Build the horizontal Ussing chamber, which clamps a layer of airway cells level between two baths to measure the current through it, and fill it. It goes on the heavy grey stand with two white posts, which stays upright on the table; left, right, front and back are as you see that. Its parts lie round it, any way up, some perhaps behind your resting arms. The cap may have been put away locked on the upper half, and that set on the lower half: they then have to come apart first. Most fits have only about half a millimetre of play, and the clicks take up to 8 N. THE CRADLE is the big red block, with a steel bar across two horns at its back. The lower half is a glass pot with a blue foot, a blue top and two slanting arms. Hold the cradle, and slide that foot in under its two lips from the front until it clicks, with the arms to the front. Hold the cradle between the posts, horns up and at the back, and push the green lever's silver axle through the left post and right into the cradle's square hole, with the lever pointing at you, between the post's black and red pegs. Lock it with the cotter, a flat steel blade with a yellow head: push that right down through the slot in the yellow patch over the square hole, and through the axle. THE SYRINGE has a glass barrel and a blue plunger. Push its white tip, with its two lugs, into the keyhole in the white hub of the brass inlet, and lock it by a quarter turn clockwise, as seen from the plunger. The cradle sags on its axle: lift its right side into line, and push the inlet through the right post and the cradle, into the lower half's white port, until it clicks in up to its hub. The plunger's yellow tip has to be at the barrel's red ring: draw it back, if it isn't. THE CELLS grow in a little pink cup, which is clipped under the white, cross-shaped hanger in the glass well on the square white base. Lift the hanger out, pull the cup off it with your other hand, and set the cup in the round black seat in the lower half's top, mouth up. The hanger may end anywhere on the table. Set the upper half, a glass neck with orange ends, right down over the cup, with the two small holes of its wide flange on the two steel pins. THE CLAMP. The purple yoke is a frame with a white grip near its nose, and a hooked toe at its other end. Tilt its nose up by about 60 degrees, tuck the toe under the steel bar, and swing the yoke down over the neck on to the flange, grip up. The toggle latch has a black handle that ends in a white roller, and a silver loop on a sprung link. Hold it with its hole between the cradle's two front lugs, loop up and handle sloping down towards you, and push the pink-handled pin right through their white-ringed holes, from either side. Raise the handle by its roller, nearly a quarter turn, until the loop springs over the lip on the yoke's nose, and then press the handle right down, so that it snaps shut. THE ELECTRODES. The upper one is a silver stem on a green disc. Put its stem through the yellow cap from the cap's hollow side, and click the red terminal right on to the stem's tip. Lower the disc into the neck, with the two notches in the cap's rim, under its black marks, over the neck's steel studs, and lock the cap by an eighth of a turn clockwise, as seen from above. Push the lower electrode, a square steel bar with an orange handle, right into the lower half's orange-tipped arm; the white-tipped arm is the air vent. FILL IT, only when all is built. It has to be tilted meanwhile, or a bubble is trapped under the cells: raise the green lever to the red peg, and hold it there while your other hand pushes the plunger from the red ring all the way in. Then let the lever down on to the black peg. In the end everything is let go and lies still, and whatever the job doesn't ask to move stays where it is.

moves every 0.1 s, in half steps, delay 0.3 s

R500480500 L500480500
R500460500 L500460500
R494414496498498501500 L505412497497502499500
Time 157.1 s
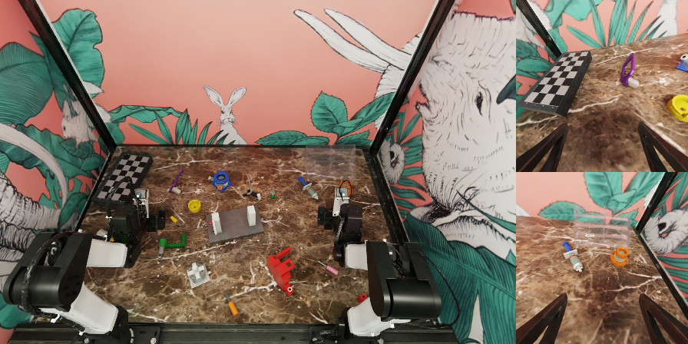C551 R572702379513544589599489491094 L410708379490546588599516503093

R487374497496496500500 L512370501497504499500
R453376479476486501500 L543366483479512497500
R421410455452478502500 L575396458453520497500
R389464426422468501500 L604444427424528496500
R377496403404464501500 L613474405406532496500
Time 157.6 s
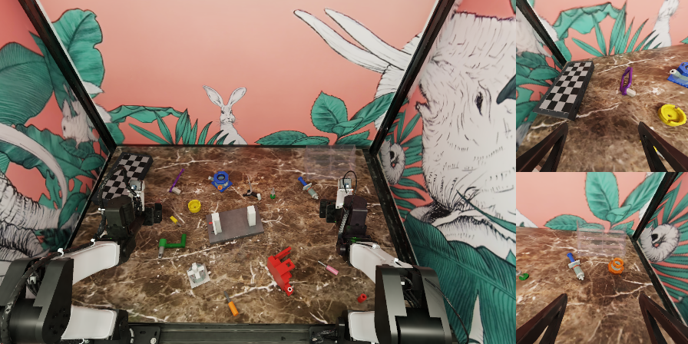C551 R571686380512541590599489492094 L411692379491544589599516502093

R377508390398464498500 L610488389398532498500
R382510381396464499500 L606490382396532499500
R411518390409472497500 L578506393412524499500
R441520400424482496500 L551514405429516502500
R478524421448492495500 L518522424450506503500
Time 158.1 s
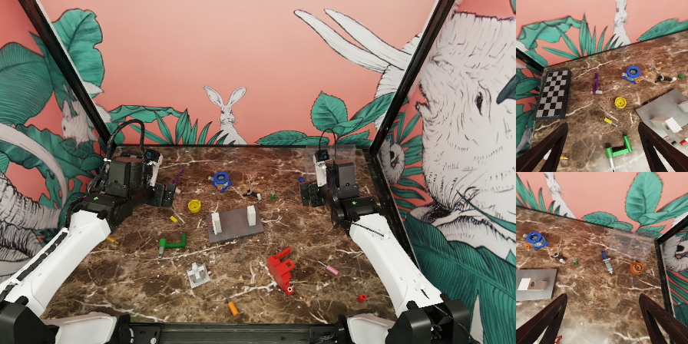C551 R546666374491568573598491520094 L433668373510569571597510476093

R498520443467498497500 L503516449470500502500
R505514462479502499500 L498508470482498500500
R503504476487502500500 L501500484491500500500
R502500486492502502500 L503496492
R499498489 L504494496
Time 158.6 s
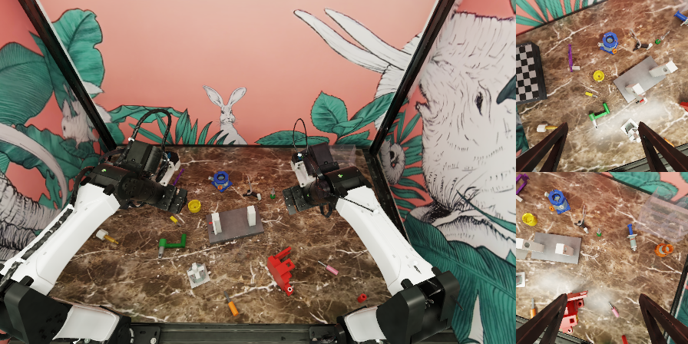C551 R535667363486588545594498533094 L442668362515589544594501465093

R499498494 L504494498
R501498497 L502498499
hold
hold
hold
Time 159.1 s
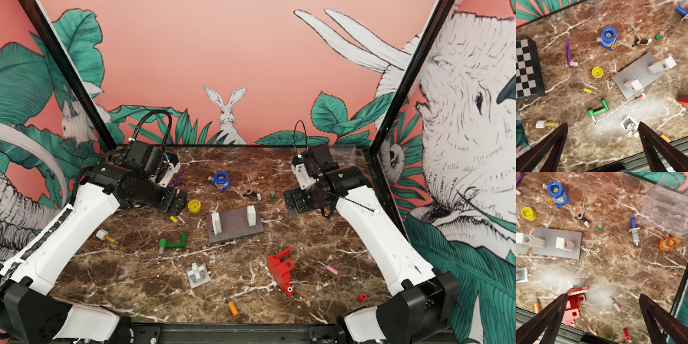C551 R536668361486590542595500532094 L442668360515590541594500465093

hold
hold
R498508496492508502460
R495518491485518505460
R490540476468540512460
R486558464453558517477
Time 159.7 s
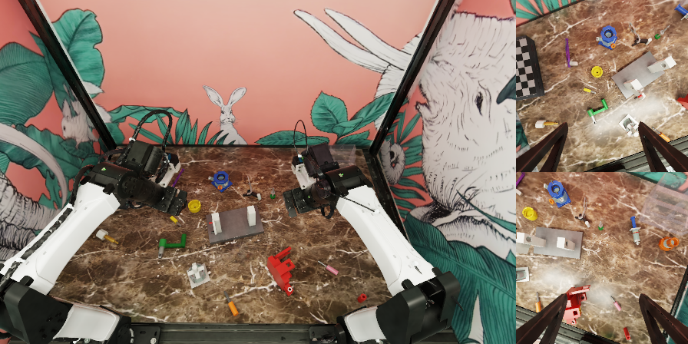C551 R536668360486590541595500532085 L442668360515590541594500465093

R483570453441574521486
R483574448435582522500
R482572442431586524500
R479570441429588524500
R478572439429590524500
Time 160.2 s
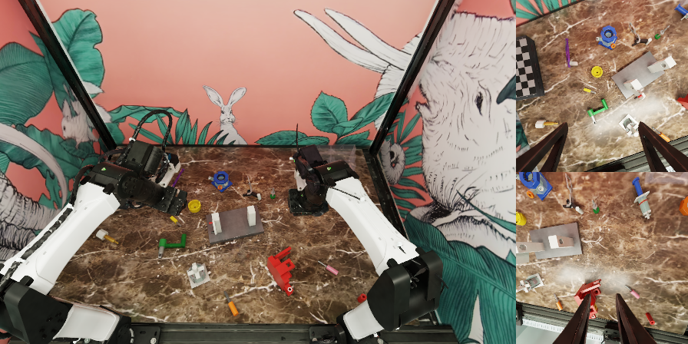C551 R534677358488597523599512503033 L442668360515590541594500465093

R481576436427592524500
R482578433425590524500
R478574439427588524500
R478556453441572521500
R480540465454556516500
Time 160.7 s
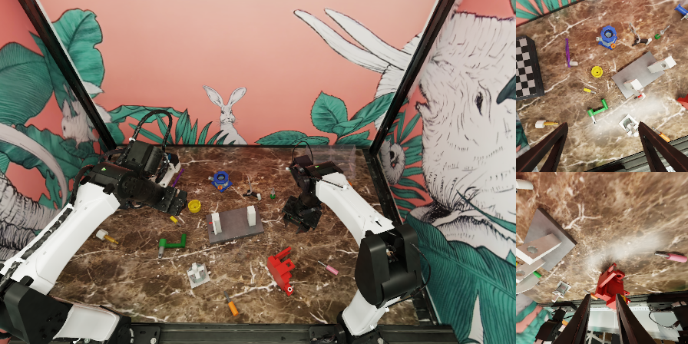C551 R530691350476597491583516446033 L442668360515590541594500465093

R486520476472534512500
R494512483481520507500
R498508483487510502500
R503508483489506501500
R504510482488504499500
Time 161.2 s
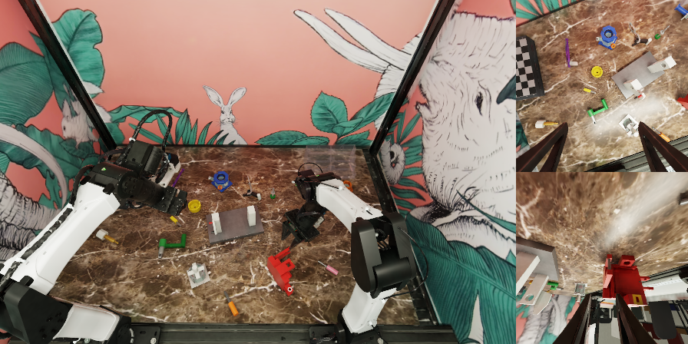C551 R527700344460589477556503417033 L442668360515590541594500465093

R505510479490502498500
R507508483490502498500
R504504487493500499500
R503502492
R503500492
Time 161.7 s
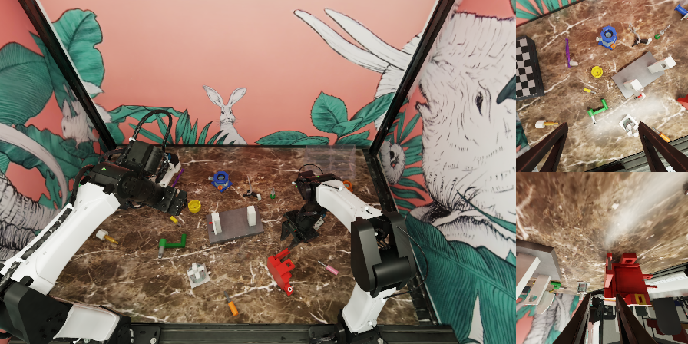C551 R527701343458587475553502415033 L442668360515590541594500465093

R501500493
R502500495
hold
hold
hold
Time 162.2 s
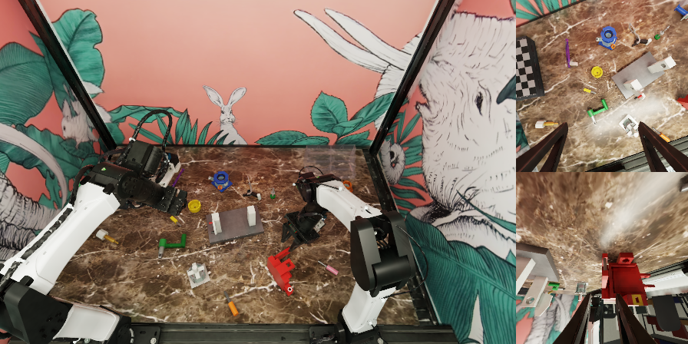C551 R527701342458587474552499415033 L442668360515590541594500465093

hold
R496510497
R491518496
R486532494
R479536499
R477536503507502501500
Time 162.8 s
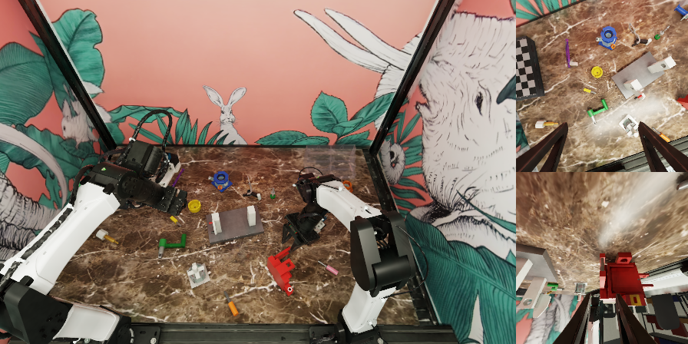C551 R528702341459587472552498415033 L442668360515590541594500465093

R478528509508502503500
R479522513508504503500
R482518513508502503500
R483518511507502501500
R482518509507502501500
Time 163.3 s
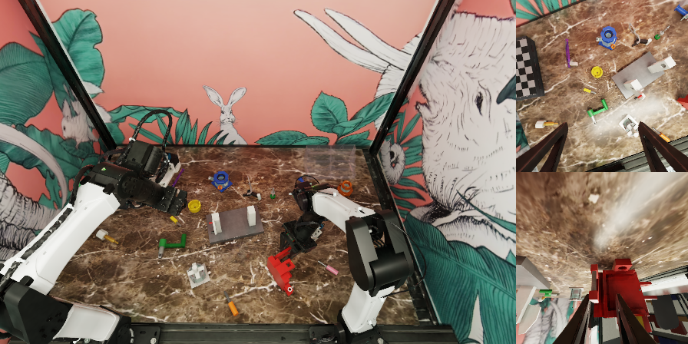C551 R526708338459586471553496415032 L442668360515590541594500465093

R484516508
R485516505
R485514505
R488510506
R490506507
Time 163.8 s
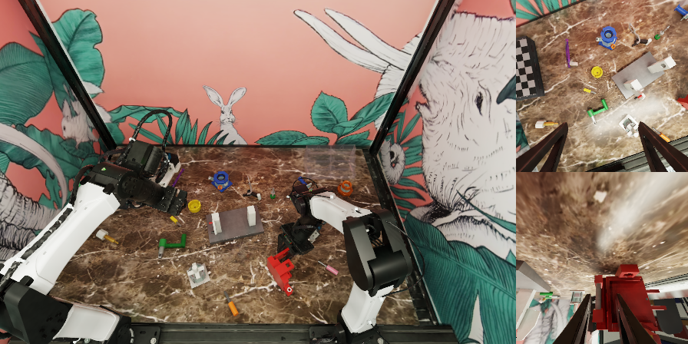C551 R524711338458587473552498415032 L442668360515590541594500465093

R490504507
R492502506
R492502506
R491502505
R493502504
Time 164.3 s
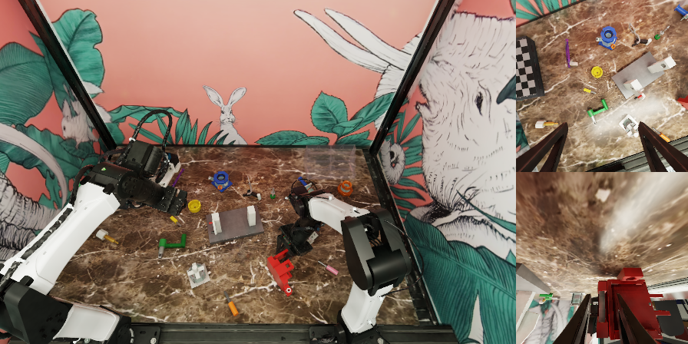C551 R524713338458587473552499414032 L442668360515590541594500465093

R495502503
hold
hold
hold
hold
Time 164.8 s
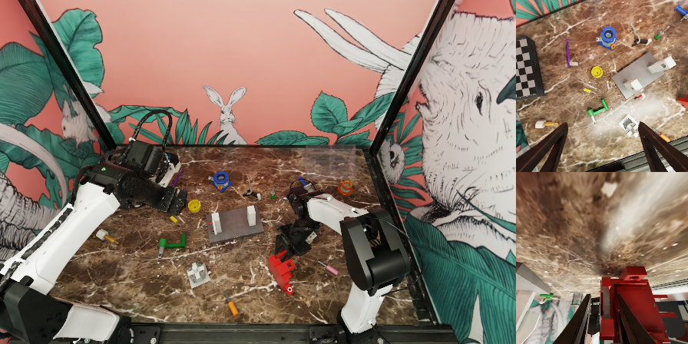C551 R523713339458587474552500414032 L442668360515590541594500465093

hold
R500498500500500500467
R500498500500500500467
R500500500500500500487
R501500502500498500492
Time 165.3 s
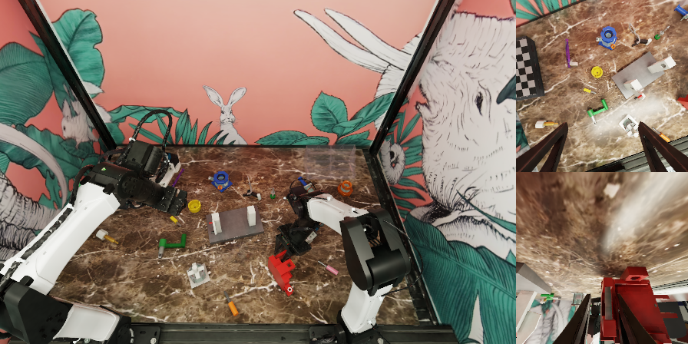C551 R523713339458587475551500414023 L442668360515590541594500465093

R501500502500498500492
R501500502500500500492
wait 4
R500488500
R500478500
R505458509508494494492
R508440516517490489492
R516436532537482475492
R525438541554474464492
R534444554568468452492
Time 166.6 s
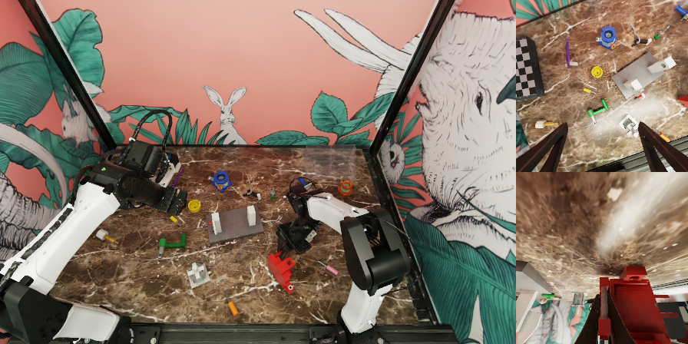C551 R523712340459588475552500414008 L442668360515590541594500465093

R544448570579466447492
R547454584587466445492
R548456595593464444492
R550470598595464443492
R549478605596466442492
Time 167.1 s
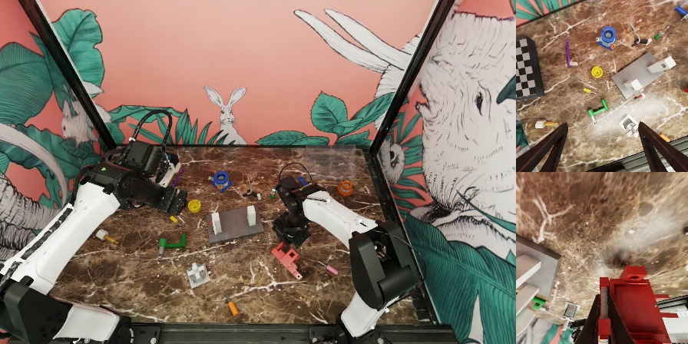C551 R525705347483599500569512429008 L442668360515590541594500465093

R544478614601466442492
R539472622606464444492
R541478625604468445492
R540482619601470447492
R528490596580478459492
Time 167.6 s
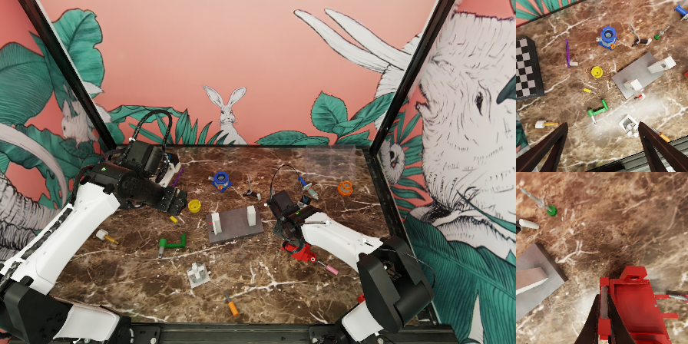C551 R531706357507589544590513458008 L442668360515590541594500465093

R518494576564484472492
R509494554546492488492
R500500500500500500492
R500500500500500500492
R500494487488502504492
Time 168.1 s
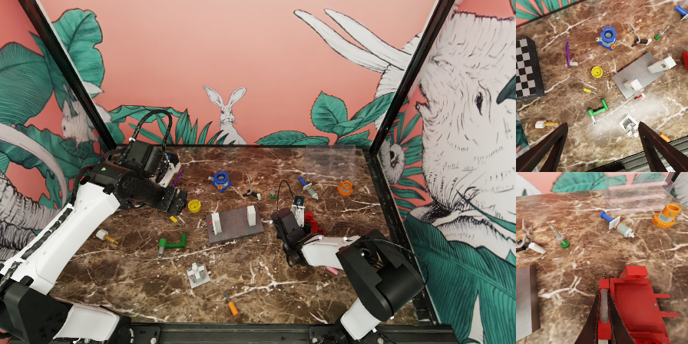C551 R536711370516562577598501479008 L442668360515590541594500465093

R505500488495502503492
R504498491
R503498492
R504500489501502502492
R502500486505500502492
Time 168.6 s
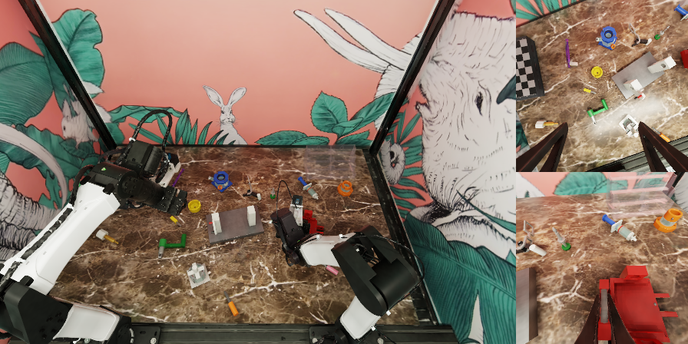C551 R535712371516560578598500480008 L442668360515590541594500465093

R504504485510502502492
R505506484513502500492
R503504487512502501492
R504504491507502501492
R506504495
R504504496
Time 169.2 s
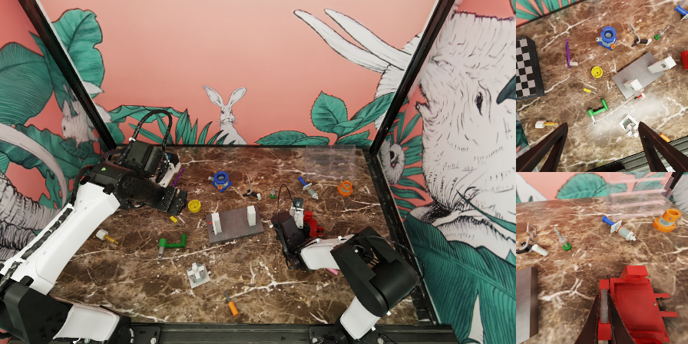C551 R535712370516557581598501480008 L442668360515590541594500465093

R504504496
R504504496
R504504496
R504504496
R505504497
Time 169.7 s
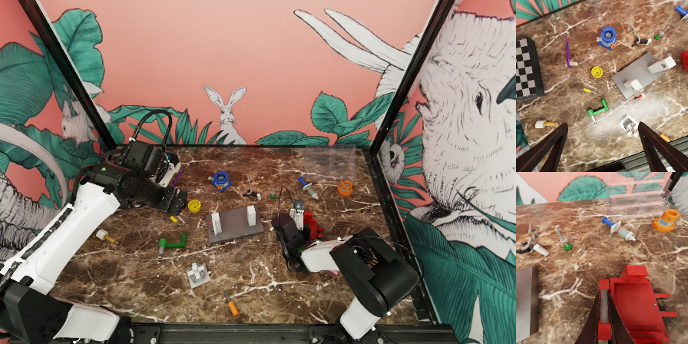C551 R535712370515556581598502480008 L442668360515590541594500465093

R505504497
R504504498
R504504498
R504504498
R504502498
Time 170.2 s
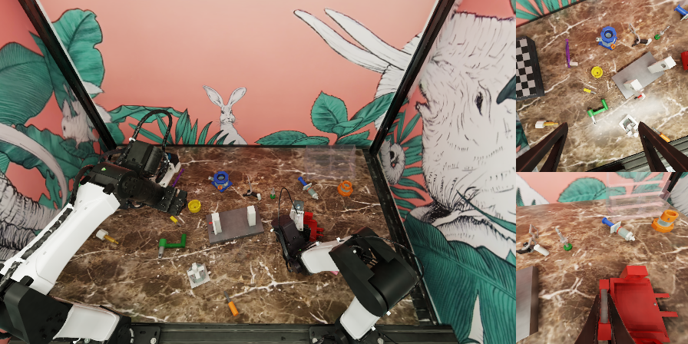C551 R535712369516555582598502480008 L442668360515590541594500465093

R504502498
R504502498
R502500495
R501498493496500502492
R503498492497502504514
R503498492497502504514
R501496493499500503512
R493478508506498504500
R492476511506498504500
R492476511508498503500
R492476511507496501500
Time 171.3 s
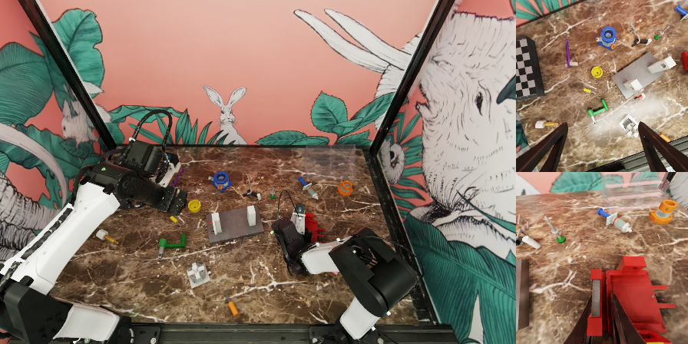C551 R537715367518559579597501478020 L442668360515590541594500465093

R492476511507496501500
R493478513508498503500
R492480511508498503500
R492484511505498502500
R492486511505498502500
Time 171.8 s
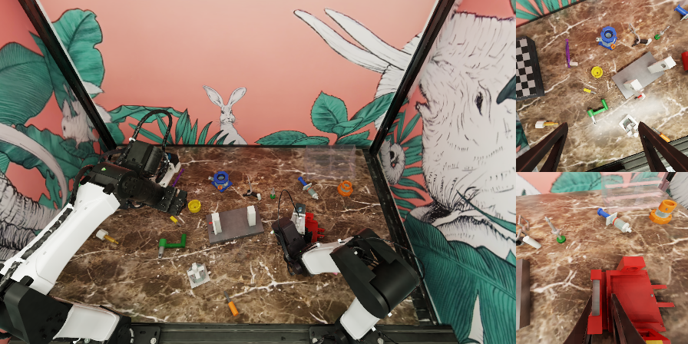C551 R537715366517559579597501478020 L442668360515590541594500465093

R494488510506500504500
R494490510
R495492507
R498496505
R497498504
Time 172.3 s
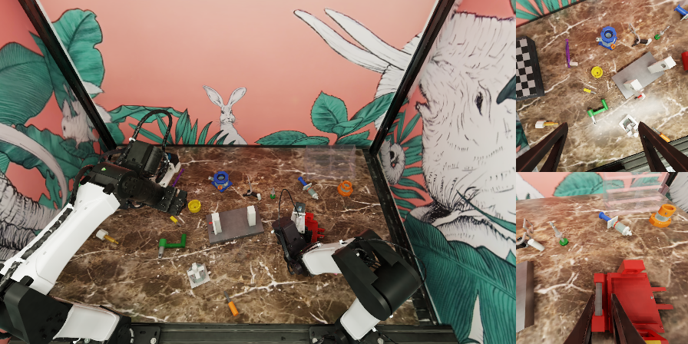C551 R537713367516557580598502479020 L442668360515590541594500465093

hold
hold
hold
R502504499
R502504499
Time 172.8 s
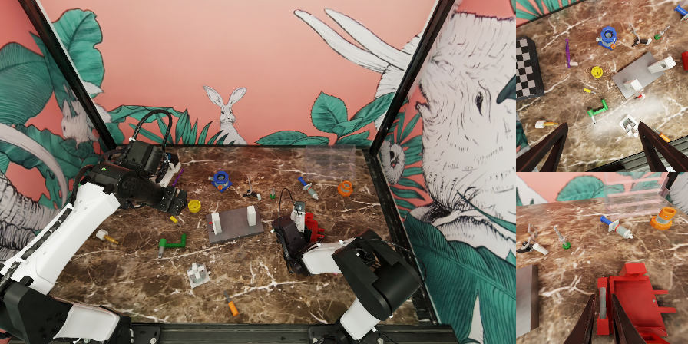C551 R536712368516556581598503479020 L442668360515590541594500465093

R502504499
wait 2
R502504499
R499498489 L484504499502492499500
R497492481 L466508499504486500500
R496478462 L423518498511472499500
R496464444 L384524496517458498500
R496458439498500496500 L358526498521450498500
R498466443495498494500 L352524503526446498500
R480462456488484490513 L352526509529446499500
R457450468487472487513 L352528509529448499500
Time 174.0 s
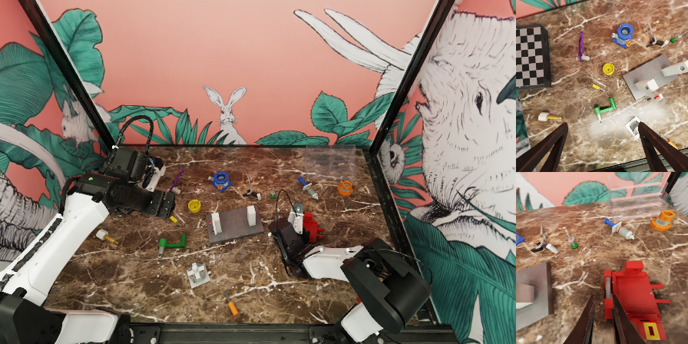C551 R533707364513555583598506481021 L430672359510588546598500479093

R427424479486456485507 L371522511527454500500
R405412481485442483500 L388514514527462500500
R402424478481436480500 L431504515522478500500
R402440474479434477500 L462500513516488501500
R407474471478434475500 L488494513512498501500
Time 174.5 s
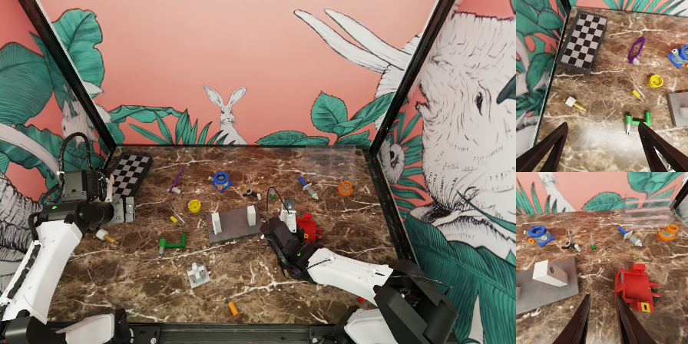C551 R523693359502556583600504495033 L400678358490582556598500518093

R409502470478436475500 L497496508509500500500
R411526471479438477500
R410530472480438479500
R407520475483438484500 L496504497
R403512477487440487500 L496504497
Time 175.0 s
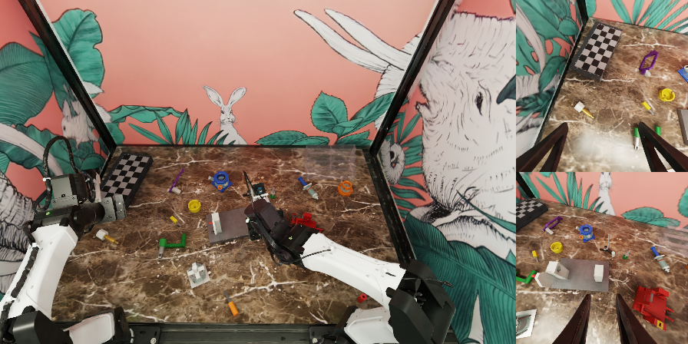C551 R503680358478562575595497531033 L393679360485578561597499525093

R403512477487440488500 L498504496
R404514474487438488500
R406514474487438488500
R407514471486438489500
R408514468486438489500
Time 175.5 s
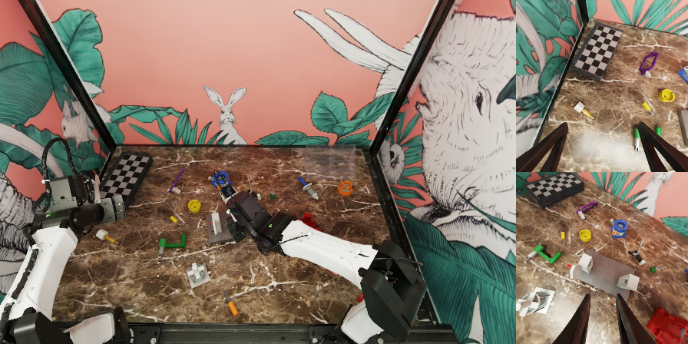C551 R485683357461570559579493561033 L393679360485577562597498525093

R410514467485438488500
R413516465485438488500
R414518463485438488500
R418520461484438486500
R419522460484436486500
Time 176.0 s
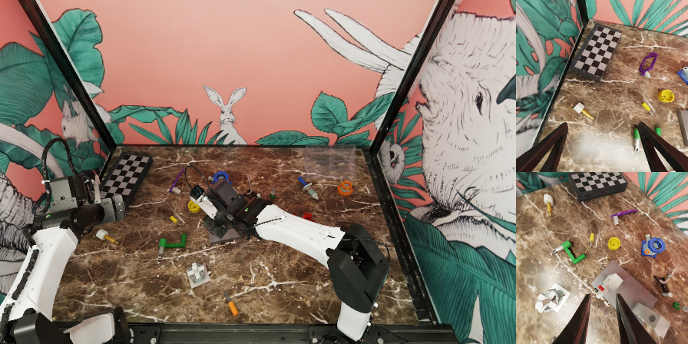C551 R466684357448575540555493583033 L393679360485577563597498525093

R422524456481436485500
R427526454481438485500
R443548453481444485500
R457570450481450485500
R483608453481464485500
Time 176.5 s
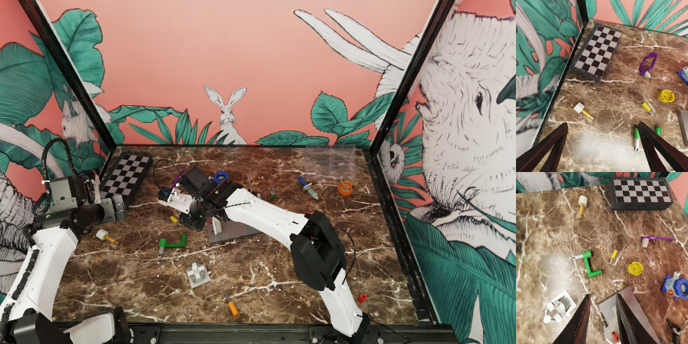C551 R449684356443579521527494596033 L393679360485577563597498525093

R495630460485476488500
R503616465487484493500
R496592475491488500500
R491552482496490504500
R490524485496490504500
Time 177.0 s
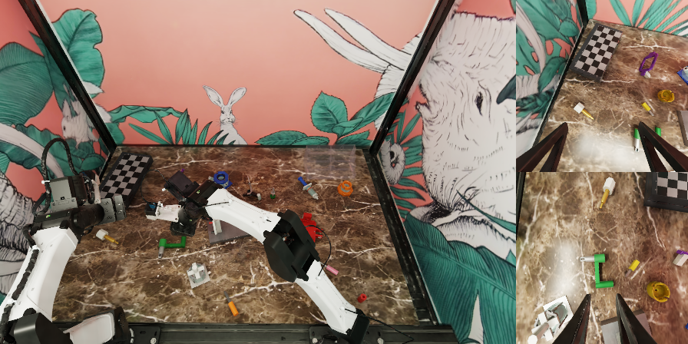C551 R440699353447585502503499600033 L393679360485577563597498525093

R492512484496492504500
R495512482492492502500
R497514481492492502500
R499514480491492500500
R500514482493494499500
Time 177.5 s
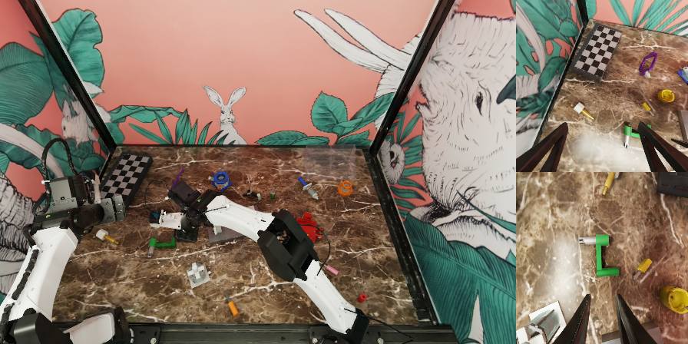C551 R440707352447585502502499600033 L393679360485577563597498525093

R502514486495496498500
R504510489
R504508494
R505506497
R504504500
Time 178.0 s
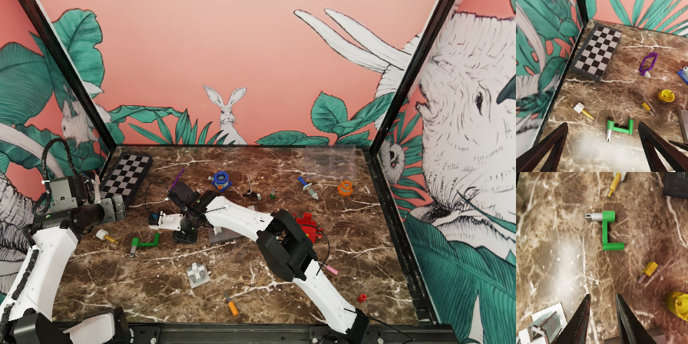C551 R439707351445584498499501600033 L393679360485577563597498525093

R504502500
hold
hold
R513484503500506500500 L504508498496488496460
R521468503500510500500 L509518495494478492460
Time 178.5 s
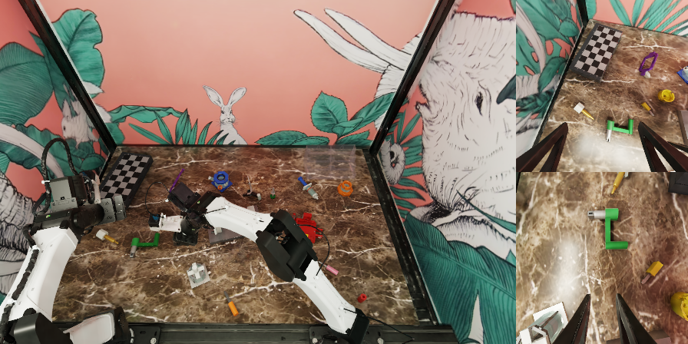C551 R439708350446584497498502600033 L393679360485577563597498525093

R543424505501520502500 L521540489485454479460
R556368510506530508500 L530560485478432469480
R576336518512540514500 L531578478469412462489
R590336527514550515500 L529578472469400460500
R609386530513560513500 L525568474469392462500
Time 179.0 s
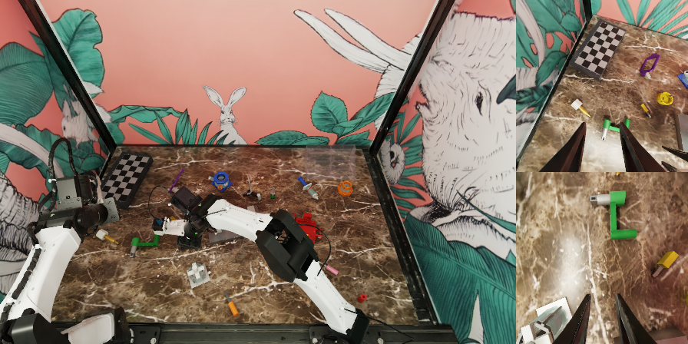C551 R442712348450586494500506600033 L394680360483578561595496532045

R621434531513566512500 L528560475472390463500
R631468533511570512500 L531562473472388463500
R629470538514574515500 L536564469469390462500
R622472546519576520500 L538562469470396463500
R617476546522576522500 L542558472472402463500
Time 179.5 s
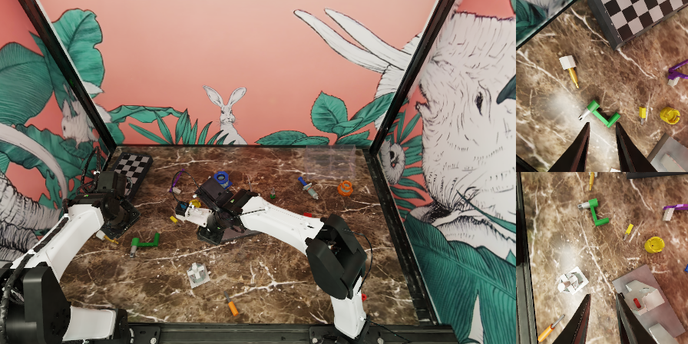C551 R465692346448585512529504596033 L403697356481594529559488580034

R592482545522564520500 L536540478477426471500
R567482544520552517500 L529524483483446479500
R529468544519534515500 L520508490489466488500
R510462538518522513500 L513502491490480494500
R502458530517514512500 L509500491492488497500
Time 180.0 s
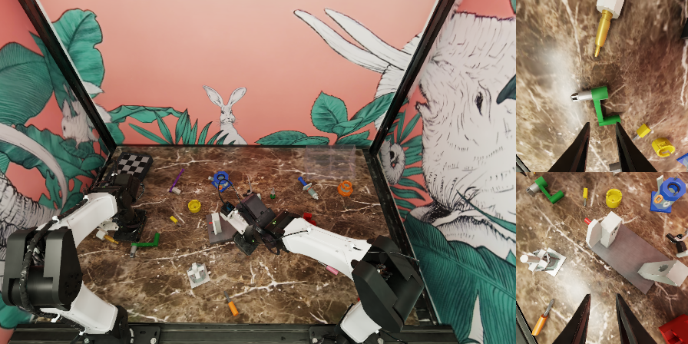C551 R491697347456583533563503577033 L408709353492599506506494600034

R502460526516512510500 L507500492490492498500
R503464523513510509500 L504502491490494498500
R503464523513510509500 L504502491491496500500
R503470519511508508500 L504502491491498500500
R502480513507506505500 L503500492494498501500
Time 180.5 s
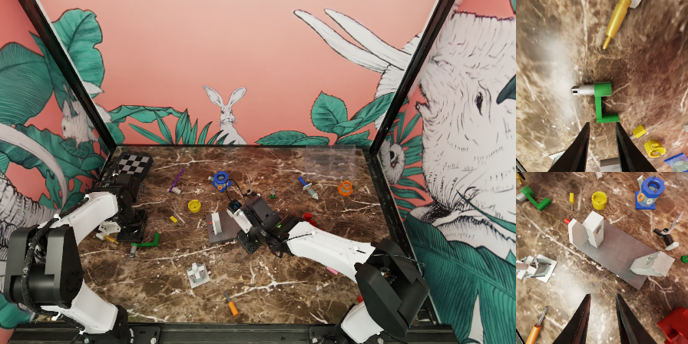C551 R493697350457581539570502572033 L409709354495600505496495600034

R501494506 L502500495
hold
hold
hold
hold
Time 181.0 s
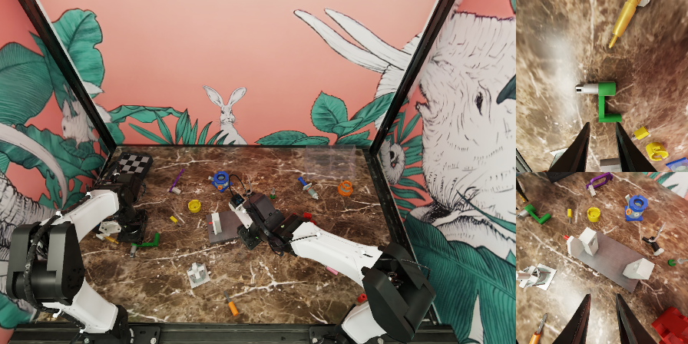C551 R493693352455577546572501569033 L410710353495600501494499600034

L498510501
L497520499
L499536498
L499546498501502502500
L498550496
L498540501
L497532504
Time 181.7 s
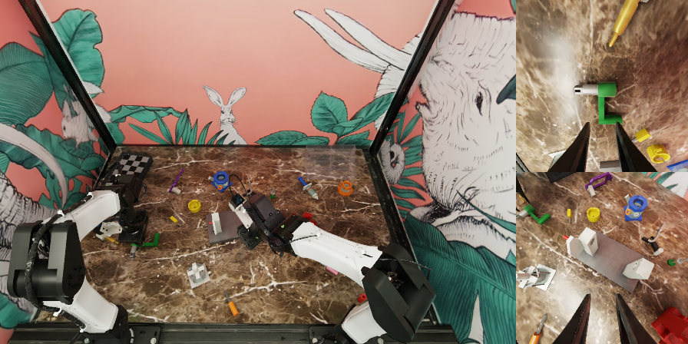C551 R493693352455577546572501569033 L410712352495600501494499600034

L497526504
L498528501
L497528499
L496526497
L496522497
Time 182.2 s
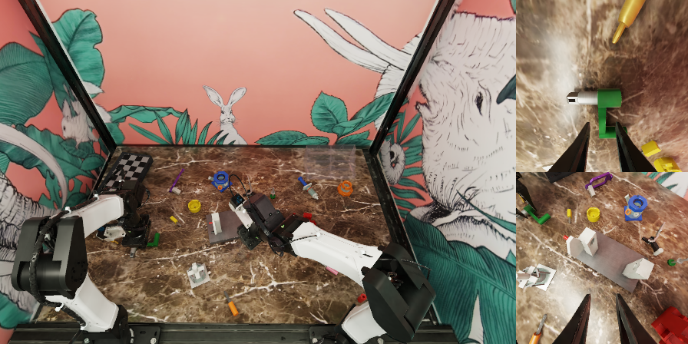C551 R493693352455577546573501569033 L410718352495600501494499600034

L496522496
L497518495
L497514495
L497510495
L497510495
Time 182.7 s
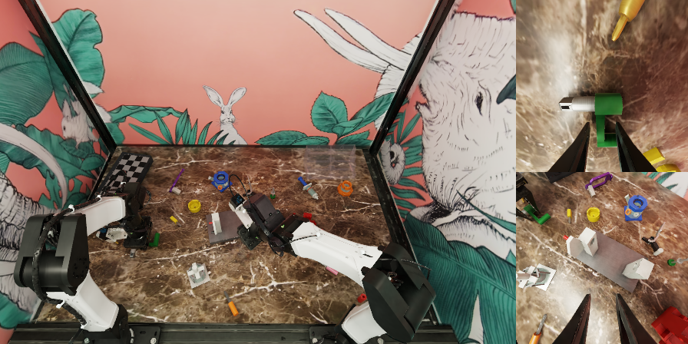C551 R493693352455577546573501569033 L410721353495600502494498600034

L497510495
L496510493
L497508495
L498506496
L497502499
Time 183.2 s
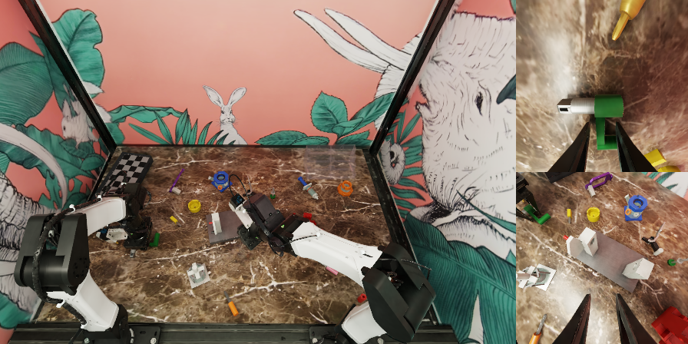C551 R493693352455577546573501569033 L410721353495600502494498600034

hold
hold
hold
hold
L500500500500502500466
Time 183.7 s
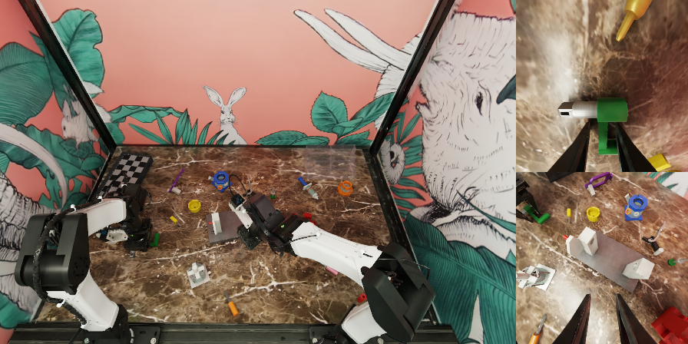C551 R493693352455577546573501569033 L410722352495600501494498600034

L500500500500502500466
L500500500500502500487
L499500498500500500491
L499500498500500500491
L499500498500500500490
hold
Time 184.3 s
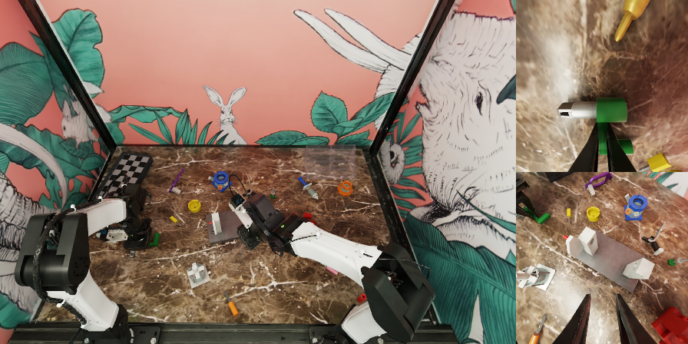C551 R493693352455577546573501569033 L410722352495600502495498600010

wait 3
R518500509500504500500 L502490499
R533500517500510500500 L501478497
R572500540502522499500 L509448504499508498490
R598494556502532499500 L517418512499516498490
R619486568504538500500 L541384533504538498490
R625478571505540502500 L562362547506556499490
R627480570505540502500 L579356536504570498490
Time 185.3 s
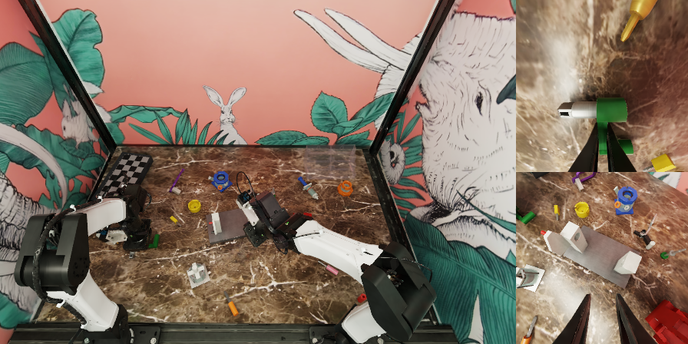C551 R500695357461578548578501563033 L410721351495600499496501600010

R628482572505540502500 L583356518497576499490
R613484564505534502500 L583366496495578498490
R595484560507530501500 L583374483493582499490
R554484545506516499500 L587410476491584500490
R524478535507508501500 L591438476489588501490
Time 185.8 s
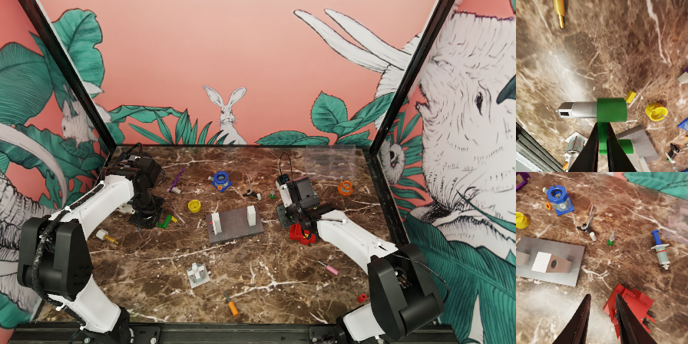C551 R525695371476579557593501538033 L422700360496600505529496596010

R504474525510502502500 L599470479489590501490
R496474520510500502500 L604484484493592499490
R497476517509498500500 L609484485496592497490
R496476518507498501500 L612480486500592496490
R496476518508498503500 L614480483501594493490
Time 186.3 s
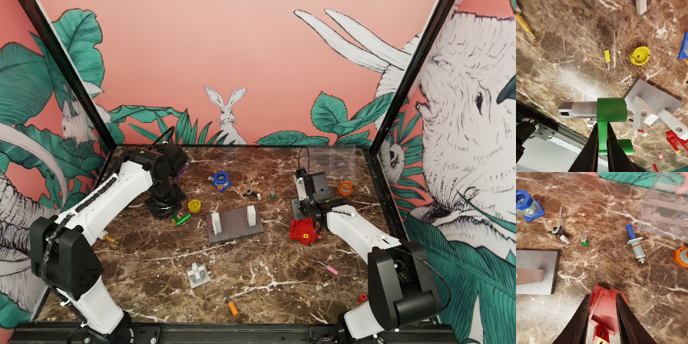C551 R539696377485579559597501524033 L443684357497600504579500561010

R495476516508500503500 L614482476501594493490
R497482513507500501500 L613484466501594493490
R497486508 L613484461501592493490
R496488506 L613486454501592493490
R497492504 L612486450501592493490
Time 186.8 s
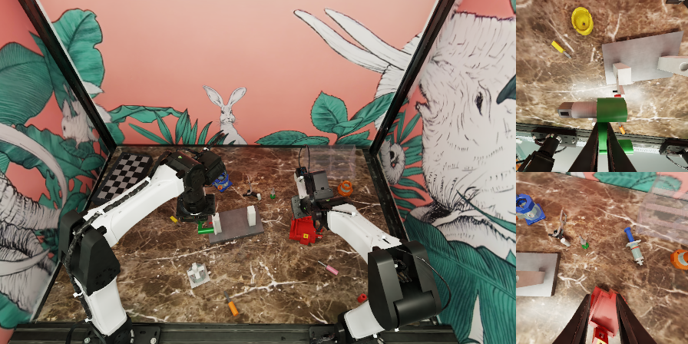C551 R539695378485579560597500524033 L462683352498600503599502511010

R497494504 L610488442499592494490
R498496501 L607490437499592494490
L602508435498588492490
L597526435498584492490
L591552441500576491490
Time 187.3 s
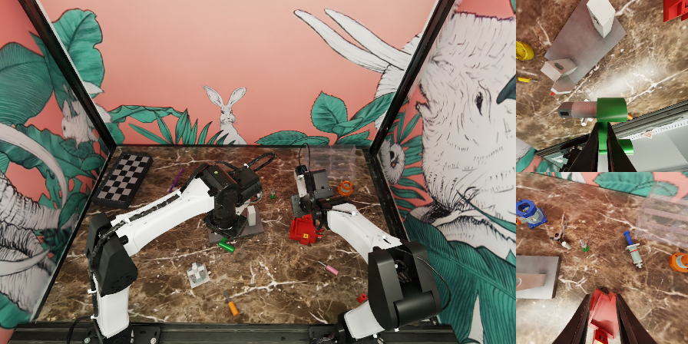C551 R539694379485577562597500524033 L483684341500600503588502452010

L590574443500570491490
L585590442499568489490
L584594440499566489490
L565560460500546487490
L552524483501526484490
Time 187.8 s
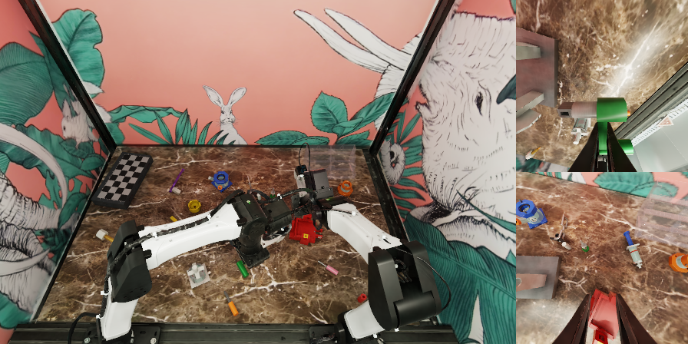C551 R539694379485577562597500524033 L500694326499600501547502412010

L538498501501510484490
L529490508500504487490
L521490505499500489490
L518490504497500490490
L515490504498498492490
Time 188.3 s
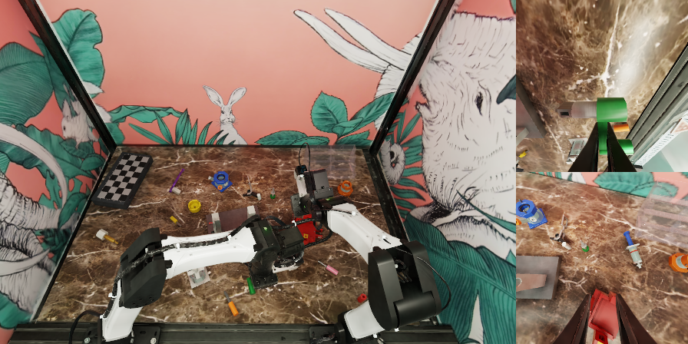C551 R539694379485577562597500524033 L506705318500600501524501403010

L513490504499498494490
L513490503
L510492502
L504496500
hold
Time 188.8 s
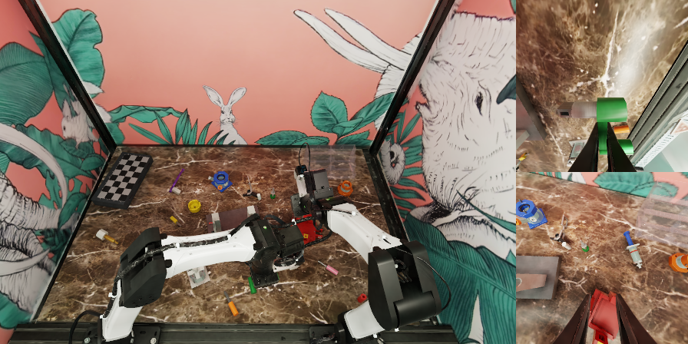C551 R539694379484577562597500524033 L507704319502600500524500403010

L513532473500518500490
L526564449500538500490
L526584440500544500490
L519594436500544504490
L511578459501530502490
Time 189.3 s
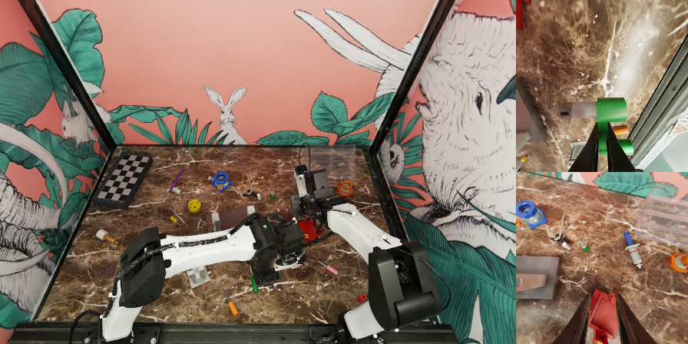C551 R539693379484577562597500524033 L509704318505600501521500402010

L509558482502516499490
L504546494502508499490
L500542496
L493538495
L490534494
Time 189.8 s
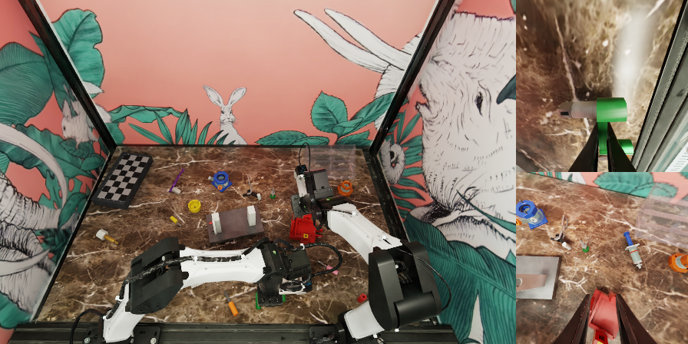C551 R539693379484577562597500524033 L513717310505600500502500400010

L490526494
L487522493500504504490
L487520493498504505490
L485518492498504505490
L485518492498504505490
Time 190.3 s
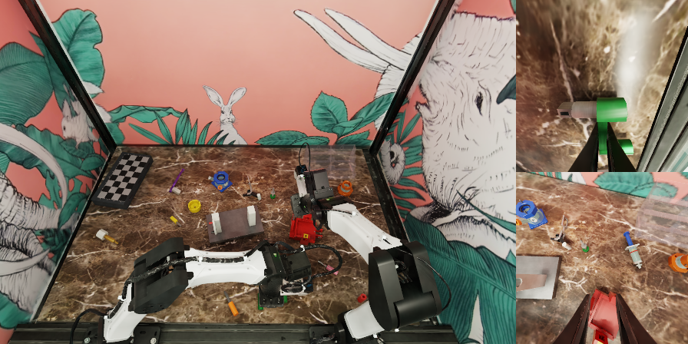C551 R539693379484577562597500524033 L514720310507600500501500400010

L485518492498502505490
L487514493
L494508496
L498504496
L498504496
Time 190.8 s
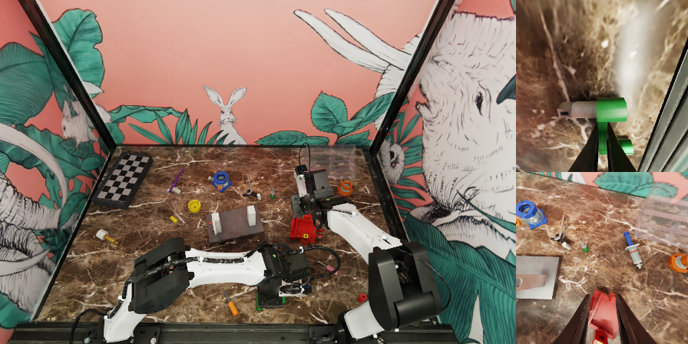C551 R539693379484577562597500524033 L513722310506600500501500400010

L498504496
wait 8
L498502501501500502514
L498502501501500502514
L498502501501500502512
L500500504
L500500504
L500500504
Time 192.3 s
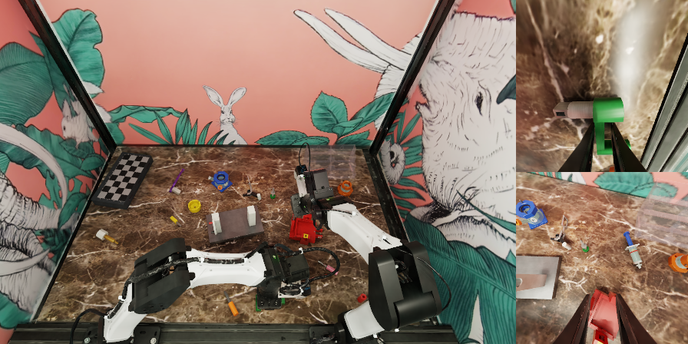C551 R539693379484577562597500524033 L512722309505600498500498400022

hold
hold
hold
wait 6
L500490500
L500478500
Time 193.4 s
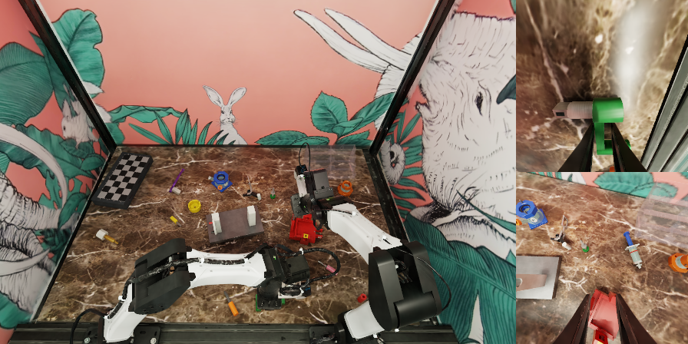C551 R539693379484577562597500524033 L512722309505600499500499400022

R497500495 L498452501
R497500490496500500500 L499428498
R490496462483504497506 L496416502498498492500
R481494436470508495506 L488412504501494488500
R473490402456512493500 L461410524505480475500
R477492375444520490500 L437410543511466463500
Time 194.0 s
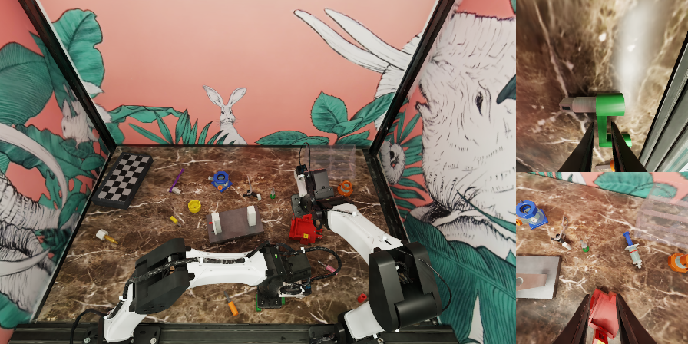C551 R538693378484578561597500524034 L512720309502600500500500400022

R485502355435524486500 L412416565514450453500
R490510344428528482500 L417418580519442441500
R496534336425528480500 L426420584525438434500
R499554337424530478500 L431420586526438431500
R499586339423528476500 L432418588527440430500
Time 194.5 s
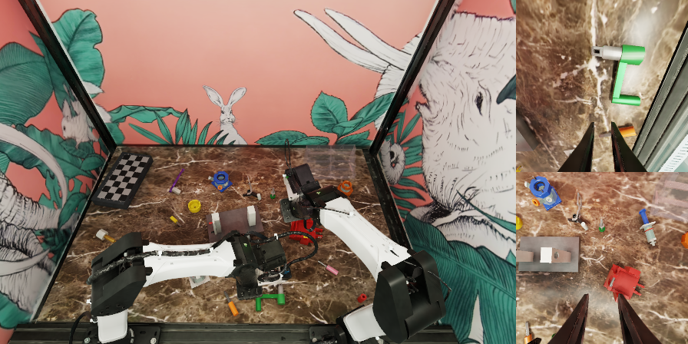C551 R529686363487590543598504521038 L497710315511599505517504401022

R495604343422528479500 L431418589527440430500
R491610348425528480500 L441424579527448437500
R491610348427528481500 L453430566525456443500
R493588376442524482500 L482442545519474457500
R499564400453520486500 L500454527512486467500
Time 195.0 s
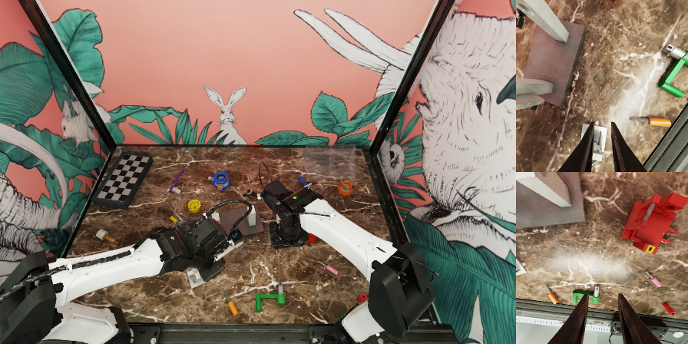C551 R523693340496599511599502511038 L477703329532591527553506416022

R504538437470516488500 L517460512510498475500
R510526457477512489500 L518466504507500479500
R515520468484508490500 L514470502506502481500
R517520471486504489500 L513470503507502483500
R520518472486504489500 L513470503507502483500
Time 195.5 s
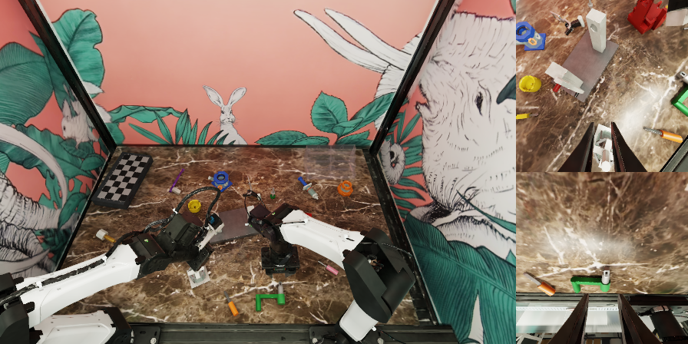C551 R519707322502598481600498501038 L469698338540582542570502429022

R520518472487502488500 L511472504506500486500
R518516478487502488500 L510482502504500491500
R514508484491502491500 L504494500
R511502490495502494500
R507498492
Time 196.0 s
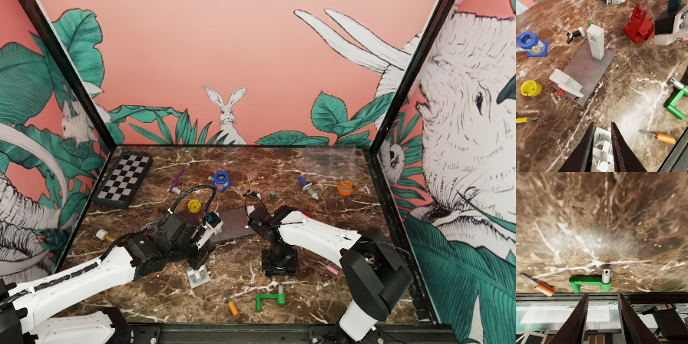C551 R520709320503597477600497499038 L470694338545578544570500429022

R504498496
R504498498
hold
hold
hold
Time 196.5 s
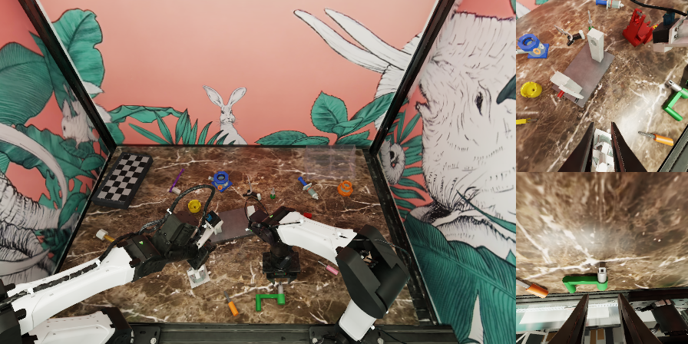C551 R521710318506596474600494498038 L470694338546577544570499429022

R499508498
R498518496
R499534494501498502500
R494540496
R491542500
R487534505503500505500
R488530506503500505500
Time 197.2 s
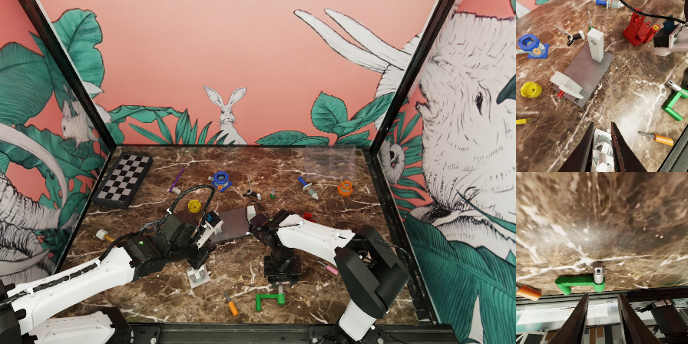C551 R523712316508596472600492499038 L470694338546577544570499429022

R488526506503500505500
R488526504503500505500
R488526504
R488522504
R489520505
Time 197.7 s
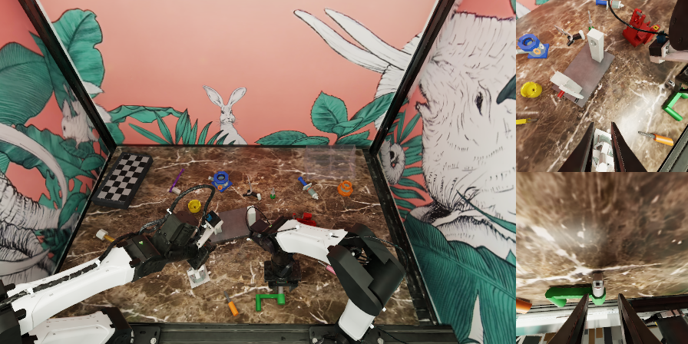C551 R523718315508596472600492499038 L470694338546577544570499429022

R491520505
R493516504
R493512504
R491508505
R491508505
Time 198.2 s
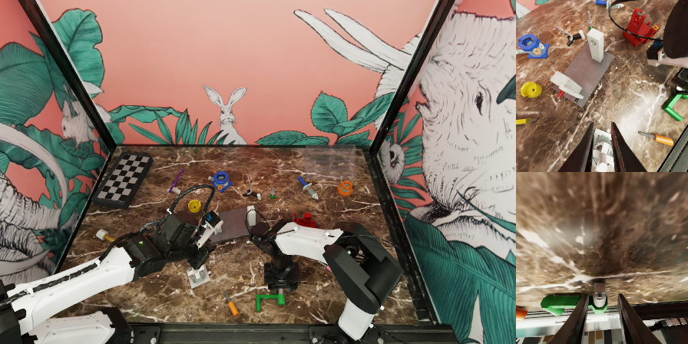C551 R523721314507596472600493499038 L470694338546577544570499429022

R493506504
R493506504
R495504503
hold
hold
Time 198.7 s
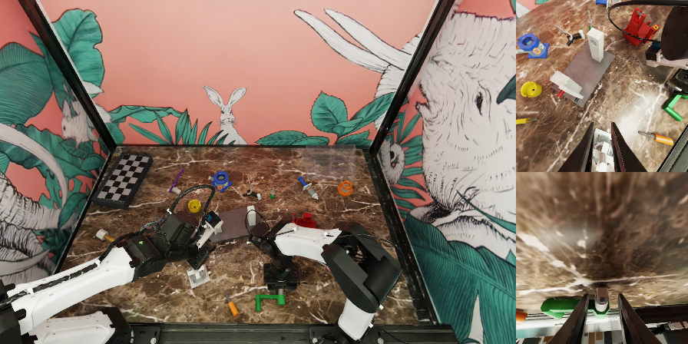C551 R522722314506596473600493499038 L470694338546577544570499429022

hold
hold
hold
R502498499500500500461
R502498499500500500461
R502498499500500500483
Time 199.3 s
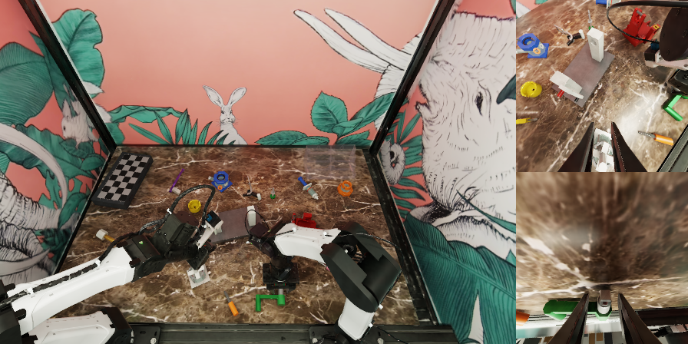C551 R521722315505596473600494499038 L470694338546577544570499429022

R502498499500500500484
R500498500500500500484
R500498500500500500484
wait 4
R500488500
R502476499
R496452511504504507490
R487430522507506514490
R469422549516514532490
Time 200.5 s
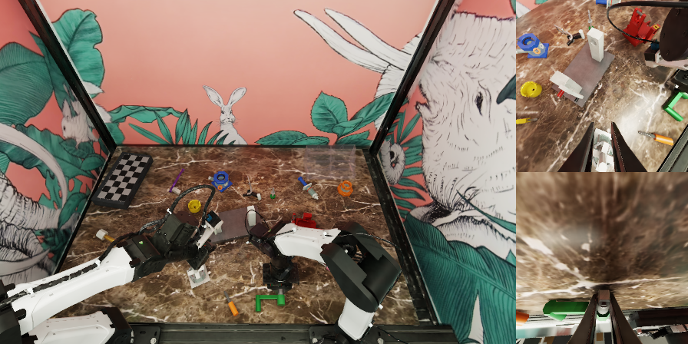C551 R522722315506596473600494499016 L470694338546577544570499429022

R458424568520522544490
R454434577522526552490
R443436587525524559490
R431434595530524563490
R426428602532526569490
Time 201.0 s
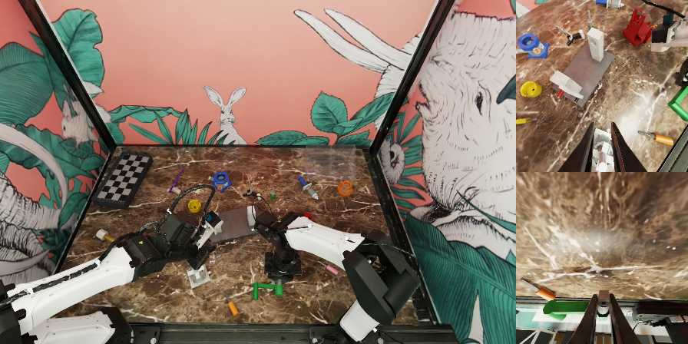C551 R520712320492597479599506490016 L470694338546577544570499429022

R423424606535526570490
R423422606536526571490
R425422605536526571490
R426418607536526571490
R426408611540528574490 L503496505499500494515
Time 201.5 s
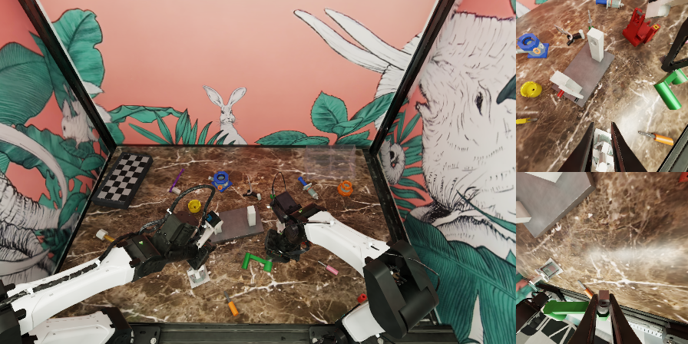C551 R512703335459591497589540475016 L470694338546577544570499429022

R426398616544528574490 L505492509496498488515
R427390617547528575490 L514474527487496466508
R429380621549528576490 L522458543481492445500
R435380616549526574490 L534438559474488421500
R442386608546524569490 L549428562469490408500
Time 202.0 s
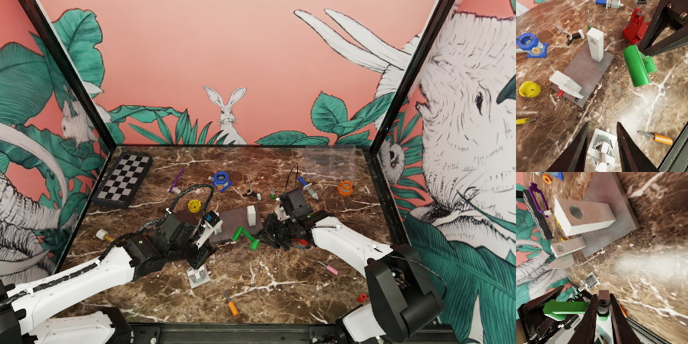C551 R504697349433572519564569466016 L470694338547577543571496429037

R456400582539516554490 L557422563467492400500
R468406561536510540490 L558414562468494397500
R478416540532506529490 L551422548476498413500
R486430530529502521490 L542432535483500430500
R490444525523502515490 L530450519490504454500
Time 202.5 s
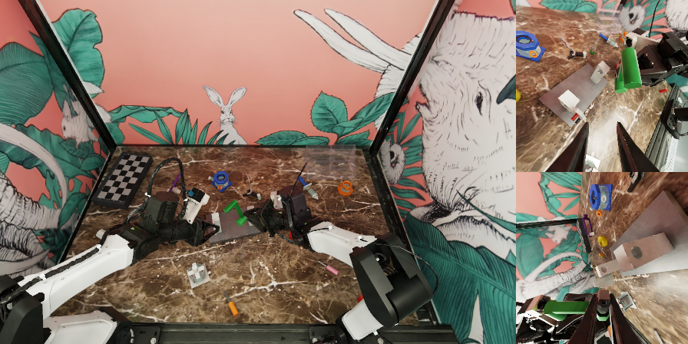C551 R496689364420545539534589469016 L473686351572557540568453444037

R490452521522502513490 L517464512496504470500
R491454518522500512490 L510480506499504485500
R492456520522500512490 L504492504500502491500
R494458519519500511490 L503498505
R494464514518500509490 L503500505
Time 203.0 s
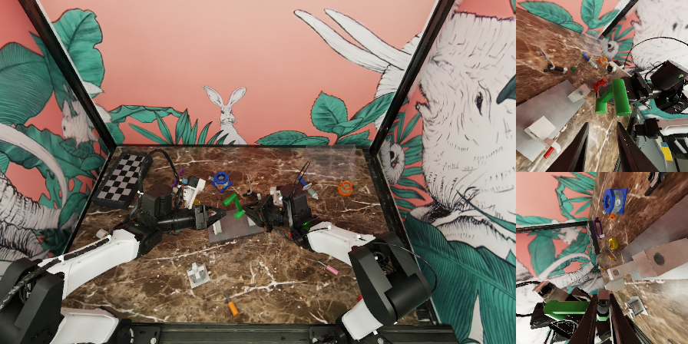C551 R494685366418538543528592471016 L478677356586534537550428452037

R494470510513500507490 L502502504
R495476507509500504490
R498486505505500502490
R500490504
R499492503
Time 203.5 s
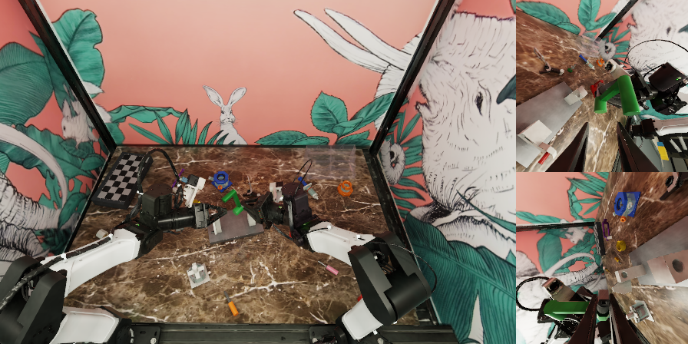C551 R494681368417532545524594478016 L479676357588531537546426452037

R498494501
R499494503
R499494503
R499494503
hold
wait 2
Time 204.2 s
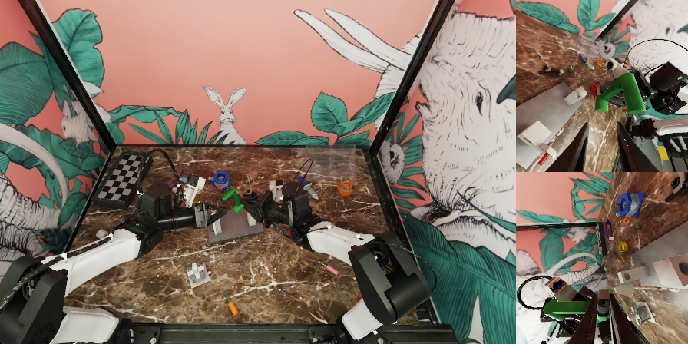C551 R493680368417531546524595479016 L479676357588531537546426451037

hold
L506506504
L514508506
L527510513
L533506517502498499500
L539496519505496497500
L530484519507496496500
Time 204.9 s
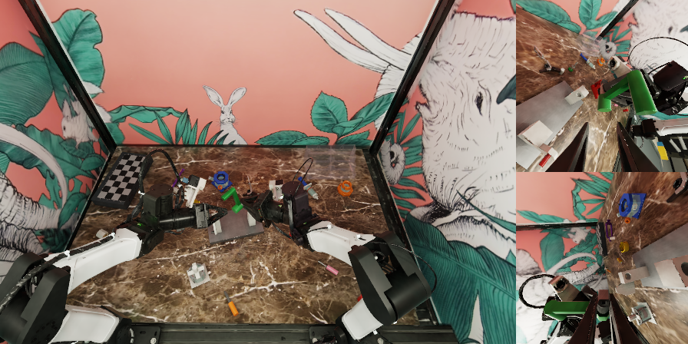C551 R493680368416530546524595480016 L479678357588532536547425453037

L527474522509496495500
L525470523510496493500
L527472522510496493500
L528474520509498495500
L522474518509498495500
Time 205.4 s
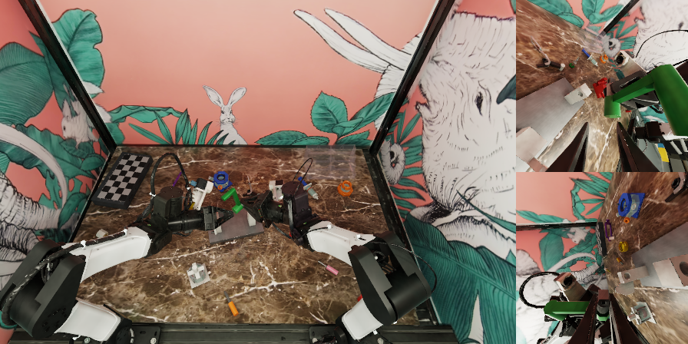C551 R493680368417531546524595480016 L483683358587534536548425455037

L523472520509498495500
R498498496 L525472519509498495500
R496498496 L524470517509498495500
R495498494 L521468514509500495500
R493498490 L518466513511500495500
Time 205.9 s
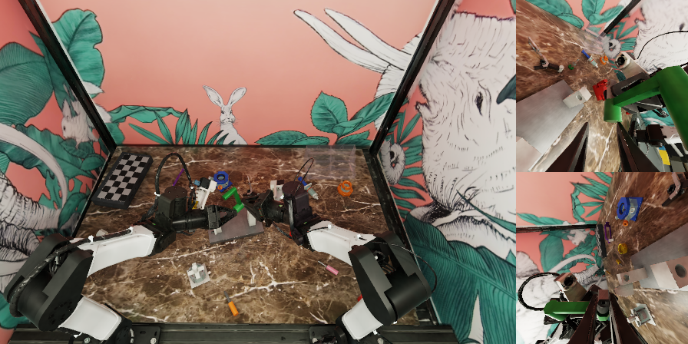C551 R494680369418531547524595479016 L485684360587534536548425455037

R491496491 L518466513511500495500
R494496492 L516466514511498495500
R494496492 L516466514511498495500
R491498491 L515466512511500495500
R490498489 L514468511508500494500
R489500488499494503490 L509472509508500494500
R491504487496494502490 L505480509507498496500
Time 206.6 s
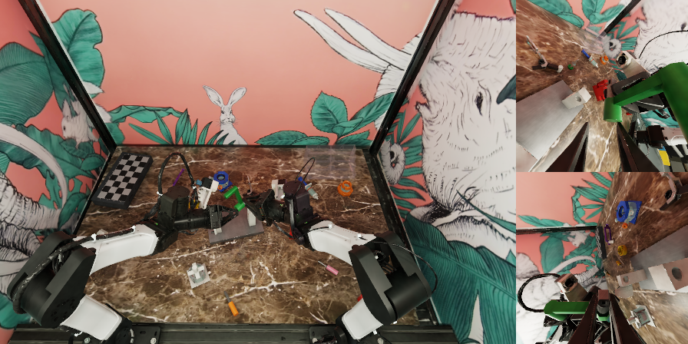C551 R495680370418531549524595479016 L487684360587534536548425455037

R509506504 L495502503
R512510505 L494506501
R511510504 L494506501
R511510504 L494506501
R508510503 L495506498
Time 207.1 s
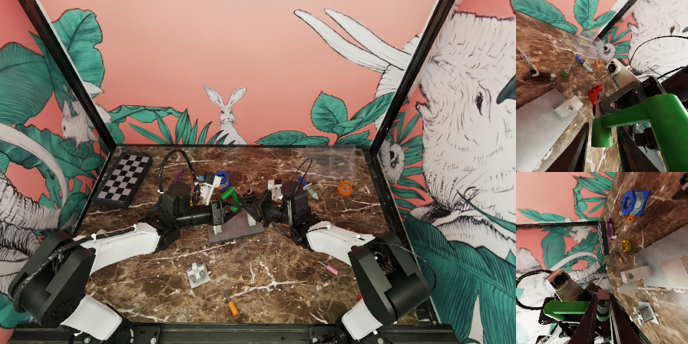C551 R492679368416529545522595481016 L489679361588530537545426451037

R507510501 L496506497
R505510502 L496506497
R504510500 L496506497
R504508500 L497506495
R504508500 L497506495
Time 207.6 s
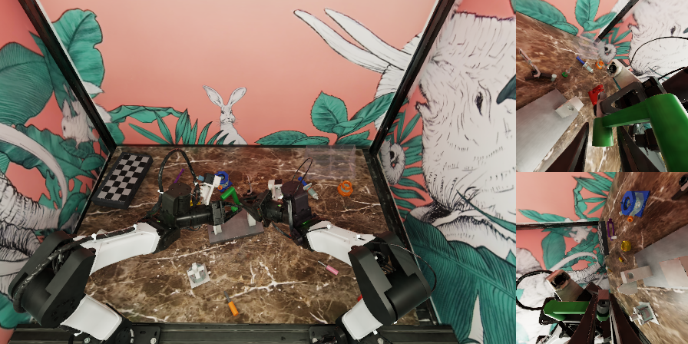C551 R493679368416529545522595480016 L489680361588530538546426451037

R503506501 L498504496
R501504502 L498504496
hold
hold
hold
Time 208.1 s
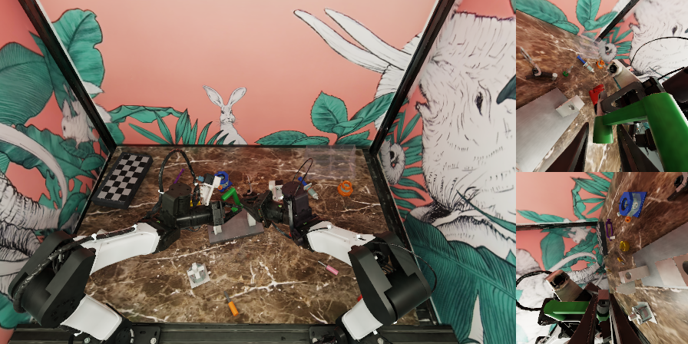C551 R493680368416530545523595480016 L489680361587530538547426452037

hold
hold
L498498501500500500462
L498498501500500500462
L498498501500500500478
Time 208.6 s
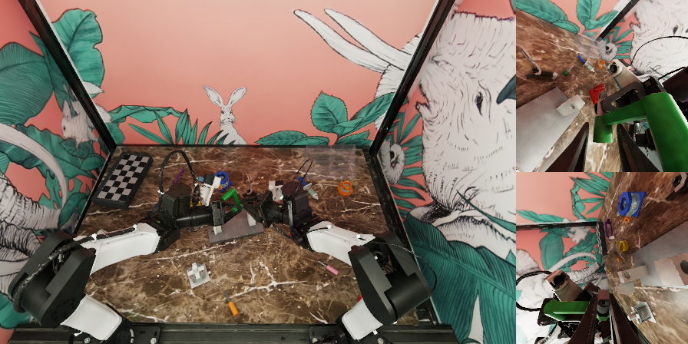C551 R493680368416531545523595479016 L489680361587531538547426452037

L498498501500500500477
L498498501500500500477
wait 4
R500498500503500501514
R500498500503500501510
R500498500503500501508
L505496497
R501504497 L509494495
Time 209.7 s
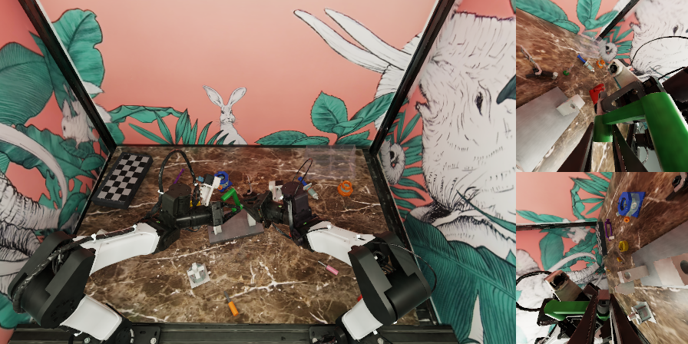C551 R493680368416530546523595480021 L488681361587531538547425453023

R501504497 L507494496
R501504497 L507494496
R502504499 L506494499
R502504499 L504494500
L504494500
L504494500
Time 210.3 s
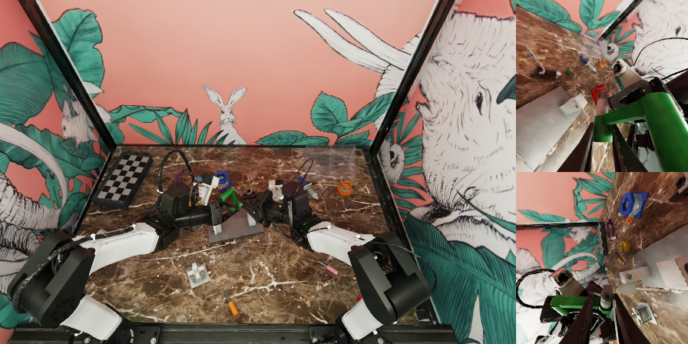C551 R493679368416529546523595481026 L488681362587532538548425454023

L504494500
L503496501
L501496502
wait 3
R511498495
R521496487
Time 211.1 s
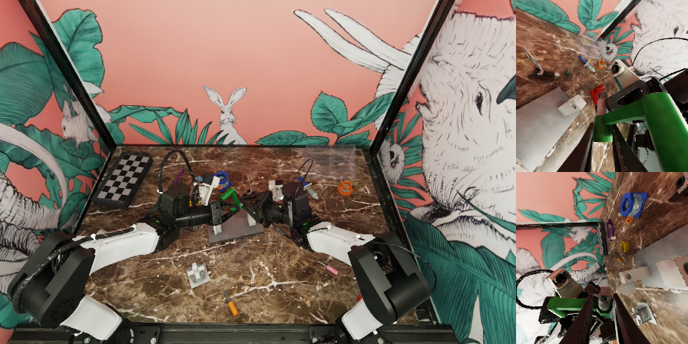C551 R493679368416529546523595481026 L488680361587531538547425453023

R521494489
R521488487
R518490487
R519494484
R517494485
R513494487
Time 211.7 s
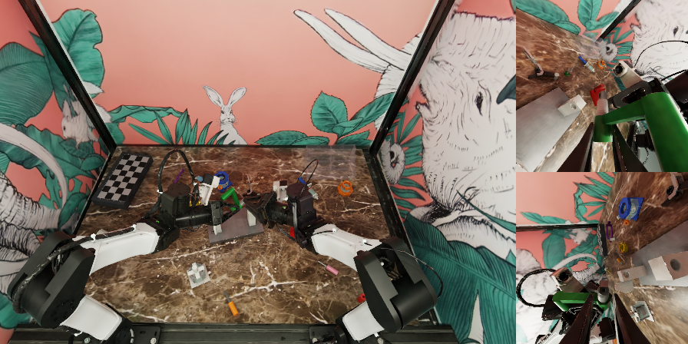C551 R496679367417530547523595481026 L488680362587531538547425453023

R513494487
R510496488
R508496489
R506496490
R505496493
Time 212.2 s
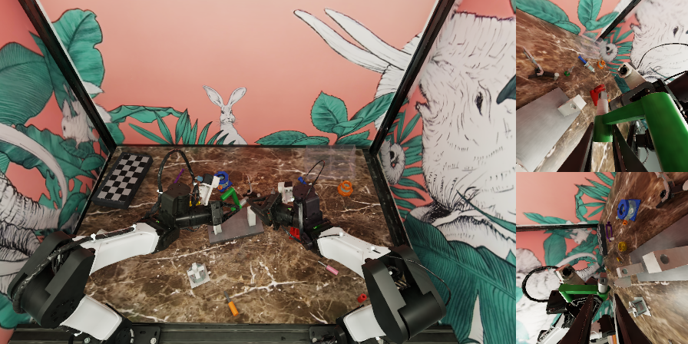C551 R500678365417530547523595481026 L488680362587531538547425453023

R504496494
R502498495
R500498496
R500498496
R500498496
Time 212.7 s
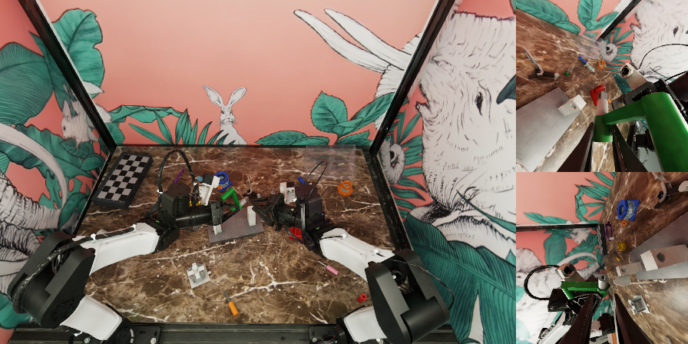C551 R501677364417530547523595481026 L488680362587531538547425453023

R500498496
hold
hold
hold
hold
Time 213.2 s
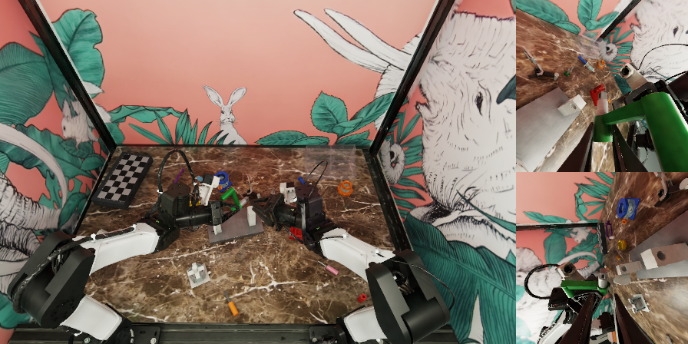C551 R501677364417530546523595481026 L488680361587531538547425453023

hold
R510498502504496496512
R518496504510492493512
R538492508525484487507
R549484509537474481500
R556476510549466477500
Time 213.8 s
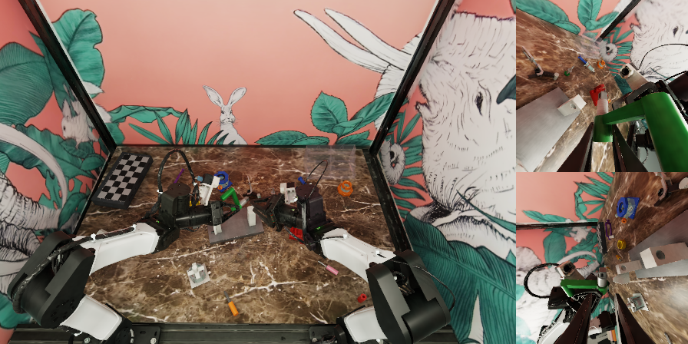C551 R501677364416530546524595481030 L488680361587531538547425453023

R557468507556460474500
R555470502560456472500
R555476497559454470500
R555484494556452469500
R556492496553452471500
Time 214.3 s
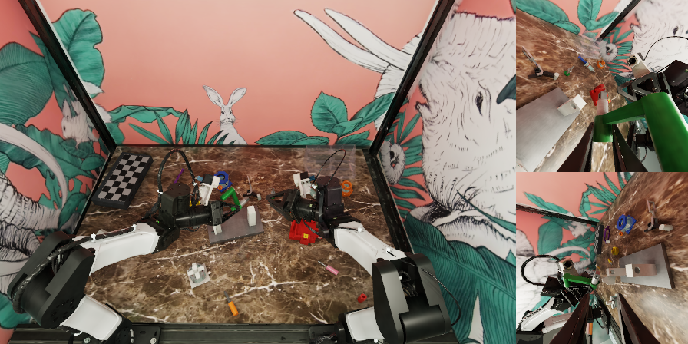C551 R515675368415531543537593506036 L488680361587531538547425453023

R560514494550452470500
R563528491550452470500
R570564487554448469500
R574590487558446468500
R580616486563442466500
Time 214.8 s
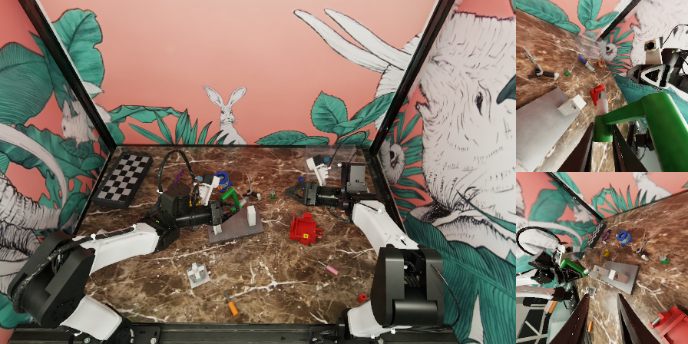C551 R528670371413533536548576544036 L488680361587531538547425453023

R586626488570440465500
R590628493573438463500
R594630495577438461500
R574610492562446467500
R551582486547456474500
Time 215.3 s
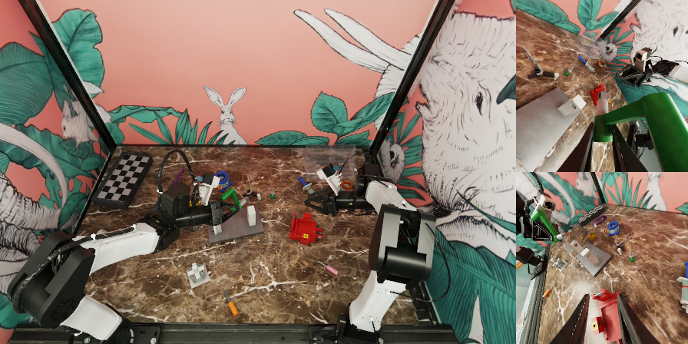C551 R546687374413543526544540581036 L488680361587531538547425453023

R517542480526468485500
R501518484510480493500
R495512485497488499500
R492512484488494504500
R490512485485496505500
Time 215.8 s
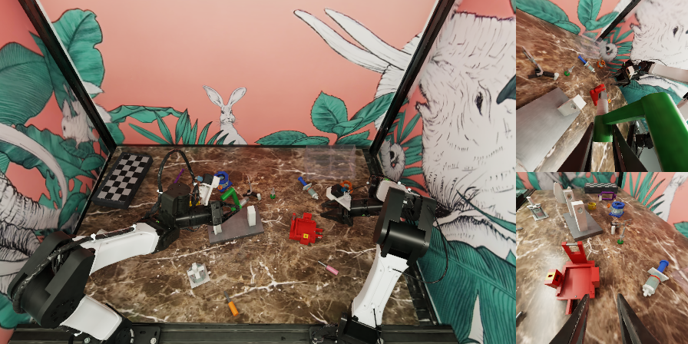C551 R560704375416550522525498597036 L488680361587531538547425453023

R490512485483498506500
R493510486483500506500
R494504488487500505500
R496500493492500502500
R498498496
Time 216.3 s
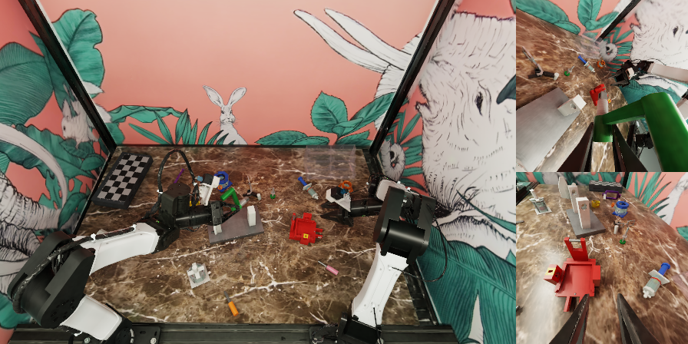C551 R560705374416551520521497598036 L488680361587531538547425453023

hold
hold
hold
hold
R490508503
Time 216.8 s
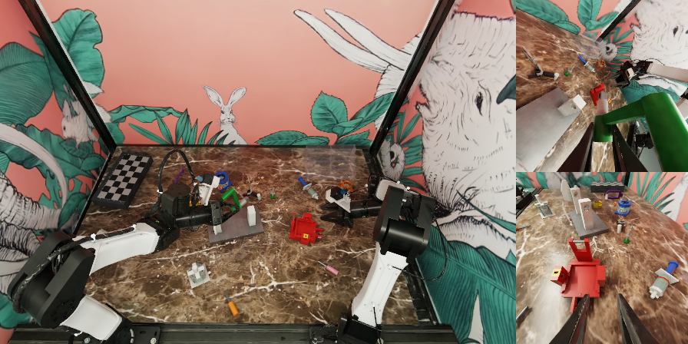C551 R559705373415550517521501598036 L488680361587531538547425453023

R479514504
R467526505
R461532506
R464528509503500501500
R476520514507502501500
R483516515507502501500
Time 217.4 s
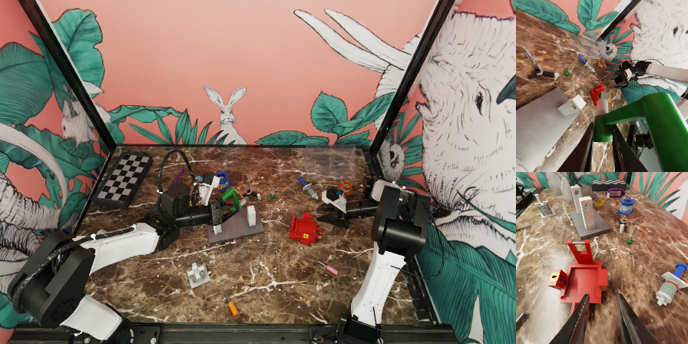C551 R556708372415551515520503598036 L488680361587531538547425453023

R485516510505504502500
R485514510504502504500
R484514508504502504500
R484512508504502504500
R483512506504502504500
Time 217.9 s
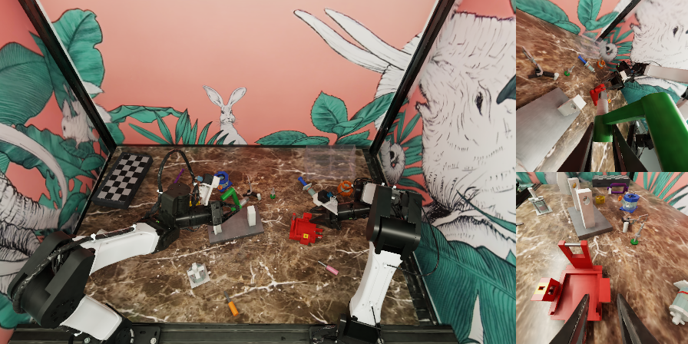C551 R551712373416552515519503598036 L488680361587531538547425453023

R483510506504502504500
R488508508504502504500
R494504505504502504500
R497502504503502505500
R496502502503502505500
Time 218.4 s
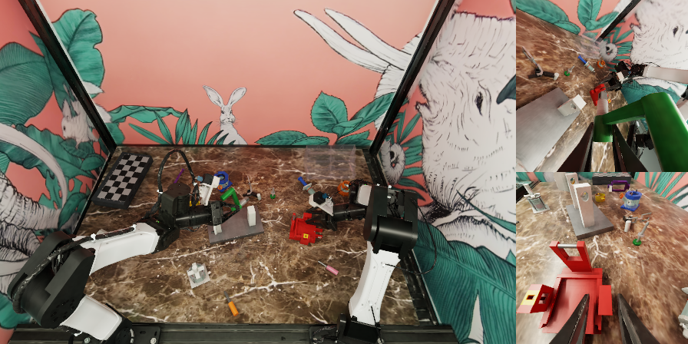C551 R548714374416552515519503598036 L488680361587531538547425453023

R496502502503502505500
R496500502503502505500
R496500502503502505500
hold
hold
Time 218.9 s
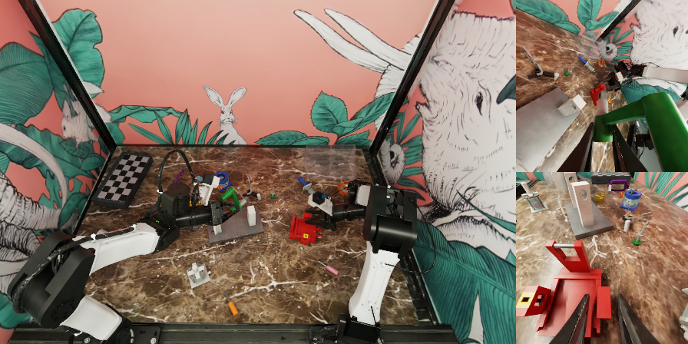C551 R548714374416552515519502598036 L488680361587531538547425453023

hold
hold
hold
hold
R502500499500500500463
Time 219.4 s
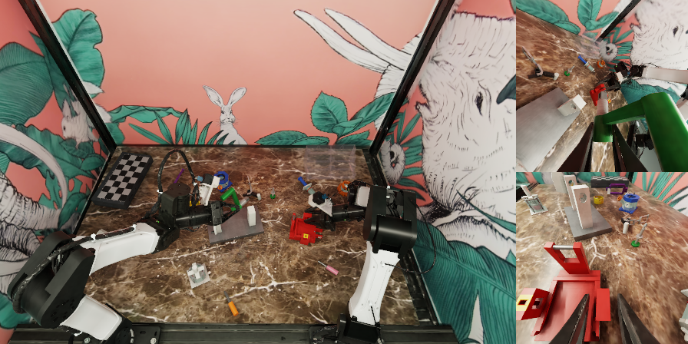C551 R547714375415550516520501598036 L488680361587531538547425453023

R502500499500500500463
R500500500500500500484
R499500498499500498486
R499500498499500498486
R502500499499500498486
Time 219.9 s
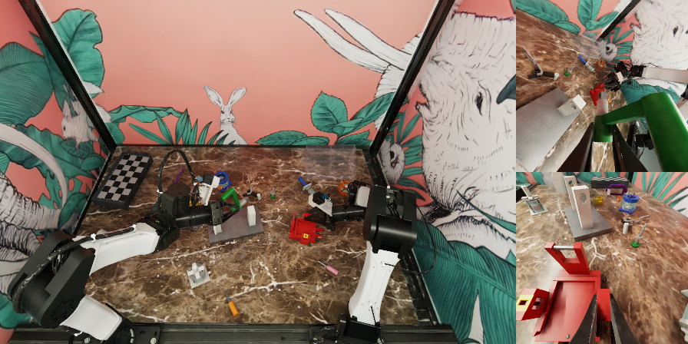C551 R547714375415550516520501598014 L488680361587531538547425453023

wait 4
R500488500
R500478500
R502458499501498488490
R504438498499496476490
R508428498499492449490
R511420504502488429490
R515426504503486413490
R521436498501486403490
R530454494497488396490
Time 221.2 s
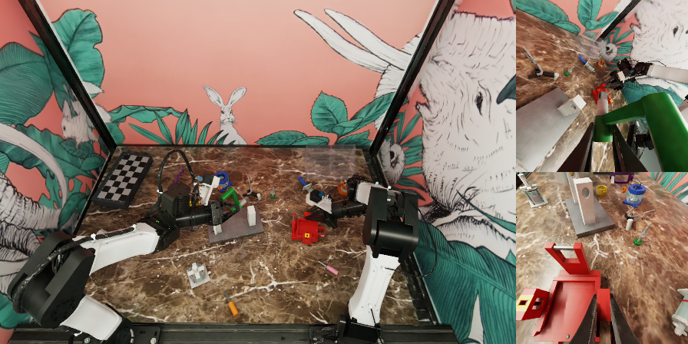C551 R547710374423563513516500599014 L488680361587531538547425453023

R538462492498490394490
R546476494500492390490
R553484498503492386490
R557490502507490385490
R560496508509490384490
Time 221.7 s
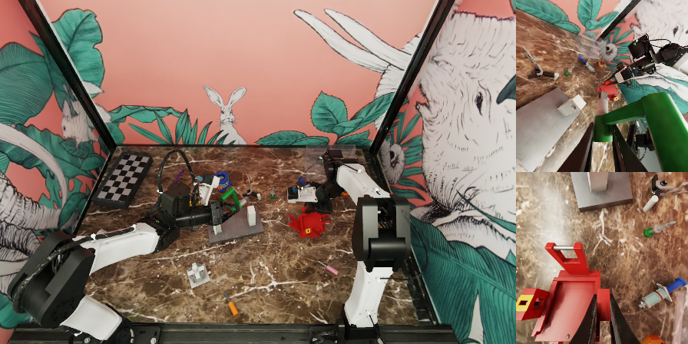C551 R546703374463593505500494600014 L488680361587531538547425453023

R559506511507492398490
R558506513510494412490
R552500519511496438490
R546498520512498458490
R536502518511500472490
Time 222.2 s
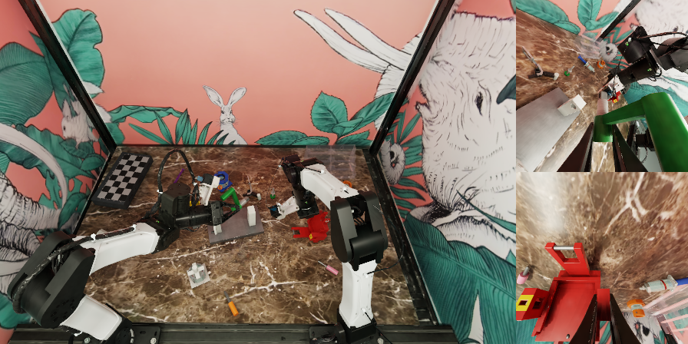C551 R547709371528596503485501599014 L488680361587531538547425453023

R528508515508498480490
R522506513507498483490
R520506512506498486490
R517506512504498489490
R514504511504498489490
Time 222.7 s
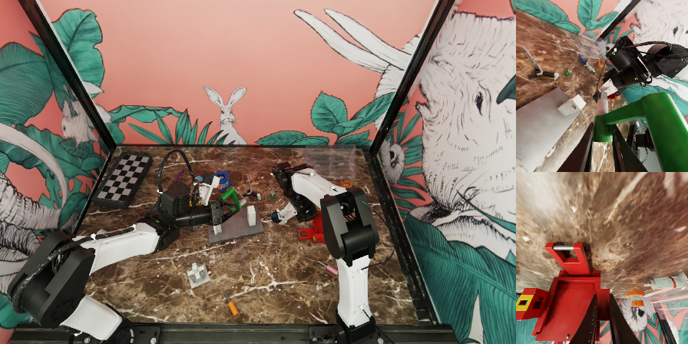C551 R551711372544589506485500599014 L488680361587531538547425453023

R514504511503498492490
R513504509503498492490
R513504509503498492490
R513504509503498492490
R511504508502498495490
R507504505
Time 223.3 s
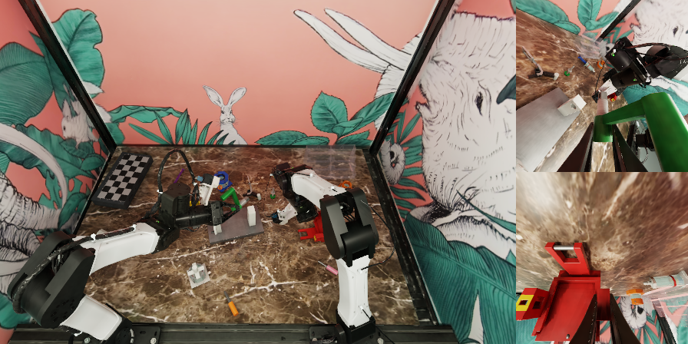C551 R552712373546589507485500599014 L488680361587531538547425453023

R503502505
R502502504
hold
hold
hold
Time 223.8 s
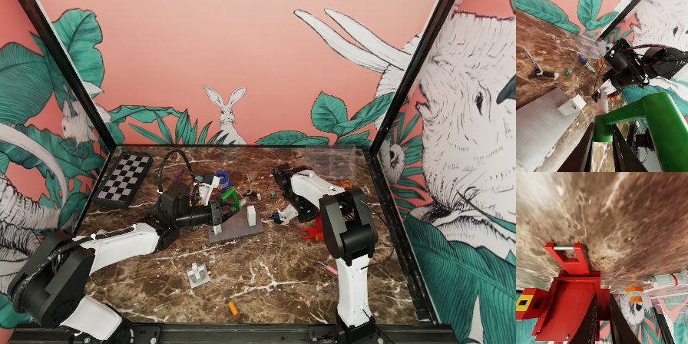C551 R553712373549587509484499599014 L488680361587531538547425453023

R499502503500502500514
R498502501500502500514
R498502501500502500513
R496492497
R496484496
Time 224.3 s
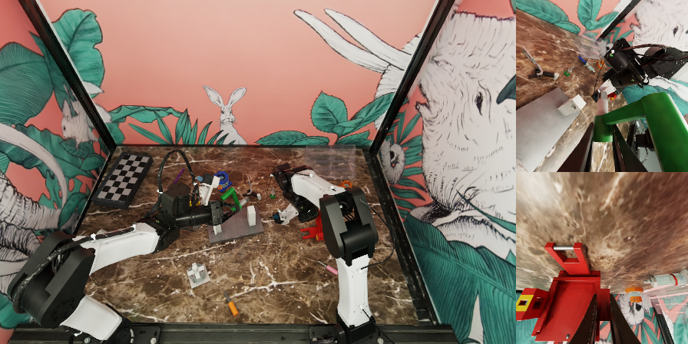C551 R553713374549587509484499599020 L488680361587531538547425453023

R496486496
R496486496
R496486496
R497486499
R498486501
R496488502
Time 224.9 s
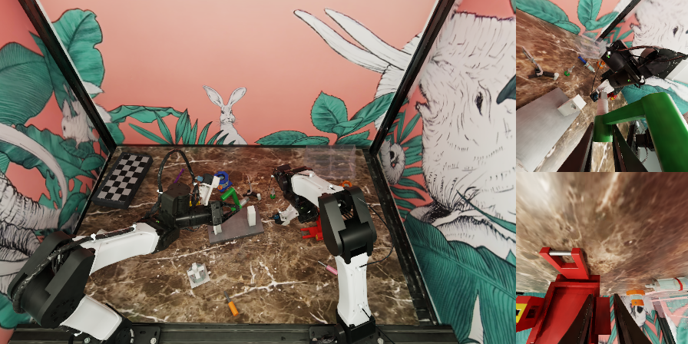C551 R554714374549587508484500599027 L488680361587531538547425453023

R496490502
R496494502
hold
hold
hold
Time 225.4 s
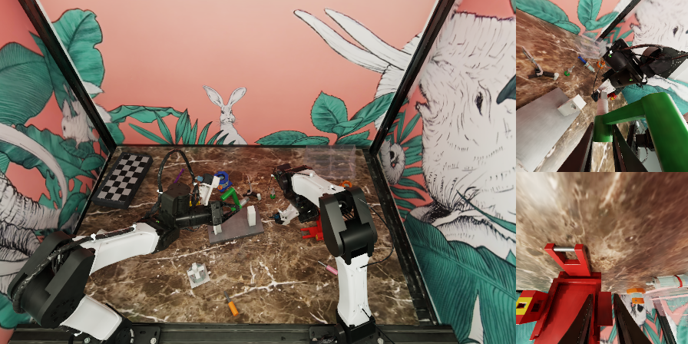C551 R554713374549587507485500599027 L488680361587531538547425453023

R494490501
R488480499
R476458497
R469440491
R475430486499500503526
R488430477496500504526
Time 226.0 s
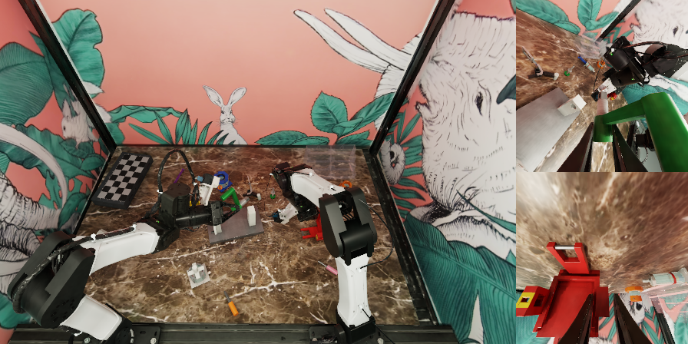C551 R553711374549587508484499599027 L488680361587531538547425453023

R512412467492502511514
R528394461489502519500
R539416458488502524500
R543448456486498525500
R534486456482496522500
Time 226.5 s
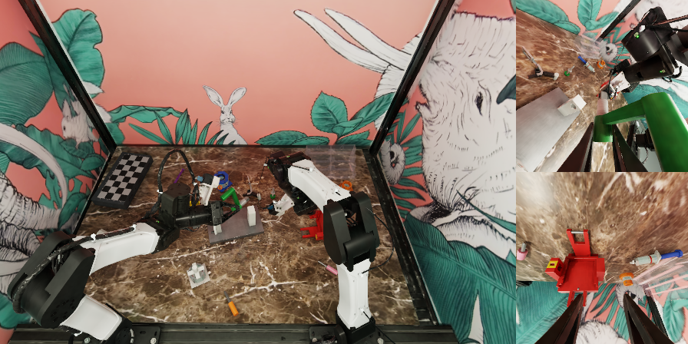C551 R548695373546588512483496598052 L488680361587531538547425453023

R520510463481494521500
R509518473483494515500
R505522479488494515500
R505524484491494513500
R506526486493496513500
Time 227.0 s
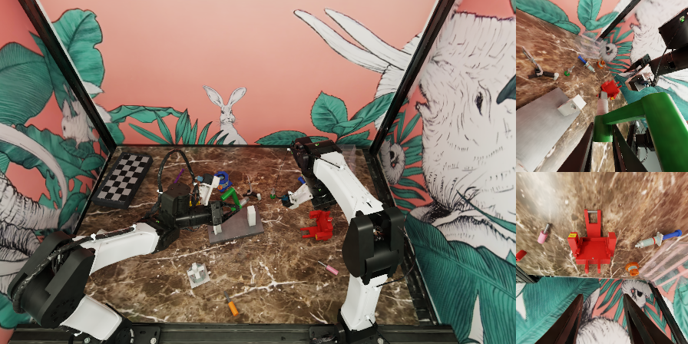C551 R556682368535593509486496599052 L488680361587531538547425453023

R507526492496496513500
R504526496497496513500
R504524498497498513500
R499520503498498510500
R497518504499498507500
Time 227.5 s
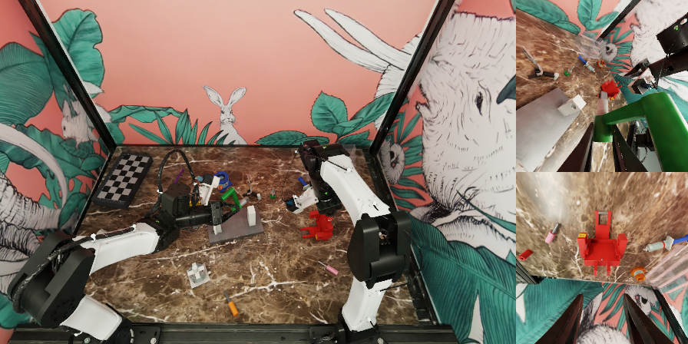C551 R559684364531595505485499599052 L488680361587531538547425453023

R496516502499498507500
R496516502498498505500
R496514502498498505500
R496514502498498505500
R498512501
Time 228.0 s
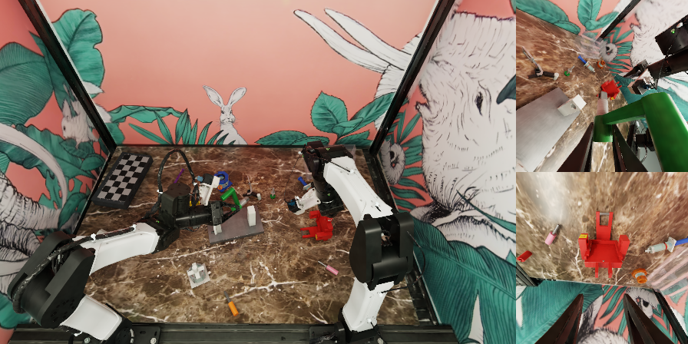C551 R559685364528596505484499599052 L488680361587531538547425453023

R498510501
R499506503
hold
hold
hold
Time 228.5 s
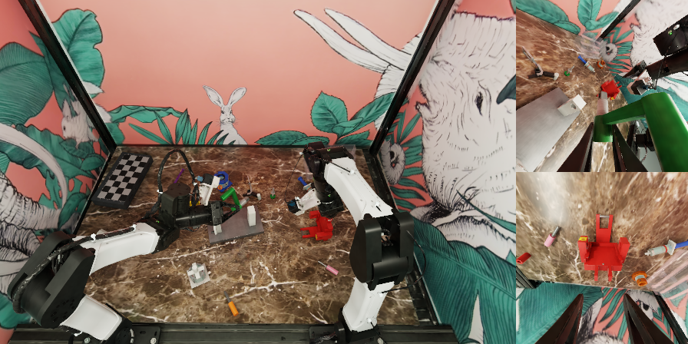C551 R559687364526596505484499599052 L488680361587531538547425453023

hold
R504512500
R506520499500504500500
R510536502
R509538504500506500500
R508536507
R505528509
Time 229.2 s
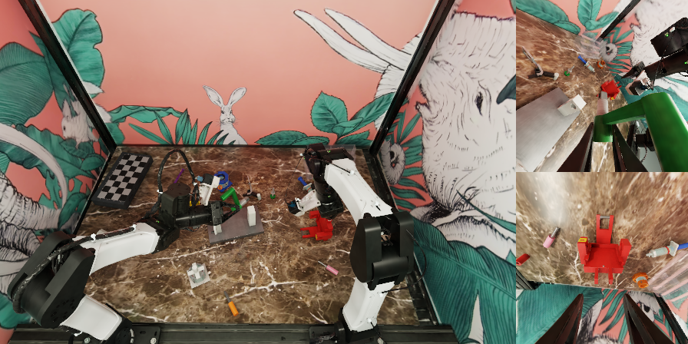C551 R559689364526596504484500599052 L488680361587531538547425453023

R505528509
R504526507
R504528507
R503528505500502500500
R503524505
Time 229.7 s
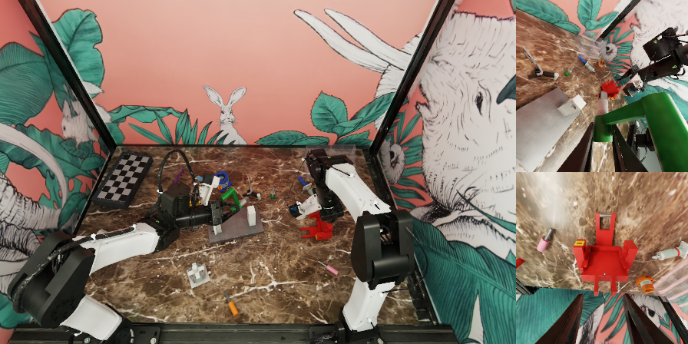C551 R561694364526596504486499599052 L488680361587531538547425453023

R503524505
R504522503
R501520502
R501516502
R499512503
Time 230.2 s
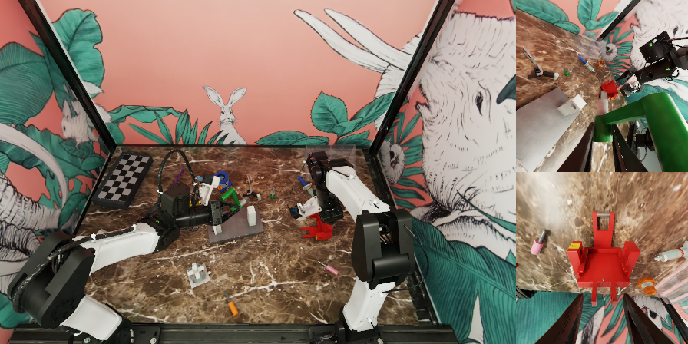C551 R562697365526596505487498599052 L488680361587531538547425453023

R500512500
R500512500
R500512500
R500512500
R500508500
hold
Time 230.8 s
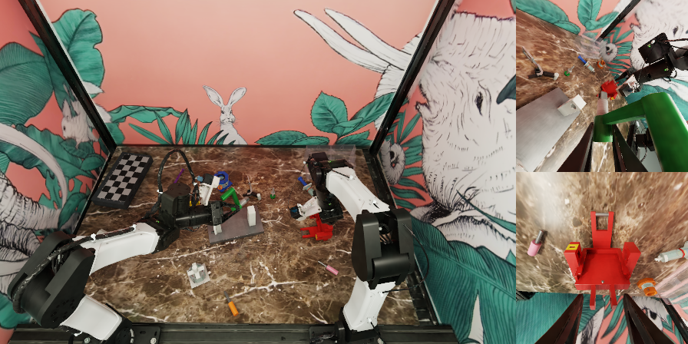C551 R562698365526596506487498599052 L488680361587531538547425453023

hold
hold
R500500500498500501460
R500500500498500501460
R500500500500500500465
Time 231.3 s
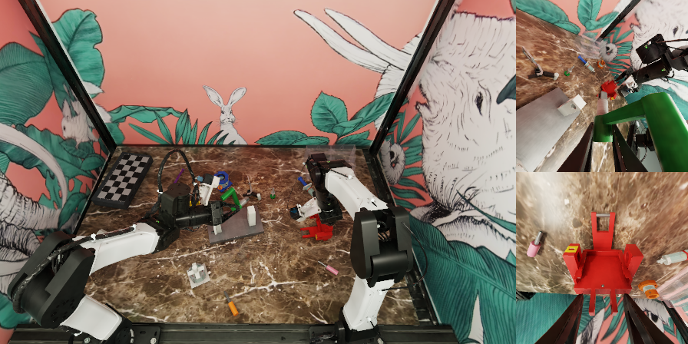C551 R562699365526596504487499599052 L488680361587531538547425453023

R500498500500500500470
R500498500500500500470
R500498500500500500470
hold
hold
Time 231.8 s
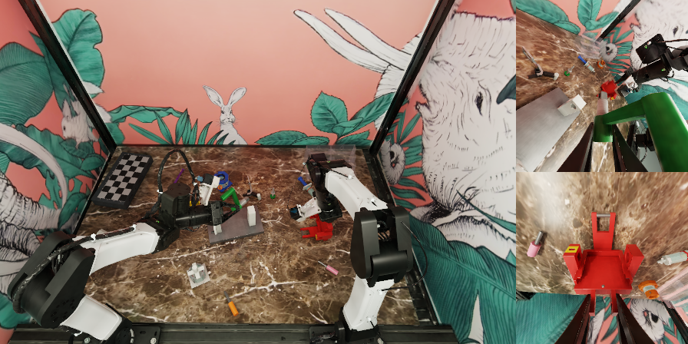C551 R562699365526597504487499599030 L488680361587531538547425453023

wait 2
R500488500 L491494500510502506490
R500476500 L484486499519504511490
R483450497505508506490 L463472498541510524490
R467424497512514514490 L445454498562514534490
R429402493528530533490 L430448499580518543490
R397388487542544548490 L428458494590522549490
R368376482551556562490 L426484490591526555490
R353372484557562570490 L424502487591526560490
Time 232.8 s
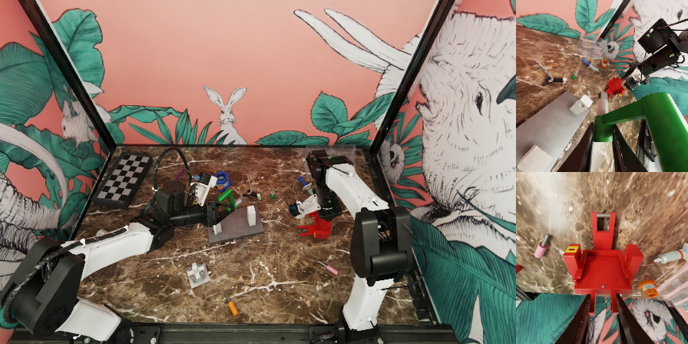C551 R560696365522598503491498600030 L483678362585534540553441439023

R353386489556568575490 L424516482589526561490
R354398495556570579490 L426522477587526561490
R362428507556570579490 L428526478584528561490
R366448518560570579490 L431524479583528559490
R373474528562570578490 L443546480575526552490
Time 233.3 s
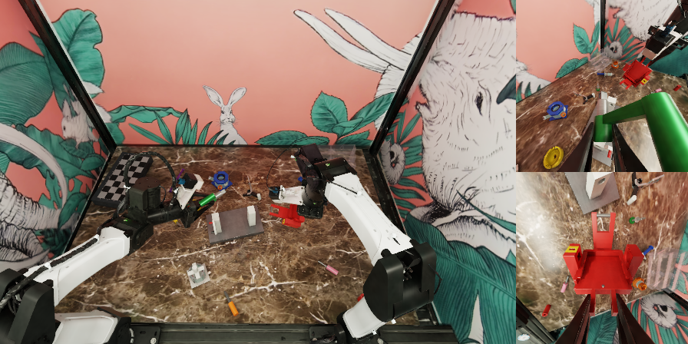C551 R537677359495596527524475594030 L468673363579534551553503415023

R377482540566570577490 L453568477565524545490
R380476551570572581490 L465592480555522537490
R379464559576572585490 L470598486548520529490
R500500500500500500490 L500500500500500500490
R500500500500500500490 L500500500500500500490
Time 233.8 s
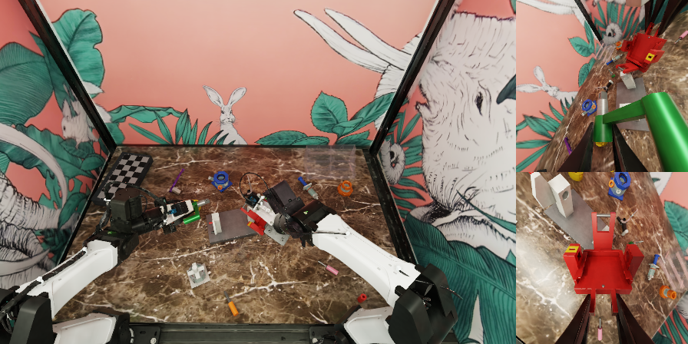C551 R514685351481585550560470574030 L455681361574535557532556424023

R509486500495494498490 L502474504
R492478506507498505490 L496504496
R482470513512500510490 L499520489493500499490
R477466521515500512490 L499520489493500499490
R476464523517500512490 L499520489493500499490
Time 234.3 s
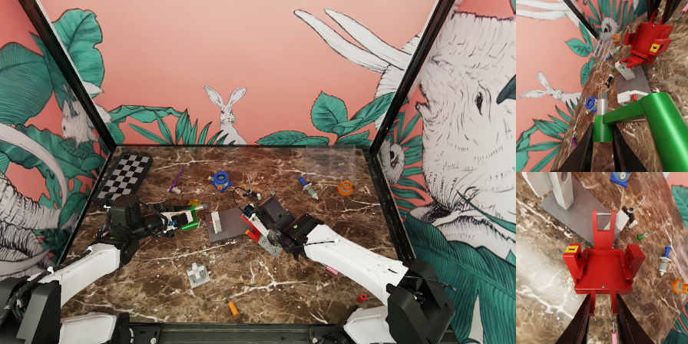C551 R514693347485587548563471572030 L453685362574534558526565429023

R476462523518500513490 L499520489493500499490
R477464525518500513490 L497518490493500499490
R479464524517502512490 L498512492495500498490
R484468522514502511490 L498506496
R490472516511502508490 L499502498
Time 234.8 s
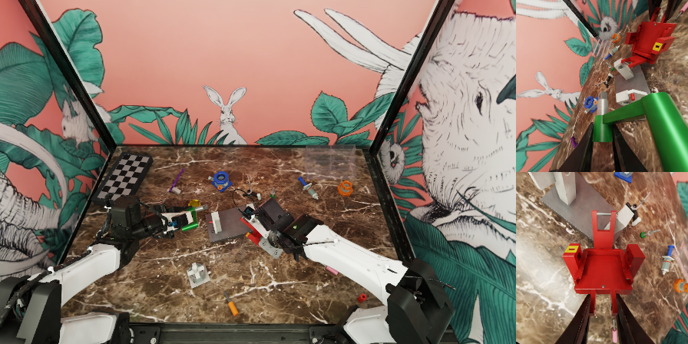C551 R514693346485587547562471573030 L453686362574535558526565428023

R496478511507502505490
R499486507
R502496504
hold
R502504499
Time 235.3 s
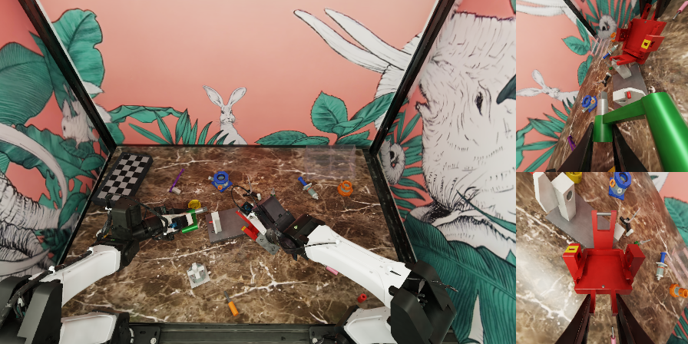C551 R511689349481583552564470571030 L452688361574535557526564427023

R502504499
R504500496 L498492505518502504490
R507494492 L497482513538504508490
R507480492502500499490 L490508507547504514490
R508464489503500501490 L484532504549504518490
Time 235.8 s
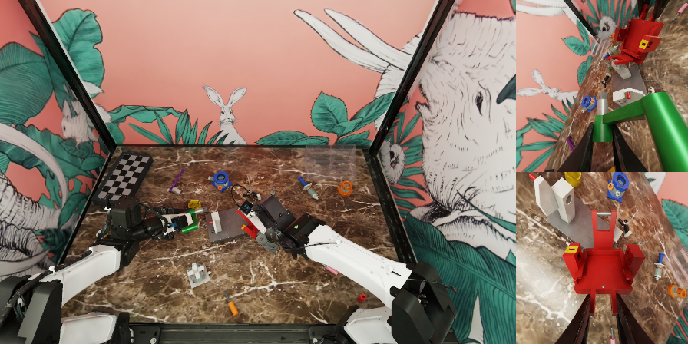C551 R511688349481583553564470571030 L452687361574535557526563427023

R512452487 L480566496537502520490
R512448485503500501490 L479580495528500520490
R502430499508504507490 L492562497522500516490
R493414513513510513490 L504540500518502513490
R471414531523520529490 L512504510520502508490
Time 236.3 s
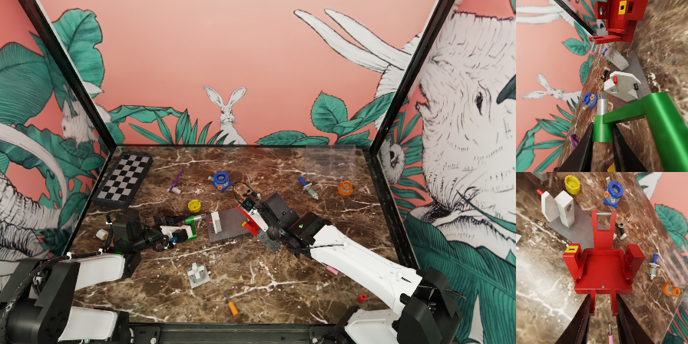C551 R512682349479581555565469570030 L450699359573532561520574436023

R455422540532526542490 L515490512519502506490
R442464540534532550490 L512490510513500504490
R431492541538536557490 L506494508510500506490
R429514541538538562490 L501498506507498505490
R428518543540540565490 L501500506504498504490
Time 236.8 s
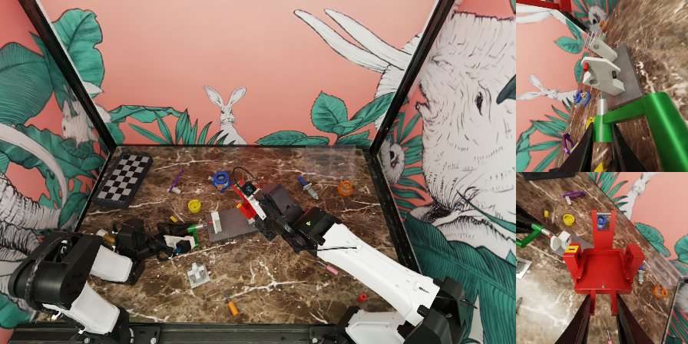C551 R507667353473569567574470560030 L450707358573532561516578439023

R427522546539540563490 L501500506504498504490
R428526543537538560490 L500502504504498504490
R437536534530532550490 L502502504
R446544527524526539490
R471544519518520527490
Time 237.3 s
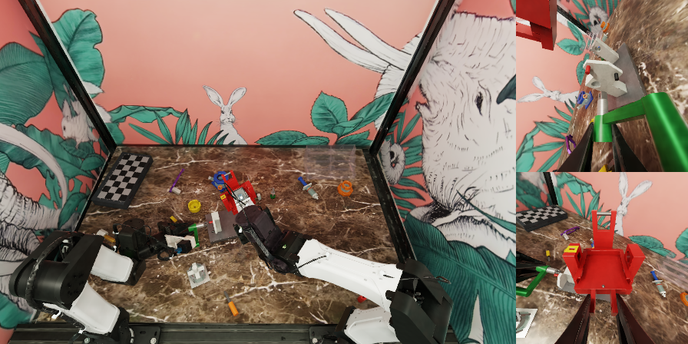C551 R493674357470546584590484541030 L451706359572531561516579441023

R488546513512514519490
R504536507508510512490
R507530505505508506490
R506522504504506504490
R507518501
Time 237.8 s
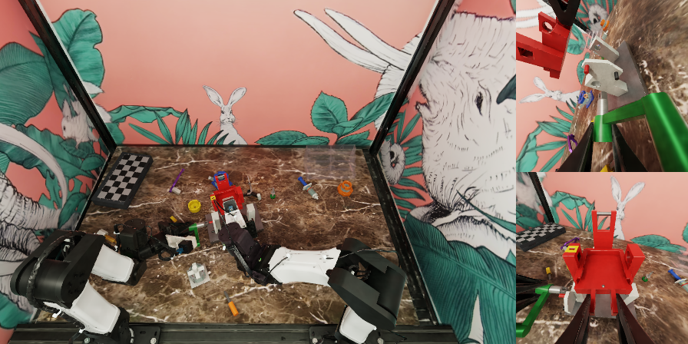C551 R484685360473534590595494530030 L451706359571532562515580442023

R508520498
R508522498
R508524498
R507524496
R507522496
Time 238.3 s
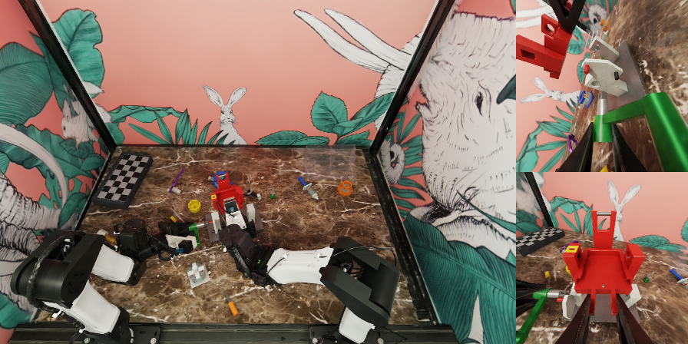C551 R484685361474531591596496528030 L451706359571532563515580443023

R504512498
hold
hold
hold
hold
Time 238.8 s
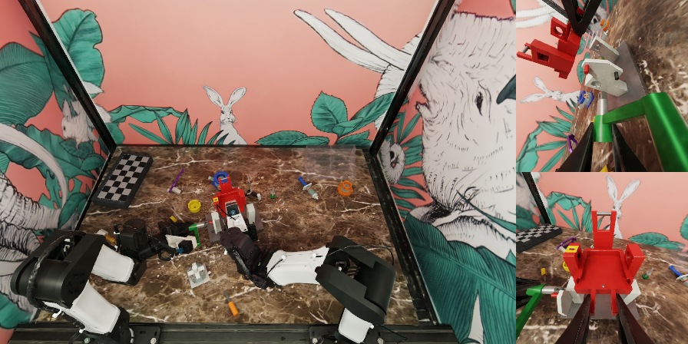C551 R485688361476532592596495527030 L451706359571532562515580443023

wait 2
R502506499497500499490
R503510496
R504514496496500497490
R506520495496500496490
R506524495495500494490
R508528494495500494490
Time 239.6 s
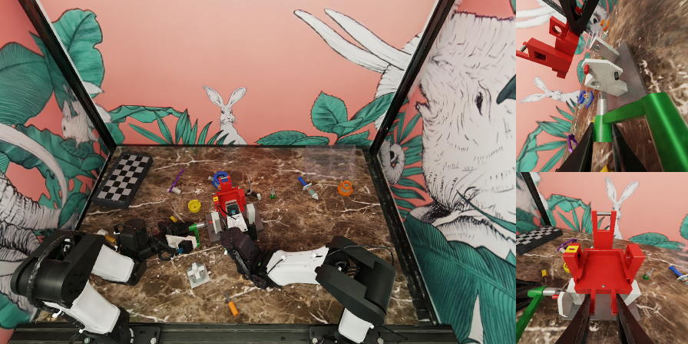C551 R485688361475531592596497527030 L451706359571532562515580443023

R509528491494500492490
R509528491492500493490
R508526494493500495490
R510528493494500492490
R510530493494500492490
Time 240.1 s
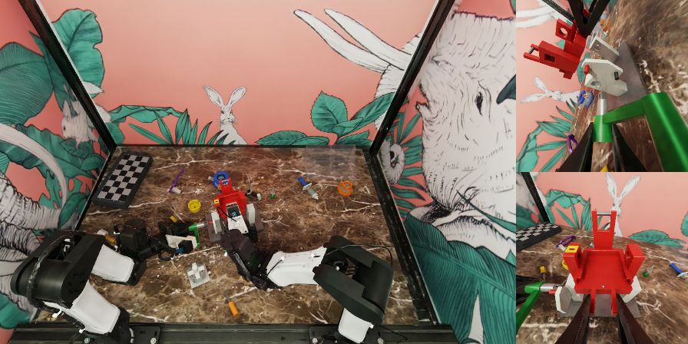C551 R486690360476533591596496527030 L451706359571532562515580443023

R508530494495500494490
R505524497496500496490
R505518497
R501510497
R498508496
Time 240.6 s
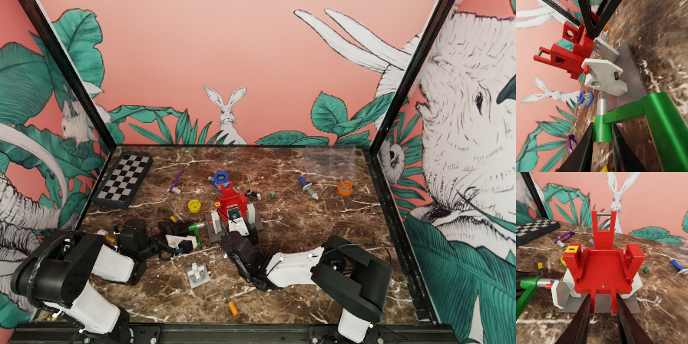C551 R486694359477535591596495527030 L451706359571532562515580443023

R498508496
R496508497
R499504498
R500504500
R500504500
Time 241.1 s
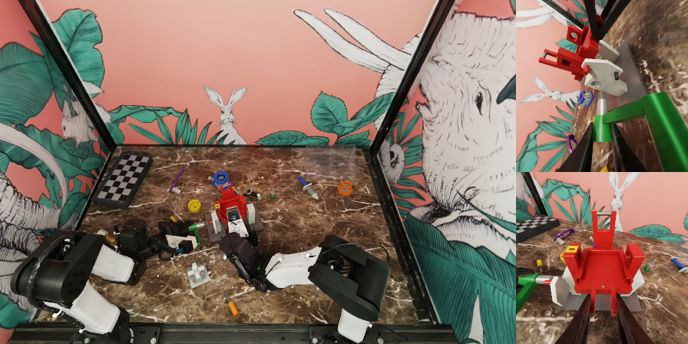C551 R486695359477536590596495527030 L451706359571532562515580443023

R500504500
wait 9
R502506499
R503508501
R503512501498498501490
R503514501
R502520499497498504490
R503522496
R503524496496498504490
R506526495495498503490
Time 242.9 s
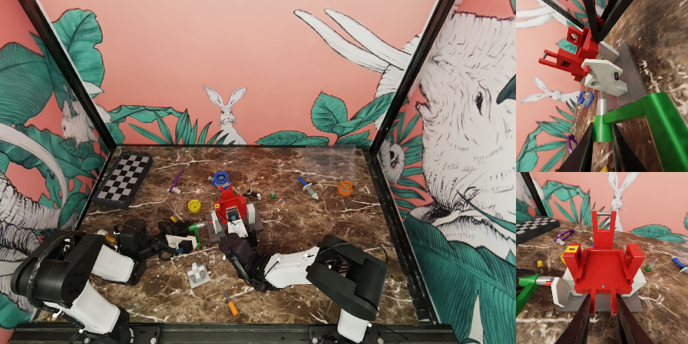C551 R485695359477535591596496526030 L451706359572532562515580442023

R506526495496496500490
R508524494496496500490
R508524494495496498490
R508524494495496498490
R508524494495496498490
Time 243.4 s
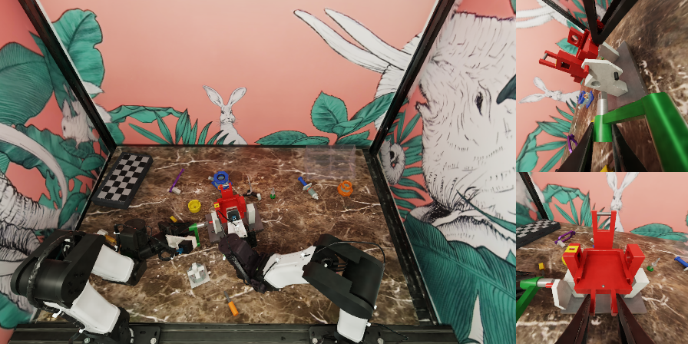C551 R485696359476534591597499526030 L451706359572532562515580442023

R508524494494496496490
R508522494496496496490
R508522494495496494490
R506520495495498494490
R506518495495498491490
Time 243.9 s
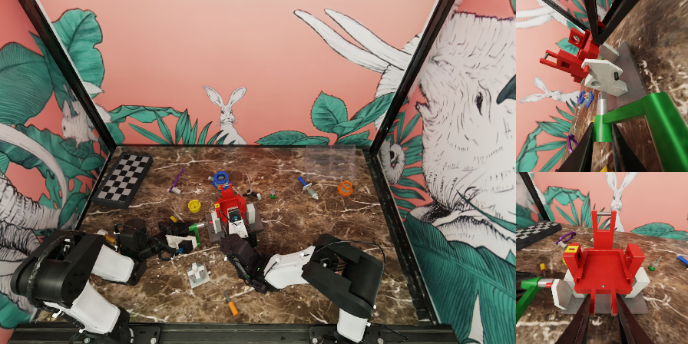C551 R485696359475533591597501526030 L451706359572532562515580442023

R506518495495498491490
R506518495495498491490
R506518495495498491490
R506518495495498491490
R504516496496498493490
R504514496496500493490
R504514496496500493490
R504514496496500493490
R504514496496498493490
R504514496496500493490
R504514496496500493490
R504514496496500493490
R505514497496500493490
R505514497496500493490
R505512497496500493490
R505510497496500493490
R507508496497500490490
R508502498497500490490
R510494497498500487490
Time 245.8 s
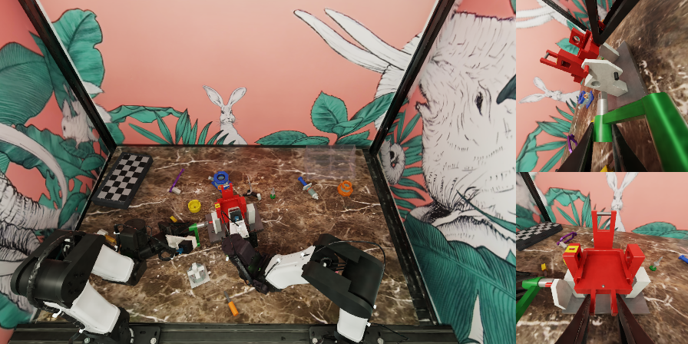C551 R485696359474533591596502527030 L451706359572532562515580442023

R513488498497500486490
R513484498499500485490
R511484499501500488490
R507484501503500492490
R505486502
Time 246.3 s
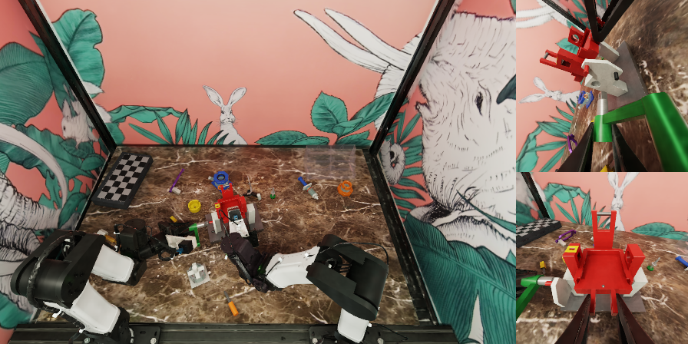C551 R486695359475536590596498527030 L451706359572532562515580442023

R504486503
R496476506505502506490
R494460514510506515490
R494460514510506515490
R494460514510506515490
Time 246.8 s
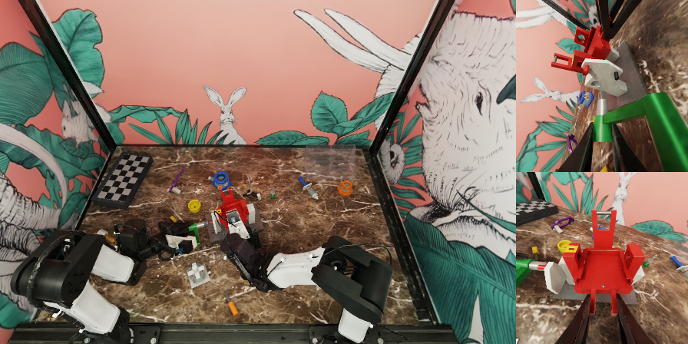C551 R488698357477542588595488530030 L451706359572532562515580442023

R494460514510506515490
R494460514510506515490
R494460514510506515490
R494462514510506515490
R495464512509506513490
R495466512509506513490
R495466512509506513490
R495466512509504513490
R495466512508504512490
R495468512508504512490
R495468512508504512490
R495468512508504512490
R495468512508504512490
R495468512508504512490
R495470512508504512490
R494470510508504512490
R494470510508504512490
R494470510508504512490
R496480506505502506490
R493528486495492494490
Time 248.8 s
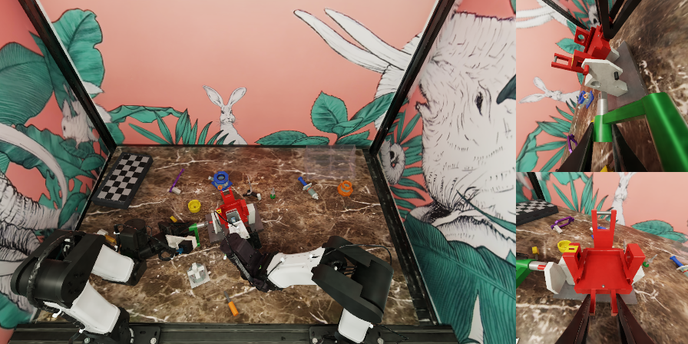C551 R488698357477543588595488530030 L451706359572532562515580442023

R488566472484484481490
R489572474481484480490
R489570474481484480490
R492560479485486483490
R495538485490490489490
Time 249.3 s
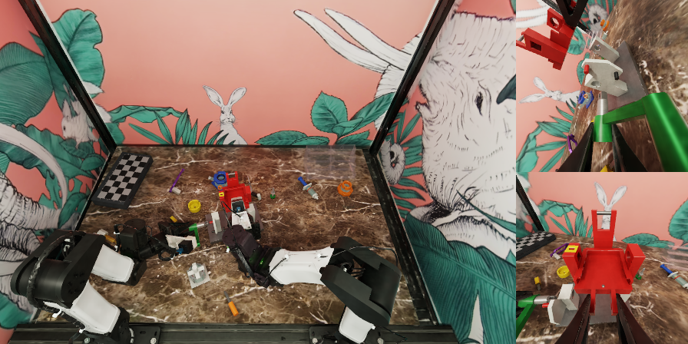C551 R489686362481529594598498521030 L451706359572532562515580442023

R497514495496494496490
R497496499
R499492503
R499490503
R500490504
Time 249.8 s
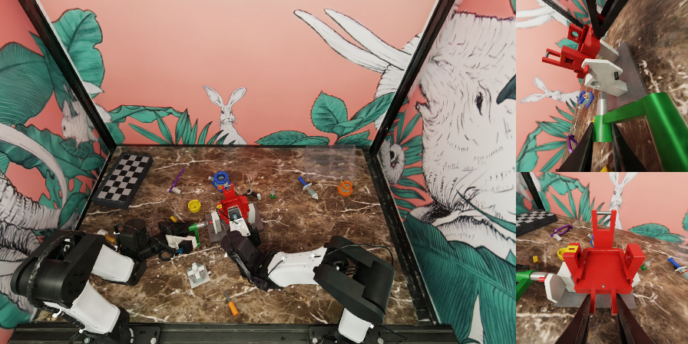C551 R488695359478539589596492527030 L451706359572532562515580442023

R500490504
R500490504
R499492503
R499492503
R496492502503502505490
R495492503501502506490
R495496503501502506490
R496498504503502505490
R495498503503502505490
R495500503
R494502501
R494504501
R491506500
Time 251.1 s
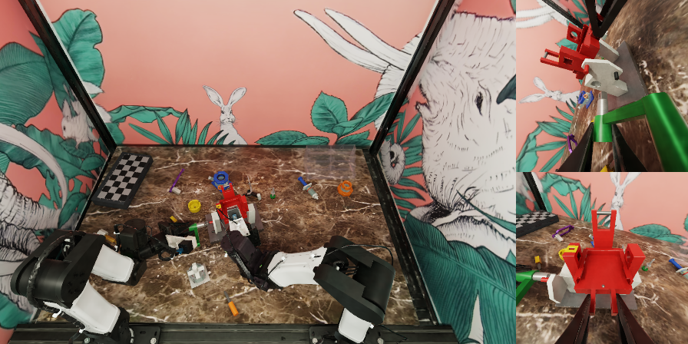C551 R487695359477538589596492528030 L451706359572532562515580442023

R491506500
R492504502
R495500503
R493498504
R493498504
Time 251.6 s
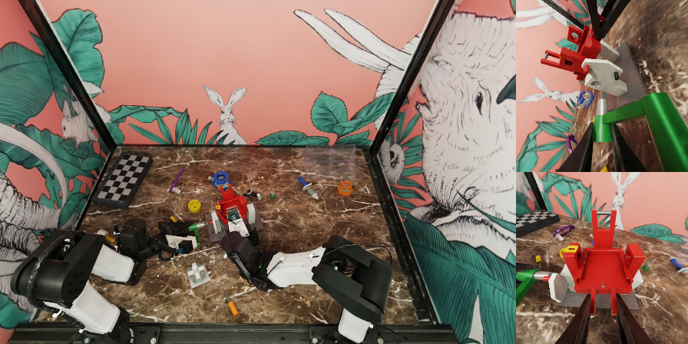C551 R487695359477539589595492529030 L451706359572532562515580442023

R493498504
R495498503
R494496501
R496496500
R496496500
R496496500
R496498500
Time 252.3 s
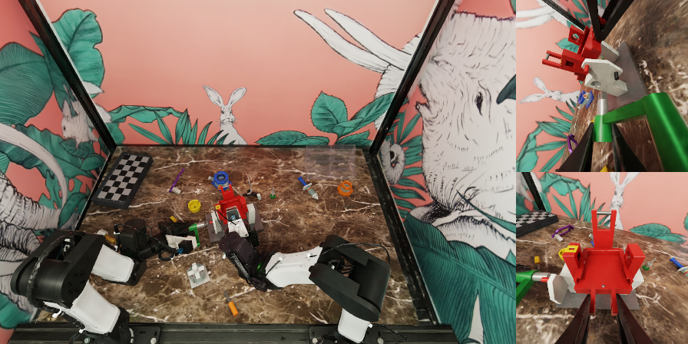C551 R487696359478538590596492527030 L451706359572532562515580442023

R497498499
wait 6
R497502499
R497504499499500503490
R498508501
R500510500498500505490
R500516500498498505490
R502518499496498506490
R502522499496498506490
R504526496496496504490
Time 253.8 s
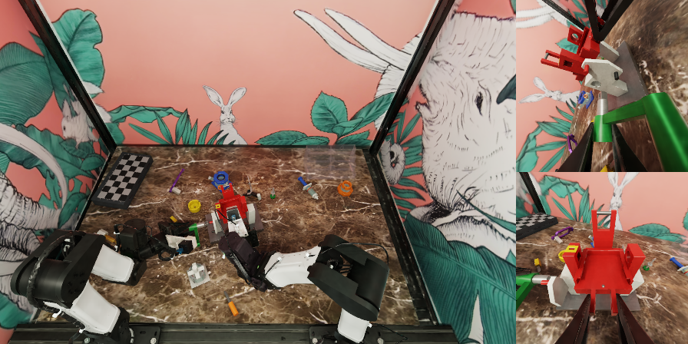C551 R486696359478537590596494526030 L451706359572532562515580442023

R512530496495498498490
R518532495493500495490
R519530497494502492490
R521530496494502492490
R521530498495502491490
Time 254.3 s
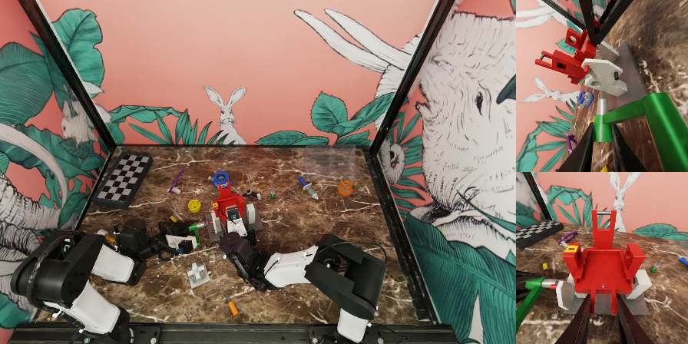C551 R484695359474535590596500528030 L451706359572532562515580442023

R521530498495504491490
R519526497495502491490
R514520497495502491490
R514520497495502491490
R514520497495502491490
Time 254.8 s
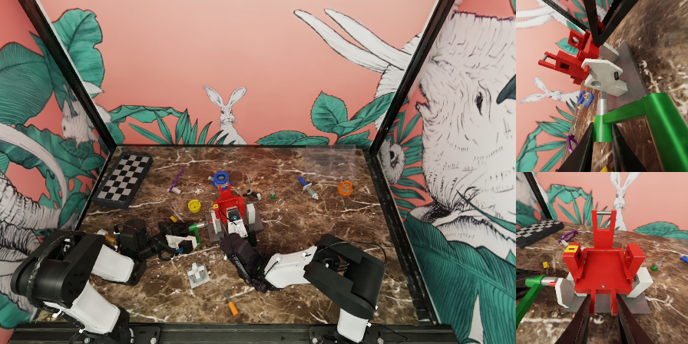C551 R484696359473535590596501528030 L451706359572532562515580442023

R514520497495502491490
R514518497495502491490
R513518498495502491490
R513518498495502491490
R513518498495502491490
R513518498495502491490
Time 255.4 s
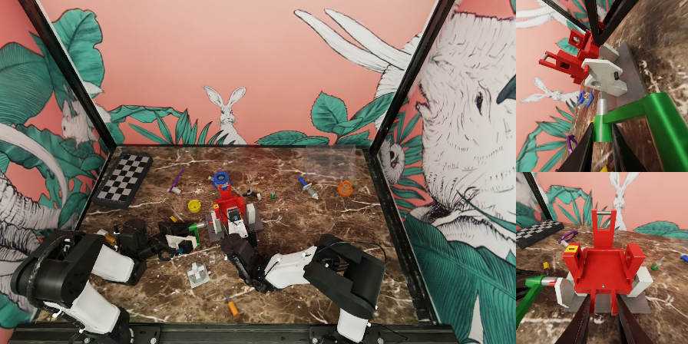C551 R484696359473535590596502528030 L451706359572532562515580442023

R513518498495500491490
R511514499495500491490
R511514499496500493490
R510514497496500493490
R508514498496500493490
R508514498496500493490
R507514496498500492490
R505514497496500493490
R505514497496500493490
R505514497496500493490
R505512497496500493490
R505512497496500493490
R505512497496500493490
R503512496497500495490
R503512496497500495490
R504512498
R504512498
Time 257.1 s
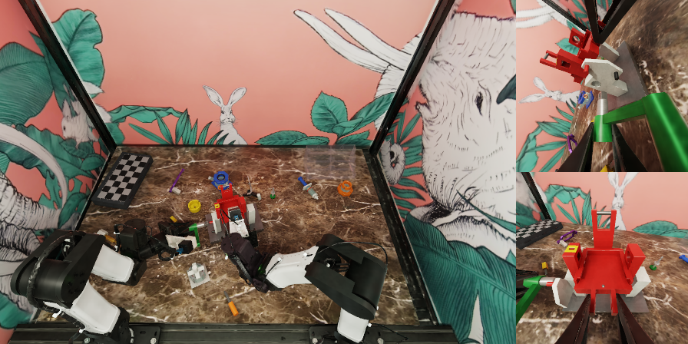C551 R485696359474535590596502527030 L451706359572532562515580442023

R505510497499500494490
R505508497498500492490
R508500498499500489490
R511494499498500487490
R513490498499500485490
R513484500500500487490
R511484499501500488490
R509484500502502490490
R499478503
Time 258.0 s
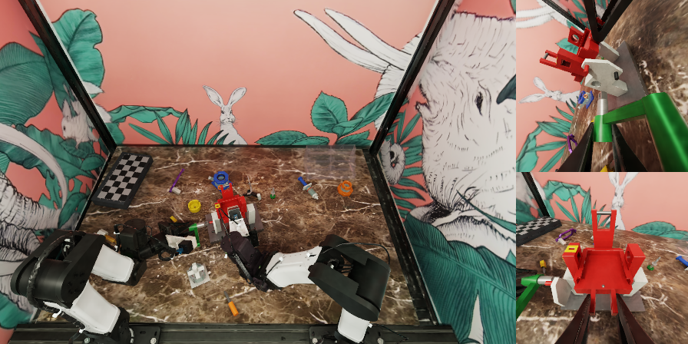C551 R486695359475537589596499528030 L451706359572532562515580442023

R493468504505504513490
R493468504505506520490
R491466505505506522490
R491466505505506524490
R491466505505506524490
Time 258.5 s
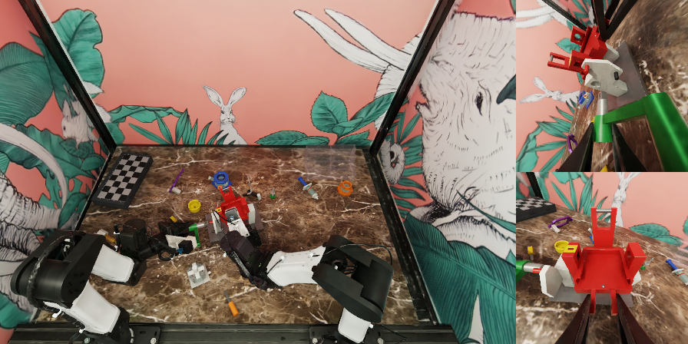C551 R488697359479542588594484530030 L451706359572532562515580442023

R489468505505506524490
R489468505505506524490
R489470505505504520490
R489472505505502515490
R489476505505500511490
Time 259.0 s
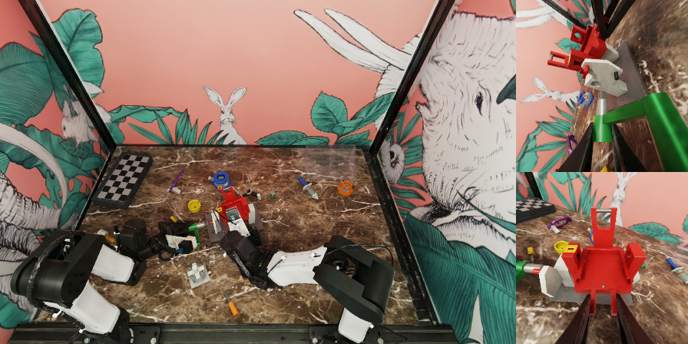C551 R489697358479542588595486529030 L451706359572532562515580442023

R489478505506498508490
R489478505506498508490
R489478505505498506490
R489478505505498506490
R489478505505498506490
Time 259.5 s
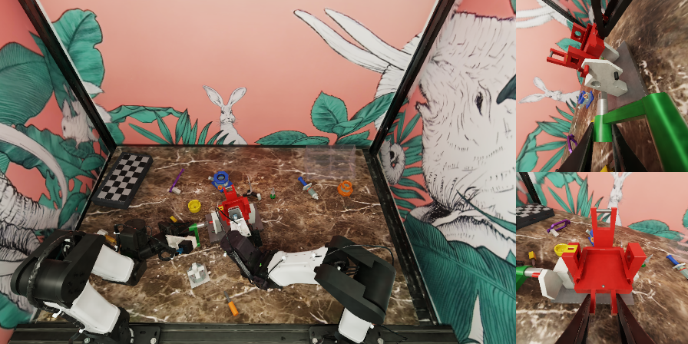C551 R489697358480542588596490527030 L451706359572532562515580442023

R489478505505498506490
R489480505505498506490
R489480505505498506490
R491480505505498506490
R488480504505498506490
R488482504505498506490
R489482501505498506490
R491486500504498504490
R493490499
R496496500
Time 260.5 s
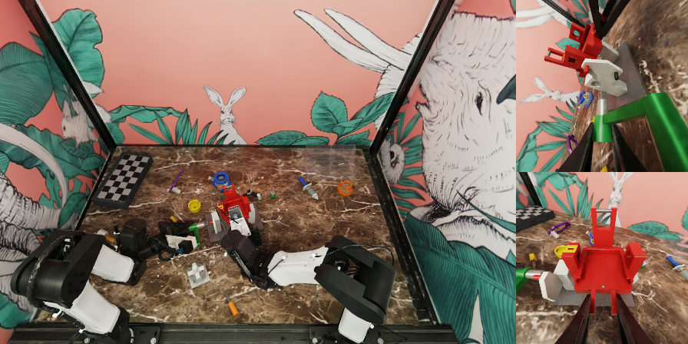C551 R489696359479541589596491527030 L451706359572532562515580442023

hold
hold
hold
hold
R495502498496500500490
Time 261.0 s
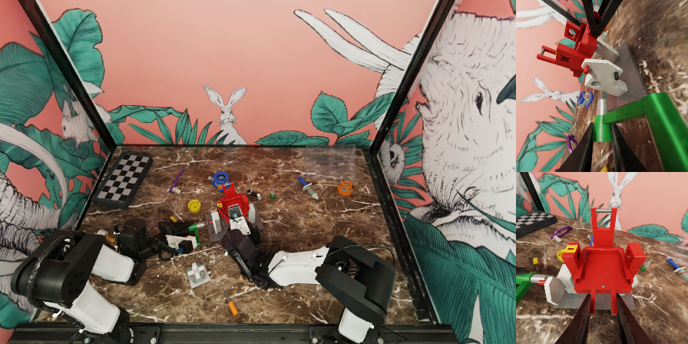C551 R488694359478538590596492527030 L451706359572532562515580442023

R492500497495500503490
R490504498495500503490
R490506498493500504490
R492508497495498503490
R492510497
R491510496
R491510496
R489510496
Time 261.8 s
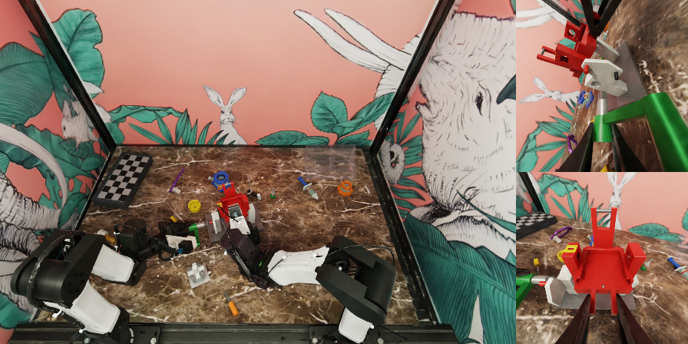C551 R488694360478539589596493526030 L451706359572532562515580442023

R487510496
R487512496
R485512496
R487512497
R488512499
R491514500
R493514499
R493516499
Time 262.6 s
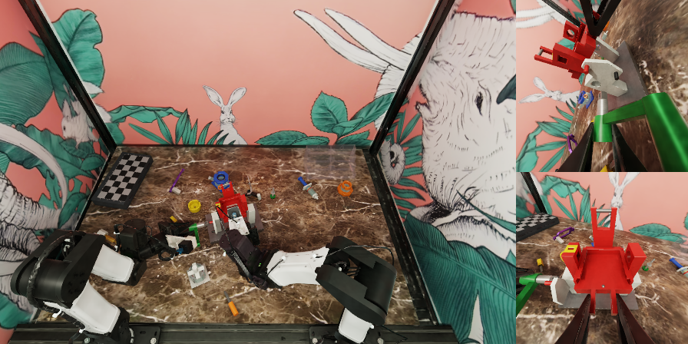C551 R487693359477539589596494527030 L451706359572532562515580442023

R495516498
R496516497496500496490
R499512498
R499504498
hold
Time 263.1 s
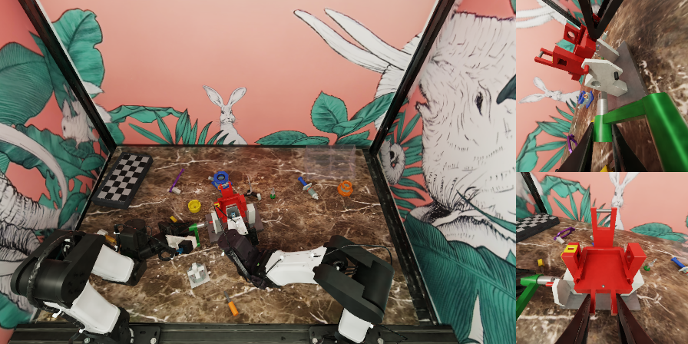C551 R486694359477539589596495527030 L451706359572532562515580442023

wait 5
R502504499
R503508501498500501490
R503512501
R503514501
R504518500497500504490
R504522500498500505490
R507526501498498505490
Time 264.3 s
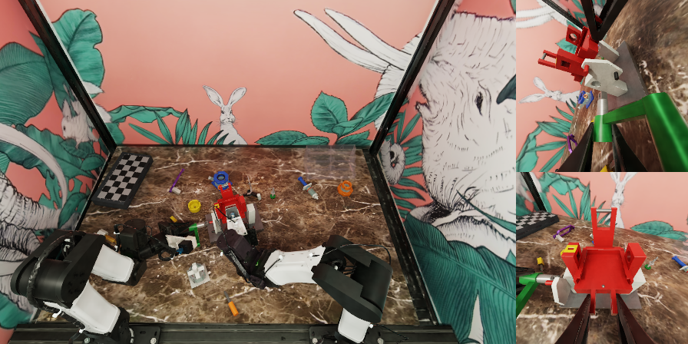C551 R486695359477540589596495527030 L451706359572532562515580442023

R509526500
R510526497
R507524496
R507524496
R510522497495498498490
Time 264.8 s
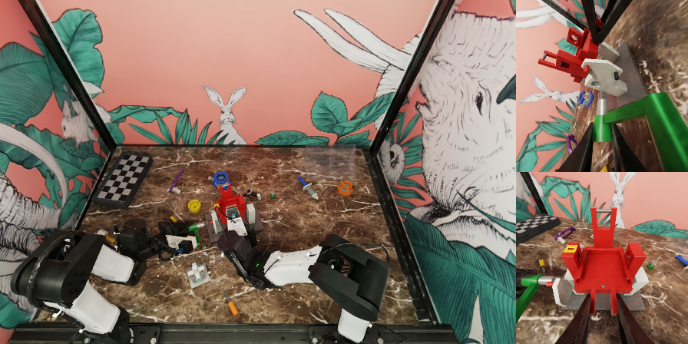C551 R485695359476539589596498527030 L451706359572532562515580442023

R510522497495498498490
R509522495494498496490
R509520495496498496490
R509520495495500494490
R509518495496500493490
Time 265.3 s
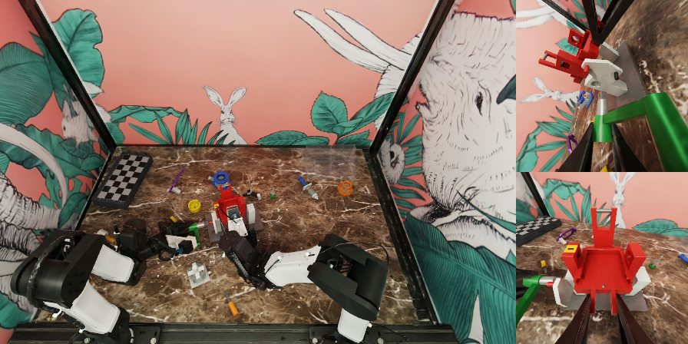C551 R485696359475538589596500527030 L451706359572532562515580442023

R507518496495500491490
R509518495495500491490
R507518496495500491490
R507518496495500491490
R507516496496500493490
R507514496496500493490
R507514496496500493490
R505514497496500493490
R505514497496500493490
R505514497497500495490
R505514497497500495490
R505512497497500495490
R505512497497500495490
R505512497497500495490
R505512497497500495490
R505512497497500495490
R505512497497500495490
R505512497497500495490
R505512497497500495490
R505510497496500493490
R508506498496500493490
R510500497497500490490
R513494498498500487490
R515488499497500486490
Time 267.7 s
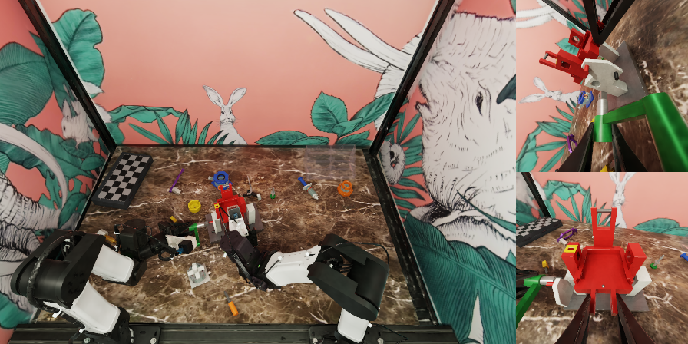C551 R485696359474538589596502528030 L451706359572532562515580442023

R518482500499500485490
R518482500500500487490
R516482501501500488490
R514484502501502493490
R513484503502502495490
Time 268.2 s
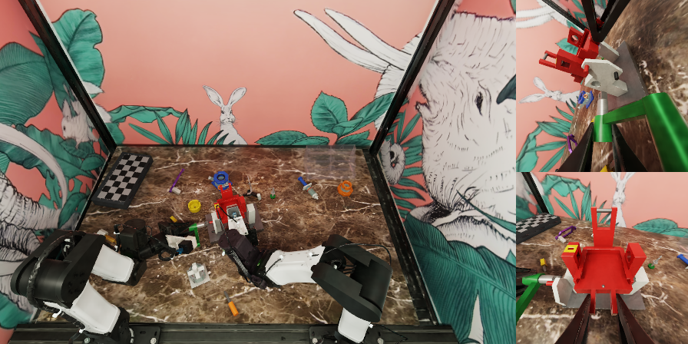C551 R485695359475541588596498528030 L451706359572532562515580442023

R511486504
R511486504
R510486502
R510486502
R508486503
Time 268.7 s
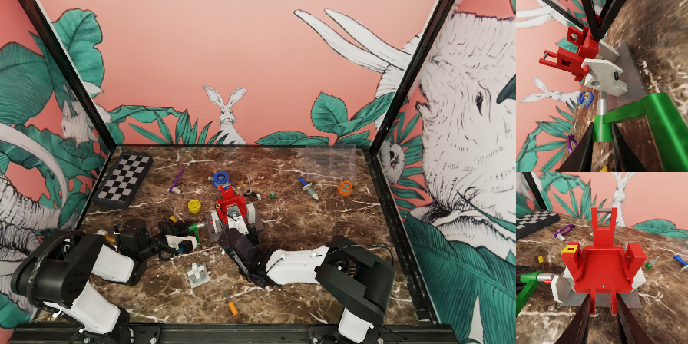C551 R486695359476542588596496528030 L451706359572532562515580442023

R506488504
R496476509507502510490
R492470511507506519490
R492470511506506521490
R491470509506506521490
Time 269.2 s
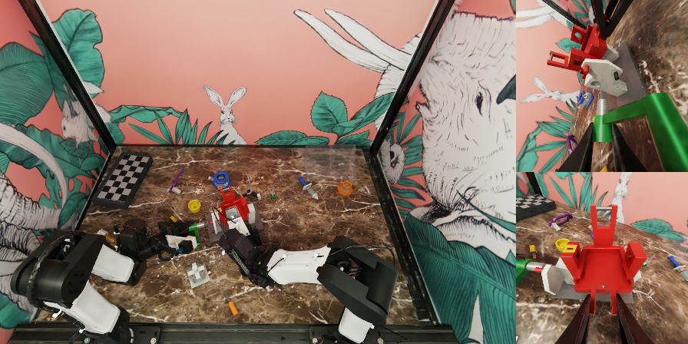C551 R488697358479546586594486530030 L451706359572532562515580442023

R491472509507506519490
R493474508505504515490
R493476508506504512490
R493476508507502510490
R492478506506500508490
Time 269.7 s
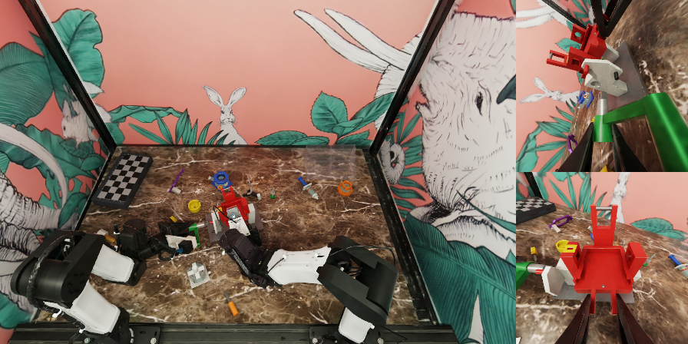C551 R488697358479546586595488529030 L451706359572532562515580442023

R491478505505498506490
R489480505505498506490
R488480504504498504490
R487480502504498504490
R487480502504498504490
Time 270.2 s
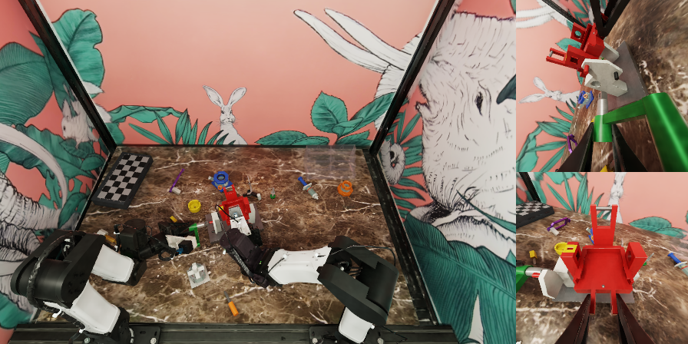C551 R489697359480545587596491527030 L451706359572532562515580442023

R487480502504498504490
R487482505503498505490
R485484505499500507490
R485486505499500507490
R485490505499500507490
R486492503499500507490
R485494501
R483494502
R480494501
R480494501
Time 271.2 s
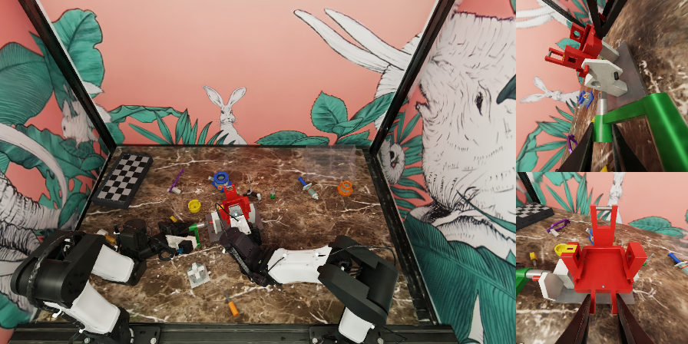C551 R489696359480545587596492526030 L451706359572532562515580442023

R480496501
R482498500
R482500500
R484502499
R485502501
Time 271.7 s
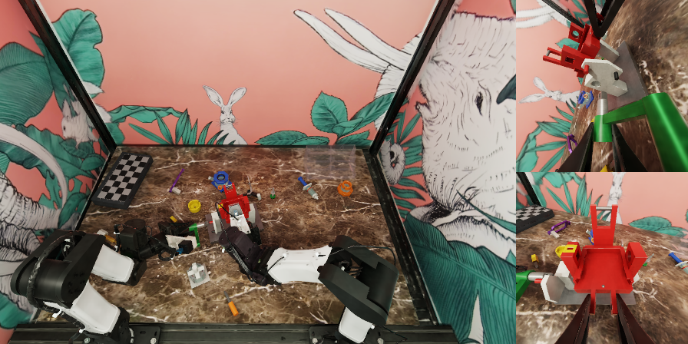C551 R488695359480545587596494526030 L451706359572532562515580442023

R487502500
R487502500
R489504501
R494506501
R498506501
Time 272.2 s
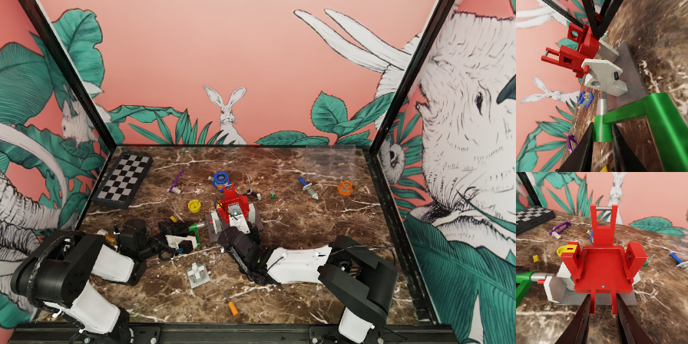C551 R487695359479544587596495526030 L451706359572532562515580442023

hold
hold
R500500500
R501504502
R501508502501500502490
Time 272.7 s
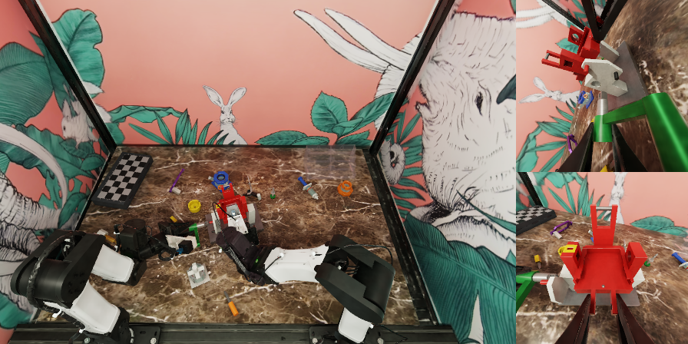C551 R486695359479545587596495526030 L451706359572532562515580442023

R501510502500500504490
R503512501
R504514500499500507490
R504516500499498507490
R504518500497498508490
R504518498498496505490
R504516498497496504490
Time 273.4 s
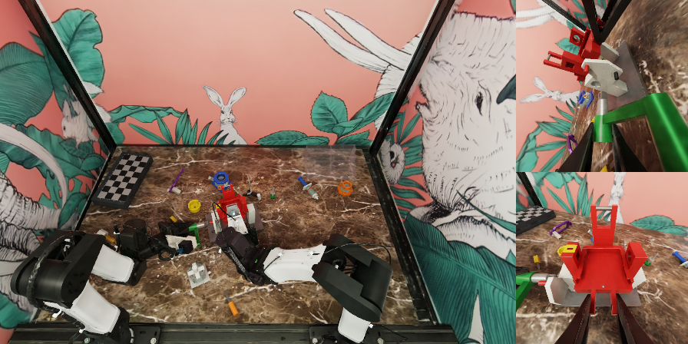C551 R486696359479544587597496525030 L451706359572532562515580442023

R504516496
R504514496
R504514496
R504514496
R503512496
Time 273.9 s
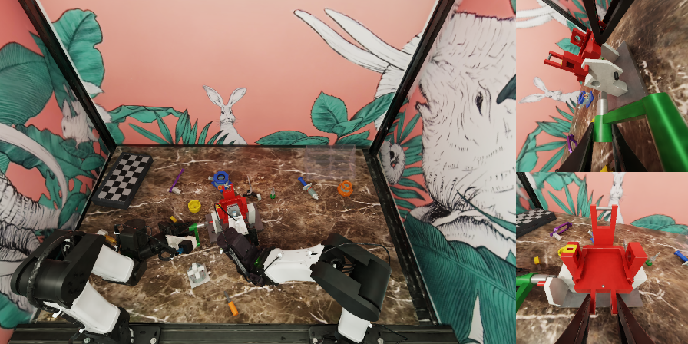C551 R486697360479543587597497525030 L451706359572532562515580442023

R502506499
hold
hold
hold
hold
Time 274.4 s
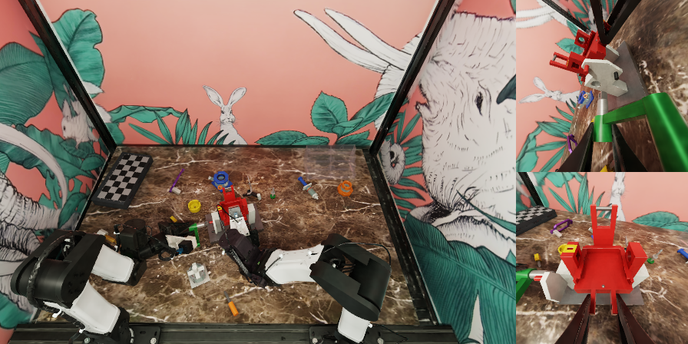C551 R487699359477545586596498527030 L451706359572532562515580442023

R500504500
R500508500501500502490
R500514500499500503490
R500522500497500504490
R498524501
R497524499
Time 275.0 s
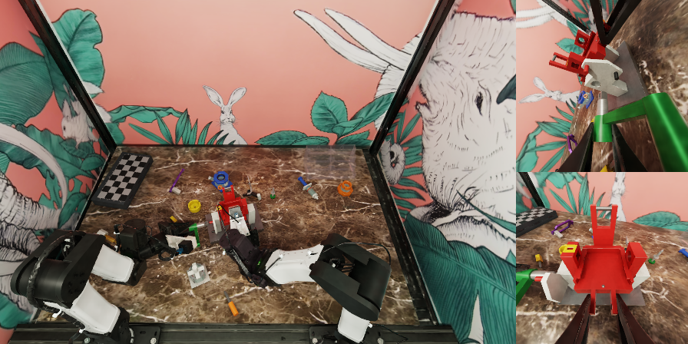C551 R487699359476544586596499527030 L451706359572532562515580442023

R497524499
R497522499
R498514501
R496512502501500506490
R496512502
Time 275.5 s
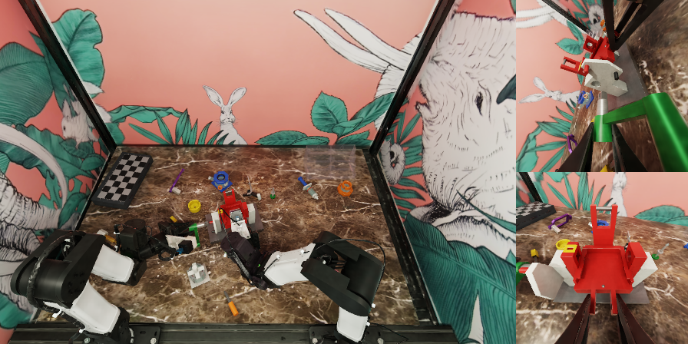C551 R487704359476546586596500527030 L451706359572532562515580442023

R496514502
R498514501
R498510501
R498506501
R498504501
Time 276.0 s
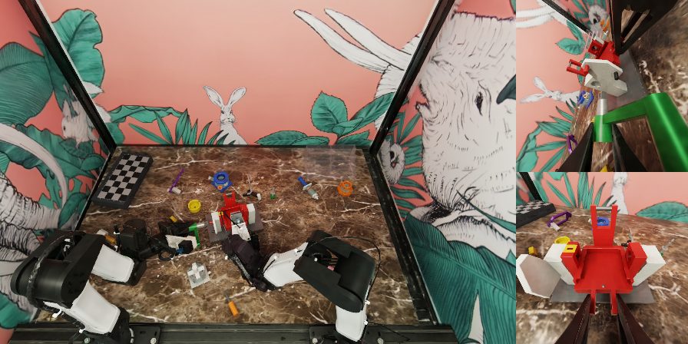C551 R487707359475545586596501527030 L451706359572532562515580442023

hold
hold
hold
L499496503
R500500500 L500494504
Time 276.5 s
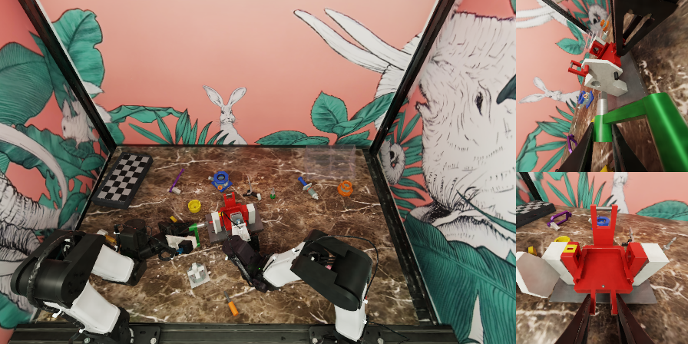C551 R487708359475545586596502527030 L451706359572532562515580442023

L503490505
L503484510
L508482512
L513480513502500499490
L515486512
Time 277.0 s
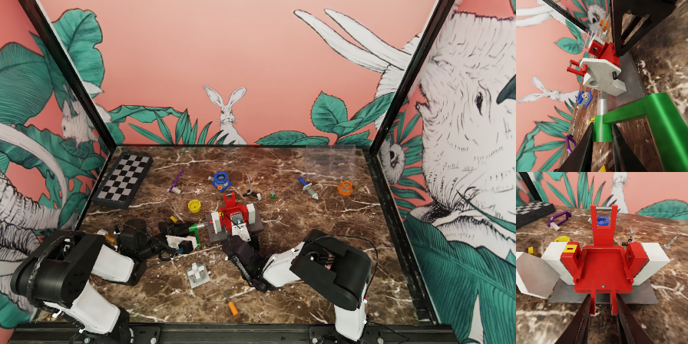C551 R487708359475545586596502527030 L451707359572533562515580441023

L513488512
L506488512
L502488513
L500488513
L499488512
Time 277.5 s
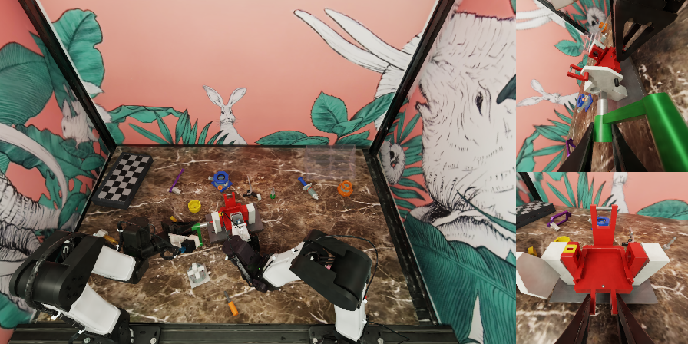C551 R487708359475545586596502527030 L453706359573533561513580441023

L499488512
L499488512
L500490509
L501492506
L499496503
hold
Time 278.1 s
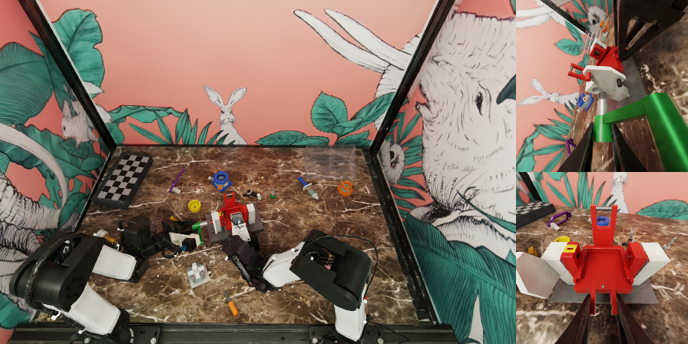C551 R487708359475545586596502527030 L453705360572533561514579441023

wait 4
L496498500
L492498497
L492498497
L492500497498502501490
L498502496
L507502496
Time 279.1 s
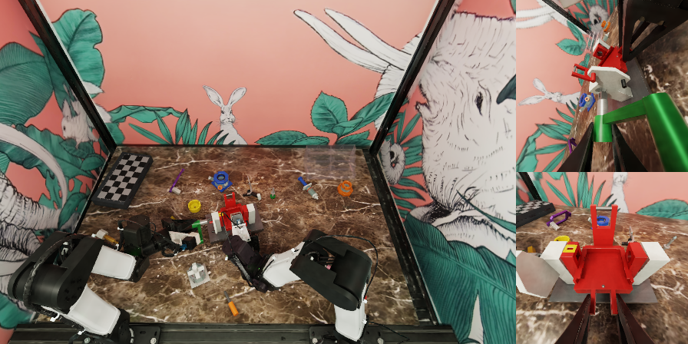C551 R487708359475545586596502527030 L453704361572532562515580442023

L511502499
L513502498
L509502500
L506506499
L502506499
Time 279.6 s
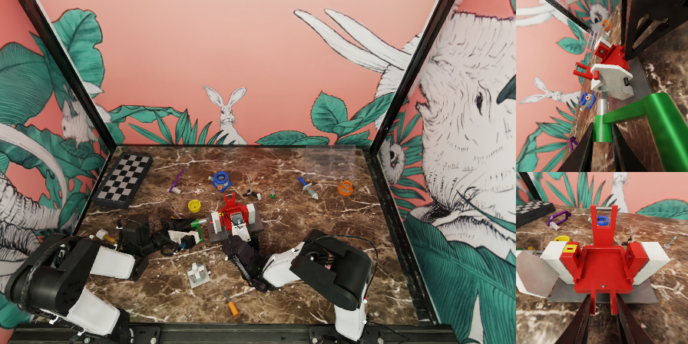C551 R487708359475545586596502527030 L453704361571532562515579441023

L502506499
L502506499
L502506499
L502506499
L500506500
L500506500
L500506500
L500504500
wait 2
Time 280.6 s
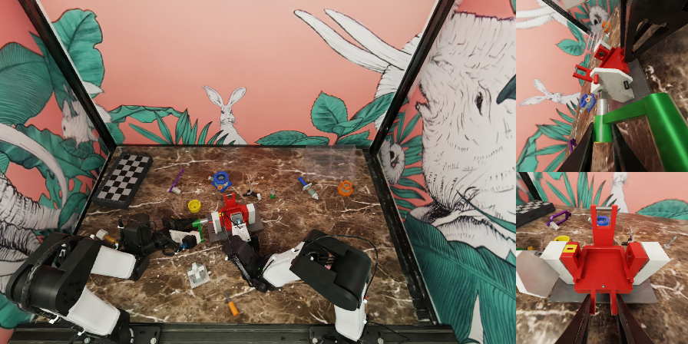C551 R487708359475545586596502527030 L454704361572532562515580441023

hold
L502500499
L503500501
L505500502
L507500501
L508498503
L509498504
L515498504
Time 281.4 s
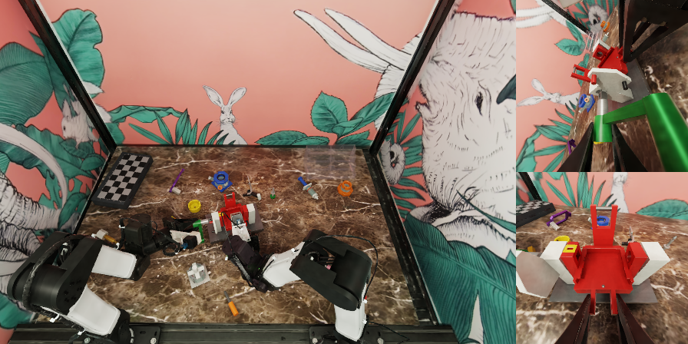C551 R487708359475545586596502527030 L454704361572533561514579441023

L518498504
L520500504
L520500504
L513500503
L513500503
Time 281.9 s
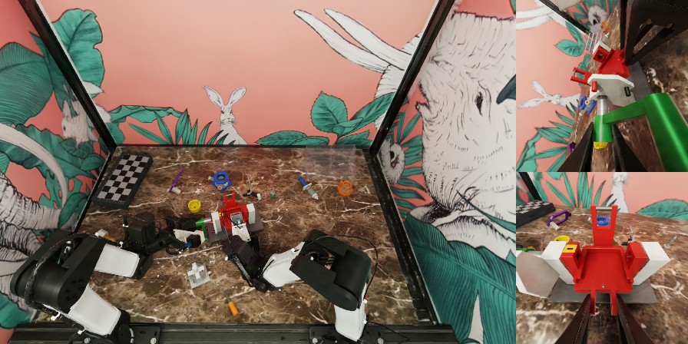C551 R487708359475545586596502527030 L456704362572533562513580442023

L514500502
L513500503
L510500502
L510500502
R497496499 L507500501
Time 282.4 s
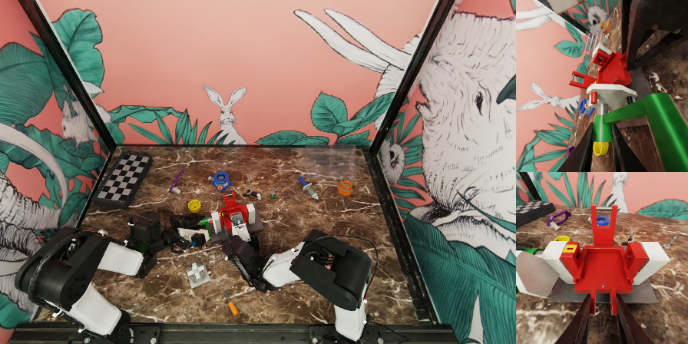C551 R487709359475545586596502527030 L460704363572533562513580442023

R496496500 L506500499
R496496500 L506500499
R497496499 L504500500
R498496501 L504500500
R498496501 L504500500
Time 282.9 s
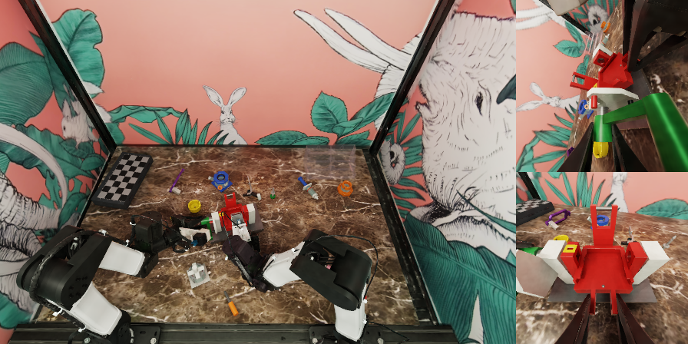C551 R487709359475545586596501527030 L460704364571533562514580441023

R498496501 L504500500
R498496501 L504500500
R498496501
R498496501
R498496501
R498496501
R498496501
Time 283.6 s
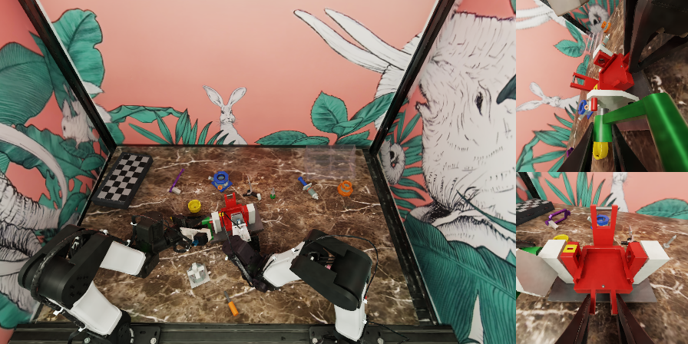C551 R487709359475545586596501527030 L461704364571533562514580441023

R498496501 L501500497
R499496503 L504500498499500498490
R499496503 L509502500498500496490
R498496501 L514502502500502496490
R498496501 L515500504
R498496501 L514500502
L509500500
L506500499
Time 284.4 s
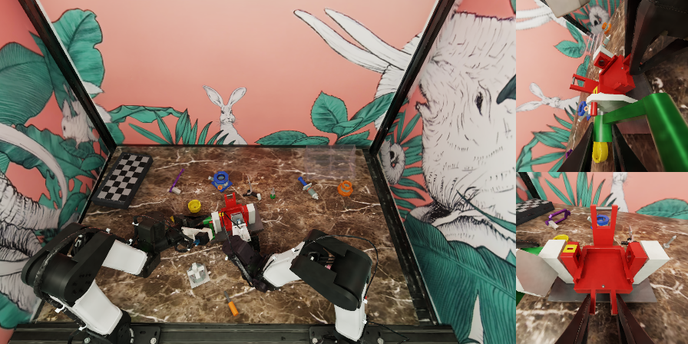C551 R487709359475545586596501527030 L462704364572532562515580441023

L506500499
L506500499
L506500499
L504500500
L504500500
L506500499
L506500499
L504500500
L504500500
L504500500
L504500500
L506500499499500498514
L504500500499500498510
L504500500499500498509
L503502496
L503502496
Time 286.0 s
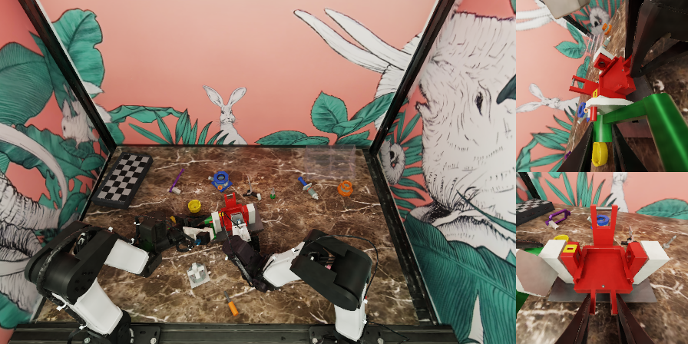C551 R487709359475545586596501527030 L463704365572531562516579441029

L503502496
L503502496
L503502496
L503502496
L503502496
L503502496
L503502496
L503500496
L503502496
L503502496
L503502496
L503502496
L503500496
L503500496
R498498501500500500514 L503502496
R498498501500500500510 L503502496
R498500501500500500509 L503502496
R515540490491498487500
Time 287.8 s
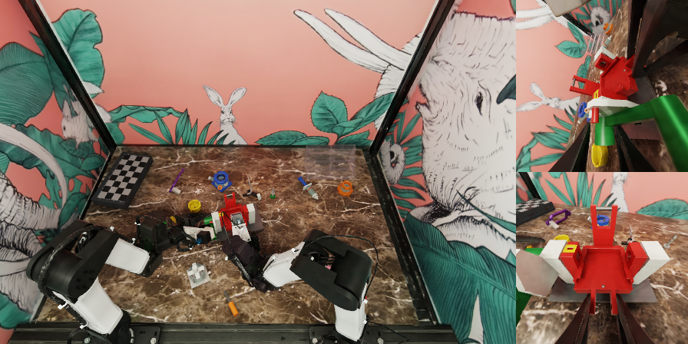C551 R487709359475545586596501527030 L463704365572531562517579441033

R531586478481498471500
R532594475479496468500
R527586478480496470500
R521566483483498475500
R513542487488498481500
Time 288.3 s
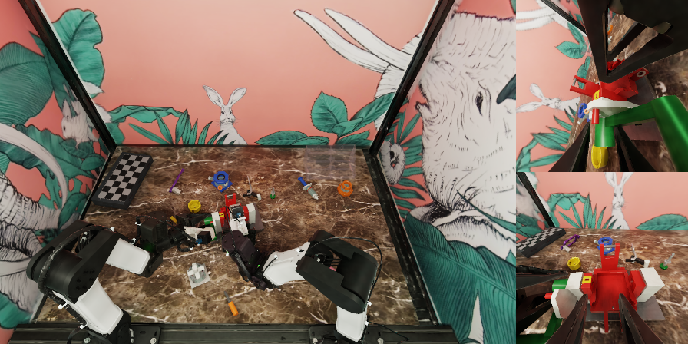C551 R484699362471534589596512527040 L464704365572531562516579441033

R509526491491498487500
R506516495494498492500
R503510496496498496500
R499504498
hold
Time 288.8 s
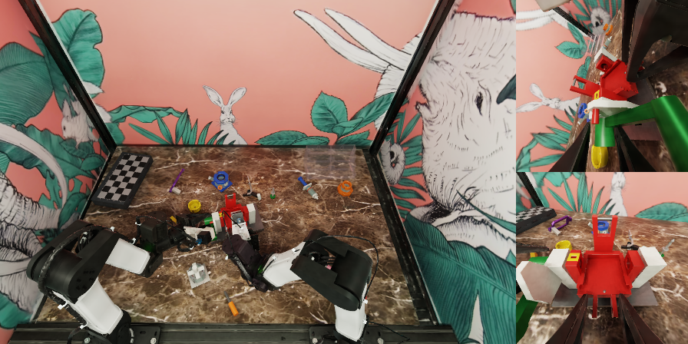C551 R487707360475543587596503526040 L464704365572531562516579441033

hold
R498496501
R498496501
R498496501
R498496501
R499496503
R499496503
R498496501
R506496490500502500500 L490506489494500501500
R514496479498504496500 L480512479489500501500
R525492461496504493500 L452516475474482497500
R528482445497502490500 L425514480466462495500
R523452457 L416522489450440489500
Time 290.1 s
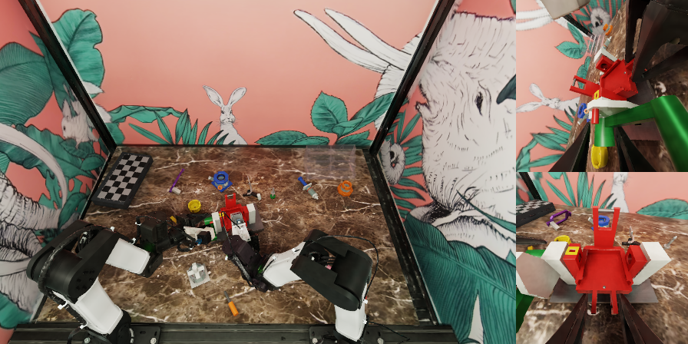C551 R487709359475546585596502527040 L464704364572532561516579440033

R518430473502504499500 L411538500436422489500
R513420491504506504500 L413544515429408489500
R505416502506506508500 L412538522428400487500
R501438506505506506500 L415528527431396488500
R500462504504506503500 L413516533433394487500
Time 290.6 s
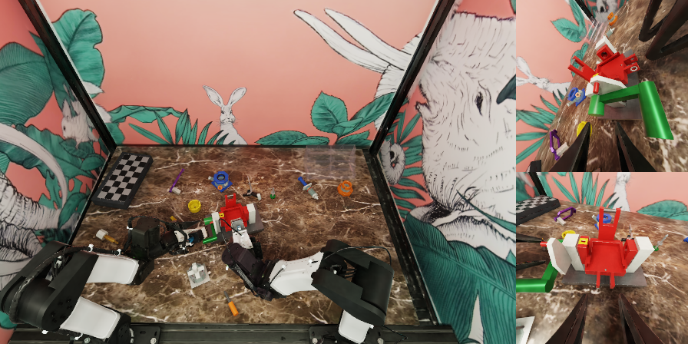C551 R489703351474548584595500530040 L456706359564542565534561428033

R505480502 L415510532436394488500
R505484502 L413510524434394489500
R504480503504504503500 L417508517433396491500
R502478504504504504500 L418514510431398492500
R500478504504504504500 L416516507429398493500
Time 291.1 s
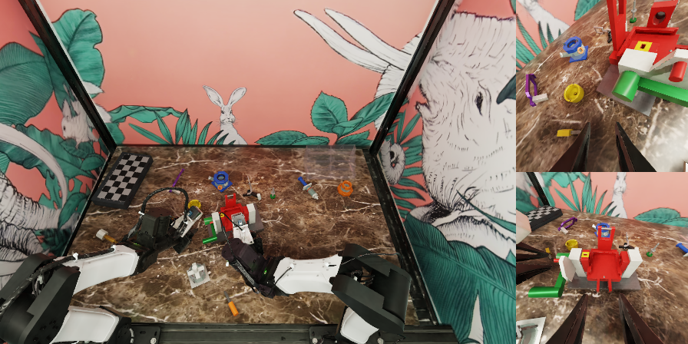C551 R489696351474547585596501529040 L450709361537566565574522436033

R499482503504502504500 L415516500428400494500
R499490503 L413510501428400496500
L416506498427402497500
L420502493426404495500
L423500490425406493500
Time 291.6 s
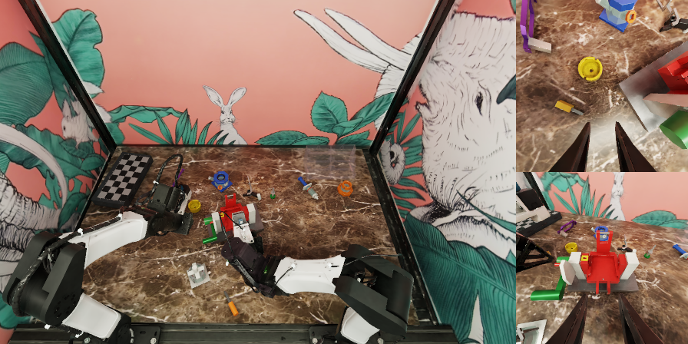C551 R489694351475545586596502527040 L445709366519587546596492475033

L427498488423408494500
L430496486423410494500
L431498497430418495500
L429498507437424496500
R502504499 L436498506451442500500
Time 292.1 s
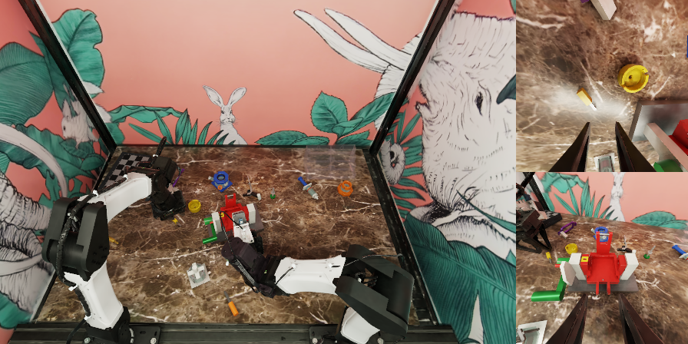C551 R489694351475544586596502527040 L436710374514599509590484541033

R502504499 L441498503463458503500
R502504499 L454494485474476506500
R502506499 L462490479480488510500
R504506498 L466490477487494513500
R502504499 L464494482489496514500
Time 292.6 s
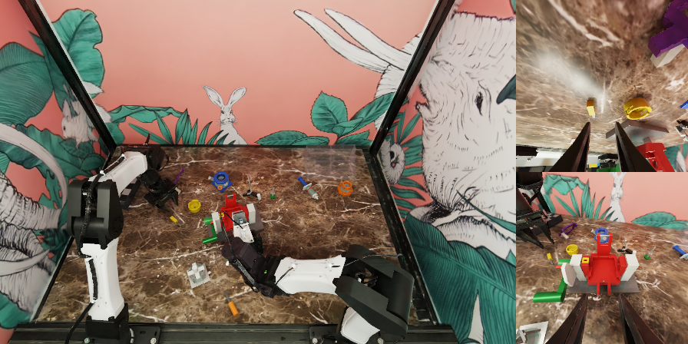C551 R489693351474544586596503527040 L430711382524597490567491574033

L463496485491498513500
L463496485492498515500
L465498488494498514500
L471500492495498512500
L479500495497500508500
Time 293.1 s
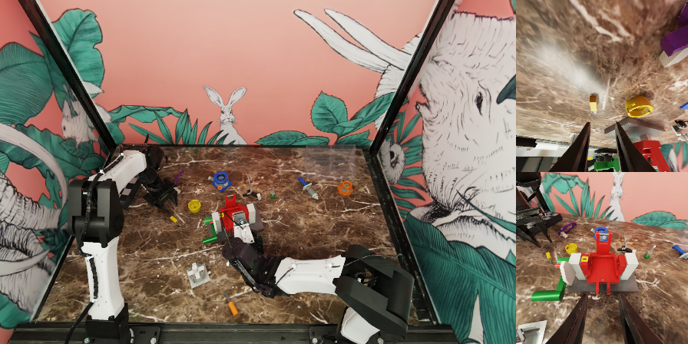C551 R489694351475544586596502527040 L429710380526595485563495577033

L490500498
L496502500
hold
hold
hold
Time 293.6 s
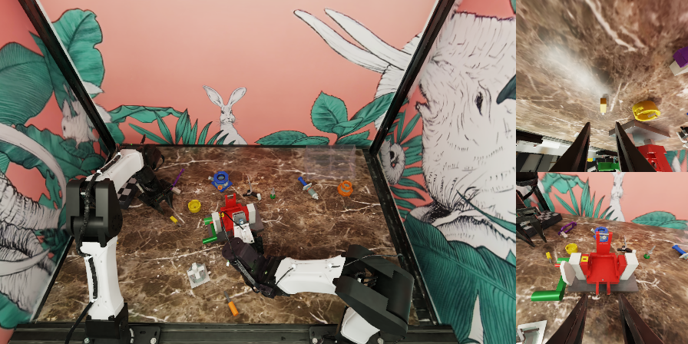C551 R489694351475544586596502527040 L425710379521596483562500578033

hold
L504510500
L506518499
L510534497502502499500
L514546493
L516548492
L512538496
L513532500
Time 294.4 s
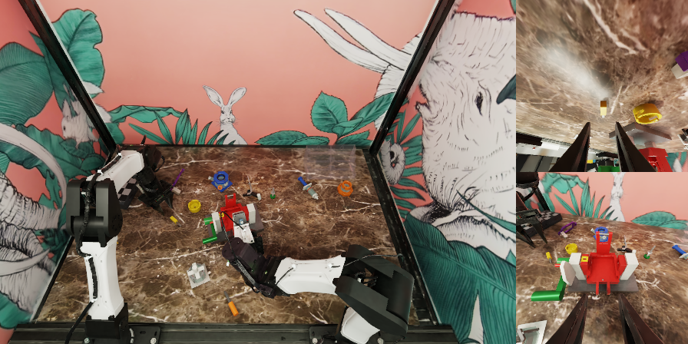C551 R489694351475544586596502527040 L425711379521596484562500578033

L515528499504502500500
L514528497
L515528495
L512522496
L510520497
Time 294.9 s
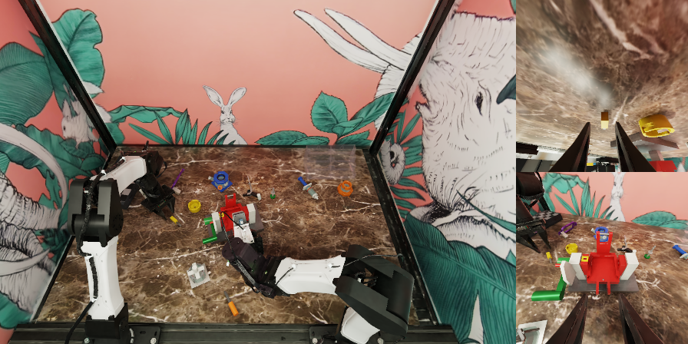C551 R489694351474544586596502527040 L426717378521596484563500578033

L511522495
L511518495
L510516493
L508512494
L508510494
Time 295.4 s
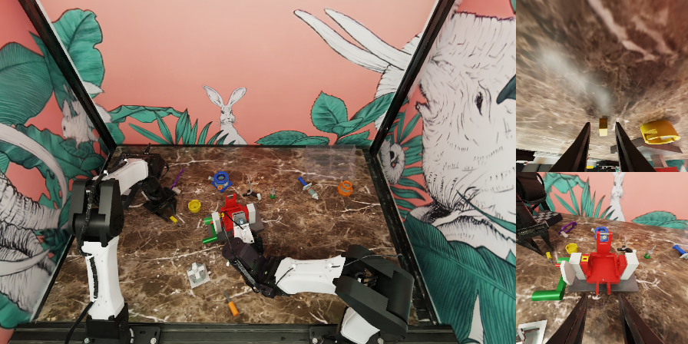C551 R489694351474544586596502527040 L426720378521597485563499578033

L507510492
L507510492
L508508494
L505504497
hold
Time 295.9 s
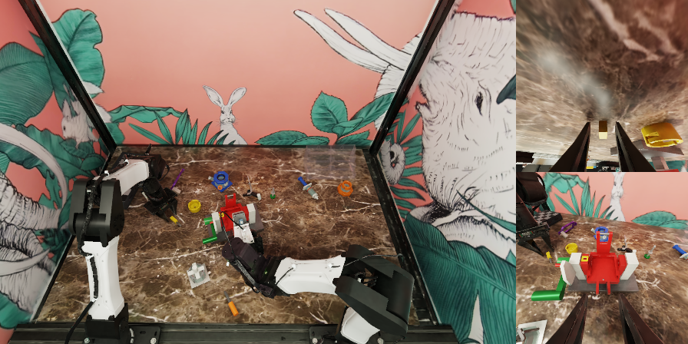C551 R489694351474544586596502527040 L427721378520597485563499578033

hold
hold
hold
L500500500500500500467
L500500500500500500466
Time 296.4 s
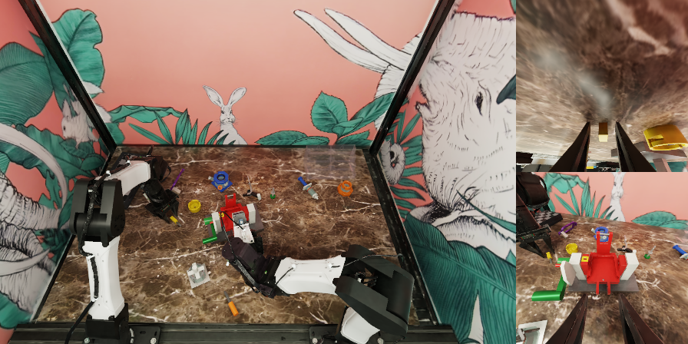C551 R489694351474544586596502527040 L428722377520597484563499577033

L501500502502500499487
L501500502502500499491
L501500502502500499491
L501500502502500499491
hold
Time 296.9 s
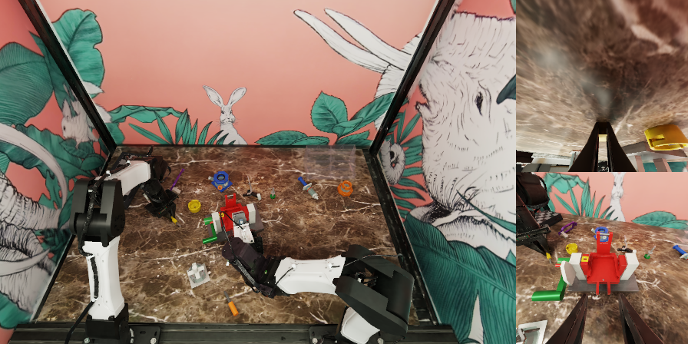C551 R489694351474544586596502527040 L428722377520597484563500578010

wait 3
R507524492482482487500 L496490500499500503491
R513546482467464474500 L491480496498498505491
R550540502455458469500 L494452505509498513491
R581524522450458472500 L496422515521500523491
R600498552453466479500 L516382510539508537491
R601484563456472484500 L535350503554514545491
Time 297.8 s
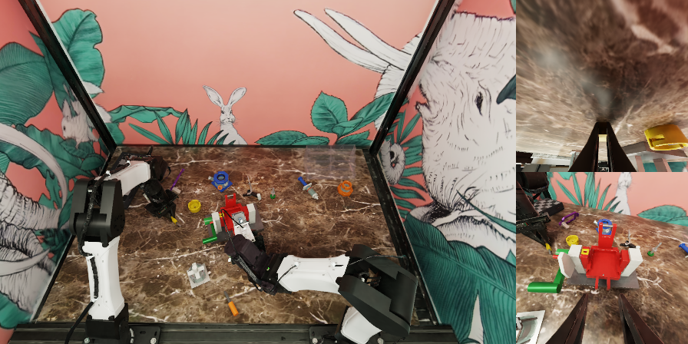C551 R491697351471553579594499535040 L427722377520597484563500578010

R577486555465476488500 L551334494563518549491
R556492539472480494500 L552336496567518553491
R524516508479482493500 L554344504571516552491
R505530488481484494500 L554350509574514548491
R497530481487488496500 L554370513573512542491
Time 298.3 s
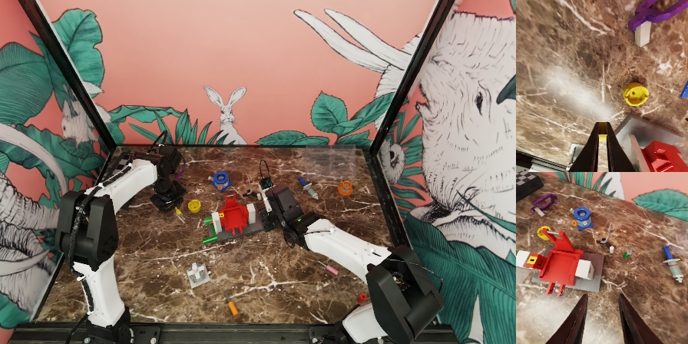C551 R512690369471570565591499541040 L437701376500599510572493569010

R495520487490492498500 L552384514573510537491
R494516492493496499500 L542420512567508536491
R496514496496496500500 L535444512562506534491
R496510497 L532456511561504532491
R499504498 L536454513562504529491
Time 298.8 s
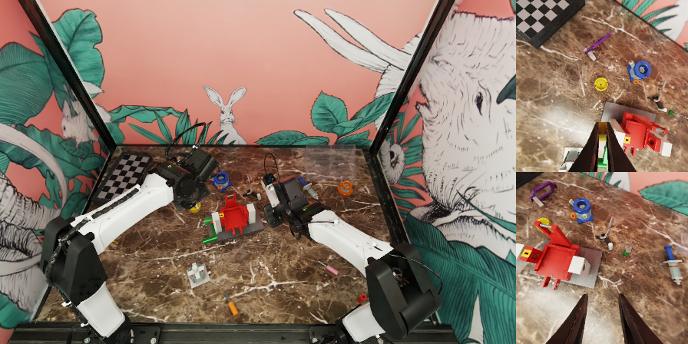C551 R514691369469576558588500547040 L454681373482585550585488551010

L543448514563506527491
L545444513564508526491
L548446511562508525491
L550448511562508525491
L549460504555508524491
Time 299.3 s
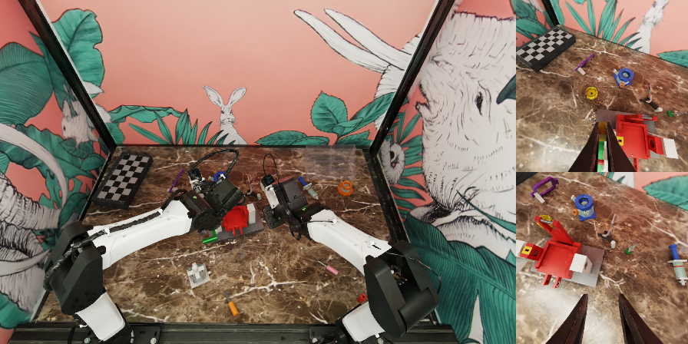C551 R514693369468577556588501548040 L465682370474562574592493538010

L545480500547506526491
L530498496534504523491
L517506498525502519491
L506498504519498511491
L504488507513496504491
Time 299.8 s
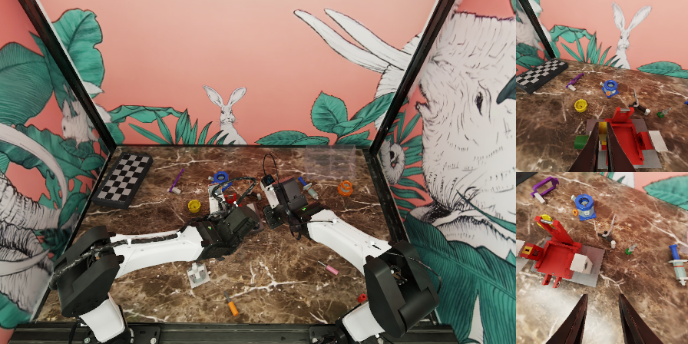C551 R514693369468577556588501548040 L474683368476537590596498527010

L504480507512496501491
L503480505510496502491
L502482504506496504491
L502484504506496504491
L502484504506496504491
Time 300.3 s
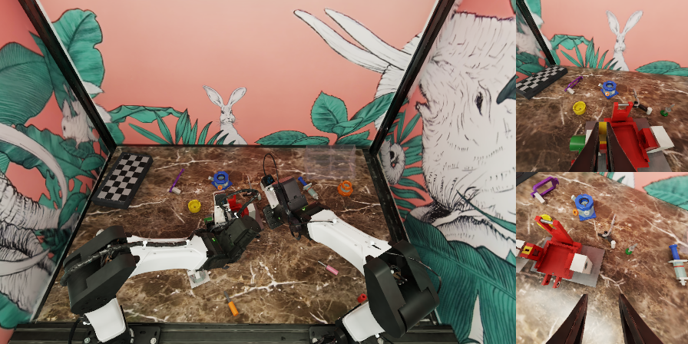C551 R514693369468577556588501548040 L476687367476529593597503524010

L502484504506496504491
L502486504
L504486503
L504488504
L506490504
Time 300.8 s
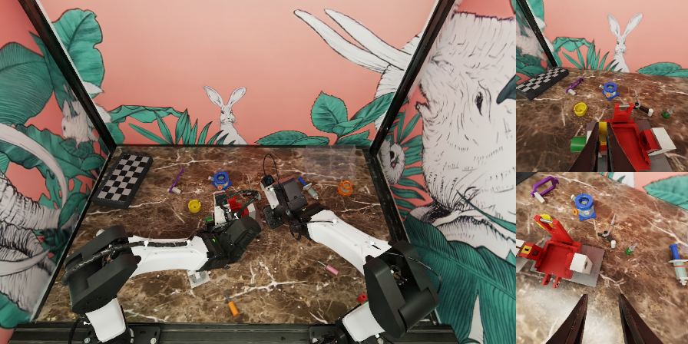C551 R514693369468577556588501548040 L475686368474527593597504525010

L504494503
hold
hold
hold
L502504499
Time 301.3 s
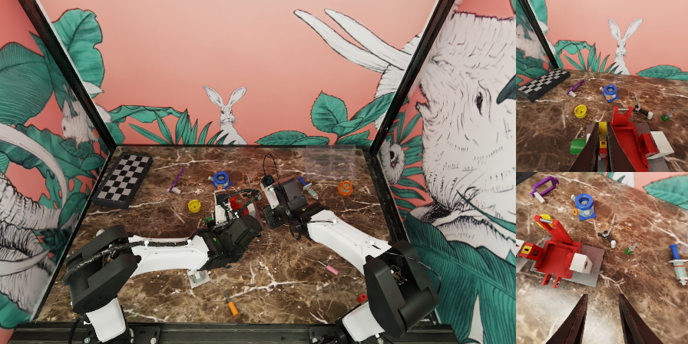C551 R514693369468577556588501548040 L476685368473525593596503526010

L502506499
L502512499
L502516499
L499516498
L498516496
L496512497
L496512496
L496514496
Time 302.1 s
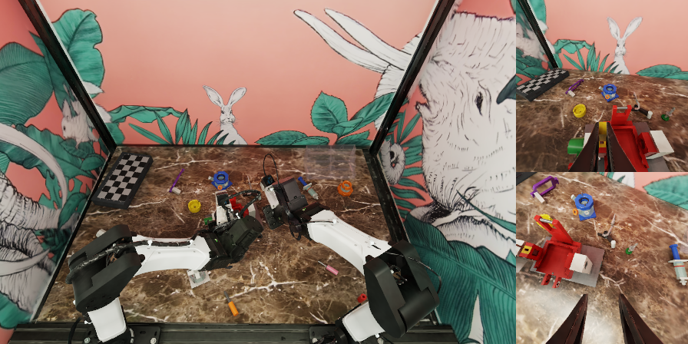C551 R514693369468577556588501548040 L476686368474525593596503526010

L493512495
L493512495
L493512495
L496508496
L497504499
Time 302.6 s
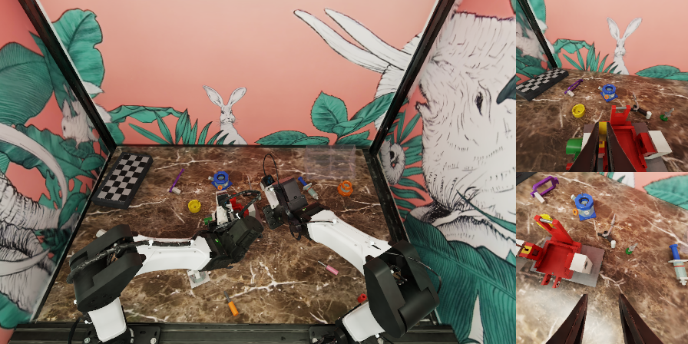C551 R514693369468577556588501548040 L477686368474525593596503526010

hold
hold
hold
hold
hold
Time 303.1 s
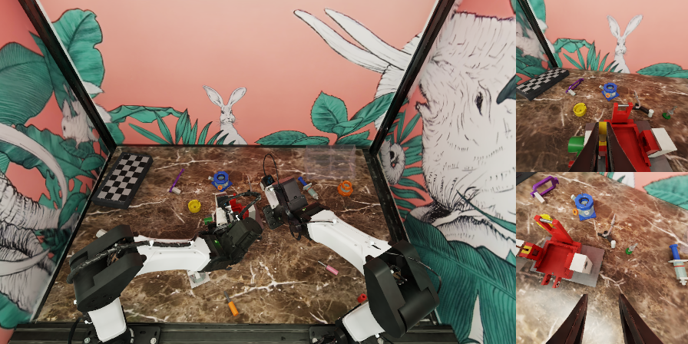C551 R514693369468577556588501548040 L476688368474525593596504526010

L500502500
hold
L500506500
L500508500
L500512500
L500514500
L500516500
L500518500
L500520500
L500522500
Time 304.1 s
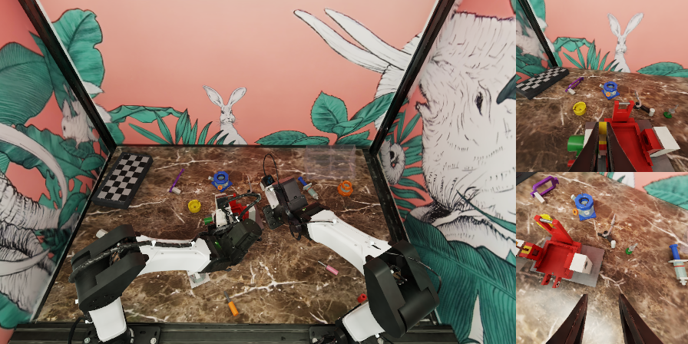C551 R514693369468577556588501548040 L476689368474525593596504526010

L500518500
L500524500
L503530501495504503491
L503530501495504503491
L506532499493506504491
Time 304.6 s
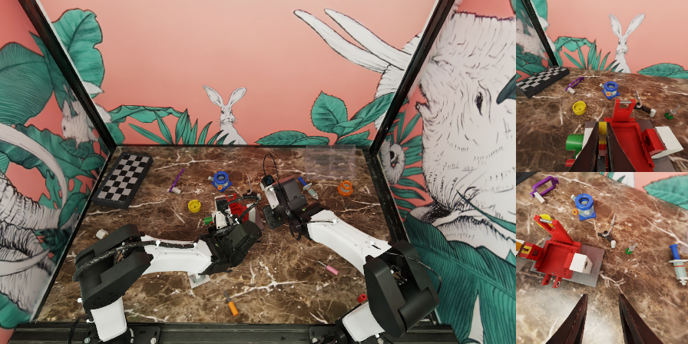C551 R514693369468577556588501548040 L476691368473523593596502527010

L506534499491506505491
L506534499491506505491
L504532500489506505491
L504532500489508505491
L504532500488508504491
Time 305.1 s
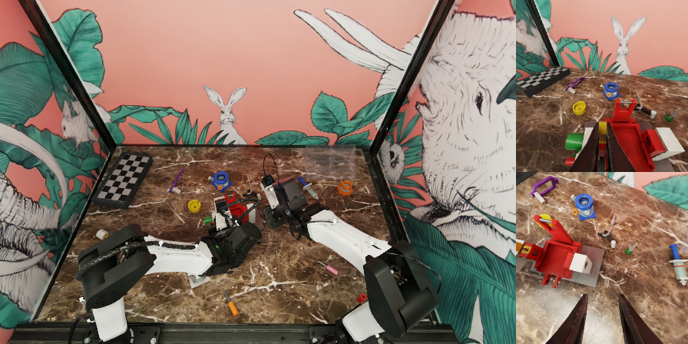C551 R514693369468577556588501548040 L475691367472521594596500529010

L505532502488508504491
L504530500489506505491
L504524500491506505491
L504506498496504502491
L502506499495504503491
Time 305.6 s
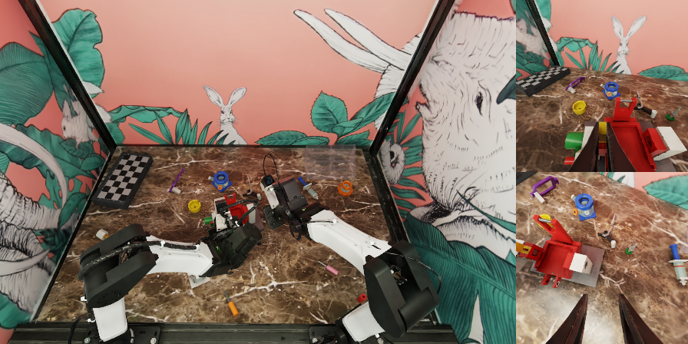C551 R514693369468577556588501548040 L475693367472522593596501528010

L502506499
L502506499
L502504499
L502504499
L502504499
L503504501
L502504499
L502504499
L502504499
L502504499497502499514
L502504499497502499508
L502504499497502499506
L497484504506496499500
L497482504508494498500
L497484504507496496500
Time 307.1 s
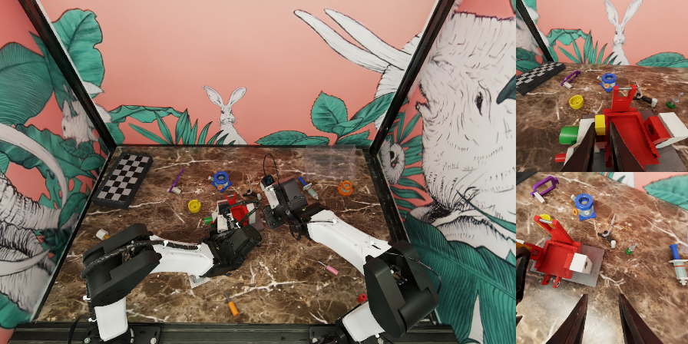C551 R514693369468577556588501548040 L476697367476527593597505524019

L497484504507496496500
L497484504505496497500
L497484504505496497500
L497484504505496497500
L497486504505496497500
L499486503505496497500
L499486503505496497500
L501488502
L501490502
L501492502
L503494501
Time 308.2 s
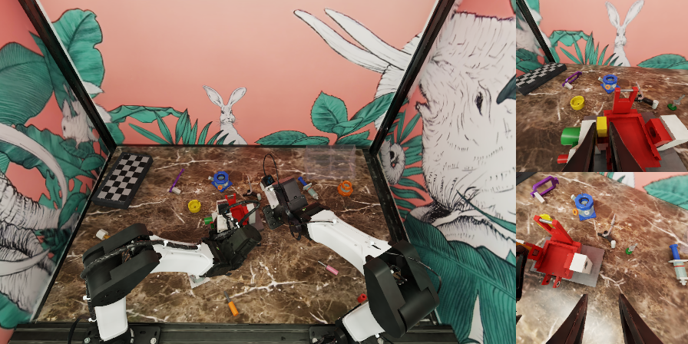C551 R514693369468577556588501548040 L476697367475526593597505525018

L503496501
hold
hold
hold
R492496502496498497539 L495502485498498501500
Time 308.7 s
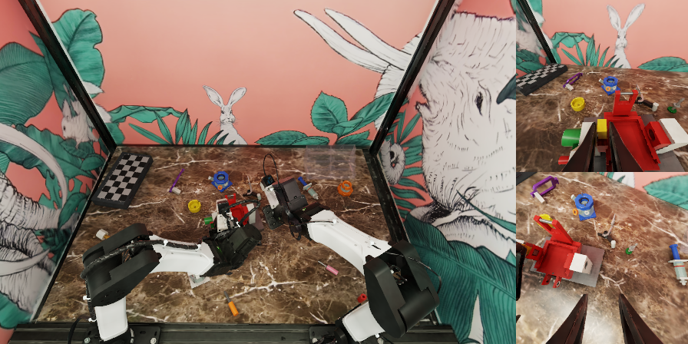C551 R514693369468577556588501548040 L476696367474525593596504526018

R486492503491494496539 L487506471496494504500
R461460533496490497521 L497500454495498507500
R436430564503486501500 L507494443494502510500
R417428584506482504500 L512488445488508504500
R409442586506480504500 L511482452483510497500
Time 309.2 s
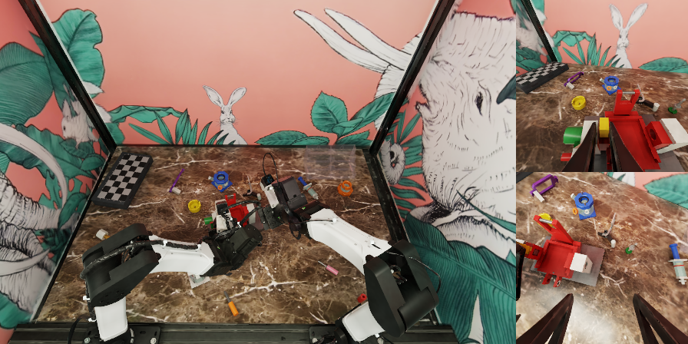C551 R514693369469577555588501548078 L475696367473526593596503527018

R412486578501478502500 L495480451472514485500
R414516573497478499500 L488484441461520475500
R414534570495478498500 L472500422448528468500
R413534571496478497500 L461522405438534466500
R409524577500478500500 L453546394430538468500
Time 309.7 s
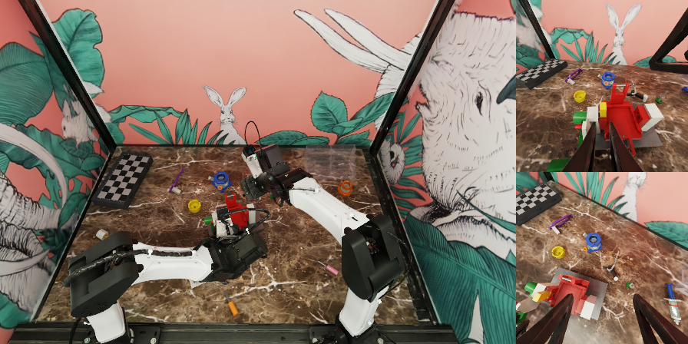C551 R498679388461572557583501556078 L478690358479532592597499523018

R407516583505478502500 L456552390428542469500
R410518584512482505500 L458554387427544467500
R415526581515484508500 L458552382427546465500
R441574548506488504500 L463540391434544462500
R463610523498490501500 L467528400440544461500
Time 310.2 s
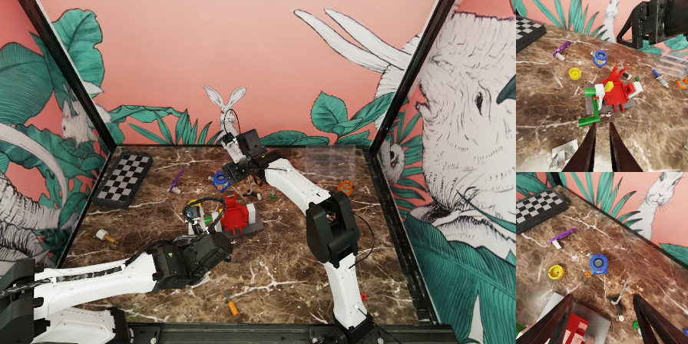C551 R482682407455571554577500564078 L470684343509560580596474508018

R482614500494492496500 L469538421454536467500
R487602493494494496500 L471552438463528476500
R488564495497494499500 L484574445470524490500
R486534498 L494578454475520499500
R483516502 L504560464483518502500
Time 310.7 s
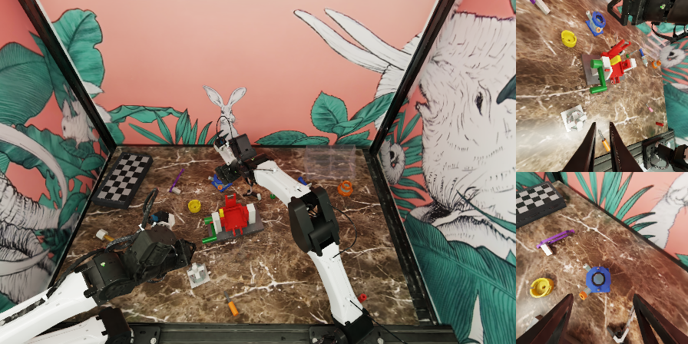C551 R475697414452570553574499567078 L458683331540571558585447506018

R485516501 L508540476487514502500
R487520497 L508522485493512499500
R487520497 L507518487496510500500
R489522496 L506518490496510500500
R491520496 L506520490496510500500
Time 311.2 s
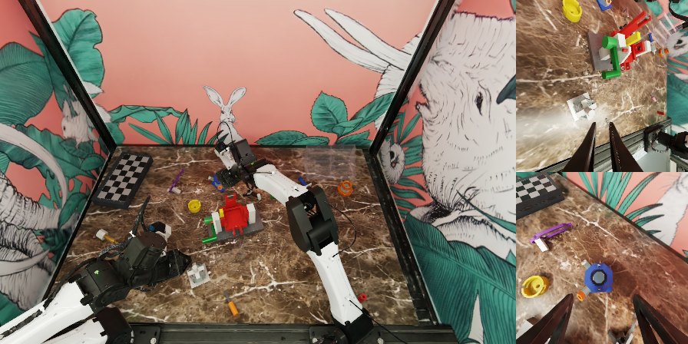C551 R475700414452570553573499568078 L455691326545575549583445507018

R496512497 L504516491496508502500
L504508496
R501496502 L504502498
R501496502
R501496502
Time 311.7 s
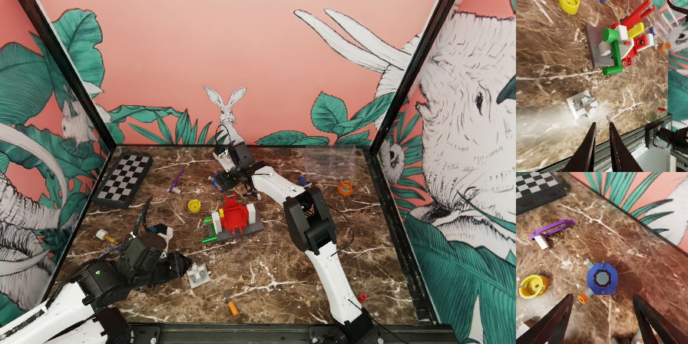C551 R473704413451571551572500569078 L456693325547576546583445505018

R501496502
R501496502
R501496502
R501496502
R501496502
R501496502
R496504506
R490512512498500501500
R483524520
R480536522
R483540515493500499500
R486534507493500499500
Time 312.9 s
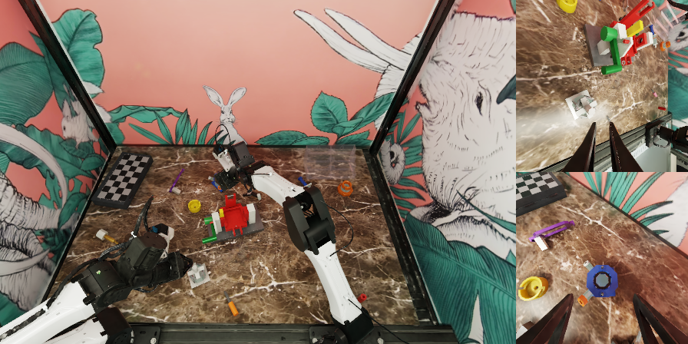C551 R472704414450570552572500569078 L456693324547576545584445504018

R487526505493500499500
R487520502
R487518502
R488522499
R490522498
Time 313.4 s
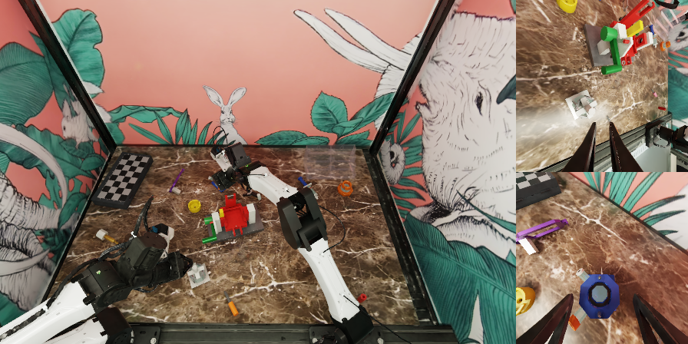C551 R470709418451570551572500570078 L456693324547576545584445504018

R490520498
R491520500
R495514498
R496512496
R496510493
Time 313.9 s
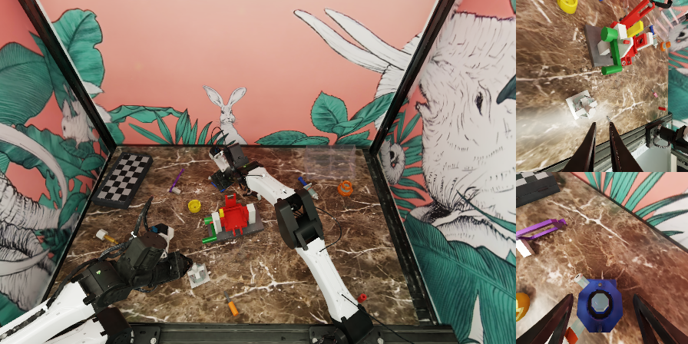C551 R468712420450570551572500570078 L456693325547576546584445504018

R496508493
R497508495
R497508495
R497508495
R498508496
R499504498
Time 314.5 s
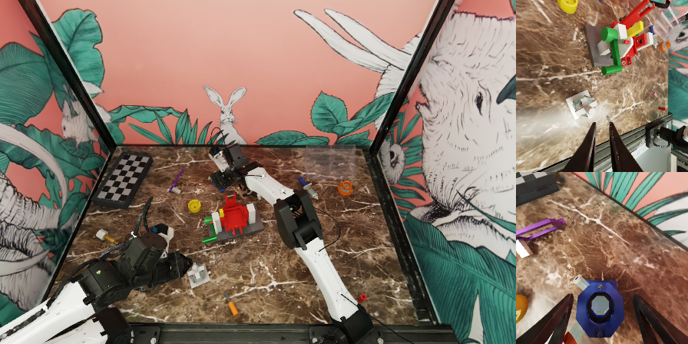C551 R468713420451571550572500570078 L456693325547576546584445504018

hold
hold
hold
hold
R500498500500500500460
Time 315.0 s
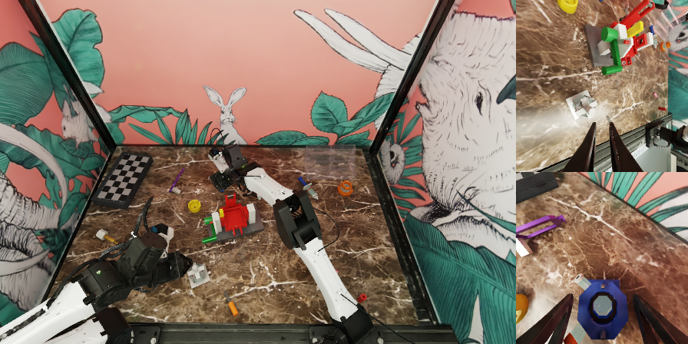C551 R467714419451572549572502569078 L456693325547576546584445504018

R500498500500500500460
R503500501502500499460
R504504500501500497460
R503502501502500499460
R503502501502500499460
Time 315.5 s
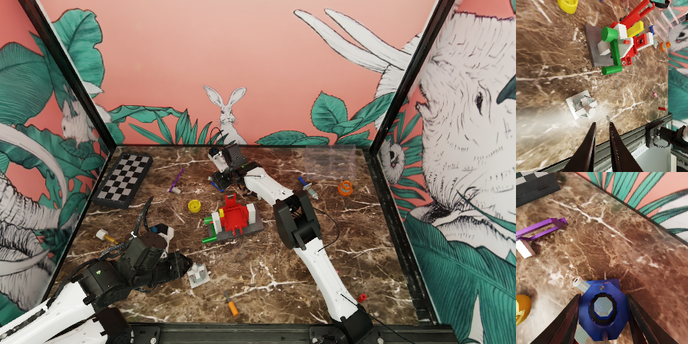C551 R467713419450571549572502570057 L456693325547576546584445504018

R503502501
hold
hold
hold
R504502498
R504502498
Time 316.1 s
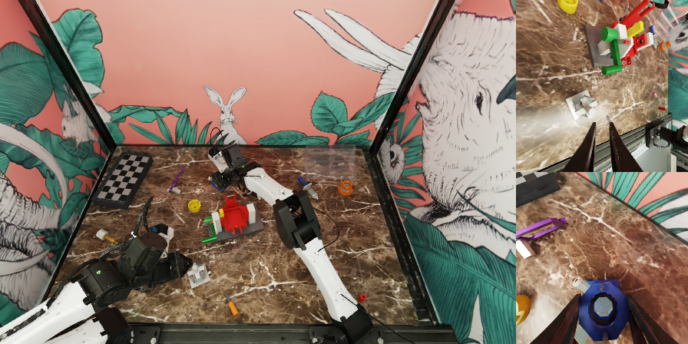C551 R467713419450571549572502570057 L456693325547576546584445504018

hold
R503502496
R501502497
R503502496
R504502498
R504502498
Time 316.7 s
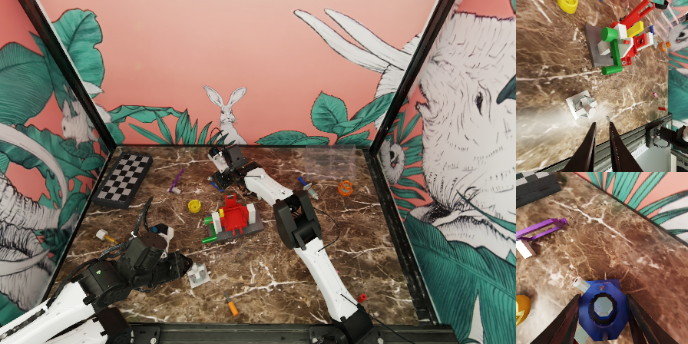C551 R467713419449571550572502570057 L456693325547576546584445504018

hold
R501502497497500499514
R501502497497500499509
R501502497497500499508
R497496504
R497496504
R499496503
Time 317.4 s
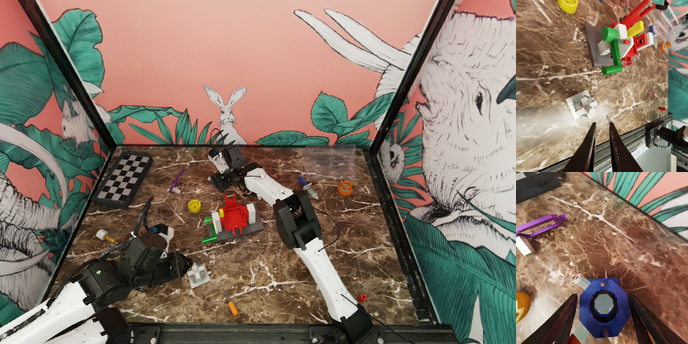C551 R467714419450572548571502570067 L456693325547576546584445504018

R497496504
R496496502
R496496502
R497496504
R498496505
R498496505
R496496504
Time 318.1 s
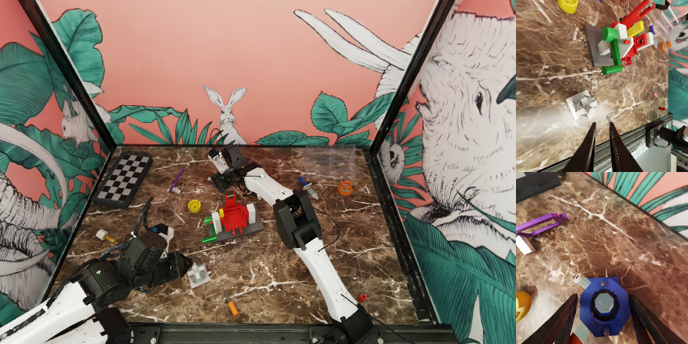C551 R467714418450572548571502570067 L456693325547576546584445504018

R497498504
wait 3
R499502503503496501500
R500502504504492503500
R500502504505488502500
R501506502504484503500
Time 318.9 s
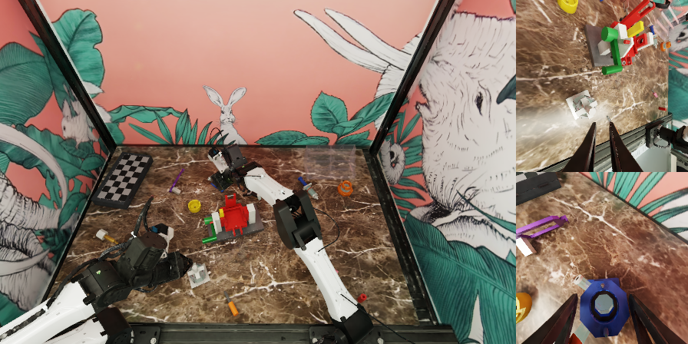C551 R467713419450572548571502570067 L456693325547576546584445504018

R502508499503486501500
R504510498501490502500
R503508496500492500500
R502510495498494501500
R504508494
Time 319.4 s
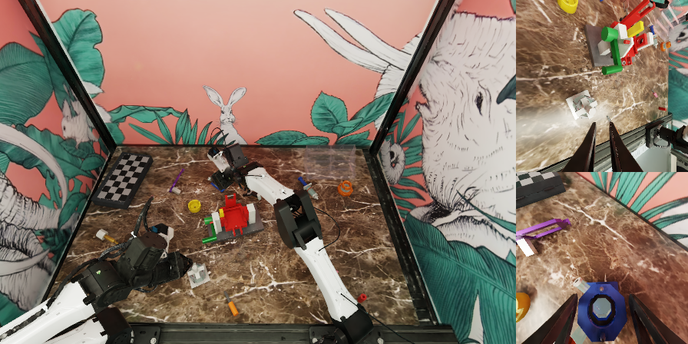C551 R467713420447570549568501573067 L456693325547576546584445504018

R504510496
R503506496
R505504497
R505504497
R505504497
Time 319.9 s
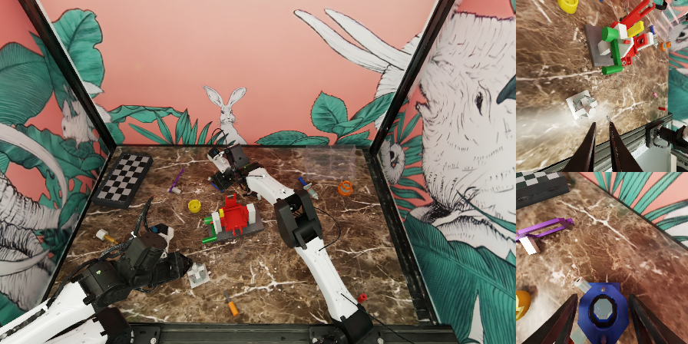C551 R466713420445569547566502575067 L456693325547576546584445504018

R505504497
R505504497
R505504497
R505504497
R505504497
R505504497
R503504496498500496460
R505504497498500496460
R504502498499502498460
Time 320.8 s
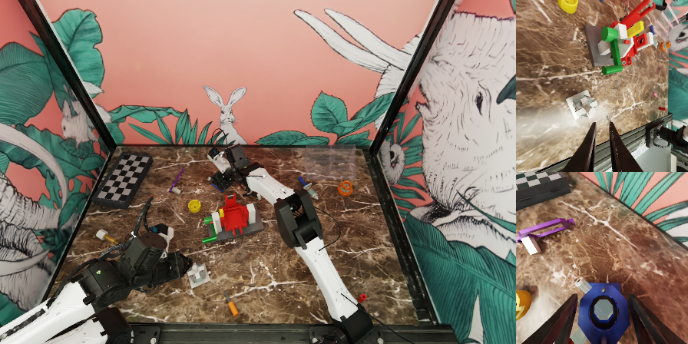C551 R466713420444568547565502576067 L456693325547576546584445504018

R503502496499500498460
R504502498499500498460
R504502498
hold
hold
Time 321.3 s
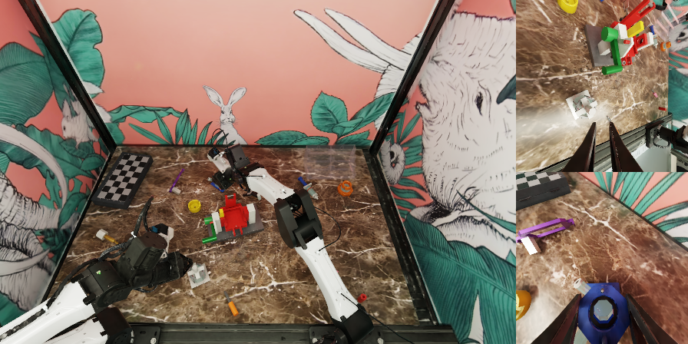C551 R466713420444568547565502576057 L456693325547576546584445504018

hold
R504498491496500496490
R506492486493498495490
R506460477493492495490
R503426470496486497490
R507388452497480499490
R506350441500474504490
R499312436506470512490
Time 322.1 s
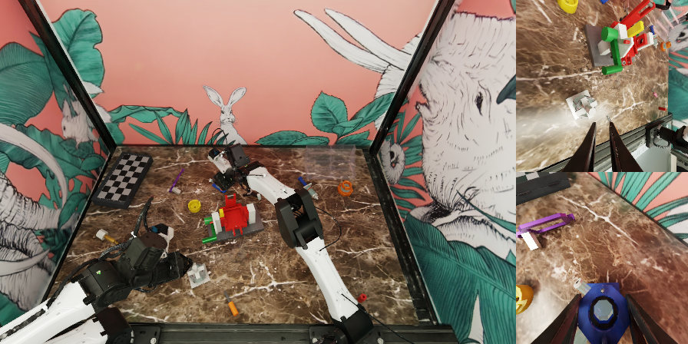C551 R468713418446572544565502576057 L456693325547576546584445504018

R488274441515466521490
R477252449526460529490
R470248454533456535490
R473284446535452534490
R482318429534448532490
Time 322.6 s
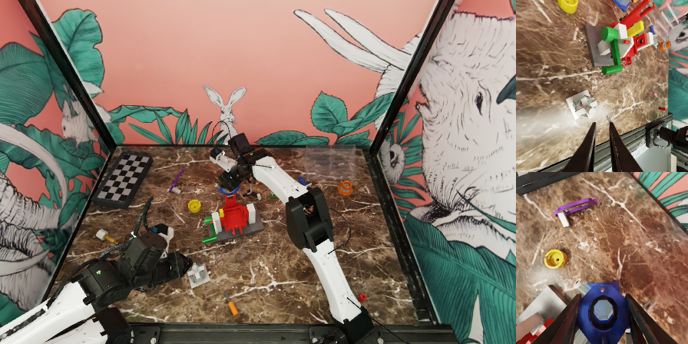C551 R475698404449581529555504583057 L456693325547576546584445504018

R494372400528444529490
R502412385522440525490
R505434381520438526490
R501438387522438527490
R502436389524438530490
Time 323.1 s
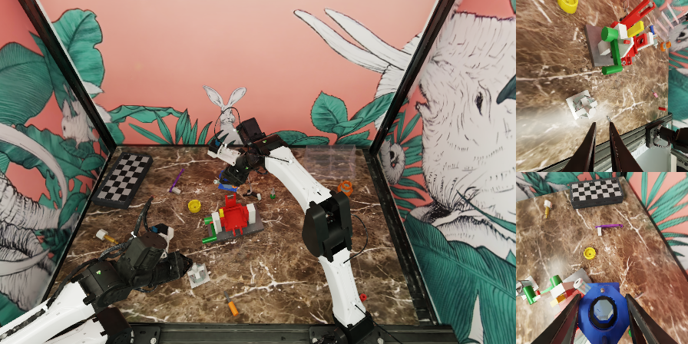C551 R478677389438576519531502595057 L456693325547576546584445504018

R500432390524438530490
R493432407529444535490
R487436421531450536490
R481474445526460534490
R474504466522470531490
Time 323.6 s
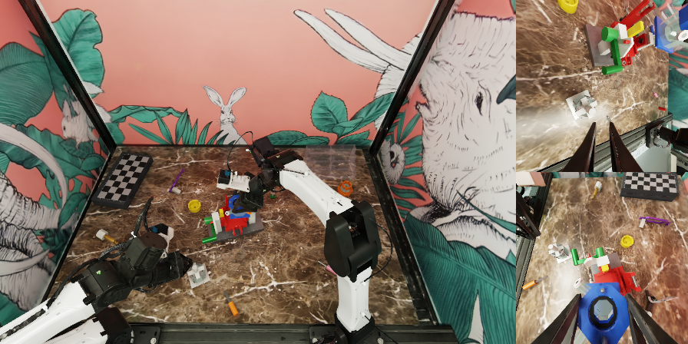C551 R487679364435576496498503600057 L456693325547576546584445504018

R468532485517480529490
R465544497514486527490
R459524512514490527490
R455510523514492527490
R454496525512494528490
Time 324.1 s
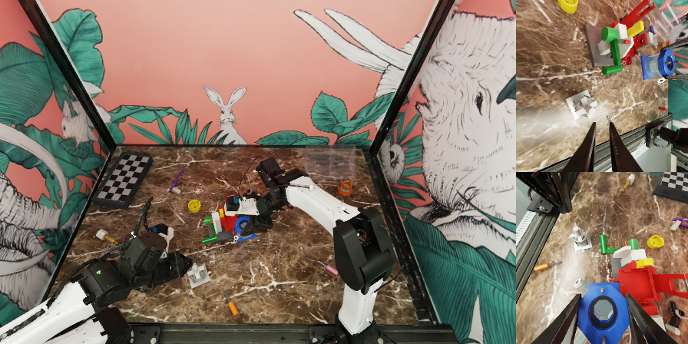C551 R492691351435575486481502598057 L456693325547576546584445504018

R456492520508494525490
R457478517508494525490
R459470516508494525490
R459470516508496525490
R459470516508496525490
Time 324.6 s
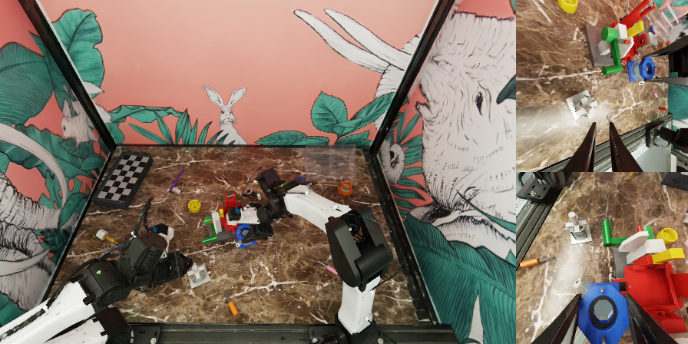C551 R492699351435575486480501598057 L456693325547576546584445504018

R458470514505494524490
R459468516507496523490
R459468516507496523490
R461468515507494523490
R461468515507494523490
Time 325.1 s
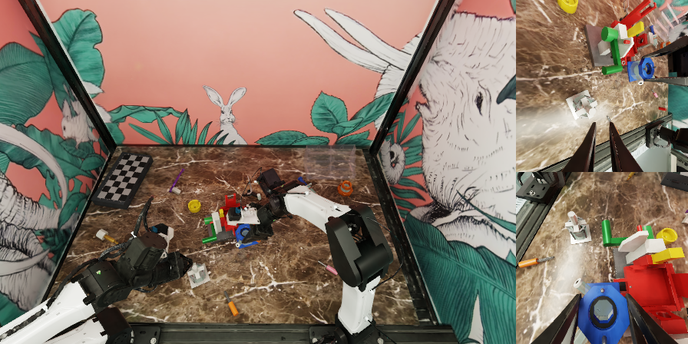C551 R492700351434574486480500598057 L456693325547576546584445504018

R462468514509494522490
R462468514511492521490
R462468514511492521490
R462468514511492521490
R462468514511492521490
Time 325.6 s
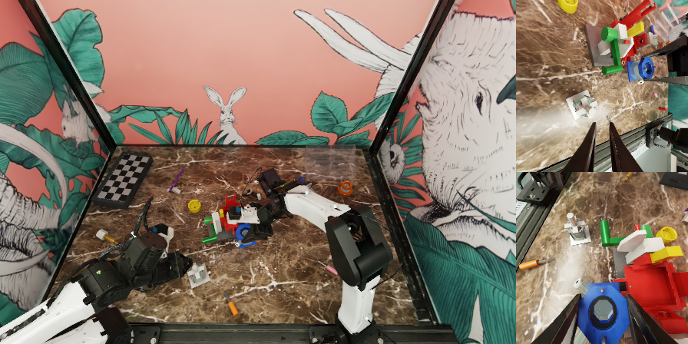C551 R492700351434574486481502598057 L456693325547576546584445504018

R462468514511492521490
R462468514511492521490
R462468514511492521490
R500500500500500500490
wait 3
R498492501
R498486501
R500474500
R500462500
R494460501502498504490
R489462501504498507490
R487472497503496510490
R486478498504496512490
R485480501506494512490
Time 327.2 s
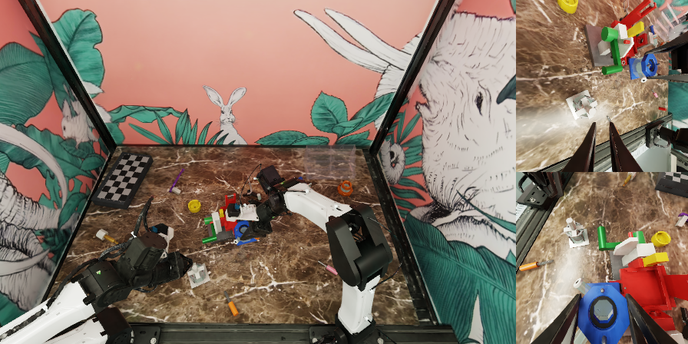C551 R491697352433573487481500598057 L456693325547576546584445504018

R489484501505496511490
R489488501505496509490
R491492500505496509490
R495496498503496505490
hold
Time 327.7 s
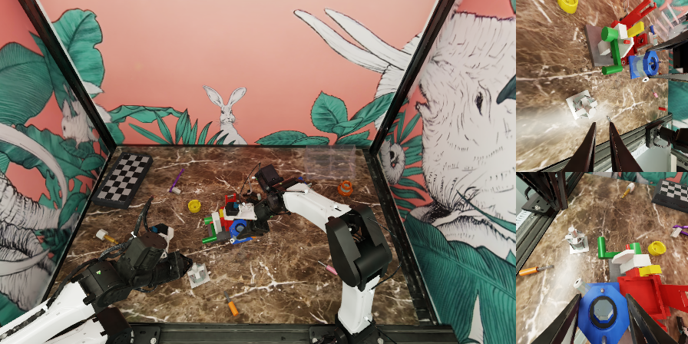C551 R488695352429569486478497598057 L456693325547576546584445504018

R502502495
R504500496
R504500496
R504500496
R504500496
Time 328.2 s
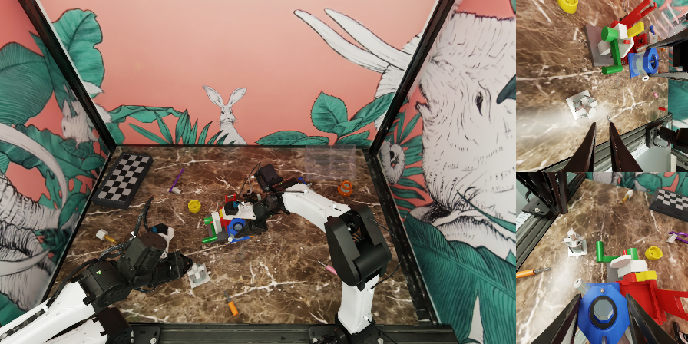C551 R486694353427567486477495597057 L456693325547576546584445504018

R504500496
R503498496
R504498498
R502496499
hold
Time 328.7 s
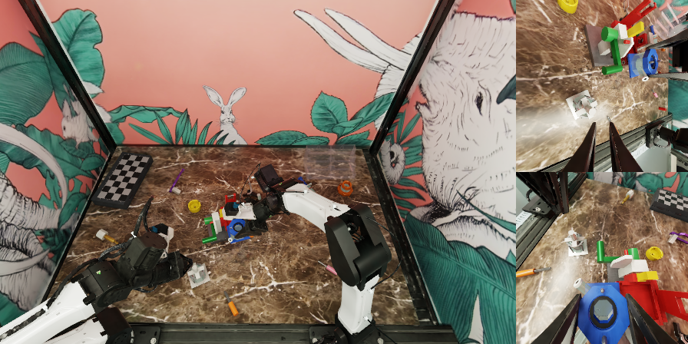C551 R486694352427567486476495597057 L456693325547576546584445504018

hold
R500496500
R501496502
R499502503
R500506504503502501490
R500514504
R501518506
R498514510505504502490
R496516511505502502490
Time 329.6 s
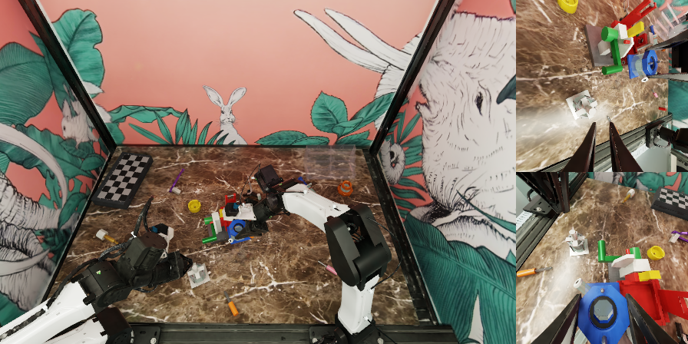C551 R487695352427567485476496597057 L456693325547576546584445504018

R496520511
R497514513
R497516513
R496520511
R498520510
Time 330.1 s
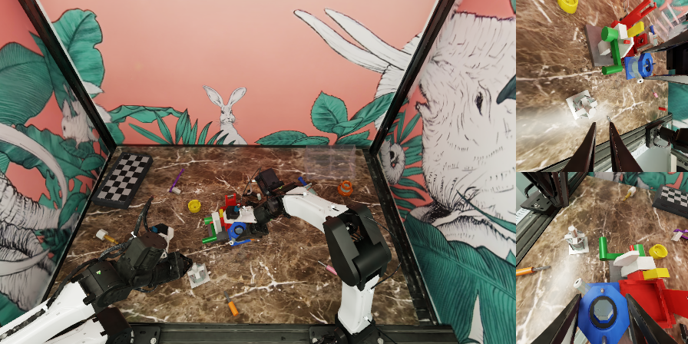C551 R487697352427567486477494597057 L456693325547576545584445504018

R499520507
R499518507
R499518507
R499516507
R499518507
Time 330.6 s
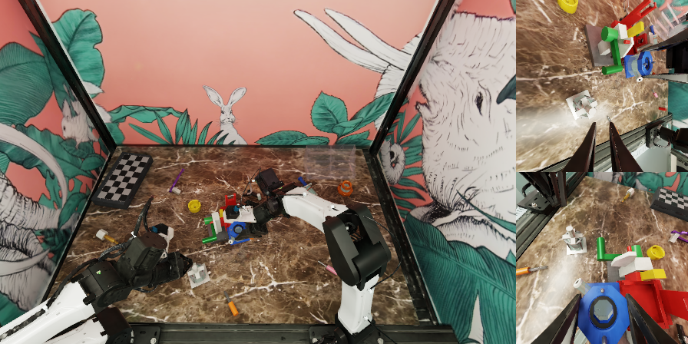C551 R487697352426566487477493597057 L456693325547576545584445504018

R501514506
R500508504
R502502504
hold
hold
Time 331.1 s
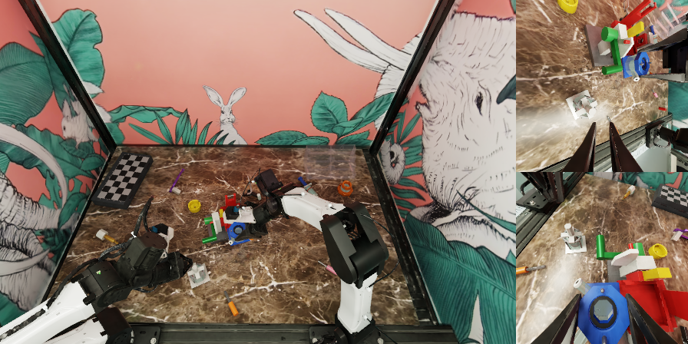C551 R486699353426566487477494597057 L456693325547576545584445504018

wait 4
R500502504
R499502507
R499500512499502498490
R498498514
R497498517
R496498520
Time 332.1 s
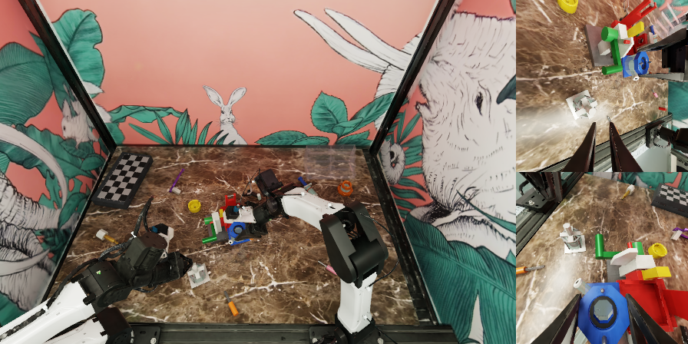C551 R486699353426566487477494597057 L456693325547576545584445504018

R496498518
R495498521
R496498522
R496498522
R496498522
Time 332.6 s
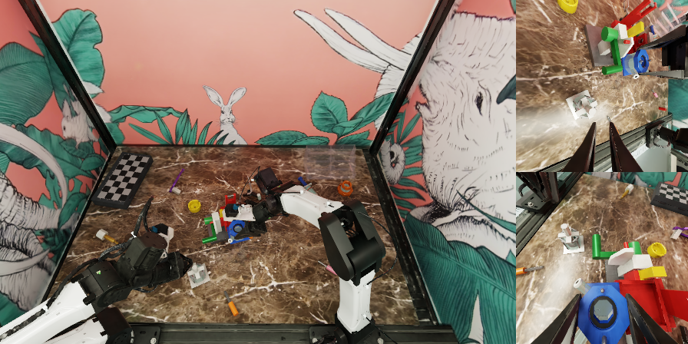C551 R486699354427566486477495597057 L456693325547576545584445504018

R496500520
R496500515
R497500513
R498500510
R498500510
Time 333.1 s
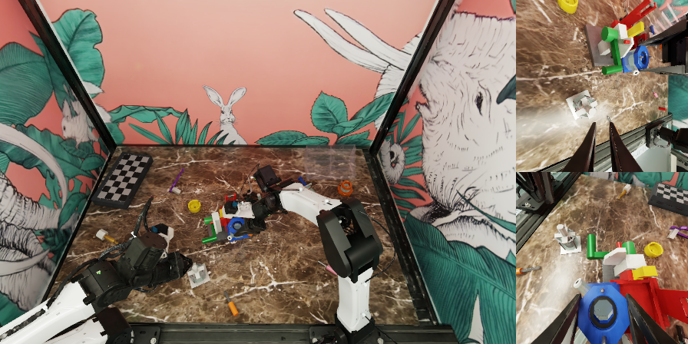C551 R485699357426566486478496597057 L456693325547576545584445504018

R497500508
R499500507
R500500504
hold
hold
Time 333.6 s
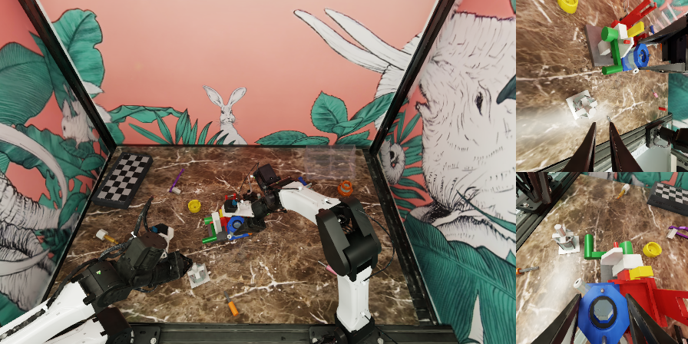C551 R485699358426566486478496598057 L456693325547576545584445504018

hold
R498500510
R496500515
R495498521
R495498521
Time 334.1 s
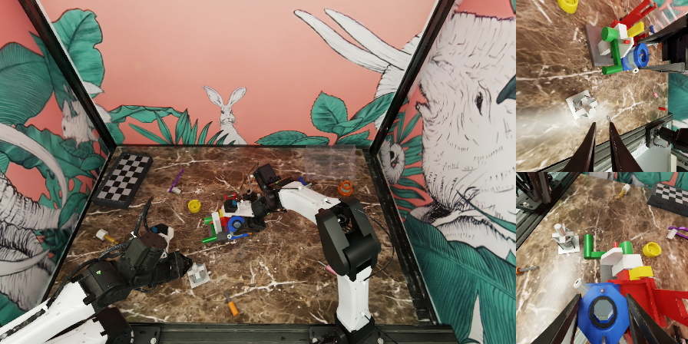C551 R485699358427567487478495597057 L456693325547576545584445504018

R495498521
R496500515
R496500515
R496500518504498500490
R496500518
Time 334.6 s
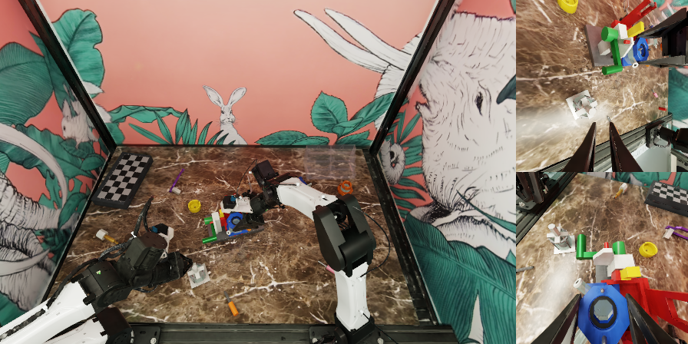C551 R484699361427567486478496597057 L456693325547576545584445504018

R497500513
R499500507
R499500507
R499500507
R499500507
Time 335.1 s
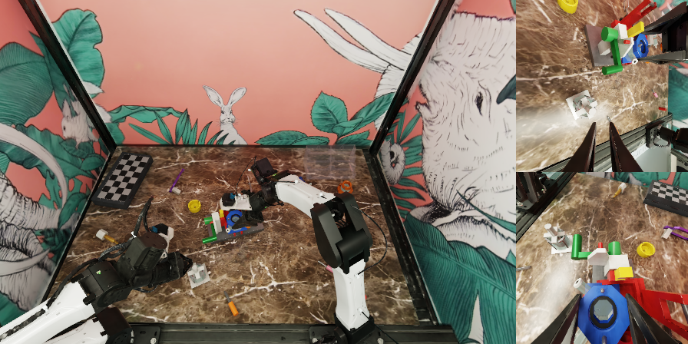C551 R484699363427567486477496597057 L456693325547576545584445504018

R499500507
R499500507
R499500507
R498500505
R498500505
R498500505
R498500505
R498500505
R497500513
R496498518
R494498523
R495498521
R496500518
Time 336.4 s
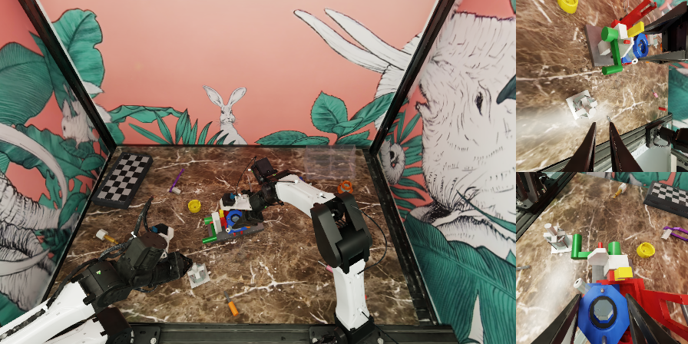C551 R484699363427567486477495597057 L456693325547576545584445504018

R496500518
R496498518
R496500515
R497500508
hold
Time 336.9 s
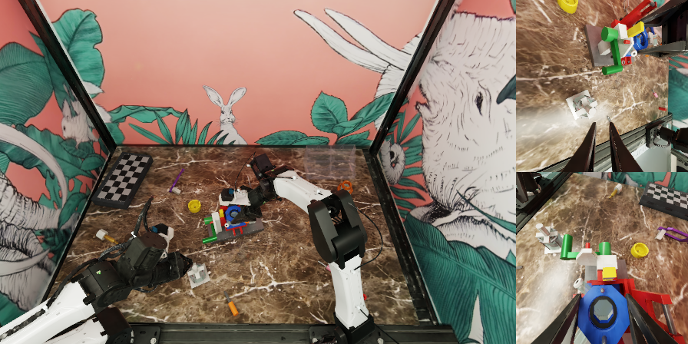C551 R482698367427567487477495597057 L456693325547576545584445504018

hold
hold
R500500500503498501514
R500500500503498501506
R500500500503498501505
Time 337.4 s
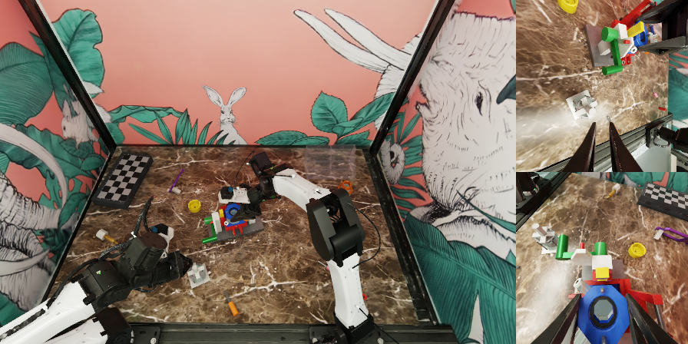C551 R482698369427567487477495597057 L456693325547576545584445504018

R503502496
R502502495
R502504495
R503504496
R503502496
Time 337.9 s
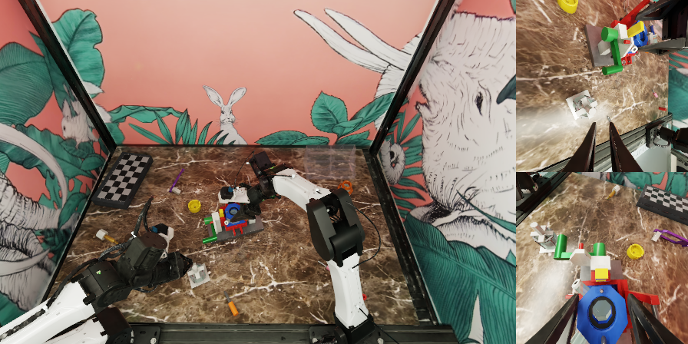C551 R482698370426567488476492597063 L456693325547576545584445504018

R502502495
R502502495
R503504496
R502504495
R502504495
R503502496
R502504495
R503502496
R503504496
R503502496
R503502496
R503504496
R506498490494502496500 L469506514504484512520
R510494484490502494500 L436514528507468523520
R506472490489504496500 L396520548513448534511
R502450495490506498500 L368522562514432542500
R487410502493516508500 L349526569517422547500
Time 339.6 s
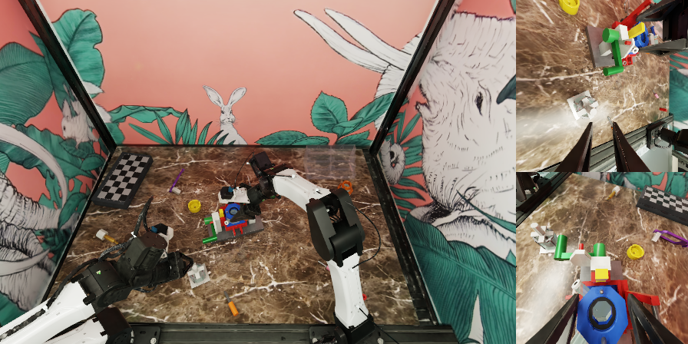C551 R482698369426566487476492597063 L456693325546576546584446505027

R471372505494524519500 L341528571518418549500
R463344472492530529500 L336532569519414551500
R459324440492534538500 L335524572523414551500
R464342406489528537482 L336518569525414550500
R465368399486520534482 L335514568526414552500
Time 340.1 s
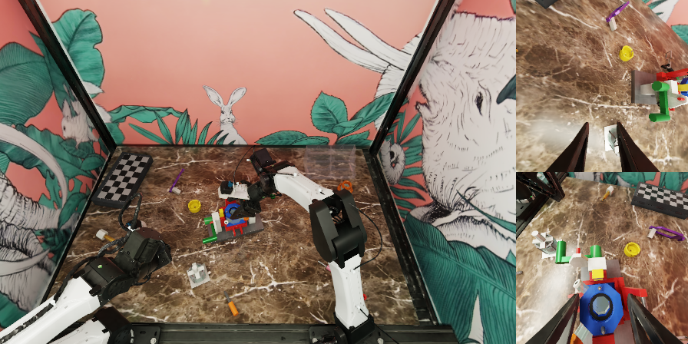C551 R482693371426566491485496599063 L432698337501578563586468539037

R472410431488512526490 L342522555517420552500
R480442461490508516500 L349532543510424551500
R486460480492504511500 L382520533509442540500
R490468485495500507500 L413504533511456530500
R493468486497498508500 L453482531517474521500
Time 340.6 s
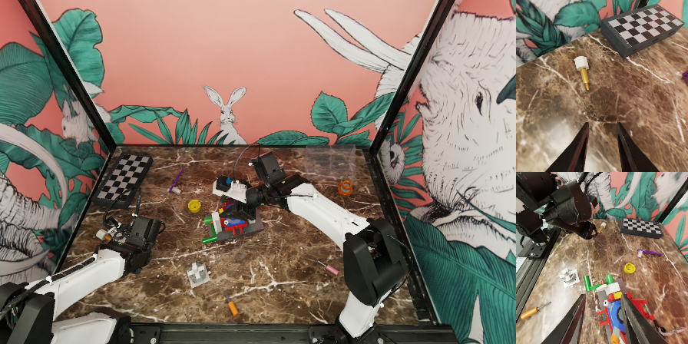C551 R478671356415553502501498600046 L402710348445568549562494579037

R492468484499498507500 L473478522513484513500
R492468484499496507500 L485482510509490509500
R494470483499496507500 L487486505506492508500
R495472485499496507500 L487488502504494507500
R495474485499496507500 L488490499504494507500
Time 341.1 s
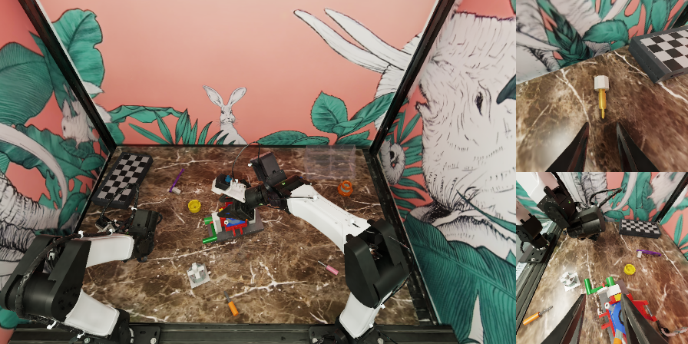C551 R477671357415552503504500600046 L390714352427558536545500589037

R494482488498496505500 L491492500503496505500
R496492493 L493496499
R496498497 L496498500
hold
hold
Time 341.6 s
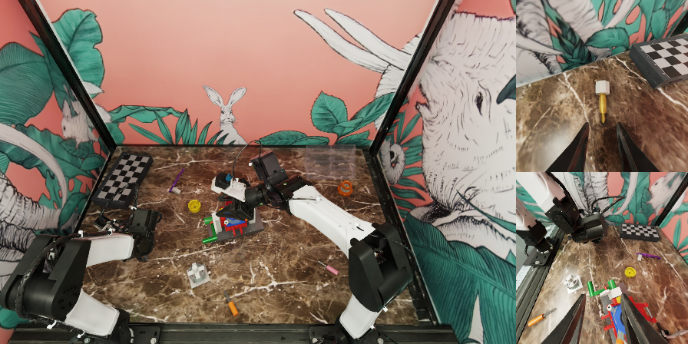C551 R477667355413550502503500600046 L388713353425555536543499590037

hold
hold
L495508503
L486516507
L474526511
L473532514
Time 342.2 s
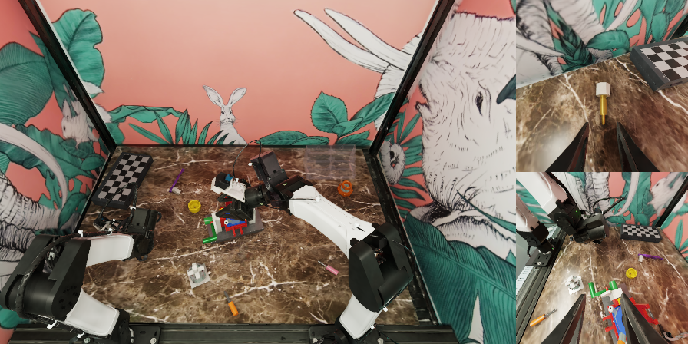C551 R476667354413550502502501600046 L388712353424555536542499591037

L478534513496506497500
L488530511498508496500
L492526511500508496500
L496524509500508496500
L495524507497508495500
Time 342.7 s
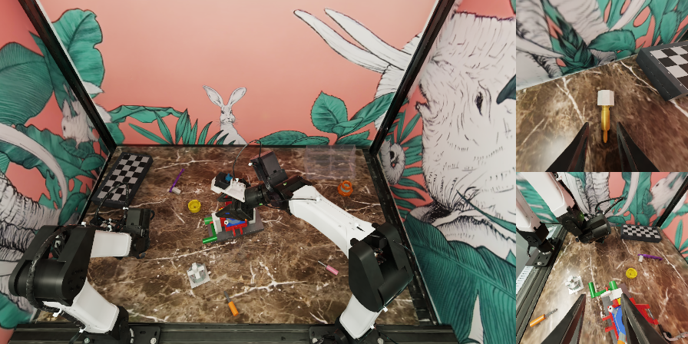C551 R476667354413550502502501600046 L382716355422553533539499592037

L496524506497508495500
L497522504497508495500
L499524503497508495500
L498524501496506496500
L502520499496506496500
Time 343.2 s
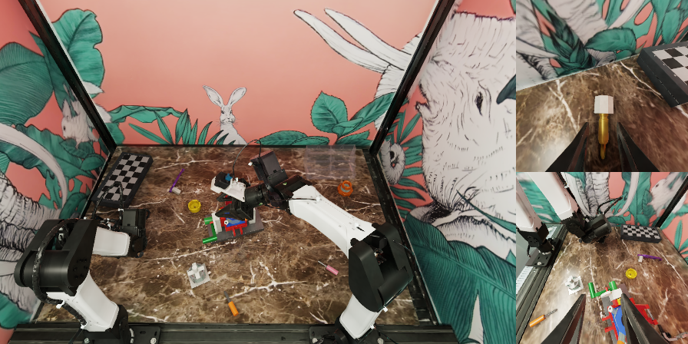C551 R476667354413549502502501600046 L379719357422553534539498592037

L506516499497506495500
L507510501498506496500
L508510498498506496500
L507512496498506496500
L507512496496506496500
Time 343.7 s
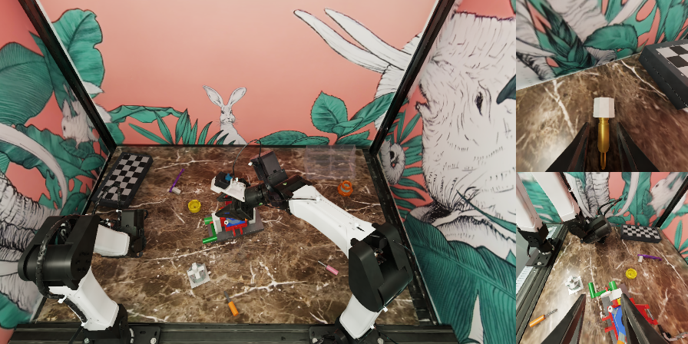C551 R476667354413549502502501600046 L378720357422553534539499592037

L507512496496506496500
L505508497496504497500
L503506496
L501504497
hold
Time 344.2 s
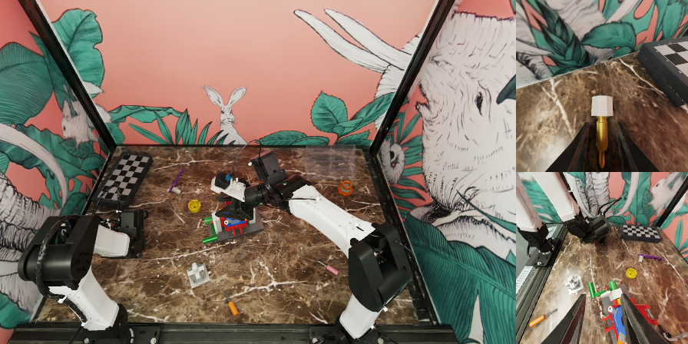C551 R476667354413549502502501600046 L378721358424554535541498591037

hold
hold
hold
L500498500502500499462
L500500500500500500462
L500500500500500500485
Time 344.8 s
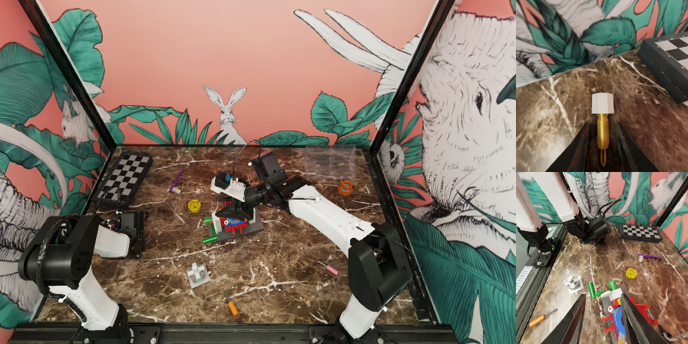C551 R476667355413549502502501600045 L379722357424555536542499591037

L500498500500500500487
L500498500500500500487
L500500500500500500487
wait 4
L504498494492504497490
L506498486483506497490
L521484498479522490490
L535472512477534485490
L556470526475554477490
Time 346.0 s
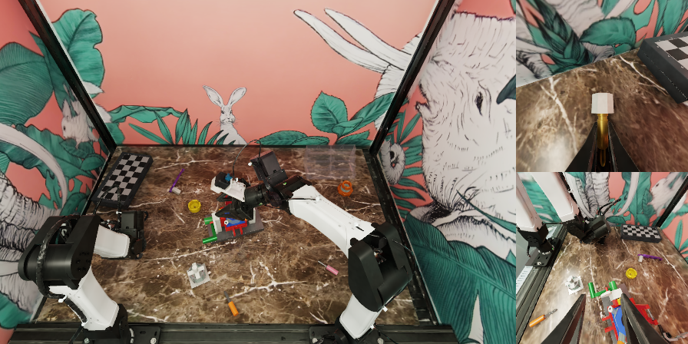C551 R476667355413549502502501600045 L379722357425555535543500590013

L570472536475568472490
L584476538475580472490
L594478535477588471490
L605470530482596473490
L610460527489600474490
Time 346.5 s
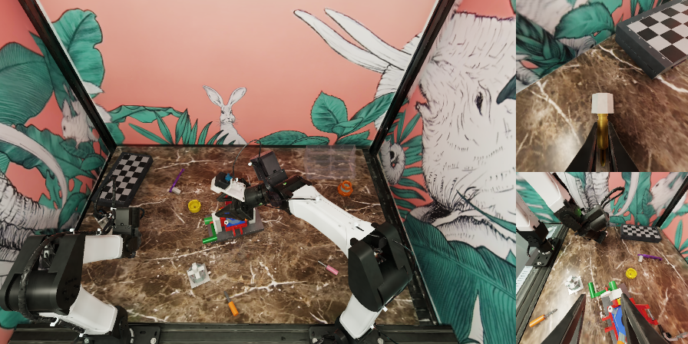C551 R476667355413550502502501600045 L385718358439567542561506579013

L615446520497604477490
L618436517504604478490
L622424506514606479490
L623414499520606481490
L622404488529606481490
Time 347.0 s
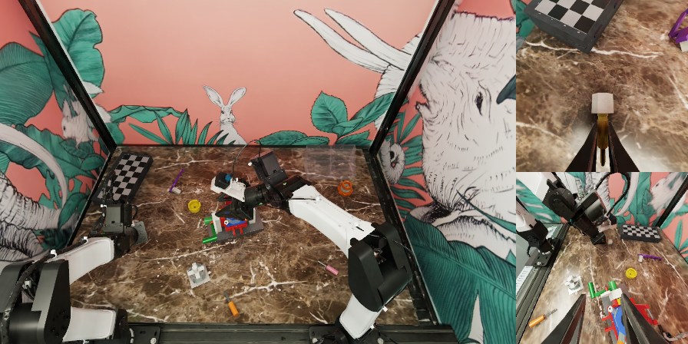C551 R476667355413550502502501600045 L402715359479581555594500535013

L620396480535606480490
L614388469542602481490
L613382461546598481490
L598382459550588484490
L585382459550578484490
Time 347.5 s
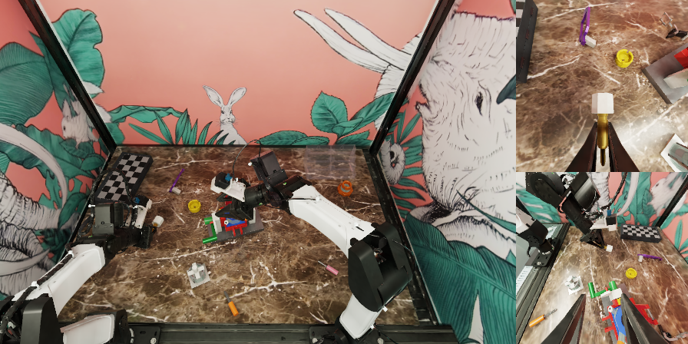C551 R476667355413550502502501600045 L422702355529575560595488469013

L563400470543558487490
L547416478535544489490
L532438488524528490490
L522452495518518491490
L516456501514512493490
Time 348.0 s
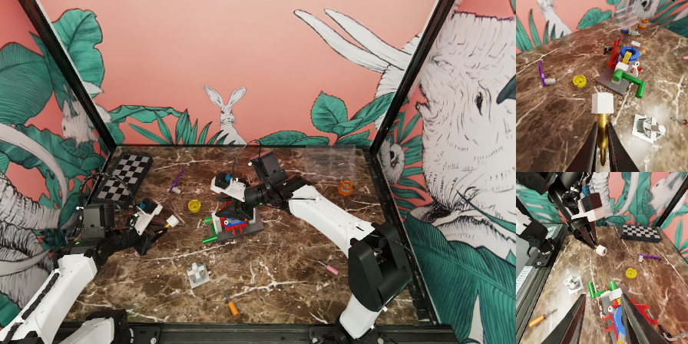C551 R476667355413550502502501600045 L435688348559559555571494430013

L513458503514510493490
L511460504514508493490
L511460504514508493490
L509464504512506496490
L505474506510504497490
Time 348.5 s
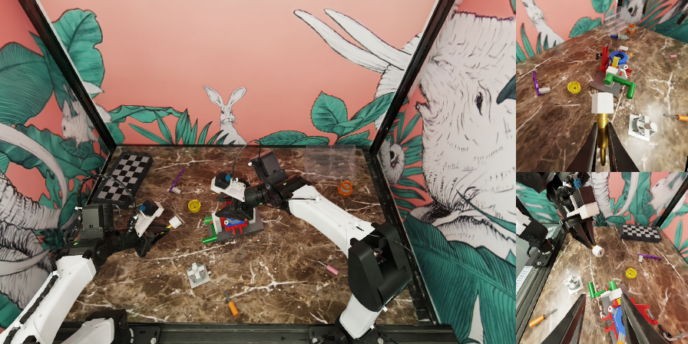C551 R476667355413550502502501600045 L437686347564556553566495425013

L502488504
hold
hold
hold
hold
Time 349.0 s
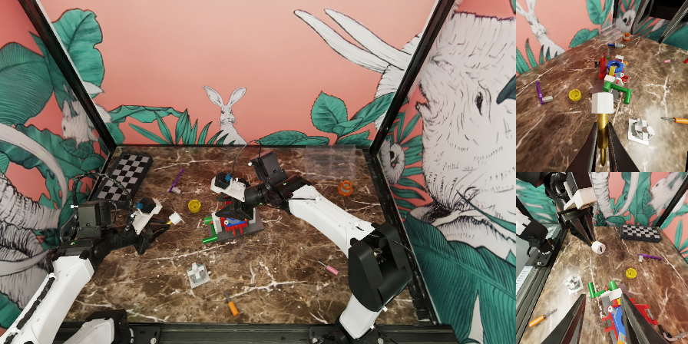C551 R476667355413550502502501600045 L439681347567551553563498422013

hold
hold
L500504500
L499504498
L499506498
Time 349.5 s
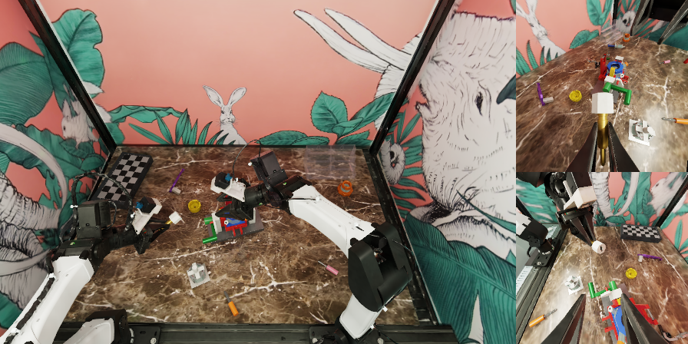C551 R476667355413550502502501600045 L439681347567550554563499422013

R521518507495506489500 L499506498
R542534512490512480500 L499506498
R574552532483524471500 L499506498
R602562552479532463500 L499506498
R623570566475540459500 L499506498
R630572567474542457500
R632574561471542456500
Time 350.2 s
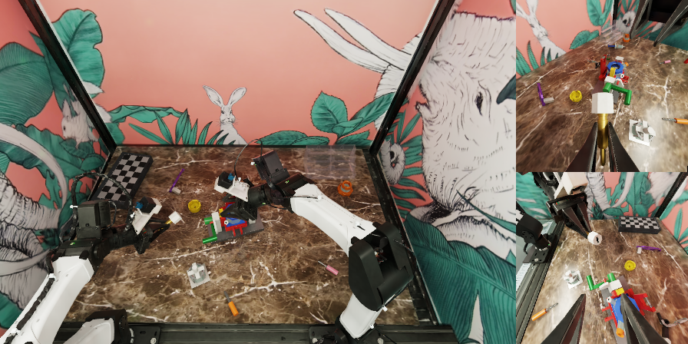C551 R481670357417556505509504600045 L439681347567550554563499422013

R633574559471542456500
R633574556470542454500
R634574553469542455500
R635572550469542455500
R636572548467544456500
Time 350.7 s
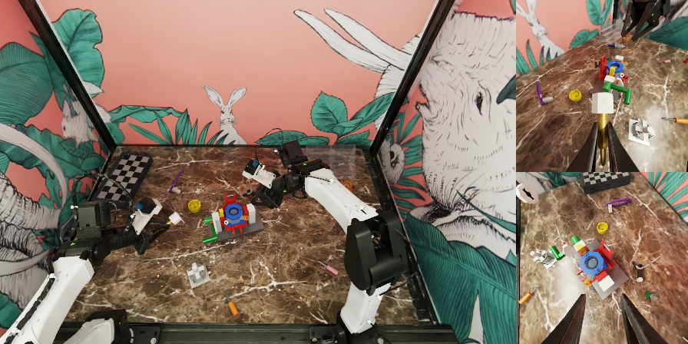C551 R504682374437575518539511592045 L439681347567551554563498422013

R638570542464546455500
R638568538464546455500
R638568533462546456500
R637568527460546457500
R627564534464542460500
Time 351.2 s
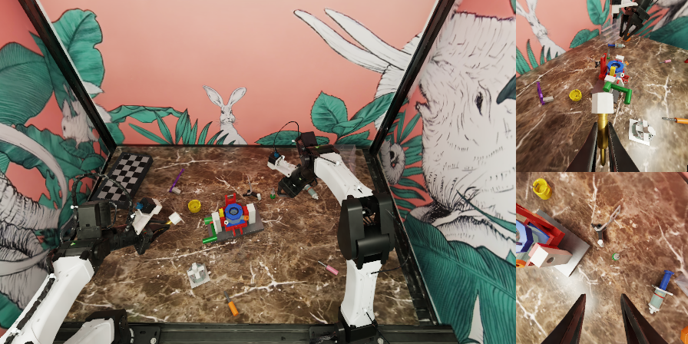C551 R528694390463591520565510576045 L439681347567551554563499423013

R619560536469540464500
R592546527476530474500
R570536514481524480500
R543520492483514488500
R525512478485508492500
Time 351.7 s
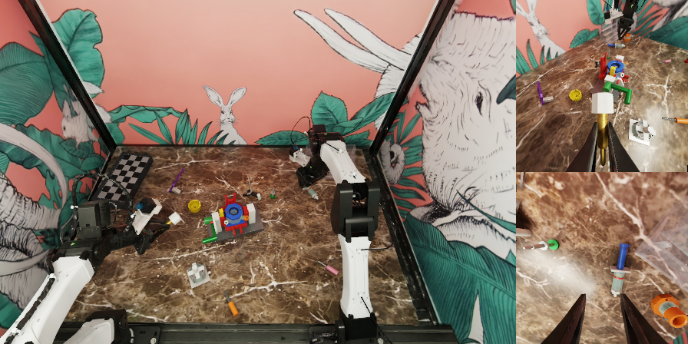C551 R548705405487598515582502557045 L439681347567551554563499423013

R515508472485506496500
R513508473487504496500
R512508476487504497500
R512512476487504497500
R510510479490504498500
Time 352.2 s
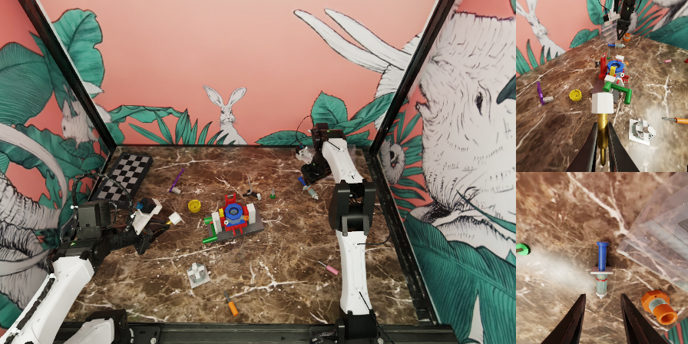C551 R555708410495599512587498550045 L439681347567551554563499423013

R509508487493502499500
R505506493
R502506495
R499504498
hold
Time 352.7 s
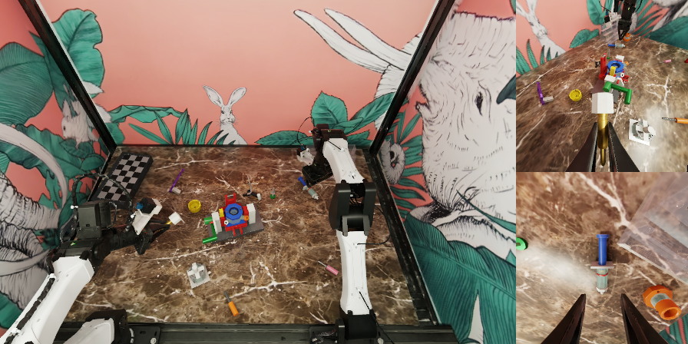C551 R557708407496600508587499549045 L439681347567551554563499423013

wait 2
R496508502
R496518502
R495534503
R495538507
R493534513
R495524516506500499500
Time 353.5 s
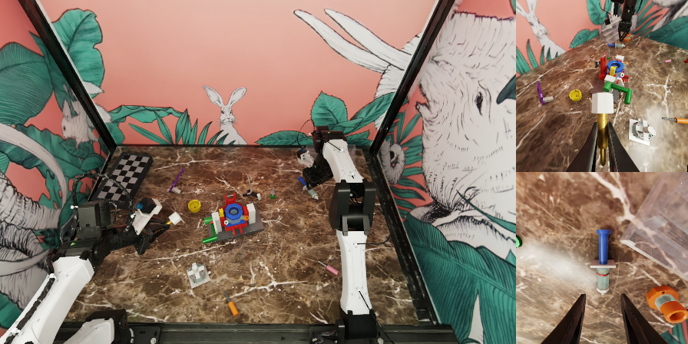C551 R557710406496600506588500548045 L439681347567551554563499423013

R494522514506500499500
R495520512
R495524507
R496522509
R496518509
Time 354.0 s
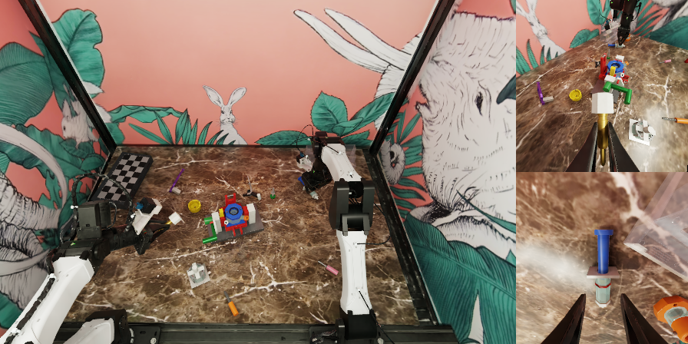C551 R557717406496600505588501548045 L439681347567551554563499423013

R495520507
R496520504
R496516504
R496512504
R496510504
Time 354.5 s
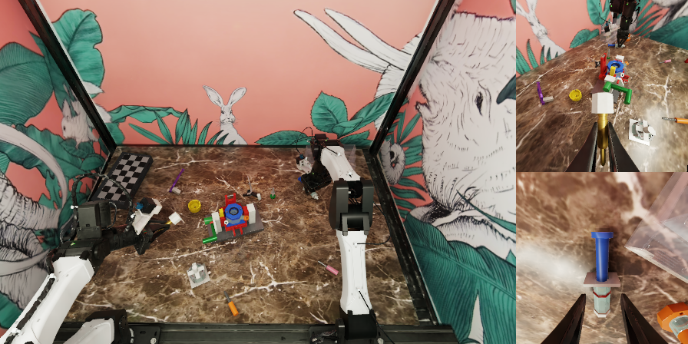C551 R557720407497600506588500548045 L439681347567551554563499423013

R495510503
R496508502
R496506500
R496502502
hold
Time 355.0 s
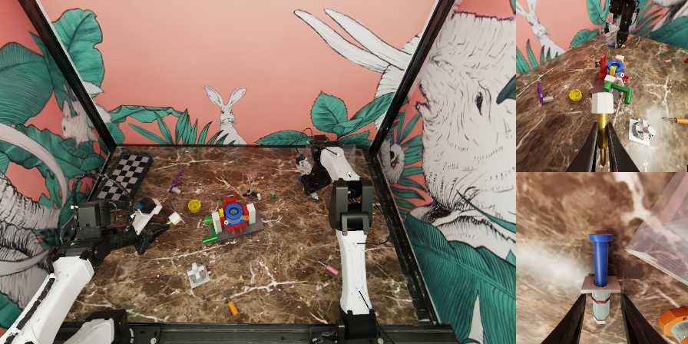C551 R557721407497600507588500548045 L439681347567551554563499423013

hold
hold
hold
R500498500500500500460
R500498500500500500460
R500498500500500500474
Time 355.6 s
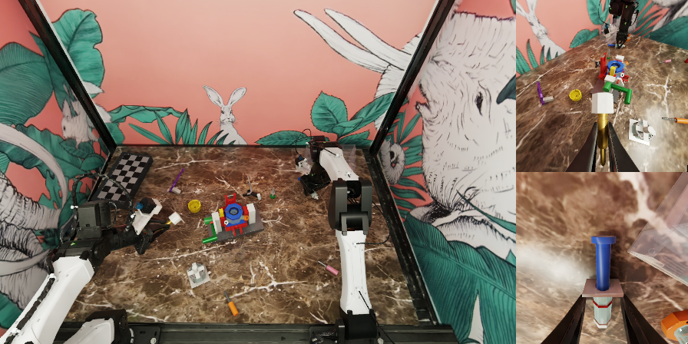C551 R557722407497600507588500548045 L439681347567551554563499423013

R500498500500500500479
R500498500500500500479
R500498500500500500479
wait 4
R502488486493500499490
R503478470486500498490
R503446476490508498490
R503418487496516500490
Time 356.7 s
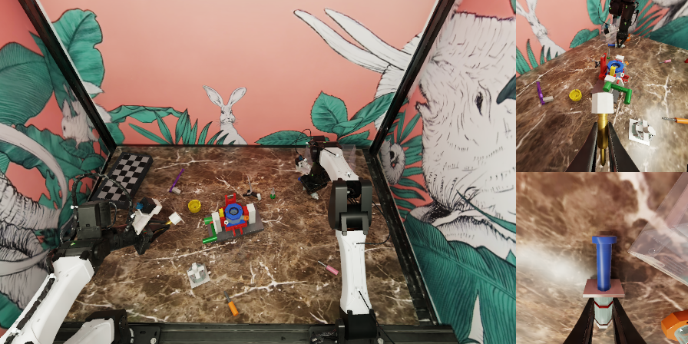C551 R557722407497600507588500548021 L439681347567551554563499423013

R497406504507538501490
R495406512512556501490
R486440489505576502490
R478452480504592503490
R473466469502602504490
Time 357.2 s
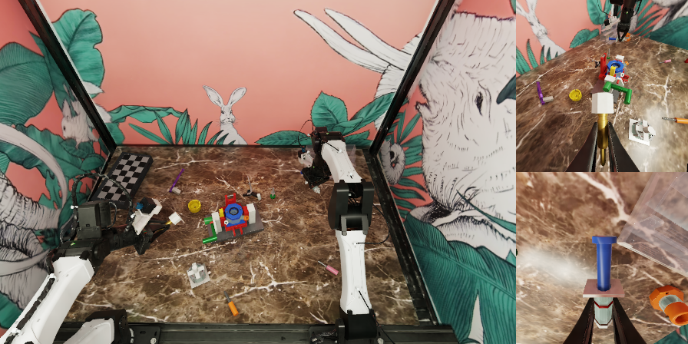C551 R557711408498600506592500539021 L439681347567551554563499423013

R470462472505608502490
R472456480512612501490
R475454486513614500490
R475458486513616498490
R478460487513616498490
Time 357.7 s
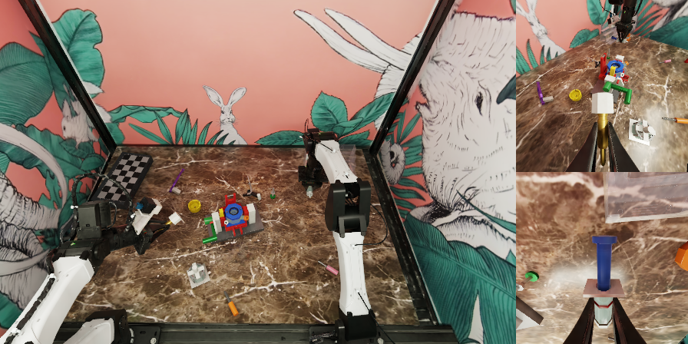C551 R552710402501600502600499492021 L439681347567551554563499423013

R478464482513616498490
R477464480510616497490
R478462482512616496490
R478460482512616496490
R476460488513608500490
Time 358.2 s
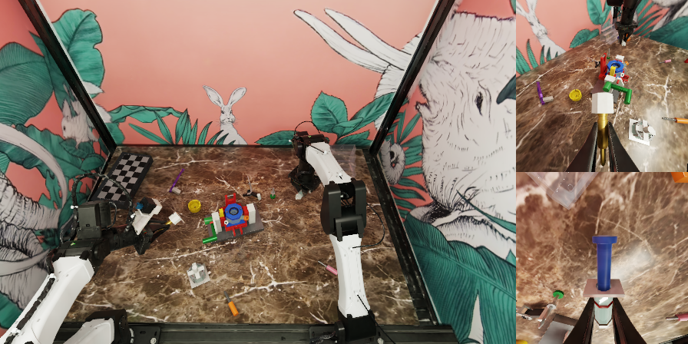C551 R546710398504600500573497432021 L439681347567551554563499423013

R476462492514602502490
R482482496514582502490
R486504498513564500490
R498526496509542500490
R507538496508526498490
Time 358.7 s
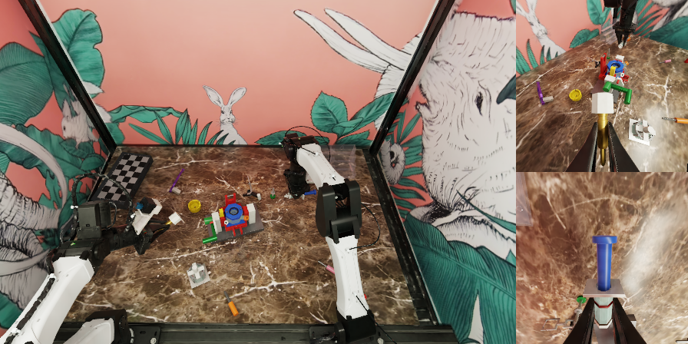C551 R539709395505600499512499401021 L439681347567551554563499423013

R510532502508514498490
R507520505508508498490
R505506511511504499490
R509508504505502497490
R509506500
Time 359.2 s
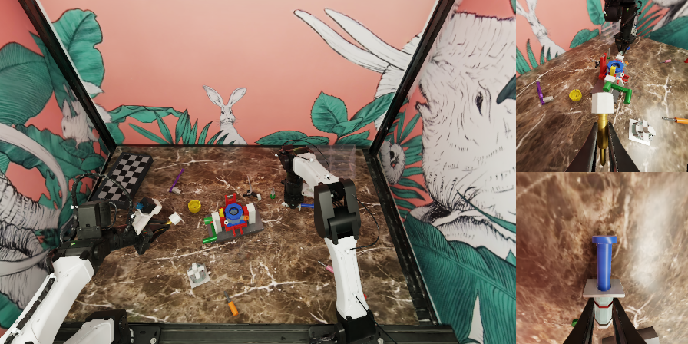C551 R538720391506600496491496401021 L439681347567551554563499423013

R509500500
R507500501
R509500500
R510500502
R510500502
R509500500
R507500501
R507500501
R507500501
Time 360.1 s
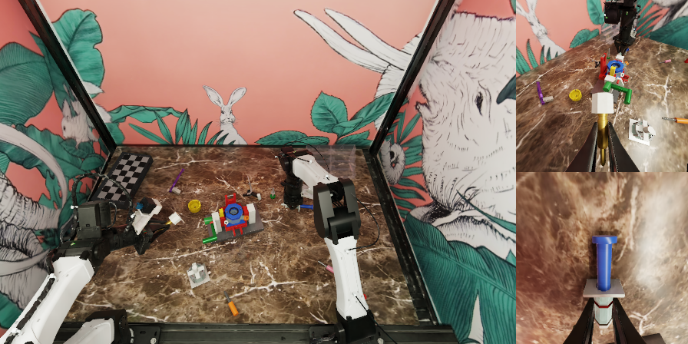C551 R538722391506600498489499401021 L439681347567551554563499423013

R506500499
R504500500
R504500500
R504500498
hold
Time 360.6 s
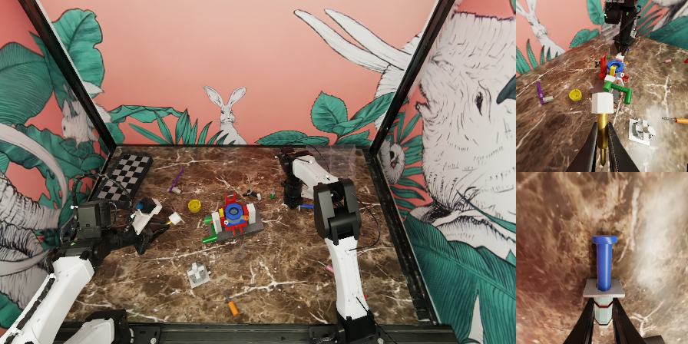C551 R538722392506600499489500401021 L439681347567551554563499423013

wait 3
R502500499500502500514
R502500499500502500514
R502500499500502500513
hold
R497496499
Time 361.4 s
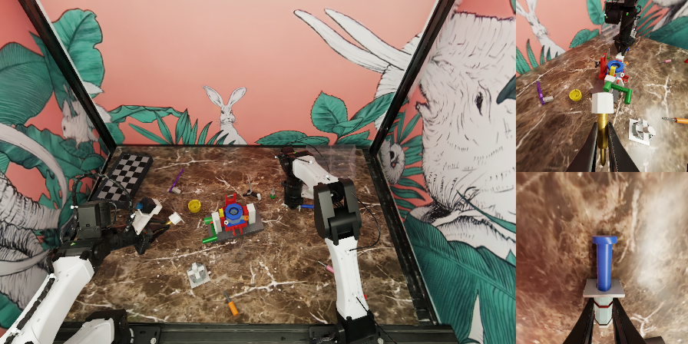C551 R539722392507600499489500401021 L439681347567551554563499423013

R497496499
R497496499
R497496499
R497498499
R497496499
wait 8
R496498502
R496498502
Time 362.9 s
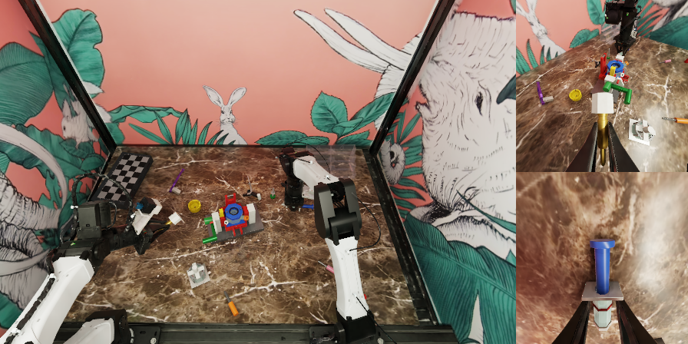C551 R539722391507600499488500401033 L439681347567551554563499423013

R500486491496498500500
R501474479490498498500
R495448487494496501500
R488428499499492503500
R488428506503476510528
R483434506503462514528
R489458496496440520515
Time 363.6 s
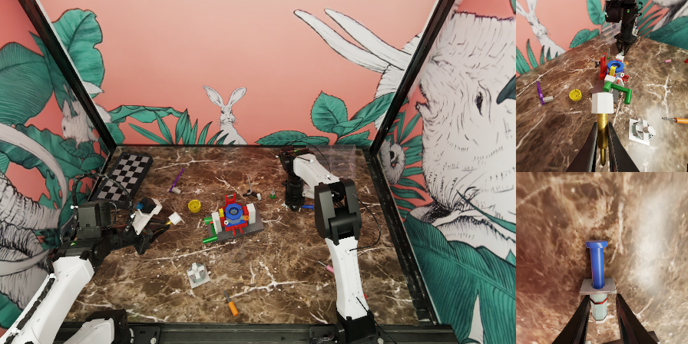C551 R540719390508600496488497401033 L439681347567551554563499423013

R494476492495422525500
R504488489495408530500
R509488491497402535500
R508488489501398538500
R504488489505394540500
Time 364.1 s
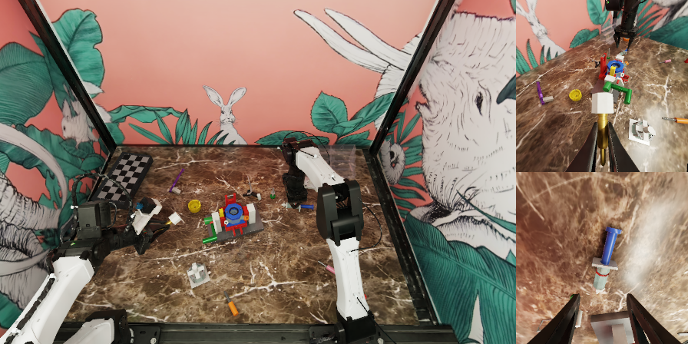C551 R537711391500600496516496401061 L439681347567551554563499423013

R501488488513392543500
R499486489518392545500
R500486491523394546500
R498480496531396547500
R499478498535398547500
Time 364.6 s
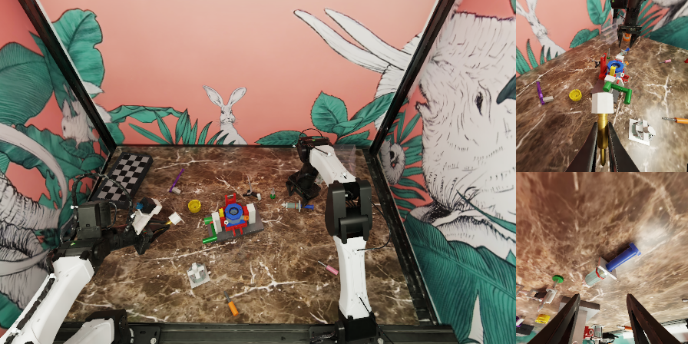C551 R541711390483598490568505426061 L439681347567551554563499423013

R499474498540400547500
R499472498547402548500
R497470499551404548500
R498468501557406550500
R498464505563408549500
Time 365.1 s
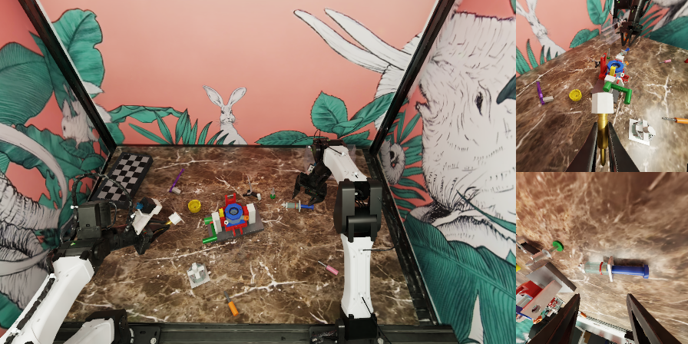C551 R543709389466593489591530472061 L439681347567551554563499423013

R499464507569412548500
R500466509573416546500
R500472513576422544500
R501480520580426543500
R503494519582432539500
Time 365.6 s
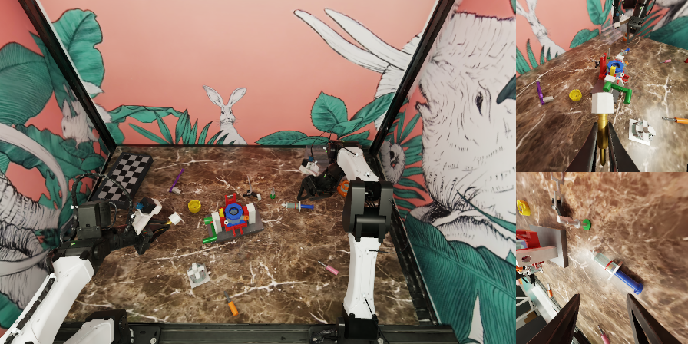C551 R547706389447584492577552537061 L439681347567551554563499423013

R504504521584436538500
R497502517565454530500
R492492520547470521500
R488490515529484517500
R488494511518490513500
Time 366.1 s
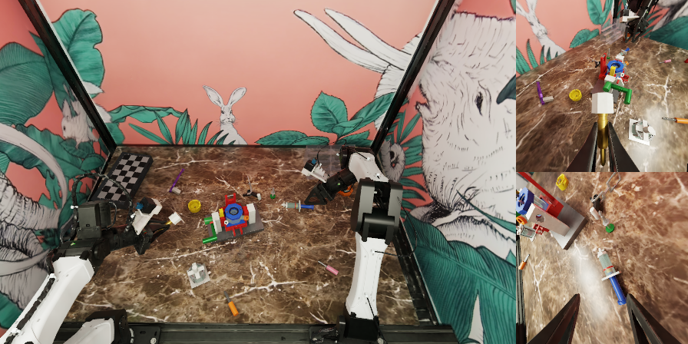C551 R550706389433574498542541581061 L439681347567551554563499423013

R488494508511494512500
R488496508508496512500
R491498505505498509500
R494500505501500506500
R496504502
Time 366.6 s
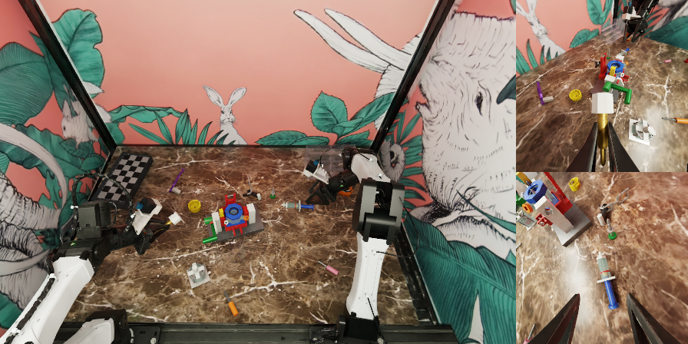C551 R550705390429570501532531590061 L439681347567551554563499423013

R498506501
R500508500
R502508499
R502508499
R502506499
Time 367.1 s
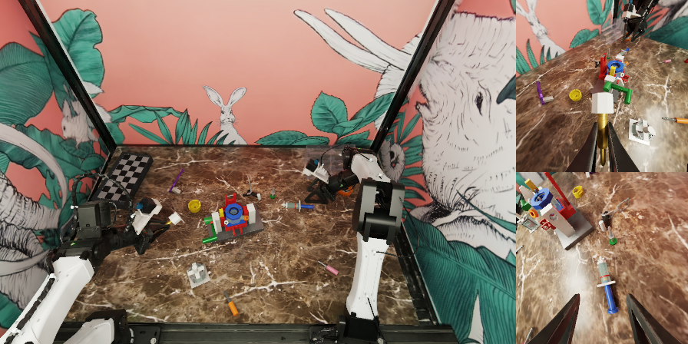C551 R549704391426568503530529591061 L439681347567551554563499423013

hold
hold
hold
R508508503521488505500
R514518502542474512500
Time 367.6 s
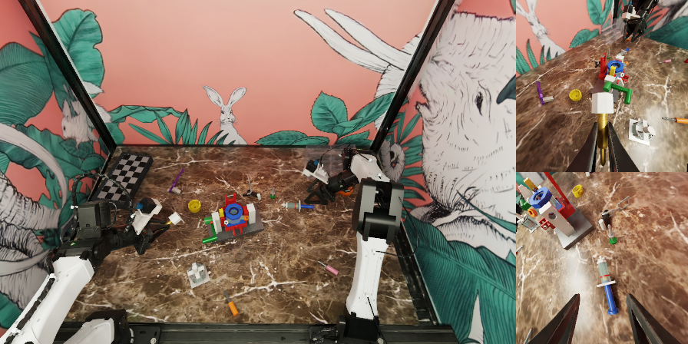C551 R549705391426567502530530590061 L439681347567551554563499423013

R521526498553470516500
R524532495554468518500
R517526494545476513500
R509518495535480512500
R500508496523488506500
R497500499514492506500
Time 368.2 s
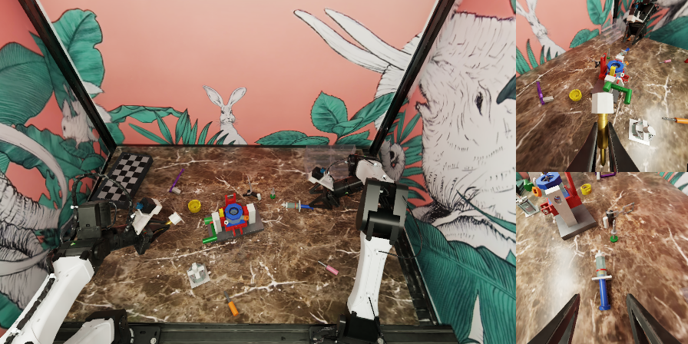C551 R552709390422562506519515597061 L439681347567551554563499423013

R498500496508496503500
R498498496
R498498496
R498498496
R498498496
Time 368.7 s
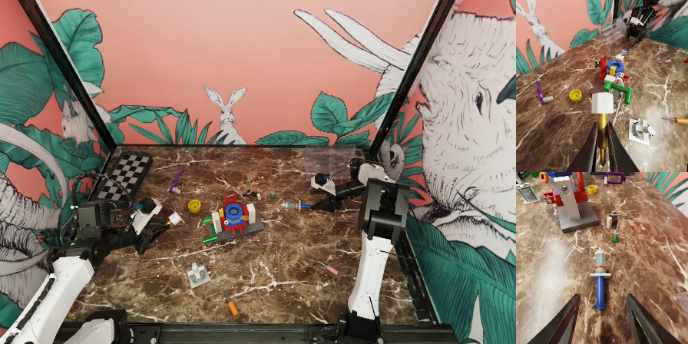C551 R554711390419559508511501599061 L439681347567551554563499423013

R501496497
R501496497
R500494500
R500496500
R500496500
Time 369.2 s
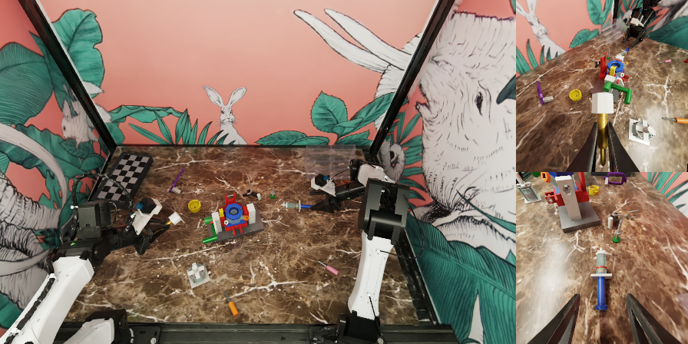C551 R553712389419558508510501599061 L439681347567551554563499423013

R500496500
R491502500501498502500
R480510501
R469522500500498504500
R463530503
R460530505500498504500
R466524508
R475524508
R479524508499500503500
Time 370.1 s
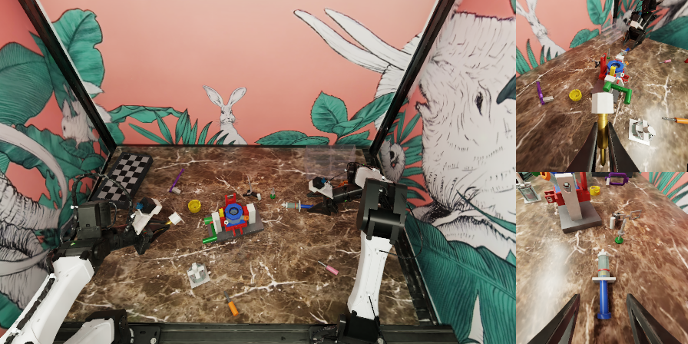C551 R550714388418556507510501600061 L439681347567551554563499423013

R480526505
R479526504
R478530500495500503500
R479530499495500503500
R480530501495500503500
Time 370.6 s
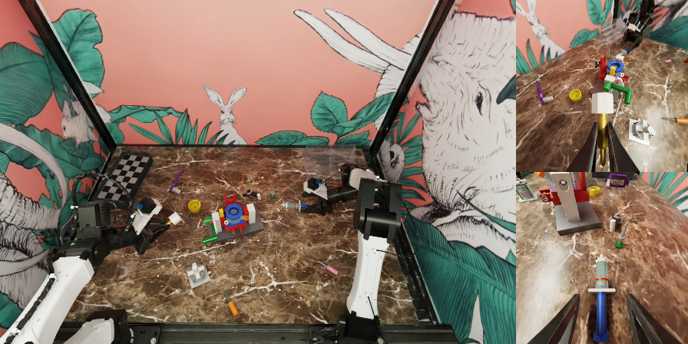C551 R547716390417555508509498600061 L439681347567551554563499423013

R485528501494500501500
R488524499494500501500
R490522498494500501500
R492520497494500501500
R492520497494500501500
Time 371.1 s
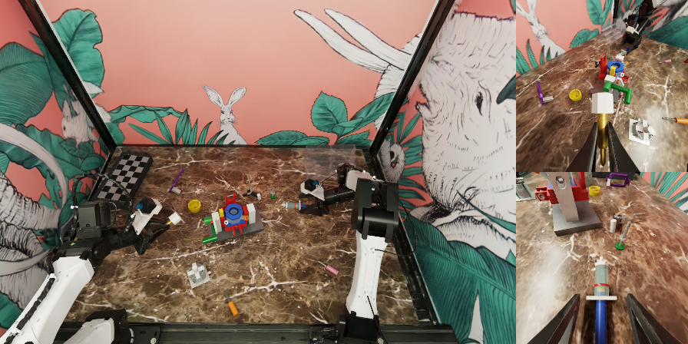C551 R544718390417555508509498600061 L439681347567551554563499423013

R492520497494500501500
R494516496
R496508500
R498502501
hold
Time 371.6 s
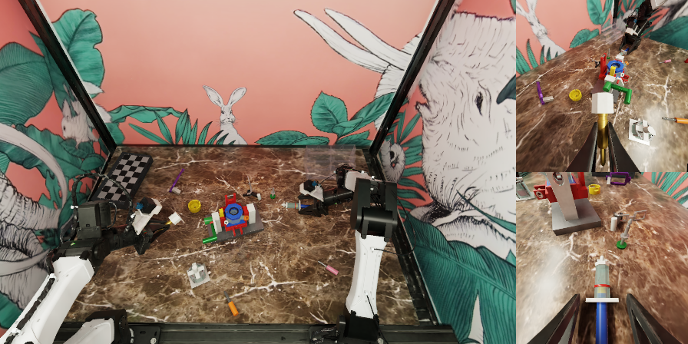C551 R544720390416555507509500600061 L439681347567551554563499423013

hold
R500500500500500500460
R500500500500500500460
R500500500500500500460
R500500500500500500462
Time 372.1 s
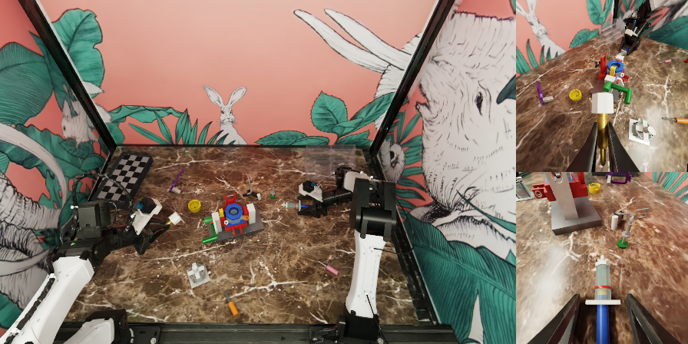C551 R543720390416554507509501600052 L439681347567551554563499423013

R500500500500500500462
R500500500500500500462
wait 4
R501488506504500500490 L518504491492510506490
R502474513509500500490 L533508481485520514490
R493446521530500501490 L577486484484542522490
R484418530549498500490 L611460489488558526490
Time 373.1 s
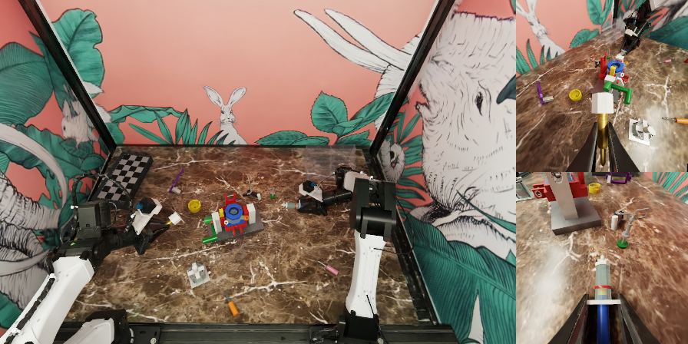C551 R543721390416554507509501600038 L439681347567551554563498423013

R462390510572494500490 L619444500496558522490
R444366495588490501490 L609446508498552519490
R431360479596488503490 L564470503498532514490
R427364481600488503490 L531490500497518513490
R428370478603490504490 L505504493498506510490
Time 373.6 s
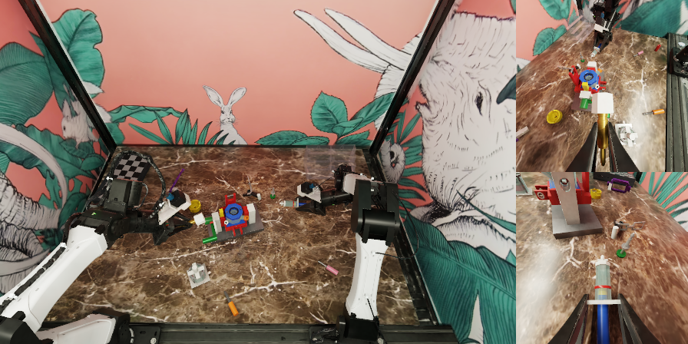C551 R541717389416553513508489599038 L456676346574560529538498408013

R430372477605492503490 L500504496499502507490
R431368474606492502490
R431364474609492503490
R434366475609494503490
R436370472607498504490
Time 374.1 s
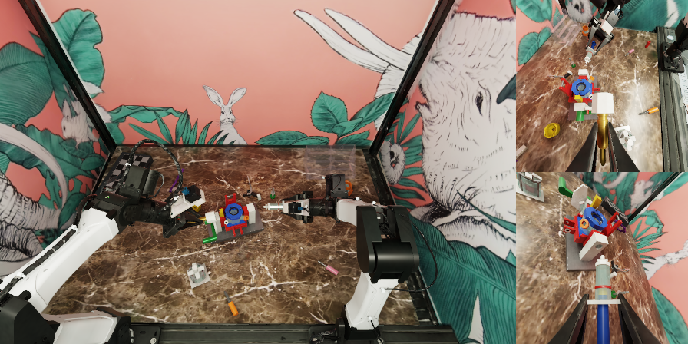C551 R524698374413540529499440580038 L464672346574565519526499403013

R438376471605500503490 L501496502
R438376466601502505490 L502496504
R443386471590502506490
R445396472581504509490
R459418485560508508490
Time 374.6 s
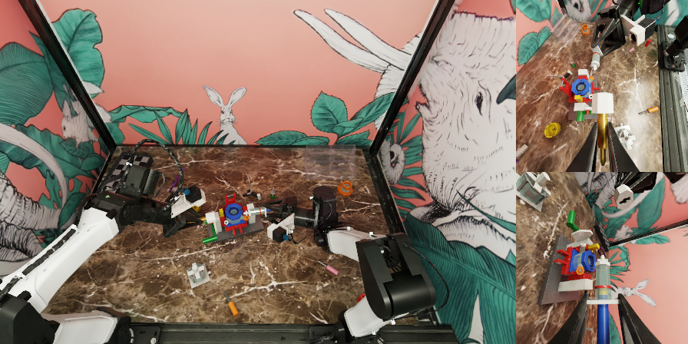C551 R509685362408522533494410543038 L464672346573565519526499403013

R467434492545508509490
R482442505533512508490
R491450509528512506490
R500456513523512506490
R504456516521512507490
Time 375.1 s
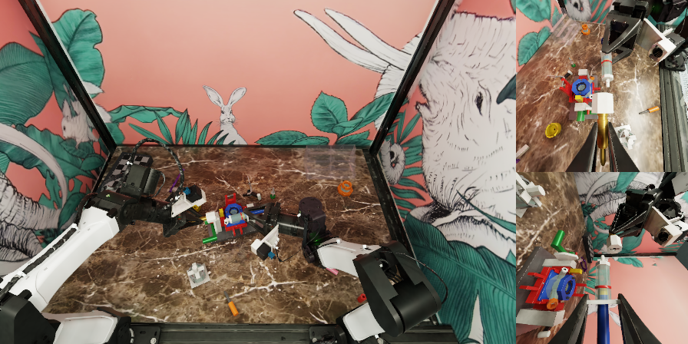C551 R495675353405509530493401510038 L464672346573566519525500403013

R506456517521512507490
R506456517520512508490
R507458514519512506490
R507458514519512506490
R506462512517510507490
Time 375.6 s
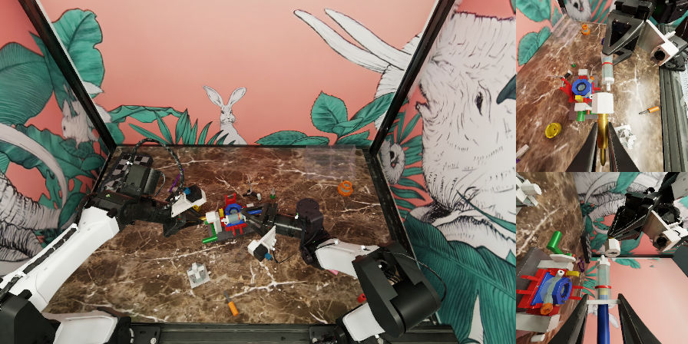C551 R494675352405508530494400507038 L464672346573566519525500403013

R505468509514506506490
R503480505508504503490
R501492502
R500496500
hold
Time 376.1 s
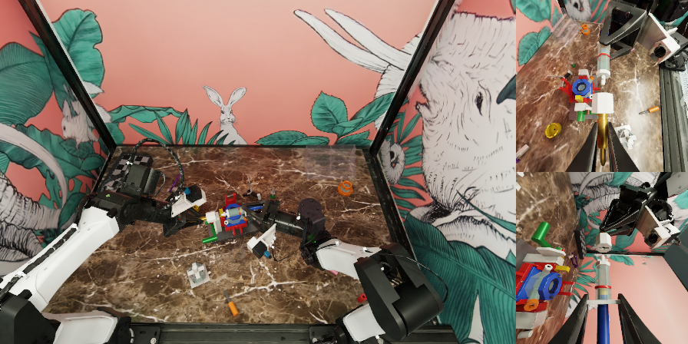C551 R495671354406503535496400500038 L464672346573566519525500403013

hold
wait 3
R498504501499496498490
R496504502498494496490
R492502502498494496490
R487504500498494496490
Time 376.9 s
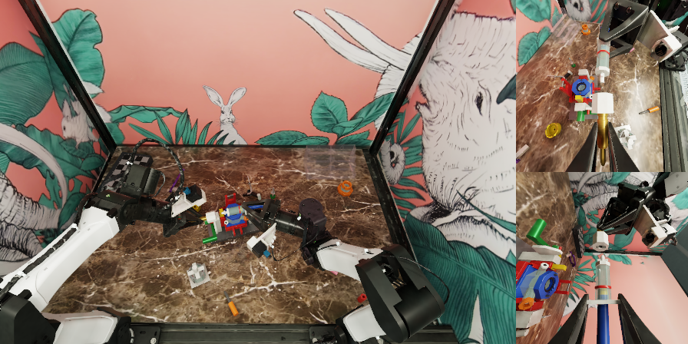C551 R495670354407503536497400499038 L464672346573566519525500403013

R483508497496494497490
R481510494496496497490
R483510497
R487510500
R493510504
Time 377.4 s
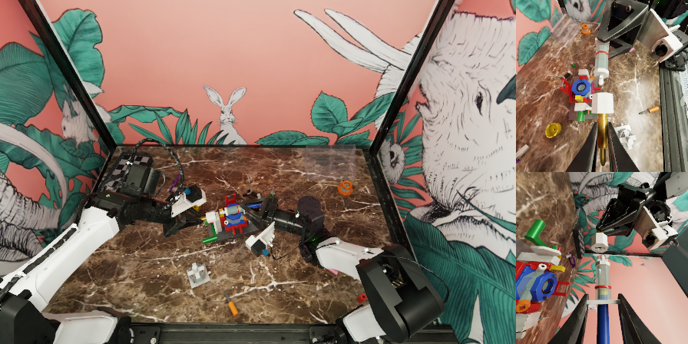C551 R493669354406504534495400498038 L464672346573566519525500403013

R496510506
R497510508
R497510508
R497510508
R498508505
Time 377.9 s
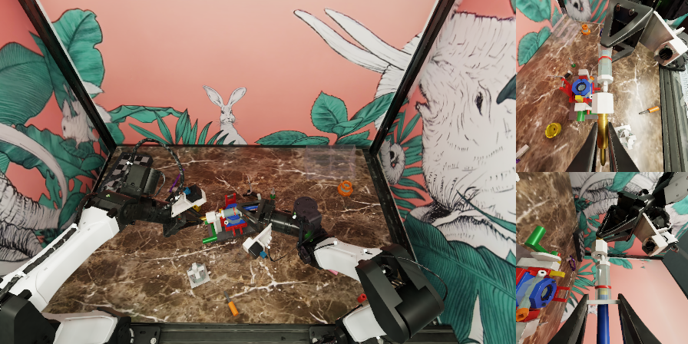C551 R491669353406504533495400498038 L464672346573566519525500403013

hold
hold
hold
R497500499
hold
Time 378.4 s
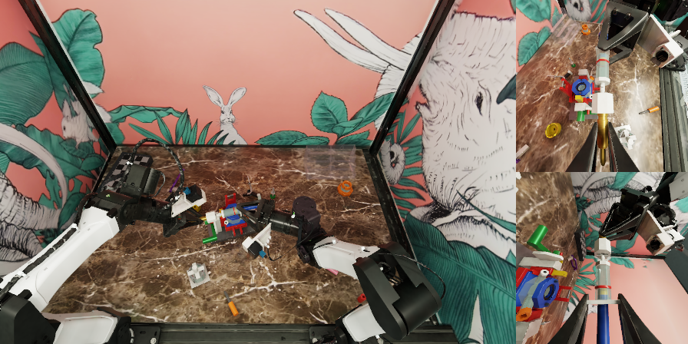C551 R491670354406505533494400500038 L464672346573566519525500403013

R495500498
R492500497
R487500497
R487500497
R485500496
R485500496
R487500497
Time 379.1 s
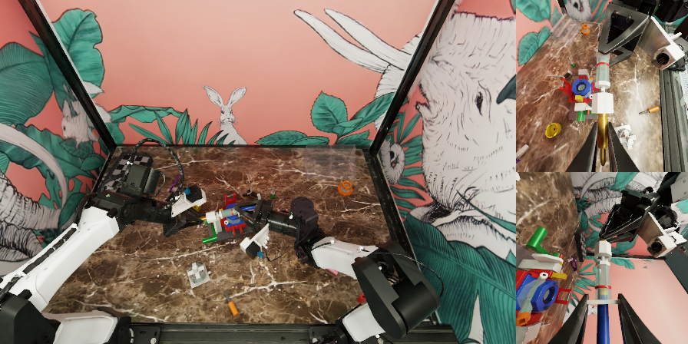C551 R489670353406506533494400500038 L464672346573566519525500403013

R489498496
R490500498
R493500499
R494498496
R494498496
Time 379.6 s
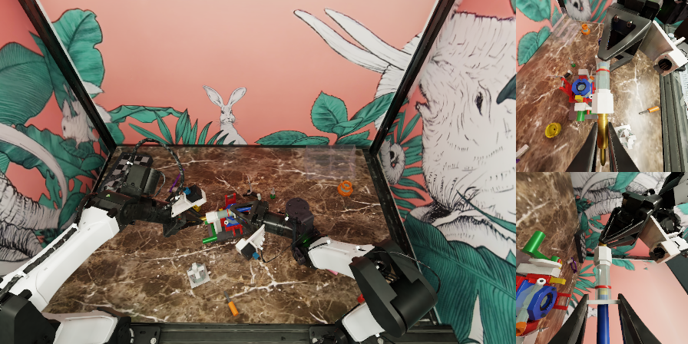C551 R487671352406506533494400500038 L464672346573566519525500403013

R496496496
R496496496
R496498496
R496498496
R496498496 L503498496
R496498496 L503498496
R496498496 L503498496
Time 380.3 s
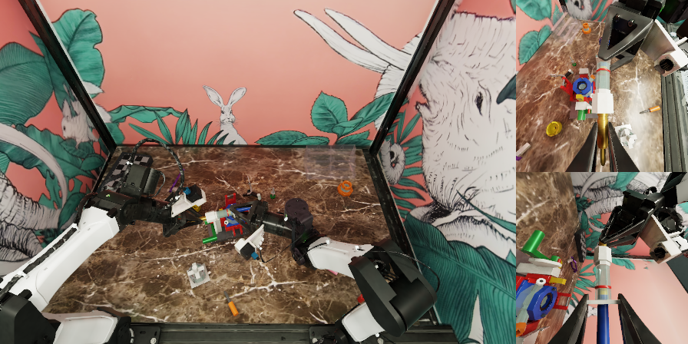C551 R486671353406506534494400500038 L463672347572566519526500403013

R496498497 L503498496
R498498496 L503498496
R498498496 L504498496
R498498496 L504498496
R498498496 L503498496
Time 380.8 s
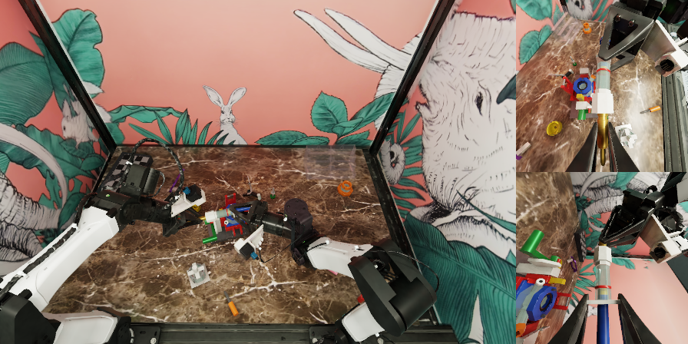C551 R486671353406506534494400500038 L463672347572566520526500404013

L503498496
L503498496
L503498496
L503498496
L503498496
R497498499496498500490 L504500498507502501490
R497498499493500499490 L502500499515500504490
R496498497485500496490 L500500500529498508490
R496498500479500493490 L502502504542498512490
R499498503473502491490 L504500507552496514490
R500496504470504490490 L505500511555498515490
R503498505470504490490 L506500512555498515490
R504496507470506490490 L507500514556498514490
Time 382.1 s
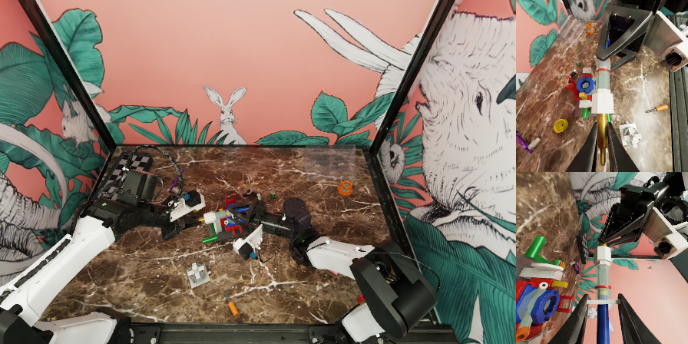C551 R485671352406509533493400506038 L462672346569566528528512405013

R506496508470506490490 L507498514556498514490
R506494508471506492490 L508496516559498515490
R507490510471508492490 L508494516559498515490
R507490510473508491490 L508492516560498517490
R507488510474508493490 L508490516562498516490
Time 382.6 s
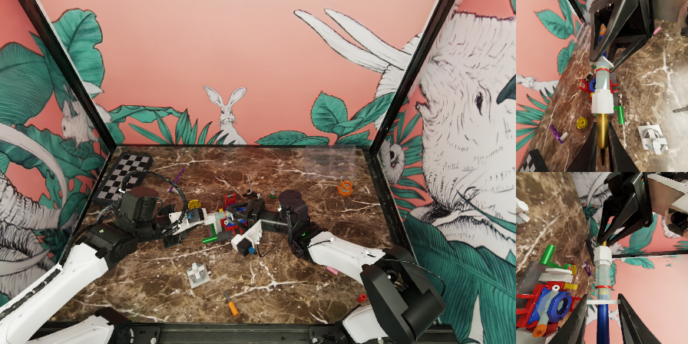C551 R485672352407520530487404524038 L462674345563560549527542413013

R507486510474508493490 L508490516562498516490
R506488508474506493490 L507490514561498519490
R506486508476506492490 L507488514561498519490
R506484508479504495490 L506486512556498517490
R505486506482504496490 L505490511548498516490
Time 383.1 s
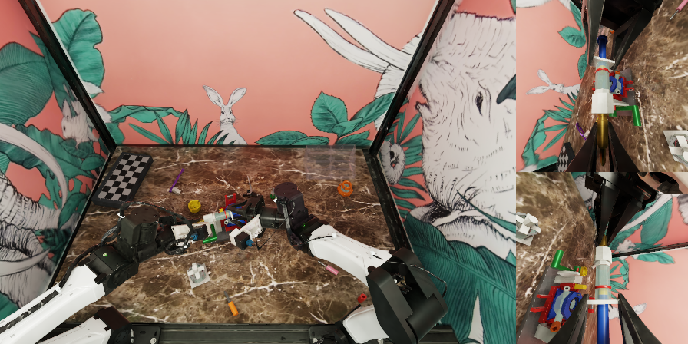C551 R485672352409531527482411542038 L462675346557547567524569431013

R503488505490502498490 L505492509535498512490
R502490504 L504492507522500509490
R501490502 L503494505515500508490
R501492502 L502496504513500507490
R501492502 L502496504512500505490
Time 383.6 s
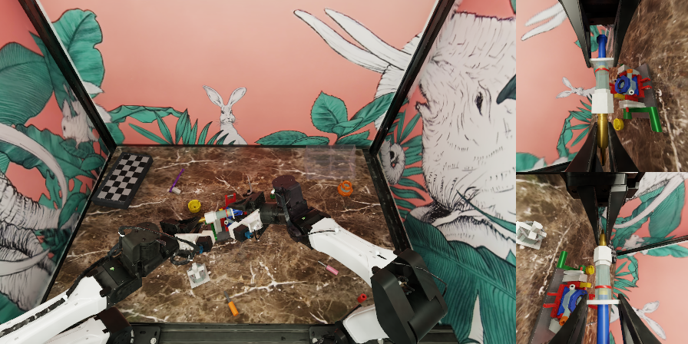C551 R486671353411537526480417552038 L463674347553533578520585451013

R501492502 L502496504512500505490
R501492502 L502496504512500505490
R501492502 L502498504510500506490
R501492502 L502498504510500506490
R501492502 L502496504510500506490
R501492502 L502498504510500506490
R501492502 L502498504510500506490
R501492502 L502498504510500506490
R500494500 L502498504507500505490
R500496500 L501498502505500502490
R499496498 L501500502503500501490
R499498498500500500490 L500500500500500500490
L500500500
L501500502
L501500502
hold
R500498500500500500514
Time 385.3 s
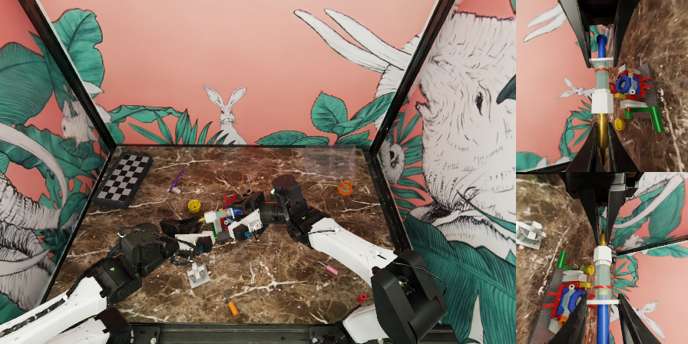C551 R486671353411537526480417552038 L463674347553532578519585452013

R500498500500500500512
R500498500500500500511
R508500507 L489500510501492502490
R513500512 L483500515501488502490
R510500511 L483500515501488502490
R510500511 L484500513501488502490
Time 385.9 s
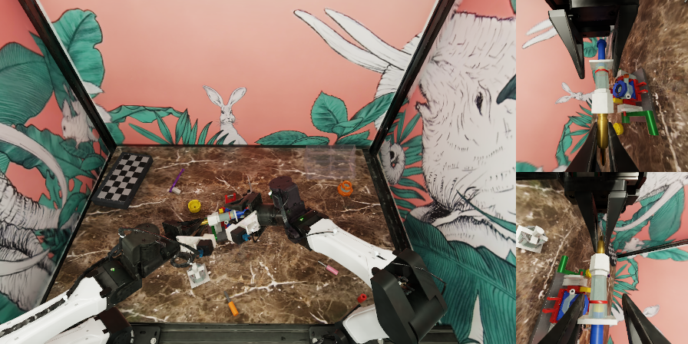C551 R484671351410537524479417551049 L465674346558532575517585450013

R509500509 L486500512501490502490
R505500506 L487500509501492502490
L490500507501494502490
L493500504
R502504499 L495500503
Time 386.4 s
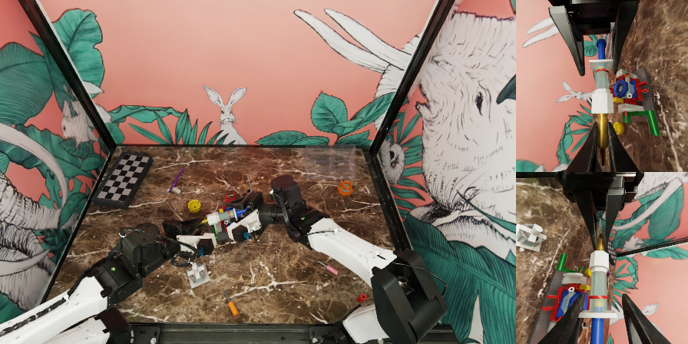C551 R485670352410537525480417552049 L464674346557532576518585451013

R502504499 L496500502
R502506499
R501506497
R501504497
R501504497
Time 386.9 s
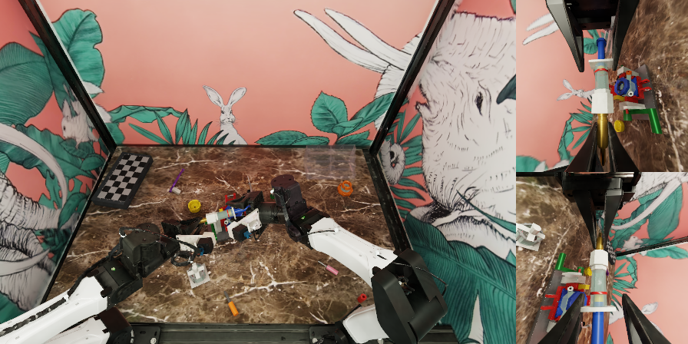C551 R485670352410537525480417552049 L464674347555532577518585451013

R502504499
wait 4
R511504490497496499500 L498500501
R521506480496494496500 L496504500499498503490
R544498476492498497500 L489516501497496513490
R558490468487500497500 L484528499496494522490
R547500465469502496500 L491520500497496529490
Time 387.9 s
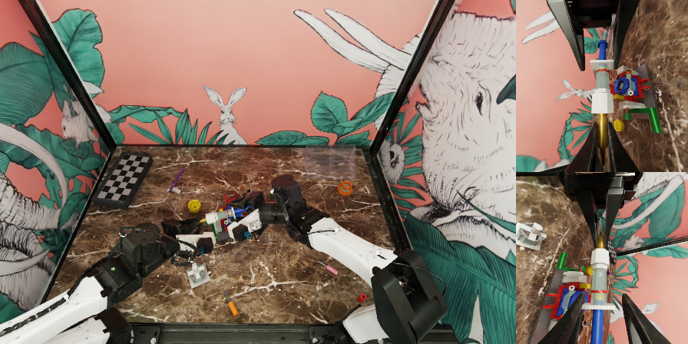C551 R486671352411538525480417552049 L463674347554533577518585451013

R527516460450502494500 L502508499496498531490
R486526460425500489500 L509496500499500525490
R459518467409500488500 L511496499500500518490
R437510482408500486500 L504504498499500512490
R429514484408500486500 L501508497497500508490
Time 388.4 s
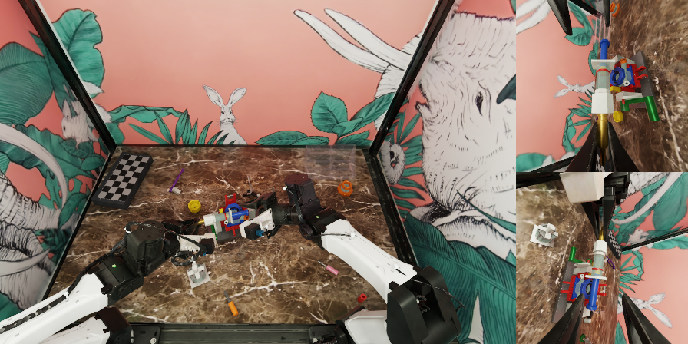C551 R494669350413544524480425563049 L461676347547541578508586450013

R445516485427500488495 L501504497
R459514485443500493495 L504498498
R480512479460498496500 L504496500
R487508478472496498500 L506496499
R491506478482496500500 L504498500
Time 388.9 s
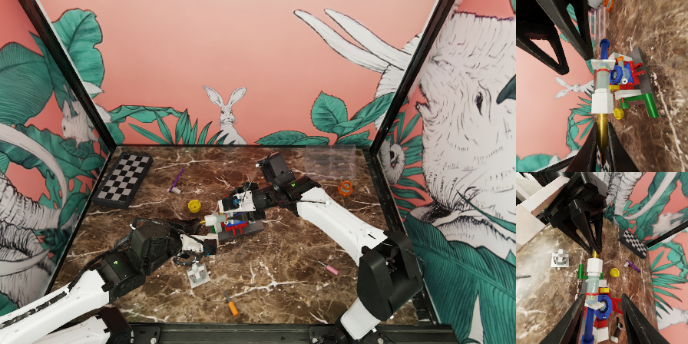C551 R483668353417555506477457587047 L462677347544545578502586449013

R492504479486496503500
R491504482487496502500
R491504482490494503500
R493504486492496502500
R495504491494496501500
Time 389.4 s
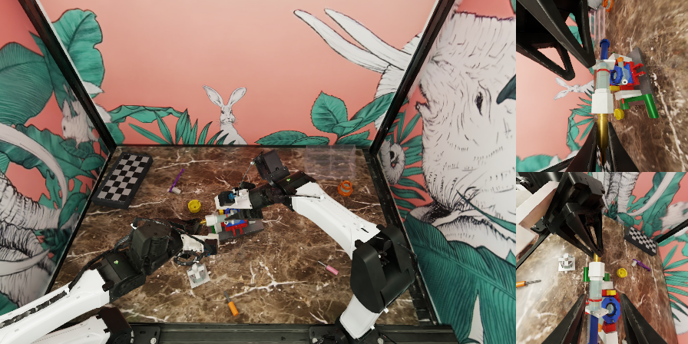C551 R481669352419558500478469592045 L462677347544545577502586449013

R498502496
hold
hold
R499494503
R499496503
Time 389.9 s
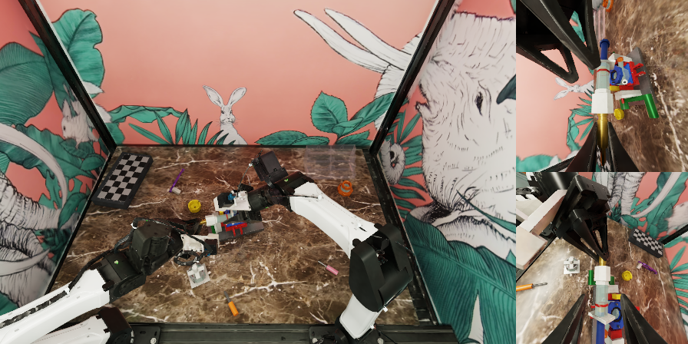C551 R480670350418557495476473593045 L462677347544545577502586449013

hold
hold
hold
R494506501501500502500
R487512500499500503500
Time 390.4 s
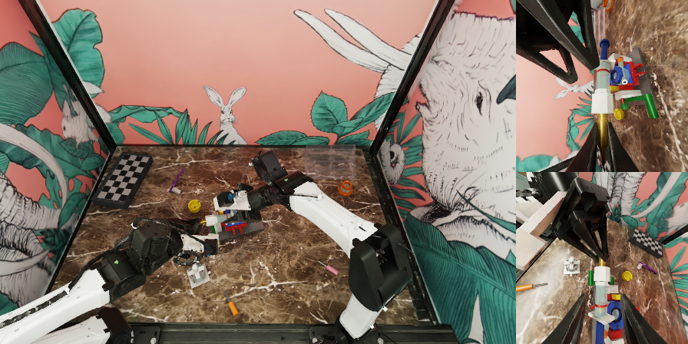C551 R480669350418557495476473593045 L462677347544545577502586449013

R475522499496502506500
R467532497493502508500
R469536496492502506500
R476528501494502505500
R479520502496502506500
R482516500
R483520497
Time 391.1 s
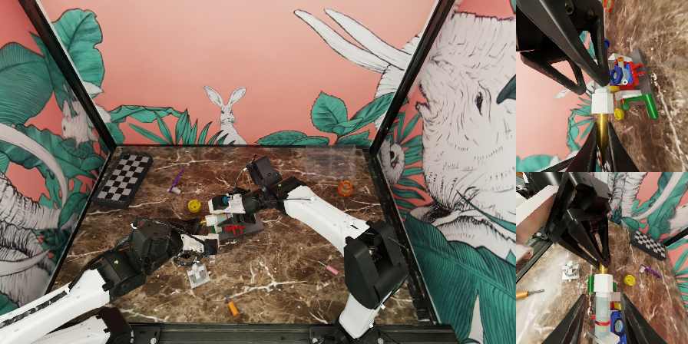C551 R476672349417555494476474594045 L462677347544545577502586449013

R483522497
R488520499
R488520499
R488520499
R493520499
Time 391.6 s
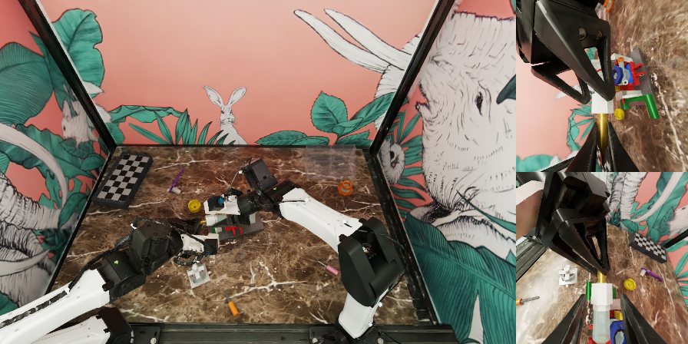C551 R472674350415553493477474594045 L462676347544545577502586449013

R496520500
R501518502
R501518502
R503518501
R503518501
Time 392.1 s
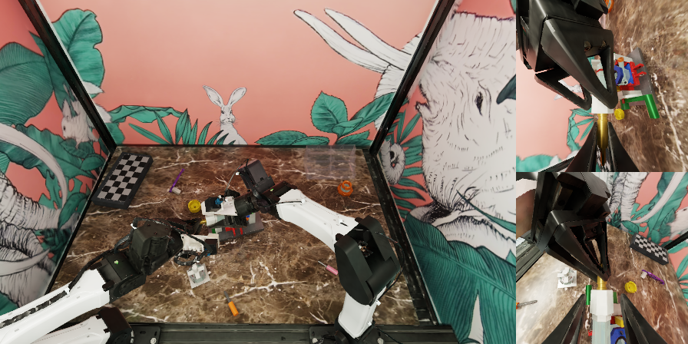C551 R470675349415552493477475594045 L462676347544545577502586449013

R503516501
R501510502
R499504503
hold
hold
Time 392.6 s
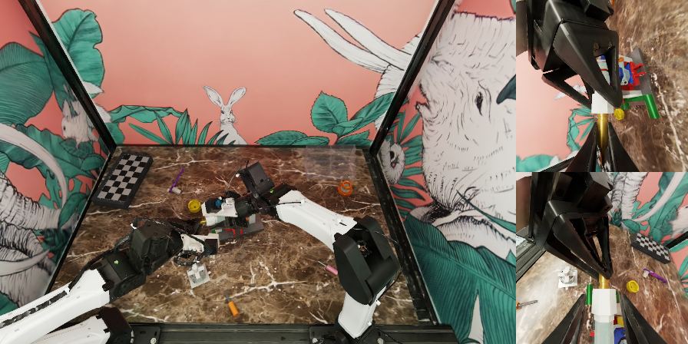C551 R470676349415552493477476594045 L462676347544545577502586449013

hold
hold
hold
R502500499500500500460
R502500499500500500460
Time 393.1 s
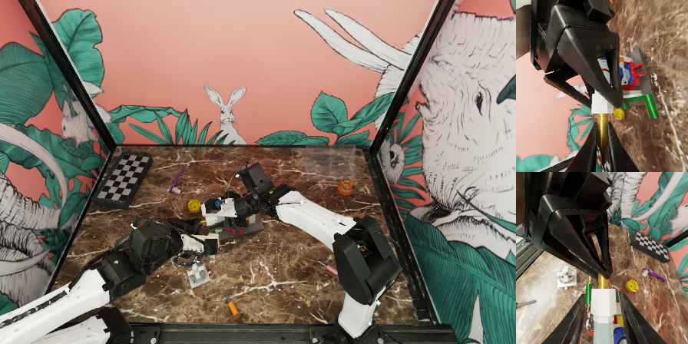C551 R470677349415552494478475594045 L462676347544545577502586449013

R502500499500500500473
R502498499500500500472
R502500499500500500472
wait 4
L500500500500500500514
L500500500500500500510
L500500500500500500508
R498494501 L499504498
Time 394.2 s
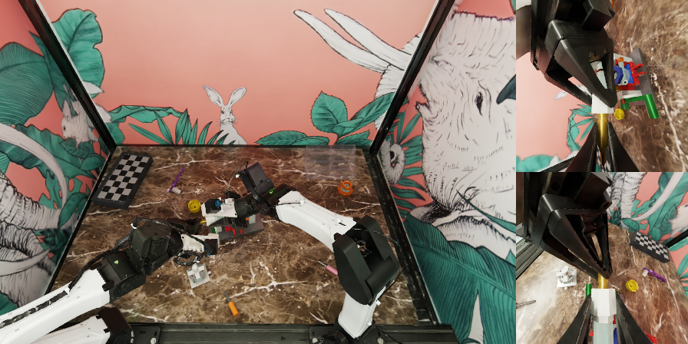C551 R470677349415552494478475594028 L462676347544545577502586449014

R498494501 L499504498
R500494500 L499504498
R500494500 L499504498
R500494500 L499504498
R500494500 L499504498
R500494500 L499504498
R500496500 L499504498
R500496500 L499504498
R500496500 L499504498
R500494500 L499504498
R498494501
R498494501
R498494501
R498494501
R498494501
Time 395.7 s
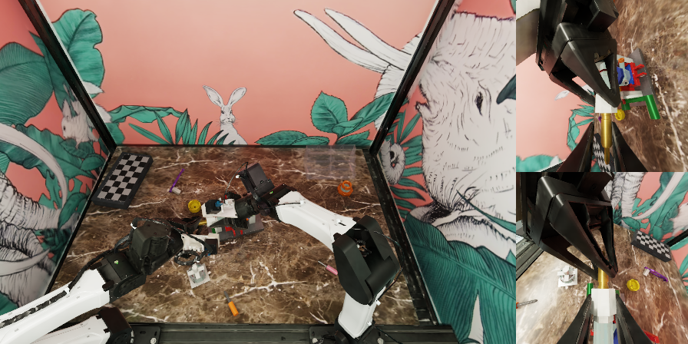C551 R471678349416553493478476594028 L462676347545545578502586449023

R498496501 L493496490
R499494503 L487492479
R498494501 L488492481
R498496501 L487492479
L487496482
L486496480
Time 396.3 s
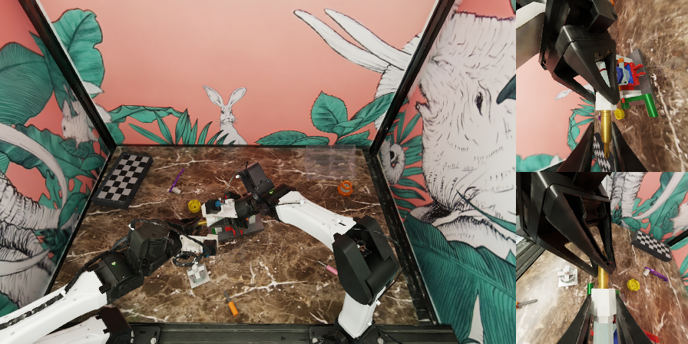C551 R471677349415553493478476594028 L462675346545544577502586450023

L487496482
L487498484
L489500483
L491502487
L490500489
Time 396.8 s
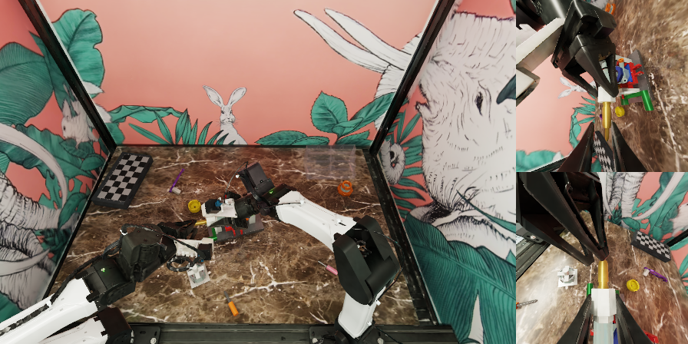C551 R470677349415553493478476594028 L460673342546543578503587450023

L491500491
L495500494
L496502496
L496502497
L497504499
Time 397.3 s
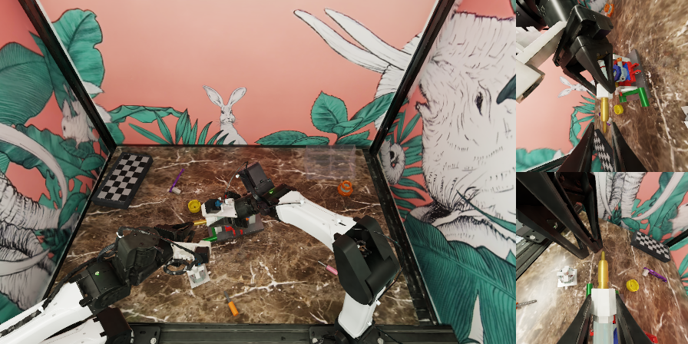C551 R470677349415553494478476594028 L459672340545544578502586450023

hold
hold
hold
hold
hold
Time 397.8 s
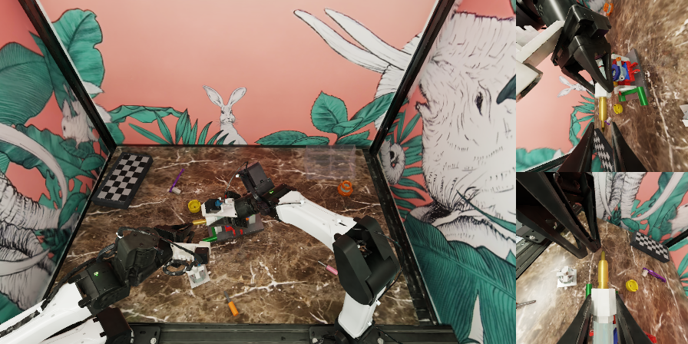C551 R470677349415552494478475594028 L458672340545545578502586449023

hold
R516498510514494502490
R532496520529490503490
R569488539543492505490 L507504496494502496500
R599482560551496508490 L513508495487504493500
R619474572559496511490 L522524512470502490494
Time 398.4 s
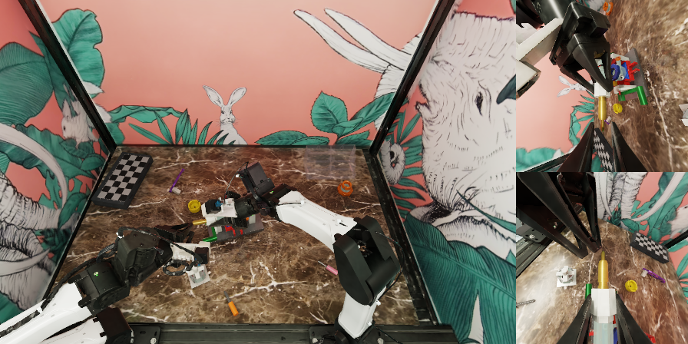C551 R471677349415552494476472593028 L458672340544545578502586449023

R622470573562494511490 L529538530454498489494
R618468575564494512490 L534556554436492492500
R617468577567494513490 L538564566424488491500
R604494573565496510490 L538562566420486489500
R592516568563496509490 L538562562418486488500
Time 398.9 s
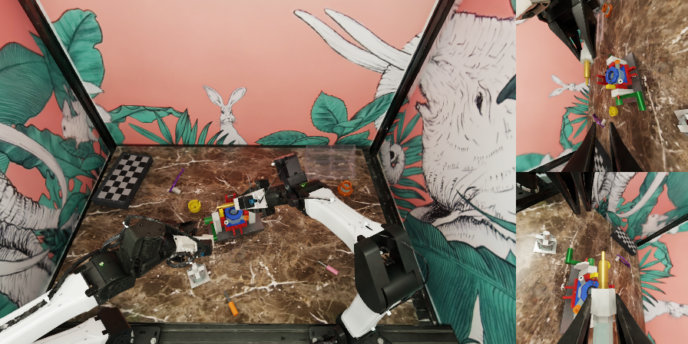C551 R493673364414548514481442579028 L461674344545553572506579438018

R573566551550494506490 L537560555417486486500
R560602544541492506490 L536562554415486487500
R554638536524494503490 L532558560422486488500
R551650530513498504490 L533552566428486487500
R532616520509498504490 L525542554445490489500
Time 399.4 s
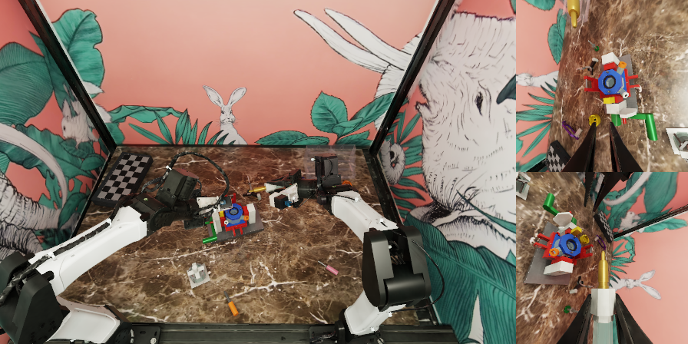C551 R515676378413536533486417554028 L469682363540579546519543411018

R513586509505498506490 L518536536458494492500
R495544498504494504490 L505530502469498496500
R486522494503492505490 L499524485476500497500
R487514491498494505490 L494524479481500498500
R490518489496494504490 L494524483484502499500
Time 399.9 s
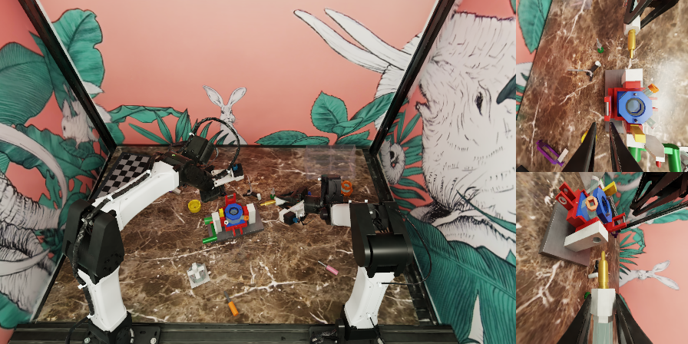C551 R523701382414535537486414549028 L477687381542587526529514405018

R494522488491496505490 L494522488487502500500
R496522488489496505490 L494522488488502499500
R496524488488496504490 L495520491491502500500
R496524488488496504490 L496516493493502499500
R497522490488496504490 L499514494
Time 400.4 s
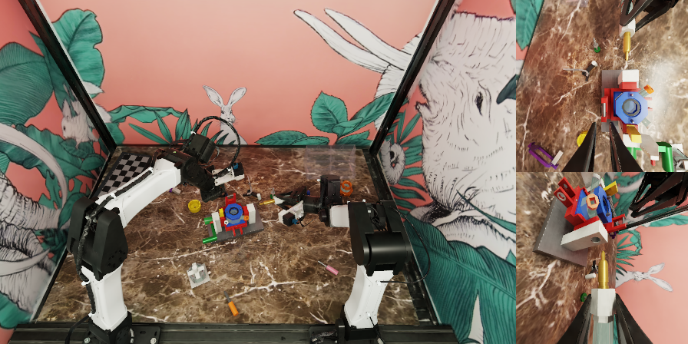C551 R522700382413533537486412545028 L477687380543588521530509405018

R498518492490498503490 L497510495
R499510494494500501490 L498506496
R501504497 L498504496
L498504496
L498504496
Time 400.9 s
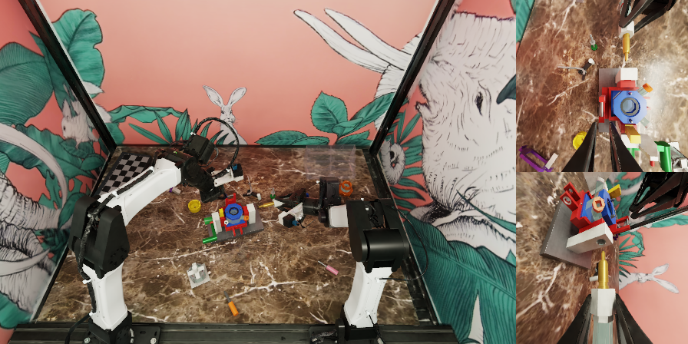C551 R521703381412533535487413548028 L476689379544588518530505405018

hold
hold
hold
hold
L504508503
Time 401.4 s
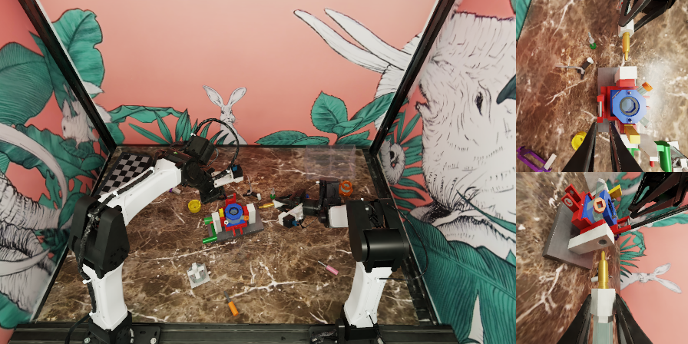C551 R521703381412533534487414549028 L476690378543588517529504404018

L507518505498500501500
L514532511496500500500
L519540515
L523542515495502498500
L523528515
L522514513
L523506515504500494500
L522504516504500494500
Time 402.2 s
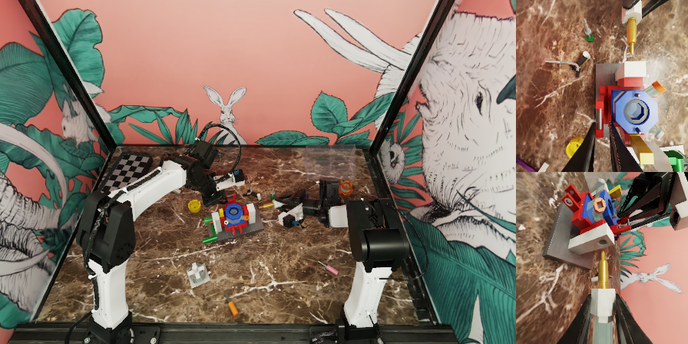C551 R521703381412533534487414549028 L477697379542590513529500404018

L522510513
L522512512
L521510510
L522508509
L521506505
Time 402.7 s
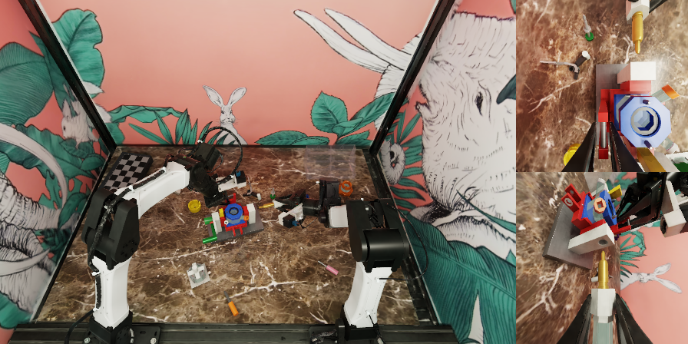C551 R521703381412533534487414549028 L478700380542590512529500404018

L520504504
L517502503
L514502502
L514502502
L514502502
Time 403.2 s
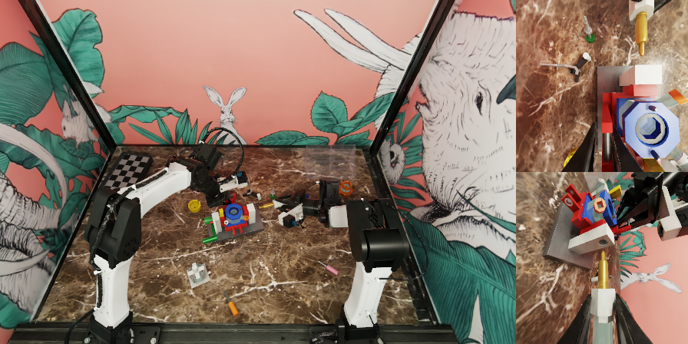C551 R521703381412533534487414549028 L479702381543589513528501404018

L512502501
L508498503
L504496504
L502496504
L502496504
L501496502
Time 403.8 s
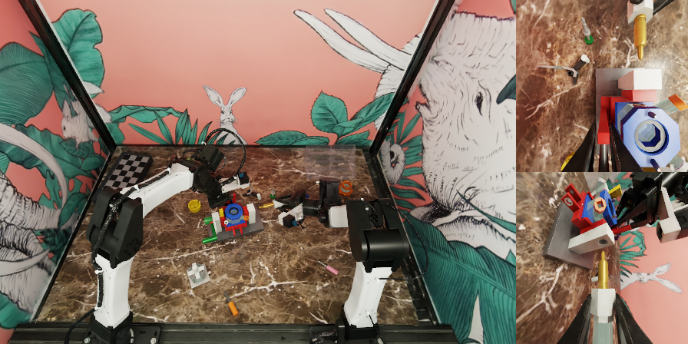C551 R521703381412533534487414549028 L480702381544589513529500404018

L501496502
L501496502
L501496502
L501496502
L501496502
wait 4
L500500500500500500494
L500500500500500500494
L500500500500500500491
L500500500500500500493
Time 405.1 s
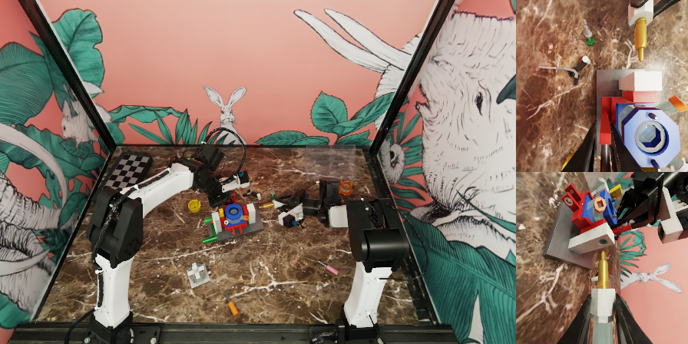C551 R521703381412533535487414549028 L481702382544589513529500404016

L497500504500500500495
L497500504502500499495
L497500504500500500495
L499500503500500500504
hold
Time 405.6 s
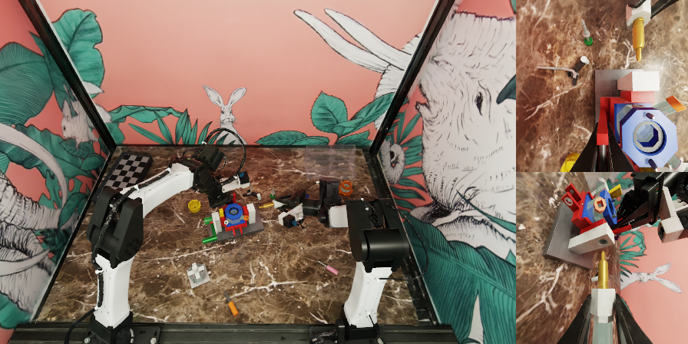C551 R521703381412533535487414549028 L481702381544589513529499404008

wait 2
R493498499 L501498502
R487498497 L501498502503500496500
R479498495 L501496502504500494500
R472496494 L501494502503500492500
R470494495 L501494502504500491500
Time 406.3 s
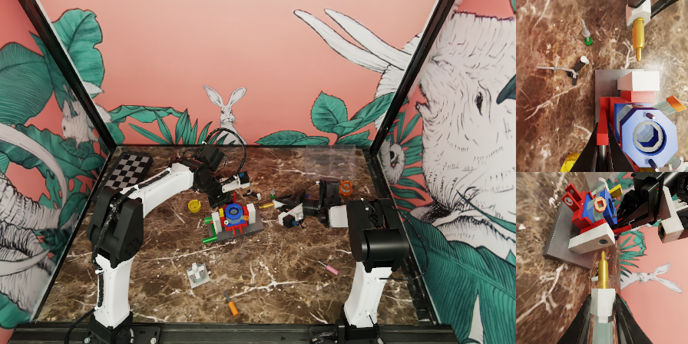C551 R521703381412533535487414549028 L481702381544589512528499404008

R473490500 L501492502504500491500
R481488503 L501492502504500491500
R483490502 L501492502505500493500
R485492501 L501492502505500493500
R485492501 L501492502506500495500
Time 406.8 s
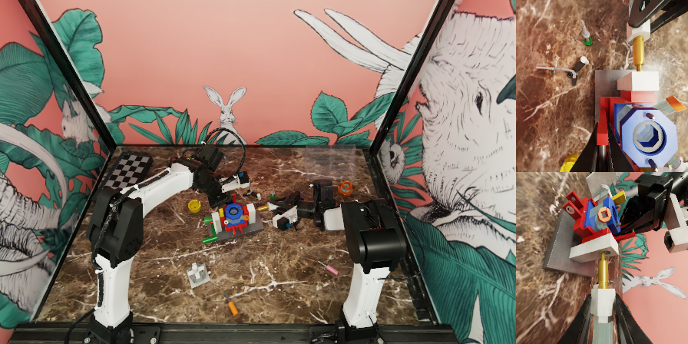C551 R516704379412534534486414550028 L481702381545588512528498404008

R485492501 L501494502504500496500
R487492500 L501494502
R489492501 L501496502
R492490502 L501496502
R492490502 L501496502
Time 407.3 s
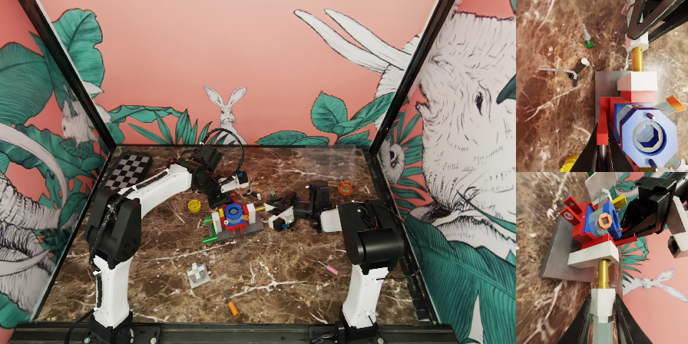C551 R514704378412534534486415550028 L481702381547587513528499404008

R491490500
R491490500
R491490500
R491492500
R493492499
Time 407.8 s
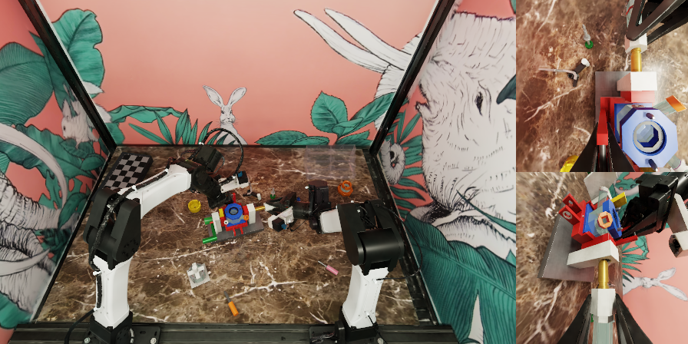C551 R513704378413534535487415550028 L481702381548587513528499404008

R492492497
R494494496
R494494496
R494494496
R494496496
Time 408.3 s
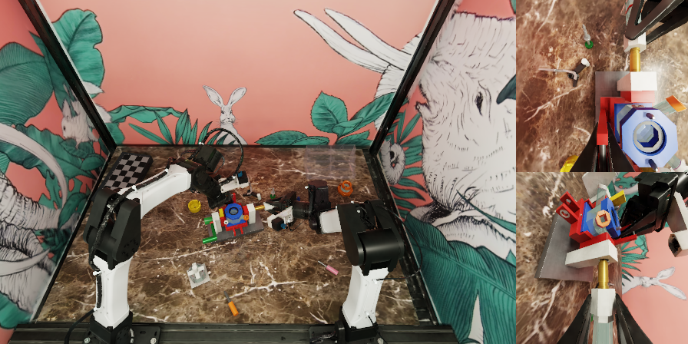C551 R513704379413534536487414550028 L481702381548587513528499404008

R494496496
R494496496
R494496496
R494496496
R495496498
R495496498
R495496498
R495496498
R499496498
R502494499
R504494498
R504494498501496502490
R501494497
R501494497
R498494496
R494494496
R493494495
R491494496
R491494496
R491494496
R491494496
R491494496
R491494496
R491494496
R491494496
R491494496
R491494496
R491494496
R491494496
R491494496
R491494496
R498494496
R504494500
R510496502
R516496505
R518496504
R523502511
R525502510
R524500508
R521500507496500502490
R517500507
R513500504
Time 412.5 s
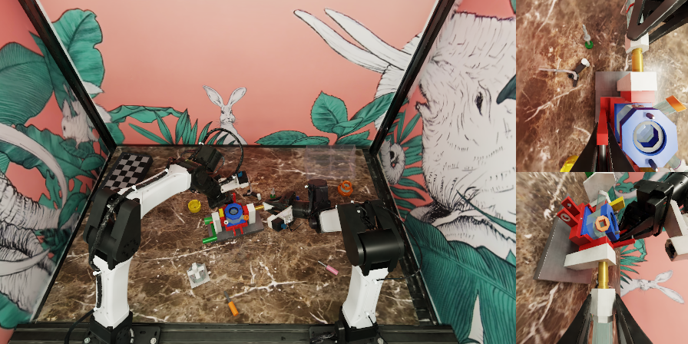C551 R513703378412533534486413548028 L481702381548587513528499404008

R511500504
R509500504
R511500504
R511500504
R511500504
R511500504
R511500504
R509500504
R509500504
R509500504
R505500502
R505500502
hold
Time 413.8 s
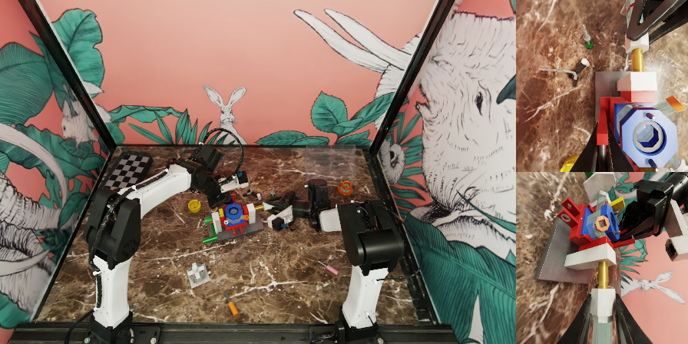C551 R513703378412534533486414549028 L481702381548587513528499404008

hold
R499504503
R499502503
R499504503
R502502504
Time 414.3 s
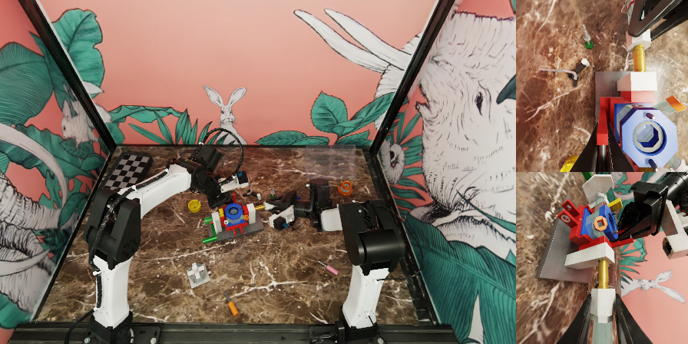C551 R513703378411533533487414549028 L481702381548587513528499404008

R502502504
R502502504
R502502504
R507502505
R513502507
R518504509
R521502510
R521502510
R520502508
R515502508
R512502505
R507502505
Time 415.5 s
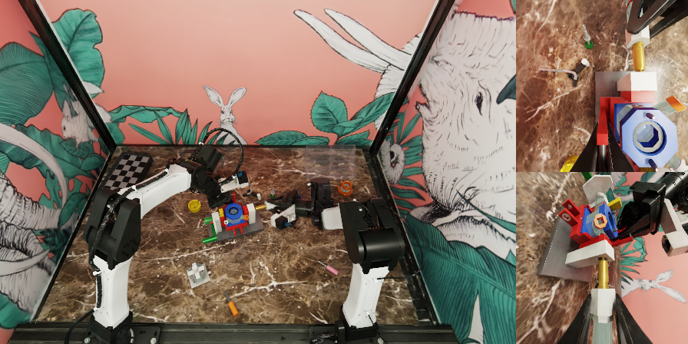C551 R515703379411532531487414550028 L481702381548587513528499404008

R504502504
R502502504
R501502502
R498502501
R498502501
R496502502
R496502502
hold
R499502503503504496490
R498502501503504496490
R499502503503504496490
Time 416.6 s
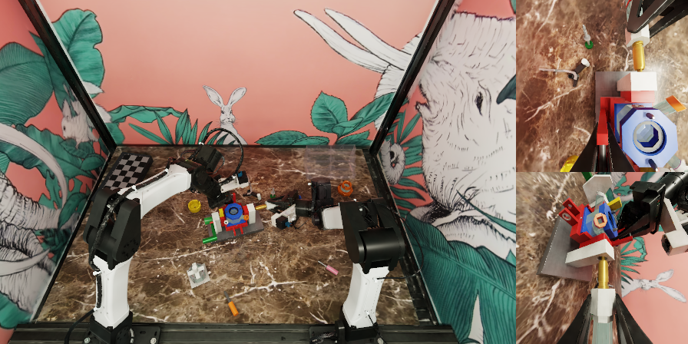C551 R515703379411532531487414550028 L481702381548587513528499404008

R501504502
R504504503
R505504502
R505504502
R505504502
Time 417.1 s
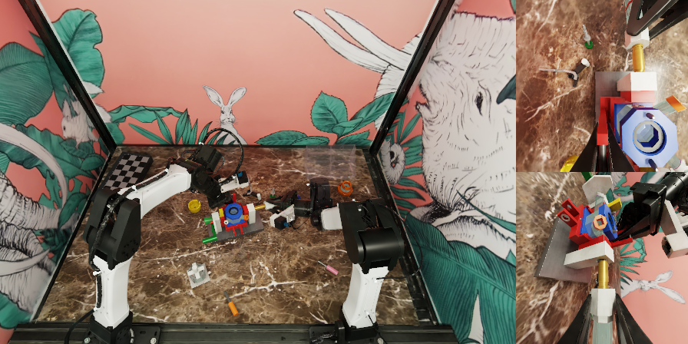C551 R514703379411532532487414549028 L481702381548587513528499404008

R505502502
R505502502
R505502502
R504502500
R503504496
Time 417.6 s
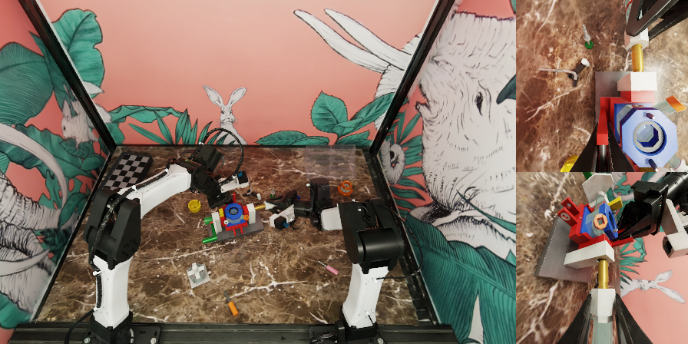C551 R514703379411532532486414549028 L481702381548587513528499404008

R500504496
R500504496
R500504496
R500506496
R499506494
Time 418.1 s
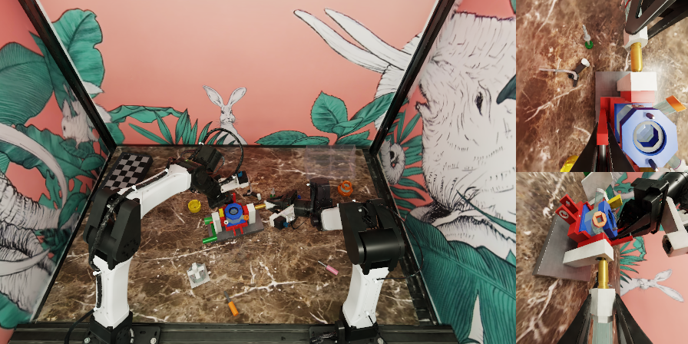C551 R514703379412533533486414549028 L481702381548587513528499404008

R497508495
R498506496497500499490
R499504498
R499504498
hold
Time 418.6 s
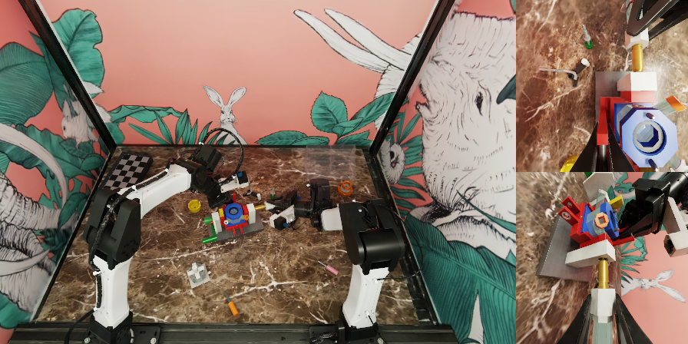C551 R514703379412533533486414549028 L481702381548587513528499404008

R497504499
R495502498
R493502499
R492502497
R493500499
R493500499
R493500499
R494500501
R495500498
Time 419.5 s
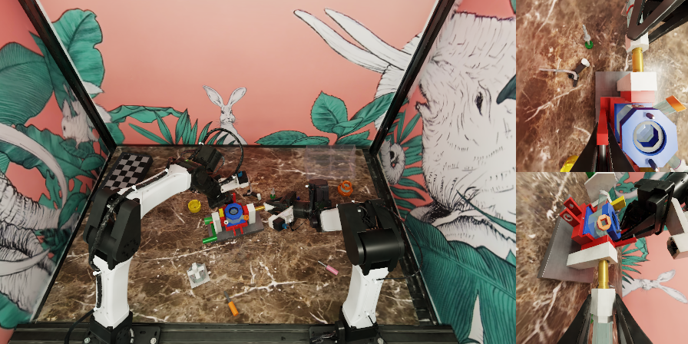C551 R513704378412534533486414550028 L481702381548587513528499404008

R497500499
hold
hold
R496500500
R495500498
R493500499
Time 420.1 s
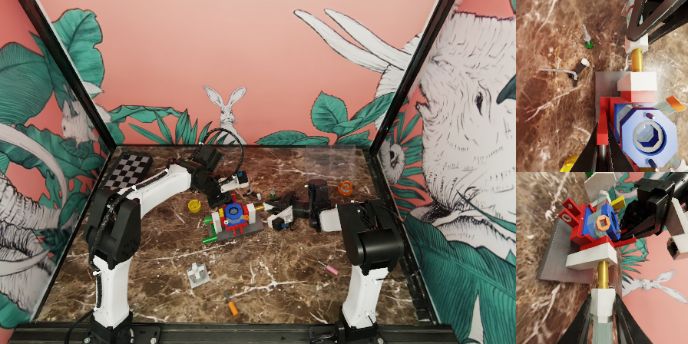C551 R513704378412534533486414550028 L481702381548587513528499404008

R492500497
R489500496
R489498496
R487498496
R484498495
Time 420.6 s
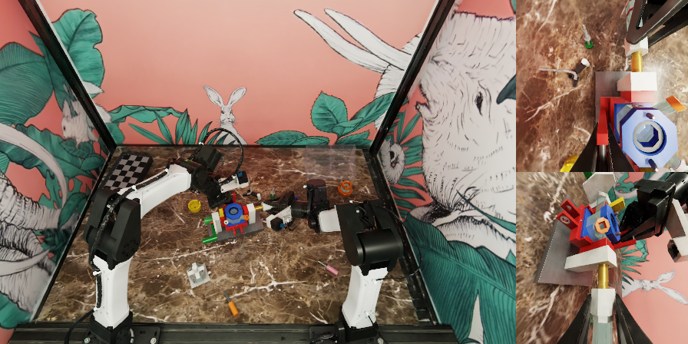C551 R512704378412534533486415550028 L481702381548587513528499404008

R482498496
R484498495
R484498495
R484498495
R487498496
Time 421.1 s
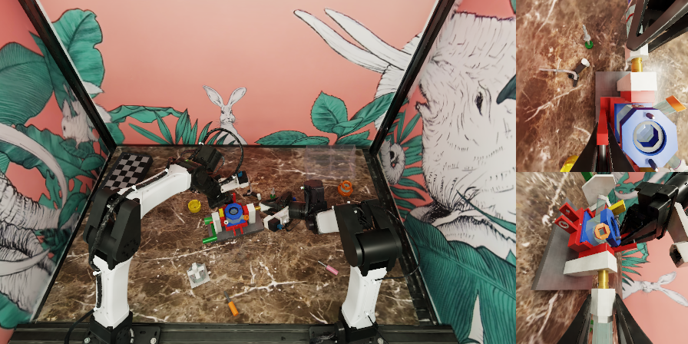C551 R510704378412534533486415550028 L481702381548587513528499404008

R487498496
R492498497
R495498498
R495498498
R495498498
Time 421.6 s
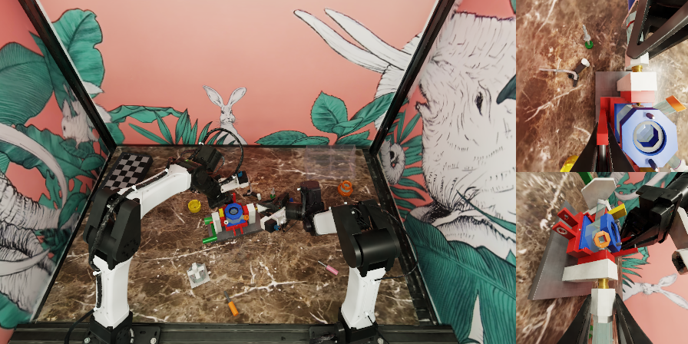C551 R507704377412534533486415550028 L481702381548587513528499404008

R495498498
R495498498
R497498499
R497498499
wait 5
R495500498
R492500497
R489498496
R487498497
R492500497
R495500498
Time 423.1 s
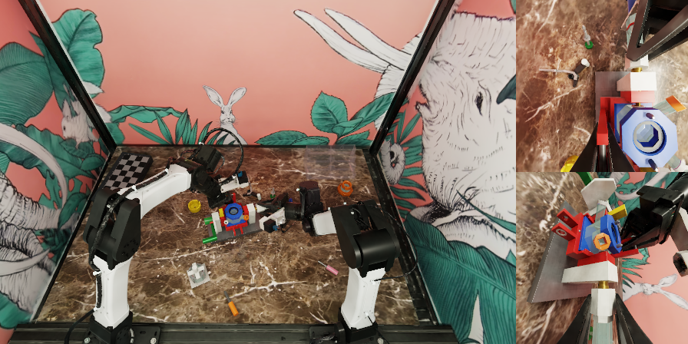C551 R506703377412534533486415550028 L481702381548587513528499404008

R494500496500498504490
R490498494
R489498492
R487498491500494504490
R486498489500492504490
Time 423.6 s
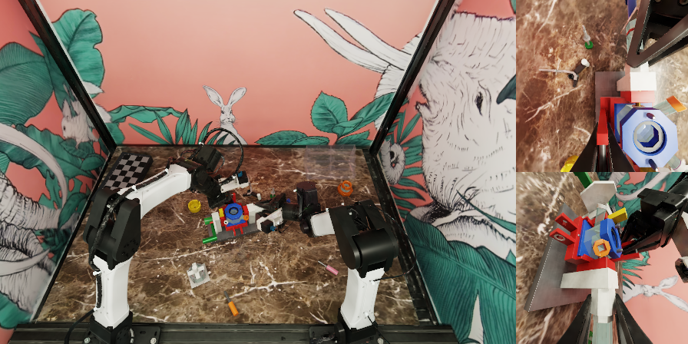C551 R504703376412534534486415550028 L481702381548587513528499404008

R486496489500492504490
R490498494499494503490
R496498497501496502490
R497498499
R501500502501498502490
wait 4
R500498500501498502514
R500500500501498502512
R500500500501498502511
R507504505
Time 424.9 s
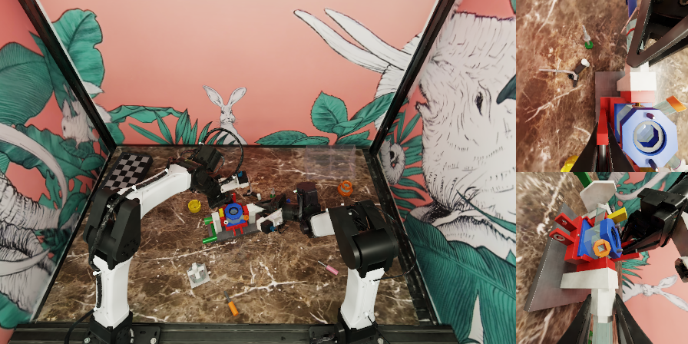C551 R504703376412534534486414550028 L481702381548587513528499404008

R511510508496504497500
R507510505496504497500
R507510505
R506512504
R506512504
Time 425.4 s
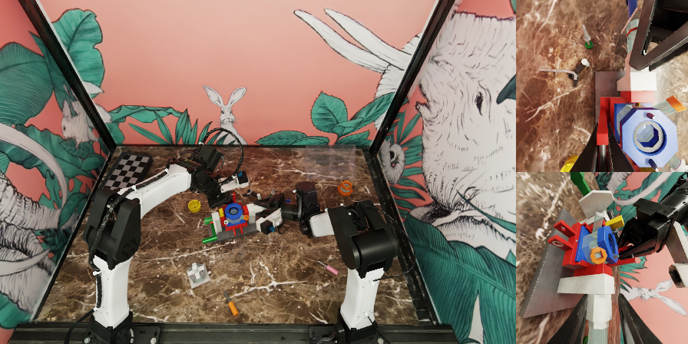C551 R503702375411531532487413548039 L481702381548587513528499404008

R505510502
R505508502
R504506503
R504504503
hold
hold
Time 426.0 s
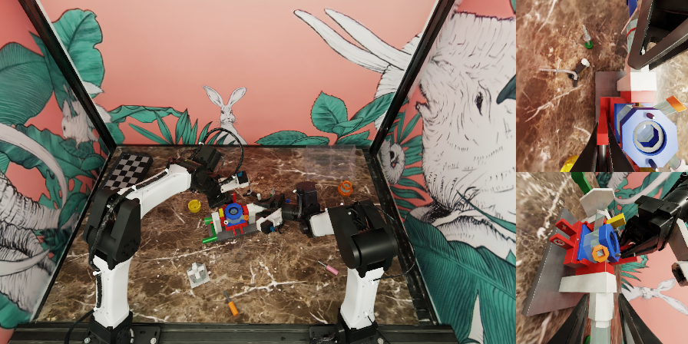C551 R503703375411532532486414549039 L481702381548587513528499404008

L500500500500500500514
L500500500500500500510
L498504496498500501506
L490518485494500505500
L488520486493500508500
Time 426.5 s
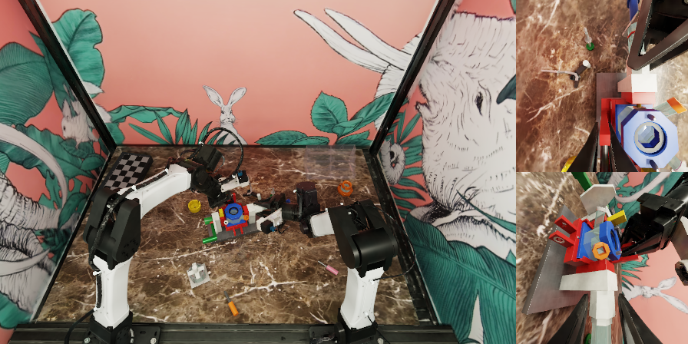C551 R504703376411533533486414549039 L482700382549586515529501404016

L488520486493500508500
L489520488493500508500
L489520488495500507500
L489520488494500505500
L489520488494500505500
L491518487494500505500
L492516488494500505500
L495514489495500503500
L497510490
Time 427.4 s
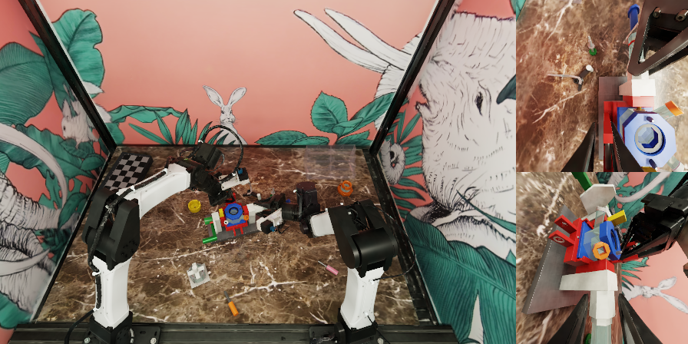C551 R504703376411533533486414549039 L482700383550585516529501404019

L500508491
L502502495
L503500496
hold
hold
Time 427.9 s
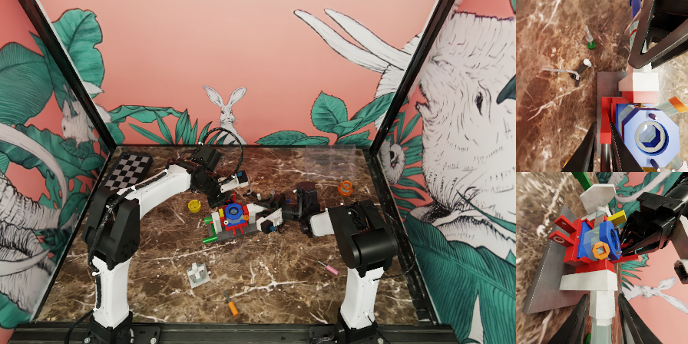C551 R504703376412533533486414549039 L481701382547587515529500404018

hold
L504498498
L504498498
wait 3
R509500487497496499500 L492492493496502502500
R517502476496492500500 L485486483494504505500
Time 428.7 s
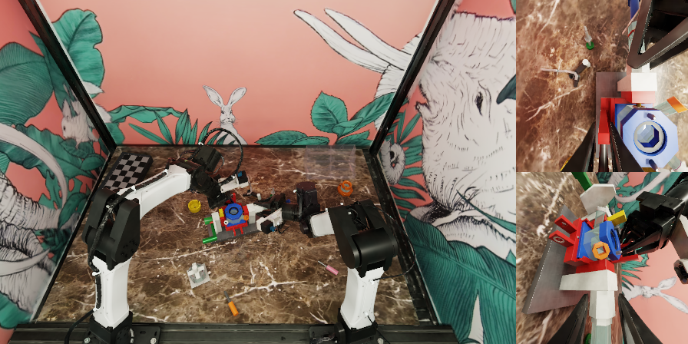C551 R504703376412533533486414549039 L481702381548587514529500404018

R539492467496492500500 L474464484496502504500
R555474463498494501500 L467440492501498502500
R565476451491494500500 L458444492497490504508
R562482444484494499500 L450458494494484505508
R556462447483494502500 L426494486482472513505
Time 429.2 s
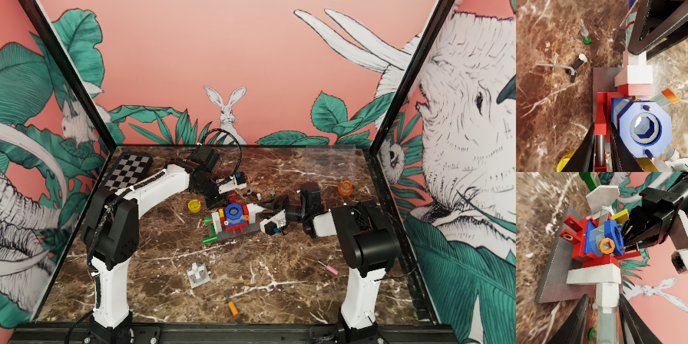C551 R507704375411533532485414549039 L479702379547588511529497404018

R558438451481498503500 L402526478471462519500
R542386477496500504500 L382548461461452524500
R523344502509502504500 L375556447454446528500
R479352515515498504500 L392548432447440524500
R451384514513494504500 L410538420444434522500
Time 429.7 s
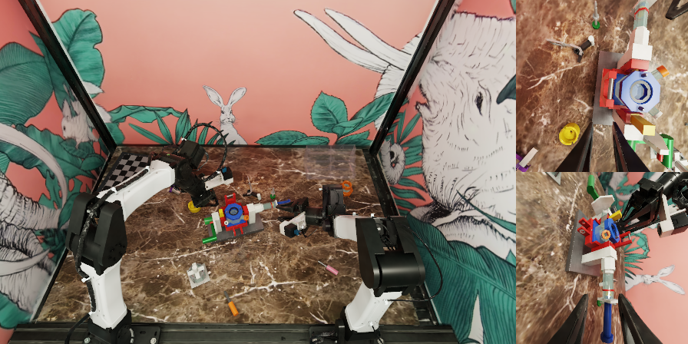C551 R522699369413537533486418555039 L468696377543590511539492408026

R438450502499492503500 L446520411440430519500
R441490498492494502500 L476508407435428517500
R466498504492498502500 L498496403431426519500
R484496508 L509490397427422519500
R494488510 L513484393424422523500
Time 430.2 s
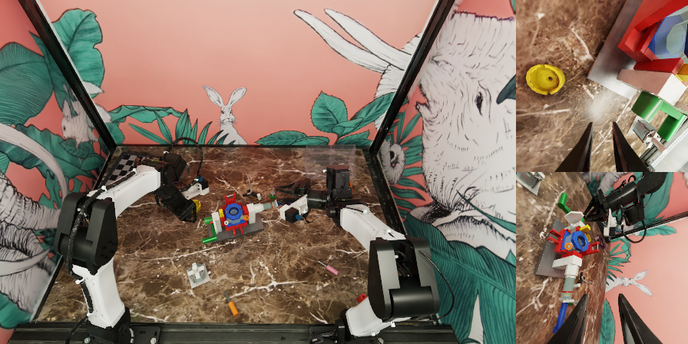C551 R519677371412532534486413547039 L449705365531595492574471439026

R495484507 L516482389421422526500
R495484507 L515476392421422533500
R495484507 L513472393419422539500
R497484508 L511472402424432541500
R498488505 L510472408429440541500
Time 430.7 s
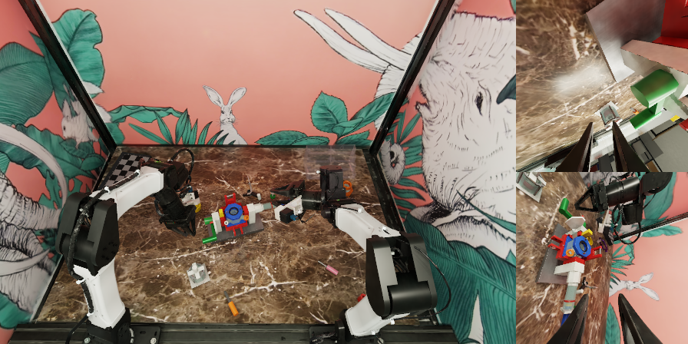C551 R516678371411533532486415550039 L451703350531590469593465492026

R496494502 L505480426444456535500
L501486439454468530500
L496492457466480522500
L495496467474490515500
L493498472479496513500
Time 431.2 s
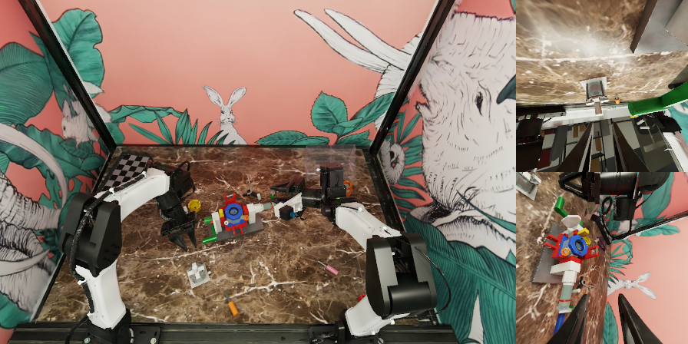C551 R516676372412533533487414550039 L455698338531582451592486535026

L494500474483498511500
L493500477483500511500
L493500477485500510500
L494500479486502507500
L495502485489502505500
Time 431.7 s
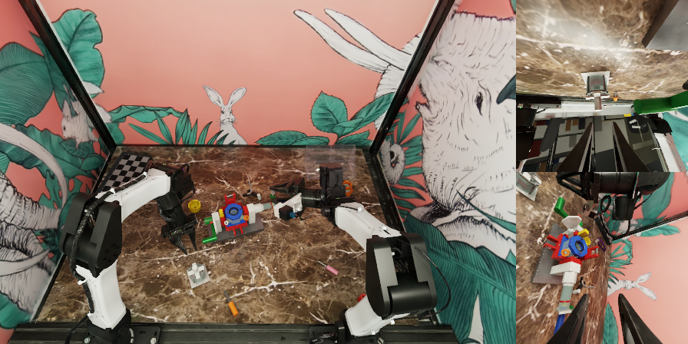C551 R515676372411533533487414550039 L455698336531580448590492542026

L495504491494500505500
L496504497
hold
hold
hold
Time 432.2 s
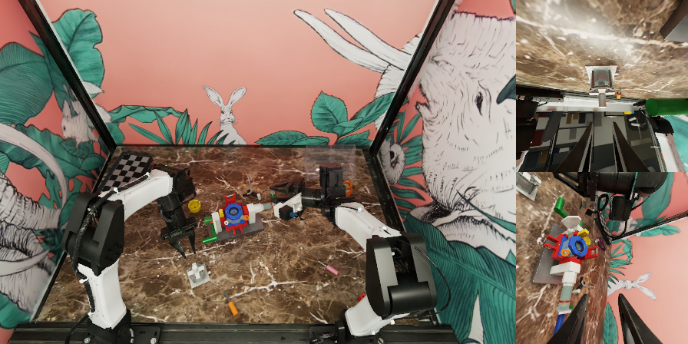C551 R515676372411533533487414550039 L455697334529577443590497543026

hold
hold
hold
hold
L503508496499500498500
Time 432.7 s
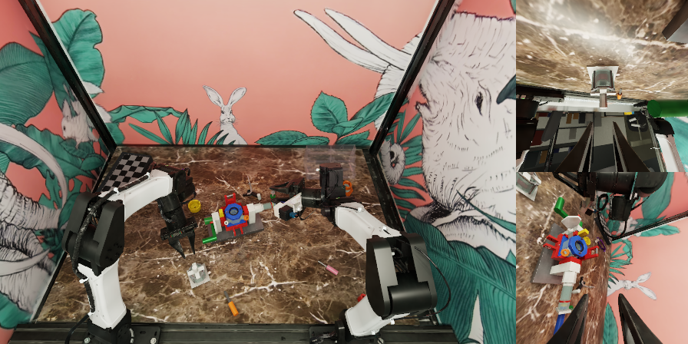C551 R515676372411533533487414550039 L454698333528577443590498543026

L506516490497502499500
L512530483497502499500
L519536484498500496500
L520538486498498496500
L518530495
L518524500502496495500
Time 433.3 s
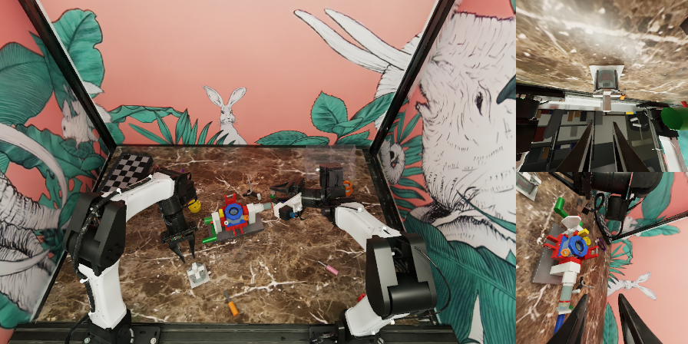C551 R515676372411533533487414550039 L454700330526576440591501541026

L519520502504498494500
L518520500504498494500
L515520499
L513520500
L514516502
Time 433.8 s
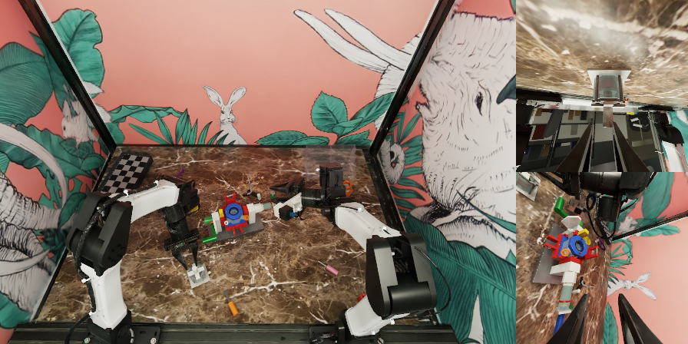C551 R515676372411533533487414550039 L456705327526575439591502541026

L514516502502496495500
L514512502
L512506505
L512504505
L510502506
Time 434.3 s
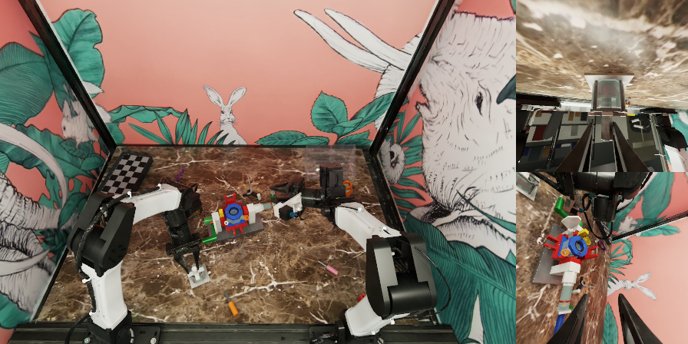C551 R515676372411533533487414550039 L457708326526575439591502541026

L510502506
L509500504
L509500504
L506500504
L504500503
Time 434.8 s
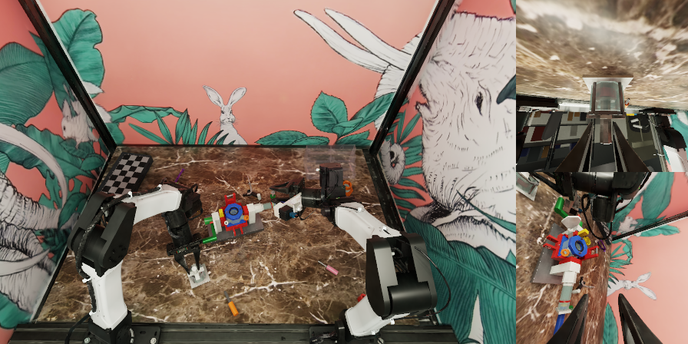C551 R515676372411533533487414550039 L457709326527575439591501542026

hold
hold
hold
L501500497
L502498495
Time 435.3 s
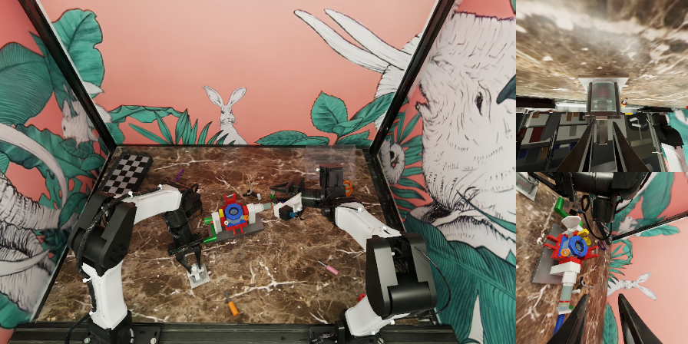C551 R515676372411533533487414550039 L458709326529575440591500542026

L503498492502500499500
L501498488
L500496491
L501494497
L501492502505498497500
L501492502505500497500
L500492500
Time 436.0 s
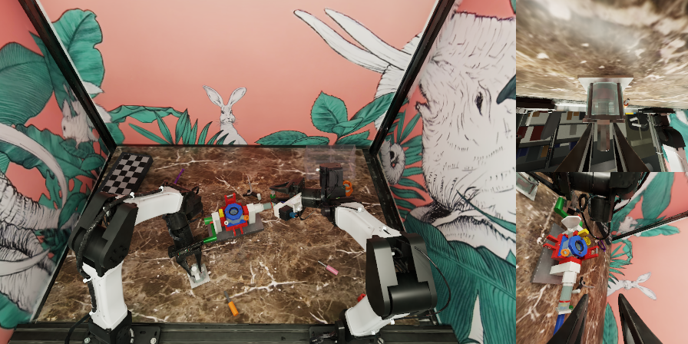C551 R515676372411533533487414550039 L458710325528574439591501542026

L500492500
L500492500
L500496500
hold
hold
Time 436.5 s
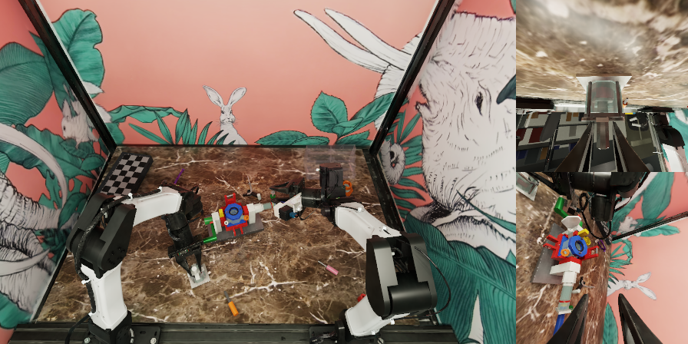C551 R515676372411533533487414550039 L459709325529575440590499543026

L500500500501500502474
L498500501501500502474
L498500501500500500487
L498500501500500500487
L498500501500500500487
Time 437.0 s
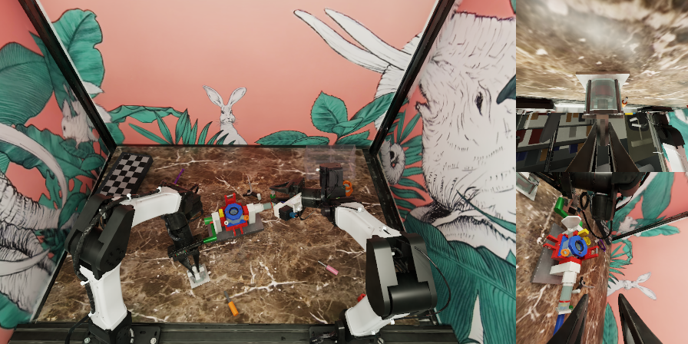C551 R515676372411533533487414550039 L459708325529575441590498543013

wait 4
R504502498475526504507 L497492495498500501490
R503504496450550507507 L495484491495500503490
R489498456431570515505 L495470489495500503490
R479492423420580518500 L494458488493500504490
R468482397420584523500 L500442491493496504490
R466474396421586526500 L504432496492492502490
R458472396429572524500 L524418512496478497490
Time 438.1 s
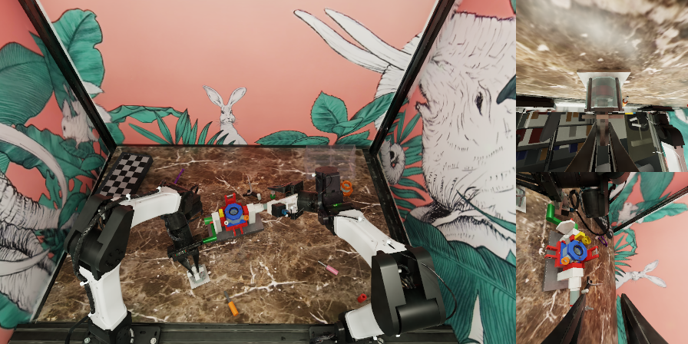C551 R512675367417538542499425566046 L458707324529575440590499543013

R452472401437558523500 L544408525500464491490
R470484437454544514500 L572390549507448483490
R486484469469534509500 L589376565511436477490
R513496503482530505500 L600366577514428470490
R516502510489522501500 L606362585518426464490
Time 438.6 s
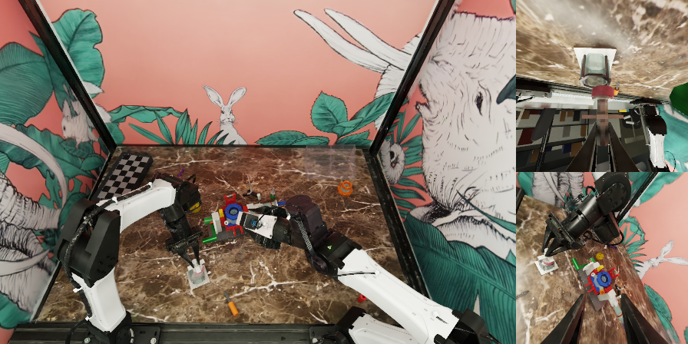C551 R497663342424543550528452583046 L460697326533575443588498548013

R513502509495514503500 L602362574519434461490
R508496507497510504500 L600362564519442461490
R505494506499508503500 L582386546515458468490
R505494506499506503500 L565408536512470471490
R504494503 L542440530508480480490
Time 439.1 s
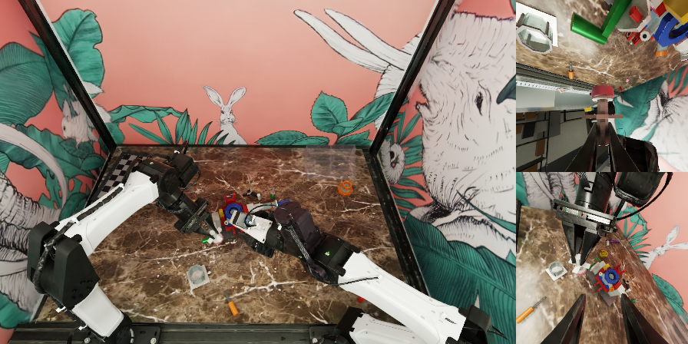C551 R495662338429547553539464585046 L475674338562574473561478576013

R503494501 L529460526506488486490
R501494502 L520470521507494487490
L518472518510498488490
L517472516510500488490
L516472514510500488490
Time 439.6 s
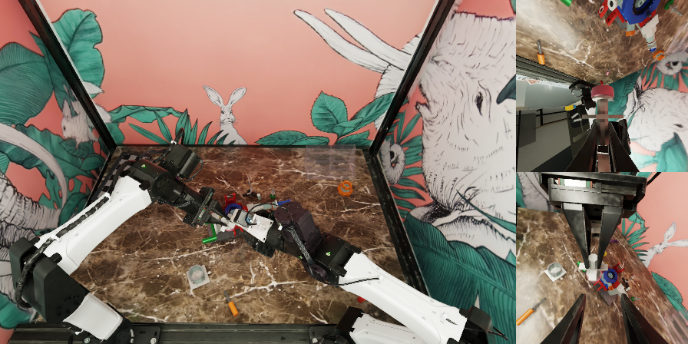C551 R495661338430547554542465584046 L484662341572568488542470585013

L513474513509500491490
L511480508507502492490
L506488504504502496490
L502496499
hold
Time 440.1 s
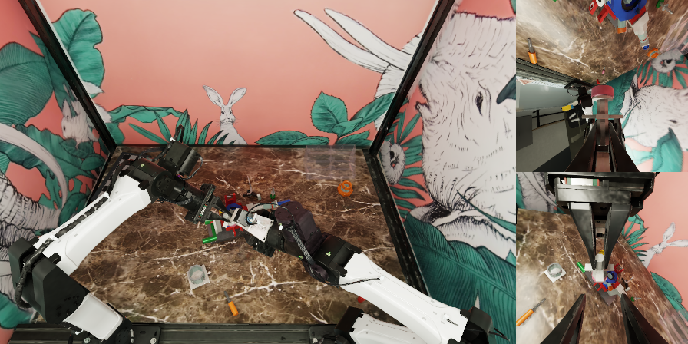C551 R496661338430547555542465584046 L485660343574566491540466585013

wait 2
R496506504
R490508507
R478516518501498502500
R470518524
R473512522504498504500
R474508520505496506500
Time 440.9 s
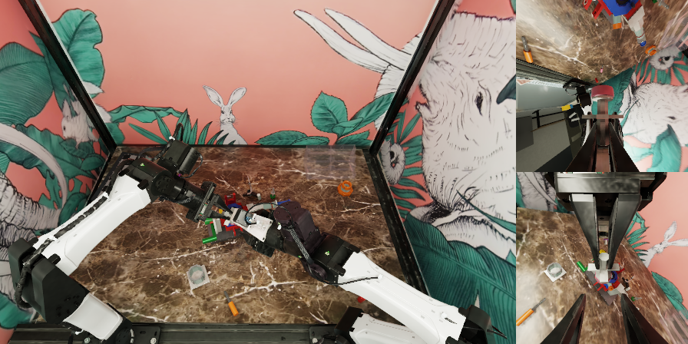C551 R495661339431547554542465584046 L486658344576565492540464585013

R475504517505496506500
R474510515504496504500
R481512512
R482508509
R484506508
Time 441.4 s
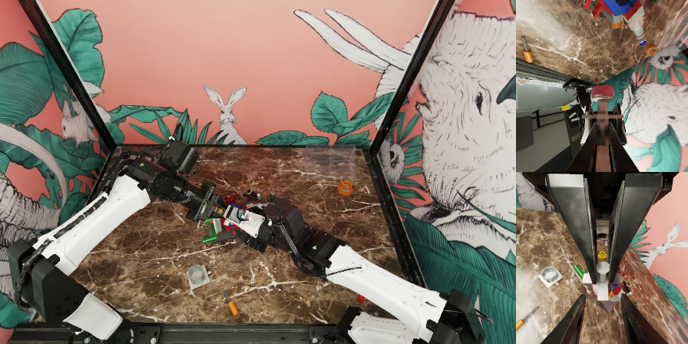C551 R490665343430547554542465584046 L486658344576565492540464584013

R482510509
R484508508
R485504505
R487502505
R488498504
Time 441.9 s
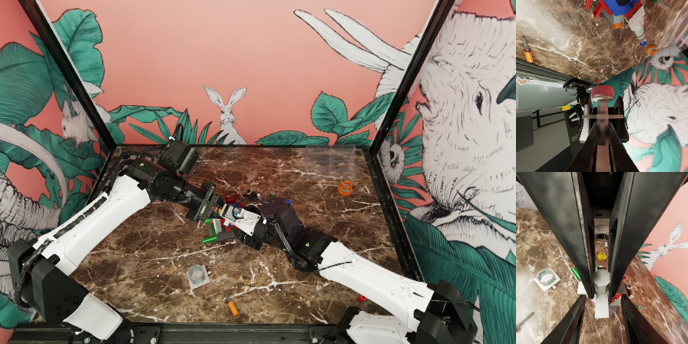C551 R488667345430547554542465584046 L486658344576565492540464584013

R490498503
R492496502
R494496501
R494498501
R494496501
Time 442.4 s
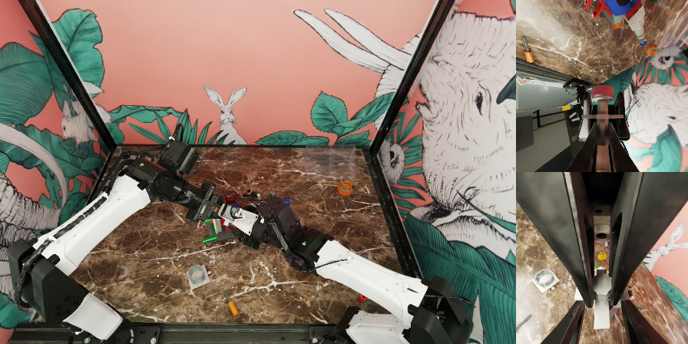C551 R487668346430547554542465584046 L486658344576565492540464584013

R494498501
R496500500
hold
hold
hold
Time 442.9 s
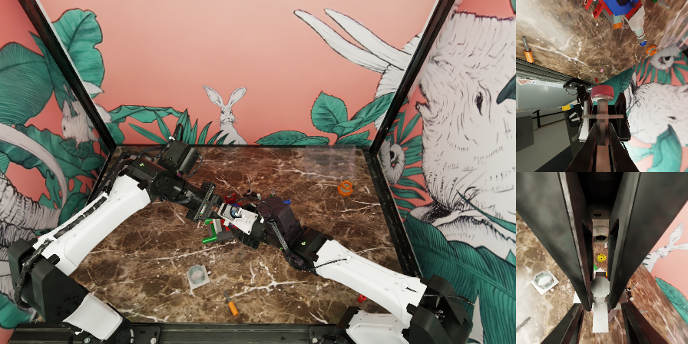C551 R487667346430545555542465584046 L486658344576565492540464584013

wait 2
R501504497
R501504497
R500504496
R500504496
R500504496
R501504497
R501504497
R501504497
R501504497
R501504497
R501504497
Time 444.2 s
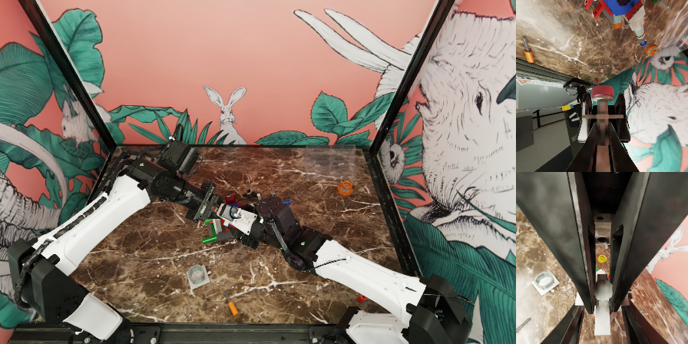C551 R486667346429545554541465584046 L486658344576565492540464584013

hold
hold
hold
hold
hold
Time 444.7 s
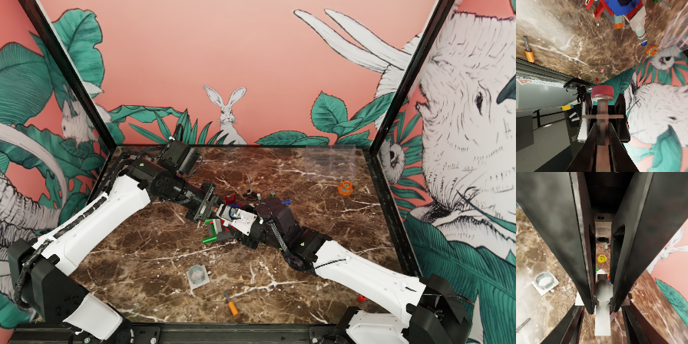C551 R486667346429545554542464584046 L486658343575565492540465585013

hold
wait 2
R503498501500502500495
R503498501500502500495
R503498501500500500490
R503498501500500500490
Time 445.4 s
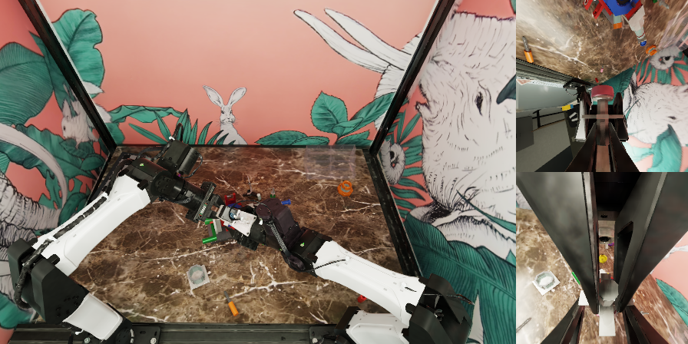C551 R486668345429545554541464584045 L486658344576565492540464584013

R503498501500500500490
R500498500500500500490
R499500498500500500490
R499500498500500500490
R500500500500500500495
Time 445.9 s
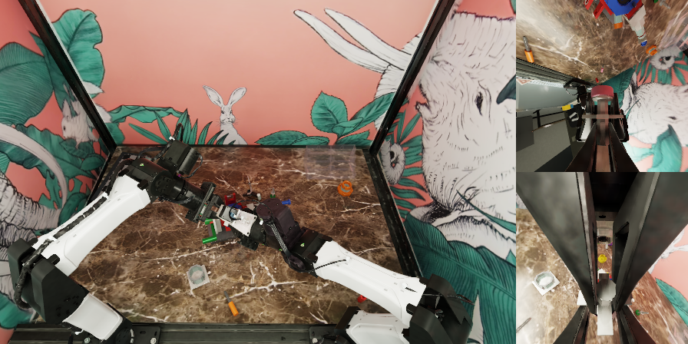C551 R486668346429545554542464584031 L486658343576565492540464584013

R501500502500500500495
R500500500500500500495
R499500498500500500505
hold
hold
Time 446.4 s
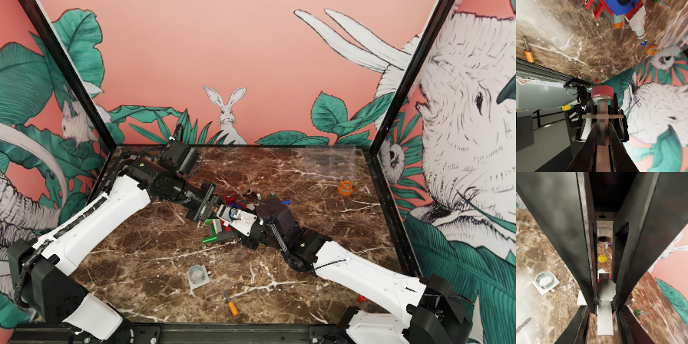C551 R486668346429545554542464584031 L486658343576565492540464584013

R503504501 L500498500502500499490
R503506501499500498500 L499498498503500496490
R504510500 L501496497
R504514498498500496500 L500494496504500496490
R504518498 L501492497499500498490
R504522500497502495500 L501492502494500501490
R506524499497502495500 L500492500
R506524499496502493500 L503492496496502500490
R506530499494500492500 L504494494500502496490
R506532499494500492500 L503496492502502495490
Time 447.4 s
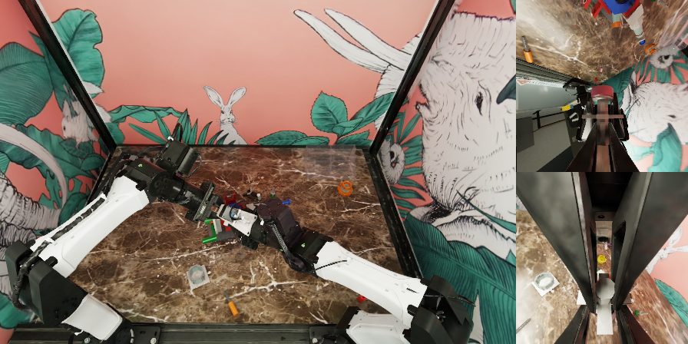C551 R486667346429544555542464583031 L486657343576565492540463584013

R505532497494500492500 L502494495
R506532499494500492500 L502494495500502496490
R504528500495500494500 L498492496498502496490
R504526500495500494500 L495494498497500499490
R503524501497500495500 L490494498
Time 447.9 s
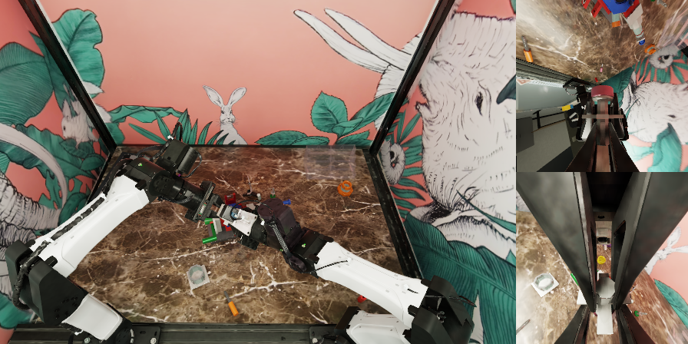C551 R486666346429543555542464583031 L486657343576565493540463584013

R503520501498500496500 L488494499498500501490
R504520503 L489494501
R504520503 L491492500
R504518503497500495500 L492492502
R504518503497500495500 L492492502
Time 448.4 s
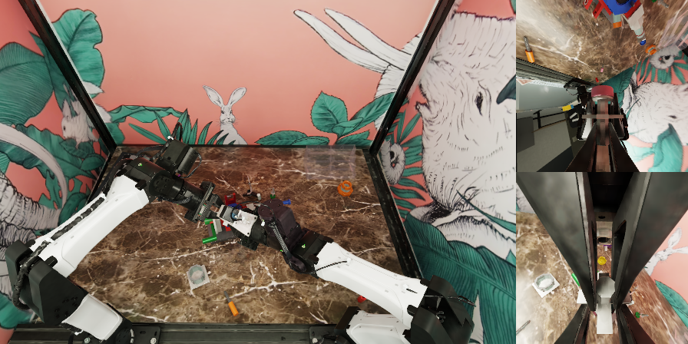C551 R486667345428542554542464583031 L485657343575565492540463584013

R504518503497500495500 L492492502
R506518504497502495500 L494492501
R508520503496502493500 L496494502
R508520503496502493500 L498496501
R508520503495502494500
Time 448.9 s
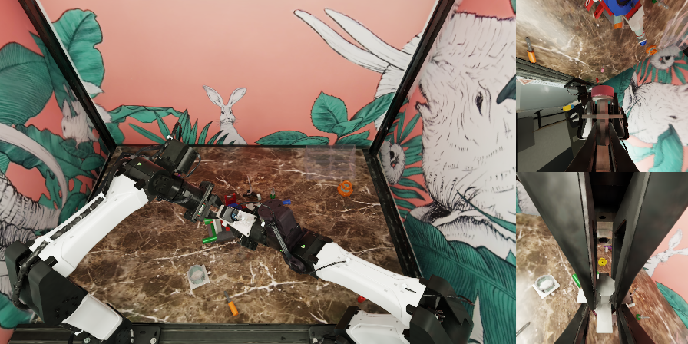C551 R485666345427541554541464584031 L485657343575565492540464584013

R510520502495504494500
R510518502495504494500
R510518502496504493500
R510518502496504493500
R509520500496504493500 L501496497502500499490
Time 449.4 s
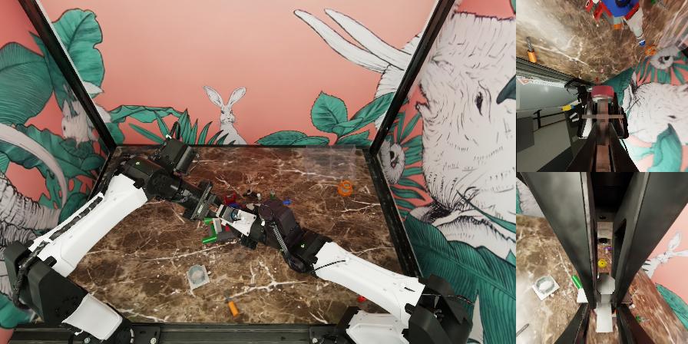C551 R485666345426540554541464584031 L484657343575565492540464584013

R509520500496504493500 L504494494506500499490
R507522501496502493500 L503492492511498499490
R507522501497502495500 L504492489514498497490
R507524501496502496500 L506488490508498503490
R506522499496502496500 L507484492501498506490
R493488499 L506490499497498508490
R470440504515494517500 L510502493491502505490
R466434504517492521500 L512512485493506495490
R464430505518492522500 L510516484496508488490
R466428508519492524500 L512520483496506493490
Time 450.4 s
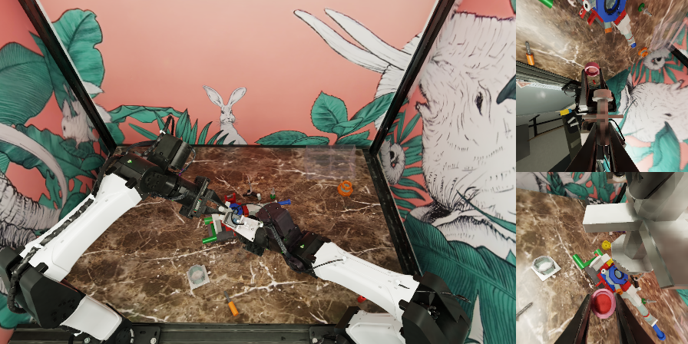C551 R490678345435555552540467585031 L483653344574567498538460583013

R467428510519494524500 L513518482496506497490
R470430511519494524500 L515518486496506502490
R471432510518494522500 L516520487495504503490
R471434510518494522500 L516520487495504503490
R471436510517494521500 L516522487493504504490
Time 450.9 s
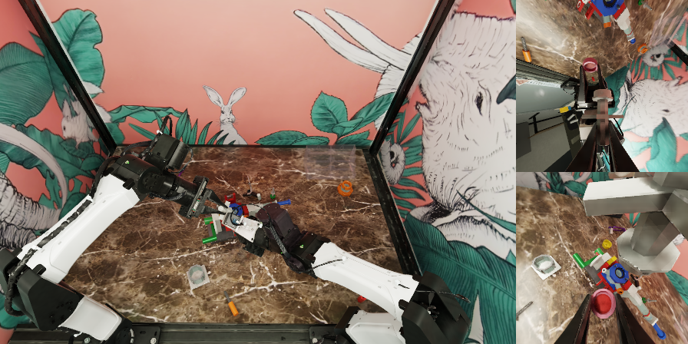C551 R490679345435555552540467585031 L483651344577564498537458583013

R473438509515496521500 L516524487493504504490
R475442508514496520500 L515528486494504505490
R477446507514496520500 L516530487494504505490
R477446507514496520500 L516530487494504505490
R477446507513496518500 L516530487491506505490
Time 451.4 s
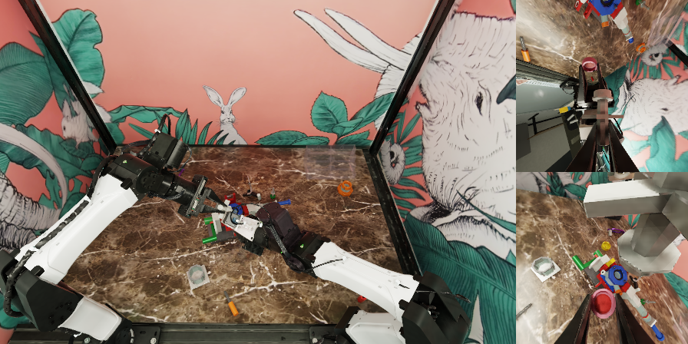C551 R490678345434554553540466585031 L483650344577563498537457583013

R477448507513496518500 L516532487491506505490
R479448508513496518500 L516532487491506505490
R479450506513496518500 L516532487491504505490
R479450506513496518500 L516532487491504505490
R479450508513496518500 L516532487491506505490
R479450508513496518500 L516532487491506505490
R479450508513496516500 L516534487491506505490
R479450508513496516500 L516532487491506505490
R479450508513496516500 L516534487491506505490
R479450508513496518500 L516532487491506505490
R479450508513496516500 L516532487491506505490
R500500500500500500500 L500500500500500500490
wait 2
R504508498 L503510496
R505512497 L504514496
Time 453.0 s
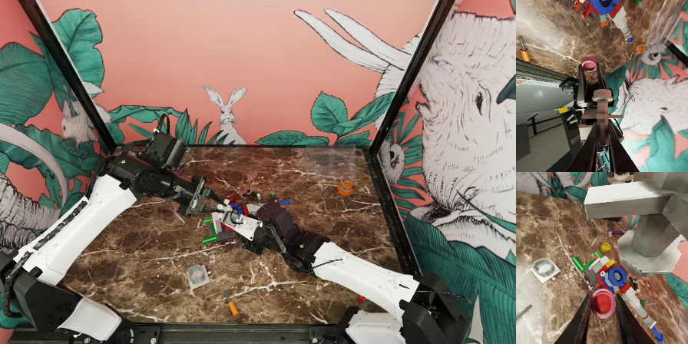C551 R489676346434553553541466585031 L482649344578563499536456583013

R505512497 L504514498
R505512497 L497514499
R505512497 L491516500
R505514497 L479518499
R505516497 L466520499
R506520499 L452520497
R514536502496504493500 L442512496
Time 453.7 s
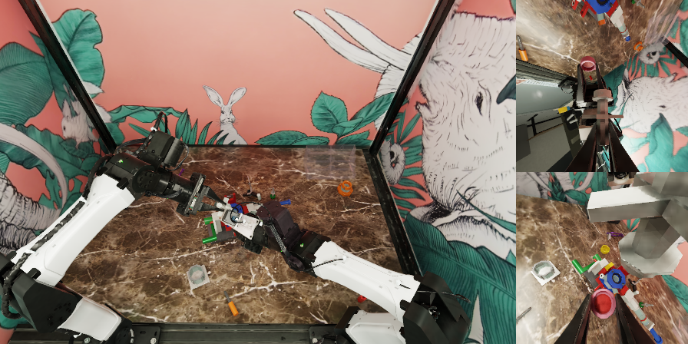C551 R489675346433552553541466585031 L482648344578562500536455582013

R521550501492506488500 L440506492
R523556502490508485500 L445502488
R523554502490508485500 L453500486
R523552502490508485500 L461500486
R525556501489508483500 L469502487
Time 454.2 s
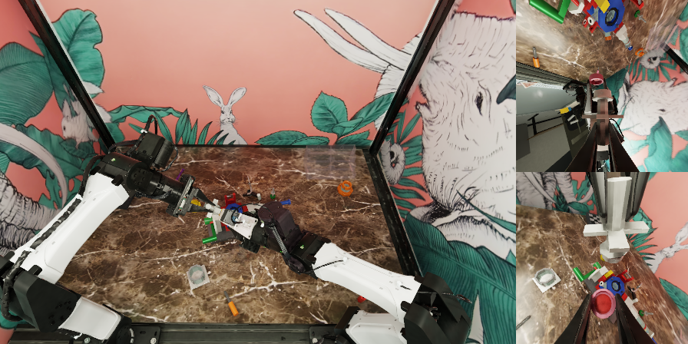C551 R486672345428546553540465585031 L475652346577564499536457583013

R526556503489508483500 L475500486
R524550503489508483500 L476498488
R519540502491506487500 L476498488
R514530502493506490500 L474498488
R511520504495504494500 L474498488
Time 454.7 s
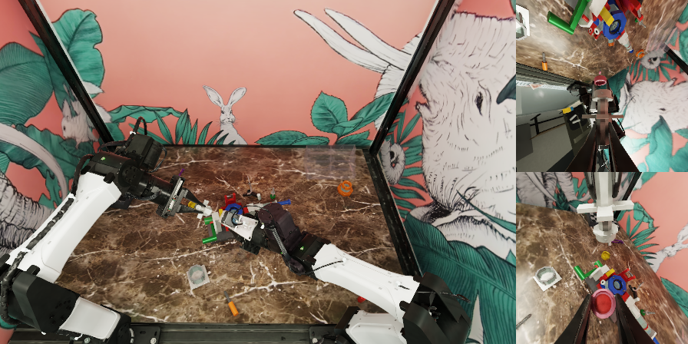C551 R487674345429547552540466585031 L468653345577564498537457582013

R506510504 L479498490
R502502504 L486498489
L490496489
R498496501 L490496489
R498494501 L491496491
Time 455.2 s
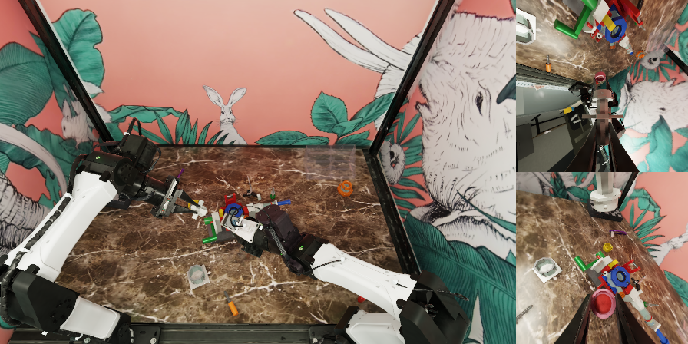C551 R489679345433553552540467586031 L465653345577564498537457582013

R498496501 L491496491
R498496501 L494496492
R498496501 L495498494
R498496501
R498496501
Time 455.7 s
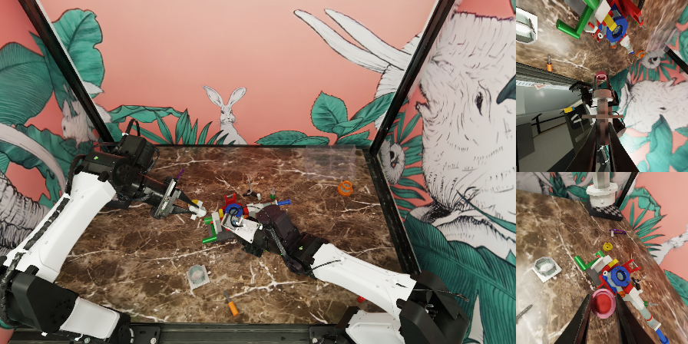C551 R489679345433553552540467586031 L465653345577563498537457582013

R498496501
R498496501
R498496501
R479490497496482511500 L488514508499498503490
R462486495491464522500 L476528514499496503490
R461498524483456529500 L446562530490488507490
R462502548476452532500 L424588541484480508490
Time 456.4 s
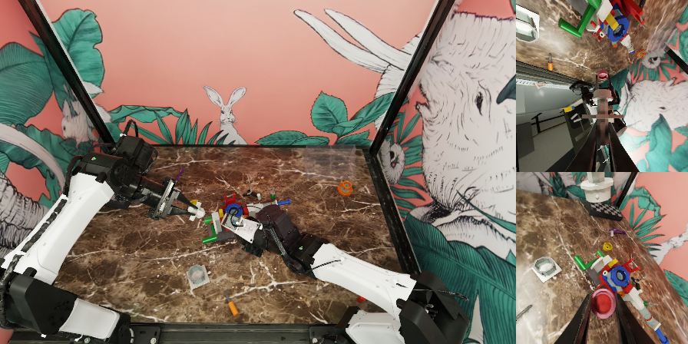C551 R489679345433553552540467586031 L464652344578563498537457582013

R466506575474454533500 L407610551477476512490
R466508584475456535500 L403622556473476514490
R469510576482462531500 L402624558473476514490
R473514565487468527500 L398626556474476515490
R477508530492474520500 L396626552472476516490
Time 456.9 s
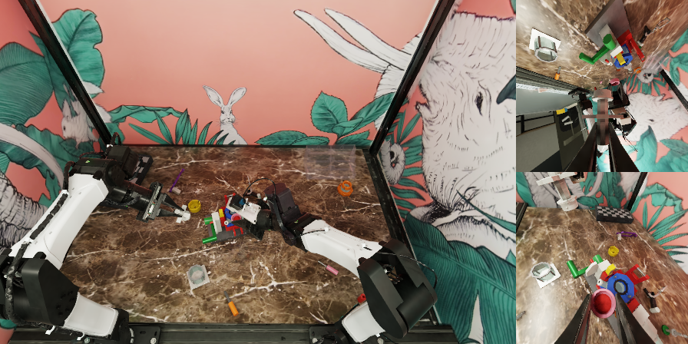C551 R487685359420550532530487595031 L450666350576566502526467591013

R483504506496480513500 L397626550472476516490
R487496488499484507500 L401624548471476514490
R487490488501488506500 L404620546473478514490
R489492492502490504500 L425602538479484511490
R492494493502492504500 L443584533488488511490
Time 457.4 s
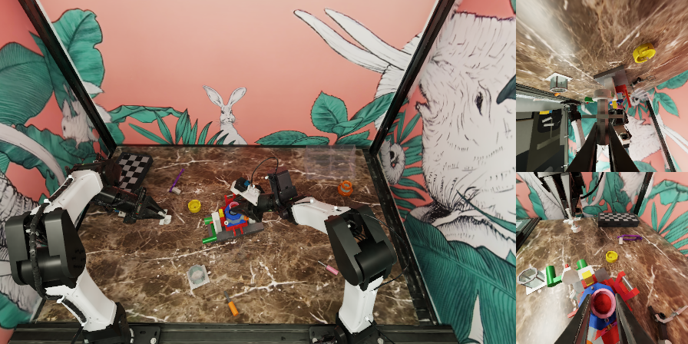C551 R485691371412544519521500598031 L432686360572570504510484598013

R492496493501492502500 L468560521493494508490
R492496493499492503500 L483550511495498507490
R495498494499494503500 L492544502492500506490
R496502493 L495544494488500504490
R499504494 L497540490488500504490
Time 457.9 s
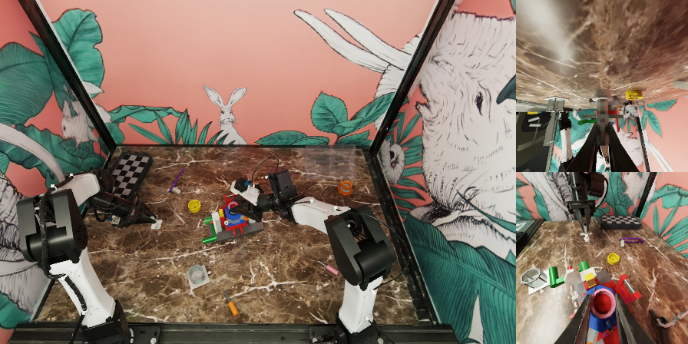C551 R484690371411542517518499598031 L418705367569572504499496600013

R500506496 L497536490487500502490
R501506497 L497528490488500504490
R501504497 L495524491488500504490
R501504497 L497522490488500504490
L497522490488500504490
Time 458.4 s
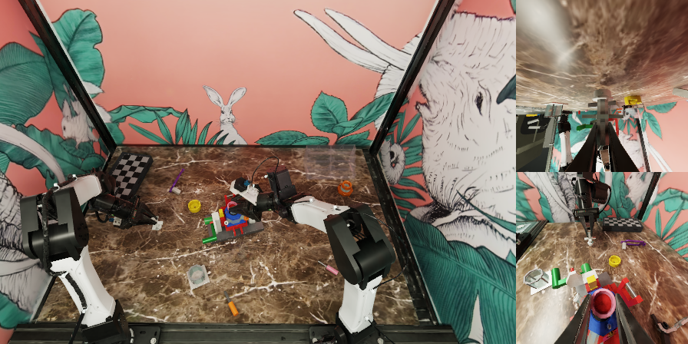C551 R483689370410540515516499599031 L418709368569573504499495600013

L497522490488500504490
L498518492490500503490
L499510494492498502490
L500504496
hold
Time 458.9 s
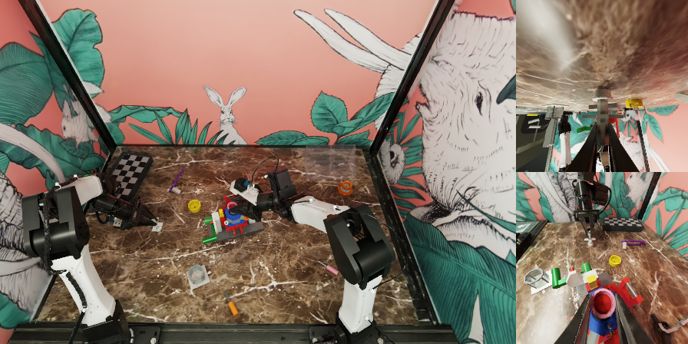C551 R483689370410541515516500599031 L417711367568573502499497600013

L501500497497500499514
L501500497500500500514
L501500497500500500512
hold
hold
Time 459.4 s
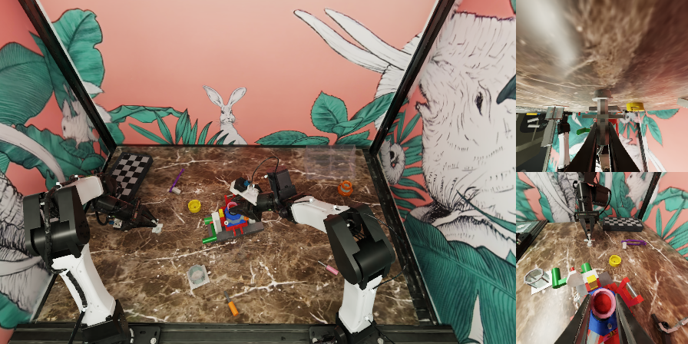C551 R483689370410541515516500599031 L417712367567574501499500600020

hold
hold
hold
hold
hold
hold
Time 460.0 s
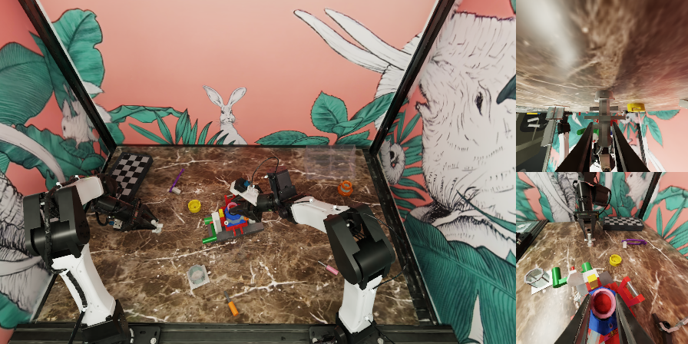C551 R484690370410541515516500599031 L417712366567574501499500600026

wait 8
R503502501 L490484503
R503504501 L480470501
R503510501 L467450501
R501514502 L455434505
R501514502 L460426500
R500512504 L470428493
R498510505 L480436488498506501500
R499510507 L487444488498506501500
R498510505 L488452490
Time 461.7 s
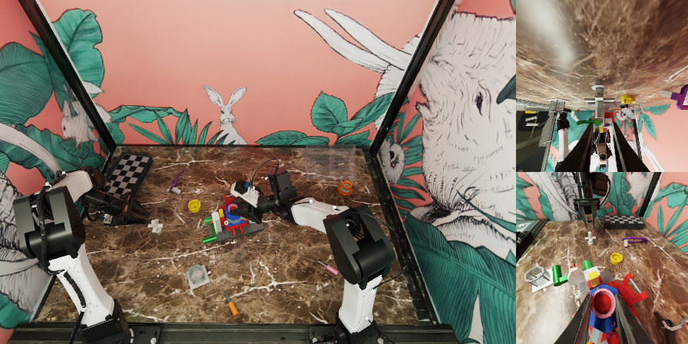C551 R484691369410542514516501599031 L411705368568574503496499600026

R498508505 L490458489
R500508504 L489462492
R498506505 L490464494
R500506504 L489466496
R500506504 L489466496
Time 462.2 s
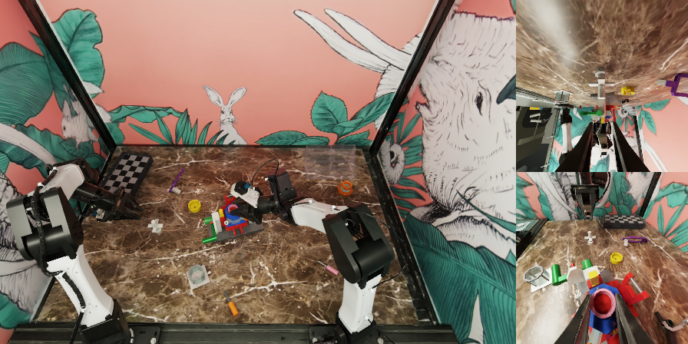C551 R484692369410541514516500599031 L409697367568573501498500600026

L489466496
L489472496
L491478496
L494482496
L494484496
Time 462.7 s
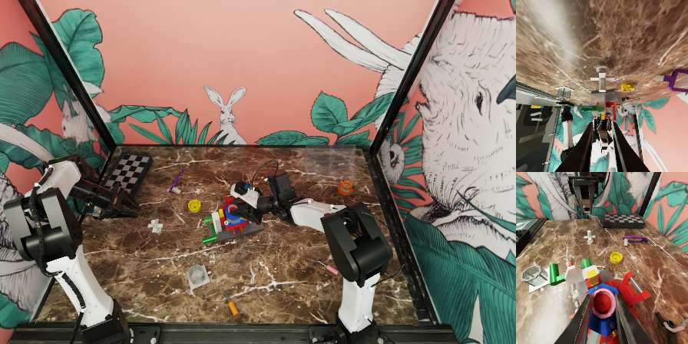C551 R484693370410541515516500599031 L408693367568573501498501600026

L493484499
L493484499
L495486498
L496490497
L499496498
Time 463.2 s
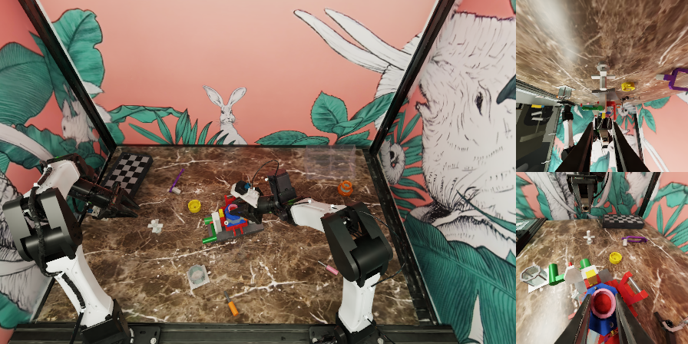C551 R484693370410541515516500599031 L408692367568573500499501600026

hold
hold
hold
hold
hold
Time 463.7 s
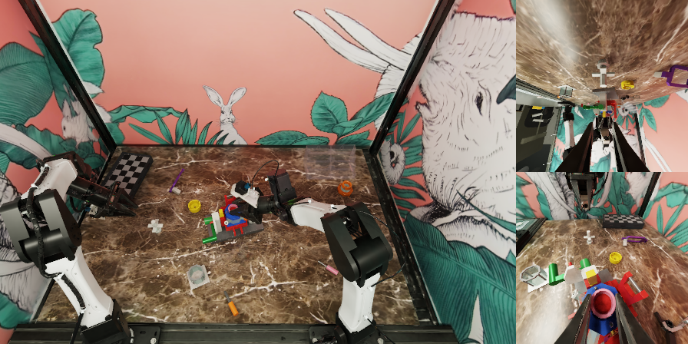C551 R484693370410541515516500599031 L407690366567574501499500600026

R499502498
R499506498
R500510500
R500510500
R500512500
R501508497
R501508497
R501508497
R501508497
R501508497
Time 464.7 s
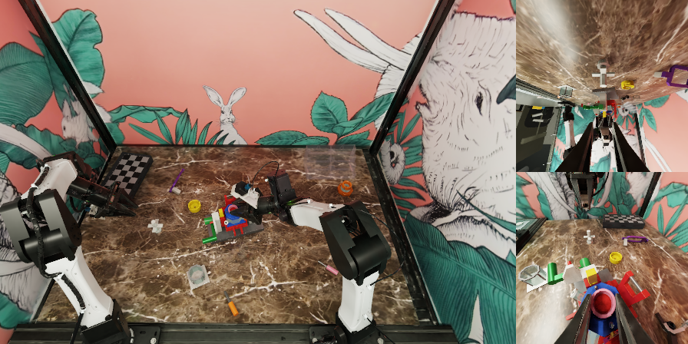C551 R484694370410540514516500599031 L407690366567574501499500600026

R501508497
R501508497
R501508497
R502506499
R501506497
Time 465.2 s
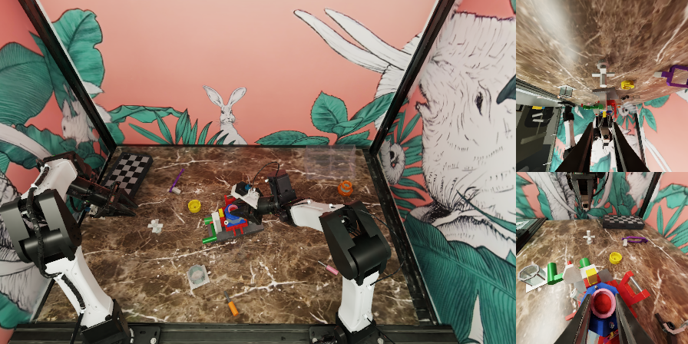C551 R484694370410540515516499599031 L407690367567574501499500600026

R502506499
R501506497
R501506497
R500502500
R500496500500500500500
R501488502
R499480503
R500476500497500499500
R499470503496500497500
R499474503
R499480503
R499482503
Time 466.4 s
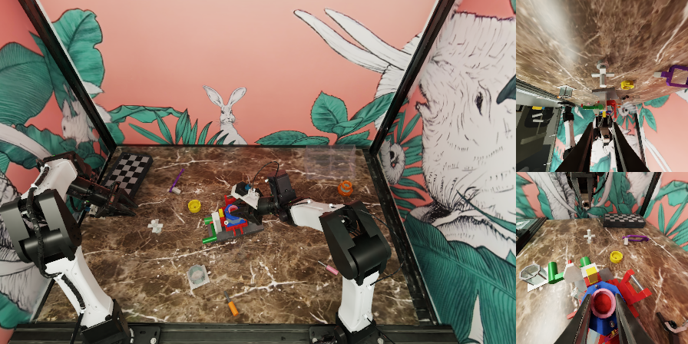C551 R484694370410541514516501599031 L407690367567574501499499600026

R499486503
R499486503
R499486503
R499486503
R499486503
R499486503
R499486503
R499486503
R499486503
R499486503
R499488503
R497488504
R497488504
R497488504
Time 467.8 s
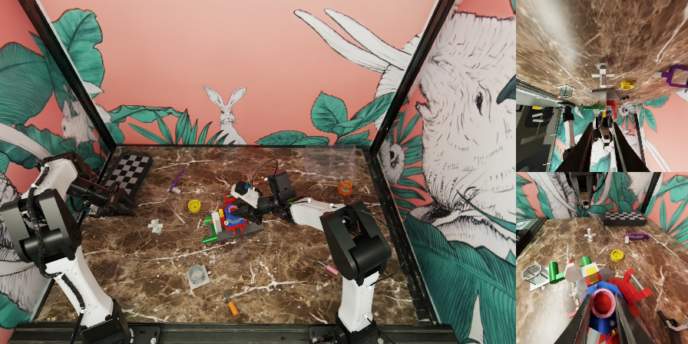C551 R484694370411543513516503599031 L407690367567574501499500600026

R497488504
R497490504
R497490504
R497494504
R497494504
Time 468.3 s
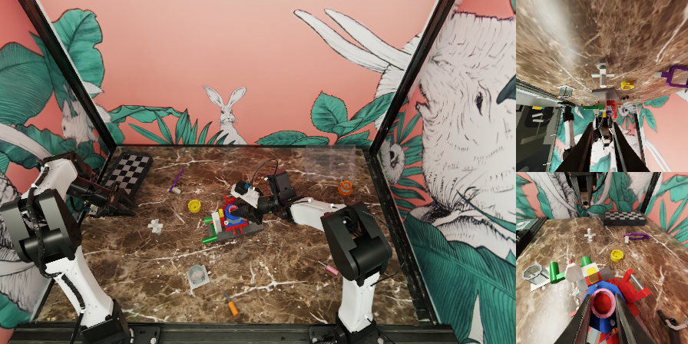C551 R484694370411543513516503599031 L407690367567574501499500600026

R499494503
R498496501
hold
hold
hold
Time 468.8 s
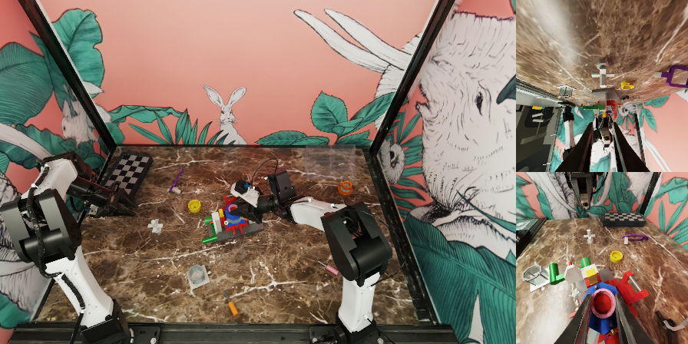C551 R484693370411543514516502599031 L407690367567574501499500600026

hold
hold
hold
hold
R498500496501500502500
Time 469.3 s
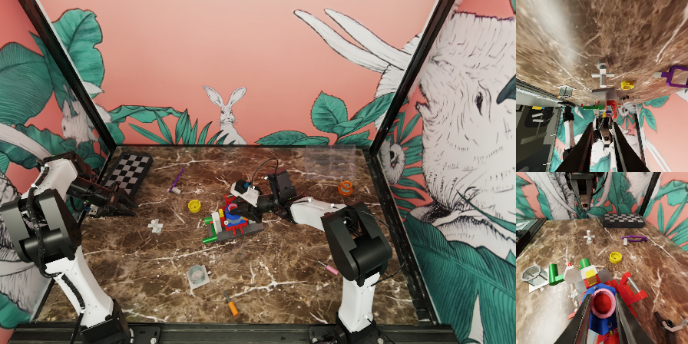C551 R484693370410542514516501599031 L407690367567574501499500600026

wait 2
R502506495
R504510494
R502508495
R501504497
hold
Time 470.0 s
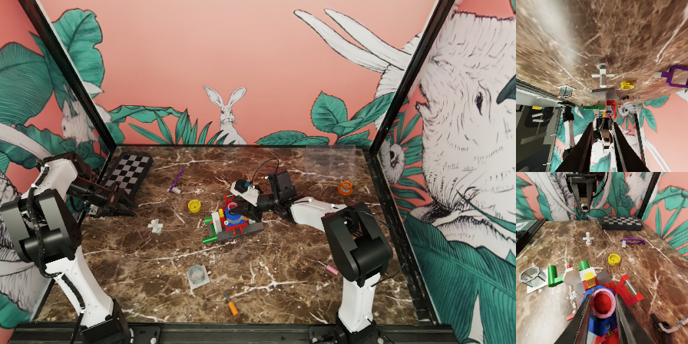C551 R484691371410540515516499599031 L407690367567574501499500600026

hold
R500496500
R500490500
R500482500
R498474501501500502500
R498476501
R497482504
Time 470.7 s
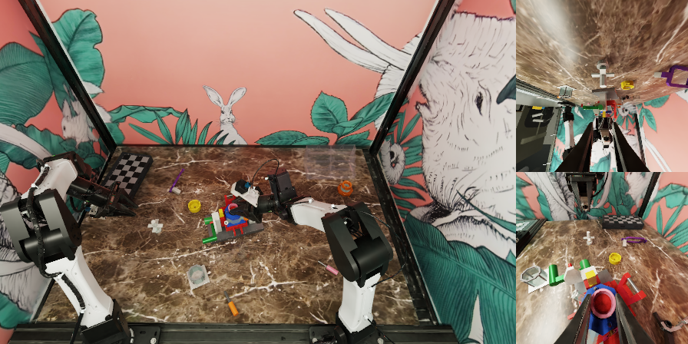C551 R484692370410541515516500599031 L407690367567574501499500600026

R499490503
R498492501
R498498501
R498504501
R498510501
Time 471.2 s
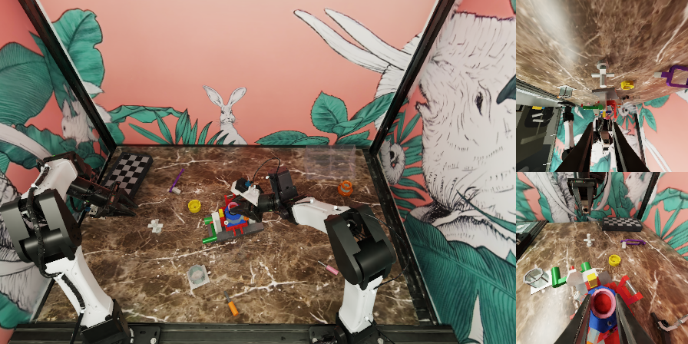C551 R484689370410540515517499599031 L407690367567574501499500600026

R498516501
R500516500
R500520500
R498522501
R499520503
R499520503
R498520501
R498522501
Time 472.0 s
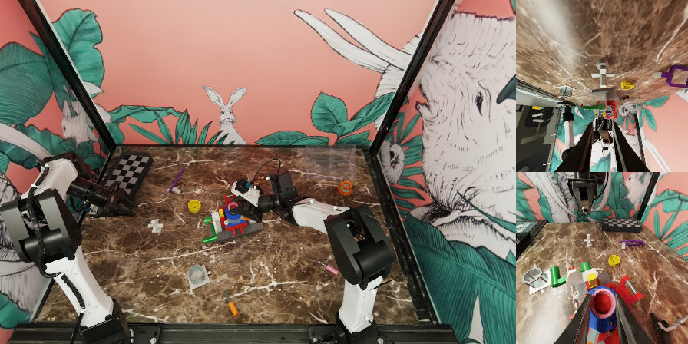C551 R484690370409539516517498599031 L407690367567574501499500600026

R498522501
R500522500
R500518500
R500508500
hold
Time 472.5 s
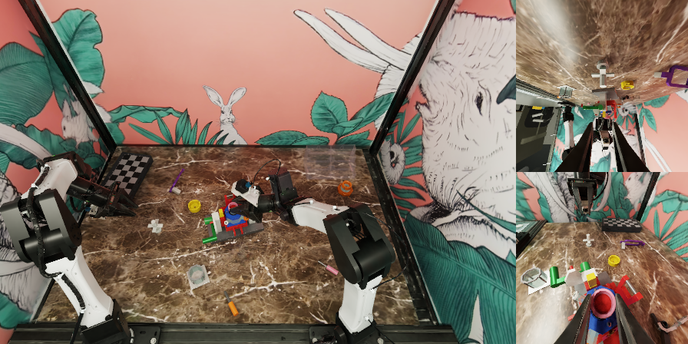C551 R484690370409539516517498599031 L407690367567574501499500600026

hold
hold
R499502498
R501502497
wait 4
R500502500
R500504500
R501506502
R501510502
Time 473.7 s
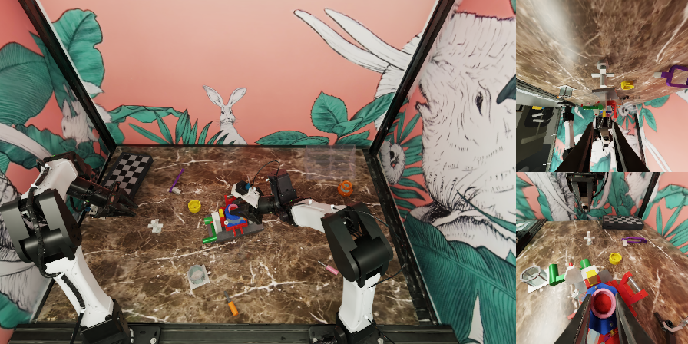C551 R484693370410540515516500599031 L407690367567574501499500600026

R501512502
R498512501
R498508501
hold
hold
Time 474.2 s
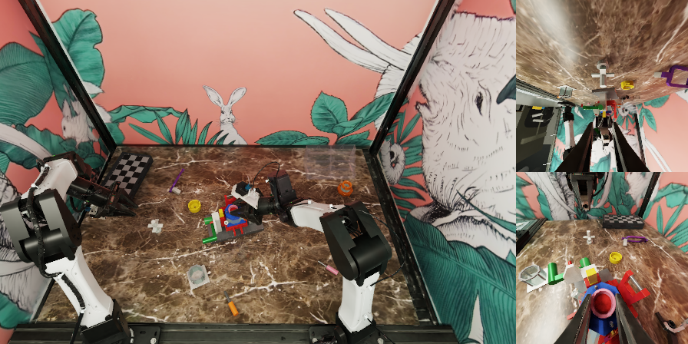C551 R484694370410540515516500599031 L407690367567574501499500600026

hold
hold
hold
hold
hold
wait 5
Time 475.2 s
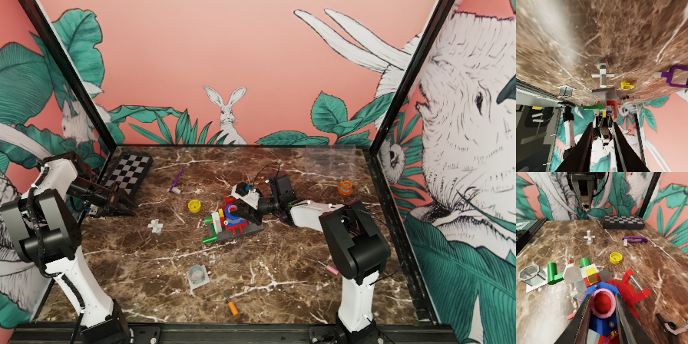C551 R484694370409539515516500599031 L407690367567574501499500600026

R500500500
R498498501500500500500
R498496501501500502514
R498494501503500501506
R498494501
R498490501
R499490503
R499490503
R499490503
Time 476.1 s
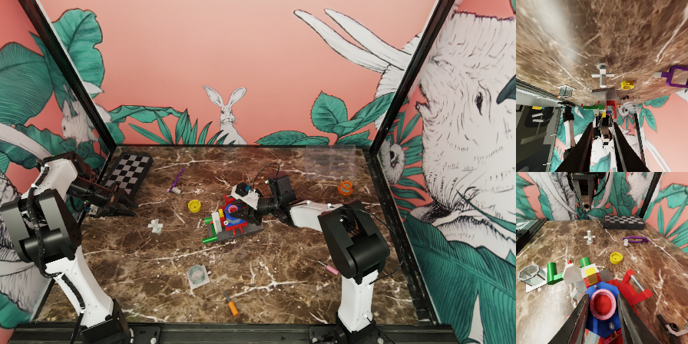C551 R484695370409539514515500599038 L407690367567574501499500600026

R499490503
R501492502
R501492502
R501492502
R500492500
R500492500
R500492500
R500492500
R500492500
R500492500
R500494500
R500494500
R499496498
R499496498
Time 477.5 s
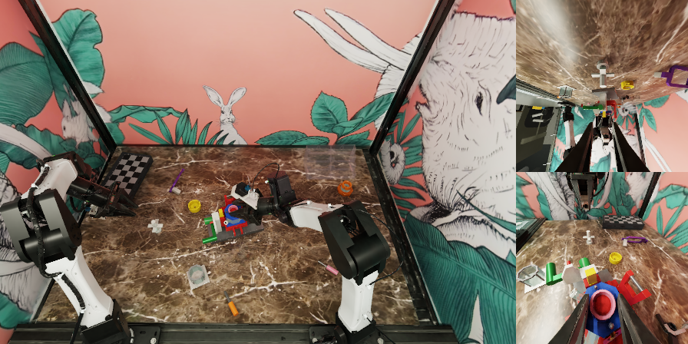C551 R484694370409539515516499599037 L407690367567574501499500600026

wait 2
R499494498
R499490498
R504480498
R506470499
R514460497
R521452498
R526458498
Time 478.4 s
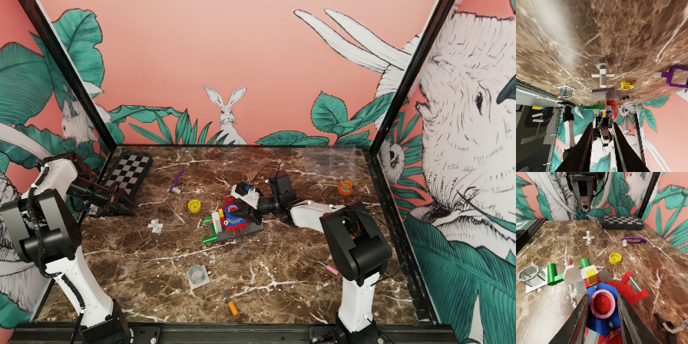C551 R484693370410540516516499599037 L407690367567574501499500600026

R523468497
R512484494
R504494494
R501498497
R499496498
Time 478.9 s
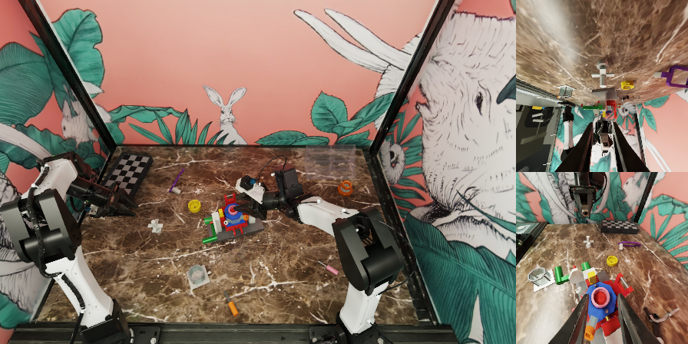C551 R487685370410539517517497598037 L407690367567574501499500600026

R500494500
R498494501
R499494503
hold
hold
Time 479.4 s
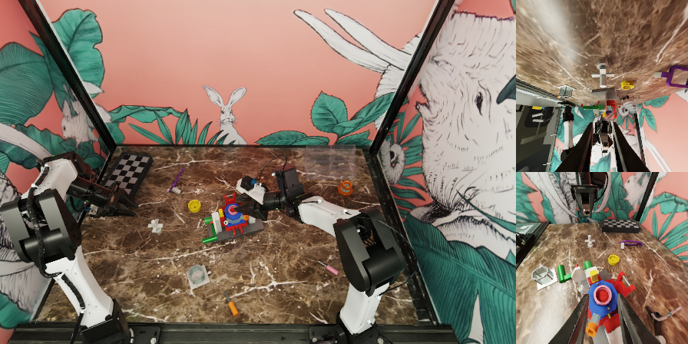C551 R488685369410540516516499599037 L407690367567574501499500600026

R500506500
R500506500
R500506500
R500506500
R515522517482516491521
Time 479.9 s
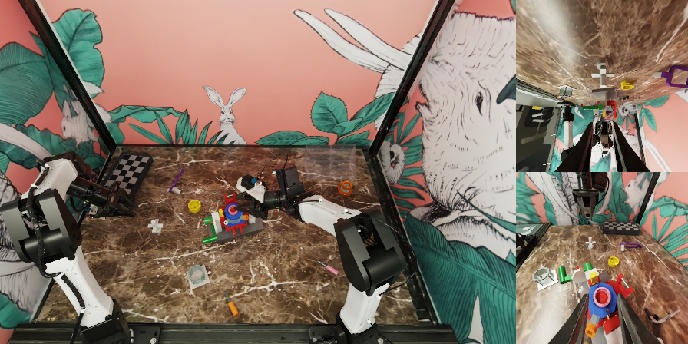C551 R488684369409538515515498599037 L407690367567574501499500600026

R531538531466532486521
R558550567453552479512
R577558595444566474500
R598564610442576473500
R609566609439580472500
R621568593439582472500
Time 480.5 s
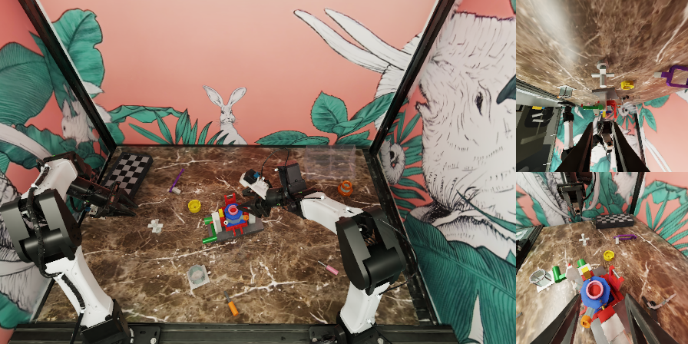C551 R491685373412543519524507597057 L407690367567574501499500600026

R628568585439584472500
R636568570440586474500
R642568560443586475500
R650566545445588476500
R655562536447588475500
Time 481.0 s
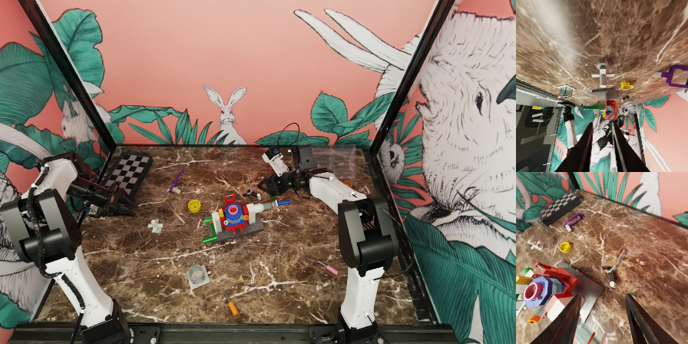C551 R512692397436565540570528566057 L407690367567574501499500600026

R659558523449588474500
R664554514452588475500
R666550497453588474500
R667548485455588473500
R666540474457586472500
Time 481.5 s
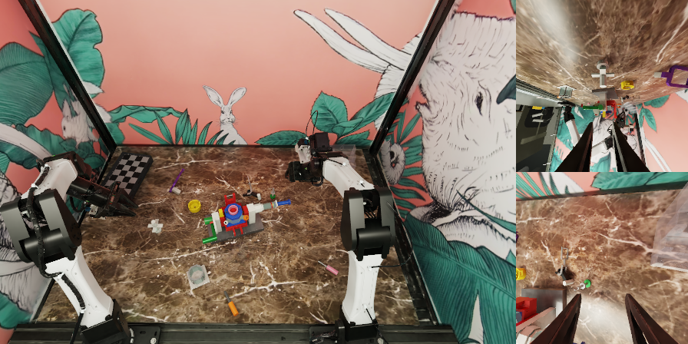C551 R540698410467583545594530513057 L407690367567574501499500600026

R664536466459586472500
R655530462463580472500
R648524461469572473500
R615522466475556477500
R588518471479542481500
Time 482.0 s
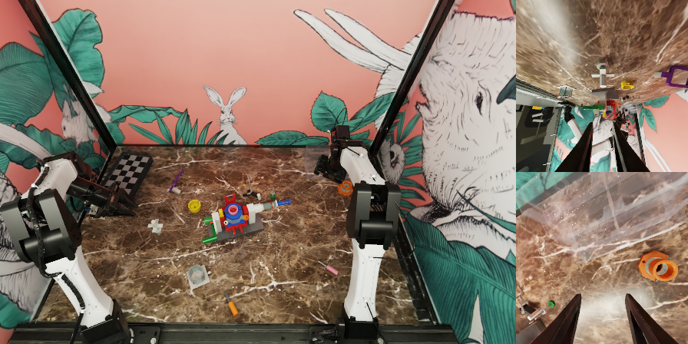C551 R567702412495593536592518464057 L407690367567574501499500600026

R551518477484526486500
R526518480487516488500
R513520482488510490500
R512518485491506491500
R512518487491506491500
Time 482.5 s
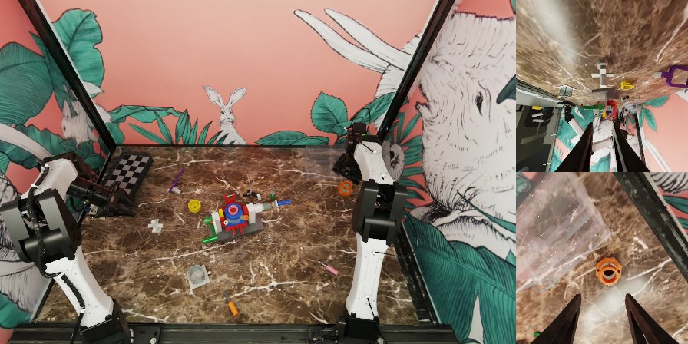C551 R588702410514596525576506435057 L407690367567574501499500600026

R511518490491504491500
R508518489492504493500
R505512493496502496500
R504502498
hold
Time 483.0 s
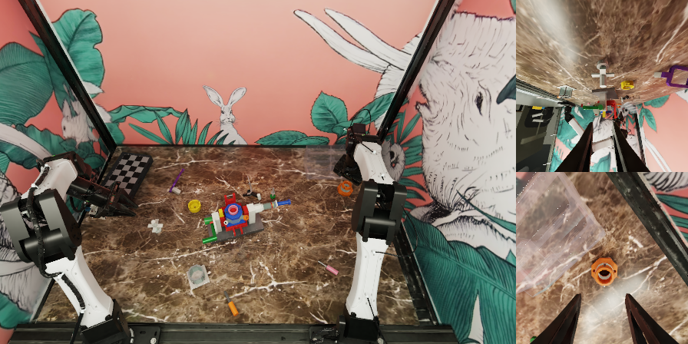C551 R589704409517596522574502433057 L407690367567574501499500600026

hold
hold
hold
R498510501
R501520502
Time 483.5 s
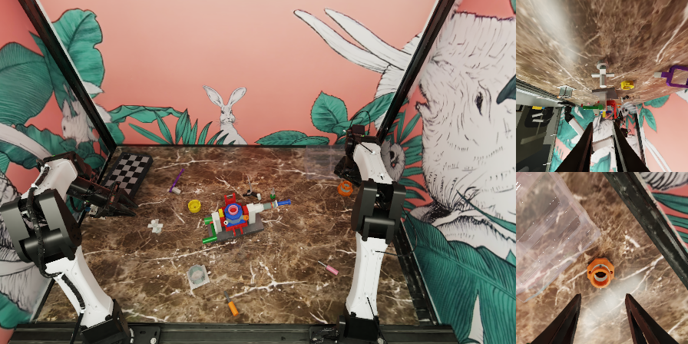C551 R590704408519596520573500432057 L407690367567574501499500600026

R501532506499498503500
R503536514
R502540517500498504500
R500538513
R501532511
R502522513
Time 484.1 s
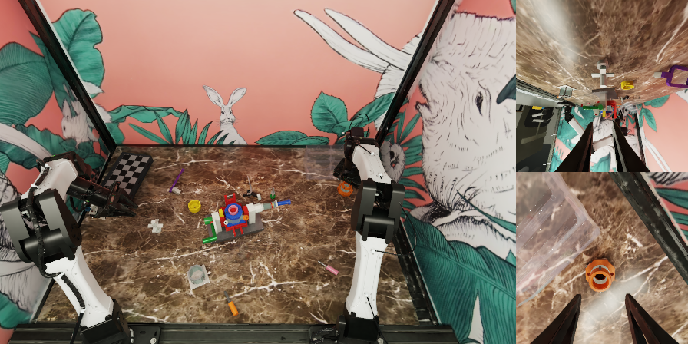C551 R590707408519596519573499432057 L407690367567574501499500600026

R502520513
R503526510
R502526508
R503526505
R502524504
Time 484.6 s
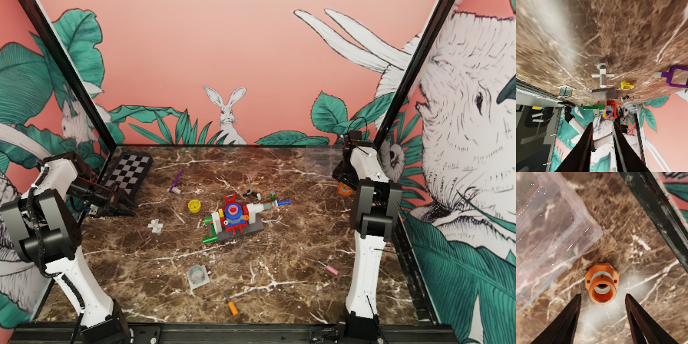C551 R591712410519596519573499432057 L407690367567574501499500600026

R500518504
R500516504
R499514503
R499512503
R499510503
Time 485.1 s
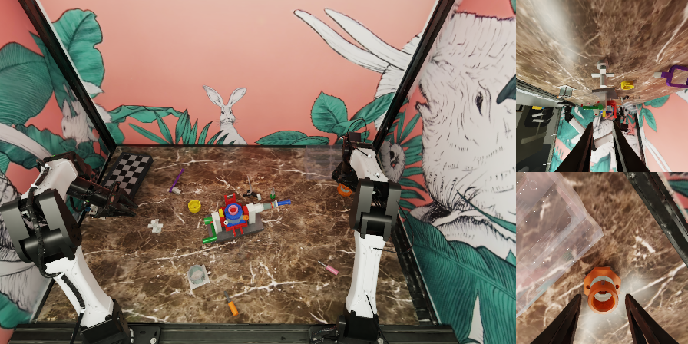C551 R591715410519596519573499432057 L407690367567574501499500600026

R499512503
R498510501
R500508500
hold
hold
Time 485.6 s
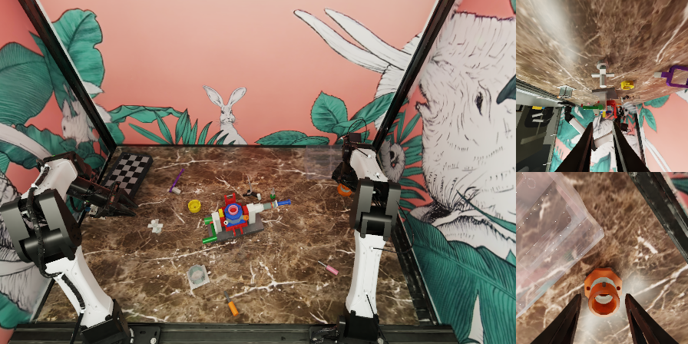C551 R591716411518596519573500432057 L407690367567574501499500600026

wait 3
R503500501
R504498503498500501500
R504498503
R505494506499502503500
R504488504
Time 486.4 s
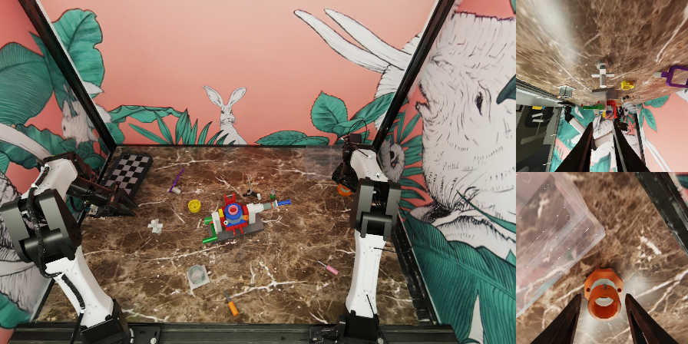C551 R591717411517597519574501433057 L407690367567574501499500600026

R503484505
R501486502
R499486503
R498486505
R500488504
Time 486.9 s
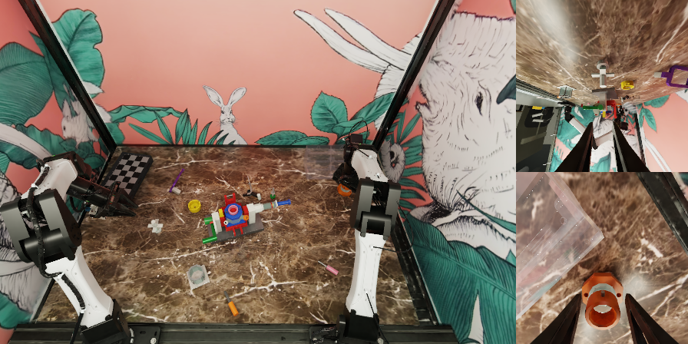C551 R592718411516597518574501432057 L407690367567574501499500600026

R499494503
hold
R499500498500500500460
R500500500500500500460
R498500501500500500460
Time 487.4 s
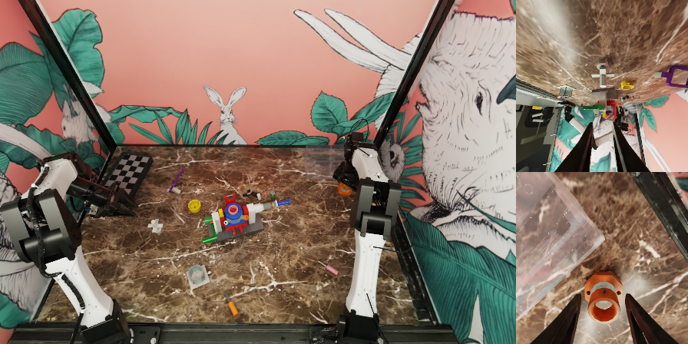C551 R592716412516597519574501432057 L407690367567574501499500600026

R500500500500500500464
R500500500500500500464
R500500500500500500464
hold
hold
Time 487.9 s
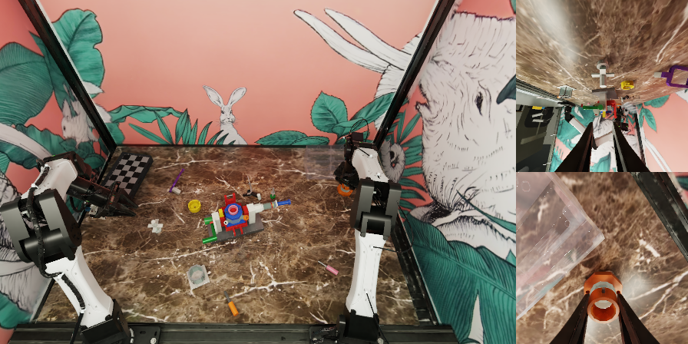C551 R592716411516597519574501432036 L407690367567574501499500600026

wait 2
R498492487494500501490
R495484473487500502490
R491448482494500501490
R489418492500498500490
R466398495508490498490
R441388489513484498490
R399398464508474498490
R368404448508464498490
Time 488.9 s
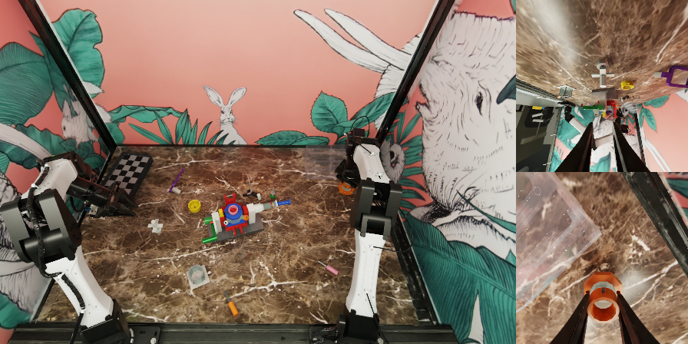C551 R591710410515598516574500432036 L407690367567574501499500600026

R353416440506460499490
R355428443506458499490
R360436445506460499490
R365440441506460499490
R366440438506460499490
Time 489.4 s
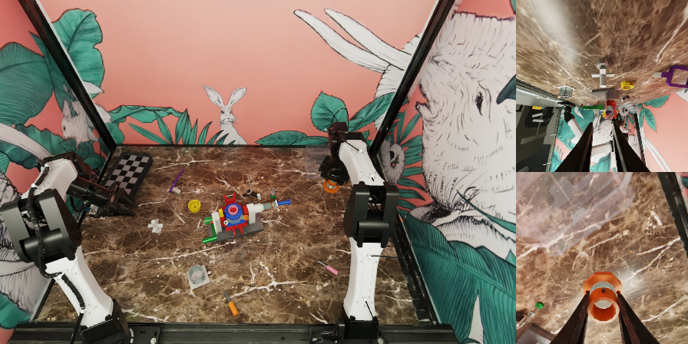C551 R569697402512597519585500447036 L407690367567574501499500600026

R366436435506458499490
R368436434506458499490
R371440431504460498490
R373442430502460499490
R375438431504460498490
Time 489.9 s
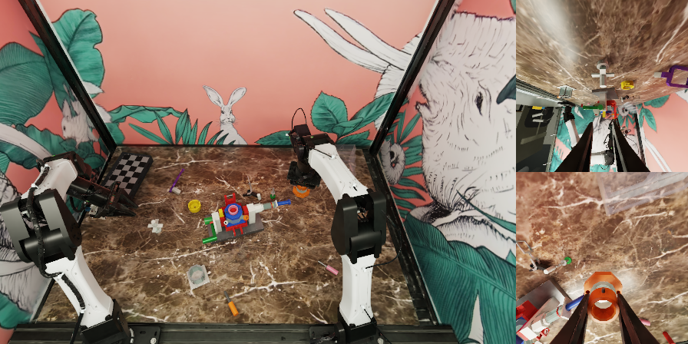C551 R539689391506597522596500473036 L407690367567574501499500600026

R375432435504460500490
R378436436504460498490
R367442450507460501490
R359458464510460502490
R377494479510468502490
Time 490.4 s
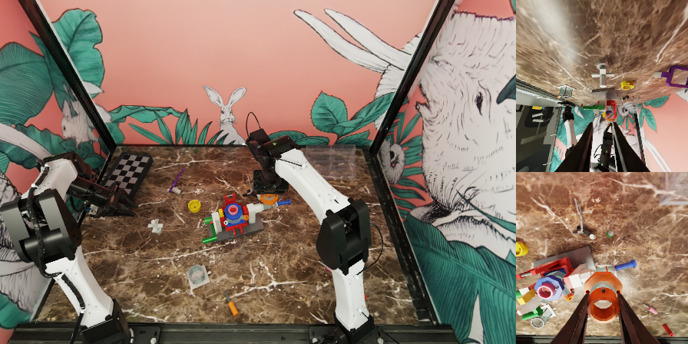C551 R510680378499597524600501502036 L407690367567574501499500600026

R401520490510474502490
R454548498503486496490
R489560510500494496490
R505552509
R506534508501500497490
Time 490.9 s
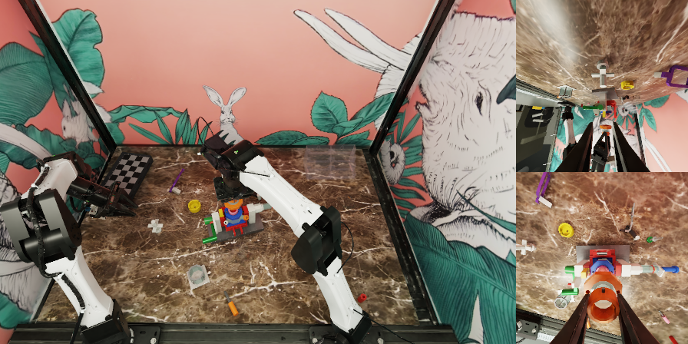C551 R484676370490596527597503526036 L407690367567574501499500600026

R499502512506500504490
R497488513509500504490
R500490509508500503490
R503490505505500502490
R503488505
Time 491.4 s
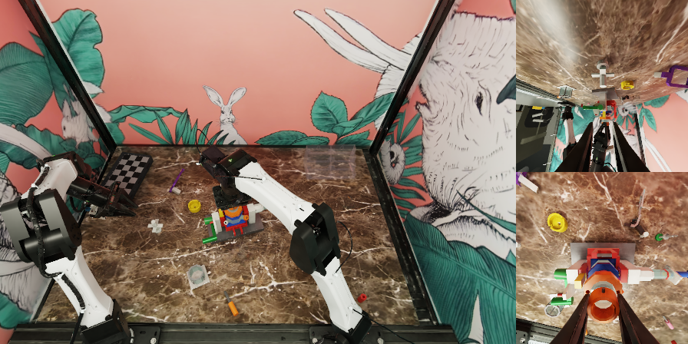C551 R484686370493597524596500526036 L407690367567574501499500600026

R503486505505500502490
R504486504
R504488504
R504486503
R504482503
R501484502
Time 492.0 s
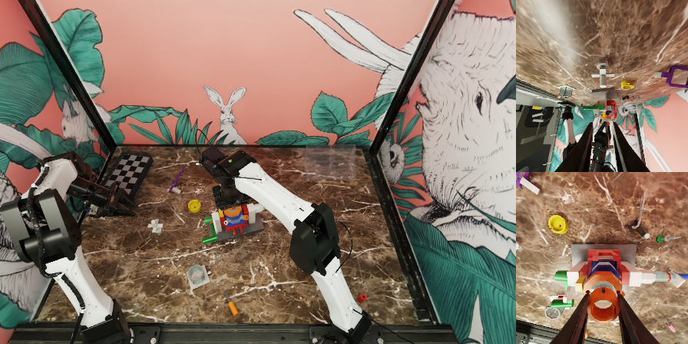C551 R483686371493597524596500526036 L407690367567574501499500600026

R500490500
hold
hold
hold
R500506500
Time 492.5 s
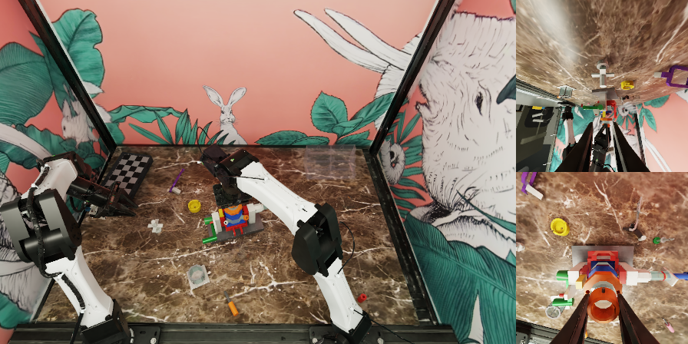C551 R484684371492596527596501526036 L407690367567574501499500600026

R500510500
R500514500
R501518502
R499516503
R499512503
R499506503
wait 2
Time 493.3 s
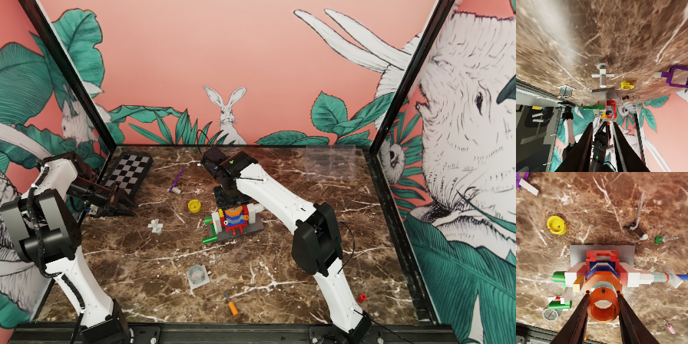C551 R484687371493596526596500527036 L407690367567574501499500600026

hold
hold
hold
hold
hold
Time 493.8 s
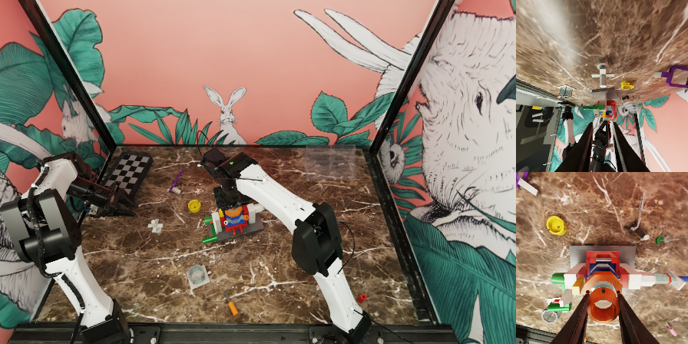C551 R484687371493596526596500527036 L407690367567574501499500600026

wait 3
R498502501
R498504501
R498506501
R500510500
R500514500
R498516501
R498514501
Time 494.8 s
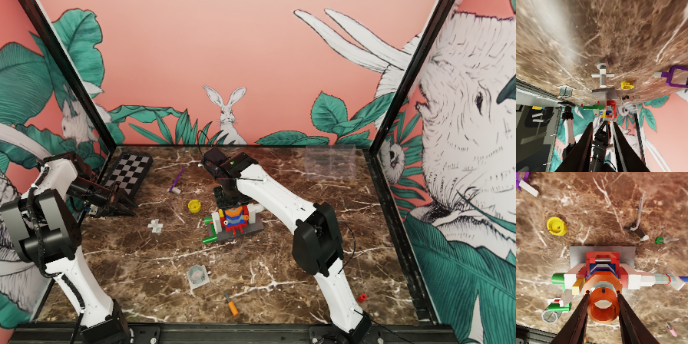C551 R484687371492596526596500527036 L407690367567574501499500600026

R500512500
R500506500
R498506501
R498506501
R498504501
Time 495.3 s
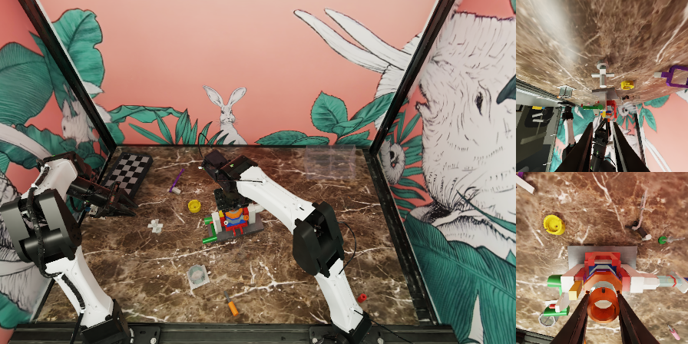C551 R484690371492596526596500527036 L407690367567574501499500600026

R498506501
R498506501
R500506500
R500506500
R500506500
R500504500
R500504500
R500504500
R500504500
R499504498500500500514
R500504500500500500510
R500504500500500500509
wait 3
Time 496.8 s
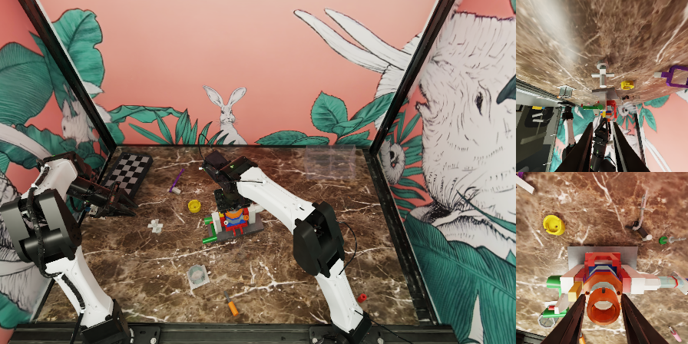C551 R484690371492596527596501527046 L407690367567574501499500600026

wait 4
R505492488496500496500 L498506501501514511500
R512484478495500494500 L496514500502530521500
R502462481497500499500 L502518521509552536500
R490444485501498506500 L513522538514568546500
R492438475500498513500 L518522554518580554500
R501446457497496517500 L517520556520584557500
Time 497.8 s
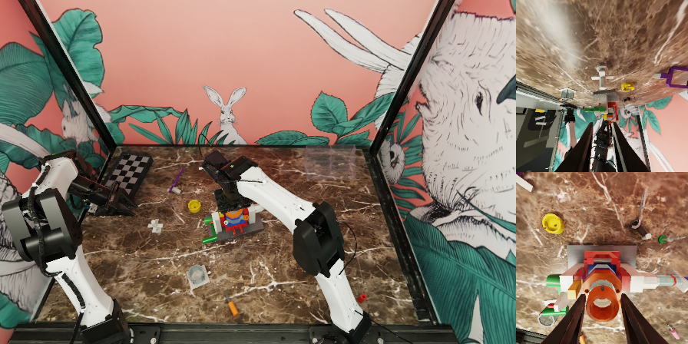C551 R484690371493596526596500527046 L407691368563577498505498600026

R527458424490496516500 L510520560521586559500
R546466405486496516500 L505520563520586562500
R541474417489496514500 L503520568523588563500
R527478437491498513500 L504518574523588564500
R504488469496498511500 L507516580526588565500
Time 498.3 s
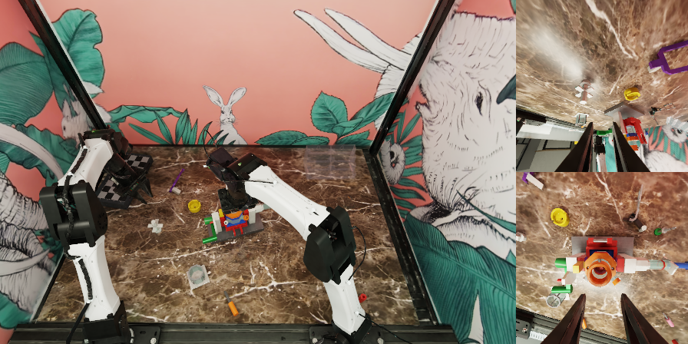C551 R487683365489596524596504527046 L414693379536592487549493587026

R495498485497498508500 L507512590529586566500
R490502494498500505500 L512510599532586564500
R491498496 L513506610535586565500
R492496497 L518502612538586566500
R491496496 L523498616540586565500
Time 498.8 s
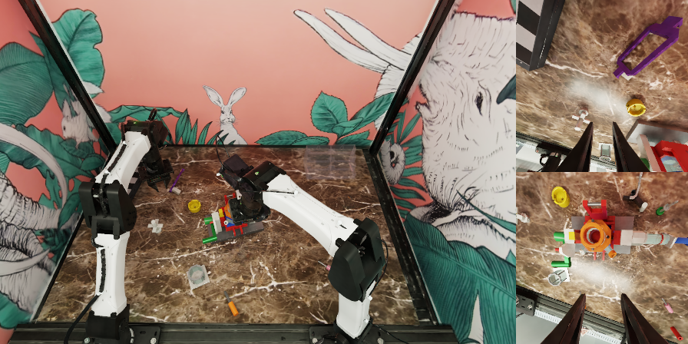C551 R494679354485597519595510529046 L422697392497600493588506547026

R494496496 L527502598534578559500
R496496496 L527504580530570554500
R498496496 L517494561524552544500
L512476550525538532500
L506452546527522518500
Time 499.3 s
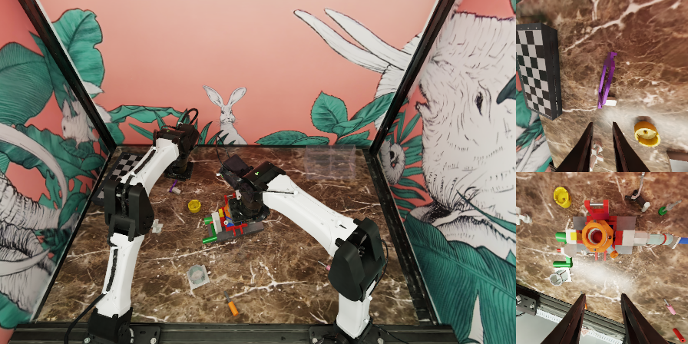C551 R494679353483597519595511529046 L429702406468593518594533498026

L499446538526512512500
L498444532523506506500
L497448526521504505500
L498452523518502504500
L499454521518500504500
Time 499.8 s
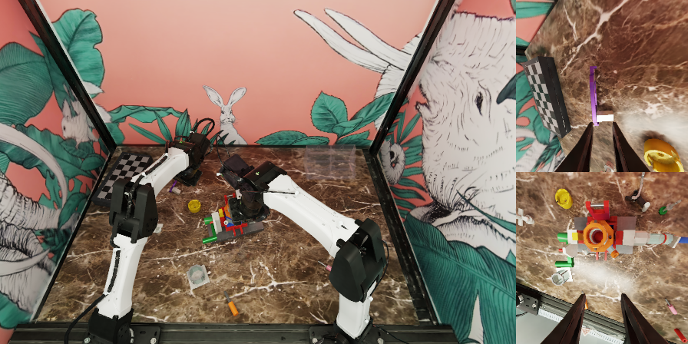C551 R494679353482597519595512528046 L432709410459586529584548475026

L498460519517500503500
L500470513513500503500
L501486506507500501500
hold
L504510498
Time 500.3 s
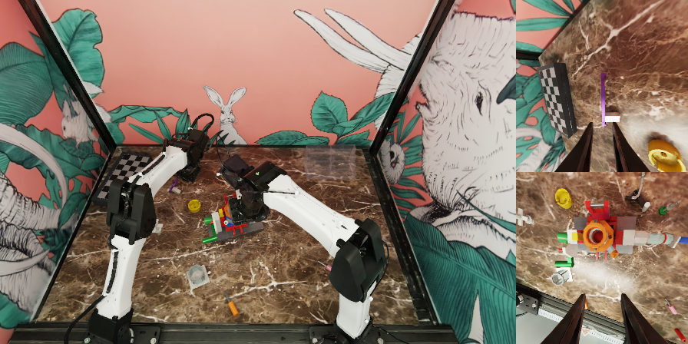C551 R494679353482597519595512528046 L432704412458584535583551477026

L503510496
L504508498
L501508497
L499506498
L499506498
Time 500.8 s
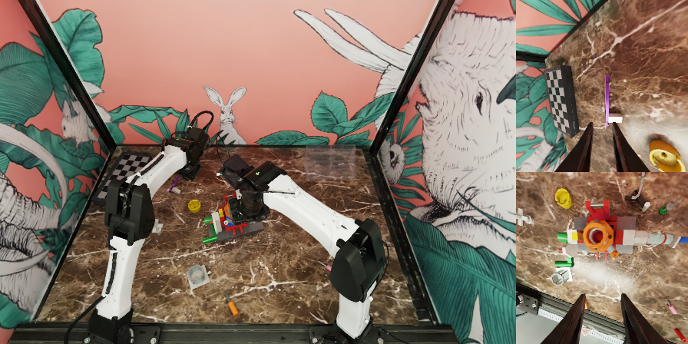C551 R494679353482597519595512528046 L432702413458582538583552479026

L499506498
L500506500
L500506500
L495516503
L489524505
L486538512498500501500
L486546516
L483548520
L481552516
L483552511
L485548510
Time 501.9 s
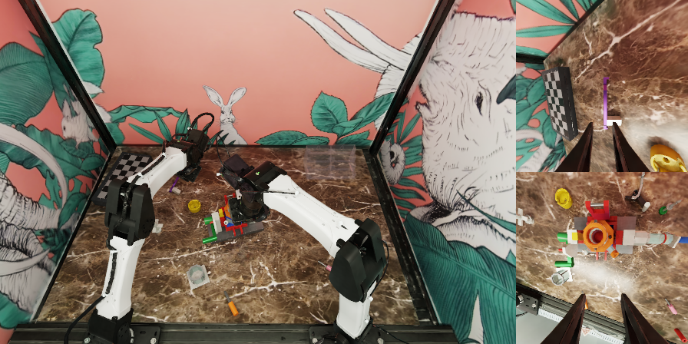C551 R494679353482597519595512528046 L432704414458582539582553479026

L488542511
L488542511
L487542509496498500500
L488542506494498501500
L488542506494498501500
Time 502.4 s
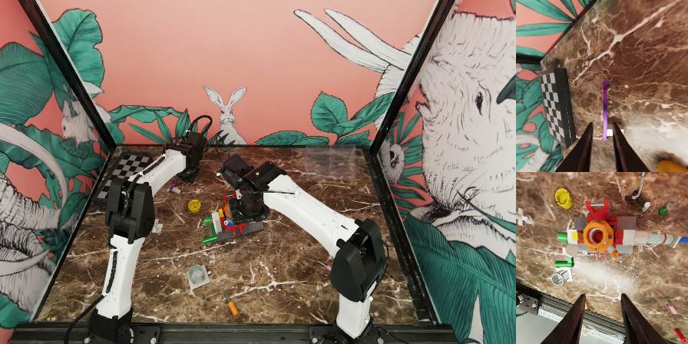C551 R494679353482597519595512528046 L430708416457582539582553479026

L488534508
L491524509
L491516509
L494512510
L494512510
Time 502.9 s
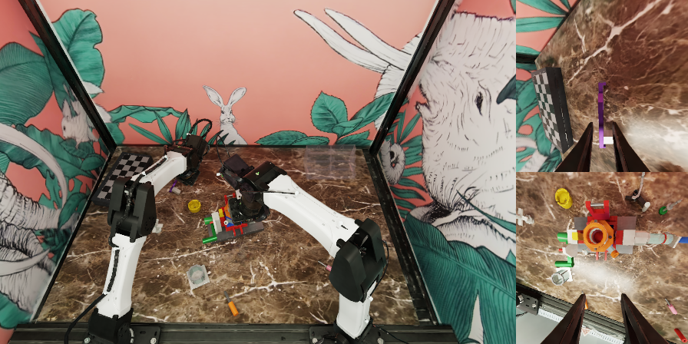C551 R494679353482597519595512528046 L429713416457582537582553478026

L494512510
L493512508
L496508504
hold
L504498503
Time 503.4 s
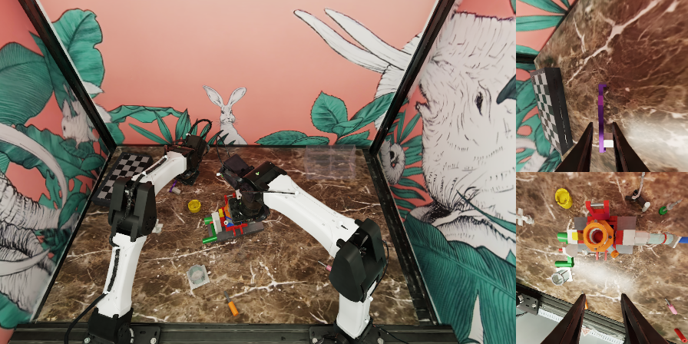C551 R494679353482597519595512528046 L428714416456582537582553478026

L504498503
hold
hold
L501504497
hold
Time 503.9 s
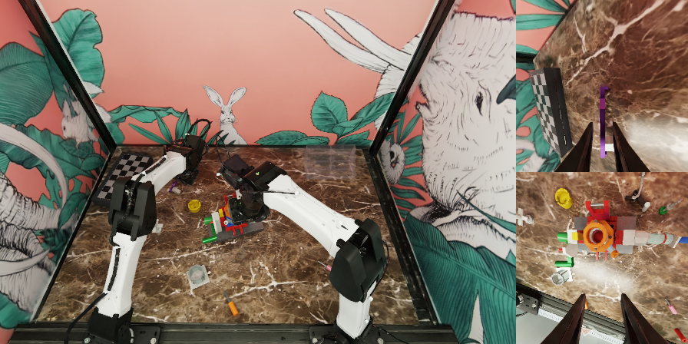C551 R494679353482597519595512528046 L427714417456582537582553479026

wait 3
L501502497499500498474
L501502497499500498474
L501502497500500500490
L501502497500500500495
L500502496500500500495
L500502496497500499495
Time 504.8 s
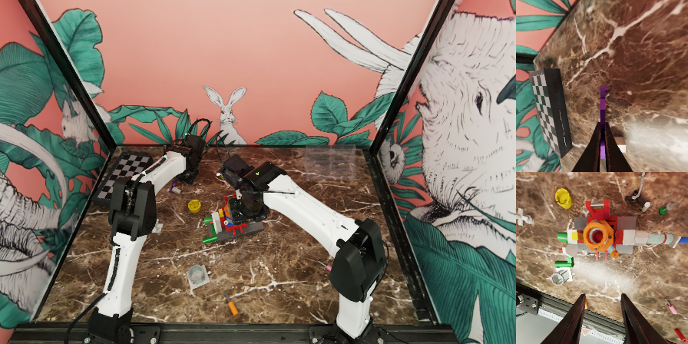C551 R494679353482597519595512528046 L428714417457582537582553479006

L500502496
L500502496
L500502496
L500502496
L500502496
L500502496
L500502496
L500502496
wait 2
R496482509507506505484 L500496482494498496495
R490462516514514511484 L500492469487494496495
R482414522527520522491 L516472452483484479495
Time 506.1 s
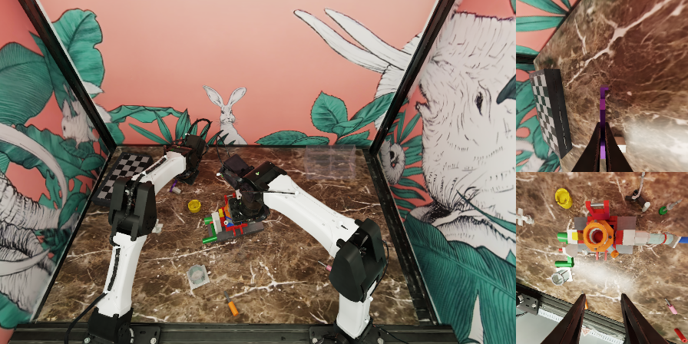C551 R494679353482597519595512528046 L428714418457582538582553479006

R471370528539524532500 L533450441482476464495
R463332532549526540500 L553422437487462444495
R458316537554526545500 L568396443496450430495
R462328531549524545500 L580376446500442420495
R464342527543522541500 L584362444501438414495
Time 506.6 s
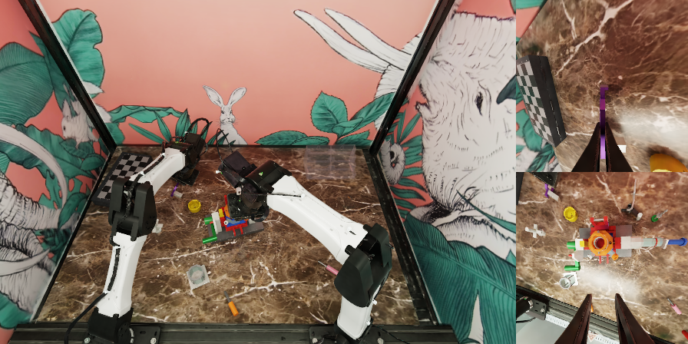C551 R492669354478593530596516522030 L431712411465590526589541480006

R472380521532516533500 L584348444503434409495
R478408518524512526500 L587344445504434406495
R488446515515508517500 L584346444501434405495
R492462515513506512500 L586358443499436404495
R493468513510504511500 L586362452499436404495
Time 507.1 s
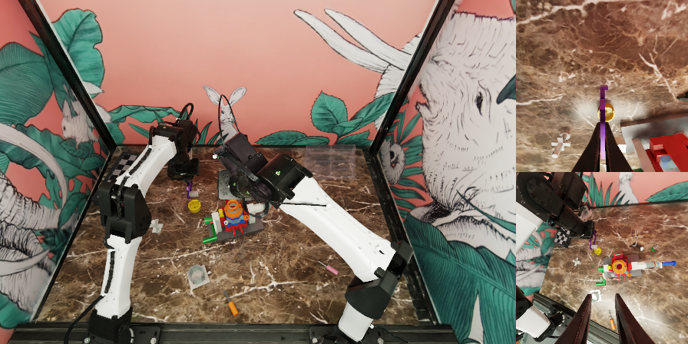C551 R486643357463576554593531519030 L443698401499599513600500508006

R492470511510504511500 L585360459501436403495
R492470511509502509500 L584354462504436402495
R491472509509502509500 L582348463506438401495
R493474508507502510500 L577358452506446410495
R494480505505502506500 L572366443508454418495
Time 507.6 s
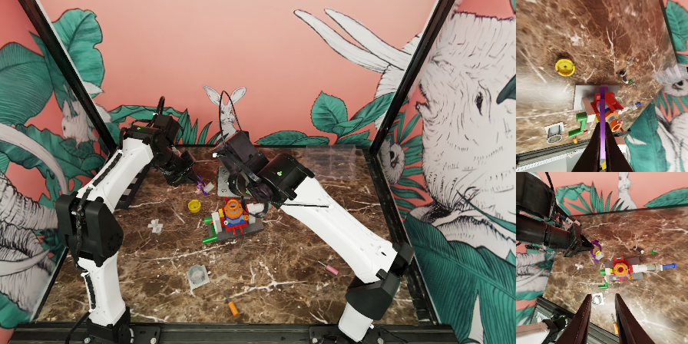C551 R485639357463573558593534518030 L457676385548586516570452553006

R497488504 L562392449509470437495
R498492501 L550412461511480452495
L532428493515488468495
L520446508516492478495
L512450514519496484495
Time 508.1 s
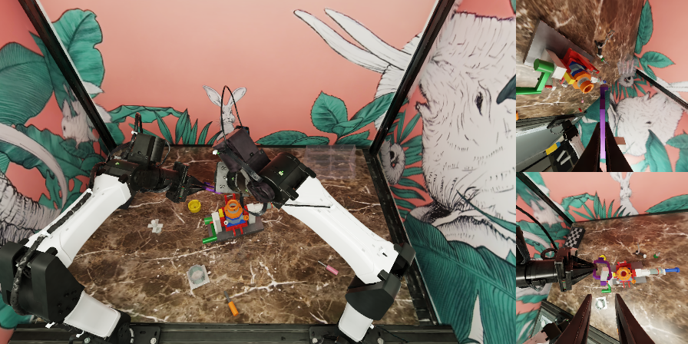C551 R484636359460569561591537518030 L467661369572562530524436573006

L511454512521500487495
L509456509520500490495
L508456507521500492495
L505460506519500493495
L505468506515502495495
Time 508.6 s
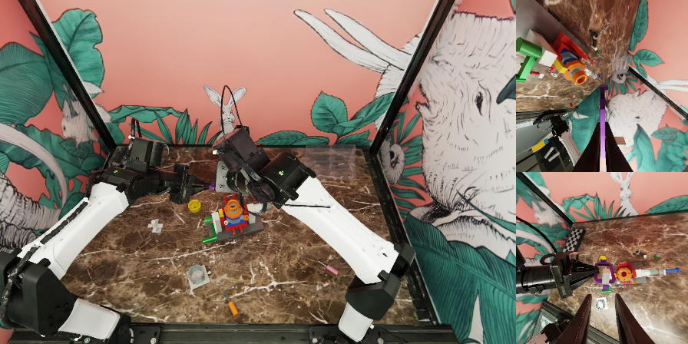C551 R484635359460569561591537518030 L469659368576556533515436575006

L505482506510502497495
L504494504
L502498504
hold
hold
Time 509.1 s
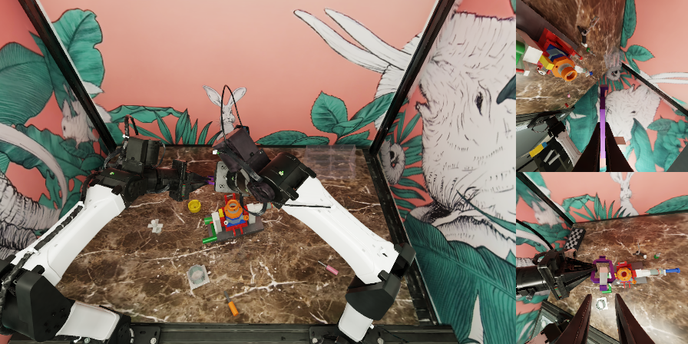C551 R484635359460569561591537518030 L470654369577551537513430570006

hold
R498508505
R496512511
R491522522
R484532530498498501500
R483534529
R480544530
R478542527496496497500
R477540525497494499500
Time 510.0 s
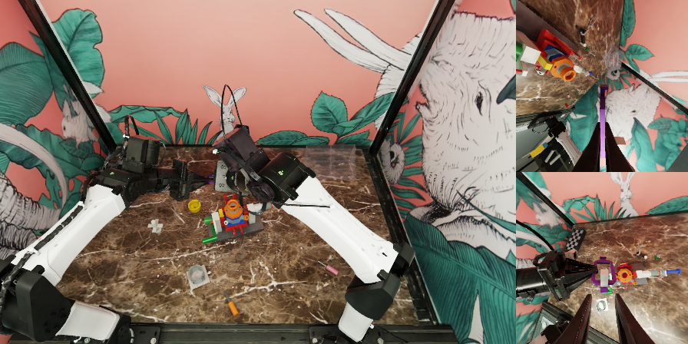C551 R483636360460568562591537518030 L470653369578551537513429569006

R482536522497494499500
R484532522
R483530520
R481534521
R484534517
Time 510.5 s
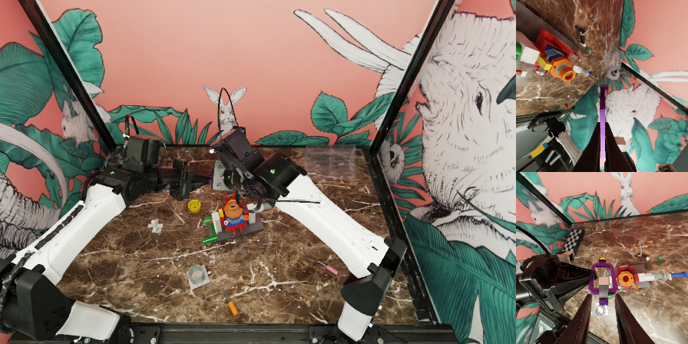C551 R482640363460569561591537518030 L470653369578551537513429569006

R488532517
R488530517
R489528514
R490528512
R491526509
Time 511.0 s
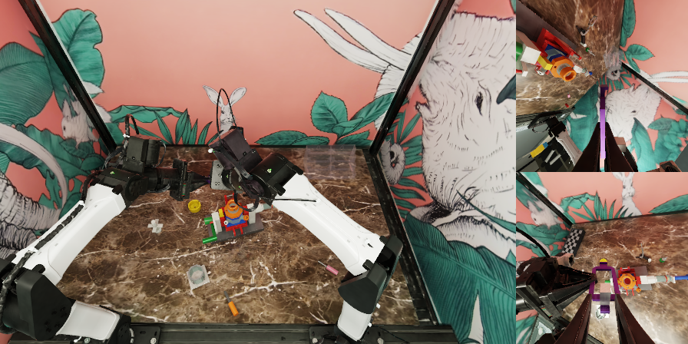C551 R480641365460568561591538518030 L470653369578551537513429569006

R491526509
R491526509
R493524508
R496514504
R498504501
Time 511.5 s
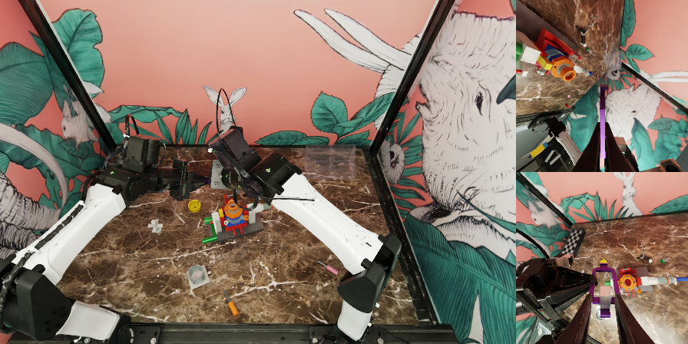C551 R480642366459568561591538518030 L470653369578551537513429569006

hold
hold
hold
hold
R502498499500502500469
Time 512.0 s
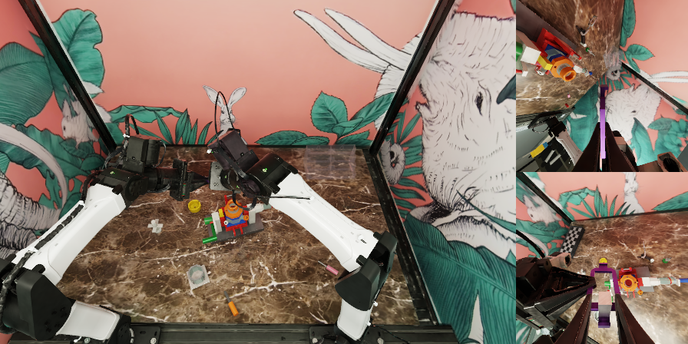C551 R479645367459569559591537519030 L470653369578551537513429569006

R502498499500502500469
R502498499500502500486
R499498498500500500486
R499498498500500500486
hold
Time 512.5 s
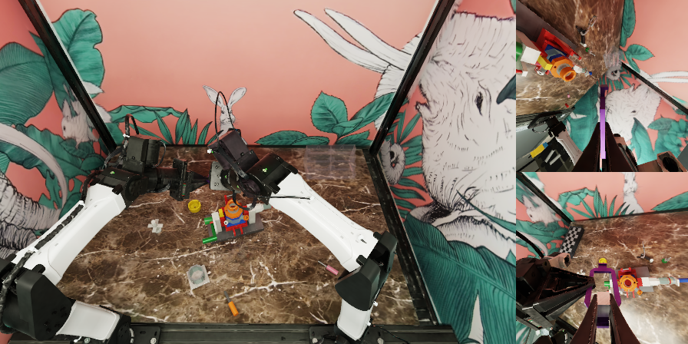C551 R479645367460569559591537519014 L470653369578551537513429569006

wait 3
L500500500500500500514
L500500500500500500510
L500502500500500500508
R501496502
R501494502
R499494503
R498494501
R498494501
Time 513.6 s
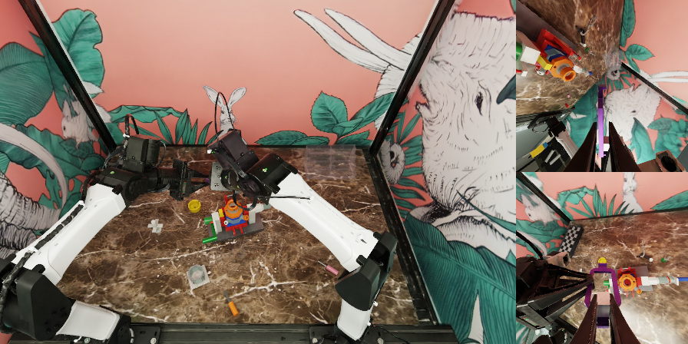C551 R479646366460570559591536519014 L470653369578551537513429569016

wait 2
L488496495
L478490491
L481490489
L466480481
L457466472
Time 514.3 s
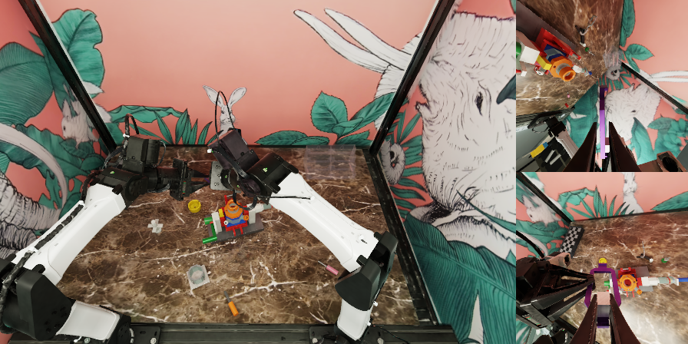C551 R479645367460570559591537519014 L470653369578551537513429569016

L460464473
L472466476
L487482479
L492492484
L492492488
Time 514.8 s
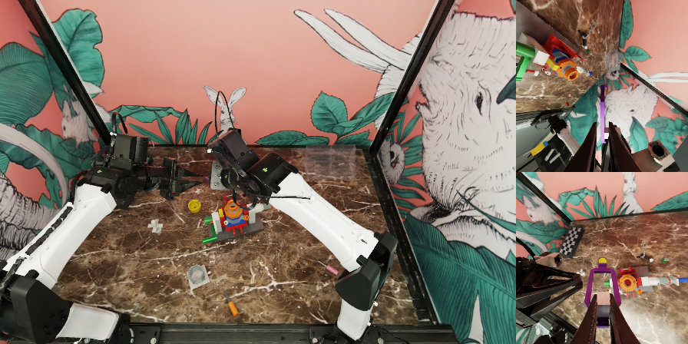C551 R479645367460570559591537519014 L464650368578551538513429569016

L493490490
L494490492
L494490492
L494490492
L495490494
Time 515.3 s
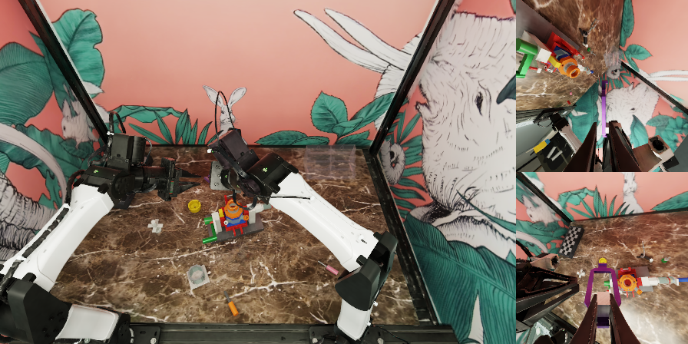C551 R479645367460570559591537519014 L464650367578551536514429570016

L498494496
hold
hold
hold
R513516503504498485490
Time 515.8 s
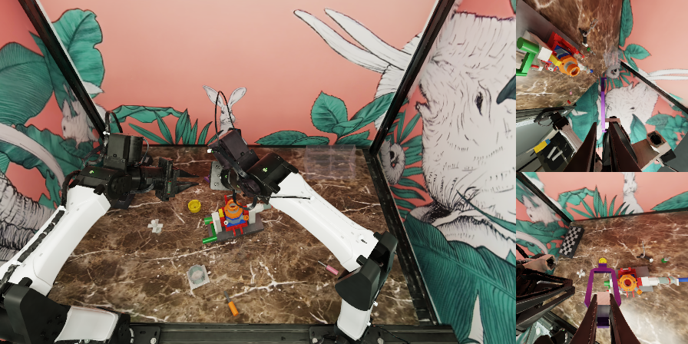C551 R479645367460570559591537519014 L463648365578551537514429569016

R522534504506494468490
R536574500501488448490
R543612492493484434490
R545626486480482434490
R543626483468484438490
R528588497468488454490
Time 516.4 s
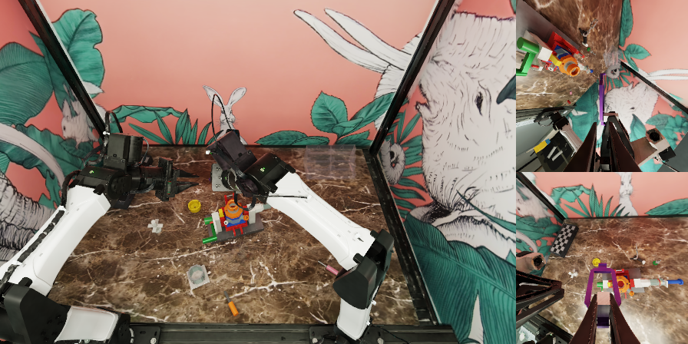C551 R481649368467572561594525521014 L463648365578551537514429569016

R514544511472494471490
R509512518479498486490
R510504511483498493490
R514512493485496492490
R514520484487496491490
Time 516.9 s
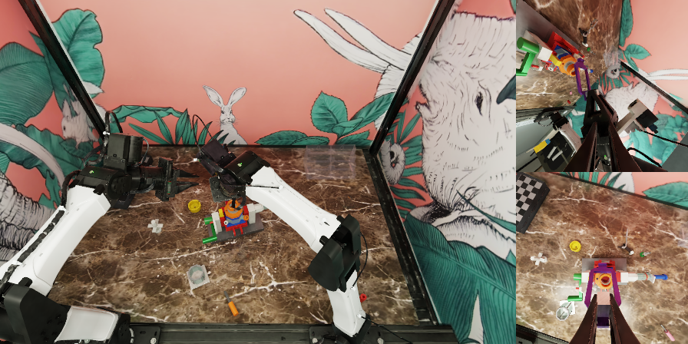C551 R482666370485586549596502526014 L463648365578551537514429569016

R513520482487496493490
R511518486490496494490
R509516487490496494490
R509516487490496494490
R508514489491498496490
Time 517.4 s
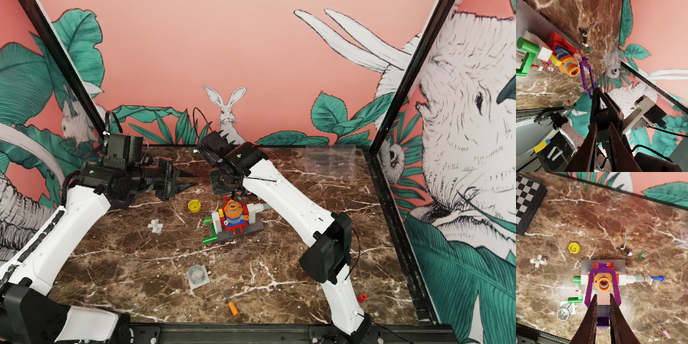C551 R482664373486588546597502525014 L463648365578551537514429569016

R505510493494498496490
R505504497
hold
hold
hold
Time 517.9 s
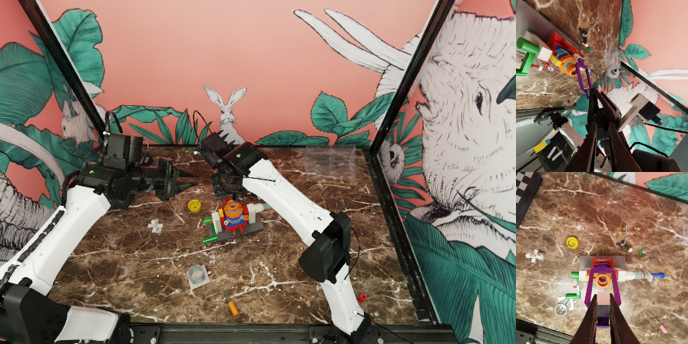C551 R484666371488590542596500527014 L463648365578551537514429569016

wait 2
R498504501
R497508504
R496516504
R496522506
R498522505
R498518505
R498514505
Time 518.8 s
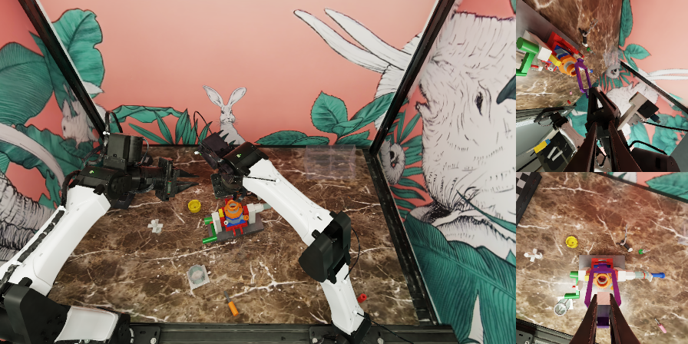C551 R484668371488590542596500527014 L463648365578551537513429569016

R499510503
R498504501
R498500501
hold
R500490500
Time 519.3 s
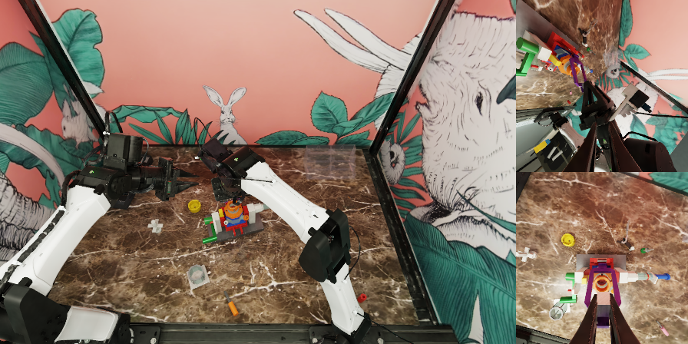C551 R484673372490591540596499527014 L463648365578551537513429569016

R502486499
R502484499
R501486497
R501484497
R503484496
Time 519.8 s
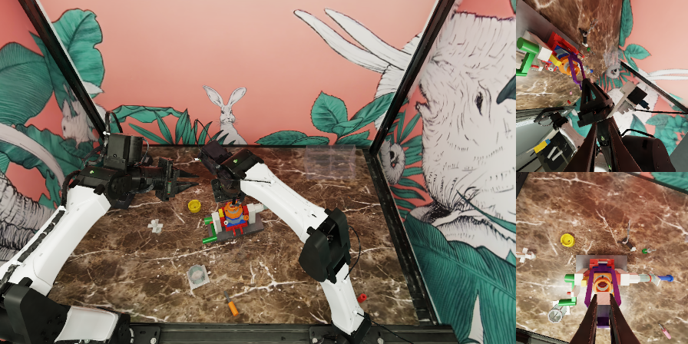C551 R483674372490591541596499527014 L463648365578551537514429569016

R503482496
R501486497
R500492500
hold
R498506501
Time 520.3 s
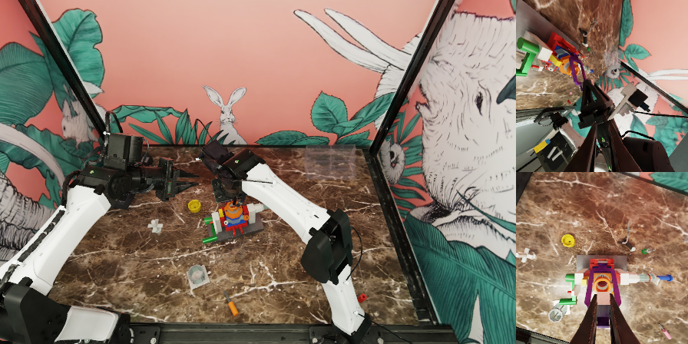C551 R483674372489590541596499527014 L463648365578551537514429569016

R498504501
R500506500
R500504500
R500504500
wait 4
R499504503
R498506505
R496506509503500501490
R494508510505500502490
R494508510505500502490
R495504507
R496496506505500502490
R496494506505500502490
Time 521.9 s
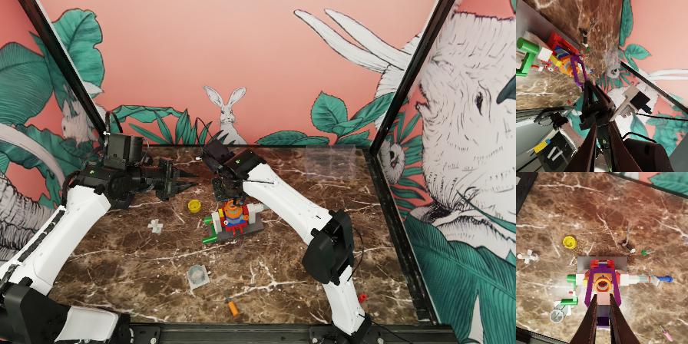C551 R483673372488590542596500527014 L463648365578551537514429569016

R496494506
R497492504
R499492503
R498492501
R500492500
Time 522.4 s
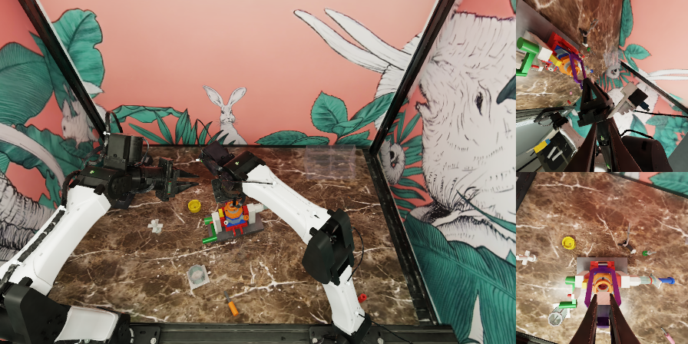C551 R483674373488589543596500527014 L463648365578551537514429569016

R499492498
R502492499
R502494499
R502496499
hold
hold
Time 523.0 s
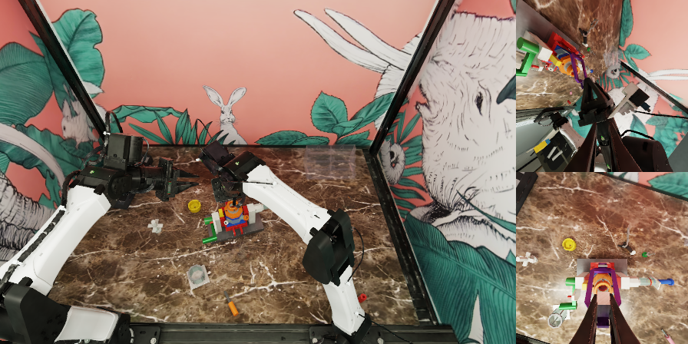C551 R483674373487589545596500527014 L463648365578551537514429569016

R499504498
R499504498
R499504498
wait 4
R502506495505500502490
R504508491511500504490
R506508486524500508490
R504496487537500511490
R504496487545500513490
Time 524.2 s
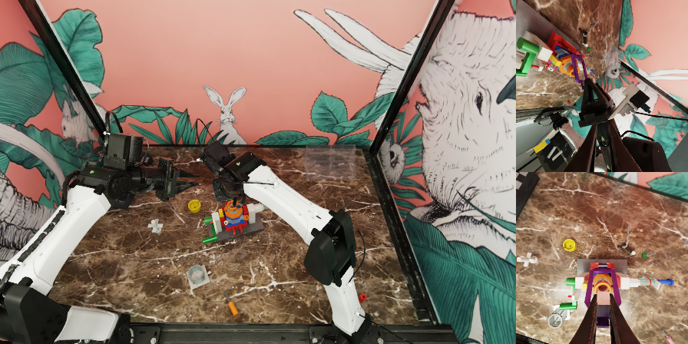C551 R483674373487588545596500527014 L463648365578551537514429569016

R501502488549502513490
R500512491551502512490
R499514494551504512490
R500516496549504513490
R500518496549504513490
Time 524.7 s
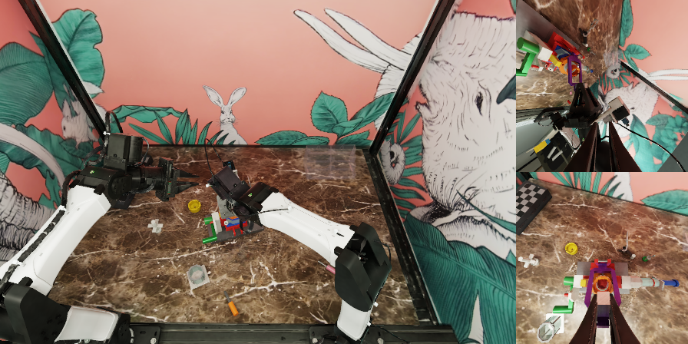C551 R485677367480575563596502528014 L463648365578551537514429569016

R501518497547502514490
R499518498547502512490
R500516500544502511490
R499516498541504511490
R498516501539504511490
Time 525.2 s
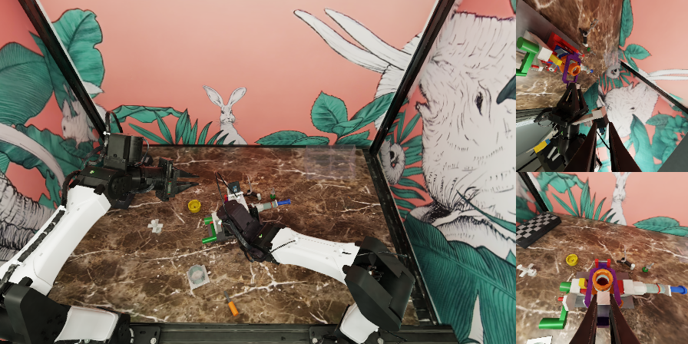C551 R486682363474551582596502529014 L463648365578551537514429569016

R497518504537504511490
R498512505529504508490
R496514509524502508490
R497516513524500508490
R496520511524500508490
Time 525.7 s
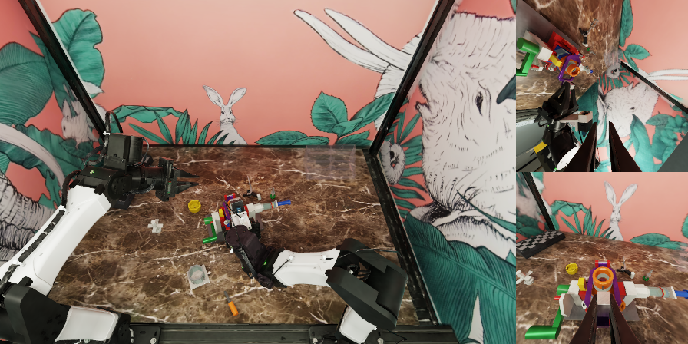C551 R487685360472528592596501528014 L463648365578551537514429569016

R498524510523500506490
R497528508518500504490
R497526508511498504490
R499526507
R499528507
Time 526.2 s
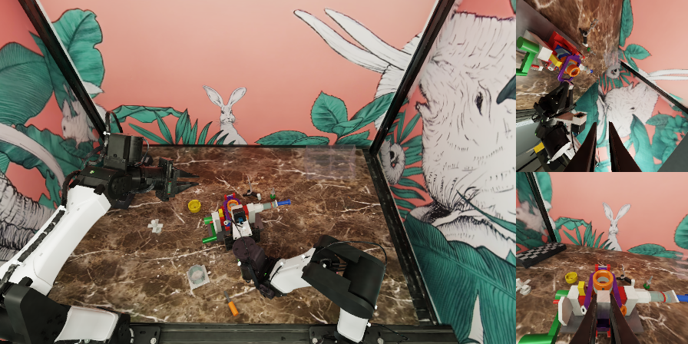C551 R487685360473513595596501528014 L463648365578551537514429569016

R499528507
R499528507
R499528507496498496490
R499528507494498496490
R499528507494498496490
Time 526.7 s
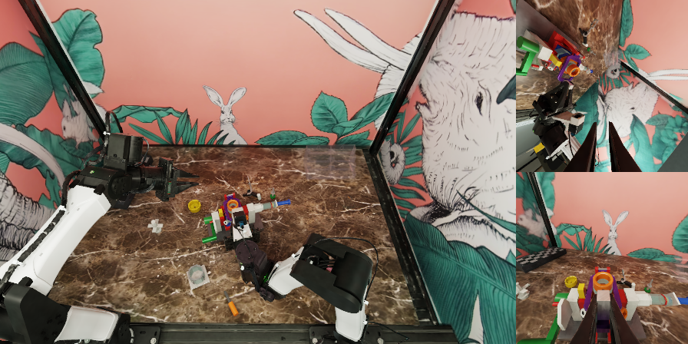C551 R487685360473506596596502527014 L463648365578551537514429569016

R499528507494498496490
R499528507494498496490
R499528507494498496490
R499528507494498496490
R499528507494498496490
R500524509491498496490
R498518510487498496490
R499510512481498494490
R499504512476498492490
R499498512473500491490
R500494509474500493490
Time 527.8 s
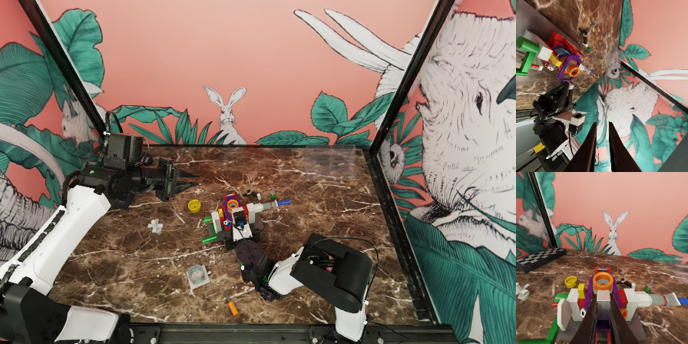C551 R487685360473507596596502527014 L463648365578551537514429569016

R498488505476500492490
R498486501477500494490
R498488501482500496490
R500490500487502497490
R500494500493502499490
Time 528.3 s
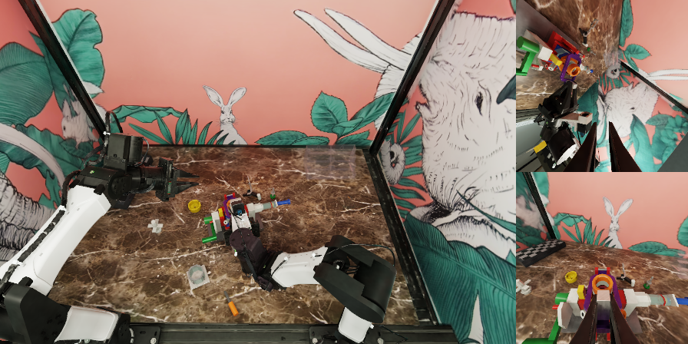C551 R486683362472521594596501528014 L463648365578551537514429569016

R501494497
R500494500
R501494502
R500494504
R498494505
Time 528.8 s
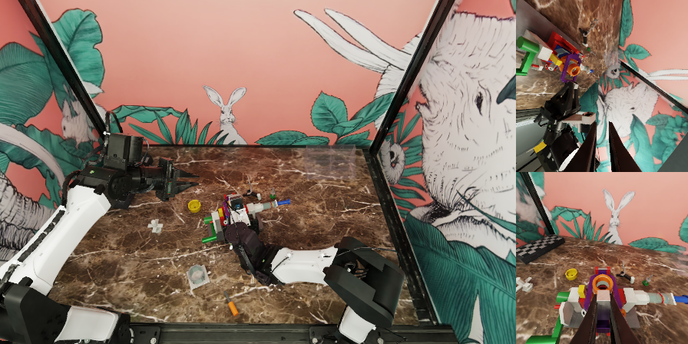C551 R486682363473527593596501527014 L463648365578551537514429569016

R497492508
R498492510
R496492511
R496492511
R497492508
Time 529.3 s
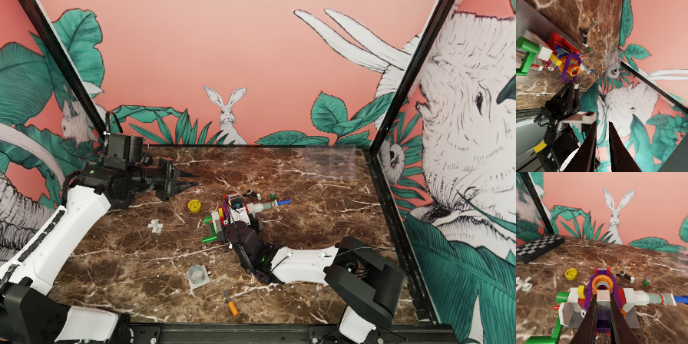C551 R486682363473528592596501528014 L463648365578551537514429569016

R497492508
R496492506
R496492506
R498492505
R499496503
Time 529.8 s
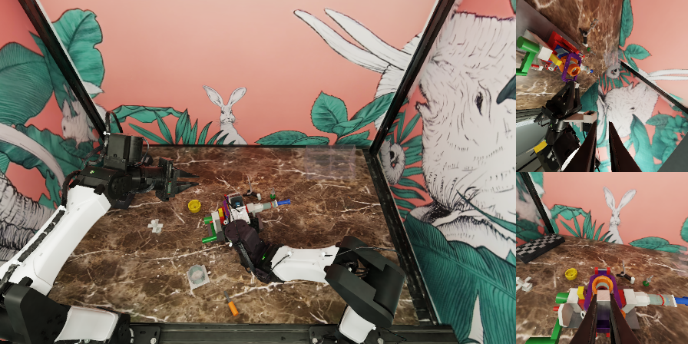C551 R486682364473528592596501528014 L463648365578551537514429569016

hold
hold
hold
hold
hold
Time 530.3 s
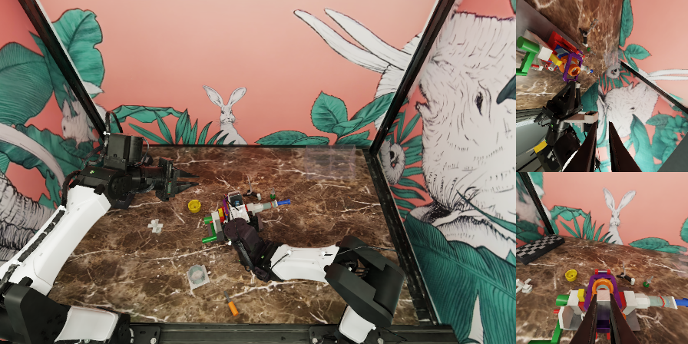C551 R486681364473528592596501528014 L463648365578551537514429569016

R499500498503500501490
R498502496507500501490
R499506494513498503490
R501508493518498504490
R504510491522500504490
R504508489525500505490
R504504489526500507490
R506502490526500507490
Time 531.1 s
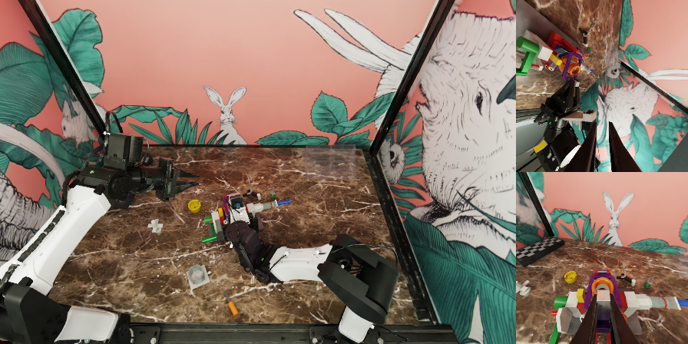C551 R486683365473524593596502527014 L463648365578551537514429569016

R506502490526498507490
R506504490526498507490
R504504489526498507490
R503506487526498507490
R504506487521496503490
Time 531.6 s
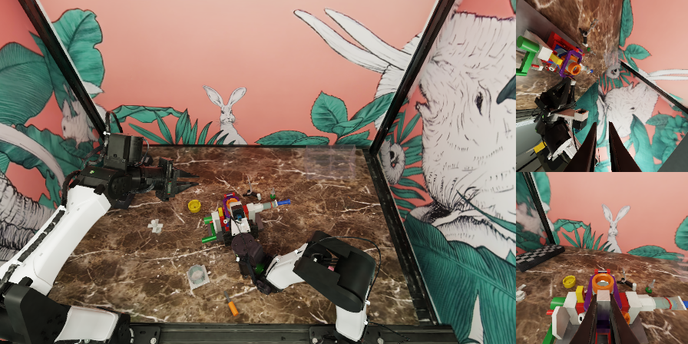C551 R486686364473509596596502527014 L463648365578551537514429569016

R505508488518496500490
R503510492511496495490
R504512494505496493490
R503510496503496492490
R503510496501494493490
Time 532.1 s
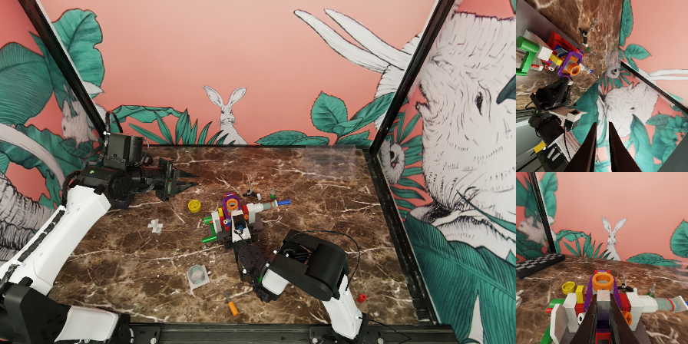C551 R486688362474495596597502526014 L463648365578551537514429569016

R503510496501494493490
R503510496501496493490
R503510496500496491490
R503510496499496494490
R501510497499496494490
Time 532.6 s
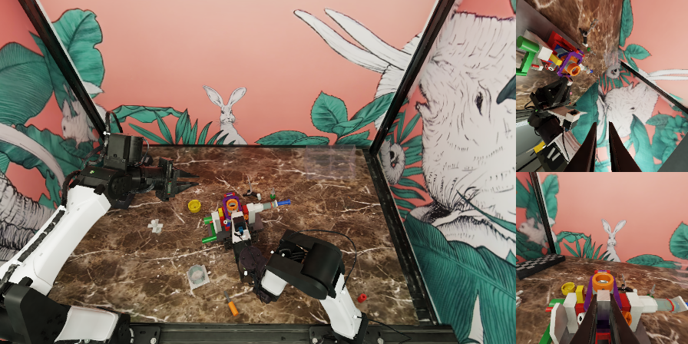C551 R486688362474494596597501526014 L463648365578551537514429569016

R501510497497498495490
R501510497
R501510497
R501510497
R499510498
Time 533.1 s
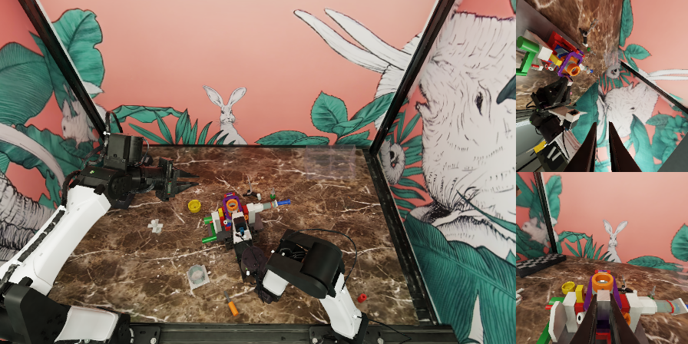C551 R486688362472493596596499528014 L463648365578551537514429569016

R499510498
R499510498
R499510498
R499508498
R500508500
R500506500
R500506500
R499506498
R500506500
R500506500
R500506500
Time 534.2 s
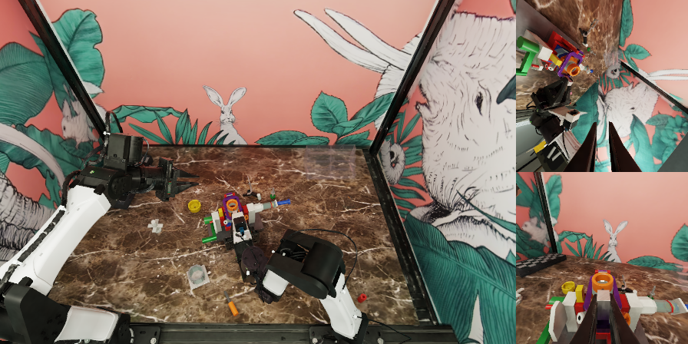C551 R486688362472494596596499528014 L463648365578551537514429569016

R500506500
R500506500
R500506500
R500506500499500498514
R500506500499500498507
R500504500499500498505
R498490501
R498490501
R498490501
R498490501
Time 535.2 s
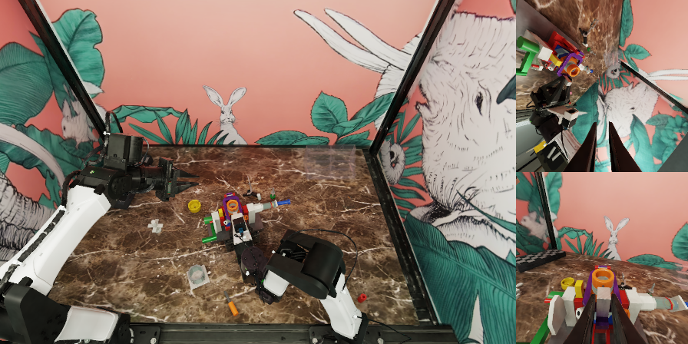C551 R486690362471496596596497529021 L463648365578551537514429569016

R499492503
R499494503
R498494501
R498494501
R498494501
R498494501
R498494501
R498494501
R500494500
R500494500
R500494500
R500496500
R500496500
R509498491500504500500
R516504483497506499500
R521516462492504488500
R523528444486502480500
R519512448482498473508
R513482464484498477508
R512440487482498487505
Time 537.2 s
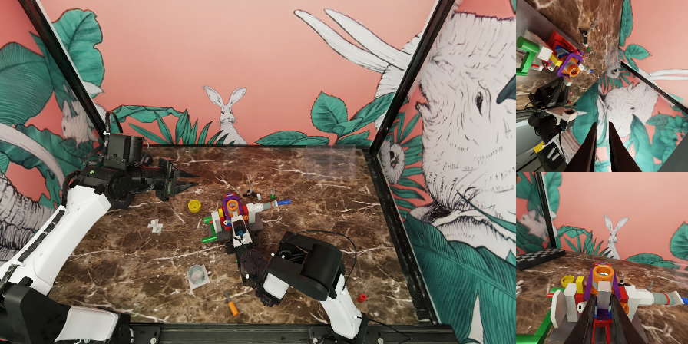C551 R487692358472499596596494528021 L463649365578551537514429569016

R513426498478496488500
R515442512470494484500
R520464526461492480500
R526498534452490471500
R528516533447488466500
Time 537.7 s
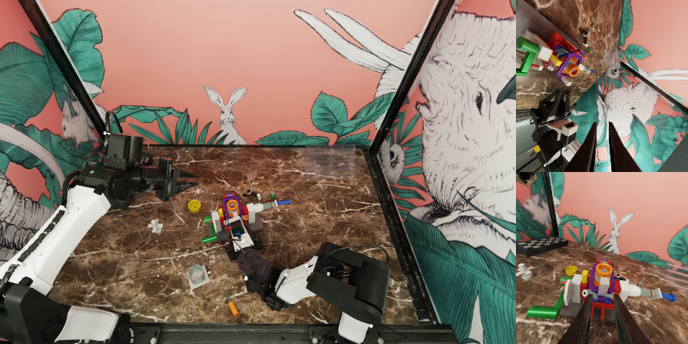C551 R488682353470511595594488532028 L463649365578551537514429569016

R528518529445488467500
R528512524444486470500
R529506521445488472500
R530504520445488472500
R530510519443488471500
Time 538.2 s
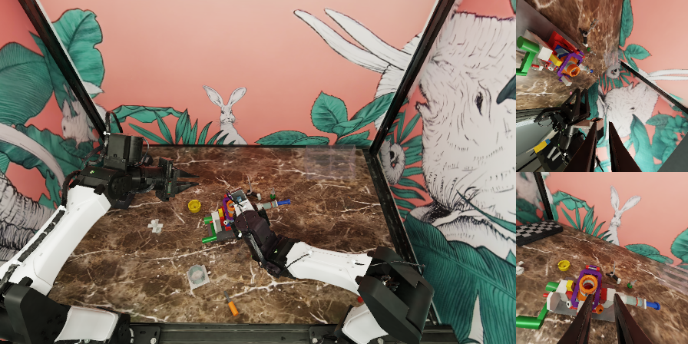C551 R492676363471534589592483536028 L463649365578551537514429569016

R533520517441486467500
R534518514441486467500
R535514512441486467500
R528504520448486472500
R523498529454488476500
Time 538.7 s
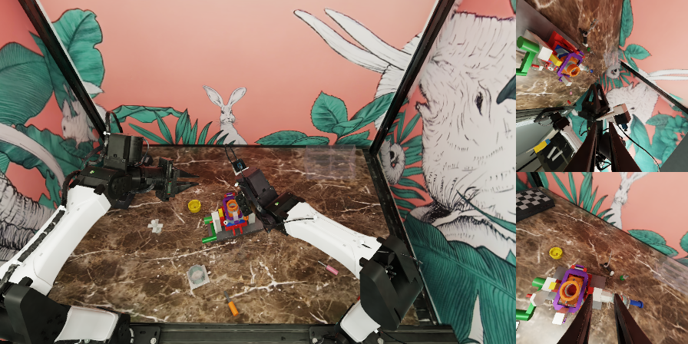C551 R497672375477566572588481545028 L463649365578551537514429569016

R522530531457488477500
R522562531457488477500
R530614519451488473500
R533642512448488472500
R530644516452490475500
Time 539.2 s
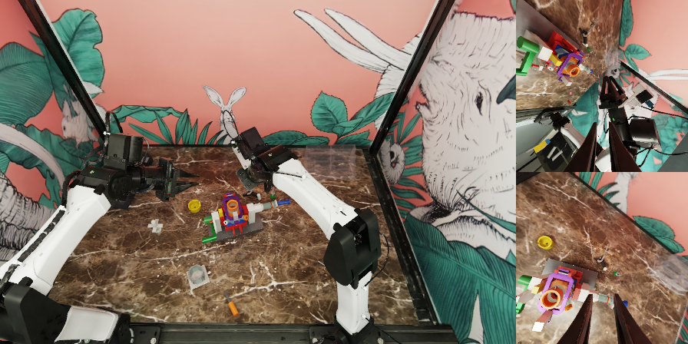C551 R499671387486584552583482553028 L463649365578551537514429569016

R525634523458492479500
R514596527470494486500
R508566521480496492500
R506526504487496497500
R505502493491496500500
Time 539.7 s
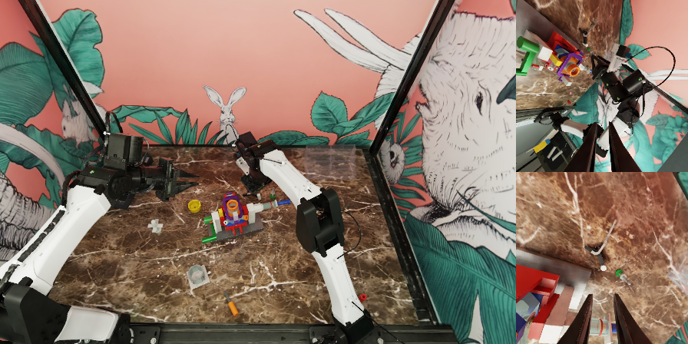C551 R504700396500596527578483560028 L463649365578551537514429569016

R506490490494498501500
R504492491
R506498490
R506500490
R505498493
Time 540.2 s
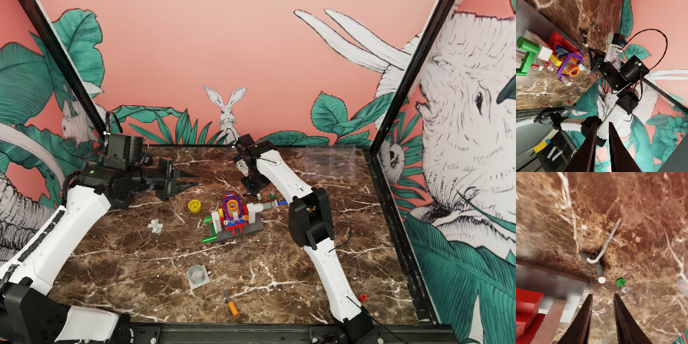C551 R504706399502597522577484562028 L463649365578551537514429569016

R504498496
R503498496
hold
hold
hold
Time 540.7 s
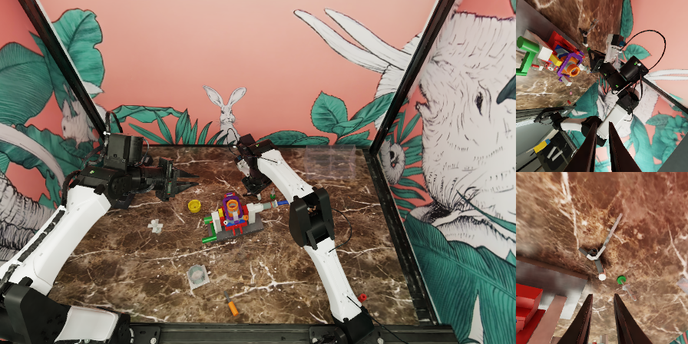C551 R505706398502598520577486562028 L463649365578551537514429569016

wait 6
R499506503
R499516503
R498532505
R500536509
R497532513
R497524513
R497522513
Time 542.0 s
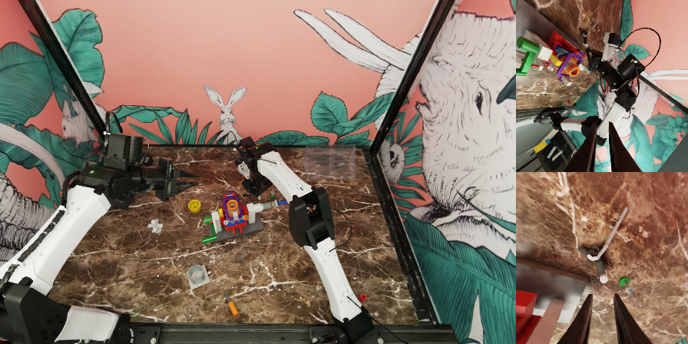C551 R505710397502598518577486563028 L463649365578551537514429569016

R501522511
R501524511
R502526508
R501526506
R502528504
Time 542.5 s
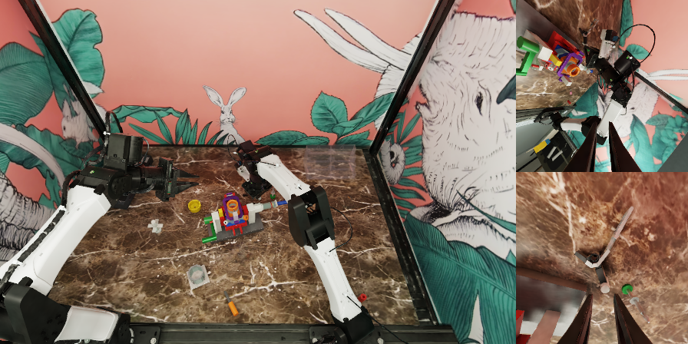C551 R505714399502598519577486563028 L463649365578551537514429569016

R502530504
R504526503
R502522504
R503522501
R502522499
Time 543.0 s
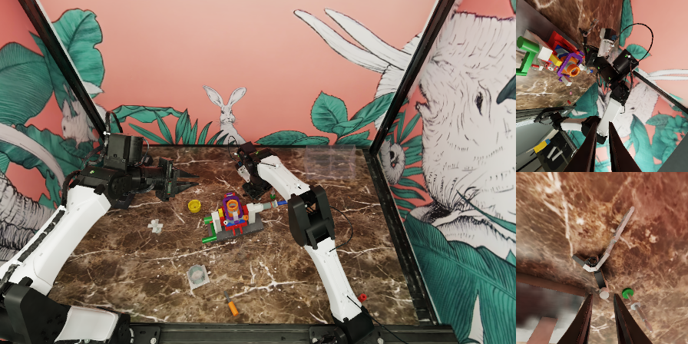C551 R505715399501598520577486562028 L463649365578551537514429569016

R502522499
R502522499
R502522499
R502516499
R503506501
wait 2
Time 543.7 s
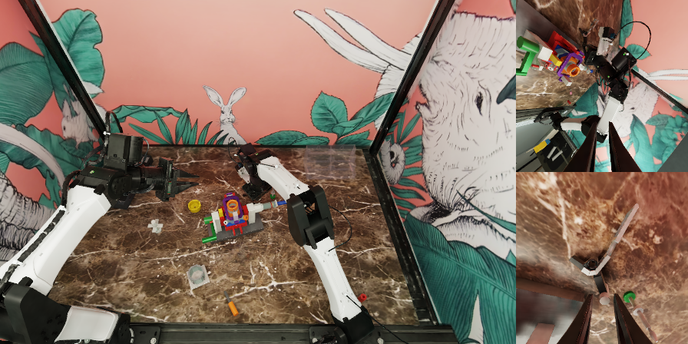C551 R505717399502598520577486563028 L463649365578551537514429569016

hold
hold
hold
R499500498497500499472
R499498498497500499472
R498498501500500500488
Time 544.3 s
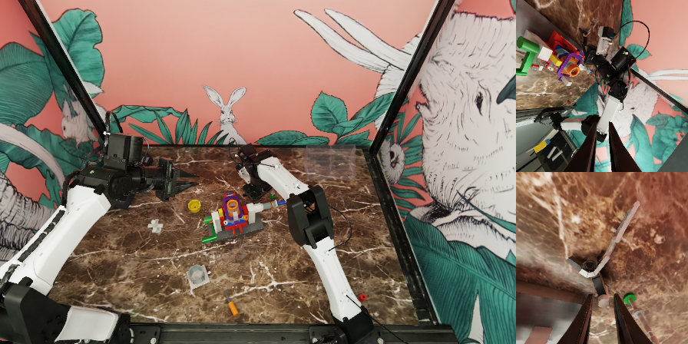C551 R505718400502598519577486562028 L463649365578551537514429569016

R499498498500500500488
R499498498500500500488
hold
hold
hold
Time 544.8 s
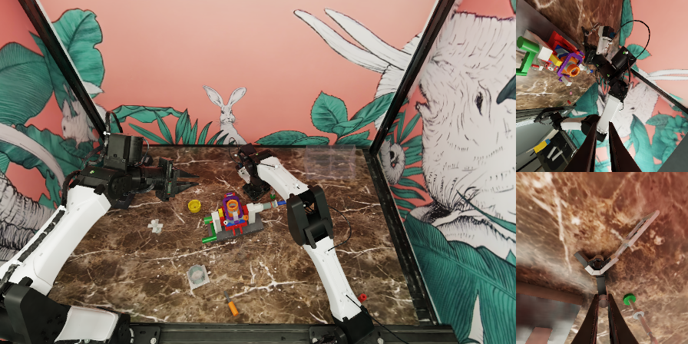C551 R505718400502598519577486562012 L463649365578551537514429569016

hold
R504488491496498497490 L489522479475494504523
R511480481492498493490 L478546457450490507523
R499448507504488496490 L462560447426484508513
R484420539519478502490 L449562447411478511500
R472410568538458501490 L440560461409474510500
R469416581550442497490 L441558463409474510500
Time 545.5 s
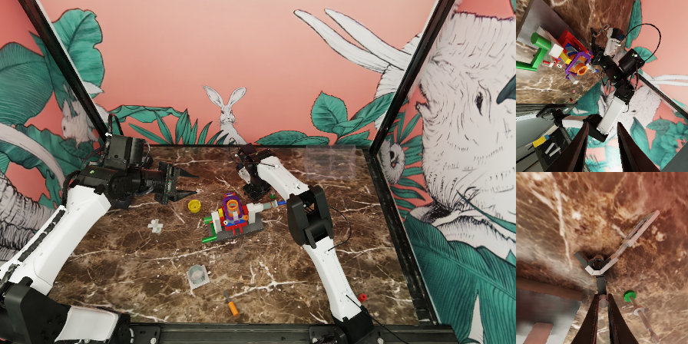C551 R506717399503598518576487563012 L462652362576556532513438577038

R478424581558430486490 L451552469421478508500
R480400589571424482490 L461542475436482506500
R478366594583422478490 L474522475457488504500
R478344598591424476490 L485508479472492503500
R485338590595432470490 L490498480483496502500
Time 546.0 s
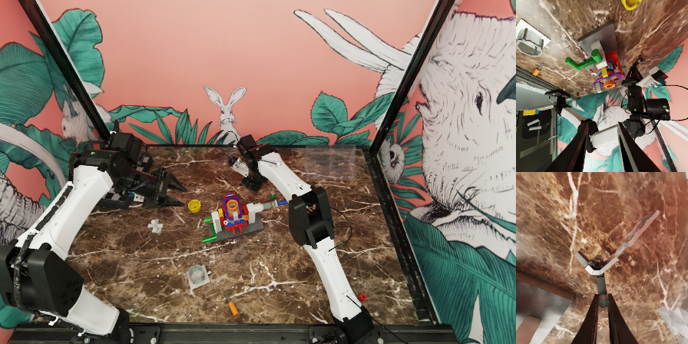C551 R502710407497594533555474579012 L451664361569571511503482598039

R494340581595438466490 L493496486487496500500
R497344560593452462490 L495498489489496501500
R496342545591464463490 L495500491489496501500
R467352510587476467490 L495500491491496500500
R436360479583482474490 L495500494491498500500
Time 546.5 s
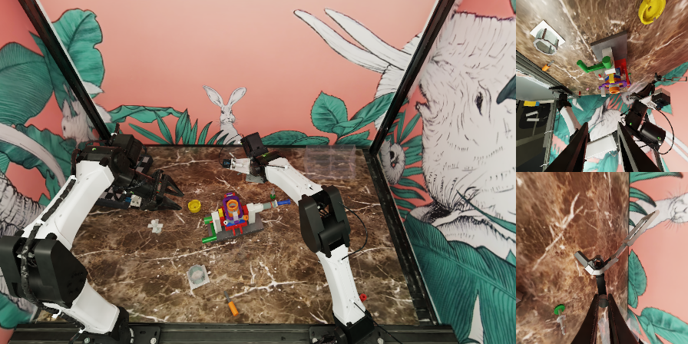C551 R501696416488576564509437577012 L449666359568573506500492600039

R406374442577486479490 L496500496494498501500
R398382422572490486490
R417384407568498493490
R437382402567504500490
R459384393565508505490
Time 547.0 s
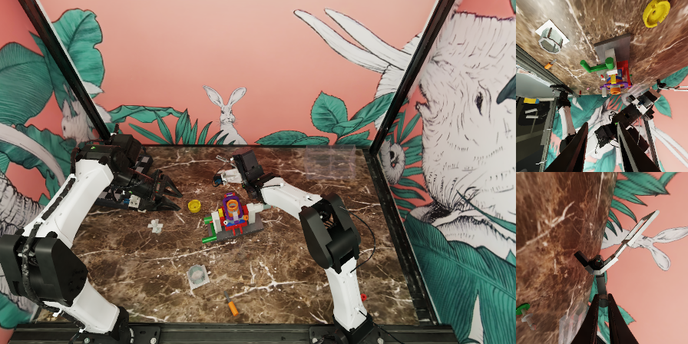C551 R491687409485551585477415547012 L449666359568573504499496600039

R457404370556504505490
R453434340544498503490
R476428351542504508490
R512434368538510512490
R529444376533510512490
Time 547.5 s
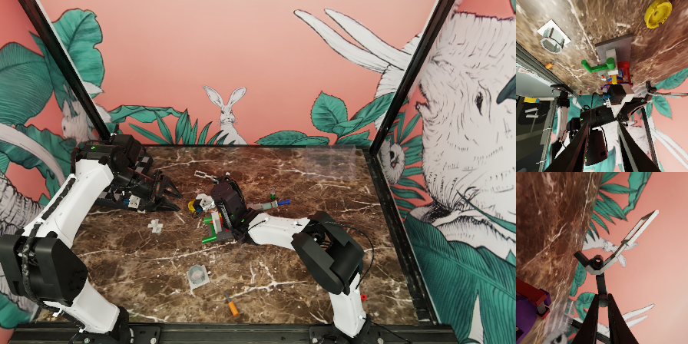C551 R477680386483524596467407518012 L449666358568574503498497600039

R529444402526508516490
R524442427521508519490
R519438466518508522490
R521442487513510522490
R520450499510510520490
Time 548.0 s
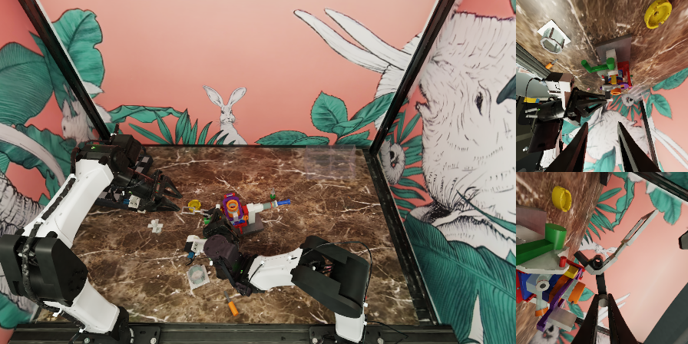C551 R474681359478513597460408503012 L449666358568574503498497600039

R518452500509508518490
R515454499508508516490
R513456500508506516490
R511462499505506515490
R507476501504504512490
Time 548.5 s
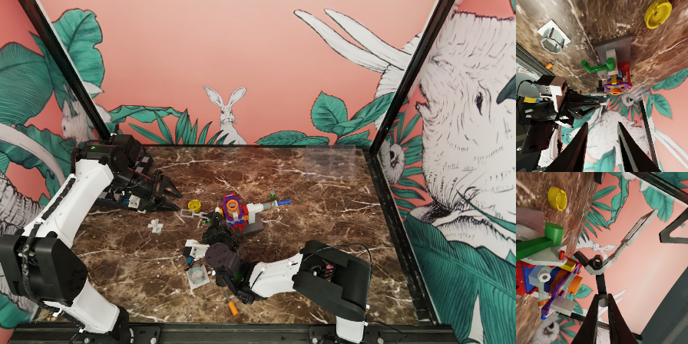C551 R475679355479508597462408500012 L449666358568574503498497600039

R504490500503502505490
hold
hold
R497506499
R497506499
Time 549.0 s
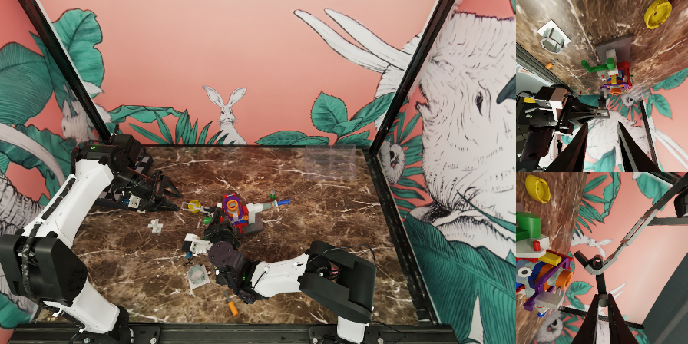C551 R477673355482503598469405497012 L449666358568574503498497600039

R497506499
R498506501
R498506501
R498506501
R497506499
R497506499
R498506501 L508506498
R498506501 L514512497
R498506501 L523524497
R497506499 L528530493
R498504501 L529530495
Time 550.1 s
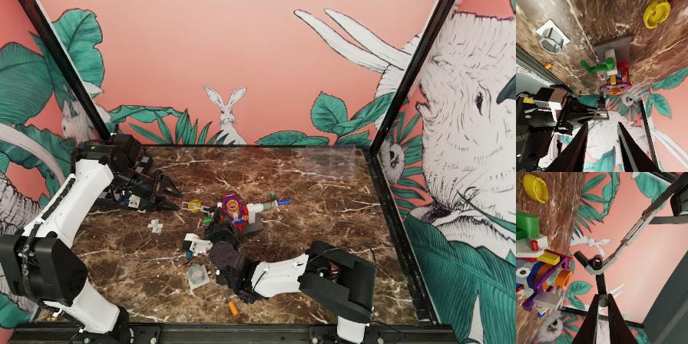C551 R477672355482503598469405497012 L449666359568574504498496600039

R500504500 L520520499
L514518502
L512516501
L513518498
L514518497
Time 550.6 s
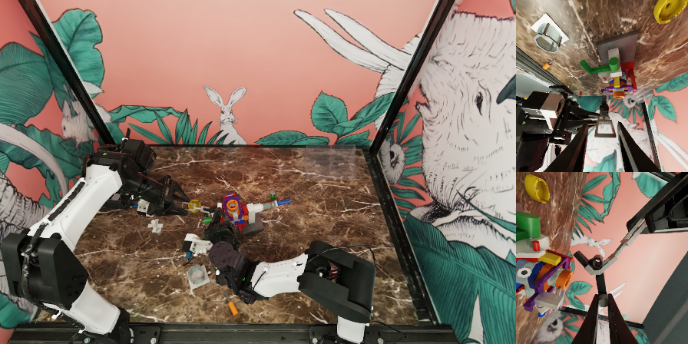C551 R477673355482503598469405497012 L453670358568574502499498600039

L512514496
L509514495
L509514495
L506512495
L504508496
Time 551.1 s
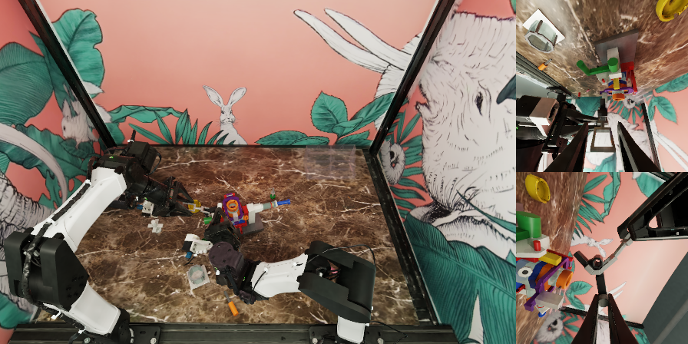C551 R477673355482503598469405497012 L456672358568574503498497600039

L502506495
L502506495
L501506493
L501506493
L501504493
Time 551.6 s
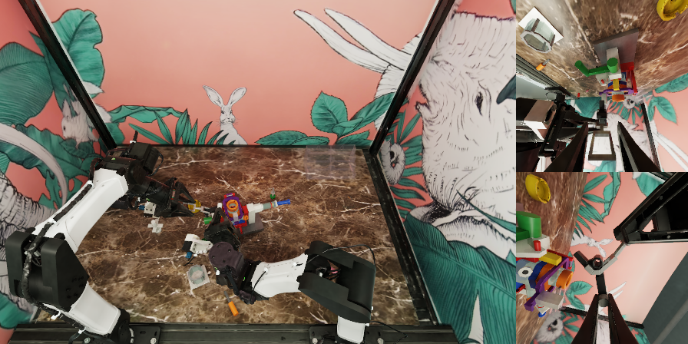C551 R477673355482503598469405497012 L457673359568574504498497600039

L501502497
hold
hold
hold
L499502498502500499461
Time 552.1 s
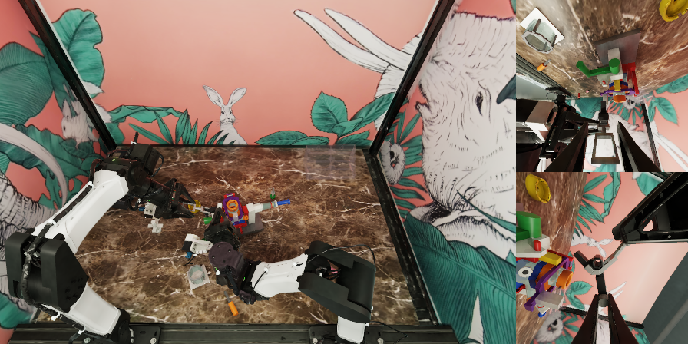C551 R477673355482503598469405497012 L457674358567574503498497600039

L500500500502500499461
L500500500501500497479
L500498500499500498478
L500498500499500498478
hold
hold
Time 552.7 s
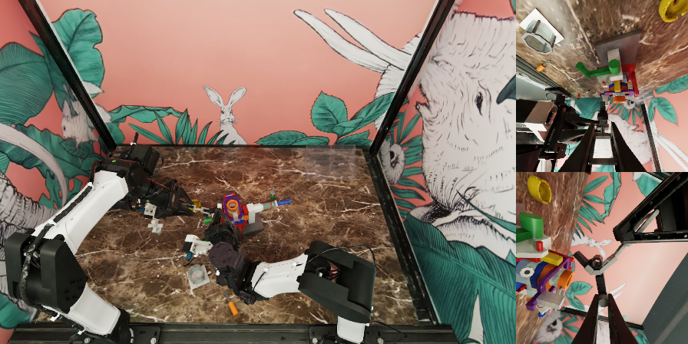C551 R477673355481503598468405497012 L457674358567574504498497600022

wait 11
R498498501499500503514
R498498501499500503510
R498498501500500500508
hold
L496504502
L496504502
L496504502
L496504502
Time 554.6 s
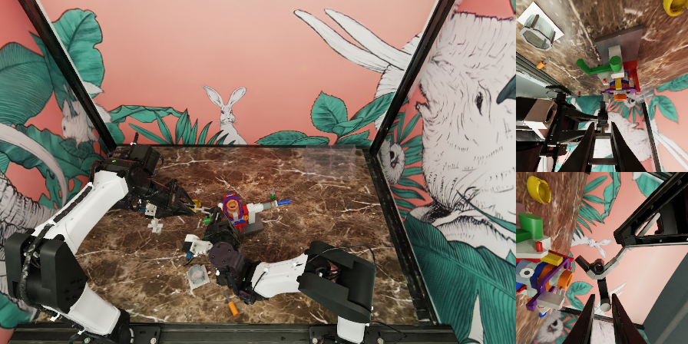C551 R476673355481503598469405497022 L458674357569572503498498600022

L496504502
L496502502
L496502502
hold
R503500487
R505500475
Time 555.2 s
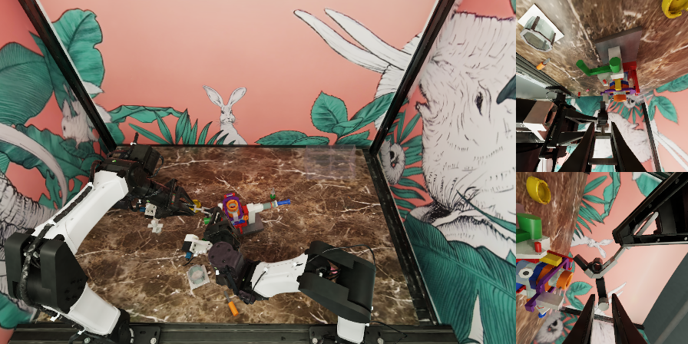C551 R476673355481503598469405497022 L457674358568573503498497600022

R507500479
R512500471
R519498475
R520496474
R520496477
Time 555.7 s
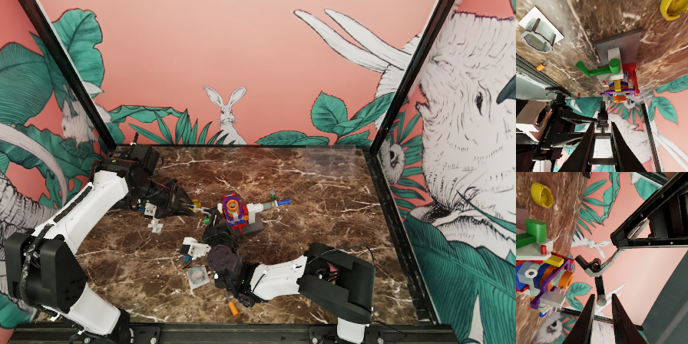C551 R475673353480503598468405497022 L457674358568573504498497600022

R520498478
R520500478
R521500483
R519498484
R518498487
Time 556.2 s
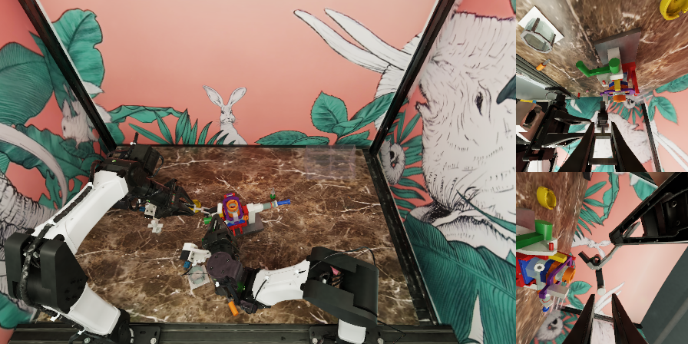C551 R476673349480503598468405497022 L457674358568573504498497600022

R517500489
R516500492
R517502494
R515500495
R515500495
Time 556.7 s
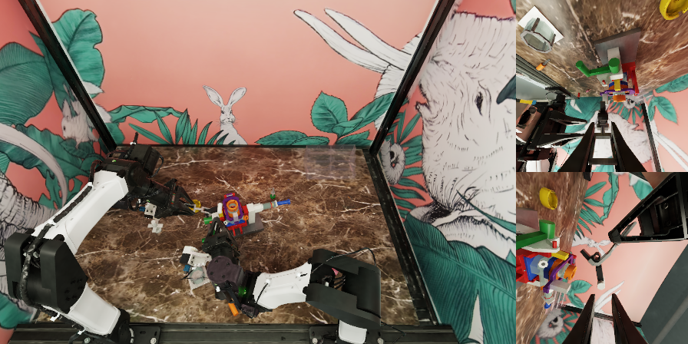C551 R476673347480503598468405497022 L457674358568573504498497600022

R512498496
R508498498
hold
hold
hold
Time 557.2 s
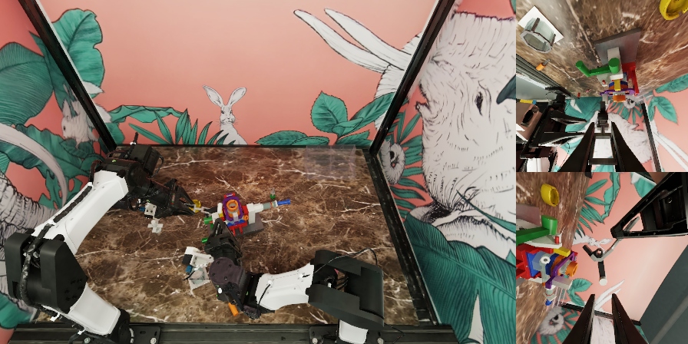C551 R478673346482503598468405497022 L457674358568573504498497600022

hold
hold
R513520498489502501516
R524540495478504500516
R546536490470506504509
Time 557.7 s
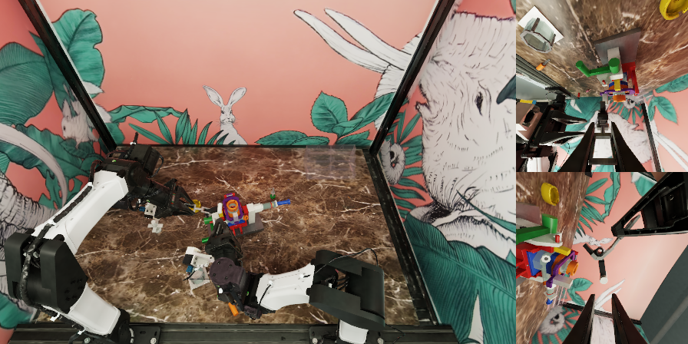C551 R478673346482503598468405497022 L457674358568573504498497600022

R565530487466510508500
R577522484463510512500
R580520482461512515500
R580526482458510514500
R580528482457510513500
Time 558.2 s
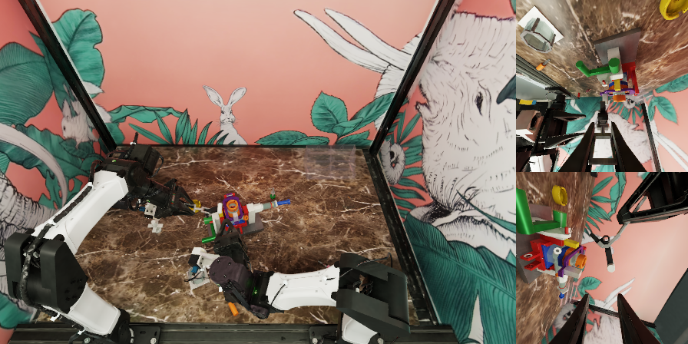C551 R485673344484514598476403509037 L457674358568573504498497600022

R576522482455510514500
R573514481454510516500
R572510479454508516500
R573512476454508516500
R572514475454506516500
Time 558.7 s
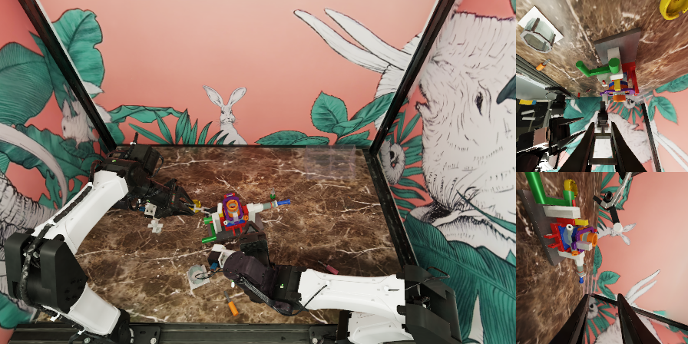C551 R500672340486532594492405531037 L457674358568573504498497600022

R569512472453506517500
R564508472454504519500
R557504471454502521500
R554514470454498523500
R549524469454494523500
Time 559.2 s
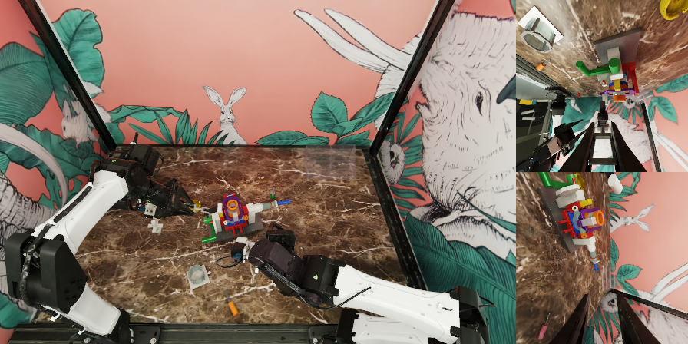C551 R515669337486551585509415552037 L457674358568573504498497600022

R551550463452492524500
R549572460451488523500
R552592456450484521500
R549596455451482518500
R548590458454482521500
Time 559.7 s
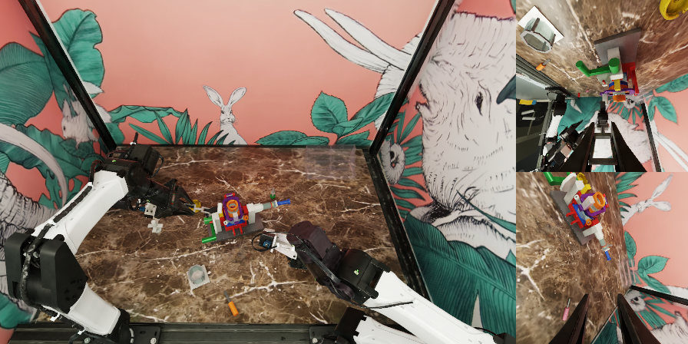C551 R529670335479565573528432568037 L457674358568573504498497600022

R545586461458480523500
R553586467461484524500
R554580469465484524500
R552582469464486527500
R553584471463490528500
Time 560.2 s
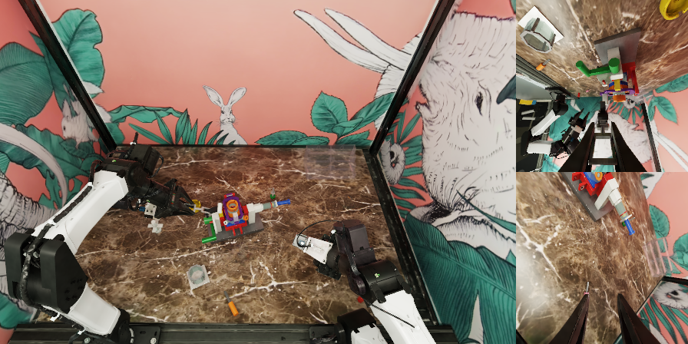C551 R548686332476578558543455578037 L457674358568573504498497600022

R549582469461494533500
R546576470463498537500
R528554475472498534500
R512534480483498529500
R496506493496494518500
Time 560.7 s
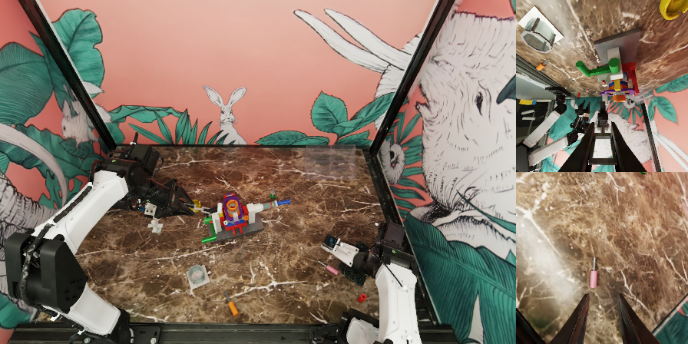C551 R567703329471588539556482581037 L457674358568573504498497600022

R488494499501494515500
R485488501502494513500
R485488501500496513500
R485488501500496513500
R485488501500496513500
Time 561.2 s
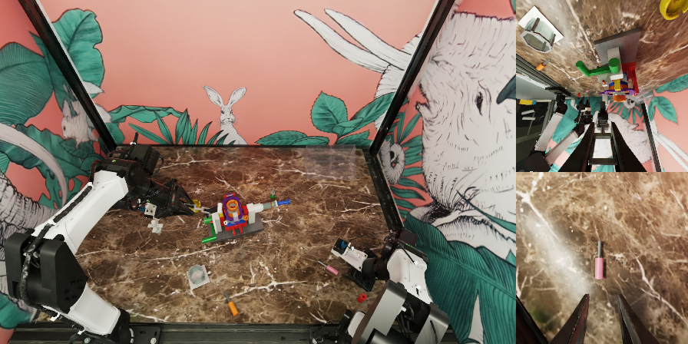C551 R572711326464589529558497581037 L457674358568573504498497600022

R485492496500498513500
R487494493498500510500
R489498492497500508500
R493500495
hold
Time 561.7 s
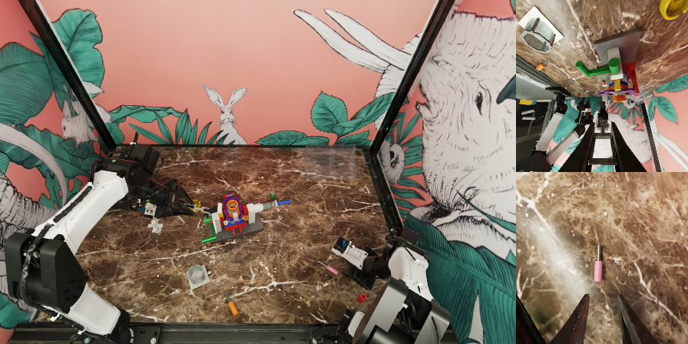C551 R571710327461587530557498582037 L457674358568573504498497600022

hold
hold
hold
R497508504
R492518506
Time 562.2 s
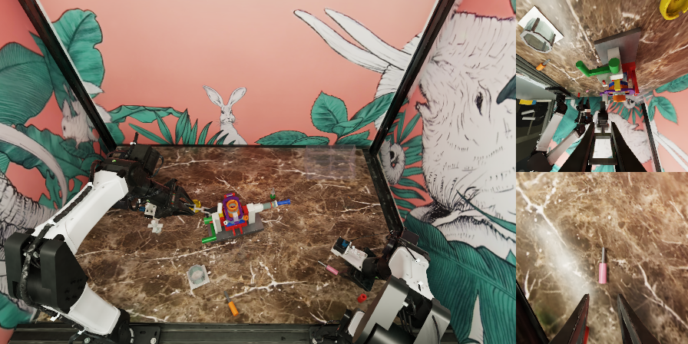C551 R569710326458586528557501582037 L457674358568573504498497600022

R485532510499504498500
R480544510
R480546510499506498500
R491536513501508497500
R494530514503508496500
R497528513501506497500
R494528510
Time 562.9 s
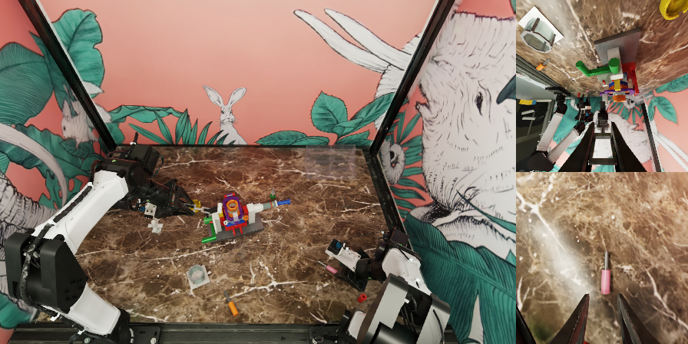C551 R566715327457586528557502582037 L457674358568573504498497600022

R495528507
R495524507
R496522504
R496522504
R496520502
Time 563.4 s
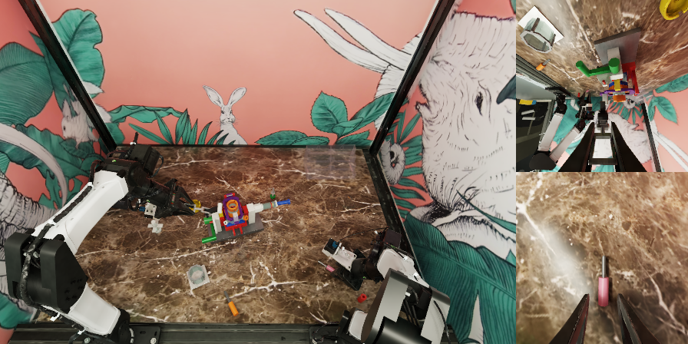C551 R565718329458586529558502581037 L457674358568573504498497600022

R498516501
R500512500
R499510498
R498510496
R498510496
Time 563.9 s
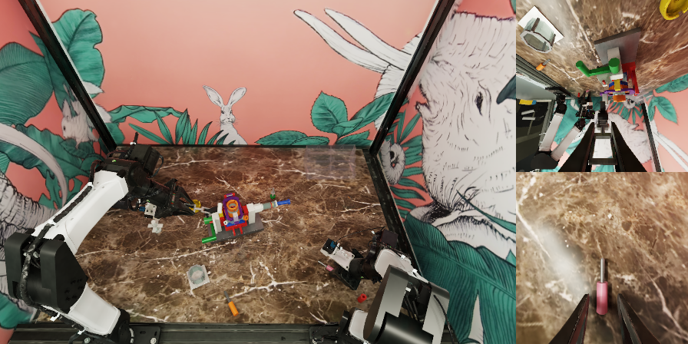C551 R564720330458586529559501581037 L457674358568573504498497600022

R500510496
R501506497
R504504498
R504502498
hold
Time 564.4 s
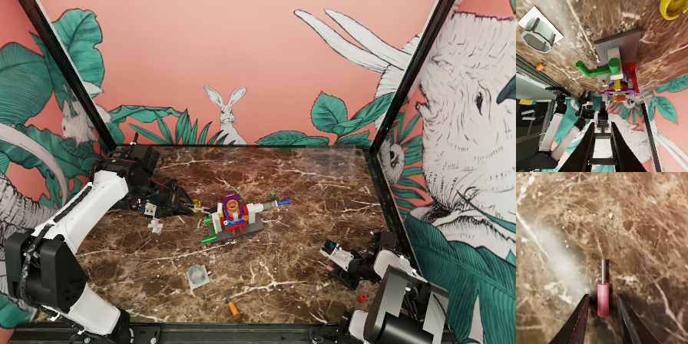C551 R564721330458586529559501581037 L457674358568573504498497600022

hold
hold
hold
R500500500500500500462
R500500500500500500462
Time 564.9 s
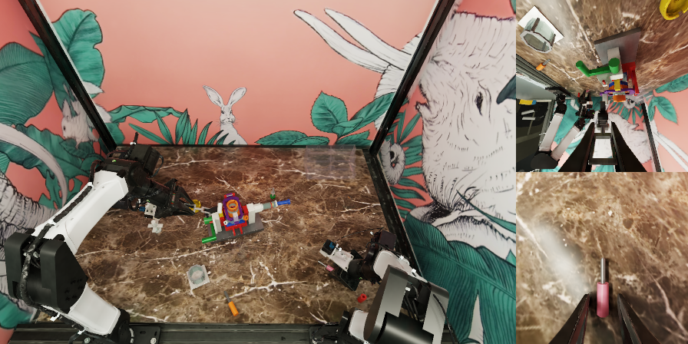C551 R564721330459586529559501580037 L457674358568573504498497600022

R500500500500500500484
R500500500500500500487
R498500501500500500487
R498500501500500500487
hold
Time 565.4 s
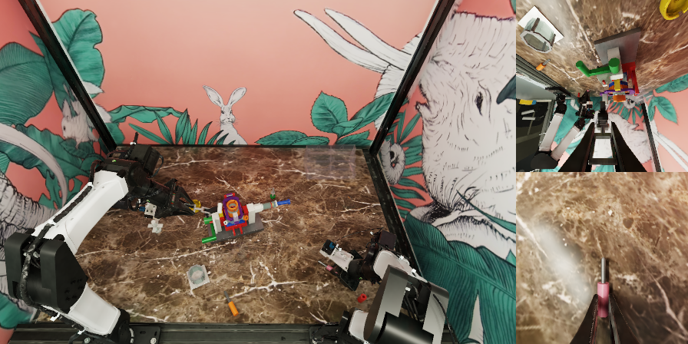C551 R564721330459587529559501580013 L457674358568573504498497600022

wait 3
R497490495498502501490 L482494491500504504490
R494480492497502504490 L465488484499506512490
R494458514511500499490 L459482494512514523490
R496442540524498495490 L458482506522518536490
R476440564542488490490 L489502501532534551490
R459446574553482489490 L516524492538546562490
R438456576559474488490 L542540481540558570490
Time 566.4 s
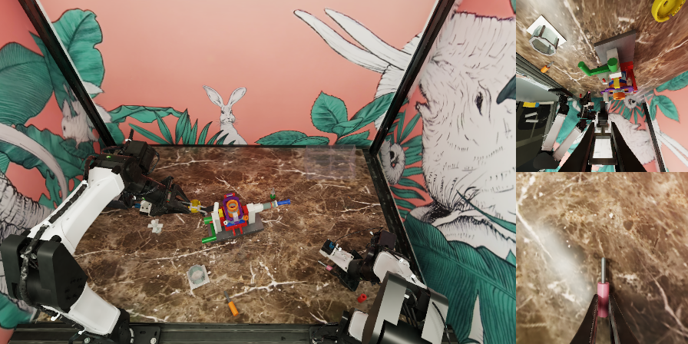C551 R564719330460586531560499580013 L454670358565576504501493600022

R431464575563472491490 L545544486541558573490
R426460580567472491490 L541540497549558574490
R430454587573472490490 L538536505553556574490
R429444590578472490490 L540532509555558573490
R427438591580472491490 L543528514557558572490
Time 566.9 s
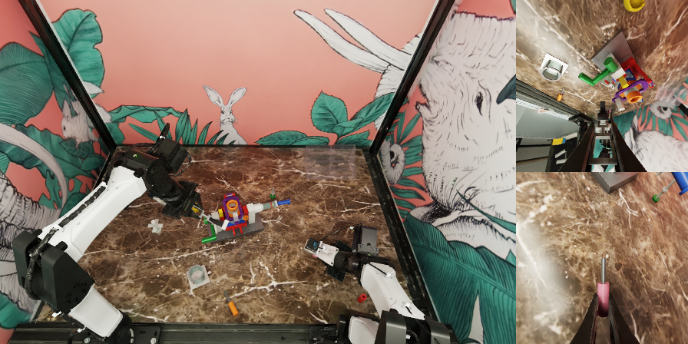C551 R553714338459579545545474586013 L463672353542591504535479591022

R425438587579472492490 L554524518559558569490
R423438583580472493490 L561520519561558563490
R423438579581472493490 L564528521556554553490
R422438575581472493490 L566536525551548544490
R421438574581470493490 L536552540539532532490
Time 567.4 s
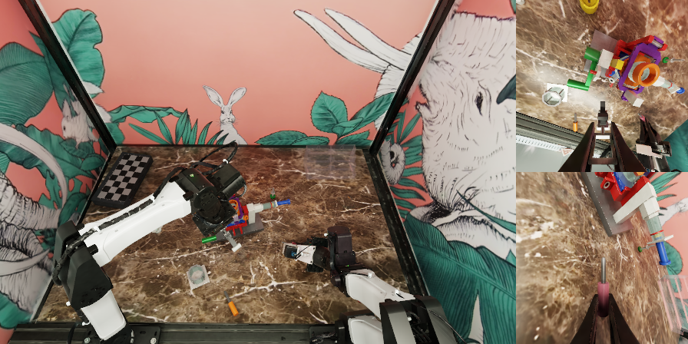C551 R535712347448562559520441578013 L481681347507598521581483555022

R422438571580470493490 L509564549529518526490
R424444572575472493490 L488560551521506519490
R424446576572474495490 L483556547516502514490
R432450566560480499490 L484546539513500513490
R440458550547486501490 L483540533513498512490
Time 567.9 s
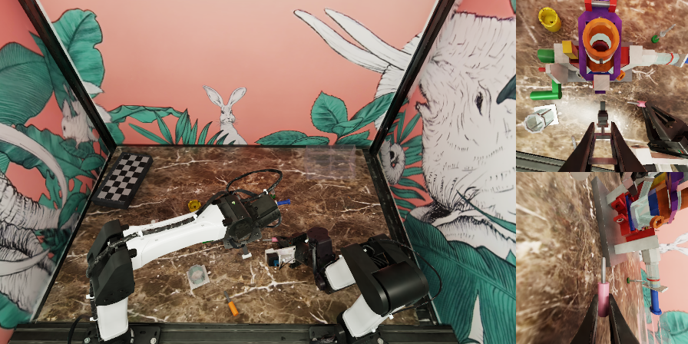C551 R520715353438547562499420560013 L492692346496592538596493528022

R456458533537490502490 L484530526510498511490
R468462525528494502490 L482524522510498511490
R484466522521500503490 L481514521510498511490
R490470521517502503490 L480510519510498511490
R494474519515502504490 L478510518510498511490
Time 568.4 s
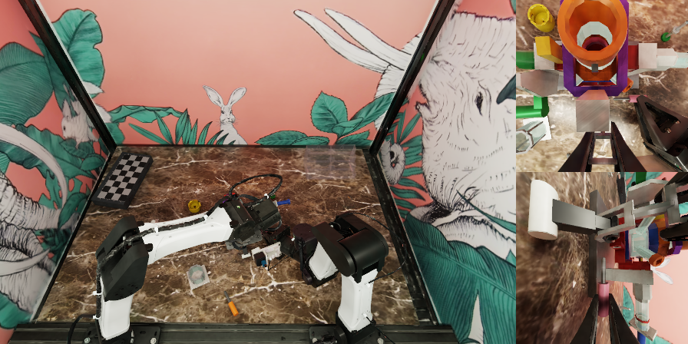C551 R508715360430536562489409541013 L493700350493592540596495528022

R496476520513502504490 L478508518510498511490
R496476518513502504490 L477508516510498511490
R496476518513502503490 L477508516510498511490
R496478515513502503490 L480506514507500510490
R498484510508500503490 L488502511505500506490
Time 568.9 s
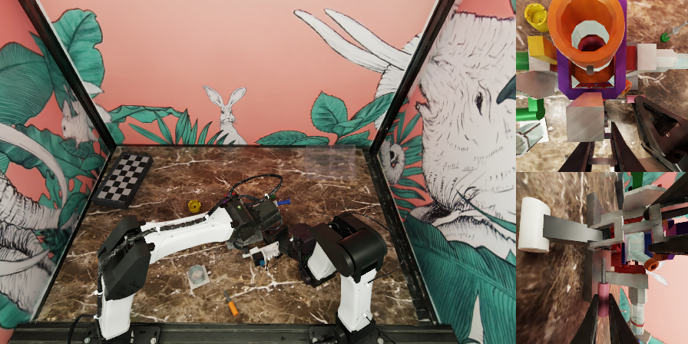C551 R507714360430534562489408538013 L493701350494591540596494528022

R500492504 L495500507
hold
hold
hold
hold
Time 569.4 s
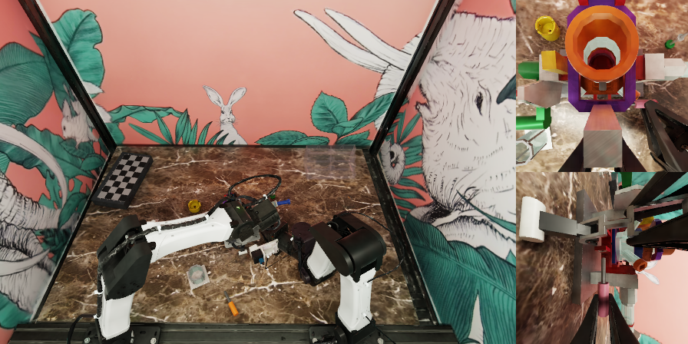C551 R506711362429529564491406533013 L490702352490589544596498528022

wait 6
R496502500
R493504499
R490504498
R492506497
R492502497
R496500500
R499496503
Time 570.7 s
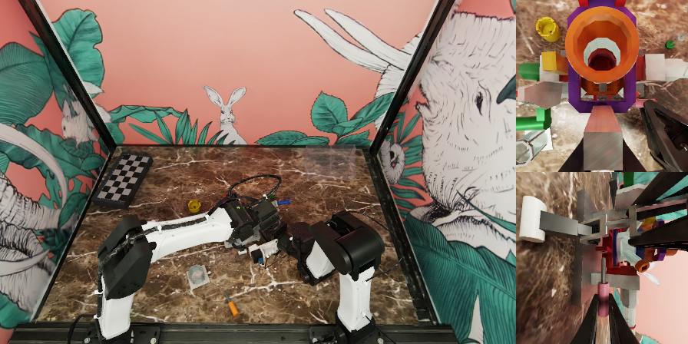C551 R506711362429530564491406533013 L490702353489589544596498528022

R499496503
R501496502
hold
hold
hold
hold
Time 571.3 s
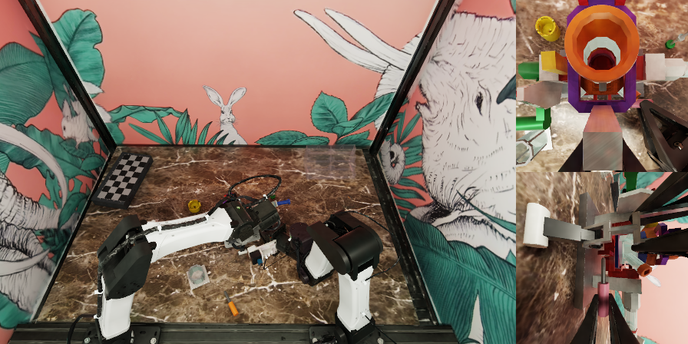C551 R505712362429530563490406533013 L490702353489589544596498528022

hold
R497498499
R495498498
R493500499
R493500499
R494500501
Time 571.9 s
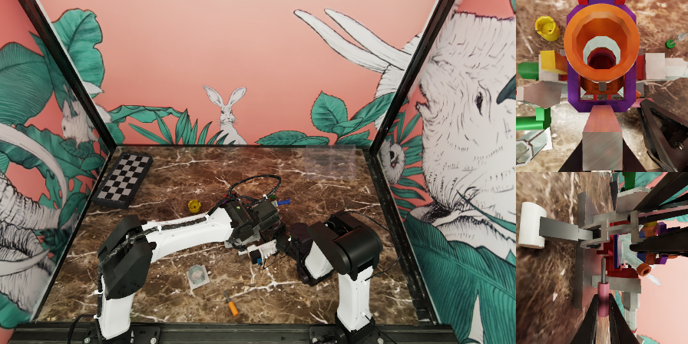C551 R505712362429530564491406533013 L490702352489589543596498528022

R494500501
R496500500
hold
hold
hold
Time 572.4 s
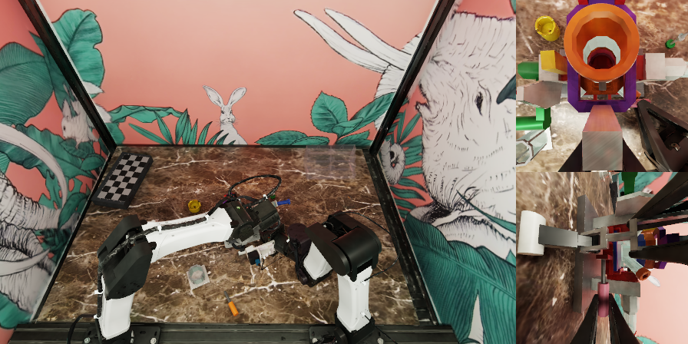C551 R503711362429529564491406533013 L490702352489589543596498528022

L499502498
hold
L497502504
L498500510
L497500513
L496498515
L498498514
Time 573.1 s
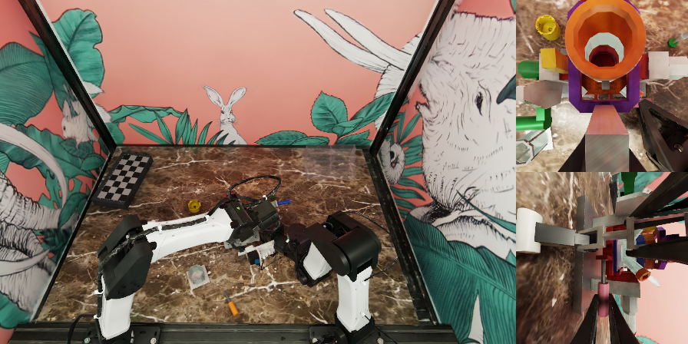C551 R503711362429529564491406533013 L490702352489590543596498528022

L501498511
L504498507
L504496507
L504496507
L504496507
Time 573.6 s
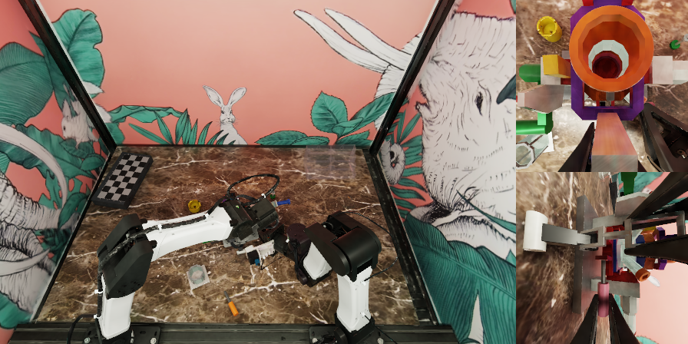C551 R503711362429529564491406533013 L489703353488590543596499528022

L503496505
L504496503
L504496503
L503496501
L503496501
L503496501
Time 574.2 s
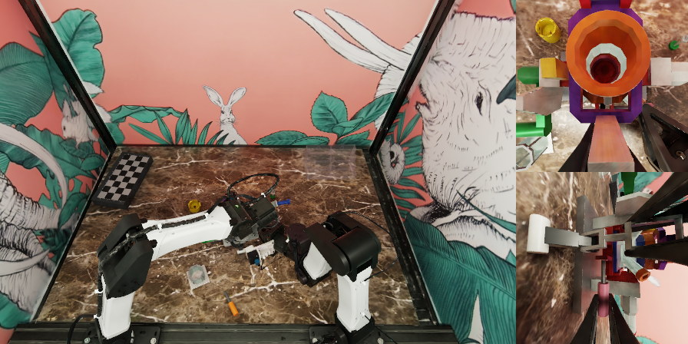C551 R503711362429529564491406533013 L489703354489590543596498528022

L503496501
L503498501
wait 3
L503498496
L506498490
L507498487
L506500486
L501500493
L498500501
L496500502
L497500504
L496500504
L496500504
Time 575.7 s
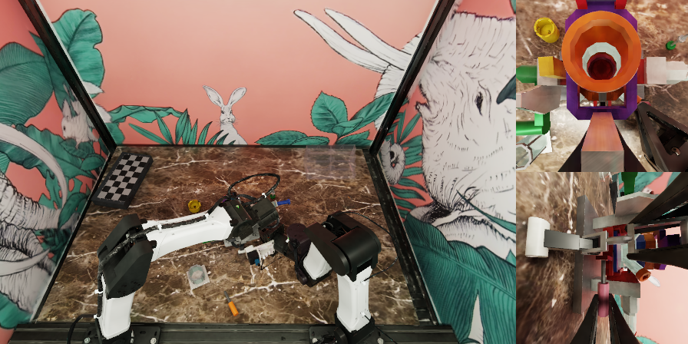C551 R503711362429529564491406533013 L490702354490589544596497528022

L495502503
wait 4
L499502494
L503504487
L504504485
L503504483
L497504490
L496504496
L495504498
L496504500
L496504500
L496504500
L496504500
L497504499
L499504498
L499504498
L499504498
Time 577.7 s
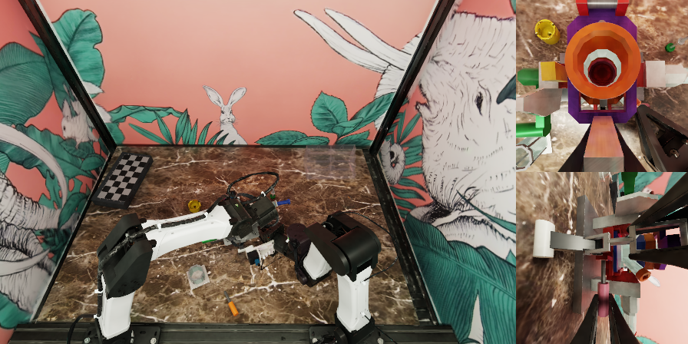C551 R503711362429529564491406533013 L489702354490589544596498528022

L499504498
L499504498
L499504498
L497502499
L497502499
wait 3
L496500502
L496500506
L496500509
L496500509
L497500508
L498500505
L498498505
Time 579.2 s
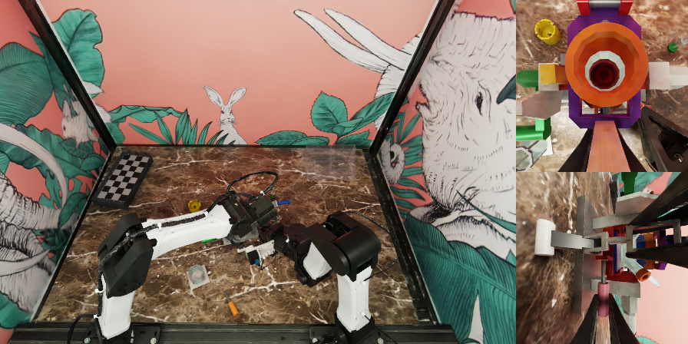C551 R503711362429529564491406533013 L489703355490590543596498528022

L497498504
L497498504
L497498504
L497498504
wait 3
L498498505
L498496510
L497494513
L498492514
L499488512
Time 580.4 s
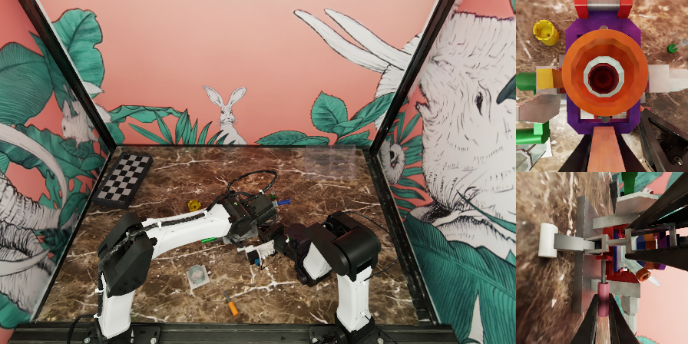C551 R503711362429529564491406533013 L489703356490590543596497528022

L499486507
L501488502
L503490501
L503490501
L503490501
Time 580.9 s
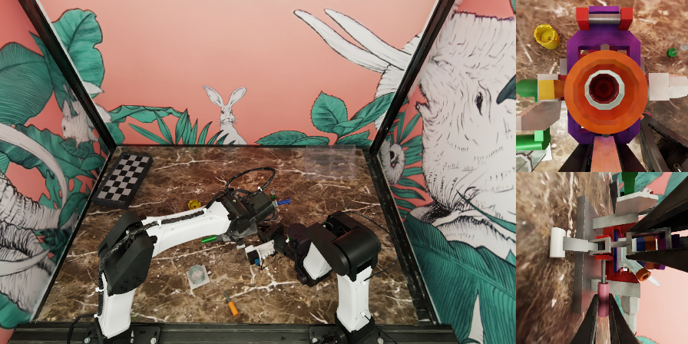C551 R503711362429529564491406533013 L488703358490590543596497528022

L503490501
L501492502
L501494502
L501496502
L503496501
hold
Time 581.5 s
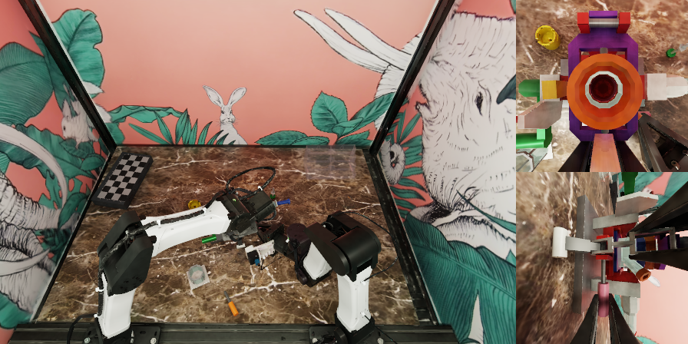C551 R503711362429529564491406533013 L488702358490590543596498528022

hold
hold
hold
L501496502
L499494503
L499494503
L499494503
L499496503
L499494503
L499496503
L499496503
L499496503
L499496503
L499496503
L499496503
L499496503
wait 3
R497502499
R496502500
R492502497
R487500496
R487500496
R487502497
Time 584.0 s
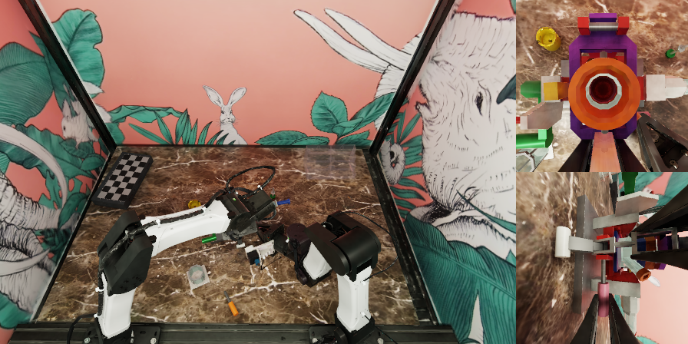C551 R503711362429529564491406533013 L488701358490590543596498528022

R495502498
R496502500
R497502499
R496502497
R496502497
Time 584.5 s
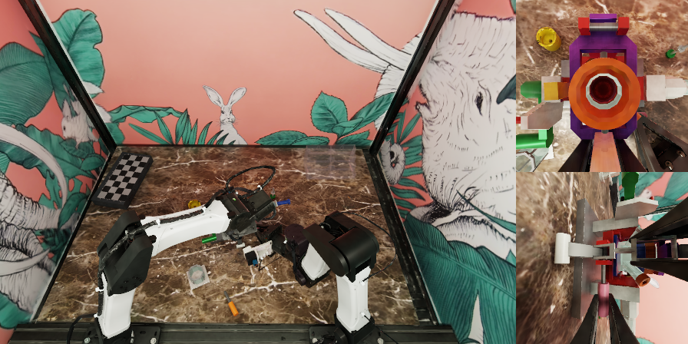C551 R502711361429529564490406532013 L488701358490590543596498528022

R497502499
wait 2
R496502500
R493502499
R492502497
R492502497
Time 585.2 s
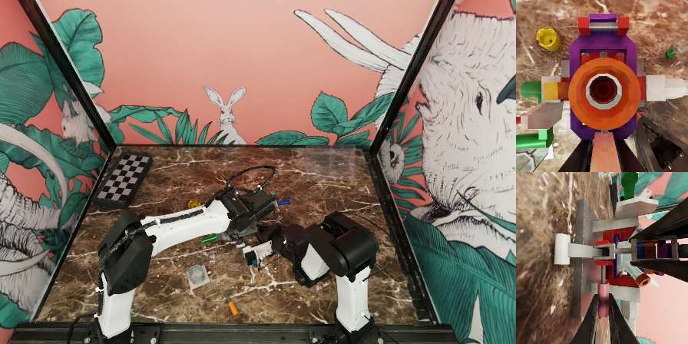C551 R501711361429529564491406533013 L488701358490590543596498528022

R496502497
hold
hold
hold
hold
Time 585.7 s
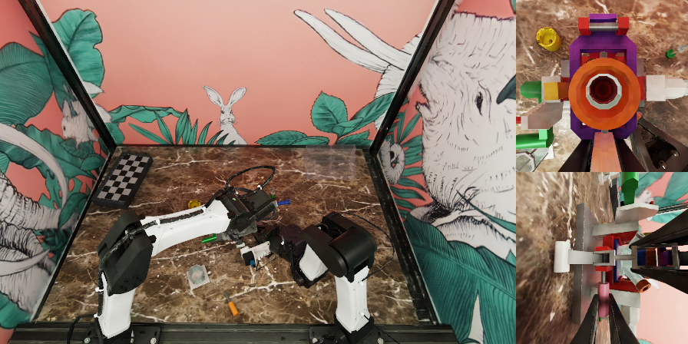C551 R500711361429529564491406533013 L488701358490590543596498528022

L500498500500500500514
L500498500500500500508
L502498499500500500506
L503504496
L502508495
L502510495
L502510495
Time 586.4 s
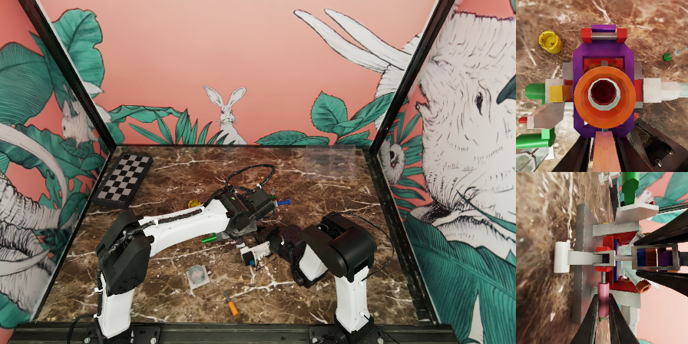C551 R500711361429529564491406533013 L488700359490589545596497528030

L502510495
L502510495
L502510495
L502508495
L502508495
L500508496
L501508497
L501508497
L499508498
L499506498
L499506498
L499506498
L497506499
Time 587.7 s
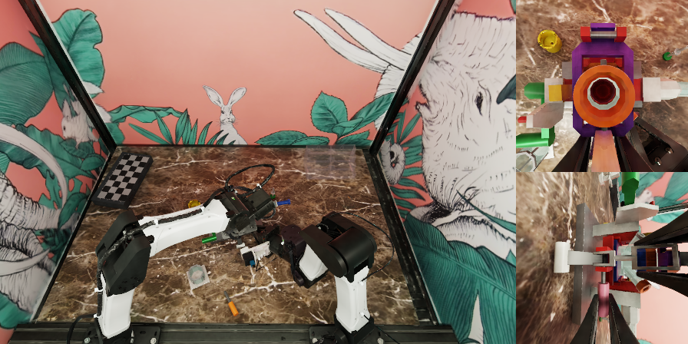C551 R500711361429529564491406533013 L488700359490589544596497528029

L498506501
L499504498
L499504498
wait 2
L500492496
L502480490
L504458482
L511434477
L514424479
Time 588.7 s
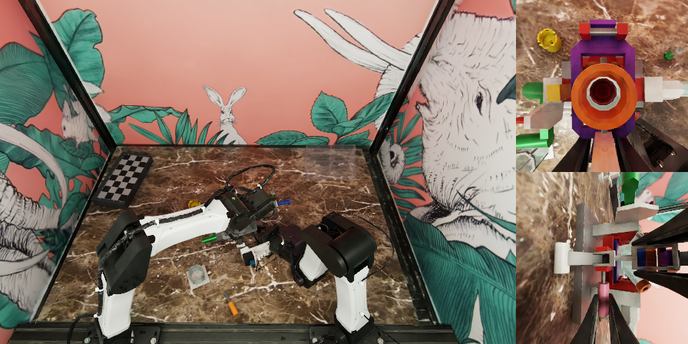C551 R500711361429529564491406533013 L488701358489590543596498528029

L510428484504498494500
L500446491504498496500
L498456496504498496500
L502458499505498493500
L505458502507498492500
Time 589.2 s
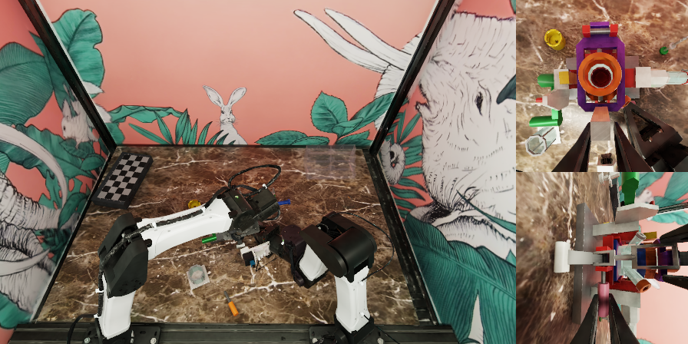C551 R500711361429529564491406533013 L489695355488590541596500527029

L507458505508498489500
L509460504508498489500
L507462505506500490500
L506472504505500493500
L503488501
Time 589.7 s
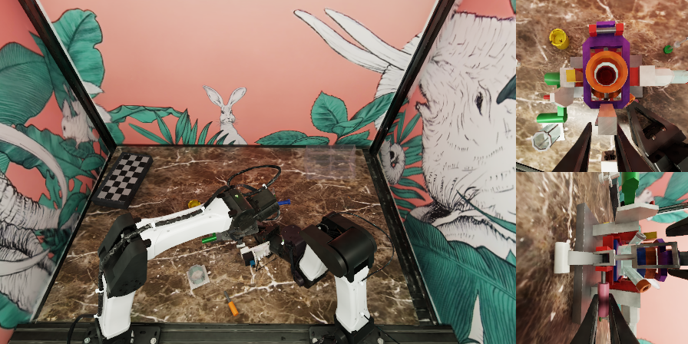C551 R500711361429529564491406533013 L488695354486590540596502528029

hold
L499506498
L498506501
L498506501
L498506501
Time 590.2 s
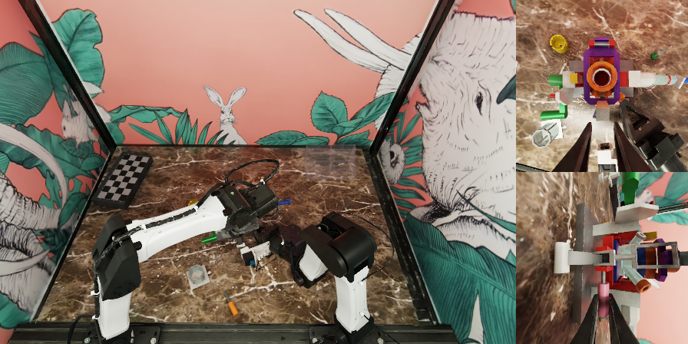C551 R500711361429529564491406533013 L489689354491590543596496528029

L498506501
L498506501
L497506499
L497506499
L497506499
R497500499 L497506499
R496500500 L497506499
R493500499 L497504499
R487500497 L497504499
R485500496
R482500496
R482500496
R480500496
R482500496
R483500497
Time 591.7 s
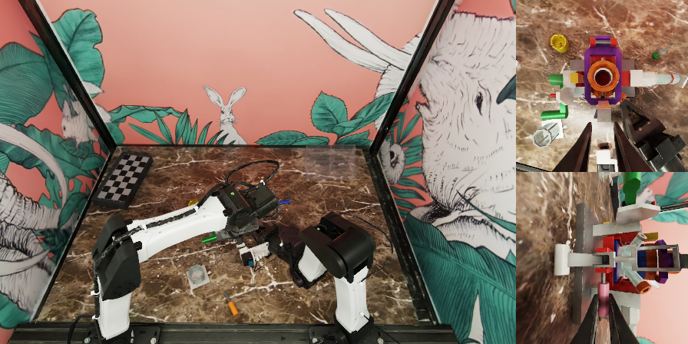C551 R499711361430529566491406532013 L489690354490590543596497528029

R485500496
R486500498
R486500498
R486500498
R487500497
R492500497
R496500500
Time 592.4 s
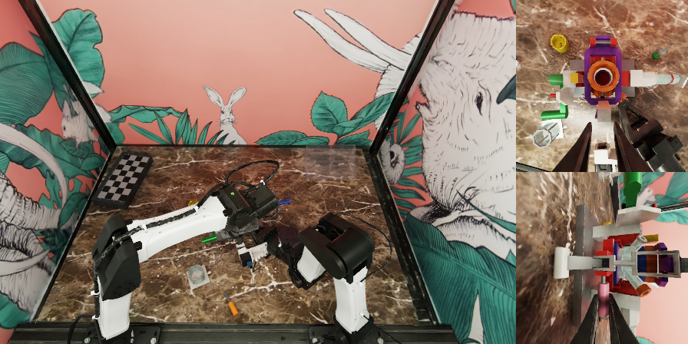C551 R498711360431530566491406532013 L489690354490590543596497528029

hold
hold
R497498499
R495498498
R490498498
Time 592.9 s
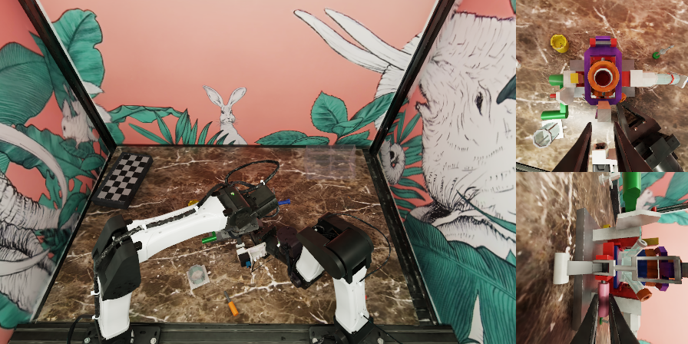C551 R497712360430530565491406533013 L489690354490590543596497528029

R487498497499498503490
R487498496
R485498496
R487498496
R495498498
R494498496
R494498496
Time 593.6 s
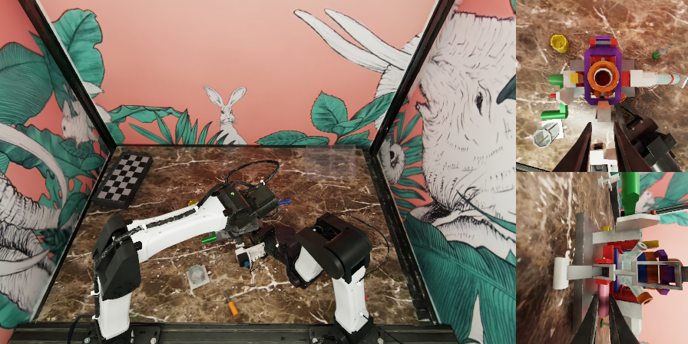C551 R496712360429529564492406534013 L489690354490590543596497528029

R495498498
R495498498
R495498498
R495498498
R495498498
R495498498
R495498498
R495498498
R495498498
R495498498503498501514
R495498498503498501506
R495498498
R502492504
R505494502
R504494500
R504494500
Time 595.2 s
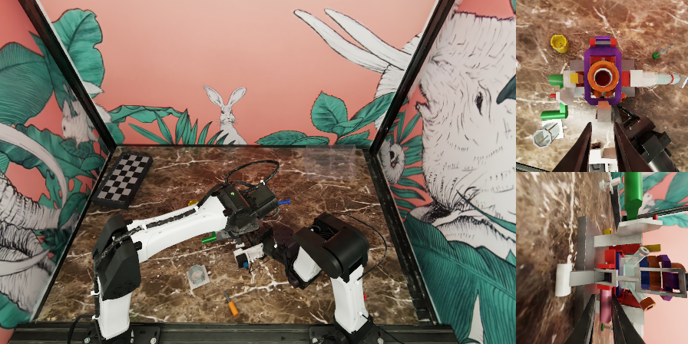C551 R495712359428530563491406534020 L489690354490590543596497528029

R504494500
R505494502
R504494503
R504496503
R501496502
R501496502
hold
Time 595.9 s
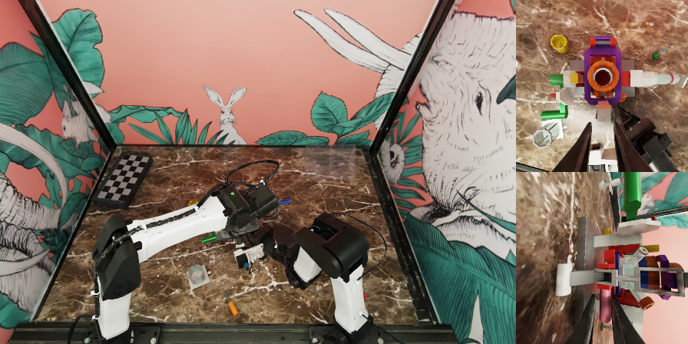C551 R495712359428529563491406533019 L489690354490590543596497528029

R501496502
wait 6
R508492494 L508484494500500496500
R515488486 L516466487501502493500
R536478482496508506500 L516436496504504473500
R551472486495516512500 L517408507510508453500
R548470494483532529524 L471400523512504436500
R537474502474546542524 L429400538515502423500
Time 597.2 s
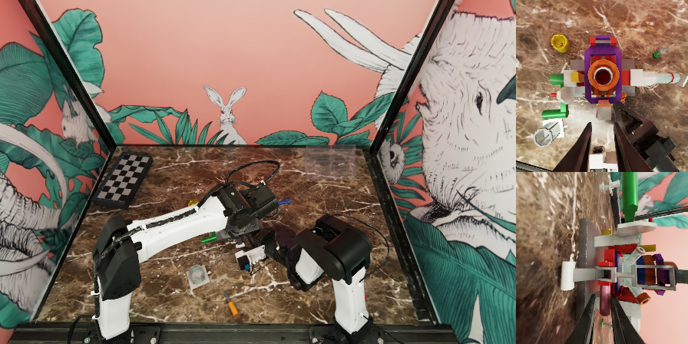C551 R496711357428529563491406534019 L489689354490590543596497527029

R519482497461558556514 L397408559521496422500
R508486489455566565500 L400416568528494423500
R503476487451574576500 L435450571526496440500
R507470492452580582500 L461482569521500453500
R510478493452582587500 L500504554514506470500
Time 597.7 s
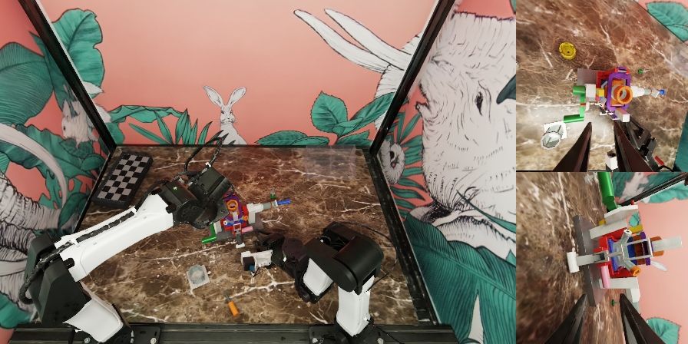C551 R502710352436530571513413548042 L471678358515586548588466534029

R510494493448582589500 L522514538510510479500
R506526490446582583500 L531498527510512484500
R506546486446582579500 L528488520512510487500
R499548485451574572500 L519478515510508488500
R494548483456566565500 L515476512511506490500
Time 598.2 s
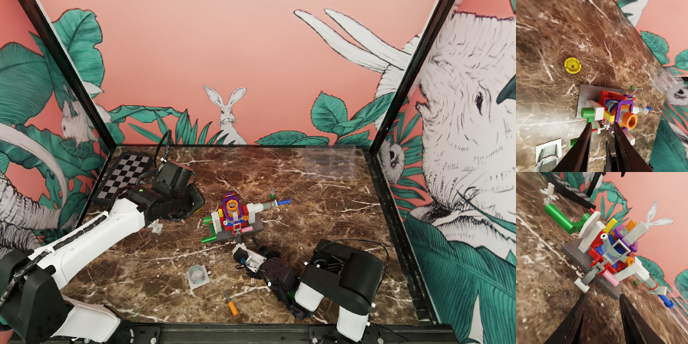C551 R497706345452528583565448555043 L461680367527580553578449538029

R495538489469552549500 L514478511509506491500
R496526496478540536500 L513478512509506491500
R505518502488528520500 L511480508507506492500
R509512504496520509500 L507484505506504495500
R510510506499514503500 L504488503504502496500
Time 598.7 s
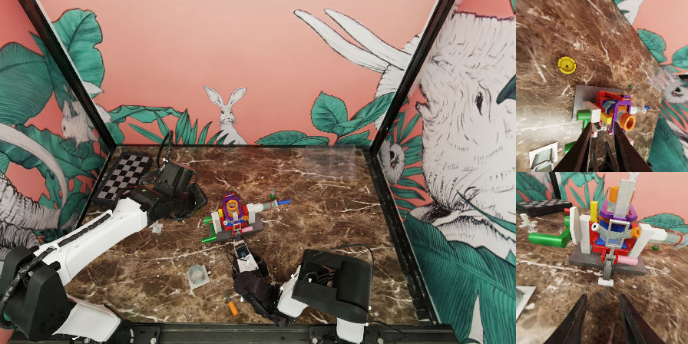C551 R491711340467536587592492538043 L462681368529579553577448536029

R505506506500512500500 L503490501
R505504506502510499500 L499492498
R504504507502508499500 L496494497
R503502505504506498500 L496496497
R502502504
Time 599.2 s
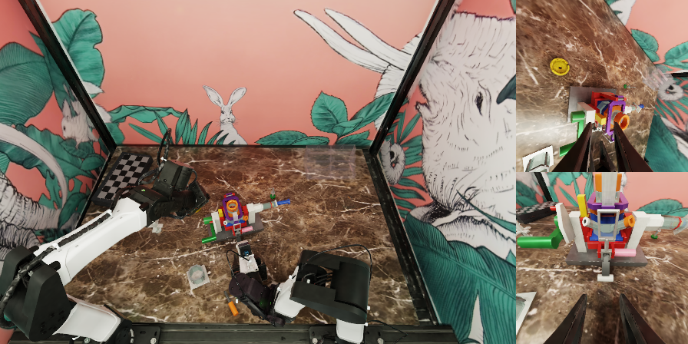C551 R492712340471538588595503530043 L464679370533577555576444532029

hold
L499504498
hold
hold
hold
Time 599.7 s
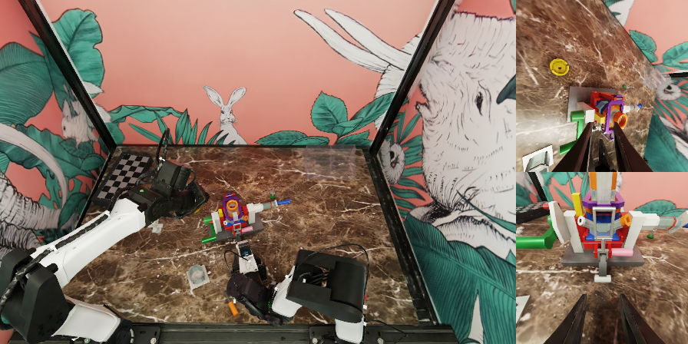C551 R492713341475538589596501527043 L464678369534576556576443532029

R496504509
R495508516
R492516529
R490516534497498499500
R488514533
R485510523
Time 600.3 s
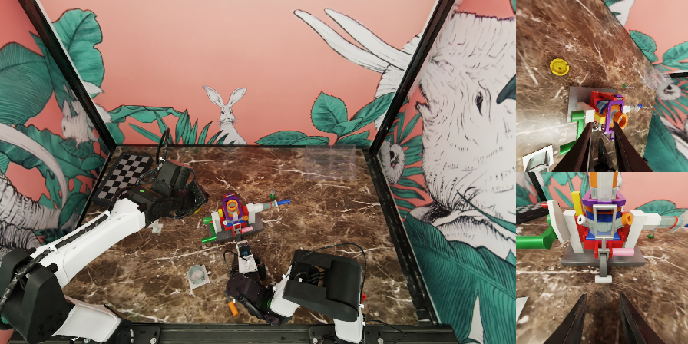C551 R492714341475537590597501526043 L464678369534576555576443532029

R486510516498494501500
R489512514497494499500
R490510516
R491508518
R491506513
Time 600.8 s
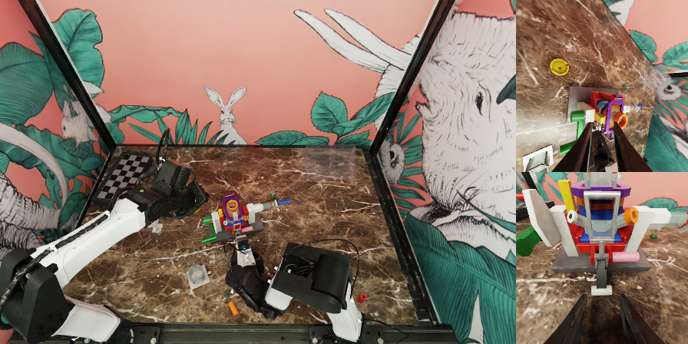C551 R491717347477538590597501525043 L464678369534576555576443532029

R492506511
R491506509
R493506508
R494504505
R495502503
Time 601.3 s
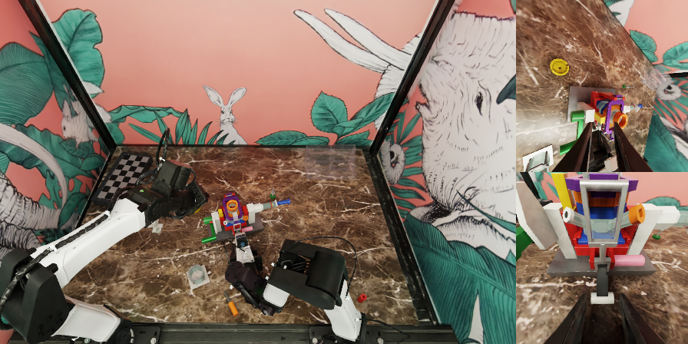C551 R490718349477538590597501525043 L464678369534576555576443532029

R496502502
R496502502
R496502502
hold
hold
hold
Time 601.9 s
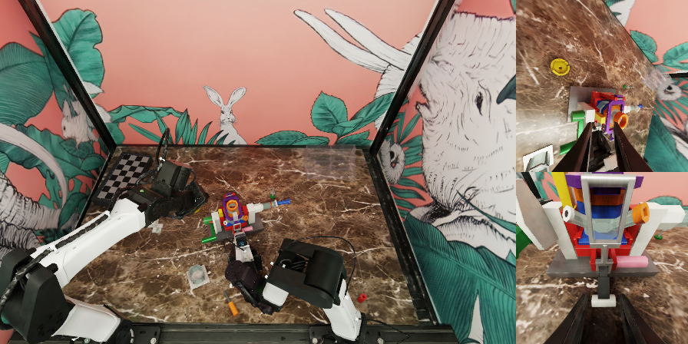C551 R489718350476538589597501525043 L464678369533576555576443532029

hold
hold
hold
hold
R503500501502500499495
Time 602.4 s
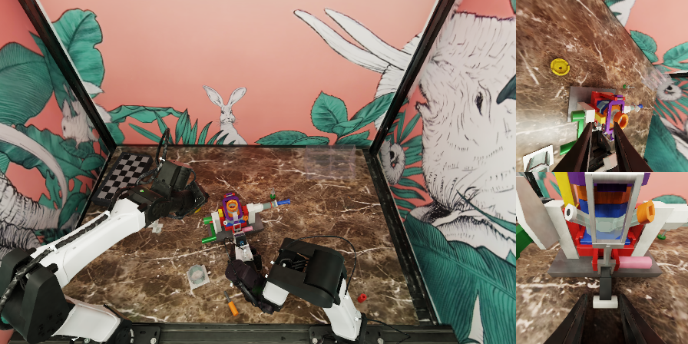C551 R489718350475539589596501527043 L464678369533576555576443532029

R503500501502500499495
R503502501500500500490
R504504498500500500490
R504506498499500498490
R504504498500500500490
R501504497499500498490
R501504497499500498490
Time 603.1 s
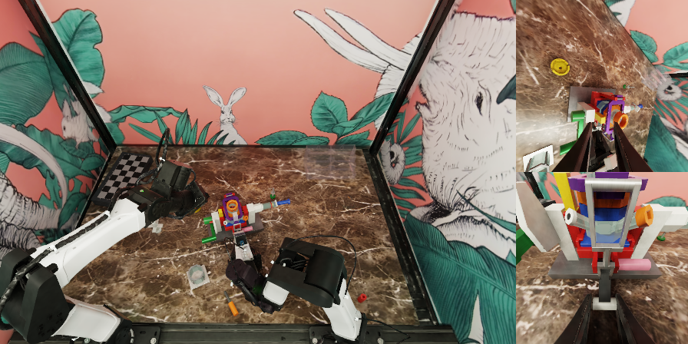C551 R489718350475538589596502527030 L464678369533576555576443532029

R501504497499500498495
R501504497499500498495
R501504497499500498495
R502504499499500498505
R502504499
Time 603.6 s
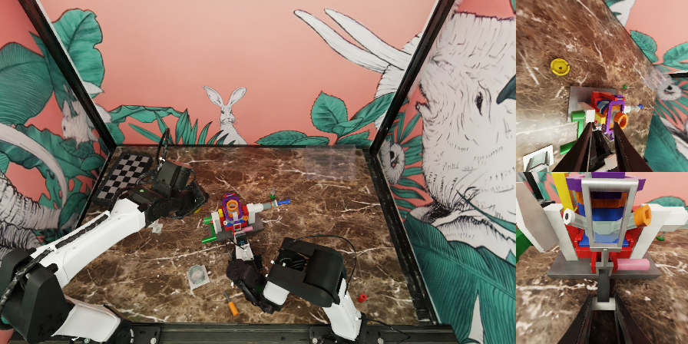C551 R489718351475538589596502527027 L464678369533576555576443532029

R502504499
R502504499
R502504499
R502504499
R502504499
R502504499
R502504499
R502504499
R502504499
hold
R504496494
R503488487497498499500
R505476484
R505464479
R504454482
R502450486
R500446496
R499442503
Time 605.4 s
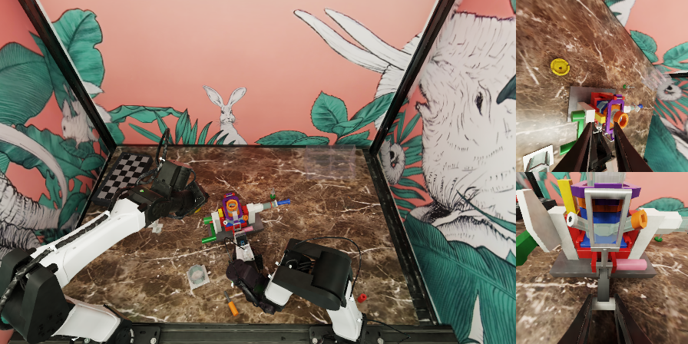C551 R490716349475539588596500527027 L464678369533576555576443532029

R496438511501502506500
R493436517504504507500
R488438522504502507500
R487440527505502511500
R488444524506502512500
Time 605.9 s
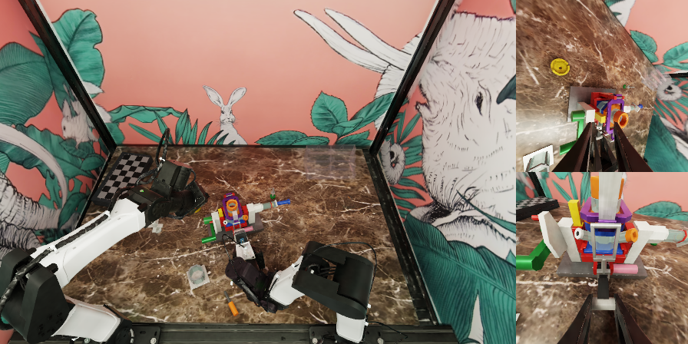C551 R490710348475542587596498529027 L464678369533576555576443532029

R488446522507504514500
R488442522511504517500
R488442522511504517500
R488442522512504519500
R488442522512504519500
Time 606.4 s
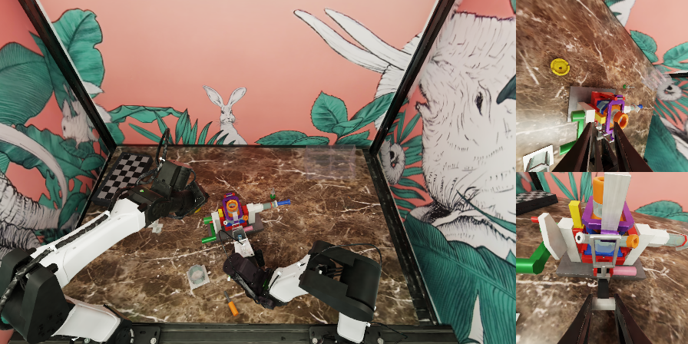C551 R490710348476545586596495529027 L464678369533576555576443532029

R488446522511504517500
R489458519509504513500
R493474513507504510500
R496496502
R498508492
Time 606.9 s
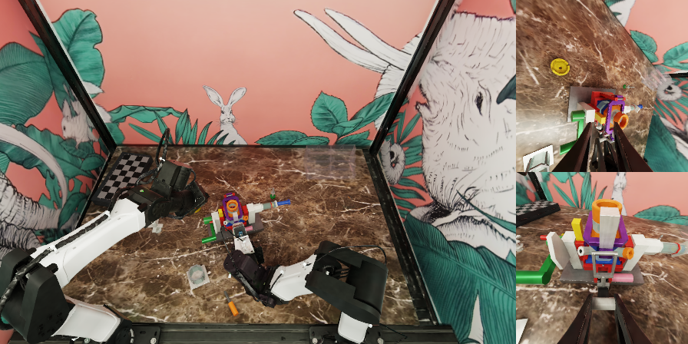C551 R490706349475543587596498529027 L464678369533576555576443532029

R500512491
R500512491
R501512493
R501512493
R501512493
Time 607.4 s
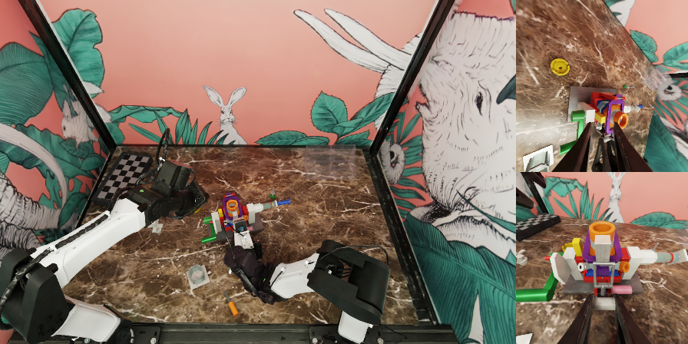C551 R489701352475538589597503526027 L464678369533576555576443532029

R502514495
R502512495
R501508497
hold
hold
hold
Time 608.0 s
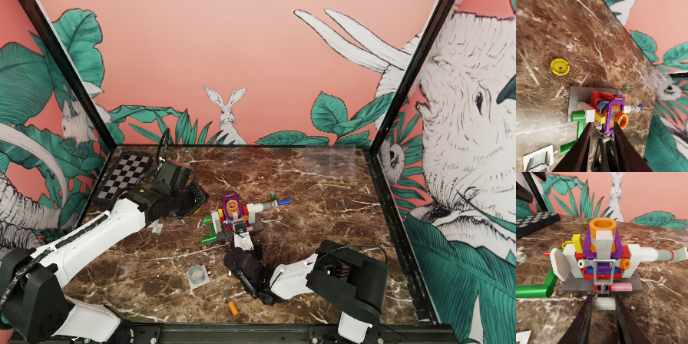C551 R489702351475538589596501526027 L464678369533576555576443532029

R501510493
R500516487500498500500
R502526481
R504530480
R503528487
R501524493503502505500
R498520496503502505500
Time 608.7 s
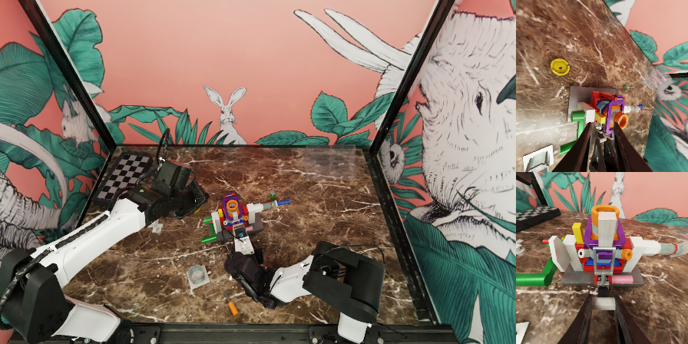C551 R490706349475540588596499528027 L464678369533576555576443532029

R498526496
R499528498
R500530500
R499530503
R500528504
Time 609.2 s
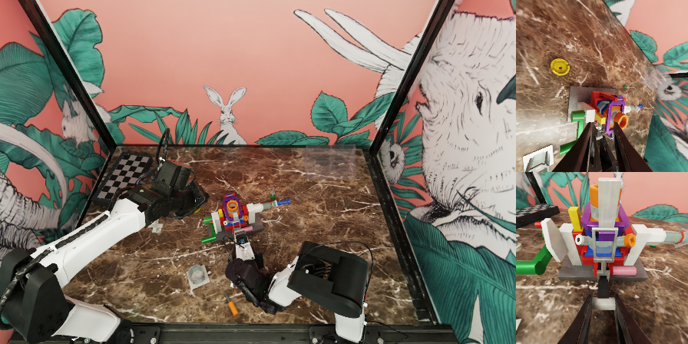C551 R490711348475538589596501527027 L464678369533576555576443532029

R499524503
R496522502
R497522504
R496524506
R496524506
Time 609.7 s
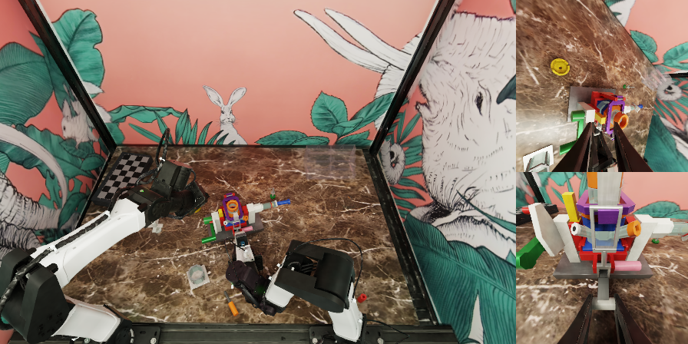C551 R490714349475537590597501526027 L464678369533576555576443532029

R495524507
R496518504
R496514502
R497512499
R497512499
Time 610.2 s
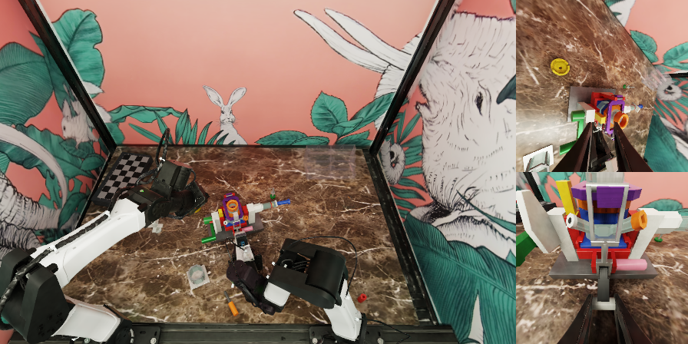C551 R489717350475537590596502526027 L464678369533576555576443532029

R497512499496498497500
R497512499
R499510498
R499510498
R500510500
R500508500
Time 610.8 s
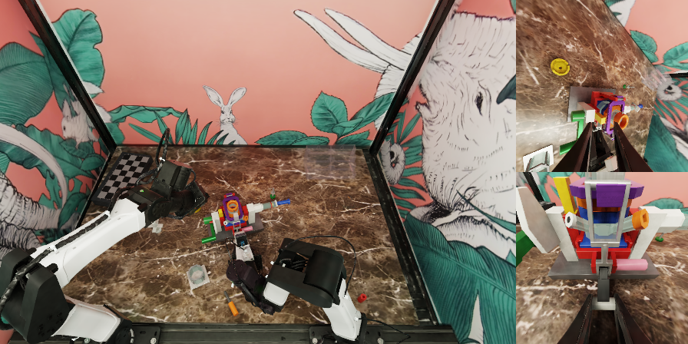C551 R489717350475537590596502526027 L464678369533576555576443532029

R499508498
R501508497
R501508497
R502508499
R501508497
R501506497
R501506497
R501506497
R499504498
R499504498
R499504498
R499504498
R499504498
R499504498
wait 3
R499504498497498499514
R501504497497498499514
R500498500500500500510
R503480505507504505500
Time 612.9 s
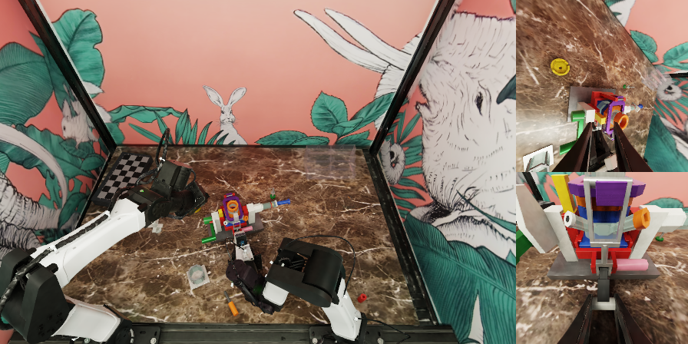C551 R489718350475537589596501526029 L464678369533576555576443532029

R503480505506504504500
R503482505506504504500
R503482505504504504500
R502482504504504504500
R502482504504504504500
R502484504504504504500
R500484504504504504500
R500484504504504504500
R500486504504502504500
R499490503
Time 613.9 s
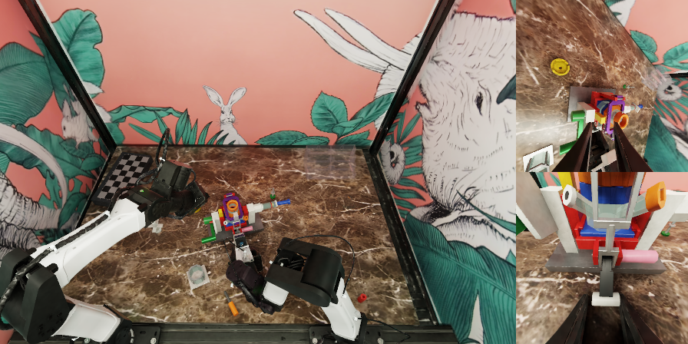C551 R489721349474541587596500529040 L464678369533576555576443532029

R498494501
R498496501
hold
hold
R499496494
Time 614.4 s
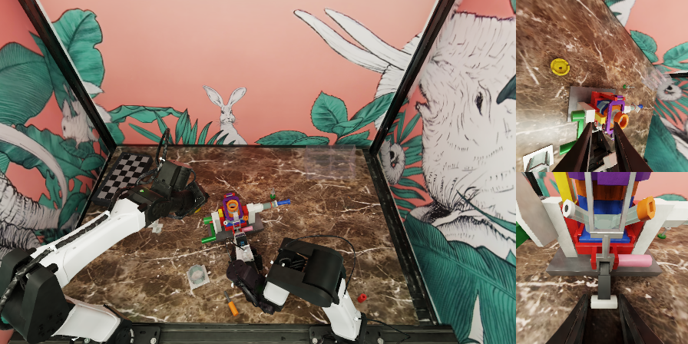C551 R489719350474539588596501527040 L464678369533576555576443532029

R500490487
R505476475
R510466462
R515464454
R521466453496502496500
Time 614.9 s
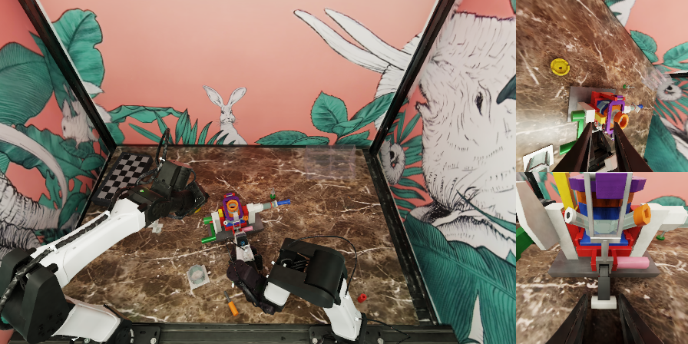C551 R489717349474538589596502527040 L464678369533576555576443532029

R522484464495504494500
R522496473493504490500
R519514484495504489500
R517520489495504489500
R512520494495502491500
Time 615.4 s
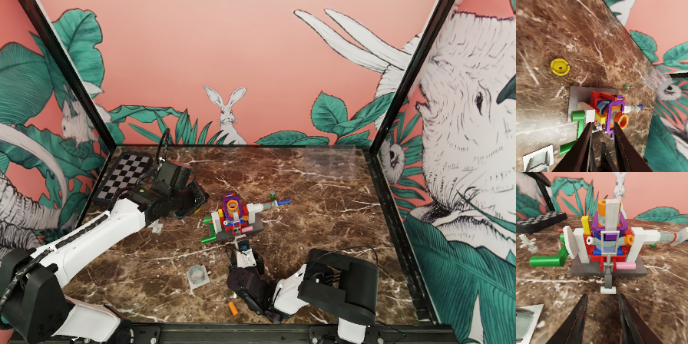C551 R490706342471535589596505529040 L464678369533576555576443532029

R509516495495502494500
R507514496496502496500
R507512496
R504510498
R501506497
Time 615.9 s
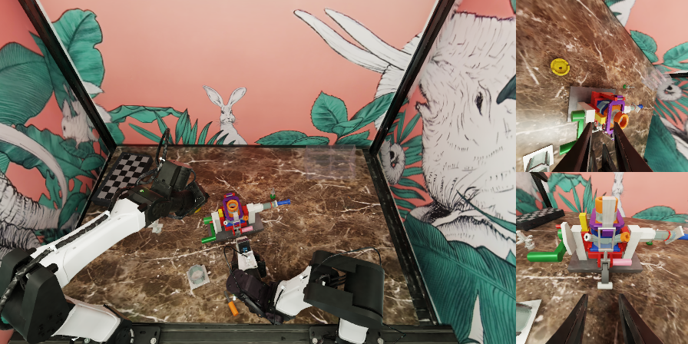C551 R491707341473537589596502528040 L464678369533576555576443532029

hold
hold
hold
hold
hold
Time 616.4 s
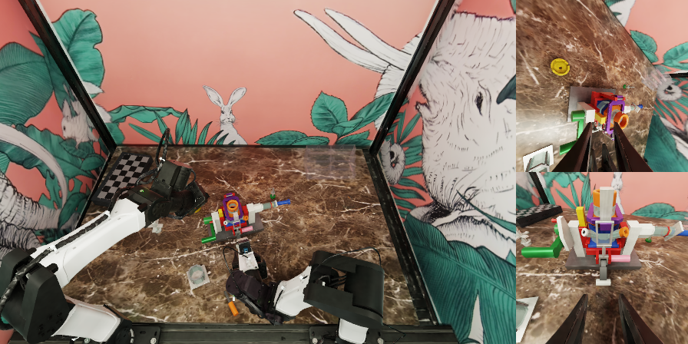C551 R492708340474539589596501527040 L464678369533576555576443532029

L505498513516522510539
L509494527533546517539
L491520536544566529520
L472544541548574538500
L456566542552580545500
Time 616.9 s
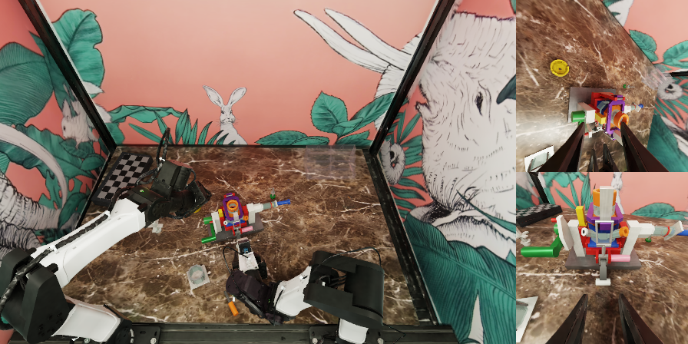C551 R492708340475539589596501527040 L464678370534575556578444528057

L455570545554586549500
L455570545556590548500
L454568546556590548500
L452568542550582542500
L452572538542572539500
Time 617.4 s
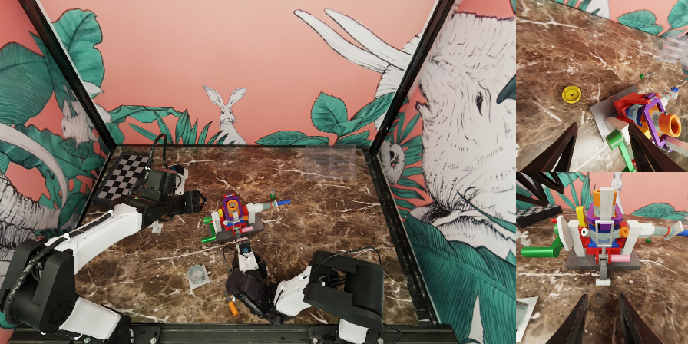C551 R492708340475539589596501527040 L455691375538573557592462488067

L463554530532556529500
L475538522525542519500
L493512513518530509500
L504498507514520502500
L509494504511514499500
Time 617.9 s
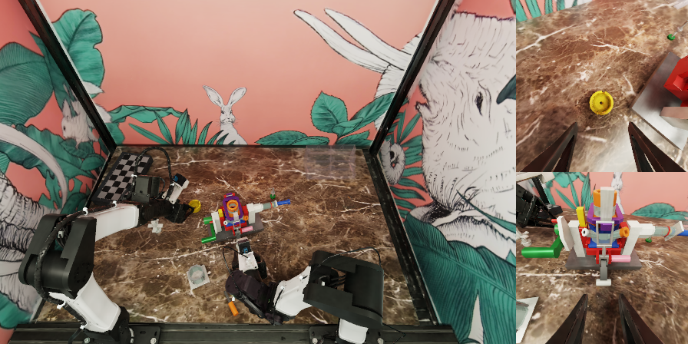C551 R492708340475539589596501527040 L440710382542574553583493444067

L508494503507508496500
L507496501504506496500
L506498499503506496500
L504500498
hold
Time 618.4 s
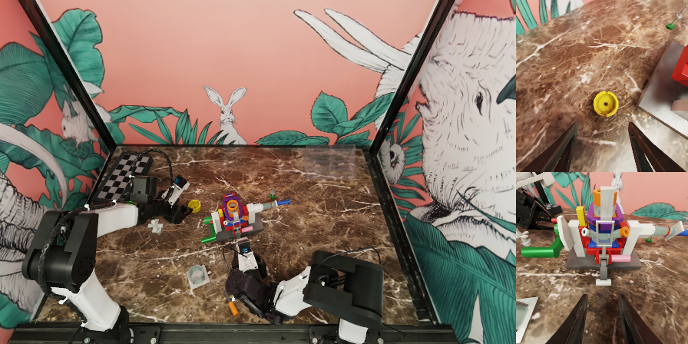C551 R492708340475539589596501527040 L440711383544572554578499437067

hold
hold
hold
hold
hold
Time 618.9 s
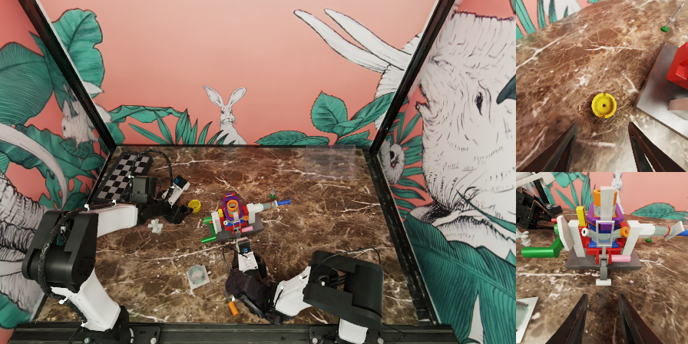C551 R492708340475539589596501527040 L440711383547571553576499435067

L505508506
L512518510
L520528517
L522528522
L524522526
L521510528
L516502532506496499500
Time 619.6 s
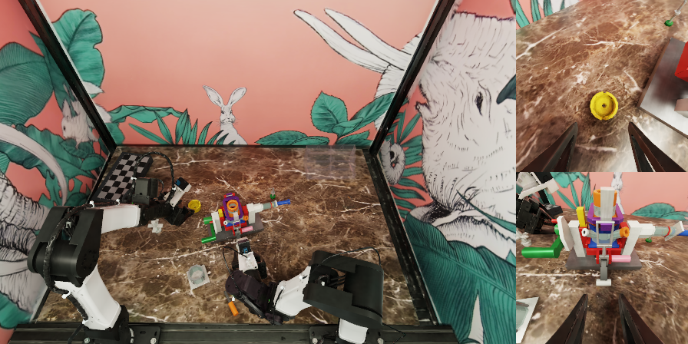C551 R492708340475539589596502527040 L441715383547572552576498435067

L514496533509496500500
L513494534509496500500
L514494531507496501500
L513492529506496499500
L512494528504496500500
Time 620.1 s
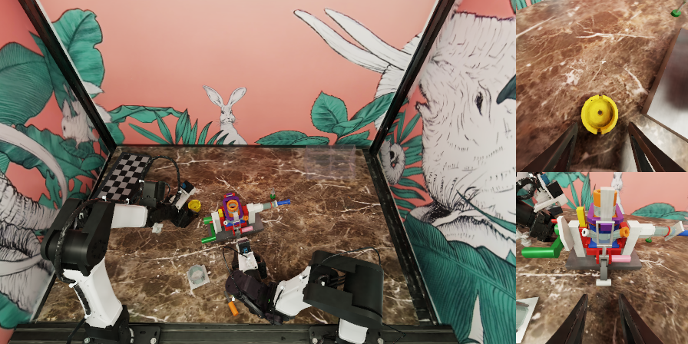C551 R492708340475539589596502527040 L444721385547572551575497434067

L512498523
L510498520
L508498516
L505498511
L505498511
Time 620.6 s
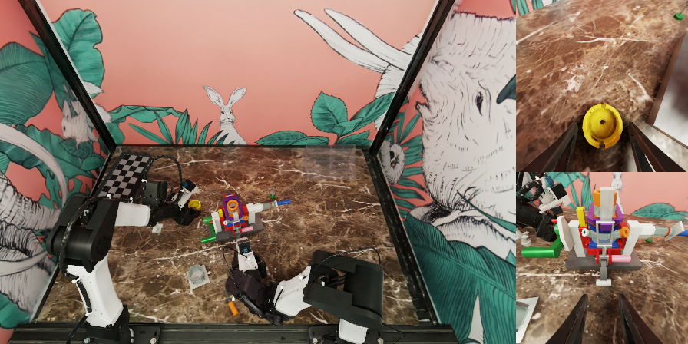C551 R492708340475539589596502527040 L445722387548571552575498434067

L505498509
L505498509
L505498506
L502498504
hold
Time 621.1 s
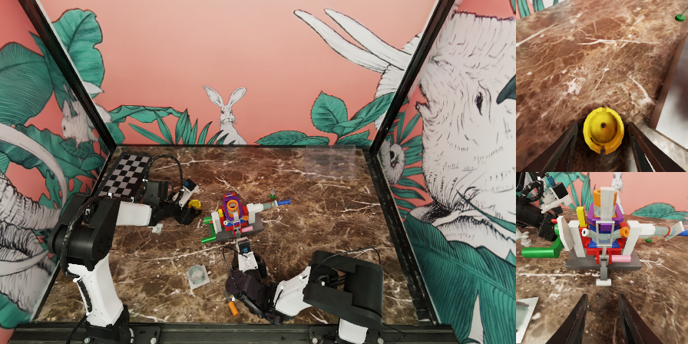C551 R492708340475539589596502527040 L445722389548570553575499434067

hold
hold
hold
L500498500500500500460
L500498500500500500460
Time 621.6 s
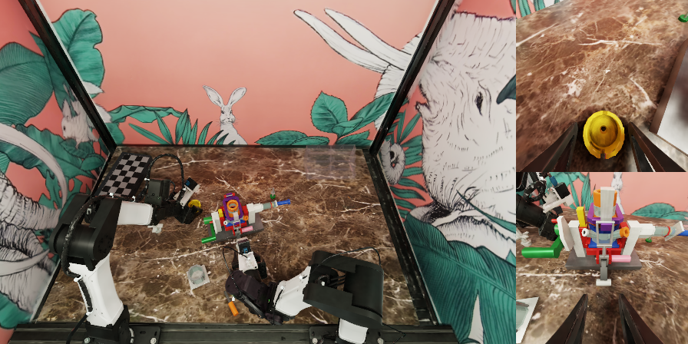C551 R492708340475539589596502527040 L446722389546571553576499435067

L500498500500500500460
L500498500502500499460
L500498500502500499460
L500498500502500499460
hold
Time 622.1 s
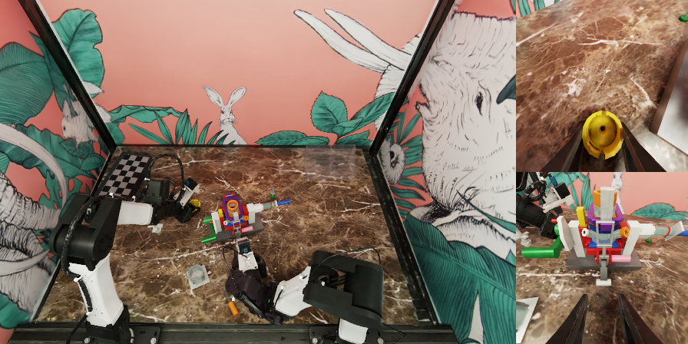C551 R492708340475539589596502527040 L446722389546571553576498436045

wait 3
R485466501519482488519 L496502484489496501490
R470430504537466477519 L493504468476492501490
R471404497554448461510 L493480450461482497490
R474386488565438451500 L495456433445470494490
R475374481572428448500 L509418424436460489490
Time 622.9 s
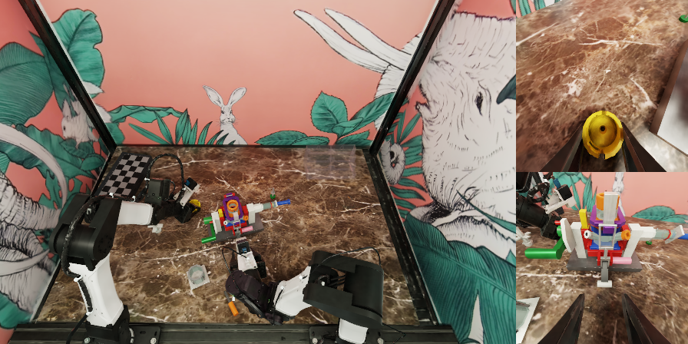C551 R491706340473536589595498530054 L446722389546571553577498436045

R472372480576424446500 L524386423436452488490
R473360478583422451500 L531372419430446486490
R469350471587418456500 L529374407423442485490
R473354464595420461500 L525384398417440486490
R477366458600420463500 L523388390412440486490
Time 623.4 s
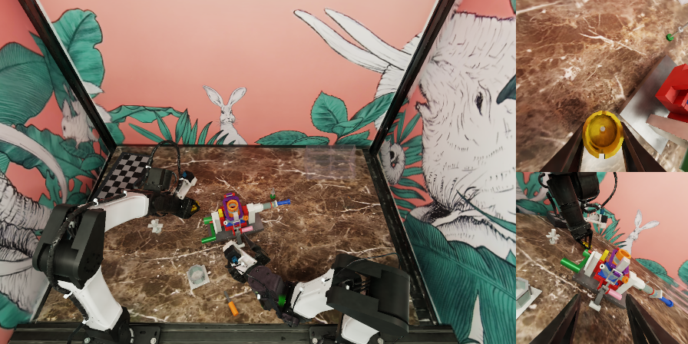C551 R488689339449516584573457553059 L449708381543581540586477455045

R476438456596422454500 L527384394416440484490
R477488455590422448500 L533376401419438481490
R477524455585422446500 L542392410418438474490
R480542456582422445500 L550416417416436471490
R484526468578428454500 L552468411407436471490
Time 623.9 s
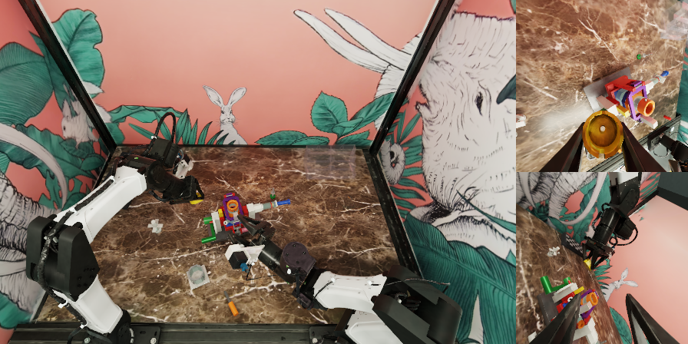C551 R488667340423494564542420543059 L457683373543587524590458493045

R489510479572434461500 L553500406400436470490
R492496484557448471500 L555514405398436471490
R495496485541460479500 L554518408397434469490
R496506479522470487500 L549520406404440474490
R499512480509480491500 L542514405414446476490
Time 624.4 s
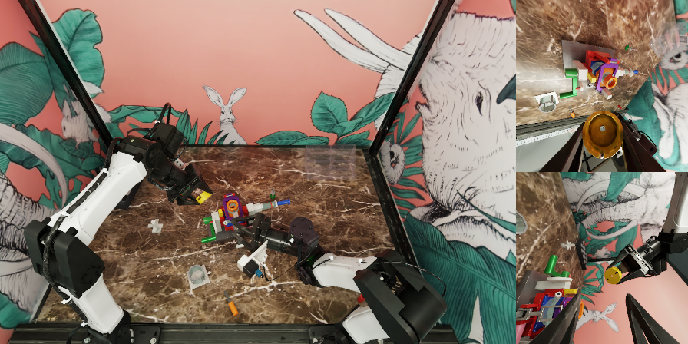C551 R488672342404501528500400505059 L468666361556583504571450550045

R501512484502486495500 L531498419436460481490
R502508486500490496500 L520490434454472485490
R502504490499492498500 L513486460472484489490
R502504490499492498500 L509488473483490493490
R501500493 L505488479488496495490
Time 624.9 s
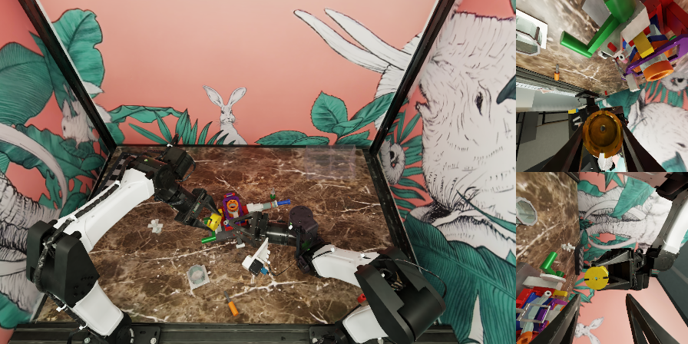C551 R487672341402505517494401490059 L475674347567572484543480588045

R503500496 L501488479491498496490
L498488479492500497490
L497488477492500497490
L496490479493500499490
L498496483494502501490
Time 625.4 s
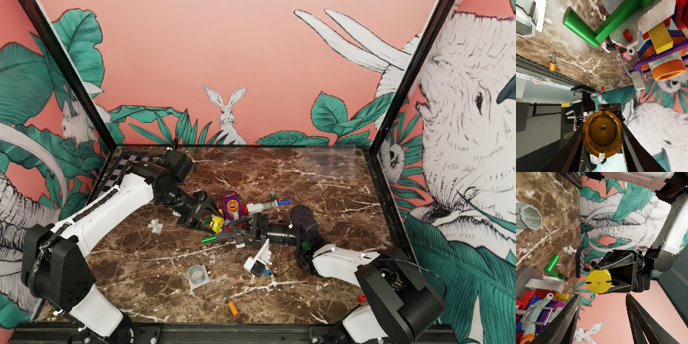C551 R487672340401506514493401490059 L476673345570569483537485592045

L499500489
L499502494
hold
hold
L500502504
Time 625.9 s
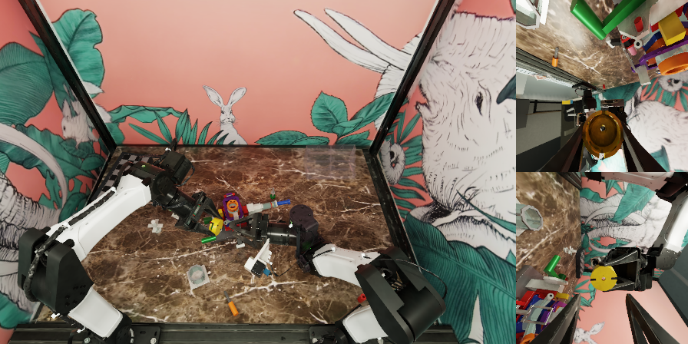C551 R487672340401506513493401491059 L476672343571568482537486592045

L500502504
L501502506
L501500506
L500500504
L500500504
L500500504
R489498501 L502502504
R479498502504502498500
R463500503
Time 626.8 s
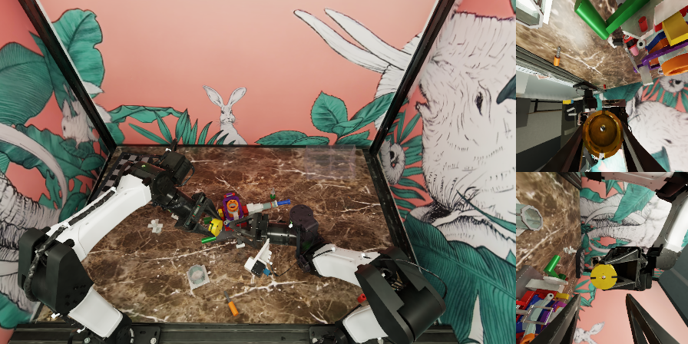C551 R487672340401506513493401491059 L476672342571568481537487592045

R457508504504502494500
R458516506503502492500
R472516507501504493500
R477518507500504496500
R479518506
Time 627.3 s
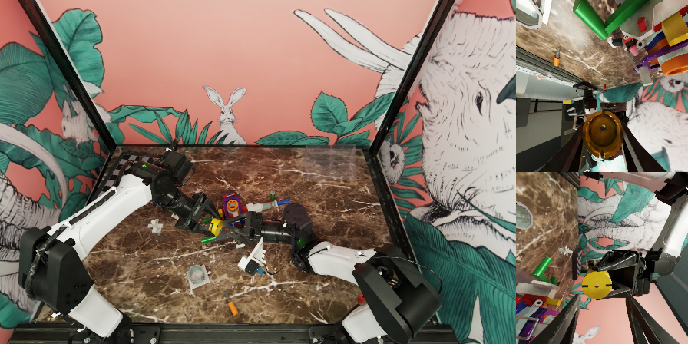C551 R482670340401505513493401487059 L476672343571568481537487592045

R478518505
R478510505
R481508503
R481506503
R481508503
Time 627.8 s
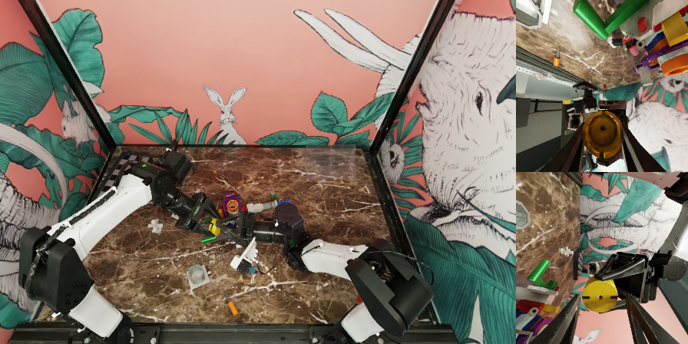C551 R478672341401507514491401487059 L476672343571568481537487592045

R486506503
R489506501
R493504499
R493504499
R493504499
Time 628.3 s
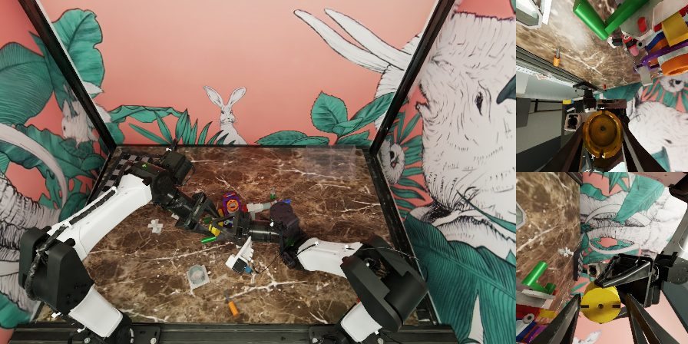C551 R476672341401507514491401487059 L476672343571568481537487592045

R493504499
R496504500
hold
hold
hold
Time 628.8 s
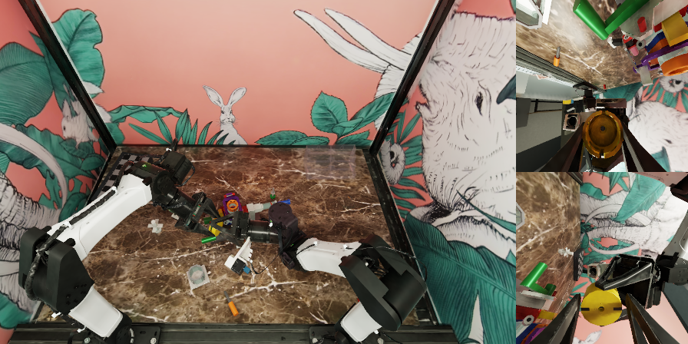C551 R475673341401508514491401487059 L476672343571568481537487592045

hold
hold
R500502500501500497460
R499502498501500497460
R499498498502500499460
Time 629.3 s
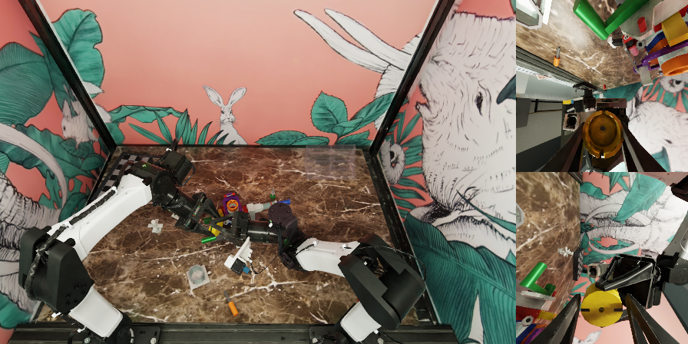C551 R475673341401507514491401487059 L476672343571568481537487592045

R499498498500500500460
R499498498500500500460
hold
hold
hold
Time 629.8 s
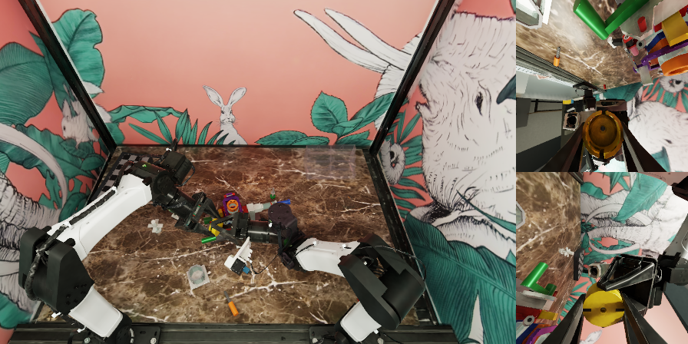C551 R475673341401508514490401487045 L476672343571568481537487592045

hold
L498500501500498500514
L500500500500498500510
L500500500500500500509
R504498503
R504498504
R504498504
R503498501
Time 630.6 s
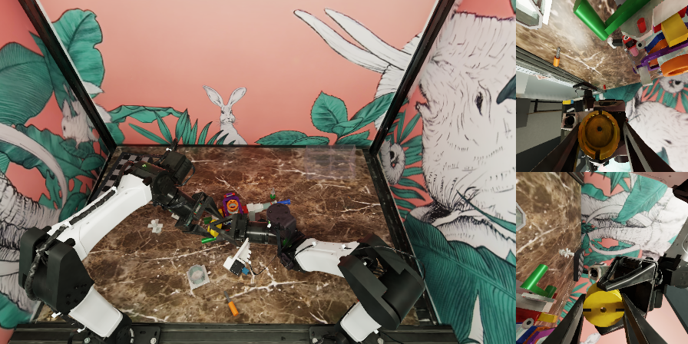C551 R474673341401508514490401487045 L476672343571568481537487592055

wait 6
L488490504
L479482506
L467468510
L456454515
L465460511
L476474501
L489488492
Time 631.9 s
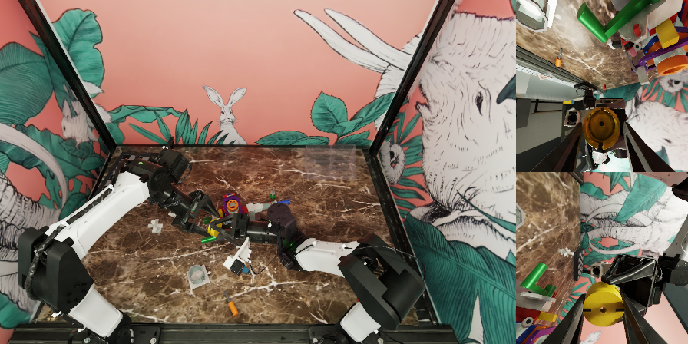C551 R474673341401508514490401487045 L473670344570569482537487592055

L496492496
L498490501
L499490503
L498490505
L499492503
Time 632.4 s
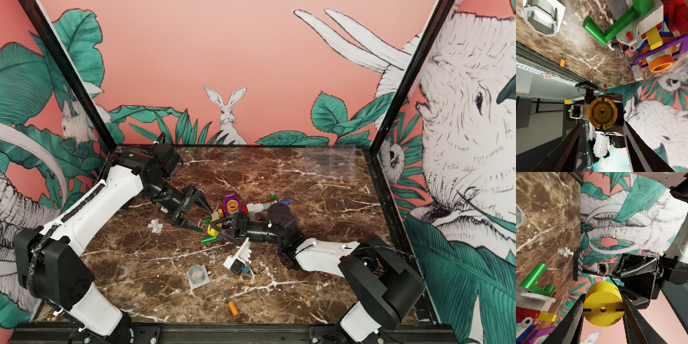C551 R474673341401508514490401487045 L470667344570569481538487592055

L499494503
hold
hold
hold
hold
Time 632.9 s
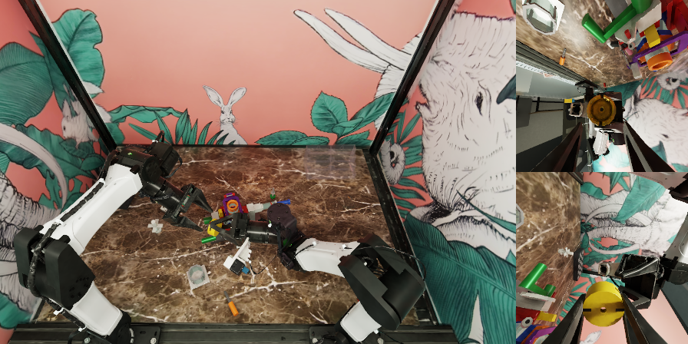C551 R474673341401508514490401487045 L469665345571568481538487592055

hold
R514524515477512489490 L470518504513504518500
R527548531452526480490 L440536506528510537500
R547546553434542475490 L400546510544516556500
R558540567421554473490 L372546509557520570500
R567522576419562473490 L351540501566522577500
R572510580418568474490 L340538498570522581500
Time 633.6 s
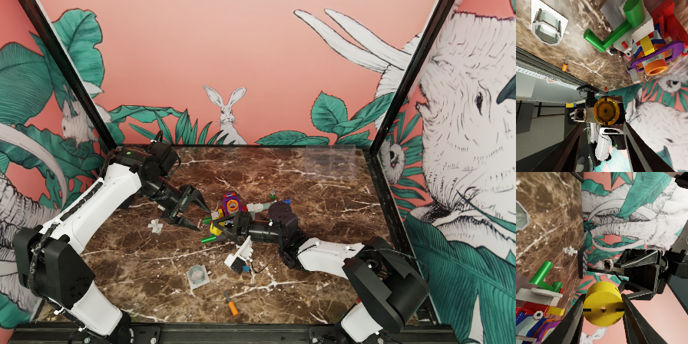C551 R477674343403513519486401498045 L466668346565574483541484590055

R575510577416568475490 L347538494565522579500
R575516574413568474490 L355538492560518575500
R573514573418566479490 L385534493546514560500
R567514576423562481490 L410528494535510547500
R561548568425556480490 L443516506525506532500
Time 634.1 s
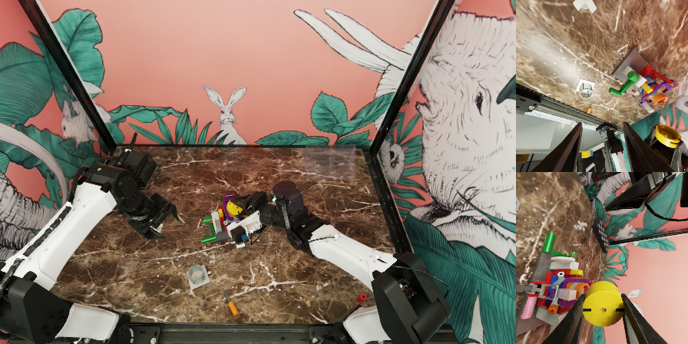C551 R489671359418537544484412545045 L442674342530595508560475576055

R558576558427552481490 L463510512517504521500
R557600543427548481490 L477504516513500513500
R556606535430546481490 L482504513512500510500
R554600536433546482490 L485504510510500511500
R551594535436546483490 L486504507509500509500
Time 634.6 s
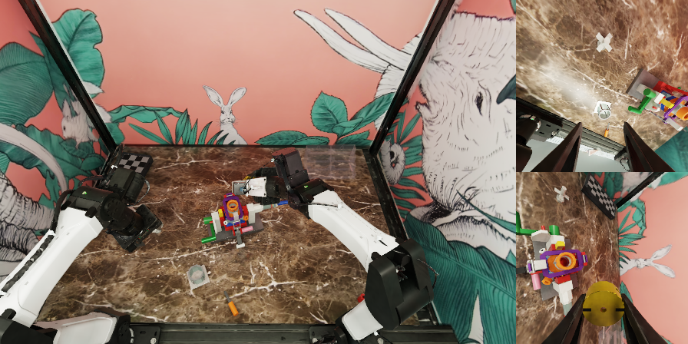C551 R499669376440561552502437577045 L431678339512597520569477569055

R550590533436546483490 L489500505508498507500
R552590528436544483490 L493498504506500504500
R554590522435544481490 L497498504
R554590518433544482490
R549586527438540484490
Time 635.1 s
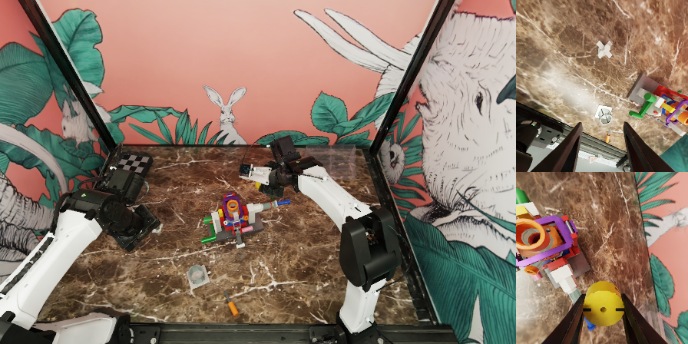C551 R507682386458581542521464591045 L429679340509597524569477568055

R544584534444538486490
R533578530456530489490
R526574520464522491490
R516558496471512492490
R510546484477506494490
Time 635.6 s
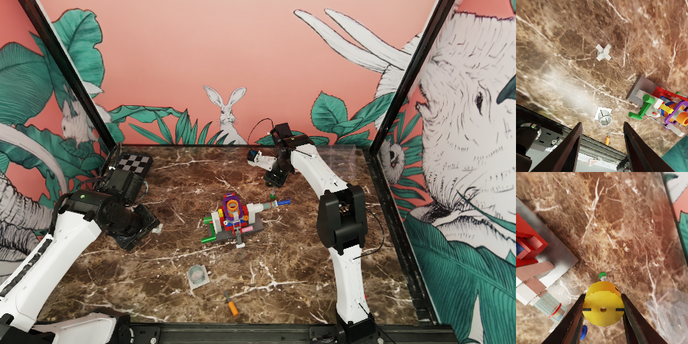C551 R515694400473593525544489589045 L428679341508596526570476568055

R505534475482502496490
R504528478485500496490
R504528480487498496490
R504528480487498496490
R504526480487498496490
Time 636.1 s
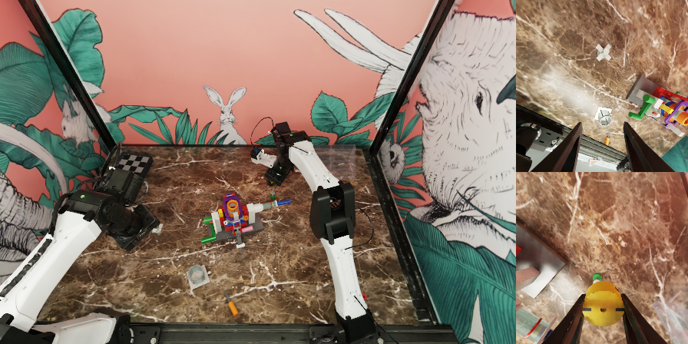C551 R518701406477596518553496585045 L428679341508596526570476568055

R502526481487498496490
R501524484487498497490
R502520490492498497490
R499508494
hold
R496496502
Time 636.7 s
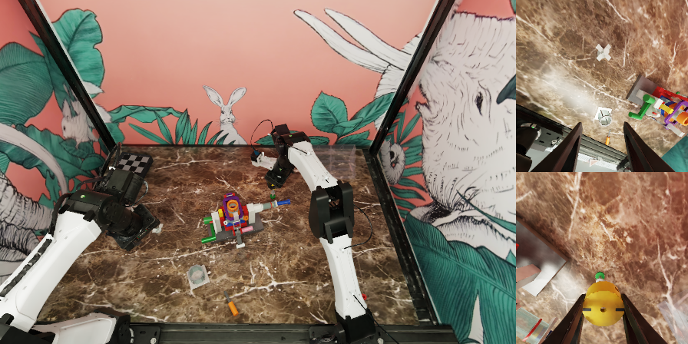C551 R518704404479597514553499585045 L428679341508596526570476568055

R496496502
R496496502
hold
hold
hold
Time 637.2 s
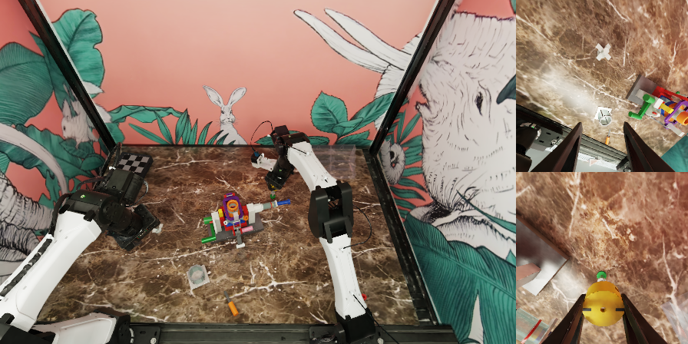C551 R519705403479597512553501585045 L429679341508596526570476568055

R497500499
R496502497
R496506496
R497510495
R496508496
R495504498
R494502501
R496502500
R496500502
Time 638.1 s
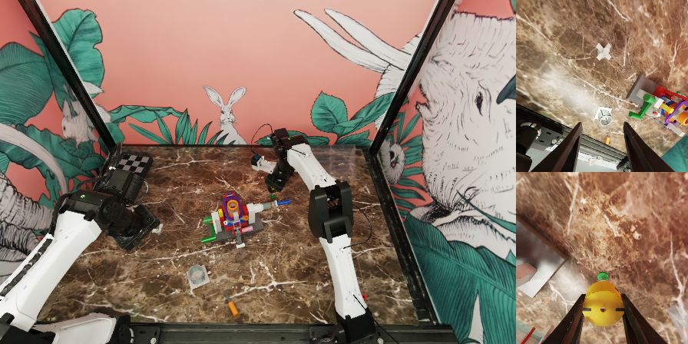C551 R519708402480597511553502585045 L429679341508596525570477568055

R496498502
R496490502
R496488502
R497488499
R497488499
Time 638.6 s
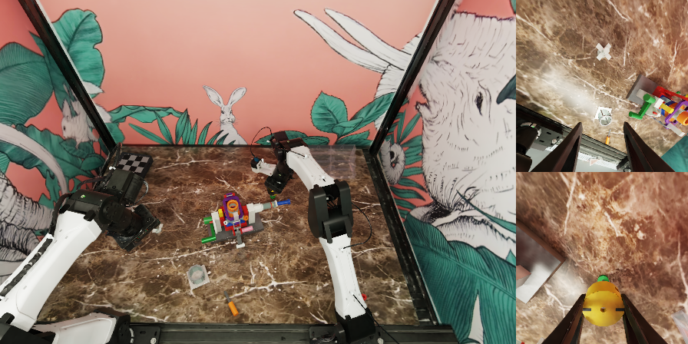C551 R519711402480597511553502585045 L429679341508596525570477568055

R496488497
R496486497
R497482499
R499482503
R500486504
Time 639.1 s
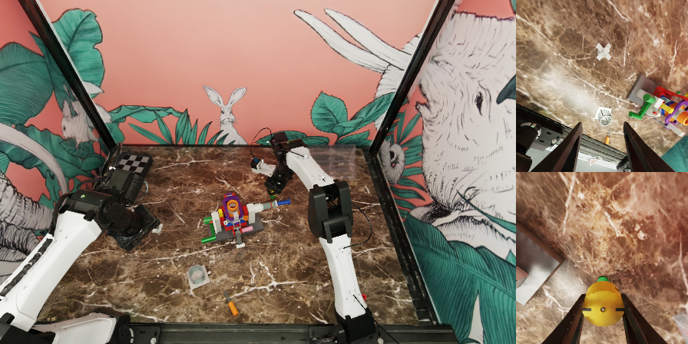C551 R518712402480597511553502585045 L429679341508596525570477568055

hold
hold
hold
hold
hold
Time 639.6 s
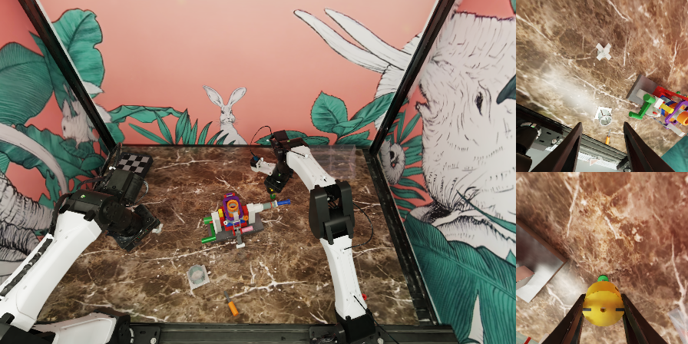C551 R518709402479597513553500585045 L429679341508596525570477568055

hold
R502504499
R502506499
R502510499
R502512499
R502518499
R502522499
R501526497
R501530497
R501534497
R501532497
R500524500
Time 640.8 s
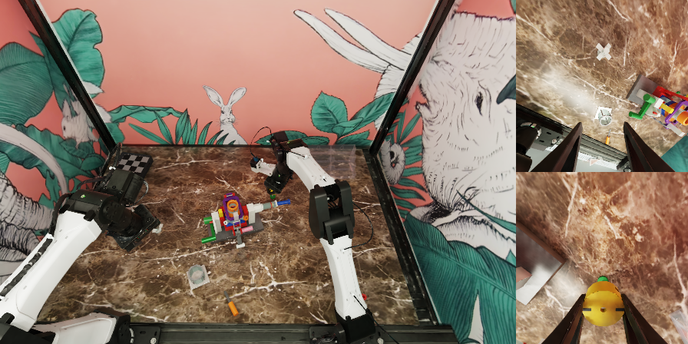C551 R518711403479597513553500585045 L429679341508596525570477568055

R500526500
R500526500
R499528498
R501530497
R500530496
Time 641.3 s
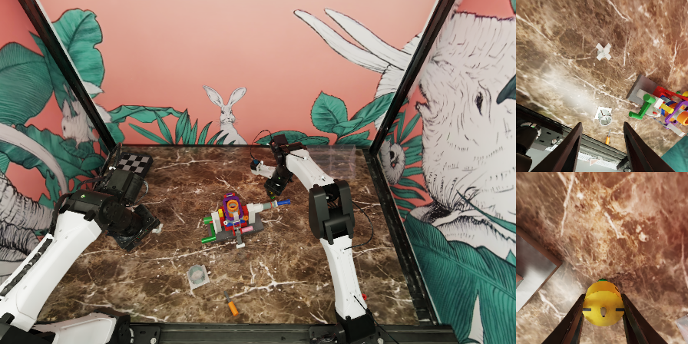C551 R518714403479597513553500585045 L429679341508596525570477568055

R502530495
R502526495
R502522495
R502522495
R501522493
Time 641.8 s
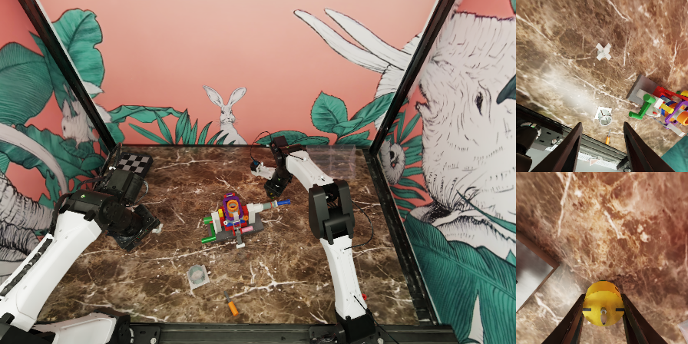C551 R518715403479597514553500585045 L429679341508596525570477568055

R502522495
R501520493
R500516496
R501514497
R501512497
R501512497
R499508498
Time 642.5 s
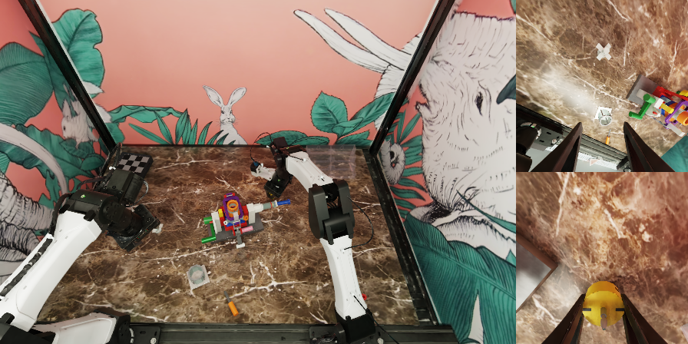C551 R518716403479597514553499585045 L429679341508596525570477568055

R500504500
R500502500
hold
hold
R500500500500500500514
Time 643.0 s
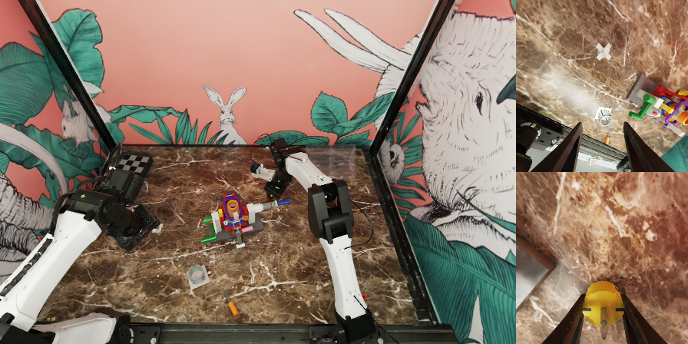C551 R518718402479597513553500585045 L429679341508596525570477568055

R500500500500500500513
R500500500500500500512
hold
hold
hold
hold
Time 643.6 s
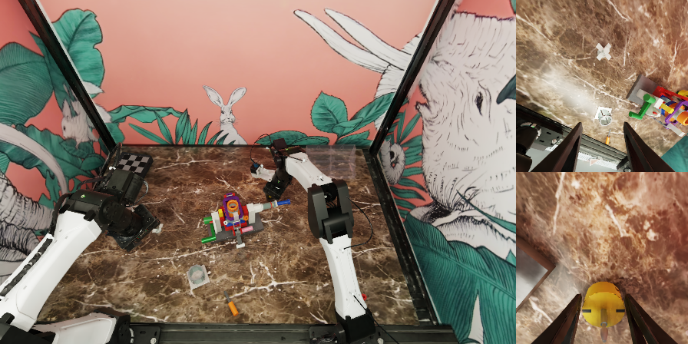C551 R518718402479597512553500585056 L429679341508596525570477568055

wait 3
R504490491497500499500
R512482483493498499500
R517460476492500497500
R520436472492500497500
R521406485499502498500
R523382497504504500500
R547376492506512499500
R571380485505520497500
R607402455498530492500
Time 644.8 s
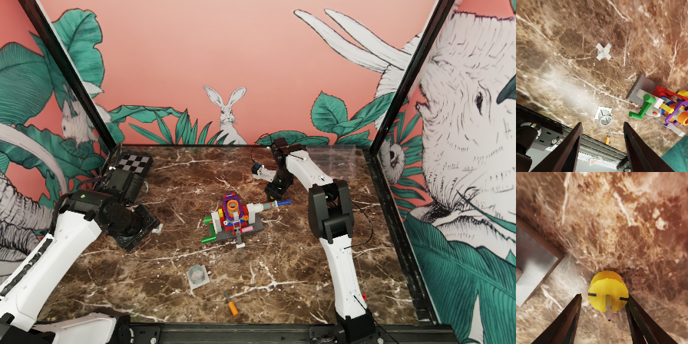C551 R520715399481598507553505585056 L429679341508596525570477568055

R630426434492536488500
R639448412484540486500
R637456406484542486500
R626460398487542487484
R617462390487542487484
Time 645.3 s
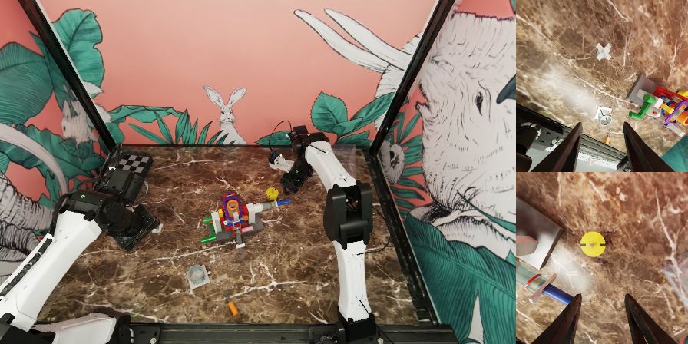C551 R536699394485599508565503576056 L429679341508596525570477568055

R607464383487540487490
R601468380487540487500
R591476369485540488500
R583482362484542486500
R572488354482542487500
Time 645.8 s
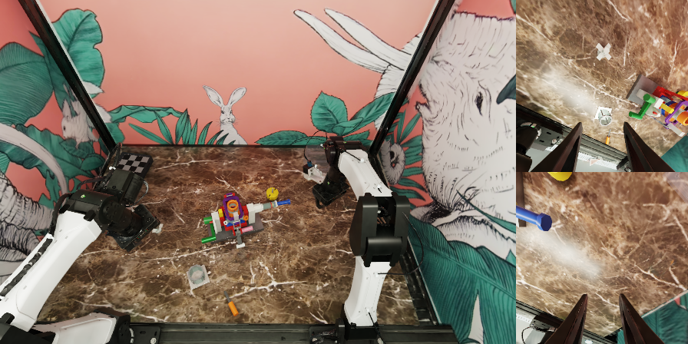C551 R561695374494600500584505554041 L429679341508596525570477568055

R565492349482542487500
R555498342480542488500
R548504337480542488500
R535512343482540487500
R527520350485538488500
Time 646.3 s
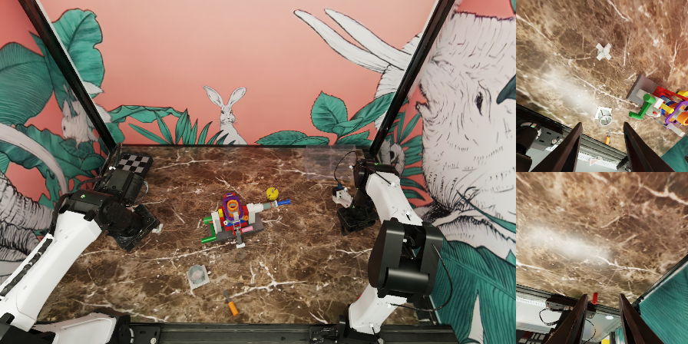C551 R576695348499599489596504528041 L429679341508596525570477568055

R516532376487532491500
R509542397487526493500
R502540434491514496500
R500534460494506496500
R504516485
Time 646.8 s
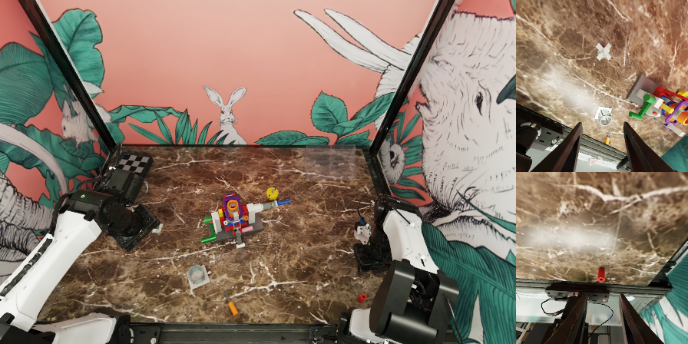C551 R582700319499598478600501503041 L429679341508596525570477568055

R504506494
R504500496
R503498492
R502498490
R501498488
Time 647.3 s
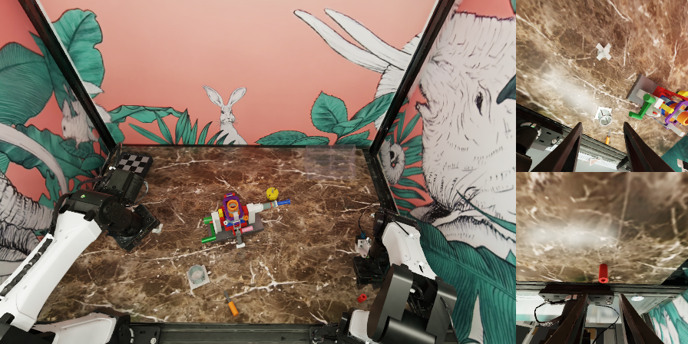C551 R582706313499597475600501499041 L429679341508596525570477568055

R502496490
R501496493
R501496493
R499498494
R497498495
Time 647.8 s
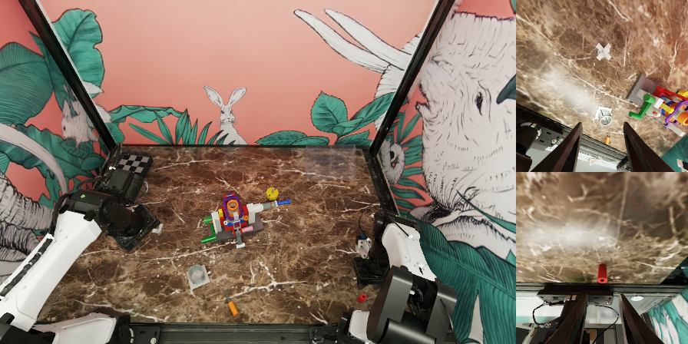C551 R582706313500597475600500498041 L429679341508596525570477568055

R497500495
R498500496
hold
hold
hold
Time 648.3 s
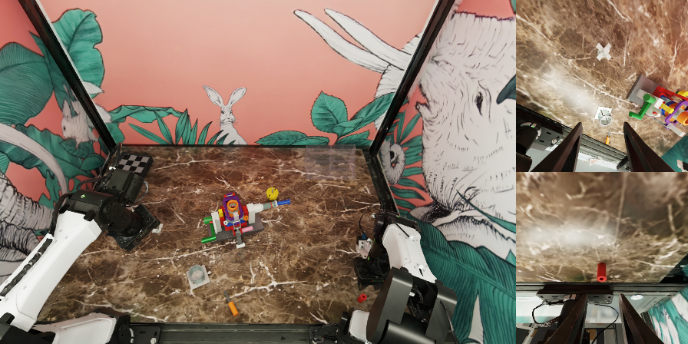C551 R582706312500597475600499498041 L429679341508596525570477568055

hold
R499510498
R497520495498496501500
R498534492500494500500
R501540497502492499500
R504540503504492498500
R507532510505492497500
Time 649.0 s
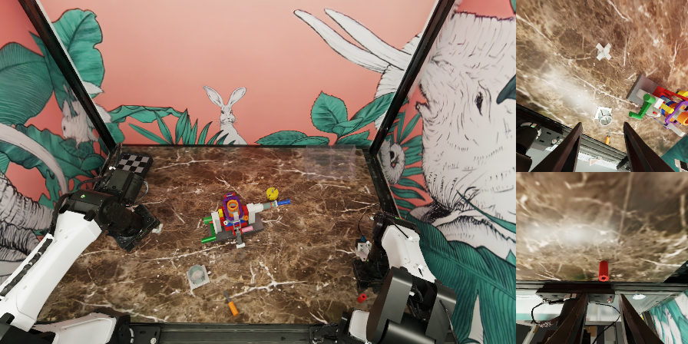C551 R581707310499596472600500498041 L429679341508596525570477568055

R508528512505492497500
R508526512505494497500
R507526510504494498500
R506524508504496498500
R506522508
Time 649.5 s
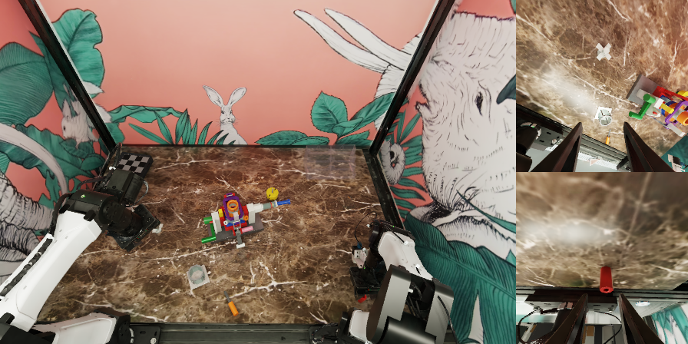C551 R581713308500596472600500501041 L429679341508596525570477568055

R506520508
R506520508
R506516508
R506512508
R505508509
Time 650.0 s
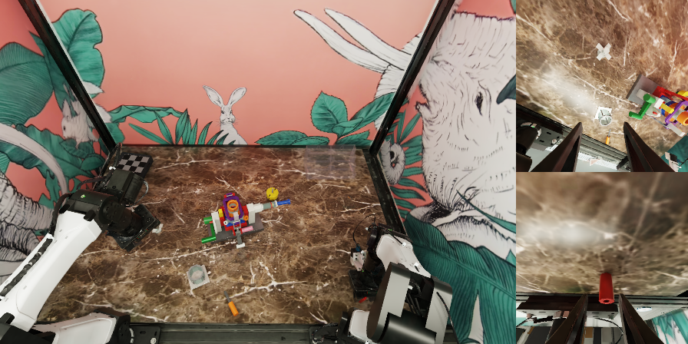C551 R581716307500596472600500501041 L429679341508596525570477568055

R505506509
R504506507
R504506507
R504504507
R503504505
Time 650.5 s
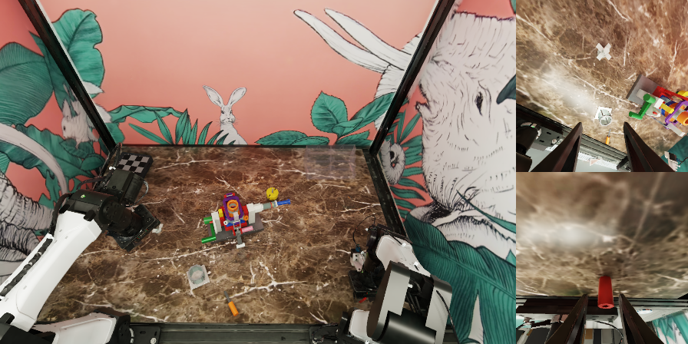C551 R581718308501596473600500501041 L429679341508596525570477568055

hold
hold
hold
hold
hold
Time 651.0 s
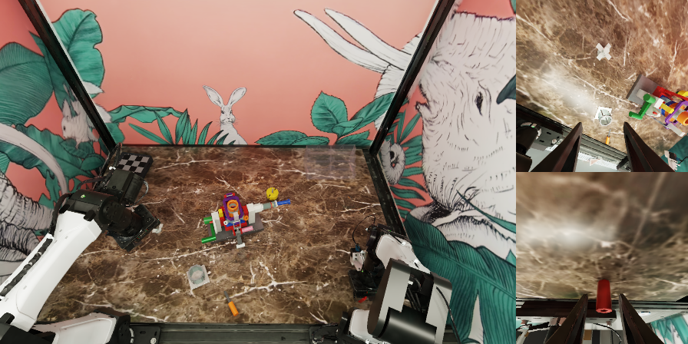C551 R581718309501596473600499502041 L429679341508596525570477568055

R499498498500500500460
R499498498500500500460
R499498498500500500481
R499498498500500500483
R499498498500500500483
R499498498500500500483
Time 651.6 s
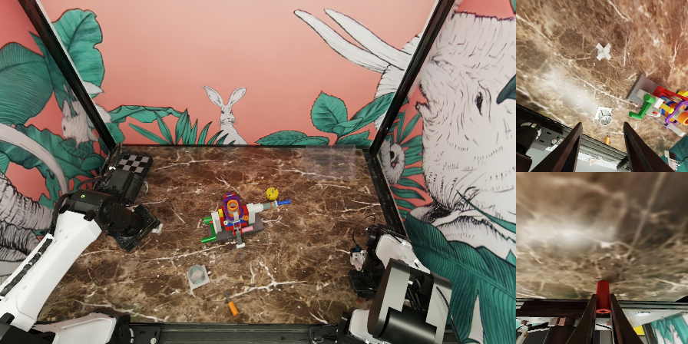C551 R581718309501596473600499503017 L429679341508596525570477568055

hold
hold
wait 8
R491488491496502504490 L538490494493500477478
R481474480491502509490 L573478490486502454478
R466454495499504516490 L613448506484502428489
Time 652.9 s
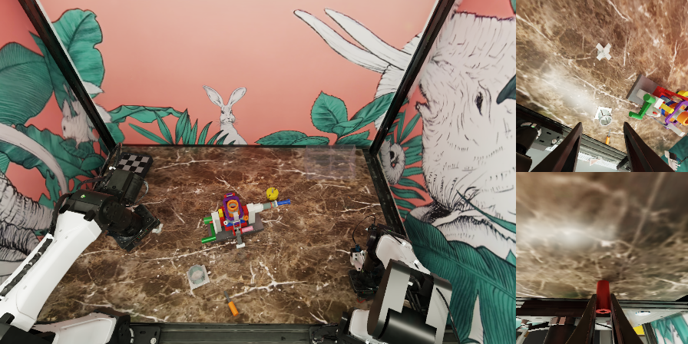C551 R581718308501596473600499503017 L429679341508596525570477568055

R455440518508508521490 L637420523484502410500
R433436540519508529490 L649402533484502403500
R412442547523508537490 L652396535483502399500
R394446547524506544490 L635410528484504410500
R387448550524508548490 L618422521485504420500
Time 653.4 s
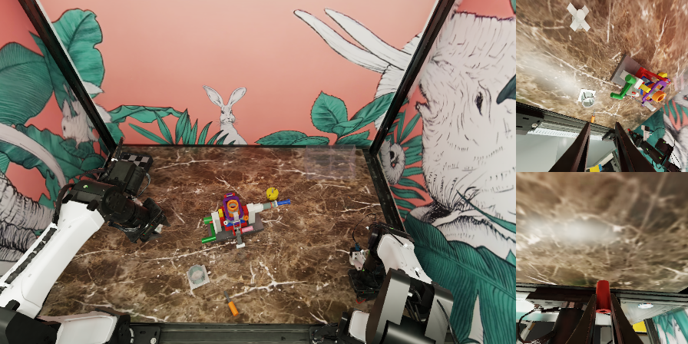C551 R579713307498596472600503502017 L440674342532593519563465569033

R383446557527508549490 L586442510489506443500
R383444561528510551490 L562454507493504459500
R382442564531510552490 L536468504495504473500
R382438568531510554490 L524478503495502482500
R383436575533508553490 L517484503498502487500
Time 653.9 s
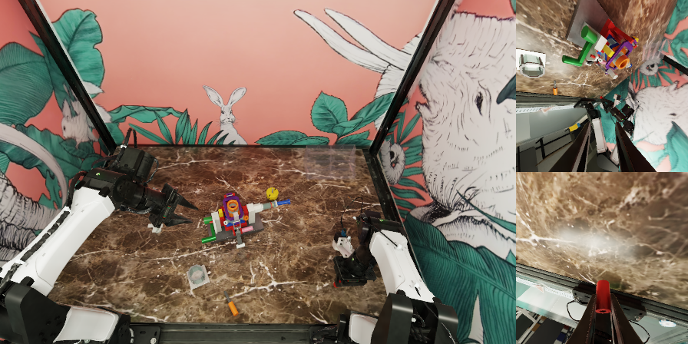C551 R561703315475596487596526506017 L462662347573568509541446573033

R381432580536508554490 L513486503497502490500
R380428583539506554490 L513486503500502491500
R379422584540506556490 L510488502500502491500
R379418584540506556490 L508488503501502493500
R378416582539504559490 L505490502
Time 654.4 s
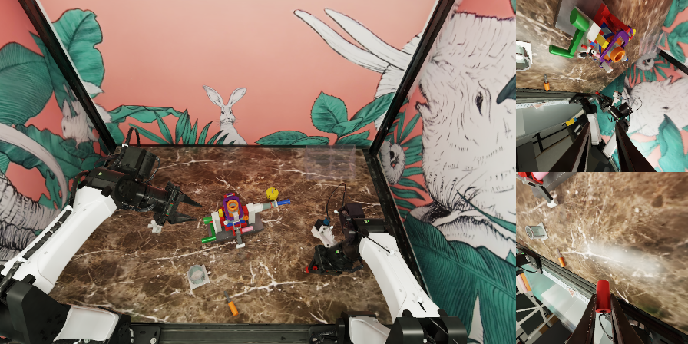C551 R541695323451587501587549512017 L464660347577563508538445574033

R379414575539502559490 L504494503
R378410573540500561490 L503494501
R379402570540500562490 L501496502
R379394568543498563490
R380390565543498563490
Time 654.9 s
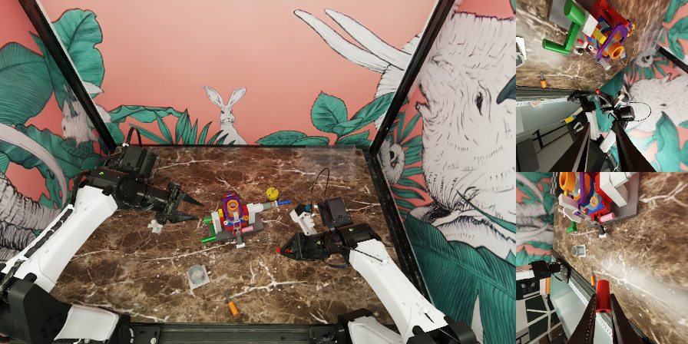C551 R520685332430569516571567522017 L465659347579561507536444574033

R382388559543496563490
R385392556540496562490
R389392551542498562490
R396408546537498555490
R402422541532498551490
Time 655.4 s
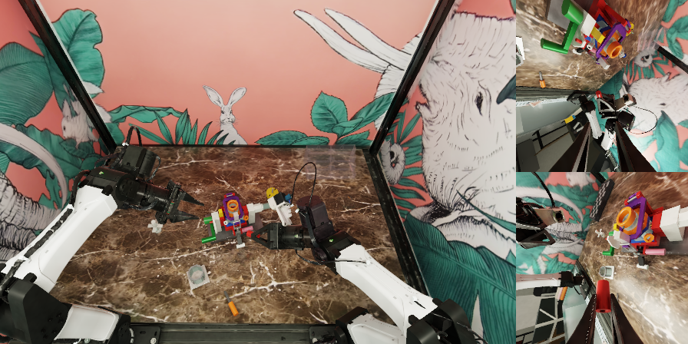C551 R500676339413543523549580535017 L466659348579560507536444574033

R423436534527498540490
R442442527523500533490
R464434522522500527490
R476434519521500523490
R483438515519500520490
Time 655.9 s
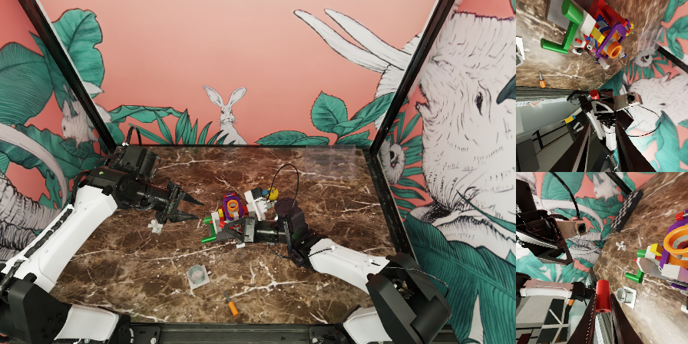C551 R483674343405524522531585543017 L466659348579560507536444574033

R487444513518500518490
R487450513517500516490
R486452512516500514490
R489458510513500513490
R492466506512500510490
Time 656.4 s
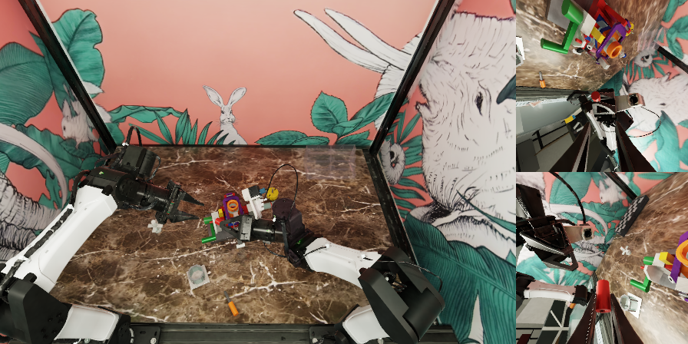C551 R480672345404518523527585545017 L466659348579560507536444574033

R497478504508500507490
R498488501504500504490
R498494501
R500500500
hold
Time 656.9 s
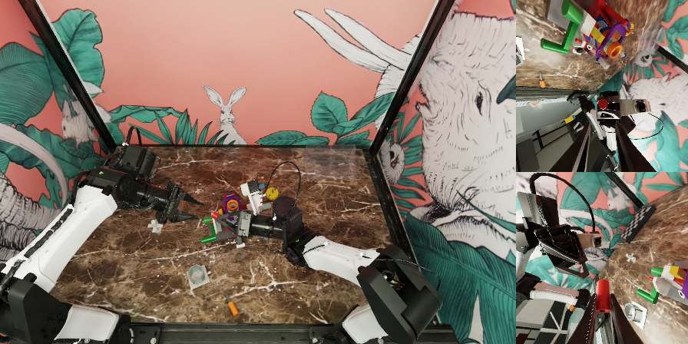C551 R479666346404511524522584550017 L466659348579560507536444574033

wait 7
L507504501
L514510502501498502500
L527518504
L530524505
L528530506
L519526506
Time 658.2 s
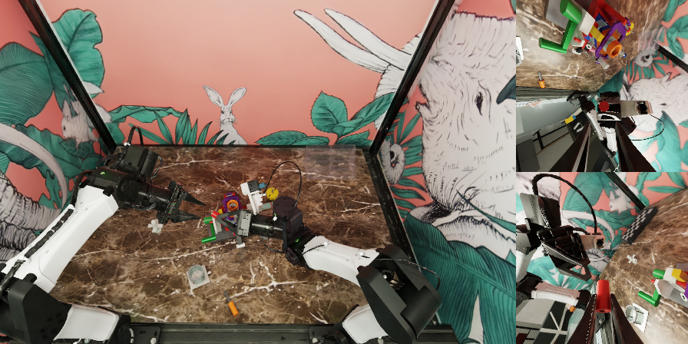C551 R478665346403509524521583551017 L466659348579561507537443574033

L515526508
L514526506499496503500
L513530504
L515530504
L509526504
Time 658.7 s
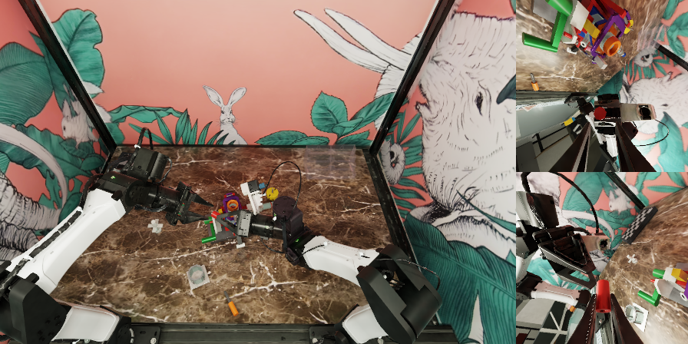C551 R478666346403510524521583551017 L472661348579561508537442573033

L509526504
L508528503
L507528501
L503524501
L501522502
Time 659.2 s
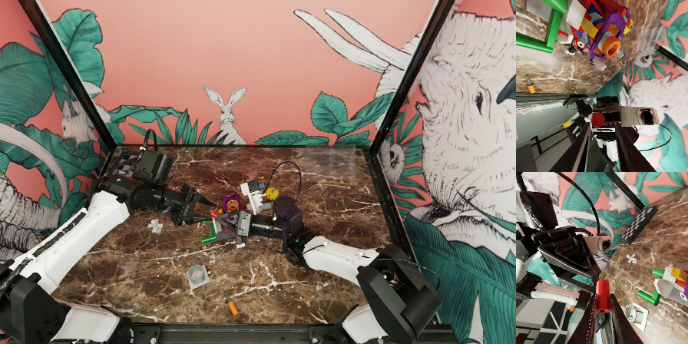C551 R478666346403510524521584551017 L474662349579561510536442573033

L500520500
L500520500
L500518500
L500512500
L500504500
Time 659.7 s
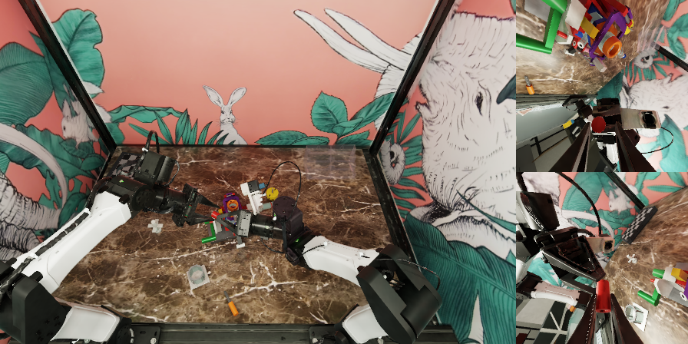C551 R478666346403510524521584551017 L475664349579561510536442573033

hold
hold
hold
L499500498500500500466
L499500498500500500467
L499500498500500500483
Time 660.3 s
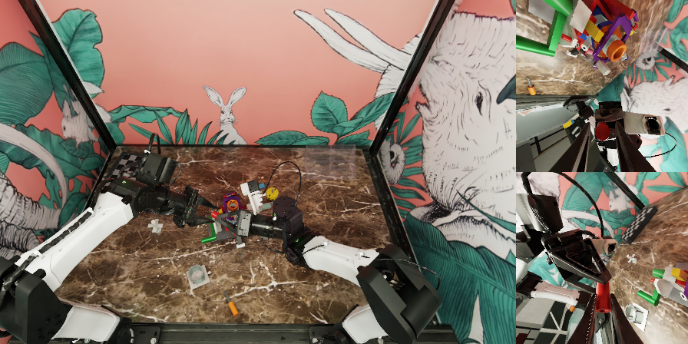C551 R478666346403510524521584551017 L475666349578562509536443574033

L499500498500500500483
L499500498500500500483
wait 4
R500500500500500500514
R500500500500500500510
R500500500500500500508
hold
L500496500
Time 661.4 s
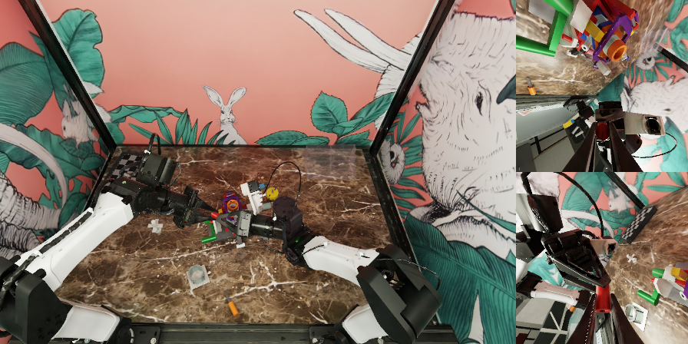C551 R478666346403510524521584551023 L475666349578562509536444574017

L500496500
L500496500
hold
L500496500
L500496500
L500496500
hold
hold
L500496500
L500496500
L501496502
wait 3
R513498498
R524498495
R523496493
R526492494
R524494490
R523498488
R522498487
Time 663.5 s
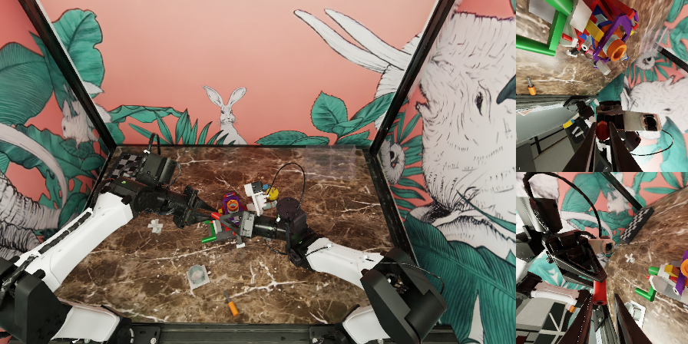C551 R481666346404510526522584550027 L475666349578562509536443574017

R519498488
R519498488
R512500489
R512500489
R511500490
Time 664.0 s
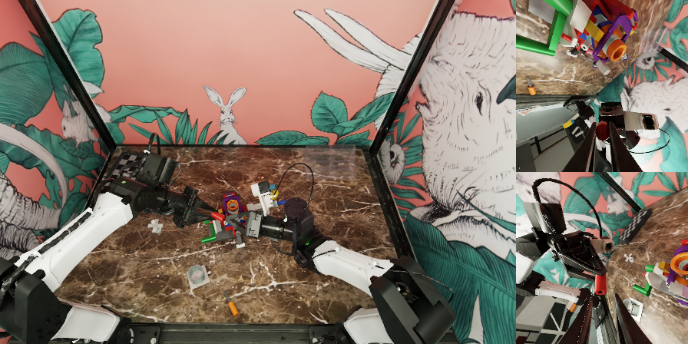C551 R485665345404510526522584550027 L475666349578562509536443574017

R509500491
R505498493
R504500494
R504500494
R504500494
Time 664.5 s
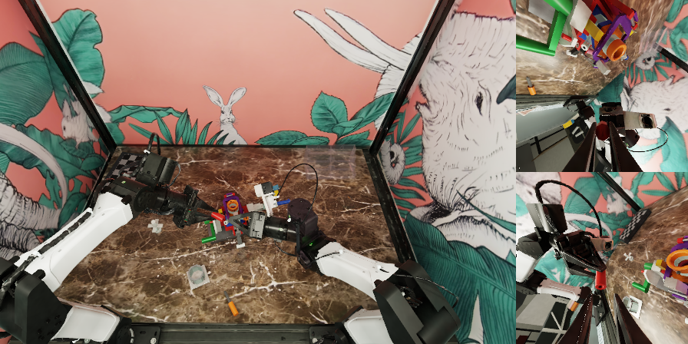C551 R487665345404510526522584549027 L475666349578562509536443574017

R502500495
hold
hold
hold
hold
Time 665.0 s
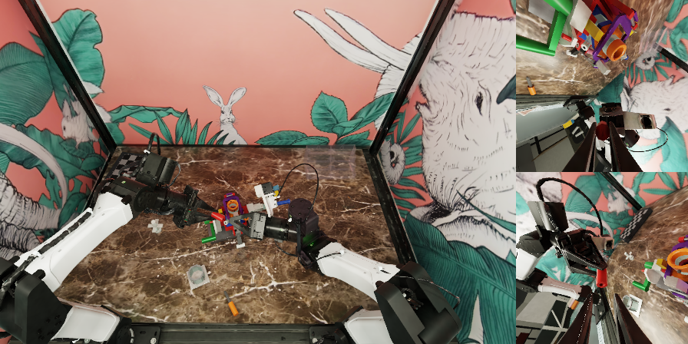C551 R488665344404510525521584550027 L475666349578562509536443574017

hold
R517534512505508479500 L506508517521512505490
R534566523509514460500 L513514534540524513490
R566576552519526444500 L534526559562540520490
R587570575526534436500 L551536575573552526490
R601556594534542429500 L562542587583560527490
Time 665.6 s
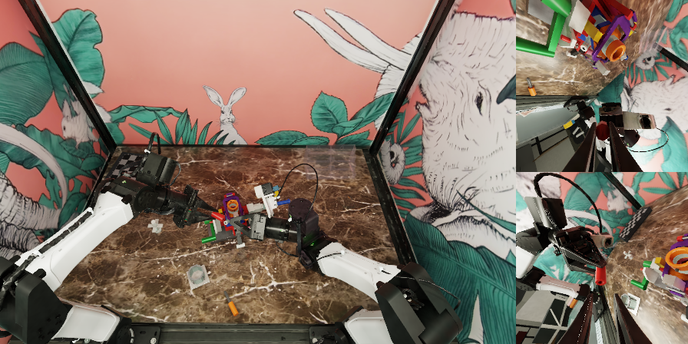C551 R489667344404513525525582551027 L475666350578562509538442572017

R607548601538544425500 L566544595587562530490
R611550601539544422500 L567542596590564528490
R618552604538546420500 L567540598593566529490
R614556602535546422500 L567540598593566529490
R610560599529544425500 L567540598594566531490
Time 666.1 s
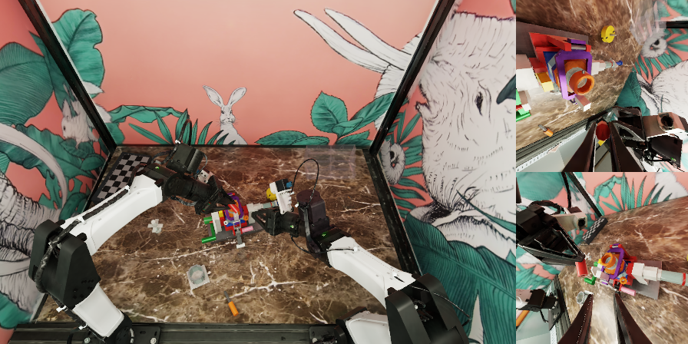C551 R505678358423540549563556553027 L487674363571570511565430529017

R590558580520536438500 L570538599594568531490
R574548566515530450500 L572538598594568531490
R548522550515520468500 L572538598592568532490
R531504538512514480500 L571540596592566532490
R517492529511510490500 L571540592586562528490
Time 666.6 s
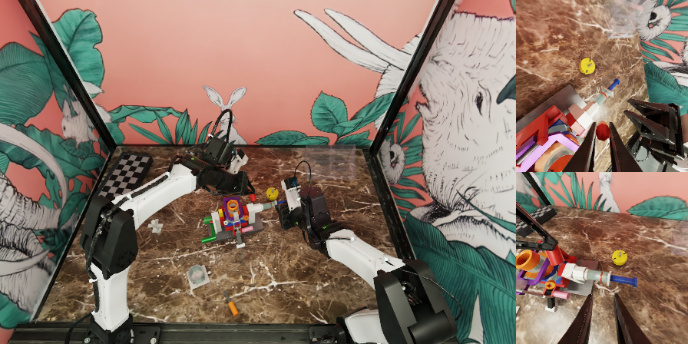C551 R523691372459558571590514541027 L501683380565574520575443466017

R509492522509508495500 L572540589580556525490
R505492520507506496500 L558538571563544518490
R503494519505504497500 L546538555547532514490
R502496517 L524530530530520510490
R501496515 L514520520521512505490
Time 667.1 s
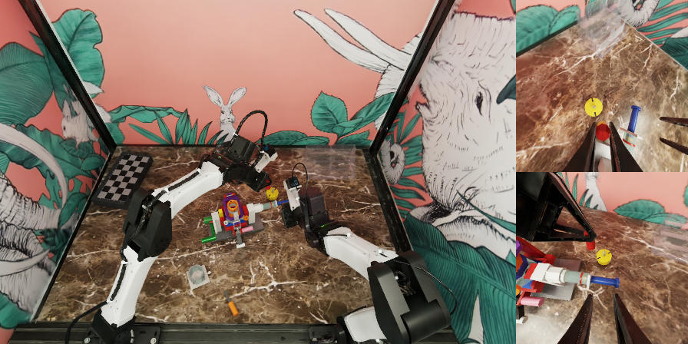C551 R528694375469559575593502536027 L515693397562572531560482422017

R499490512 L510508511514508502490
R499488507 L509504509512506501490
R498492505 L507508505507504501490
L507508505507504501490
L507508505506502499490
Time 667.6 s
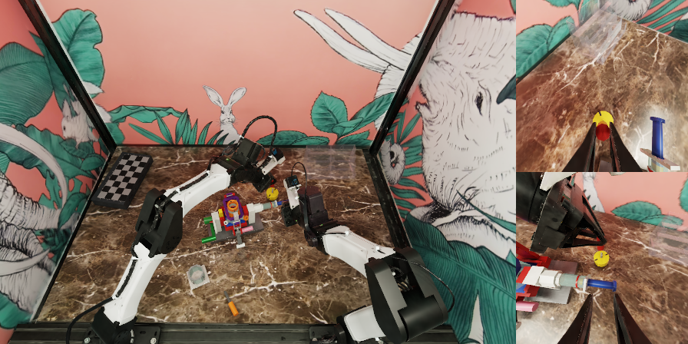C551 R528694377471558576594501535027 L518698401562571534552495415017

L507508505506502499490
R499504498 L506510504
R499504498 L502514499
L500518496
L498516496
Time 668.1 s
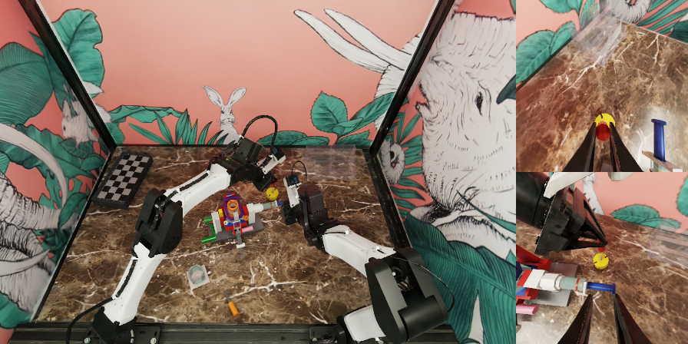C551 R528693378471557577594500535027 L519697402563569535551497414017

L499508498
hold
hold
hold
L498500496
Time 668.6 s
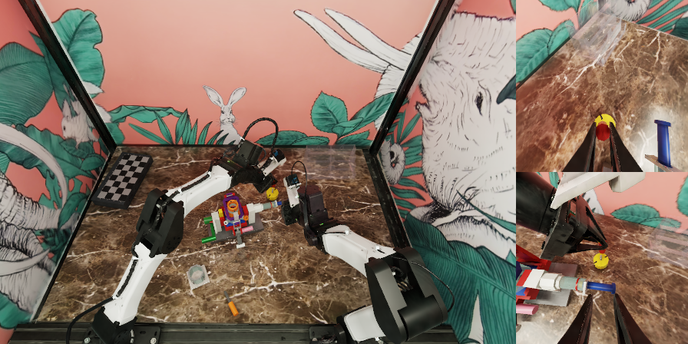C551 R528693378471557577594500535027 L519699402563569535550498414017

L497502495
L496506493
L499500494
L501492497
L503486501
L504480503
L502478504
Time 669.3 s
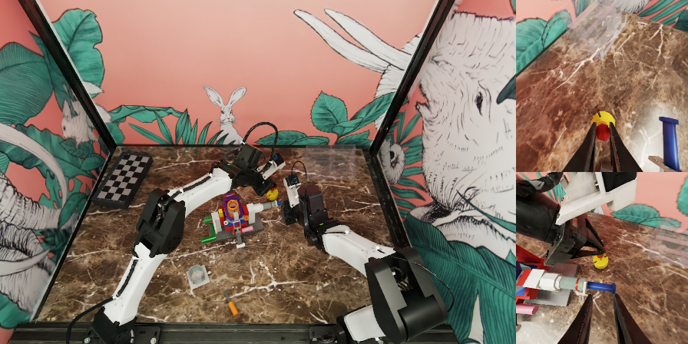C551 R528693378471557577594500535027 L518703401562571534550497414017

L501478502
L500478500
L500480500
L500480500
L500480500
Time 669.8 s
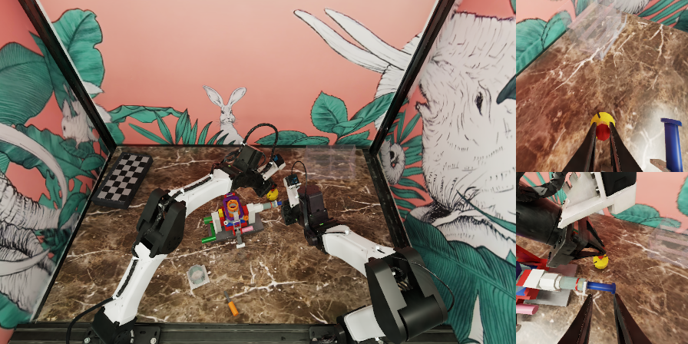C551 R528693378471557577594500535027 L519704401562570534550498414017

L500478500
L500480500
L501478502
L501480502
L501482502
L500486500
L500492500
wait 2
L500504500
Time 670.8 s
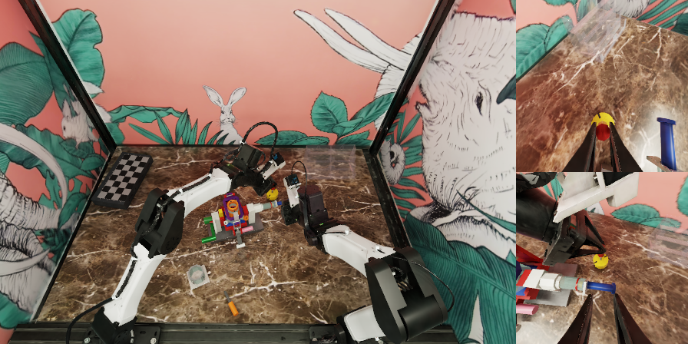C551 R528693378471557577594500535027 L519702401563569535550498414017

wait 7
L500504500
L500506500
L498510501
L498512501
L498514501
L498518501
L496522502
L496528502
L496534502
L496536502
L496538502
L497540504
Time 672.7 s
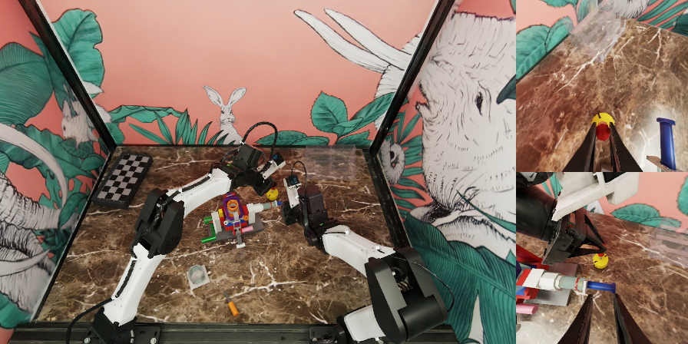C551 R528693378471557577594500535027 L519702401563569536550499414017

L497536504
L497538504
L496546502
L496546500
L496546502
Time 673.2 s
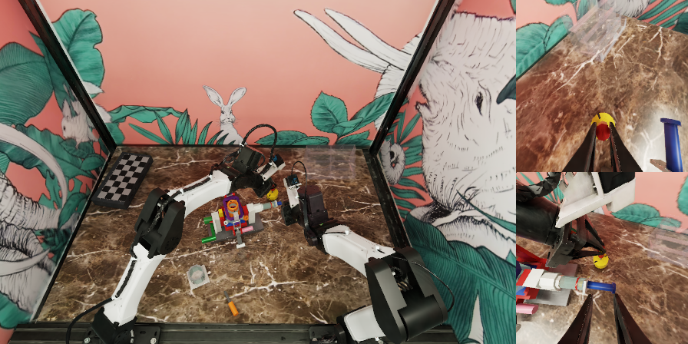C551 R528693378471557577594500535027 L519704401563568536550499414017

L496546502
L496544502
L496546500
L496544500
L496544500
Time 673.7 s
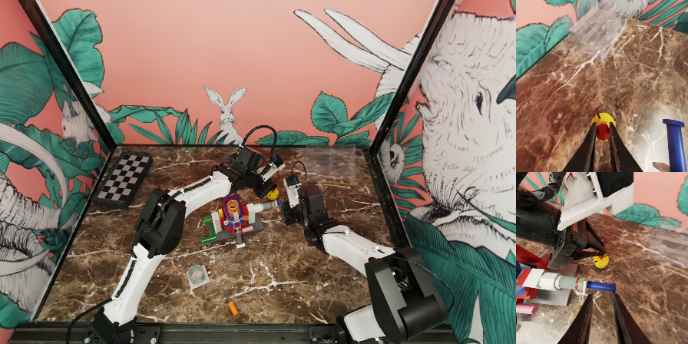C551 R528693378471557577594500535027 L519704401564568537550499414017

L496546500
L496546500
L495542498495500503490
L496532497
L497522495
L498514496
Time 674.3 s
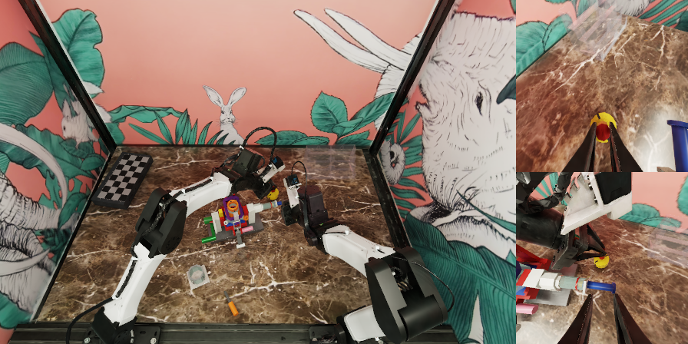C551 R528693378471557577594500535027 L519707401564568537550499414017

L497514495
L497514495
L497514495
L497514495
L497512495
L496512496
L496512496
L496512496
L497512495
L497512495
L496508497
L496506500498500501490
L496504502498500501514
L496502502500498500512
L496502502500498500510
L502476508507498496500
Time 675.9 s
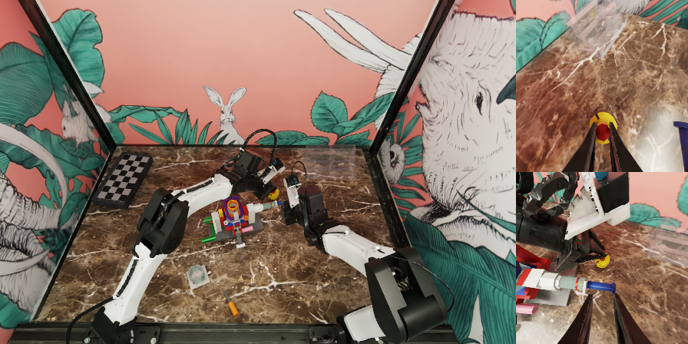C551 R528693378471557577594500535027 L519708402564567536550499413018

L506462508509500495500
L506462508509500495500
L506462508509500495500
L505462509509500495500
L505464509509500495500
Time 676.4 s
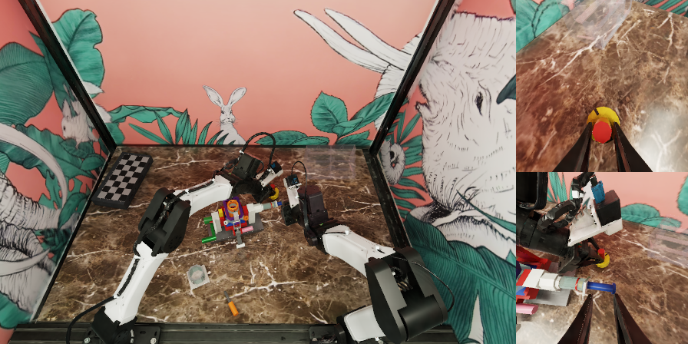C551 R528693378471557577594500535027 L518713401562570534551496414029

L505464509509500495500
L506466508507500496500
L505466509507500496500
L505466509507500496500
L506468508507500496500
L505470506507500496500
L505476506504500496500
L504484504
L506492504
L505496502
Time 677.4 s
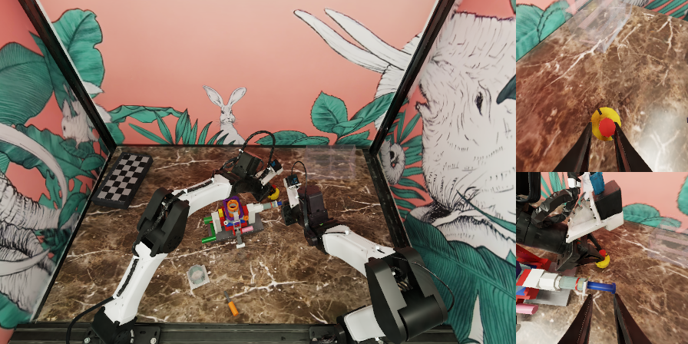C551 R528693378471557577594500535027 L517711402562570535551498414029

L505496502
L504496503
L504496503
L504498503
hold
hold
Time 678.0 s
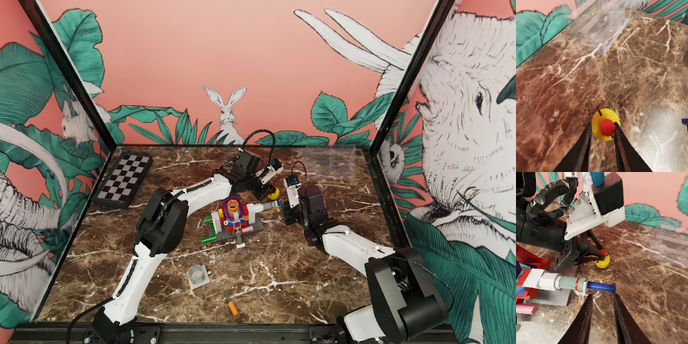C551 R528693378471557577594500535027 L518710402563569536551498414029

L501506497
L499506498
L499506498
L499504494
L499502489
L487494482
L474488475496498504500
L458470461494494505500
L450450454493492508500
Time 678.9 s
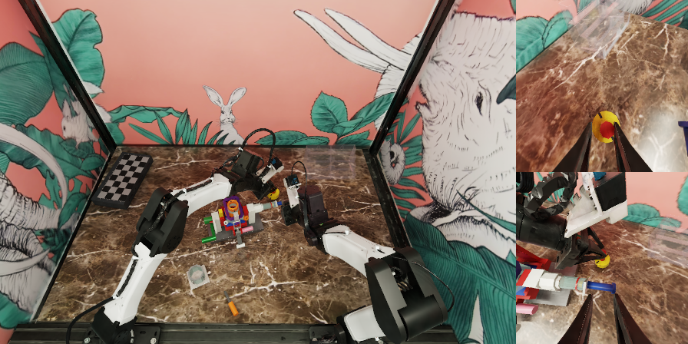C551 R528693378471557577594500535027 L518708402564568537551499414029

L452458457493490508500
L451458455491490509500
L450468449488488513500
L445474436485488514500
L456486448487488513500
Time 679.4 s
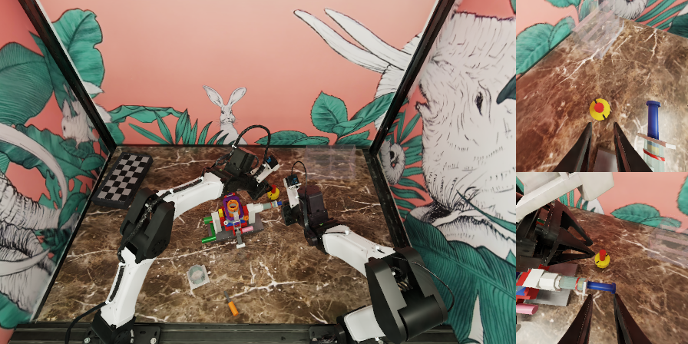C551 R528693378471557577594500535027 L514700396563568537552498414029

R503504496498502501500 L456478448488488513500
R504508494496502500500 L455474451490486512500
R505510493493502499500 L446470442488486513500
R504510494493502499500 L454476454490488512500
R507518487486506498540 L454472454494486510500
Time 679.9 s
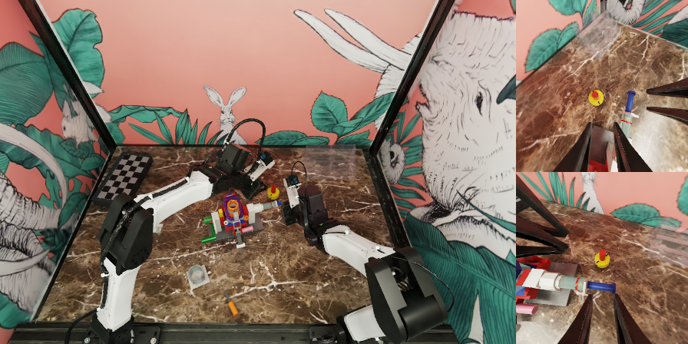C551 R528693378471558577594500535027 L508687388561569539556498417029

R509526482478508496540 L451476451494484510500
R511530481472510494522 L448478446492482511500
R508514494470512493500 L443492435492482511500
R501500506469514491500 L437512429490480512500
R496490511467516492500 L430536419487480513500
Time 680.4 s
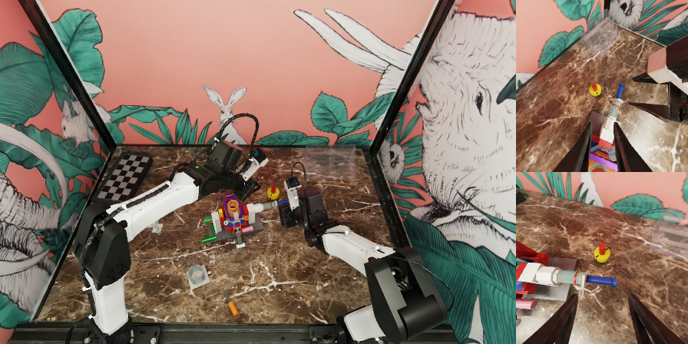C551 R529696376473563573594501533066 L502675379558570542560498420029

R496488513466518490500 L434546422487480513500
R497488513464518491500 L434548423489482514500
R496486515464518491500 L437548424491484513500
R502494504471516492500 L452540448492488511500
R500506509466518490500 L460534460494490510500
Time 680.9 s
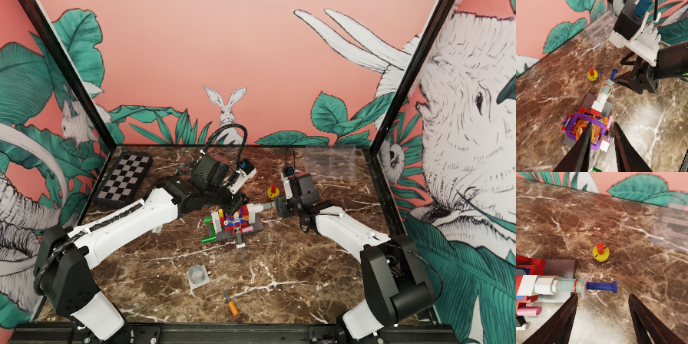C551 R527694380480574564596503526066 L493673364553572544566497425029

R495516516459520489500 L465534466494490510500
R488536530451522487500 L468538471494492510500
R492554520448524486500 L476532483494494510500
R504554494455518487500 L479526495496494509500
R507550487462516488500 L480528496496494509500
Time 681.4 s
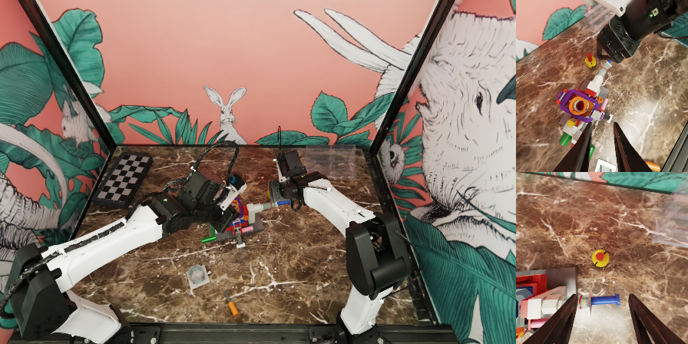C551 R523692389487584552598505517066 L487675354551574544568497427029

R506534495470512490500 L480528496496494509500
R499522512479512493500 L480528496496494509500
R500522509481510494500 L483524497496494509500
R503520501483508493500 L487516497496496506500
R505516497486506494500 L493508499
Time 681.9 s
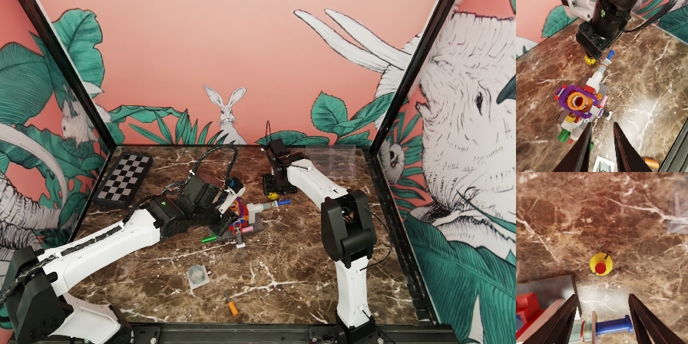C551 R521701395495594534600503507066 L486677353550575544569497427029

R504512498488506495500 L496506497
R504510500490504494500 L499504498
R504508503491504496500
R504510503491504496500
R504508498491504496500
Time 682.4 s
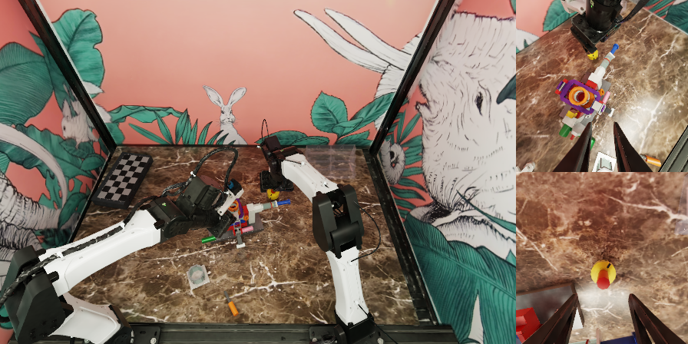C551 R519704399497595529600502504066 L485678353546577544570499429029

R505506493491504496500
R508504489491502496500
R508502489493502495500
R505502488494502496500
R505502488494502496500
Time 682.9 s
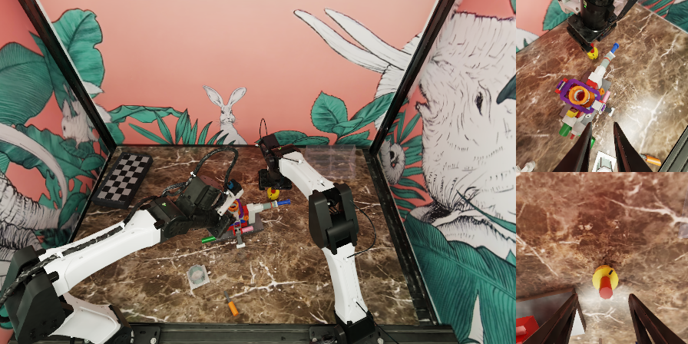C551 R518705401497596529600502503066 L484679353546577544570499429029

R507502492496502496500
R506502495
R503502496
hold
hold
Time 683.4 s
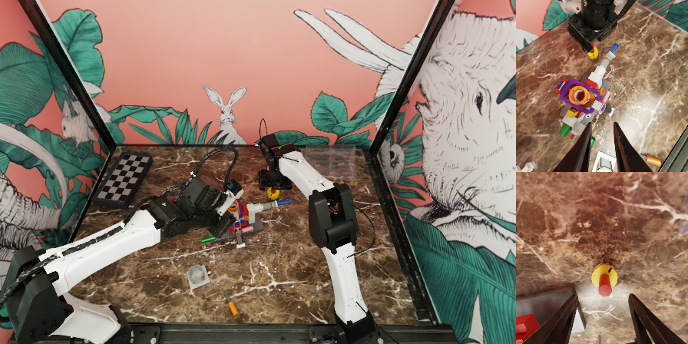C551 R519705400498596527600501503066 L484679353546577544570499429029

hold
hold
hold
R500508504
R498518505
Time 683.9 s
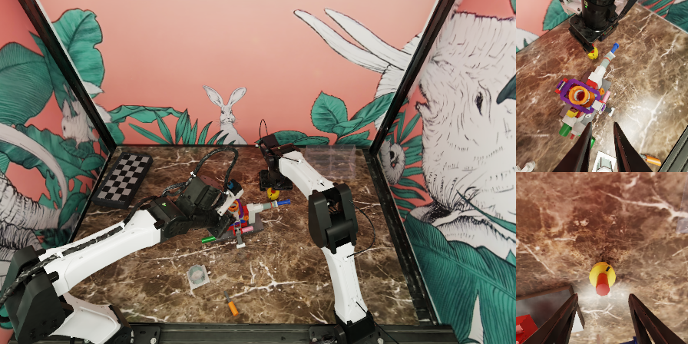C551 R519706400499597526600500502066 L484679353546577544570499429029

R498534510
R498546510
R500548509
R501542506
R501534506
R501528506
R500528504498500501500
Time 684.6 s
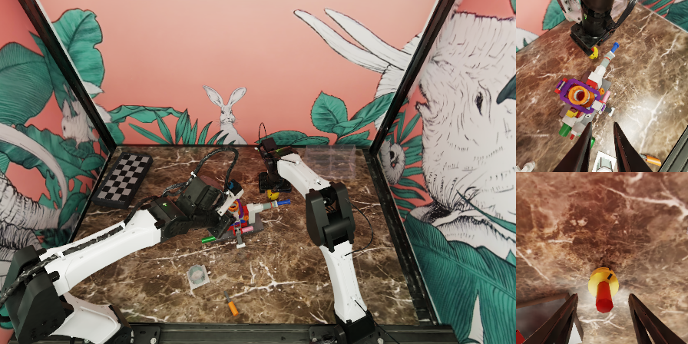C551 R519711401500597525600500502066 L484679353546577544570499429029

R501530502
R501528502
R499522503
R500518504
R501514502
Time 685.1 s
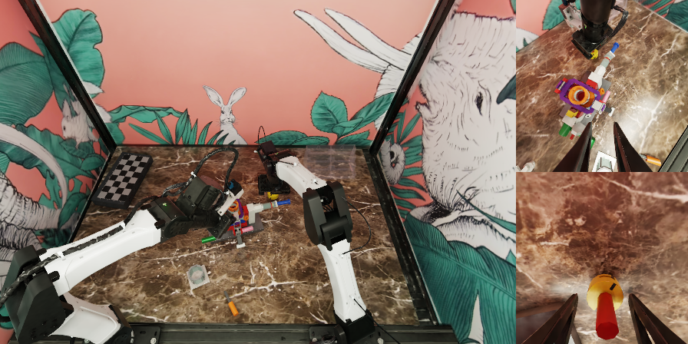C551 R519715402500597525600500502066 L484679353546577544570499429029

R501512502
R502512499
R504510498
R504510498
R504510498
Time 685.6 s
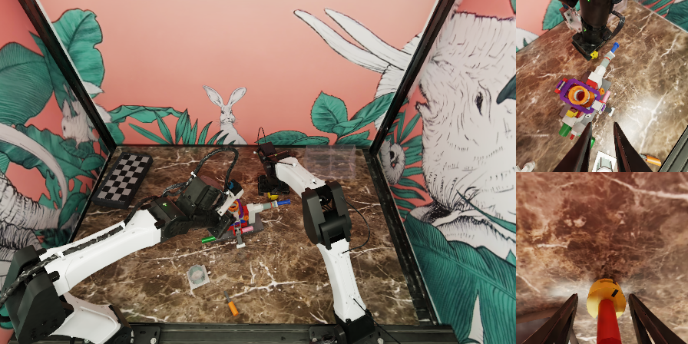C551 R518717403500597526600500502066 L484679353546577544570499429029

R503510496
R503508496
R502504499
hold
hold
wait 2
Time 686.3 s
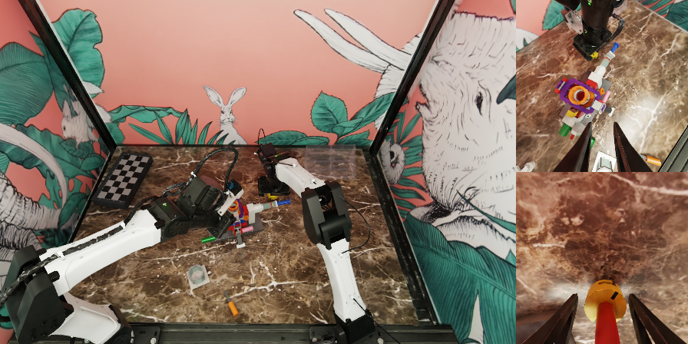C551 R519718403500597525600500502066 L484679353546577544570499429029

hold
R499500498500500500460
R499500498500500500460
R499500498502500499460
R500500500502500499460
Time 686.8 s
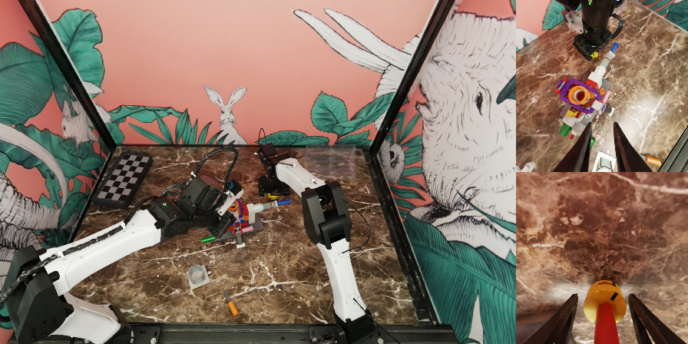C551 R519718403499597525600500502066 L484679353546577544570499429029

R500500500502500499460
R501500497499500498460
hold
hold
hold
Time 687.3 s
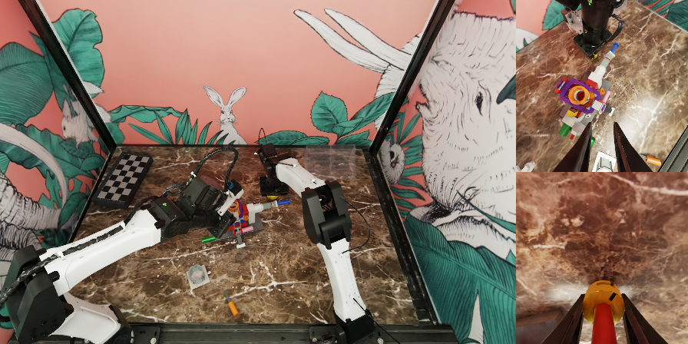C551 R519718403499597526600500502045 L484679353546577544570499429029

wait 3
R507490487494500496490 L482506482499500503500
R512480476488500495490 L463510463496500504500
R506444472491496496490 L424516424494500505500
R498408474495492498490 L391518391491500509500
R475370468503478501490 L376514374494500505500
R455340460511466504490 L376510374496500504500
R427330431512450505490 L395512394497500504500
R409336414510438506490 L415512415498500501500
R406350402505432506490 L445520445
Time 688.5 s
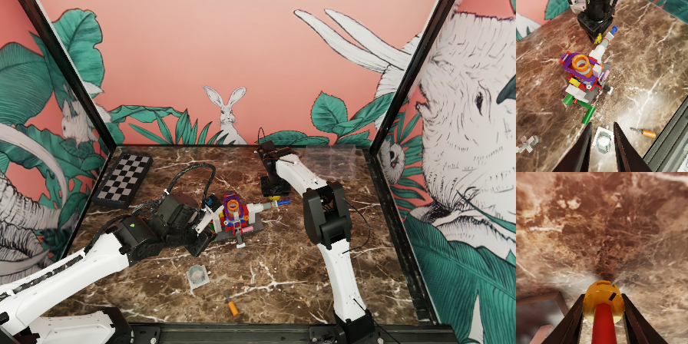C551 R519712397502598518600497506045 L470678338546577544570499429029

R409364396501430506490 L464530464494500505500
R406364406507432510490 L479532481493500508500
R398358417513434513490 L485532488493500508500
R397380442518444518490 L488528490495500507500
R400406461522452520490 L488524490494500505500
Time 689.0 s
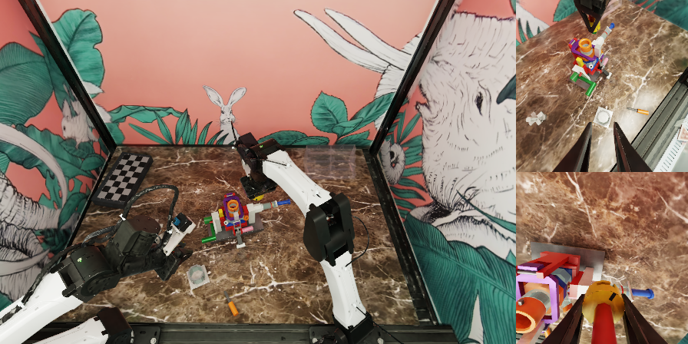C551 R502688381495598520590496543045 L458675326549573547570499429029

R439476472509470513490 L489524492494500505500
R470524481500482504490 L490520494496500504500
R490528494498492505490 L494512496
R491504500502494508490 L498506496
R487482505506496512490
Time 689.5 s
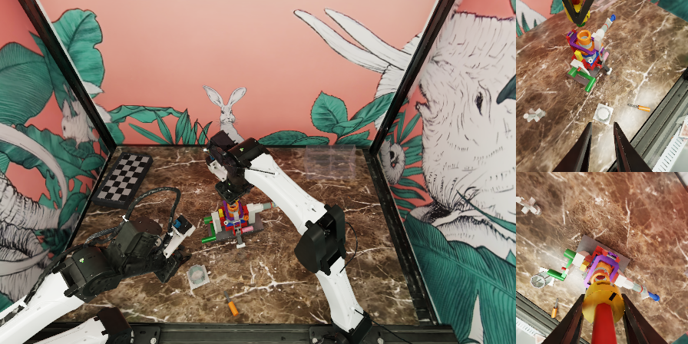C551 R484677370484596522573496569045 L457677325547576545571499429029

R487482502505496511490
R489482501503498510490
R489482501503498510490
R489482501502498508490
R489482501502498508490
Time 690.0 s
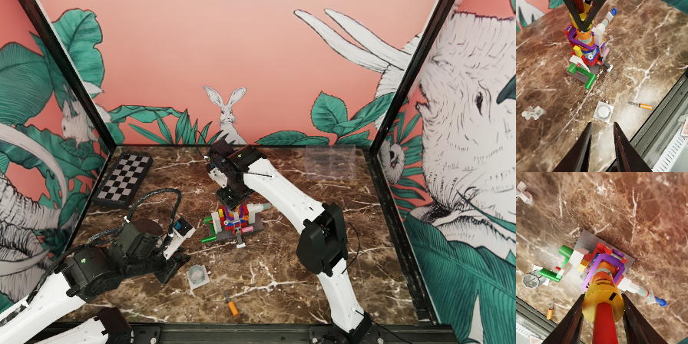C551 R485682369485597521571496570045 L456679324546577544571499429029

R491482500502498508490
R492482502504498507490
R494484501503498505490
R498484501
R499484503
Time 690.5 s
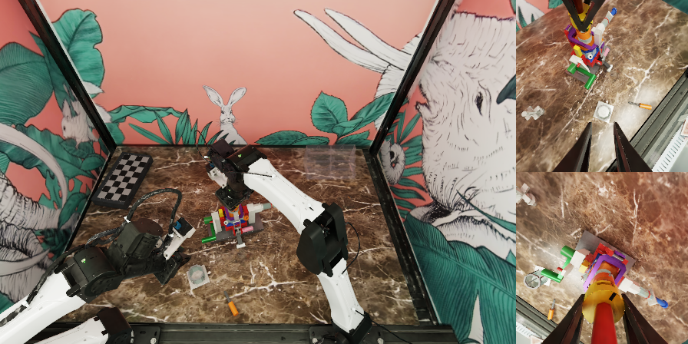C551 R484682369483596520571497571045 L456679324546577544571499429029

R501486502
R501486502
R501490502
R501494502
hold
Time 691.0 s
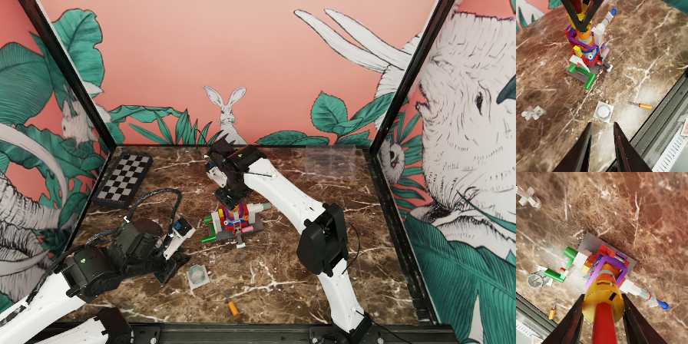C551 R483681369482596520570498571045 L456679324546577544571499429029

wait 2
R504504504
R507506505
R508510507
R507514505
R504520503
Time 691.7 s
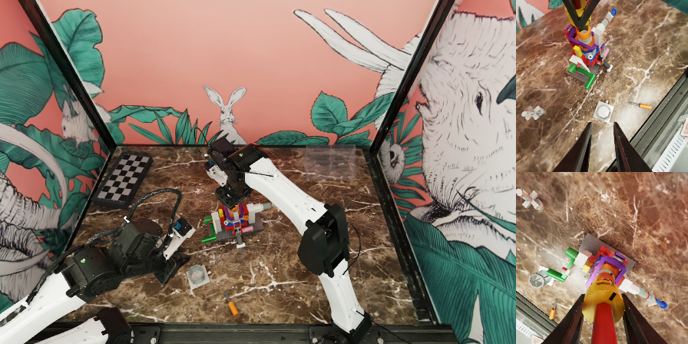C551 R483679369481596521570498571045 L456679324546577544571499429029

R502526499
R502528499
R502528499
R500524500
R501520502
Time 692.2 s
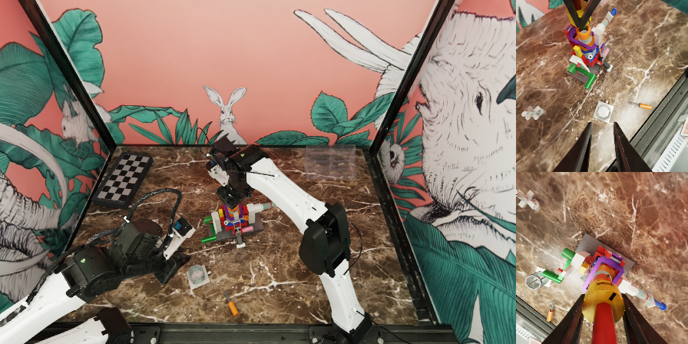C551 R484681370481596522570498571045 L456679324546577544571499429029

R501516502
R502514499
R504510498
R504510498
R504510496
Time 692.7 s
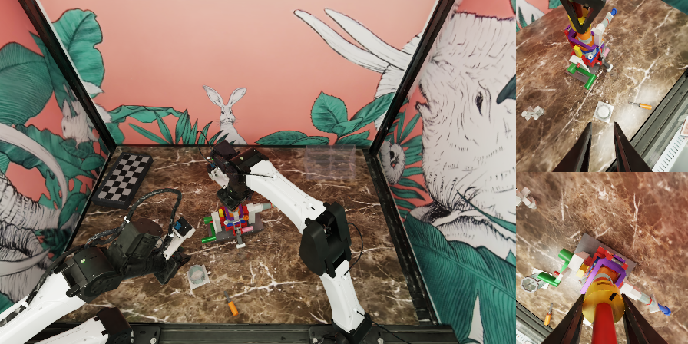C551 R484684370481596522570498571045 L456679324546577544571499429029

R504510498
R504506498
hold
hold
hold
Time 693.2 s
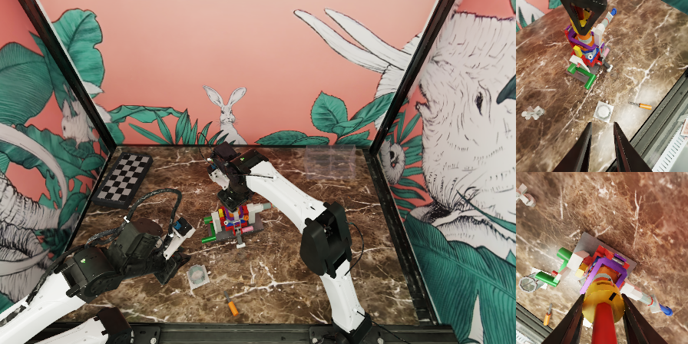C551 R484685370481596521570498571045 L456679324546577544571499429029

hold
hold
R498500496
R496500496
R496500496
R496500497
R496500497
R496500496
R496500497
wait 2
R499502498
R499504498
R497508499
R497512499
R497516499
R497518499
R498520501
R498512501
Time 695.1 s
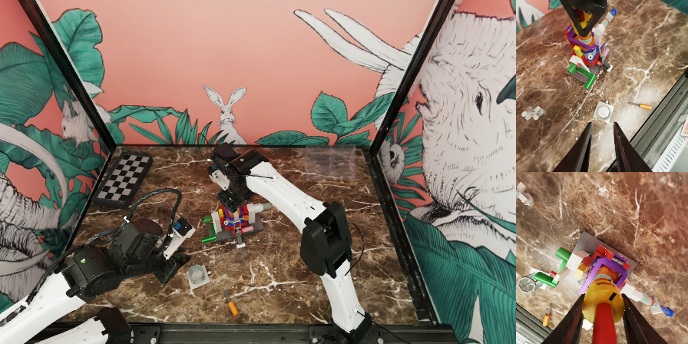C551 R484685370481596521570498571045 L456679324546577545571499429029

R500508500
R500508500
R500506500
R500506500
R500504500
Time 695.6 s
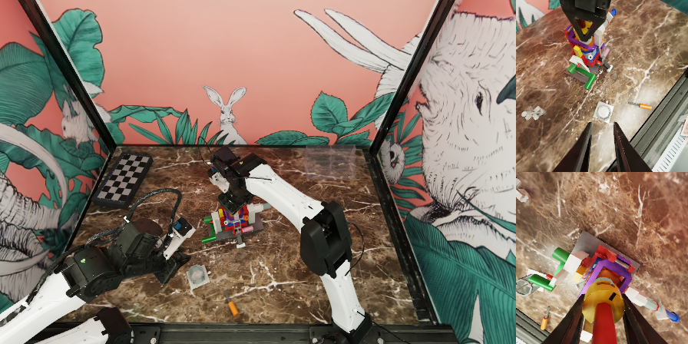C551 R484689370481596521570498571045 L456679324546577545571499429029

R500506500
R500504500
R500504500
R500504500
R500504500
R500504500
R500504500
R500504500
R500504500
R500504500
R500504500
hold
R500504500500512500490
R500504500498524501490
R500504500499540503490
R500504500499552503490
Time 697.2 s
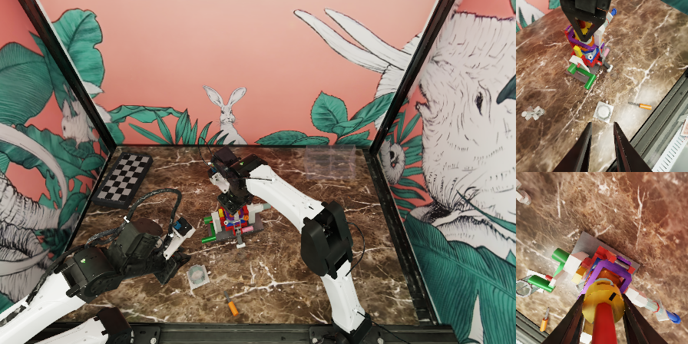C551 R484689370481596522571498571045 L456679324546577545571499429029

R500504500498560501490
R500504500496564502490
R500504500496564502490
R501504502496566502490
R501504502496566502490
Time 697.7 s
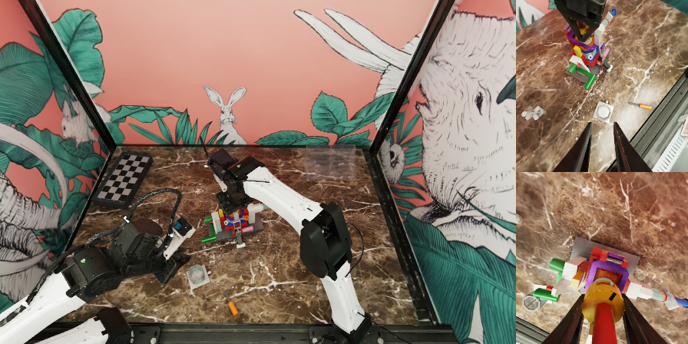C551 R484689370485595526586499551045 L456679324546577545571499429029

R503504501496566500490
R503504501497560499490
R503504501497554499490
R503504501499536498490
R503504501499522498490
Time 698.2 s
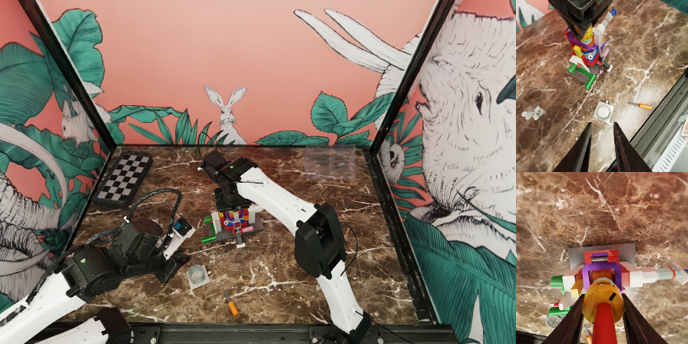C551 R484689371494596528599502514045 L456679324546577545571499429029

R503504501500512496490
R499504503501508497490
R499504503501508497490
R499504503501508497490
R499504503499506498490
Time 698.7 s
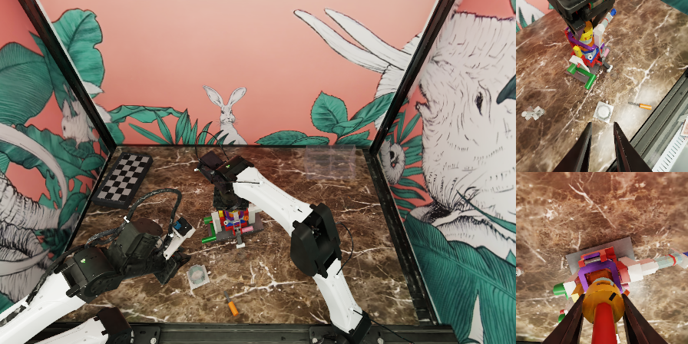C551 R484688371498596529600503498045 L456679324546577545571499429029

R501504502
hold
R501504502
hold
hold
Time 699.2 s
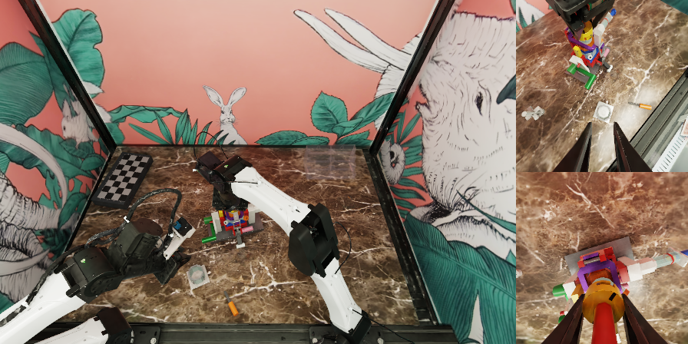C551 R484688371500596529600502496045 L456679324546577545571499429029

hold
hold
R500504500500502500514
R500504500500502500512
R500504500500502500511
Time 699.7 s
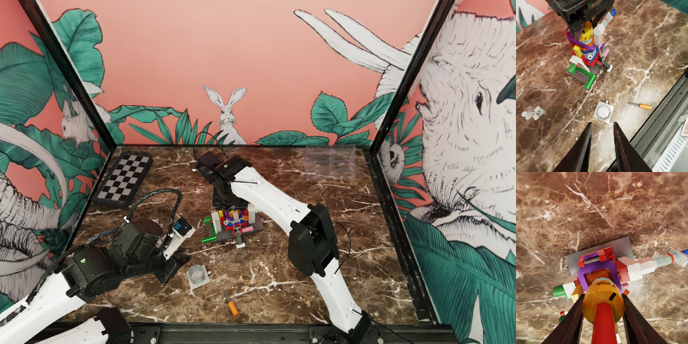C551 R484688371500596529600502496045 L456679324546577545571499429029

R502502499501494497500
R502500499500490496500
R502500499500490496500
R504498498500490496500
R502498499501492497500
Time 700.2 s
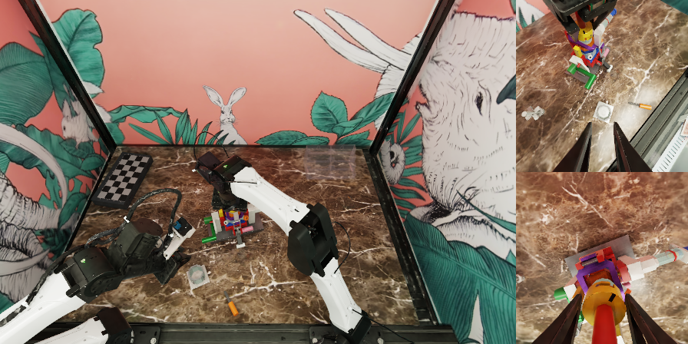C551 R484689371500596528599503490056 L456679324546577545571499429029

hold
hold
hold
hold
hold
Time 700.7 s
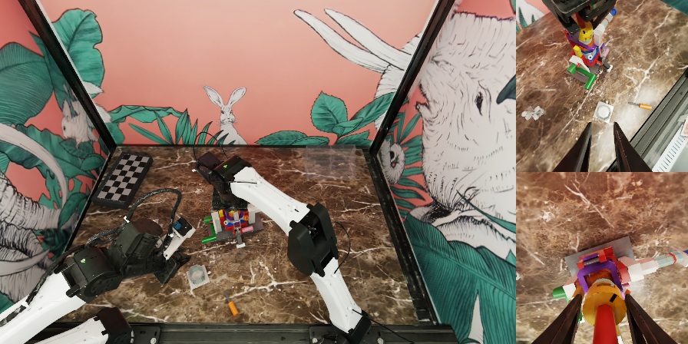C551 R484689371500596529600502494056 L456679324546577545571499429029

hold
R500496500
R501496502
R510488488496502497500 L515504490504526504510
R521480476492504493500 L530508480510552506510
R514452475496502496500 L544526471511578512506
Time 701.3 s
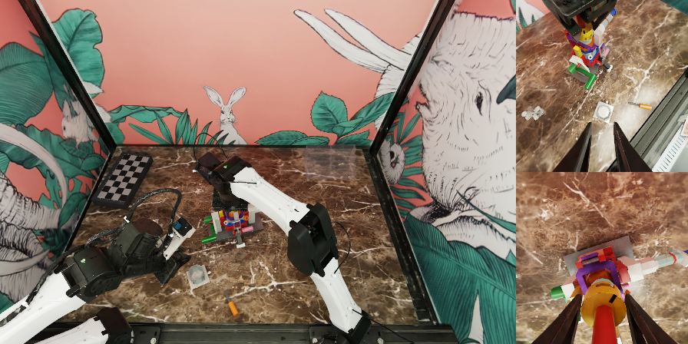C551 R484690371500596528600501495056 L456679324546577545571499429029

R504426478 L548542467511592517500
R493412486508502507500 L550556466508600521500
R489420492510502511500 L550560461509606522500
R512430478510502511500 L549558460508608521500
R529406469513500518500 L548556458507610519500
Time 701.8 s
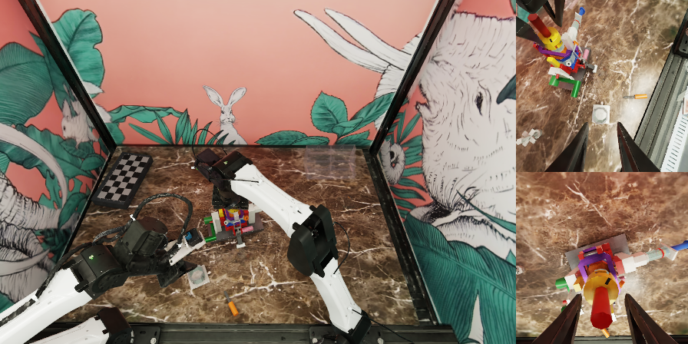C551 R485684369501596527600500495056 L460681321553578534548505412038

R554402466514504527500 L551548459508612516500
R563404470513508534500 L554540460507612514500
R575464502500518531500 L549540460505612515500
R582524535487528527500 L543542456502610517500
R586572546475532522500 L541542457497602517500
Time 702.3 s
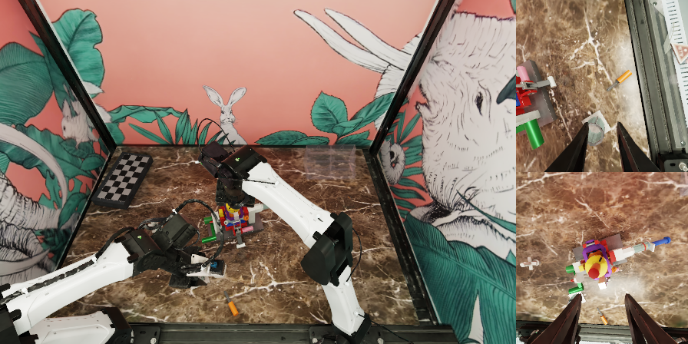C551 R490669363494594533600508495056 L469698316546589497479508402038

R588588541471532519500 L542542459494594519500
R557556525481524516500 L534530465494572514500
R532526515490516516500 L523522470493552513500
R502498508499506516500 L502510477494530510500
R489492501500502513500 L492502484494518510500
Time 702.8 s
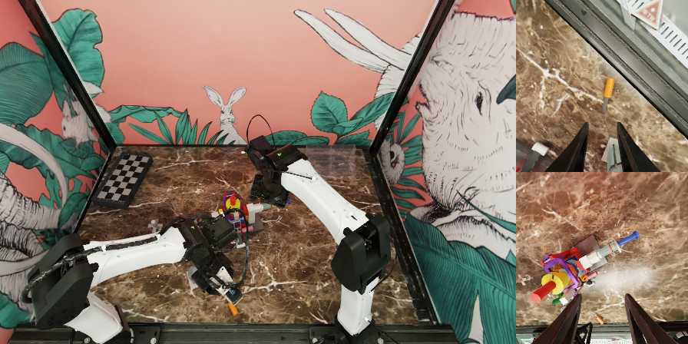C551 R513677368493597524595513472056 L481708311527593475425504434038

R489486501501502511500 L484500486493510508500
R492484502503502510500 L487500487493506508500
R492484502503502510500 L487500487493504508500
R492484502503502510500 L487500487491502509500
R496486500502502508500 L487500488493502508500
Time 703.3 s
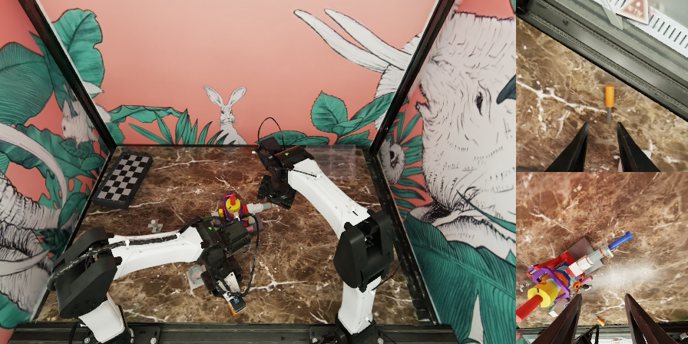C551 R516681369491597521594515468056 L484710310521594472415504447038

R497488499 L493500490494502505500
R498494501 L495500494
L500498496
hold
hold
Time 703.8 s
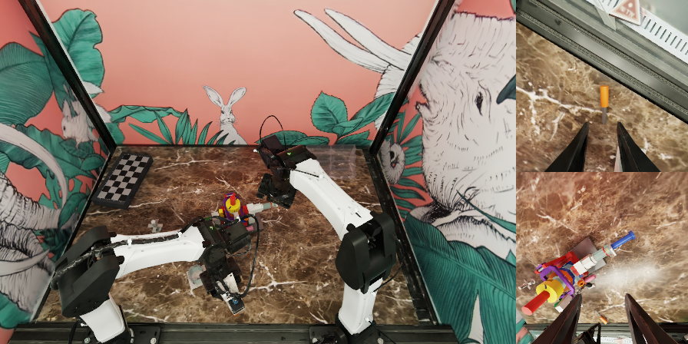C551 R515679369488597522593519467056 L482710309517594469414499449038

hold
hold
hold
hold
hold
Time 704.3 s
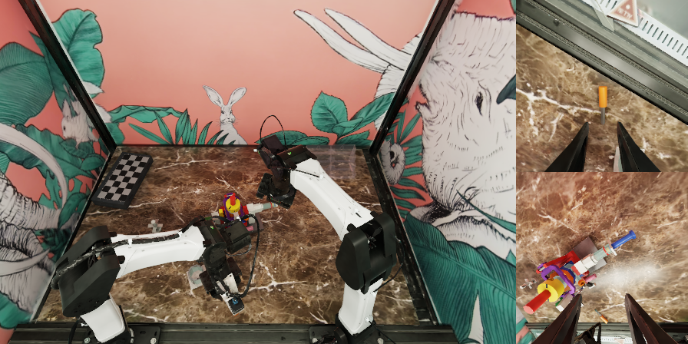C551 R515679369487597522592520467056 L482709308517593469414498449038

L504510498
L504520496
L506534490
L504544487
L502548486501498502500
L502538490
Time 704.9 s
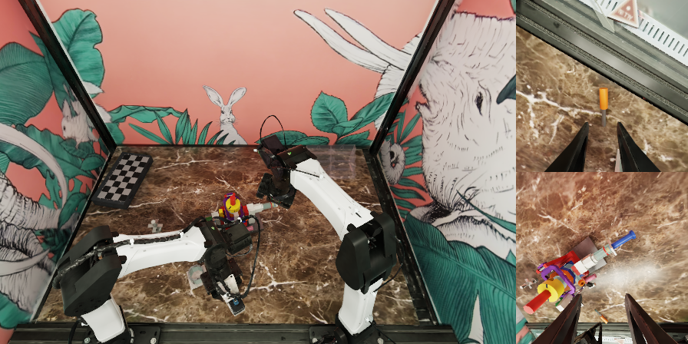C551 R515679369487597522592520467056 L483710308517593468414499450038

L502532495
L500528496
L497528495502494504500
L496528493500496504500
L496526496
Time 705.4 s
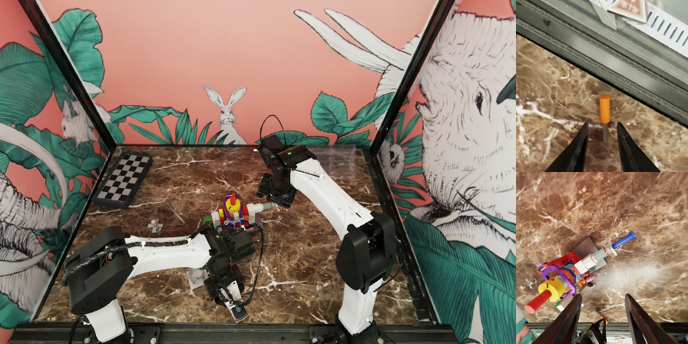C551 R515679369487597522592520467056 L484716306517593468413500451038

L493526495
L493526495
L491520496
L492516497
L490512498
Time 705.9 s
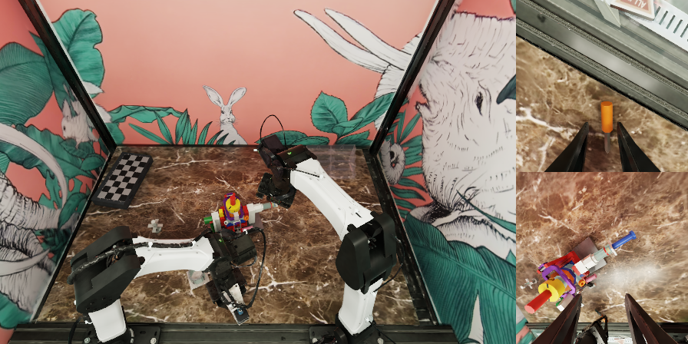C551 R515679370487597522592520467056 L485719305517593468413499451038

L490512498
L487512497
L487512497
L490510498
L494506501
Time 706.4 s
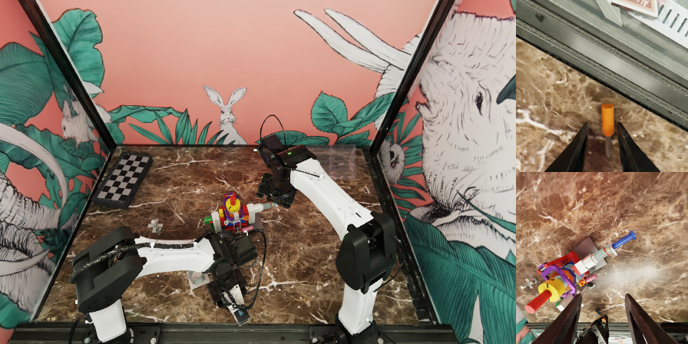C551 R515679370487597522592520467056 L486720305517593468413500451038

L497504504
L496502502
hold
hold
hold
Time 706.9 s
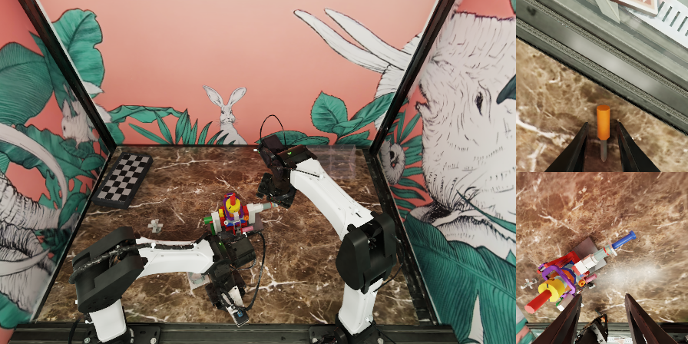C551 R515679370487597522592520467056 L485722304517593468414498450038

hold
L500500500500500500462
L500498500500500500462
L500498500500500500483
L500498500500500500486
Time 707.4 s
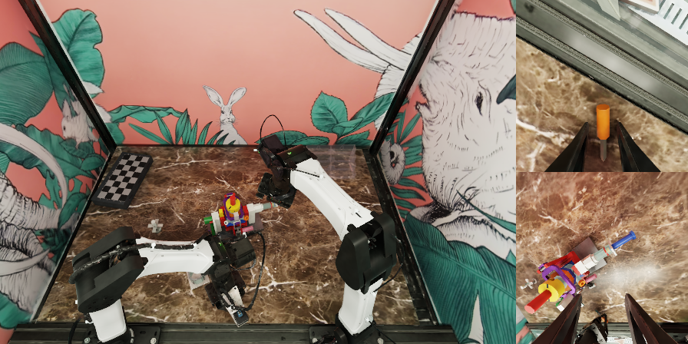C551 R515679370487597522592520467056 L484722304516594469414498449027

L500498500500500500486
L500498500500500500486
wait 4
R497480499503500501474 L494486496498500501490
R496460500506498504474 L488474490496502504490
R487428496522496513486 L501442511500500491490
R482410487538494521500 L522408534503498476490
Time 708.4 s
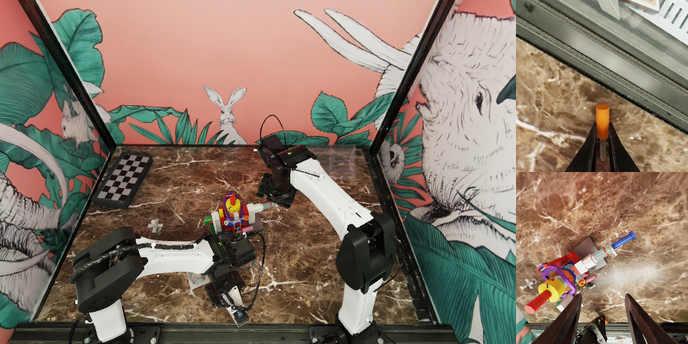C551 R515678370487597522592520467051 L484722304516594469414498449014

R484412454551492530500 L541376573511490454490
R485418431560488535500 L548362604515484441490
R485432422564488537500 L543360617515482436490
R482436433567488540500 L544360619516484434490
R479440441568490542500 L550356621519484430490
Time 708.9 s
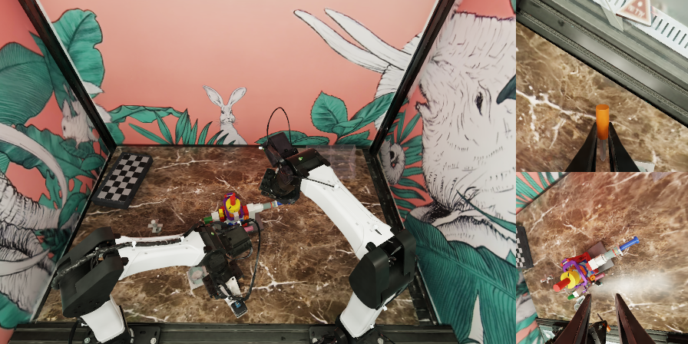C551 R514668366478590538591533474031 L485710310526592472416507445014

R479438441571492543500 L551350622522484428490
R476430438571488547500 L547346624525484429490
R474426435570486550500 L544342628527484430490
R465448457555486542500 L533362609524486441490
R455474478541488533500 L525382590520490452490
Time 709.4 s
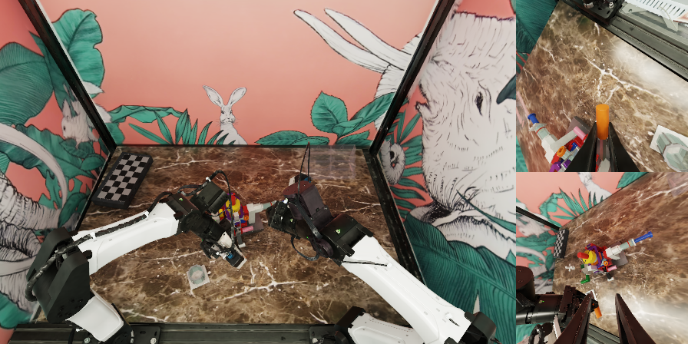C551 R514661346456564563582557499031 L489689334559580488435538434014

R459498512525494519500 L520414557516496465490
R463518530513500507500 L520438535512500474490
R475504526510500506500 L517458521509502482490
R485492514510498506500 L515464517508502485490
R496486502510498506500 L513466518509502487490
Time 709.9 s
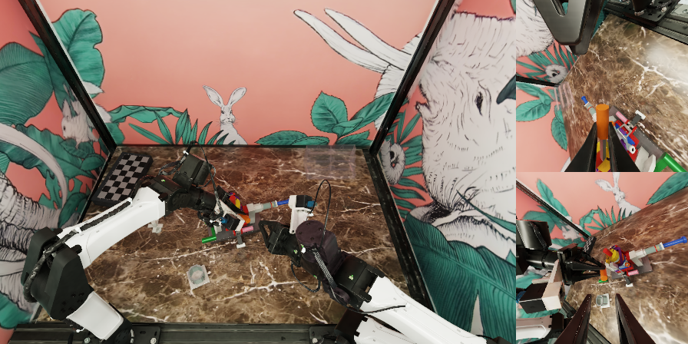C551 R509659338441538572570568521031 L492673351577563502454558433014

R500482500510498506500 L513468516507500487490
R499486498509498504500 L513468516507500487490
R499488498507498505500 L510472515508500489490
R499490498506498504500 L506480512505500493490
R499496498 L504490507
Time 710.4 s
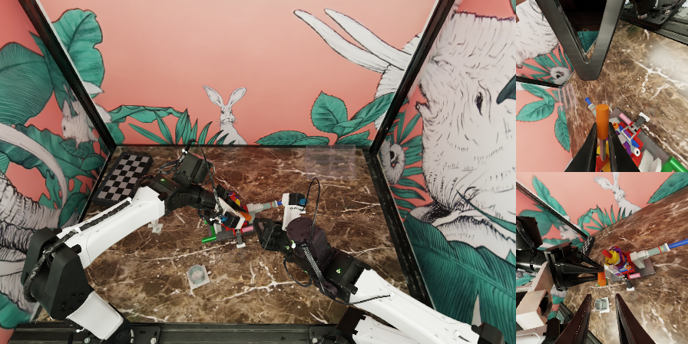C551 R506662342442538572571568521031 L493671351580561502456560433014

hold
hold
L499506498
L499506498
L499506498
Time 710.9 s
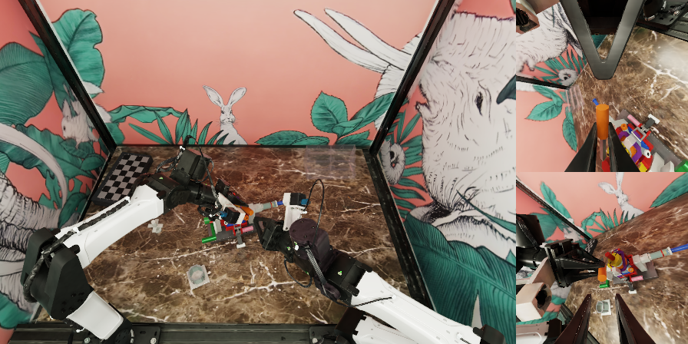C551 R506660341441534573569568524031 L494667354583556504459565436014

L499506498
L499504498
L499504498
L499504498
L499504498
R494504505 L499504498
R488506513 L499504498
R479510524 L499504498
R475510531499502498500 L499504498
R476504532 L499504498
R481490525
R483480524504500504500
R482474522505500506500 L499504498
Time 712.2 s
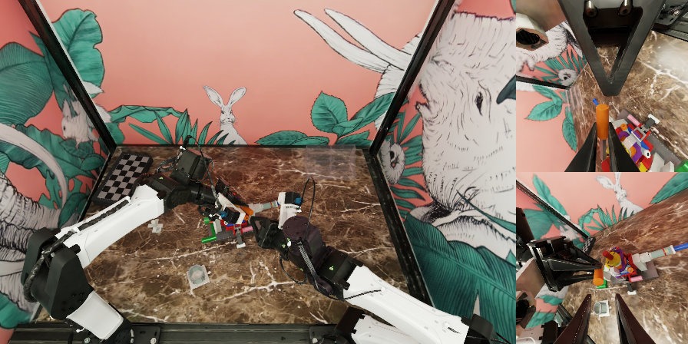C551 R503664344441537572570567523031 L494667354583556504459565436014

R482476522504500504500
R481480521504500504500
R485478519504500504500
R486480521504502504500
R486480521504502504500
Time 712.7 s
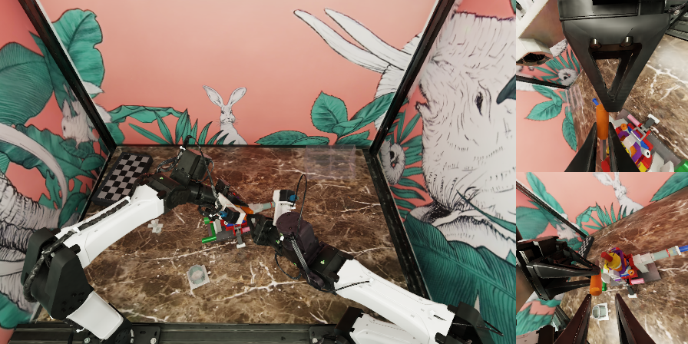C551 R501666347442539572571567522031 L494668354582556505459565436014

R488480517504500504500
R491478513504500504500
R495474512504500504500
R494476510504500504500
R494478510504502504500
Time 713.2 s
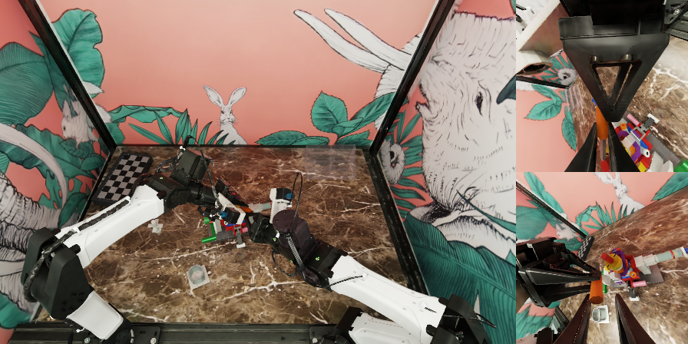C551 R499667349442539572571567521031 L494668354582557505459564435014

R493478508
R495482507
R497488504
R499496503
hold
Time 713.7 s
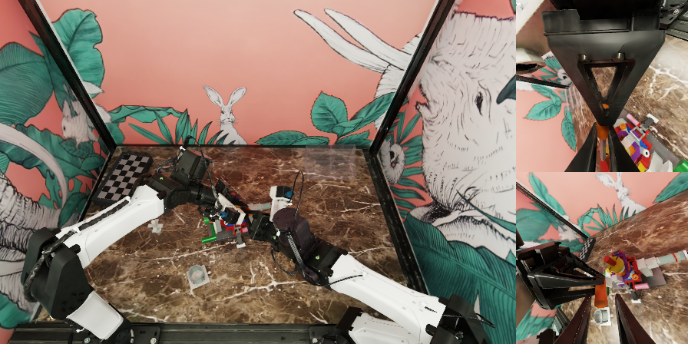C551 R499665350441537572570568522031 L494668354582557504459564435014

hold
hold
hold
hold
hold
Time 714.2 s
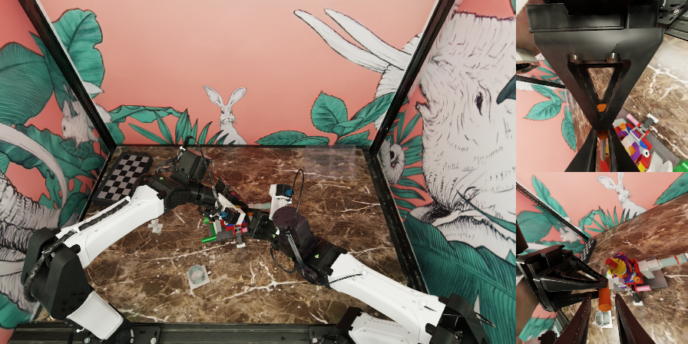C551 R498664350442536573570568523031 L494668354582557504459564435014

hold
R500500500500500500468
R500500500500500500468
R500500500500498500486
R499500498500498500486
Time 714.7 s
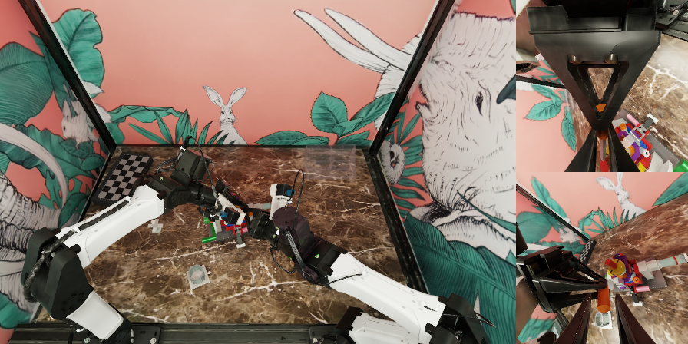C551 R499664351442536573570568522023 L494668353582557504459564435014

R499500498500498500486
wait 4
L499500503500500500514
L499500503500500500510
L500500500500500500508
hold
hold
hold
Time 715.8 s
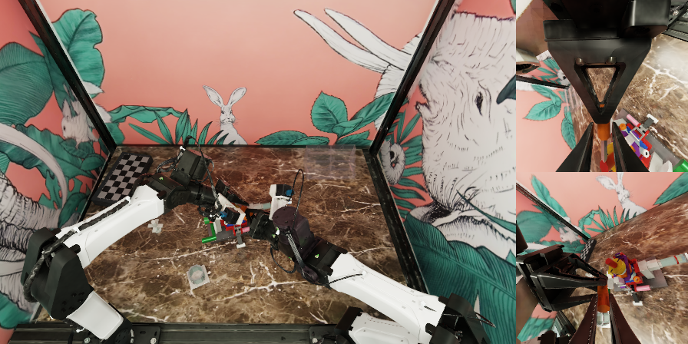C551 R498664350441536573570568523014 L494668353582557504459564435024

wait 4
L489492501
L479486499
L463474498
L448460499
L455454496506502499500
L468454494508504498500
L487460491509504495500
L492470493507504496500
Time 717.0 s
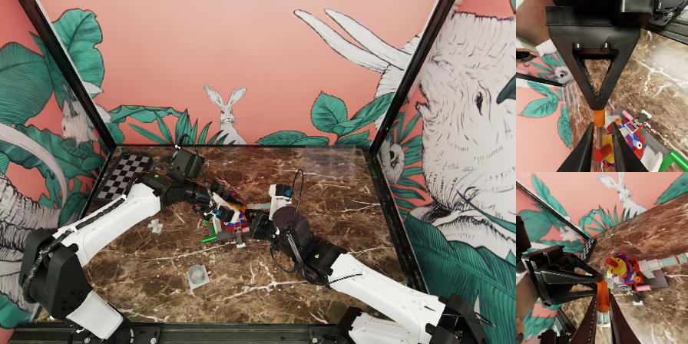C551 R498664350441536572570568523014 L489668354581558503459561432024

L494472496507502496500
L495472498508502498500
L493472499509500495500
L496472500507500496500
L496480502505500497500
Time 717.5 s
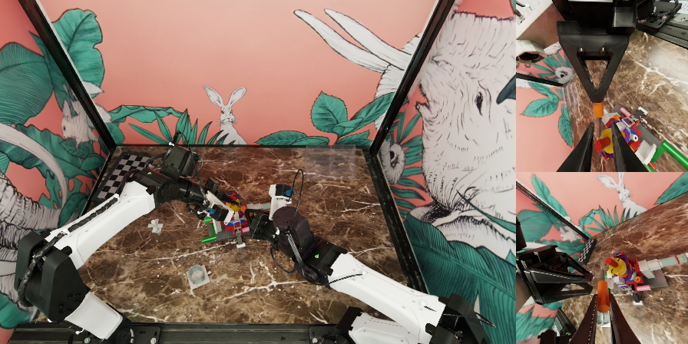C551 R498664350441536572570568523014 L487666353581558502458561433024

L501490502
hold
L500506500
L501506502
L501504502
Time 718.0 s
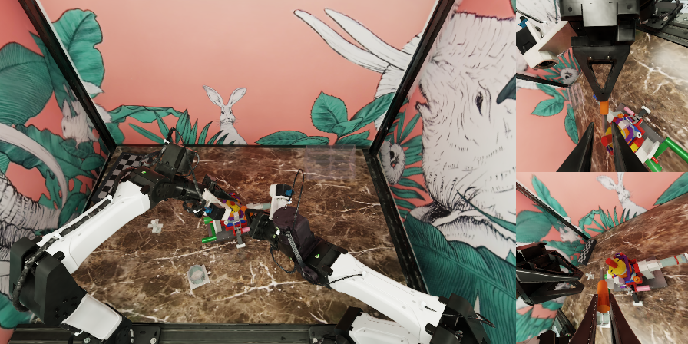C551 R498664350441536573570568523014 L486662353582556504459565436024

L501504502
L501504502
L501504502
L501504502
L501504502
L501504502
R492518484498476492490 L500496513487478496500
R486534467497452486490 L502486526473454491500
R512564474493442477490 L493482521459432485500
R537590479487438471490 L482480509451416482500
R556600501484448472490 L479464504453408474500
R557600511482454473490 L485450510459406467500
R531592509481462480490 L488474517461406462500
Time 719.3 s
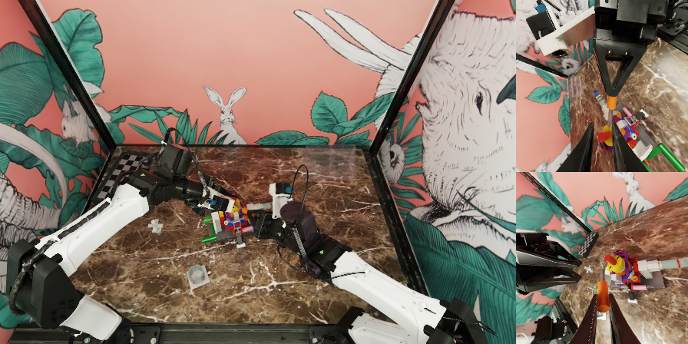C551 R499666350435538566570565531014 L486662355583555510471558424024

R510574502483468488490 L487504522461406459500
R486540494489474496490 L485568519458408461500
R475516490494478501490 L482606518457410463500
R479502493496484502490 L482634509459420472500
R483498493497488504490 L483638502463428476500
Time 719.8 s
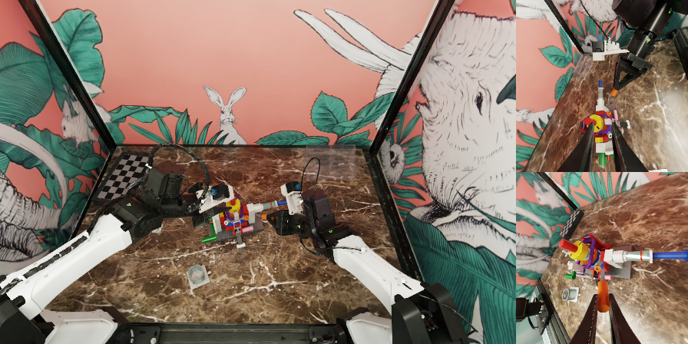C551 R513684357434555551575556536014 L484659351578550537522534408024

R487500493495492503490 L487604502475444481500
R487500493495492503490 L491578505485458488500
R487500493495492503490 L496530513496470488500
R487500493495492503490 L499502516505480488500
R492502493495494503490 L500492513507486492500
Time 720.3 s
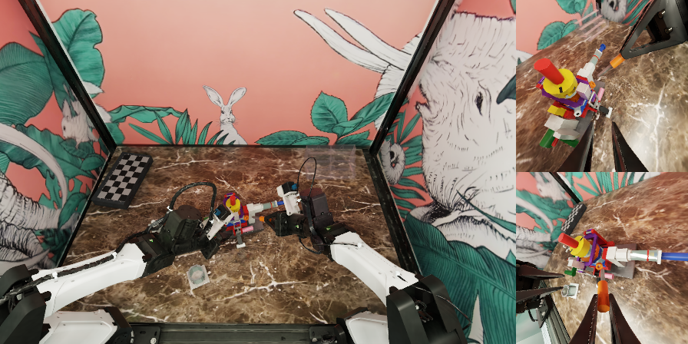C551 R512686357431556546573555541014 L481691346562561549561501421024

R494504492496496502490 L498494510508490494500
R497504495 L496500506505492497500
L496500506505492497500
L497500504504494498500
L497498504
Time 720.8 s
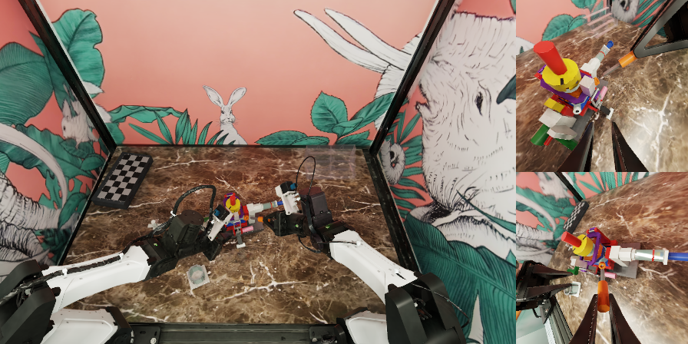C551 R511685356430556544571557542014 L482693347561560553567498426024

hold
hold
hold
hold
hold
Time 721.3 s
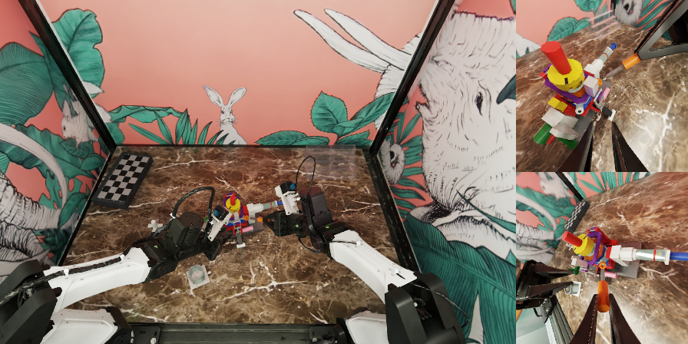C551 R510685356429556543571557542014 L481693348559558556570498428024

R500504500
R498508501
R493510504
R489512505
R490512507
R494508510
R498506510
R499502507
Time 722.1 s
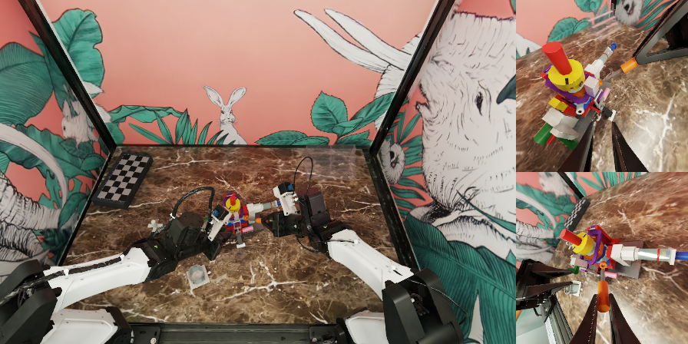C551 R509687356429556542570557542014 L481693348559558556570498428024

R501502506
R503502505
R503502505
R503502505
R502502504
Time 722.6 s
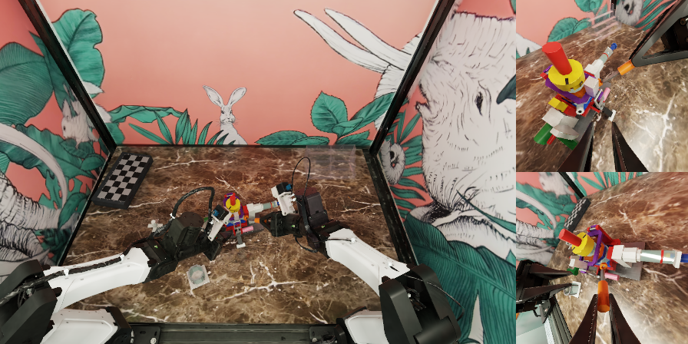C551 R508687357428556542570557543014 L481693348559558556570498428024

hold
hold
hold
hold
hold
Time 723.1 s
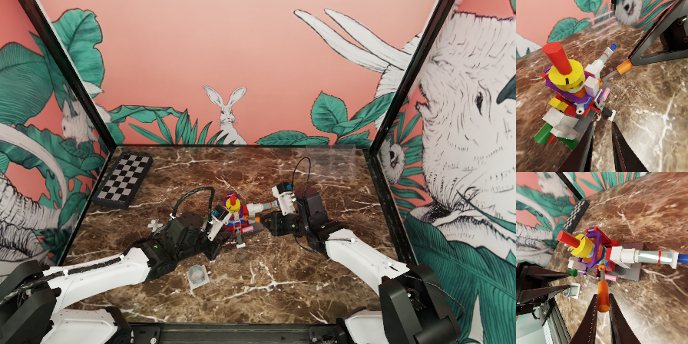C551 R508688357429556543571557542014 L481693348559558556570498428024

R499502498
R498502501
R495504503
R493504504
R493502504
R492502506
R491502505
R491502505
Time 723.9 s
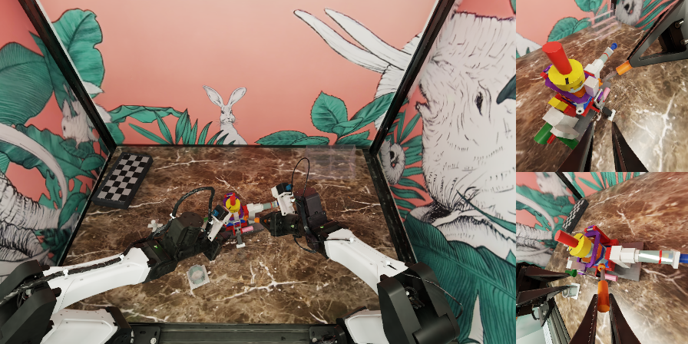C551 R508688357429556543571557541014 L481693348559558556570498428024

R491502505
R491502505
R491500505
R493502504
R493500504
R493502504
R493502504
R493502504
R493500504
R493500504
R493500504
R498498501
R504496498
R512492496
R517488494504498503490
R512490494
R506492495504496503490
R496490497504494504490
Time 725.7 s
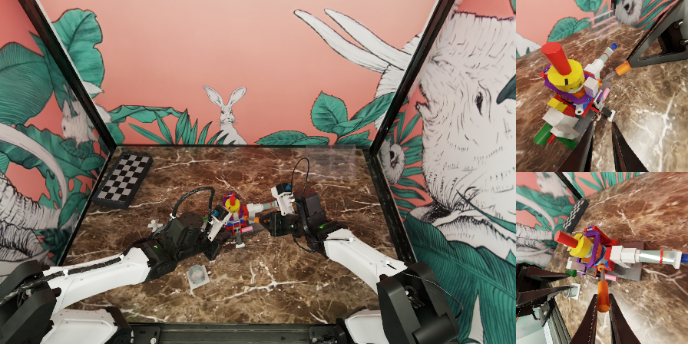C551 R508688357429556543571558541014 L481693348559558556570498428024

R494490501504494504490
R494492501504494503490
R496494497
R498492496
R499492498
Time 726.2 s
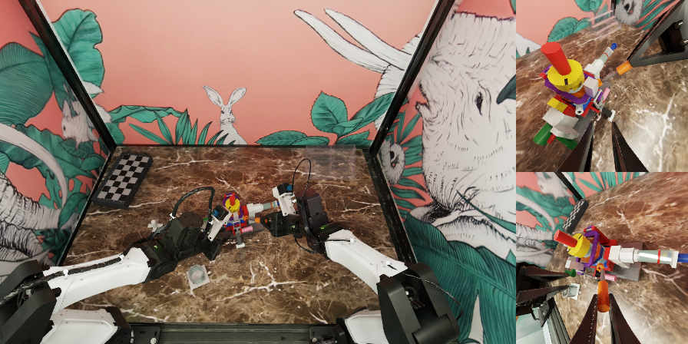C551 R508689357429556543570558541014 L481693348559558556570498428024

R499492498
R499492498
R498492496
R496494497
R498494496
R499494498
R501496502
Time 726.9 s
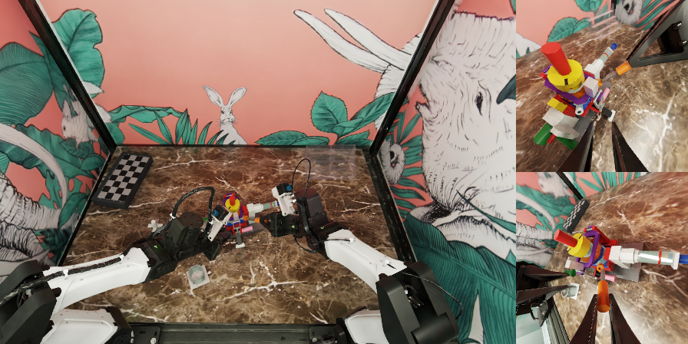C551 R508689357428555543570557543014 L481693348559558556570498428024

R502496504
R502496504
R502496504
R502496504
R502496504
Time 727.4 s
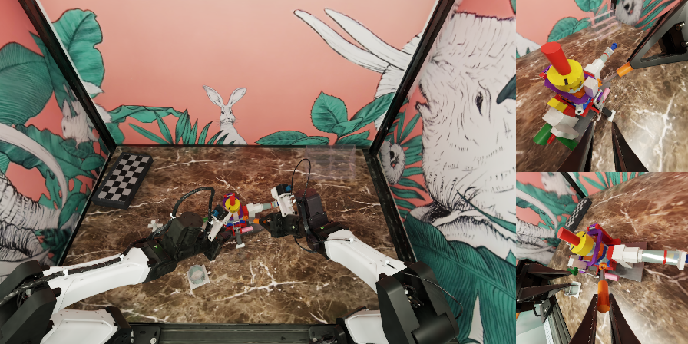C551 R508689357427555541569558544014 L481693348559558556570498428024

R504498503
R506496499
R510494497
R513490495
R514488497
R504492498
R493498499
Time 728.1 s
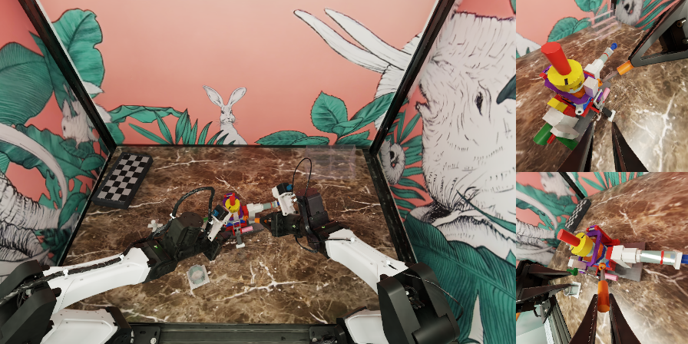C551 R509688357428555542569558543014 L481693348559558556570498428024

R487502500
R487506502
R487506502
R489506501
R490502503
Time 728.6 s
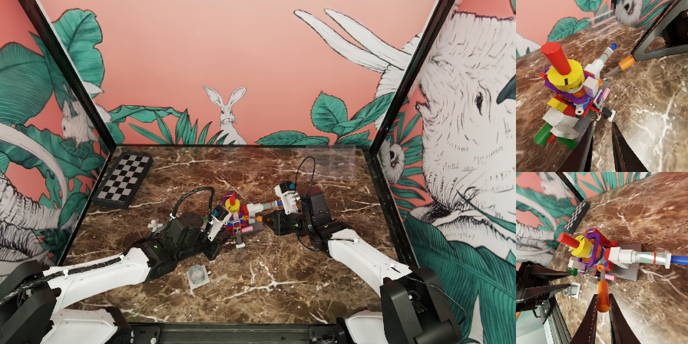C551 R510687358428555543570558543014 L481693348559558556570498428024

R492502502
R492502502
R492502502
R495504503
R496502502
hold
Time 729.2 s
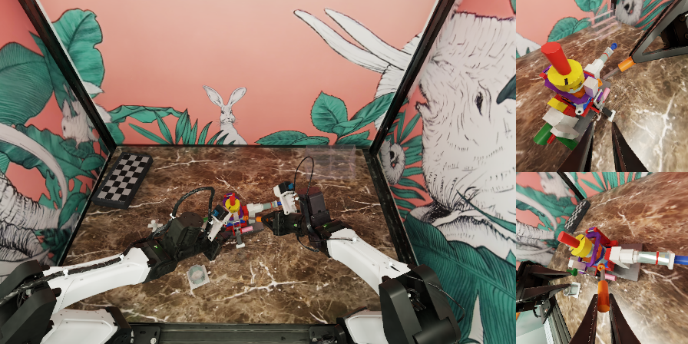C551 R509687358428555542569558543014 L481693348559558556570498428024

hold
hold
hold
hold
R500502500
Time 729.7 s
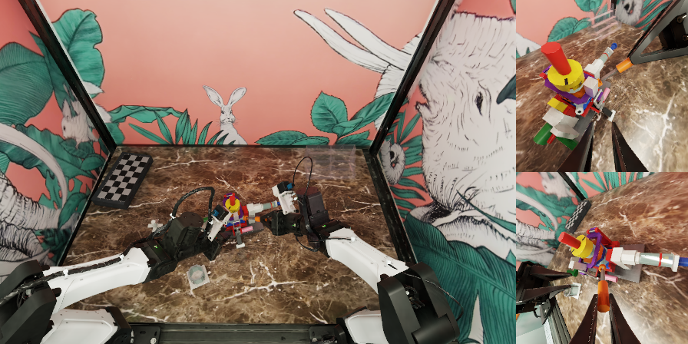C551 R508687358427555542569558544014 L481693348559558556570498428024

R498504501
R496504502
R495506503
R495506503
R495506503
R495504503
R496504504
R497504504
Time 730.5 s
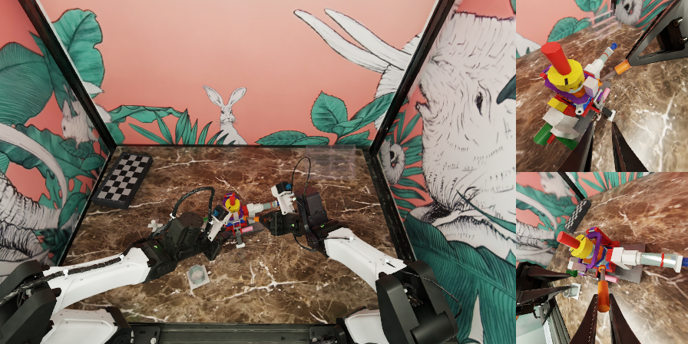C551 R508688358428555542569558543014 L481693348559558556570498428024

hold
hold
hold
R496504502
R493506504
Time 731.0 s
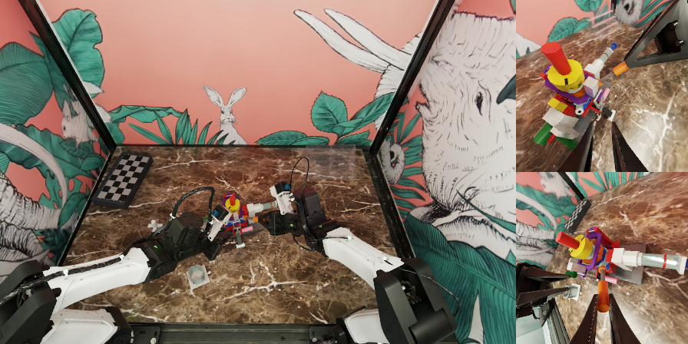C551 R507689358428555542569558543014 L481693348559558556570498428024

R490508507
R487510509
R485512510
R485512510
R485512510
R487512509
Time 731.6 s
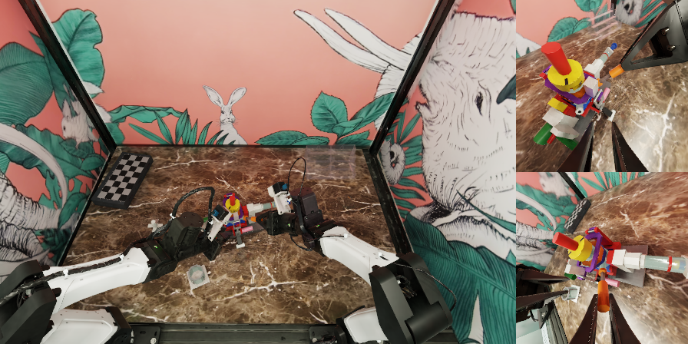C551 R505690359428555542569558544014 L481693348559558556570498428024

R490508507
R492508506
R490508507
R490508507
R492508506
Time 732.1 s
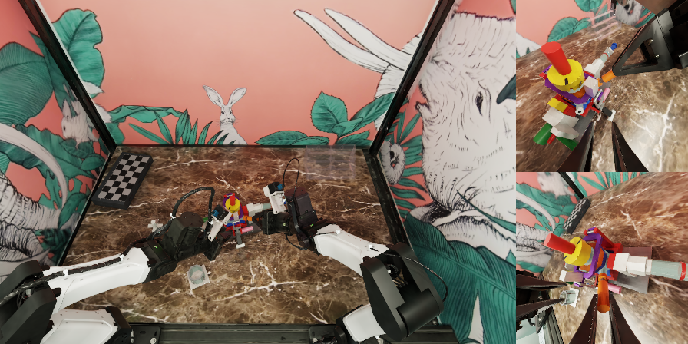C551 R502692361428555542569558544014 L481693348559558556570498428024

R494508505
R496506504
R496504502
R496504502
R496504502
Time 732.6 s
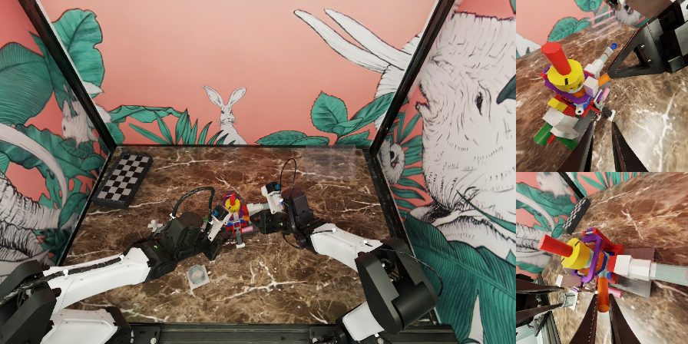C551 R500693362428554542569558544014 L481693348559558556570498428024

R496504502
R496504502
R496504500
R496504502
R496504502
R496504500
R496504500
R498504501
R498504501
R496504500500498500514
R497504499500498500510
R498504501500498500508
R502498499
R502496499
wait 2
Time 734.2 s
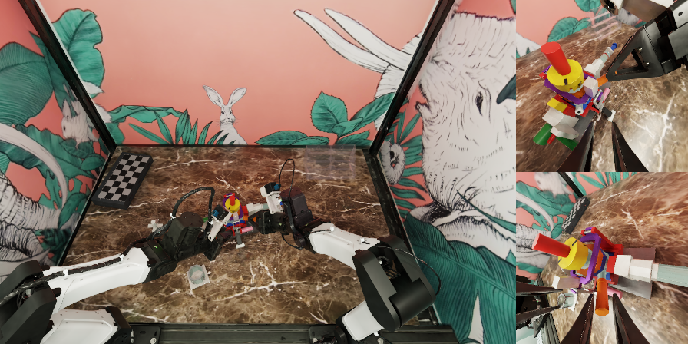C551 R500694362428555542569558543024 L481693348559558556570498428024

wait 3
R499496498
R499496498
R499496498
hold
hold
R510498488496498500500 L486524471490522516516
R518500478492496497500 L469550444479544533516
R529486468496492497500 L443542441473556545509
R537476461500488500500 L423522449472562546500
R541476461505474502500 L418490470476560541500
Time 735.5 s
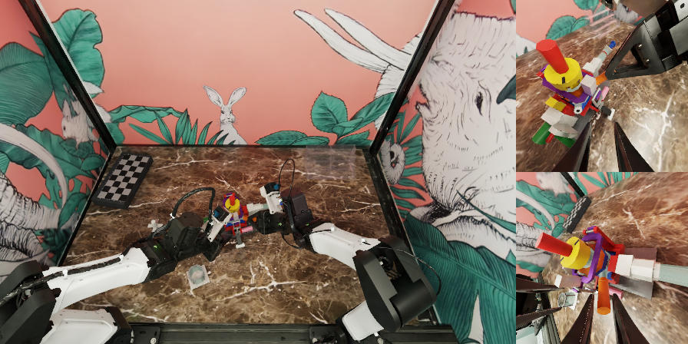C551 R500694362427555541568558544024 L480695346560561553567499426035

R542484463508462503500 L418478474476560537500
R557492494512456501500 L432480481478552531500
R568482524520452504500 L444490486476544528500
R567488540523452506500 L463504480479534520500
R562510529520450508500 L478506478481524512500
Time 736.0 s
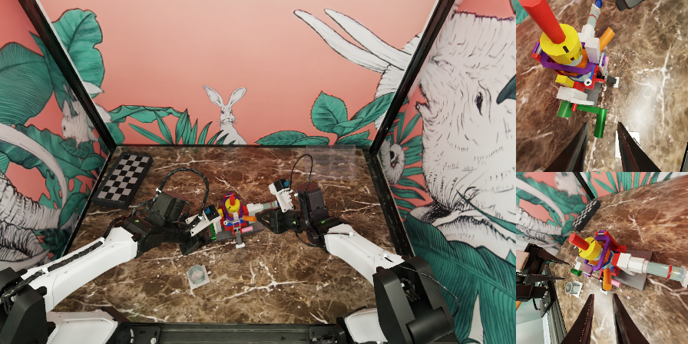C551 R508685359422551537562556555024 L465693346553579530544504410039

R550532506513448509500 L490508476485516505500
R547536499510450511500 L497504481488510504500
R546528497508452512475 L501502488491508500500
R545522495507454514475 L501500493493506499500
R548520507509458513492 L502500495493504499500
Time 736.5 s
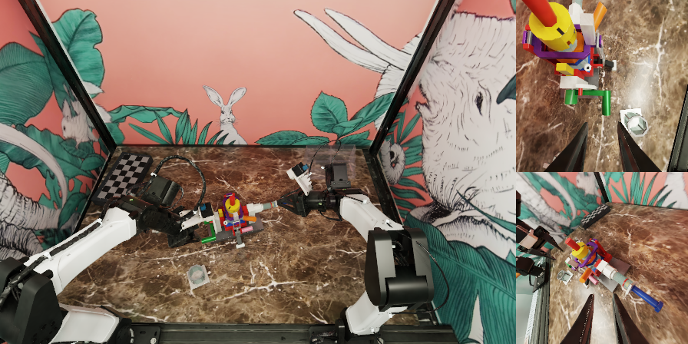C551 R522682370415545527548546575024 L459692346548586517531502405039

R549520513507460514500 L503498496493504499500
R548536528511468512500 L503500496495502498500
R543552537511474512500
R526584512499482512500 L500500496
R512608492486488512500
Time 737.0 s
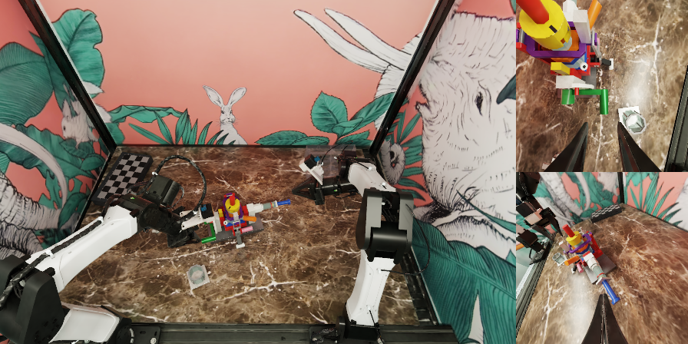C551 R534685381409541511525533591000 L459692345547587514528500404039

R501602470475494513500
R495586469474498511500
R496554470476500510500
R497534477478502509500
R499526480479504508500
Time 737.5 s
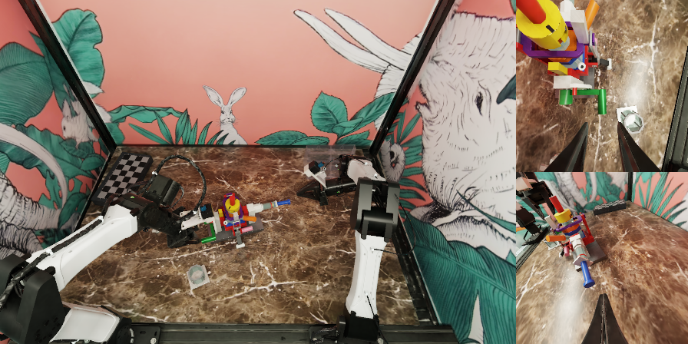C551 R540700389407538503512524596000 L459692344548587512528498404039

R499524480478504509500
R498524479477504507500
R498522479477504507500
R499520480479504506500
R499512485483502506500
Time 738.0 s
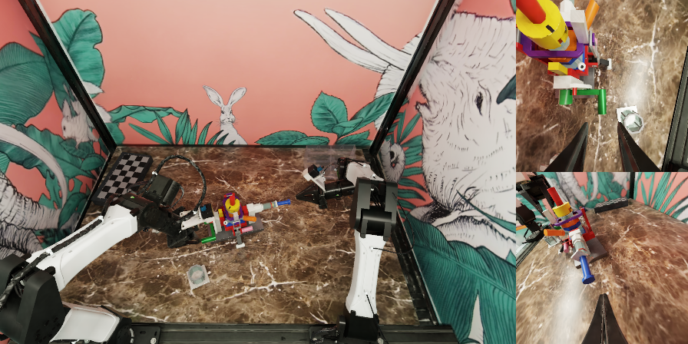C551 R540703388407537502511524596000 L459692344548587512528498404039

R500504491488502504500
R497498495494500501500
R499496498
R498496501
hold
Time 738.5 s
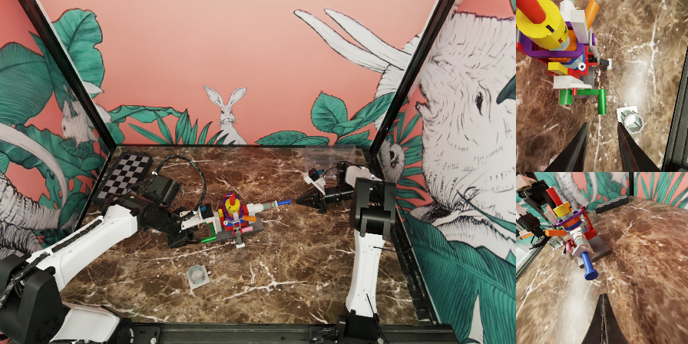C551 R540706386406534500512533594000 L459692344548587512528498404039

hold
hold
hold
hold
hold
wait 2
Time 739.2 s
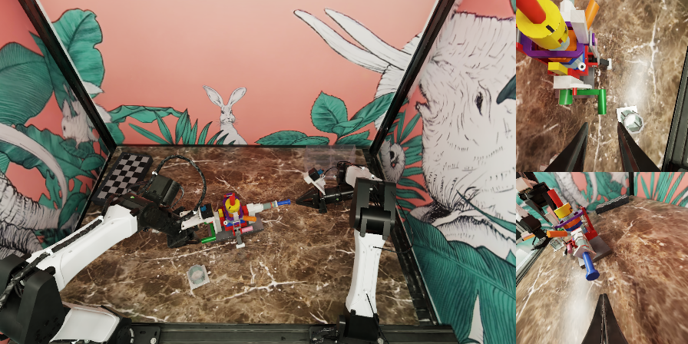C551 R540706385406534500512534593000 L459692344548587512528498404039

hold
R500490500505498497538
R499480503510496497538
R494464505531492491524
R488450508551486486500
R474444502574478478500
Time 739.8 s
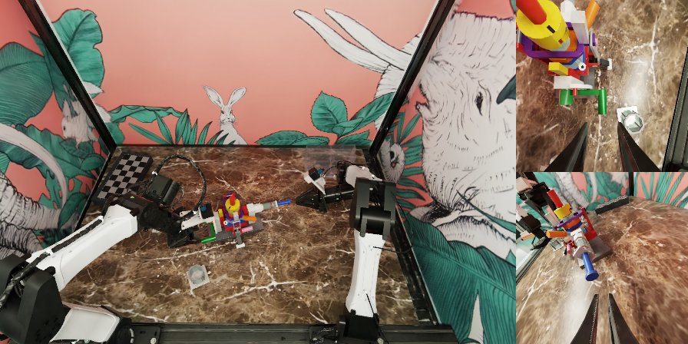C551 R540706386406534500512533593024 L459692344548587513528498404039

R463446498589472473500
R458462497597470471500
R458476501601470469500
R460500496592474474500
R462516490582476476500
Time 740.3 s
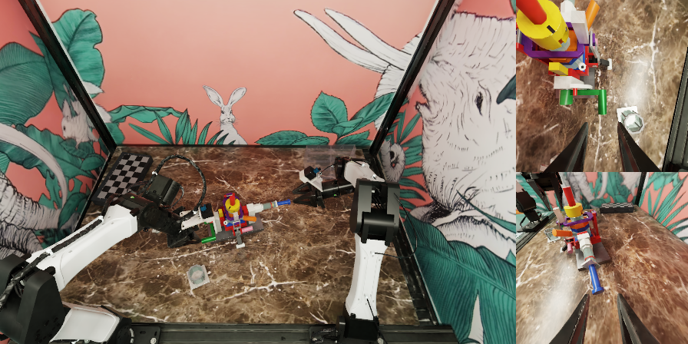C551 R536698385408540502506509599036 L459692344548587513528498404039

R472524489563480482500
R479522495546486486500
R492510506535492489500
R500500509525496492500
R502490513521498494500
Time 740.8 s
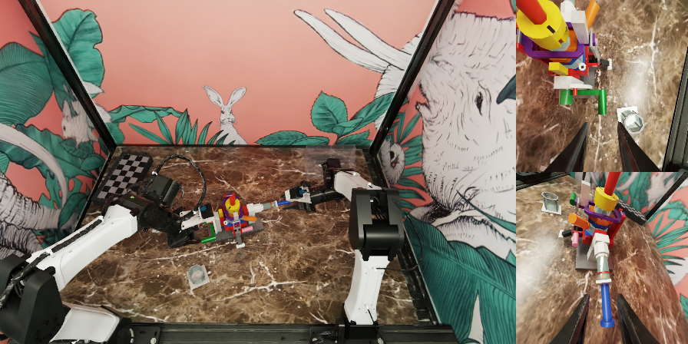C551 R526699378413549506486464592036 L459692344548587513528498404039

R502488508518498495500
R501488506516498496500
R502490504513498495500
R502492504510500497500
R501498502505500497500
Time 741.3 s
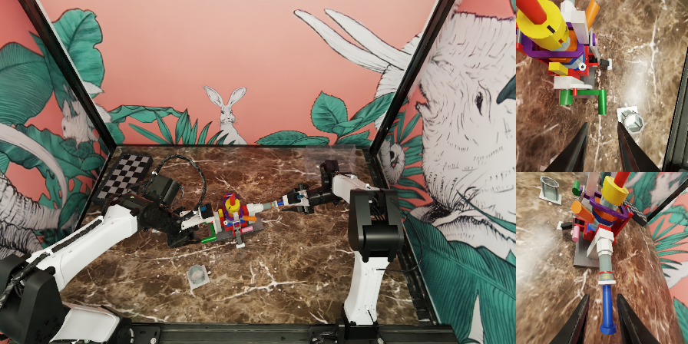C551 R525701378414551508483457589036 L459692344548587513528498404039

hold
hold
hold
hold
hold
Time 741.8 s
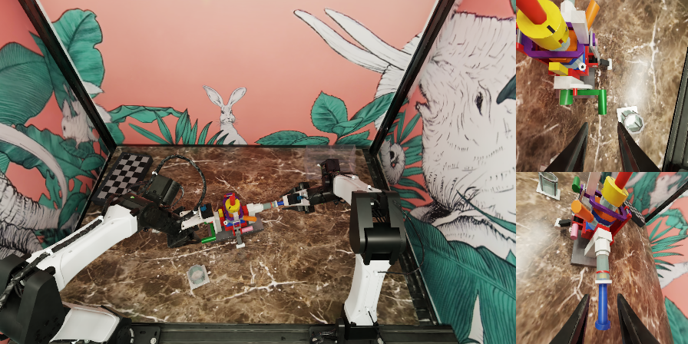C551 R526700379415552510481452586036 L459692344548587513528498404039

R496502500
R491504500
R483510502
R479514502496498502500
R482512505
R486514507
R487518509494502501500
R486522507493502499500
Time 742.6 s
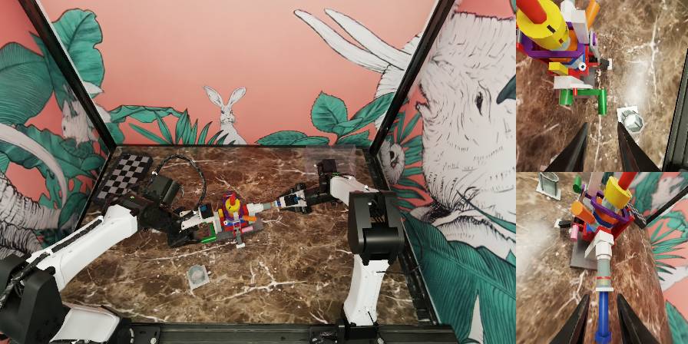C551 R523700379415552509480452585036 L459692344548587513528499404039

R485524505491502500500
R488526506491502500500
R489528505491502500500
R494528505491502500500
R496526504491502500500
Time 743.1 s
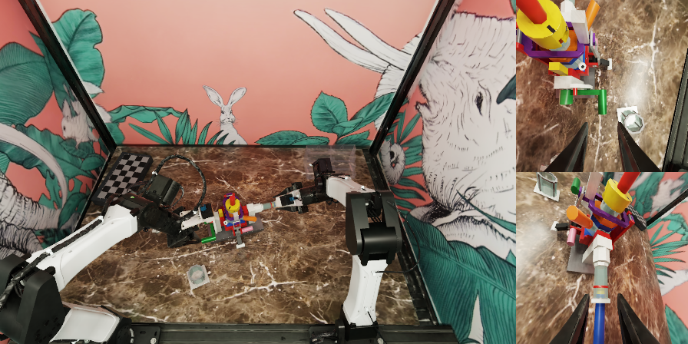C551 R520700379415552509479451585036 L459692344548587513528499404039

R500524504491502500500
R500522504491502500500
R500520504493502499500
R500520504493502499500
R500516504494502501500
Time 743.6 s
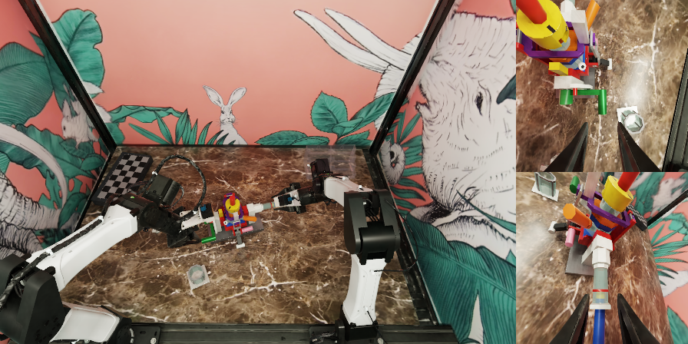C551 R519701379415552509479451585036 L459692344548587513528499404039

R500506504
R500498504
R500494504
R500496504
hold
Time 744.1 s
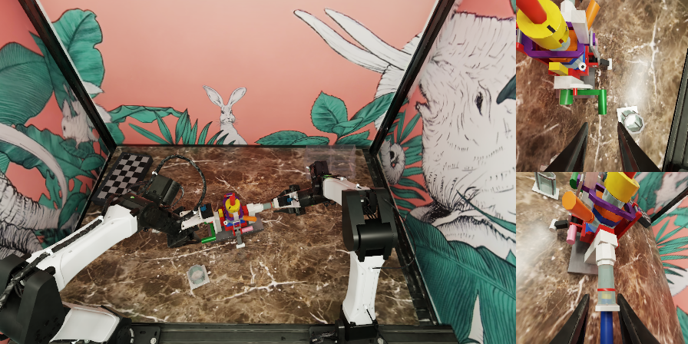C551 R519704379415552507480455587036 L459692344548587513528499404039

hold
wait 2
R499500498500500500495
R499500498500500500495
R499500498500500500494
R499500498500500500494
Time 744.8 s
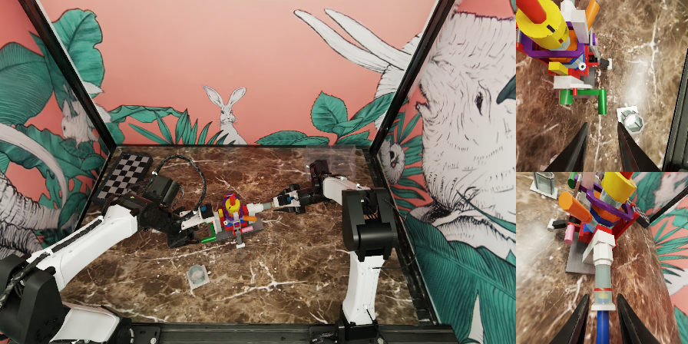C551 R519704380415552508480454587036 L459692344548587513528499404039

R499500498500500500494
R501500497500500500494
R501500497500500500494
R501500497500500500494
R501500497500500500494
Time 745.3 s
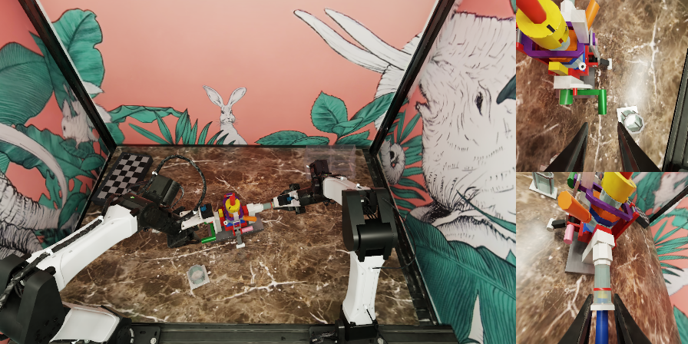C551 R519704380415552508480454587026 L459692344548587513528499404039

R501500497500500500495
R501500497500500500495
R499500498500500500507
hold
hold
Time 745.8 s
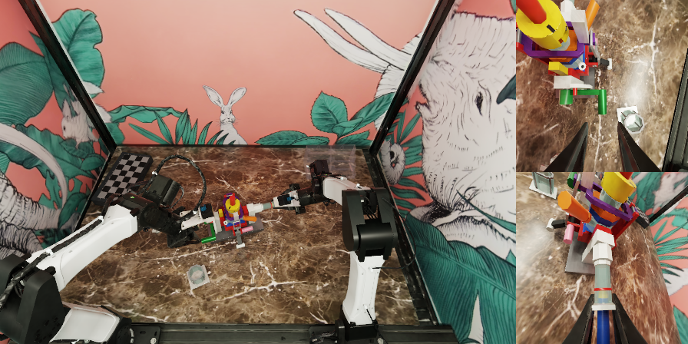C551 R519704380415552508480454587022 L459692344548587513528499404039

hold
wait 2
R501500497492498497500
R501500497487498496500
R501500497476498492500
R499502498469498491500
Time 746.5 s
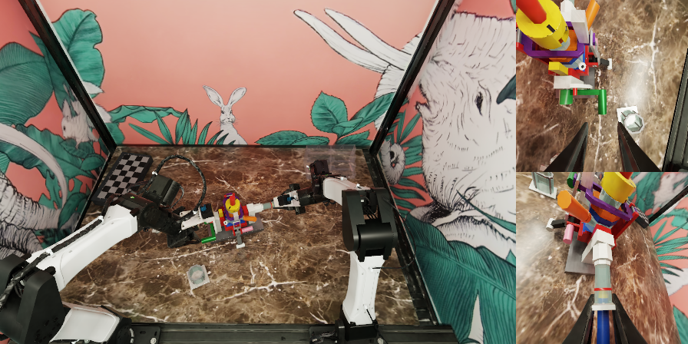C551 R519704380415552508480454586022 L459692344548587513528499404039

R499502498469498491500
R500502496471498492500
R500502496479498495500
R501502497487498497500
R499502498493498499500
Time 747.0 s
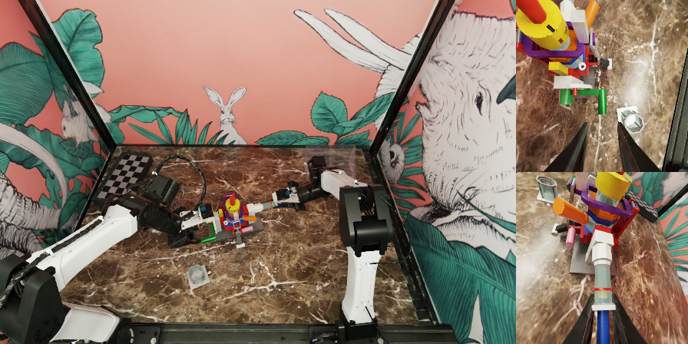C551 R519704380417556500478468592022 L459692344548587513528499404039

hold
hold
R500500500496498500514
R500502500497498499514
R500502500500498500509
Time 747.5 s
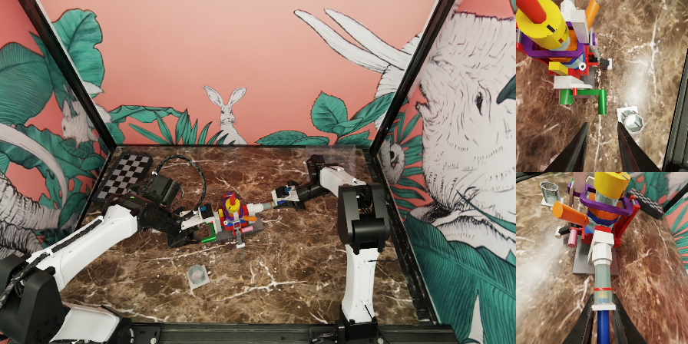C551 R519704380418557497478473594022 L459692344548587513528499404039

hold
hold
hold
hold
hold
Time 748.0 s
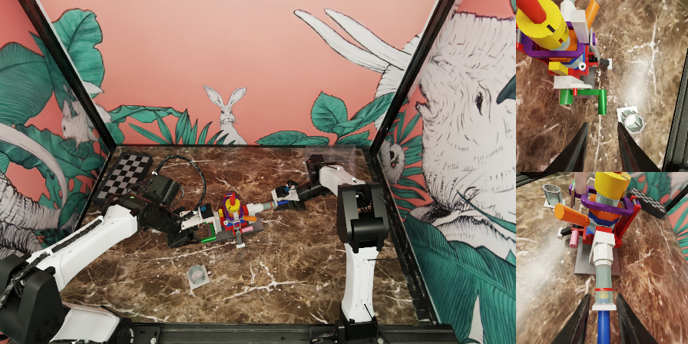C551 R519704380418558495477475594035 L459692344548587513528499404039

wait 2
R508492489494500501500
R517484476487498502500 L500498500
R533460477476504505500 L502498499
R547440483465512511500
R561434501451526518500
R564438511437536525500
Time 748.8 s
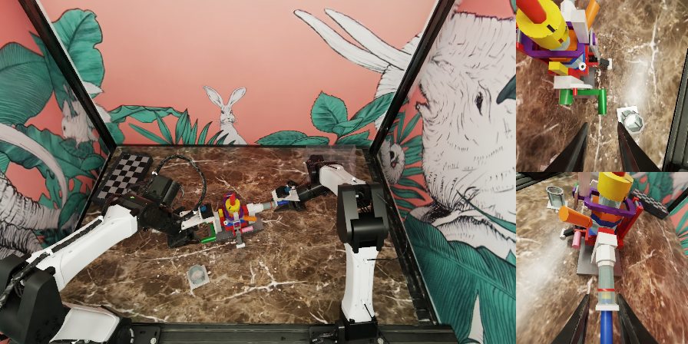C551 R519703378419558493475477594035 L459692344548587513528499404039

R562474516428540530500
R561502519421542531500
R553534511427538528500
R545550509437532525500
R527542500455522518464
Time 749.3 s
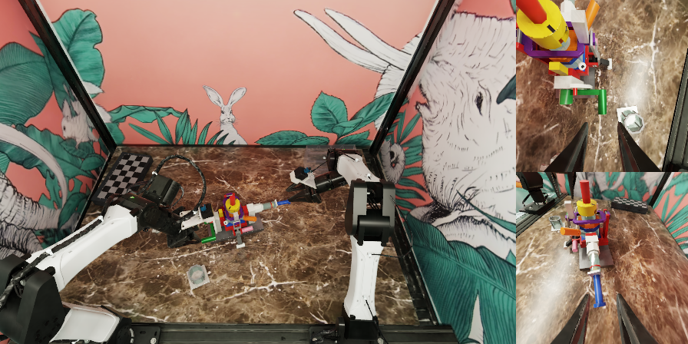C551 R532695384412547495494499600035 L459692344548587513528499404039

R512532496469514514464
R502510495482508509485
R499498494488506506500
R499494494489506505500
R501496493489504505500
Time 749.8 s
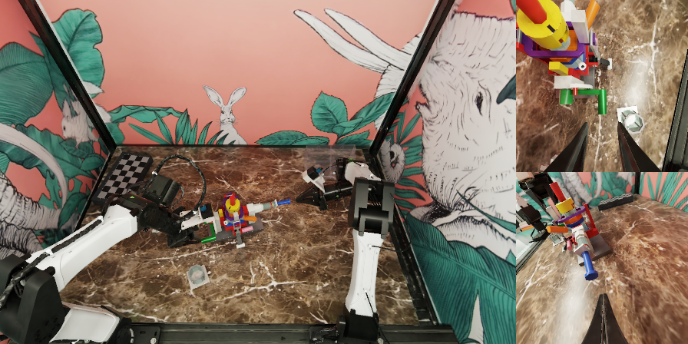C551 R540706387407537497508528596000 L459692344548587513528499404039

R501496493491504505500
R501496493491504505500
R501496493491504505500
R502496495493502504500
R503496496
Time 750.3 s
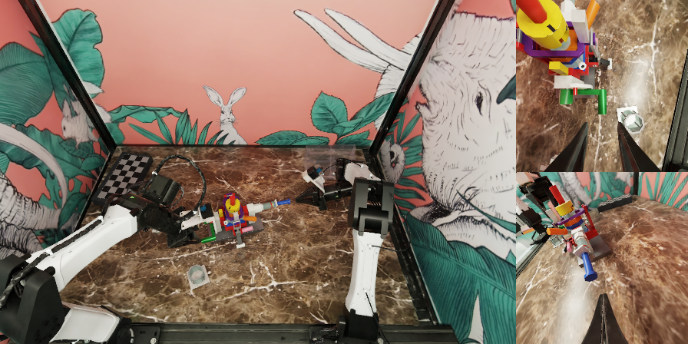C551 R539705387407536497508530595000 L459692344548587513528499404039

hold
hold
hold
hold
hold
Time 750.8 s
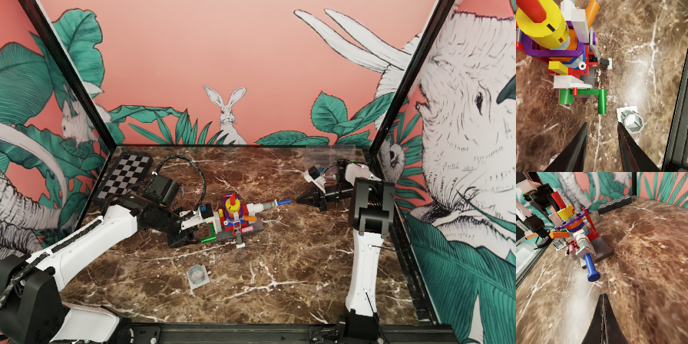C551 R540705386406534497509535593000 L459692344548587513528498404039

hold
hold
hold
hold
hold
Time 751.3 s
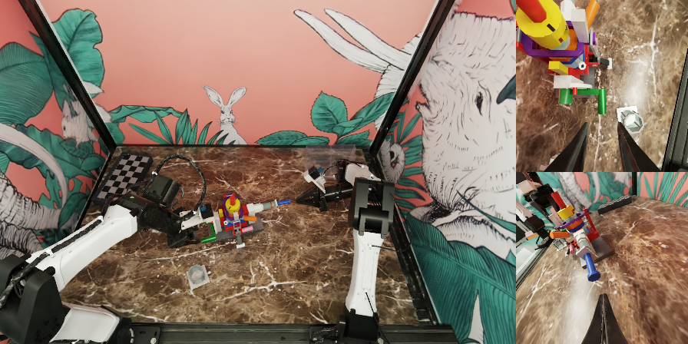C551 R540705386406534497509535593000 L459692344548587513528498404039

hold
L506508504
L511516504
L517532507497500499500
L520544508
L519554506494502501500
L514554502494502501500
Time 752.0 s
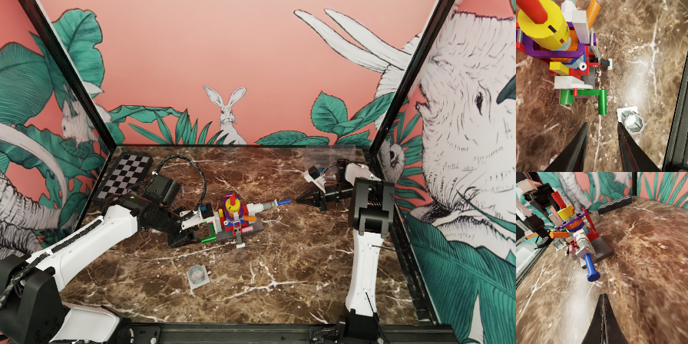C551 R540705386406534497509534594000 L459692345548587513528499404039

L513548500
L513544498
L513544498
L510544497
L507542496494500501500
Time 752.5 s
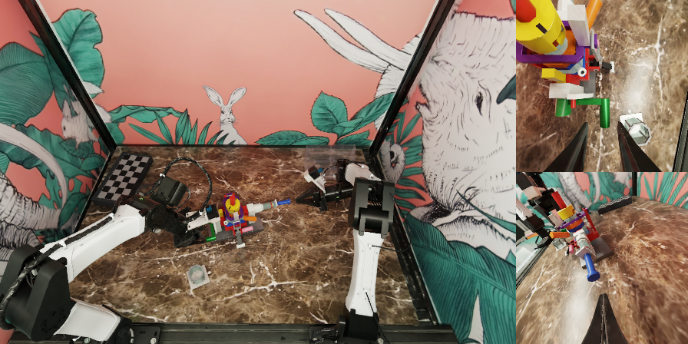C551 R540705386406534497509534594000 L462696347549586513528499404039

L506540495494500501500
L506540495494500501500
L505538493494500501500
L503534492495500503500
L500530491495500503500
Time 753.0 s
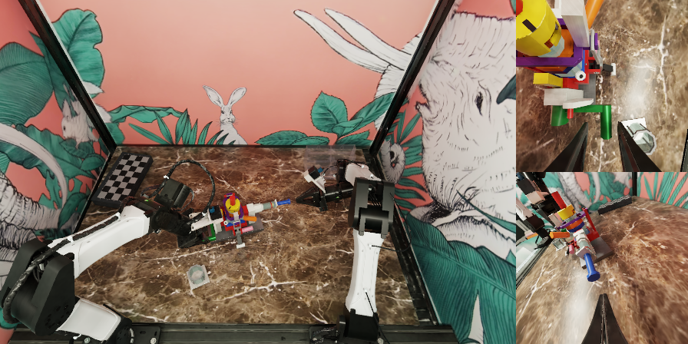C551 R540705386406534497509534594000 L464699347550586513528499404039

L500528491495502503500
L499530489493502504500
L499530489493502504500
L497526490495502503500
L499514494
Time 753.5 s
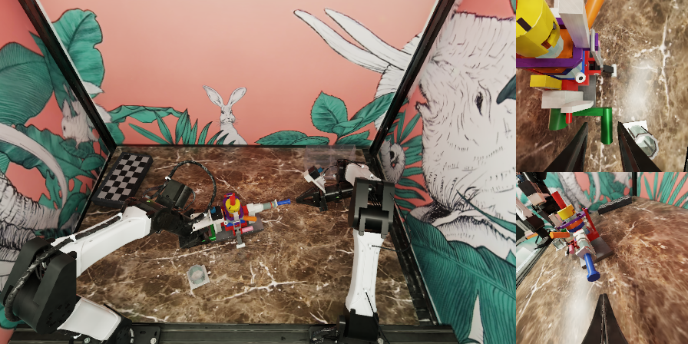C551 R540705386406534497509534594000 L465700348550586514528499404039

hold
hold
hold
hold
hold
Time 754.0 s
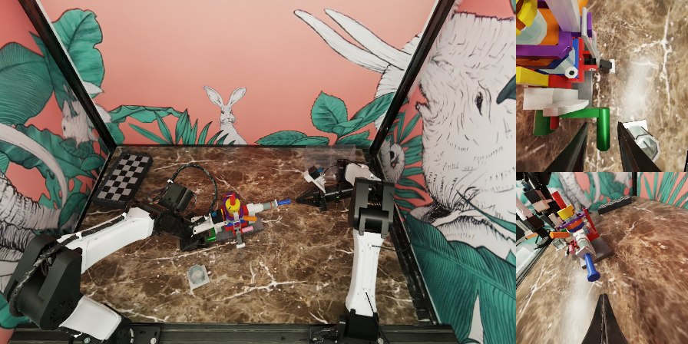C551 R540705386406534497509534594000 L464704346549587511528496404039

L500500500500500500494
L500500500500500500494
L500500500500500500488
L500500500500500500488
L500500500500500500488
L500500500500500500488
L500500500500500500489
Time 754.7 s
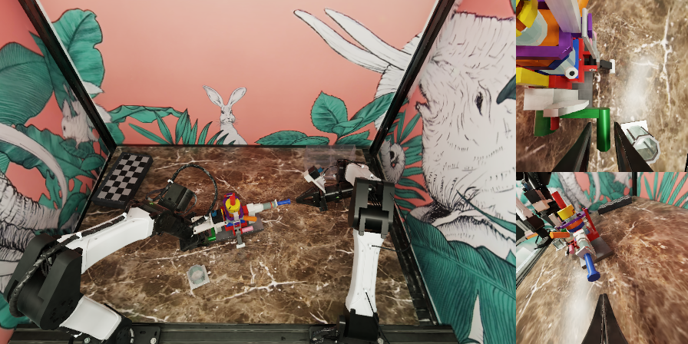C551 R540705386406534497509534594000 L465704347549587511528497404027

L500500500500500500491
L498500501500500500494
L498500501500500500494
L498500501500500500504
hold
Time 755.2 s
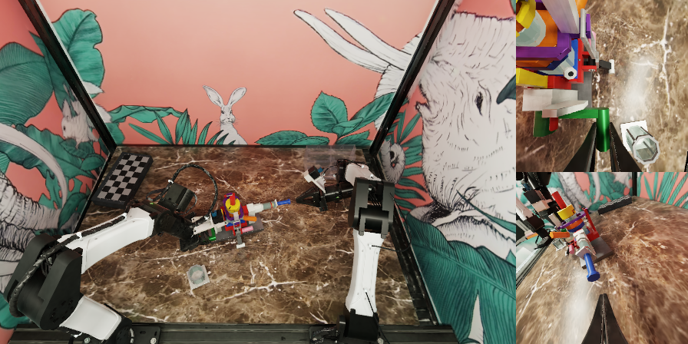C551 R540705386406534497509534594000 L465704346549587511527496404016

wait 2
L498496501495500498500
L498492501487500496500
L500484500476500492500
L500478500466500490500
L500476500461500489500
L498476501461500489500
L497476504461500489500
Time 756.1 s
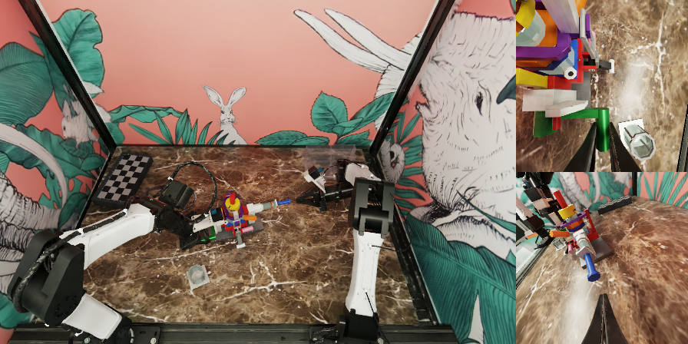C551 R540705386406534497509534594000 L465702346550586505527489404016

L497476504461500489500
L496476504461500489500
L496478504462500488500
L496478504462500488500
L495478507461500489500
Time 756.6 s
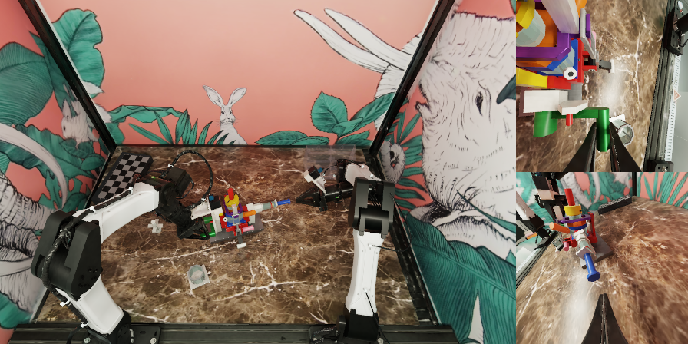C551 R540705386406534497509534594000 L465697347557581483526463411016

L495480507466500490500
L496482504470500490500
L496490502484500495500
L496492502491500496500
L499494503494498496500
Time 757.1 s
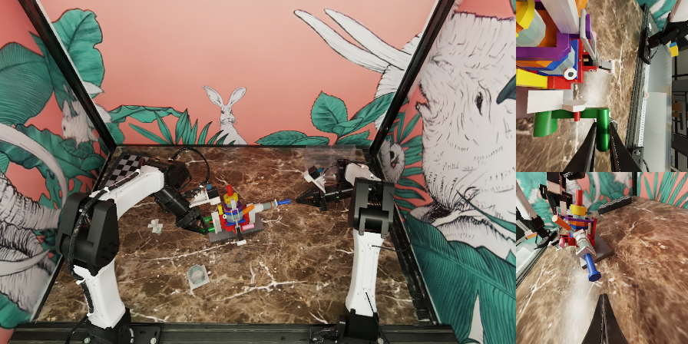C551 R540705386406534497509534594000 L464693349562570464523441423016

L499494503494498496500
L499494503494496496500
L499494503496496496500
L500494504496496497500
L499494503
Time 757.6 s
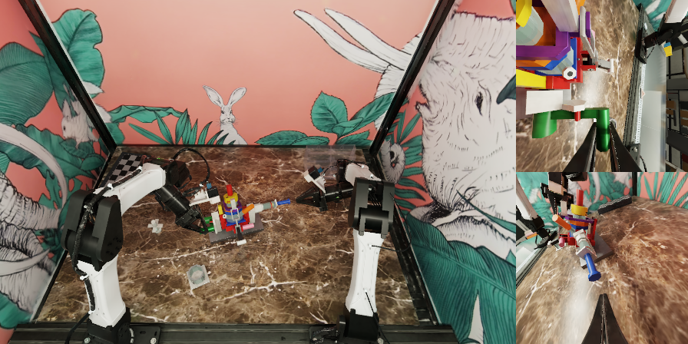C551 R540705386406534497509534594000 L464693349562568461521438424016

L499494503
L499494503
L499494503
L499494503
L499494503
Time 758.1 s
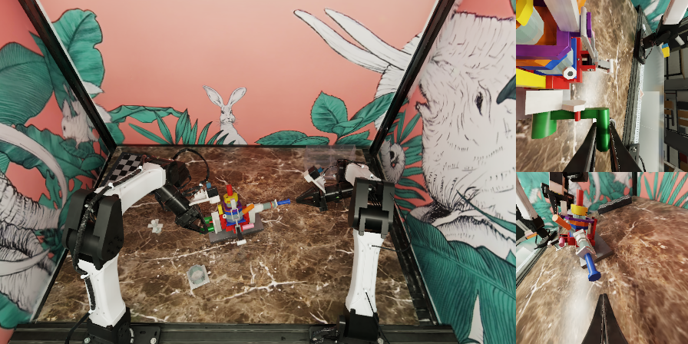C551 R540705386406534497509534594000 L464693349563567461521437425016

L499494503
R489500496500502500500 L499494503
R481500494 L501494502
R471498488502504499500 L501494502
R464482491506506499500 L501494502
R467468497509504500500 L501494502
R474462506512504501500 L501496502
R480468510510504502500 L501496502
R481474503506504504500 L501496502
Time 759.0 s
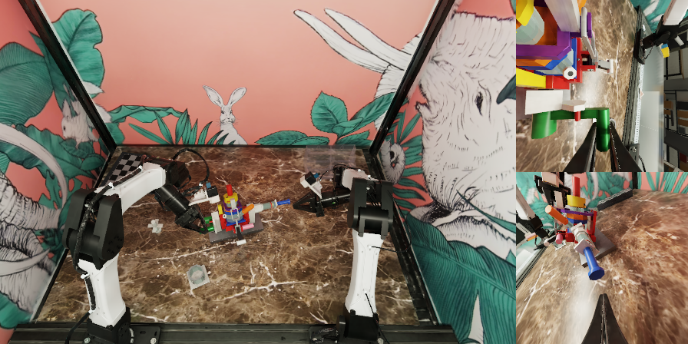C551 R537709383406535497511538592000 L464693349563567461521437425016

R481470503507502505500 L501496502
R479466502509502504500 L501496502
R478464500509500504500 L500496500
R479462499509502504500 L500496500
R479464502510502506500
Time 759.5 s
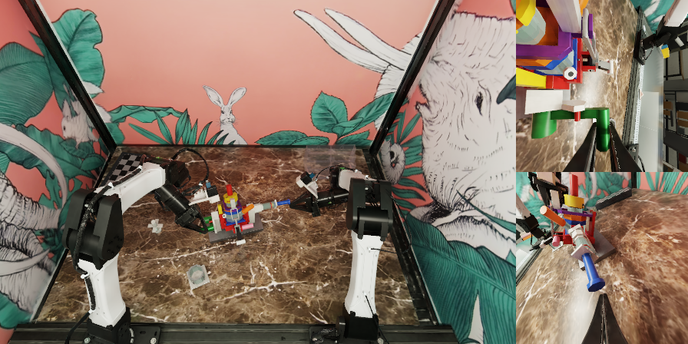C551 R534709383407537498513537592000 L464693349563567461521437426016

R479464499508502507500
R478464500508500507500
R478464500508500507500
R477462498508500507500
R477462498508502507500
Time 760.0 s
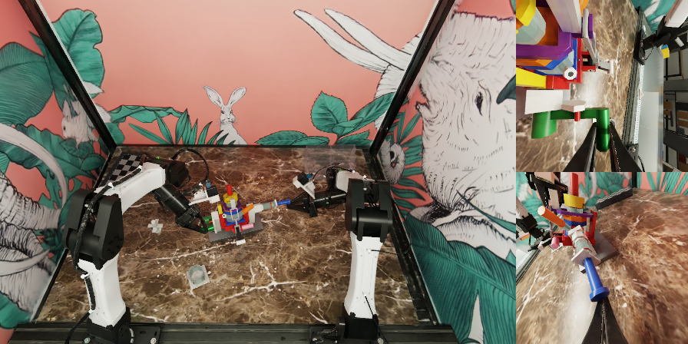C551 R531709382407537499513536592000 L464693349563567461522437426016

R477460498508502507500
R478460500510500506500
R479460502511500508500
R480462501509500509500
R484462499509500509500
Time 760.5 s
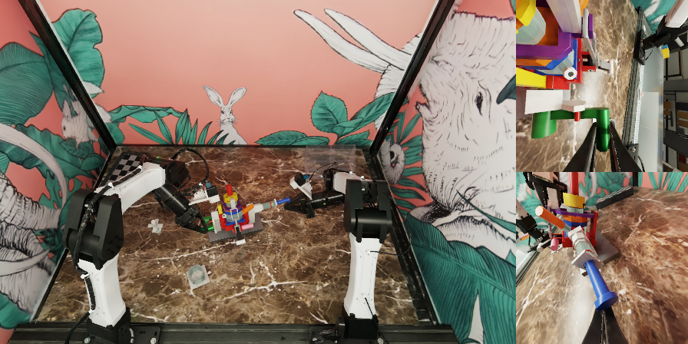C551 R529709382407538499514537592000 L464693349563567461522437426016

R487462500509500509500
R487460500509500509500
R487460502509500509500
R487460500509500509500
R489464501508500507500
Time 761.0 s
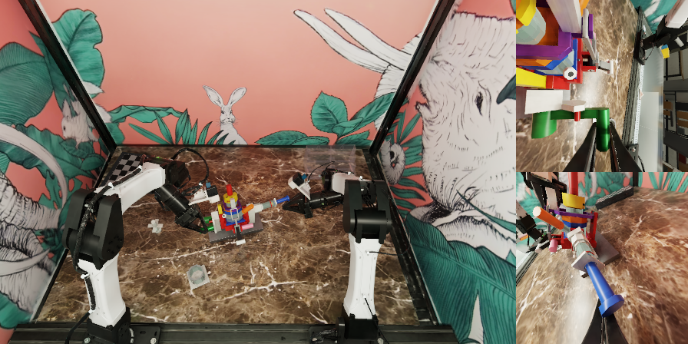C551 R528709382407538499514536592000 L464693350563567461522437426016

R490470503508500507500
R489472505508498507500
R489474505508498507500
R491476505505498506500
R492478506505498506500 L504498498
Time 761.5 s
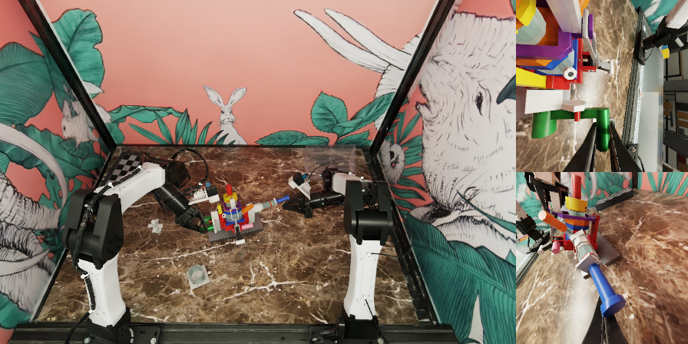C551 R527708381407538500514536592000 L464693350563567461522437426016

R492478506505498506500 L504498498
R494480505505500506500 L504498498
R494482505505500506500 L504498498
R496482504505500506500 L505498497
R496482504505500506500 L504498496
R496484504503500505500 L504498496
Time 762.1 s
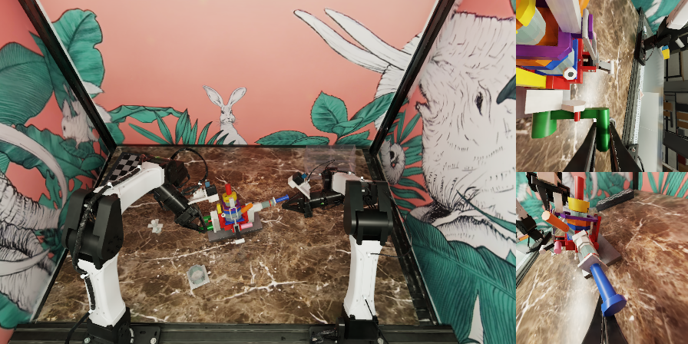C551 R527707381407538500514535593000 L463693350563567461523437426016

R496484504503500505500 L505498497
R496484504503500505500 L504498498
R495486503503500505500 L503498496
R496486502 L503500496
R496486502 L503500496
R496486502 L503500496
R496488502 L503500496
R496488502 L503500496
R496488502
R496490502
R496490500
R496492500
R496492500
R496492500
R497494499
R497494499
R497494499
R497494499
R496494500
R496494500
R497494499
R502496499
R507498501
R513502500499502503500
R521508501
R532512502498502501500
R541514506
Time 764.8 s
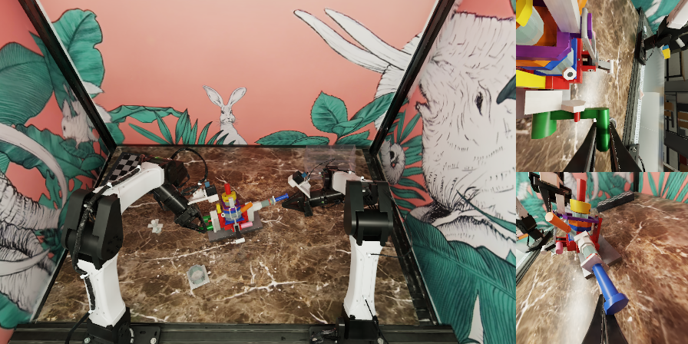C551 R527706382407538500513533594000 L463693350563568462522437425016

R552516514497502499500
R572564500486502480500
R577596488486496462534
R573614481490490449534
R563622477502482436522
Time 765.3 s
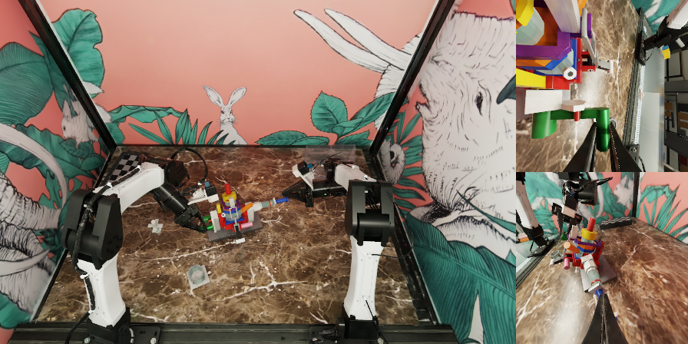C551 R526694385403526502508522597000 L463693350563567462522437425016

R560626477510476426500
R557624476517474418500
R551614477522474415500
R546610477527474412500
R547612483532478412500
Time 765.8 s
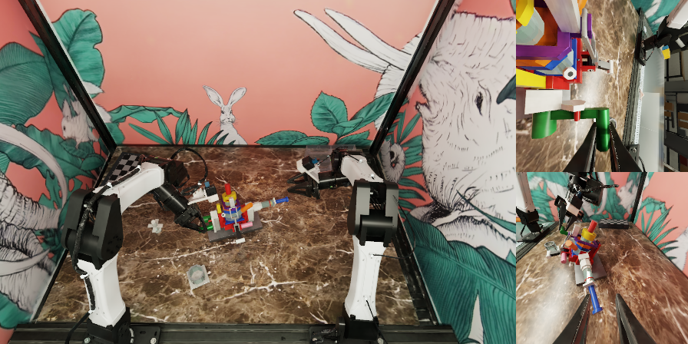C551 R530687388406534503503499600032 L463693350563567462522437425016

R555626490523484417500
R563634497515492423500
R572640506502502432500
R580642507491508442500
R581636509485512447500
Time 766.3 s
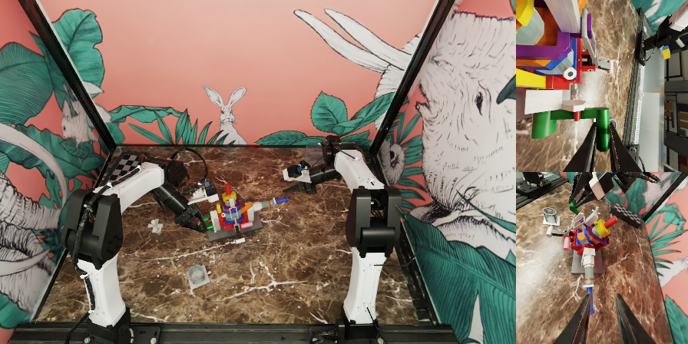C551 R525682384417555503482467593032 L463693350563567462522437425016

R580632507480514452500
R577630506479514454500
R576628504479514454500
R572622504480514456500
R564608506482512460500
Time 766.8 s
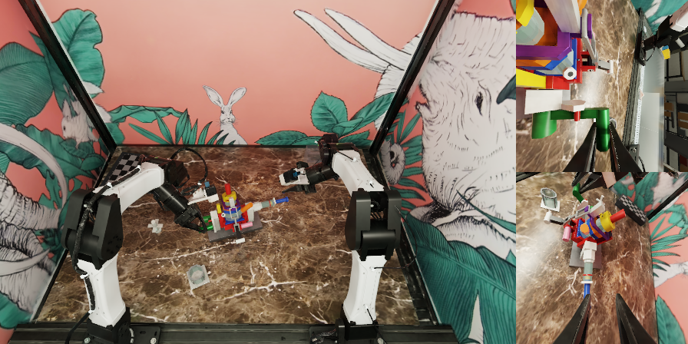C551 R524683384421561505476461589032 L463693350563567462522437426016

R552588505486508462500
R538562503491506469500
R530538501495504473500
R525524501498502479500
R520518499498500483500
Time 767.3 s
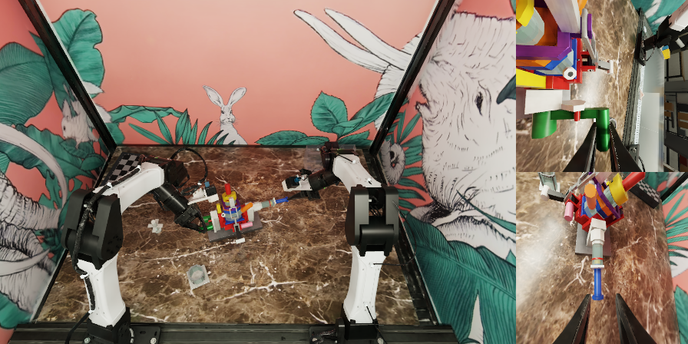C551 R530695385426567504477470593032 L463693350563567462522437426016

R515514499500500487500
R511510499499500489500
R505506497
R501502497
hold
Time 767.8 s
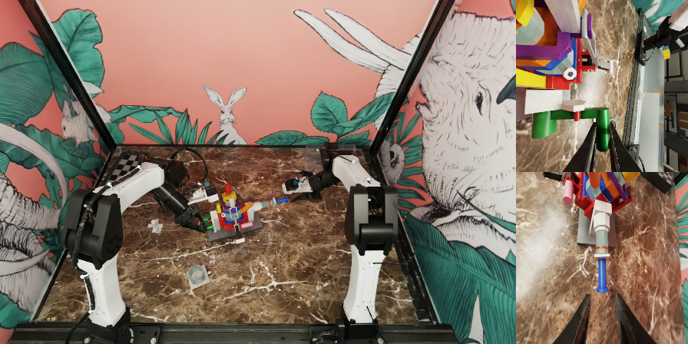C551 R533699385433574504476474593032 L463693350563567462522437426016

R496496497
R496496497
R497496499
R498496501
R498496501
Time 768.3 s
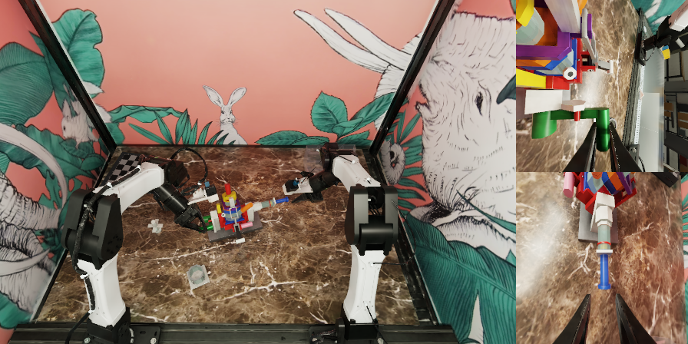C551 R534700385435576504475475593032 L463693350563567462522437426016

R496496502
R497496504
R499496503
R495502503 L500498500497500499500
R488510504
R485516505 L500496500
R482520505501498502500 L500496500495500498500
R482526505
R486526503 L500496500
R487524502 L500496500
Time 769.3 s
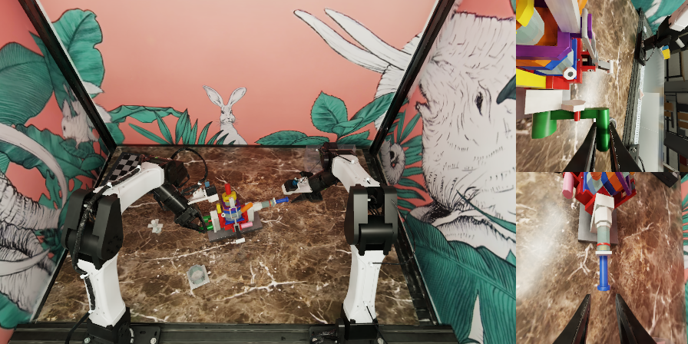C551 R533700385435576503475475593032 L463693350563567462522437426016

R487524500
R487524500499500503500
R488520499 L502496499
R491516500
R495512498
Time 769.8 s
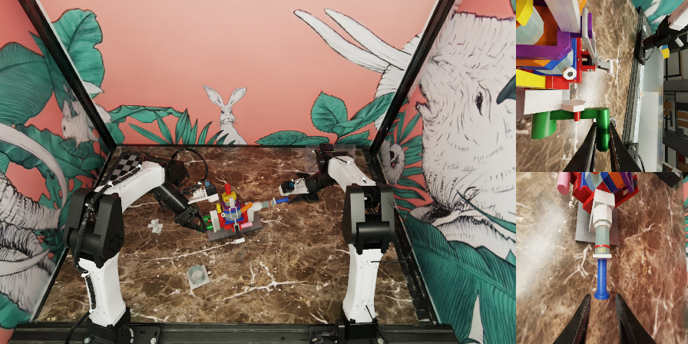C551 R531702386435576503474474593032 L463693350563567461522436426016

R495512498
R495512498
R494512496
R494510496
R495506498
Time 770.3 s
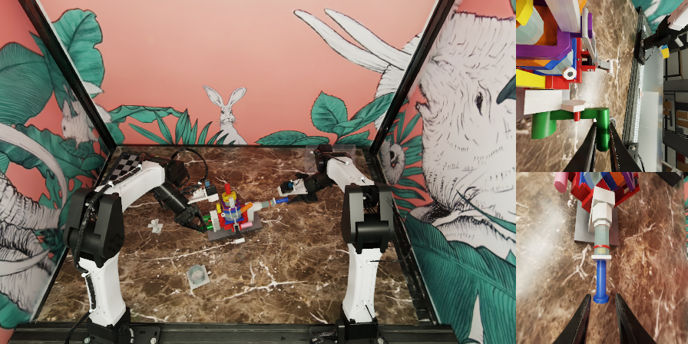C551 R530703386435576503474474593032 L463693350563567461522436426016

L502496499
L504496498
L504496498
L504496498
hold
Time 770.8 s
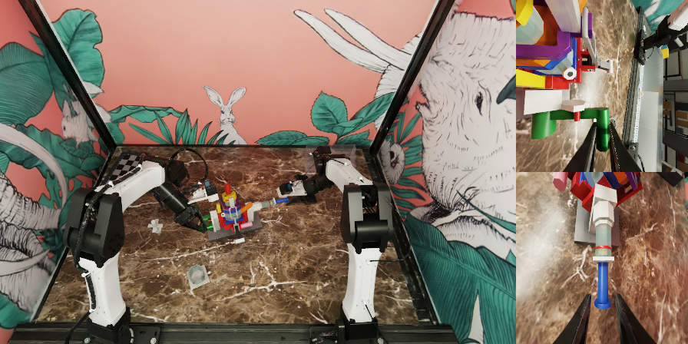C551 R530705386435576503474474593032 L463693350563567461522436426016

R502500499498500501494 L502496499
R502500499498500501494 L502496499
R502500499500500500488 L504498498
R502498499500498500488 L504496498
R502496499500498500488 L504498498
R502496499500500500489
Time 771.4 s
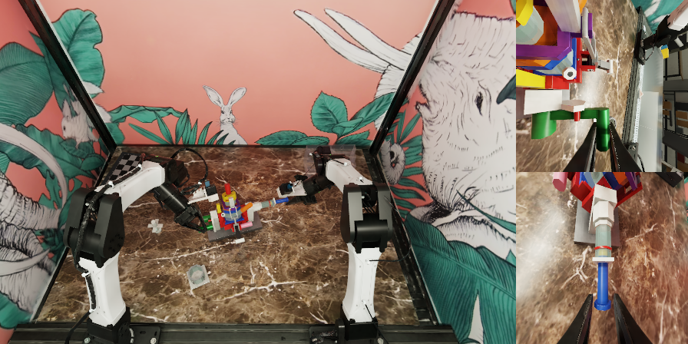C551 R529705386434575503475475593026 L463693350563567460522436426016

R500496500500500500494 L502498499
R500496500500498500494 L502498499
R500496500500498500494 L504496498
R500496500500500500504 L504496498
L504498498
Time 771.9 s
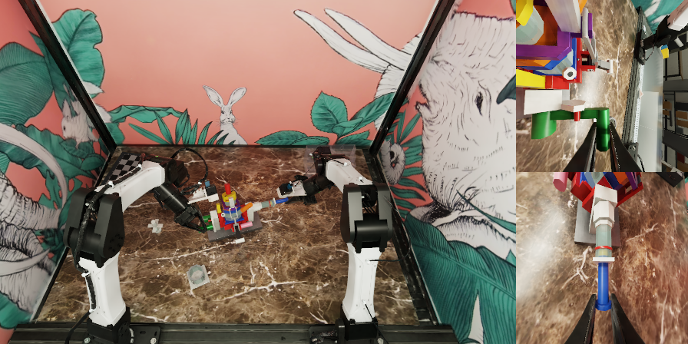C551 R529705385434575502475475593019 L463693350563567460522436426016

hold
L502496499
L502498499
L504496498
L504496498
L504496498
L502496499
L502496499
L504498498
L504498498
R498498501 L504498498
R496498500
R493496499 L502496499
R490496498 L502498499
R487496496 L504496498
R482496496 L504498498
R479496495 L504498498
R479496493
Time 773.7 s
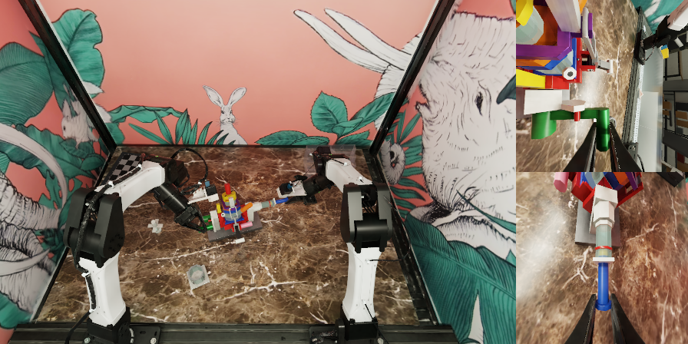C551 R529705385434575502475476594019 L463693350563567460522436426016

R476496492 L502498499
R473496491
R470494490 L502498499
R470496490 L504496498
R468496489 L504496498
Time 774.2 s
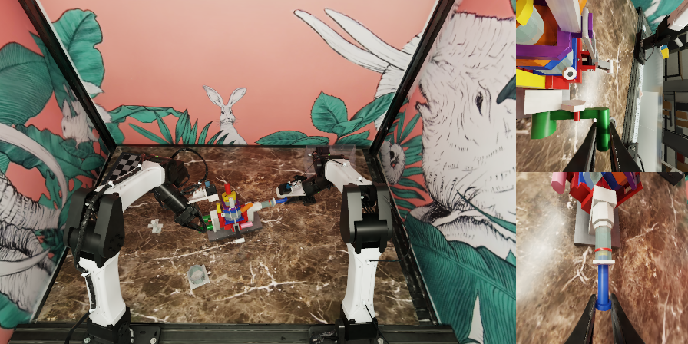C551 R529705385434575502476476594019 L463693350563567460522436426016

R465496488 L504498498
R463496489 L502498499
R465496488 L502496499
R465496488 L502498499
R468496489 L504498498
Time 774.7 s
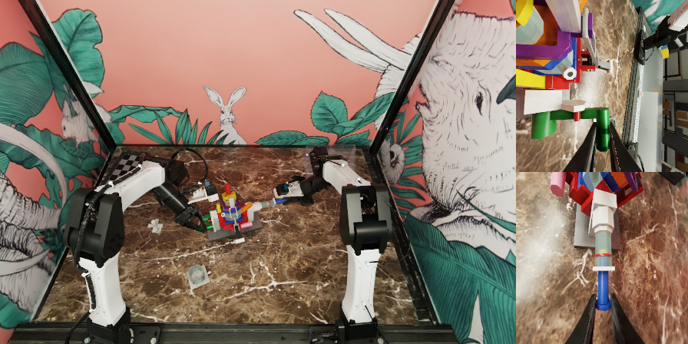C551 R527705385435576503476476594019 L463693350563567460522436426016

R470496490 L504498498
R473496491 L504496498
R473496491 L502498499
R479496493 L502498499
R484496495 L504498498
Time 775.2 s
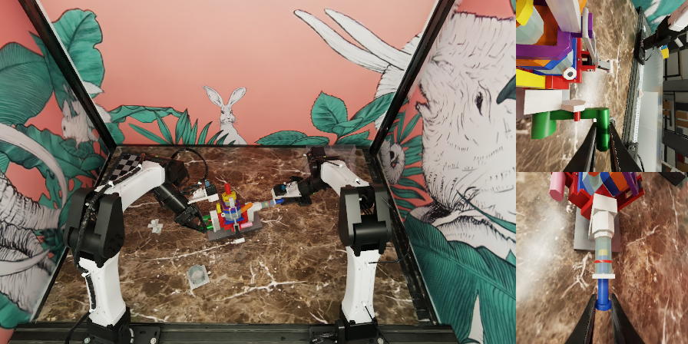C551 R525705384435576503476476594019 L463693350563567460522436426016

R491498496 L504496498
R494498496 L504496498
R496498497 L503498501
R498498496
L503498501
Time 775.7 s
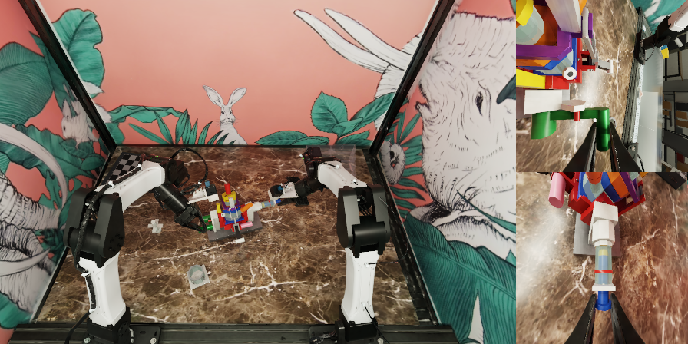C551 R523705383435576503475475593019 L463693350563567460522436426016

L503496501
L503496501
L504498498
R496498497 L504498498
R494498496 L503498501
R494498496 L502498499
R496498497 L503496501
R496498497 L504496498
R496498497 L502498499
R496498497 L502498499
R496498497 L503498501
R496498497 L504498498
R496498497 L504498498
R496498497 L503496501
R496498497
R496498497
R496498497 L503496501
R496498497 L503498501
L504498498
L504496498
R496498497 L503496501
R494498496
R495498498
R495498498
R495498498
R495498498 L503498501
R495498498 L503496501
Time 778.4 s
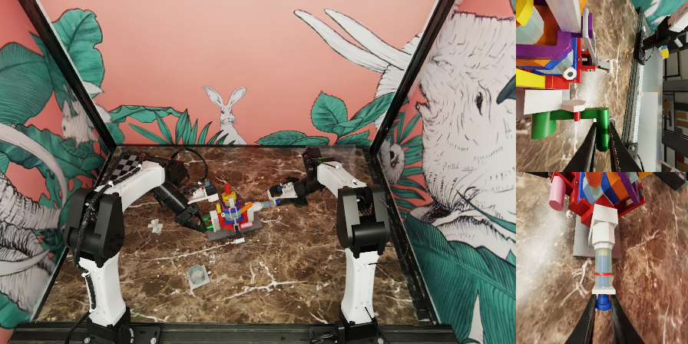C551 R522705383435576503475475594019 L463693350563567460522436427016

R495498498 L503498501
R495498498 L503498501
R495498498 L503496501
L503498501
L504498500
L504498500
L504498500
L504498500
R498500501502498499515 L504498500
R497500499502498499515 L504498500
R501500502502498499510 L503498501
R535512520505506488500 L504498500
R554514531508512485500 L504498500
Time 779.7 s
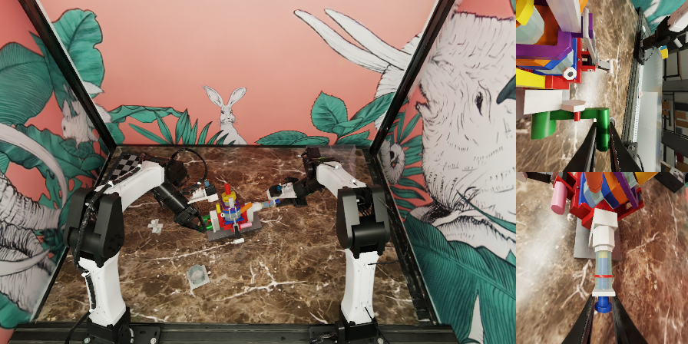C551 R519704381432574500474476593028 L463693350563567460522436427016

R546516528508510485500 L503498501
R530516519508504485500 L503496501
R515514512508500485500 L503498501
R510512511505500488500 L503498501
R506508508504500491500 L503498501
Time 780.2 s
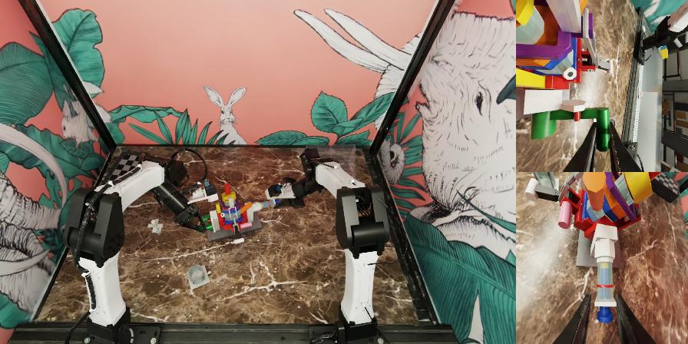C551 R519703381430571500475476594033 L463693350563567460522436427016

R504502507 L503498501
R500500504 L503498501
R499498503 L503498501
R497496504 L503496501
R498496501 L503498501
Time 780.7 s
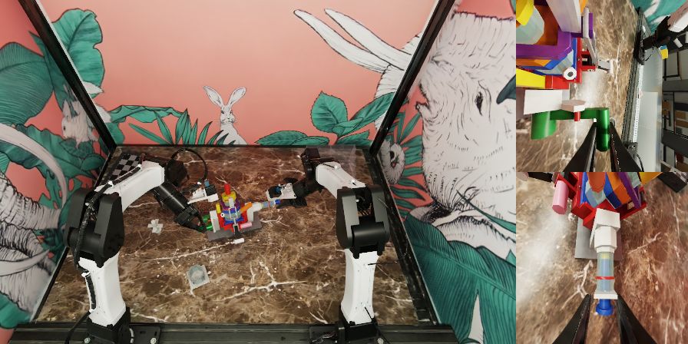C551 R521705382435576502474476594033 L463693350563567460522436427016

R498498501 L504498500
L503498501
L503498501
L503498501
R511490499 L503498501499500498514
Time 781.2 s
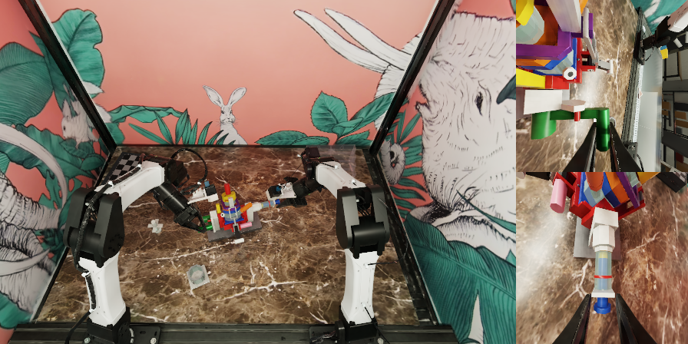C551 R521704383435576502474475593033 L463693350563567460522436427016

R522478500
R535462498 L499502503503502501496
R549452495 L496510509509504504490
R538462490 L494510505506504504494
R523472484 L494514501513504507500
R508482480 L495518498521504510500
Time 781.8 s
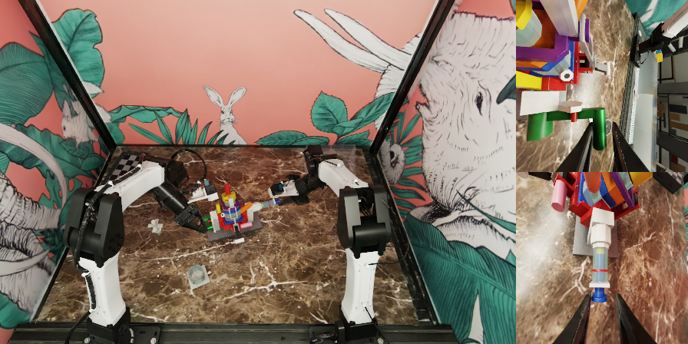C551 R524701384435576503474473593033 L464692350565564460522433429022

R503488483 L496526496531504513500
R500488487 L497534495543504519500
R500488491 L497542495547504523500
R498488492 L495548498551504526500
R498488492 L490552507552500528500
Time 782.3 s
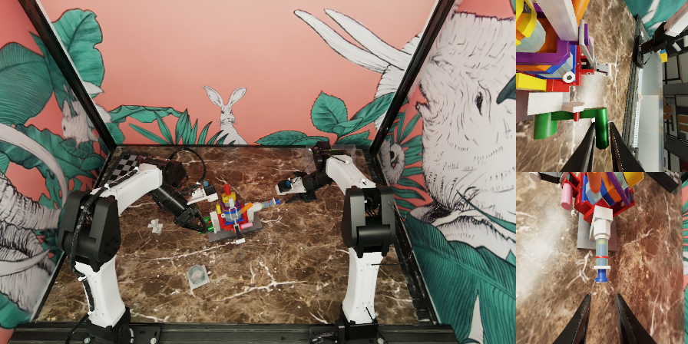C551 R528698384436576503474475593033 L464692349566566465522438425020

R499488494 L488554515553498529500
R498492496 L486546521542498526500
R499496498 L485546523539496525500
L486546525539496525500
L484546526539494525500
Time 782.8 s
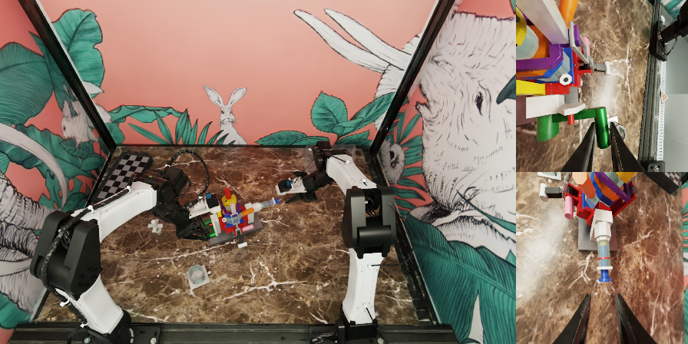C551 R528697383435576502473475593033 L466696345561577482523461411020

L483544529539494525500
L484542530537494524500
L482540531534494523500
L482538531531492522500
L483536533528492520500
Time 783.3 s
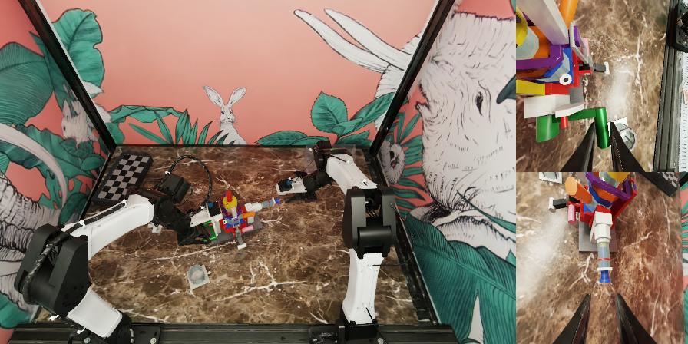C551 R528697382434576502474475593033 L466699344558582495525476406020

L483534533526492520500
L483530533522492518500
L481530534521492519500
L483528533520492517500
L483528533520492517500
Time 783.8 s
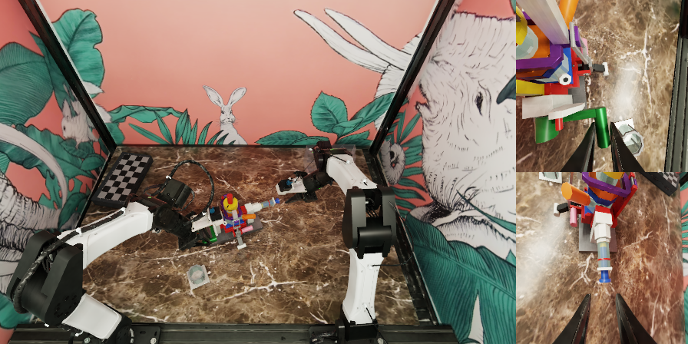C551 R528697382434576502474475593033 L466700344555583501525485404020

L483524533519492515500
L483516533518492513500
L482516531513492513500
L482512531513492512500
L487508531512492510500
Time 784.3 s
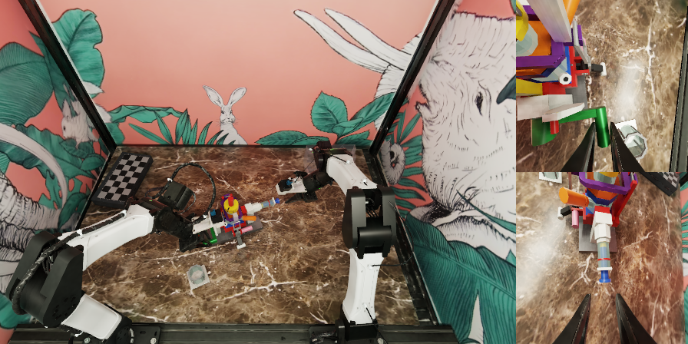C551 R528697382434576502474475593033 L466702344554584503525487404020

L488506529511494508500
L491504527510494506500
L493502526509496504500
L494502523509496504500
L496502522509498504500
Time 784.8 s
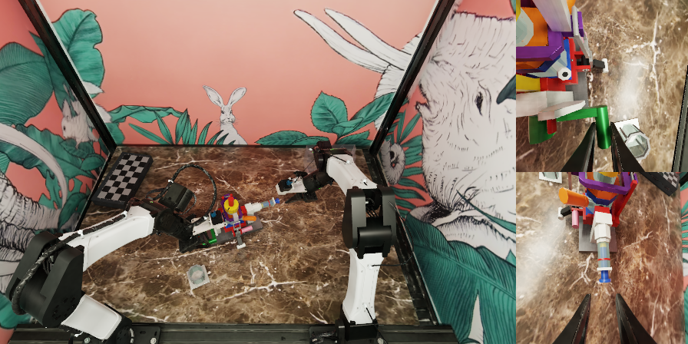C551 R528697382434576502474475593033 L465704344551586504526489404020

L496502522508498503500
L497500521508498503500
L497498521508498503500
L497498521510498502500
L497498521510498502500
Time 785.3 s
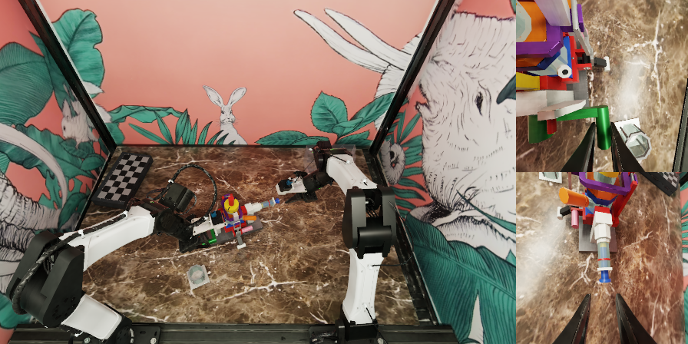C551 R528697382434576502474475593033 L465704344550587505527490404020

L499498521510498502500
L499498521510498502500
L497498521510498502500
L499498521510498502500
L499498521510498502500
L497498521510498502500
L498498514505498502500
L499500507503498501500
L499500507
L500500504503500501512
L498500501500500500512
L500500496497500499507
L502500490495502498500
L502500490495502498500
L504498489494502496500
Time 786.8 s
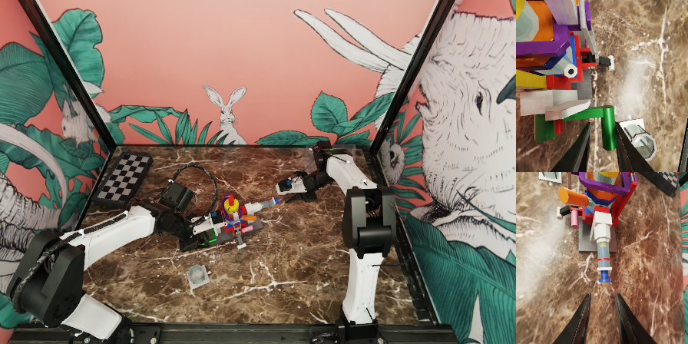C551 R528697383434576502474475593033 L464704345549587507528492404031

L504498489494502496500
L504498489494502496500
L504498489494502496500
L504496489
L502496490
L500496491
L500498491
L500498491
L501498493
L501498493
L503498492
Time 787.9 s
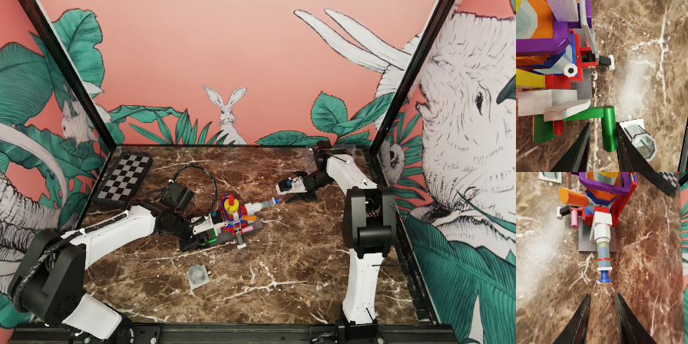C551 R528697383434576502474475593033 L464705345549587507528492404032

L504498494
L504498494
L504498496
L504498496
L505498497
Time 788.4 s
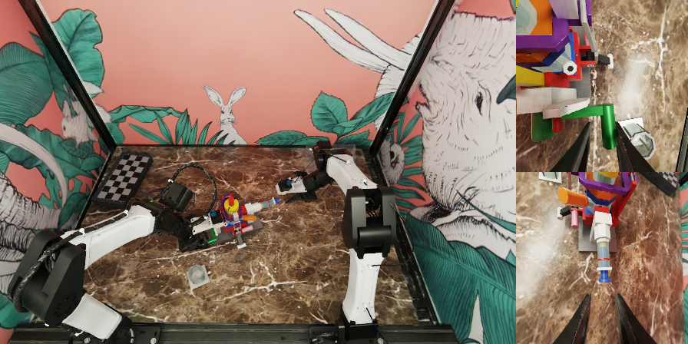C551 R528697383434576502474475593033 L464705345548587506528491404032

L504498498
L504498498
hold
R505484479493500499516 L494498488496502502508
R513466460481498498516 L487496479493502504508
R522424469487498497510 L476480470491502505500
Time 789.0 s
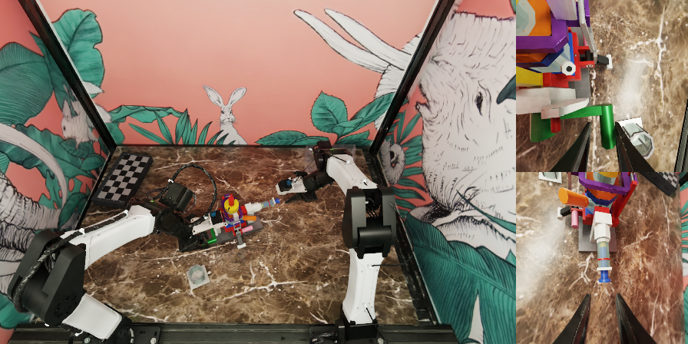C551 R528697383434576502474475593033 L464705345549587505528490404032

R531384486497500499500 L468462463489502505500
R530384501504500500500 L459426467493502504510
R525402501504500500500 L454402472493500504510
R512444487 L460376487500500500506
R504478480493498499500 L467366497504498498500
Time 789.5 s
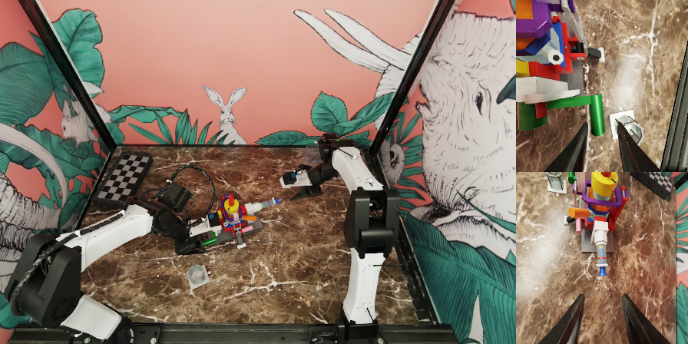C551 R531686383435576502474476593049 L461702341547588500527486405041

R500502478488498499500 L477388498505498497500
R499504485491500500500 L482416496504498498500
R498504487493500499500 L484460486
R499504489 L487486487
R500504491 L489498488
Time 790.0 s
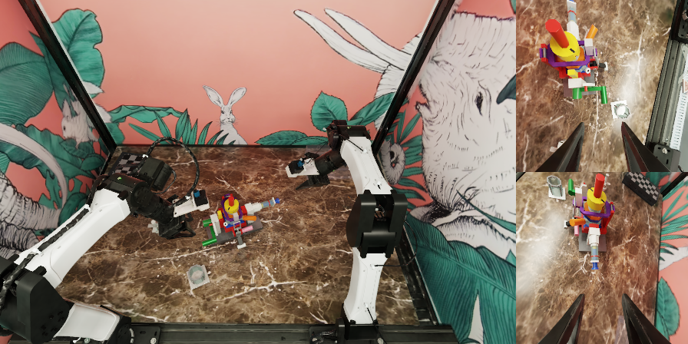C551 R534676384435576504474472593049 L457677344549587507528492404049

R499504494 L492498493
R498504496 L493498495
R499504498 L494496496
L496496497
L498496496
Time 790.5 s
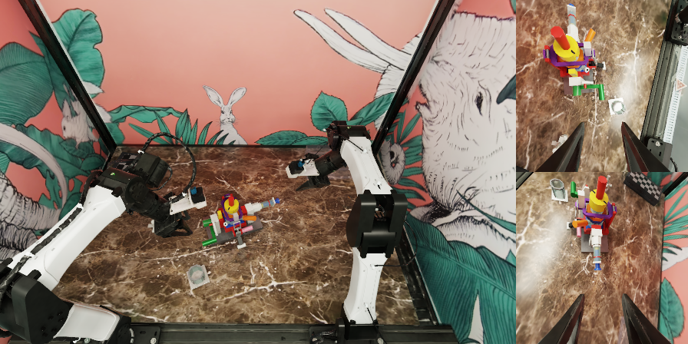C551 R534676383435576503474474593049 L456674343549587505527490404049

hold
hold
hold
hold
hold
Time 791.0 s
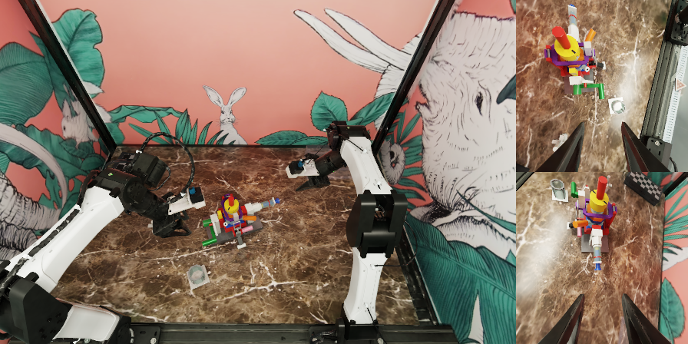C551 R534676382435576503474475593049 L455673343549587506528491404049

hold
hold
hold
hold
hold
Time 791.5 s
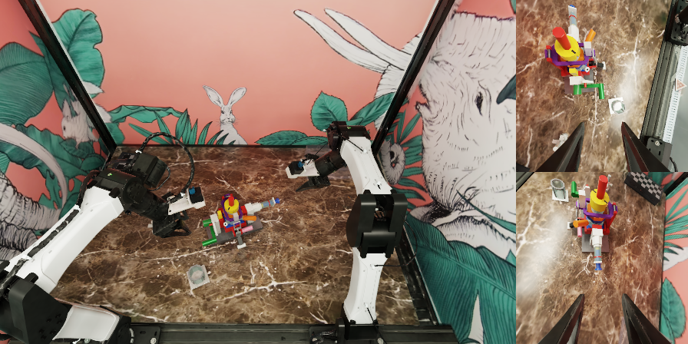C551 R534676382435576502474475593049 L455673343549587506528491404049

hold
hold
hold
hold
hold
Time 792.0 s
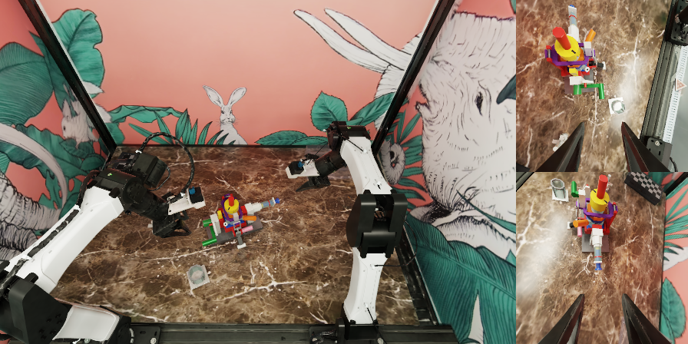C551 R534676382435576502474475593049 L455673343549587506528491404049

hold
hold
hold
hold
hold
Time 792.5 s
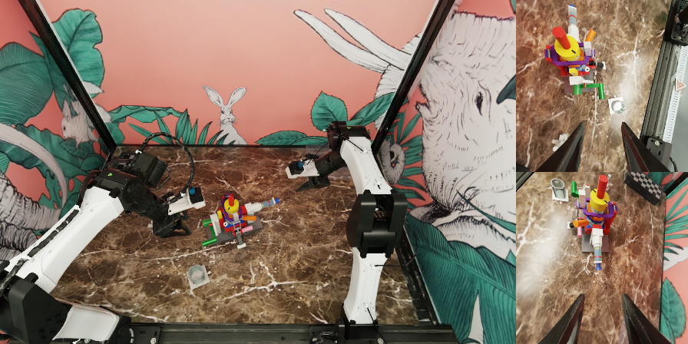C551 R534676382435576502474475593049 L455673342549587506528491404049

done
